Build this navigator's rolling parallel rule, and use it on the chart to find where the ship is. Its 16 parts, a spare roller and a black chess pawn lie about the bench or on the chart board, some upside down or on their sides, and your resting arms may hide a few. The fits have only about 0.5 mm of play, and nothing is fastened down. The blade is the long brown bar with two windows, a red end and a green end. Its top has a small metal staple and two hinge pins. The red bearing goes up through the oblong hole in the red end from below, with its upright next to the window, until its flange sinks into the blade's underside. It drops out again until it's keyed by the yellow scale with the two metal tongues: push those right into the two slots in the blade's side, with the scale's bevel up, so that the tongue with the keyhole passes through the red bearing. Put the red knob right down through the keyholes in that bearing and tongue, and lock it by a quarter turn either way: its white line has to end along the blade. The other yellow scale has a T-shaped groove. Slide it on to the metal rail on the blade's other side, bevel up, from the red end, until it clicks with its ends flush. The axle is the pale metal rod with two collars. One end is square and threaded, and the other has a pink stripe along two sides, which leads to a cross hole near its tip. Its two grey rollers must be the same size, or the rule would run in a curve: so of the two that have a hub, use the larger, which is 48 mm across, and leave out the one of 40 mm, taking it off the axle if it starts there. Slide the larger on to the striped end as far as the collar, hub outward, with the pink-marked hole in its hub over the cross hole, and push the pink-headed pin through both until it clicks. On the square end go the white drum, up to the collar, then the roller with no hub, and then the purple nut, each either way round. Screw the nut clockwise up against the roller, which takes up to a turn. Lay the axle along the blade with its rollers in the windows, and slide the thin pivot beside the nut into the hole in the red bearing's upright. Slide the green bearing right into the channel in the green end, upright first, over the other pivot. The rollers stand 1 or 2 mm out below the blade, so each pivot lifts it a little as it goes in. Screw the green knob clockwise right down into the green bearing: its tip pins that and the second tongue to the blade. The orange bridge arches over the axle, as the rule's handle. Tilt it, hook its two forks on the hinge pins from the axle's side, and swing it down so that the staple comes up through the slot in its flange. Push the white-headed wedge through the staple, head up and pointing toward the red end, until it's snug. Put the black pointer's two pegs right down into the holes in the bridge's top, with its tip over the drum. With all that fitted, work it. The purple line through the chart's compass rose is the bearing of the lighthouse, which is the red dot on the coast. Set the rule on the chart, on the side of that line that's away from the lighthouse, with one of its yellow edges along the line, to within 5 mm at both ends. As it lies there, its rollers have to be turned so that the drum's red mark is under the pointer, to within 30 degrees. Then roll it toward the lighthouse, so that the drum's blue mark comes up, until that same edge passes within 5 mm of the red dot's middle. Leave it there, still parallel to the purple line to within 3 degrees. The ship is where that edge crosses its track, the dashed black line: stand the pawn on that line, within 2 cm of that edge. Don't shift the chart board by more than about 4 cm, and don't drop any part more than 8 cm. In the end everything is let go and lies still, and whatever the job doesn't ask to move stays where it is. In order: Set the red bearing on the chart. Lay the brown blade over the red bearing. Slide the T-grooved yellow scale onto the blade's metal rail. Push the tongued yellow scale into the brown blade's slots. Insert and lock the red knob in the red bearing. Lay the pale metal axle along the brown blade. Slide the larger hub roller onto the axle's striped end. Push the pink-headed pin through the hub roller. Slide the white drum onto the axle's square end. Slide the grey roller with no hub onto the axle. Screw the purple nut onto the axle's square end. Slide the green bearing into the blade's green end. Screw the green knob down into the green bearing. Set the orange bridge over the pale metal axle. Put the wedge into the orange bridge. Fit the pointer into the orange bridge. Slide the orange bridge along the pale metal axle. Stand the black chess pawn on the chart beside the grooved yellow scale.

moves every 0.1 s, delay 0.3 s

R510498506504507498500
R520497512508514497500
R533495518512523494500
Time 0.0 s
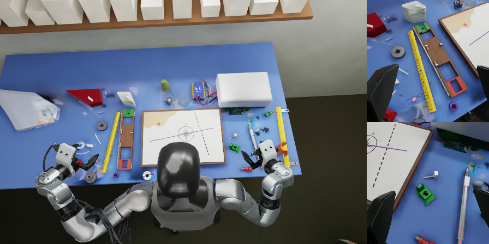C570 R565723304463560571590505543082e570719241 L412707297535558573591498458082e424694231

R541492522514528492500e492514511
R544492522515531492477e490516514
R543493521515531493477
R540496517513532495486
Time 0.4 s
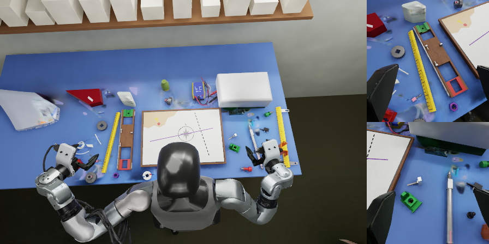C570 R573723308480554582597499525082e567723243 L412707297535558573591498458082e424694231

R541498513511534495500
R537503505508534498500
R534505500507534499500
R528508494504534503500
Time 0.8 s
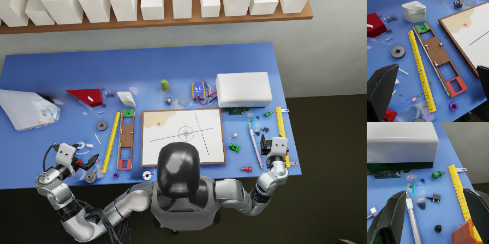C570 R588721316517539591599492485060e562729249 L412707297535558573591498458082e424694231

R524509492503533505500
R519508492502529505500
R514508494501525504500
R512508497500525505500
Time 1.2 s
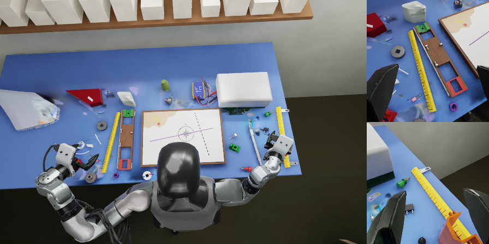C570 R600724316552534578584497445059e555734259 L412707297535558573591498458082e424694231

R511508498500527506500
R507509498499530507500
R503509498498532506500
R495505497498532505500
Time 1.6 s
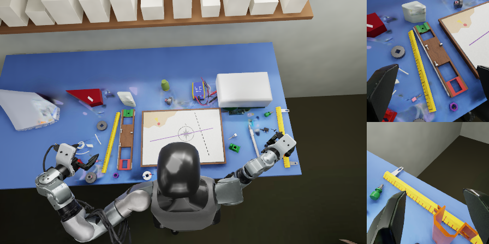C570 R606728313574537557560503420059e548735270 L412707297535558573591498458082e424694231

R489504495497532504500
R485499494497528502500
R483498495498523501500
R486494497499517499500
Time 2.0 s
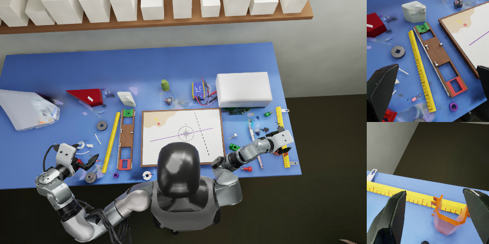C570 R606733312585547524525505403059e537731285 L412707297535558573591498458082e424694231

R487493500500513499500
R489492503501510499500
R490492505502507499500
R493492506502505498500
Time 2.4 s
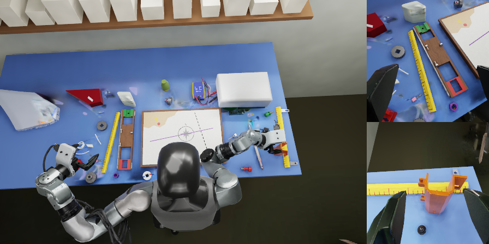C570 R601735308586550497497500400059e526725291 L412707297535558573591498458082e424694231

R494491508503503498500
R495490509503501498500
R495490510504500498500
R496490511504499498500
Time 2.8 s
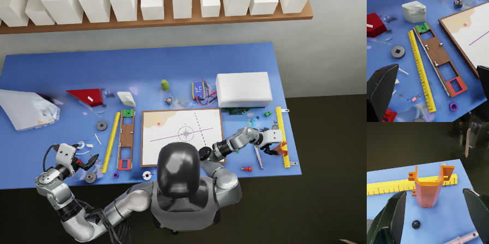C570 R598736306585551486486497401059e523723292 L412707297535558573591498458082e424694231

R497490511504499498500
R498490511504498498500
R498490512504497498500
R498489512504497498500
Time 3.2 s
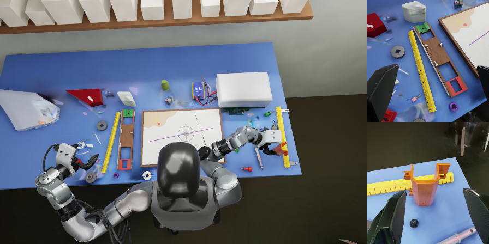C570 R597736305584551483482496402059e522723292 L412707297535558573591498458082e424694231

R498489512504497498500
R498490512504497498500
R498489512504497498500
R499489512504497498500
R498489511504497498500
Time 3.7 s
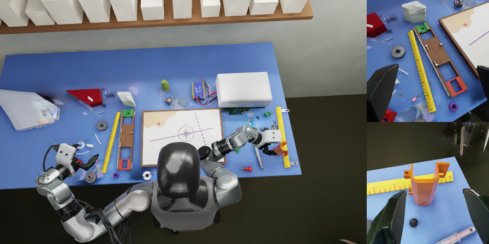C570 R597736305584551482482495402059e522722292 L412707297535558573591498458082e424694231

R499489511504497497500
R498489512505497497500
R498489512505497497500
R499489511504498497500
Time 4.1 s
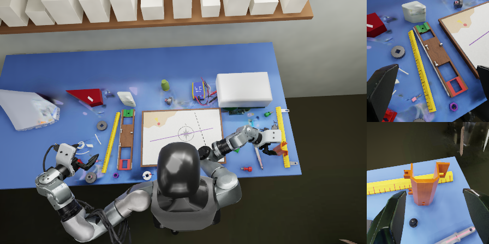C570 R597736305584551482482495402059e522722292 L412707297535558573591498458082e424694231

R499489511504498497500
R499492508503498498500e499498502
R499498503501499500500e500499500
R499500501500499500500e500500500
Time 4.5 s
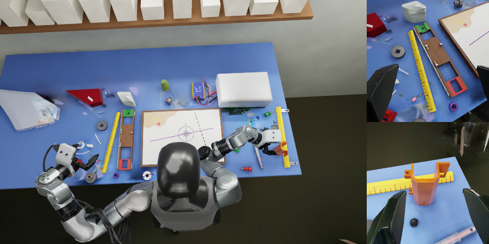C570 R597736305584551482482496402059e522722292 L412707297535558573591498458082e424694231

R499498504e500499500
R499494508503498499500
R499491510503498498500
R499491511504497498500
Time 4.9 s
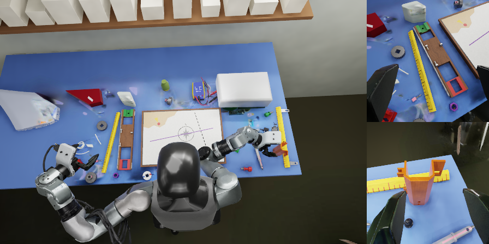C570 R597738303583552479480493402059e522723292 L412707297535558573591498458082e424694231

R499490511504497498500
R499490511504497498500
R499489511504498497500
R500489511504498497500
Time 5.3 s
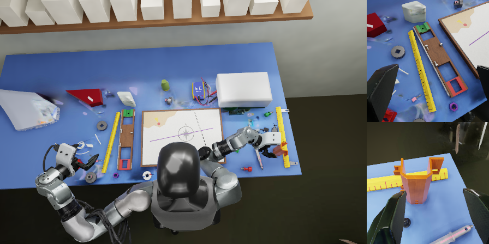C570 R597739303582552479480492402059e522723292 L412707297535558573591498458082e424694231

R500489511504497497500
R499490511504497498500
R499490511504497498500
R499489510504498497500
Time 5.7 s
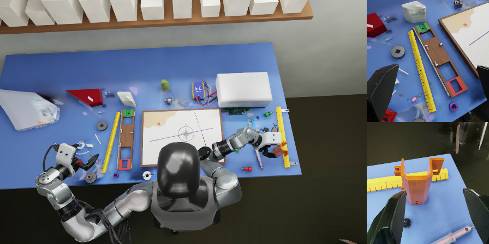C570 R597739303583552479480492402059e522723292 L412707297535558573591498458082e424694231

R499489510504498497500
R499489511504497497500
R499487514505497497500
R499484516506496496500
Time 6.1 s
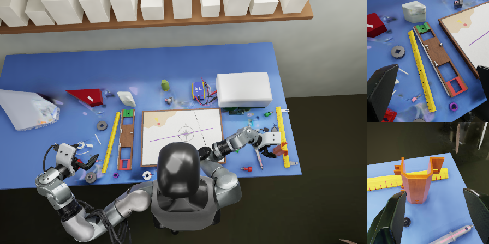C570 R597739303582552479480492402059e522723292 L412707297535558573591498458082e424694231

R499483518507496496500
R499482518507496496500
R498483517507496496500
R499483516506496496500
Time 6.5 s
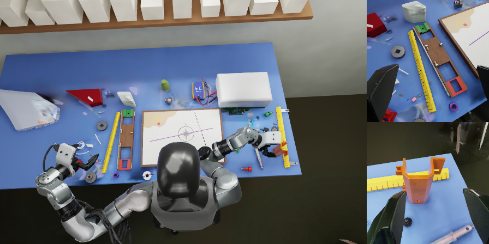C570 R597738304583552480480493402059e522723292 L412707297535558573591498458082e424694231

R499485514506496496500
R499486513505497497500
R499487512505497497500
R498487512505497497500
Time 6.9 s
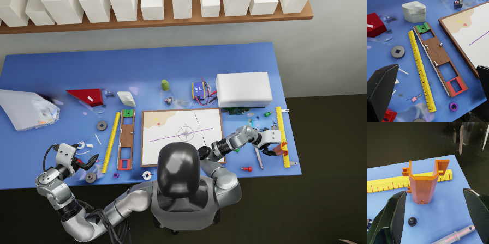C570 R597737305584552482482495402059e522722292 L412707297535558573591498458082e424694231

R498488512505497497500
R498488512504497497500
R499488512504497497500
R499488512504497497500
R499488512504497497500
R499488512504497497500
R499488512505497497500
R499488512505497497500
R499490509504498498500
R499491508503498498500
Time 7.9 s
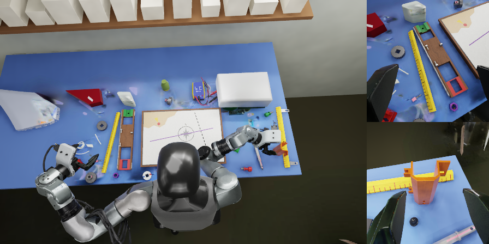C570 R597736306584552483482496402059e522722292 L412707297535558573591498458082e424694231

R499491508503498498500
R499491508503498498500
R499492507503498498500
R499492507503498498500
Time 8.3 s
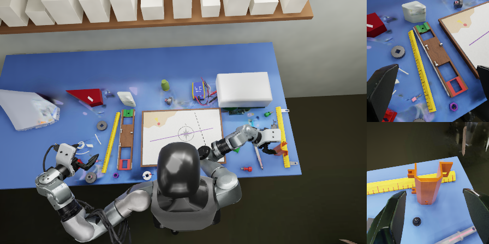C570 R597736306584551484483497402059e522722293 L412707297535558573591498458082e424694231

R500494505
R499495504
R499495504
R499495504
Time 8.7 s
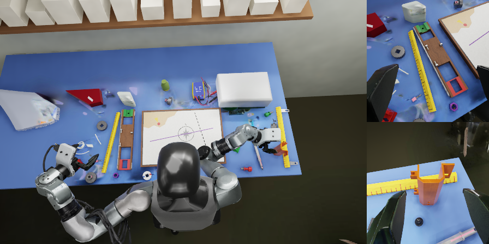C570 R597735307585551485483498401059e522722293 L412707297535558573591498458082e424694231

R499496504
R499496504
R500497503
R500497503
R499497503
R499497503
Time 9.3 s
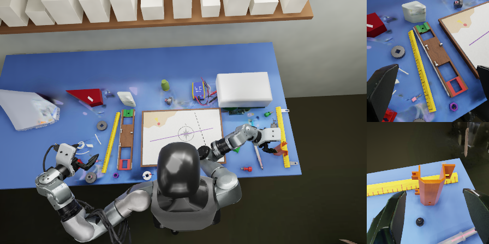C570 R597734308585550485484499401059e522722293 L412707297535558573591498458082e424694231

R500497503
R500497503
R500497503
R500497503
R500497503
R500497503
R500497502
R500498501
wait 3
R507505499499501499500
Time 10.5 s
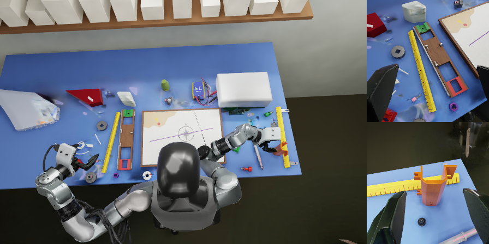C570 R597734308585550486484499401059e522722293 L412707297535558573591498458082e424694231

R513510497498501499500
R516515497
R513517497
R510515498
R509513497
R507510497
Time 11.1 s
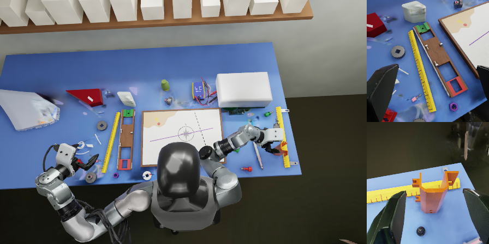C570 R601736307586548485483498401059e525723293 L412707297535558573591498458082e424694231

R506509497
R505507497
R505506496
R503505497499501500460
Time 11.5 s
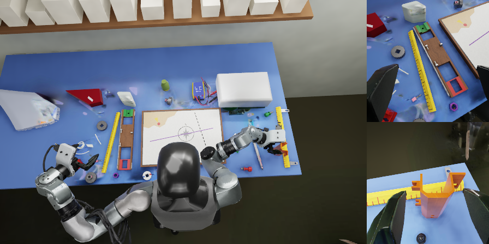C570 R604739307586548485484498401059e527724292 L412707297535558573591498458082e424694231

R501504497499501500460
R501503497499501500460
R500503497499500501465
R500503497499500501465
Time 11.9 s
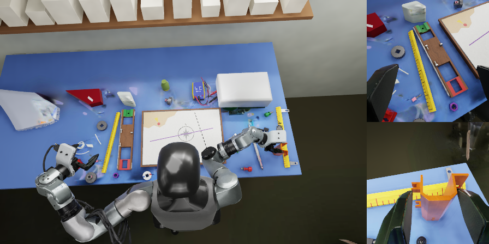C570 R605740307586548485484498401041e527725292 L412707297535558573591498458082e424694231

R500503497499501501465
R500503497
R500503497
R501503497
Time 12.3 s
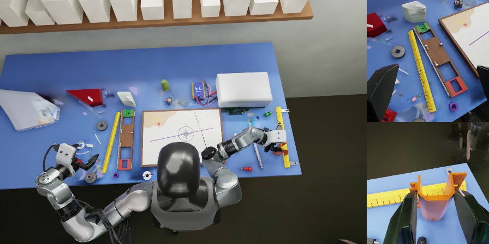C570 R605740307586548485484498401036e527725292 L412707297535558573591498458082e424694231

R501503497
R500503498
R500503498
R500503498
R500503498
R500503498
R500503498
R500503498
R499503498
R499503498
R499503499
R499491499
R499479499
R496473505507505502490
R496468512517512501490
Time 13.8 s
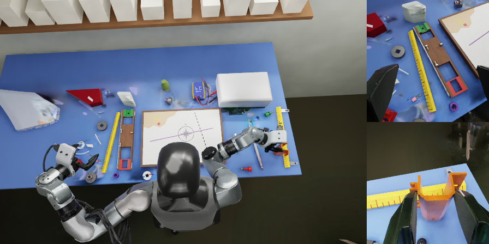C570 R605740307586549485483499401036e528724292 L412707297535558573591498458082e424694231

R493477518524517503490
R493487519526520504490
R491491521527521505490
R492491521528522506490
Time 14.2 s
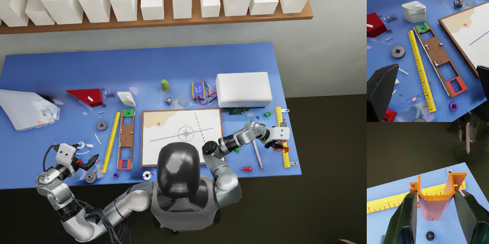C570 R603732309583554483475508403036e528719297 L412707297535558573591498458082e424694231

R490491522528522506490
R489491522528523506490
R485492523527523508490
R483492523526524509490
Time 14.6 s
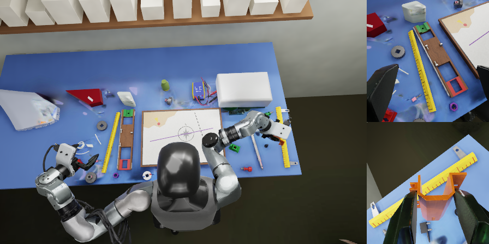C570 R600730316573565482451533419036e527710303 L412707297535558573591498458082e424694231

R479495522524524511490
R476496521523525513490
R472500518522524515490
R470502516521524516490
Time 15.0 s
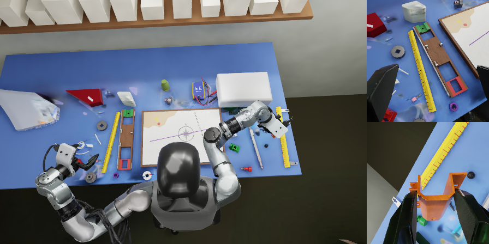C570 R595728323560578484427546449036e528702305 L412707297535558573591498458082e424694231

R473505512521524515490e498477503
R478506510522525513490e496478502
R482510506523525511490
R485513504523525509490
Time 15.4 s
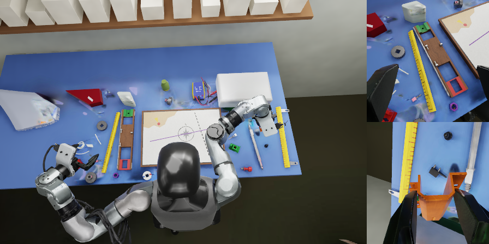C570 R585730328540591491409539485036e529697307 L412707297535558573591498458082e424694231

R484516504526522509490
R481520506529518509490
R476526506529508510490
R474531506528499509490
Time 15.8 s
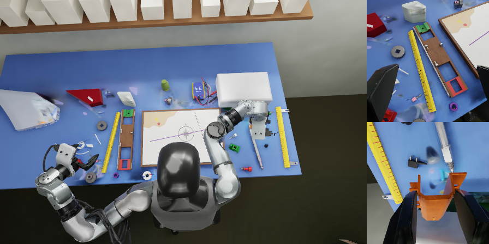C570 R578735330526596506405524521036e526693307 L412707297535558573591498458082e424694231

R476527508524493506490
R478521509521490504490
R486515509515492502490
R491513507510494501490
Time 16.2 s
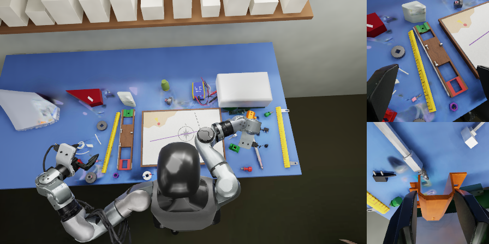C570 R569748330515594532406504533036e519700304 L412707297535558573591498458082e424694231

R496509507506497500490e499503498
R497510504503498500490e499501499
R498510502
R498509502
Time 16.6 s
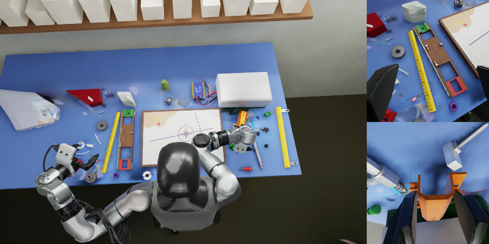C570 R564754332508588547403495525036e516707300 L412707297535558573591498458082e424694231

R499508500
R499507500
R499505500
R499503500
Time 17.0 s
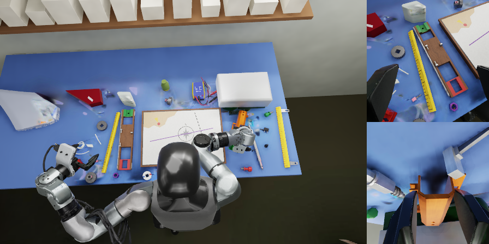C570 R564757333507586550403494524036e516708300 L412707297535558573591498458082e424694231

R499502500
R499502500
R499502500
R499502500
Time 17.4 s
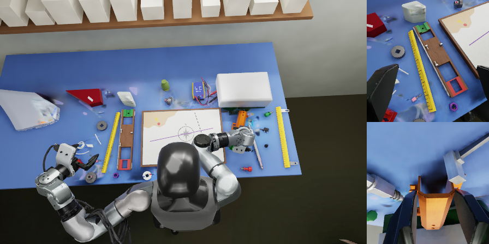C570 R564758333507586550403494524036e516708300 L412707297535558573591498458082e424694231

R499502500
R499502500
R499502500
R499502500
R499502500
R499502500
R499502500
R499502499499500500514
R499502499499500500514
R499501499499500500512
R500498502
R500498502
R499498502
R500497502
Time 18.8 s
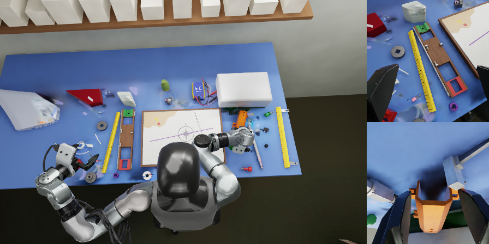C570 R563759332507587549403494524048e516708299 L412707297535558573591498458082e424694231

R500497502
R500497502
R500497502
R500497502
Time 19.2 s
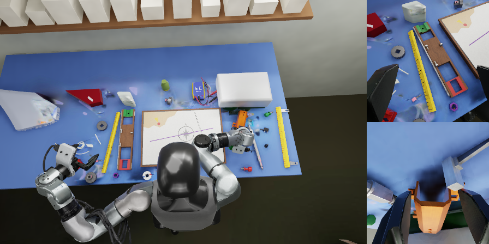C570 R563759332506587549403494524049e516708299 L412707297535558573591498458082e424694231

R500497502
R500497502
R500497502
R501497502
R501497502
R500498501
hold
R500490495 L497505499499496500500
R499481490 L493511498499492500500
R509472486499499493500 L488520497498486500500
R519468484497499487500 L486525496497483500500
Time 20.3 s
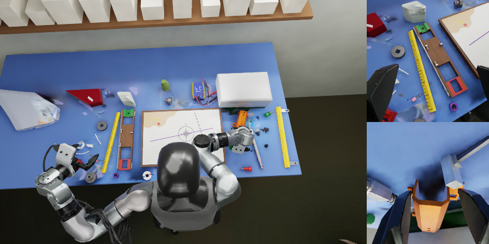C570 R563759332507587549403494524049e515708299 L412707297535558573591498458082e425694231

R534462483495498477500 L484529495496481500478
R543458482494496471500 L484530495496480500478
R549455483494495467500 L484531495496480500488
R551454483494495466500 L484531495496480500500
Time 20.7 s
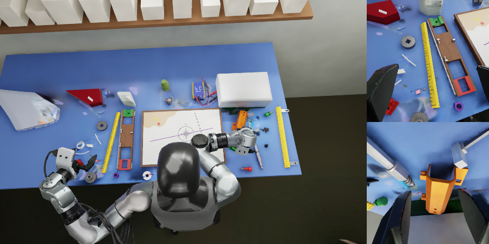C570 R567750328515587547403504523049e514707299 L407713295521559578597498475077e426698229

R546451489495493465500e514503505 L483531495496479500500
R541448495496491465500e515503505 L483532494495479500500
R525457506497486468500 L484531494495480500500
R511466514497482470500 L485529494495481500500
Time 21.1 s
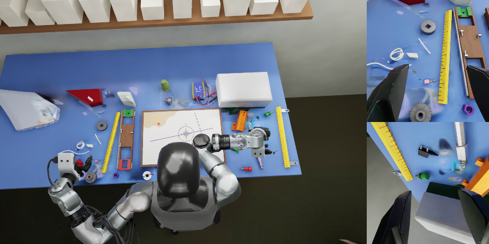C570 R584735323544579544410541517049e517708300 L400723293501562579600497501060e429704227

R501478517495478472500 L487526494496483500500
R498485515494477473500 L489523495496485500500
R497490513493477473500 L489523495496486500500
R496491513493477473500 L488524495496485500500e504513505
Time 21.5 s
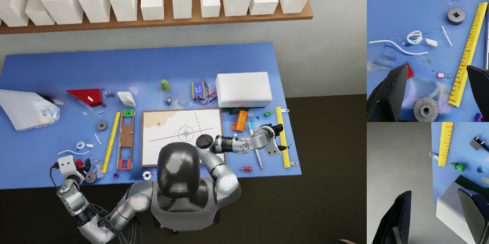C570 R592722324562561549430571500049e521712300 L394733291482565574597497526060e431711228

R496492512494477473500 L488523495496485500500
R496492512494478473500 L489521495497486500500
R496493511494478473500 L491518496498488500500
R494495511492477474500 L491517496497489500500
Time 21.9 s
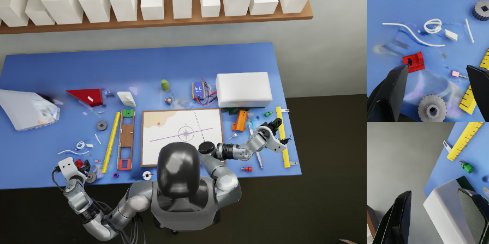C570 R592721328564548560458587476049e524720295 L389741289468567567590498544060e432717230

R494497509492477474500 L492513497497491501500
R493497508492477474500 L493512497497492501500
R493499508492477474500 L494510497498494501500
R493499508492477475500 L495509498498495500500
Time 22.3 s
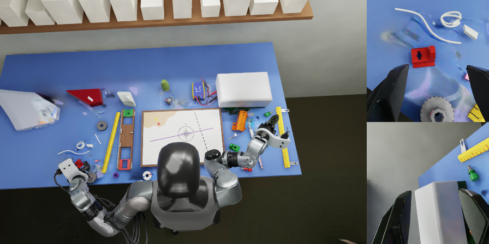C570 R592720330560535572495592460049e531728288 L386747288459568561582498557060e434721232

R493501507491478475500 L496507498498496501500
R494501506491478475500 L496505500499497501500
R495504503490479475500e535505466 L497505499499497501500
R495504501490479476500e537501463 L497503500499497501500
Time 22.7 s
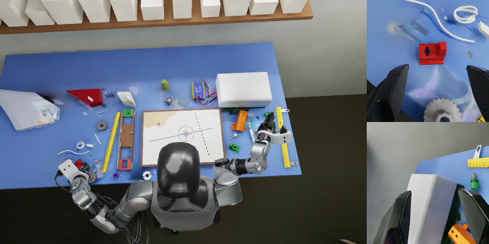C570 R590719333548526584535582455049e541733281 L384751287455570556577499564060e434724234

R492504500490478478500 L498503501
R491503499491478479500 L498502501499499501500
R492504496490478479500 L499503500
R493505494489479478500 L499501501499499501500
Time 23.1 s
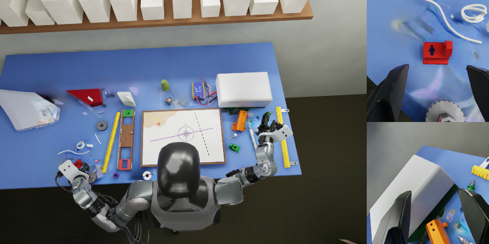C570 R588720335531525592569560460049e553733270 L383752286452570553574499567060e435725235

R493504492489479479500
R492504490489479479500
R491503487489480482500
R490503485489481484500
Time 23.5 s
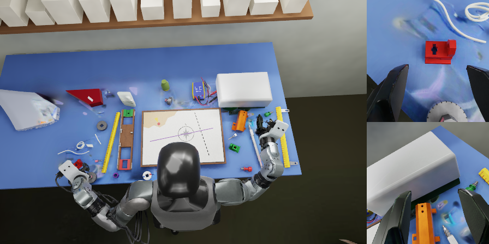C570 R582723335510533594591535479049e564729261 L383753286451570552573500569060e435725235

R491500486491484487500 L500499502
R493497488494487489500 Le498496497
R496495491496491491500 Le499496496
R499494492497493492500 L500499502
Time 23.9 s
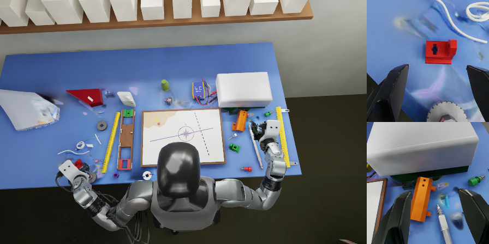C570 R576727331491548588599514502049e572720254 L383754286451571551573500569060e435725236

R502494494498495494500
R504494495499497494500
R505492496501498495500
R506492497501499495500
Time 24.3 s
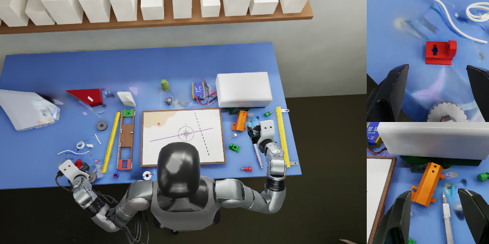C570 R572728327483556581598506516049e576715251 L382753286451570551573501569060e435725235

R507491498501500496500
R507491499502500496500
R508491499502501497500
R509491499503502497500
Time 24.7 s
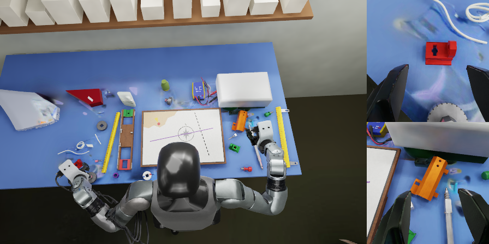C570 R570729326480559578598504522049e577713251 L382753286451570551573501569060e435724235

R509490500503503497500
R509490500503503498500
R509491500503503498500
R509490500503503498500
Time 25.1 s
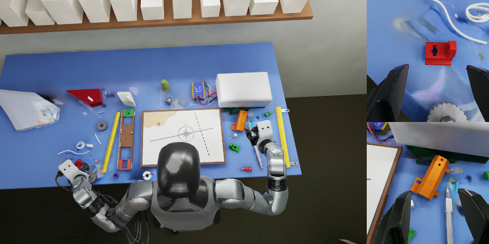C570 R570729326479560577597503524049e577712251 L382753286451570551573501568060e435724235

R510490500503503498500
R509490500503503498500
R510490500503503498500
R510490500503503498500
R510490500503503498500
R510490500503503498500
R510490500503503498500
R508491501503503498500
R507493501503502498500
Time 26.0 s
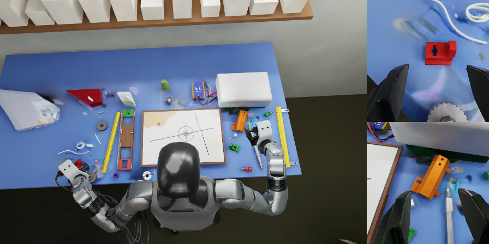C570 R570729326480560577597503523049e577712250 L382753286451570551573501568060e435724235

R507493500502502499500
R506493500502502499500
R507493500502502499500
R507493500502502499500
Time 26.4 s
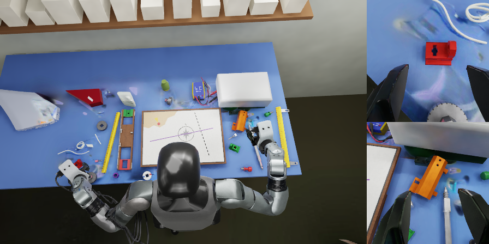C570 R571729326480559578597502523049e577712250 L382753286451570551573501568060e435724235

R507493501502502499500
R507493501502502499500
R507493501502502498500
R506493501503502498500
R506493500503502499500
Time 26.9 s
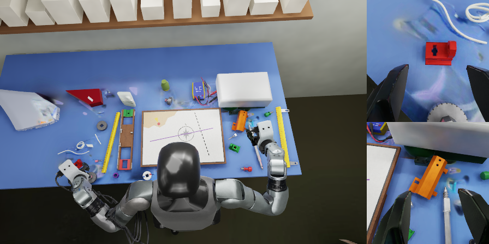C570 R571729326480560578597502523049e577712250 L382753286451570551573501568060e435724235

R505493500503502499500
R506493500502502498500
R506493500502502498500
R506493500
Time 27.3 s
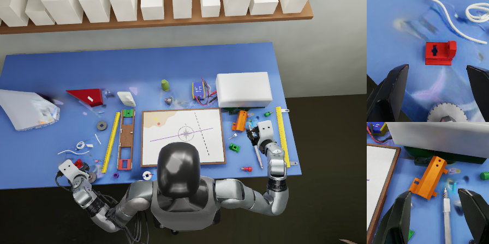C570 R571729326480559578597502523049e577712250 L382753286451570551573501568060e435724235

R506493501502502499500
R506493501502502499500
R506493501503502499500 L498506505
R506493500502502498500 L495513511498500501500
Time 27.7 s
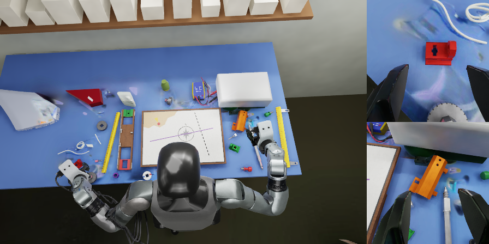C570 R571729325480560578597502523049e577712250 L382753286451570551573501568060e434724235

R506493500502502498500 L493516513
R506493500502502498500 L491515510
R506493501502502499500 L492512507
R506493501502502499500 L493510507
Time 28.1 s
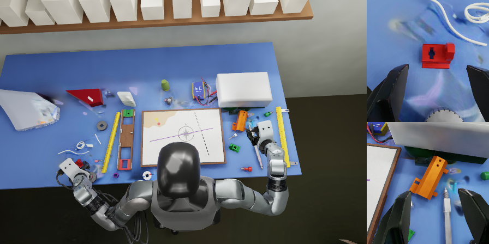C570 R571729326480560578597502523049e577712250 L382756289451570551573501568060e434725237

R506493500502502499500 L495507506
R507493500502502499500 L495506505
R507493500502502499500 L496504504
R507493500502502498500 L497503504
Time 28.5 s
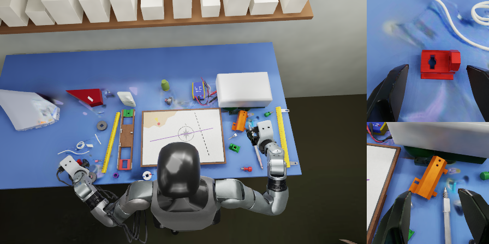C570 R571728326481560578597502523049e577712250 L379760291450571550573502569060e433725240

R507493500502502498500 L499501503500500501460
R507493500502502498500 L499500503501500501460
R507494500502502499500 L499499502501500500460
R507494500503502499500 L500499502501500500462
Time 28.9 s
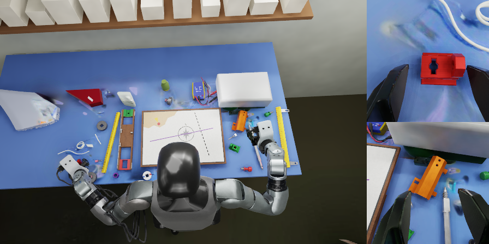C570 R571728326481560578597502523049e577712250 L378762292450571550573502569053e432725241

R507493500503502499500 L500499501500500500462
R506494500502502499500 L500500501500500500462
R507493500502502498500 L501499502
R507494500502502498500 L501500502
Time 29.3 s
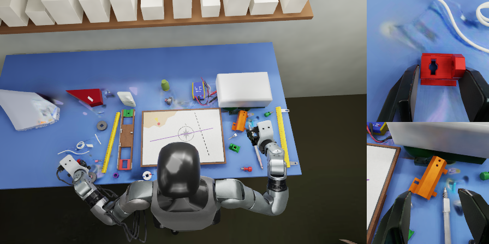C570 R571728326480559578597502523049e577712250 L378762292450571550572502569038e432726241

R506493501502502499500
R507493501502502499500 L501499502
R506493500502502499500
R507494500502502498500
R506494500502502498500
R506494500502502499500
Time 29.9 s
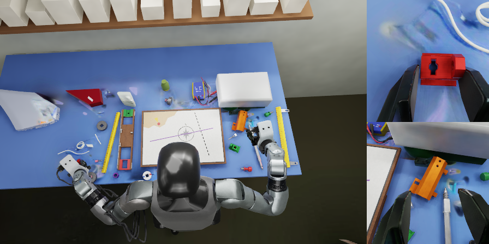C570 R571728326480559578597502523049e577712250 L378762292450571550572502569038e432726241

R506494500502502499500
R506494500502502499500
R506494500502502499500
R506494500502502499500
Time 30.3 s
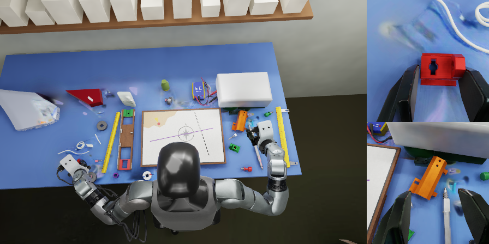C570 R571728326480559578597502523049e577712250 L378762293450571550572502569038e432726241

R506494500502502499500
R506494500502502499500 L499489500
R506494500502502499500 L499478500
R505495500 L513469504503506503490
R503497500 L528467507505511505490
R502498500 L546469513508518508490
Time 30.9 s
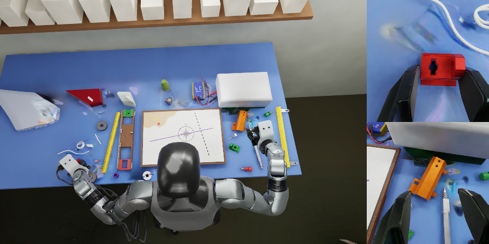C570 R571728326481559579597502522049e577712250 L378760293450571550572503569038e432725241

R501498500 L557471519510522509490
R501498500 L565477519509524507490
L569478521508524504490
L570487518503522499490
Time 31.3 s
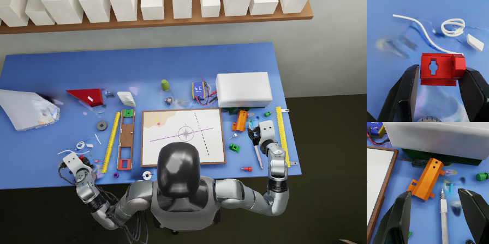C570 R572727326482558579598501522049e577712250 L387749295453565560581504559038e434725236

L570494515498519495490
L562499513495517493490
L556500511494515493490e488498511
L548500512495515495490e483490508
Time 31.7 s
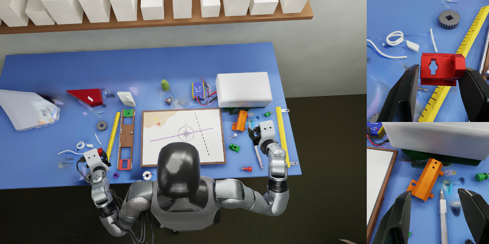C570 R572727326482558579598501521049e577712250 L410742302468557576593505536038e439727232

L549499517497516495490
L549498525499516496490
L552498530499516497490e478491533
L550507526496511497490e482492534
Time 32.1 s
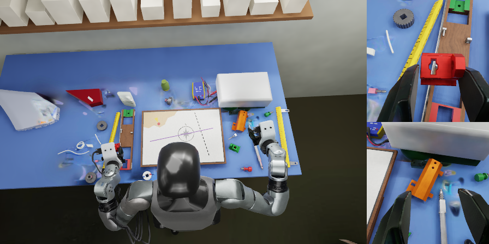C570 R572727326482558579598501521049e577712250 L427741308484562577598503519038e435726237

L547515520493505496490
L544523514491500495490
L542527510490498497490
L535527506490497498490
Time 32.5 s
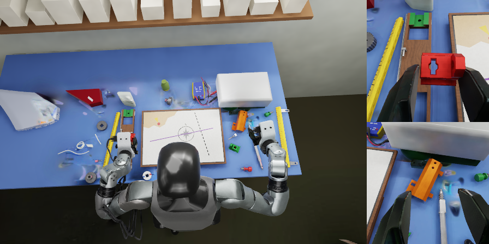C570 R572727326482558579598501521049e577712250 L443739318496561579600504502038e429724248

L531525504490498498490e512510525
L519523502493498499490e508507513
L512522501495499500490
L506519500
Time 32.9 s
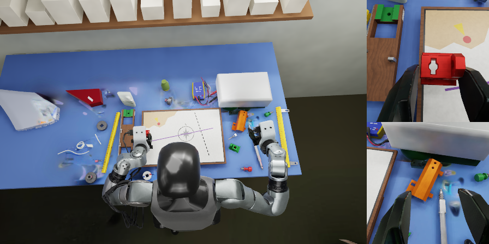C570 R572727326482558579598501521049e577712250 L457745323497567574600500504038e431728260

L503516500
L502512500
L501509501
L502507501
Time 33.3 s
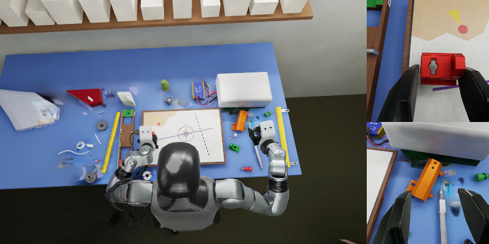C570 R572727326482558579598501521049e577712250 L460751324496571571600500505038e433730262

L502507500
L503505500
L502503500
L502502500
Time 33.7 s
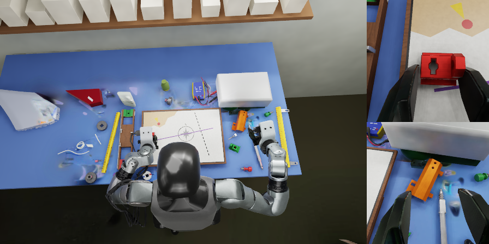C570 R572727326482558579598501521049e577712250 L460754324496571570600501505038e434731261

L502502500
L502502500
L502502500
L502502499
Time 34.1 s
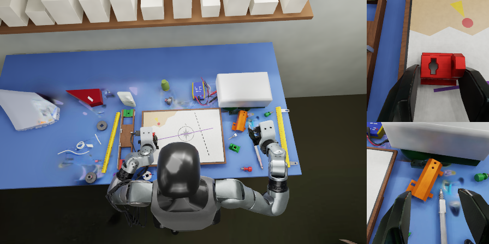C570 R572727326482558579598501521049e577712250 L460755324496571571600501505038e434731261

L502502499
L502502500
L503501500
L503501500
L502501500
L503501500
L503501500500500499514
L503501500500500499514
L503501500500500499512
L503501500
L503501499
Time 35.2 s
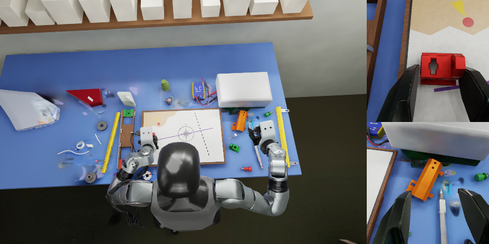C570 R572727326482558579598501521049e577712250 L460755324496571571600501506044e434731260

L502501500
L502501500
L502501500
hold
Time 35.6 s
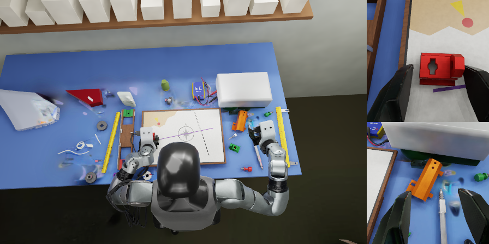C570 R572727326482558579598501521049e577712250 L460755324496571571600500506050e435731260

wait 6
L500493493
L500486486
L496479480500501499531
L490476479500501499531
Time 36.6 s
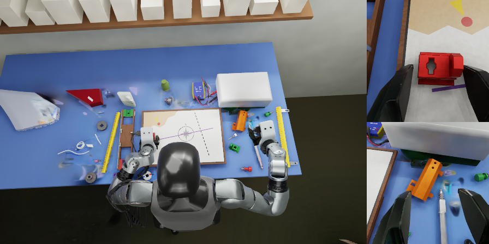C570 R572727326482558579598501521049e577712250 L460755324496571570600500506050e434731260

L476483485500500500518
L466489493
L462495498501499499500e484475473
L462497501501498500500e489479477
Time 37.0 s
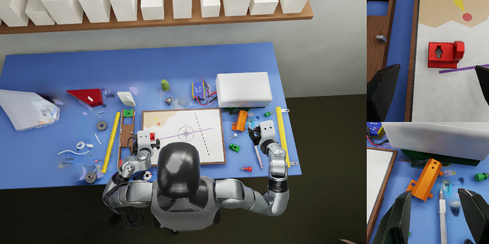C570 R572727326482558579598501521049e577712250 L457749318495571570600501506079e431727256

L465499502502498501500
L467500503503498501500
L470503501
L473504500501500502500
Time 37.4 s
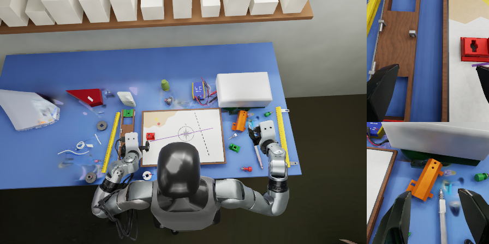C570 R572727326482558579598501521049e577712250 L446749315496572569600500506081e426720248

L477505499500501501500
L479506499500502501500
L483506499
L485506499
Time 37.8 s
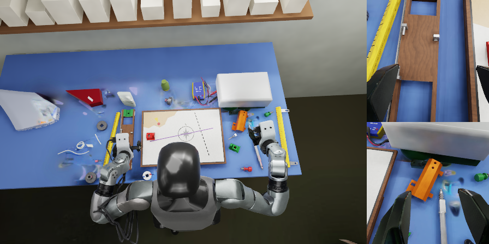C570 R572727326482558579598501521049e577712250 L437750316496570571600500506081e426719243

L488504499501500501500
L489504499
L491502499
L492502499500500501500
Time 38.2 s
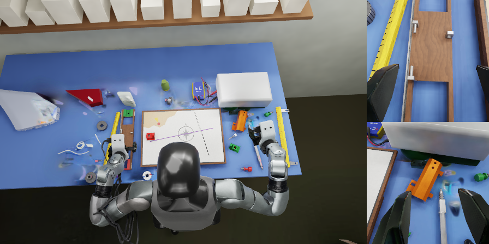C570 R572727326482558579598501521049e577712250 L433752316497570571600500504081e426718241

L495502498
L495501499
L497500499
L497500499
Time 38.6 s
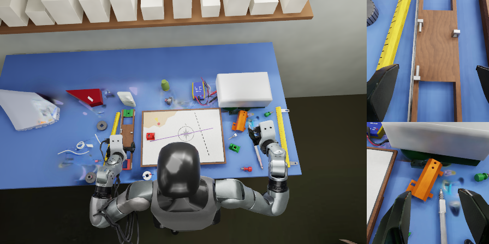C570 R572727326482558579598501521049e577712250 L431753315498570572600500503081e427718240

L497500499
L497500499
L497500499
L497499499
L498499499
L498500499
L498500499
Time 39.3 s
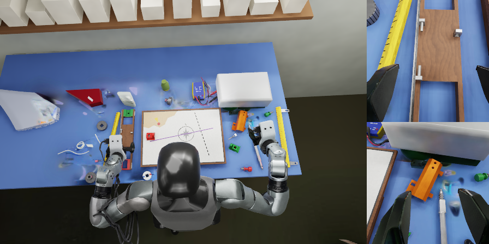C570 R572727326482558579598501521049e577712250 L430753315498570572600500503081e427717240

L498500499
L498500499
L498500499
L500506505
L502513511500500501500
L502517513
L501517511
L500514509
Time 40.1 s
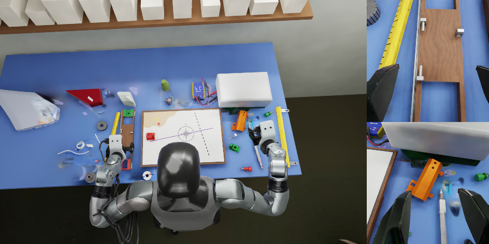C570 R572727326482558579598501521049e577712250 L430754316498570572600500503081e427718241

L500512508
L500509506
L500507505
L501505504
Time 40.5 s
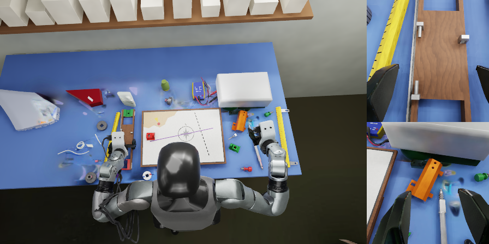C570 R572727326482558579598501521049e577712250 L430759321497570572600501503081e427721245

L501504503
L501503502500501500460
L501501501500501500460
L501500501500500500460
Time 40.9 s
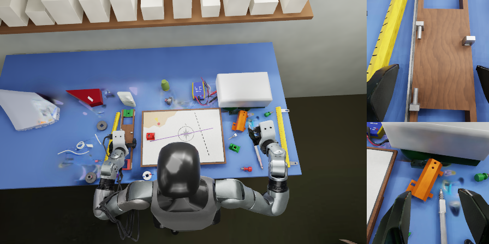C570 R572727326482558579598501521049e577712250 L430761322497570571600501504081e427722247

L500500501500500500460
L501500501500500500460
L501500501500500500460
hold
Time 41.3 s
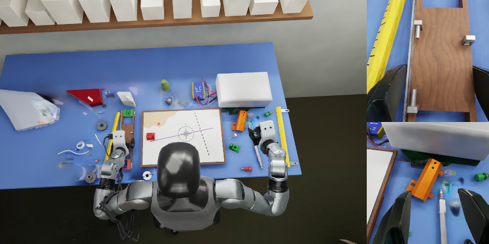C570 R572727326482558579598501521049e577712250 L430761323497570571600501503065e427722247

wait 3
L501489500
L501478500
L502461500
L503451501502502499490
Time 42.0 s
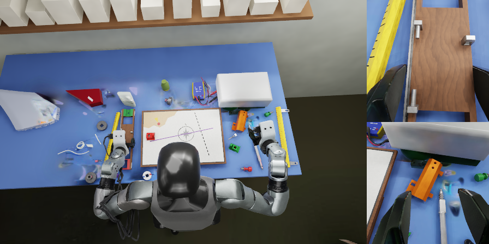C570 R572727326482558579598501521049e577712250 L430761323497570571600501503065e427721247

L510455501501507499490
L515464501501512499490
L521476500500515498490
L522481500500517498490
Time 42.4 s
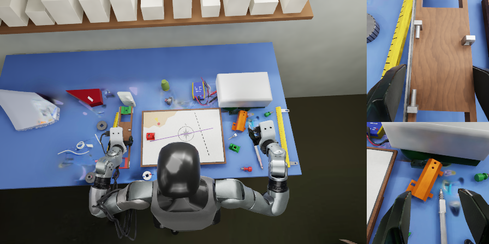C570 R572727326482558579598501521049e577712250 L430750322497571570600502502065e424718249

L529481500499522498490
L534478500499527499490
L540480499499531499490
L542483498498532498490
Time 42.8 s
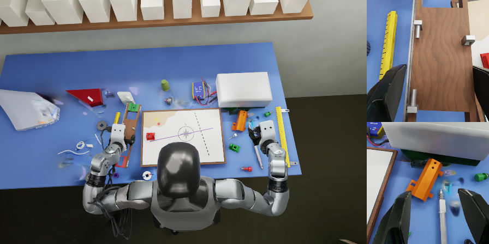C570 R572727326482558579598501521049e577712250 L437742322511572569599501484065e421711252

L542490499498532499490
L542493500499531498490
L536499501499527498490
L530502501498522498490
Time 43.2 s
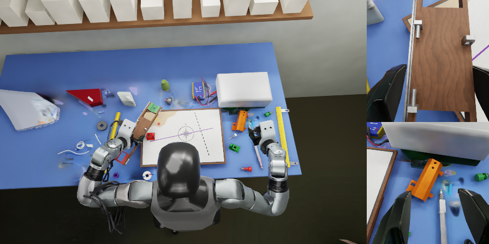C570 R572727326482558579598501521049e577712250 L451735322536573559586499449065e419704258

L523504501498518499490
L521505500498516499490
L526507500498519499490
L533507501499524499490
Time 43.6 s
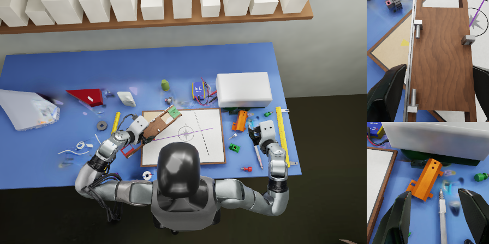C570 R572727326482558579598501521049e577712250 L465733323554572544564498423065e419699266

L536513503500526500490
L535519503500526501490
L530521504502521501490
L525519505503517501490
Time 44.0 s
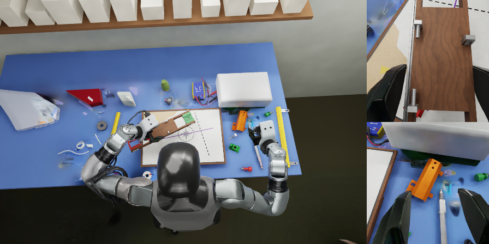C570 R572727326482558579598501521049e577712250 L476734324566570527542496409065e422702275

L518515506503513501490
L516509506504511500490
L511506506503507500490
L510503505503506500490
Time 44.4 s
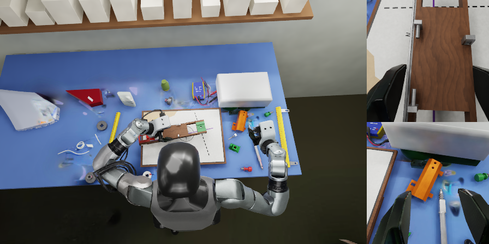C570 R572727326482558579598501521049e577712250 L487741324570570510518496402065e428708284

L508501505503505500490
L507500504503505499490
L506499504503504499490
L506497504503503499490
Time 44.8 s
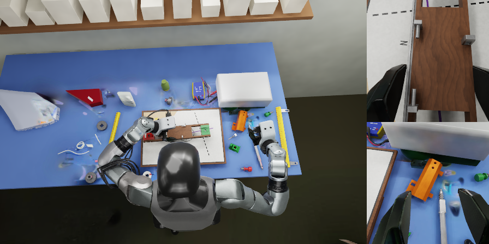C570 R572727326482558579598501521049e577712250 L491745325570571505509497400065e431710287

L505496504503502499490
L503495504
L503494504
L502494503
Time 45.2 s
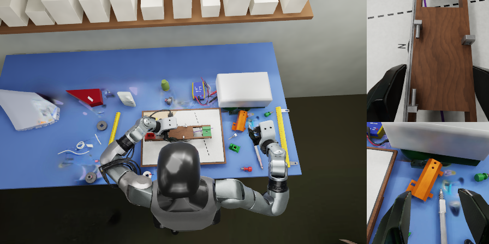C570 R572727326482558579598501521049e577712250 L492747325570571503506498400065e432711288

L502494503
L502494503
L502494503
L502494503
L502494503
L502494503
L502495503
L501496502
L501497501
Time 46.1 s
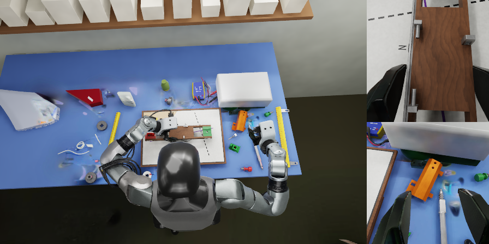C570 R572727326482558579598501521049e577712250 L493746326571571503505499400065e432711288

L501498501
L501498501
L501498501
L501498501
L501498501
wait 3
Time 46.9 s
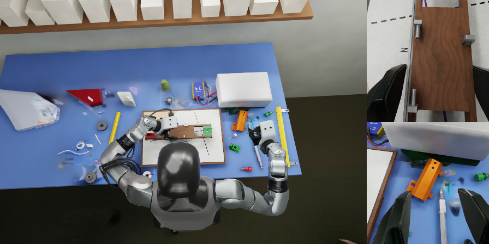C570 R572727326482558579598501521049e577712250 L493745326571570504505500400065e432711289

hold
L499506500
L499513499
L497515499
L494514499
L493509500
L492508500
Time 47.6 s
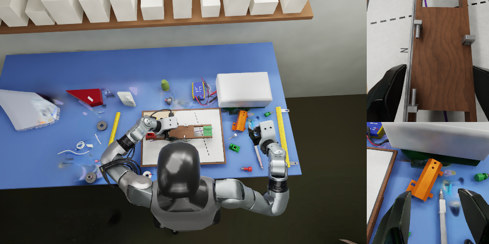C570 R572727326482558579598501521049e577712250 L493747326572570503504500400065e432712288

L494508499
L496510499
L497511499
L498512499
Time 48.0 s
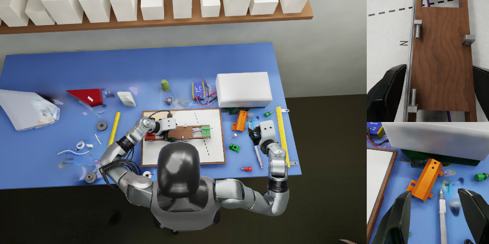C570 R572727326482558579598501521049e577712250 L492749326572570504505501400065e432713287

L499511498
L499511498
L499510498
L499510498
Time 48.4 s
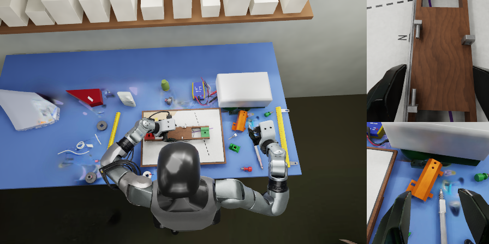C570 R572727326482558579598501521049e577712250 L491752326572570504505501400065e432714286

L499507498
L499505498
L498505498
L498505498
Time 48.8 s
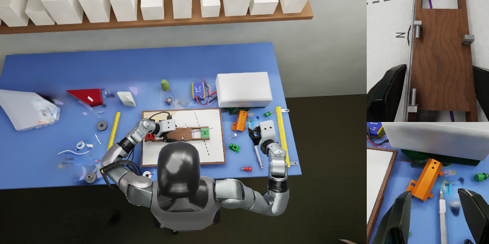C570 R572727326482558579598501521049e577712250 L491754326572570504504501400065e432714286

L498505498
L498505498
L498504498
L498504497
L498504497
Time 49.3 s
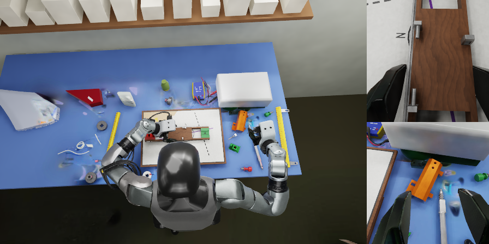C570 R572727326482558579598501521049e577712250 L491754327572569504504501400065e432715286

L498504498
L498504498
L498504498
L498504498
L498507498
L499509498
L501508498
L504506498
L506505497
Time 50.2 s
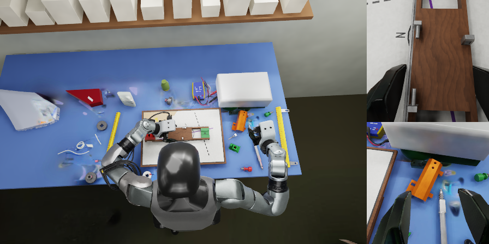C570 R572727326482558579598501521049e577712250 L491754327572569504504502400065e432715286

L506505497
L505505497
L505505496
L503505496
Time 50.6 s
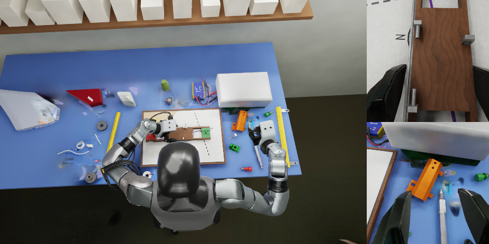C570 R572727326482558579598501521049e577712250 L492755327572569504504502400065e433715287

L502505496
L502505496
L501505496
L501505496
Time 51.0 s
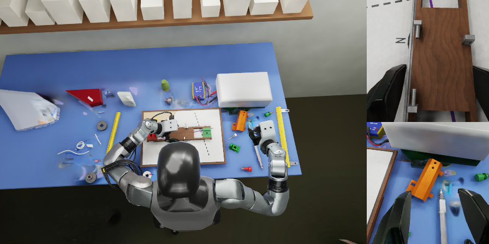C570 R572727326482558579598501521049e577712250 L493755327572569505505502400065e434715287

L501505496
L501505496
L501505496
L501505496
L501505496
L501505496
L501505496
L501505496
L501505496498499501517
L501505496498499501517
L501505496498500500515
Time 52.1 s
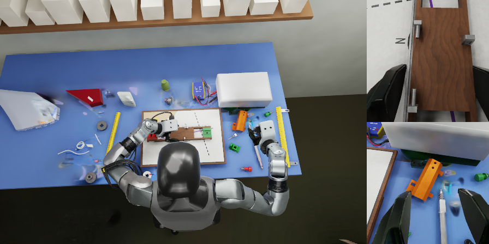C570 R572727326482558579598501521049e577712250 L494755327572569505505502400065e434715287

L501502496
L501502496
L500502497
L500502497
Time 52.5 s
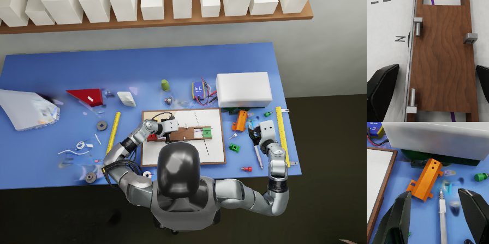C570 R572727326482558579598501521049e577712250 L494756327571570505506502400080e434716287

L500502497
L500502497
L500502497
L500502497
L500502497
L500502497
L500502498
L500502498
L500502498
L500502498
L500502498
L500502498
L500502498
L500491498
L500480498
L489470504500496499500
L479462513502492497500
L461460520501485495460
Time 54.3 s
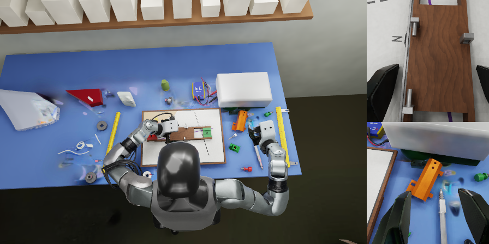C570 R572727326482558579598501521049e577712250 L493755326571571503505499400081e433715287

L452459523500481494460
L446466524500474495474
L447472522499469497494
L454484516499467500500
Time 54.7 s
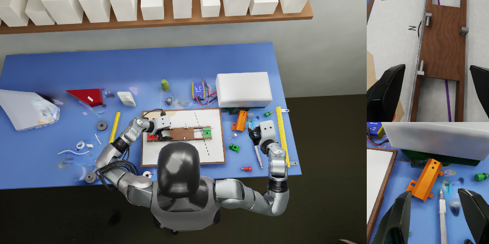C570 R572727326482558579598501521049e577712250 L483746328570570510517497402057e428709284

L460490512499466503500e491496481
L466495506498467506500e494500485
L465494505498466508500
L458487505498467512500
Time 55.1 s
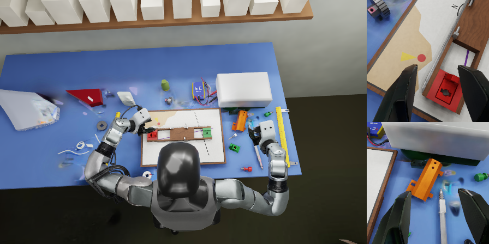C570 R572727326482558579598501521049e577712250 L464742332563571531551492415042e422704276

L453483504496468515500
L444483502493470517500
L437488500490471516500
L436504496487474512500
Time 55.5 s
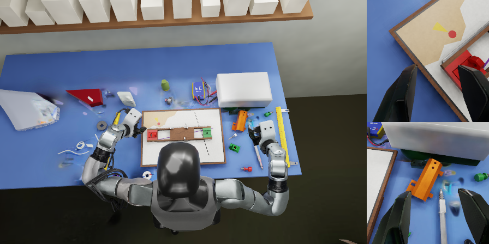C570 R572727326482558579598501521049e577712250 L451742332538580547581495442042e421704272

L440516494485478507500
L449522494487483504500e500487503
L458520497491487502500e501490504
L469518498494491501500
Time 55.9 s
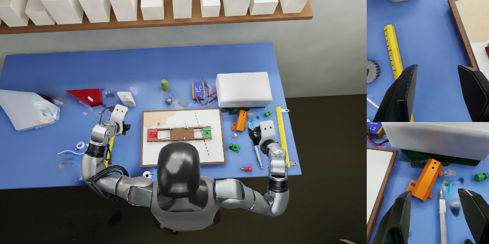C570 R572727326482558579598501521049e577712250 L432740331511590542595503469042e422700275

L475514499495493501500
L480508501497495501500
L483505502498496501500
L486503502500497501500
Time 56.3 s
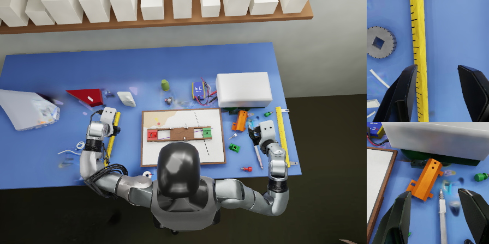C570 R572727326482558579598501521049e577712250 L420748328505595530598501482042e422697277

L488501503500497502500
L490499504501498502500
L491498504
L493497504
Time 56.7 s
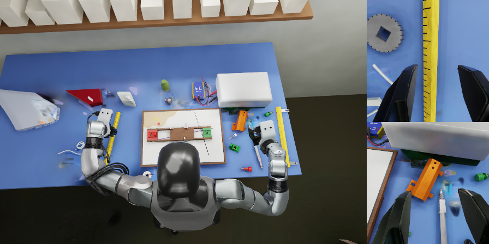C570 R572727326482558579598501521049e577712250 L416752327504597526599499486042e423698278

L495495505503499501500
L496495505503499501500
L496495505
L497495505
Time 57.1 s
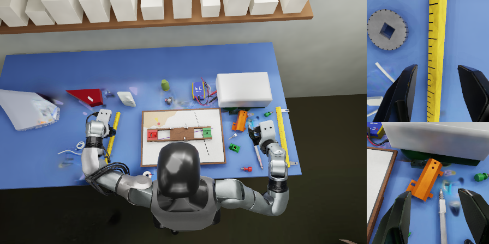C570 R572727326482558579598501521049e577712250 L414753327503597524599500487042e423698279

L497495505
L497494505
L497494505
L497495505
L497495505
L497494505
L497495505
L497494505
L498502510
L499509514
L497513515
L495511512503499502500
L494508510503499501500
L495506508503499501500
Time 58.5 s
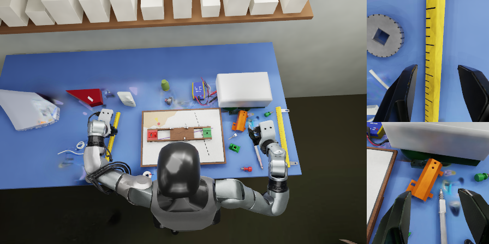C570 R572727326482558579598501521049e577712250 L415756329504597524599499487042e424700281

L494504506
L495502506502500502500
L495500507502500502500
L496500506
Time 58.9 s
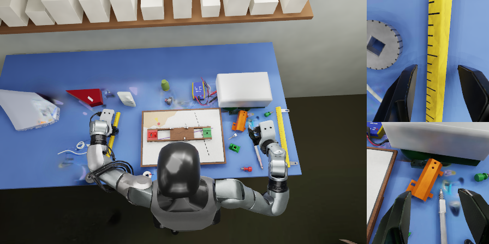C570 R572727326482558579598501521049e577712250 L415761331504597525599499487042e426703283

L496497506503499502500
L496496506503500501500
L497496505
L497496505
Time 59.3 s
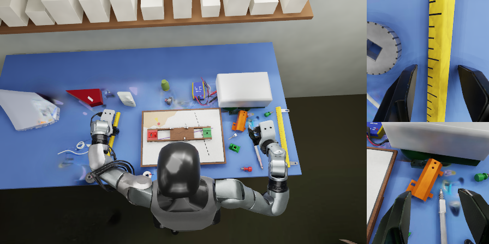C570 R572727326482558579598501521049e577712250 L415763331504597524599499487042e426704284

L497496504
L497496504
L497496504
L497496504
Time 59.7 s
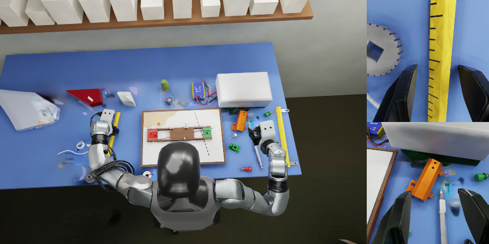C570 R572727326482558579598501521049e577712250 L415763332504597525599499487042e426704284

L497496504
L497496504
L497496504
L497496504
L497496504
L498497504502499501460
L498496504502499501460
L498496504502499501472
L498496503501499501481
L498497503501499500481
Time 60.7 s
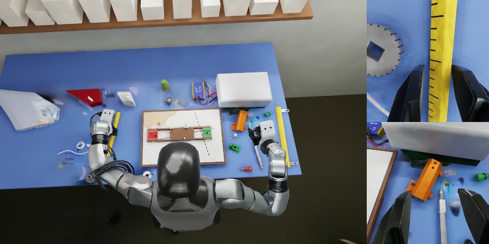C570 R572727326482558579598501521049e577712250 L414763332504597525599500487023e426704284

L498497503501500500481
L498496503
L498496503
L498496503
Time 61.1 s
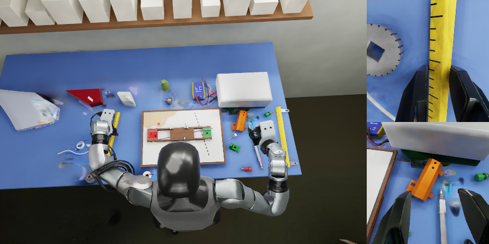C570 R572727326482558579598501521049e577712250 L414763332503597525599500488019e426704284

L497496503
L497497503
L497497503
L498497503
L499497503
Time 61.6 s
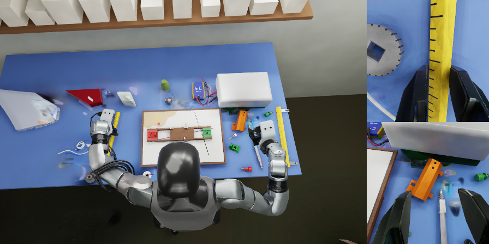C570 R572727326482558579598501521049e577712250 L414763332504597525599500487019e426703284

L499497503
L499497503
L499497503
L499497503
L499497503
L502486498
L505476494
L512462488
L517456485
L518465492497506501490
L519478501493512503490
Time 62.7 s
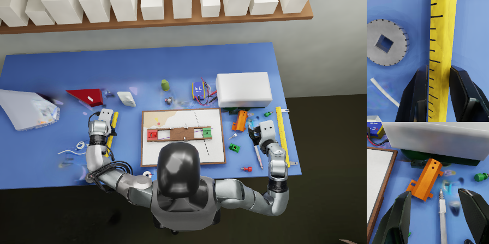C570 R572727326482558579598501521049e577712250 L414757330502597526599501488019e425701282

L512492505490517505490
L504501501487518507490
L498505498488523506490
L497504497489528505490
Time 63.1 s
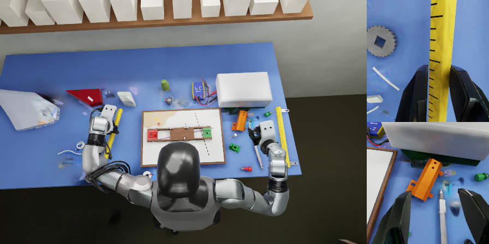C570 R572727326482558579598501521049e577712250 L421745330504597523598501479019e424695282

L493504494489531503490
L494503494490533501490
L495501495493534499490
L497499498496534498490
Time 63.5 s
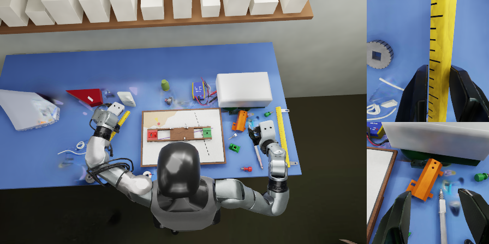C570 R572727326482558579598501521049e577712250 L423746330504600509587501451019e427692286

L501499503501534495490
L505500507505533493490
L507504509507530491490
L509506511508528491490
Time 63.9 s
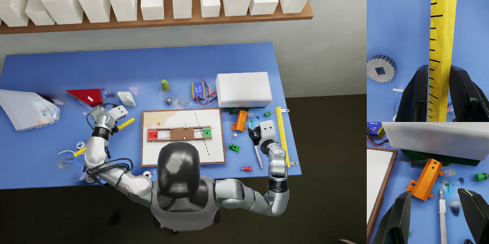C570 R572727326482558579598501521049e577712250 L422747328508600498561494421019e426691285

L509507510507523492490
L508507509507519493490
L507505508506514494490
L505504507505512495490
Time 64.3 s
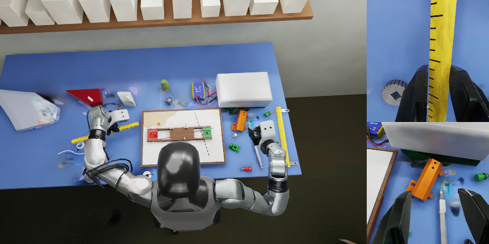C570 R572727326482558579598501521049e577712250 L424749330516599500530495405019e426693285

L504503506504509496490
L503503505504507497490
L502501504503505497490
L503500503503504498490
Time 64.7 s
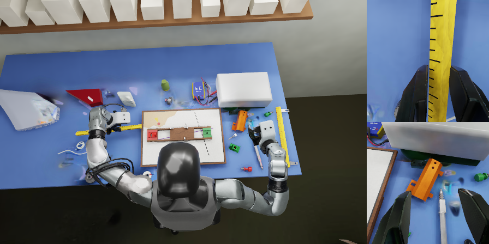C570 R572727326482558579598501521049e577712250 L426752332522598501512498401019e427696286

L502500503502503498490
L502500503502502498490
L502499503
L500498502
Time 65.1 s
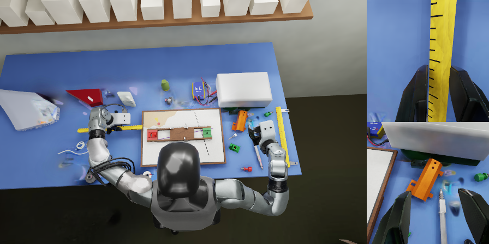C570 R572727326482558579598501521049e577712250 L427753333524597501506500400019e428697287

L501498502
L500498502
L500498502
L500498502
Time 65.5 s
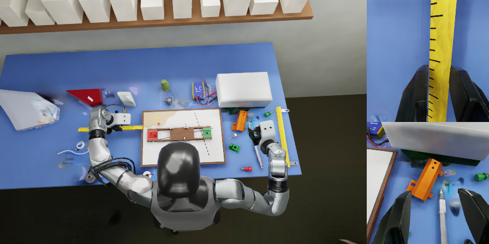C570 R572727326482558579598501521049e577712250 L427754333525597502504501400019e428698287

L501499502
L502499502
L502499502
L501498502
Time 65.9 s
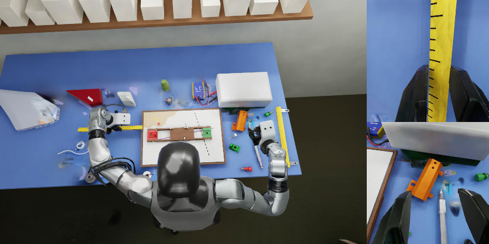C570 R572727326482558579598501521049e577712250 L427754333524597502504501400019e428698287

L501498501
L501498502
L501498502
L501498502
L502498502
L502498502
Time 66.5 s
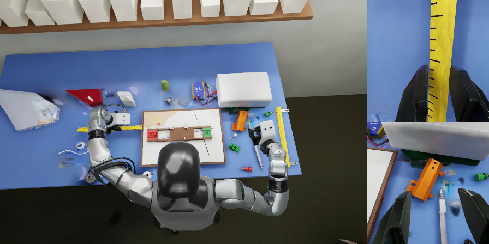C570 R572727326482558579598501521049e577712250 L426754333524597502504501400019e428698287

R486504500500494499500 L502498502
R472507499499489499500 L501498502
R450511497499479498476 L501498502
R436514496498473499476 L501498502
R426516496499469499486 L502498502
R425516495499469498500 L502498502
R425518493498468498500 L501498502
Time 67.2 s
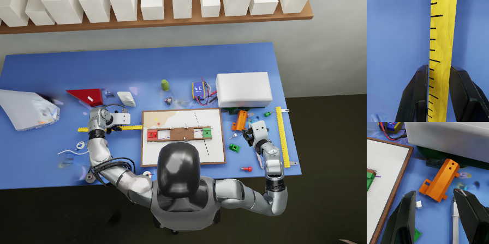C570 R562729325471559575593500536033e577712251 L427754333524597502504501400019e428698287

R425519492498468498500 L501498502
R427521492497469498500 L501498502
R428522491497470498500 L502498502
R429523490496470497500 L501498502
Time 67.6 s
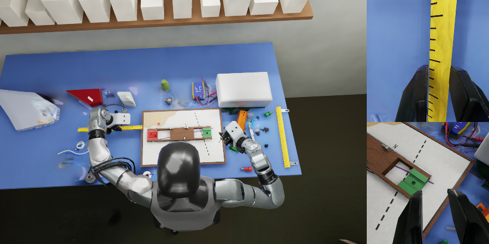C570 R536733324446560559573499568026e577713259 L427754333524597502504501400019e428698287

R430524490496470497500 L501498502
R435524489496472497500 L502498502
R441522490496474497500 L502499502
R453519492497478497500 L502499502
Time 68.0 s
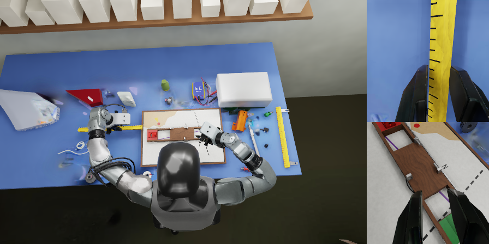C570 R510738322429561536544498590026e572715275 L427754333524597502504501400019e428698287

R462514495499482497500 L501498502
R472512496499487497500 L502498501
R476507497500489498500 L502498502
R481504498500491499500 L502498502
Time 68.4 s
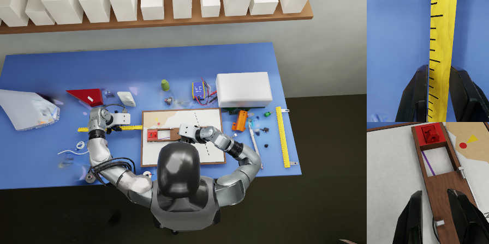C570 R490744319423563512515501599026e561717289 L427754333525597502504501400019e428698287

R484502499501493500500 L501499502
R487501500501494500500 L502499502
R488499500501495500500 L502498502
R490498500502496500500 L502498502
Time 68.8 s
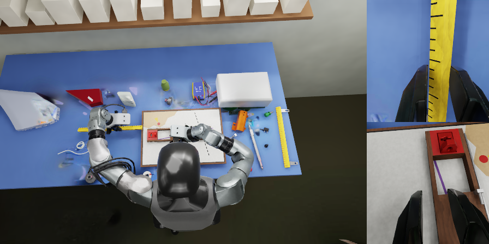C570 R482747318424565501504502600026e555717293 L426754333524597502504501400019e428698287

R491498499502496500500 L501498502
R494497500502497500500 L501498502
R494496500 L502498502
R496496500 L502498502
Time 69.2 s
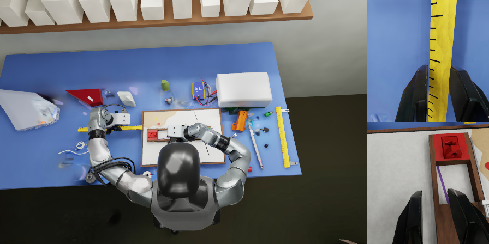C570 R480748318424565498500502600026e552717295 L427754333525597502504501400019e428698287

R496496500 L501498502
R496495501 L500498502
R496496501 L500498502
R496495500 L501498502
R496496500 L501498502
R496495500 L501498502
R496495500 L501498502
R496495500 L501498502
R496495500 L501498502
R496495500 L501498502
R497497500 L501499502
R498498499
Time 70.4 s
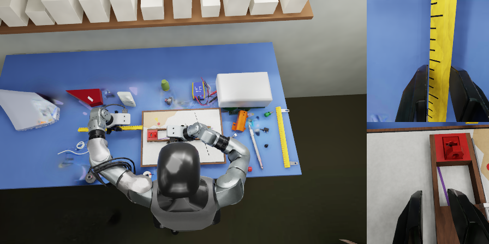C570 R479748318424565498499502600026e552717295 L427754333525597502504501400019e428698287

R498499499
R498499499
R498499500
hold
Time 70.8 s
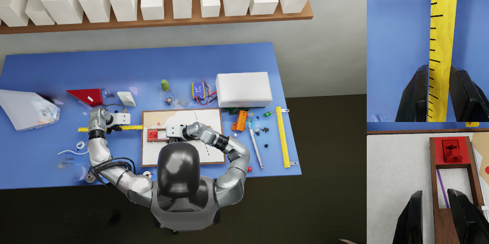C570 R479748318424565498498501600026e551717296 L427753333525597502504501400019e428698287

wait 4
R492503501500499500500
R484507501500498500500
R481509501
R483509501
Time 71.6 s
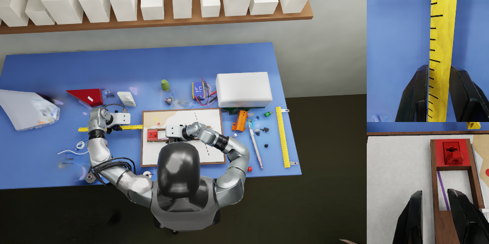C570 R478748318424565497497501600026e551717296 L427753333525597503504502400019e428698287

R490509501
R495510501
R500510502
R500510500
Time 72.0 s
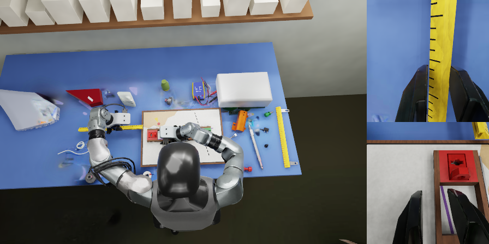C570 R471750317424565495494501600026e546718297 L427753333525597503504502400019e428698287

R501508500
R500506499
R500504499499500500475
R500503499499500500475
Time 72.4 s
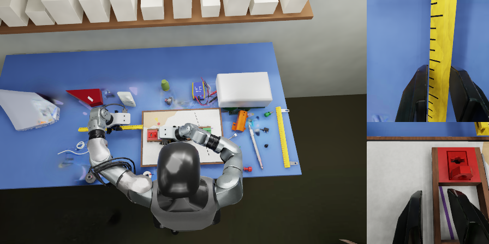C570 R471753318424565496495501600026e544719297 L427753333525597503504502400019e428698287

R500502499499500500488
R500502499499500500495
R500502499499501500495
R500502499500501500495
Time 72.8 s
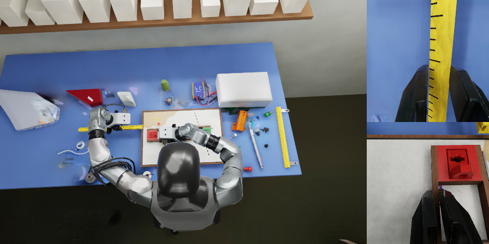C570 R471753318424565496495501600006e544719296 L427753333525597503504502400019e428698287

R501502499
R501502498
R500502498
R501502498
R501502498
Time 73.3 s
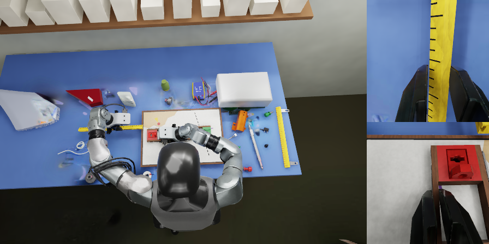C570 R471753318424565496495500600006e544719296 L427753333526597503504502400019e428698287

R501502498
R500502498
R501502498
R501502498
R500502498
R501502498
R501502498
R501502498
R502504498
R503506498498501498495
R504507498498501498495
R505508499498501497495
R506509499498501497495
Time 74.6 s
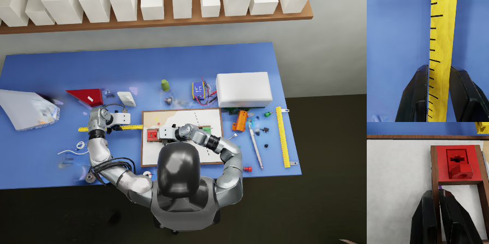C570 R471753318424565497495500600006e544719296 L427753333526597503504502400019e428698287

R506510499498502496495
R506510499498502496495
R506510499498502496495
R505509498498501497495
R506509498498501497495
R506509498498501497495
R505509499498501497495
R506509499498501497495
R506510499498501496495
R506510499498502496495
R506510499498502496495
R505509499498501497495
R506509499498501497495
R505509498498501497495
R506510499498502496495
R506510499498502496495 L504501499500500501490
R506509499498501497495 L507502499501499502490
R506509499498501497495 L508503498501499503490
R505509498498501497495 L507504498500499503490
R506510499498502496495 L506504499
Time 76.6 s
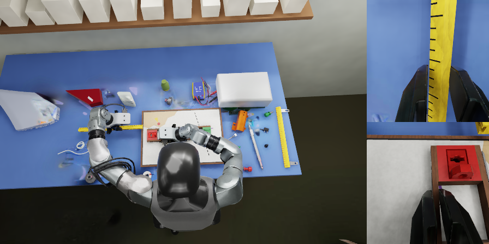C570 R471753318424564497495499600006e544719296 L427753334525597503505502400019e428697287

R506510499498502496495 L504504499
R506509499498501497495 L502503499
R506509498498501497495 L501503499
R505509499498501497495 L499503499
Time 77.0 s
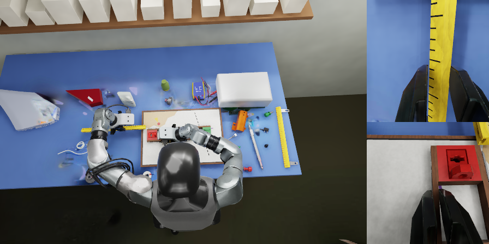C570 R471753318424564497495499600006e544719296 L430754333524597504506503400019e427697286

R506510499498502496495 L499503499
R506510499498502496495 L499502498
R506509498498501497495 L499502498
R505509498498501497495 L498502498
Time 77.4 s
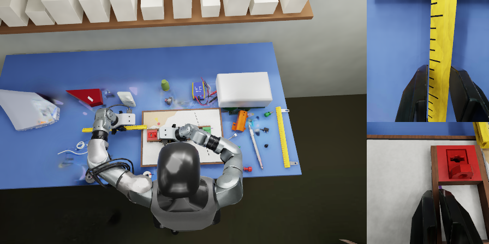C570 R470753318424564497495499600006e544719296 L431755334524597504506503400019e427697286

R505509499498501497495 L498502498
R506509499498501497495 L499502498
R506510499498501496495 L499502498
R506510499498502496495 L498502498
R506510499498502496495 L498502498
R506509499498501497495 L498502498
R505509498498501497495 L498502498
R505509499498501497495 L498502498
R506510499498502496495 L498502499
R506510499498502496495 L499501499
R506509499498501497495
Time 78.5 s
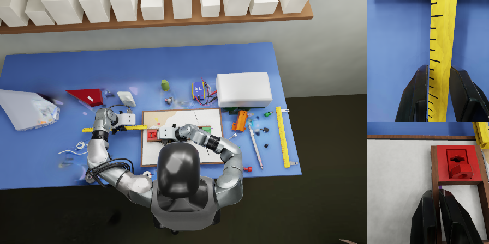C570 R470753318424564497495499600006e544719296 L431755334523597504506503400019e427697286

R506509499498501497495
R505509498498501497495
R506510499498502496495
R506510499498502496495 L500501499
R506509498498501497495 L501501498498500501490
R505509498498501497495 L503501499
R505509498498501497495 L506501500
R506509499498501497495 L508500501
R506509498498501497495 L509500501
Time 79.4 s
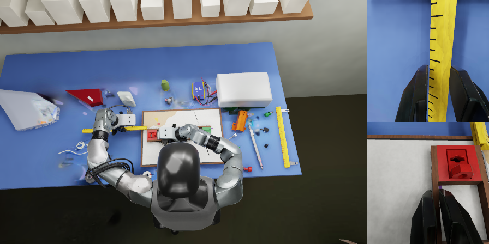C570 R470753318424564497495499600006e544719296 L431755333522597503506502400019e426697286

R506510499498502496495 L508500501
R506510499498502496495 L508500501
R506509499497501497495 L509500501
R505509499498501497495 L509500501
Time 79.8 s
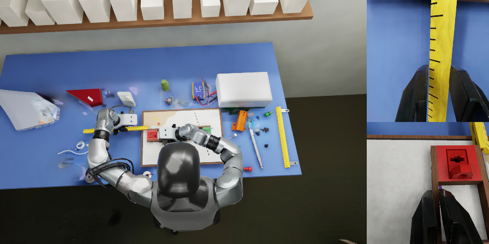C570 R470753318424564497495499600006e544719296 L433755333522598502507501400019e427696286

R505509499498501497495 L509500501
R506509499498502496495 L508500501
R506510499498502496495 L508500501
R506509499498501497495 L508500501
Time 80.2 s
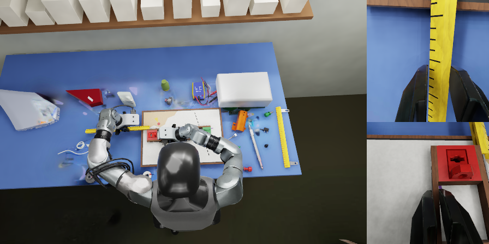C570 R470753318424564497495499600006e544719296 L435756333522598502507501400019e427696286

R505509498498501497495 L506500501
R505509499498501497495 L504500501
R506510499498502496495 L503500501
R506509499498502496495 L503500501
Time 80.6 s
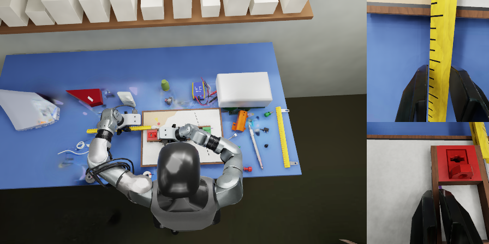C570 R470753318424564497495499600006e544719296 L436756333522598502507501400019e427696286

R506509499498502496495 L503500500
R505509499498501497495 L503500500
R505509498498501497495 L503500501
R506509499498501497495 L502500500
R506510499498502496495 L502500500
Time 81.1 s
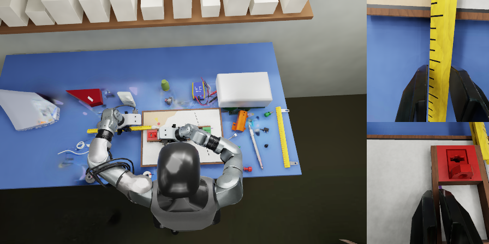C570 R470753318424564497495499600006e544719296 L437756333522598502507501400019e427696286

R506510499498502497495 L502500500
R506509499498501497495 L502500500
R505509499498501497495 L502500500
R506510499497501496495 L502500500
R506510499498502496495 L502500500
R506509499498502497495 L502500500
R505509499498501497495
R505509498498501497495 L503499501
R506509499498501497495 L505497501
R506509499498502496495 L510497501
R506510499498502496495 L514497502
R506509499498502497495 L517498502
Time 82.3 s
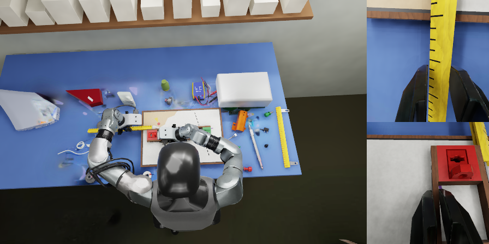C570 R470753318424564497495499600006e544719296 L437756333522598502506501400019e427696286

R505509499497501497495 L519498502
R505509499498501497495 L524498502501502498490
R505509499498501497495 L528498502501503497490
R505509498498501497495 L531498503501505495490
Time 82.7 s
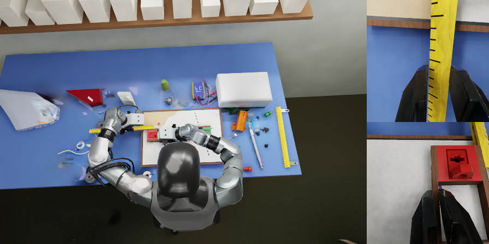C570 R471753318424564497495499600006e545719296 L439755333519598502508501400019e427696287

R505509498498501497495 L534497503500506495490
R504510498498502497495 L535497502500507494490
R504510498498502497495 L524496501500504496490
R504509498498502497495 L510497501
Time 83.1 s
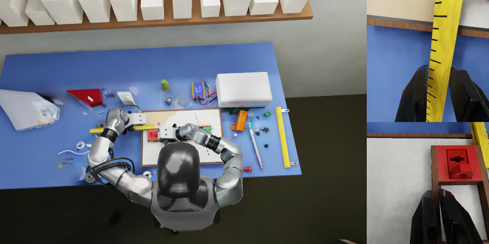C570 R471753318424565497495499600006e545719296 L442756334517598504511502401020e427696287

R504509498498502497495 L511497501
R504509498498501497495 L510497501
R504509498498501497495 L510497501
R504509498498501497495 L510497501500502497490
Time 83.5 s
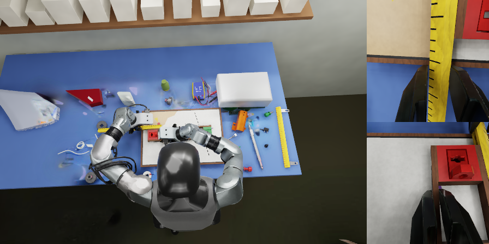C570 R471754318424565497495499600006e545719296 L449756334520598503507501400019e429696289

R504509498498501497495 L506497500
R504509498498501497495 L505497500
R504509498498501497495 L505497500
R504509498498501497495 L505497500
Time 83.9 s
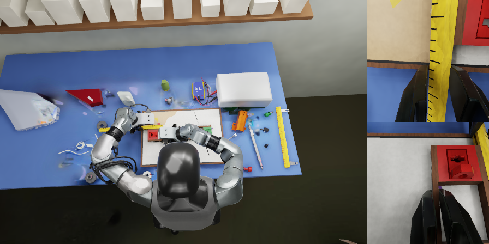C570 R471754318424565497495499600006e545719296 L450756334520598503507501400019e429696290

R504509498498501497495 L505497500
R504509498497501497495 L505497501
R504510498497502497495 L505497500
R504509498497502497495 L505497500
R504509498498501497495 L505497500
R504509498498501497495 L504497500
R504509499498501497495 L504497500
R504509498498501497495 L504497500500501498514
R504509498498502497495 L504497501500501499514
R504509498498501497495 L503498501500501499512
R504509499498502497495 L498499502
R504509499498501497495 L497500502
R504509499498502497495 L497500502
R504509499498502497495 L497500502
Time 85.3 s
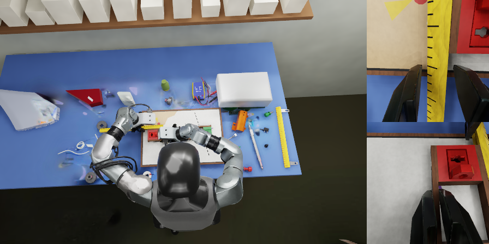C570 R471754318424565497495499600006e545719296 L452755334523597501505500400032e429696290

R504509498498501497495 L497500502
R504509499498501497495 L497500502
R504509499498502497495 L497500502
R504509499498502497495 L497500502
R504509498498501497495 L497500502
R504509499498501497495 L497500502
R504509499498502497495 L497500502
R505510499498502497495 L497500502
R504509498498501497495 L497500502
R504509499498501497495 L497500502
R504509498498502497495 L497500502
R504509498498502497495 L497500502
R504509499498502497495 L497500502
R504509499498501497495 L489492502
R504509499498501497495 L483485501
R504509499498501497495 L477475503502496502500
R504509498498501497495 L474470505503492503500
R504509498498501497495 L474466511507483506467
R504509498498501497495 L476464515509475508467
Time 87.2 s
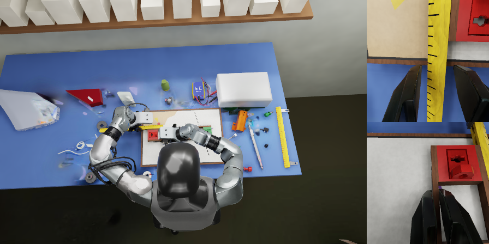C570 R471754318424565497495499600006e545719296 L449752334523597502506501400032e428694288

R504509498497501497495 L476464517510470509481
R505509498497502497495 L475465517510468509500
R504509498498501497495 L473469515510466508500
R504509498498501497495 L472471513510466506500
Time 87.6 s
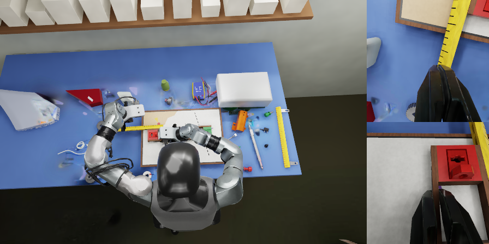C570 R471754318424565497495499600006e545719296 L440739338514598514527510404000e427689286

R504509498498501497495 L470478507510466503500
R504509498498502497495 L468483504510466500500
R504509498498502497495 L467492499510466496500
R504509499498501497495 L466499495511467492500
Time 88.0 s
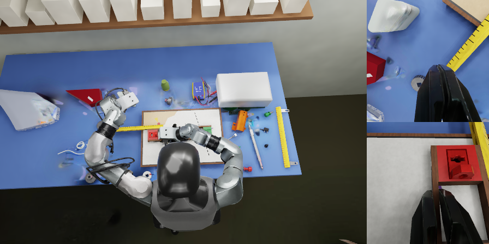C570 R471754318424565497495499600006e545719296 L432728343498596528559524423000e428686287

R504509499498501497495 L465503495514471493500
R504509498497501497495 L466501500518474495500
R504509498498501497495 L467500505520479498500
R504509498498501497495 L467497509522482500500
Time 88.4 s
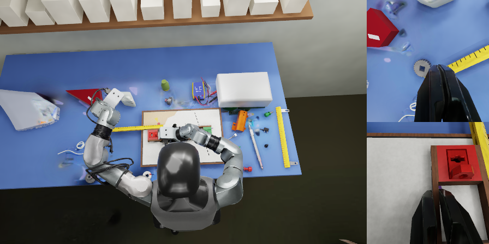C570 R471754318424565497495499600006e545719296 L420726342489592537585528455000e427687285

R504509498498501497495 L466499509522486500500
R504509498497501497495 L468502509522489498500
R504509498497501497495 L473509502519493492500e492521475
R504509498498502497495 L479512499518497486500e493520475
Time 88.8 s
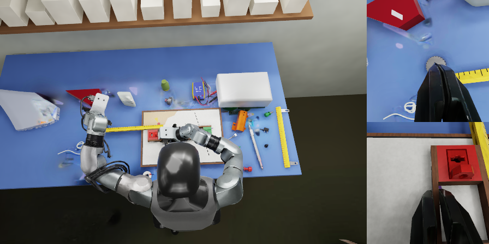C570 R471754318424565497495499600006e545719296 L407730341479584550593532485000e423694279

R504509498498502497495 L483517493515501481500
R504509498498501497495 L486519490513504477500
R504509499498501497495 L492520488509506478500
R504509499498501497495 L494518488507506481500
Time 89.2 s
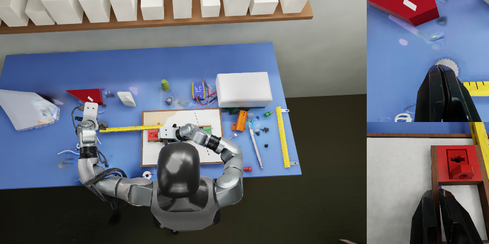C570 R471754318424565497495499600006e545719296 L399739339484577561598522498000e421702271

R505509499498502497495 L495516489504505486500
R504509498498501497495 L494516488502504490500
R504509498498501497495 L495514489500503493500
R504509498498501497495 L496513490499502494500
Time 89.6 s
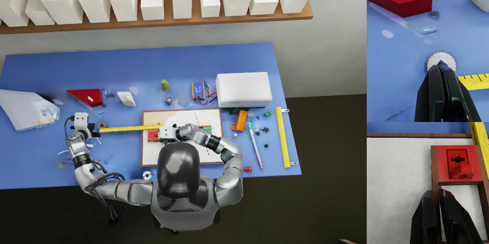C570 R471754318424565497495499600006e545719296 L397746335507571570600496494000e420705267

R504509498498502497495 L496510492499502496500
R504510498497502497495 L496510491498502497500
R504509498498501497495 L497509492
R504509499498501497495 L497508492498501499500
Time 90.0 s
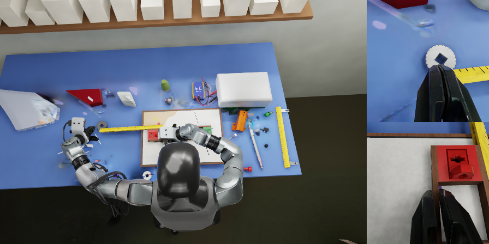C570 R471754318424565497495499600006e545719296 L396750333517567572598485490000e421708269

R504509499498501497495 L498506494
R504509498498502497495 L498504495
R504509498498501497495 L499503497
R505509499498502497495 L499503497
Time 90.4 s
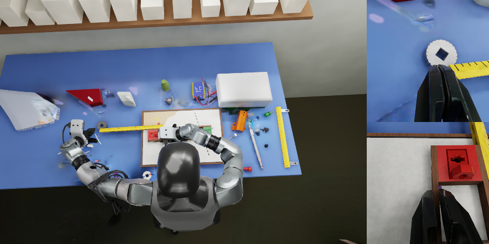C570 R471754318424565497495499600006e545719296 L396752332521566572598482489000e422708271

R504509499498502497495 L499503497
R504509498498501497495 L499503497
R504509498498501497495 L499502497
R504509499498501497495 L499502497
R504509498498501497495 L499502497
R504509499498502497495 L499502497
R504509498498501497495 L499502497
R504509499498502497495 L499502497
R504509499498502497495 L499502498
R505509499498502497495 L499501498
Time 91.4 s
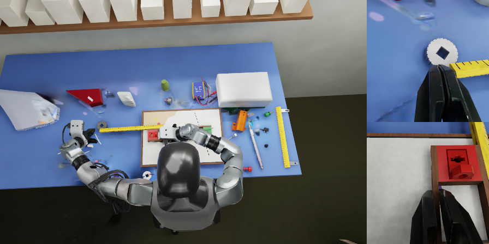C570 R471754318424565497495499600006e545719296 L395752332521566572598481489000e422708271

R504509499498501497495
R504509498498501497495
R504509498498501497495
R504509498498501497495 L506502502
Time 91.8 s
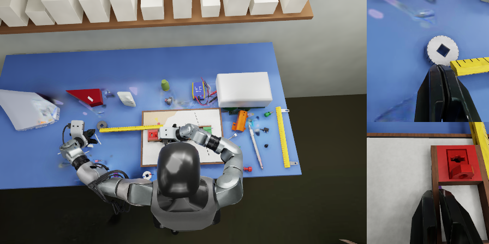C570 R471754318424565497495499600006e545719296 L395753331521567571598482489000e422708271

R504509498498502497495 L513505503
R504509499498502497495 L517502505
R504509499498501497495 L517499506
R504509499498501497495 L515497506
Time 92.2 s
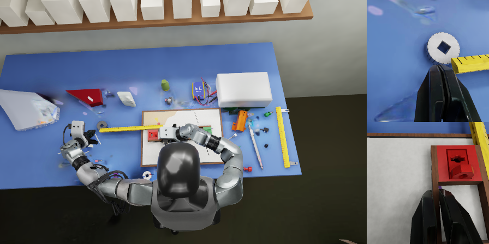C570 R471754318424565497495499600006e545719296 L396754330520569570598483489000e422709270

R504509499498501497495 L513497505
R504509498498501497495 L518498504
R504509498498501497495 L523498503
R504509498498501497495 L532498503501501497500
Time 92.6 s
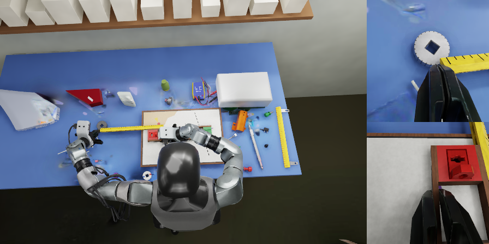C570 R471754318424565497495499600006e545719296 L401755331519569570598484489000e421710265

R505509498498502497495 L535497505502501497500
R505509498498502496495 L533495506
R504509498498501497495 L532495505
R504509498497501497495 L531496503
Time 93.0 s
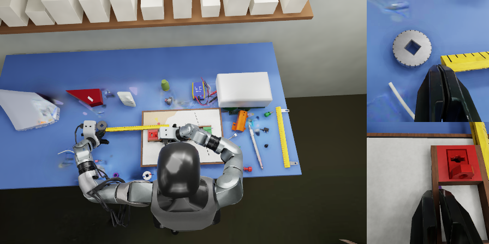C570 R471754318424565497495499600006e545719296 L408755331519569570598483489000e421711261

R504509498497501497495 L531497503
R504509498497501497495 L532497503
R504509499498501497495 L531497502
R504508499498501497495 L531497501
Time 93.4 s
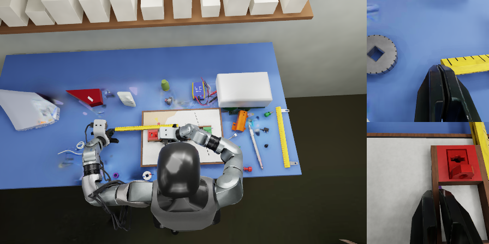C570 R471754318424565497495499600006e545719296 L419755333520568570598483489000e422713259

R504509499498502497495 L531498501
R504509498498501497495 L532498502
R504509498498501497495 L532498502
R504509498498501497495 L533500501
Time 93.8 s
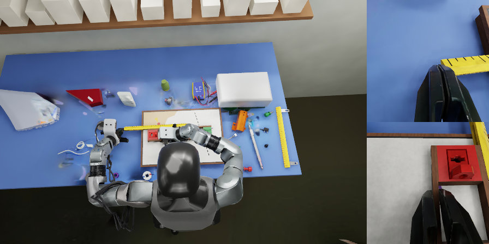C570 R471754318424565497495499600006e545719296 L429755333520568571598483489000e423717258

R504509498498501497495 L532500500
R504509498498501497495 L532500500
R505509499498502497495 L531500499e514517509
R505509499498502497495 L526500499e513515508
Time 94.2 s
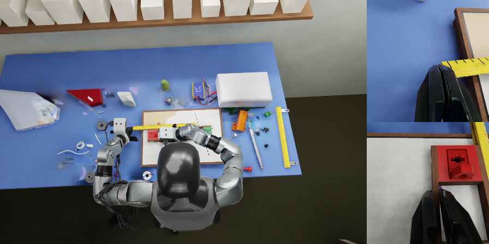C570 R471754318424565497495499600006e545719296 L440754334520567571598483489000e426722259

R504509498498501497495 L521501499
R503509498498501497495 L514500500
R504509498498501497495 L514500499
R504509498498501497495 L512500500
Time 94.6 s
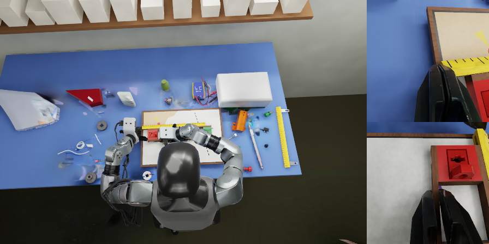C570 R471754318424565497495499600006e545719296 L449754335520567571598482489000e430727262

R504509498498501497495 L512500500
R504509498498501497495 L512500500
R504509499498502497495 L512499500
R504509498498501497495 L513499499
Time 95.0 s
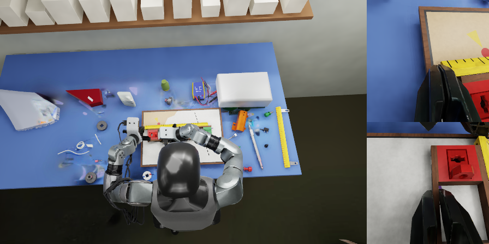C570 R471754318424565497495499600006e545719296 L452754335519568571598483489000e431728263

R504509499498501497495 L513499499500502497500
R504509499498501497495 L512499499500502497500
R505509498497502497495 L509499500
R505509498498502497495 L507499500
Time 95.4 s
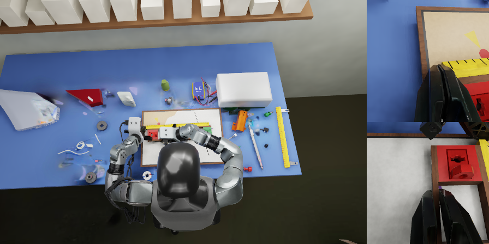C570 R471754318424565497495499600006e545719296 L453755335518568571598484491000e432729264

R504509498498501497495 L507499500
R504509498498501497495 L507499500
R504509498498501497495 L507499499
R504509498498501497495 L505499499
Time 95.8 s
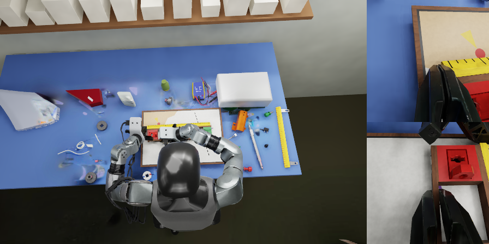C570 R471754318424565497495499600006e545719296 L454755335518568571598484490000e433729264

R504509498498501497495 L504499499
R504509498498501497495 L504499499
R504509498498501497495 L504499499
R504509498498501497495 L504499499
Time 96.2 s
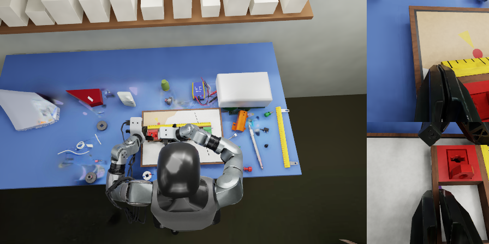C570 R471754318424565497495499600006e545719296 L455755335519568571598483490000e433729264

R504509498497501497495 L504499499
R504509498498501497495 L504499500
R504509499498502497495 L504500500
R504509499498502497495 L503500500
R504509498498501497495 L503500500
R505509499498501497495 L503500500
R503507499498501497495 L503500500
R502506499498501498495 L502500500
R502505499
R502503499499500499495 L501500500
R501502500 L500500500500500500500
R500501499500500500495 L500500501
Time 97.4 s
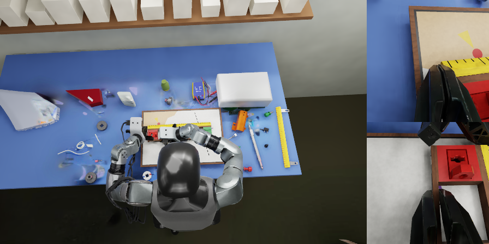C570 R471754318424565497495499600006e545719296 L455754335519568571598483490000e433729264

R501502500500501499514
R501502500500501499514
R500501499499500500511
L498501500
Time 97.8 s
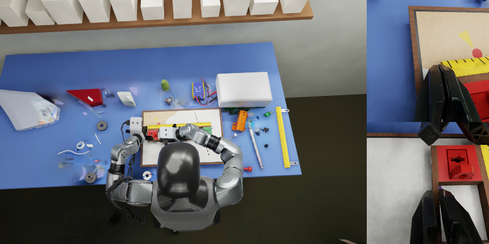C570 R471754318424565497495500600007e545719296 L455754335520568571598483489000e433729264

R498499499 L498501500
L498501500
L498501500
L498501500
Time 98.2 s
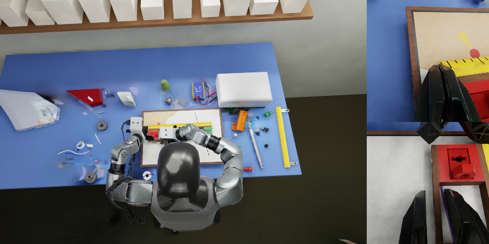C570 R471754318424565497496500600019e545719296 L456754335520568571598482489000e433729264

L498501500
L498501500
L498501500
L498501500
hold
R500489500 L494496500
R500478500 L490492499
R509470500500503500524 L486487499
R518469498499506500524 L485485499
R540478496497513499514 L482484496501500501500
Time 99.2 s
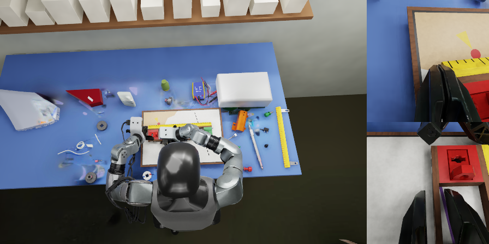C570 R471753318425566497496500600019e545719296 L455754335520568571598483489000e433729264

R556487493496518498500 L480482493503500502500
R568492493496522498500 L477480489504500503500
R567490493497522498500 L476476488505500503500
R566491495497522498500 L475476488506500504500
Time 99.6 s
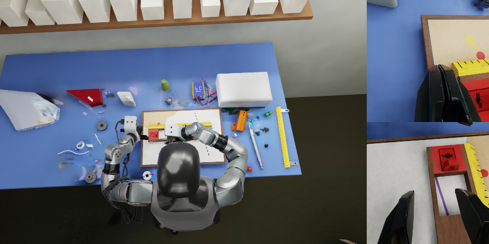C570 R481745318426567503507503600043e552717294 L449750334519568571598484489000e429726263

R568492497498523497500 L476475489506500504500
R569495499498524497500 L476477490506500504500
R570496500499525497500 L476478491506499504500
R569496502499524497500 L479482492505499504500
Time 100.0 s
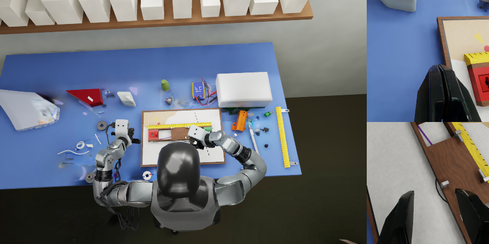C570 R506744316432570519535508593043e568717280 L442744329517566573599487489000e426721257

R570495504500523497500 L482483494505499504500
R571496505500523496500 L484486494504500504500
R574498505500524495500 L485488494503500504500
R576499505500523494500 L484487494503499504500
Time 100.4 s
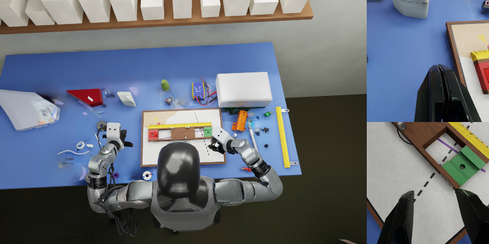C570 R531745315443575535562511578043e577712263 L435738326515562577599491488000e424718251

R577500504499523494500 L484486494503499503500
R578502502498523494500 L484487493503499503500
R578504500497523494500e501496496 L485488494502499504500
R579506498496523494500e501497502 L486490495502499504500
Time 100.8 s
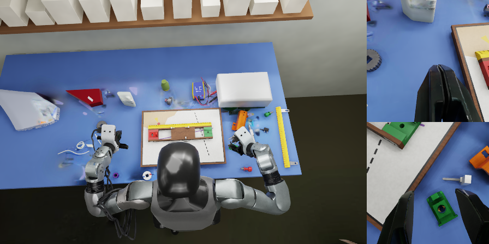C570 R555746315458578546581510558043e579707252 L431734323514560579599494487000e424717248

R579508496495524494500 L488491496502499503500
R573509494494522495500 L489492496502499502500
R566508494494520495500 L490492497502499502500
R554509492494516496500 L491493497
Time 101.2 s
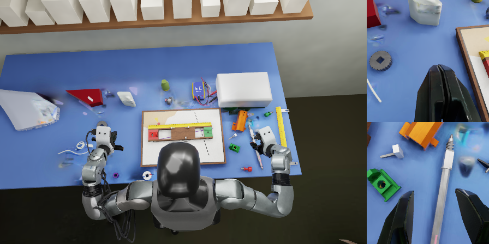C570 R581748316475581553594507534043e579706250 L427731321512558580599497487000e423715246

R545508492494513496500 L491494498
R535507492495510497500 L491495498501499502500
R530504493496508497500 L492496498
R524504492496507497500 L492496498
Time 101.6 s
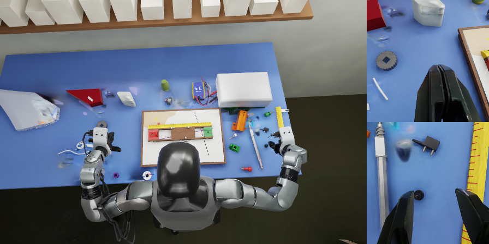C570 R601750316490584553599504512043e580705255 L425729320512557581599498487000e423714244

R520502493496506497500 L493496499
R516501493496504497500 L493497499501499502500
R514500494497503497500 L494497499
R512500494497502498500 L495497499
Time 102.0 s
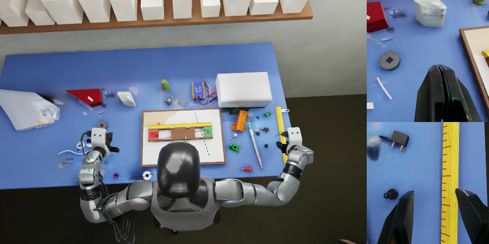C570 R609752316496585552600503503043e581704260 L424728319512557581599499487000e423713243

R511499495498502498500 L496498499
R509499495498502498500 L496499499
R506499496498501498500 L496499499
R505498497498500498500 L497498500
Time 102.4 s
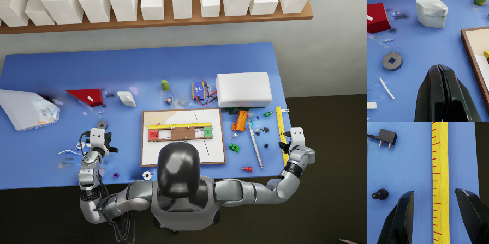C570 R612753315498586551600502500043e580704261 L423727319511556582599500487000e423713243

R505498496498500498500 L497499500
R505498496498500498500 L497499499
R505497496 L497499499
R505498496498501498500 L497499499
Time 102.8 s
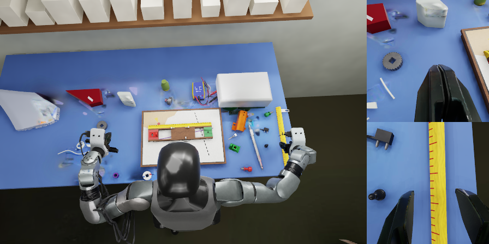C570 R613753315498586551600502499043e580704262 L423727319511556582599500487000e423713243

R505497496498501498500 L497499500
R505498496498501498500 L497499499
R505497496 L497499499
R505497497 L497499499
R504497497 L497499500
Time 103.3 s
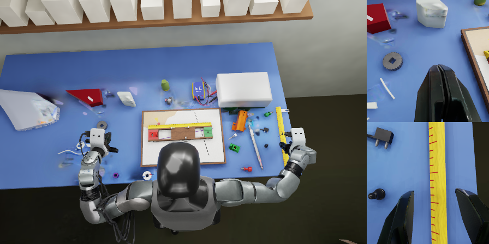C570 R613753315498586550600503499043e580704263 L423727319511556582599500487000e423713243

R505497497 L497499500
R505497496 L497499499
R505497496 L497500499
R507504500499499499500 L497499499
R508511503499498501500 L497499500
R508516503 L497499500
R508520496495500499500 L497499499
R507516495495500498500 L497500499
R507512496496500498500 L497500499
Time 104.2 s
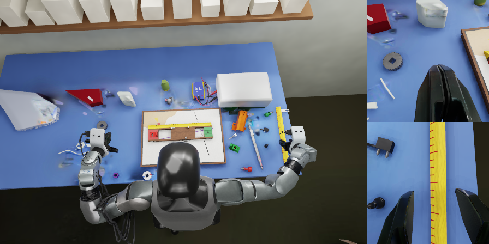C570 R613754318496585553600505501043e580705266 L423727319511556582599500487000e423713243

R506510495497501498500 L497499499
R505509493496501498500e498500506 L497499500
R505506494497501498500 L497499500
R505504496497500498500 L497499499
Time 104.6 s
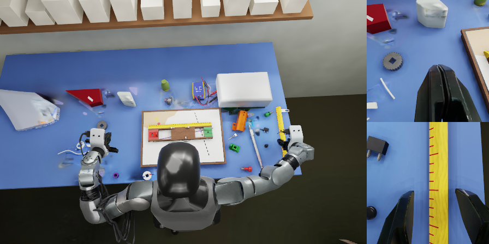C570 R613759320495585552600505501043e578706273 L423727319511556582599500487000e423713243

R505503495497500498500 L497500499
R506503492497500498500 L497499499
R505502491497501498500 L497499500
R505502491497501498500 L497499499
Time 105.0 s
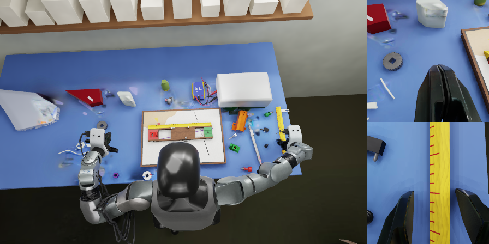C570 R613761321495585552600505501043e577706276 L423727319511556582599500487000e423713243

R504502492497501499500 L497499499
R504502492497502499500 L497499499
R505502491496502499500 L497499500
R504502492496501499500 L497499500
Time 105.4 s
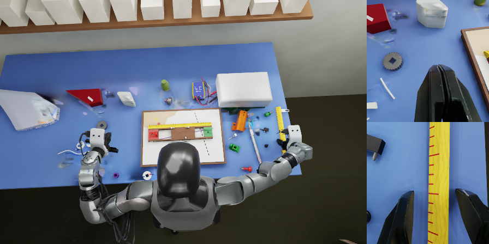C570 R613761321495585552600504503043e576706276 L423727319511556582599500487000e423713243

R504502491496501499500 L498500499
R504502491497501499500 L498500499
R504502492497501499500 L498500499
R505502492497502499500 L498500499
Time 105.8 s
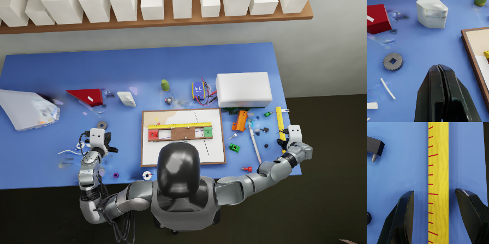C570 R614761321496585552600504502043e576706276 L423727319511556582599500487000e423713243

R505502492497502499500 L498500500
R505503490497501499500 L498500500
R505505489497501499500 L498500499
R505505488497501499500 L498500499
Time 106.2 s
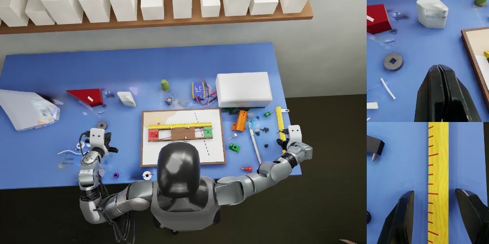C570 R614761321496585552600504502043e576706276 L423727319511556582599500487000e423713243

R505506487496502499500 L498500499
R504506488496502500500 L498500500
R504506488496502500500 L498500500
R504505489496502500500 L498500499
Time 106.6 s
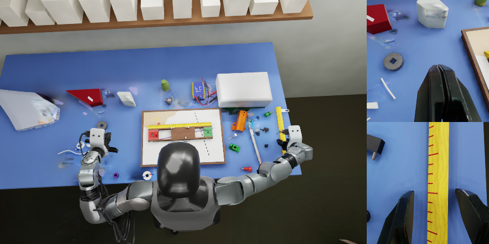C570 R614761321495585553600504503043e576706276 L423727319511556582599500487000e423713243

R504505489495501499500 L498500499
R504505489495501499500
R504506489495501499500 L498500500
R504505489495502499500 L498500500
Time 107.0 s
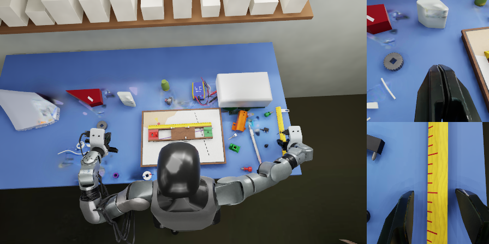C570 R614761321495584553600504503043e576706276 L423727319511556582599500487000e423713243

R504505489495502499500 L498500499
R503505489495501499500 L498501499
R503505490496501499500 L498500499
R504505489496502499500 L498500500
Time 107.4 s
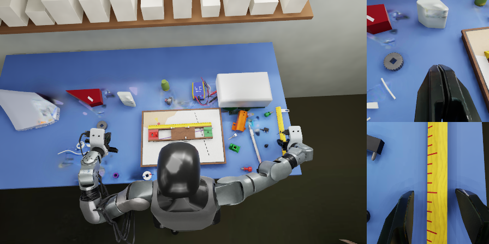C570 R614761321495584553600504502043e576706277 L423727319511556582599500487000e423713243

R504505489495502499500 L498500500
R504505489495502500500 L498500500
R503507488495502500500
R503508487496502499500
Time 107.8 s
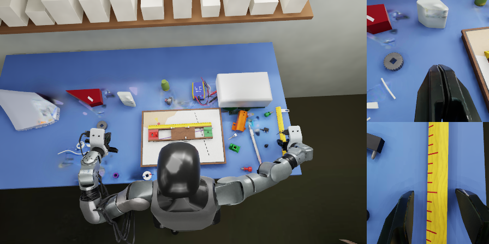C570 R614761321495585553600503504043e576706276 L423727319511556582599500487000e423713243

R503508486496501499500
R502508488496502500500
R502508487495503501500
R503508487495502500500
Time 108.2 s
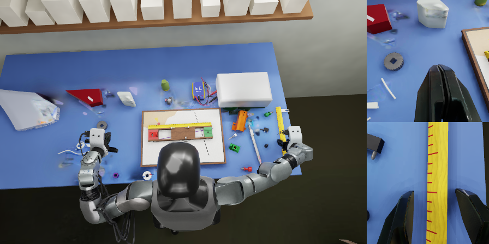C570 R614761321495584554600503504043e577706276 L423727319510556582599500487000e423713243

R502508488495502500500
R503508487495502500500
R502508487495502500500
R503508487495503500500
R502508488495502500500
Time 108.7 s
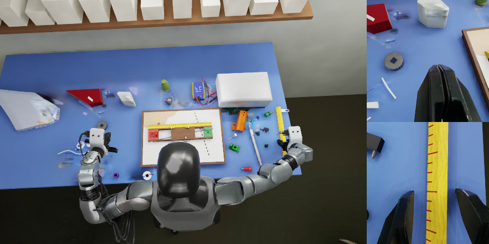C570 R614761321495584554600503504043e577707274 L422727319510556582599500487000e423713243

R503508487494503501500
R502508487494502501500
R503508488495502500500
R503508487495501499500
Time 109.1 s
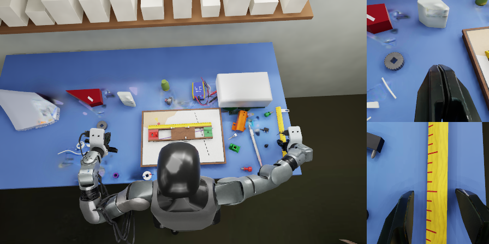C570 R614761321496584554600503503043e577707274 L422727319510556582599500487000e423713243

R502508488495501500500
R502508488495502500500
R502508488494502500460
R502508488495502500460
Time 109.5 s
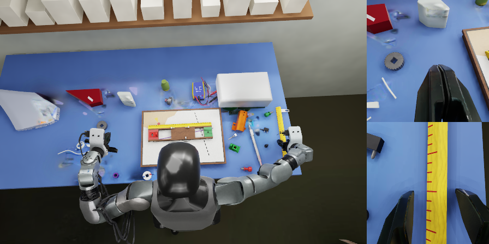C570 R614761321495584554600503503043e577707275 L422727319510556582599500487000e423713243

R500508488495501501472
R500507489495501501482
R500508489495501501482
R500508489495501501482
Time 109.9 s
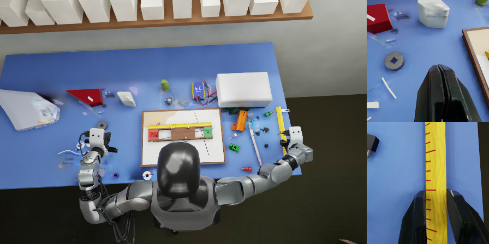C570 R615761320497584554600502502020e577707275 L422727319510556582599500487000e423713243

R500508489495501501490
R500508488495501501490
R500508489495501501490
R500507489495501501490
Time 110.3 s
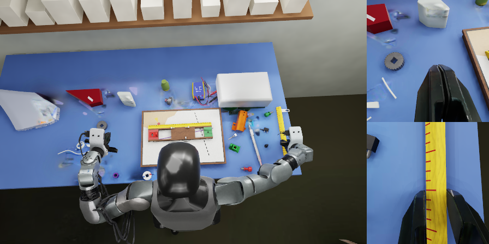C570 R615761320497584554600502501020e577707275 L422727319510556582599500487000e423713243

R500508489495501501490
R500508489495500500490
R500508489495500500490
R500508489495500501490
R500507489495501501490
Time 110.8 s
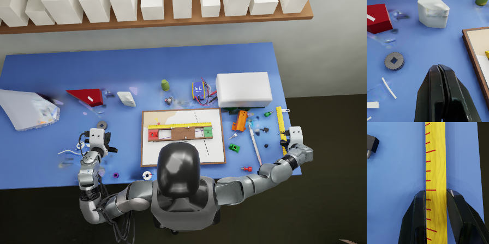C570 R615761320497584554600503501020e577707275 L422727319510556582599500487000e423713243

R500508488495501501490
R500508489495501500490
R500507489495501501490
R500508489495501501490
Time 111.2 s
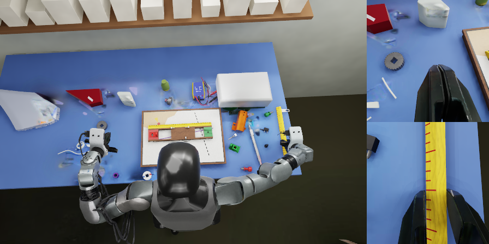C570 R615761320497584554600502502020e577706275 L422727319510556582599500487000e423713243

R500508488495501501490
R500508488495501501490
R500507489495501501490
R500508489495502501490
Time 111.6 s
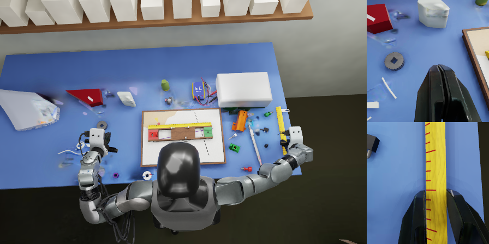C570 R615761320497584554600502502020e577707275 L422727319510556582599500487000e423713243

R500508489495501501490
R498500494495501501490
R496491499495501501490
R492483498496500500490
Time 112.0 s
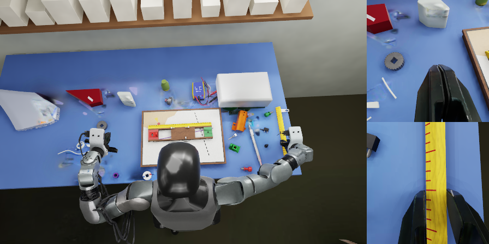C570 R615761320497584554600502502020e577707274 L422727319510556582599500487000e423713243

R492476496
R488465496
R485456499
R482456491504499501490
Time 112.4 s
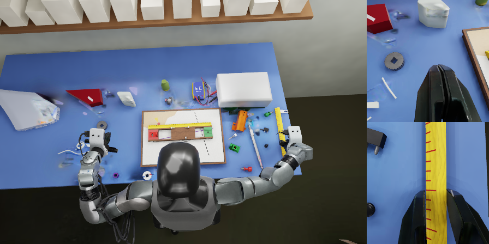C570 R613760318496587548600504501020e578706270 L422727319510556582599500487000e423713243

R480460484507499503490
R474462475510496506490
R469460473514493508490
R463468481511483511490
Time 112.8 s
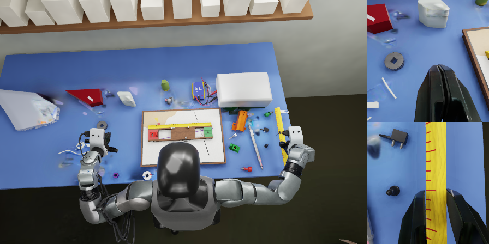C570 R608749313495588548600505501020e581702258 L422727319510556582599500487000e423713243

R460475492509474512490
R459489500504468511490
R460499500500468511490
R458506500496468509490
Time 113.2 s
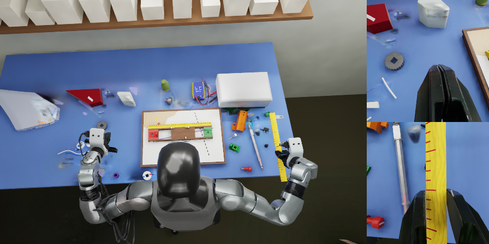C570 R597740304479580556598517512020e579701244 L422727319510556582599500487000e423713243

R456508500495467506490
R448506496495470501490
R440502493496472498490e503485504
R437497490498477494490e502484498
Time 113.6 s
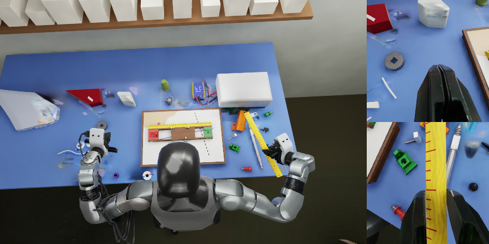C570 R581738305449574544583528549020e580699246 L422727319510556582599500487000e423713243

R438494491499482493490
R439494492502486491490
R439496491503486489490
R440502492503484491490
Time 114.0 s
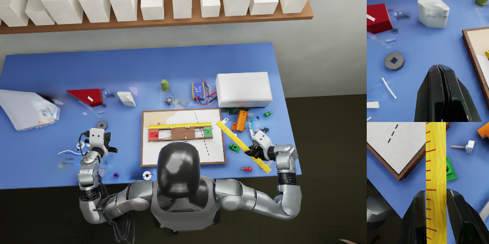C570 R561739303441577523564528572020e581696249 L422727319510556582599500487000e423713243

R444509492502482492490
R453516492500484494490
R459520490498485496490
R464523491496486497490
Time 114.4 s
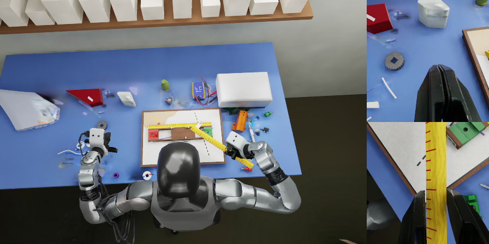C570 R540736303445581519551514585020e582695255 L422727319510556582599500487000e423713243

R465526491496485497490
R468530492496484495490
R471531495498483494490
R477527500500485494490
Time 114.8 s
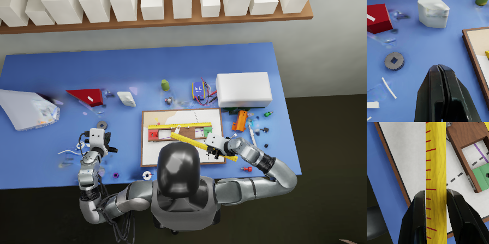C570 R522739304444582513532506595020e580695271 L422727319510556582599500487000e423713243

R481525503501487494490
R485520503501490495490
R487516504501491496490
R491512503501494498490
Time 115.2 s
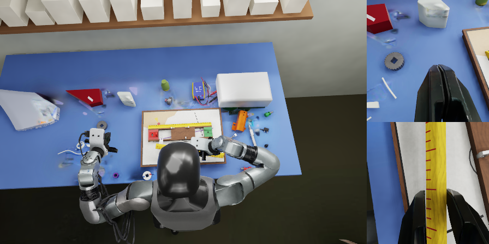C570 R509746303444583502510505599020e573705284 L422727319510556582599500487000e423713243

R493510503501495498490
R495507503501496499490
R495505504501497499490
R497504503
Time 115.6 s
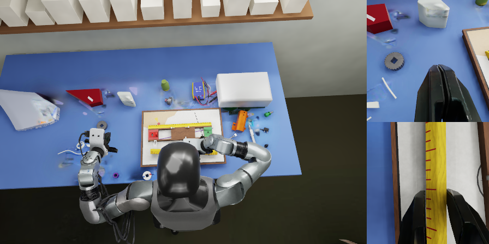C570 R504751304446584497499503600020e567707290 L422727319510556582599500487000e423713243

R497504502501498499490
R500503502
R501502502
R502501502
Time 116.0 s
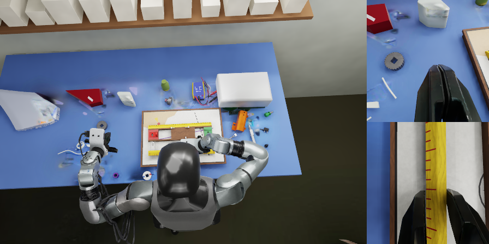C570 R502752304446584495495503600020e566708291 L422727319510556582599500487000e423713243

R502501502
R502501502
R502501502
R502501502
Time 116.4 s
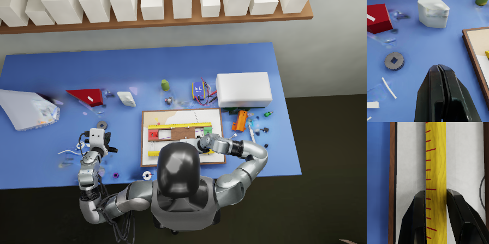C570 R501753304447584495494502600020e565708292 L422727319510556582599500487000e423713243

R502501502
R502501502
R502501502
R502500502
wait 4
R499503501499500499490
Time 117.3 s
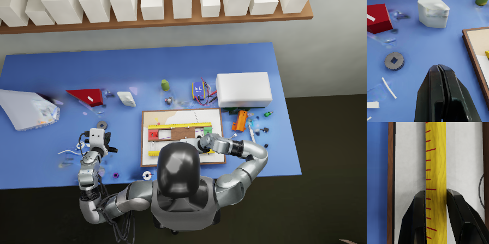C570 R502753304447585495494502600020e565708292 L422727319510556582599500487000e423713243

R498506502498500498490
R497508503497500498490
R498508503497500498490
R498505504
R499502505
R500501506
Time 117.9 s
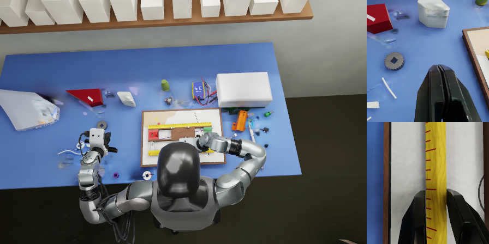C570 R501754305449586493494504600020e564708293 L422727319510556582599500487000e423713243

R500501506
R500501507
R500502507
R500502506
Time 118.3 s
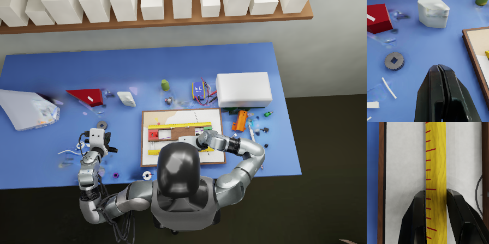C570 R501755307449586491493506600020e563708294 L422727319510556582599500487000e423713243

R500502505
R501502502
R501501501
hold
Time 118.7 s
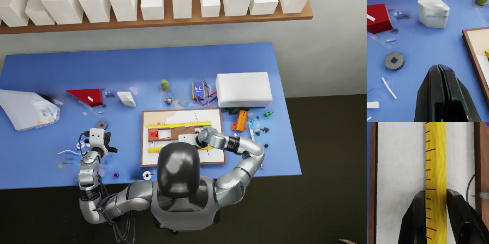C570 R500755309449585492493505600020e562708294 L422727319510556582599500487000e423713243

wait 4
R500500500
R500500500500500500514
R500500500500500500510
R500500500500500501508
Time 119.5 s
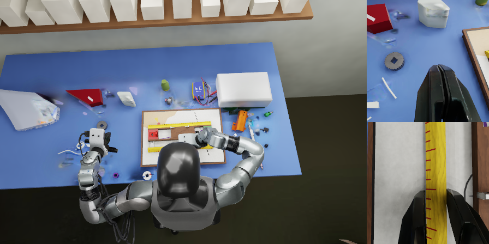C570 R500755310449586492494505600020e562708294 L422727319510556582599500487000e423713243

hold
hold
hold
hold
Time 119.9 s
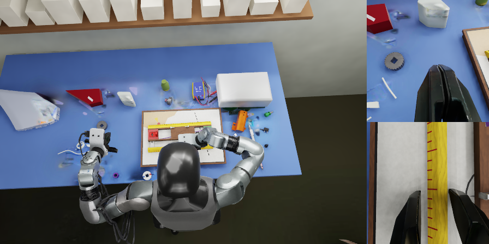C570 R500755309449586491493506600029e562708295 L422727319510556582599500487000e423713243

hold
hold
hold
R500491500
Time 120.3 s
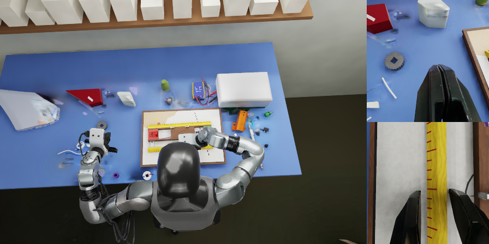C570 R500755309449585491493506600029e562708294 L422727319510556582599500487000e423713243

R500482500
R493479499500499500540
R486482499500498501540
R481490499500498501531
R479495501501499501511
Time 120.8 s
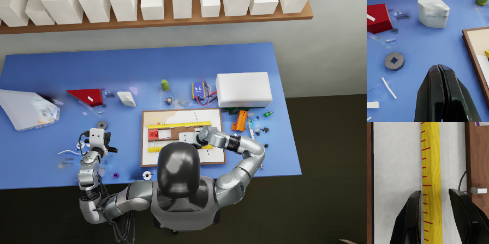C570 R501752311449586494495504600035e562707295 L422727319510556582599500487000e423713243

R478498503
R478498503
R478499503501500499500
R479500503
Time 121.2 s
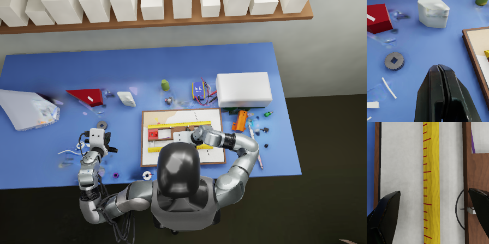C570 R494749310448585493493504600072e557707298 L422727319510556582599500487000e423713243

R479501503501499499500
R479500504
R479500504502499500500
R479500504
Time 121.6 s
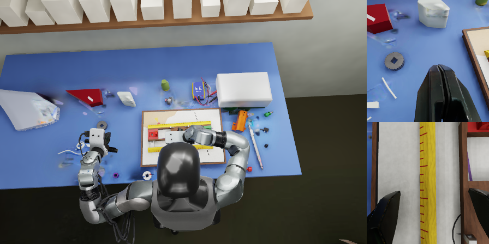C570 R486749311448585494493503600072e549709301 L422727319510556582599500487000e423713243

R483502503
R486503503502499500500
R492505502
R495505500
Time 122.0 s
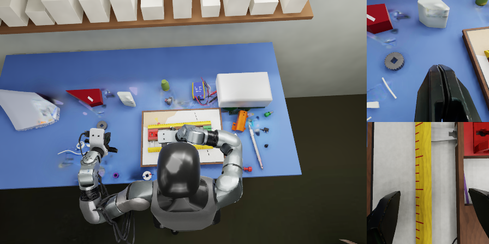C570 R479750312449586494493503600072e542709303 L422727319510556582599500487000e423713243

R497507500
R497508498
R497508499
R497507498
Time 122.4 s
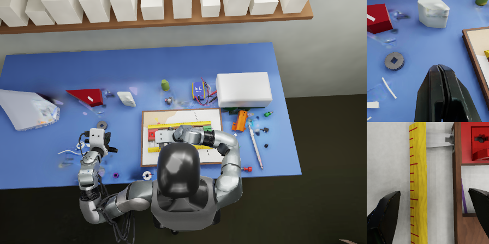C570 R477752313449586496494501600072e540710303 L422727319510556582599500487000e423713243

R497505498
R498504497
R499503497
R500503496
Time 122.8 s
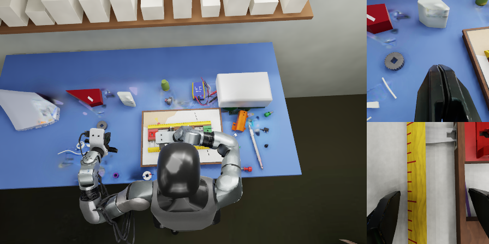C570 R477755313448586496494501600072e540712302 L422727319510556582599500487000e423713243

R500503496
R500503496
R500503496
R500503496
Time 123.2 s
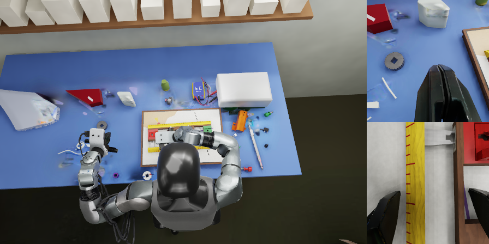C570 R476755313448585497493500600072e540712302 L422727319510556582599500487000e423713243

R500503496
R500503496
R500503496
R500503496
R500503496
R500503496
R500503496
R500503497
R500503498
R500503499499499499460
R500503500499499499460
R501503501499499498460
R501503500499499498461
R501503499499499498473
R501503498500499498476
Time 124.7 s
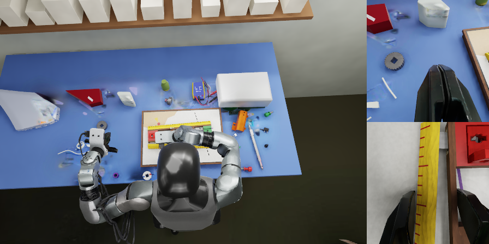C570 R476755314447585496493500600035e540712302 L422727319510556582599500487000e423713243

R501503497500499498476
R501503497500500498476
R501503498
R501503498
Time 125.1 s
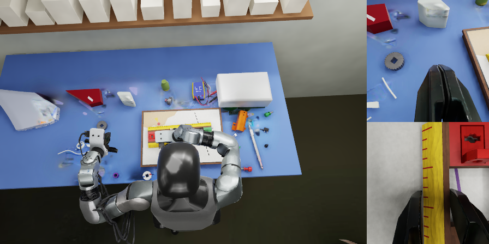C570 R476755314447585496492500600026e540711302 L422727319510556582599500487000e423713243

R501503498
R501503498
R501503498
R501503498
R501503498
R501503498
R501503498
R501503498
R501503498
R501503498499499499514
R501503498499499499514
R501503498499500498512
R502503499
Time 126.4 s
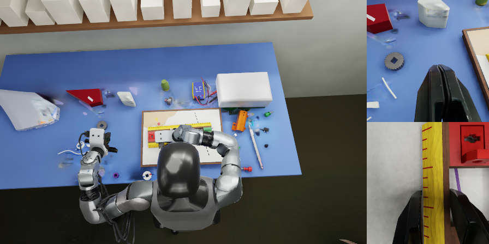C570 R476755314447585496493500600026e540711302 L422727319510556582599500487000e423713243

R502503499
R501502499
R501502499
R501502499
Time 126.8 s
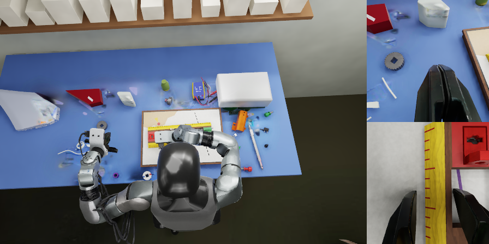C570 R476755314447585495492501600037e539711302 L422727319510556582599500487000e423713243

R501502499
R501502499
R501502499
R501502499
R501502499
R501502499
R501502499
R501502499
R501502499
R501502499
R501502499
R501502499
R501492499
R501482499
R508473495498497501505
R510467489497493506505
R528477480493488510500
R539485472490484513500
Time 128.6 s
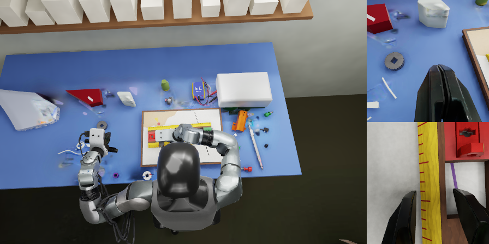C570 R478753315450587497495500600039e541710302 L422727319510556582599500487000e423713243

R551492473490488515500
R552490477492492516500
R556490486494501514500
R554488493496505514500
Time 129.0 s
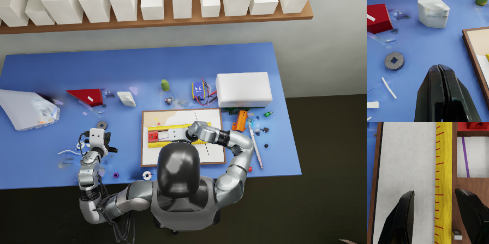C570 R491748311443581485487509599042e556707298 L422727319510556582599500487000e423713243

R556490498497510512500
R556491502498512512500
R558493501501511510500
R558495500503510509500
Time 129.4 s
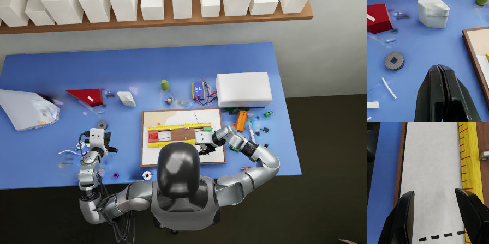C570 R515749306433572481491518598042e574704281 L422727319510556582599500487000e423713243

R559496494506507505500
R560498489507505502500
R561498482508503498500
R560499480508502496500
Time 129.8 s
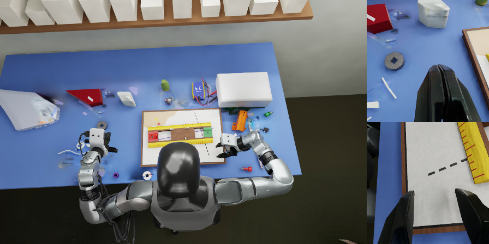C570 R537750304425565489504521598042e581699268 L422727319510556582599500487000e423713243

R554498480507500494500
R548498483507500494500
R538499484505500494500
R532500485503500495500
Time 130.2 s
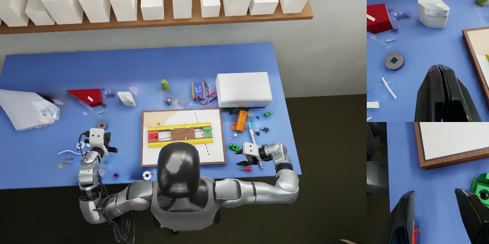C570 R558751296427568496509516598042e582695260 L422727319510556582599500487000e423713243

R525500488502500496500
R521500490501501497500e500501503
R516499492e500499504
R514500492500500498500
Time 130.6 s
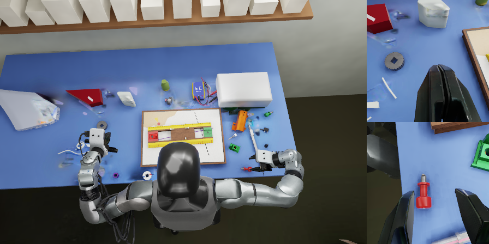C570 R570752290432573498509510599042e582696258 L422727319510556582599500487000e423713243

R511501491
R509501493500501499500
R508500493
R508500494
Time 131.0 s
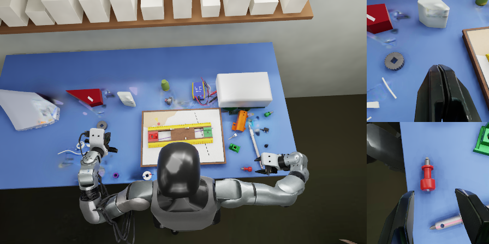C570 R575752289433575500509508599042e582697259 L422727319510556582599500487000e423713243

R506500495
R505500495
R504500495
R504499496
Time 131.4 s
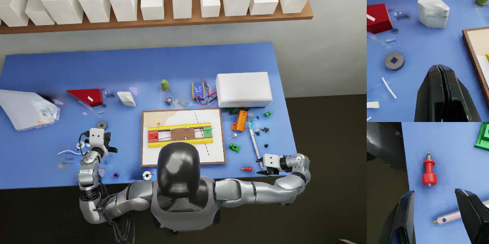C570 R577752288433574501509507599042e582697261 L422727319510556582599500487000e423713243

R505499497
R505499498
R505499498e500499496
R505499497e500499495
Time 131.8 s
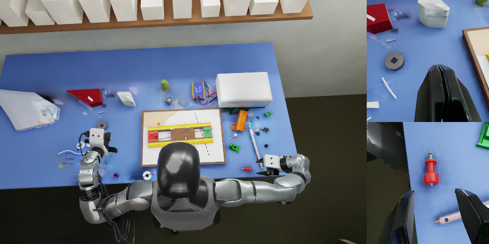C570 R577752287433574501509507599042e582697262 L422727319510556582599500487000e423713243

R505498497e501499494
R505498497e501499494
R503499498e500499494
R502499498e500500494
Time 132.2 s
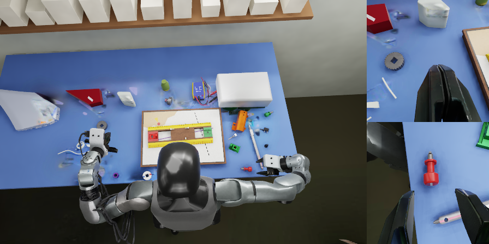C570 R577752287433574501509508599042e582697262 L422727319510556582599500487000e423713243

hold
hold
hold
hold
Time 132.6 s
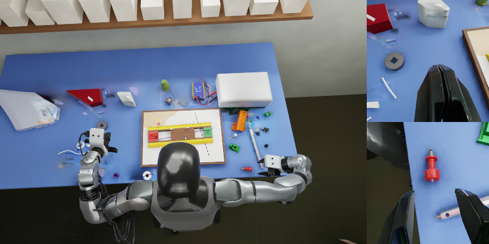C570 R578752287434575501510508599042e582697262 L422727319510556582599500487000e423713243

Re500501495
Re500501495
Re500501495
R495506500505499500500
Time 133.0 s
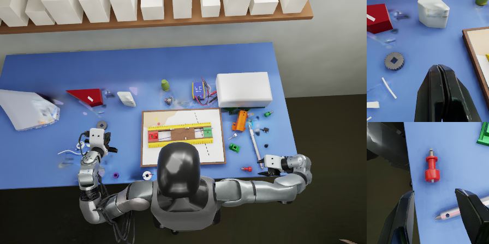C570 R578752287434575501510508599042e582697262 L422727319510556582599500487000e423713243

R490513500510498501500
R486517499508497502500
R484517499504497502500
R489514499
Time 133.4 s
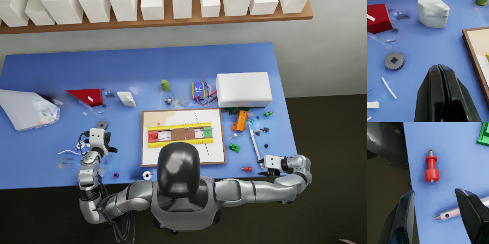C570 R577753287434575503510505599042e582697262 L422727319510556582599500487000e423713243

R489512498
R490509498
R491508498
R493506498
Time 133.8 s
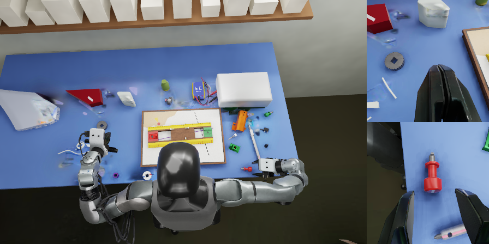C570 R573758287433574506507499600042e581699261 L422727319510556582599500487000e423713243

R495505499
R495504499500500501460
R496503499500500501460
R496502498500500501473
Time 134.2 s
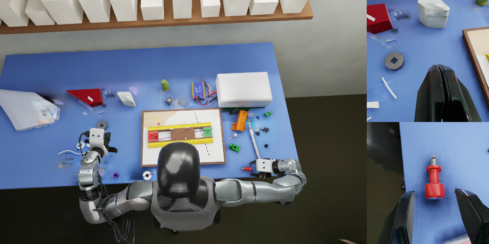C570 R572760287433574506507499600042e581699261 L422727319510556582599500487000e423713243

R497502498499500501482
R497502497499500501482
R498502497499500501482
R498502498
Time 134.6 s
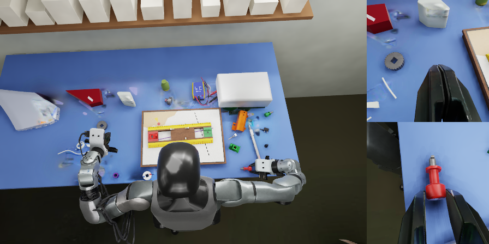C570 R571760287433574506507498600020e581699261 L422727319510556582599500487000e423713243

R498502498
R498502498
R498502498
R498502498
R498502498
R498502498
R498502498
R498502498
R498502497
R498502497
R498502497
R498502497
R495491496
R492480495
R476473502501493506490
R459473512503488511490
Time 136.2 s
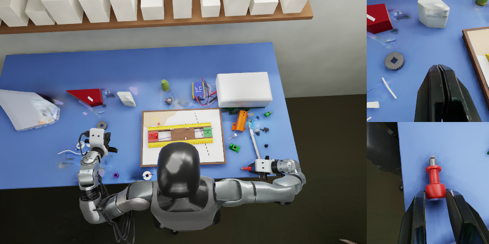C570 R571760287433574507508498600020e581698261 L422727319510556582599500487000e423713243

R446477524506481517490
R441479530508476520490
R439482533510474521490
R440482533511474520490
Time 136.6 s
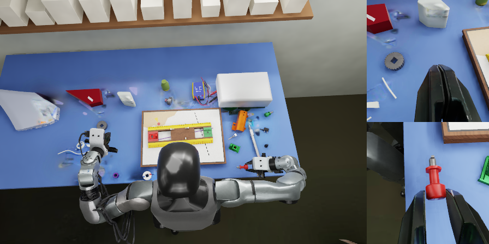C570 R563751289428569502499496600020e582692263 L422727319510556582599500487000e423713243

R439483531515476515490
R439484530519478511490
R443487524524483503490
R442488521528487500490
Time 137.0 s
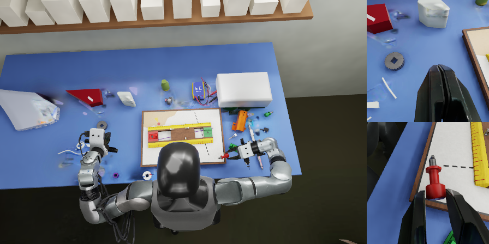C570 R541745300415550485472480594020e580701270 L422727319510556582599500487000e423713243

R447490515531492494490
R447490512533494492490
R448488510532496491490
R447486510530497491490
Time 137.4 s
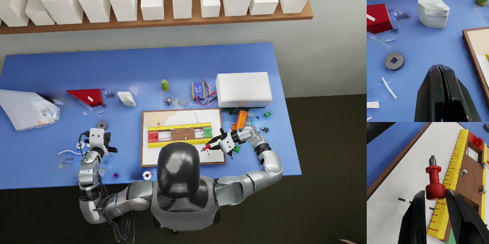C570 R522742309416551482457456579020e576705278 L422727319510556582599500487000e423713243

R447485510528497491490
R446485509526496492490
R443486508525496490490
R442487508525496488490
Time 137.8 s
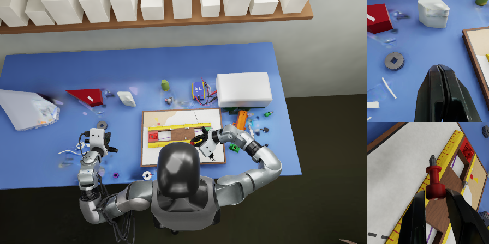C570 R505740312423564498447438558020e573705282 L422727319510556582599500487000e423713243

R440486509527496484490
R441488511528497482490
R451492512528497479490
R464497516527499478490
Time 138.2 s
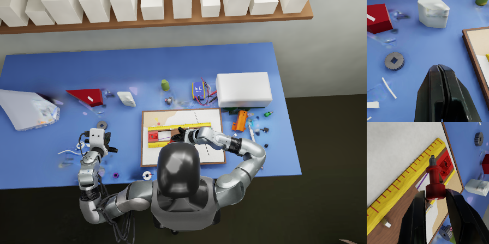C570 R484736314431572512435433536020e560708294 L422727319510556582599500487000e423713243

R475499516527499476490
R479499515526499476490
R486500514524499477490
R492501513522499478490
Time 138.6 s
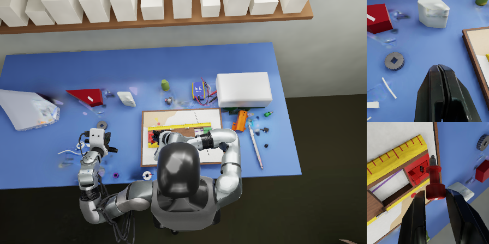C570 R467735316451581532417445511020e537703305 L422727319510556582599500487000e423713243

R496500511519499482490e468478494
R495499509516499485490e472479492
R496499505512500489490
R495500503509499491490
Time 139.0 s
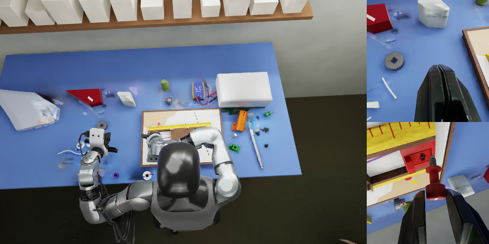C570 R464738320474581553404471497020e521696305 L422727319510556582599500487000e423713243

R495497503508499494490
R494496502507498495490e486488493
R494496501506498497490e487486493
R495496500504499498490
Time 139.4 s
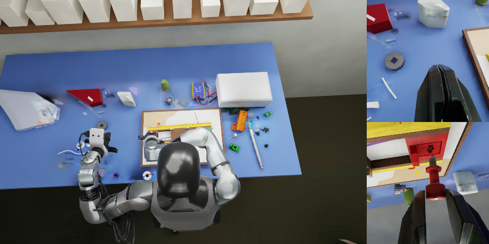C570 R464739323486576563401486494020e514691303 L422727319510556582599500487000e423713243

R496498499503499499490
R494496499503498499490
R493495499503498500490
R493495499502498501490e495493496
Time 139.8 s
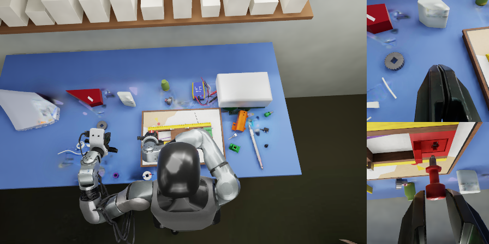C570 R464739323491574567400493494020e510689301 L422727319510556582599500487000e423713243

R494495498502498501490e496493497
R494495498502498502490
R494496497501497502490
R493495497501497502490
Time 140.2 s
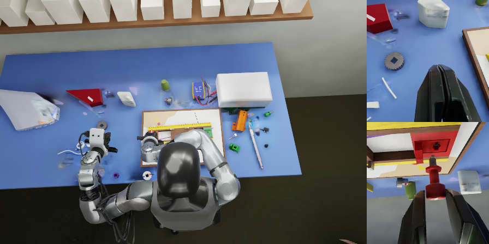C570 R464739324492573568400495494020e509688300 L422727319510556582599500487000e423713243

R494495497501497501490
R493495497501497501490
R493495497501497501490
R493495497502498502490
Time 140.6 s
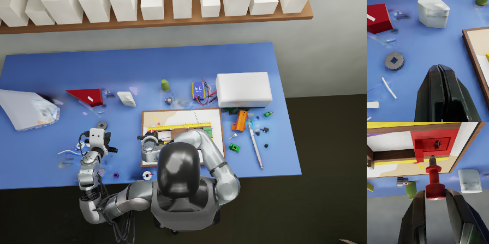C570 R464740324492573568400494494020e509687300 L422727319510556582599500487000e423713243

R493494497502498502490
R493494498502498502490
R493494498502497502490
R493494498502497502490
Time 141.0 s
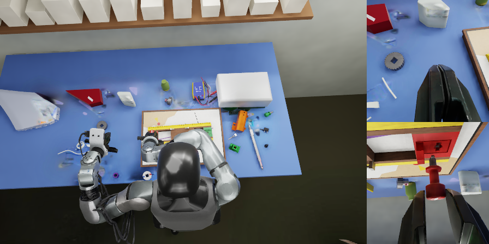C570 R464740324492573568400495494020e509687300 L422727319510556582599500487000e423713243

R493494498502497502490
R493494498502497502490
R493494498502497502490
R493494498502498502490
R493494498502497502490
R494495499
R495495499
R495496498
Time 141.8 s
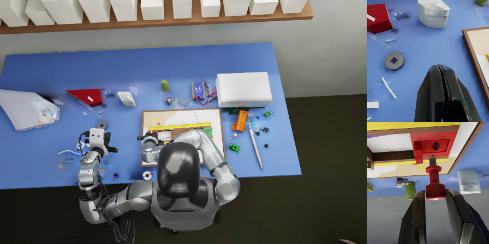C570 R464740324491573568400494494020e509687300 L422727319510556582599500487000e423713243

R495496498
R495496498
R495496499
R495496498
R494499497
R492502496502499501490
R492504497
R494504499
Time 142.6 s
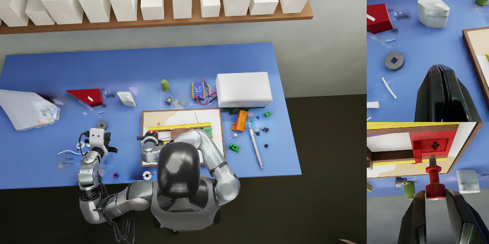C570 R464739323491573568400494493020e509688300 L422727319510556582599500487000e423713243

R496502501e494497495
R496502500e494495495
R498501499
R498500499
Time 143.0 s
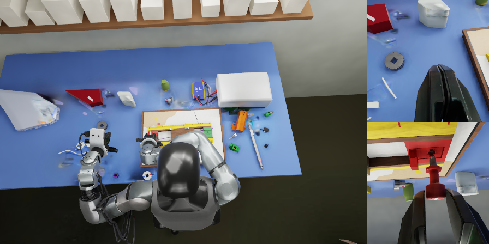C570 R462741323491572569400494493020e507689299 L422727319510556582599500487000e423713243

R497498499
R496497499
R496497499
R496497499
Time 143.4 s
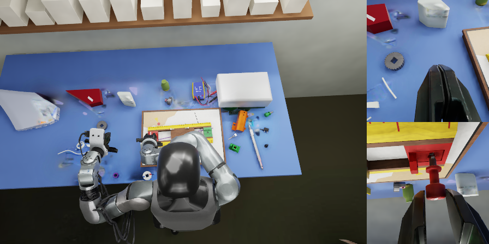C570 R462742323491572569400494493020e506688298 L422727319510556582599500487000e423713243

R496497499
R496497499
R497498500
R498498500
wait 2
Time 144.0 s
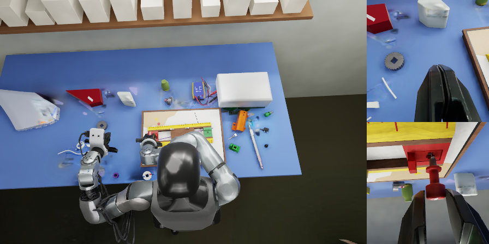C570 R462742323490572569400494492020e506688298 L422727319510556582599500487000e423713243

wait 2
R500500500
hold
R502501500
R503502501
R502502501
R502503500
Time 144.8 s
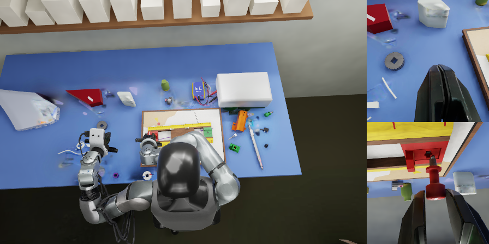C570 R462742323490571569401493492020e506688298 L422727319510556582599500487000e423713243

R502503500
R501503500
R501502500
R501502500
R502502500
R501502500
R501502500
R501502500
R501502499
R501502500
R501502500
R502503500
R503503499
R503504499
R503504500
R502505500
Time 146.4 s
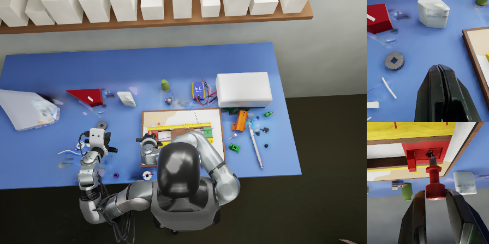C570 R462742323489571569401493492020e507688298 L422727319510556582599500487000e423713243

R501505500
R501506500
R501507501e496499497
R501507500e496500497
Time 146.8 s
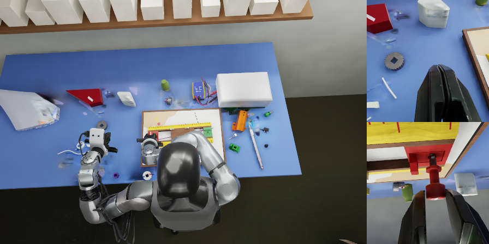C570 R462743323489571569401493492020e507688298 L422727319510556582599500487000e423713243

R502508500
R502507500
R502506500
R501505500
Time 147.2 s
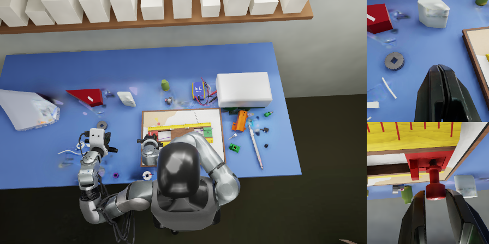C570 R462745323489571569401493491020e506688298 L422727319510556582599500487000e423713243

R501503500
R501503500
R502502500
R502502500
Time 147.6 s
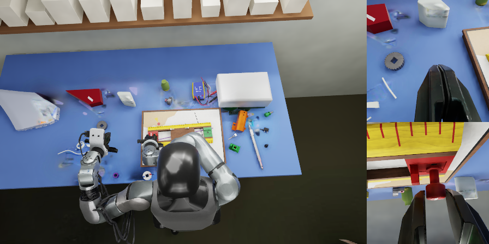C570 R462746323489571569401493492020e506689297 L422727319510556582599500487000e423713243

R502502500
R502502500
R502502500
R501502500
R501502499
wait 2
R501501500500494499490
R501501500500488499490
R500501499500482499490
R500501499501481499490
R500501499501480498490
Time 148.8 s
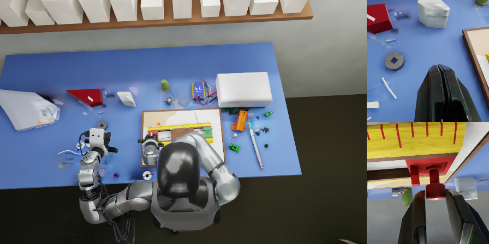C570 R462746323487571569401492489020e506689298 L422727319510556582599500487000e423713243

R499501498501480498490
R500501498501480498490
R500501498501480499490
R500501498500480499490
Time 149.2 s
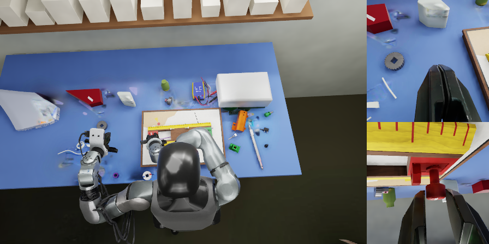C570 R462746323472571564406492468020e511686301 L422727319510556582599500487000e423713243

R500501498500480498490
R500501498501480498490
R500501498501480498490
R500501499501480499490
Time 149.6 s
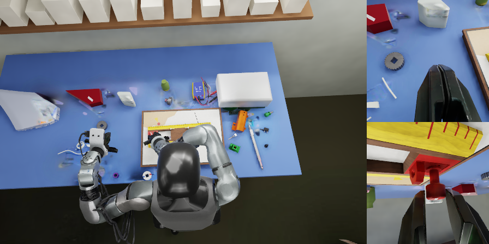C570 R462746323458571557415492447020e516683304 L422727319510556582599500487000e423713243

R501501499501480498490
R501501499501480498490
R501501500501480498490
R501501500501481498490
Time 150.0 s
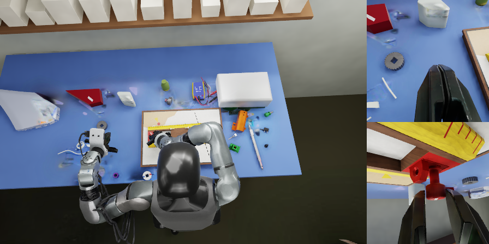C570 R462746323446571546430492429020e520680305 L422727319510556582599500487000e423713243

R501501501501481498490
R501501501501481498490
R501501501502481499490
R502501501502481499490
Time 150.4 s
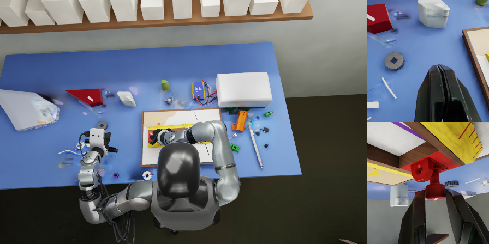C570 R462746323437571533447492415020e523679305 L422727319510556582599500487000e423713243

R501501501501481499490
R501501501501481498490
R501501501501481498490
R501501501501481499490
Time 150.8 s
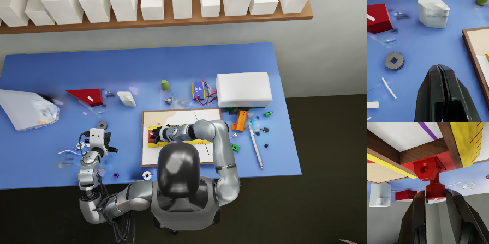C570 R462746323431570518468493406020e524678305 L422727319510556582599500487000e423713243

R501501501501482499490
R501501502501485499490
R501501501501487499490e501509502
R501501502501490499490e502508502
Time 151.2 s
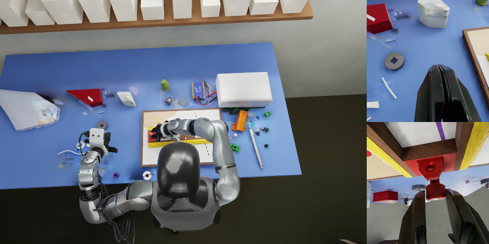C570 R462746322429571502490493401020e524680305 L422727319510556582599500487000e423713243

R501500502501492499490
R501501502501494498490
R501501502501496499490
R501501502501497499490
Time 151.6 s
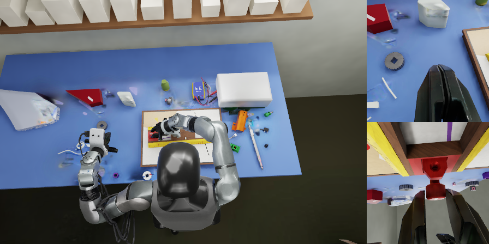C570 R462746322429570491505493400020e524682306 L422727319510556582599500487000e423713243

R501501502501497499490
R501501502
R501501502
R501501502
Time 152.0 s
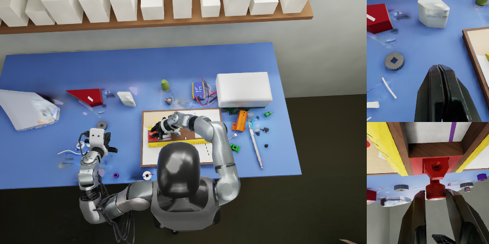C570 R462746322430570488511493401020e523683306 L422727319510556582599500487000e423713243

R501501502
R501501502
hold
R501500501500501499514
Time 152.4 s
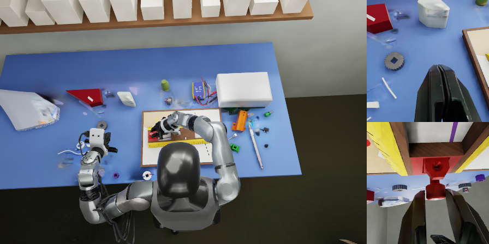C570 R462746322430571487513494401020e523684306 L422727319510556582599500487000e423713243

R501501501500501499512
R500500501500501500510
R498497500
R498497500
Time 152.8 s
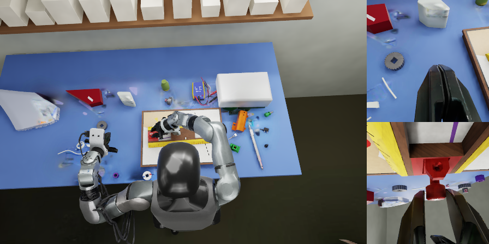C570 R463747323431571487512493401025e523684306 L422727319510556582599500487000e423713243

R498497500
R498497500
R498497500
R498497500
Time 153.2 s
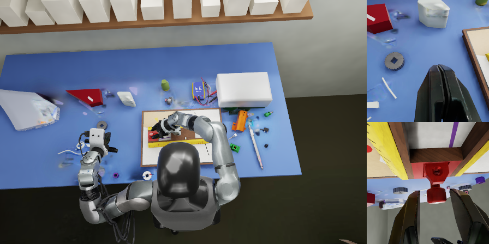C570 R463747323432572487512493401030e523684306 L422727319510556582599500487000e423713243

R498497501
R498497501
R498497501
R498497501
R498497501
R498497501
R498497501
R499497501
R499497501
R499498501
R506490502
R513482503
R513475506497503506505
R509474507493507512505
R501471513490512520500
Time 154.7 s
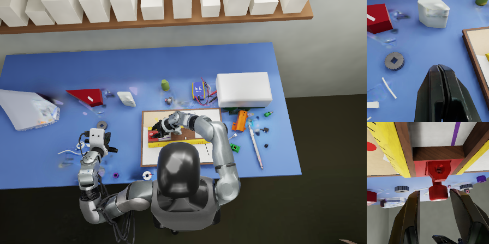C570 R464745324431571488511494401030e525683306 L422727319510556582599500487000e423713243

R494469514487516525500
R492467517486518527500
R492465518486518528500
R493465519486518529500
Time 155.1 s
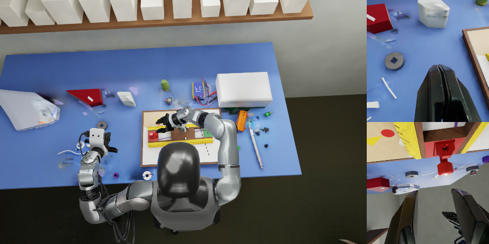C570 R468738328421560491501487401035e532681307 L422727319510556582599500487000e423713243

R494466518486518529500
R496465519486519529500
R498465518486519528500
R500465518486519528500
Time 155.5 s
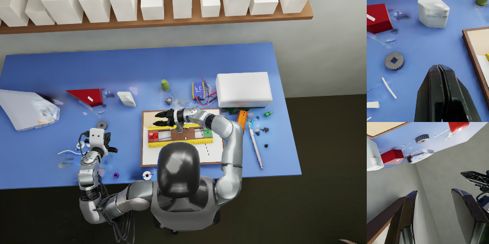C570 R467729334406533503486468406035e539687307 L422727319510556582599500487000e423713243

R501467517485519528500
R507471514484519528500e513521495
R514476511483519527500e515522493
R520479508482518526500
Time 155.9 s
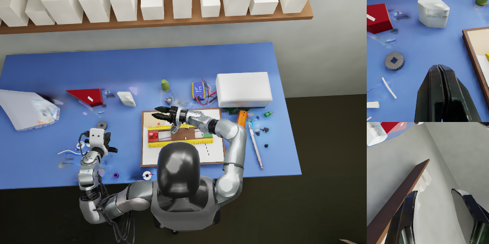C570 R467721341403506523477446419035e543693307 L422727319510556582599500487000e423713243

R521480506482517526500
R525483504481517526500
R527486503480516526500
R534490500479516525500
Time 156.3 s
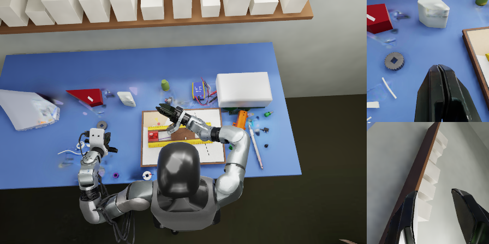C570 R473717345413488547478424439035e548701304 L422727319510556582599500487000e423713243

R539494497479515524500
R543498495478515524500
R544499493478514524500
R544500493478515524500
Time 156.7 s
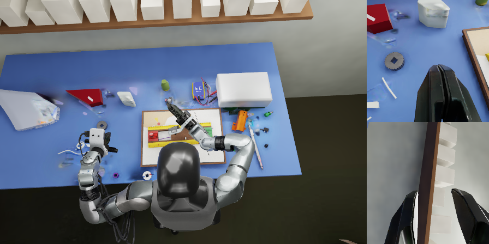C570 R484717347430482569490406466035e554707299 L422727319510556582599500487000e423713243

R545500493479515523500
R545501495480516522500
R547502496480517521500
R546502497480518521500
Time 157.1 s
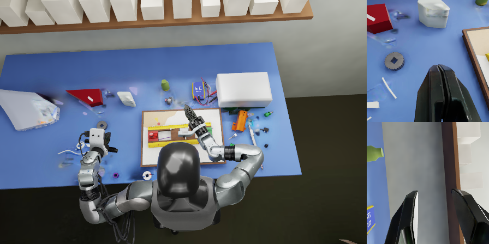C570 R502721346451492587509401496035e563712291 L422727319510556582599500487000e423713243

R547503497480519520500
R547503497480519519500
R547505497479519518500
R548506496479520517500e502508482
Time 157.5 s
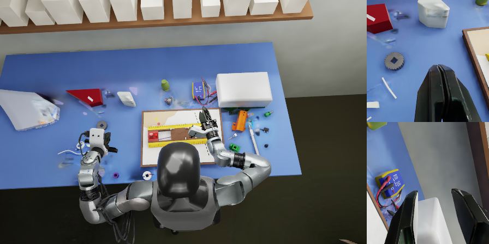C570 R520727345473510596532407518035e569715281 L422727319510556582599500487000e423713243

R549507496479521516500e500509487
R549510491479520516500
R551511487479520516500
R552515478479520518500
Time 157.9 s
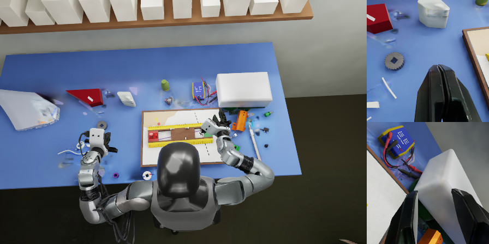C570 R537732344493535594556423532035e572716274 L422727319510556582599500487000e423713243

R550515471479519519500
R548516463479518520500
R546516458480516521500
R541514457484514520500e514481461
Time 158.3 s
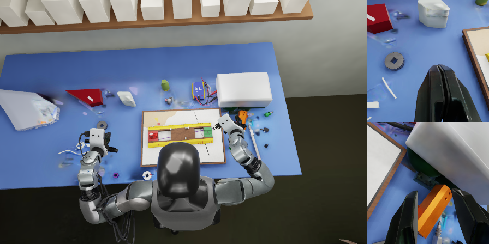C570 R555739339506560580577446535035e573718269 L422727319510556582599500487000e423713243

R534511459488511519500e512477459
R523505468492508516500
R518502476495506513500
R514500483497504509500
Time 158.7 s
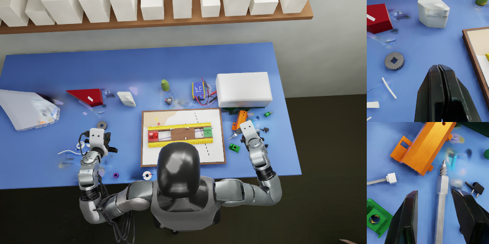C570 R572748323504581559593475527035e576714258 L422727319510556582599500487000e423713243

R513501485497503507500
R510499489498502504500
R509499490498501503500
R506499492499501502500
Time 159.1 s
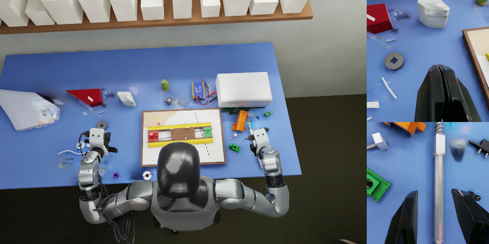C570 R578751313496586551598493520035e578709249 L422727319510556582599500487000e423713243

R506498494499501501500
R505498496
R505498496499500500500
R504497497
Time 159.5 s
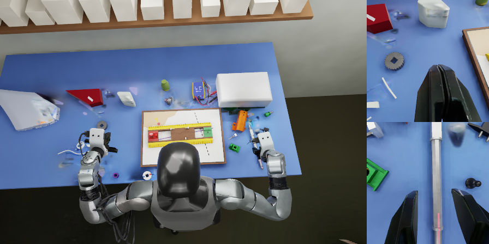C570 R581752309492587548598500518035e578707247 L422727319510556582599500487000e423713243

R503497498
R502497499
R502497500
R502497500
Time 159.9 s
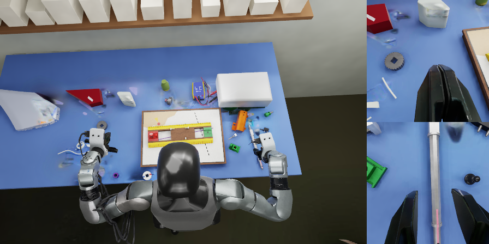C570 R581752308491588547599502517035e579707247 L422727319510556582599500487000e423713243

R502497500
R502497500
R502497500
R501497500
R501497500
R501497500
R501497500
R501497500
R501505504501498498500
R501514509501497498500
R499519510500497499500
R499520508
R499517505
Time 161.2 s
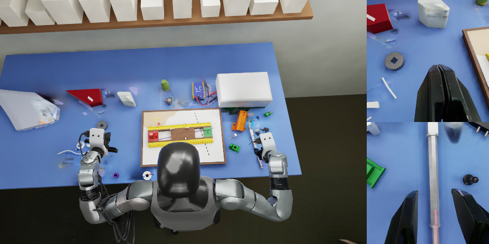C570 R582753309491587548598501518035e579707247 L422727319510556582599500487000e423713243

R499514504
R499511503
R500509503
R500507502
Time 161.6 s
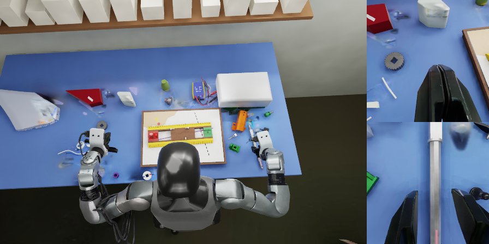C570 R581759313490588547598501520035e578709250 L422727319510556582599500487000e423713243

R500505502
R499503501
R499502500
R499502499
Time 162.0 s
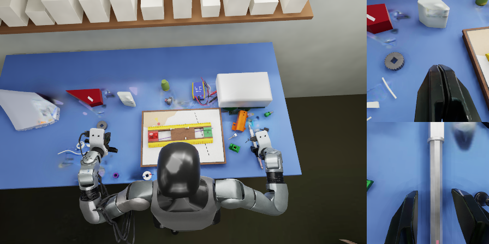C570 R581761314490588547598500520035e578711251 L422727319510556582599500487000e423713243

R499502498
R499502498
R499502498
R499502498
R499502498
R499502498
R499502498
R499502498
R499502498
R499502498
R499503498
R498504497
R498505497
R498505496
R498505496
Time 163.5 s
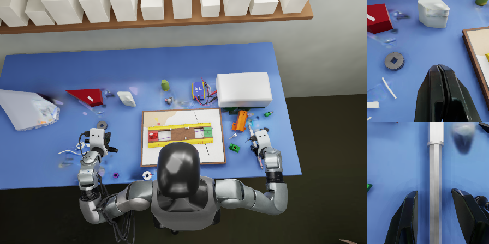C570 R581761315491587548598499520035e578711252 L422727319510556582599500487000e423713243

R499504496
R499504496
R499504496
R499504496
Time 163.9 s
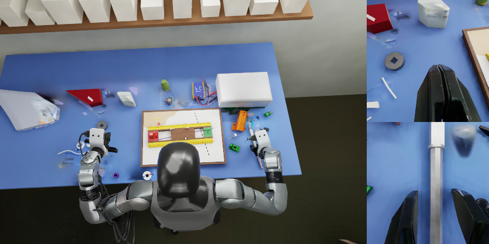C570 R581761315490587549598499521035e578711251 L422727319510556582599500487000e423713243

R499504496
R499504496
R499504496
R499504496
R499504496
R499503496
R499504496
R499504496
R498505495
R498506495
R498505495
R499505494
R499505494
R499505494
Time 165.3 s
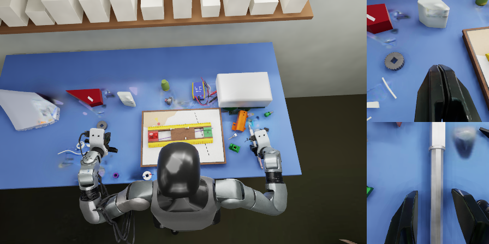C570 R580761315490586550598499521035e578711251 L422727319510556582599500487000e423713243

R499506494
R499506494497501501500
R499505494
R499505494
R499505494
R499505494
R499505494
R499505494
R499505494
R499505494498501501466
R499505494498501501466
R502504493497502500480
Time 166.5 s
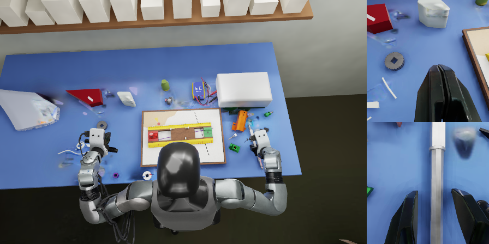C570 R580761316491586550598498521035e577711251 L422727319510556582599500487000e423713243

R501503494497501501489
R501504494497501501489
R502504494497501500489
R502504494497501500490
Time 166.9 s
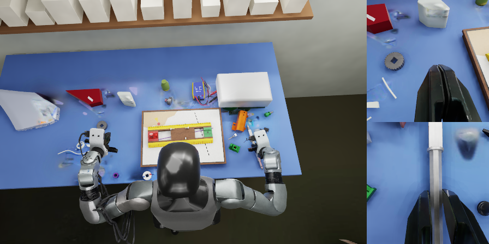C570 R580761316490586550598499522012e577711251 L422727319510556582599500487000e423713243

R502504494497501500490
R502504494497502500490
R502503494497501500490
R502504494497501500490
R501504494497501501490
R502504494497502500490
R502504494497502500490
R502504494497501500490
R501504494497501501490
R501504494497501501490
R502504494497501500490
R502503494
R502492496 L496503494498501501540
R503482498 L492505488495503502540
R502463499499501501490 L486508482492504503529
R499446505503500501490 L483507480492505504509
R488444506513494508490 L480509476490506505500
R479450505520490515490 L478510474489507506500
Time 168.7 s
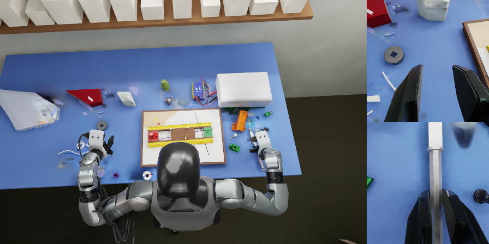C570 R581760313491589545598500520012e578710251 L421729316512561579599501485034e423711241

R470456506526486521490 L475511471488509507500
R466455511529484521490 L473512468487509507500
R453459513522484521490 L474512469488509507500
R442462515515484520490 L476511471488508506500
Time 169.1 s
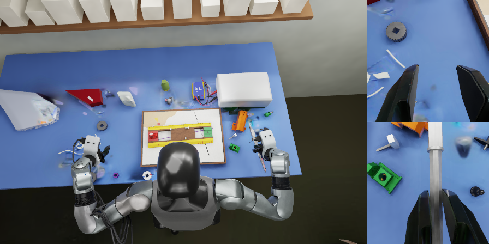C570 R577746311478582553596510525012e579706247 L415734306515572567597502476039e423704236

R433470518503486517490 L480510476490507505500
R433479517494489515490 L482509478491506505500
R435489515487489513490 L484509480492505504500
R440495513484489513490 L484509479491505504500
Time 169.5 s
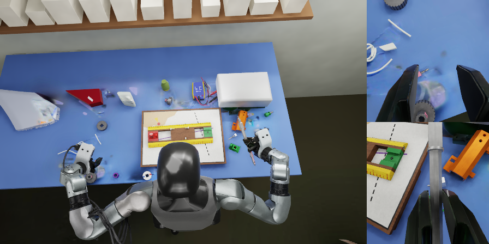C570 R560733316450559563586526544012e577710246 L408739296516583554594504466039e424698233

R442500519483490516490 L484510479491505504500
R440503525482491519490 L484510478491505504500
R440507532479495519490 L485509479492504504500
R441510536477499518490e473497550 L486508481492504503500
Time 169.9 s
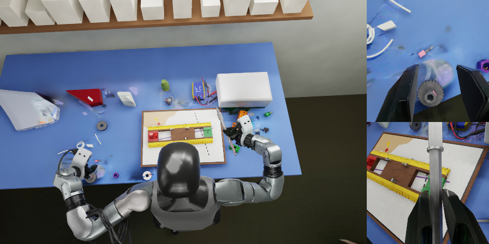C570 R538728324434555551575544550012e575714265 L403742289516589544591504459039e424696232

R446511535477503515490e472494543 L489507483493503503500
R452511536479506512490 L490506485494503502500
R459506530483505511490 L492505487495502502500
R469503527486505508490 L492504488495501502500
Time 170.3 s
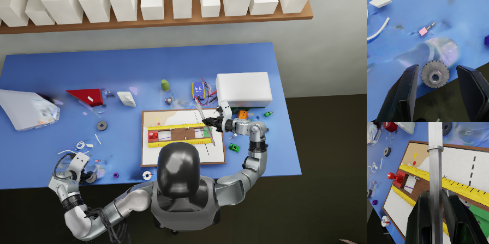C570 R517730336420549535560569540012e566717285 L398745283514593534588504453039e424694233

R478501521490505506490 L493504490496501502500
R481498519493504505490 L494503491497501501500
R486496516495503504490 L494503492497500501500
R487493514497502503490 L495502493497500501500
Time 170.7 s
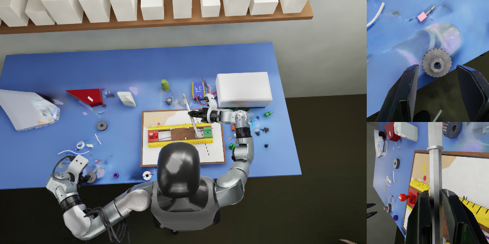C570 R503735345417548529554582520012e556715295 L396746279513595529587503450039e423694233

R489492511499502503490 L496502493
R490491510500501503490 L496502493498500501500e500493501
R492489509501501503490 L497502494e500492501
R493488508501500503490 L497501496499500500500
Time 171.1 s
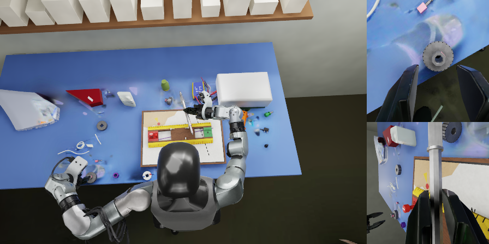C570 R499738348417549527553584510012e551713299 L395747277513596526586503449039e423693234

R494488506502500503490 L498500498
R494487506503500502490 L498500498
R495487505504500502490 L499500498
R495487505504500502490 L499500497
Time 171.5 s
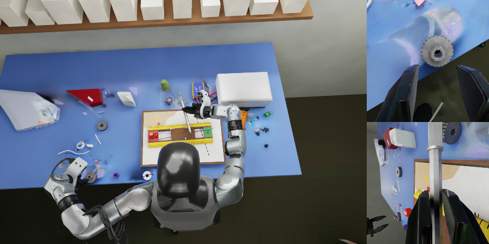C570 R498739350417549527552585506012e549712300 L394748276512596524585502447039e423692234

R495485504504499503490 L499500498
R495485504504499503490 L499500497
R495486504503499503490 L499500497
R496486504503499502490 L499500498
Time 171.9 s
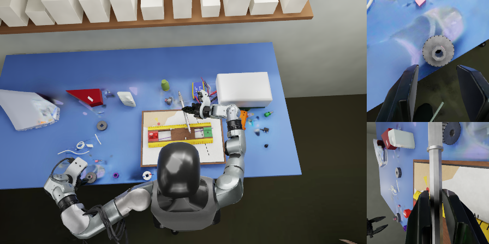C570 R498739350418550527553585506012e549712300 L394748276512596524585502447039e423692234

R496487504503499502490 L499500497
R496486504504499502490 L499500497
R496486505504500502490 L499500498
R496486505504500502490 L499500498
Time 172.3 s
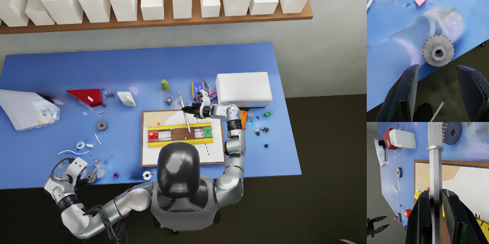C570 R497739350417549527552585505012e549711300 L394748276512596524585502447039e423692234

R496486505504500502490 L499500497
R495485505504499503490 L499500497
R496489503503500502490e499497502 L499500497
R499497501501500500490e500499501 L499500497
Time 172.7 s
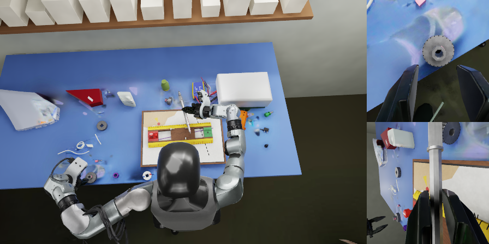C570 R498739350418550527553585506012e549712300 L394748276512596524585502447039e423692234

R500500501500500500490e500500500 L499500498
R498495502e499498502
R498493503
R496487504503500502490
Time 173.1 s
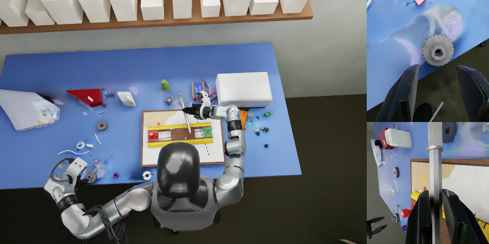C570 R498741349418551527554584504012e549712300 L394748276512596524585502447039e423692234

R496487504503500502490
R495486504504500503490
R494485504504499503490
R495485505504499503490
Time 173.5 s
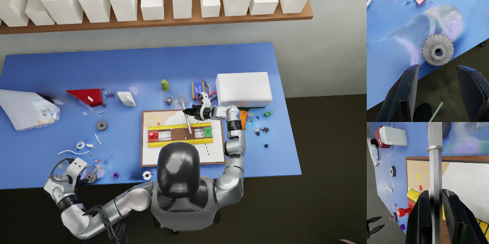C570 R499743349419553526555583502012e549712300 L394748276512596524585502448039e423692234

R495485505504499503490
R495485505504499503490
R496487505503500502490
R496487505503500502490
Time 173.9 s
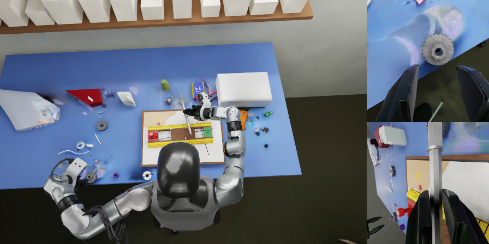C570 R499743348419552526555584503012e549713299 L394748275512596524585502448039e423692234

R496487505503500502490
R495485505504499503490
R495485505504499503490
R494482506505499504490
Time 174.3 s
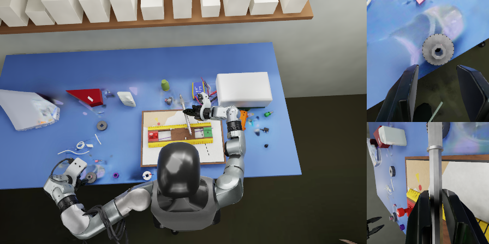C570 R499743348419553526555583502012e549713299 L394748275512596524585502448039e423692234

R494480507505499503490
R494479508506499504490
R494478508506499504490
R495480507505500504490
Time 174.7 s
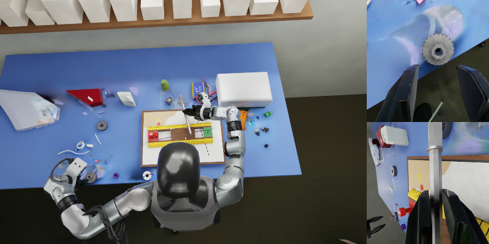C570 R498742349418552526554584503012e549713299 L394748275512596524585502448039e423692234

R496481507505500503490
R495482507505500503490
R495483506505500503490
R495483506505500503490
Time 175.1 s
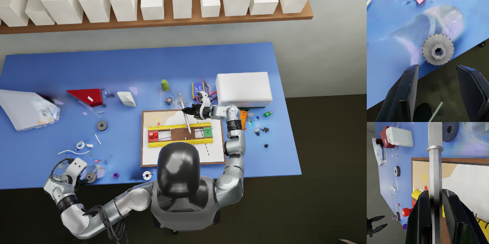C570 R498740349417550526553585505012e549712300 L394748275512596524585502448039e423692234

R495483505505499503490
R495484505504499503490
R496485505504499503490
R496486505504500502490
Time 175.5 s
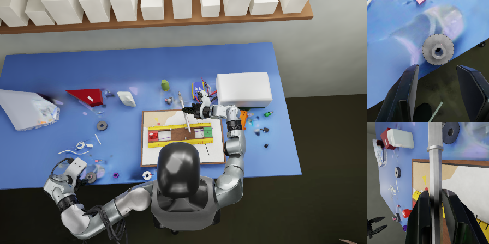C570 R498740350418550527553585505012e549712300 L394748275512596524585502448039e423692234

R496487504503500502490
R496486505504500502490
R495484505504499503490
R495484505504499503490
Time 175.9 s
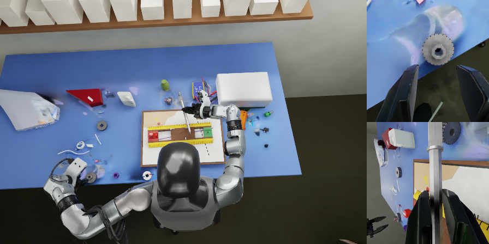C570 R498740350417549527553585506012e549712300 L394748275512596524585502448039e423692234

R496485504504499503490
R496487504503499502490
R496487504504499502490
R497487504503500502490
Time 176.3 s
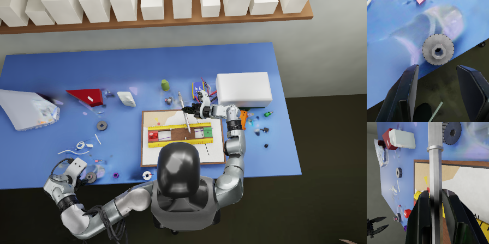C570 R497739350417549527552585506012e549712300 L394748275512596524585502448039e423692234

R496486505504500502490
R496485505504500502490
R496485505504499503490
R496485505504499503490
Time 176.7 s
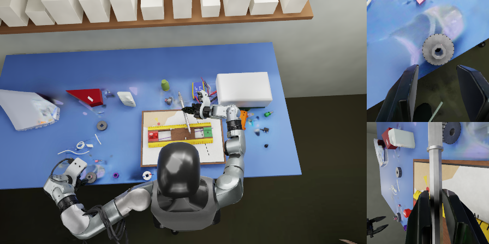C570 R498739350417549527552585505012e549712300 L394748275512596524585502448039e423692234

R496486505504499503490
R496487504503500502490
R496486505504500502490
R496485505504500502490
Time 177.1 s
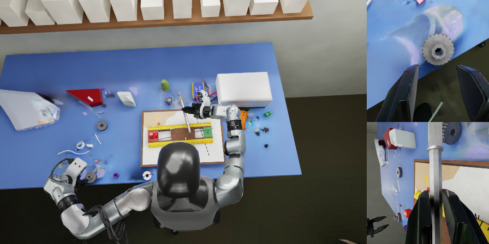C570 R497739350417549527552585506012e549712300 L394748275512596524585502448039e423692234

R495484505504499503490
R496485505504500503490
R496485505504500503490
R496485505504500502490
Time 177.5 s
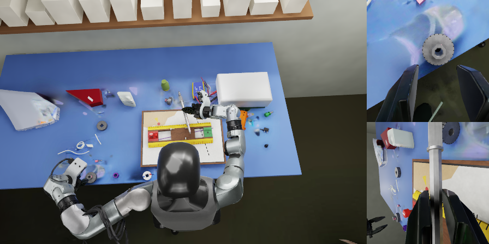C570 R498740350418550527553585506012e549712300 L394748275512596524585502448039e423692234

R495484505504499503490
R495484505504499503490
R495485505504499503490
R496487504503499502490
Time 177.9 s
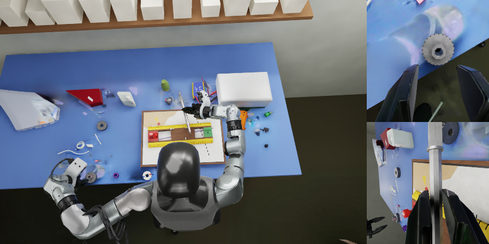C570 R498740350418550527553585506012e549712300 L394748275512596524585502448039e423692234

R496486504503500502490
R496486504504500502490
R496484505504499503490
R495484505504499503490
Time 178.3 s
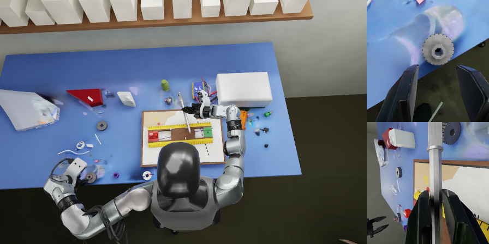C570 R498739350417549527552585506012e549712300 L394748275512596524585502448039e423692234

R496486505504499503490
R496487504504500502490
R496487504504500502490
R496486505503500502490
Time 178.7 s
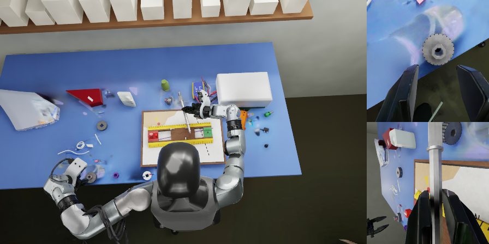C570 R497739350417549527552585506012e549712300 L394748275512596524585502448039e423692234

R495484505504499503490
R495485505503499503490 L503509502499499499500
R496486504504499503490 L505517504499497498500
R496487504504500502490 L506521505499497498500
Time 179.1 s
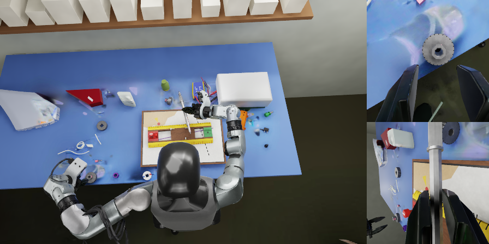C570 R498739350418549527553585506012e549712300 L394748275512596524585502448039e423692234

R496486504504499502490 L505520503
R496485505504500502490 L504516502
R495484505504499503490 L503514502
R496486505503500503490 L502511502
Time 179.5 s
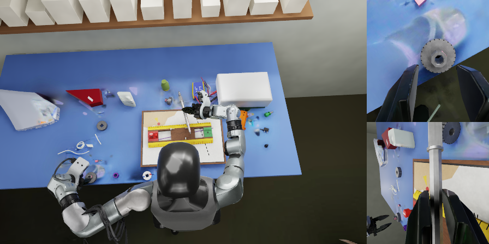C570 R498740350417549527553585506012e549712300 L395752277513596524587501450039e422693235

R496485505504499503490 L502509502
R496486505504500502490 L501507501
R496486505504500502490 L501505502
R496486505504499502490 L501503502500501500460
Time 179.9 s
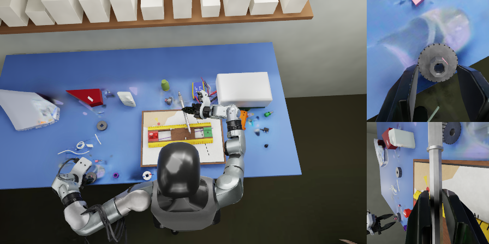C570 R497739350417549527552585506012e549712300 L395757277513596523587500451039e422695236

R495484505504499503490 L501502502500501500460
R496486505503499503490 L501501501500501500475
R496487504503500502490 L501501501500501500481
R496487504503500502490 L501501501500501500481
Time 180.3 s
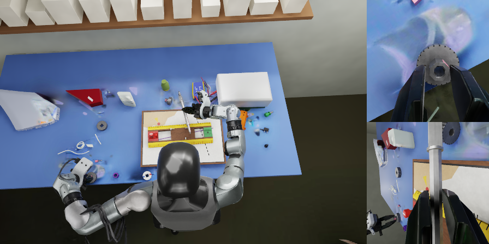C570 R498739350417549527552585506012e549712300 L396758278513596523587500451022e422696237

R496485504504500502490 L501501501500501500481
R495483505504499503490
R495484505504499503490
R495485504504499503490
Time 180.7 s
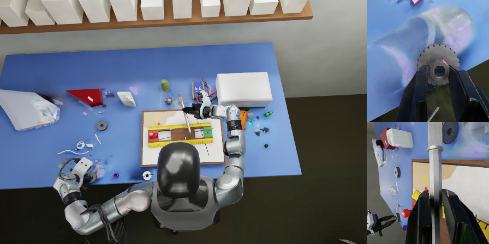C570 R498740350418550527553585505012e549712300 L396758278513596523587500451019e422696237

R496487504504499502490
R496487504504499502490
R496487504504499502490
R496487505504500502490
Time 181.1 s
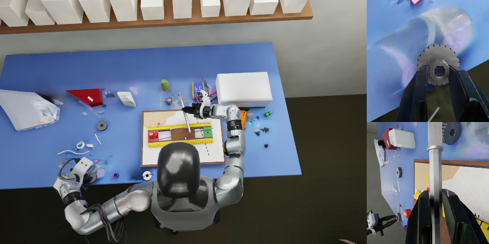C570 R497739350417549527552585506012e549712300 L396758278513596523587500451019e422696237

R497487505504500502490
R496486505504500502490
R496486504504499502490
R496486504503499503490
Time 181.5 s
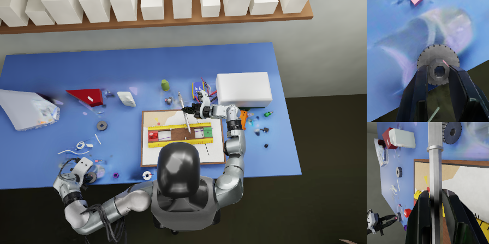C570 R497739350417549527552585506012e549712300 L396758278513596523587500451019e422696237

R496485504503499503490
R496486504503500502490
R497486505504500502490
R496485505504500503490
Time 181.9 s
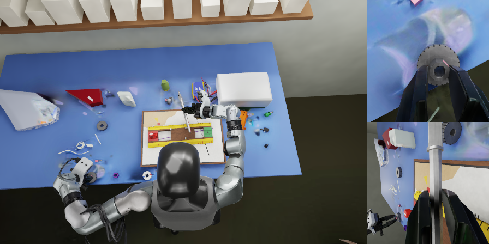C570 R497739350417549527552585506012e549712300 L396758278513596523587500451019e422696237

R495484505504499503490
R496485505504499503490
R496486505504499502490
R496487505504500502490
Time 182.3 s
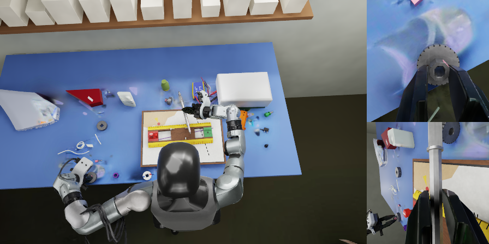C570 R498739350417549527552585505012e549712300 L396758278513596523587500451019e422696237

R496486505504500502490
R496485505504500502490
R495484505504499503490
R495484504504499503490
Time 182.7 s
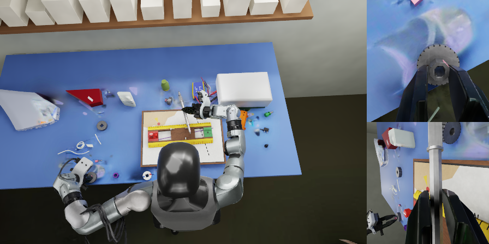C570 R498740350417549527552585505012e549712300 L396758278513596523587500451019e422696237

R496485504504499503490
R496486504504499502490
R496486504504500502490
R497486511504502500490 L504490500
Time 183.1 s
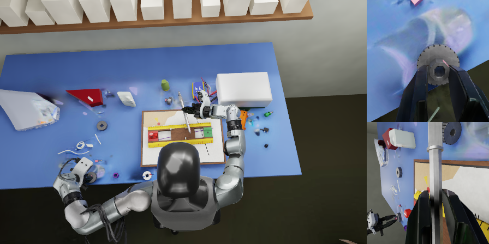C570 R497739350417549527552585506012e549712300 L396758278513596523587500451019e422696237

R497485518504503499490 L507479499
R497484527503506497490 L512469506505506504490
R499489531502508494490 L516465517510513508490
R500491531502510491490 L516469525515521513490
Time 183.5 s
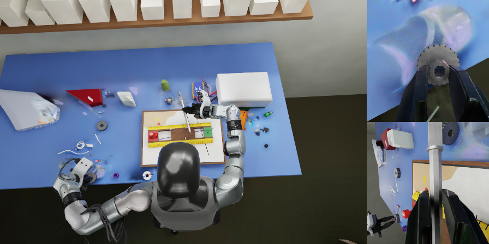C570 R498739351418550528553584506012e548711300 L396757277513597522587500451019e422695236

R501493530502511489490 L513473529517524517490
R501493524502510489490 L513477531518527518490
R500492519503509489490 L514478529517527519490
R499490513503508490490 L515480528517527519490
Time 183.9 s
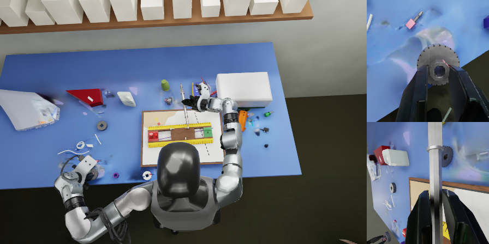C570 R498738360426557536561579500012e544704304 L401747281508595531578513439019e425691231

R495484512505507492490 L516480528517527519490
R495481510505506493490 L520483529517527519490
R496481509505506493490 L524485529516527520490
R496480508505507493490 L529489528515526521490
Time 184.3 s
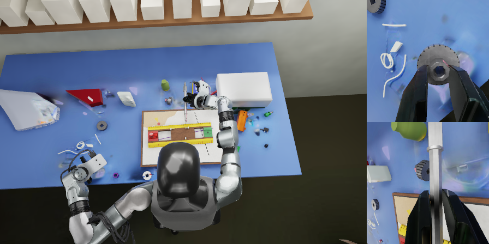C570 R500741364441569542573568492012e540703305 L406741291501588548551541424019e427693227

R496479507505508492490 L532492527515526521490
R497478507506508492490 L536495527515525521490
R498477506506509491490 L540497527514525521490
R500478504505509492490 L545499528514525522490
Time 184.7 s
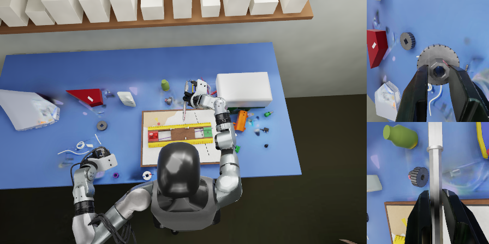C570 R500740365454575547580558486012e539706305 L414736302498577564514563424019e428694227

R502479502503508493490 L546499529515525521490
R506480501503507495490 L548499529516525520490
R506483500502506497490e491503499 L549499529517525519490
R505484499502505499490e491504498 L550499526517524517490
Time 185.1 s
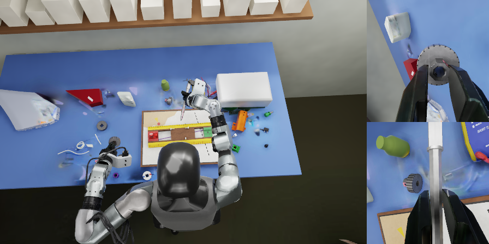C570 R501738365469580552585547479012e536709304 L428735312502565576475574437019e425696230

R508485500502505499490 L548499523516523516490
R510485502502504499490 L545497517513520513490
R505486501 L542497513512517512490
R502486501502501502490 L540496508510515511490e500519525
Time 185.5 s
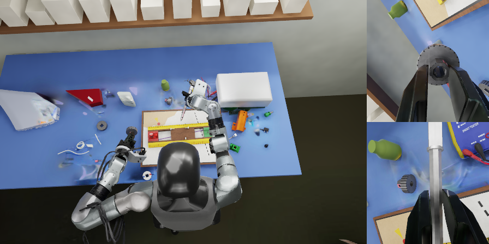C570 R504737363477582552586542471012e534711303 L446734323514551585442574465019e420698242

R502486501503501502490 L541496505509514513490e503528520
R501486502503501501490 L547495500507516515490
R500487502503500501490 L552492499508517518490
R499487503503500501490 L553489496508516519490
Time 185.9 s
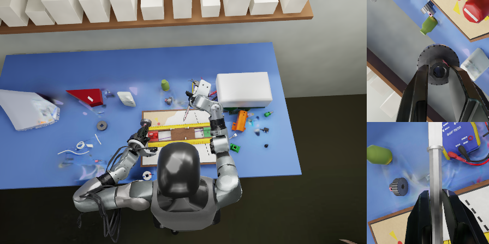C570 R508737362480584551585540467012e535712302 L460730330525540588427567490019e419701255

R499487503503500501490e494498501 L551487495508514519490
R499487503503500501490e494498501 L543488493507512518490
R499487503504500501490 L535490494506510515490
R499485505505500500490 L526492495505507512490
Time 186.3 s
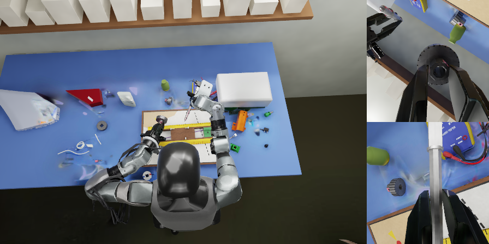C570 R509737362481584551585540465012e535713302 L478726331534536587415552511019e422713265

R497486504504499500490 L522491496505506509490
R496488504504499500490 L517492497504505507490
R495487504504499501490 L514492499504504505490
R495487504504499501490 L510494499503503504490e511505510
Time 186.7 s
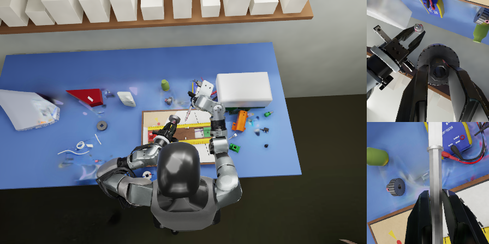C570 R510737361481584551584540464012e534713301 L490723330537537585410536524019e429718277

R495487504504499501490 L509494499503502503490e510505508
R495487504504499501490 L506492500503501502490
R495487504504499501490 L505492501503501501490
R495487504504499501490 L504494500
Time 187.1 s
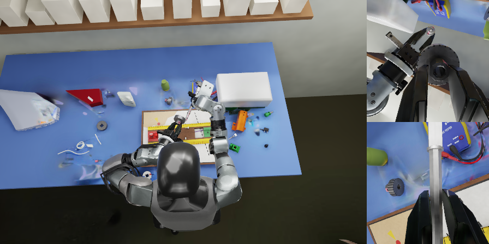C570 R510737361482584550584540464012e534713301 L495722329539537584409530529019e432719282

R496489503503499501490 L503495500
R497493502 L502494500
R498496501 L502494500
R499497501 L502494500
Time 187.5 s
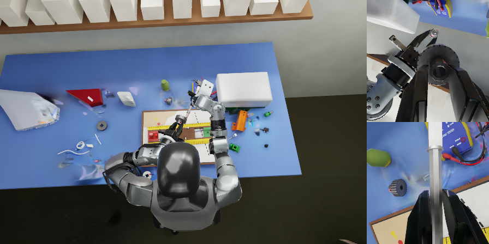C570 R510735362481583552584541465012e534713302 L496721329539537584409528530019e434720283

R499497501 L502494500
R499497501 L502494500
R499497501 L502495500
R499497501 L502496500
L501498500
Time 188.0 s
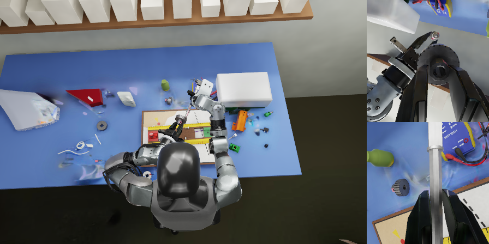C570 R509734362480583552584542465012e534713302 L496721329539537584409527530019e434720283

hold
hold
hold
hold
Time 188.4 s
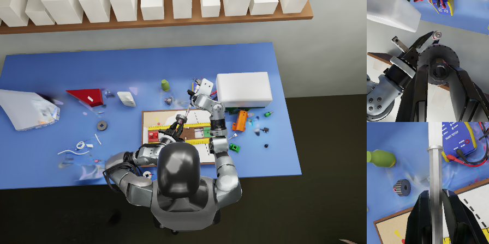C570 R509733362480583553584542466012e533712302 L497720329539536585409528531019e434720284

L502504499501499498490
L503511497501499496490
L504515496501499494490
L503515497501498494490
L503513498501498494490
L503512498501499495490
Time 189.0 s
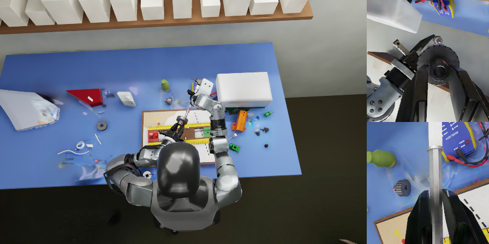C570 R509733362480582553584542466012e533712302 L497723328540535585410530530019e435723281

L503508501501499496490
L503505504
L503502506
L502502506
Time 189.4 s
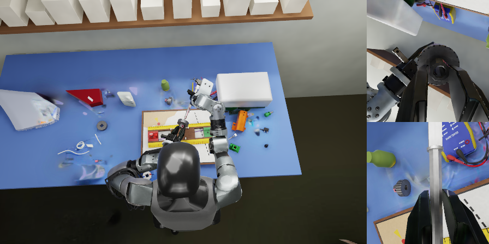C570 R509733362480582553584542466012e533712302 L498727328541532586411536529019e435727276

L503501505
L503502504
L502501502
hold
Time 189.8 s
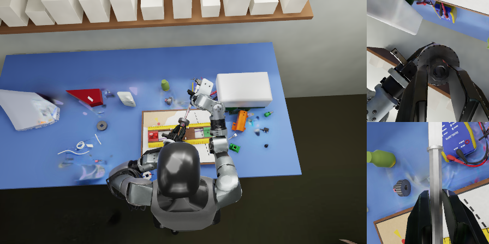C570 R509733362480582553584542466012e533712302 L499728329540530586412537528019e436728276

hold
hold
L501499501501502501490
L501499503502502502490
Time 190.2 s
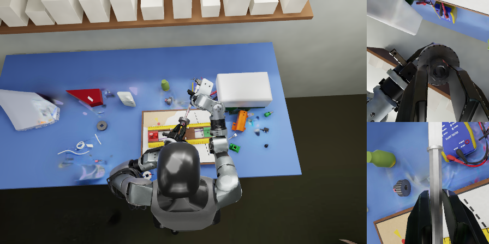C570 R509733362480582553584542466012e533712302 L499728330540531586412537528019e437728277

L501500504
L501500504
L501500504
L502500504
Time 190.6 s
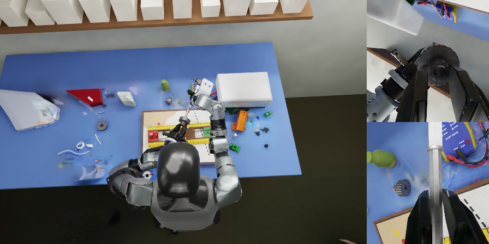C570 R509733362480582553584542466012e533712302 L500728331542530586412536530019e436727277

L502500505
L503500507e500495508
L503499506e500494508
L503499505
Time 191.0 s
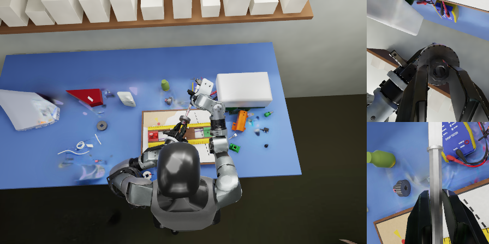C570 R510733363480582553584542466012e534712302 L500728332541530586411535530019e437727278

L502499502
L502499501
hold
L502499500
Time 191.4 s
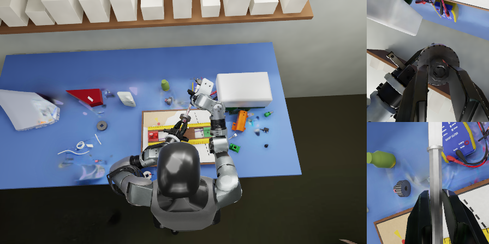C570 R509733363480582553584542466012e534712302 L501729334541531586411534530019e437726280

hold
hold
hold
L501499500
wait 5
L502499502
L503499505
L504500507
L504500508
L504500508
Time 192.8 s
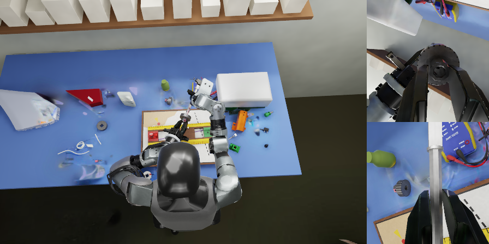C570 R509733362480582553584542466012e534712302 L501729335541530586411535530019e437726281

L504499508
L503499507e501494508
L502499507e500493508
L502499505
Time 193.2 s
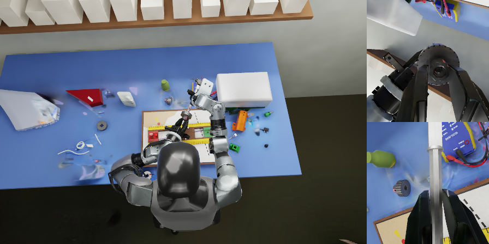C570 R510733362480583553584542466012e534712302 L502729337541530586411535530019e438726282

L502499505
L501499504
R498500500 L500499503
L500499502
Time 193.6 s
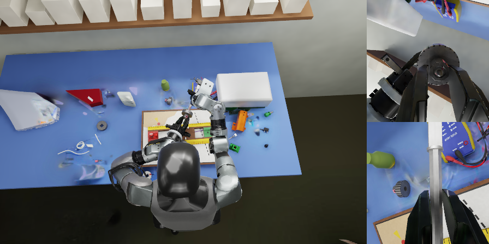C570 R510733363481583553584542465012e534712302 L503729339541531586411535530019e439724284

L500499502
L500499502
L499498502
L499498502
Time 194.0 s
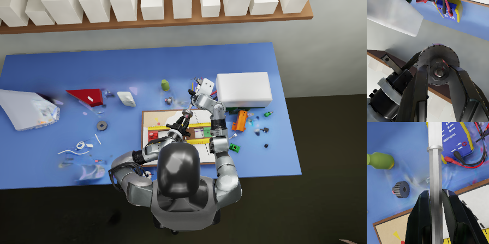C570 R510733363481583553584542465012e534712302 L503729339542531586412535530019e439724285

L499498502
L499498502
L500498502
L500498502
L500499501
L500499501
hold
L500499501500500500516
L500499501500500500516
L500499500500500500513
R504499501 L498501500
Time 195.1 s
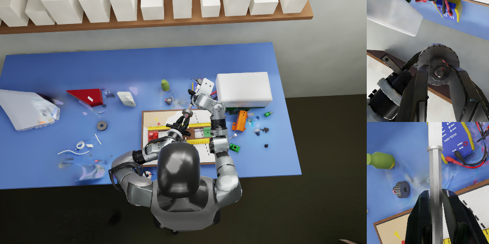C570 R510733363480582553584542465012e534712302 L503729340542530586411535530020e439724285

R504499501 L498501501
R504499501 L498501501
R504499501 L498502501
R504499501 L497502501
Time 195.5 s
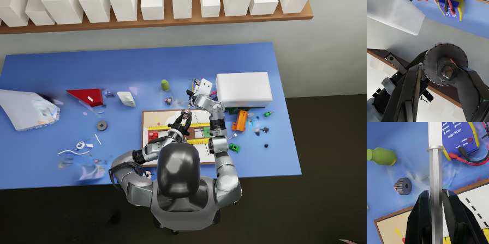C570 R508734362479583552584542467012e533712302 L503728340543530586412536531034e439724285

R503499501 L497502501
R502499501 L497502501
R502500501 L497502500
R502500501 L497502500
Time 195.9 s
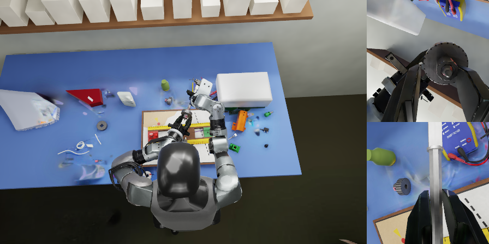C570 R509734362480583552584542466012e533712302 L504728340543529585412536532034e439724285

L497502501
L497502500
R502500501 L497503500
L497503500
L497503500
L497503500
L497503500
L498502500
L498501500
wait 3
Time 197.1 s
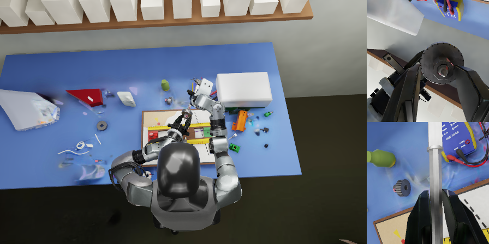C570 R509734362480583553584542466012e533712302 L503729340542530586412536531034e439724285

hold
L496498491
L491495482
L483494477497497498500
L477495477494494497500
L467501488487487493500
L459508497482482491500
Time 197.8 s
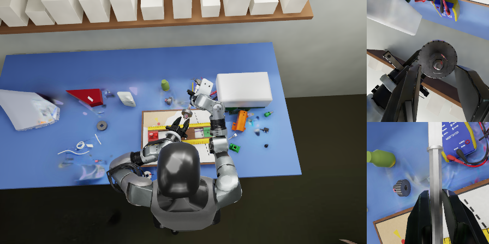C570 R509734363480583553584542466012e533712302 L500728336541531586411535529034e436723283

L453513503478478489500
L452514503478477489500
L451515502477476489500
L450515501477476490500
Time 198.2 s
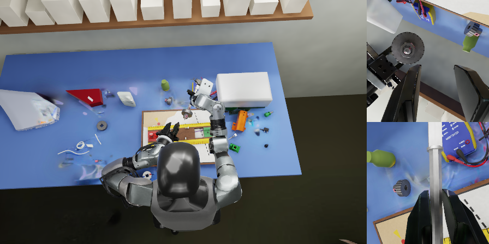C570 R509734363480583553584542466012e533712302 L488730333529542586410544508034e430721277

L446516496477475491500
L442517492477474493500e486482480
L441515484480475495500e486479475
L441511480482476496500
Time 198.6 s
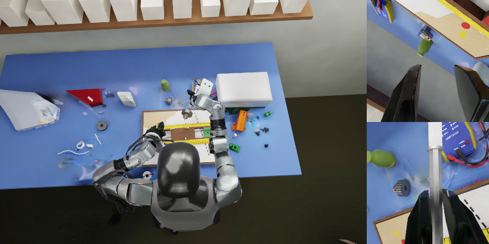C570 R509734363480583553584542466012e533712302 L470735333511562577419551471034e425715271

L448506478486479498500
L457501481490481498500
L461500482492481497500
L460499482493481497500
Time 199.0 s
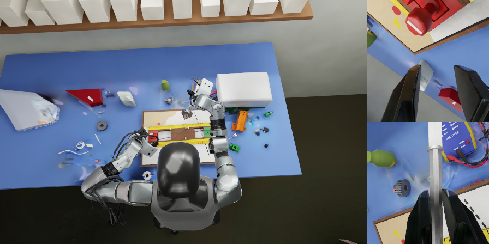C570 R509734363480583553584542466012e533712302 L449742325494581559434541437034e420707262

L454498479492476494500
L450497476491473493500
L448497475490471491500
L448499474489471489500
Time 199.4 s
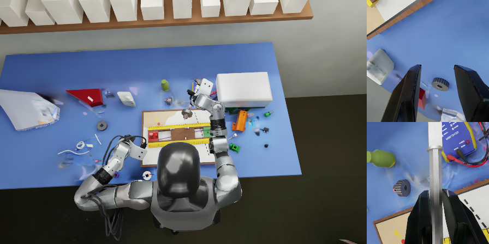C570 R509734363480583553584542466012e533712302 L435745316485588544453533418034e419702254

L451503475488473488500e500488491
L453507476487476488500e498482498
L461508481489481489500
L468507487492484490500
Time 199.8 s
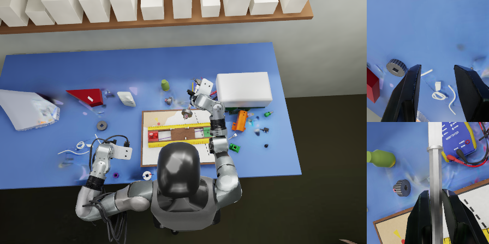C570 R509734363480583553584542466012e533712302 L418745306484595528486526404034e420704246

L475507488493488492500
L480508489493491493500e498486509
L484507490494493494500e498485508
L487505493496494495500
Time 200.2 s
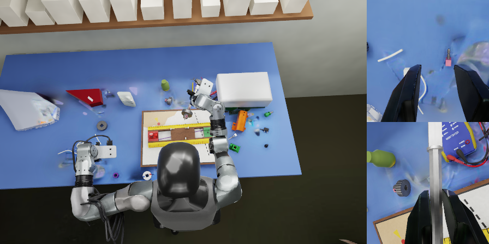C570 R509734363480583553584542466012e533712302 L405748300491599513509514401034e419699247

L490504494498495496500
L491504494497496497500
L493503495497497498500
L494502496498497499500
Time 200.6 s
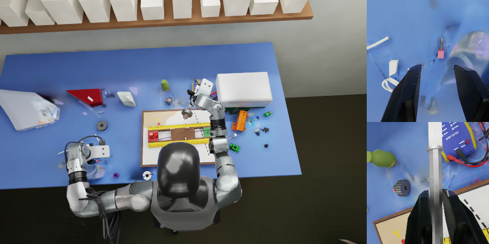C570 R509734363480583553584542466012e533712302 L401750297497600507516507402034e419696250

L495502496499497499500e500492504
L496501498e500492503
L497500499
L498499501
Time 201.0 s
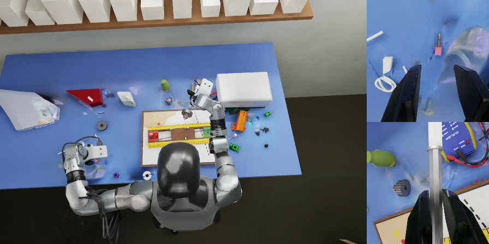C570 R509734363480583553584542466012e533712302 L399750296499600505519505402034e418695251

L498500499
L498500499
L498500499
L497500499
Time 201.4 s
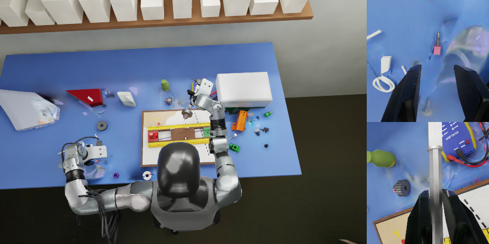C570 R509734363480583553584542466012e533712302 L399751296500600504519504402034e418693252

L497500499
L497500499
L498500499
L498500499
L498500499
L498509499497500500500
L498518499495501500500
L497523496495500500500
L496525491496498500500
L496521490497498500500
L496516493497498501500
L495513492497498501500
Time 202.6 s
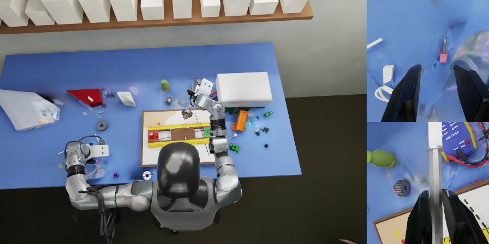C570 R509734363480583553584542466012e533712302 L399755298500600502516502401034e418693256

L494511493497498502500
L493509492498498502500
L494506495
L494503495
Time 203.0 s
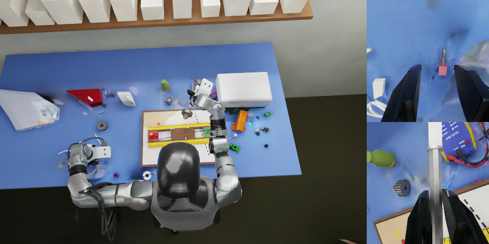C570 R509734363480583553584542466012e533712302 L400761297501600502517501401034e418695257

L494502496
L494500497
L494500497
L495500497
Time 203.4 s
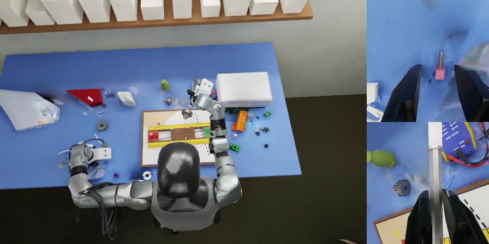C570 R509734363480583553584542466012e533712302 L400763297501600501517501401034e418696257

L495500497
L495500497
L495500497
L495500497
L495500497
L495500497
L495500497
L495500497
L497500497
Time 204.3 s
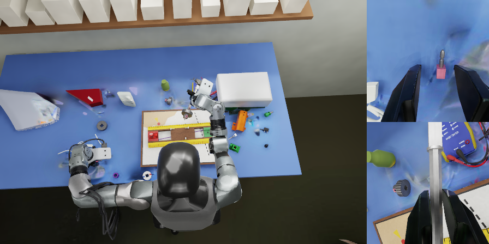C570 R509734363480583553584542466012e533712302 L400763297501600501517501401034e418696257

L497500498
L498500498
L498500498
L498500498
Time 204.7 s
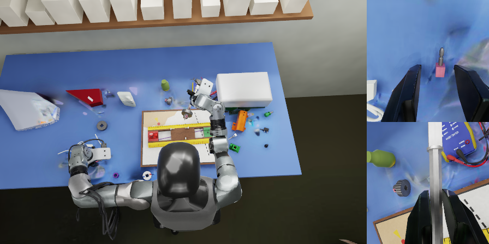C570 R509734363480583553584542466012e533712302 L399763296500600501518501402034e418696257

L497500498
L497500498
L498500498
L498500498
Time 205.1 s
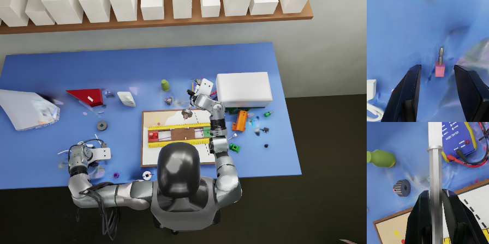C570 R509734363480583553584542466012e533712302 L399763296500600501518501402034e418696257

L498500498
L497500498499499500466
L497500498499499500466
L497500498499499501480
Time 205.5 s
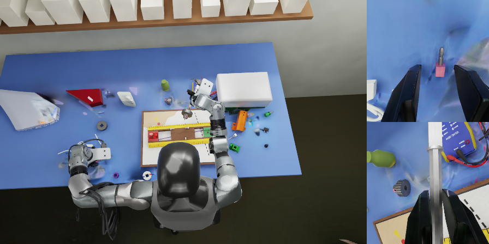C570 R509734363480583553584542466012e533712302 L399763296500600501518501402034e418696257

L497500496499499501492
L498500497499499501492
L498500498499499501492
L498500498
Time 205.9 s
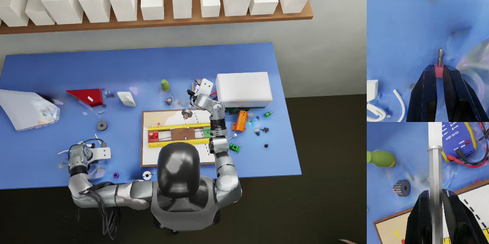C570 R509734363480583553584542466012e533712302 L399763297500600501518501402008e418697257

L498500498
L498500498
L498500498
L498500498
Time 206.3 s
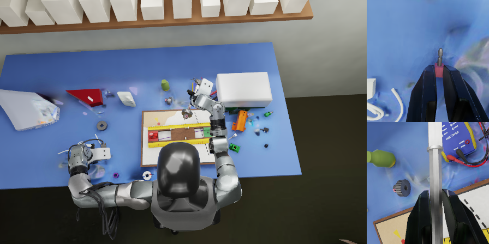C570 R509734363480583553584542466012e533712302 L399763296500600501518501402008e418696257

L498500498
L498500498
L498500498
L498500498
L498500498
L498500498
L498500498
L498500498
R501499501498502501490 L500492498
R501499501495504502490 L503485497
R502498503491507504490 L509479500
R502497504489509506490 L512476508506501498492
R503499503488509506490 L515471514513505499492
R503501502488508507490 L515469514517509501492
R502501501489507506490 L517465515523515504492
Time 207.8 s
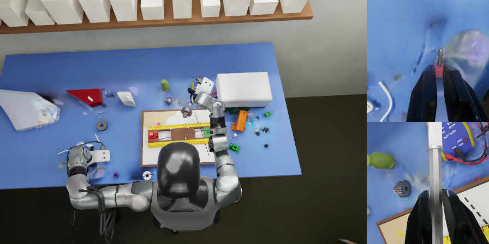C570 R510733363481585549581542459012e533709303 L400759292499600496519496402008e419692255

R499501500489505507490 L518462517528519505492
R499501499491504506490 L520461515531521505492
R500502498492503505490 L521460515531522506492
R499502498493502504490 L523461514530522506492
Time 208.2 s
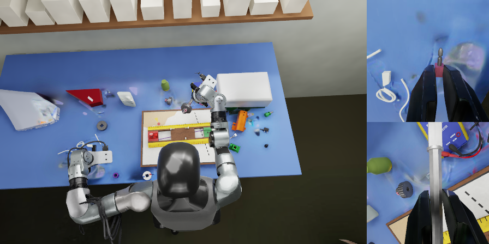C570 R511733364480590539574540446012e533703306 L406750295500599516509516402008e420695243

R499501498493502504490 L525463513530523506492
R499501497493503503490 L526464512529523505492
R501504496493503503490 L526464511529523505492
R500503496493505503490 L527464510529522505492
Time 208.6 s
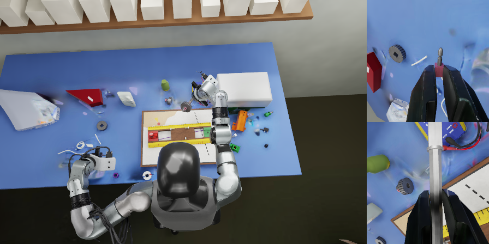C570 R511733364476592532569539440012e534697307 L413737300503587550485550415008e425701232

R500501497492507503490 L527465509529522505492
R498500498492508503490 L531468509527523507492
R498499499493508503490 L534471510525524508492
R497499499494507503490 L538476511523524510492
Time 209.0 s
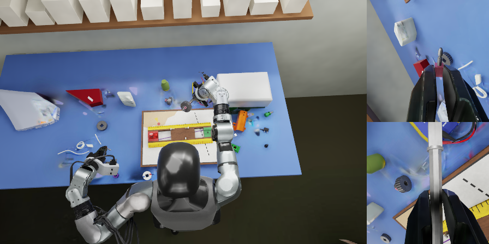C570 R511735362474593525565536433012e534692308 L422724305515564576462574445008e428707229

R496498499495506502490 L542479512522526511492
R497497500496505502490 L549486515517526515492
R497497500497504502490 L555493518513526519492
R497497500497503502490 L559494520512525522492
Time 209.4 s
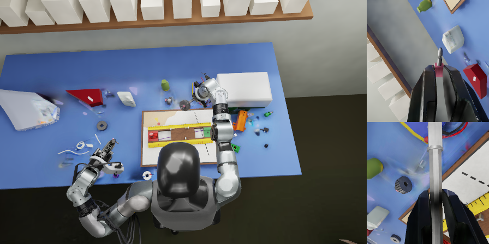C570 R511735361474594521556532424012e534691308 L434713310532539586443581484008e428714234

R496497500497503501490 L558494522512524521492
R496497500498503501490 L556491523514522520492
R497497500 L554489524516521520492
R498497500499501501490 L550489524517518519492
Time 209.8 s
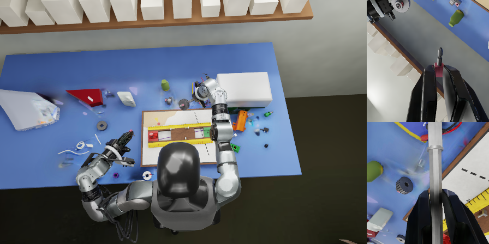C570 R511736361473595519551530419012e533691308 L453707317550533580426564520008e425717246

R498497500499501500490 L546492524516517519492
R497497500499501500490 L539499523512513519492e498467534
R497497501499501500490 L534504523510510519492e501466532
R498496501 L532510523508507520492
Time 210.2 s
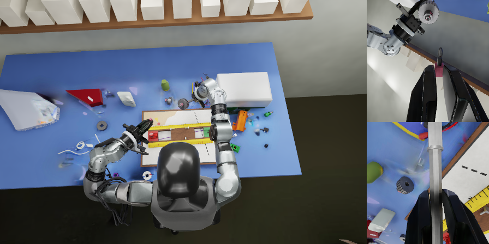C570 R510736361473595518548529417012e533691308 L472701325562530573422536551008e421711263

R499496501499501500490 L533512523508506520492
R499496501 L532519526507504524492
R499497501 L532525528507502528492
R498497501 L527523527508501527492
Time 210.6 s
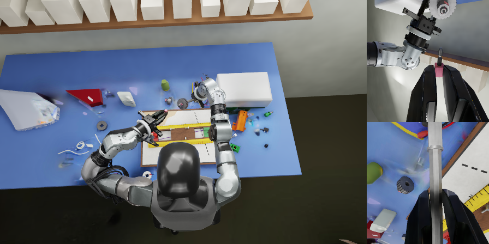C570 R510736360473595517546528416012e533691308 L486698332564532569425506566008e423700277

R498496501 L521522524507499525492
R499496501 L513516520506498519492
R499496502 L512510516506499515492
R499496502 L508505513505499511492
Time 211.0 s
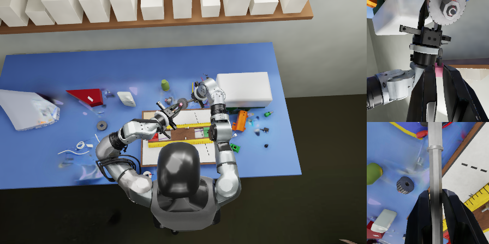C570 R510736360473595517545528415012e533691308 L498704340558543570432479570008e433698293

R499496502 L509501511505500509492
R499496502 L507499509504500507492
R499497502 L506498507504500505492
R499499501 L505498505503500504492
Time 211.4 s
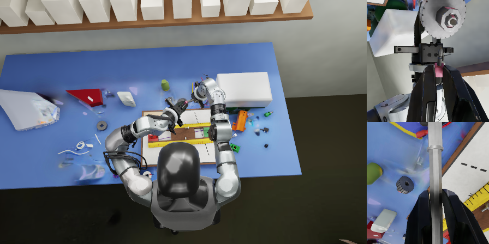C570 R510736360473595516545528415012e533691308 L503708345550549572436464568008e440696299

L505497504503500503492
L503495503503500502492
L502494503
L502493502
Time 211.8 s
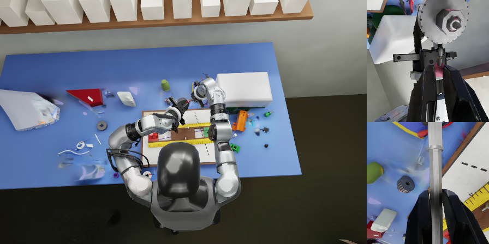C570 R510735360473595517546528415012e532691308 L504710347547550573439459568008e443695301

L502493502
L502493501
L502493501
L502493501
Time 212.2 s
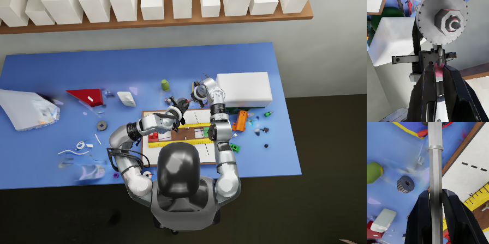C570 R510735360473595517546528416012e532691308 L504710347546551573439458567008e444695301

L502493501
L502493501
L502495501
L501497501
L501497501
L501498500
L501497500
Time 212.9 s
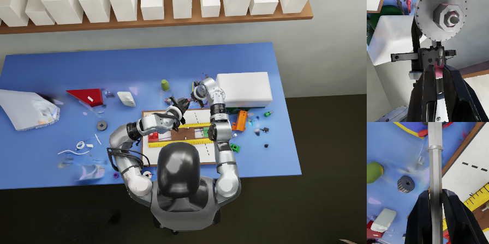C570 R510735360473595517546528416012e532691308 L505709348546550574439457567008e444695302

L501497500
L501498500
L502497500
L501497500
L501498500
L501498500
L501498500
L498500502
L496502503
L495503503
L496503501
L498502499
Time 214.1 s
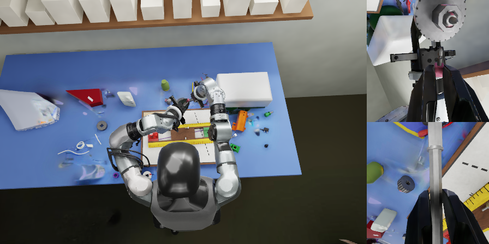C570 R510735360473595517546528416012e532691308 L504709348545550574439457567008e444695301

L498502499
hold
hold
L502498500
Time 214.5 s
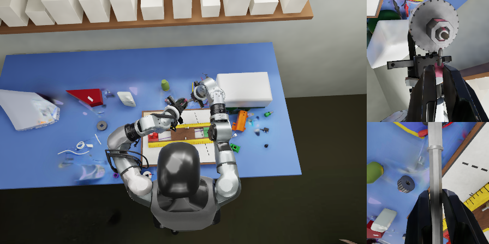C570 R510735360473595517546528416012e532691308 L502711349545550574439457566008e442696300

L502498500
hold
hold
hold
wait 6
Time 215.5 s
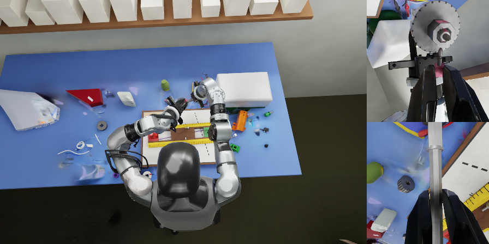C570 R510735360473595517546528416012e532691308 L502711348546549574439457566008e442696300

hold
L499501499
L499501499
L498502499
L497503499
L497504499
L497504499
L498503499
L497503500
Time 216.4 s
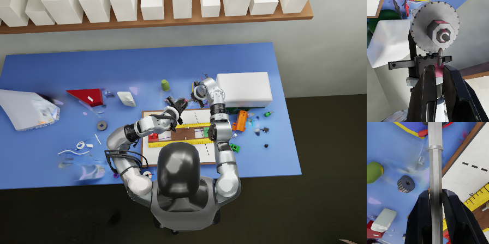C570 R510735360473595517546528416012e532691308 L502711348546549574439456566008e441696300

L498503500
L497504500
L498503499e496496497
L498503499e496496498
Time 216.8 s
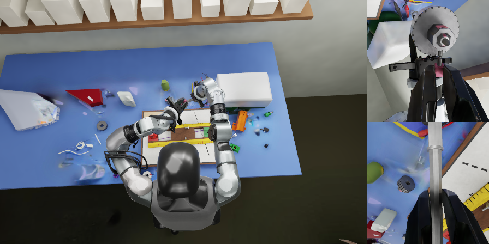C570 R510735360473595517546528416012e532691308 L501712348546549574439456566008e441696300

L499503499
L500504498
L499503499
L499502499
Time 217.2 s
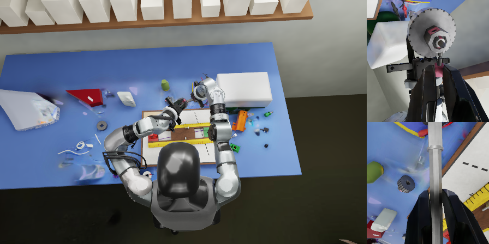C570 R510735360473595517546528416012e532691308 L501712348545548575439456565008e440696299

L500502499
L499503499
L499503499
L499503499
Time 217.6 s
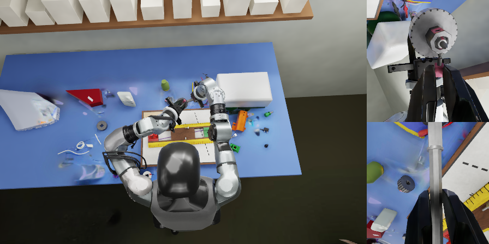C570 R510735360473595517546528416012e532691308 L501712348546548575439456566008e440696299

L500502499
L499503499
L499503499
L499502499
L499503499
L499503498
L500503497
L500503497
L500504497
L499504498
L499504498
L499503498
L499503498
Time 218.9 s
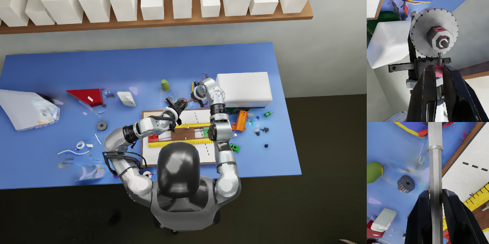C570 R510735360473595517546528416012e532691308 L501712348546548575439456566008e440696299

L499503499
L499503499
L499503499
L499503499
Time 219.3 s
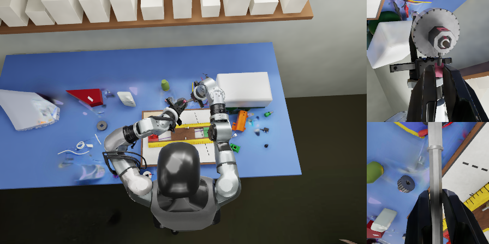C570 R510735360473595517546528416012e532691308 L501712348546548575439456566008e439696299

L499503499
L499503499
L499503499
L499503499
L499503499
L498504499
L497505499
L496505499
L496504499
L495505499
L495506500
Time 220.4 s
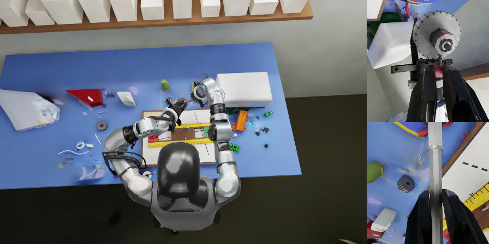C570 R510735360473595517546528416012e532691308 L501713347546549574439457566008e439696299

L494506501
L493507501
L493507501
L493507501
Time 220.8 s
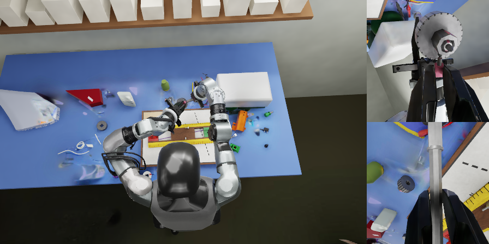C570 R510735360473595517546528416012e532691308 L501713347547548574439457567008e438696298

L494506501499499502492
L494506501499498502492
L494506501499498502492
L494506501498498503492e497497498
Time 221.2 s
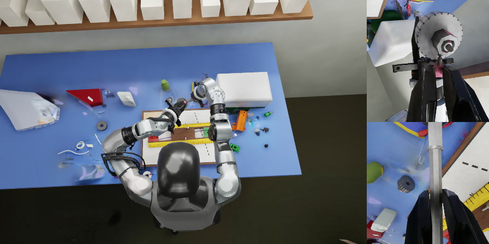C570 R510735360473595517546528416012e532691308 L501713347548547574439457567008e438697298

L494506500498499502492e497496498
L494507500498499502492
L495507501
L495507501499498503492
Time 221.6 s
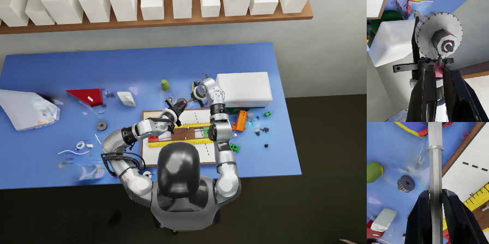C570 R509735360473595517546528416012e532691308 L501713347548547574440457567008e438696298

L495507500499498503492
L495507500499499503492
L495506500
L495506500498499502492
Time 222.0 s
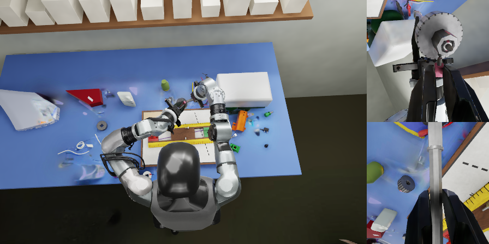C570 R510735360473595517546528416012e532691308 L501713347548547574439457567008e437696297

L496505501498499502492
L497504501498499502492
L497504502
L497503503
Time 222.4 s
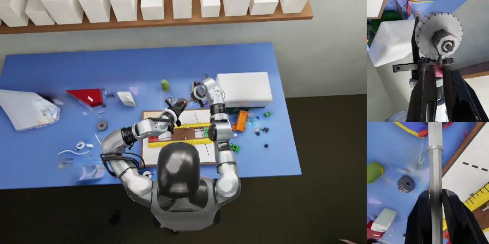C570 R510735360473595517546528416012e532691308 L501713347548547574439457567008e438696298

L496503503
L496503504
L496502504
L496502504
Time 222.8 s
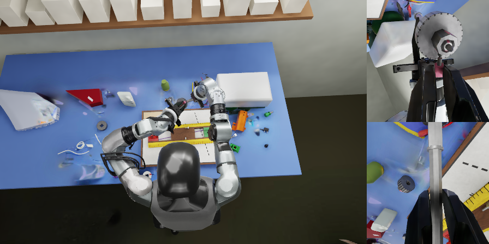C570 R510735360473595517546528416012e532691308 L501713347548548573440457567008e438695298

L495502503
L495502503
L495502502
L495502502
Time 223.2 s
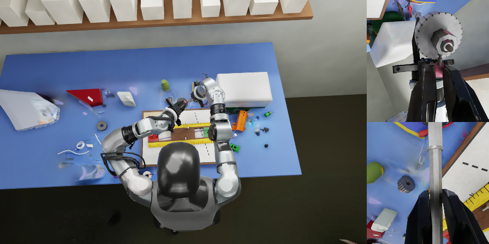C570 R510735360473595517546528416012e532691308 L501713347548549573440458568008e438695298

L496502502
L496502502
L495503502
L496503502
L496502502
L496503502
L496503502
L496502502
L495503502
L494503503
L493504503
L493505503
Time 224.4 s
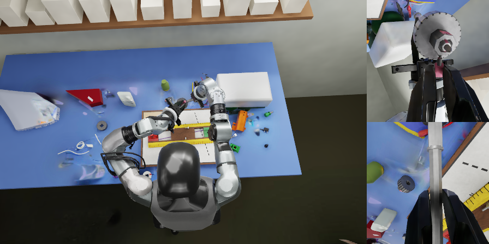C570 R510735360473595517546528416012e532691308 L501713348548549573440458568008e438695298

L493506502
L493506502
L493505502
L492506502e495496496
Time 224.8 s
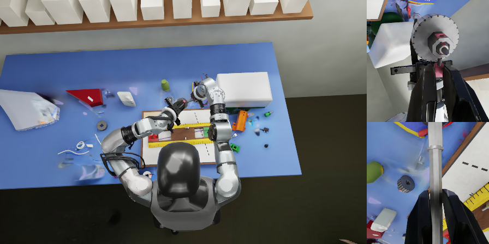C570 R510735360473595517546528416012e532691308 L500714348548549573440458568008e438695298

L493505502e496495497
L496503502
L496502502
L496502502
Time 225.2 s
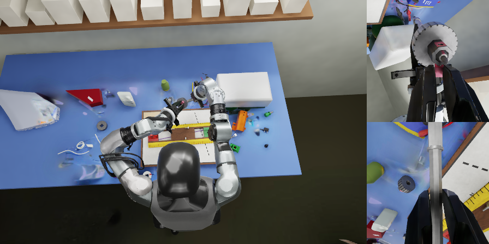C570 R510735360473595517546528416012e532691308 L499715348548549573440458568008e437695297

L496502502
L496502502
L496501502
L496501502
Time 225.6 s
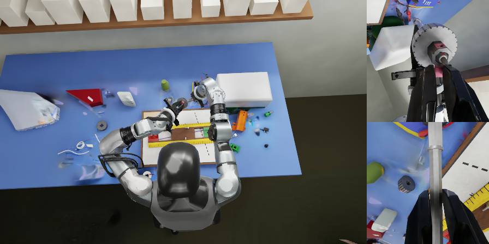C570 R510735360473595517546528416012e532691308 L499715348548549573440457568008e436695297

L496501502
L496501502
L496501502
L496501502
L497501502
L497501502
L498501502
L498501501
L498501501
L498501501
L498501501
L498501501
L498501501
L498501501
L498501501
L498501501
L497502501
L497503501
L496504500
L496504500
L496505500
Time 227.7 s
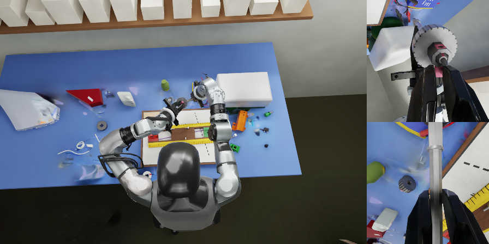C570 R509735361473595518545529416012e532691308 L498715348547549573440458568008e436695296

L496505500
L497504500
L497504500e498496499
L498503500e499495499
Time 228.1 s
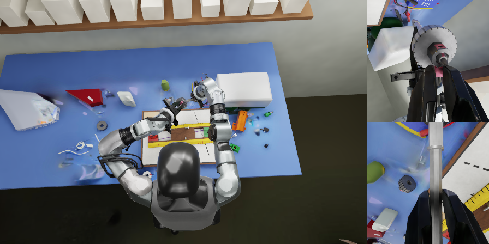C570 R509735361473595518546529416012e532691308 L498716348548548573439458567008e435695296

L498503500
L498503500
L498503500
L498503500
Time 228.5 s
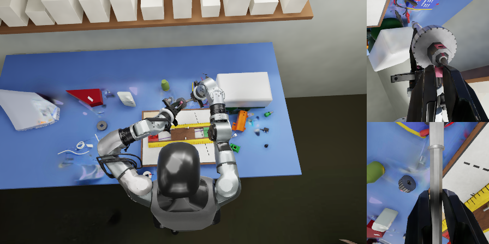C570 R509735361473595518546529416012e532691308 L497716348547548574440457567008e435694295

L498502500
L498502500
L498502500
L498502500
L498502500
L499502500
L499502500
hold
L500501500
L500501500500500500514
L500501500500500500510
L501501500500500500507
L503500499
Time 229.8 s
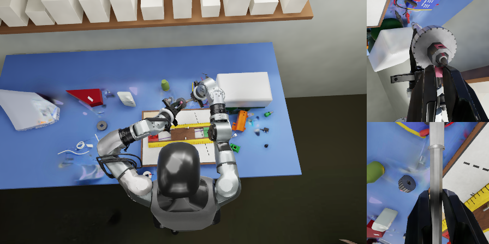C570 R509735361473595517546529416012e532691308 L497716348547549574440457567009e435694295

L503500499
L504500498
L504500498
L504500498
L504500498
L504500498
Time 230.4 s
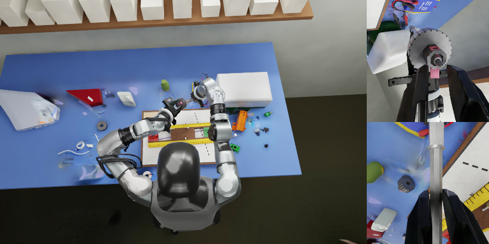C570 R510735360473595517546528416012e532691308 L496717349546549574439456566018e435694295

L503500498
L504500498
L503500498
L503500498
L503500498
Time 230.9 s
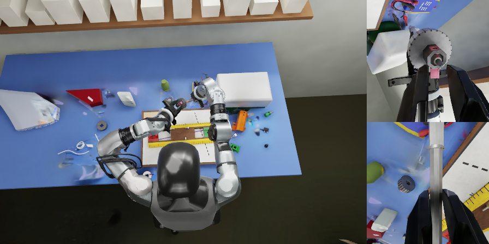C570 R510735360473595517546528416012e532691308 L496717349545549574439456566018e434694295

L503500498
L503500498
L503500498
L503500498
L498495491
L493490483
L486492474496499500540
L484496468492497500540
L486510459484496501528
L484521456479493502508
L482529452474491504500
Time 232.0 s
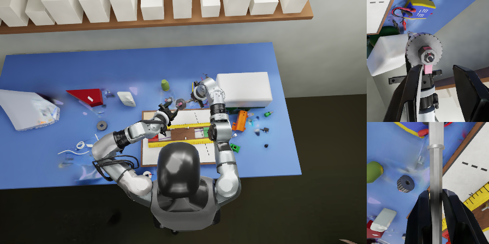C570 R510735360473595517546528416012e532691308 L491715344541552575437457565041e431692292

L478532450472489505500
L477533448469488507500
L476534446468488508500
L478533447468488510500
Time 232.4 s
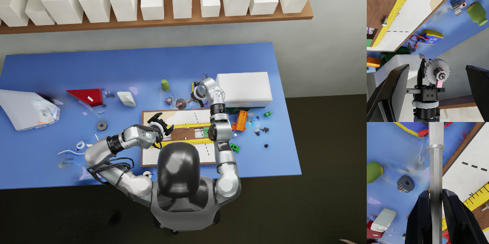C570 R510735360473595517546528416012e532691308 L483722330531570565431469566059e427688286

L477532447468487511500
L482529451470487510500
L484526454472487509500e499508501
L485524455473488508500
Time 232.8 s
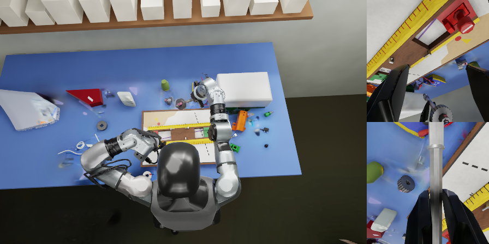C570 R510735360473595517546528416012e532691308 L473733314513591540423483562059e426687283

L485524454473488507500
L486520460477489506500
L488518464480490505500
L492513471484492503500
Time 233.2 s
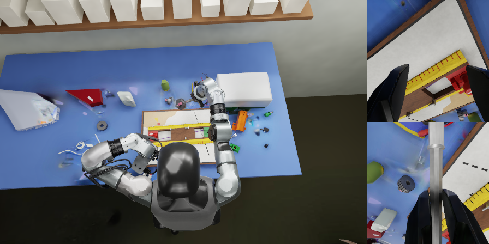C570 R510735360473595517546528416012e532691308 L466742299497599511416492554059e425689283

L494511476487494502500
L496508481490495501500
L497507484491496501500
L498505487493496501500
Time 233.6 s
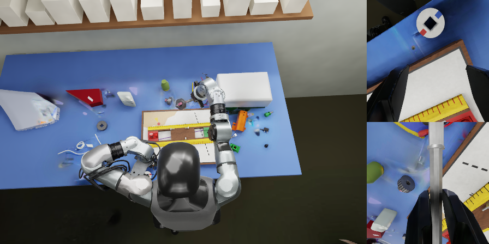C570 R510735360473595517546528416012e532691308 L462748288491599490411497546059e424691282

L499505488493497500500e501496501
L500504489494497500500e501495501
L499504490495497500500
L500504491495497500500
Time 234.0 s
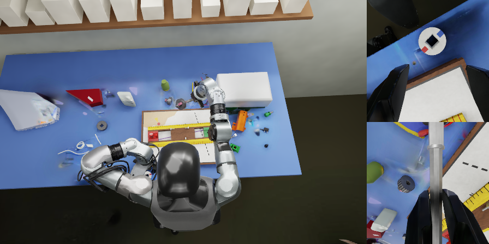C570 R510735360473595517546528416012e532691308 L460750284489598482410498543059e424691281

L502502494497498499500
L503501495
L503501495
L502501496
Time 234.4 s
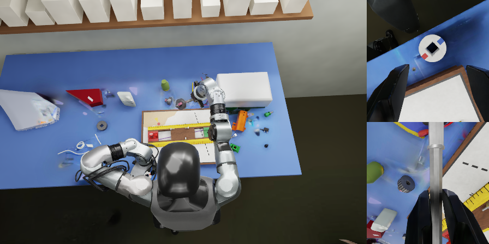C570 R510735360473595517546528416012e532691308 L459750283489597479409499541059e424690281

L502501496
L502501496
L502501495
L502501495
L502501495
L502501496
L502501496
L502501497
L502501497
L502509494
L502517491497500500500
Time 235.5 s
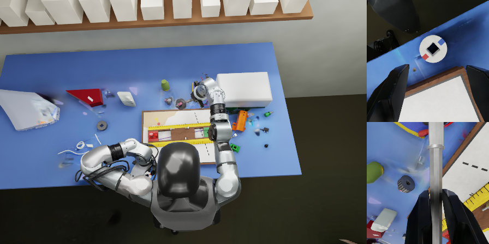C570 R510735360473595517546528416012e532691308 L459751283490597478409499541059e424690281

L501520491
L501518493
L500515495
L500513496
L501510497
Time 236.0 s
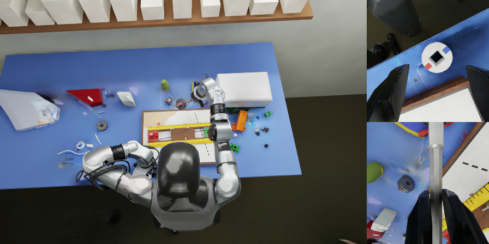C570 R510735360473595517546528416012e532691308 L459756280489596476409500541059e424693282

L501508497
L501506496
L501505496
L502503496
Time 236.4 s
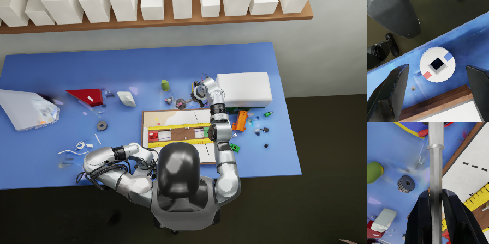C570 R510735360473595517546528416012e532691308 L459760280489597476409500541059e424695282

L502502497
L502501497
L502501496
L502501496
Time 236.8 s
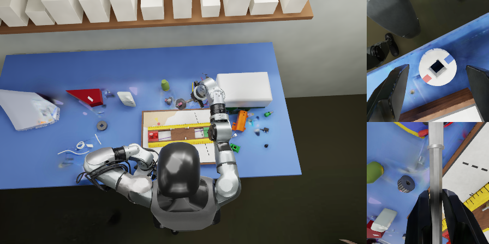C570 R510735360473595517546528416012e532691308 L459761280489597477409499541059e424696282

L502501496
L502501496
L502500496
L502500496
L502500496
L502500497
L502500496
L502500496
L502500497499499499460
L502500496499499499460
L502500496499500499460
L503500496499500499463
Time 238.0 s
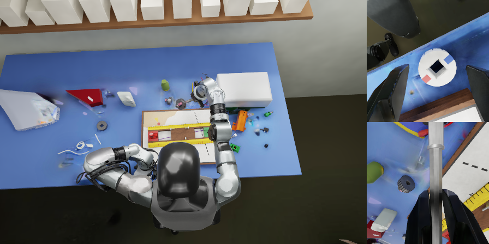C570 R510735360473595517546528416012e532691308 L458761280489597477409499541052e424696282

L503500496499500499463
L502500496499500499463
L502500496
L502500496
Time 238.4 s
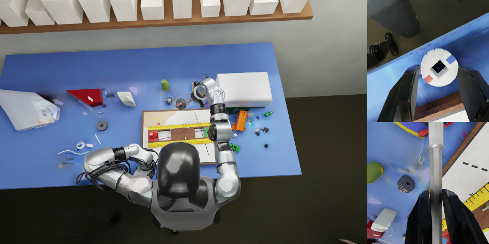C570 R510735360473595517546528416012e532691308 L458761280489597477408499540037e424696282

L502500496
L502500496
L502500496
L502500496
L503500496
L502500497
L501500498
L501500498
L501500498
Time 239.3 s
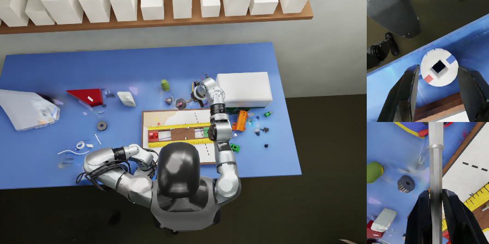C570 R510735360473595517546528416012e532691308 L459761279489597477409500540038e424696282

L501500498
L501500498
L501500498
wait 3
R500499502503497499490
R500498503506494499490
R499495506512489498490
R499494508517486498490e499531497
R496487511523480498490
R497483512525477497490
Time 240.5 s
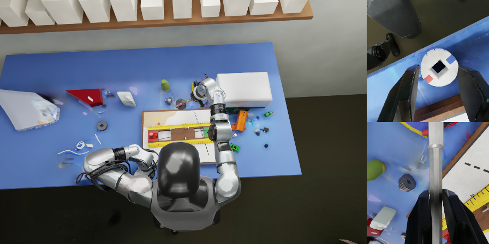C570 R509735361473594519549531419012e533692308 L459761279490597476408500540038e424696282

R495486510525475496490
R494489508524474496490
R495492504522473494490
R495495499520471493490
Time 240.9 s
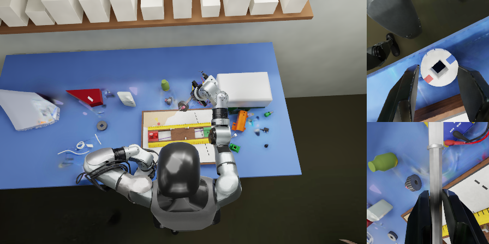C570 R509732365469588535566547441012e534699307 L459761279490597476408500540038e424696282

R494498494517470492490
R496500491515470490490
R495501488512471489490
R494500486510471489490
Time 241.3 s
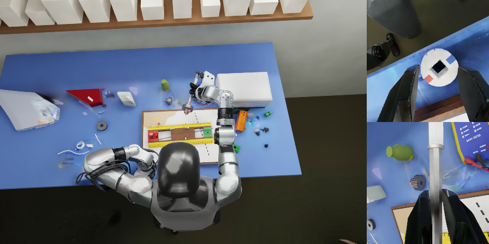C570 R508729367460579546582553480012e538699307 L459761279490597476408500540038e424696282

R493500483508471489490
R495502481507472488490
R494501479505472489490
R492500477503472490490
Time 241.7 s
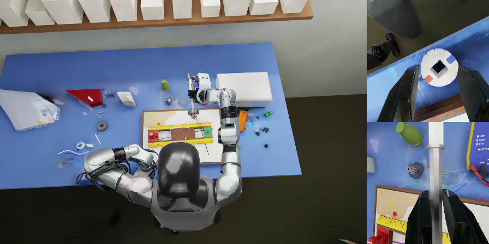C570 R506729363453577542588544517012e541696307 L459761279490597476408500540038e424696282

R491498476501471490490
R491500473500471490490
R493501470499470490490
R493501468497469490490
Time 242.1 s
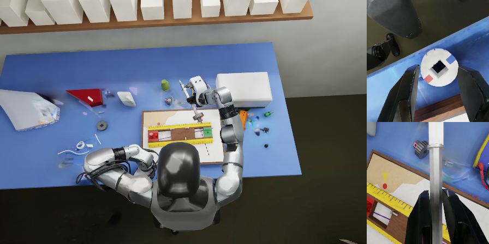C570 R504728356450581530581532549012e543692307 L459761279490597476408500540038e424696282

R497501463495468492490e506480497
R502503459493468494490
R515509450490469499490
R520513443487469502490
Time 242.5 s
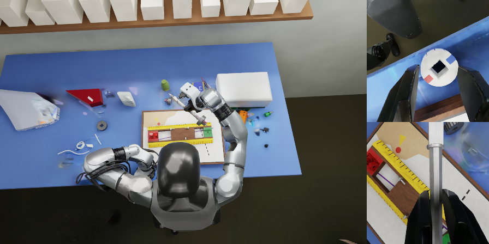C570 R501727345452587510560525576012e544686307 L459761279490597476408500540038e424696282

R526513448488475505490
R525512454489480507490
R522509466492486507490
R518506474493489507490
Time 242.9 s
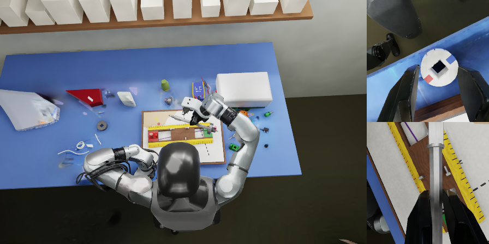C570 R507730327455588482531534589012e552683304 L459761279490597476408500540038e424696282

R513504482495492506490
R512504487497494505490
R508502491498496504490
R506502494499497504490
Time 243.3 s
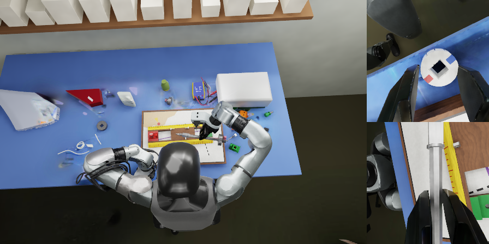C570 R516734314455581463513546588012e562685298 L459761279490597476408500540038e424696282

R504501497499498503490
R504501498
R503500499500500502490
R503500500e502495497
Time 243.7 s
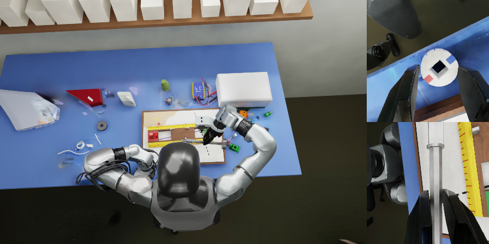C570 R519736309455578457506550586012e565686296 L459761279490597476408500540038e424696282

R501499502e500495499
R500499503
R498499503
R498498505
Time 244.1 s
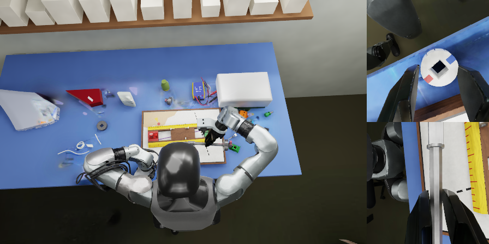C570 R521736308456578456504551586012e566686295 L459761279490597476408500540038e424696282

R498498505
R498498505
R498498505
R498498505
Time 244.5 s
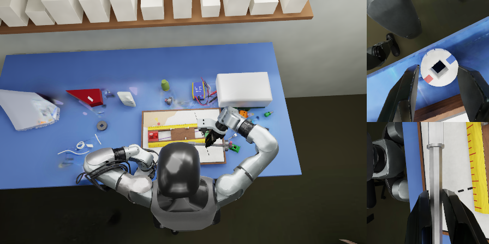C570 R521737308455578456504551586012e566685295 L459761279490597476408500540038e424696282

R498498505
R498498505
R498498504
R499498503
R499499502
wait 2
L499489501
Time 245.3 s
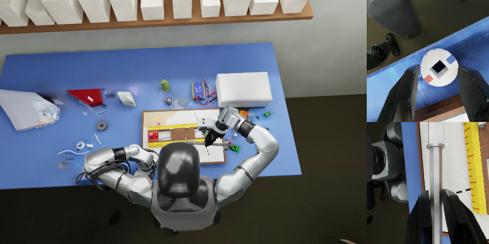C570 R521736308454578457504551586012e566685295 L459761279490597476408500540038e424695282

L498477502
L509469511501500490490
L521469518502501480490
L529475525504501472490
L530480529505501469490
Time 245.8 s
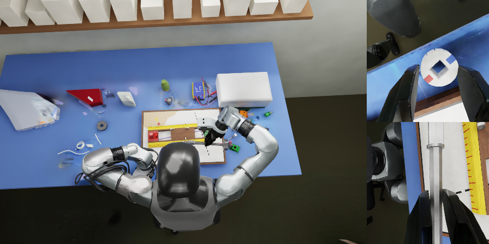C570 R521736309454578457504550586012e566685295 L459757280491597477408501540038e424693281

L526485530505501471490
L521487529504500473490
L517489525503500475490
L514490524503500477490
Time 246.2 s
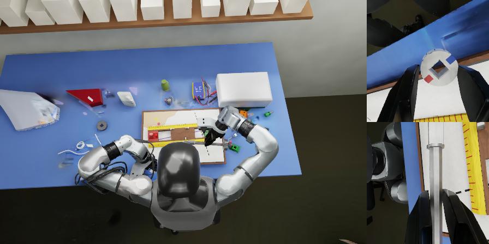C570 R521736309454577457504550586012e566685295 L469748287522595479414529541038e423690278

L511490522502501478490e500514501
L510490521501501479490e501516503
L509489522501501479490
L508487525502500479490
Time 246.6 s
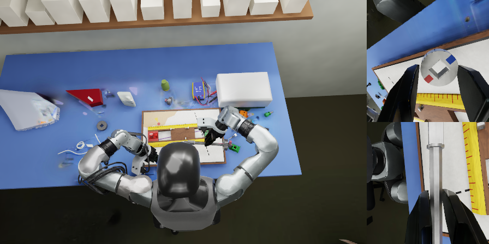C570 R521736309454577457504550586012e566685295 L476745293550584479427554541038e423692278

L508487525500500478490
L509485528499500478490
L514481533498500477490
L516479536496499476490
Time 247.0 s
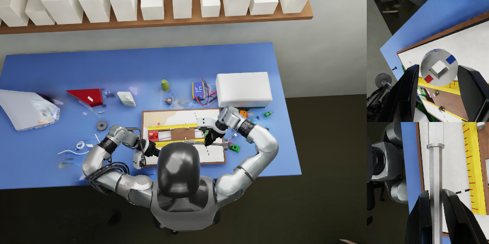C570 R521736309454577457504550586012e566685295 L480741298571566476445573540038e424698280

L515481533495498478490
L512486527494497481490
L509490520495497485490
L507491516497498488490e510499511
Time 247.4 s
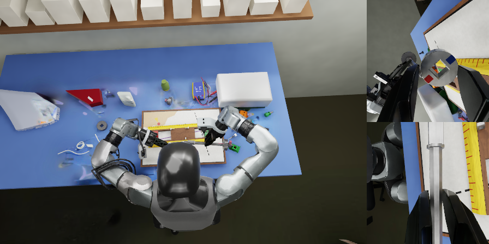C570 R521736309454577457504550586012e566685295 L486735307587541471471588536038e428703287

L505493513498498491490e507496509
L505494511498498492490
L504495508498498493490
L503494508500499494490
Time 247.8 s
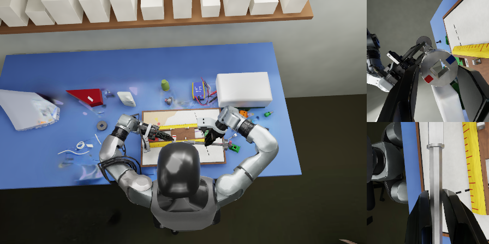C570 R521736309454577457504550586012e566685295 L490732313593522471487595529038e433706292

L502494507501499496490
L502496506501499497490
L500496505
L500496505
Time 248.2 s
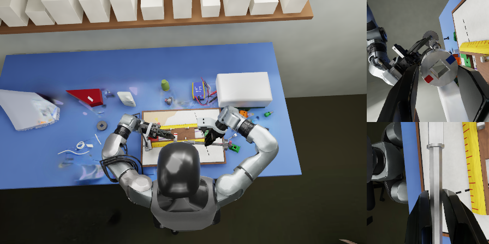C570 R521736309454577457504550586012e566685295 L492731315595513471494596526038e435706293

L499497504
L500497504
L500496504
L500497504
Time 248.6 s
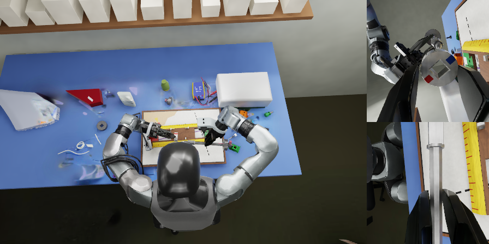C570 R521736309454577457504550586012e566685295 L492730315595511471496597525038e436707294

L500497504
L500497504
L499497503
L500496503
L500497503
L499497504
L499496504e499494502
L500496503
L500497502
L500498502
L499498503
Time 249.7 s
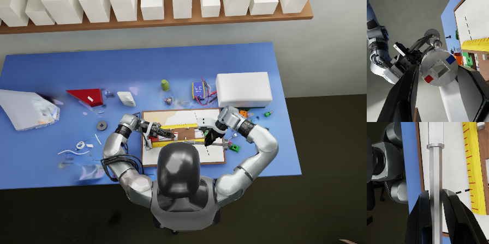C570 R521736309454577457504550586012e566685295 L492730316595512471496596526038e436706294

L499498503
L499497503
L500497502
L500497502
L499497503
L499497503
L499497503
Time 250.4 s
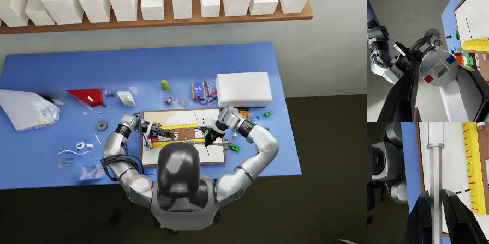C570 R521736309454577457504550586012e566685295 L492730316595512471496597526038e436706294

L499497503
L499498503
L499497503
L500498502
L500498502
L499498503
L499497503
L499497503
L501500497502501500490
L502502491502501499490
L504503488502502498490
L506500489502502497490
L507499495502502498490
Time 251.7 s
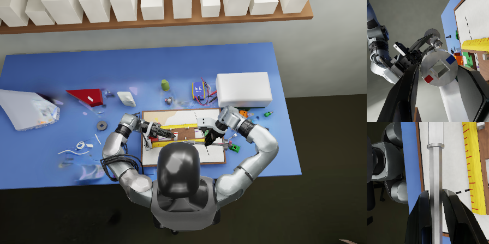C570 R521736309454577457504550586012e566685295 L492731315595512471495597526038e435706294

L507498498
L507497501
L507496501
L507496501
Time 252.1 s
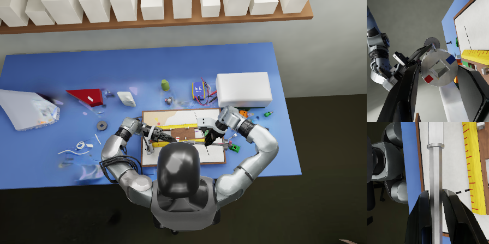C570 R521736309454577457504550586012e566685295 L494733311594511468497596527038e434707292

L507497501
L506497501
L505497501
L503497501
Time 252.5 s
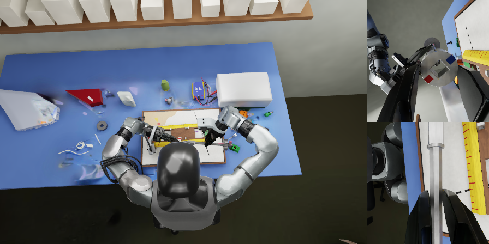C570 R521736309454577457504550586012e566685295 L496733311594511468498596527038e435708293

L502496501
L501497501
L501496501
L501497502
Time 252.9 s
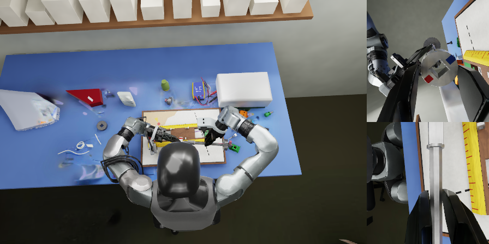C570 R521736309454577457504550586012e566685295 L497733311594511469498596527038e435708293

L501496502
L500497502
L500497502
L500497502
L500497502
L500497502
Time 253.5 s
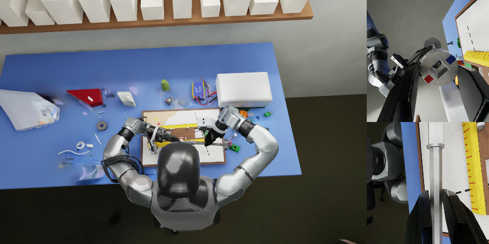C570 R521736309454577457504550586012e566685295 L497733311594511468498596527038e435708293

L500497502
L500497502
L500497502
L500497502
L500498501
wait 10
L500500499499499500490
L501501498
L501501497498499500490
L501501497
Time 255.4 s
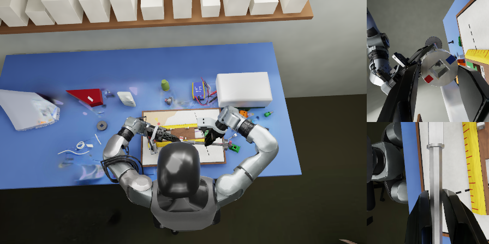C570 R521736309454577457504550586012e566685295 L497732311594511469498596528038e435708293

hold
hold
hold
hold
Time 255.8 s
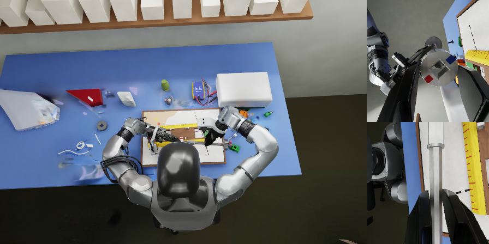C570 R521736309454577457504550586012e566685295 L498732311595511470498596527038e435708292

L501502499
L503503499
L504502499
L504501499
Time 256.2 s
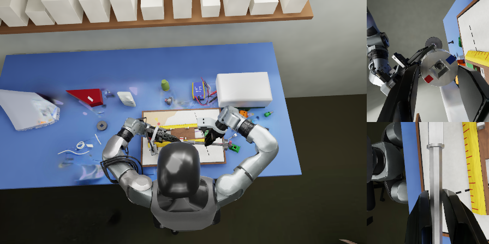C570 R521736309454577457504550586012e566685295 L498732311595510470498597526038e435708292

L504500500
L505500500
L506500500
L508499500
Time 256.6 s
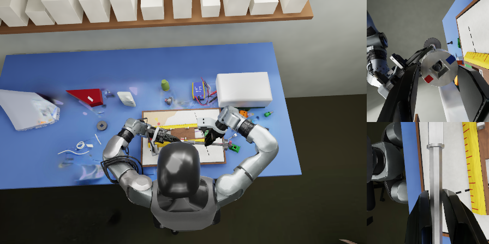C570 R521736309454577457504550586012e566685295 L499733310595511470497597526038e435709292

L508499499
L508498499
R498499500 L507498499
R498499499 L506498499
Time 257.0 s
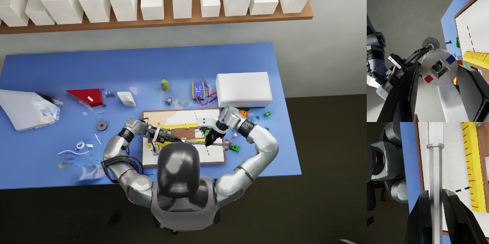C570 R521736309454578457505551586012e567685294 L499733311595512470496597526038e435709292

R497499499 L506498499
R497499499 L505497499
R497499500 L505497498
R497498500 L505497498
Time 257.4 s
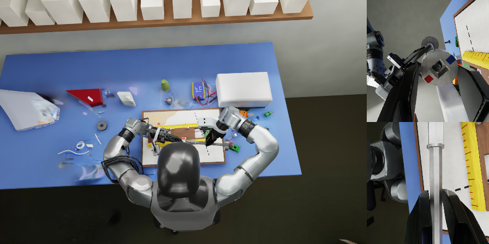C570 R522736309454578457506551586012e567685294 L500733311595513471495597526038e435709292

R497498500 L505497498
R497498499 L505497498
R497498499 L505497498
R497498499 L505497498
R497498500 L505497498
R497498500 L505497498
R497498499 L505497498
R496498499 L503497498
R497499499 L501497498
R497499500 L499497498
R497499500 L498497498
R498499499 L497498499
L496499499
L494501500
L494501501
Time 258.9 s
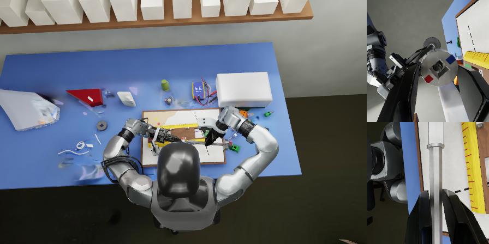C570 R521736309454577457504550586012e567685294 L499733310595510470497597525038e435709292

L495501500
L496501501
L497501501
L499502501
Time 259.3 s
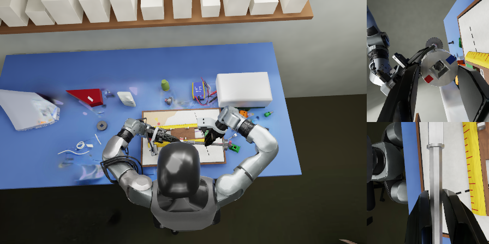C570 R521736309454577457504551586012e566685295 L498732310595510470498597525038e435709292

L499502501
L499501501
hold
hold
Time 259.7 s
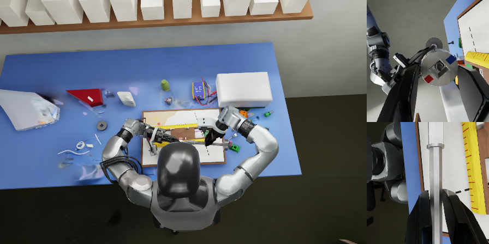C570 R521736309454577457504551586012e567685295 L497732310595510470498597525038e434708292

L500499501500500501490
L501498501499499502490
L501497501
L502495500498499501490
L502495500
L501497500
L500498501
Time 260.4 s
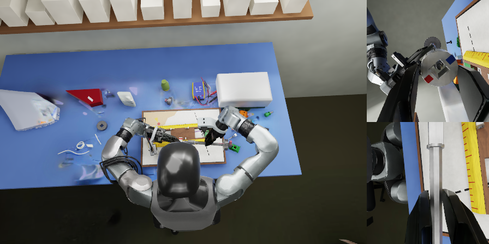C570 R521736309454577457504550586012e567685295 L497732310595511470496597524038e434708292

hold
hold
hold
hold
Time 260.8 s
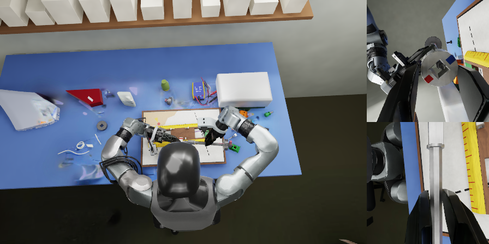C570 R521736309454577457504550586012e567685295 L497731310595511471496597524038e434708292

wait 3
L502499499501500500490
L503499499502500500490
L504499499
L504499499
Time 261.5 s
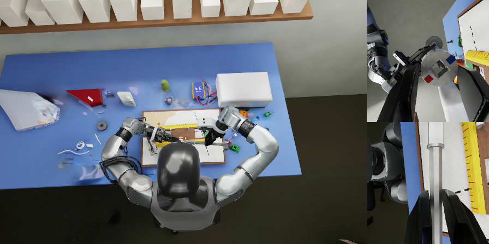C570 R521736309454577457504550586012e567685295 L497731311595511471496597524038e434707292

L504499499
L504499499
L506499499
L508498498
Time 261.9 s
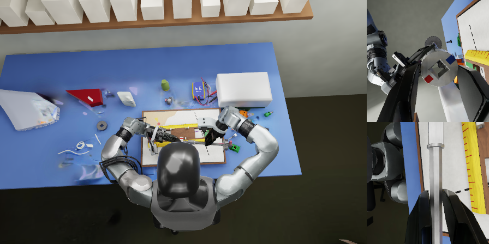C570 R521736309454578457504550586012e567685294 L498731311595513471495597525038e434707292

L509498498
L508498498
L508497498
L508497498500501497490
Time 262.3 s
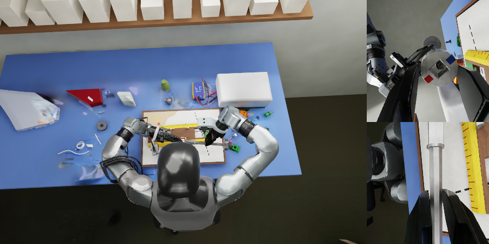C570 R521736309454578457504550586012e567685294 L499731311595514471494597525038e434708292

R498499500 L507496497500501497490
R498499500 L506496498500501497490
R498499500 L506496498500501497490
R497499499 L506496498500501497490
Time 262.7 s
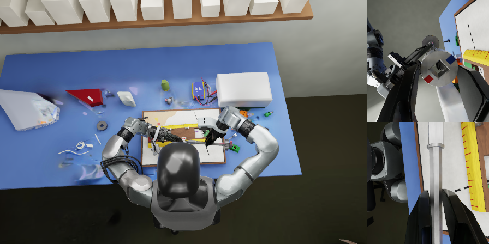C570 R522736309454578457506550586012e567685294 L500732311595515472493596526038e435708292

R497499499 L506496498500501497490
R497499499 L506496498500501497490
R498499500 L506496498500501497490
R497499500 L506496498500501497490
R497499499 L506496498500501497490
R497499499 L505496498500501496490
R497499499 L506495498500501496490
R497499499 L505495498500501496490
R497499499 L506496497500501497490
R497499499 L506496498500501497490
R497499499 L506494496500501497490
R497499499 L505492494500501497490
R497499499 L506493493504502496490
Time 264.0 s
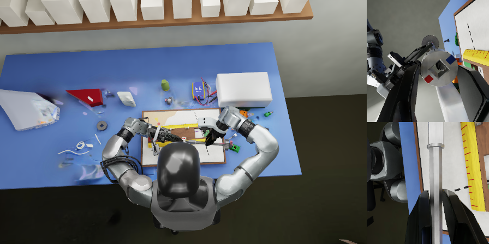C570 R522736309454578458506550586012e567685294 L500732311595515472492596525038e434708292

R497499500 L507496493508503495490
R498499500 L508498496505502496490
R498499500 L508498499500502497490
R497499500 L508496500493502497490
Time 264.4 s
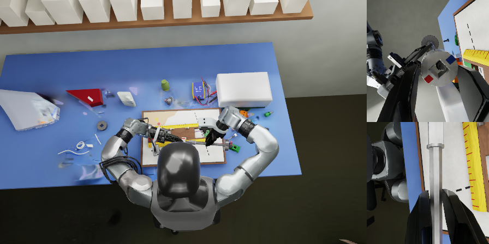C570 R522736308454578457505551586012e567685294 L500732310595516473492596528038e434708292

R496499501 L508495501489502497490
R496499500 L507493499489501497490
R496498499 L507491499491501497490
R496498499499498502490 L506491497497501496490
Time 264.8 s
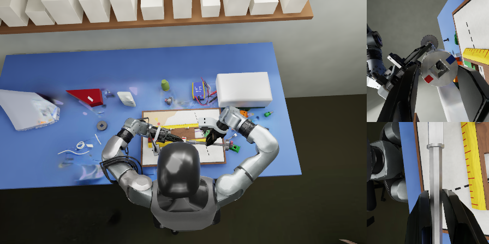C570 R522736309455578457506551586012e567685294 L500732311595516473492596527038e434708292

R496498499 L506493497502502495490
R496498499 L506493496504502495490
R497499499 L506494496505502495490
R497499499 L506495496504501496490
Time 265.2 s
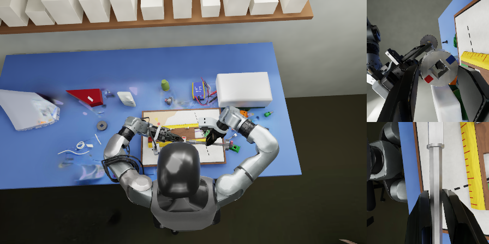C570 R522736309454578457506551586012e567685294 L500732311595515472491598519038e436708293

R497499500 L506495497504501496490
R496499499 L506495497502502496490
R496499499 L506495497501502496490
R496499499 L506495497500502496490
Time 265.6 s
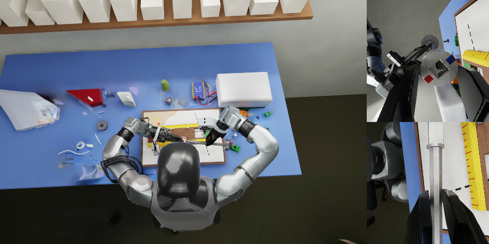C570 R522736309454578457506551586012e567685294 L500732311595515472492597524038e435708292

R497499500 L506495497500501496490
R497499500 L506495497500501496490
R496499500 L507495497500501496490
R496499499 L507495497500502497490
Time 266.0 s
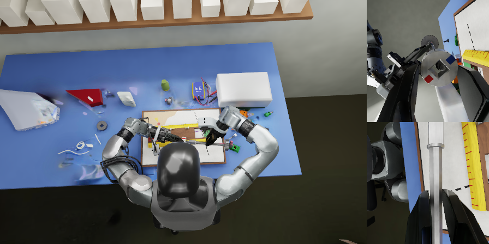C570 R522736309454578457506551586012e567685294 L500732311595515472492597525038e435708292

R496499500 L506494497500502497490
R497499499 L506494497500502497490
R497499500 L506494497500502496490
R496499500 L506494497500502496490
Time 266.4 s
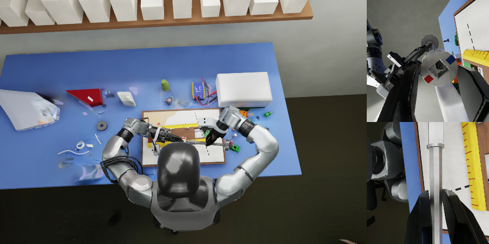C570 R522736309454578457506551586012e567685294 L500732311595515473492596525038e435708292

R496499500 L506494497500502496490
R497499500 L506494497500501496490
R497499500 L504495498500501496490
R497499500 L502494498500501496490
R497499500 L500495498500502496490
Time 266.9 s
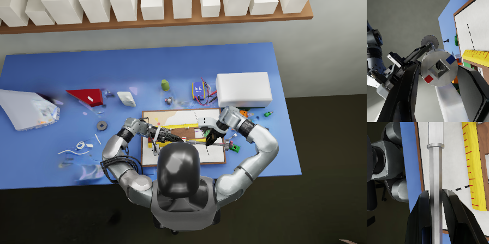C570 R522736309454578456506551586012e567685295 L500732311595515472492596525038e435708292

R497499500 L499495498500502497490
R498499500 L498495499500501497490
L497496499
L496497500
L495498500
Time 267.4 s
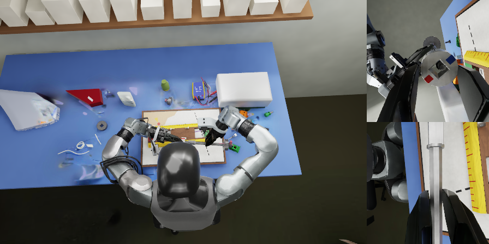C570 R521736309454577456504551586012e566685295 L499732310595513471494597525038e434708292

R502501500 L495499500
R502501500 L495499501
R502501500 L497499501
hold
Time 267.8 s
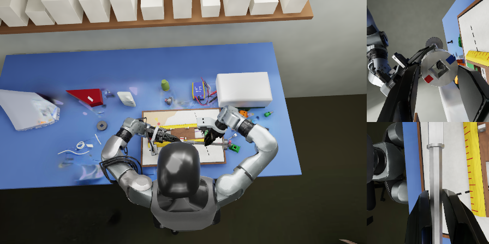C570 R520736309453577456502551586012e566685295 L498731310595512471496597525038e434708292

hold
hold
hold
hold
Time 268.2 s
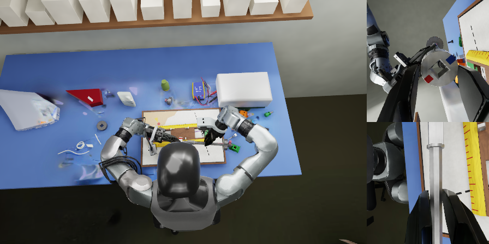C570 R520736309454577456503551586012e566685295 L497730310595511471496597525038e434707292

L501501500
L502502499499499500490
L503502499
L504501498
L505500498
L505500497
L506500497
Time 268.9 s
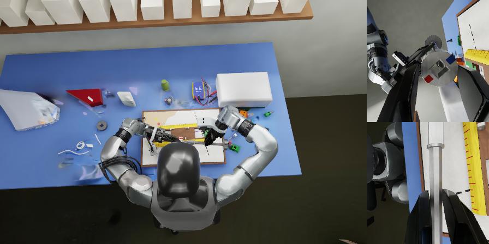C570 R521736309454577456504551586012e566685295 L497731311595512472495597525038e434708291

L507499497
L508499498
L507499498
L507499498
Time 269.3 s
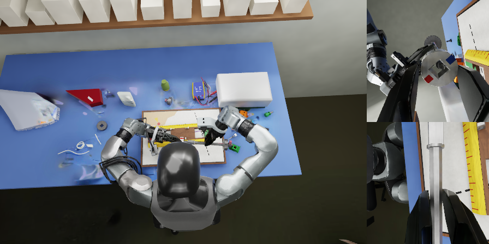C570 R521736309454577456504551586012e566685295 L498731311595512472495597525038e434708292

L507498498
R498499500 L507498497
R497499500 L506497497
R497499500 L505497497
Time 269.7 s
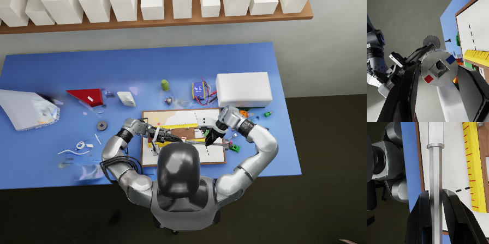C570 R521736309454577456505551586012e566685295 L499732311595514472494597525038e434708292

R497499500 L505497497
R497499500 L505497497499501497490
R497499500 L505497497499501497490
R497499500 L505497497499501497490
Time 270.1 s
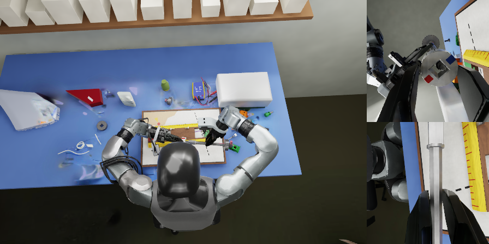C570 R522736309454578456505551586012e566685295 L500732311595514473493597525038e434708292

R497499500 L505496497
R497499500 L505496497
R497499500 L505496497500502498490
R497499500 L505496497500502498490
R497499500 L505497497500502498490
R497499500 L505497497500502497490
R498499499 L505497497500502497490
R498499500 L505497497
R498499500 L505497497
R498499500 L505497497
R498499500 L506497497
R498499500 L506495495
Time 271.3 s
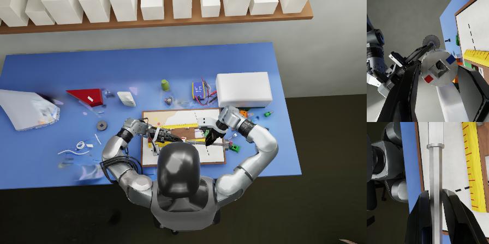C570 R521736309454577456505551586012e566685295 L500732311595514473493597525038e434708292

R498499500 L505494494
R498499499 L506495493504501497490
R498499500 L507498493507502497490
R498499500 L508499496504502497490
R498499501 L508499498499503497490
R498499501 L507498499493502498490
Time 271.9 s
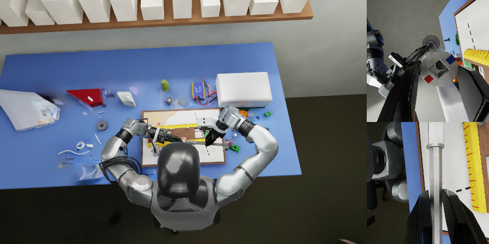C570 R521736309454577456505552586012e566685295 L499732310595515474493596528038e434708291

R497498500 L507496499489502498490
R497498499 L506493499489501498490
R497498499 L506492498490501498490
R497498500 L505493496496501497490
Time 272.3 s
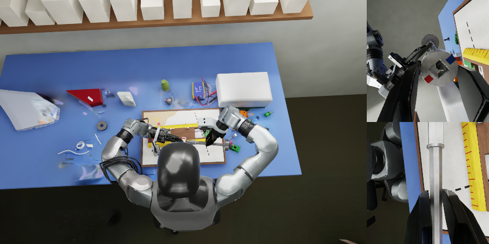C570 R522737309455578456506551586012e566685295 L500732311595515473493596526038e434708292

R497498500 L506494496502502496490
R497498500 L506494496504502495490
R497498500 L506495496505502496490
R497498499 L506495496504502496490
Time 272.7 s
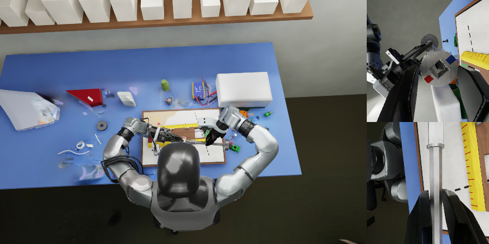C570 R522736309454578457506551586012e567685295 L500732311595514473491598518038e435708293

R497498499 L506495495503502496490
R497498500 L506496495502502496490
R497498500 L506496495501502497490
R497499500 L506496496500503497490
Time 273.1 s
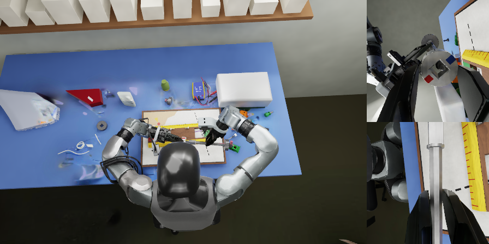C570 R522736309454578456505551586012e567685295 L500732311595514473492597523038e434708292

R497499500 L506496496499503497490
R497498500 L505496496499502497490
R497499500 L505496496499502497490
R497498500 L506496496500502497490
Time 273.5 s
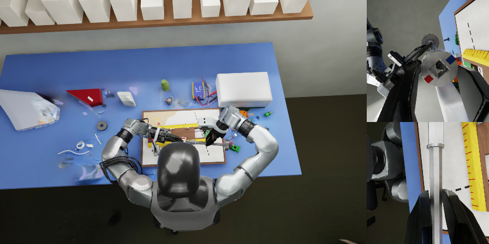C570 R522736309454577456505551586012e567685295 L500732311595514474492597525038e434708292

R497498500 L506496496500502497490
R497498500 L506496496500502497490
R497498500 L506496496500502497490
R497499500 L506496496500502497490
R497498500 L506496496500502497490
R497498500 L506496496500502497490
R497499500 L503496496500502497490
R497498500 L501496496500502497490
R497498500 L500495496499502497490
R498499501 L498496497499502498490
L497497497
L496498498
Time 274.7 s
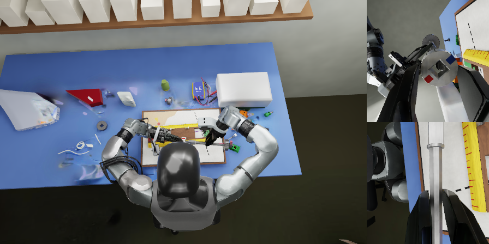C570 R521736309454577456505552586012e566685295 L500732311595514473493597525038e434708292

L496498499
L495499500
R502500500 L495499500
L495499500
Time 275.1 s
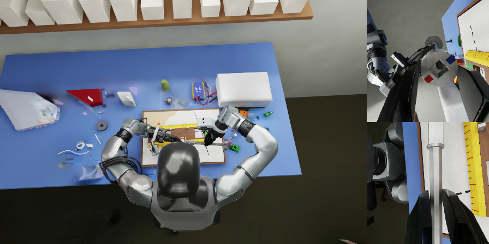C570 R520736309453577456502551586012e566685295 L498731310595512472495597524038e434708291

L497501499
hold
hold
hold
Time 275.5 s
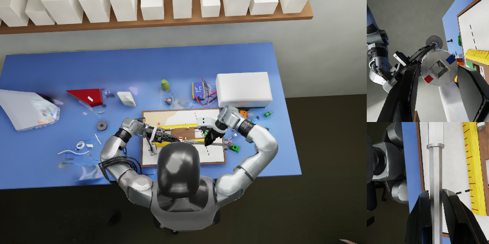C570 R521736309454577456504551586012e566685295 L497731311595512472496597525038e433707291

L501502498
L501503497500501500490
L503503497
L504503497
L505502497
L504501497
L504500498
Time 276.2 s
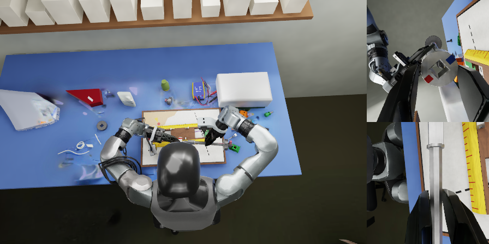C570 R521736309454577456504551586012e566685295 L497731310595512472495597525038e433708291

L505500498
L506500498
L508499498
L509499497
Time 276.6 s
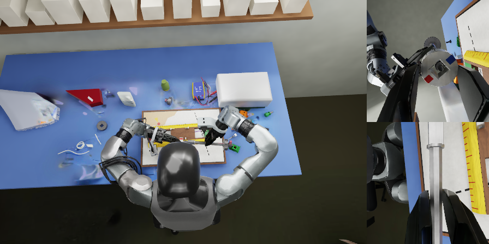C570 R521736309454577456504551586012e566685295 L498732310595513471495597525038e434708291

L508499498
L507499498
L507498497
L506498497
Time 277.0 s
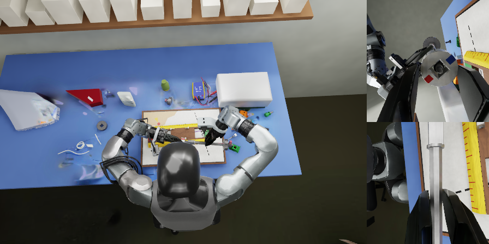C570 R521736309454577456504551586012e566685295 L499732310595513472494597525038e434708292

L505497497
L505497496
L505497496
L505497496
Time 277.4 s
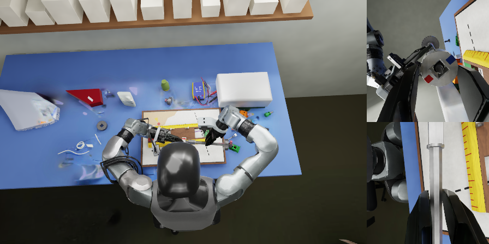C570 R521736309454578457505551586012e566685295 L500732311595514472494596526038e434709292

L505497496
L505497496
L504497497
L504497497
L503497497
L503497497
L504497497
L504497497
L504497497
L503497497
L503497497
L504497497
L503498498
L501499499
L500500500
L499501502
L500501502
L501502502
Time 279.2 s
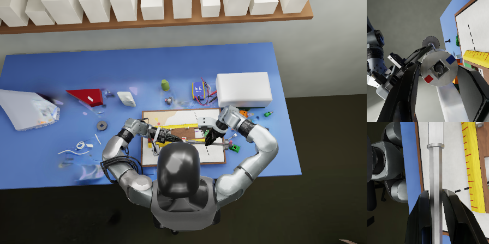C570 R521736309454577457505551586012e566685295 L500732311595513472494597525038e435709292

L503501501
L505501501
L507501501
L508500501
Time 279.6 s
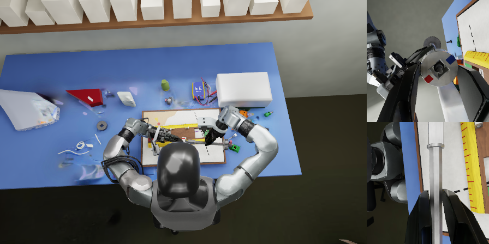C570 R521736309454578457505551586012e566685295 L500733311595511471496597524038e435709293

L508500501
R498499499 L509500500
R497499499 L510499499
R497498499 L510499499
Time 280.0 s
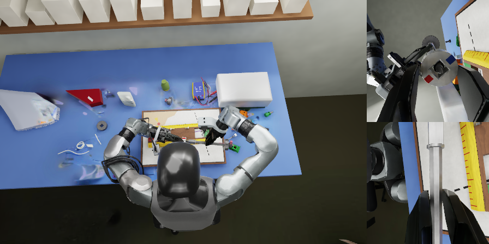C570 R522736309454578457507551586012e566685295 L500733311595512472495597524038e436709293

R496498499501498502490 L511498499
R496497499501497503490 L511498498
R495497499501497503490 L510497498500502498490
R493497499501496503490 L508497497500502498490
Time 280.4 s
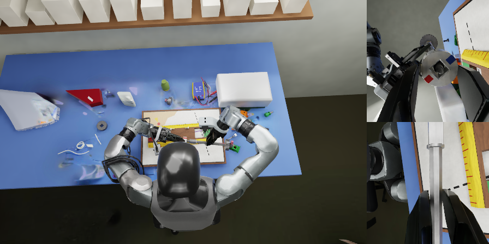C570 R523737309455578458509551585012e567685294 L501734312595514472493597524038e436709293

R493497499501496503490 L508497497500502497490
R493496499501496503490 L508497497501502497490
R493496499501496503490 L508496497501502497490
R493496498501496503490 L508496497501502497490
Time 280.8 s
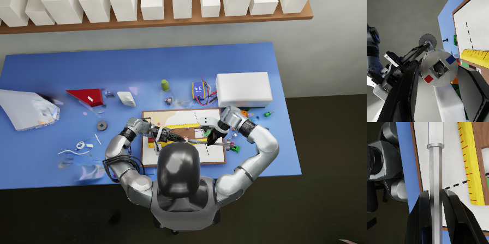C570 R523737309455579458509551585012e567685294 L502734312595514473492597524038e437710293

R493496498501496503490 L508496497501502497490
R493496499501496503490 L508496497501502497490
R493496499501496503490 L508496497501502497490
R493496499501496503490 L508496497501502497490
R493496499501496503490 L508496497501502497490
R493496498501496503490 L508496497501502497490
R493496499501496503490 L508496497501502497490
R493496499501496503490 L505496497501502497490
R493496499501496503490 L502496498501502497490
R493496498501496503490 L500496498501502497490
R494497499501497503490 L499497499501502498490
R494497499500498503490 L498498499
R495498499 L496499500
R496498499 L496499500
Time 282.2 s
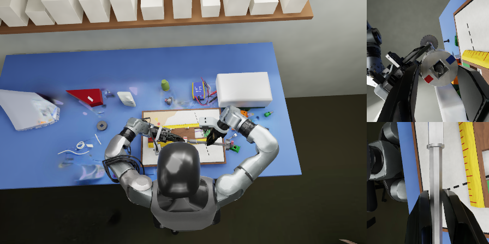C570 R523737309454578458508551586012e567685294 L501733311595513472494597524038e436709293

R497498499 L496500501
R498499499 L497500501
L497501502
L497501502
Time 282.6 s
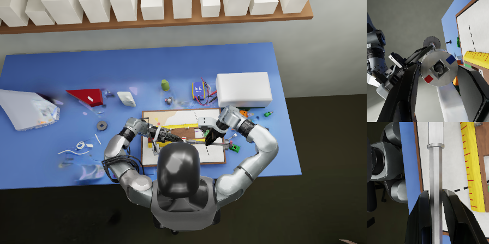C570 R521736309454577457505551586012e566685295 L500733311595511470496597524038e436709293

R503501500 L498503502
R504501500 L498503502
R504501500 L498503502
R503501500 L498503502
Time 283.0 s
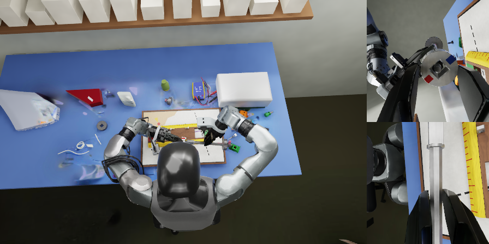C570 R520736309453576456503551586012e566685295 L500732311595510469497597524038e436709293

R503501500 L498503502
R503501501 L498503502
R503501501 L498502502
R503501501 L498502502
R503501501 L498502502
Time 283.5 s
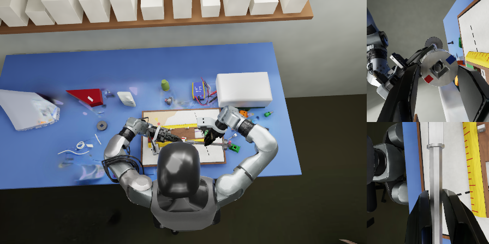C570 R520736309453576456503551586012e566685295 L500732311595510469497597524038e436709293

R503501501 L498503502
R503501501 L498503502
R503501500 L498503502
R503501500 L495503502
R503501500 L492502503
R502501500 L490503502
R502501501 L490502502
R502501501 L495501501
R502501501 L500501501
R502501501 L504500500
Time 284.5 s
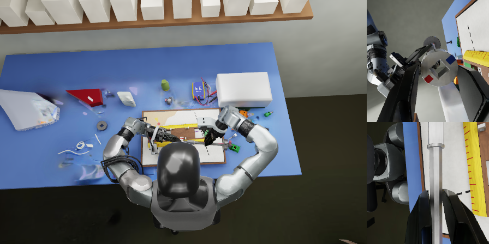C570 R520736309453576456503552586012e566685295 L497733311595511470496597525038e435708293

R502501501 L506500500
R501501501 L506499500
L505499500
L504499500
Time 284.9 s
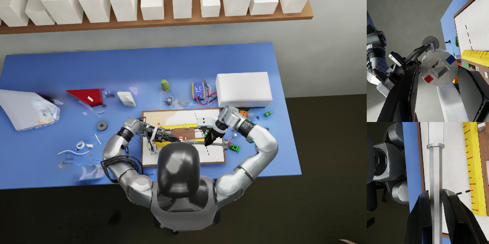C570 R521736309453576456503551586012e566685295 L497733311595512470495597525038e435708293

L502499500
hold
hold
hold
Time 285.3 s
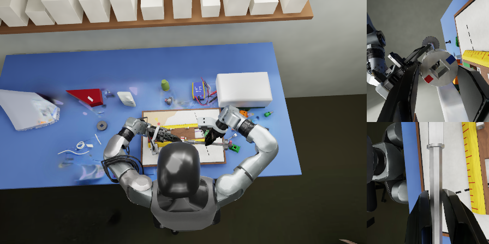C570 R521736309453577456504551586012e566685295 L499733311595512470496597525038e436709293

L501498500
L501497500
L501497499
L501497499
L502498500
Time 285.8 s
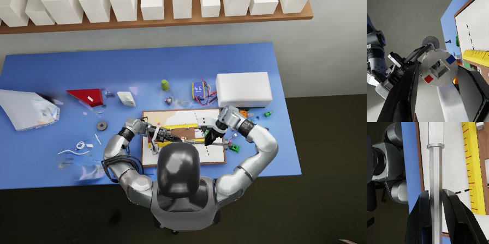C570 R521736309453577456504551586012e566685295 L499733311595512470495597525038e436709293

L503499500
L504499500
L505499500
L505499500
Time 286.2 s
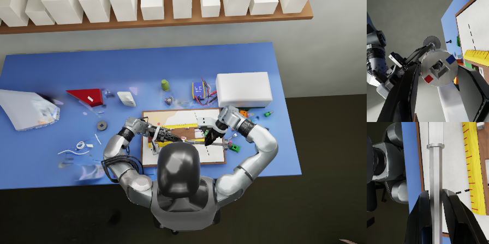C570 R521736309453577456504551586012e566685295 L499732311595512470495597525038e436709293

L504499500
L504499500
L505499500
L503499500
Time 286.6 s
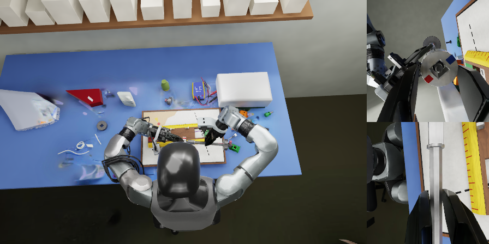C570 R521736309453577456504551586012e566685295 L501732311595512470495597525038e436709293

L502499500
hold
hold
L502499500
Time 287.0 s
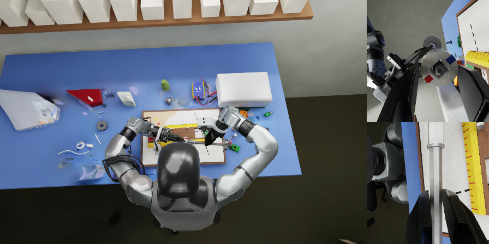C570 R521736309453577456504551586012e566685295 L502732311595512470495597525038e437709294

L504499500
L506499500
L506499500
L507499500
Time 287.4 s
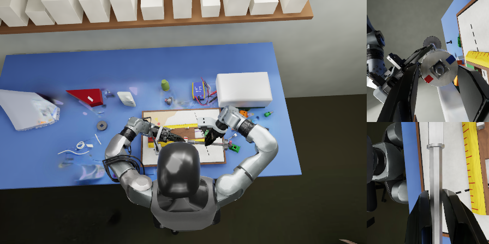C570 R521736309453577456504551586012e566685295 L502732311595512470495597525038e437709294

L509499500
L510499500
L510499500
L510499500
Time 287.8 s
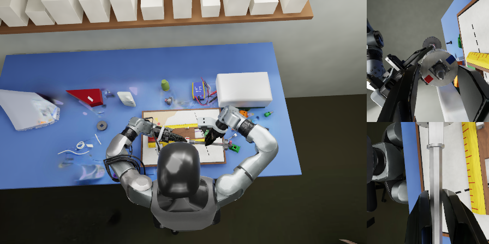C570 R521736309453577456504551586012e566685295 L504732311595513470495597525038e438710294

L509499500
L509498500
L508498500
L507498500
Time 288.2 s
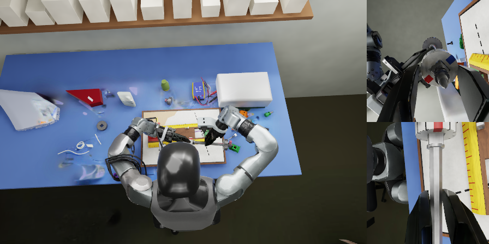C570 R521736309453577456504551586012e566685295 L508733311594513470495597525038e439711295

L506498500
L505498500
L504498500
L503498500
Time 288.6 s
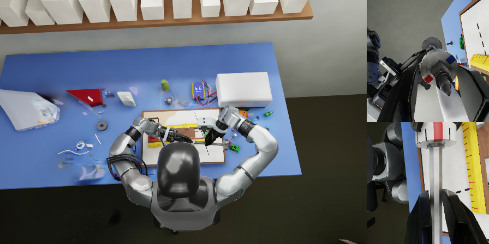C570 R521736309453577456505551586012e566685295 L509733311594513470494597525038e440711295

L503498500
L503498500
L504498500
L504498500
L503498500
L503498500
L503498500
L504498500
L504498500
L503498500
L503498500500500498516
L503498500500500498516
L503498500500500498514
R503501501
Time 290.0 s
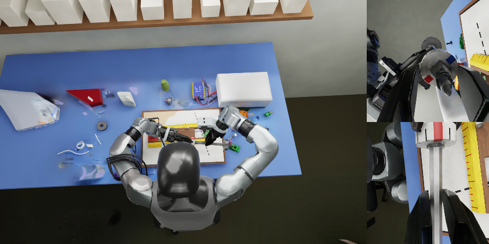C570 R521736309453577456505551586012e566685295 L510733311595513470494597525038e440711295

R503501501
R503501501
R502501500
R502501500
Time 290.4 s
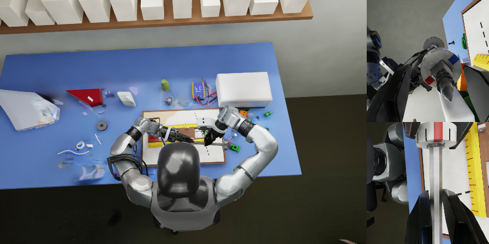C570 R520736309453576456503551586012e566685295 L511732310595512470496597525053e440711295

R502501500
R502501501
R502501501
R502501501
R502501501
R502500501
R502501500
hold
hold
R502501501
R502501501
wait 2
L490499503
L480497506
L470499512500497505516
L467500516499494509516
L473502519498488514509
L479504520497485518500
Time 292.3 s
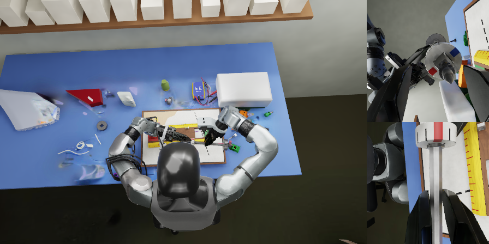C570 R521736309453576456503551586012e566685295 L507731312595510471497597525056e439710295

L483501520496483518500
L484500519496483517500
L483500519496482517500
L483501519496481518500
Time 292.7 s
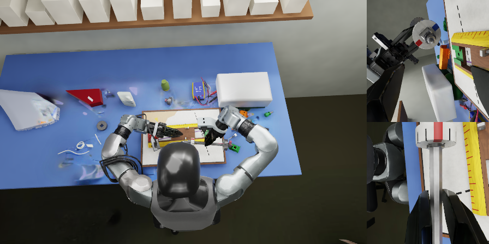C570 R521736309453576456503551586012e566685295 L497733319595527485476595520069e434705293

L479502520495479520500
L476503520494477521500
L470504518493475522500
L466504515493474522500
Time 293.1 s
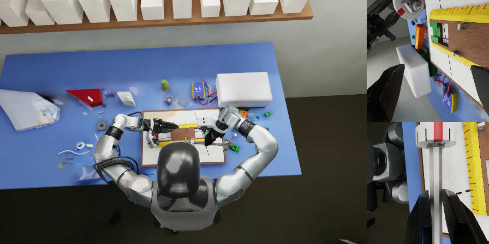C570 R521736309453576456503552586012e566685295 L490733327588548505452587508069e430700289

L461505512492473521500
L458505510492473521500
L453505509493472521500
L450505508493472521500e493496486
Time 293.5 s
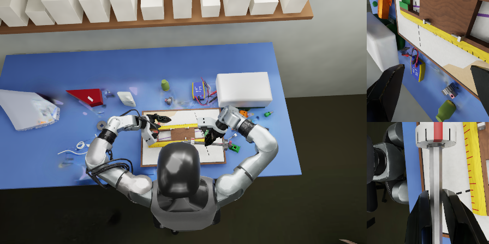C570 R521736309453576456503552586012e566685295 L479734333567570524432571485069e426693284

L446506509494472522500e496500491
L446502513496473522500
L440501517498474525500
L435506516498475527500
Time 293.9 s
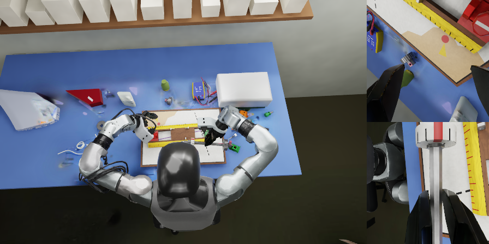C570 R521736309453576456503552586012e566685295 L462737336537586534426550455069e423690280

L428512511497475527500
L423516505497475526500
L427517499498479523500
L433518495498482520500
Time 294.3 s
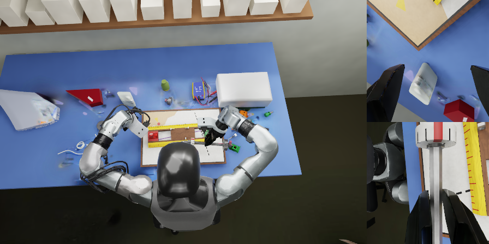C570 R521736309453576456503552586012e566685295 L443739340502594535432527432069e423691280

L445514493498486515500
L454511494499489512500e499511499
L465508494499492509500e499510499
L472504498500494508500
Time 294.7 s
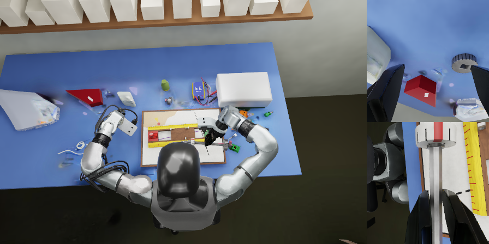C570 R521736309453576456503552586012e566685295 L420746340472592529445509417069e424692281

L478498501501495507500
L480502498500496506500
L483502496500496505500
L485502496500497504500
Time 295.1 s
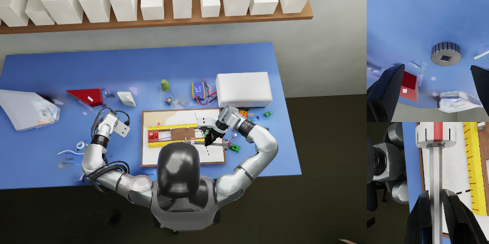C570 R521736309453576456503552586012e566685295 L410749338462589524453504412069e424695280

L488501498500498504500
L489501498499498504500
L491500498499499503500
L492499498499499503500
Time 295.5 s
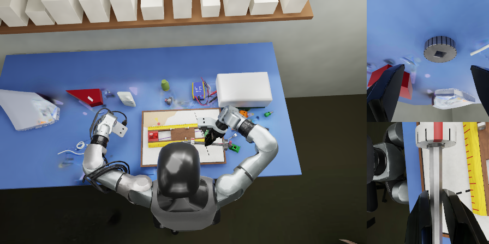C570 R521736309453576456503552586012e566685295 L406750337458588523456503410069e424696281

L494499498
L494498498
L495498498
L495498498
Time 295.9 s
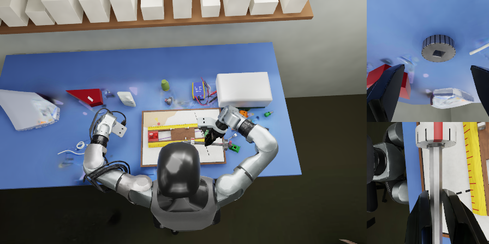C570 R521736309453576456503552586012e566685295 L405751337457588522457502410069e424696281

L494498498
L494498498
L494498498
L494498498
L494498498
L494498498
L495499499
L497500499
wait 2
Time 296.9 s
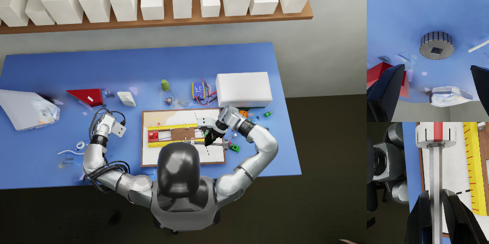C570 R521736309453576456503552586012e566685295 L404751337456587522457501410069e424696281

L497508501
L495517502500500499500
L493519503
L491517503
L492513503
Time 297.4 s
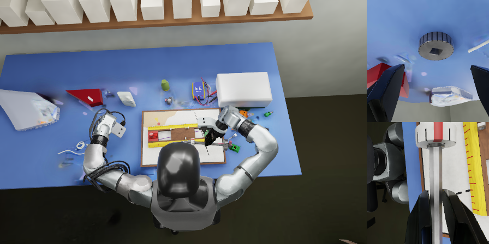C570 R521736309453576456503552586012e566685295 L404752337456587522457501410069e424697281

L493511502
L494508501
L494507501
L496506500
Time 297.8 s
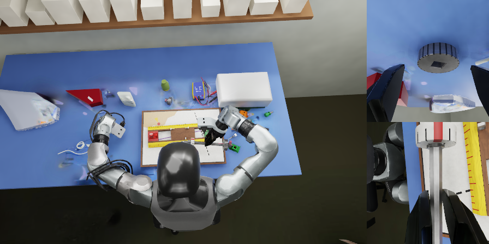C570 R521736309453576456503552586012e566685295 L401758338457587522457501410069e426700284

L497505500
L498503500500500500460
L499503500500500500460
L499501499500500501460
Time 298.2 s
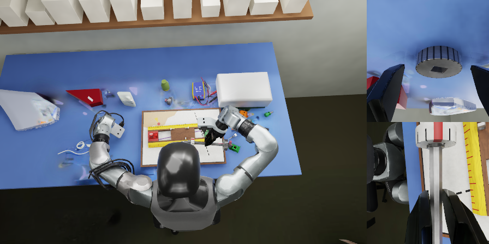C570 R521736309453576456503552586012e566685295 L400760339456587522458501409069e427701285

L499501499499500501460
L500502499499500500460
L500501499499500500460
hold
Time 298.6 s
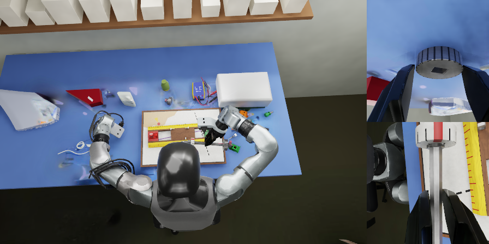C570 R521736309453576456503552586012e566685295 L399760339456587522458502409047e427702285

hold
hold
L501502500
hold
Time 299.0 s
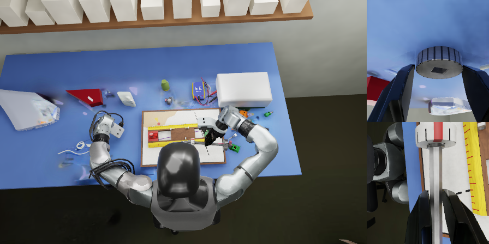C570 R521736309453576456503552586012e566685295 L399760339456587522458501409047e427702285

hold
hold
hold
hold
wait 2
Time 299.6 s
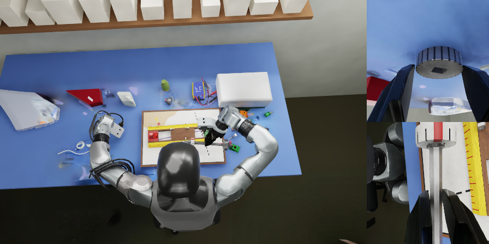C570 R521736309453576456503552586012e566685295 L399760339456587522458501409048e427701285

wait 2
L502491496
L504480493
L518469489499496494490
L532464489500491488490
L548466490499486479490
L558471490498483474490
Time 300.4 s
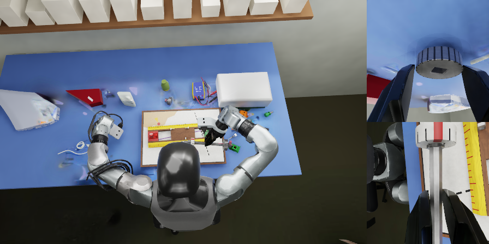C570 R521736309453576456503552586012e566685295 L399757336456587519458499409048e425699283

L563472491498482470490
L563471490498482469490
L566470491500486467490
L568471491502489466490
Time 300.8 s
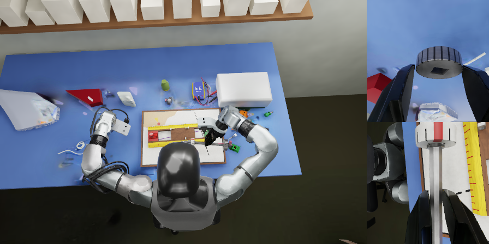C570 R521736309453576456503552586012e566685295 L415748332474596510473503404048e423694280

L568472488499490466490
L567475486494490467490
L560479484487489470490
L554482483482489473490
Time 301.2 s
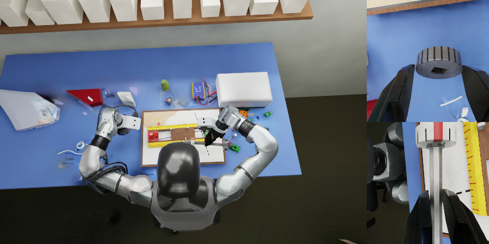C570 R521736309453576456503552586012e566685295 L437740328510599507492508401048e423692279

L548486483477489476490
L546488483475490478490
L544491484474490479490
L542493485473490480490
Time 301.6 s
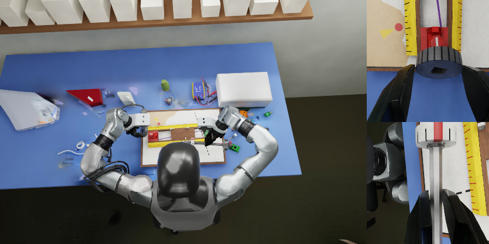C570 R521736309453576456503552586012e566685295 L458735322543590495505492400048e424693281

L540495486474491481490
L537496488476492482490
L530496491480494485490
L525495494484495487490e508507507
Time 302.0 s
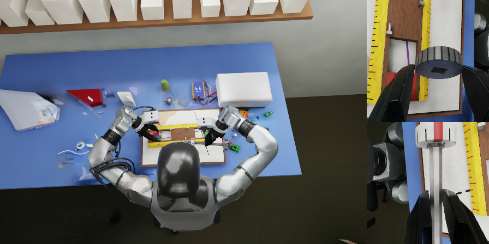C570 R521736309453576456503552586012e566685295 L474735316565571474508459409048e428698287

L519495496488495490490e505503505
L516496496490496492490
L514495497493498493490
L511495497494499494490
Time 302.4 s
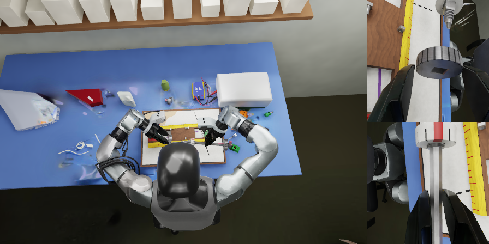C570 R521736309453576456503552586012e566685295 L485735313578552464506437423048e431703291

L508495498495499495490
L506495499496499496490
L505495500498499497490
L504495500498499497490
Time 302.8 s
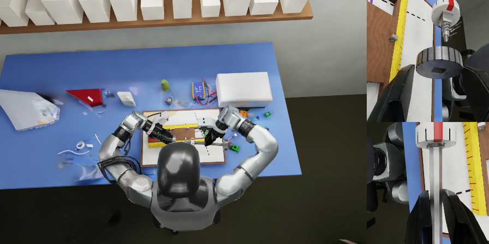C570 R521736309453576456503552586012e566685295 L489736311582543462504429429048e433705292

L503494500
L502493500
L502493500
L502494501
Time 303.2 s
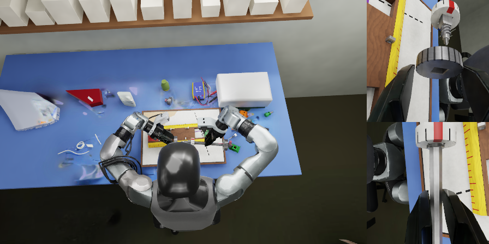C570 R521736309453576456503552586012e566685295 L490736311583540461504427432048e433706292

L502494500
L501494500
L501494501
L501494501
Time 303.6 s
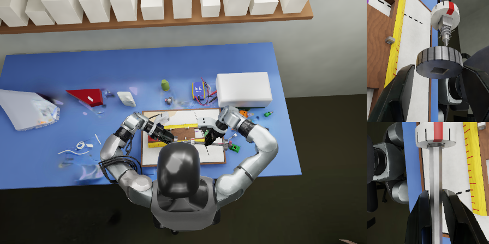C570 R521736309453576456503552586012e566685295 L491736311583539461504426433048e433706292

L501494501
L501494500
L501493500
L501493500
L501493500
L501493500
L501494501
L501495501
L501496500
L501497501
L501497501
L501497501
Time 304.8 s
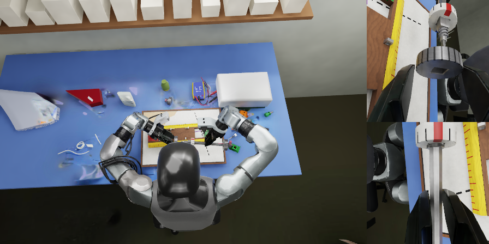C570 R521736309453576456503552586012e566685295 L491735311584539461503426433048e433706292

L501497501
L501497501
L501497501
L501497501
L500498500
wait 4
L504499499500502500490
L509499499500503501490
L510500499500503502490
L507503500
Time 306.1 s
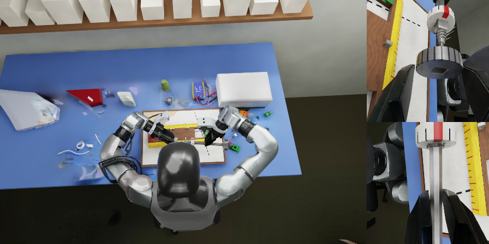C570 R521736309453576456503552586012e566685295 L491734311584538461502427432048e434706292

L505503501
L506502501
L506501501
L505501500
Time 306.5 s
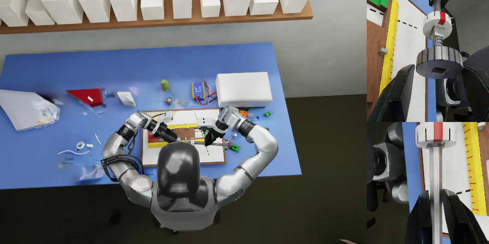C570 R521736309453576456503552586012e566685295 L494734310582539459500427432048e435706294

L503500501
L502500501
hold
hold
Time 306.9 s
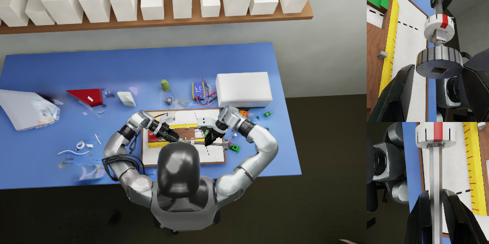C570 R521736309453576456503552586012e566685295 L496734310582539459501426432048e436706295

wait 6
L501500500
L503499499
L504500499
L505500499
L505500499
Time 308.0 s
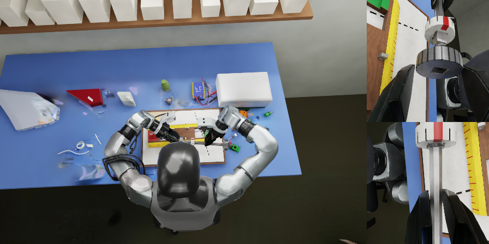C570 R521736309453576456503552586012e566685295 L496734311582540459501427432048e437706295

L505499499
L505499499
L506500499
L506500499
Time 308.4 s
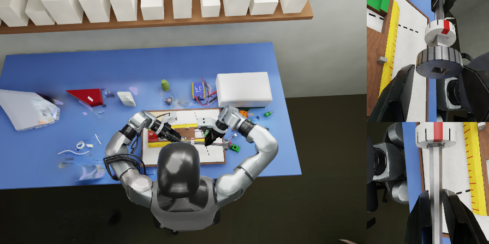C570 R521736309453577456504551586012e566685295 L498734311582540459502426432048e438707295

L505500499
L504500499
L504500499
L503500499
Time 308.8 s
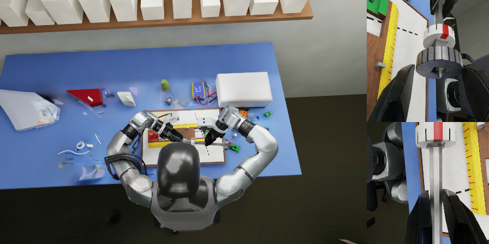C570 R521736309453577456504551586012e566685295 L500734310582540459502426432048e439707296

hold
hold
hold
L503500499
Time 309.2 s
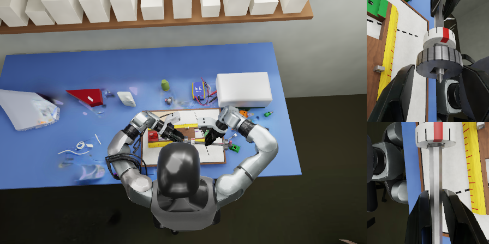C570 R521736309453577456504551586012e566685295 L501734310582540459502427432048e439707296

L506500499
L508500499
L508500500
L507501500
L507501500
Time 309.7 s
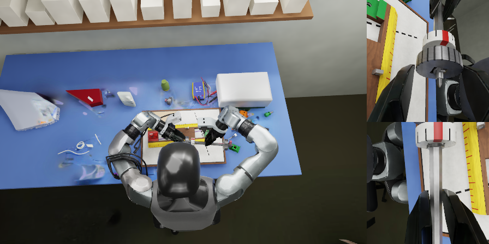C570 R521736309453577456504551586012e566685295 L502734310582540459501427432048e440708297

L505501500
L505500500
L504500500
R498499500 L503500500
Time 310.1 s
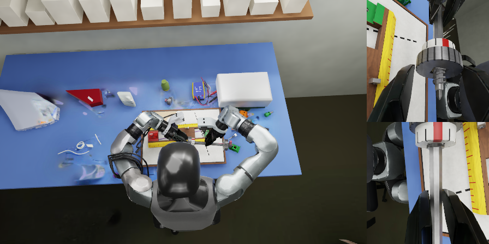C570 R521736309454577456504551586012e566685295 L505735310582540459501427432048e441708297

R498499500 L502499500
R498499500 L502499500
R498499500 L503499499
R498499500 L503499499
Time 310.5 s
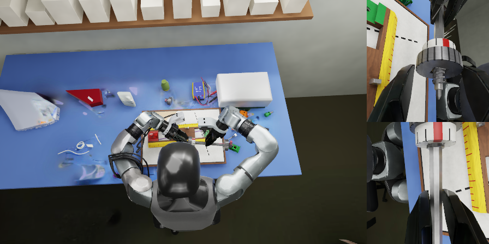C570 R521736309454577456505551586012e567685295 L505735310582540459502426432048e442709298

R498499500 L502499499
R498499500 L502499500
R498499500 L503499499
R498499500 L503500499
R498499500 L503499499
R498499500 L502499500
R498499500 L502499500
R498499500 L502499499500501499516
R498499501 L503499499500501499516
L503499499500501499514
R503500500
R503500500
R503500500
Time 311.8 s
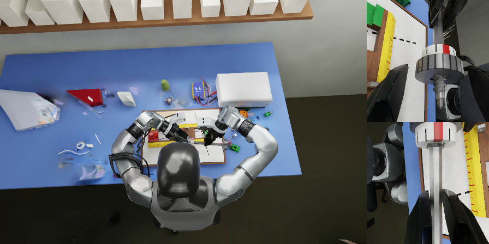C570 R520736309453576456503551586012e566685295 L506734310582539458501426432062e442709298

R504500501
R503500500
R503500500
R503500500
R504500501
R504500501
R503500501
R503500500
R503500500
R503500500
R503500500
R503500500
R502500500
R502500501
R502500501
hold
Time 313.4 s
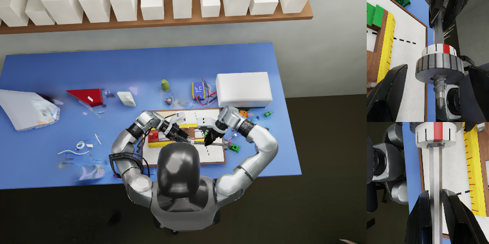C570 R520736309453576456503551586012e566685295 L506734310582539458501426432062e442708298

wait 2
L491496505
L482492510
L476492511501495500500
L476494509501491500500
L485497500502486499500
L495500494502483498500
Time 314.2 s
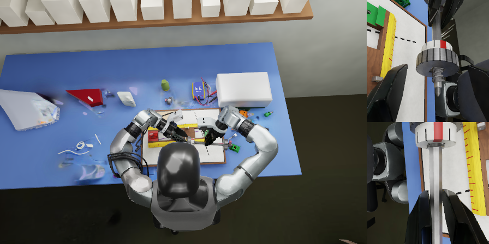C570 R521736309453577456503551586012e566685295 L502732312582539459501426432062e440707297

L499501489503481498500
L499498489504481498500
L496498488506478499500
L495499487507476500500e478512453
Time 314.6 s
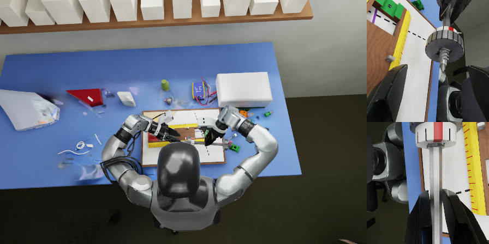C570 R521736309453577456503551586012e566685295 L497734312588540475514427433062e433708290

L486500483509480503480e478501450
L477499482512486507480
L467501482513497513488
L465501482512505515500
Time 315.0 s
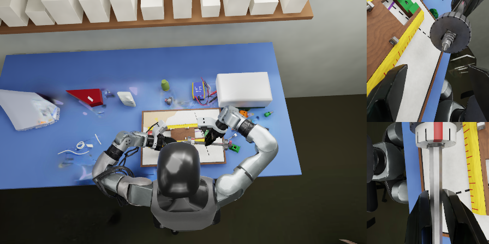C570 R521736309453577456503551586012e566685295 L494737307591542501534430437058e425711275

L466502485510510515500
L469503485508511515500
L467505483508514517500
L462509478506517522500
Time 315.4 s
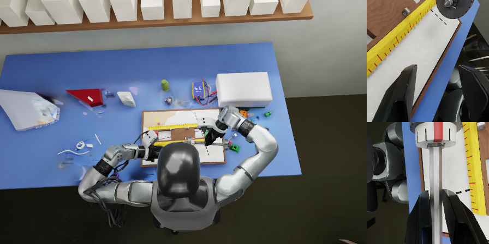C570 R521736309453577456503551586012e566685295 L483739300583554510546442432042e419704261

L458511479507519525500
L455511482507520526500
L454511485507517525500
L453510489507515524500
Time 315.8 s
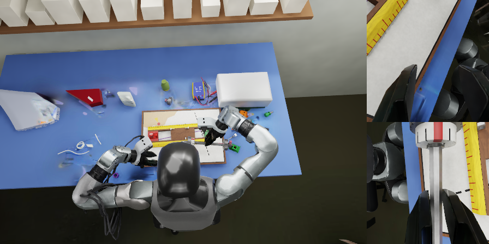C570 R521736309453577456503551586012e566685295 L471741292572569501543456421042e418698255

L451509491508514523500
L448509492509515524500
L445509492510515525500
L444509493509516526500
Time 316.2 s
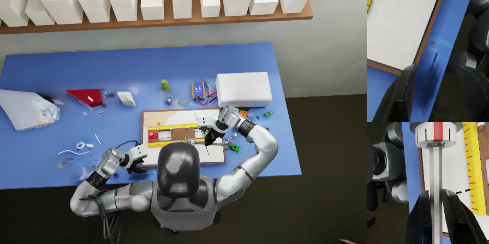C570 R521736309453577456503551586012e566685295 L456744286551586493535472411042e419696249

L449508493508513523500e506484479
L455507494506511520500e506482484
L466504496505509514500
L473503499505507512500
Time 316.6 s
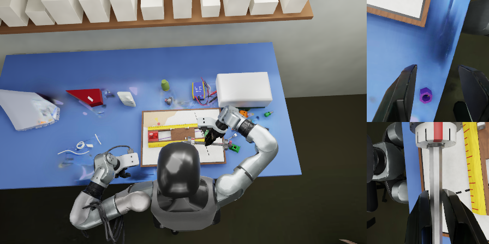C570 R521736309453577456503551586012e566685295 L439747282525597496525489404042e421695240

L478503496502505509500
L482504494501504508500
L485503494500503506500
L488503494499502505500e502490498
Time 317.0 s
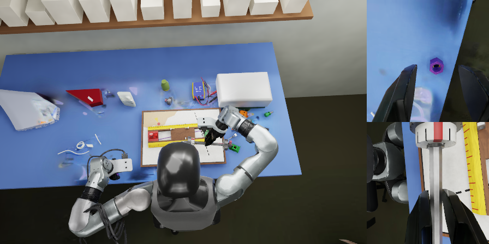C570 R521736309453577456503551586012e566685295 L428749282509600501516499401042e422691235

L490503494499501504500e501489500
L491502495499500504500
L494501497
L495501496
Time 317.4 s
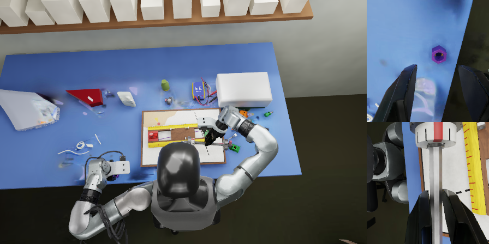C570 R521736309453577456503551586012e566685295 L424749281503600502512502401042e423690234

L496502495
L496502495
L496502495
L497502494
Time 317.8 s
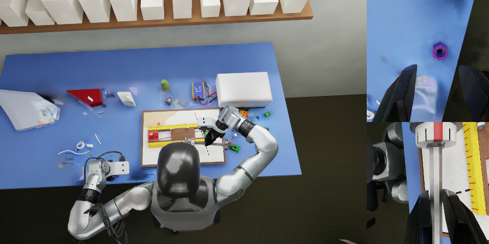C570 R521736309453577456503551586012e566685295 L423749281501600503511503401042e423689234

L497502495
L497502495
L496502494
L496502494
L497502494
L497502494
L497502494
L496511493497500501500
L496520491497500502500
L497525490497500501500
L497524491497500501500
L497520492497499501500
L497517492497499502500
L496513492497499502500
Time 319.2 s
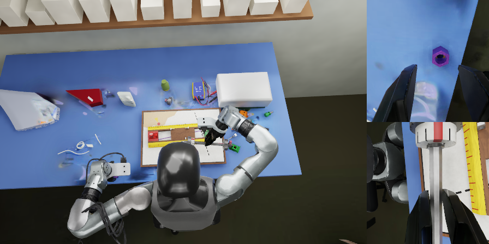C570 R521736309453577456503551586012e566685295 L423755281501600503510503401042e423689236

L496511493
L496509493
L497508493
L497506493
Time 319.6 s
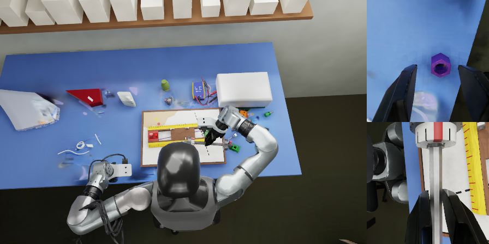C570 R521736309453577456503551586012e566685295 L423759281501600503509503400042e422690238

L497504493
L497502493
L497502494
L496502494
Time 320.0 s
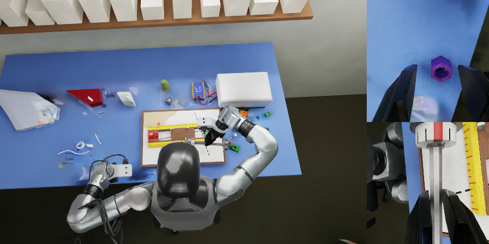C570 R521736309453577456503551586012e566685295 L423761281501600503510502400042e421690239

L496502493
L497502493
L497502494
L497502494
L497502494
L498502494
L497502493
L497502493
L497502492
L498503491
L498503491
L497502492
L498502492
L498502492
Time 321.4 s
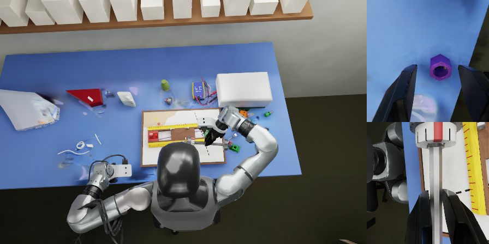C570 R521736309453577456503551586012e566685295 L423761280500600503510503401042e421690239

L498502493
L498502493
L498502493
L498502493
L498502493
L499501495
L499501497
hold
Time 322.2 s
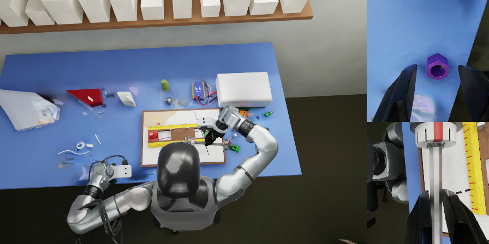C570 R521736309453577456503551586012e566685295 L422762279500600502511502401042e421690239

hold
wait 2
L500500499500500500460
L500500499500500500460
L500500500500500500472
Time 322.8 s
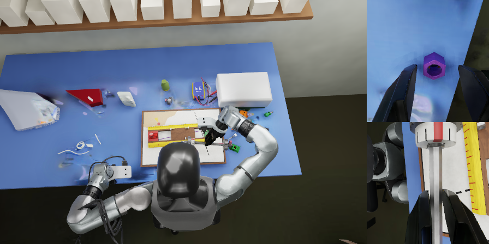C570 R521736309453577456503551586012e566685295 L422762279499600501511501401042e421689238

L500500500500500500480
L500500500500500500479
L500500500500500500479
hold
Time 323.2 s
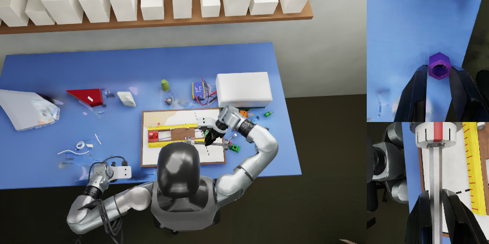C570 R521736309453577456503551586012e566685295 L422762278499600501511501401021e422689238

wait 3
R497494508507500502490 L501490503
R495488515514499504490 L502479507
R491480526524499508490 L510471511504493496490
R488475531529498510490 L516468513506486492490
R486475533532498510490 L524474517509479488490
R485476531532497510490 L529481520510475485490
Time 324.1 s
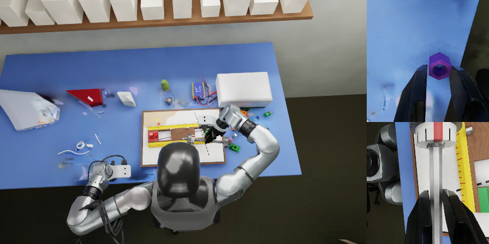C570 R520734312451580464503543590012e567684294 L422758280499600501511501401021e422689237

R487480527530497509490 L533486519510472482490
R489484523527498508490 L533488518510472480490
R488488521529498507490 L534489519508475476490
R487489521532498508490 L535490519507478473490
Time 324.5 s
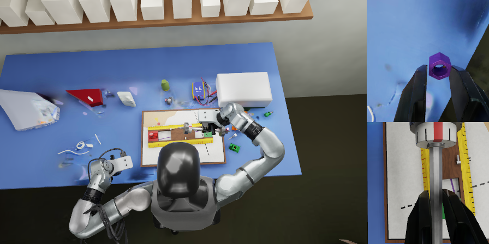C570 R517726323442581492499510600012e570682290 L430750286512598514536509407021e423693235

R486489520534498508490 L537491519505482470490
R486489519535498508490 L537492518504485468490e501520506
R485488518536498508490 L537492518502489467490e501518507
R486488518536498508490 L536491520502489465490
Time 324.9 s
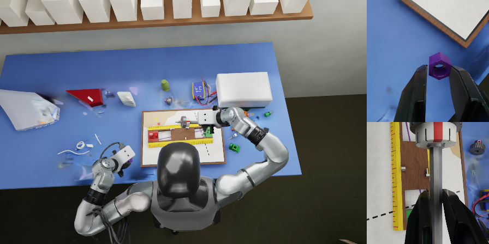C570 R514723330436575517498477597012e573682286 L442745295532588534563506423021e423701236

R486488517536498508490 L537487522502489465490
R487490516536498508490 L536486520499489465490
R488494514535497508490 L535485518496490466490
R488495512535497508490 L535483518494491466490
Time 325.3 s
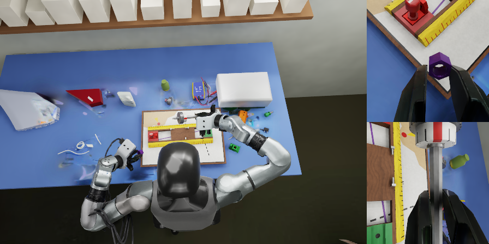C570 R510721336430557543501441581012e575685284 L454742302557568546573484433021e424710239

R490496512536497507490 L531483518493493470490
R494497514536499507490 L528482518493496475490
R495498511533498506490 L524482519494499479490
R496499509531498506490 L522480520495500480490
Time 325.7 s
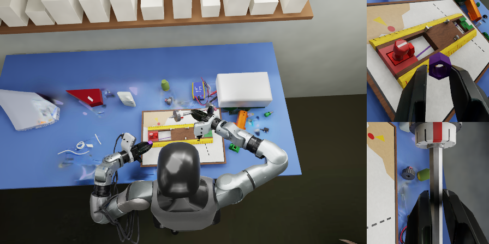C570 R506721341424530558506415552012e575691285 L465736311572542555569454444021e427720244

R498499507526498504490 L520480521495501483490
R498500505521499503490 L519479521496502484490
R500499504517499503490 L515482518497503487490
R499499502514499503490 L512485515497502490490
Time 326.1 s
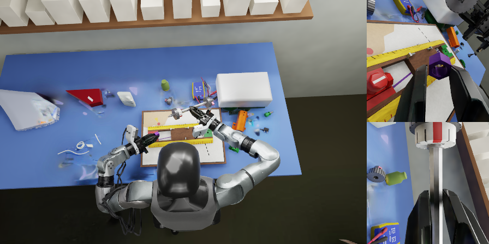C570 R504722345422502563512402518012e572700287 L473730319579526555557436449021e428725253

R499498501511499503490 L509487512498502492490
R499498500509499503490 L508488510499502493490
R499498500507499503490 L506490507500502495490
R499498500505500502490 L506490506500501496490
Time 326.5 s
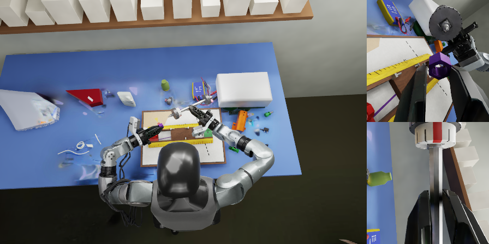C570 R504722347422488561514401500012e569704289 L478725325583517554547427451021e429725261

R499498499504499502490 L505490504501501496490e506504509
R499497499504499503490 L504490504501501496490e507505509
R499498498503499502490 L502492501
R498497497502499502490 L501494501
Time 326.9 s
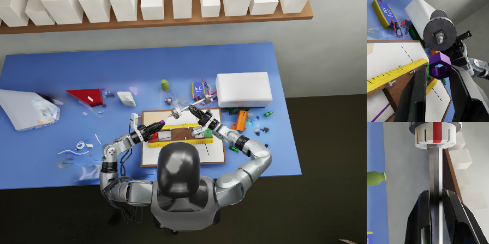C570 R503722347422484560515401493012e568706290 L479723328584514553543424452021e430726265

R499497498 L502494500
R499496498 L502494500
R499496498 L502494500
R499496498 L502494500
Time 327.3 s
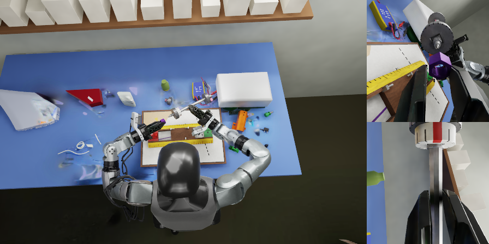C570 R503723348421482559516402492012e567707290 L480722329584513553542422452021e431727266

R499496498 L502494499
R499496498 L502493499
R499496498 L502494499
R499497498 L501494499
R499498498 L501494499
R499499498 L501495499
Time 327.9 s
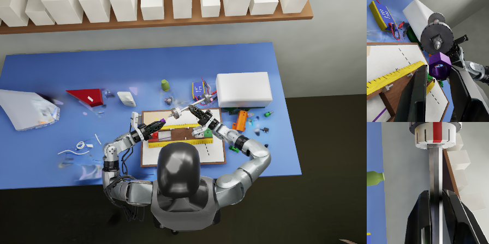C570 R503723348421482559516402491012e567707290 L480722329584512553541423452021e431727266

L502495499
L502495499
L502495499
L501495500
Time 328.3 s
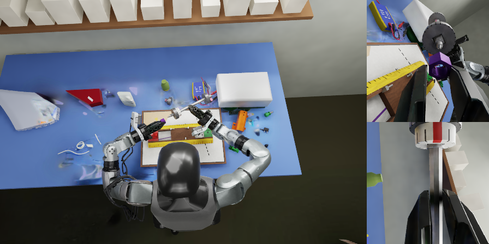C570 R503722347421481559517402491012e567707290 L480722329584512553541423452021e431727266

L501495500
L502495499
L501495499
L501496499
L501495499
L501495499
L501495499
L502495499
L502495499
L501496500
L501496499
L501497499
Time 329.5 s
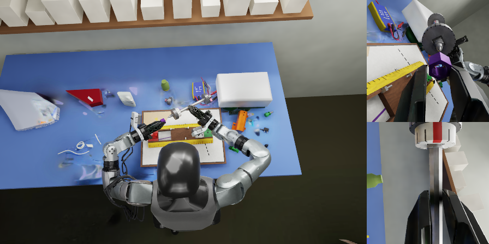C570 R503722347421480558517402491012e567707290 L480722329584512553541423452021e431727266

L501497499
L501497500
L502496503501502500490
L503496506
L504498506
L504500504
L505500503
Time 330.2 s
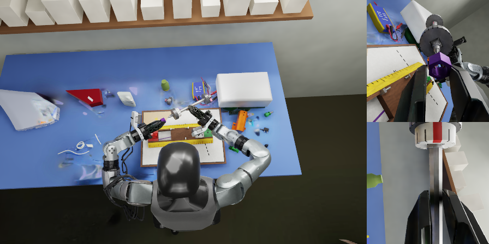C570 R503722347421481558517402491012e567707290 L480721330585511552540423451021e431727267

L505499503e509506507
L503499503e508506506
hold
hold
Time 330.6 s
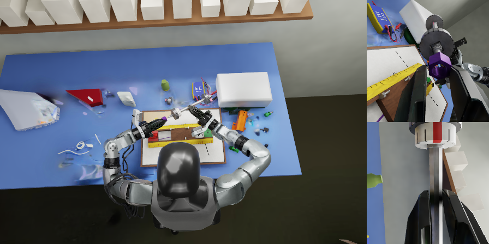C570 R503722347421480558518402491012e567707290 L482721331585511551540423451021e432727269

hold
L500498500
hold
hold
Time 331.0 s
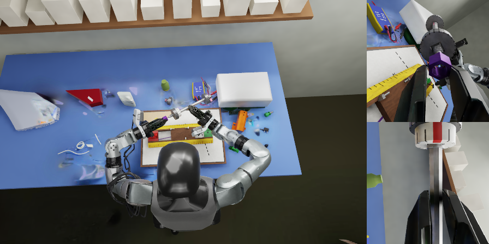C570 R503722347421480558518402491012e567707290 L482721331585511551540423451021e433728270

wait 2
L502499500
L503500501501501499490
L504500502
L504501502
L503501502
L504501502e508505506
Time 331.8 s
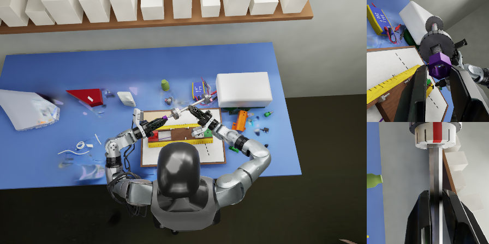C570 R503722347421480558518402491012e567707290 L482721332585511551540423450021e434728271

L505501504e510506507
L505502504
L505502504
L506502504
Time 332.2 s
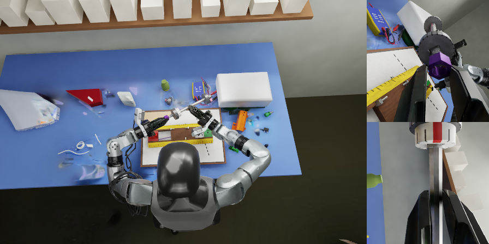C570 R503722347421480558518402491012e567707290 L484720332586510550539423449021e435729272

L507502504
L507502504
L506502503
L506501503
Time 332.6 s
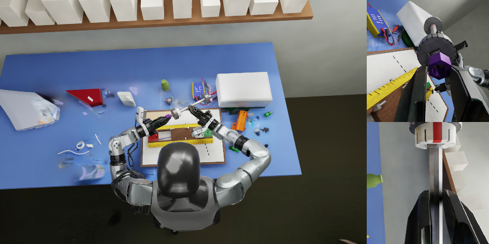C570 R503722347421480558518402491012e567707290 L485721333586510551539423449021e437730274

L505501502
R498500499 L504500500
R497500498 L503500500
L502500500e505502503
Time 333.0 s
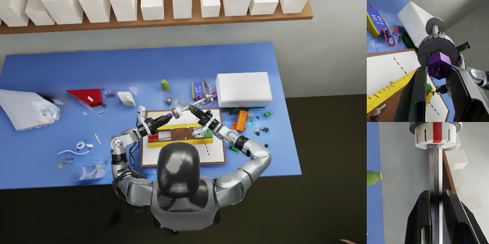C570 R504722348422481560517402490012e567707290 L486721335585511551540423450021e438730274

Le505502503
hold
hold
hold
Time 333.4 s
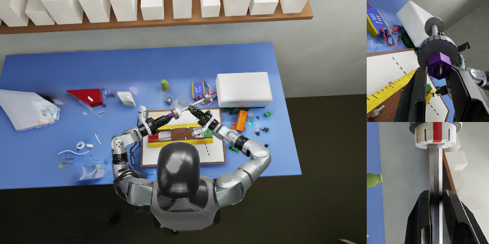C570 R503722347421480559517402491012e567707290 L487721335586510551539423450021e439731275

L501500501506501504490
L501500501513502508490
L501501501523502514490
L501501501529502517490
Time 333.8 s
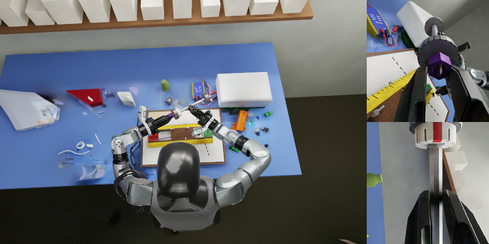C570 R503722347421480559517402491012e567707290 L487721335586510551539423449021e439731275

L501501501535503521490
L501501501538504523490
L501501501542504525490
L501501501544504526490
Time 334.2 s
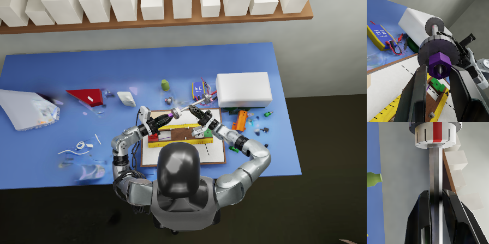C570 R503722347422480559517402490012e567707290 L487722335585511551548446431021e438731274

L502500501545505526490
L502500501544505526490
L502500501544505526490
L502499500544505526490
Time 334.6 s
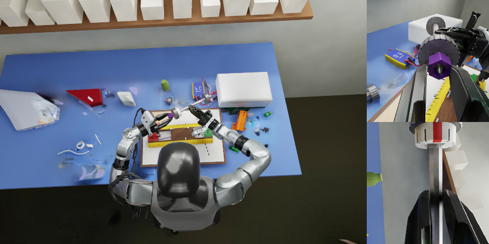C570 R503722347422481559517402490012e567707290 L486722336584511553553499415021e435730270

L502499500544505526490
L502499500544505526490
L502500500546506527490
L502500500548506528490
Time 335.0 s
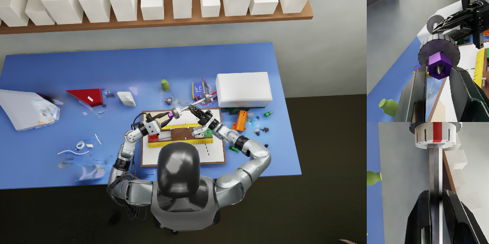C570 R504722347422480559517402490012e567707290 L486721337584510554540556427021e434730268

L502500500546506527490e504500508
L501500499544505526490e504501508
L501500499540504524490
L501500499538504523490
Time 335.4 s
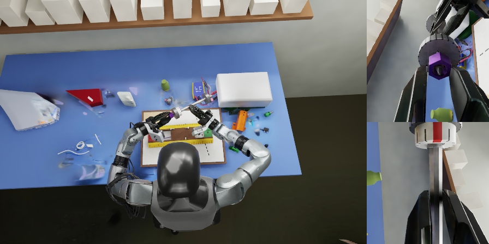C570 R504722348422480560517402490012e567707290 L487720338584508554511594468021e434729270

L501500500535504521490
L501500500534504521490
L501500499531503519490
L501500499528503518490
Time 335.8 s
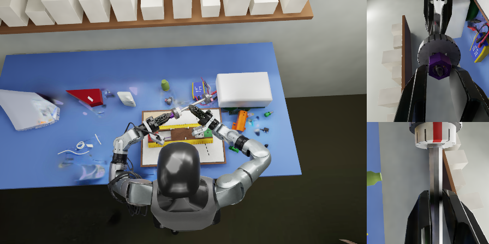C570 R504722347422480559517402490012e567707290 L487719337584507554483597515021e435729272

L501500500523502514490
L502500500519502512490
L502499500515501509490
L501500500512501507490
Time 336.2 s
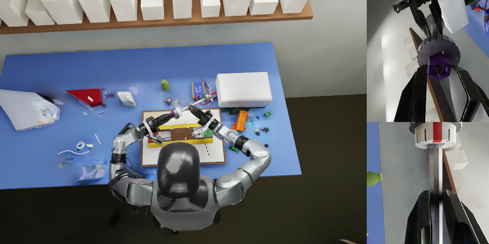C570 R504722347422481559517402490012e567707290 L487719337585506553464580548021e435729273

L501500499510501505490
L501500499508501504490
L501500500506500504490
L501500500504500503490
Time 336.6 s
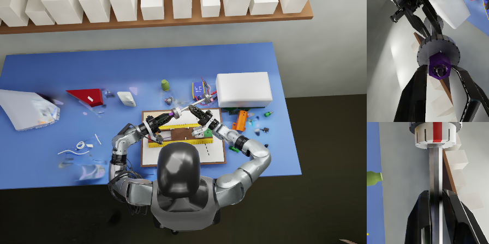C570 R504722347422481559517402490012e567707290 L488719337585506552457566562021e435728273

L501500500503500502490
L501500500503501502490e493494498
Le493494499
hold
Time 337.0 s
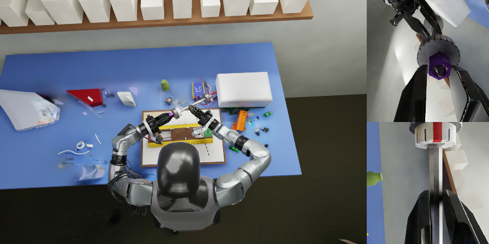C570 R504722347422481559517402490012e567707290 L488719337585507552455560566021e434728273

hold
hold
hold
hold
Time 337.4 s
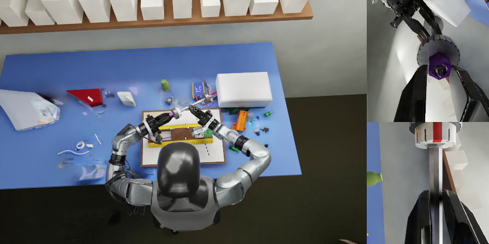C570 R504722347422481559517402490012e567707290 L488719337585507552454558568021e433726272

L501500500500500499523
L501500500500500499523
L500500500500500500519
R504500504
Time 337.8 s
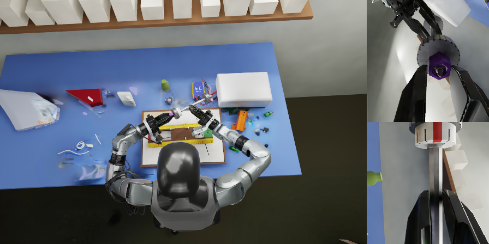C570 R503722347422481559517402490012e567707290 L488719337585507552454558568022e433726272

R504500504501503499490
R504500504
R504500504
R504501504 L500501499493499496500
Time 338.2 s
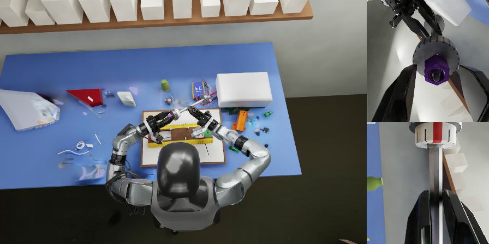C570 R502722346421480557518402491012e567707290 L488719337585506552455558568043e433727272

R504501504 L500501500485498492500
R504501503 L499500500476498486500
R504501503 L498500501470497483500
R504501503 L498499501467497481500
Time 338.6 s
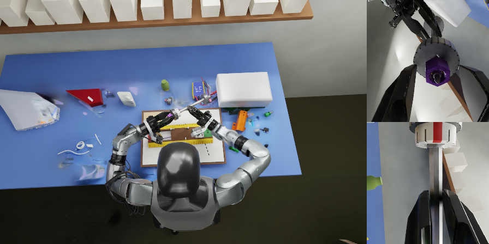C570 R502722346421480558518402491012e567707290 L488719337585507552455562565043e433727273

R504501503 L499498500467497481500
R504501503 L500498500466497480500
R505501504 L501499500465497479500
R504501503 L500501500462496477500
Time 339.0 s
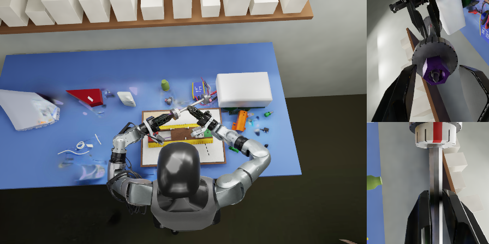C570 R502722346421480558518402491012e567707290 L487719338584509553467587537043e434727273

R504501503 L500501500460496476500
R504501503 L500502500456496474500
R504501504 L501501499453496473500
R504501503 L501501499452496473500
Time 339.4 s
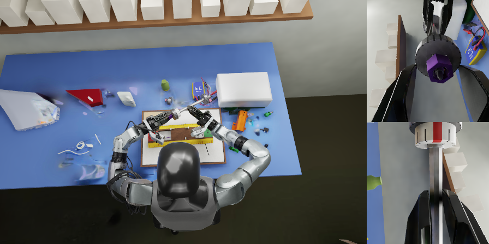C570 R502722346421480558518402491012e567707290 L487720338584511553489599497043e434728273

R505501503 L502502498452496474500
R505501504 L502502498454496474500
R505501504 L502503497455496475500
R505501504 L501502497456496475500
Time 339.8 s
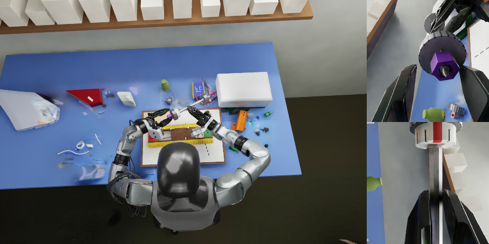C570 R502722346421480558518402491012e567707290 L486720339585512552521582447043e435729271

R505501503 L501502497456496475500
R505501504 L502500497456496476500
R505501504 L502500497456496476500
R505501504 L502500497462497479500
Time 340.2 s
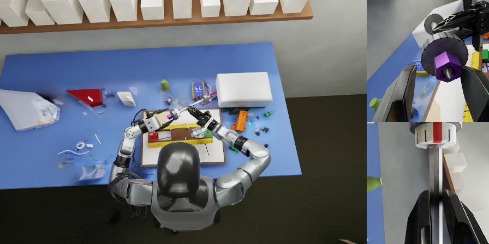C570 R502722346421480558518402491012e567707290 L487722338586513549543534416043e435729271

R504501504 L501501497467497482500
R504501503 L500501498474498486500
R504501503 L500501498479498488500
R504501503 L500501499484499491500
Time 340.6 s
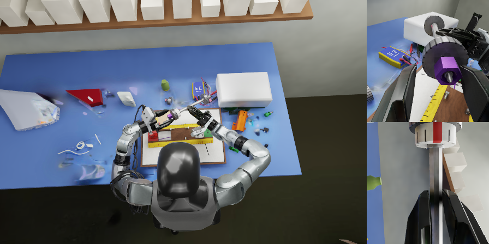C570 R502722346421480558518402490012e567707290 L487722337587512548549480415043e437730274

R504502504 L500500499487499493500
R505502504 L500500499490499495500e508503505
R505502504 L500500499492499496500e508503504
R505501503 L500500499494499497500
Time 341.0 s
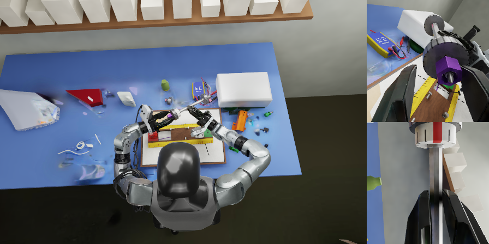C570 R502721346421480558518402490012e567707290 L488722337588511547546454424043e439731276

R504501503 L500501500495500498500
R505501504 L500501500496500498500
R505501504 L500500500497500498500
R504502504
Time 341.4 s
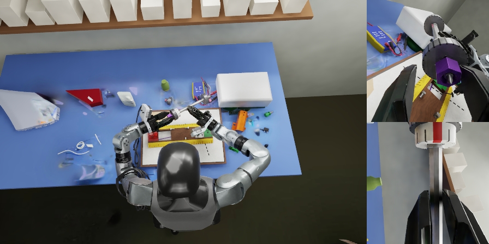C570 R502722346421480558518402491012e567707290 L488722337588511547545445430043e441731278

R505501504
R505501504
R505501504
R505501504
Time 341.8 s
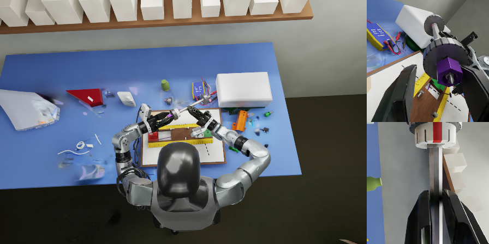C570 R502722346421480558519402491012e567707290 L488722337588511546544442431043e442731278

R505501504
R505501504
R504501503
R503501503
R503501502
R502501502
R502501501
R502501501
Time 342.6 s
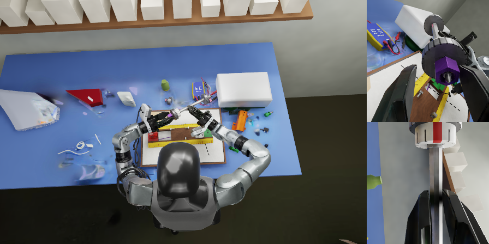C570 R502722347421480558518402490012e567707290 L488722337588511546543442431043e442731278

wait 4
L500500498
L500500496
L499499495
L499499495
L499499497500500501484
L500500498500500500484
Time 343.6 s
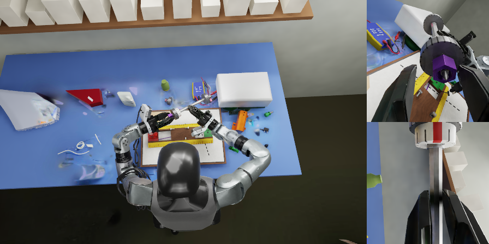C570 R503722347421480559517402490012e567707290 L488722336588511546543441431043e442732278

L500500499500500500491
hold
hold
hold
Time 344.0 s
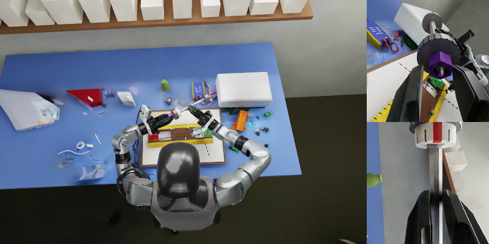C570 R503722347421480559517402490012e567707290 L488722335588511546543441432028e442732277

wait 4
L500500500500500500495
L500500500500500500495
L500500500500500500495
L500500500500500500495
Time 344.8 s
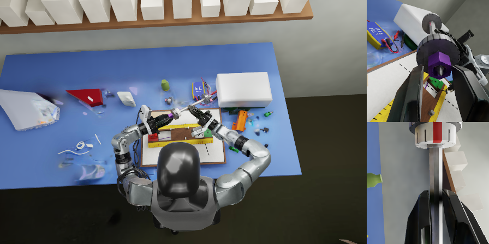C570 R503722347421480559517402490012e567707290 L488722335588511546543441431027e442732277

L500500500500500500495
L500500500500500500495
L500500500500500500495
L500500500500500500495
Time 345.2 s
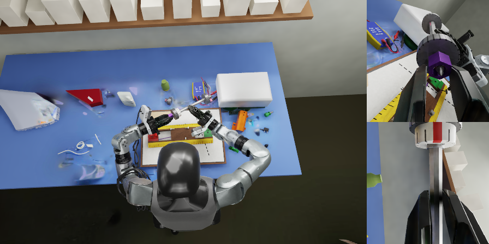C570 R503722347421480559517402490012e567707290 L488722335588511546543441431021e442732277

L500500500507501504508
L500501501515501509500
L500501502527502516500
L500502503535503520500
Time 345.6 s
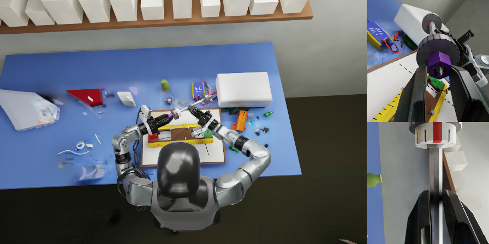C570 R503722347421480559517402490012e567707290 L488722335588511546543442431021e442732277

L500501503541504524500
L500500503544504525500
L499499503545504526500
L499499503545504526500
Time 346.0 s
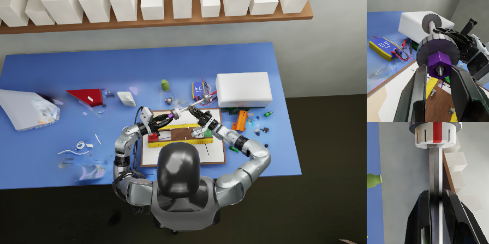C570 R503722347421480558517402490012e567707290 L487722335587512547549474417021e438731273

L499499504544504526500
L499499503544505525500
L499499503545505526500
L499498502546505526500
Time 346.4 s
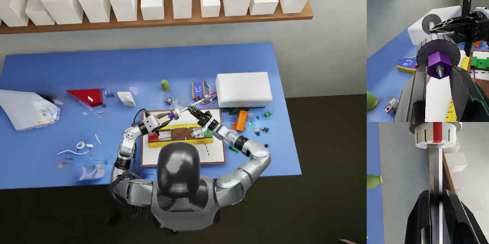C570 R503722347421480558517402490012e567707290 L487722336586514550544532416021e436730270

L499498502548504527500
L499498502550505529500
L499498502549504528500
L499498501547504527500
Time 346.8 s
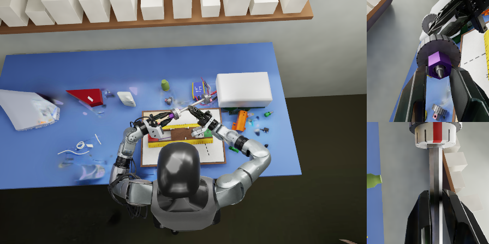C570 R503722347421480558517402490012e567707290 L487721337584513552522580444021e435730270

L499498501542504524500
L499498501539504523500
L499498501537504522500
L499498501536503521500e505504503
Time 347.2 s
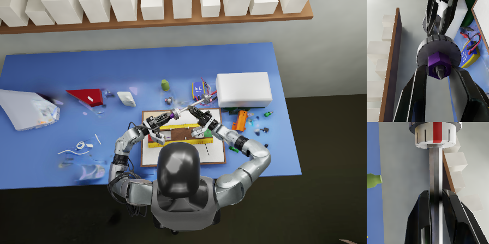C570 R503722347421480558517402490012e567707290 L487720337583511555490599496021e435729271

L500498501534503520500e505504502
L500498501532502519500
L500498500527502516500
L500498500523502513500
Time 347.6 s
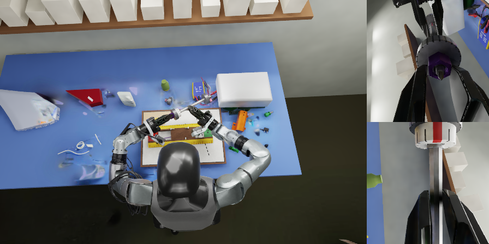C570 R503722347421480558517402490012e567707290 L488719337583508555467586538021e435729273

L500499500517502510500
L500499500514501509500
L500500500511501506508
L500500500509501505500e490492497
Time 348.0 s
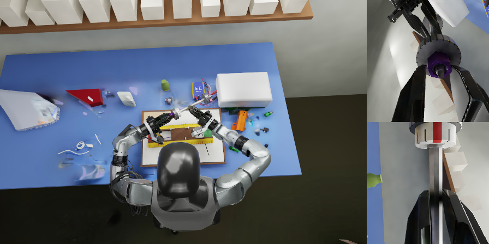C570 R503722347421480558517402490012e567707290 L488718337584507554454564562023e436729272

L500501500507500504500e488490497
L500500500505500503500
L500500501503500501500
L500500501503500501500
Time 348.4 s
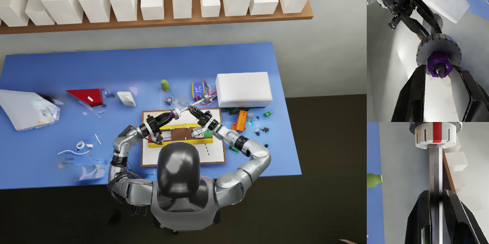C570 R503722347421481558517402490012e567707290 L488718337584507554451551570023e434728272

hold
Le495495499
Le495494500
hold
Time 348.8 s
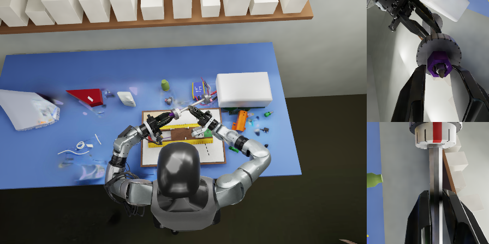C570 R503722347421481559517402490012e567707290 L488718337584506554450548572023e432726271

hold
hold
hold
L499500500500500500516
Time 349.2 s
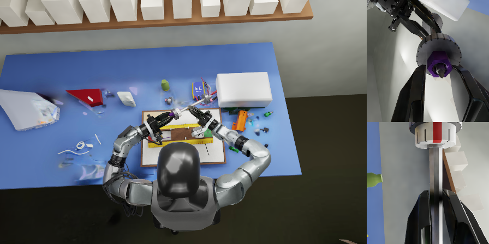C570 R503722347421481559517402490012e567707290 L488718337584506554450547573023e431725271

L499500500500500500516
L499500501500500501510
hold
hold
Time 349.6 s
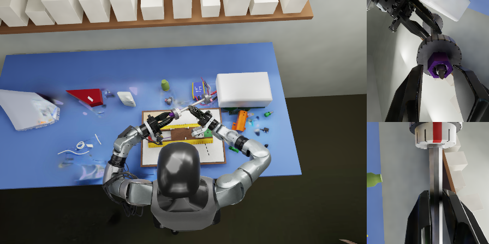C570 R503722347421480559517402490012e567707290 L488718337584506554450547573034e431725271

L499499501
L499499501
hold
L499499501
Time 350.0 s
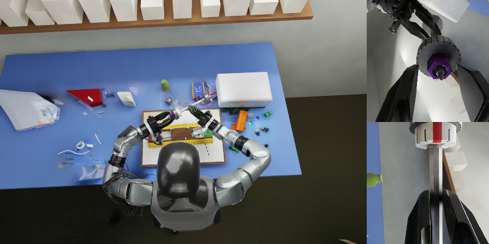C570 R503722347421480559517402490012e567707290 L488719337584506554450547573039e430725270

L499499501
L499499501
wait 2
L490498495
L482497489
L476493485496498498500
L476487484492496496500
L481492488483492494500e485482483
L486500492475489493500e488483487
L491505495470488491500
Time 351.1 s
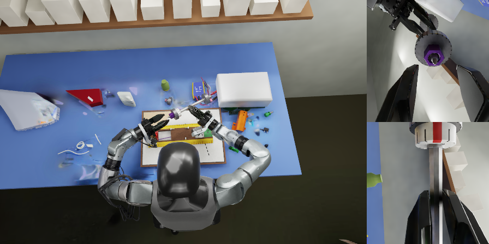C570 R503722347421480559517402490012e567707290 L482718333583509556448549570039e427722266

L491508495468487491500
L490510494467487491500
L490511494467487491500
L489510495468486491500
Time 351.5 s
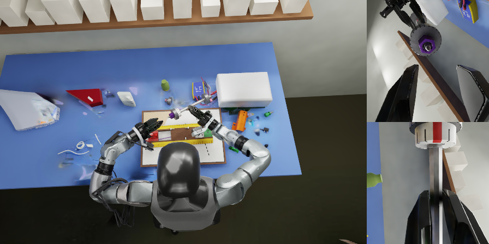C570 R503722347421480559517402490012e567707290 L476719331575520562444569545039e423716261

L489511496467486491500
L490512495467486491500
L490513494466486491500
L489514494466485491500
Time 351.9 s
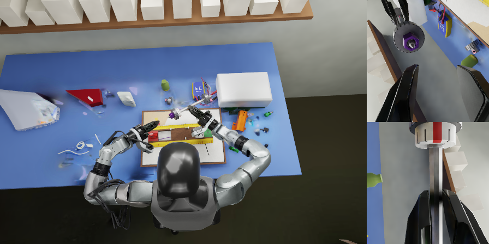C570 R503722347421480559517402490012e567707290 L472723330568538563447584507039e421712260

L490514494466485491500
L489514494466485492500
L489513494467485492500
L488514494466485492500
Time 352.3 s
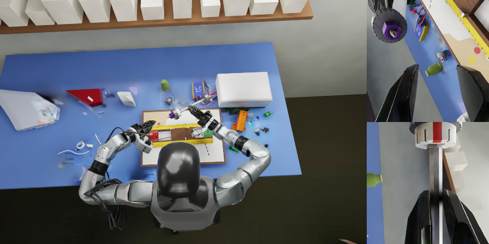C570 R503722347421480559517402490012e567707290 L468727329562555556457584466039e419706260

L488514494466485492500
L487515493465485492500
L486516492465484492500
L487515492466485493500
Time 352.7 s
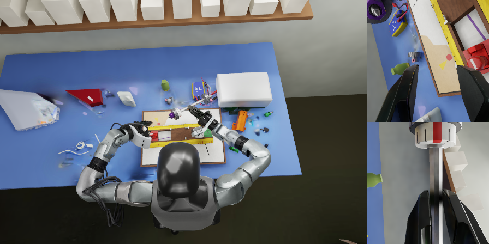C570 R503722347421480559517402490012e567707290 L465730327559568543472568432039e419702263

L488515492468486493500
L490514493472488494500
L491512494476489495500
L492509495481492497500
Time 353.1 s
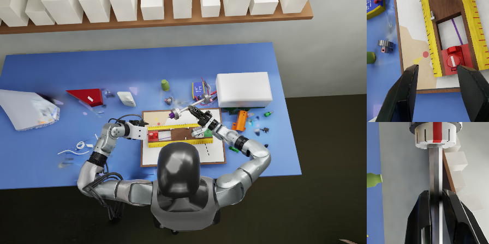C570 R503722347421480559517402490012e567707290 L461734325560576526490539408039e420702267

L493508496485493497500
L495506496489495498500
L496504497491496498500
L497502498493497499500
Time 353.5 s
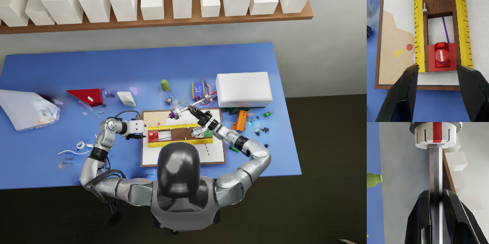C570 R503722347421480559517402490012e567707290 L458737324562577513502515401039e421703271

L498502499494497499500
L498502499495498499500
L499502499496498499500e499493501
L499502499e499492500
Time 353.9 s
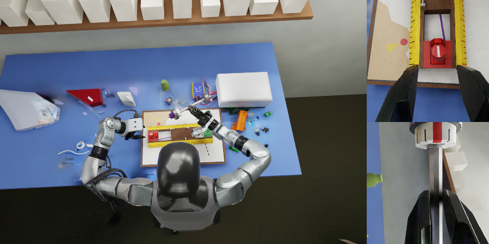C570 R503722347421480559517402490012e567707290 L457739323563577509507505400039e421703272

L499502499
L500502499
hold
hold
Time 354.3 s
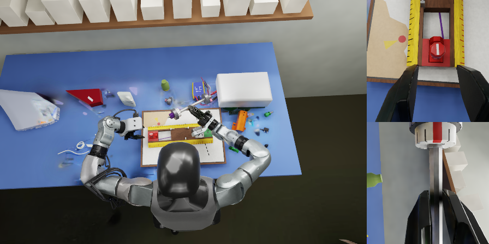C570 R503722347421480559517402490012e567707290 L457739323563577506508501400039e421702273

hold
L504505501
L510511502
L513515502
L512514501
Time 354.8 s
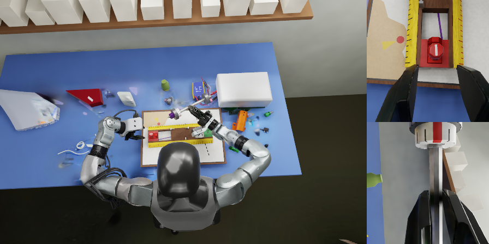C570 R503722347421480559517402490012e567707290 L457739323564577506508501400039e421702273

L509512500
L507510500
L506508500
L505507500
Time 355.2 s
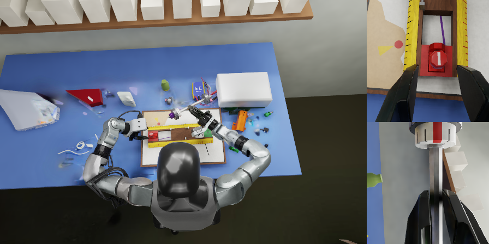C570 R503722347421480559517402490012e567707290 L461744323565576506509500400039e422704274

L504505500
L504504500
L502503500
L502501500
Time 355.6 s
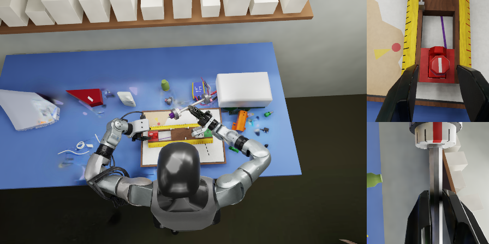C570 R503722347421480559517402490012e567707290 L463746323564576507510500400039e422706274

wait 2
L501501500500501500492
L501501500500501500492
L500500500501501500484
L500500500501500500484
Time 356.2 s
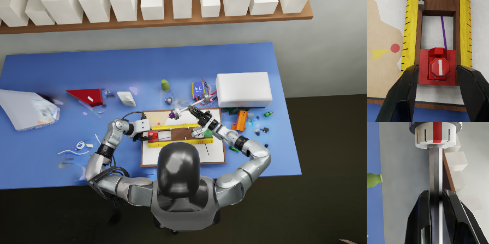C570 R503722347421480559517402490012e567707290 L463747323564576506510500400038e422706275

L500500500500500500484
L500500500500500500487
L499500500500500500492
L499500500500500500492
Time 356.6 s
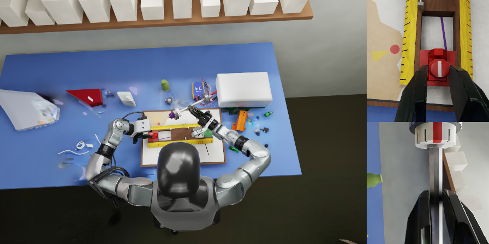C570 R503722347421480559517402490012e567707290 L463747323564576506509501400020e423706275

L499500500500500501492
L498500501
L498500501
hold
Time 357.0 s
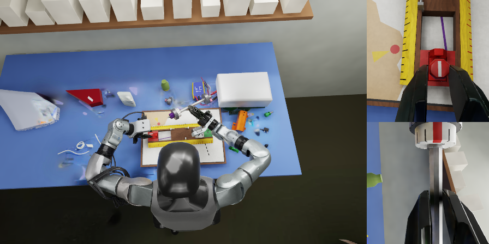C570 R503722347421480559517402490012e567707290 L463747324564576506509501400019e423706275

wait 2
R498503497493501498490
R497506495486502496490
R496510491477503493490
R495513488472504491490
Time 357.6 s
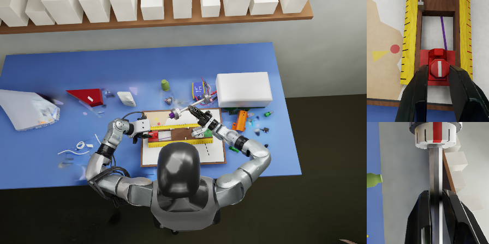C570 R503722347421481559516402491012e567706290 L463747324564576506509501400019e423706275

R493514486469505491490
R492514485468505491490
R493515485468505490490
R494516485468505489490
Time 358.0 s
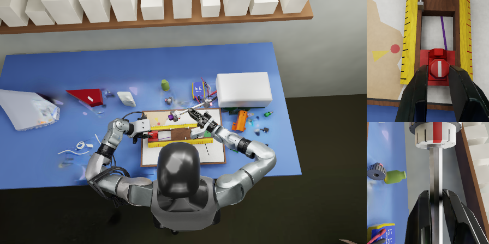C570 R502726344423505564506401516012e570702288 L463747324564577506509501400019e423706275

R494517485467505489490
R495518484467506489490
R496518484467506490490
R497518483467506490490
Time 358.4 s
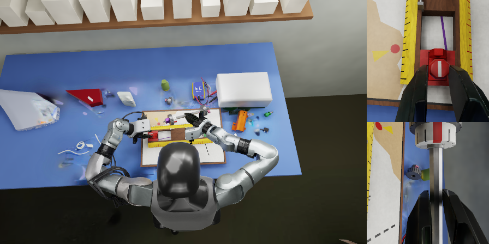C570 R499730339430538560497414551012e570698290 L463747324564577506509501400019e423706275

R497517484468506489490
R499517486468507488490
R501517488469507489490
R502516489471507490490
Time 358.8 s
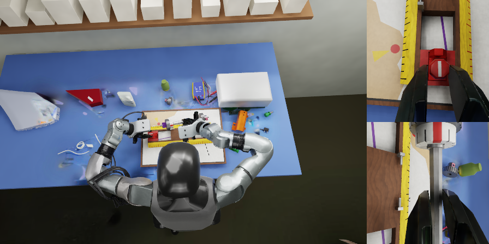C570 R497735333440567543490440579012e565695296 L463747324564577506509501400019e423706275

R502512491476506492490
R501510492480505493490
R502509494485504494490
R501507495487503496490
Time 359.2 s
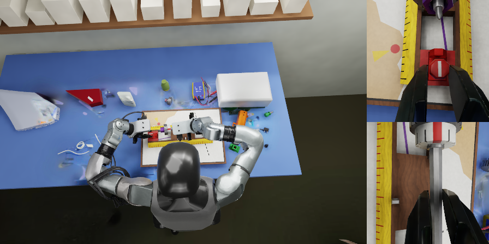C570 R495740328451585520489472595012e557693302 L463747324564577506509501400019e423706275

R501505497490502497490
R501504497492502497490
R501504498494501498490
R501503498494501498490
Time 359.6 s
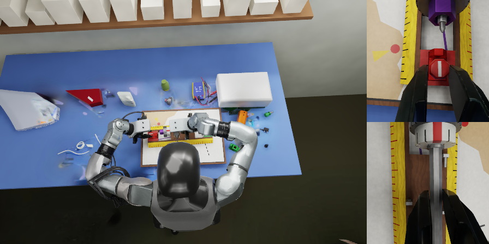C570 R495742326457590507492489599012e552692304 L463747324564577506509501400019e423706275

R501503498495501498490
R500502499496501499490
R501501499
hold
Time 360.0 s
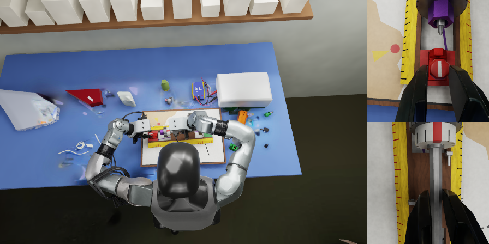C570 R495743326460592502493495600012e550692305 L463747324564577506509501400019e423706275

hold
hold
hold
hold
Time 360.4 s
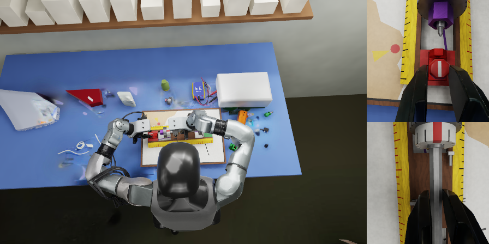C570 R495744326461592501494497600012e550692305 L463747324564577506509501400019e423706275

hold
hold
hold
R498504499498500499490
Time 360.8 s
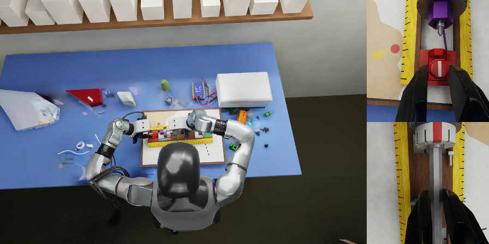C570 R495743326461592500494497600012e550692305 L463747324564577506509501400019e423706275

R497508499497500499490
R498509499497500499490
R499509500
R500509500
R501508500
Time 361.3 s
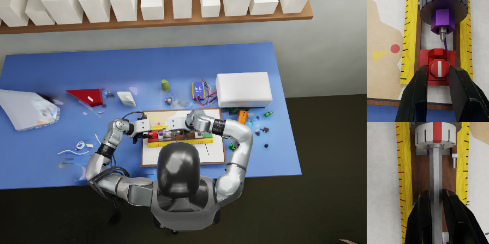C570 R494745325461592497493500600012e548693306 L463747324564577506509501400019e423706275

R502506501
R502506500
R501505501
R501503501
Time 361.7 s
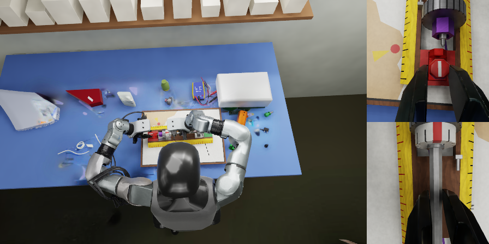C570 R493747324461592495493502600012e548694306 L463747324564577506509501400019e423706275

R501502501
R501502500
R501502500
R501502500
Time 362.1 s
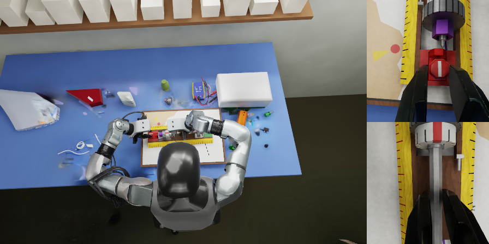C570 R493748324461592495493502600012e548694306 L463747324564577506509501400019e423706275

R502502500
R502502500
R502502500
R502502501
R502502501
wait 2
R502502501
R502502503
R502503503
R502505502
R501506500
R500506500
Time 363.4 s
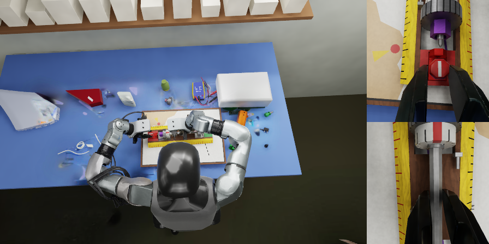C570 R494748325462592496493501600012e548695305 L463747324564577506509501400019e423706275

R499505500
R499505500
R500503500
hold
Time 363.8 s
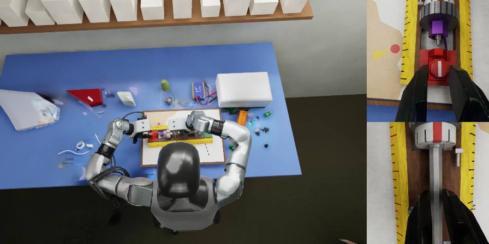C570 R494750325462592496494502600012e548696305 L463747324564577506509501400019e423706275

hold
hold
R497500500
R495500499
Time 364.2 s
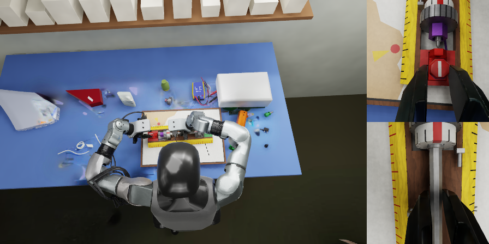C570 R494751325462592496494502600012e547696305 L463747324564577506509501400019e423706275

R493500498
R492499497500499500490
R493499498
R493498498
R495498498
R495499498
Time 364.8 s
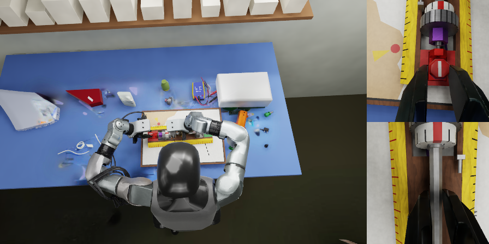C570 R493751325462592496493501600012e546696306 L463747324564577506509501400019e423706275

R496499498
R496499499
R496499499
R496499499
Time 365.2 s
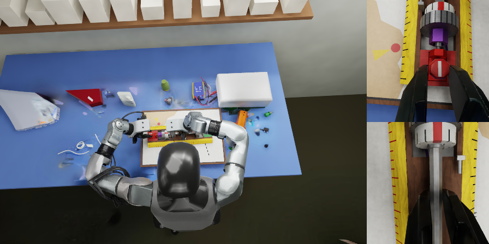C570 R492751325463593496494501600012e546696306 L463747324564577506509501400019e423706275

R496499498
R495499498
R496499498
R496499499
R496499498
R496499499
R496499499
R497499499 L500500500500500500481
R497500498 L499500500
R498501498500500500490
hold
R499501499500500500515
R499501499500500500515
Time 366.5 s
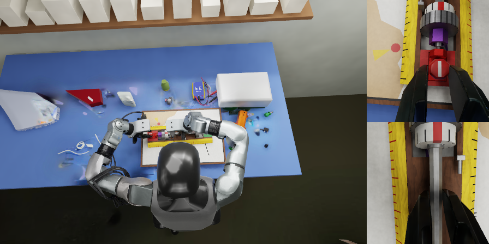C570 R492751325463593496494501600012e545696306 L463747324564577506509501400019e423706275

R498501498499500500513
R499501497
R499501498
hold
hold
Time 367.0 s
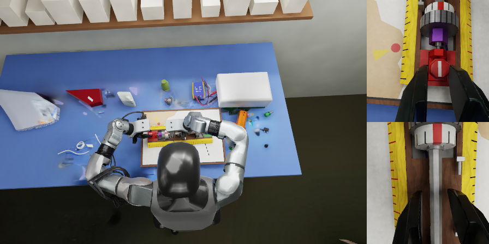C570 R492751325462593497494501600026e545696306 L463747324564577506509501400019e423706275

hold
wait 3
R500490499
R500479500
R512473497500502499517
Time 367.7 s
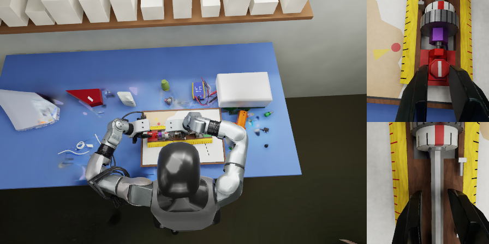C570 R492751325463593496494501600026e545696306 L463747324564577507509501400019e423706275

R522475493500504498517
R542480487499508494509
R552483481499510492500
R559491475499513490500
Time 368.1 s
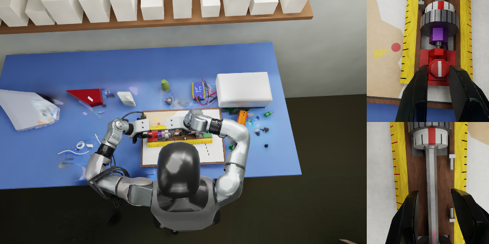C570 R494745326464593498497500600038e548692305 L463747324564577507509501400019e423706275

R558499470498514490500
R552507471497513490500
R546510477497511490500
R537510485498509492500e516492482
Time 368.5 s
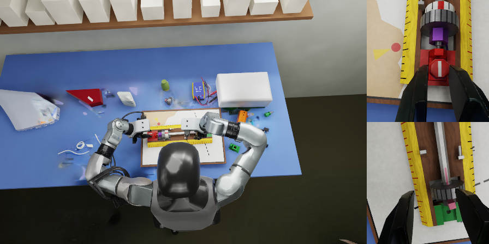C570 R514740320473596502512501599042e560687300 L463747324564577507509501400019e423706275

R531510490499507493500e512490485
R532512492497508493500
R536515493496509492500
R537513496497509492500
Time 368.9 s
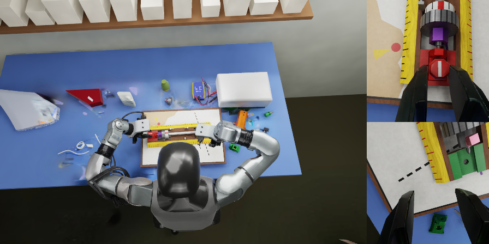C570 R530742314484599504526500597042e568686293 L463747324564577507509501400019e423706275

R534512497498507492500
R529510499498506493500
R525509499498506494500
R520507499498505495500
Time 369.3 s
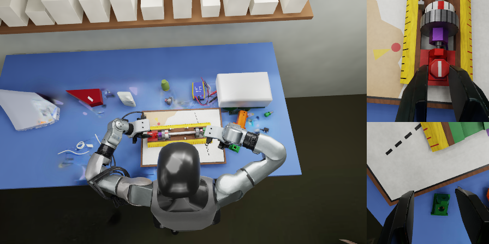C570 R541746313493600503535500594042e572684288 L463747324564577507509501400019e423706275

R517506498498504496500
R514505498498503497500
R512505499499503497500
R510505498499503498500
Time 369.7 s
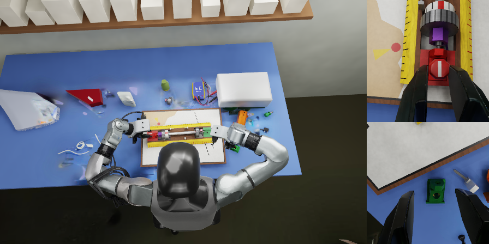C570 R548747313499600502540498592042e573684286 L463747324564577507509501400019e423706275

R509504498499502498500
R507503498
R506503498
R505503498
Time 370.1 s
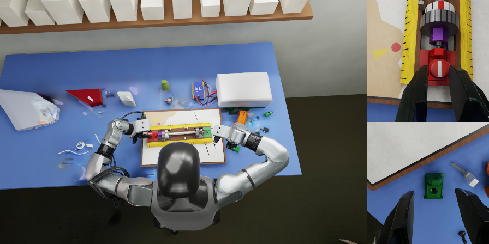C570 R550748313501600502542498591042e573684286 L463747324564577507509501400019e423706275

R504502498
R504502497
R504502497
R504503497
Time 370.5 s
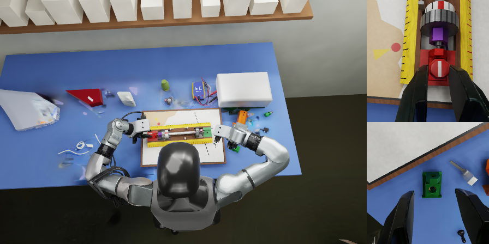C570 R551748314501600502542497591042e574684286 L463747324564577507509501400019e423706275

R503503497
R503503497
R503502497
R503502497
R503502497
R503503497
R505512498
R506521497499499500500
R506525498
R505522499
R503518499
R504516499
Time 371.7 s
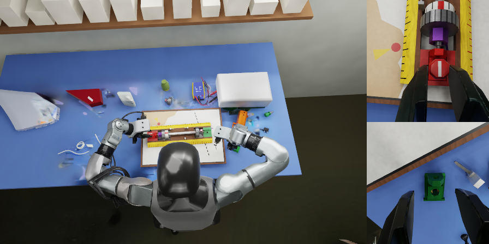C570 R552752313501600501542499591042e574685286 L463747324564577507509501400019e423706275

R504513498
R504511498
R504509498
R504508497
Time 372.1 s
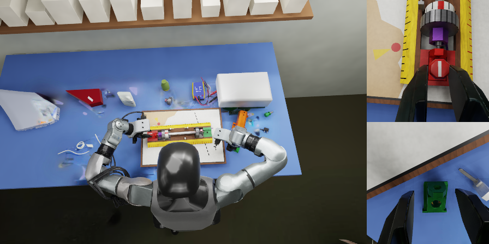C570 R552758313500600501541499591042e574688286 L463747324564577507509501400019e423706275

R504506497
R503504497
R503503497
R504503497
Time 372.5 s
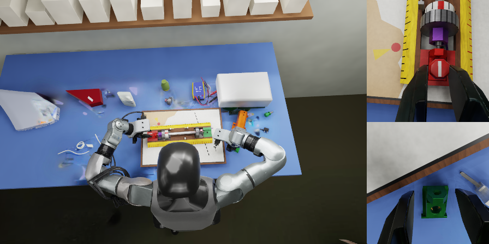C570 R552760313500600502541498591042e573689287 L463747324564577507509501400019e423706275

R504503497
R504503497
R504503496
R504503496
R503503496
R504503496
R504503496
R503503496
R503503496
R504503495498500499500
R505504494
R505504494
R505503495
R504502495
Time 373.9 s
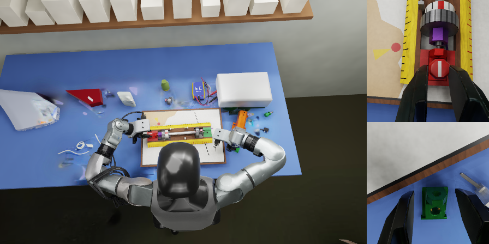C570 R552760314501600502541498591042e573690287 L463747324564577507509501400019e423706275

R504502496
R504503496
R504503496
R504503496
R504503496
R504503496
R504502496
R504502495
R504502495
R504503496
R503503496499500499460
R504503496499500499460
R503503496499500499472
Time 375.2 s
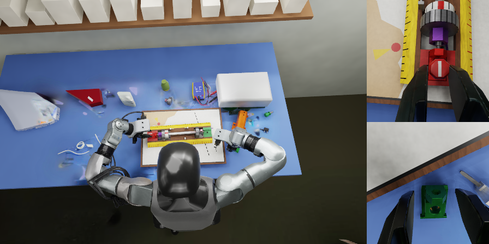C570 R553760313501600502541498591042e574689286 L463747324564577507509501400019e423706275

R503503495499500499482
R503503495498500499481
R503503495498500499481
R503503495
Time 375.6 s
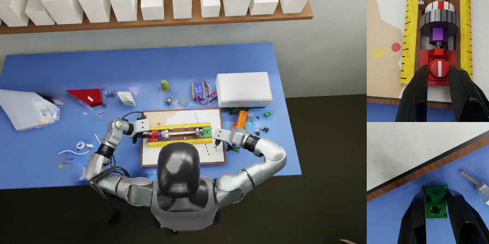C570 R553760313501600502541498591020e574689286 L463747324564577507509501400019e423706275

R503503496
R503503496
R503503496
R503503496
R503503496
R503503496
R503503496
R503503495
R503503495
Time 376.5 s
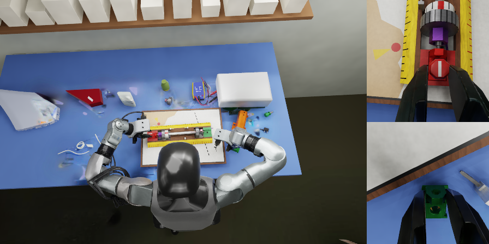C570 R552760313501600502541498591020e574689286 L463747324564577507509501400019e423706275

R502503495
R502503496
R502503496
R500493497
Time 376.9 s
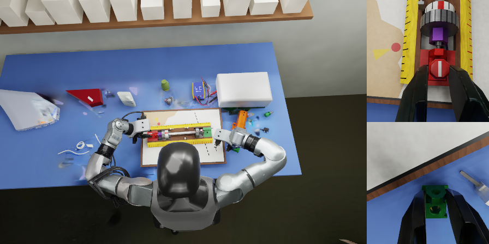C570 R552760313501600502540498592020e574689286 L463747324564577507509501400019e423706275

R497482498
R490472506499494500490
R483467513500488501490
R478476521500481500490
R475487523498477500490
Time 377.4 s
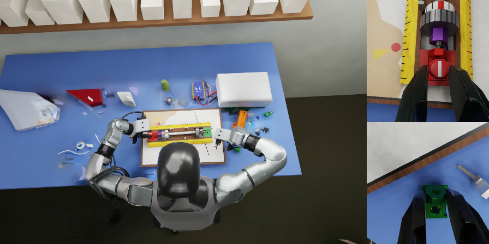C570 R553757313502600501540498592020e573688287 L463747324564577507509501400019e423706275

R477496523498479501490
R484498522500484501490
R487499518500488501490
R487499518501489501490
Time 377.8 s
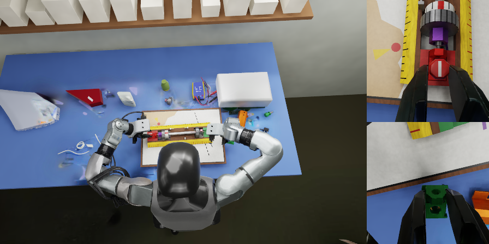C570 R543750320500600499518501598020e569684292 L463747324564577507509501400019e423706275

R489499515502492501490
R491499514502494501490
R493498511502495501490
R493498510502496501490
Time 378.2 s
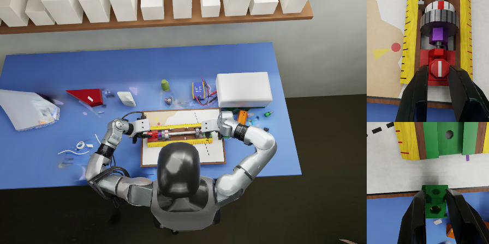C570 R538750325499600498502503600020e565685296 L463747324564577507509501400019e423706275

R495497509502497501490
R495497508502497501490
R497496507
R497496505
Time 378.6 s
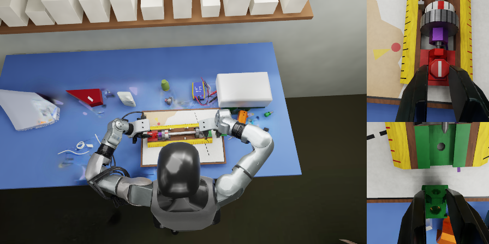C570 R536751327499600498497502600020e563686298 L463747324564577507509501400019e423706275

R498496505
R498496504
R498496504
R498496504
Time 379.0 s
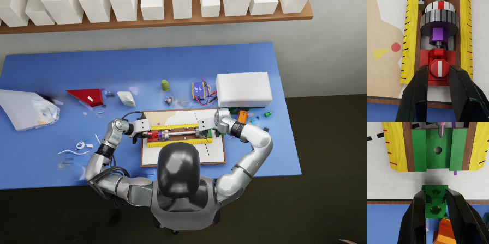C570 R536751328498600498495502600020e563686298 L463747324564577507509501400019e423706275

R498496504
R498496504
R498496504
R498496504
R498497503
R499498503
R499498502
R499498502
R499498502
R499498501
R499498501
R499498501
R499498501
R499498502
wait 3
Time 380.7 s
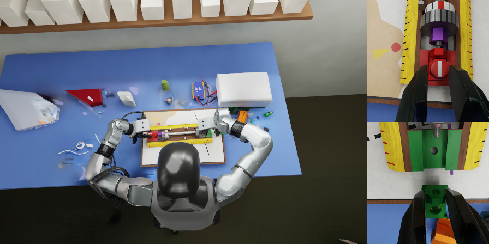C570 R535751329498600499495501600020e562686298 L463747324564577507509501400019e423706275

R497503499
R495506497501499500490
R493506496
R493505495
R493504496
R494503497
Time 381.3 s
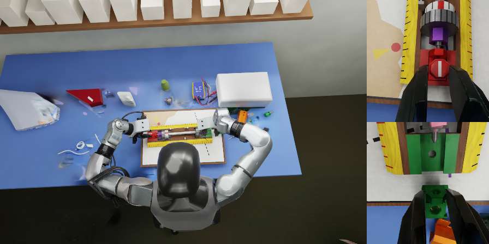C570 R535751329498600500494500600020e562686299 L463747324564577507509501400019e423706275

R496502497
R498502497
R499501498
R500501498
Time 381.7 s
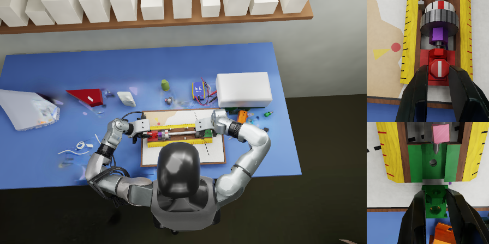C570 R532752328499600501493499600020e561687299 L463747324564577507509501400019e423706275

R499502497
R499502497
R500501497
R499501497
R500502498
R500502498
R500501498
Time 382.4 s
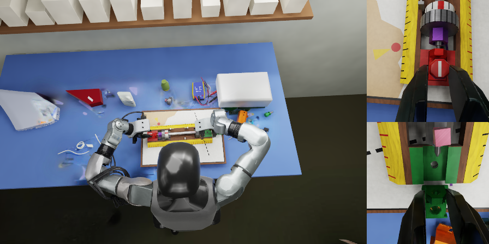C570 R532752328499600501494499600020e561687299 L463747324564577507509501400019e423706275

R499502497
R499502497
R498501497
R496501497
R495501497
R495501498
R495501498
R495500498
R494500498
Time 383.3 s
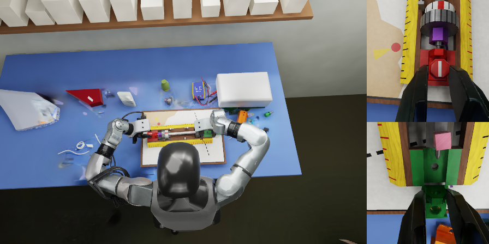C570 R531752328499600500494500600020e560687300 L463747324564577507509501400019e423706275

R493500498
R492501498
R492500498
R493500498
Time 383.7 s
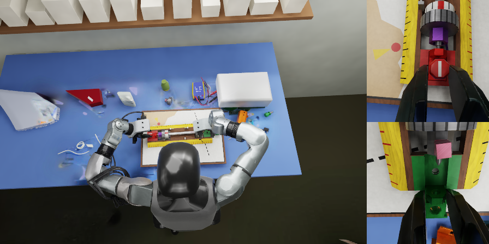C570 R530752328499600500494500600020e559687300 L463747324564577507509501400019e423706275

R494500498
R496500499
R497500499
R498500499
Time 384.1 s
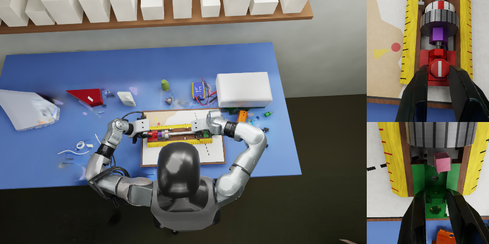C570 R528752328499600500494499600020e558688301 L463747324564577507509501400019e423706275

R498500498
R498500498
R499500499
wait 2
R498500499
R498500498
R499500499
hold
R495500499
R491500498
R489500498
R489500498
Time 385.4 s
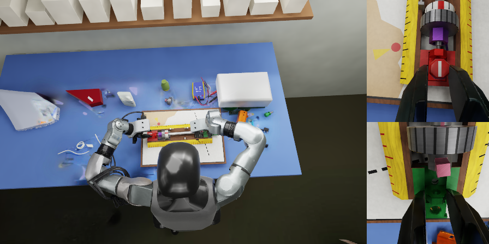C570 R527752327499600500494500600020e557688302 L463747324564577507509501400019e423706275

R490500499
R492500499500499501490
R494500499
R494500499
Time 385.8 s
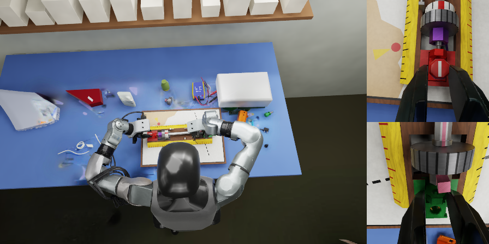C570 R524752327499600500493500600020e555688303 L463747324564577507509501400019e423706275

R494500499
R495500499
R495500499
R495500499
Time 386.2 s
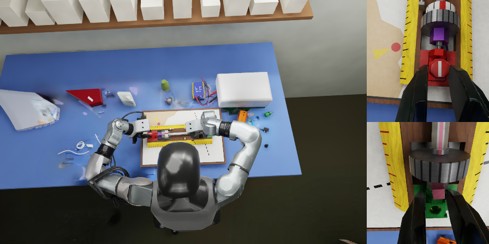C570 R523752327499600501494499600020e554688303 L463747324564577507509501400019e423706275

R495500499
R495500499
R495500499
R496500498
R496500498
R497500499
R497501499
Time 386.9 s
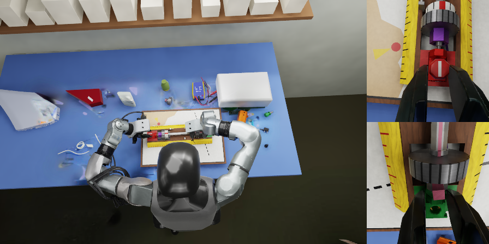C570 R522752327499600501494499600020e554688303 L463747324564577507509501400019e422706275

R497501499
R497501499
R497501499
R497501499
R497501499
R497501498
R498500498
R498500499
R496499499 L501497501
R494497500 L502495501501500500490
R492496500501499501490 L503494501502501499490
R493495500 L505493501502502498490
R492495500501499502490 L509492501502503496490
R490496500501498502490 L510493500502503496490
R489496500501497502490 L512493499502504495490
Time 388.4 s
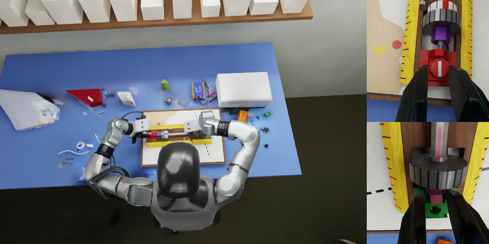C570 R520752327498600500493499600020e553688304 L462746324563578507510501401019e422706275

R487496500501496503490 L514493499502504495490
R488497499500496503490 L513495499502504495490
R487498499500496503490 L511497498501504496490
R490499499500497503490 L508497499501503497490
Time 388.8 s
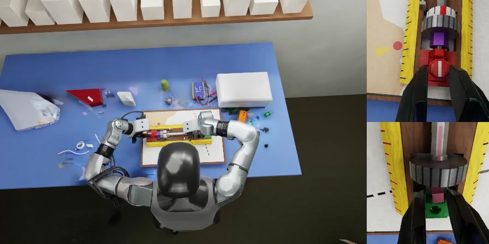C570 R520751326499600501494499600020e552689304 L462746324563577507510501401019e422706275

R493499499500498502490 L507498499501503497490
R496500499 L505498499501502498490
R498500499500499501490 L504499499
R498500499 L504499499
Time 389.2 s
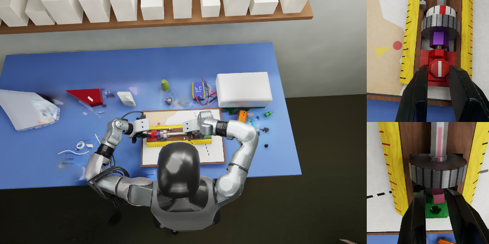C570 R520751327499600501495499600020e552689304 L462746324563577507510501401019e422706275

R499501498 L503500499500501499490
R499500498 L503500499
L503500499
L503499499
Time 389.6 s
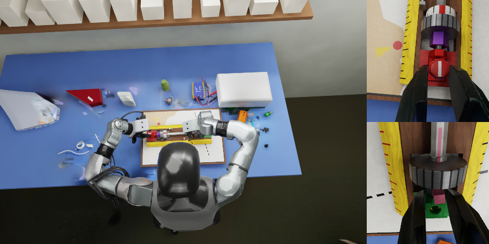C570 R519752327499600501494499600020e552689304 L462746324563577507510501401019e422706275

L503499499
L503499499
L503499499
L503499499
L503499499
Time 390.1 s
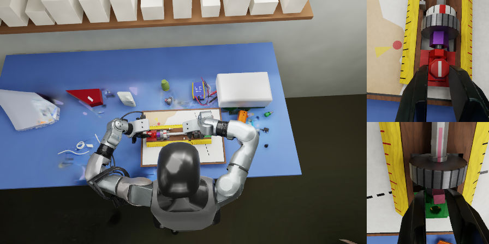C570 R519752327498600501494499600020e552689304 L462746324563577507510501401019e422706275

L503499500
L503499500
L503499500
L503499500
L503499500
R498498500 L503497500
R496496500 L503494501
R494495500501499501490 L504492501501501499490
R493493501 L504490502502502498490
R491493501501498502490 L507491501502503497490
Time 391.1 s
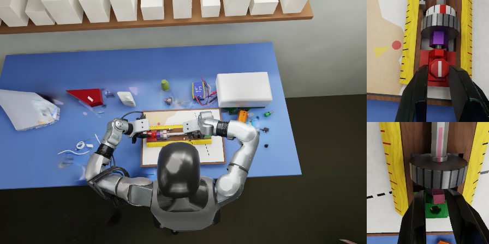C570 R519752326498600501494499600020e552689304 L462746324563578507510501401019e422706275

R489494501501497502490 L510491501503503496490
R487495500501496503490 L512492500502504495490
R485495499501495504490 L514493499502504494490
R485497499501495504490 L513495498502504495490
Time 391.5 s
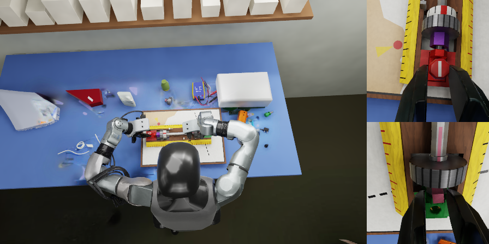C570 R519751326498600501494499600020e552688304 L462746324562578507510500401020e422705275

R486500498500495504490 L510497499502503496490
R489501499500496503490 L508497499502503497490
R492500500500497502490 L506497500502503497490
R494499501501497502490 L505497500502502498490
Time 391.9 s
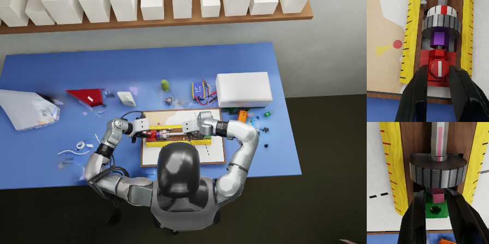C570 R519751326499600500495499600020e552688304 L462746324562578507511500401020e422705275

R496499501501498501490 L504498500
R497500501 L503498500501502499490
R498500501500499500490 L502498500
R498500501 L502498500
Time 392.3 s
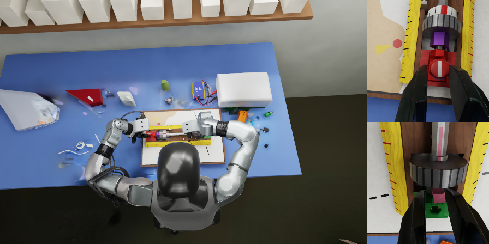C570 R519751326498600500495500600020e552689304 L462746324562578507511500401020e422706275

R498500501 L502498500
R498499501 L503498500
R498499501 L503498500
R498499501 L503498500
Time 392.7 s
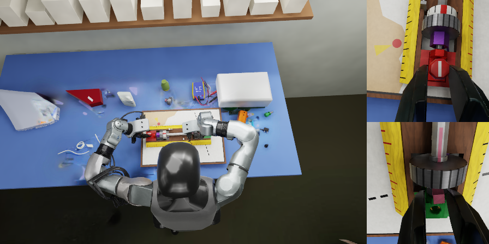C570 R519752326498600500494500600020e552689304 L462746324562578507511500401020e422706275

R498499501 L503498500
R498499501 L503498500
R498499501 L503498500
R498499501 L503498500
R498499501 L502498500
R498499501 L502498500
R498499501 L502498500
R498499501 L502498500
R498500500 L501499500500500500490
R499501499500500500490 L499499500
R499501499500500500514
R499500498500500500512
R500500499500501499510
R506501501500503498500 L497500501
R506501501500503498500 L497500501
R506501502500503498500 L497500501
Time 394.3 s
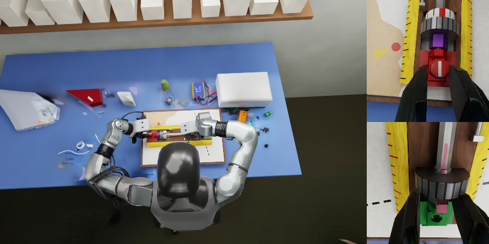C570 R517752325496600499491500600031e551689304 L462746323563577506509501400020e422706275

R507501502500503498500 L497500501
R507501502500503498500 L497500501
R506501502500503498500 L497500501
R507501502500503498500 L497500501
R507501502500503498500 L498500501
R507501502500503498500 L498500501
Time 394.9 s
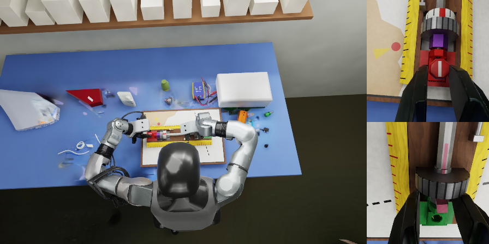C570 R516752325496600500491500600031e551689305 L462746323563577506509501400020e422706275

R507501502501503498500
R507501502500503497500
R507501502500503497500
R508501502500504497500
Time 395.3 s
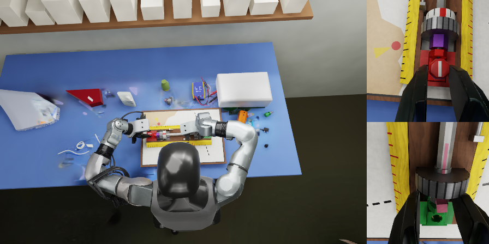C570 R516752325496600499490500600031e551689305 L462746323563577506509500400020e422706275

R508502501500503498500
R508502501500503498500
R508502502500503498500
R509502502500504497500
R509502502500504497500
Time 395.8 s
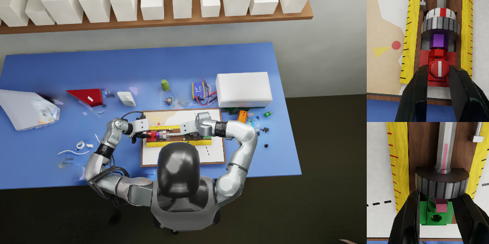C570 R516751325496600500490500600031e551689305 L462746324563577506510500400020e422706275

R509502502500504497500
R509502502500504497500
R512492502500504497500
R515481502500504497500
R525478508504511500512
R533483513507518502512
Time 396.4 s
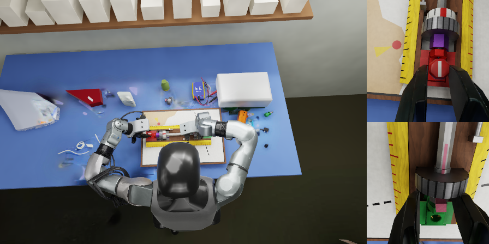C570 R516751325495600499490500600031e552688304 L462746324563578507510501400020e422706275

R541489521512526505507
R545493525514530506500
R547494526515534507500
R546494525515534507500
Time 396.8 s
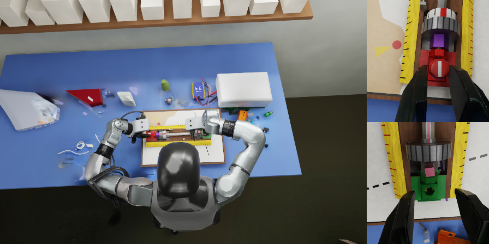C570 R522744328492600505501495600042e558685301 L462746324563578507510501400020e422706275

R544494522515535507500
R543496518514535506500
R542497514512536505500
R539496511511536505500
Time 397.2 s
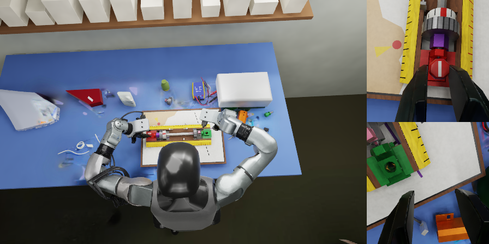C570 R535743336486596526537481591042e567688294 L462746324563578507510501400020e422706275

R535497506509534504500
R533499502508532503500
R529500499507530503500e507506488
R529500498507529503500e508503487
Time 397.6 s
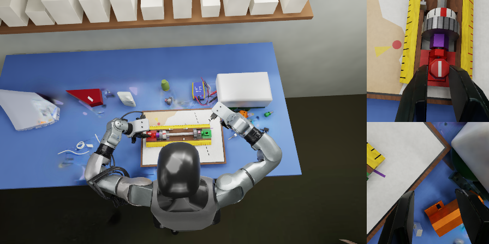C570 R546742342492589545570473566042e572693289 L462746324563578507510501400020e422706275

R528502497507530504500
R528507495507531505500
R528503498511532505500
R528502498512533505500
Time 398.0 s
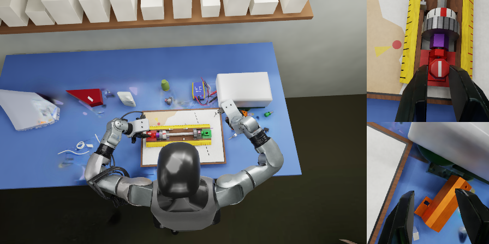C570 R554741344504582557590472534042e574697285 L462746324563578507510501400020e422706275

R528501500513532504500
R528501501514532504500e496527488
R534505501512532503500e493530491
R539506502512533501500
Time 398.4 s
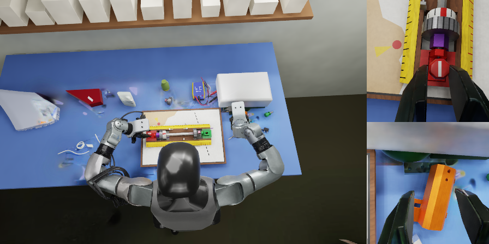C570 R562743344521575563597478494042e576703280 L462746324563578507510501400020e422706275

R549508504510534498500
R550513503508533498500
R547514502505528498500
R543512501504523497500
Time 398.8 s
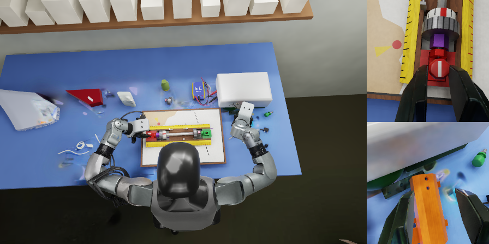C570 R571744346539567563588491454042e573713277 L462746324563578507510501400020e422706275

R534511500502517497500
R528510499500513497500
R522507499499510497500
R518507498499508497500
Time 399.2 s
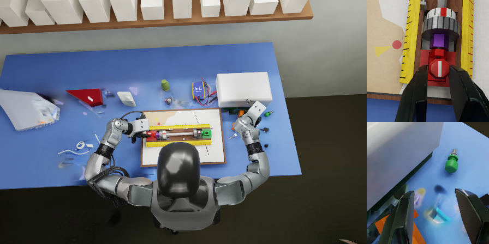C570 R584749348558563552568498427042e569717280 L462746324563578507510501400020e422706275

R515506497498505497500
R513505497498503497500
R510503497497502497500
R508503497497502497500
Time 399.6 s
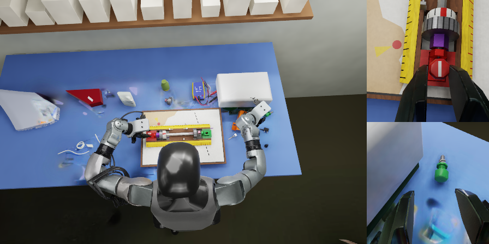C570 R590751349564562546557501418042e567718282 L462746324563578507510501400020e422706275

R506502497497500497500
R505502497497499497500
R504501497497498497500
R504501496496499496500
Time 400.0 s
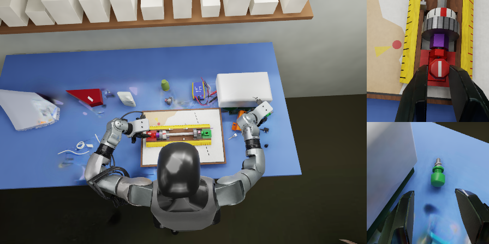C570 R592752349566562543553502415042e566718283 L462746324563578507510501400020e422706275

R504501497496498496500
R504501497496498496500
R503502496496498497500
R503501496496498497500
R503501497497498497500
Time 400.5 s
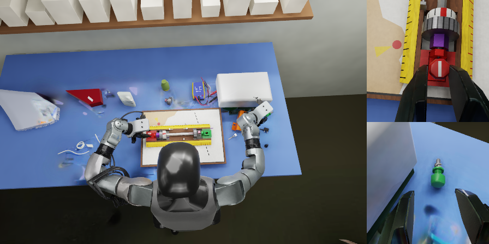C570 R593752349566562543553503415042e566718283 L462746324563578507510501400020e422706275

R503501497497498497500
R503501497497498497500
R503501496496498496500
R503501496496498496500
R508509497496500495500
R513516499496503493500
R517519499496503493500
R517517499495501493500
R516513499495499494500
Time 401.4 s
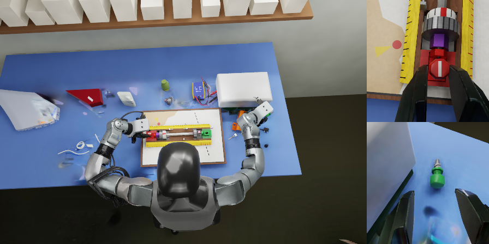C570 R593753350567561542551503414042e565718284 L462746324563578507510501400020e422706275

R512512500495498496500
R511510499496498496500
R509509498496498496500
R508506498496497496500
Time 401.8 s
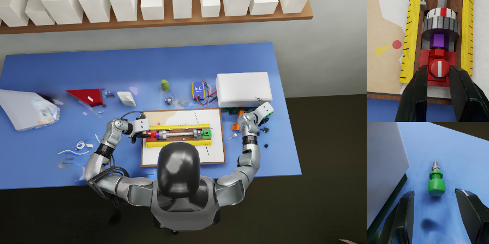C570 R597758351570559540548501412042e562718288 L462746324563578507510501400020e422706275

R507505498495497497500
R505503497495497497500
R504502496495498496500
R503502497495497496500
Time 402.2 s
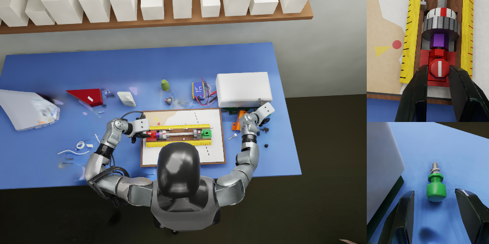C570 R599760352570559540548502412042e560717290 L462746324563578507510501400020e422706275

R503502496495497496500
R503502496496497497500
R502501497496497497500
R503501497496497497500
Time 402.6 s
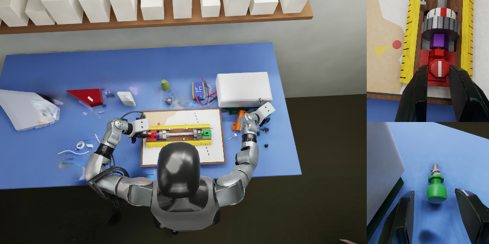C570 R600760352571559539548501412042e560717290 L462746324563578507510501400020e422706275

R504501497496498497500
R503501497496498497500
R504501496496498497500
R503501497496498497500
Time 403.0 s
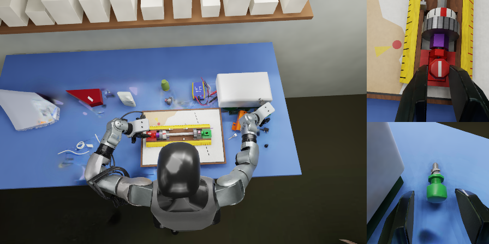C570 R600760352570559540549501413042e560717290 L462746324563578507510501400020e422706275

R503501497496497497500
R503501496496498497500
R503501497496497497460
R503501496495498497460
R503501496495498497473
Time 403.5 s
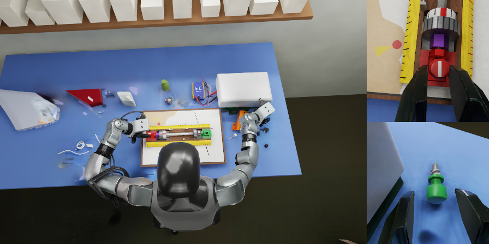C570 R600760352570559540548501412042e560717290 L462746324563578507510501400020e422706275

R503501496495498497482
R503501497496497497482
R503501497496497497482
R502501497497498497490
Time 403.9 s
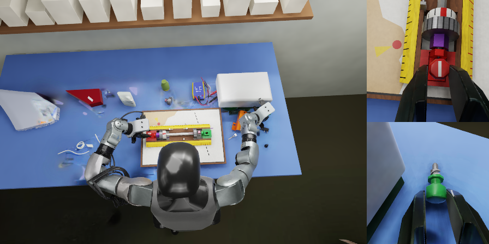C570 R600760352570559540548501413020e560717290 L462746324563578507510501400020e422706275

R502501497497498497490
R502501497497498498490
R503501497497498498490
R503501497497498498490
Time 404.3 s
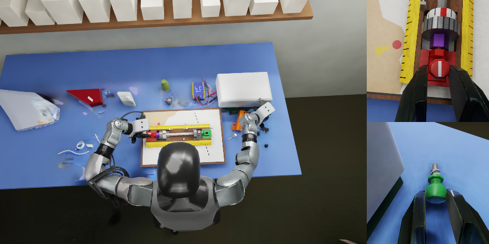C570 R600760352570559540549500413020e560717290 L462746324563578507510501400020e422706275

R503501497497499498490
R503501497497499498490
R503501497497499498490
R503501497497499498490
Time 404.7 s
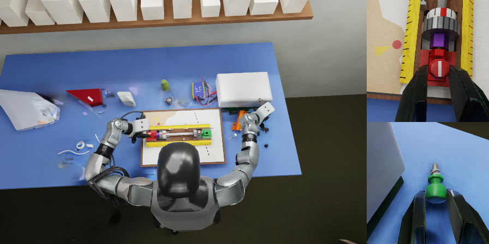C570 R600760352570559540549500413020e560717290 L462746324563578507510501400020e422706275

R503501497497499498490
R502501497498499498490
R502501498498498498490
R502501498498498498490
R502501498497498498490
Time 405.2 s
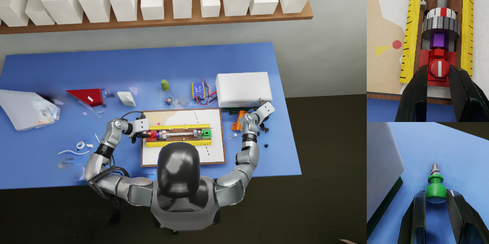C570 R600760352570559539549500413020e560717290 L462746324563578507510501400020e422706275

R502501497497499498490
R500492494497499498490
R497482491497498498490
R492474487498496497490
R489471486499493495490
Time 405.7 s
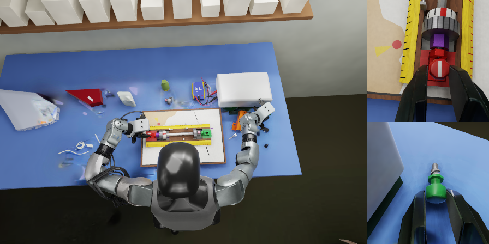C570 R600760352571559539549499413020e561717289 L462746324563578507510501400020e422706275

R485472490500485490490
R482474496500478485490
R480475499500473481490
R478478499499471478490
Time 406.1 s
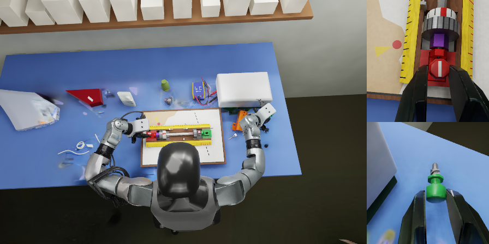C570 R598752347571556541552496415020e567718282 L462746324563578507510501400020e422706275

R478478499499470477490
R478479498499470477490
R479479498500470477490
R479481497500470478490
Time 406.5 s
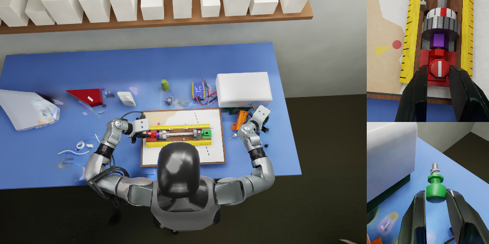C570 R592744346566541563573485433020e573715273 L462746324563578507510501400020e422706275

R481482497500470478490
R482484497500469479490
R483487497500469480490
R484488497500469480490
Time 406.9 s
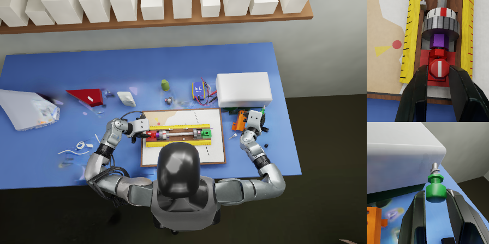C570 R585737346548526584585465462020e578709266 L462746324563578507510501400020e422706275

R486492496499469481490
R489492496499470480490
R491495495499470480490
R492495495499470481490
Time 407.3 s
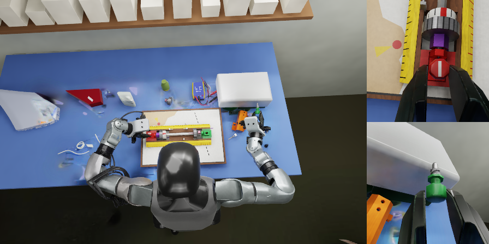C570 R579732345518517597584447493020e581701261 L462746324563578507510501400020e422706275

R494497494499470480490
R494499493498471480490
R492500492498471479490
R490504490496473479490
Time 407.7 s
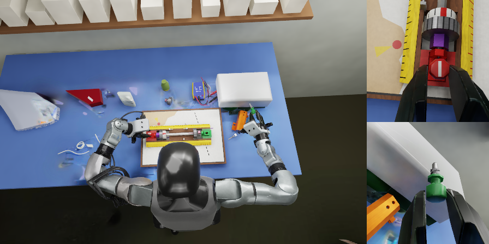C570 R573729344484515597569431522020e582697260 L462746324563578507510501400020e422706275

R488506489495473478490
R487507489495474478490
R486508489496475477490
R485509488496476476490
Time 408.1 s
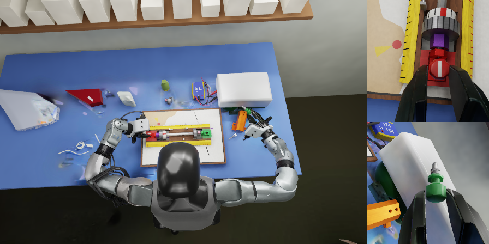C570 R567726342452521585539418542020e581698264 L462746324563578507510501400020e422706275

R482510487496476475490
R480510487496477475490
R480510488497479474490
R480510489498480473490
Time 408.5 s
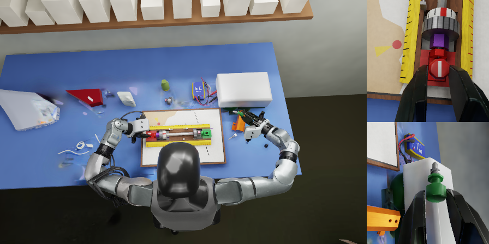C570 R558726339433536565501413549020e580698270 L462746324563578507510501400020e422706275

R479510489501480472490
R480510490504482471490
R481510491506483470490
R480507493509483471490
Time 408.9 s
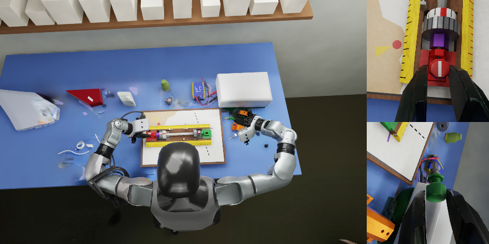C570 R549727335431556545461418543020e579695274 L462746324563578507510501400020e422706275

R480507494511484472490
R482508493511486471490
R482507494513487471490
R482508494514487472490
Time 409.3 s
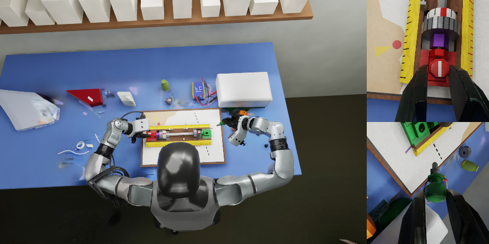C570 R540730331443575534427435522020e579692276 L462746324563578507510501400020e422706275

R483511493513488473490
R484510493513488475490
R488509494511491478490
R492508495509493482490
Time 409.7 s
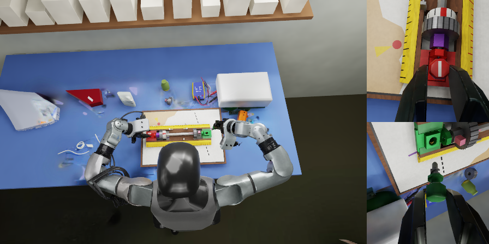C570 R532733328463585537408462495020e578692278 L462746324563578507510501400020e422706275

R495507497507496486490
R497506498505497488490
R498505498504499491490
R500505499503499493490
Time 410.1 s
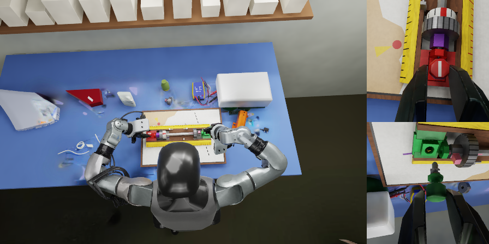C570 R526735325477586545404486477020e575695283 L462746324563578507510501400020e422706275

R501504499502500495490
R500503500501501496490
R500503499501501497490
R501504500
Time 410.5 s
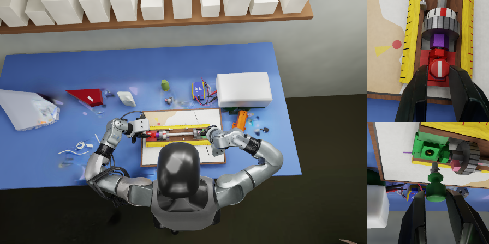C570 R524736325483586549404498471020e574697286 L462746324563578507510501400020e422706275

R502503500
R503502501
R503502500
R503502501
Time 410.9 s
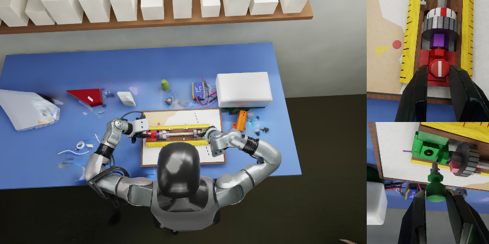C570 R523736324485585550405502469020e573697287 L462746324563578507510501400020e422706275

R503502501
R503502500
R503502500
R503502501
R503502501
R503502501
R503502501
R503502501
R503502501
R505505503499501500490
R507507505498500499490
R506508504
R504508502
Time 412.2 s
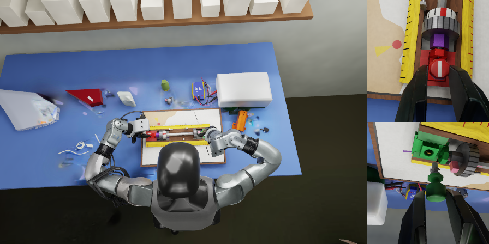C570 R523736324486585550405502470020e573697287 L462746324563578507510501400020e422706275

R502506501
R501507500
R500506500
R500506500
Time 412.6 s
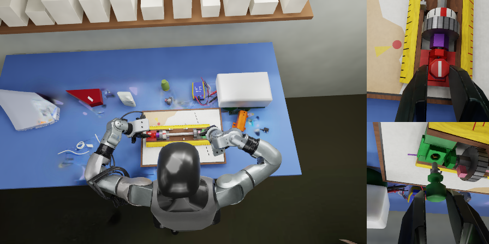C570 R525738326486586549405502470020e573698287 L462746324563578507510501400020e422706275

R500504500
R500502500
hold
hold
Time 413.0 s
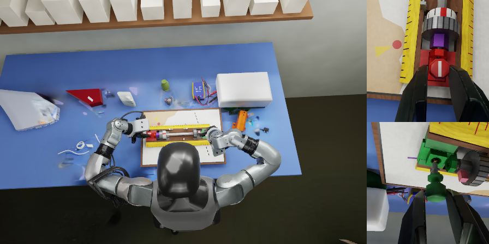C570 R525740326487586549405503469020e573698287 L462746324563578507510501400020e422706275

R499501499
R499501499
R498501499
R498502499
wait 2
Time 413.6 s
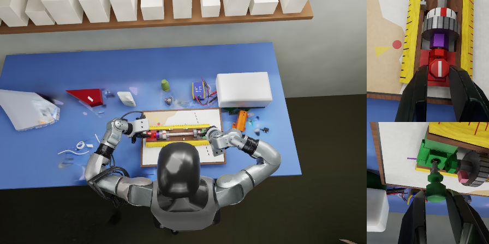C570 R525740326486586549405502470020e573699287 L462746324563578507510501400020e422706275

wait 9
R501501500
R501503501
R500504501
R500503501
R500503500
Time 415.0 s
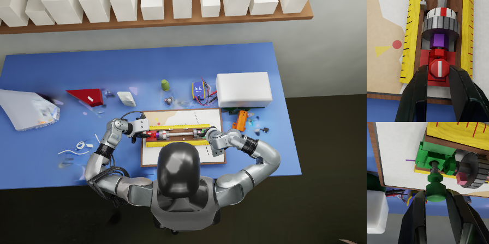C570 R525741325486586549405502470020e573699287 L462746324563578507510501400020e422706275

R500503500
R500504500
R500505500
R500505499
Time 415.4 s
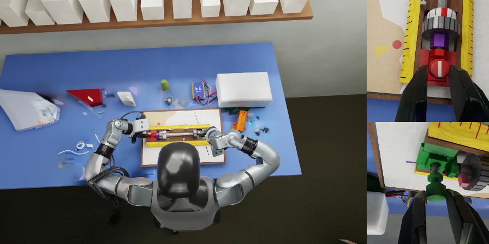C570 R525742326487586549405502470020e573700287 L462746324563578507510501400020e422706275

R500504499
R500504498
R500504497
R500504497
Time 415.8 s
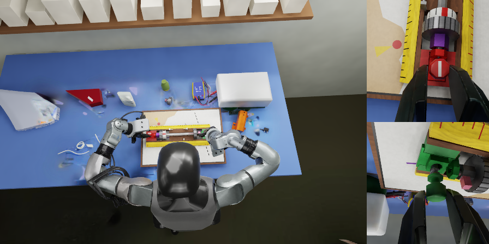C570 R525743326487585550404502470020e572701286 L462746324563578507510501400020e422706275

R500504497
R500504497
R500504496
R500504496
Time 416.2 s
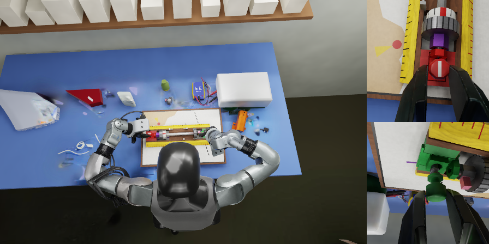C570 R525743327487585551404503471020e572701286 L462746324563578507510501400020e422706275

R500504496
R500504496
R500504496
R500504497
R501504497
R500504497
R500503496
R500504496
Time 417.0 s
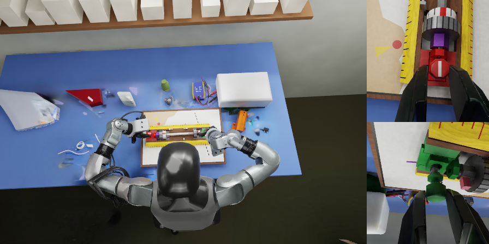C570 R525743327487585551404503470020e572701286 L462746324563578507510501400020e422706275

R500502495
R500501494
R500503494
R499504494
R499506495
R500507495
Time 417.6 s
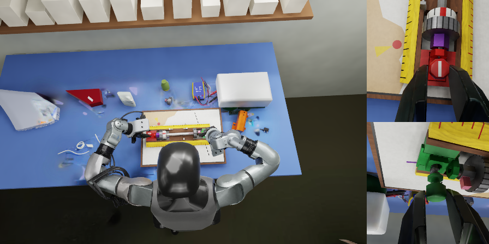C570 R525743326487585551404503471020e572701286 L462746324563578507510501400020e422706275

R500506495
R500506495
R500506494
R500506494
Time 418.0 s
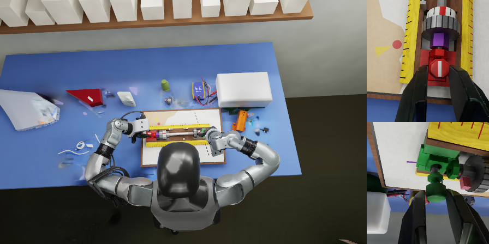C570 R525743327487584552404503472020e573701286 L462746324563578507510501400020e422706275

R500506494497498500490
R500506494497498500490
R500506494497498500490
R500506494497499499490
R500506494497499499490
R500506494497499499490
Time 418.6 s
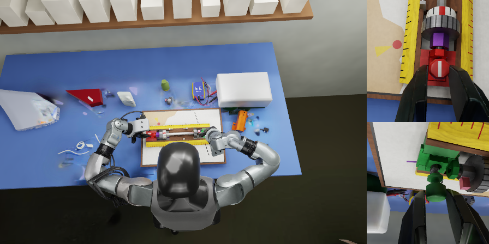C570 R525743327487584552404502472020e573701286 L462746324563578507510501400020e422705275

R500506494497499500490
R500505494497499500490
R500506494497499500490
R500504494497498499490
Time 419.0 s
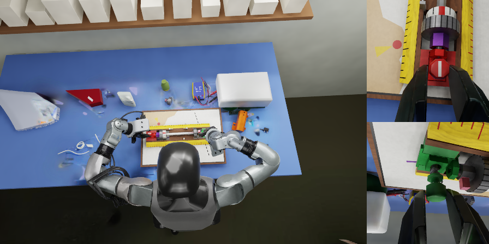C570 R525743327487584552404502472020e573701286 L462746324563578507510501400020e422705275

R500502494497498499490
R500501493497498499490
R500500494
R500499495
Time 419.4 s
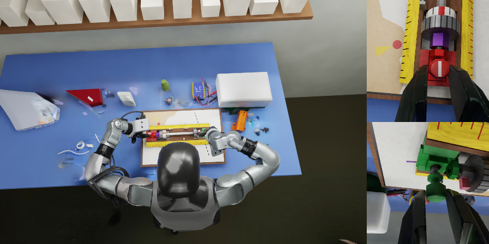C570 R525743327487584552404502472020e573701286 L462746324563578507510501400020e422705275

R499498496
R500498498
R500498499
hold
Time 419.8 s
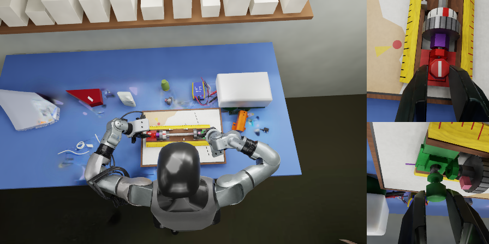C570 R525743325486585550405502470020e573701286 L462746324563578507510501400020e422705275

hold
hold
hold
hold
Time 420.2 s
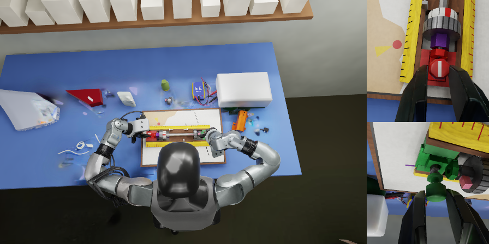C570 R525743325486586549405502470020e573700286 L462746324563578507510501400020e422705275

hold
hold
hold
R498500500
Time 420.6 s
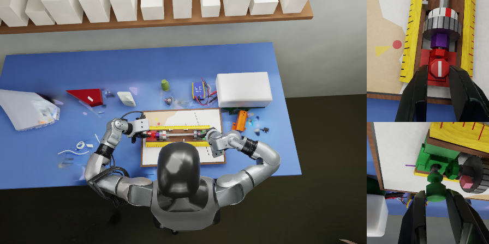C570 R525743325486586549405502470020e573700286 L462746324563578507510501400020e422705275

R497500499
R497501499
R497503499
R498504500
R499505500
R500505499
R500506499
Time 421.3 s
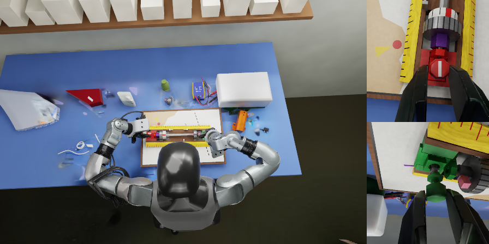C570 R524743325486586549405502469020e573701286 L462746324563578507510501400020e422705275

R499506500
R499506500
R499504500
R500503500
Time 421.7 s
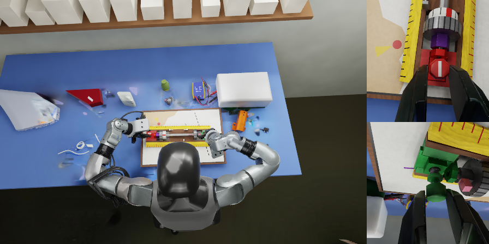C570 R524744324487586549405503470020e572701286 L462746324563578507510501400020e422705275

R500502500
R500502500
hold
hold
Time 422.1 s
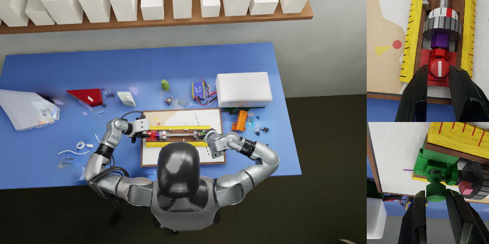C570 R524745324486586549405503469020e572702286 L462746324563578507510501400020e422705275

hold
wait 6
R498502499
R497503499
R497504499
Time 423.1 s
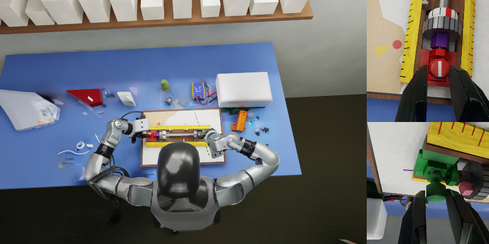C570 R524745325486586550405502470020e572702286 L462746324563578507510501400020e422705275

R497505498
R497505497
R497504496
R497504495
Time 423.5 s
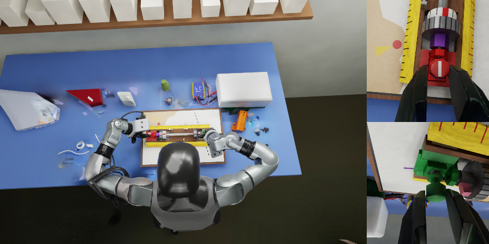C570 R524745326487585551404503471020e572703286 L462746324563578507510501400020e422705275

R497504495
R497504495
R497504495
R497504495497499501490
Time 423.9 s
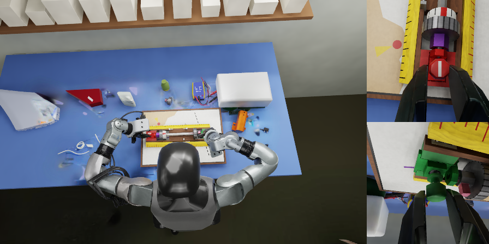C570 R524745326488585552404504471020e572703286 L462746324563578507510501400020e422705275

R497504495497499501490
R497504495497499501490
R497504495497498501490
R497504495497498500490
R497504494498498501490
R497504494
R498503495
R498502497498499500490
R498502497
R499502498499500499490
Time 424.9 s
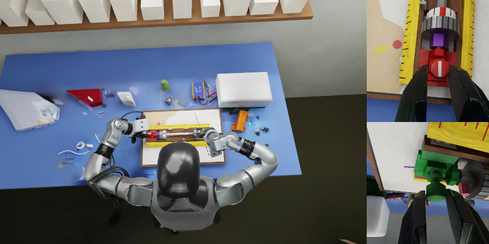C570 R524745326488584552404503472020e572703286 L462746324563578507510501400020e422705275

R499502498499500500514
R499502498499500500512
R499501498499499500510
R499498500
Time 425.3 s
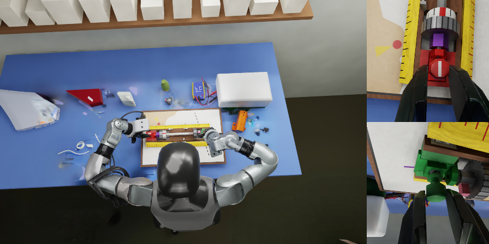C570 R524745326488585552404503472020e572703287 L462746324563578507510501400020e422705275

hold
R500498501
R500498501
R500498501
R500498501
R500498501
R500498501
R500498501
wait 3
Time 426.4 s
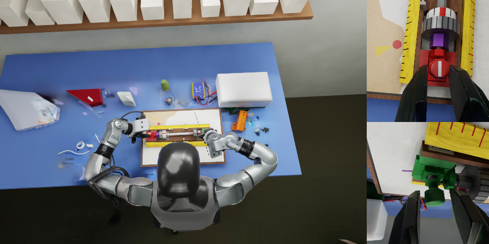C570 R524746325487585551404503471030e572703287 L462746324563578507510501400020e422705275

hold
R500490497
R501480494
R503472492502494498507
R504471492503488497507
R506476491501479495505
R506480491497474496500
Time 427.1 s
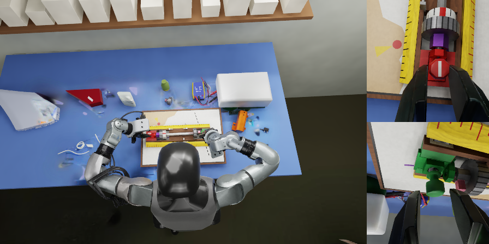C570 R524742325488585551404504471032e573700286 L462746324563578507510501400020e422705275

R505488493489475497500
R505495496482478499500
R502499499478482496500
R503501499478485491500
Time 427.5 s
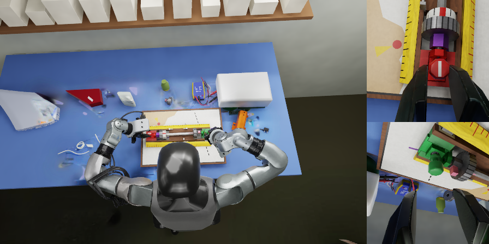C570 R526733322480586547415508448037e574691285 L462746324563578507510501400020e422705275

R503502500482489488500
R503504497484491488500
R503503499487492488500e478473515
R503503503490493486500
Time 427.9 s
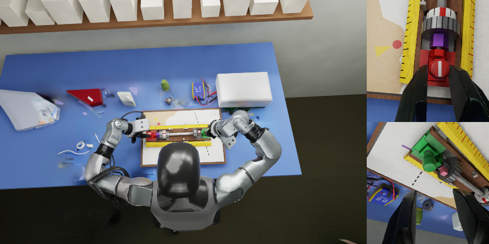C570 R525730323477594524430500429037e569687292 L462746324563578507510501400020e422705275

R503506503492493487500
R504507503492493488500
R505507504495493490500
R505506506497493491500
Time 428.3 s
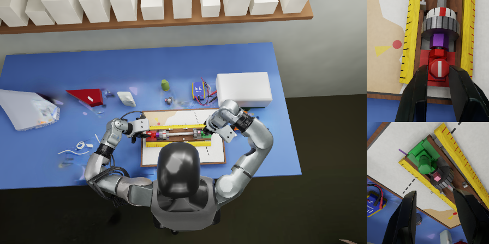C570 R524729322487599508439499420037e560679299 L462746324563578507510501400020e422705275

R504508505498494494500
R503508505500494496500
R502507505501495498500e496492499
R501507504501496498500e497490498
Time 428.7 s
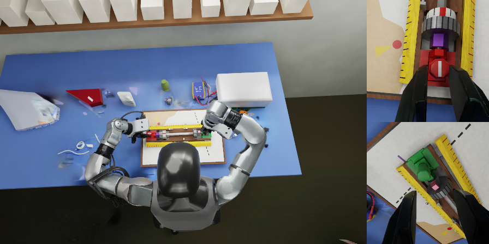C570 R524731322496600500447498415037e554675301 L462746324563578507510501400020e422705275

R502506503501497499500
R502507500
R501503501
R501502501e497495500
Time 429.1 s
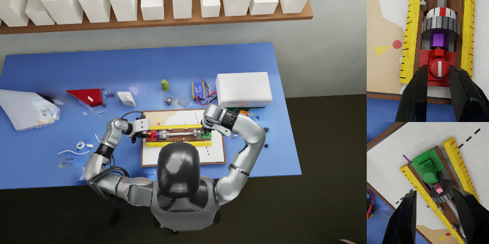C570 R524733324499600501453500412037e553674301 L462746324563578507510501400020e422705275

Re497495500
hold
hold
R501499502
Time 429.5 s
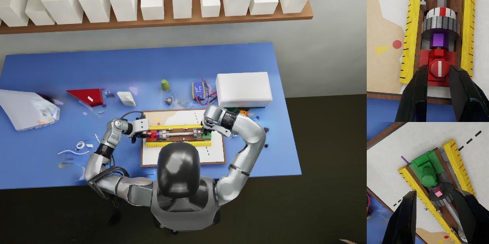C570 R524735323499600500454500411037e553673301 L462746324563578507510501400020e422705275

R501499502
R501499502
R500499503
R500499502
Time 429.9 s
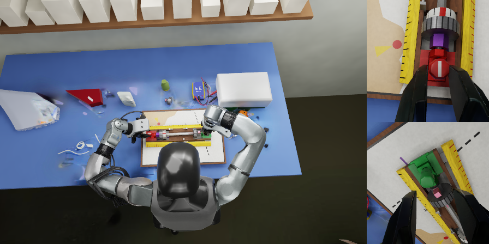C570 R525735323499600500454499411037e552673301 L462746324563578507510501400020e422705275

R500499502
R500499502
R500499502
R502506506
R503512510501502499500
R503516510
R503516508
R502513506e496501502
R502512504e496499501
R502509502
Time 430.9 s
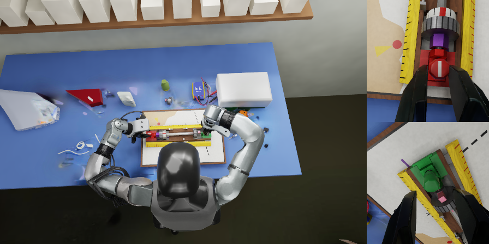C570 R525739324499600499453499412037e552674302 L462746324563578507510501400020e422705275

R501508501
R500506501
R501506501
R501504501
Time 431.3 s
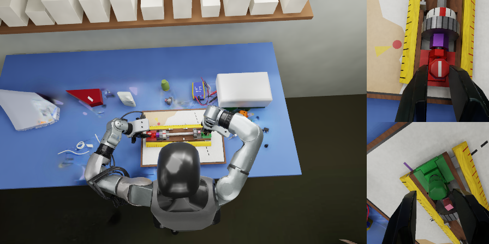C570 R525742326500600500453500412037e551675302 L462746324563578507510501400020e422705275

R501502501
R501501501
hold
hold
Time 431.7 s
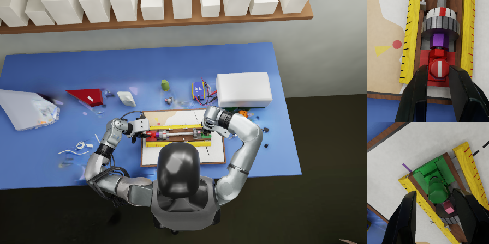C570 R525744326500600500453500412037e551676302 L462746324563578507510501400020e422705275

hold
hold
R501502500
R501503499
R500502499
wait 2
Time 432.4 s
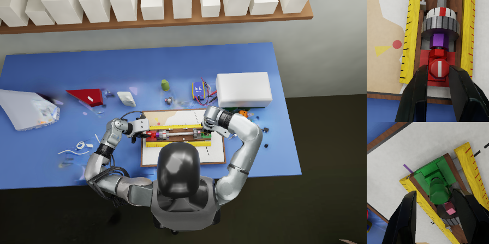C570 R526744326500600500452500412037e551676303 L462746324563578507510501400020e422705275

hold
R499500499499500500463
R499500499499500500463
R500500500500500500478
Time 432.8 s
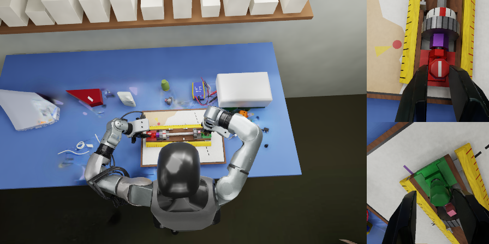C570 R526745326500600501452500412037e551676303 L462746324563578507510501400020e422705275

R500500501500500500481
R500500500500500500481
R500500500500500500481
hold
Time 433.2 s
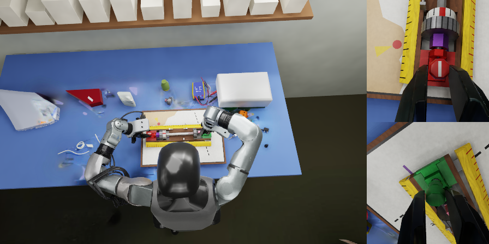C570 R526745326500600500452500412020e551676303 L462746324563578507510501400020e422705275

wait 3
R500500498500501500490
R500500495500502500490
R500500493500503501490
R500500491499503501490
R500500491499503500490
R499500491499503500490
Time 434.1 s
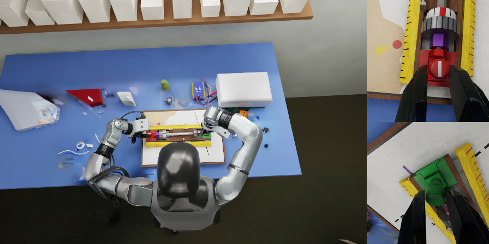C570 R526745325500600501451501413020e551676303 L462746324563578507510501400020e422705275

R500500492499503500490
R500500493
R500500495
R500500496
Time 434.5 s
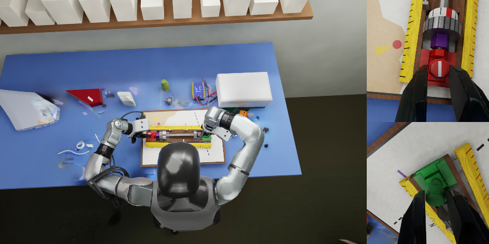C570 R526745323500600501448501415020e553676302 L462746324563578507510501400020e422705275

R500500498
hold
hold
R500500502499499500490
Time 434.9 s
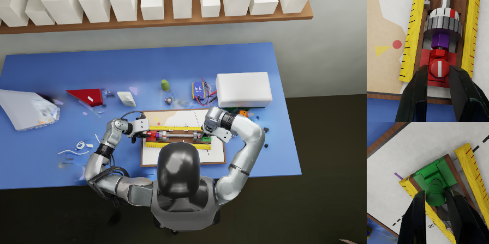C570 R526745322500600501447500415020e553676302 L462746324563578507510501400020e422705275

R500500506499497500490
R499500510500496500490
R500500513501495500490
R500500512501496500490
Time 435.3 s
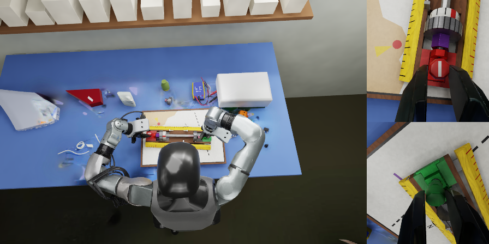C570 R526745322500600499447499415020e553676302 L462746324563578507510501400020e422705275

R500500511502496500490
R500500510502497499490
R500500509501497499490
R500500506
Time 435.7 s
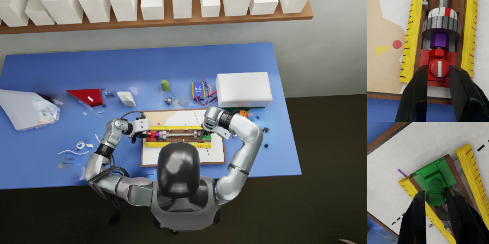C570 R526745324500600498451498413020e551676303 L462746324563578507510501401020e422705275

R500500504
R500500503
R500500503
R500500503
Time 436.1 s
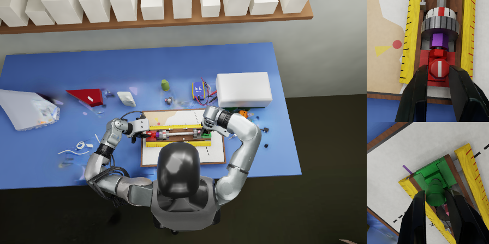C570 R526745326500600498454498411020e550676303 L462746324563578507510501401020e422705275

R500500503
R500500503
R500500502
hold
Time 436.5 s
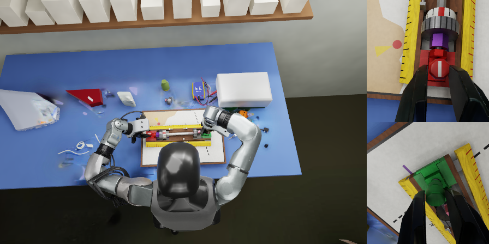C570 R526745326500600498454498411020e550676303 L462746324563578507510501401020e422705275

R500500500503500500490 L500500500501500500490
R500501500505500500490 L500500500502500500490
R499501498506500501490 L500500499503500500490
R500501497505500501490 L500500499504500500490
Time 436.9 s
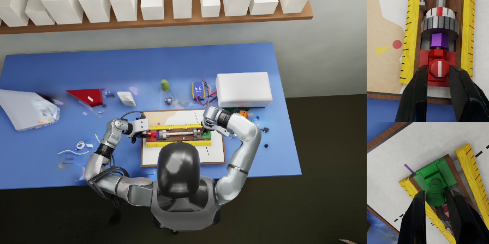C570 R525745327500600499454499411020e550676303 L462746324563578507510501401020e422705274

R500501495504501501490 L500500500504500500490
R500502494 L500500500503500500490
R500501493501502500490 L500500500503500500490
R500501492
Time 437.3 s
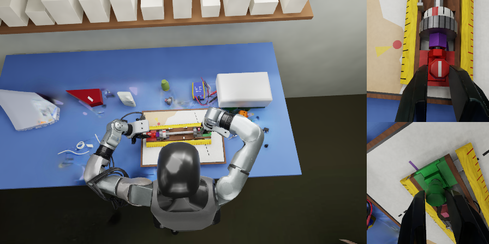C570 R526745327499600507454506411020e553676302 L462746323563577509510504401020e422705273

R500501491499502500490 L500500499502500500490
R500501490498502500490
R500501490498503500490 L500500500502500500490
R500501490497503500490
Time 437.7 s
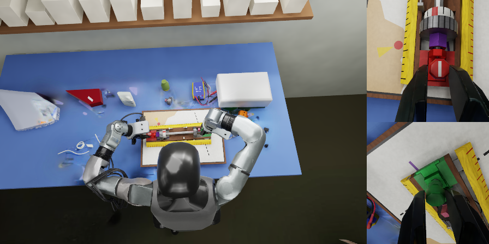C570 R526745327499599511452509413020e554677302 L462746323563577512510507401019e421705272

R500502490497502500490
R500501490498502500490
R500501492
R500501493
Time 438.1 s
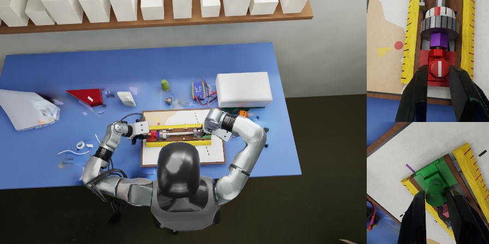C570 R526745325500599511449510414020e554676301 L462746323563577513510508401019e421705272

R500501495
R500501495
R500501495
R500501495
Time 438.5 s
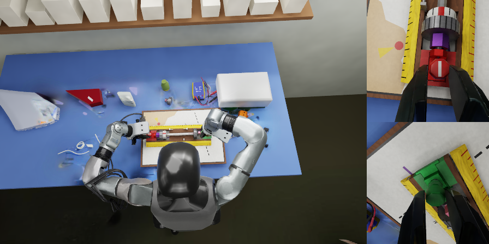C570 R526745324500599511448510415020e555676301 L462746323563577513510509401019e421705272

R500501495
R500501495
R500501496
R500501496
R500501496
R500501496
R500501497
R500501497
R500501497
R500501497496499500490 L500500500499500500490
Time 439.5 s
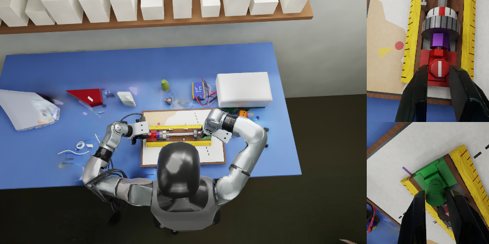C570 R526745324500599511448510415020e555676301 L462746324563577513510509401019e421705272

R500501497494499500490 L500500500497500500490
R500501498494500500490 L500500500495500500490
R500501500495500500490 L500502499494500500490
R500501500496500500490 L500502499495500501490
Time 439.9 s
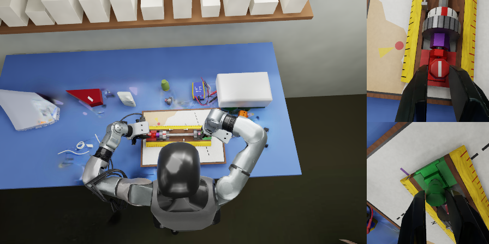C570 R526745323500600508448507415020e555676301 L462746324563577513510509401019e421705272

R500501500496500500490 L500502499496500501490
R500501500497500500490 L500502500496500501490
L499502500497500500490
hold
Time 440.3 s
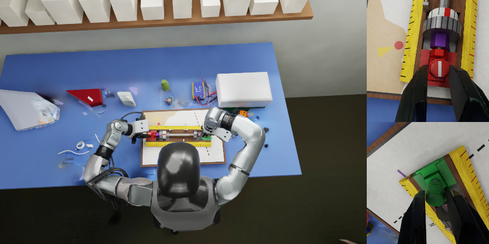C570 R526745323500600503448502414020e553677302 L462746324563577510510504401020e422705273

hold
hold
R500502499
hold
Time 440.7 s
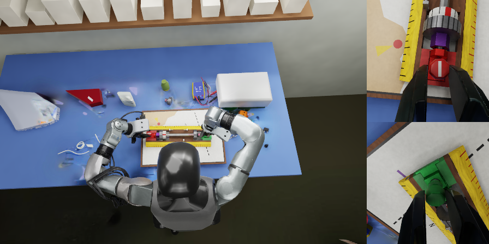C570 R526745323500600501448501414020e553677302 L462746324562578508510502401020e422705274

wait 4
R501502499
hold
hold
hold
R500502499499508500490
R500502499499516500490
R501502499499524500490
R501502499499527500490
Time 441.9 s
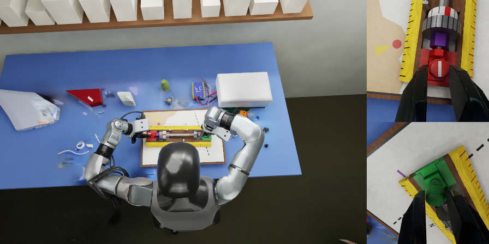C570 R526745323500600501448501415020e553677302 L462746324563578507510501401020e422706274

R501502499498530501490
R501502498498532501490
R501502499499537501490
R501502499499540500490
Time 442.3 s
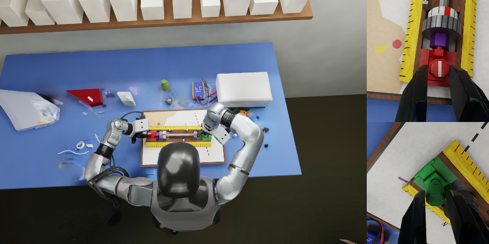C570 R525745323500600501428501431020e553677302 L462746324563578507510501401020e422706274

R501502499499545500490
R501503498499548500490
R501502498499549500490
R501502498499548500490
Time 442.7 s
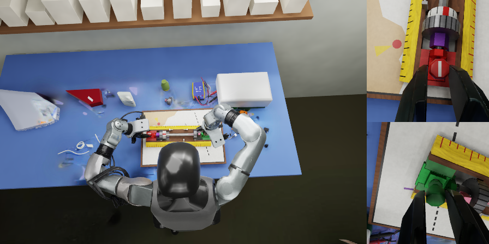C570 R525745323500600501406500467020e554676301 L462746324563578507510501401020e422706274

R502502498498546500490
R502502497498544500490
R503502497498544500490
R503502497499544500490
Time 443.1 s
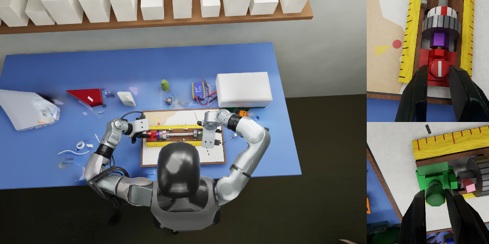C570 R525745324500600502403499522020e557675299 L462746324563578507510501401020e422706274

R503502497499545500490
R503502498499545499490
R504502497498546499490
R504502497498548500490
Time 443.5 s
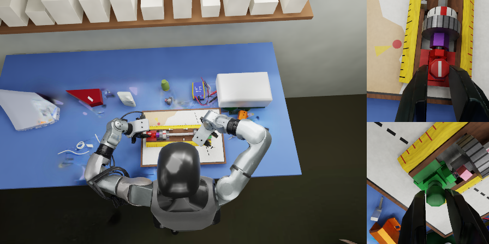C570 R524746324499600502426498567020e557675299 L462746324563578507510501401020e422706274

R504502496498550500490
R504502496498550500490
R505502496497545500490
R505502495497539500490
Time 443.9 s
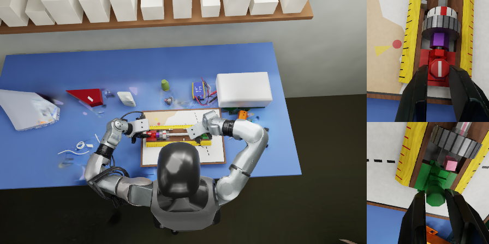C570 R524746324499600503471497596020e555675301 L462746324563578507510501401020e422706274

R504502495497531499490
R504501494497526499490
R504501495497520499490
R504501495497516499490
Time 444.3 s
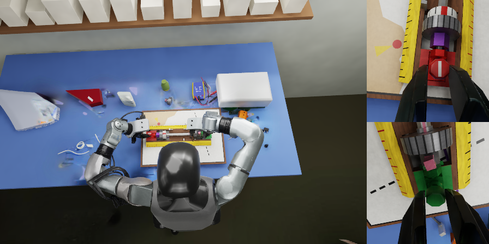C570 R524746325499600503520497598020e553679303 L462746324563578507510501401020e422706274

R504501495497512499490
R504501495498510499490
R504502495498508499490
R504501496498506499490e498492499
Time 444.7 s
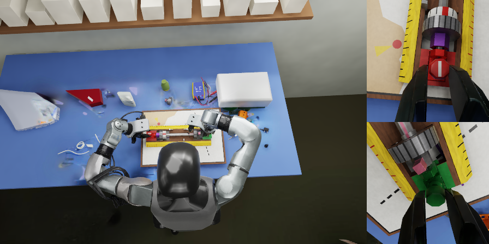C570 R524746325500600502542498591020e552682304 L462746324563578507510501401020e422706274

R504501496497505499490e498490499
R504502496497504499490
R504502498498504500490
R504501498
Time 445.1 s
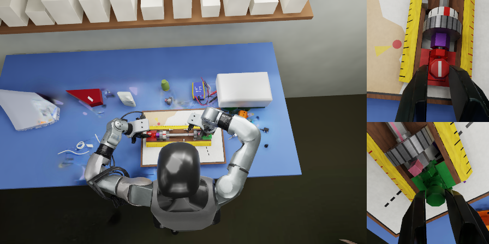C570 R524746324500600502548498587020e552682304 L462746324563578507510501401020e422706274

R503501498
R504501498
R504501498
R503501498
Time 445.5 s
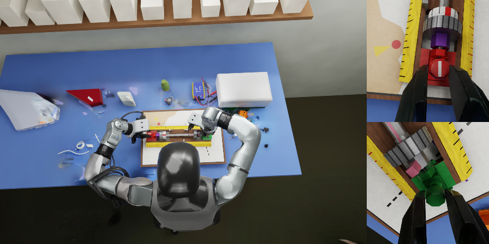C570 R524746324500600501551499586020e551680304 L462746324563578507510501400020e422706274

R503501498
R503501498
R504501498
R504501498
R503501498
R503501498
R503501498
R503501498499500499528
R503501498499500499528
R502501498500500499522
R497498501501500501505
R497498501
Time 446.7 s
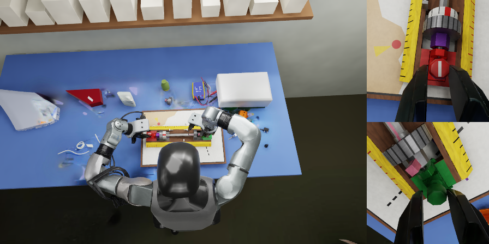C570 R525747323501600500552500586033e551680304 L462746324563578507510501400020e422706274

R497498501
R497498501
R496497501500492502500
R496497502501484502500
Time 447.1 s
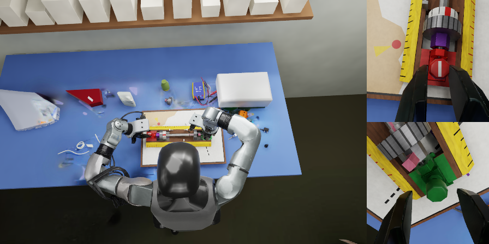C570 R526747323503600500552499586046e551680304 L462746324563578507510501400020e422706274

R497497505502473501500
R496496505502466501500
R497496505502458500500
R499497503502454500500
R499498502501451500500
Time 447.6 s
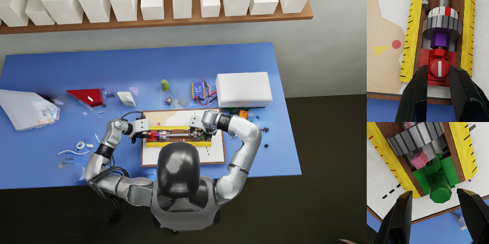C570 R526747323501600498535501594046e552679303 L462746324563578507510501400020e422706274

R499499501501450500500
R498498501501451500500
R499498501501452500500
R499497501500454500500
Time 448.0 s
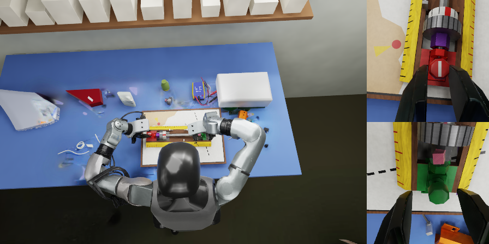C570 R525747323501600500483500599046e554676301 L462746324563578507510501400020e422706274

R499497502500456499500
R499496503501457499500
R500497502501458499500
R501497501501458500500
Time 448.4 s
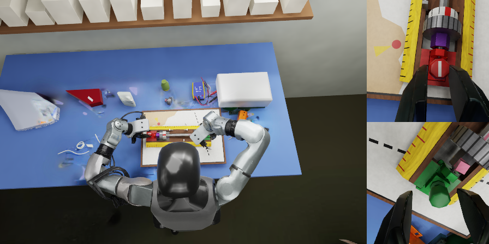C570 R525747323500600500434500575046e556675300 L462746324563578507510501400020e422706274

R501498501501459500500
R500498501500463500500
R500498501500467499500
R500497502500474500500
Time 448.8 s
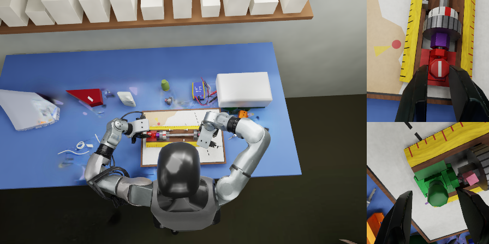C570 R525747323500600500406500535046e556675300 L462746324563578507510501400020e422706274

R500497502501479500500
R499497502501484500500
R499497502501486500500
R499497502501489500500
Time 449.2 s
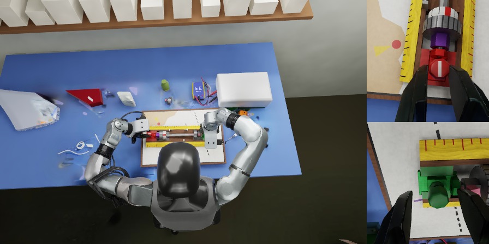C570 R526747323500600499400500499046e555676301 L462746324563578507510501400020e422706274

R499497502501492500500
R499497502501494500500
R498497502501495501500
R498497502501496501500
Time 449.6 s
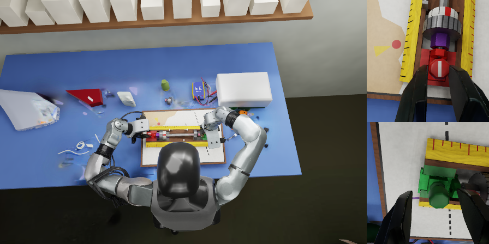C570 R526747323501600499401501483046e554676301 L462746324563578507510501400020e422706274

R498497502501496501500
R499497502
R499497502
R498497502
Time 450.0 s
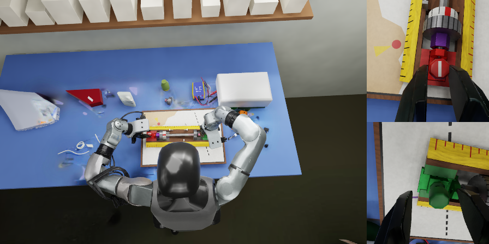C570 R526747323500600499402500478046e554676301 L462746324563578507510501400020e422706274

R498497503
R498497503
R499497502
R499497502
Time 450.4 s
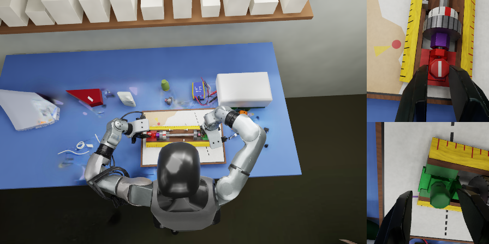C570 R526747323501600499403501476046e554676301 L462746324563578507510501400020e422706274

R498497502
R498497502
R498497502
R499497502
R499497502
R498497502
R496496503
R494495504501498500500
R493494505
R493493505
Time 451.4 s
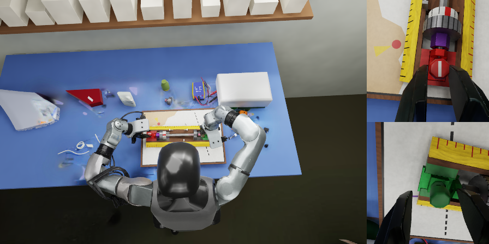C570 R526747323501600499403501476046e553676302 L462746324563578507510501400020e422706274

R494493505501499501500
R494493505
R494494504
R495494504
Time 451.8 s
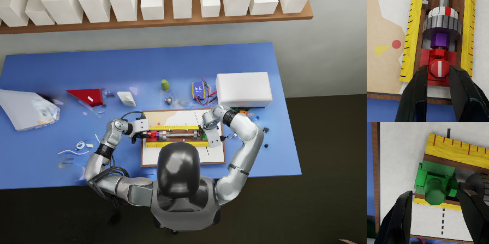C570 R525747324501600499403501474046e552676302 L462746324563578507510501400020e422706274

R496495503
R496495503
R496495503
R496495503
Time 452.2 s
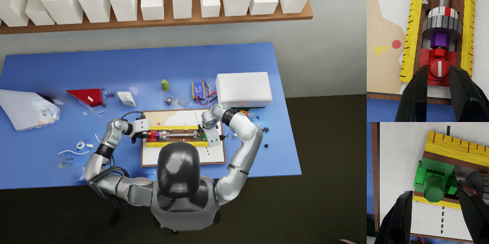C570 R524747324502600499403501474046e551676303 L462746324563578507510501400020e422706274

R496495502
R496495502
R497496502
R497496501
R497496501
R497496501
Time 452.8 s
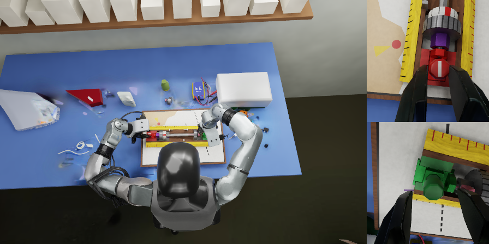C570 R524746325501600500403501474046e551676303 L462746324563578507510501400020e422706274

R497497501
R498497501
R498498501
R498498501
R498498500
R498498501
R498498501
R498498500
R498498501
R498498501
R499498501
R498498501
R498498501501499501460
R498498501501499501460
R500498501501499500468
R499498500500499500482
R499498500500499500483
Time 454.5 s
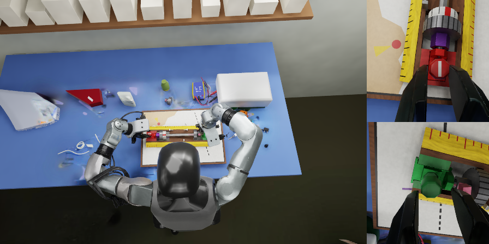C570 R523746325501600500403501474026e551676303 L462746324563578507510501401020e422706274

R499499500500500500482
hold
hold
hold
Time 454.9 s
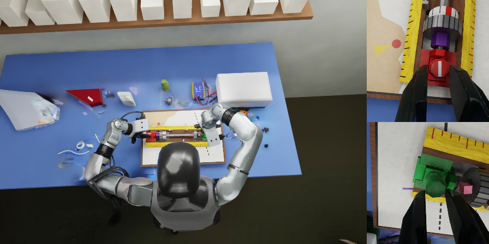C570 R523746325501600500404501473019e551676303 L462746324563578507510501401020e422706274

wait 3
R500499500501508501490
R500499500501516501490
R501500499500528500490
R500501499499537500490
R501501498499542501490
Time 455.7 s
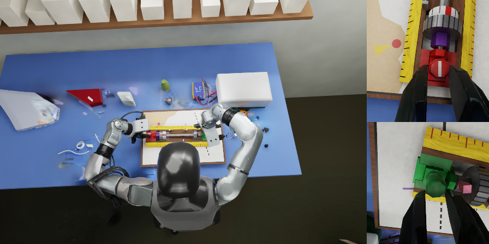C570 R523745325501600500402501478019e551675302 L462746324562578507510501401020e422706274

R500500498500544501490
R499500499500544501490
R499501500501544501490 L501499499
R497501498500542502484 L502499499
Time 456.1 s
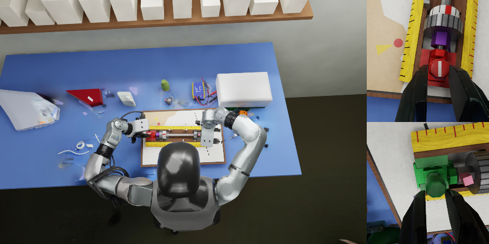C570 R524746324502600500402502519019e554674301 L461746324562578508511502401019e422706274

R496501497501541502486 L502499499
R494501496501537503490
R500501495499534500500e499505502
R502501497499529500500e500506502
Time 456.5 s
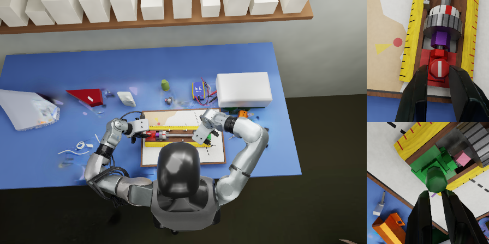C570 R525745325502600501426501568006e555674300 L461746324562578507510501401020e422705274

R501501498500523500500
R501501498500517500500
R501501497499514500500
R501502497499510500500
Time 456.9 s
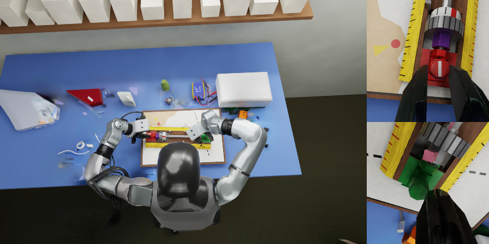C570 R523746325501600501457499590000e554674301 L462746323562578506510500400020e422705274

R500502498499508500500
R500502498499506500500
R500502498499505500500
R501502499499504500500
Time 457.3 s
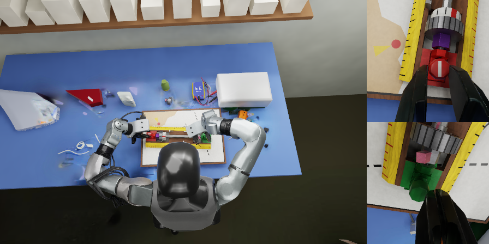C570 R523745325501600502473498596000e553675301 L462746323562578507510501401020e422705274

R501502499499503500500
hold
hold
hold
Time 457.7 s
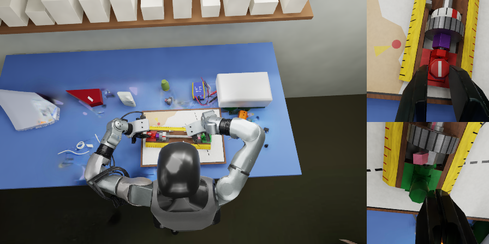C570 R523746324501600501478499598000e553675302 L462746324562578507510501401020e422705274

hold
hold
hold
hold
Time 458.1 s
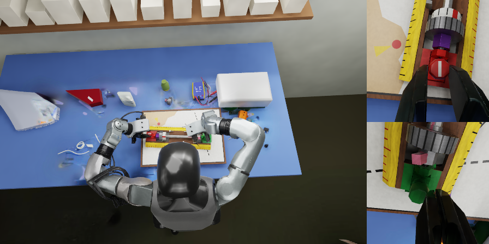C570 R523746324501600501479499598000e553675302 L462746324562578507510501401020e422705274

hold
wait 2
R500500500500500500540
R500500500500500500540
R500500500500500500536
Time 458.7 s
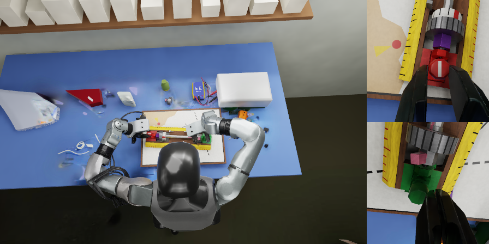C570 R523746324501600500480500598000e553675302 L462746324562578507510501401020e422705274

R500500500501500500516
R500500500501500500505
hold
hold
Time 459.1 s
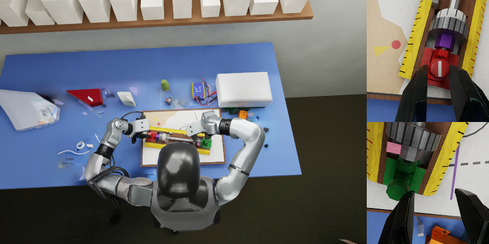C570 R523746324500600500480500598044e553675302 L462746323563578507510501400020e422705274

hold
hold
R499499500
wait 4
R500500497
R500500494500501500500
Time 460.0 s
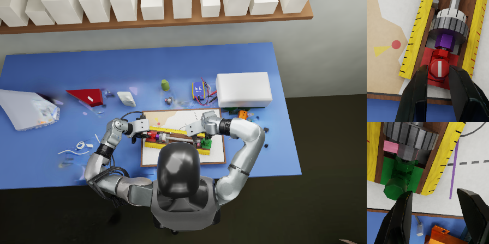C570 R523746324501600501480499598046e553675302 L462746323563578507510501400020e422705274

R501500491
R501500489499503500500
R501500490
R501500490499503500500
R501501491
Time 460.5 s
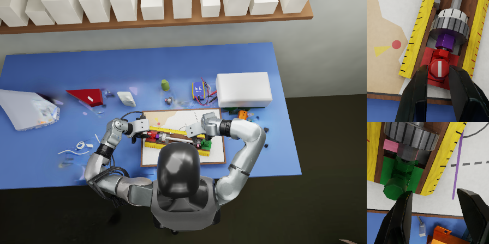C570 R523746322501600502481498598046e553675301 L462746324563578507510501401020e422705274

R501501492
R501501493
R501501494500501500500
R501501495499501500460
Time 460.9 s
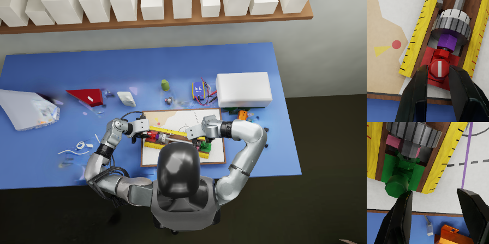C570 R524746320501600502484498599046e554675301 L462746324563578507510501401020e422705274

R500501497499501500460
R500501499499501500468
R500501500500501500488
hold
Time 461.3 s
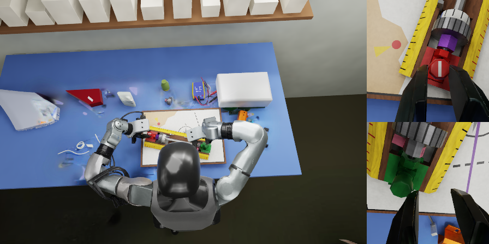C570 R524746318501600501484499599023e555675301 L462746324563578507510501400020e422705274

hold
hold
hold
hold
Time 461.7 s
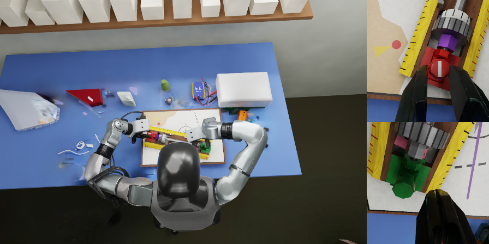C570 R524746317501600501484499599000e555675301 L462746324563578507510501400020e422705274

hold
hold
R500500500500500500540
R500500500500500500540
R501500500500500500536
R501500500500500500516
R500500499499500500505
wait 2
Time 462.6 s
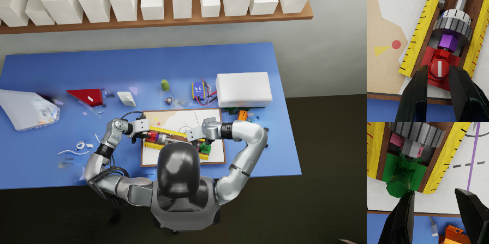C570 R524746318501600502485498599044e555675301 L462746323563578507510501400020e422705274

hold
R500500499500491500500
R500501498500483500500
R500501499501469499500
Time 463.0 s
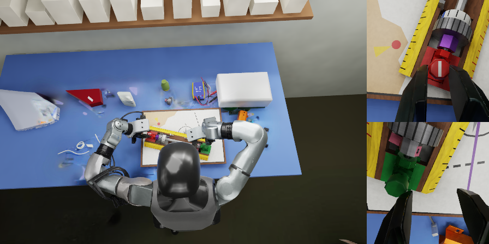C570 R524746318501600501485499599046e555675301 L462746323563578507510501400020e422705274

R500500499501460499500
R501500500501454499500
R502500499500453498500
R502501499500453498500
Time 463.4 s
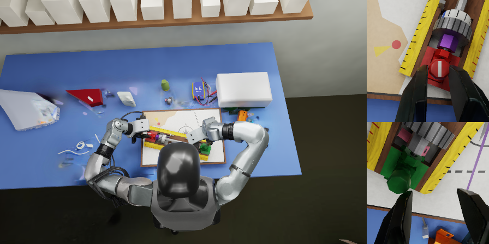C570 R523746317500600501464499593046e556674300 L462746324563578507510501400020e422705274

R503500501501454499500
R503500501501455499500
R503500500500455499500
R503500500500453498500
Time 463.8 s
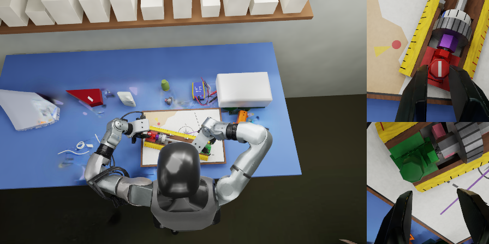C570 R523746317499600500420499560046e557673298 L462746324563578507510501401020e422705274

R502501499500452499500
R502501499500449499500
R502500500500448499500
R503500500500453499500
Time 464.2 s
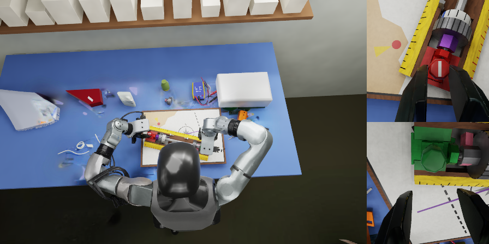C570 R524746317500600500400500510046e557673298 L462746324563578507510501401020e422705274

R504500500500459498500
R503499501501468499500
R502499501501474499500e500506502
R502499502501481500500
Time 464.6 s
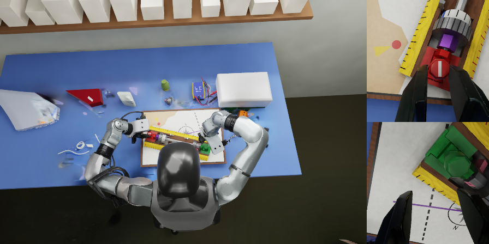C570 R524746316499600500412499453046e555674300 L462746324563578507510501401020e422705274

R501499501500484500500
R500498502501488500500
R500499500500490499500
R500500499500493500500
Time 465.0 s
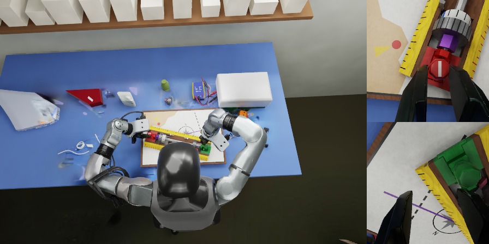C570 R525747317499600499430499429046e554676301 L462746324563578507510501401020e422705274

R500500499500494500500
R500500499500496500500
R500500499500496500500
hold
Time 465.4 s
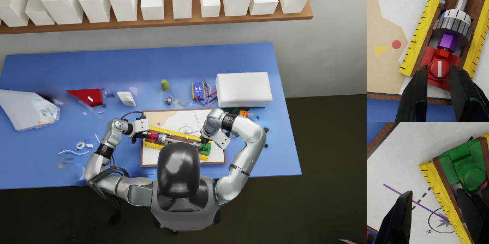C570 R525746317500600500438500422046e554676301 L462746324563578507510501401020e422705274

hold
hold
hold
hold
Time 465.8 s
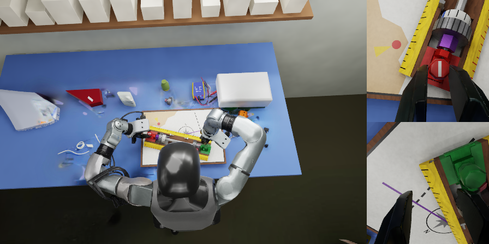C570 R525746317500600500440500420046e554676301 L462746324563578507510501401020e422705274

hold
hold
R500490500
R500481500
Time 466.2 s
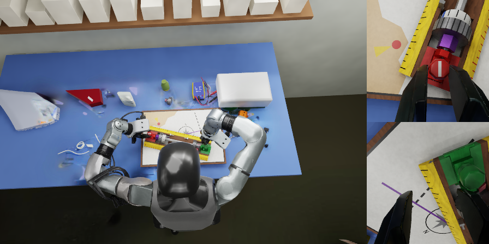C570 R525746317499600500441500419046e554676301 L462746324563578507510501401020e422705274

R499480492500495500495
R497485484499491500495
R496493476499486500500
R495497474500484500500
R496504479500487500500
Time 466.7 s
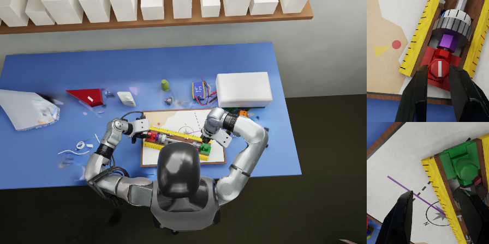C570 R525741316500600501443501418044e555673300 L462746324563578507510501401020e422705274

R496509486500491500500
R498512493500496500500
R499513498
R501511500
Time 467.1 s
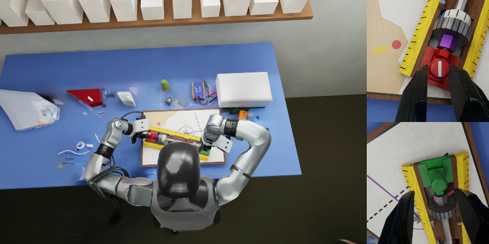C570 R524741308500600499458499409042e556673299 L462746324563578507510501401020e422705274

R501510500
R501507500
R501507500
R501504500
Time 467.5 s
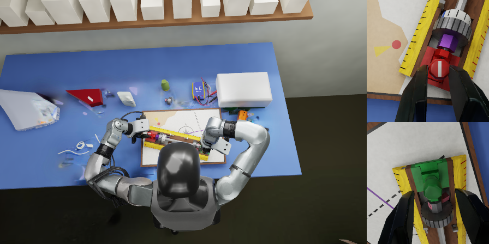C570 R523745307499600499459499409042e556675300 L462746324563578507510501401020e422705274

R501503500
R501502499
R501502499
R501502499
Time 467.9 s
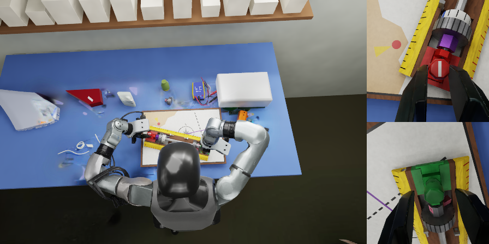C570 R523746307499600499459499409042e556676300 L462746324563578507510501401020e422705274

hold
hold
hold
hold
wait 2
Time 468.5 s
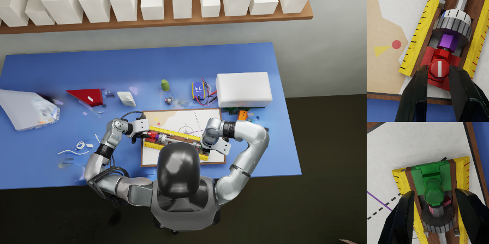C570 R523746307499600499459499409042e556676300 L462746324563578507510501401020e422705274

hold
R500500500500500500460
R500500500500500500460
R500500500500500500473
R500500499500500500482
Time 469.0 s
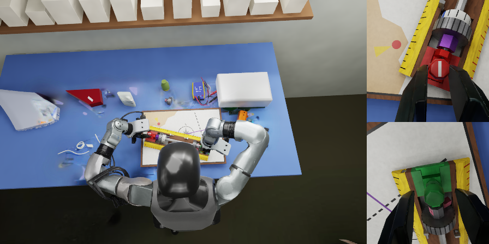C570 R523747307499600499459499409035e556676300 L462746324563578507510501401020e422705274

R500500499500500500482
R500500500500500500482
hold
hold
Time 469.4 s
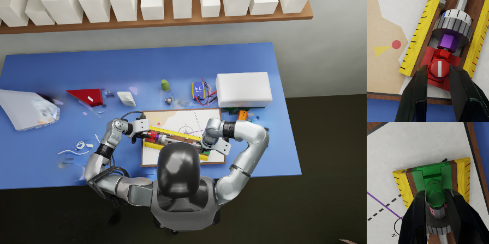C570 R523747307500600500459500409020e556676300 L462746324563578507510501400020e422705274

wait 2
R501500505
R502499511
R503499515
R503499518
R503500520
R503500522
R503499523
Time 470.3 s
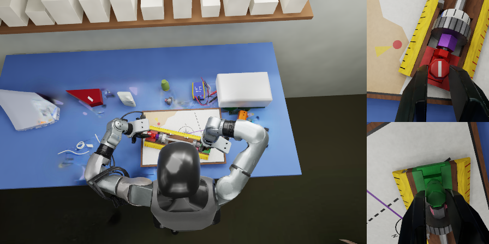C570 R524747309499600497460497408020e556676301 L462746324562578507510501401020e422705274

R503500523
R503500523503501500490
R502500524504501500490
R502500522504501500490
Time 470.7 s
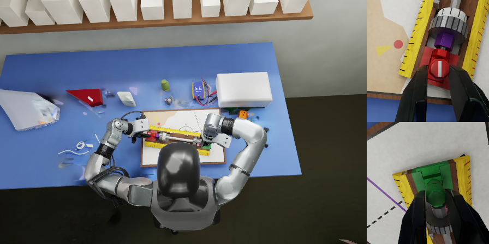C570 R524747314500600496461496408020e555677301 L462746324562578508511502401020e422705274

R501499520503501500490
R501499517503501500490
R501499516503501500490
R501499514503501501490
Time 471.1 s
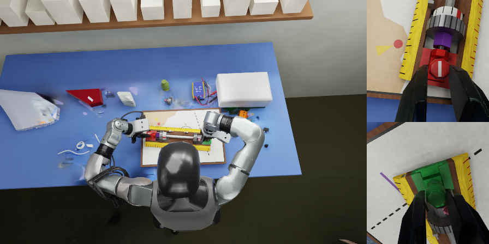C570 R525747319500600496461497408020e553677302 L462746324562578508511501401020e422705274

R501499513504501500490
R500499510503501500490
R500499508
R500499507
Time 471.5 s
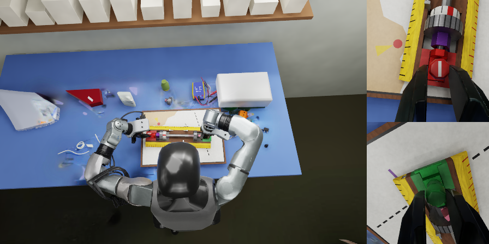C570 R525747322500600496461497408020e552677303 L462746324562578508511501401020e422705274

R501499506
R500499506
R500499505
R500499506
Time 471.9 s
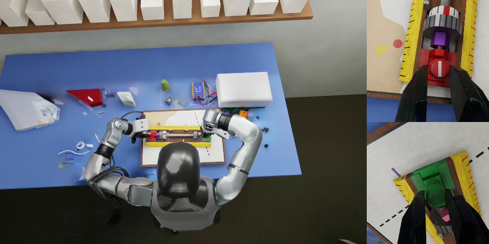C570 R525747322500600497460497408020e551677303 L462746324562578508511501401020e422705274

R500499505
R500499505
R500499505
R500499505
R500499505
R500499505
R500499505
R500499504
R500499504
R500499503
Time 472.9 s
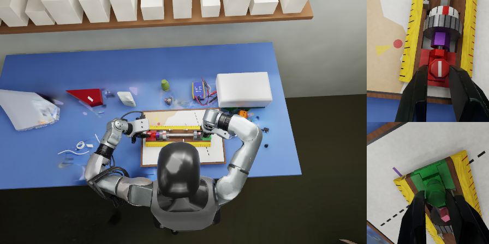C570 R525747323500600497460498408020e551677303 L462746324562578508511501401020e422705274

R500499503
R500499503
R500500502
R500499502
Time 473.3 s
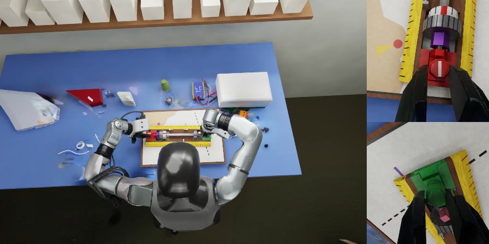C570 R525747323500600498460498408020e551677303 L462746324562578508511501401020e422705274

R500499502
R500499502
R500499502
R500499502
R500499502
R500499502501507501490
R500500502501515501490
R500499502501524500490
R500499500500528500490
R500499499499528501490
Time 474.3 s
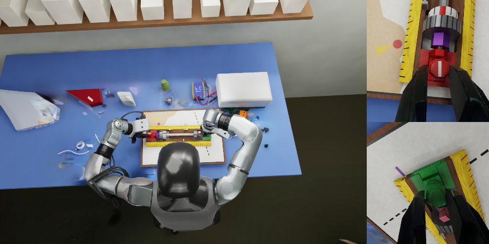C570 R525747324500600499457499410021e551678303 L462746324562578507510501401020e422705274

R500499498499528502490
R500500499499528501490
R499500498498528501490 L498501501
R499500498498525501490 L498501501
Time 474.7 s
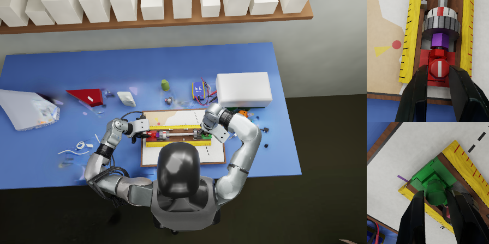C570 R525747324501600501432501427021e551679303 L462746324563578507510501400020e422705274

R499500498499521501490 L498501501
R499500499499517501490 L498500501
R499500501500515501490
R499500501500512502490
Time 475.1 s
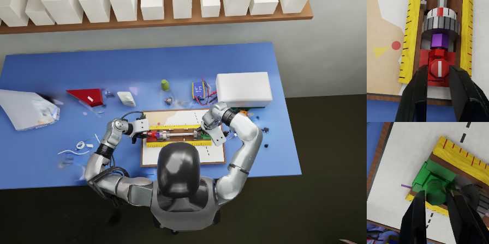C570 R525747324501600500413501450020e552679303 L462746324563577507510501400020e422706274

R499500501500510502490
R499500501500507501490
R499499500500506501490
R499499500501505501490
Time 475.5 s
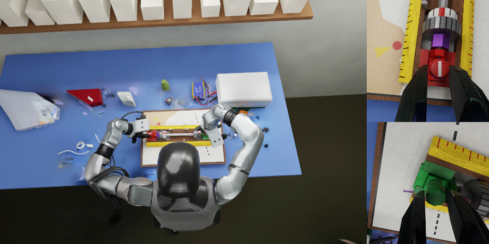C570 R525747324501600499407500464021e553678302 L462746324563577507510501401020e422706274

R499499500501505501490
R499499501500503501490
hold
hold
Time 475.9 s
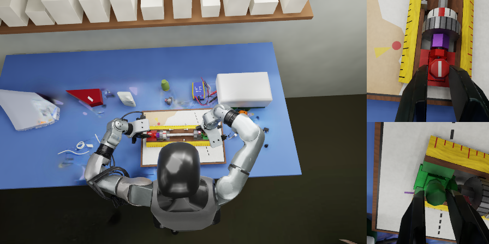C570 R525747324501600500405500469021e553678302 L462746324563577507510501400020e422706274

hold
hold
R499500500
R499501499500500500490 L499499500
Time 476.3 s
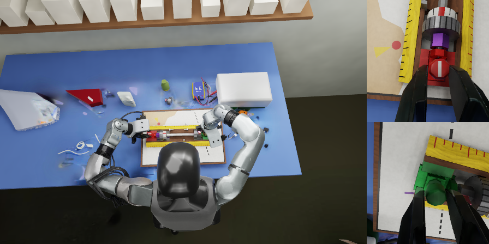C570 R525747324500600499404500471021e554678302 L462746324563578507510501400020e422706274

R499501499500500499519
R499501499500500499519
R500500497499499500515
R497499496 L502499501
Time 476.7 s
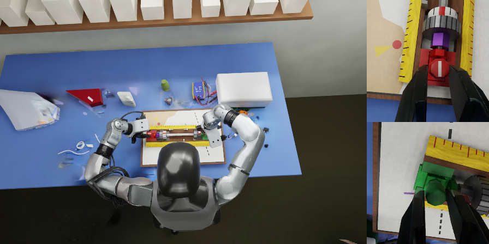C570 R525747324500600499404500471022e554678302 L462746324563578507510501401020e422705274

R497500496 L502499501
R497500496
R497500497
R497500497
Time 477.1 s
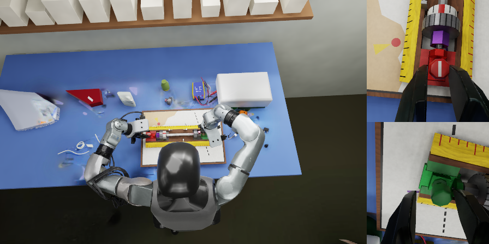C570 R525747325501600501404501473038e554678302 L461746323562578507510500401020e422705274

R498500497
R498500496
R498500496
R498500496
R497500496
R497500496
R497500496
R497500496
R497500496
R497500496
R497500496
R497500496
R497490496
R497479496
R505476504501499500521
R515480513504501500521
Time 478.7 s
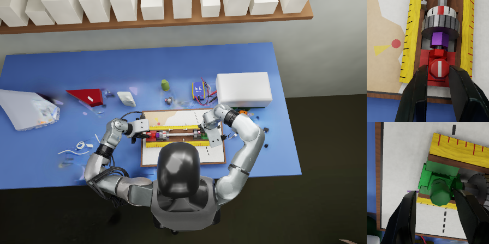C570 R525747325501600501404501473038e554678302 L462746323562578507510501401020e422705274

R531487528509504500512
R542491539514504500500
R552499536516509501500
R558505528517513502500
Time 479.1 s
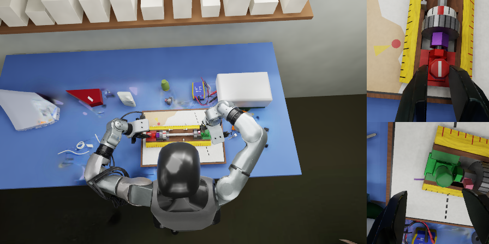C570 R528740328501600504403502475058e555675300 L462746323562578507510501401020e422705274

R557509520519519504500
R551511517520521504500
R538511510521519506500
R528510505521515507500
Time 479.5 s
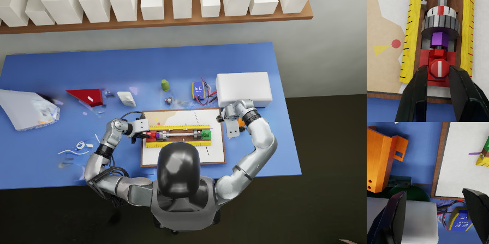C570 R548741339501598521401503491058e564677295 L462746323562578507510501401020e422705274

R517508500520510507500
R509506500518506507500
R504504499515503506500
R504504497511502505500
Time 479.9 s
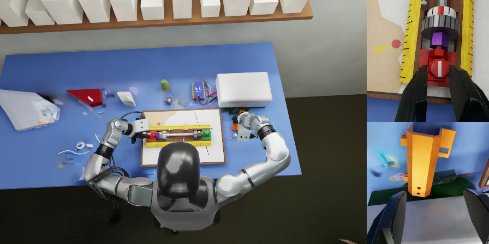C570 R564746341504591542401497516058e573680284 L462746323562578507510501401020e422705274

R502504497508501504500
R502504497507501503500
R501503497505501502500
R501503496504500501500
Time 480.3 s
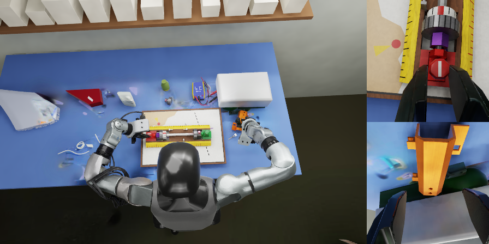C570 R567748340501582557403487521058e577681278 L462746323562578507510501401020e422705274

R500503496503500501500
R500503496
R499502497
R498502497
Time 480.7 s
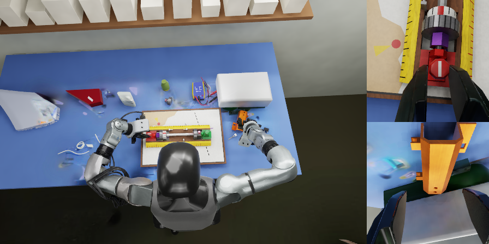C570 R569749340501578562404484523058e577681277 L462746323562578507510501401020e422705274

R498502497
R498502497
R499503497
R498503497
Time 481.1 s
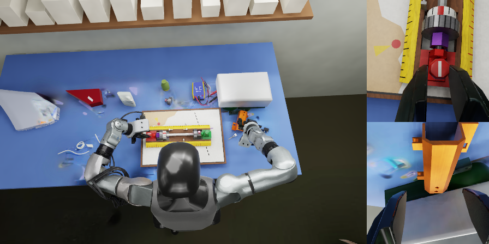C570 R569749340501577563404483523058e578682277 L462746323562578507510501401020e422705274

R498503497
R497503496
R497503496
R497503496
R498502497
R499503497
R499503497
R498503496
R495510502499498501500
R493518507
R497520511
R500517511
R502513509
R503511507
R502509504
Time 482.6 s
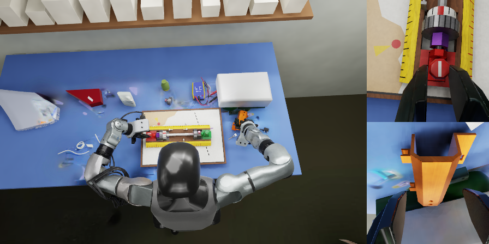C570 R566754343499578563404482521058e576685280 L462746323562578507510501401020e422705274

R502508503
R501507502
R500506501
R501505499
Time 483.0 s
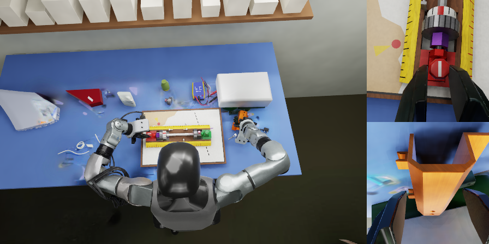C570 R567757346500577563404482521058e575688284 L462746323562578507510501401020e422705274

R500504498
R499503497
R499502497
R499502497
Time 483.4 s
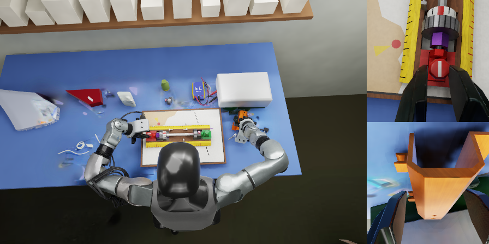C570 R567758347500577564404483521058e575689285 L462746323562578507510501401020e422705274

R499503497
R499503497
R499503497
R499503497
R499503497
R499502498
R499501498
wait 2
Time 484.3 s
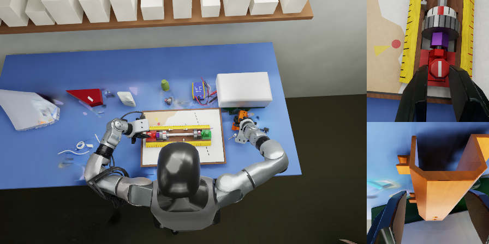C570 R567758346500577563404482521058e575689285 L462746323562578507510501401020e422705274

R500499500
R501499501
R501499501
R501498502
R500498502
R500498502
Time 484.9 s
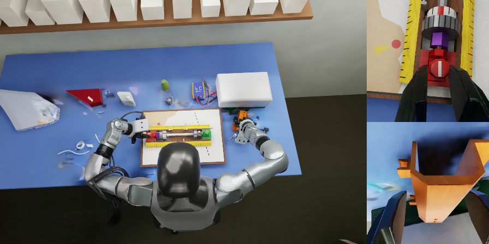C570 R567759346499578562404482521058e575689285 L462746323562578507510501401020e422705274

R500497502
R500497502
R500498502
R500498502
R501498502
R501498502
R500498502
R499498502
R500498502
R500498502
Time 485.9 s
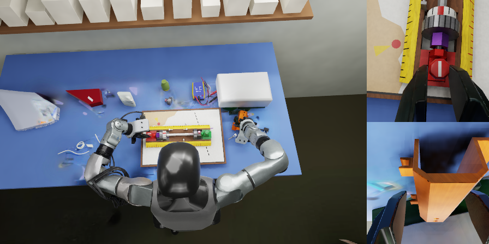C570 R567759346499578562404483521058e575689285 L462746323562578507510501401020e422705274

R500498502
R500497503
R500497504
R499497503
R499497503
R499498502
R499498502
R500498502
R500498502
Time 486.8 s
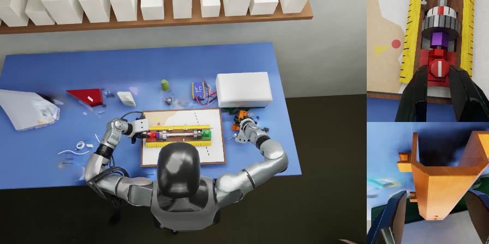C570 R567758347499578562404483521058e574689285 L462746323562578507510501401020e422705274

R500498502
R499498502
R499498502
R499498502
R499498502
R499498502
R499498502
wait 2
R500500500500499500460
R500500500500499500460
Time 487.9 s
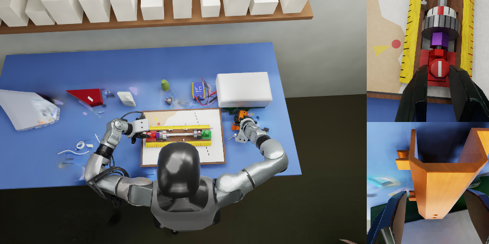C570 R567758347499578563404482521058e574689285 L462746323562578507510501401020e422705274

R500500500500499500460
R500500500500500500466
R500500500500500500465
R500500500500500500465
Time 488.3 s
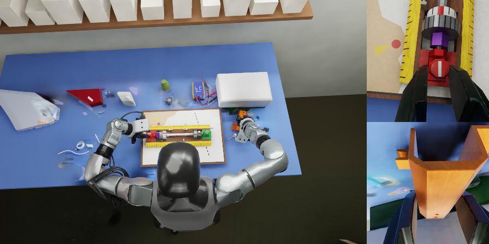C570 R567758347499578563404482521036e574689285 L462746323562578507510501401020e422705274

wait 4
R500489495
R499478490
R480471490500489502490
R463471493499479504490
R447476497498470506490
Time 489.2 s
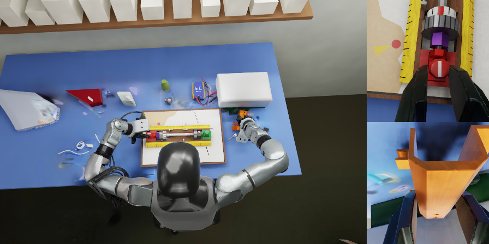C570 R568755347500578563404482521036e575687284 L462746323562578507510501401020e422705274

R442480498497466506490
R441482498497464506490
R443482498498465505490
R444483495498465505490
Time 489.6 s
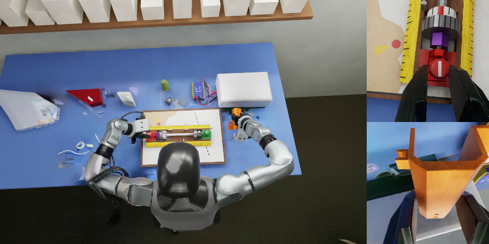C570 R555745345480577560403477498036e575682281 L462746323562578507510501401020e422705274

R444484492498465505490
R446486486498465503490
R448488482498465502490
R451490481498465502490
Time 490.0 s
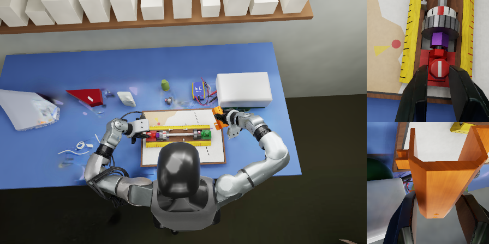C570 R534739344451576543415469458036e572680287 L462746323562578507510501401020e422705274

R454492482498464501490
R458493484499465501490
R461493486499465501490
R463497486499467499490
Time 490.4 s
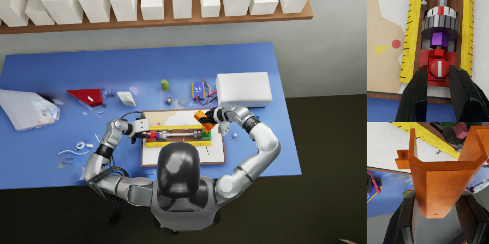C570 R515735337436575515441464427036e565680295 L462746323562578507510501401020e422705274

R464500485500468498490
R471504484500475496490
R474506483500480495490
R481507485500487494490
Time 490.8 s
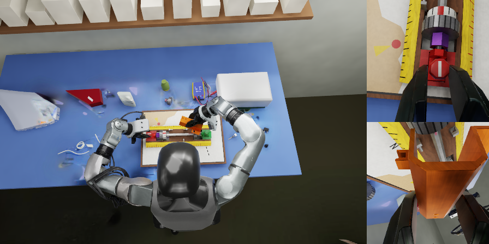C570 R500734331435574484478462410036e553681303 L462746323562578507510501401020e422705274

R487508487500492495490
R492507490500495495490e485493501
R492506491500496496490e486492501
R492504492499497498490
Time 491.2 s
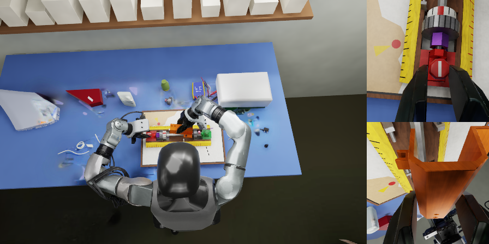C570 R491736324444577469497461408036e543681306 L462746323562578507510501401020e422705274

R496505494499499498490
R497502496
R497501496500498498490
R498500497
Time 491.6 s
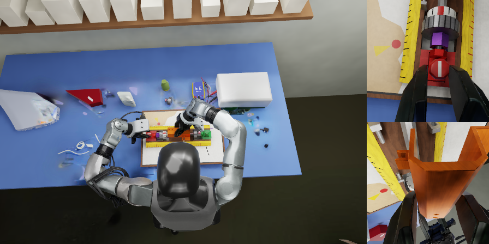C570 R489739322450580467500462408036e539680307 L462746323562578507510501401020e422705274

hold
hold
hold
hold
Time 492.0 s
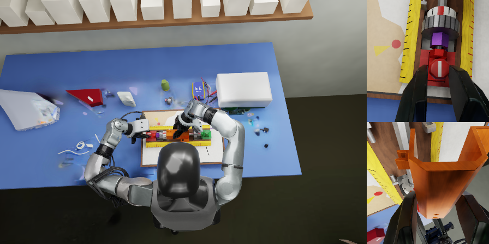C570 R488740320451580466501461408036e538680307 L462746323562578507510501401020e422705274

hold
hold
hold
R500505501
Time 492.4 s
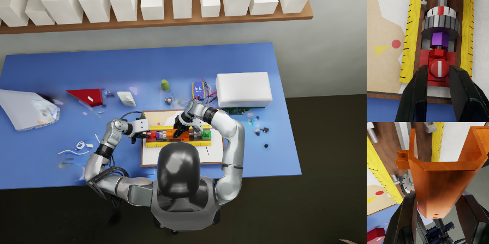C570 R488739320452581466501461408036e538680307 L462746323562578507510501401020e422705274

R500510502499500500490
R500514502498500501490
R501514503
R502512503499500500490
R501510503
R501508502
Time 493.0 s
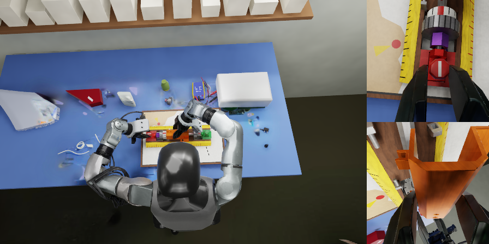C570 R487742321451580464501460408036e537682307 L462746323562578507510501401020e422705274

R501507502
R502506501
R501506500e495500500
R501504500e495499500
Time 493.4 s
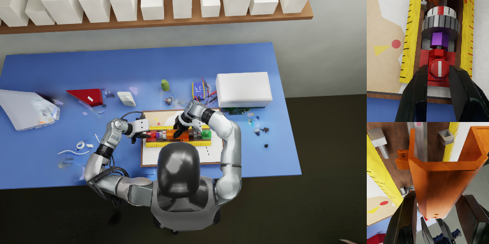C570 R487745322451580464501459409036e535685307 L462746323562578507510501401020e422705274

R501503500
hold
hold
hold
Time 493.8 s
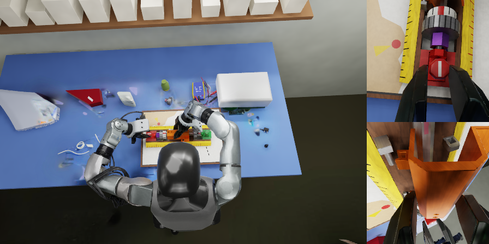C570 R488747322452580464502460408036e534685308 L462746323562578507510501401020e422705274

hold
hold
R500502501
R501502502
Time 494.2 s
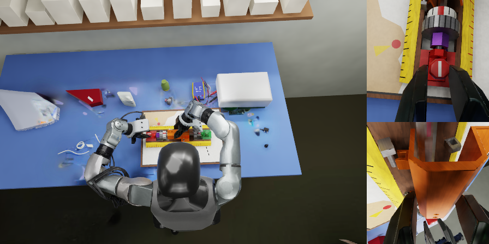C570 R488747322452580464501460408036e534685308 L462746323562578507510501401020e422705274

R501502503
R501502504
R501503504
R501503505
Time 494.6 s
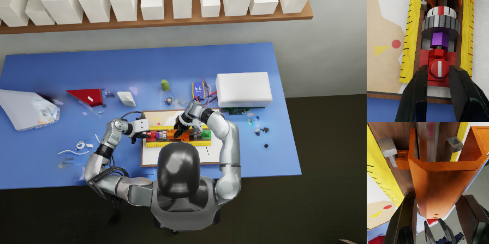C570 R488747322451580464501460409036e534685308 L462746323562578507510501401020e422705274

R501503505
R501502503
R501501502
hold
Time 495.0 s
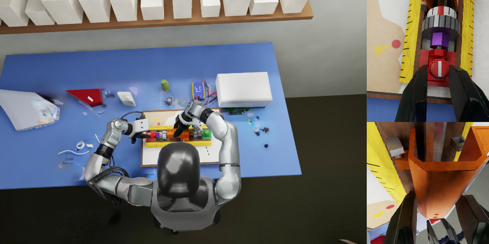C570 R488747324451579464501459409036e533686308 L462746323562578507510501401020e422705274

hold
hold
R501502500
hold
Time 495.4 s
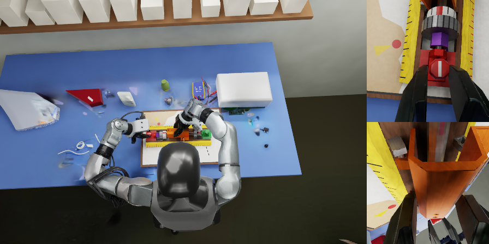C570 R488747324451579464501459409036e533687308 L462746323562578507510501401020e422705274

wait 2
R501502499503499499490
R501502499506499499490
R501502498508499499490
R501502498509499500490
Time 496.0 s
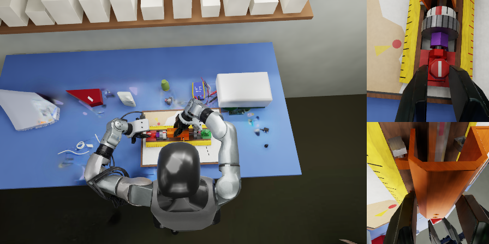C570 R488748324451579464501459409036e533687308 L462746324562578507510501401020e422705274

R500502498509499500490
R500502498509500500490
R499502497509500500490
R499502497509500500490
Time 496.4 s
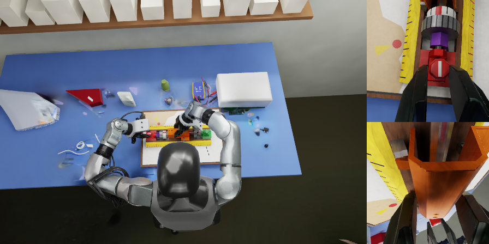C570 R488748324451582471502468405036e536684307 L462746324562578507510501401020e422705274

R500503498509500500490e502490498
R499503498509499500490e500490498
R500503498508500500490
R500503498508501500490
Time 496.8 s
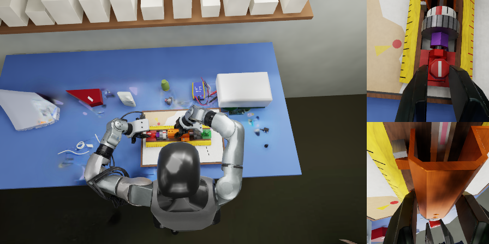C570 R488749324451585481502479402036e538682307 L462746324562578507510501401020e422705274

R500503498507500500490
R500503498506500500490
R500503498505500500490
R500503498504500500490
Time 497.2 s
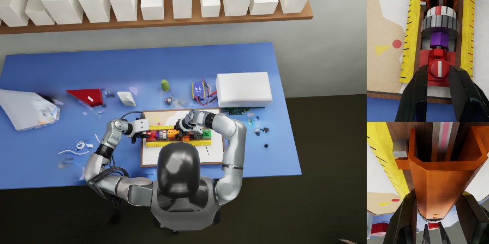C570 R488750324451586490502490401036e539679306 L462746324562578507510501401020e422705274

R500503498504500500490
R500503498
R500503498
R500503498e496498500
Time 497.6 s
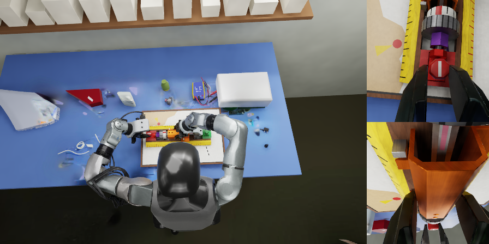C570 R488750324450587495502495400036e540678306 L462746324562578507510501401020e422705274

R500503499e496498500
R500503498
R501503498
R501503498
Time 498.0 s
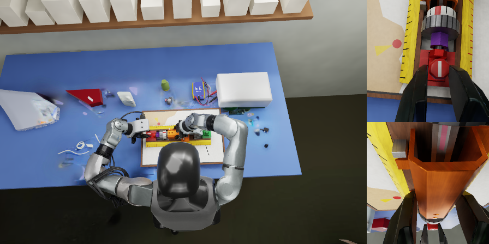C570 R488750324450587497503498400036e540678306 L462746324562578507510501401020e422705274

R501503498
R501503498
R500503498
R501503498
R500503498
R501503498
R501503498
R500502499
R499501499
R499501499500500500514
R499501499500500500512
R499501499500500500511
R499501498
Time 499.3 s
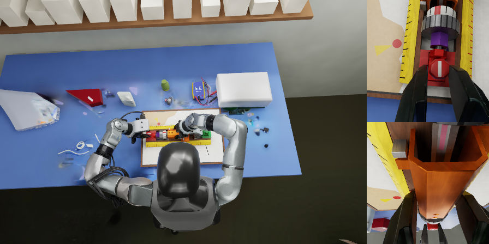C570 R488750324450587497503498400036e539677306 L461746324562578507510501401019e422705274

R499501498
R499501498
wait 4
R500490498
R500479499
R498471498499505501500
R496470496498511502500
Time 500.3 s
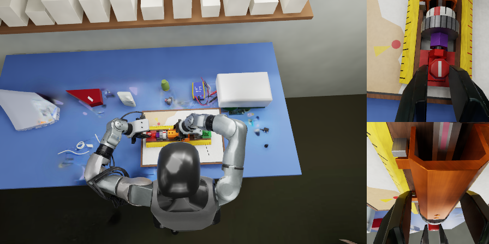C570 R488750324450587497503499400047e539677306 L462746323563578507510501400020e422705274

R495480494497521504500
R494489493496528505500
R493495491495533506500
R493495491495534506500
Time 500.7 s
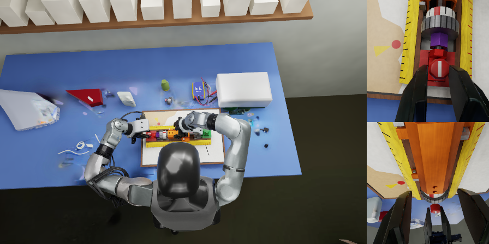C570 R488741324449586501494498400047e541671304 L462746323563578507510501400020e422705274

R494496491494534507500
R494495491493534507500
R494495491493534507500
R494494491493534507500
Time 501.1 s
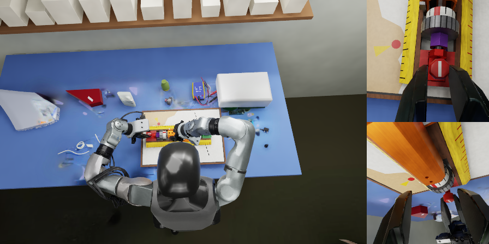C570 R486740321448584518457493410047e543670303 L462746323563578507510501401020e422705274

R496494490492533508485
R498493490490532509485
R505493488484527511490
R510491487479522513500
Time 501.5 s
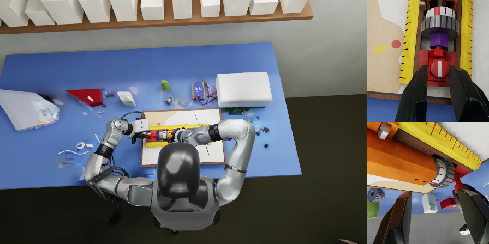C570 R484739319453582533425483436044e545673304 L462746323563578507510501401020e422705274

R515492488477510513500
R516493487478499512500
R518496488480491511500
R521498491482489510500
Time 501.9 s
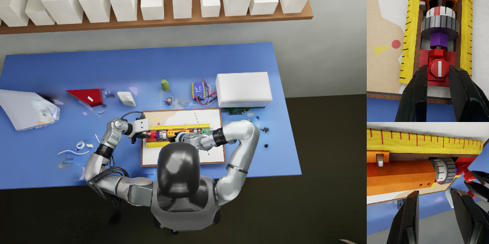C570 R487737316454583532412464468032e550676303 L462746323563578507510501401020e422705274

R528501492484489507500
R536503494485490505500
R548506498486491501500
R558509501487492498500
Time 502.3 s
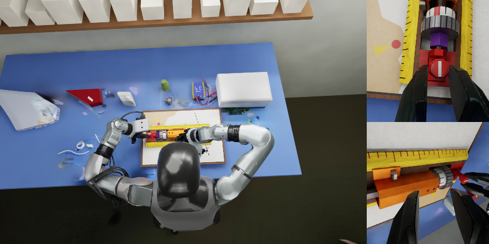C570 R495735313443581509420446474032e560675297 L462746323563578507510501401020e422705274

R566512506490493490500
R570515509493493483500
R569515513495492477500
R566514516496492474500
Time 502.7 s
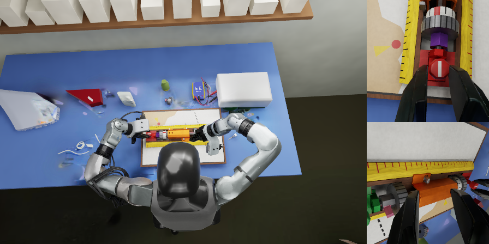C570 R511737314442581491423442474032e565676294 L462746323563578507510501401020e422705274

R561513518498492471500
R558512519499492470500
R549509516500493474500
R544507515501495477500
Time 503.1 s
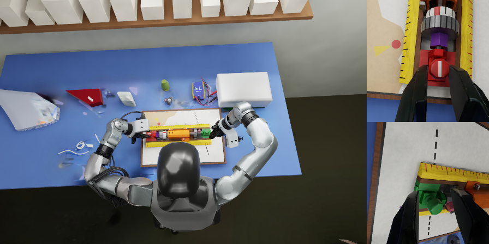C570 R533742318465592481414461468032e561676297 L462746323563578507510501401020e422705274

R534504511501496483500
R528503510501496486500
R523502508501497488500
R519502507501498490500
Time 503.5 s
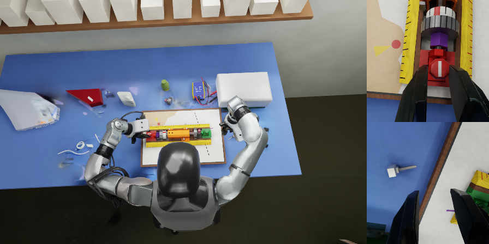C570 R547745323494597478410485460032e555677301 L462746323563578507510501401020e422705274

R515501505501499492500
R514501504501499493500
R512501503500499495500
R511501503500500495500
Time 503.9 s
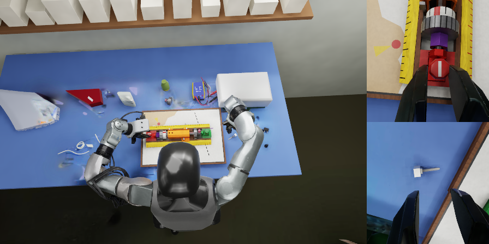C570 R553746326506598479410496456032e552678303 L462746323563578507510501401020e422705274

R509501502500500496500
R507500501e496497501
R506499500e497496500
R505499501
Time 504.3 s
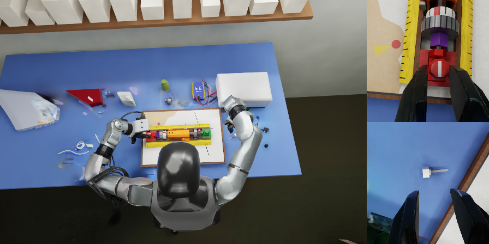C570 R555747327511597479411500455032e551679303 L462746323563578507510501401020e422705274

R505499501
R504499501
R504498501
R504498501
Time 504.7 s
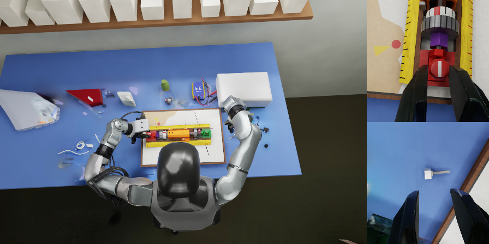C570 R556747326512597479411501455032e551678304 L462746323563578507510501401020e422705274

R504498501
R504498501
R504498501
R504498501
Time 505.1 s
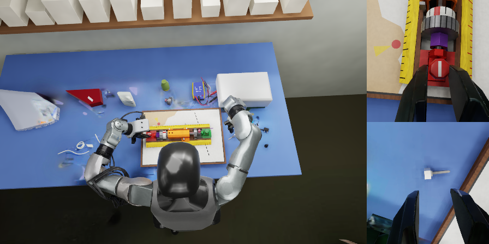C570 R556747326512597479411501455032e551679303 L462746323563578507510501401020e422705274

R504499501
R507505500503496502500
R510512499505492505500
R508518497505491505500
R504520498503493503500
R501517499502496501500
R501514499
R500511499
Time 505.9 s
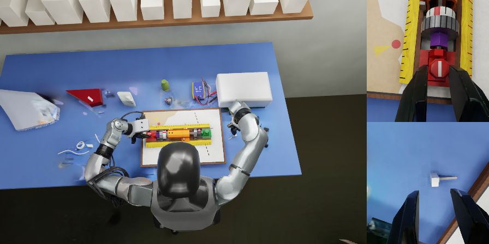C570 R559751325508598484414499449032e556679301 L462746323563578507510501401020e422705274

R501509499
R501506499
R501505500
R501503501
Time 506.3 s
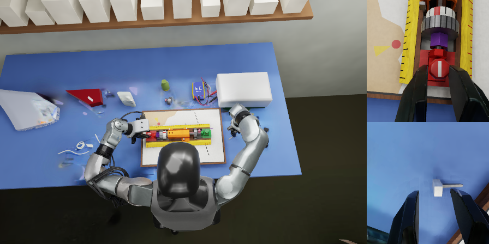C570 R559756325508599485415499447032e557681301 L462746323563578507510501401020e422705274

R501502500
hold
hold
R500502500
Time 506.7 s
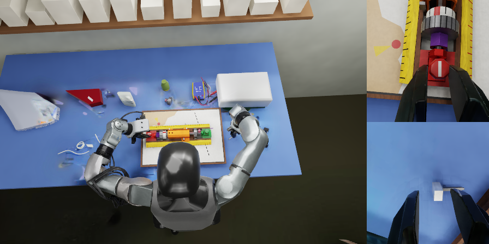C570 R559757325508599485415499447032e557682301 L462746323563578507510501401020e422705274

R500503500
R500502500
hold
hold
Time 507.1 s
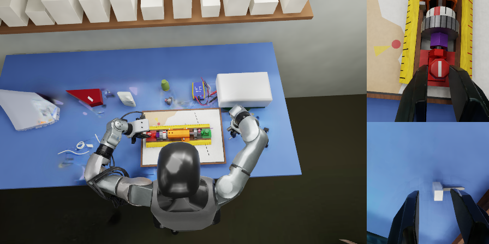C570 R559758325508599485415499447032e557682301 L462746323563578507510501401020e422705274

hold
R501500500500501500469
R501500500500501500469
R501500500500500500483
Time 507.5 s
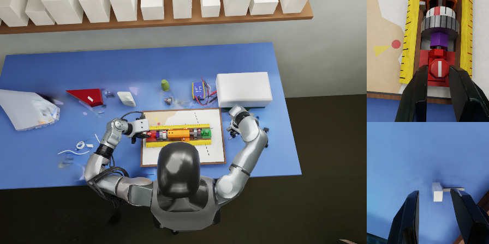C570 R559758325508599485415499447032e557683301 L462746323563578507510501401020e422705274

R500500500500500500493
R500500500500500500493
R500500500500500500493
hold
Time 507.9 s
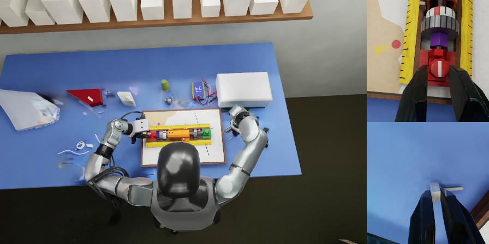C570 R559758325508599485415499447009e557682301 L462746323563578507510501401020e422705274

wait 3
R498490496
R496480492
R491474487502502501493
R489475485504504501493
R485483486508508503493
R481490490510509504493
R477493493513511505493
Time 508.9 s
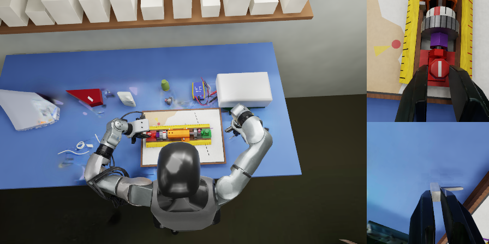C570 R559751323508599488414501449009e560678298 L462746323563578507510501401020e422705274

R474492496515512505493
R463490495511514507493
R453489496506515509493
R452490496499513509493
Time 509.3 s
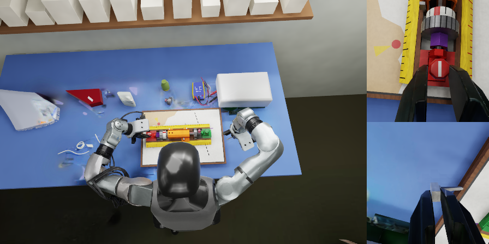C570 R554748320505600501408505461009e566674292 L462746323563578507510501401020e422705274

R457491495495510507493
R463493493494509505493
R466493492495510503493
R461494492493511501493
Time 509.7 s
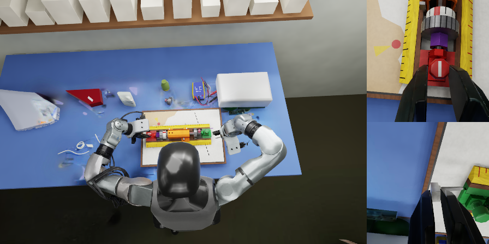C570 R541744318498600507403500476009e566672290 L462746323563578507510501401020e422705274

R454495491490510499493
R456497495489509498493
R463498501489508499493
R471498503491506500493
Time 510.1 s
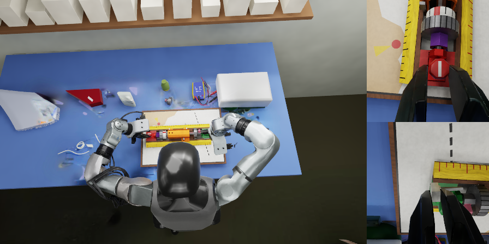C570 R528742316497600501401497486009e560671295 L462746323563578507510501401020e422705274

R475498503492504500493
R481498502493502500493
R483499502494501501493e488511507
R487498502495501501493e492509505
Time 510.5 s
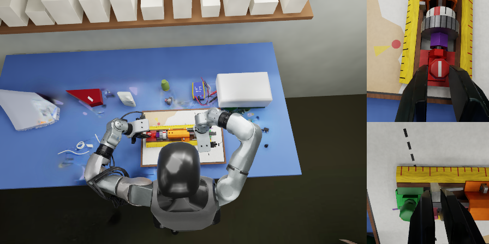C570 R516743316501599489400500494009e548672302 L462746323563578507510501401020e422705274

R487497502497501502493
R489496501498501502493
R492498500498501501493
R494498499
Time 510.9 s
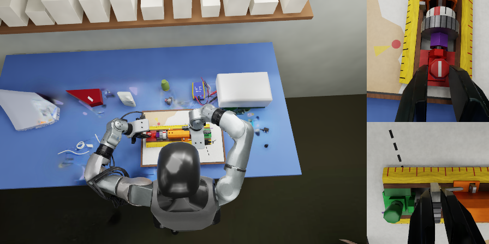C570 R512743316502598483400501495009e544675305 L462746323563578507510501401020e422705274

R495498499
R496498499
R496498499
R496498499
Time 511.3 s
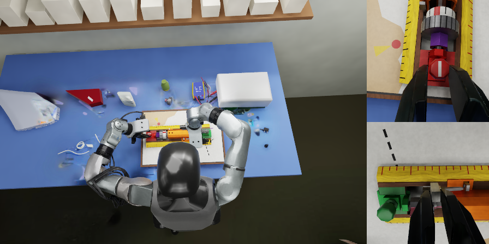C570 R510743317502598481400501496009e542676305 L462746323563578507510501401020e422705274

R496498499
R497499499
R497499499
R497498499
R497498499
R497498499
R496498499
R496498499
R497503500
R497507501500500503493
R498508502501500503493
R498507502501499503493
R497505502
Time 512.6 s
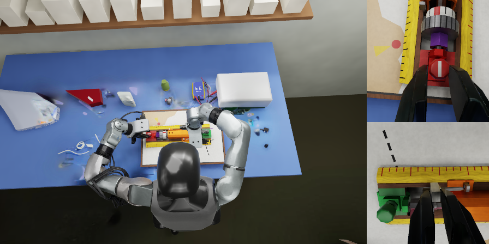C570 R510744317502598480400502496009e542676305 L462746323562578507510501401020e422705274

R495504501
R494502500
R494501500
R495500500
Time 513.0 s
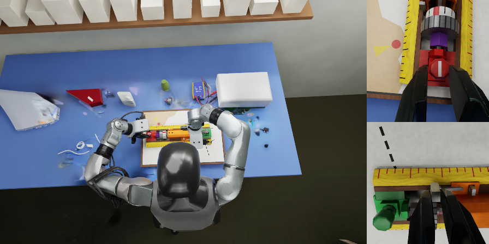C570 R510747317501598481400500496009e542678306 L462746323562578507510501401020e422705274

R496500500
R496500500
R496500500
R496499500
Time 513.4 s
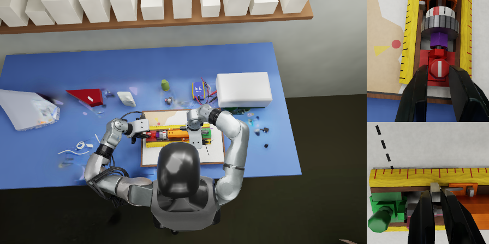C570 R510747317501598481400500495009e541679306 L462746323562578507510501401020e422705274

R496499500
R496500500
R497500500
R497500500
R497499500
R496499500
R496500500
R497500500
R496499500
R495499501
R494499501
R493499502
R494499501
R495499500
R496499499
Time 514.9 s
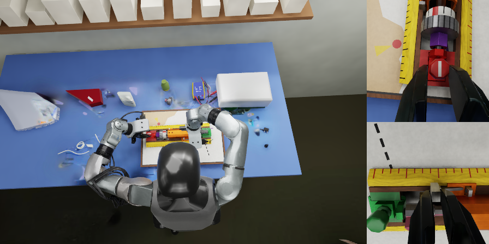C570 R509747317501598481400500494009e541679306 L462746324562578507510501401019e422705274

R496499499
R496499499
R497499499
R498499499
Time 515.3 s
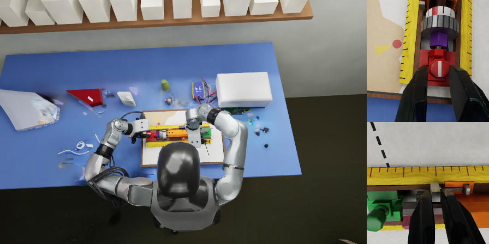C570 R508747318501598482400500495009e540679306 L462746324562578507510501401020e422705274

hold
hold
hold
R497500500
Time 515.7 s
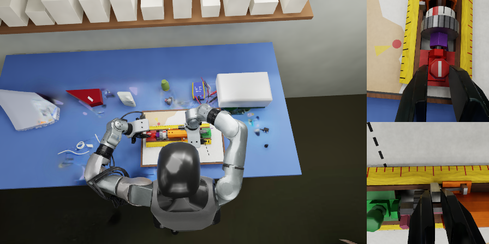C570 R508747318500598481400499495009e540679306 L462746324562578507510501401020e422705274

R495500500
R493500500
R493499500
R493499500
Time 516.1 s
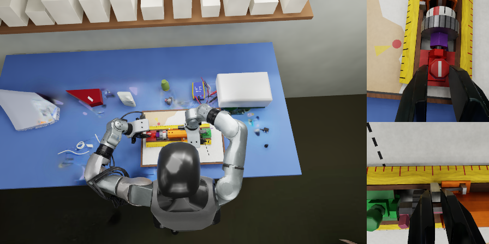C570 R507747318499598481400499495009e540679306 L462746324562578507510501401020e422705274

R493499501
R493499501
R493499501
R494499501
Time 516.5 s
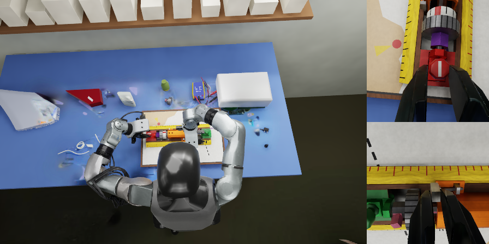C570 R505747317500598481400499495009e538680307 L462746324562578507510501401020e422705274

R493499501
R495499501
R496499501
R497499501
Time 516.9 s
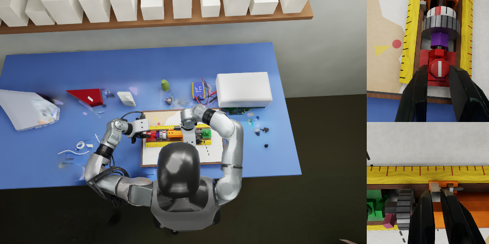C570 R503747317500598481400499495009e537680307 L462746324562578507510501401020e422705274

R497499501
R498499500
R498499500
R498499500
R498499500
R498499500
R498499500
R498499500
R498499500
R498499500
R498499500501500501514
R498499500501500501508
R498499500501500501505
R502499501
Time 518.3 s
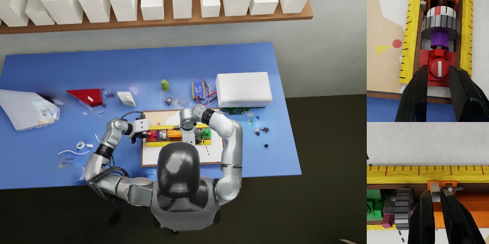C570 R503747317501598481400500495010e536680307 L462746324562578507510501401020e422705274

R502499501
R502499501
R500499501
R498499500
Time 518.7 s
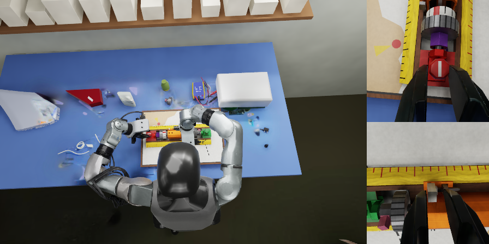C570 R502747317499598481400498496017e536680307 L462746323562578507510501401020e422705274

R496499500500499500500
R494499499
R492499498
R491499498
R490498498499501503500
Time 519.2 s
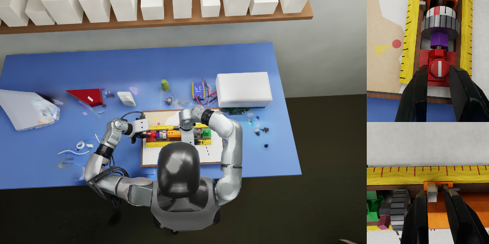C570 R502747317500598482400499495017e536680307 L462746324562578507510501401019e422705274

R489498498499501504500
R492498499499501503500
R495499499
R498499500
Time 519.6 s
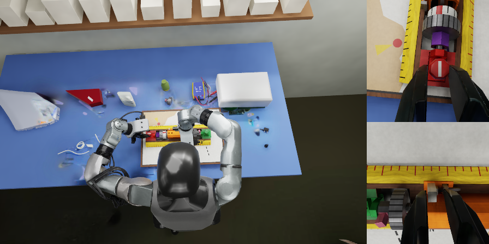C570 R501747317502598482400501495017e535680307 L461746324562578508511501401020e422705274

R501500500499500502500
R502501500500500501500
R503501500
R503501501
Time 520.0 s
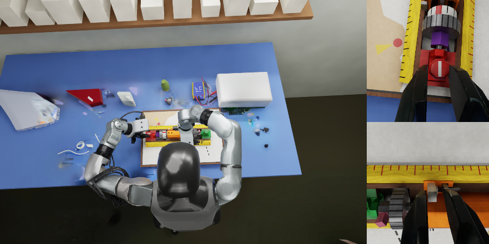C570 R501747317501598481400500496017e535680307 L461746324562578508511501401020e422705274

R502501500
hold
hold
hold
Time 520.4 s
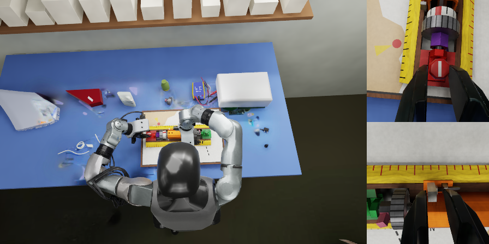C570 R502747317500598481400499496017e536680307 L462746324562578507510501401020e422705274

hold
R501494501
R501487502
R501484503
R500485503
R499488503
R500489503
R500492503
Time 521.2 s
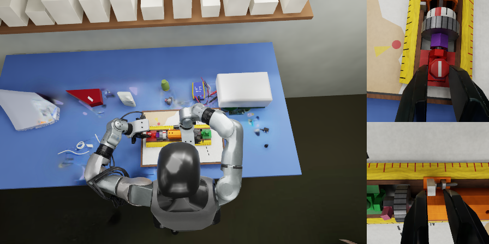C570 R502744317500598481400499495017e536678306 L462746323563578507510501401020e422705274

R500493502
R500495502
R500496502
R500497501
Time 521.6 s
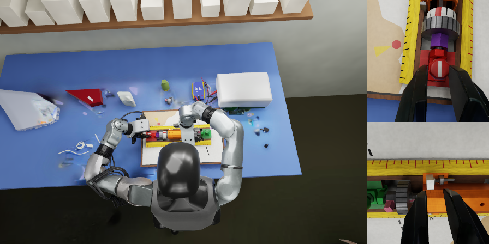C570 R502741318500598481400499496017e536677306 L462746323563578507510501401020e422705274

R500497501
R500498501
R500498501
hold
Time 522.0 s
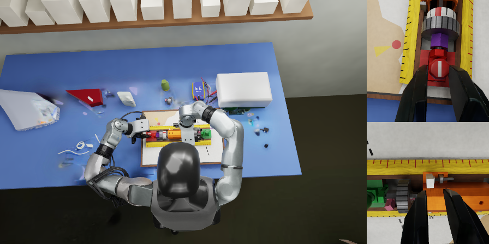C570 R502741318499598481400499496017e536677306 L462746323563578507510501401020e422705274

hold
hold
hold
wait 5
R511498508501501502506
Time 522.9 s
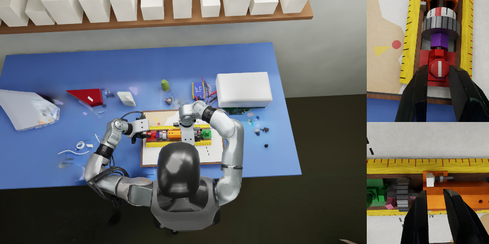C570 R502740318500598481400499496017e537677306 L462746323563578507510501401020e422705274

R522496516501502504506
R540494526504504507500
R551494530505505509500
R553496527507506508500
R547500519507505506500
R548504514510506504500
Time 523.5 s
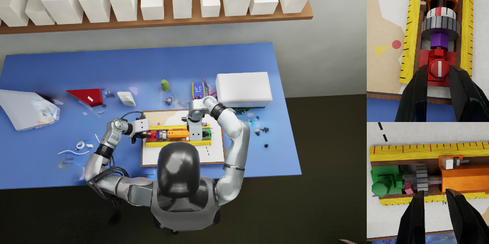C570 R511738325493598484400493501022e543677305 L462746323563578507510501401020e422705274

R551507512512508503500
R557511509515512496500
R558515507516515490500
R553517506513519483500
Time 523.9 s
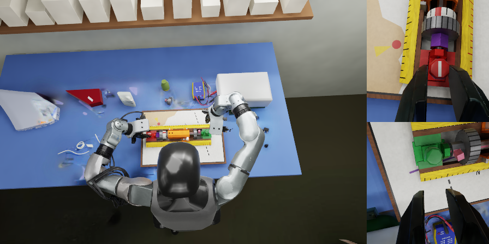C570 R529737333483598496402483510022e555679301 L462746323563578507510501401020e422705274

R544517505510521478500
R535516504506524477500
R535516500504528477500
R531515498503531482500
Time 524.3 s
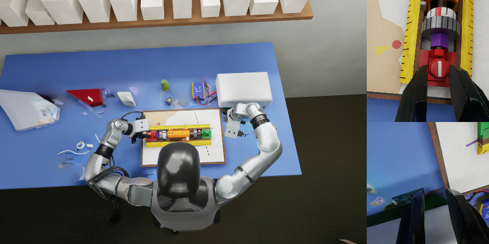C570 R549741336496599516404492528022e567678293 L462746323563578507510501401020e422705274

R530513496503533486500
R529511496504534489500
R529510495504534490500
R528510494505535492500e499515505
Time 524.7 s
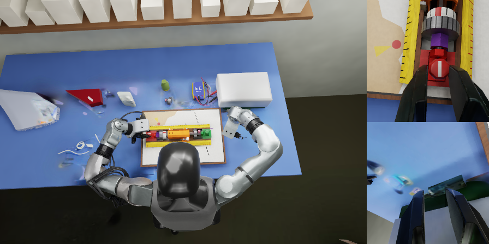C570 R560745338526595519419511557022e567680293 L462746323563578507510501401020e422705274

R528509494505535493500e498515505
R527506497508536495500
R526504499508535496500
R527505496507535496500
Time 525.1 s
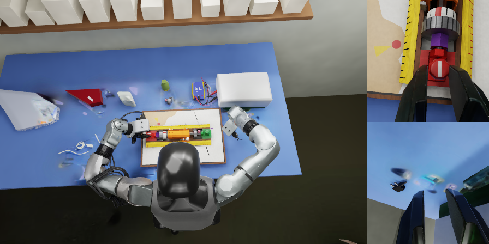C570 R569749336542590509450515585022e566683294 L462746323563578507510501401020e422705274

R525506496507533496500
R522505496506528496500
R520504496505524497500
R516503496503519497500
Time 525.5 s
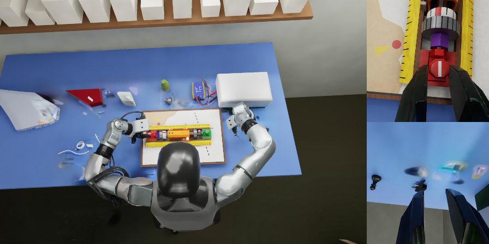C570 R578751336548588498489508599022e565688296 L462746323563578507510501401020e422705274

R514502496502515497500
R511502497502511497500
R510502497501509498500
R508502497501507498500
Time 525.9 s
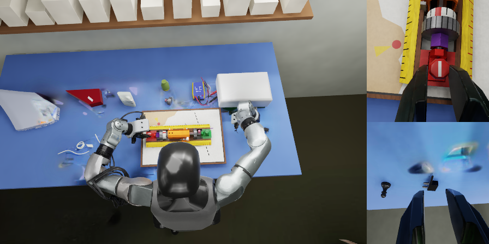C570 R583752335548587490517503599022e563691298 L462746323563578507510501401020e422705274

R507502497500505498500
R506502497500504498500e496499503
R506502497499503498500e495499503
R507501497499502497500
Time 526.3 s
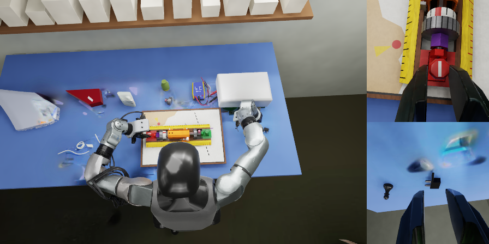C570 R585752335547587487527500596022e561693299 L462746323563578507510501401020e422705274

R507501497499500497500
R505500499
R504500499
R504500499
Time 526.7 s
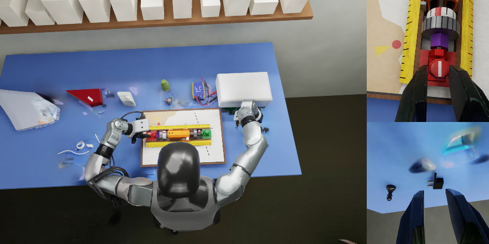C570 R585753334546587484531500595022e560693300 L462746323563578507510501401020e422705274

R504500499
R504500499
R504500498
R504500499
R503500499
R503499499
R504499499
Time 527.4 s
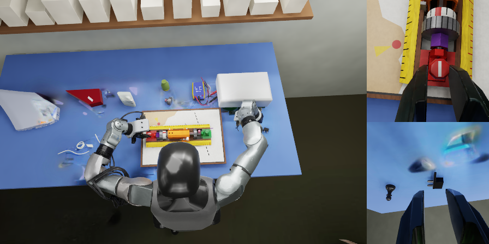C570 R586753334547587485531500595022e560693300 L462746323563578507510501401020e422705274

R504499499
R508507498501498498500
R513514497501497498500
R514518496501497498500
R512516498
R509513499
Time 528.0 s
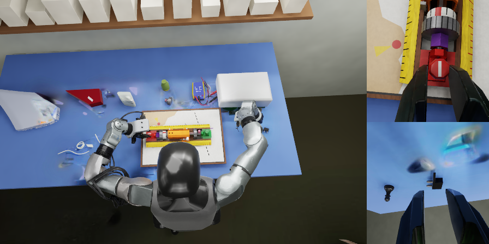C570 R587754334547587486530499595022e560693300 L462746323563578507510501401020e422705274

R508511498
R508508498
R507507497
R506505498
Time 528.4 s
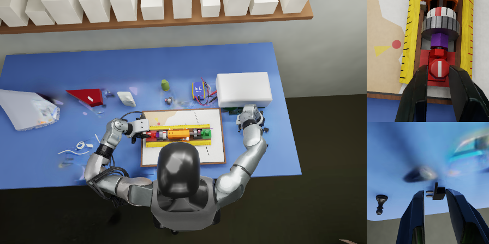C570 R590759333548587488528498596022e561697299 L462746323563578507510501401020e422705274

R506505497
R505503498
R504502497
R503501498
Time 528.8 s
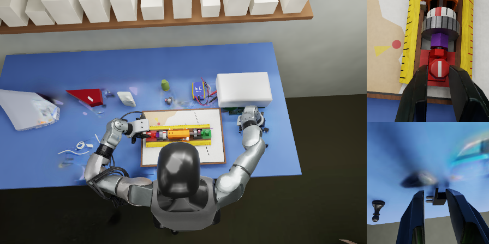C570 R591762333548587488528498596022e560699299 L462746323563578507510501401020e422705274

R503501497
R503501497
R503501497
R503501497
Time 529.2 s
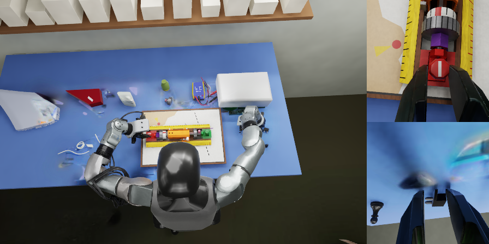C570 R591762333548587488528498596022e560699299 L462746323563578507510501401020e422705274

R503501497
R503501497
R503501497
R503501497
R503501498
R503501498
R503501498499499499479
R503501498499499499479
R503501498499500499491
R502501497
R503501497
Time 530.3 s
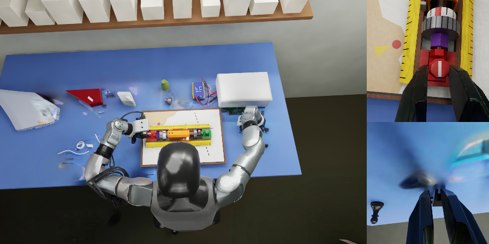C570 R591762333548587488528498596006e560699299 L462746323563578507510501401020e422705274

R502501497
R502501498
R502501498
R503501498
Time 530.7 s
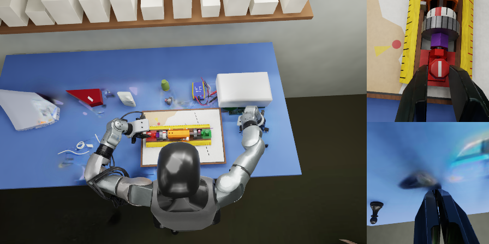C570 R591762333548587488528498596002e560699299 L462746323563578507510501401020e422705274

R503501498
R502501498
R502501498
R502501497
R502501498
R502501498
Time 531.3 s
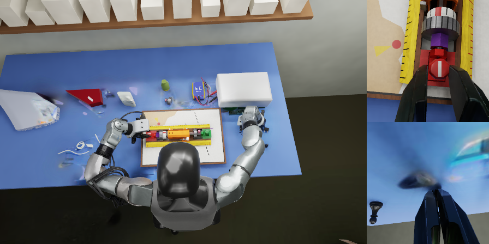C570 R592762333548587488528498596002e560699299 L462746323563578507510501401020e422705274

R502501498
R502501498
R502501498
R502501498
R502501498 L500500500500500500516
R502501498 L500500500500500500516
R502501498 L500500500500500500513
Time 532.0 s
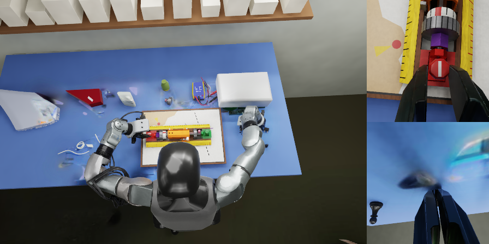C570 R592762333548587488528498596003e560699299 L462746323563578507510501401020e422705274

R502501498
R502501498
R502501498
R502501498
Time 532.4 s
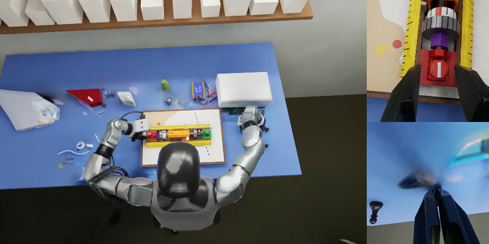C570 R592762333548587488528498596003e560699299 L462746324562578507510501401034e422705274

R502501498
R502501498
R502501498
R502501498
R502501498
R502501498
R502501498
R502501498
R502501498
R501501498
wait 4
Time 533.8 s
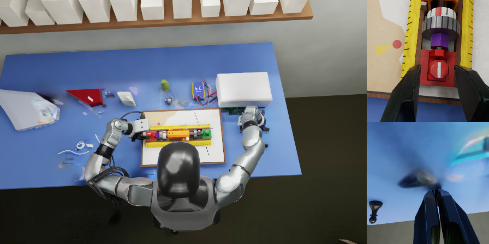C570 R592762333549586488528498596003e560699299 L462746324562578507510501401034e422705274

R499490499 L495494499
R499478500 L490488499
R491475503502493503499 L486481499
R484480506504487505499 L485477499
R472488508506479510499 L497480502495495493500
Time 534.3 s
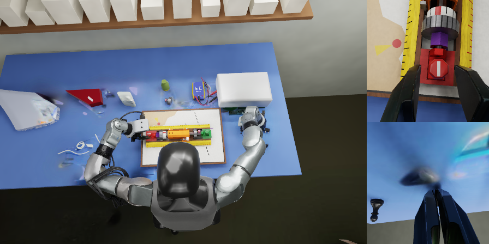C570 R592761332549586487528498596003e561698298 L461745323562578507510501401034e422705274

R462492512508473513499 L510484506490490488500
R457493514509469515499 L520489508485486485500
R453492516510467516499 L521492508483485485500
R452491517510467516499 L522495507482484485500
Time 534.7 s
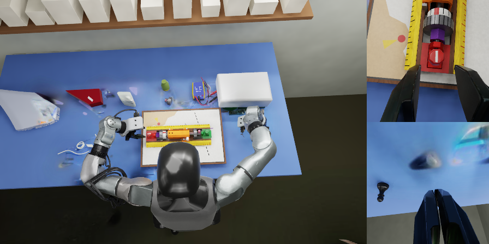C570 R588755332544590496514497599003e567689294 L458739323565576507512498401034e421702274

R453489517511467516499 L523495508482484485500
R454488517511467516499 L524495509482484485495
R455487516511466515499 L525494510483484485495
R455486516511466514499 L525493511483483485500
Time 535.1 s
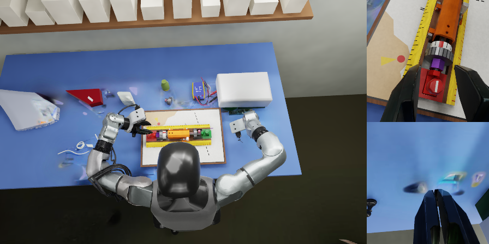C570 R575754334524596516479489597003e572684288 L466736327577564506527477406034e424705279

R456485515512466512499 L526492511483483486500
R457482513514466508499 L527491512483484486500
R457480512515467505499 L526491512484484486500
R450479508518468500499 L524492511485485487500
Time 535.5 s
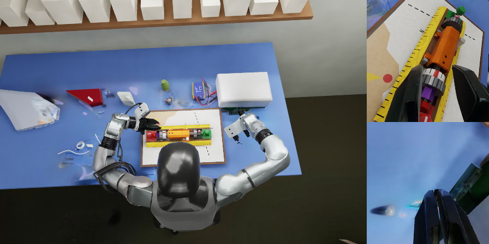C570 R561752337498595530447474581003e574683285 L475735330586551510537453420030e428709283

R444478505520469496499 L522492510487486488500
R438477502524472493499 L520494509488488489500e511511504
R436475503527475491499 L519494509490489490500e510510502
R435476504528480493499 L516495509492490491500
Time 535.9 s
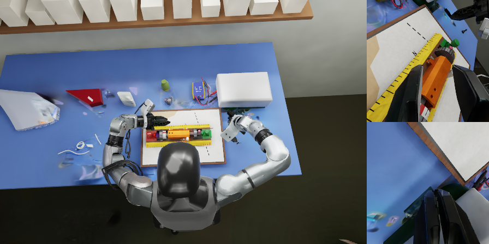C570 R548748339482590540423462551003e574682285 L485733334590539519542433438030e433715287

R438476507528484495499 L517495507493491492500
R448479508525489498499 L513495507495493494500
R458482507521492500499 L512495506496494494500
R469484507517495501499 L509496505497495496500
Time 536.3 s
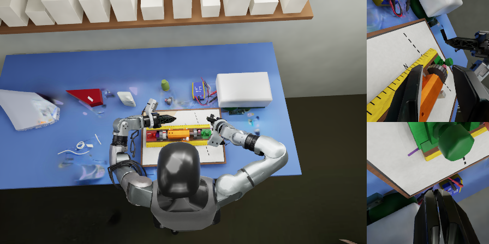C570 R528744338477579556409462516003e572683288 L491733338590533527542422453030e437720288

R473485506514496502499 L509495504497496496500
R479487505511497502499 L507495503498497496500
R482489504509497502499 L507496502498498496500
R486490504508498502499 L506497501499498497500
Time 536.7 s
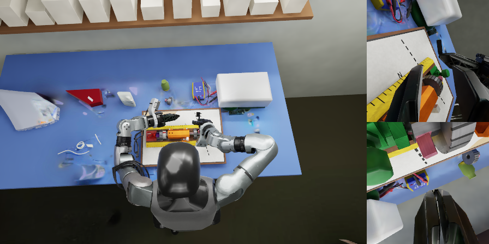C570 R514741339472567569407463499002e567689295 L494732340590530533542418461030e440723288

R488491504507498502499 L506497501
R490491504506499502499 L505496500499499498500
R491491503505499502499 L505495500
R493492503503499502499 L505495499
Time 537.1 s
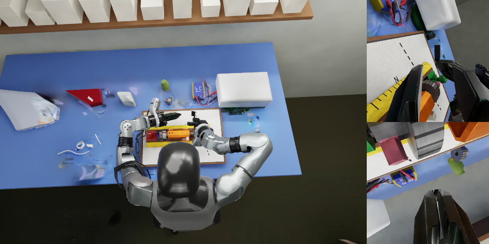C570 R509740340470561574408463493003e564691297 L495732341589528536541416465030e442724288

R495492502 L504496499e506503501
R495493502 L504496499e505503501
R495493502 L502498498
R495492502 L501499499
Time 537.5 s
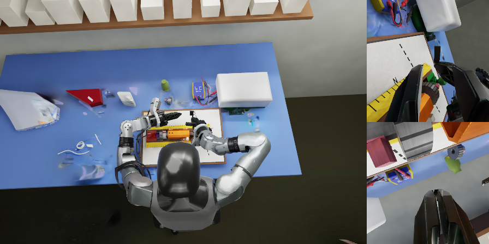C570 R508739340470558575408463491003e563692298 L496732342589528537540415466030e442725287

R495492502 L502498498
R495492502 L502498498
R495492502502499502499 L502498498
R495492502502499502499 L503498498
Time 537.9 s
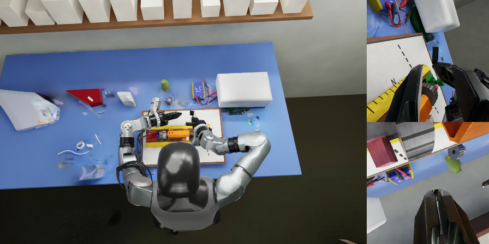C570 R508739340470558575407463492003e563692298 L496732342589527537540415467030e443725288

R495492502502499502499 L503498498
R495492502502499502499 L503498498
R495492502502499502499 L503498498
R495492502 L503498498
R496494501 L503498498
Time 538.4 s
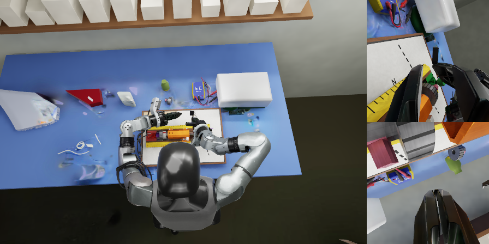C570 R508739340470559575407463492003e563692298 L496732342589527537540415466030e443725288

R498497500e502504499 L503498498
R498498500 L503498498
R499498500 L503498498
R499497501 L503498498
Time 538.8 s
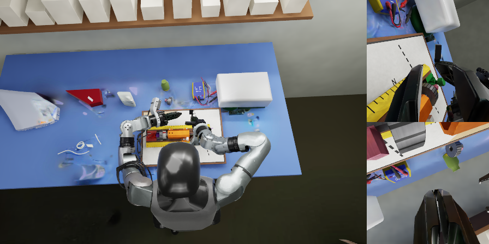C570 R507738341469557576408462491003e563692298 L496732342589527537540415466030e443725288

L503498498
L503498498
L503498498
L511500500
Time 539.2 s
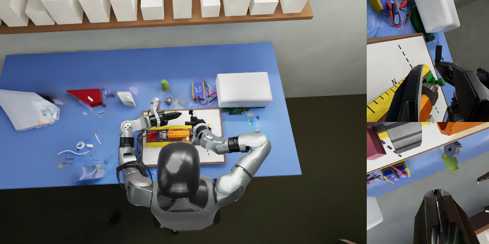C570 R507738341468557576408462490003e563693298 L496732342589527537540415467030e444725288

L519502503
L521504506
L518507508499499501500
L514506506
L512505506
L509504505
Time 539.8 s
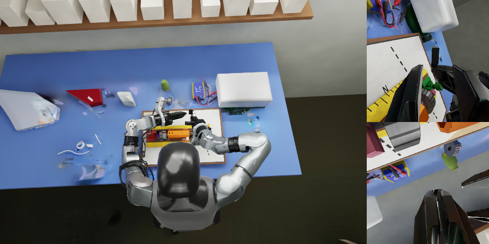C570 R507737341468557576408462490003e563693298 L502732343590526536539414466030e447726289

L508504504
L506502503
L505502503
L503500502
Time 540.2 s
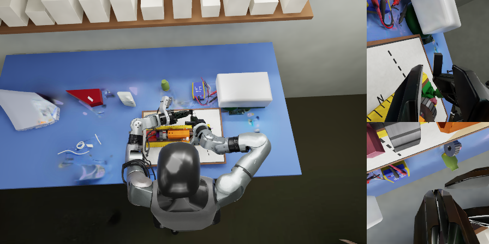C570 R507737341468557576408462490003e563693298 L506734344589527536539414467030e449726291

L502500501
hold
hold
hold
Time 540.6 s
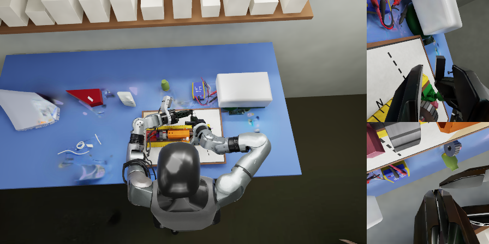C570 R507737341468557576408462490003e563693298 L507735345589527536540414467030e450726291

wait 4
L500500500500500500470
L500500500500500499470
L500500500500500500484
L500500500500500500492
L500500500500500500492
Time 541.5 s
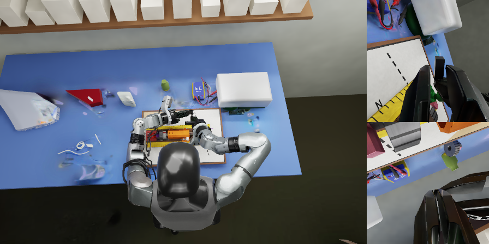C570 R507737341468557576408462490003e563693298 L507735345589527536540414467012e450726291

L500500500500500500492
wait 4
R500500500500500500514
R500500500500500500514
R499500500500500500510
hold
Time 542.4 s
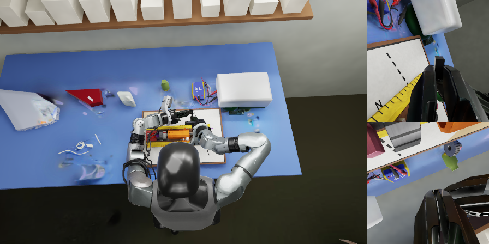C570 R507737341468557576408462490004e563693298 L507735345589527536540414467008e450726291

hold
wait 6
R502498494 L499499500
R503496488
R504494481 L498499500
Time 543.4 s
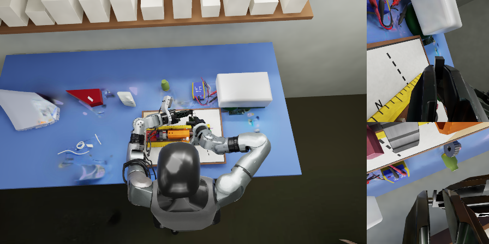C570 R507737341468557576408462490015e563693298 L507735345589527536540414467008e450726291

R505495478 L498498500
R504495479498497501516 L498498500
R501495480496494503516 L498498499501501500492
R498498486494490505509 L496499496503505505492
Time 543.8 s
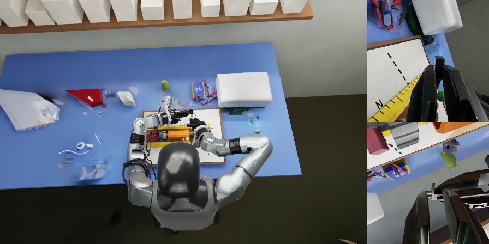C570 R508735337468556576408462490015e565692296 L507735345589528536540415467008e450726291

R493502489492488506500 L494500493505510509492
R490503493491486507500 L491503488508516515492
R490503495490486507500 L488507485509519520492
R491504490491485506500 L485508483510522523492
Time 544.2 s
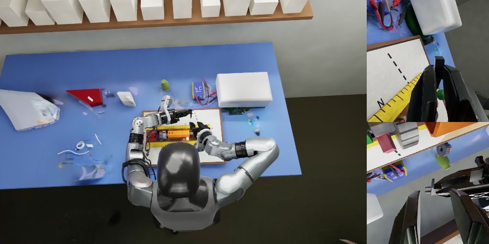C570 R509733332461557572411457485030e569689293 L506734345589529534541417463008e449724292

R489505483492483506500 L484508481510523524492
R489505477494483504500 L482509481510523525492
R489504476496485503500 L481510481510523525492
R490504477497488503500 L481509482511523525492
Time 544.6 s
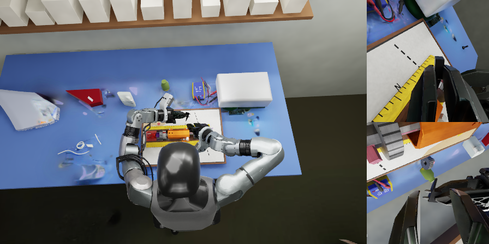C570 R505733330444559558418448475030e571685290 L502733340587546518547433443008e445715296

R490503478498489503500 L481509483511523525492
R493504481499491502500 L481507484511523525492
R494505484499493502500 L479506486512522525492
R495505486499494502500 L479506486512521524492
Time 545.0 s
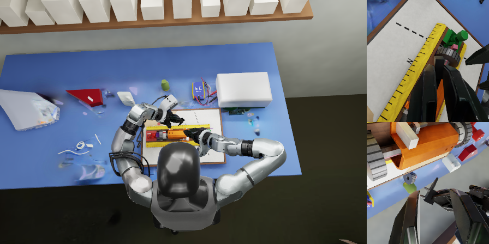C570 R501733323433558546426444463030e572685288 L496735334574568503544456422008e442704299

R495504487499495502500 L480506487511520523492
R496503488499496502500 L484504490510517519492
R496504489499496502500 L486503493508514516492
R497504491499497501500 L488502496507510512492
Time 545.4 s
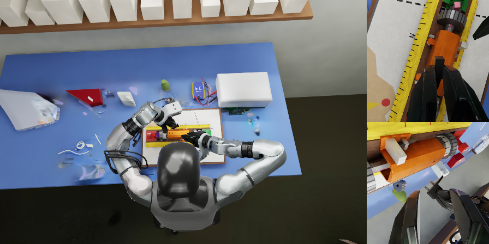C570 R499734318428556541431442456030e572685288 L490736329551586496529479407008e441696300

R498504492499497501500 L490501498506508510492
R498503492 L492500499505506507492
R498503492 L494499501504505506492
R499503493498498501500 L495499502503503504492
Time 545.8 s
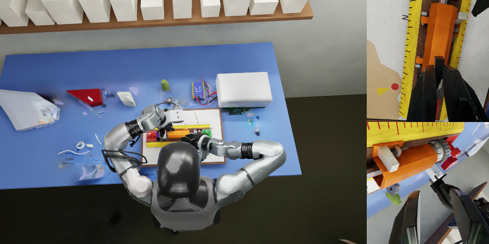C570 R497734316425554538434442453030e572686288 L486736325533594496514491401008e441691300

R500504494 L496499503503502503492
R500504495 L497499502503501502492e500493499
R502505496 L497498504503501502492e500492499
R502505497 L498499502
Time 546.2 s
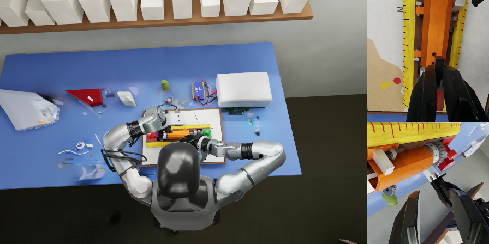C570 R496734315423552537436441451030e572687288 L484737324526596497508495400008e441689300

R502505497 L499500502
R501504497 L500498504
R501504497 L500498504
R502504497 L500498504
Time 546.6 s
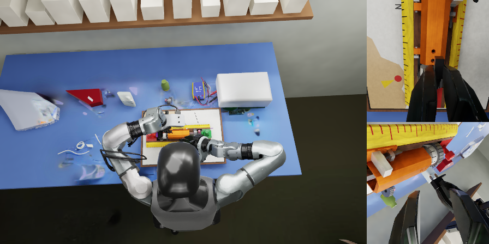C570 R496734314423552536437441450030e572687288 L483737323524597498505496400008e441687299

R502504497 L500498504
R502504497 L500498504
R501504497 L500498504
R501504497 L500498504
R501504497 L500498504
R502504497 L500498503
R502504497 L500498502
R501503498 L500499502
R501503498 L500499502
R501503498 L499499502
R501503498 L500499502
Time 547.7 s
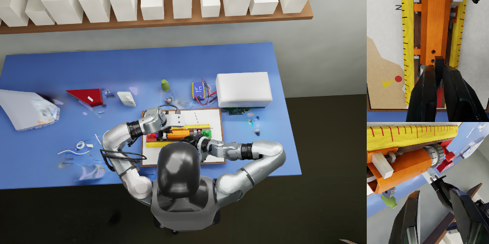C570 R496734314423553536436440451030e572687288 L484737324524597498505497400008e441687299

R501502498 L500499502
R501502498 L499499502
R501502498 L499499502
R501502498 L499499502
R501502498 L500499502
R501501499 L500499502
L500499502
L499499502
L499499502
L499499502
L499499502
L501502503501500498492
L502504504501501497492
L502506504501501497492
L501506504
L500506503
L499505502
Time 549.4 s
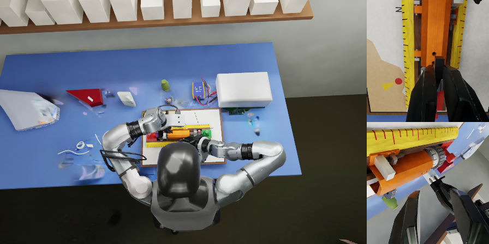C570 R497735314423553536436440451030e572687288 L484737324526597498504497400008e441688299

L500503501
hold
hold
hold
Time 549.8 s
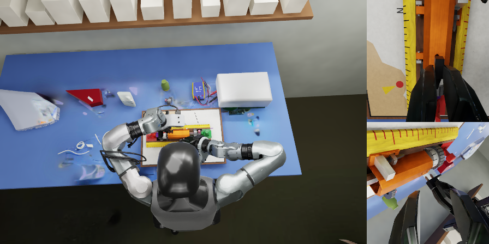C570 R497735314423553536436440451030e572687288 L484739325527596498504497400008e440689299

L500502500
L499503500
L500504500
L500504500
L500504500
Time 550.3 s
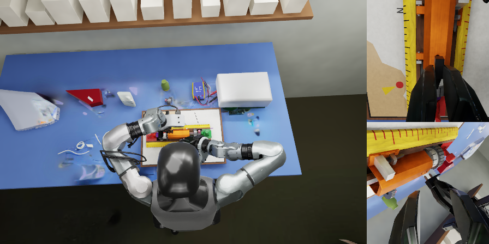C570 R497735314423553536436440451030e572687288 L484740325527596499504497400008e440689299

L500504500
L500504500
L500505500
L500505500
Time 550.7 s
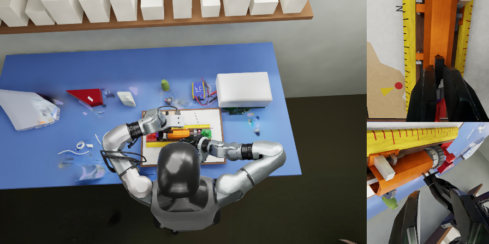C570 R497735314423553535436440451030e572687288 L484741325527596499505497400008e440690299

L500506500
L500505501
L500505501
L500504500
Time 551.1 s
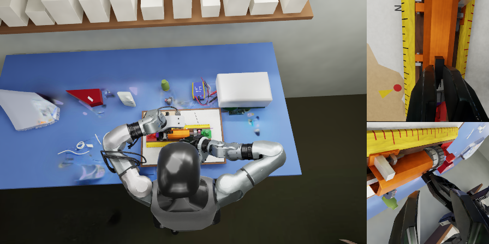C570 R497735314423553536436440451030e572687288 L484742325527596499505497400008e440691299

L500504499
L500504498
L500504498
L500504497
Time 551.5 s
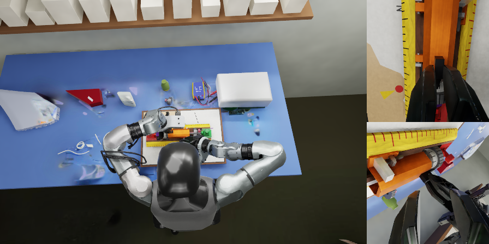C570 R497735314423553535436440451030e572687288 L484743325527596500505499400008e440691299

L500504497
L500504497
L499504498
L499504498
L499503497
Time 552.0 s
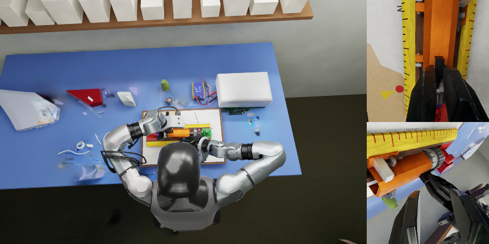C570 R497735314423553535436440451030e572687288 L484743325527596500505499400008e440691299

L500503497
L500503497
L499503497
L499502498
L499501499
L499501499500500500492
L499500500
L499500500500500501514
L498500500500500501510
L498500500500500501507
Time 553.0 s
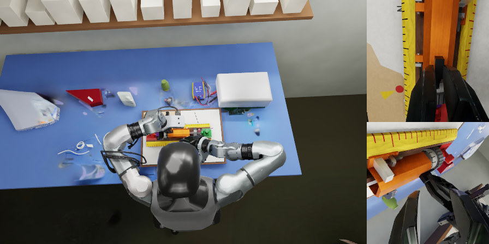C570 R497735314423553535436440451030e572687288 L484743325528596500505499400008e440691299

hold
hold
hold
hold
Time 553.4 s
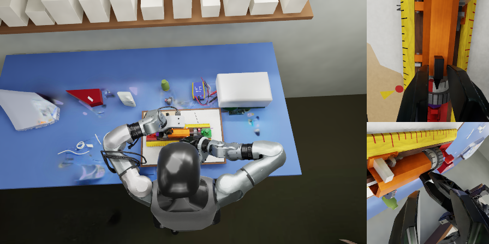C570 R497735314423553535436440451030e572687288 L484743326527596500505499400018e440691299

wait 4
R501496507498506505500 L499493500
R503491515496512510500 L497487500
R505485525494520517500 L495482499500500499500
R507480531493524521500 L495481498
R508478533493526524500 L499489498499500492536
R508477533492526524500 L503497498500501486535
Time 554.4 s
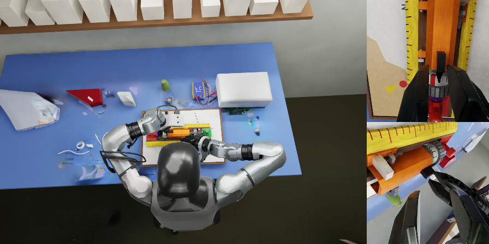C570 R497733316423549540437434459030e573688288 L483740326527596501505500400018e439690299

R511478532492527524500 L506503497500501482522
R513480530491526524500 L509501498501502482500
R517483526490526524500 L510501498502502484500
R521484524489525523500 L509500499502502486500
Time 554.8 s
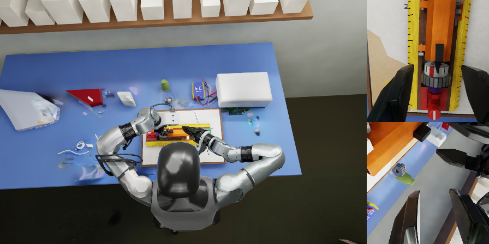C570 R500727327427535559448416485030e573691287 L481737326535594501506499400051e435689296

R525487520487525523500 L508500499502501489500
R527489517487524524500 L508500499501501490500
R531492513486523524500 L506501499500501491500
R534493511486522524500 L505501499500501492500
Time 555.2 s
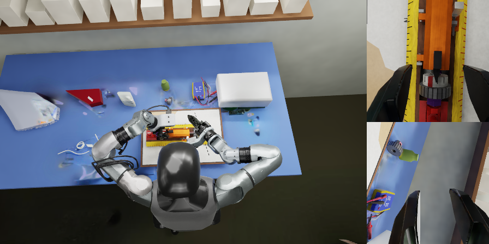C570 R505722336440527576472405511030e573696287 L483739325550586503505500400052e431693291

R538494509487521525500 L505501500501500493500
R539493509488521525500 L504501500501500494500
R542492509489522526500 L504501499500500495500
R545491510490523526500 L504501499500500495500
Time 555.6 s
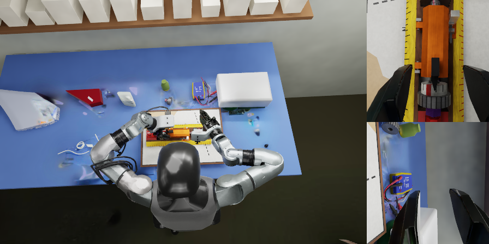C570 R517723340457529586505406534030e575699282 L485740325558582502504500400052e429695290

R548492508491523526500 L503502500500499496500
R549491507491523525500 L503502500500499496500
R547491503491521525500 L503502500500499497500
R545492499492520525500 L503501499499500497500
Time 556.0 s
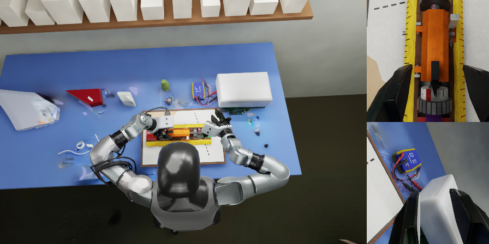C570 R532724341472535589541420544030e579700273 L486740325561579503503501400052e429696289

R541493493492517524500 L502501499
R538493490492515523500
R537494484492514524500 L502500499
R537495480491514525500 L502500499
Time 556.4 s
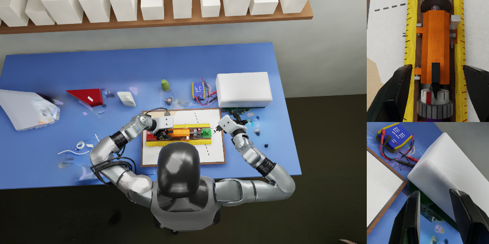C570 R548726340485543589572444540030e581700263 L486741325563577504504502400052e428697288

R534496480491512522500
R529497481492510518500
R523498484494508514500
R520499486494506512500
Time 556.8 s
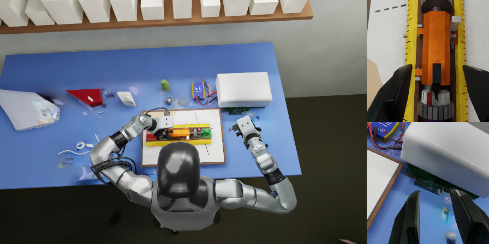C570 R561727334486552585591473532030e581701252 L486741325564577504504502400052e429697288

R516499489496505509500
R514500491496504507500
R511501493497504505500
R509501494497503504500
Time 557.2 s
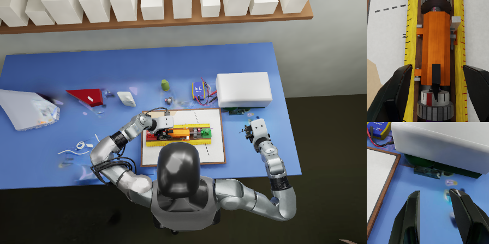C570 R568726328484556581596491526030e580701247 L487741325564577503504501400052e429698288

R508501495498503503500
R508501495498503503500
R507500496499502502500
R505500497
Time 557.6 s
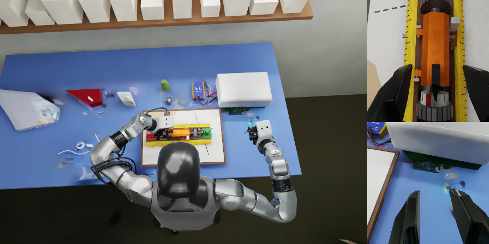C570 R570727326483557580597497523030e580701246 L487741325564577503504501400052e429698288

R504500498
R505500499
R505500499
R505500499
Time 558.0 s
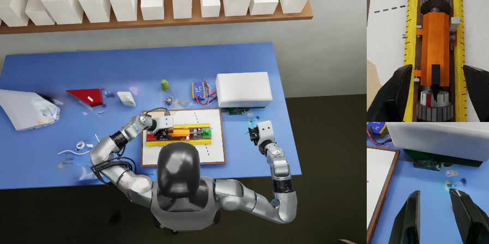C570 R571727325482558580597500522030e580701245 L487741325564577503504501400052e429698289

R504500499
R504500499
R504500499
R504500499
R504500499
R504500499
R504500499
R505500499 L504506500
R504500499 L508513501
R503500499 L510515501
L508515502
L506512502
L505510501
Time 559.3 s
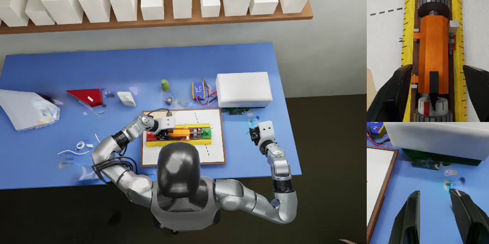C570 R572727325482558579598500521030e580701245 L489743324565576502503500400052e430699289

L503508501
L502507501
L501506501
L501505501
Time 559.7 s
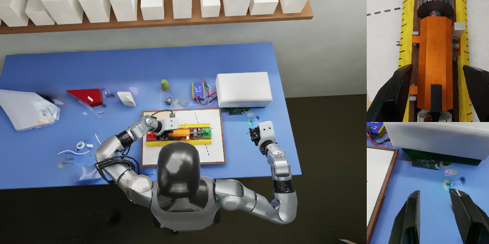C570 R572727325482558579598500521030e580701245 L492747325565576502503500400052e431702291

L501504501501499501460
L500503500501499501460
L499502500501500501461
L499502499500500501464
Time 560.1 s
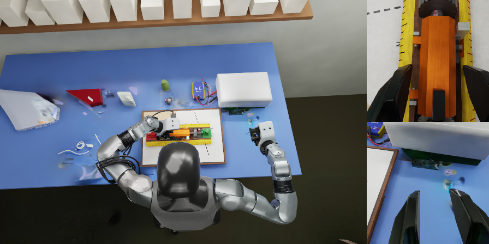C570 R572727325482558580598500521030e580701245 L493748325565576503504500400046e432702292

L499502498500500501464
L499502499500500501464
L499502498
L499502499
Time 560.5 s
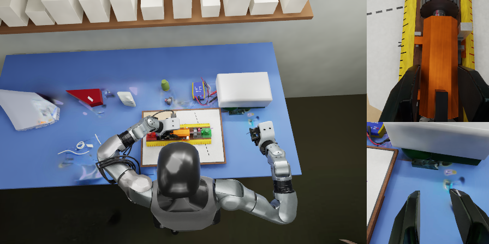C570 R572727325482558580598500521030e580701245 L493748326565576504505501400036e432703292

L499502498
L499502498
L499502498
L499502499
L499502499
L499502499
L499502499
L499502499
L499502499
L499502499
L499502499
L499501497
L499500495
L499500493
L499500494
L499500495
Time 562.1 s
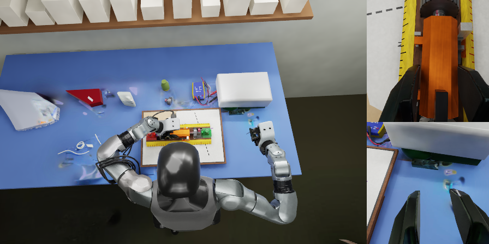C570 R572727325482558580598500521030e580701245 L493748325565576505505502400036e432703291

L499500496
L499500498
hold
hold
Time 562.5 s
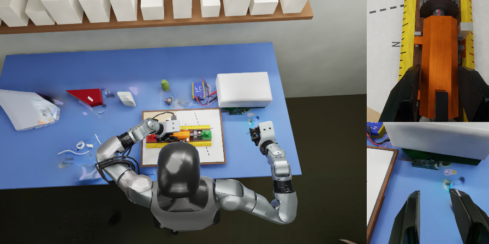C570 R572727325482558580598500521030e580701245 L493748323564576504504502400036e431702291

hold
L499495500
L499489501499500501490
L500485501
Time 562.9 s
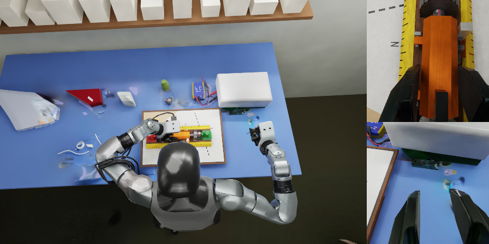C570 R572727325482558580598500521030e580701245 L493748323564576504504502400036e431702291

L502481501501499500490
L509483494502495498490
L516486488503492497490
L522488483503491496490
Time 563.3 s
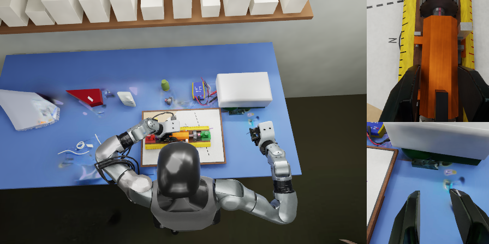C570 R572727325482558580598500521030e580701245 L492747322562579502506499400036e431701291

L522489481503491496490
L520492486503493496490
L516496490503495496490
L511498498503498496490
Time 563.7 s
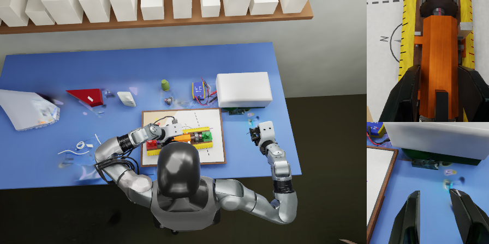C570 R572727325482558580598500521030e580701245 L494747317560580509517498401036e431702290

L508500501503500496490
L506500503503500497490
L506501503503501497490
L505501502502501498490
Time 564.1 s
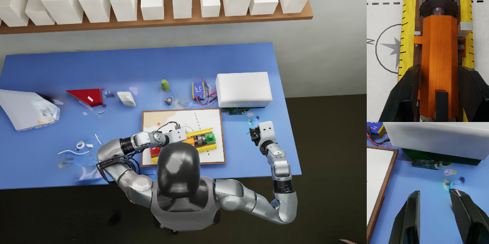C570 R572727325482558580598500521030e580701245 L497748313560579513523499403036e432704291

L504502502
L504501501
L504501501e502507499
L503501500e502507499
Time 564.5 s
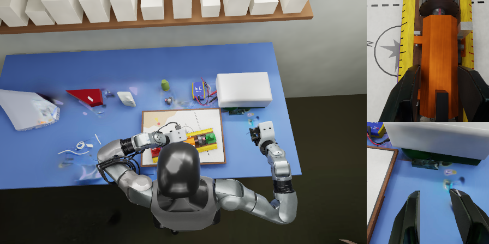C570 R572727325482558580598500521030e580701245 L498748314561578514522500403036e432705290

L502501501
L503501500
L503501499
L503501499
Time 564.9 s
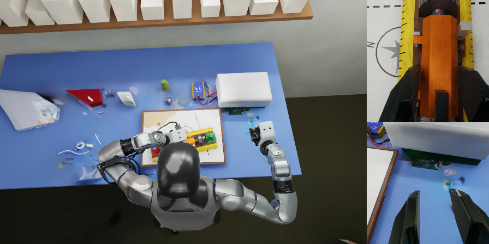C570 R572727325482558580598500521030e580701245 L498748314562578514523500403036e432706290

L503501499
L503501499
L503501499
L503501499
L503501499
L503501499
L502501499
L501500500
L500500500500500500490
hold
L499500500500500500514
L499500500500500500505
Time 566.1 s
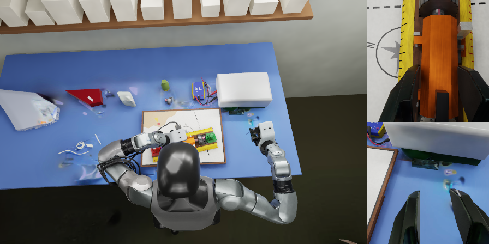C570 R572727325482558580598500521030e580701245 L498748314562577515522501403036e432706290

hold
L502499500
L502499500
L502499500
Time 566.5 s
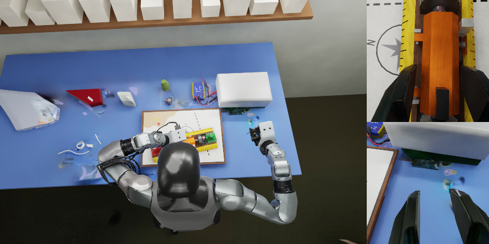C570 R572727325482558580598500521030e580701245 L498749314561578515523500403042e432706290

L502499500
L502498500
L502498500
L502498500
L502498501
L502498501
L502498501
L502498501
L502498501
L502498501
L502498501
L502498501
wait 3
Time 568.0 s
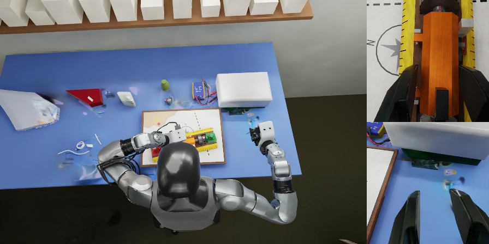C570 R572727325482558580598500521030e580701245 L498749314561578515523500403041e432706290

hold
L500500502
L499500504
L498501506
L497501508
L497500511
L496500513
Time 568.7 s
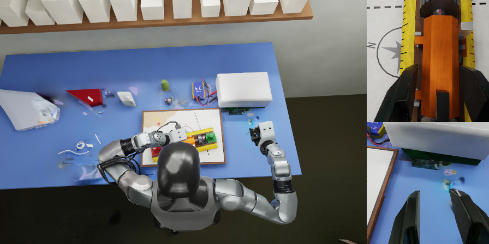C570 R572727325482558580598500521030e580701245 L498748315562577514522500402041e432706290

L496500515
L496500516
L496500517
L496500518
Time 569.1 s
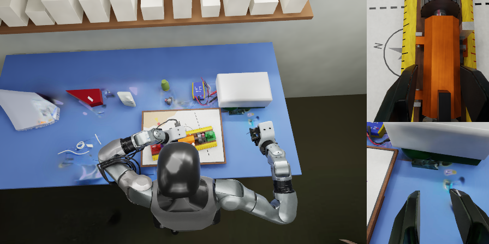C570 R572727325482558580598500521030e580701245 L498748317562577514522500402041e432706291

L495500518
L495500518
L495500517
L496500517
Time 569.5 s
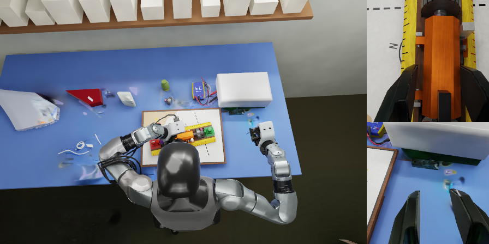C570 R572727325482558580598500521030e580701245 L496748323562577514522500402041e433705292

L496500516
L496500515
L496500512
L497499510
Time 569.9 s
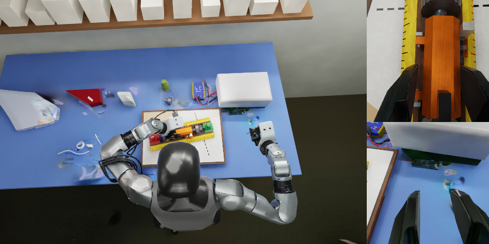C570 R572727325482558580598500521030e580701245 L495748328562577514522500402041e434704293

L497499508
L498499507
L498499505
L499499504
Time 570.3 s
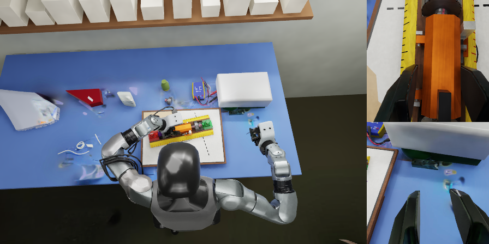C570 R572727325482558580598500521030e580701245 L494749331562577514522500402041e435704294

L499498502
L499498502
L499498502
L499498502
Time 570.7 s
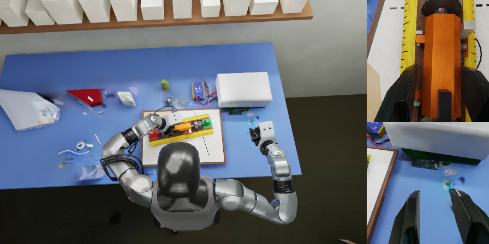C570 R572727325482558580598500521030e580701245 L494749332562577514522500403041e435704294

L499498502
L499499502
L499499502
L499499502
L499499502
L499498502
L499499502
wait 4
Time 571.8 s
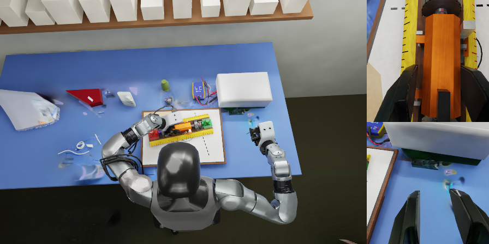C570 R572727325482558580598500521030e580701245 L494749332562578514522500402041e435704294

hold
hold
L500499500501500500514
L500499500501500500514
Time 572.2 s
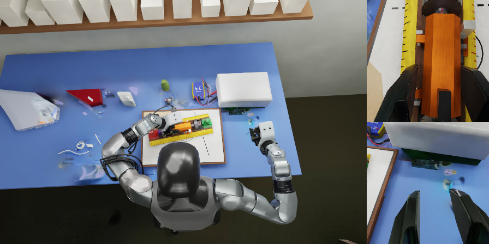C570 R572727325482558580598500521030e580701245 L494749333561578514522500403041e435704294

L501499499500500500508
hold
hold
L501501499
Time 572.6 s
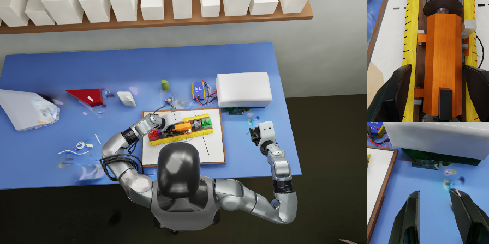C570 R572727325482558580598500521030e580701245 L494748333561577515523501403054e435704294

L501500499
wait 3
R504504498498502500500 L494493498
R509508496496504500500 L488484496
R516516491492508500500 L485474498500496502500
R521522488489510499500 L486470500500493503500
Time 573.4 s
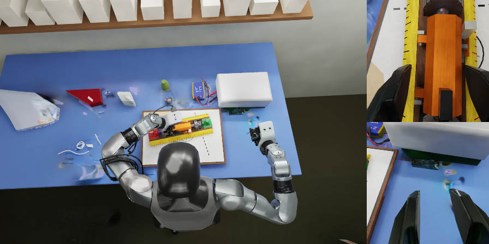C570 R572727325483558580598500521030e580701245 L493748333561578515523501403054e435703294

R523527485486511499500 L491470506499485506500
R524528482485511500500 L494473512499478508500
R522526482486511500500 L497477512499477508500
R519524483487510501500 L491481511498477508500
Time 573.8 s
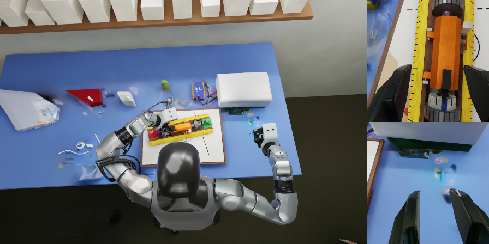C570 R578732323490565576599500512030e580701244 L488739334558579521529504404054e433698293

R515520485489508500500 L482486505499479505500
R513517487490507500500 L476489500499480501500
R510514489491505500500 L465494492501483494500
R509513490492505501500 L459497487503486489500e459502459
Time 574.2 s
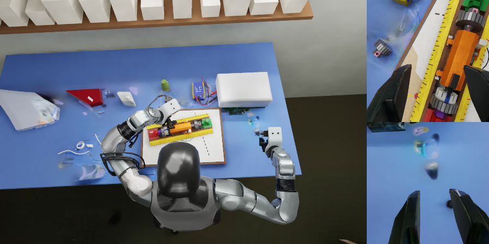C570 R586740317500576565600501499030e580700245 L487730339543583535552509415054e437695297

R507511490494504501500 L459495491507489485500e456500447
R505509491495503500500 L468490497511492482500
R504507493495502500500 L473487505513492482500
R504508492495503500500 L474483509514492483500
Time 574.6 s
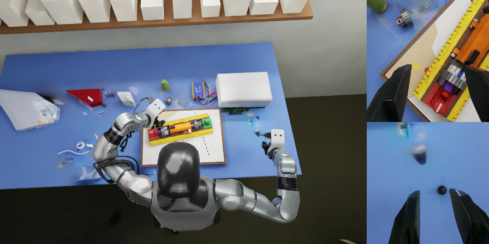C570 R590745313504582557600501491030e580700246 L471729336538581545571505430054e429696288

R504507493496502500500 L480480511514493485500
R502505495497502500500 L480480511513492487500
R502505496497501500500 L483483508511493490500
R502505496497501500500 L484485505509493492500
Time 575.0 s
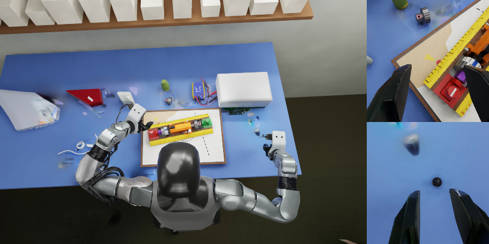C570 R592747311506584553599500488030e580700246 L460728336546568558580497440054e420693271

R501504497497501500500 L483486502508492494500
R501503497 L481489499507490494500e513468492
R501502498 L469501487503486494500
R500502498498500500500 L456511477499482497500
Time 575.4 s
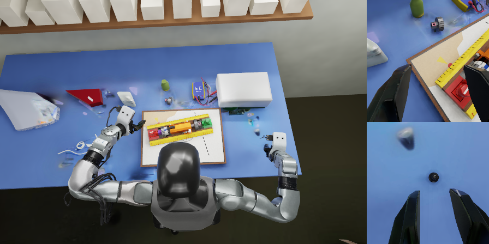C570 R593749309507586551599500486030e580700246 L452725337545558568584497447054e422680263

R500502498 L450514471497479500500
L452521473493481500500
L464534475487487502500
L475541478484491502500e496515490
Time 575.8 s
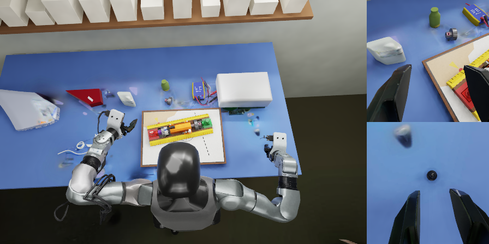C570 R593749309508587549599499485030e580700246 L443719335537548580591498459054e426672258

L487524487491495501500e498508495
L492515491494497501500
L493514492494498501500
L495508495496498501500
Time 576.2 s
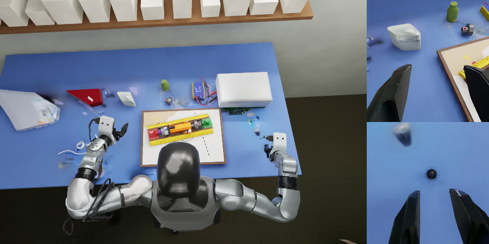C570 R593749308508587549599499485030e580700246 L435722330528551582595497470054e424678249

L495506497498498500500
L495506497
L496505497
L496504497
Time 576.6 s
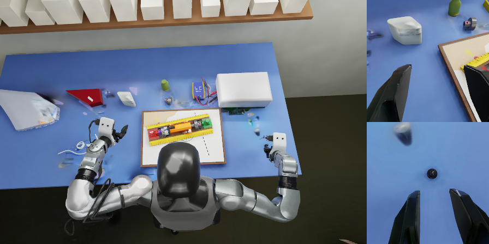C570 R593749308508587548599499485030e580700247 L434724328527554580596496471054e423679249

L496504497
L496504497
L496505497
L496504498
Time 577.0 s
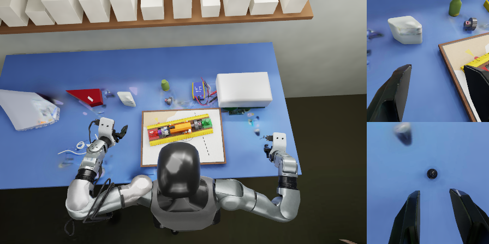C570 R593749308508587548599499485030e580700247 L434725328527554580596496471054e423679249

L497502499
L498502499
L498502499
L498502499
L498502499
L498502499
L498502499
L498502499
L498501499
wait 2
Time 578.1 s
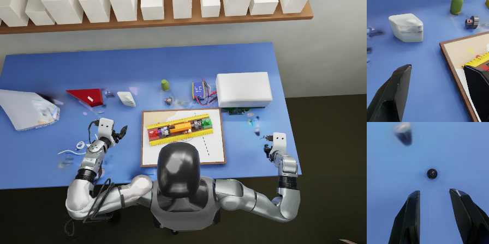C570 R593749308508587548599499485030e580700247 L433725328526554580596496472054e423679249

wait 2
L494489502498501500500
L494489502
L496491502e499506498
L501496501e499506498
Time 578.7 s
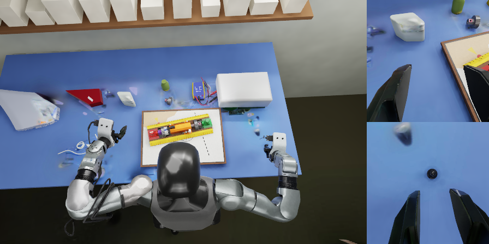C570 R593749308508587548599499485030e580700247 L432725328525555580596496472054e423679249

L500502499
L499505497
L500502499
hold
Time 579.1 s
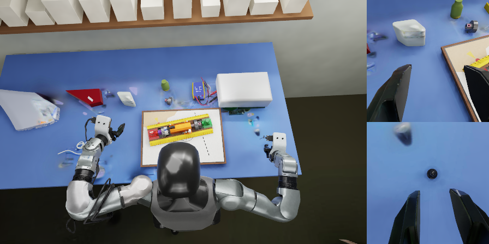C570 R593749308508587548599499485030e580700247 L432722329526555579596496471054e423680248

Le500500500
L502500501500502501500e500500501
L503499501499503502500e500499503
L505498502499505504500e499498504
L507496503499507505500e499498506
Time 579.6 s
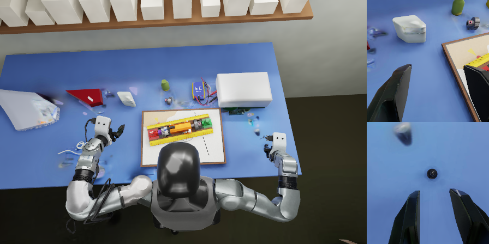C570 R593749308508587548599499485030e580700247 L431723328526556579596496472054e423680248

L508495505499508507500e499498507
L509494505499509508500e499497509
L510493506499510508500e499497509
L511492506499511509500e499498510
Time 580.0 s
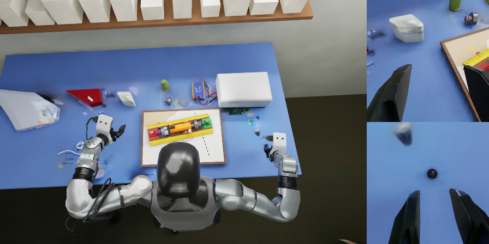C570 R593749308508587548599499485030e580700247 L432723329528559576594499466054e423679250

L511491507499511509500e499499511
L511491506499511509500e499499511
L510490507500511509500e499499512
L510488508500510509500e499500512
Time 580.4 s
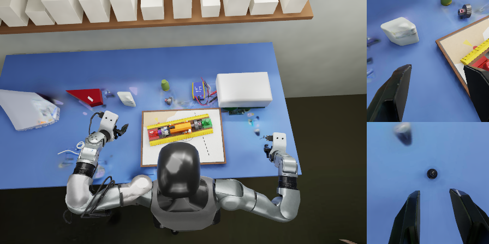C570 R593749308508587548599499485030e580700247 L436722330531564571589507455054e422678253

L510486508501510509500e499501512
L509485508501509508500e499503512
L507484508503508507500e499504511
L506484508503506506500e499505511
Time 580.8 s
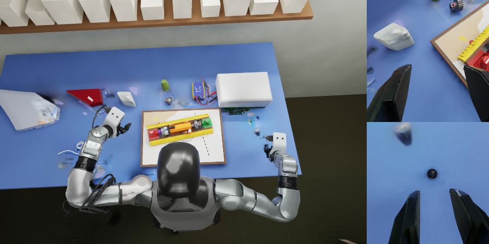C570 R593749308508587548599499485030e580700247 L440720332533570564581514444054e422678257

L504484507502504505500e499505510
L502484507502503504500e499507510
L498483506503501503500e499507508
L496483504503499501500e498508506
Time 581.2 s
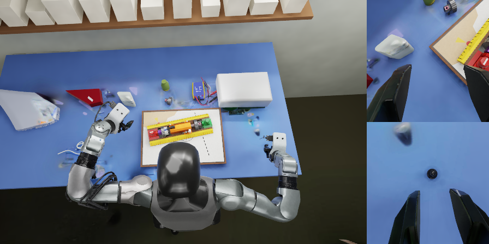C570 R593749308508587548599499485030e580700247 L443717334534572561574520436054e421680261

L495483503503498499500e498511506
L494482503504496497500e497515506
L493473505507495496500e496518506
L492471504508495494500e495522507
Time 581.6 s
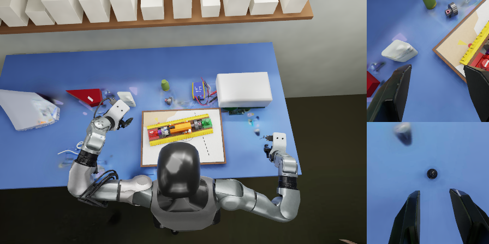C570 R593749308508587548599499485030e580700247 L442713335533573561573521435054e421682264

L485493497500492493500e494531510
L477519490491489492500e493537511
L474531488486488491500e493540514
L473533487485488490500e493541516
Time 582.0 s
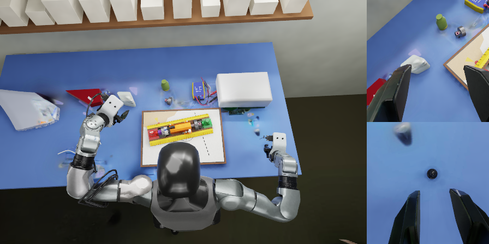C570 R593749308508587548599499485030e580700247 L441698338533559573577528442054e421681262

L476532488486489491500e494537516
L476526487488489493500e494531513
L480502490497490494500e494527512
L482494491501491494500e494525512
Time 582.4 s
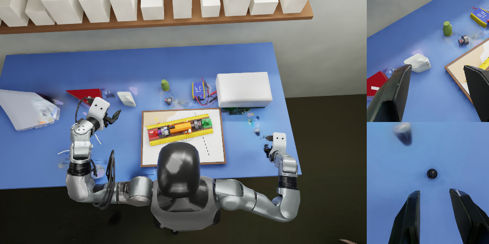C570 R593749308508587548599499485030e580700247 L433698334533556576586515452054e420687260

L483493491501491494500e494523512
L485493492501492494500e494522513
L487493493501493496500e494519513
L490494494501495497500e494518513
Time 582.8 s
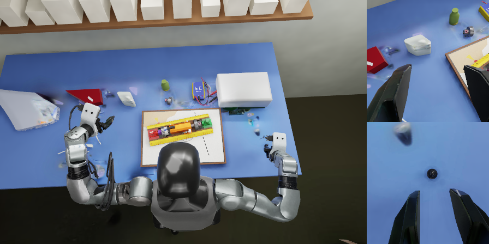C570 R593749308508587548599499485030e580700247 L426703330529558576593502463054e420691258

L493495495501497498500e493516514
L497496497e493515515
L499496499e493513515
L501497501e493512516
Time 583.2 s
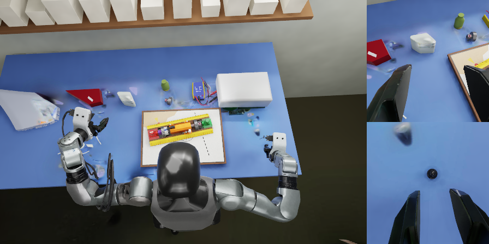C570 R593749308508587548599499485030e580700247 L421702327527555579596496471054e420694257

L501497501e493512516
L502497501e493512516
L502497501e493512516
L502497501e493512516
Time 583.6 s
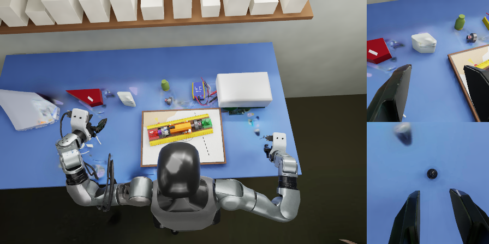C570 R593749308508587548599499485030e580700247 L420701327526555580596494472054e420694257

L502497501e493512516
L502497501e493512516
L502497501e493512516
L502497501e493512516
L502497501e493512516
L501497501e493512516
L501497501e493513516
Le493513515
Le493514515
Le493514515
R501499501
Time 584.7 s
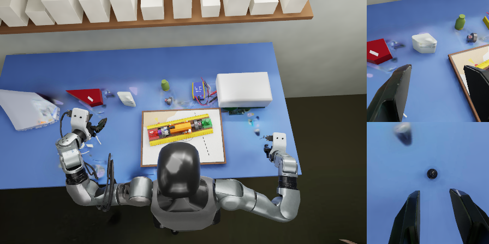C570 R593749308508587548599499485030e580700247 L420701327526555579596495472054e420694257

R502499502
R502499502
R502500502
hold
hold
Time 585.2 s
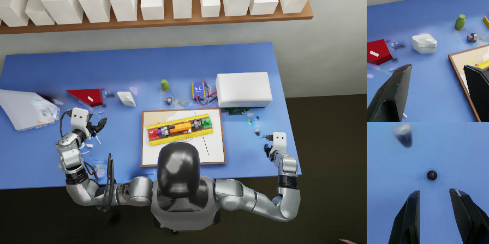C570 R593749309508587549599499486030e580699247 L420701327526555579596496472054e420694257

hold
hold
Re500500499
Re500500500
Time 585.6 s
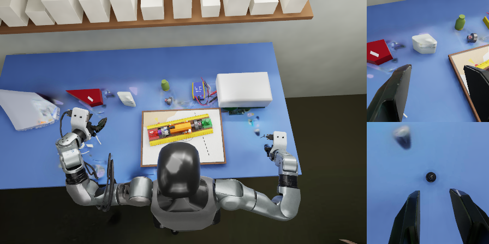C570 R594749309508587549599499485030e581700248 L420701327526555579596496472054e420693257

R500500500e500500500
Re500500500
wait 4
R499506505501498499500
R499512510502497498500
R500516511501498498500
R502517508
R502515505
R502513503
R502510502
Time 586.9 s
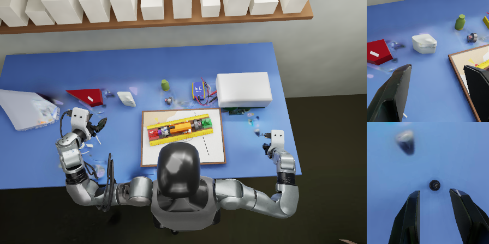C570 R593752313507586550599498488030e581701250 L420701327526555579596496472054e420693257

R501508502
R501506502
R500506502
R500504501501500500470
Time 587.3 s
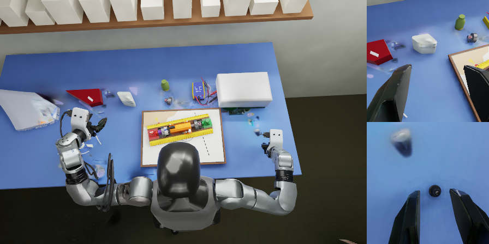C570 R594756314508587549599498488030e581703252 L420701327526555579596496472054e420693257

R500502501501500500470
R500501501501500500484
R500500500500499500494
R500500500500500500494
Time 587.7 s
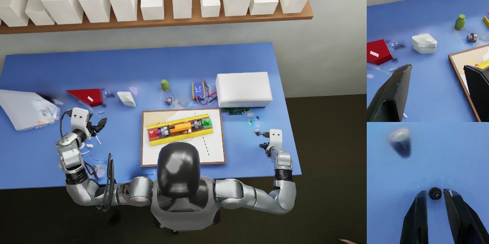C570 R594758315508586550599498487013e580704253 L420701327526555579596496472054e420693257

R500500500500500500494
hold
hold
hold
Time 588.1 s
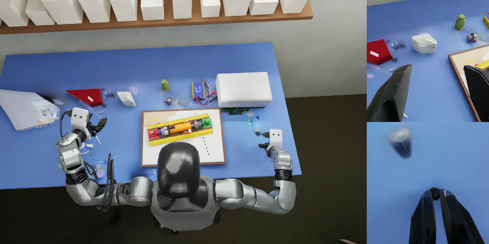C570 R594758315508586550599498488008e580703252 L420701327526555579596496472054e420693257

hold
R499489500
R499477500
R483471509503497500494
R467470519506495501494
R448478527507493503494
R440484529508492503494
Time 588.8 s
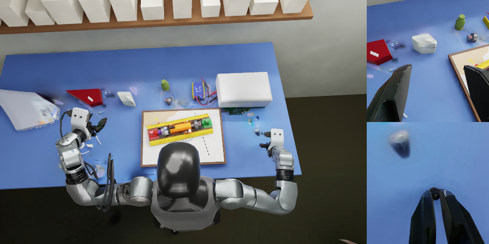C570 R594754315509587549599497487008e581702253 L420701327526555579596496472054e420693257

R434491529506490503494
R433494527505489502494
R433496528503488501494
R434498527501488500494
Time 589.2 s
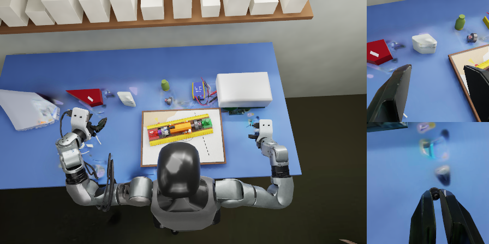C570 R577745325503581559600501495008e580706258 L420701327526555579596496472054e420693257

R440499526499489499494
R447504520497490499494
R450505519496490498494
R449504521497489498494
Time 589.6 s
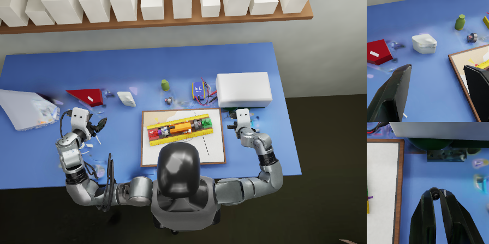C570 R554741337494576565600501509008e576710272 L420701327526555579596496472054e420693257

R448504521495488497494
R450506518494488496494
R459507513493489495494
R466509509493490495494
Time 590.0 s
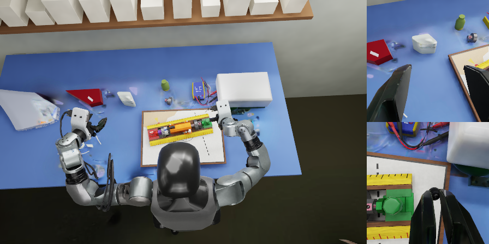C570 R535740346485577562598501522008e567711287 L420701327526555579596496472054e420693257

R475507506494492496494
R478506505494493496494
R482503504496494497494
R484501503497494498494
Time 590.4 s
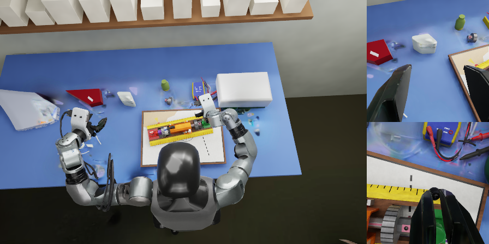C570 R520742350481582554594500533008e557709297 L420701327526555579596496472054e420693257

R488500502498496498494
R489499502499496498494
R489498502500496499494
R491497502500497499494
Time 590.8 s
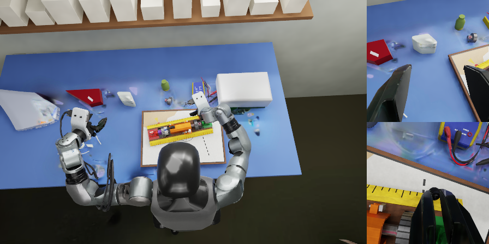C570 R515744351481586548592499538008e551707301 L420701327526555579596496472054e420693257

R492496502
R494495502
R495495502
R494495501502497500494
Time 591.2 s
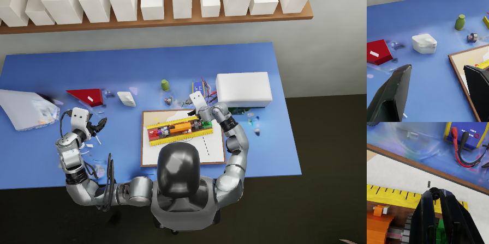C570 R514745352481587545592499540008e549706302 L420701327526555579596496472054e420693257

R494495501502498500494
R494495501502498500494
R495495501
R495495501502498500494
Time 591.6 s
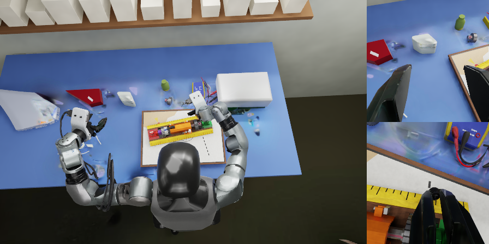C570 R513745352481587545592499540008e549706303 L420701327526555579596496471054e420693257

R495495501502498500494
R495495502502498500494
R495495502
R495495501
R495495501
R493499503
R491502505503499500494
R492504505
R493504504
R495504503
R495503502
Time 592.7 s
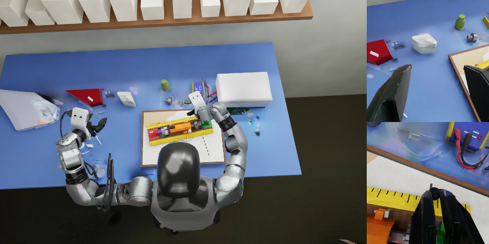C570 R513746352481587546591499540008e548706303 L420701327526555579596496471054e420693257

R495502501
R495501501
R494499501
R495498501
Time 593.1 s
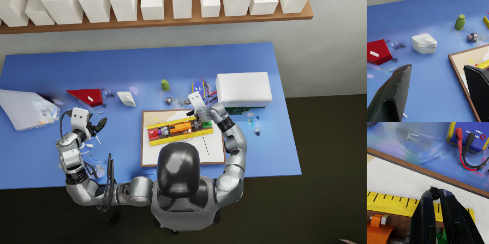C570 R512749353482587546592498540008e548707302 L420701327526555579596496471054e420693257

R495497501e501495502
R495497501e501495502
R494496501
R493495501
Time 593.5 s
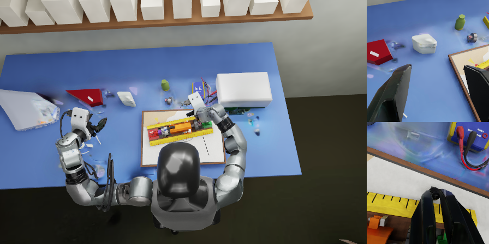C570 R512750353482587547592498540008e548707302 L420701327526555579596496471054e420693257

R494494501
R494494501
R494494502
R494494502
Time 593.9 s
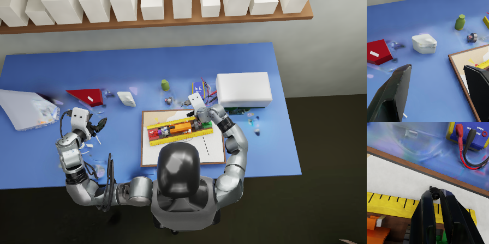C570 R513750353482587546592498540008e549707302 L420701327526555579596496471054e420693257

R494494502
R494494502
R494494502
R493494502
R491494502
R491496502
R491497502
R493497502
R493498502
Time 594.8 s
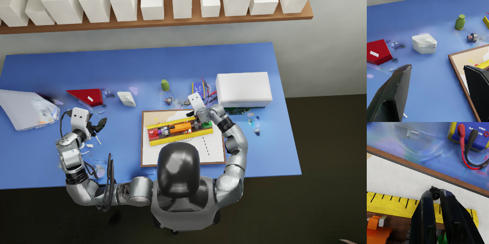C570 R512750353482587546592498540008e548707302 L420701327526555579596496471054e420693257

R494497502
R495497502
R495496501
R495496501
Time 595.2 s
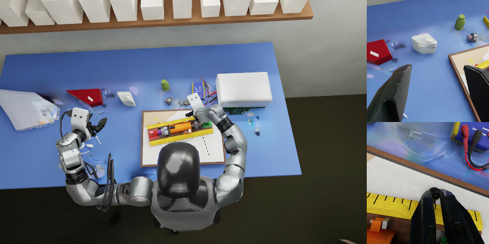C570 R511751353482587546592498540008e548707302 L420701327526555579596496471054e420693257

R495496501
R495496501
R495496501
R495496501
R496496502
R497497501
R498498501
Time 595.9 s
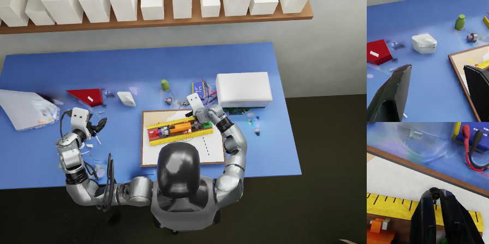C570 R511751353481587546592498540008e548707303 L420701327526555579596496471054e420693257

R498498501
R498498501
R498498501
R499498501
R499498501
R499499500
hold
R501500500
R502500500
R503501500
R504502499
R503504499
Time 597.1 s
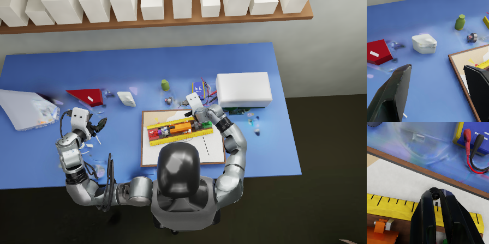C570 R510750353481586547591498541008e547707303 L420701327526555579596496471054e420693257

R502504499
R501503500
R500502500
R501502500
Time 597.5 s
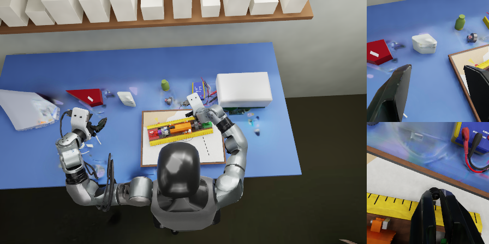C570 R511750353481586547591498541008e548707302 L420701327526555579596496471054e420693257

hold
R500501499499500500522
R501501499499500500522
R501502499499500500516
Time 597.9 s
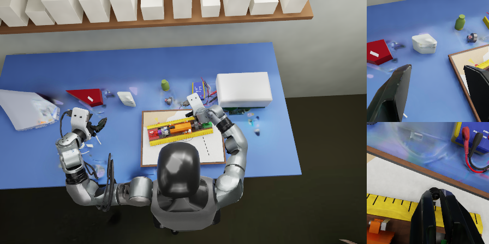C570 R511751353481586547591498541008e548707302 L420701327526555579596496471054e420693257

hold
hold
hold
hold
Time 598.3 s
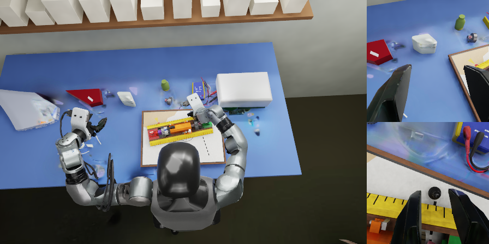C570 R511751353480586547591498542028e548707302 L420701327526555579596496471054e420693257

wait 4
R500490500
R500480500
R509472495501499501500
R517471490503499503500
R530471480505497504500
R538472473507495506500
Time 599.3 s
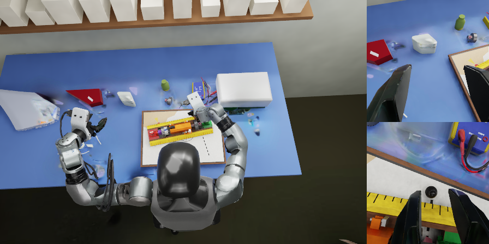C570 R512748353482586547591497541028e550706302 L420701327526555579596496471054e420693257

R544472469509495506500
R546471470511497506500
R542471474512499506500
R540472479513500506500
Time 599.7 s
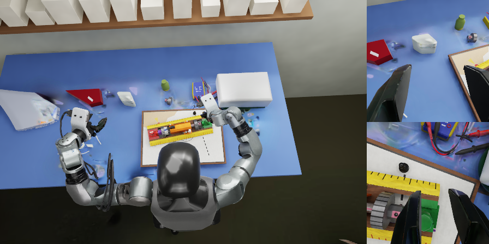C570 R527740347480584551591497540028e562704295 L420701327526555579596496471054e420693257

R534475486512501505500e524485452
R530476491512502504500e516486459
R524479494511502503500
R521482495510503503500
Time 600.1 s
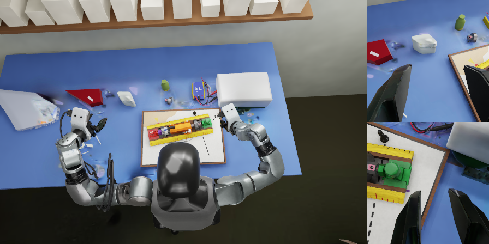C570 R544735336475578557592500540028e577702277 L420701327526555579596496471054e420693257

R529483494511505502500
R535485491511507502500
R537486492512508502500
R533486494511508501500
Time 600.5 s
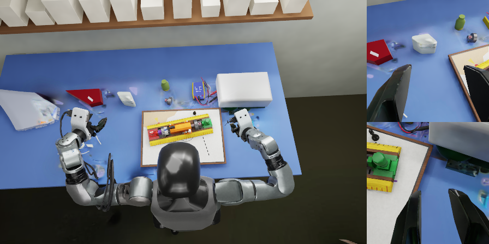C570 R553731331474572564593501537028e581700264 L420701327526555579596496471054e420693257

R527489496509507500500
R523492496507506500500
R518495496505505500500
R515497496504504500500
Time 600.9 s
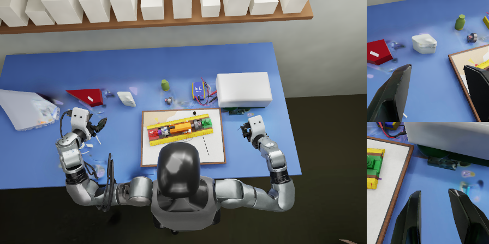C570 R564729328477564573596502528028e581704253 L420701327526555579596496471054e420693257

R512498496502503499500
R511499496502503499500
R510499496501503499500
R509500496
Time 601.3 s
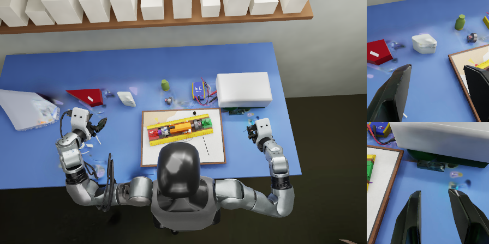C570 R569727327480560578597501524028e580705249 L420701327526555579596496471054e420693257

R506500497
R505501498
R505501498
R505502498
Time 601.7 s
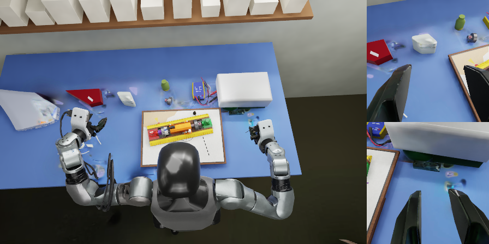C570 R571727326481558579597501522028e579706248 L420701327526555579596496471054e420693257

R504501498
R504502498
R504502497
R504502497
R504502497
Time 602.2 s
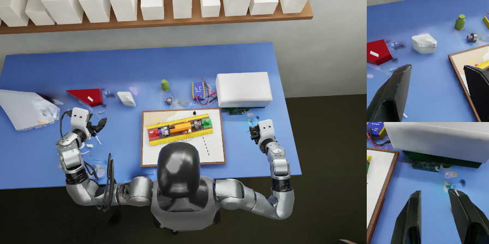C570 R571726326482558579597500522028e579705248 L420701327526555579596496471054e420693257

R504501498
R504501498
R504501498
R504501498
R504501498
R503501498
R502501499
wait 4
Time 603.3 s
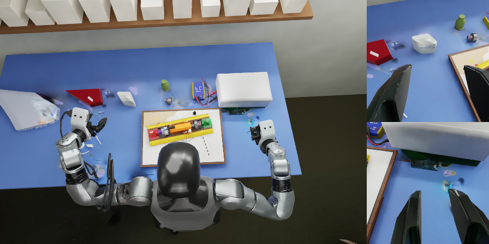C570 R572727326482558579598500521028e579705247 L420701327526555579596496471054e420693257

hold
hold
hold
hold
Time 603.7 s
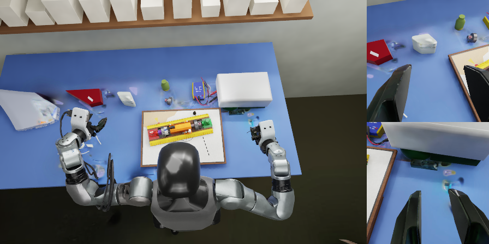C570 R572727326483559579598500521028e579705247 L420701327526555579596496471054e420693257

done
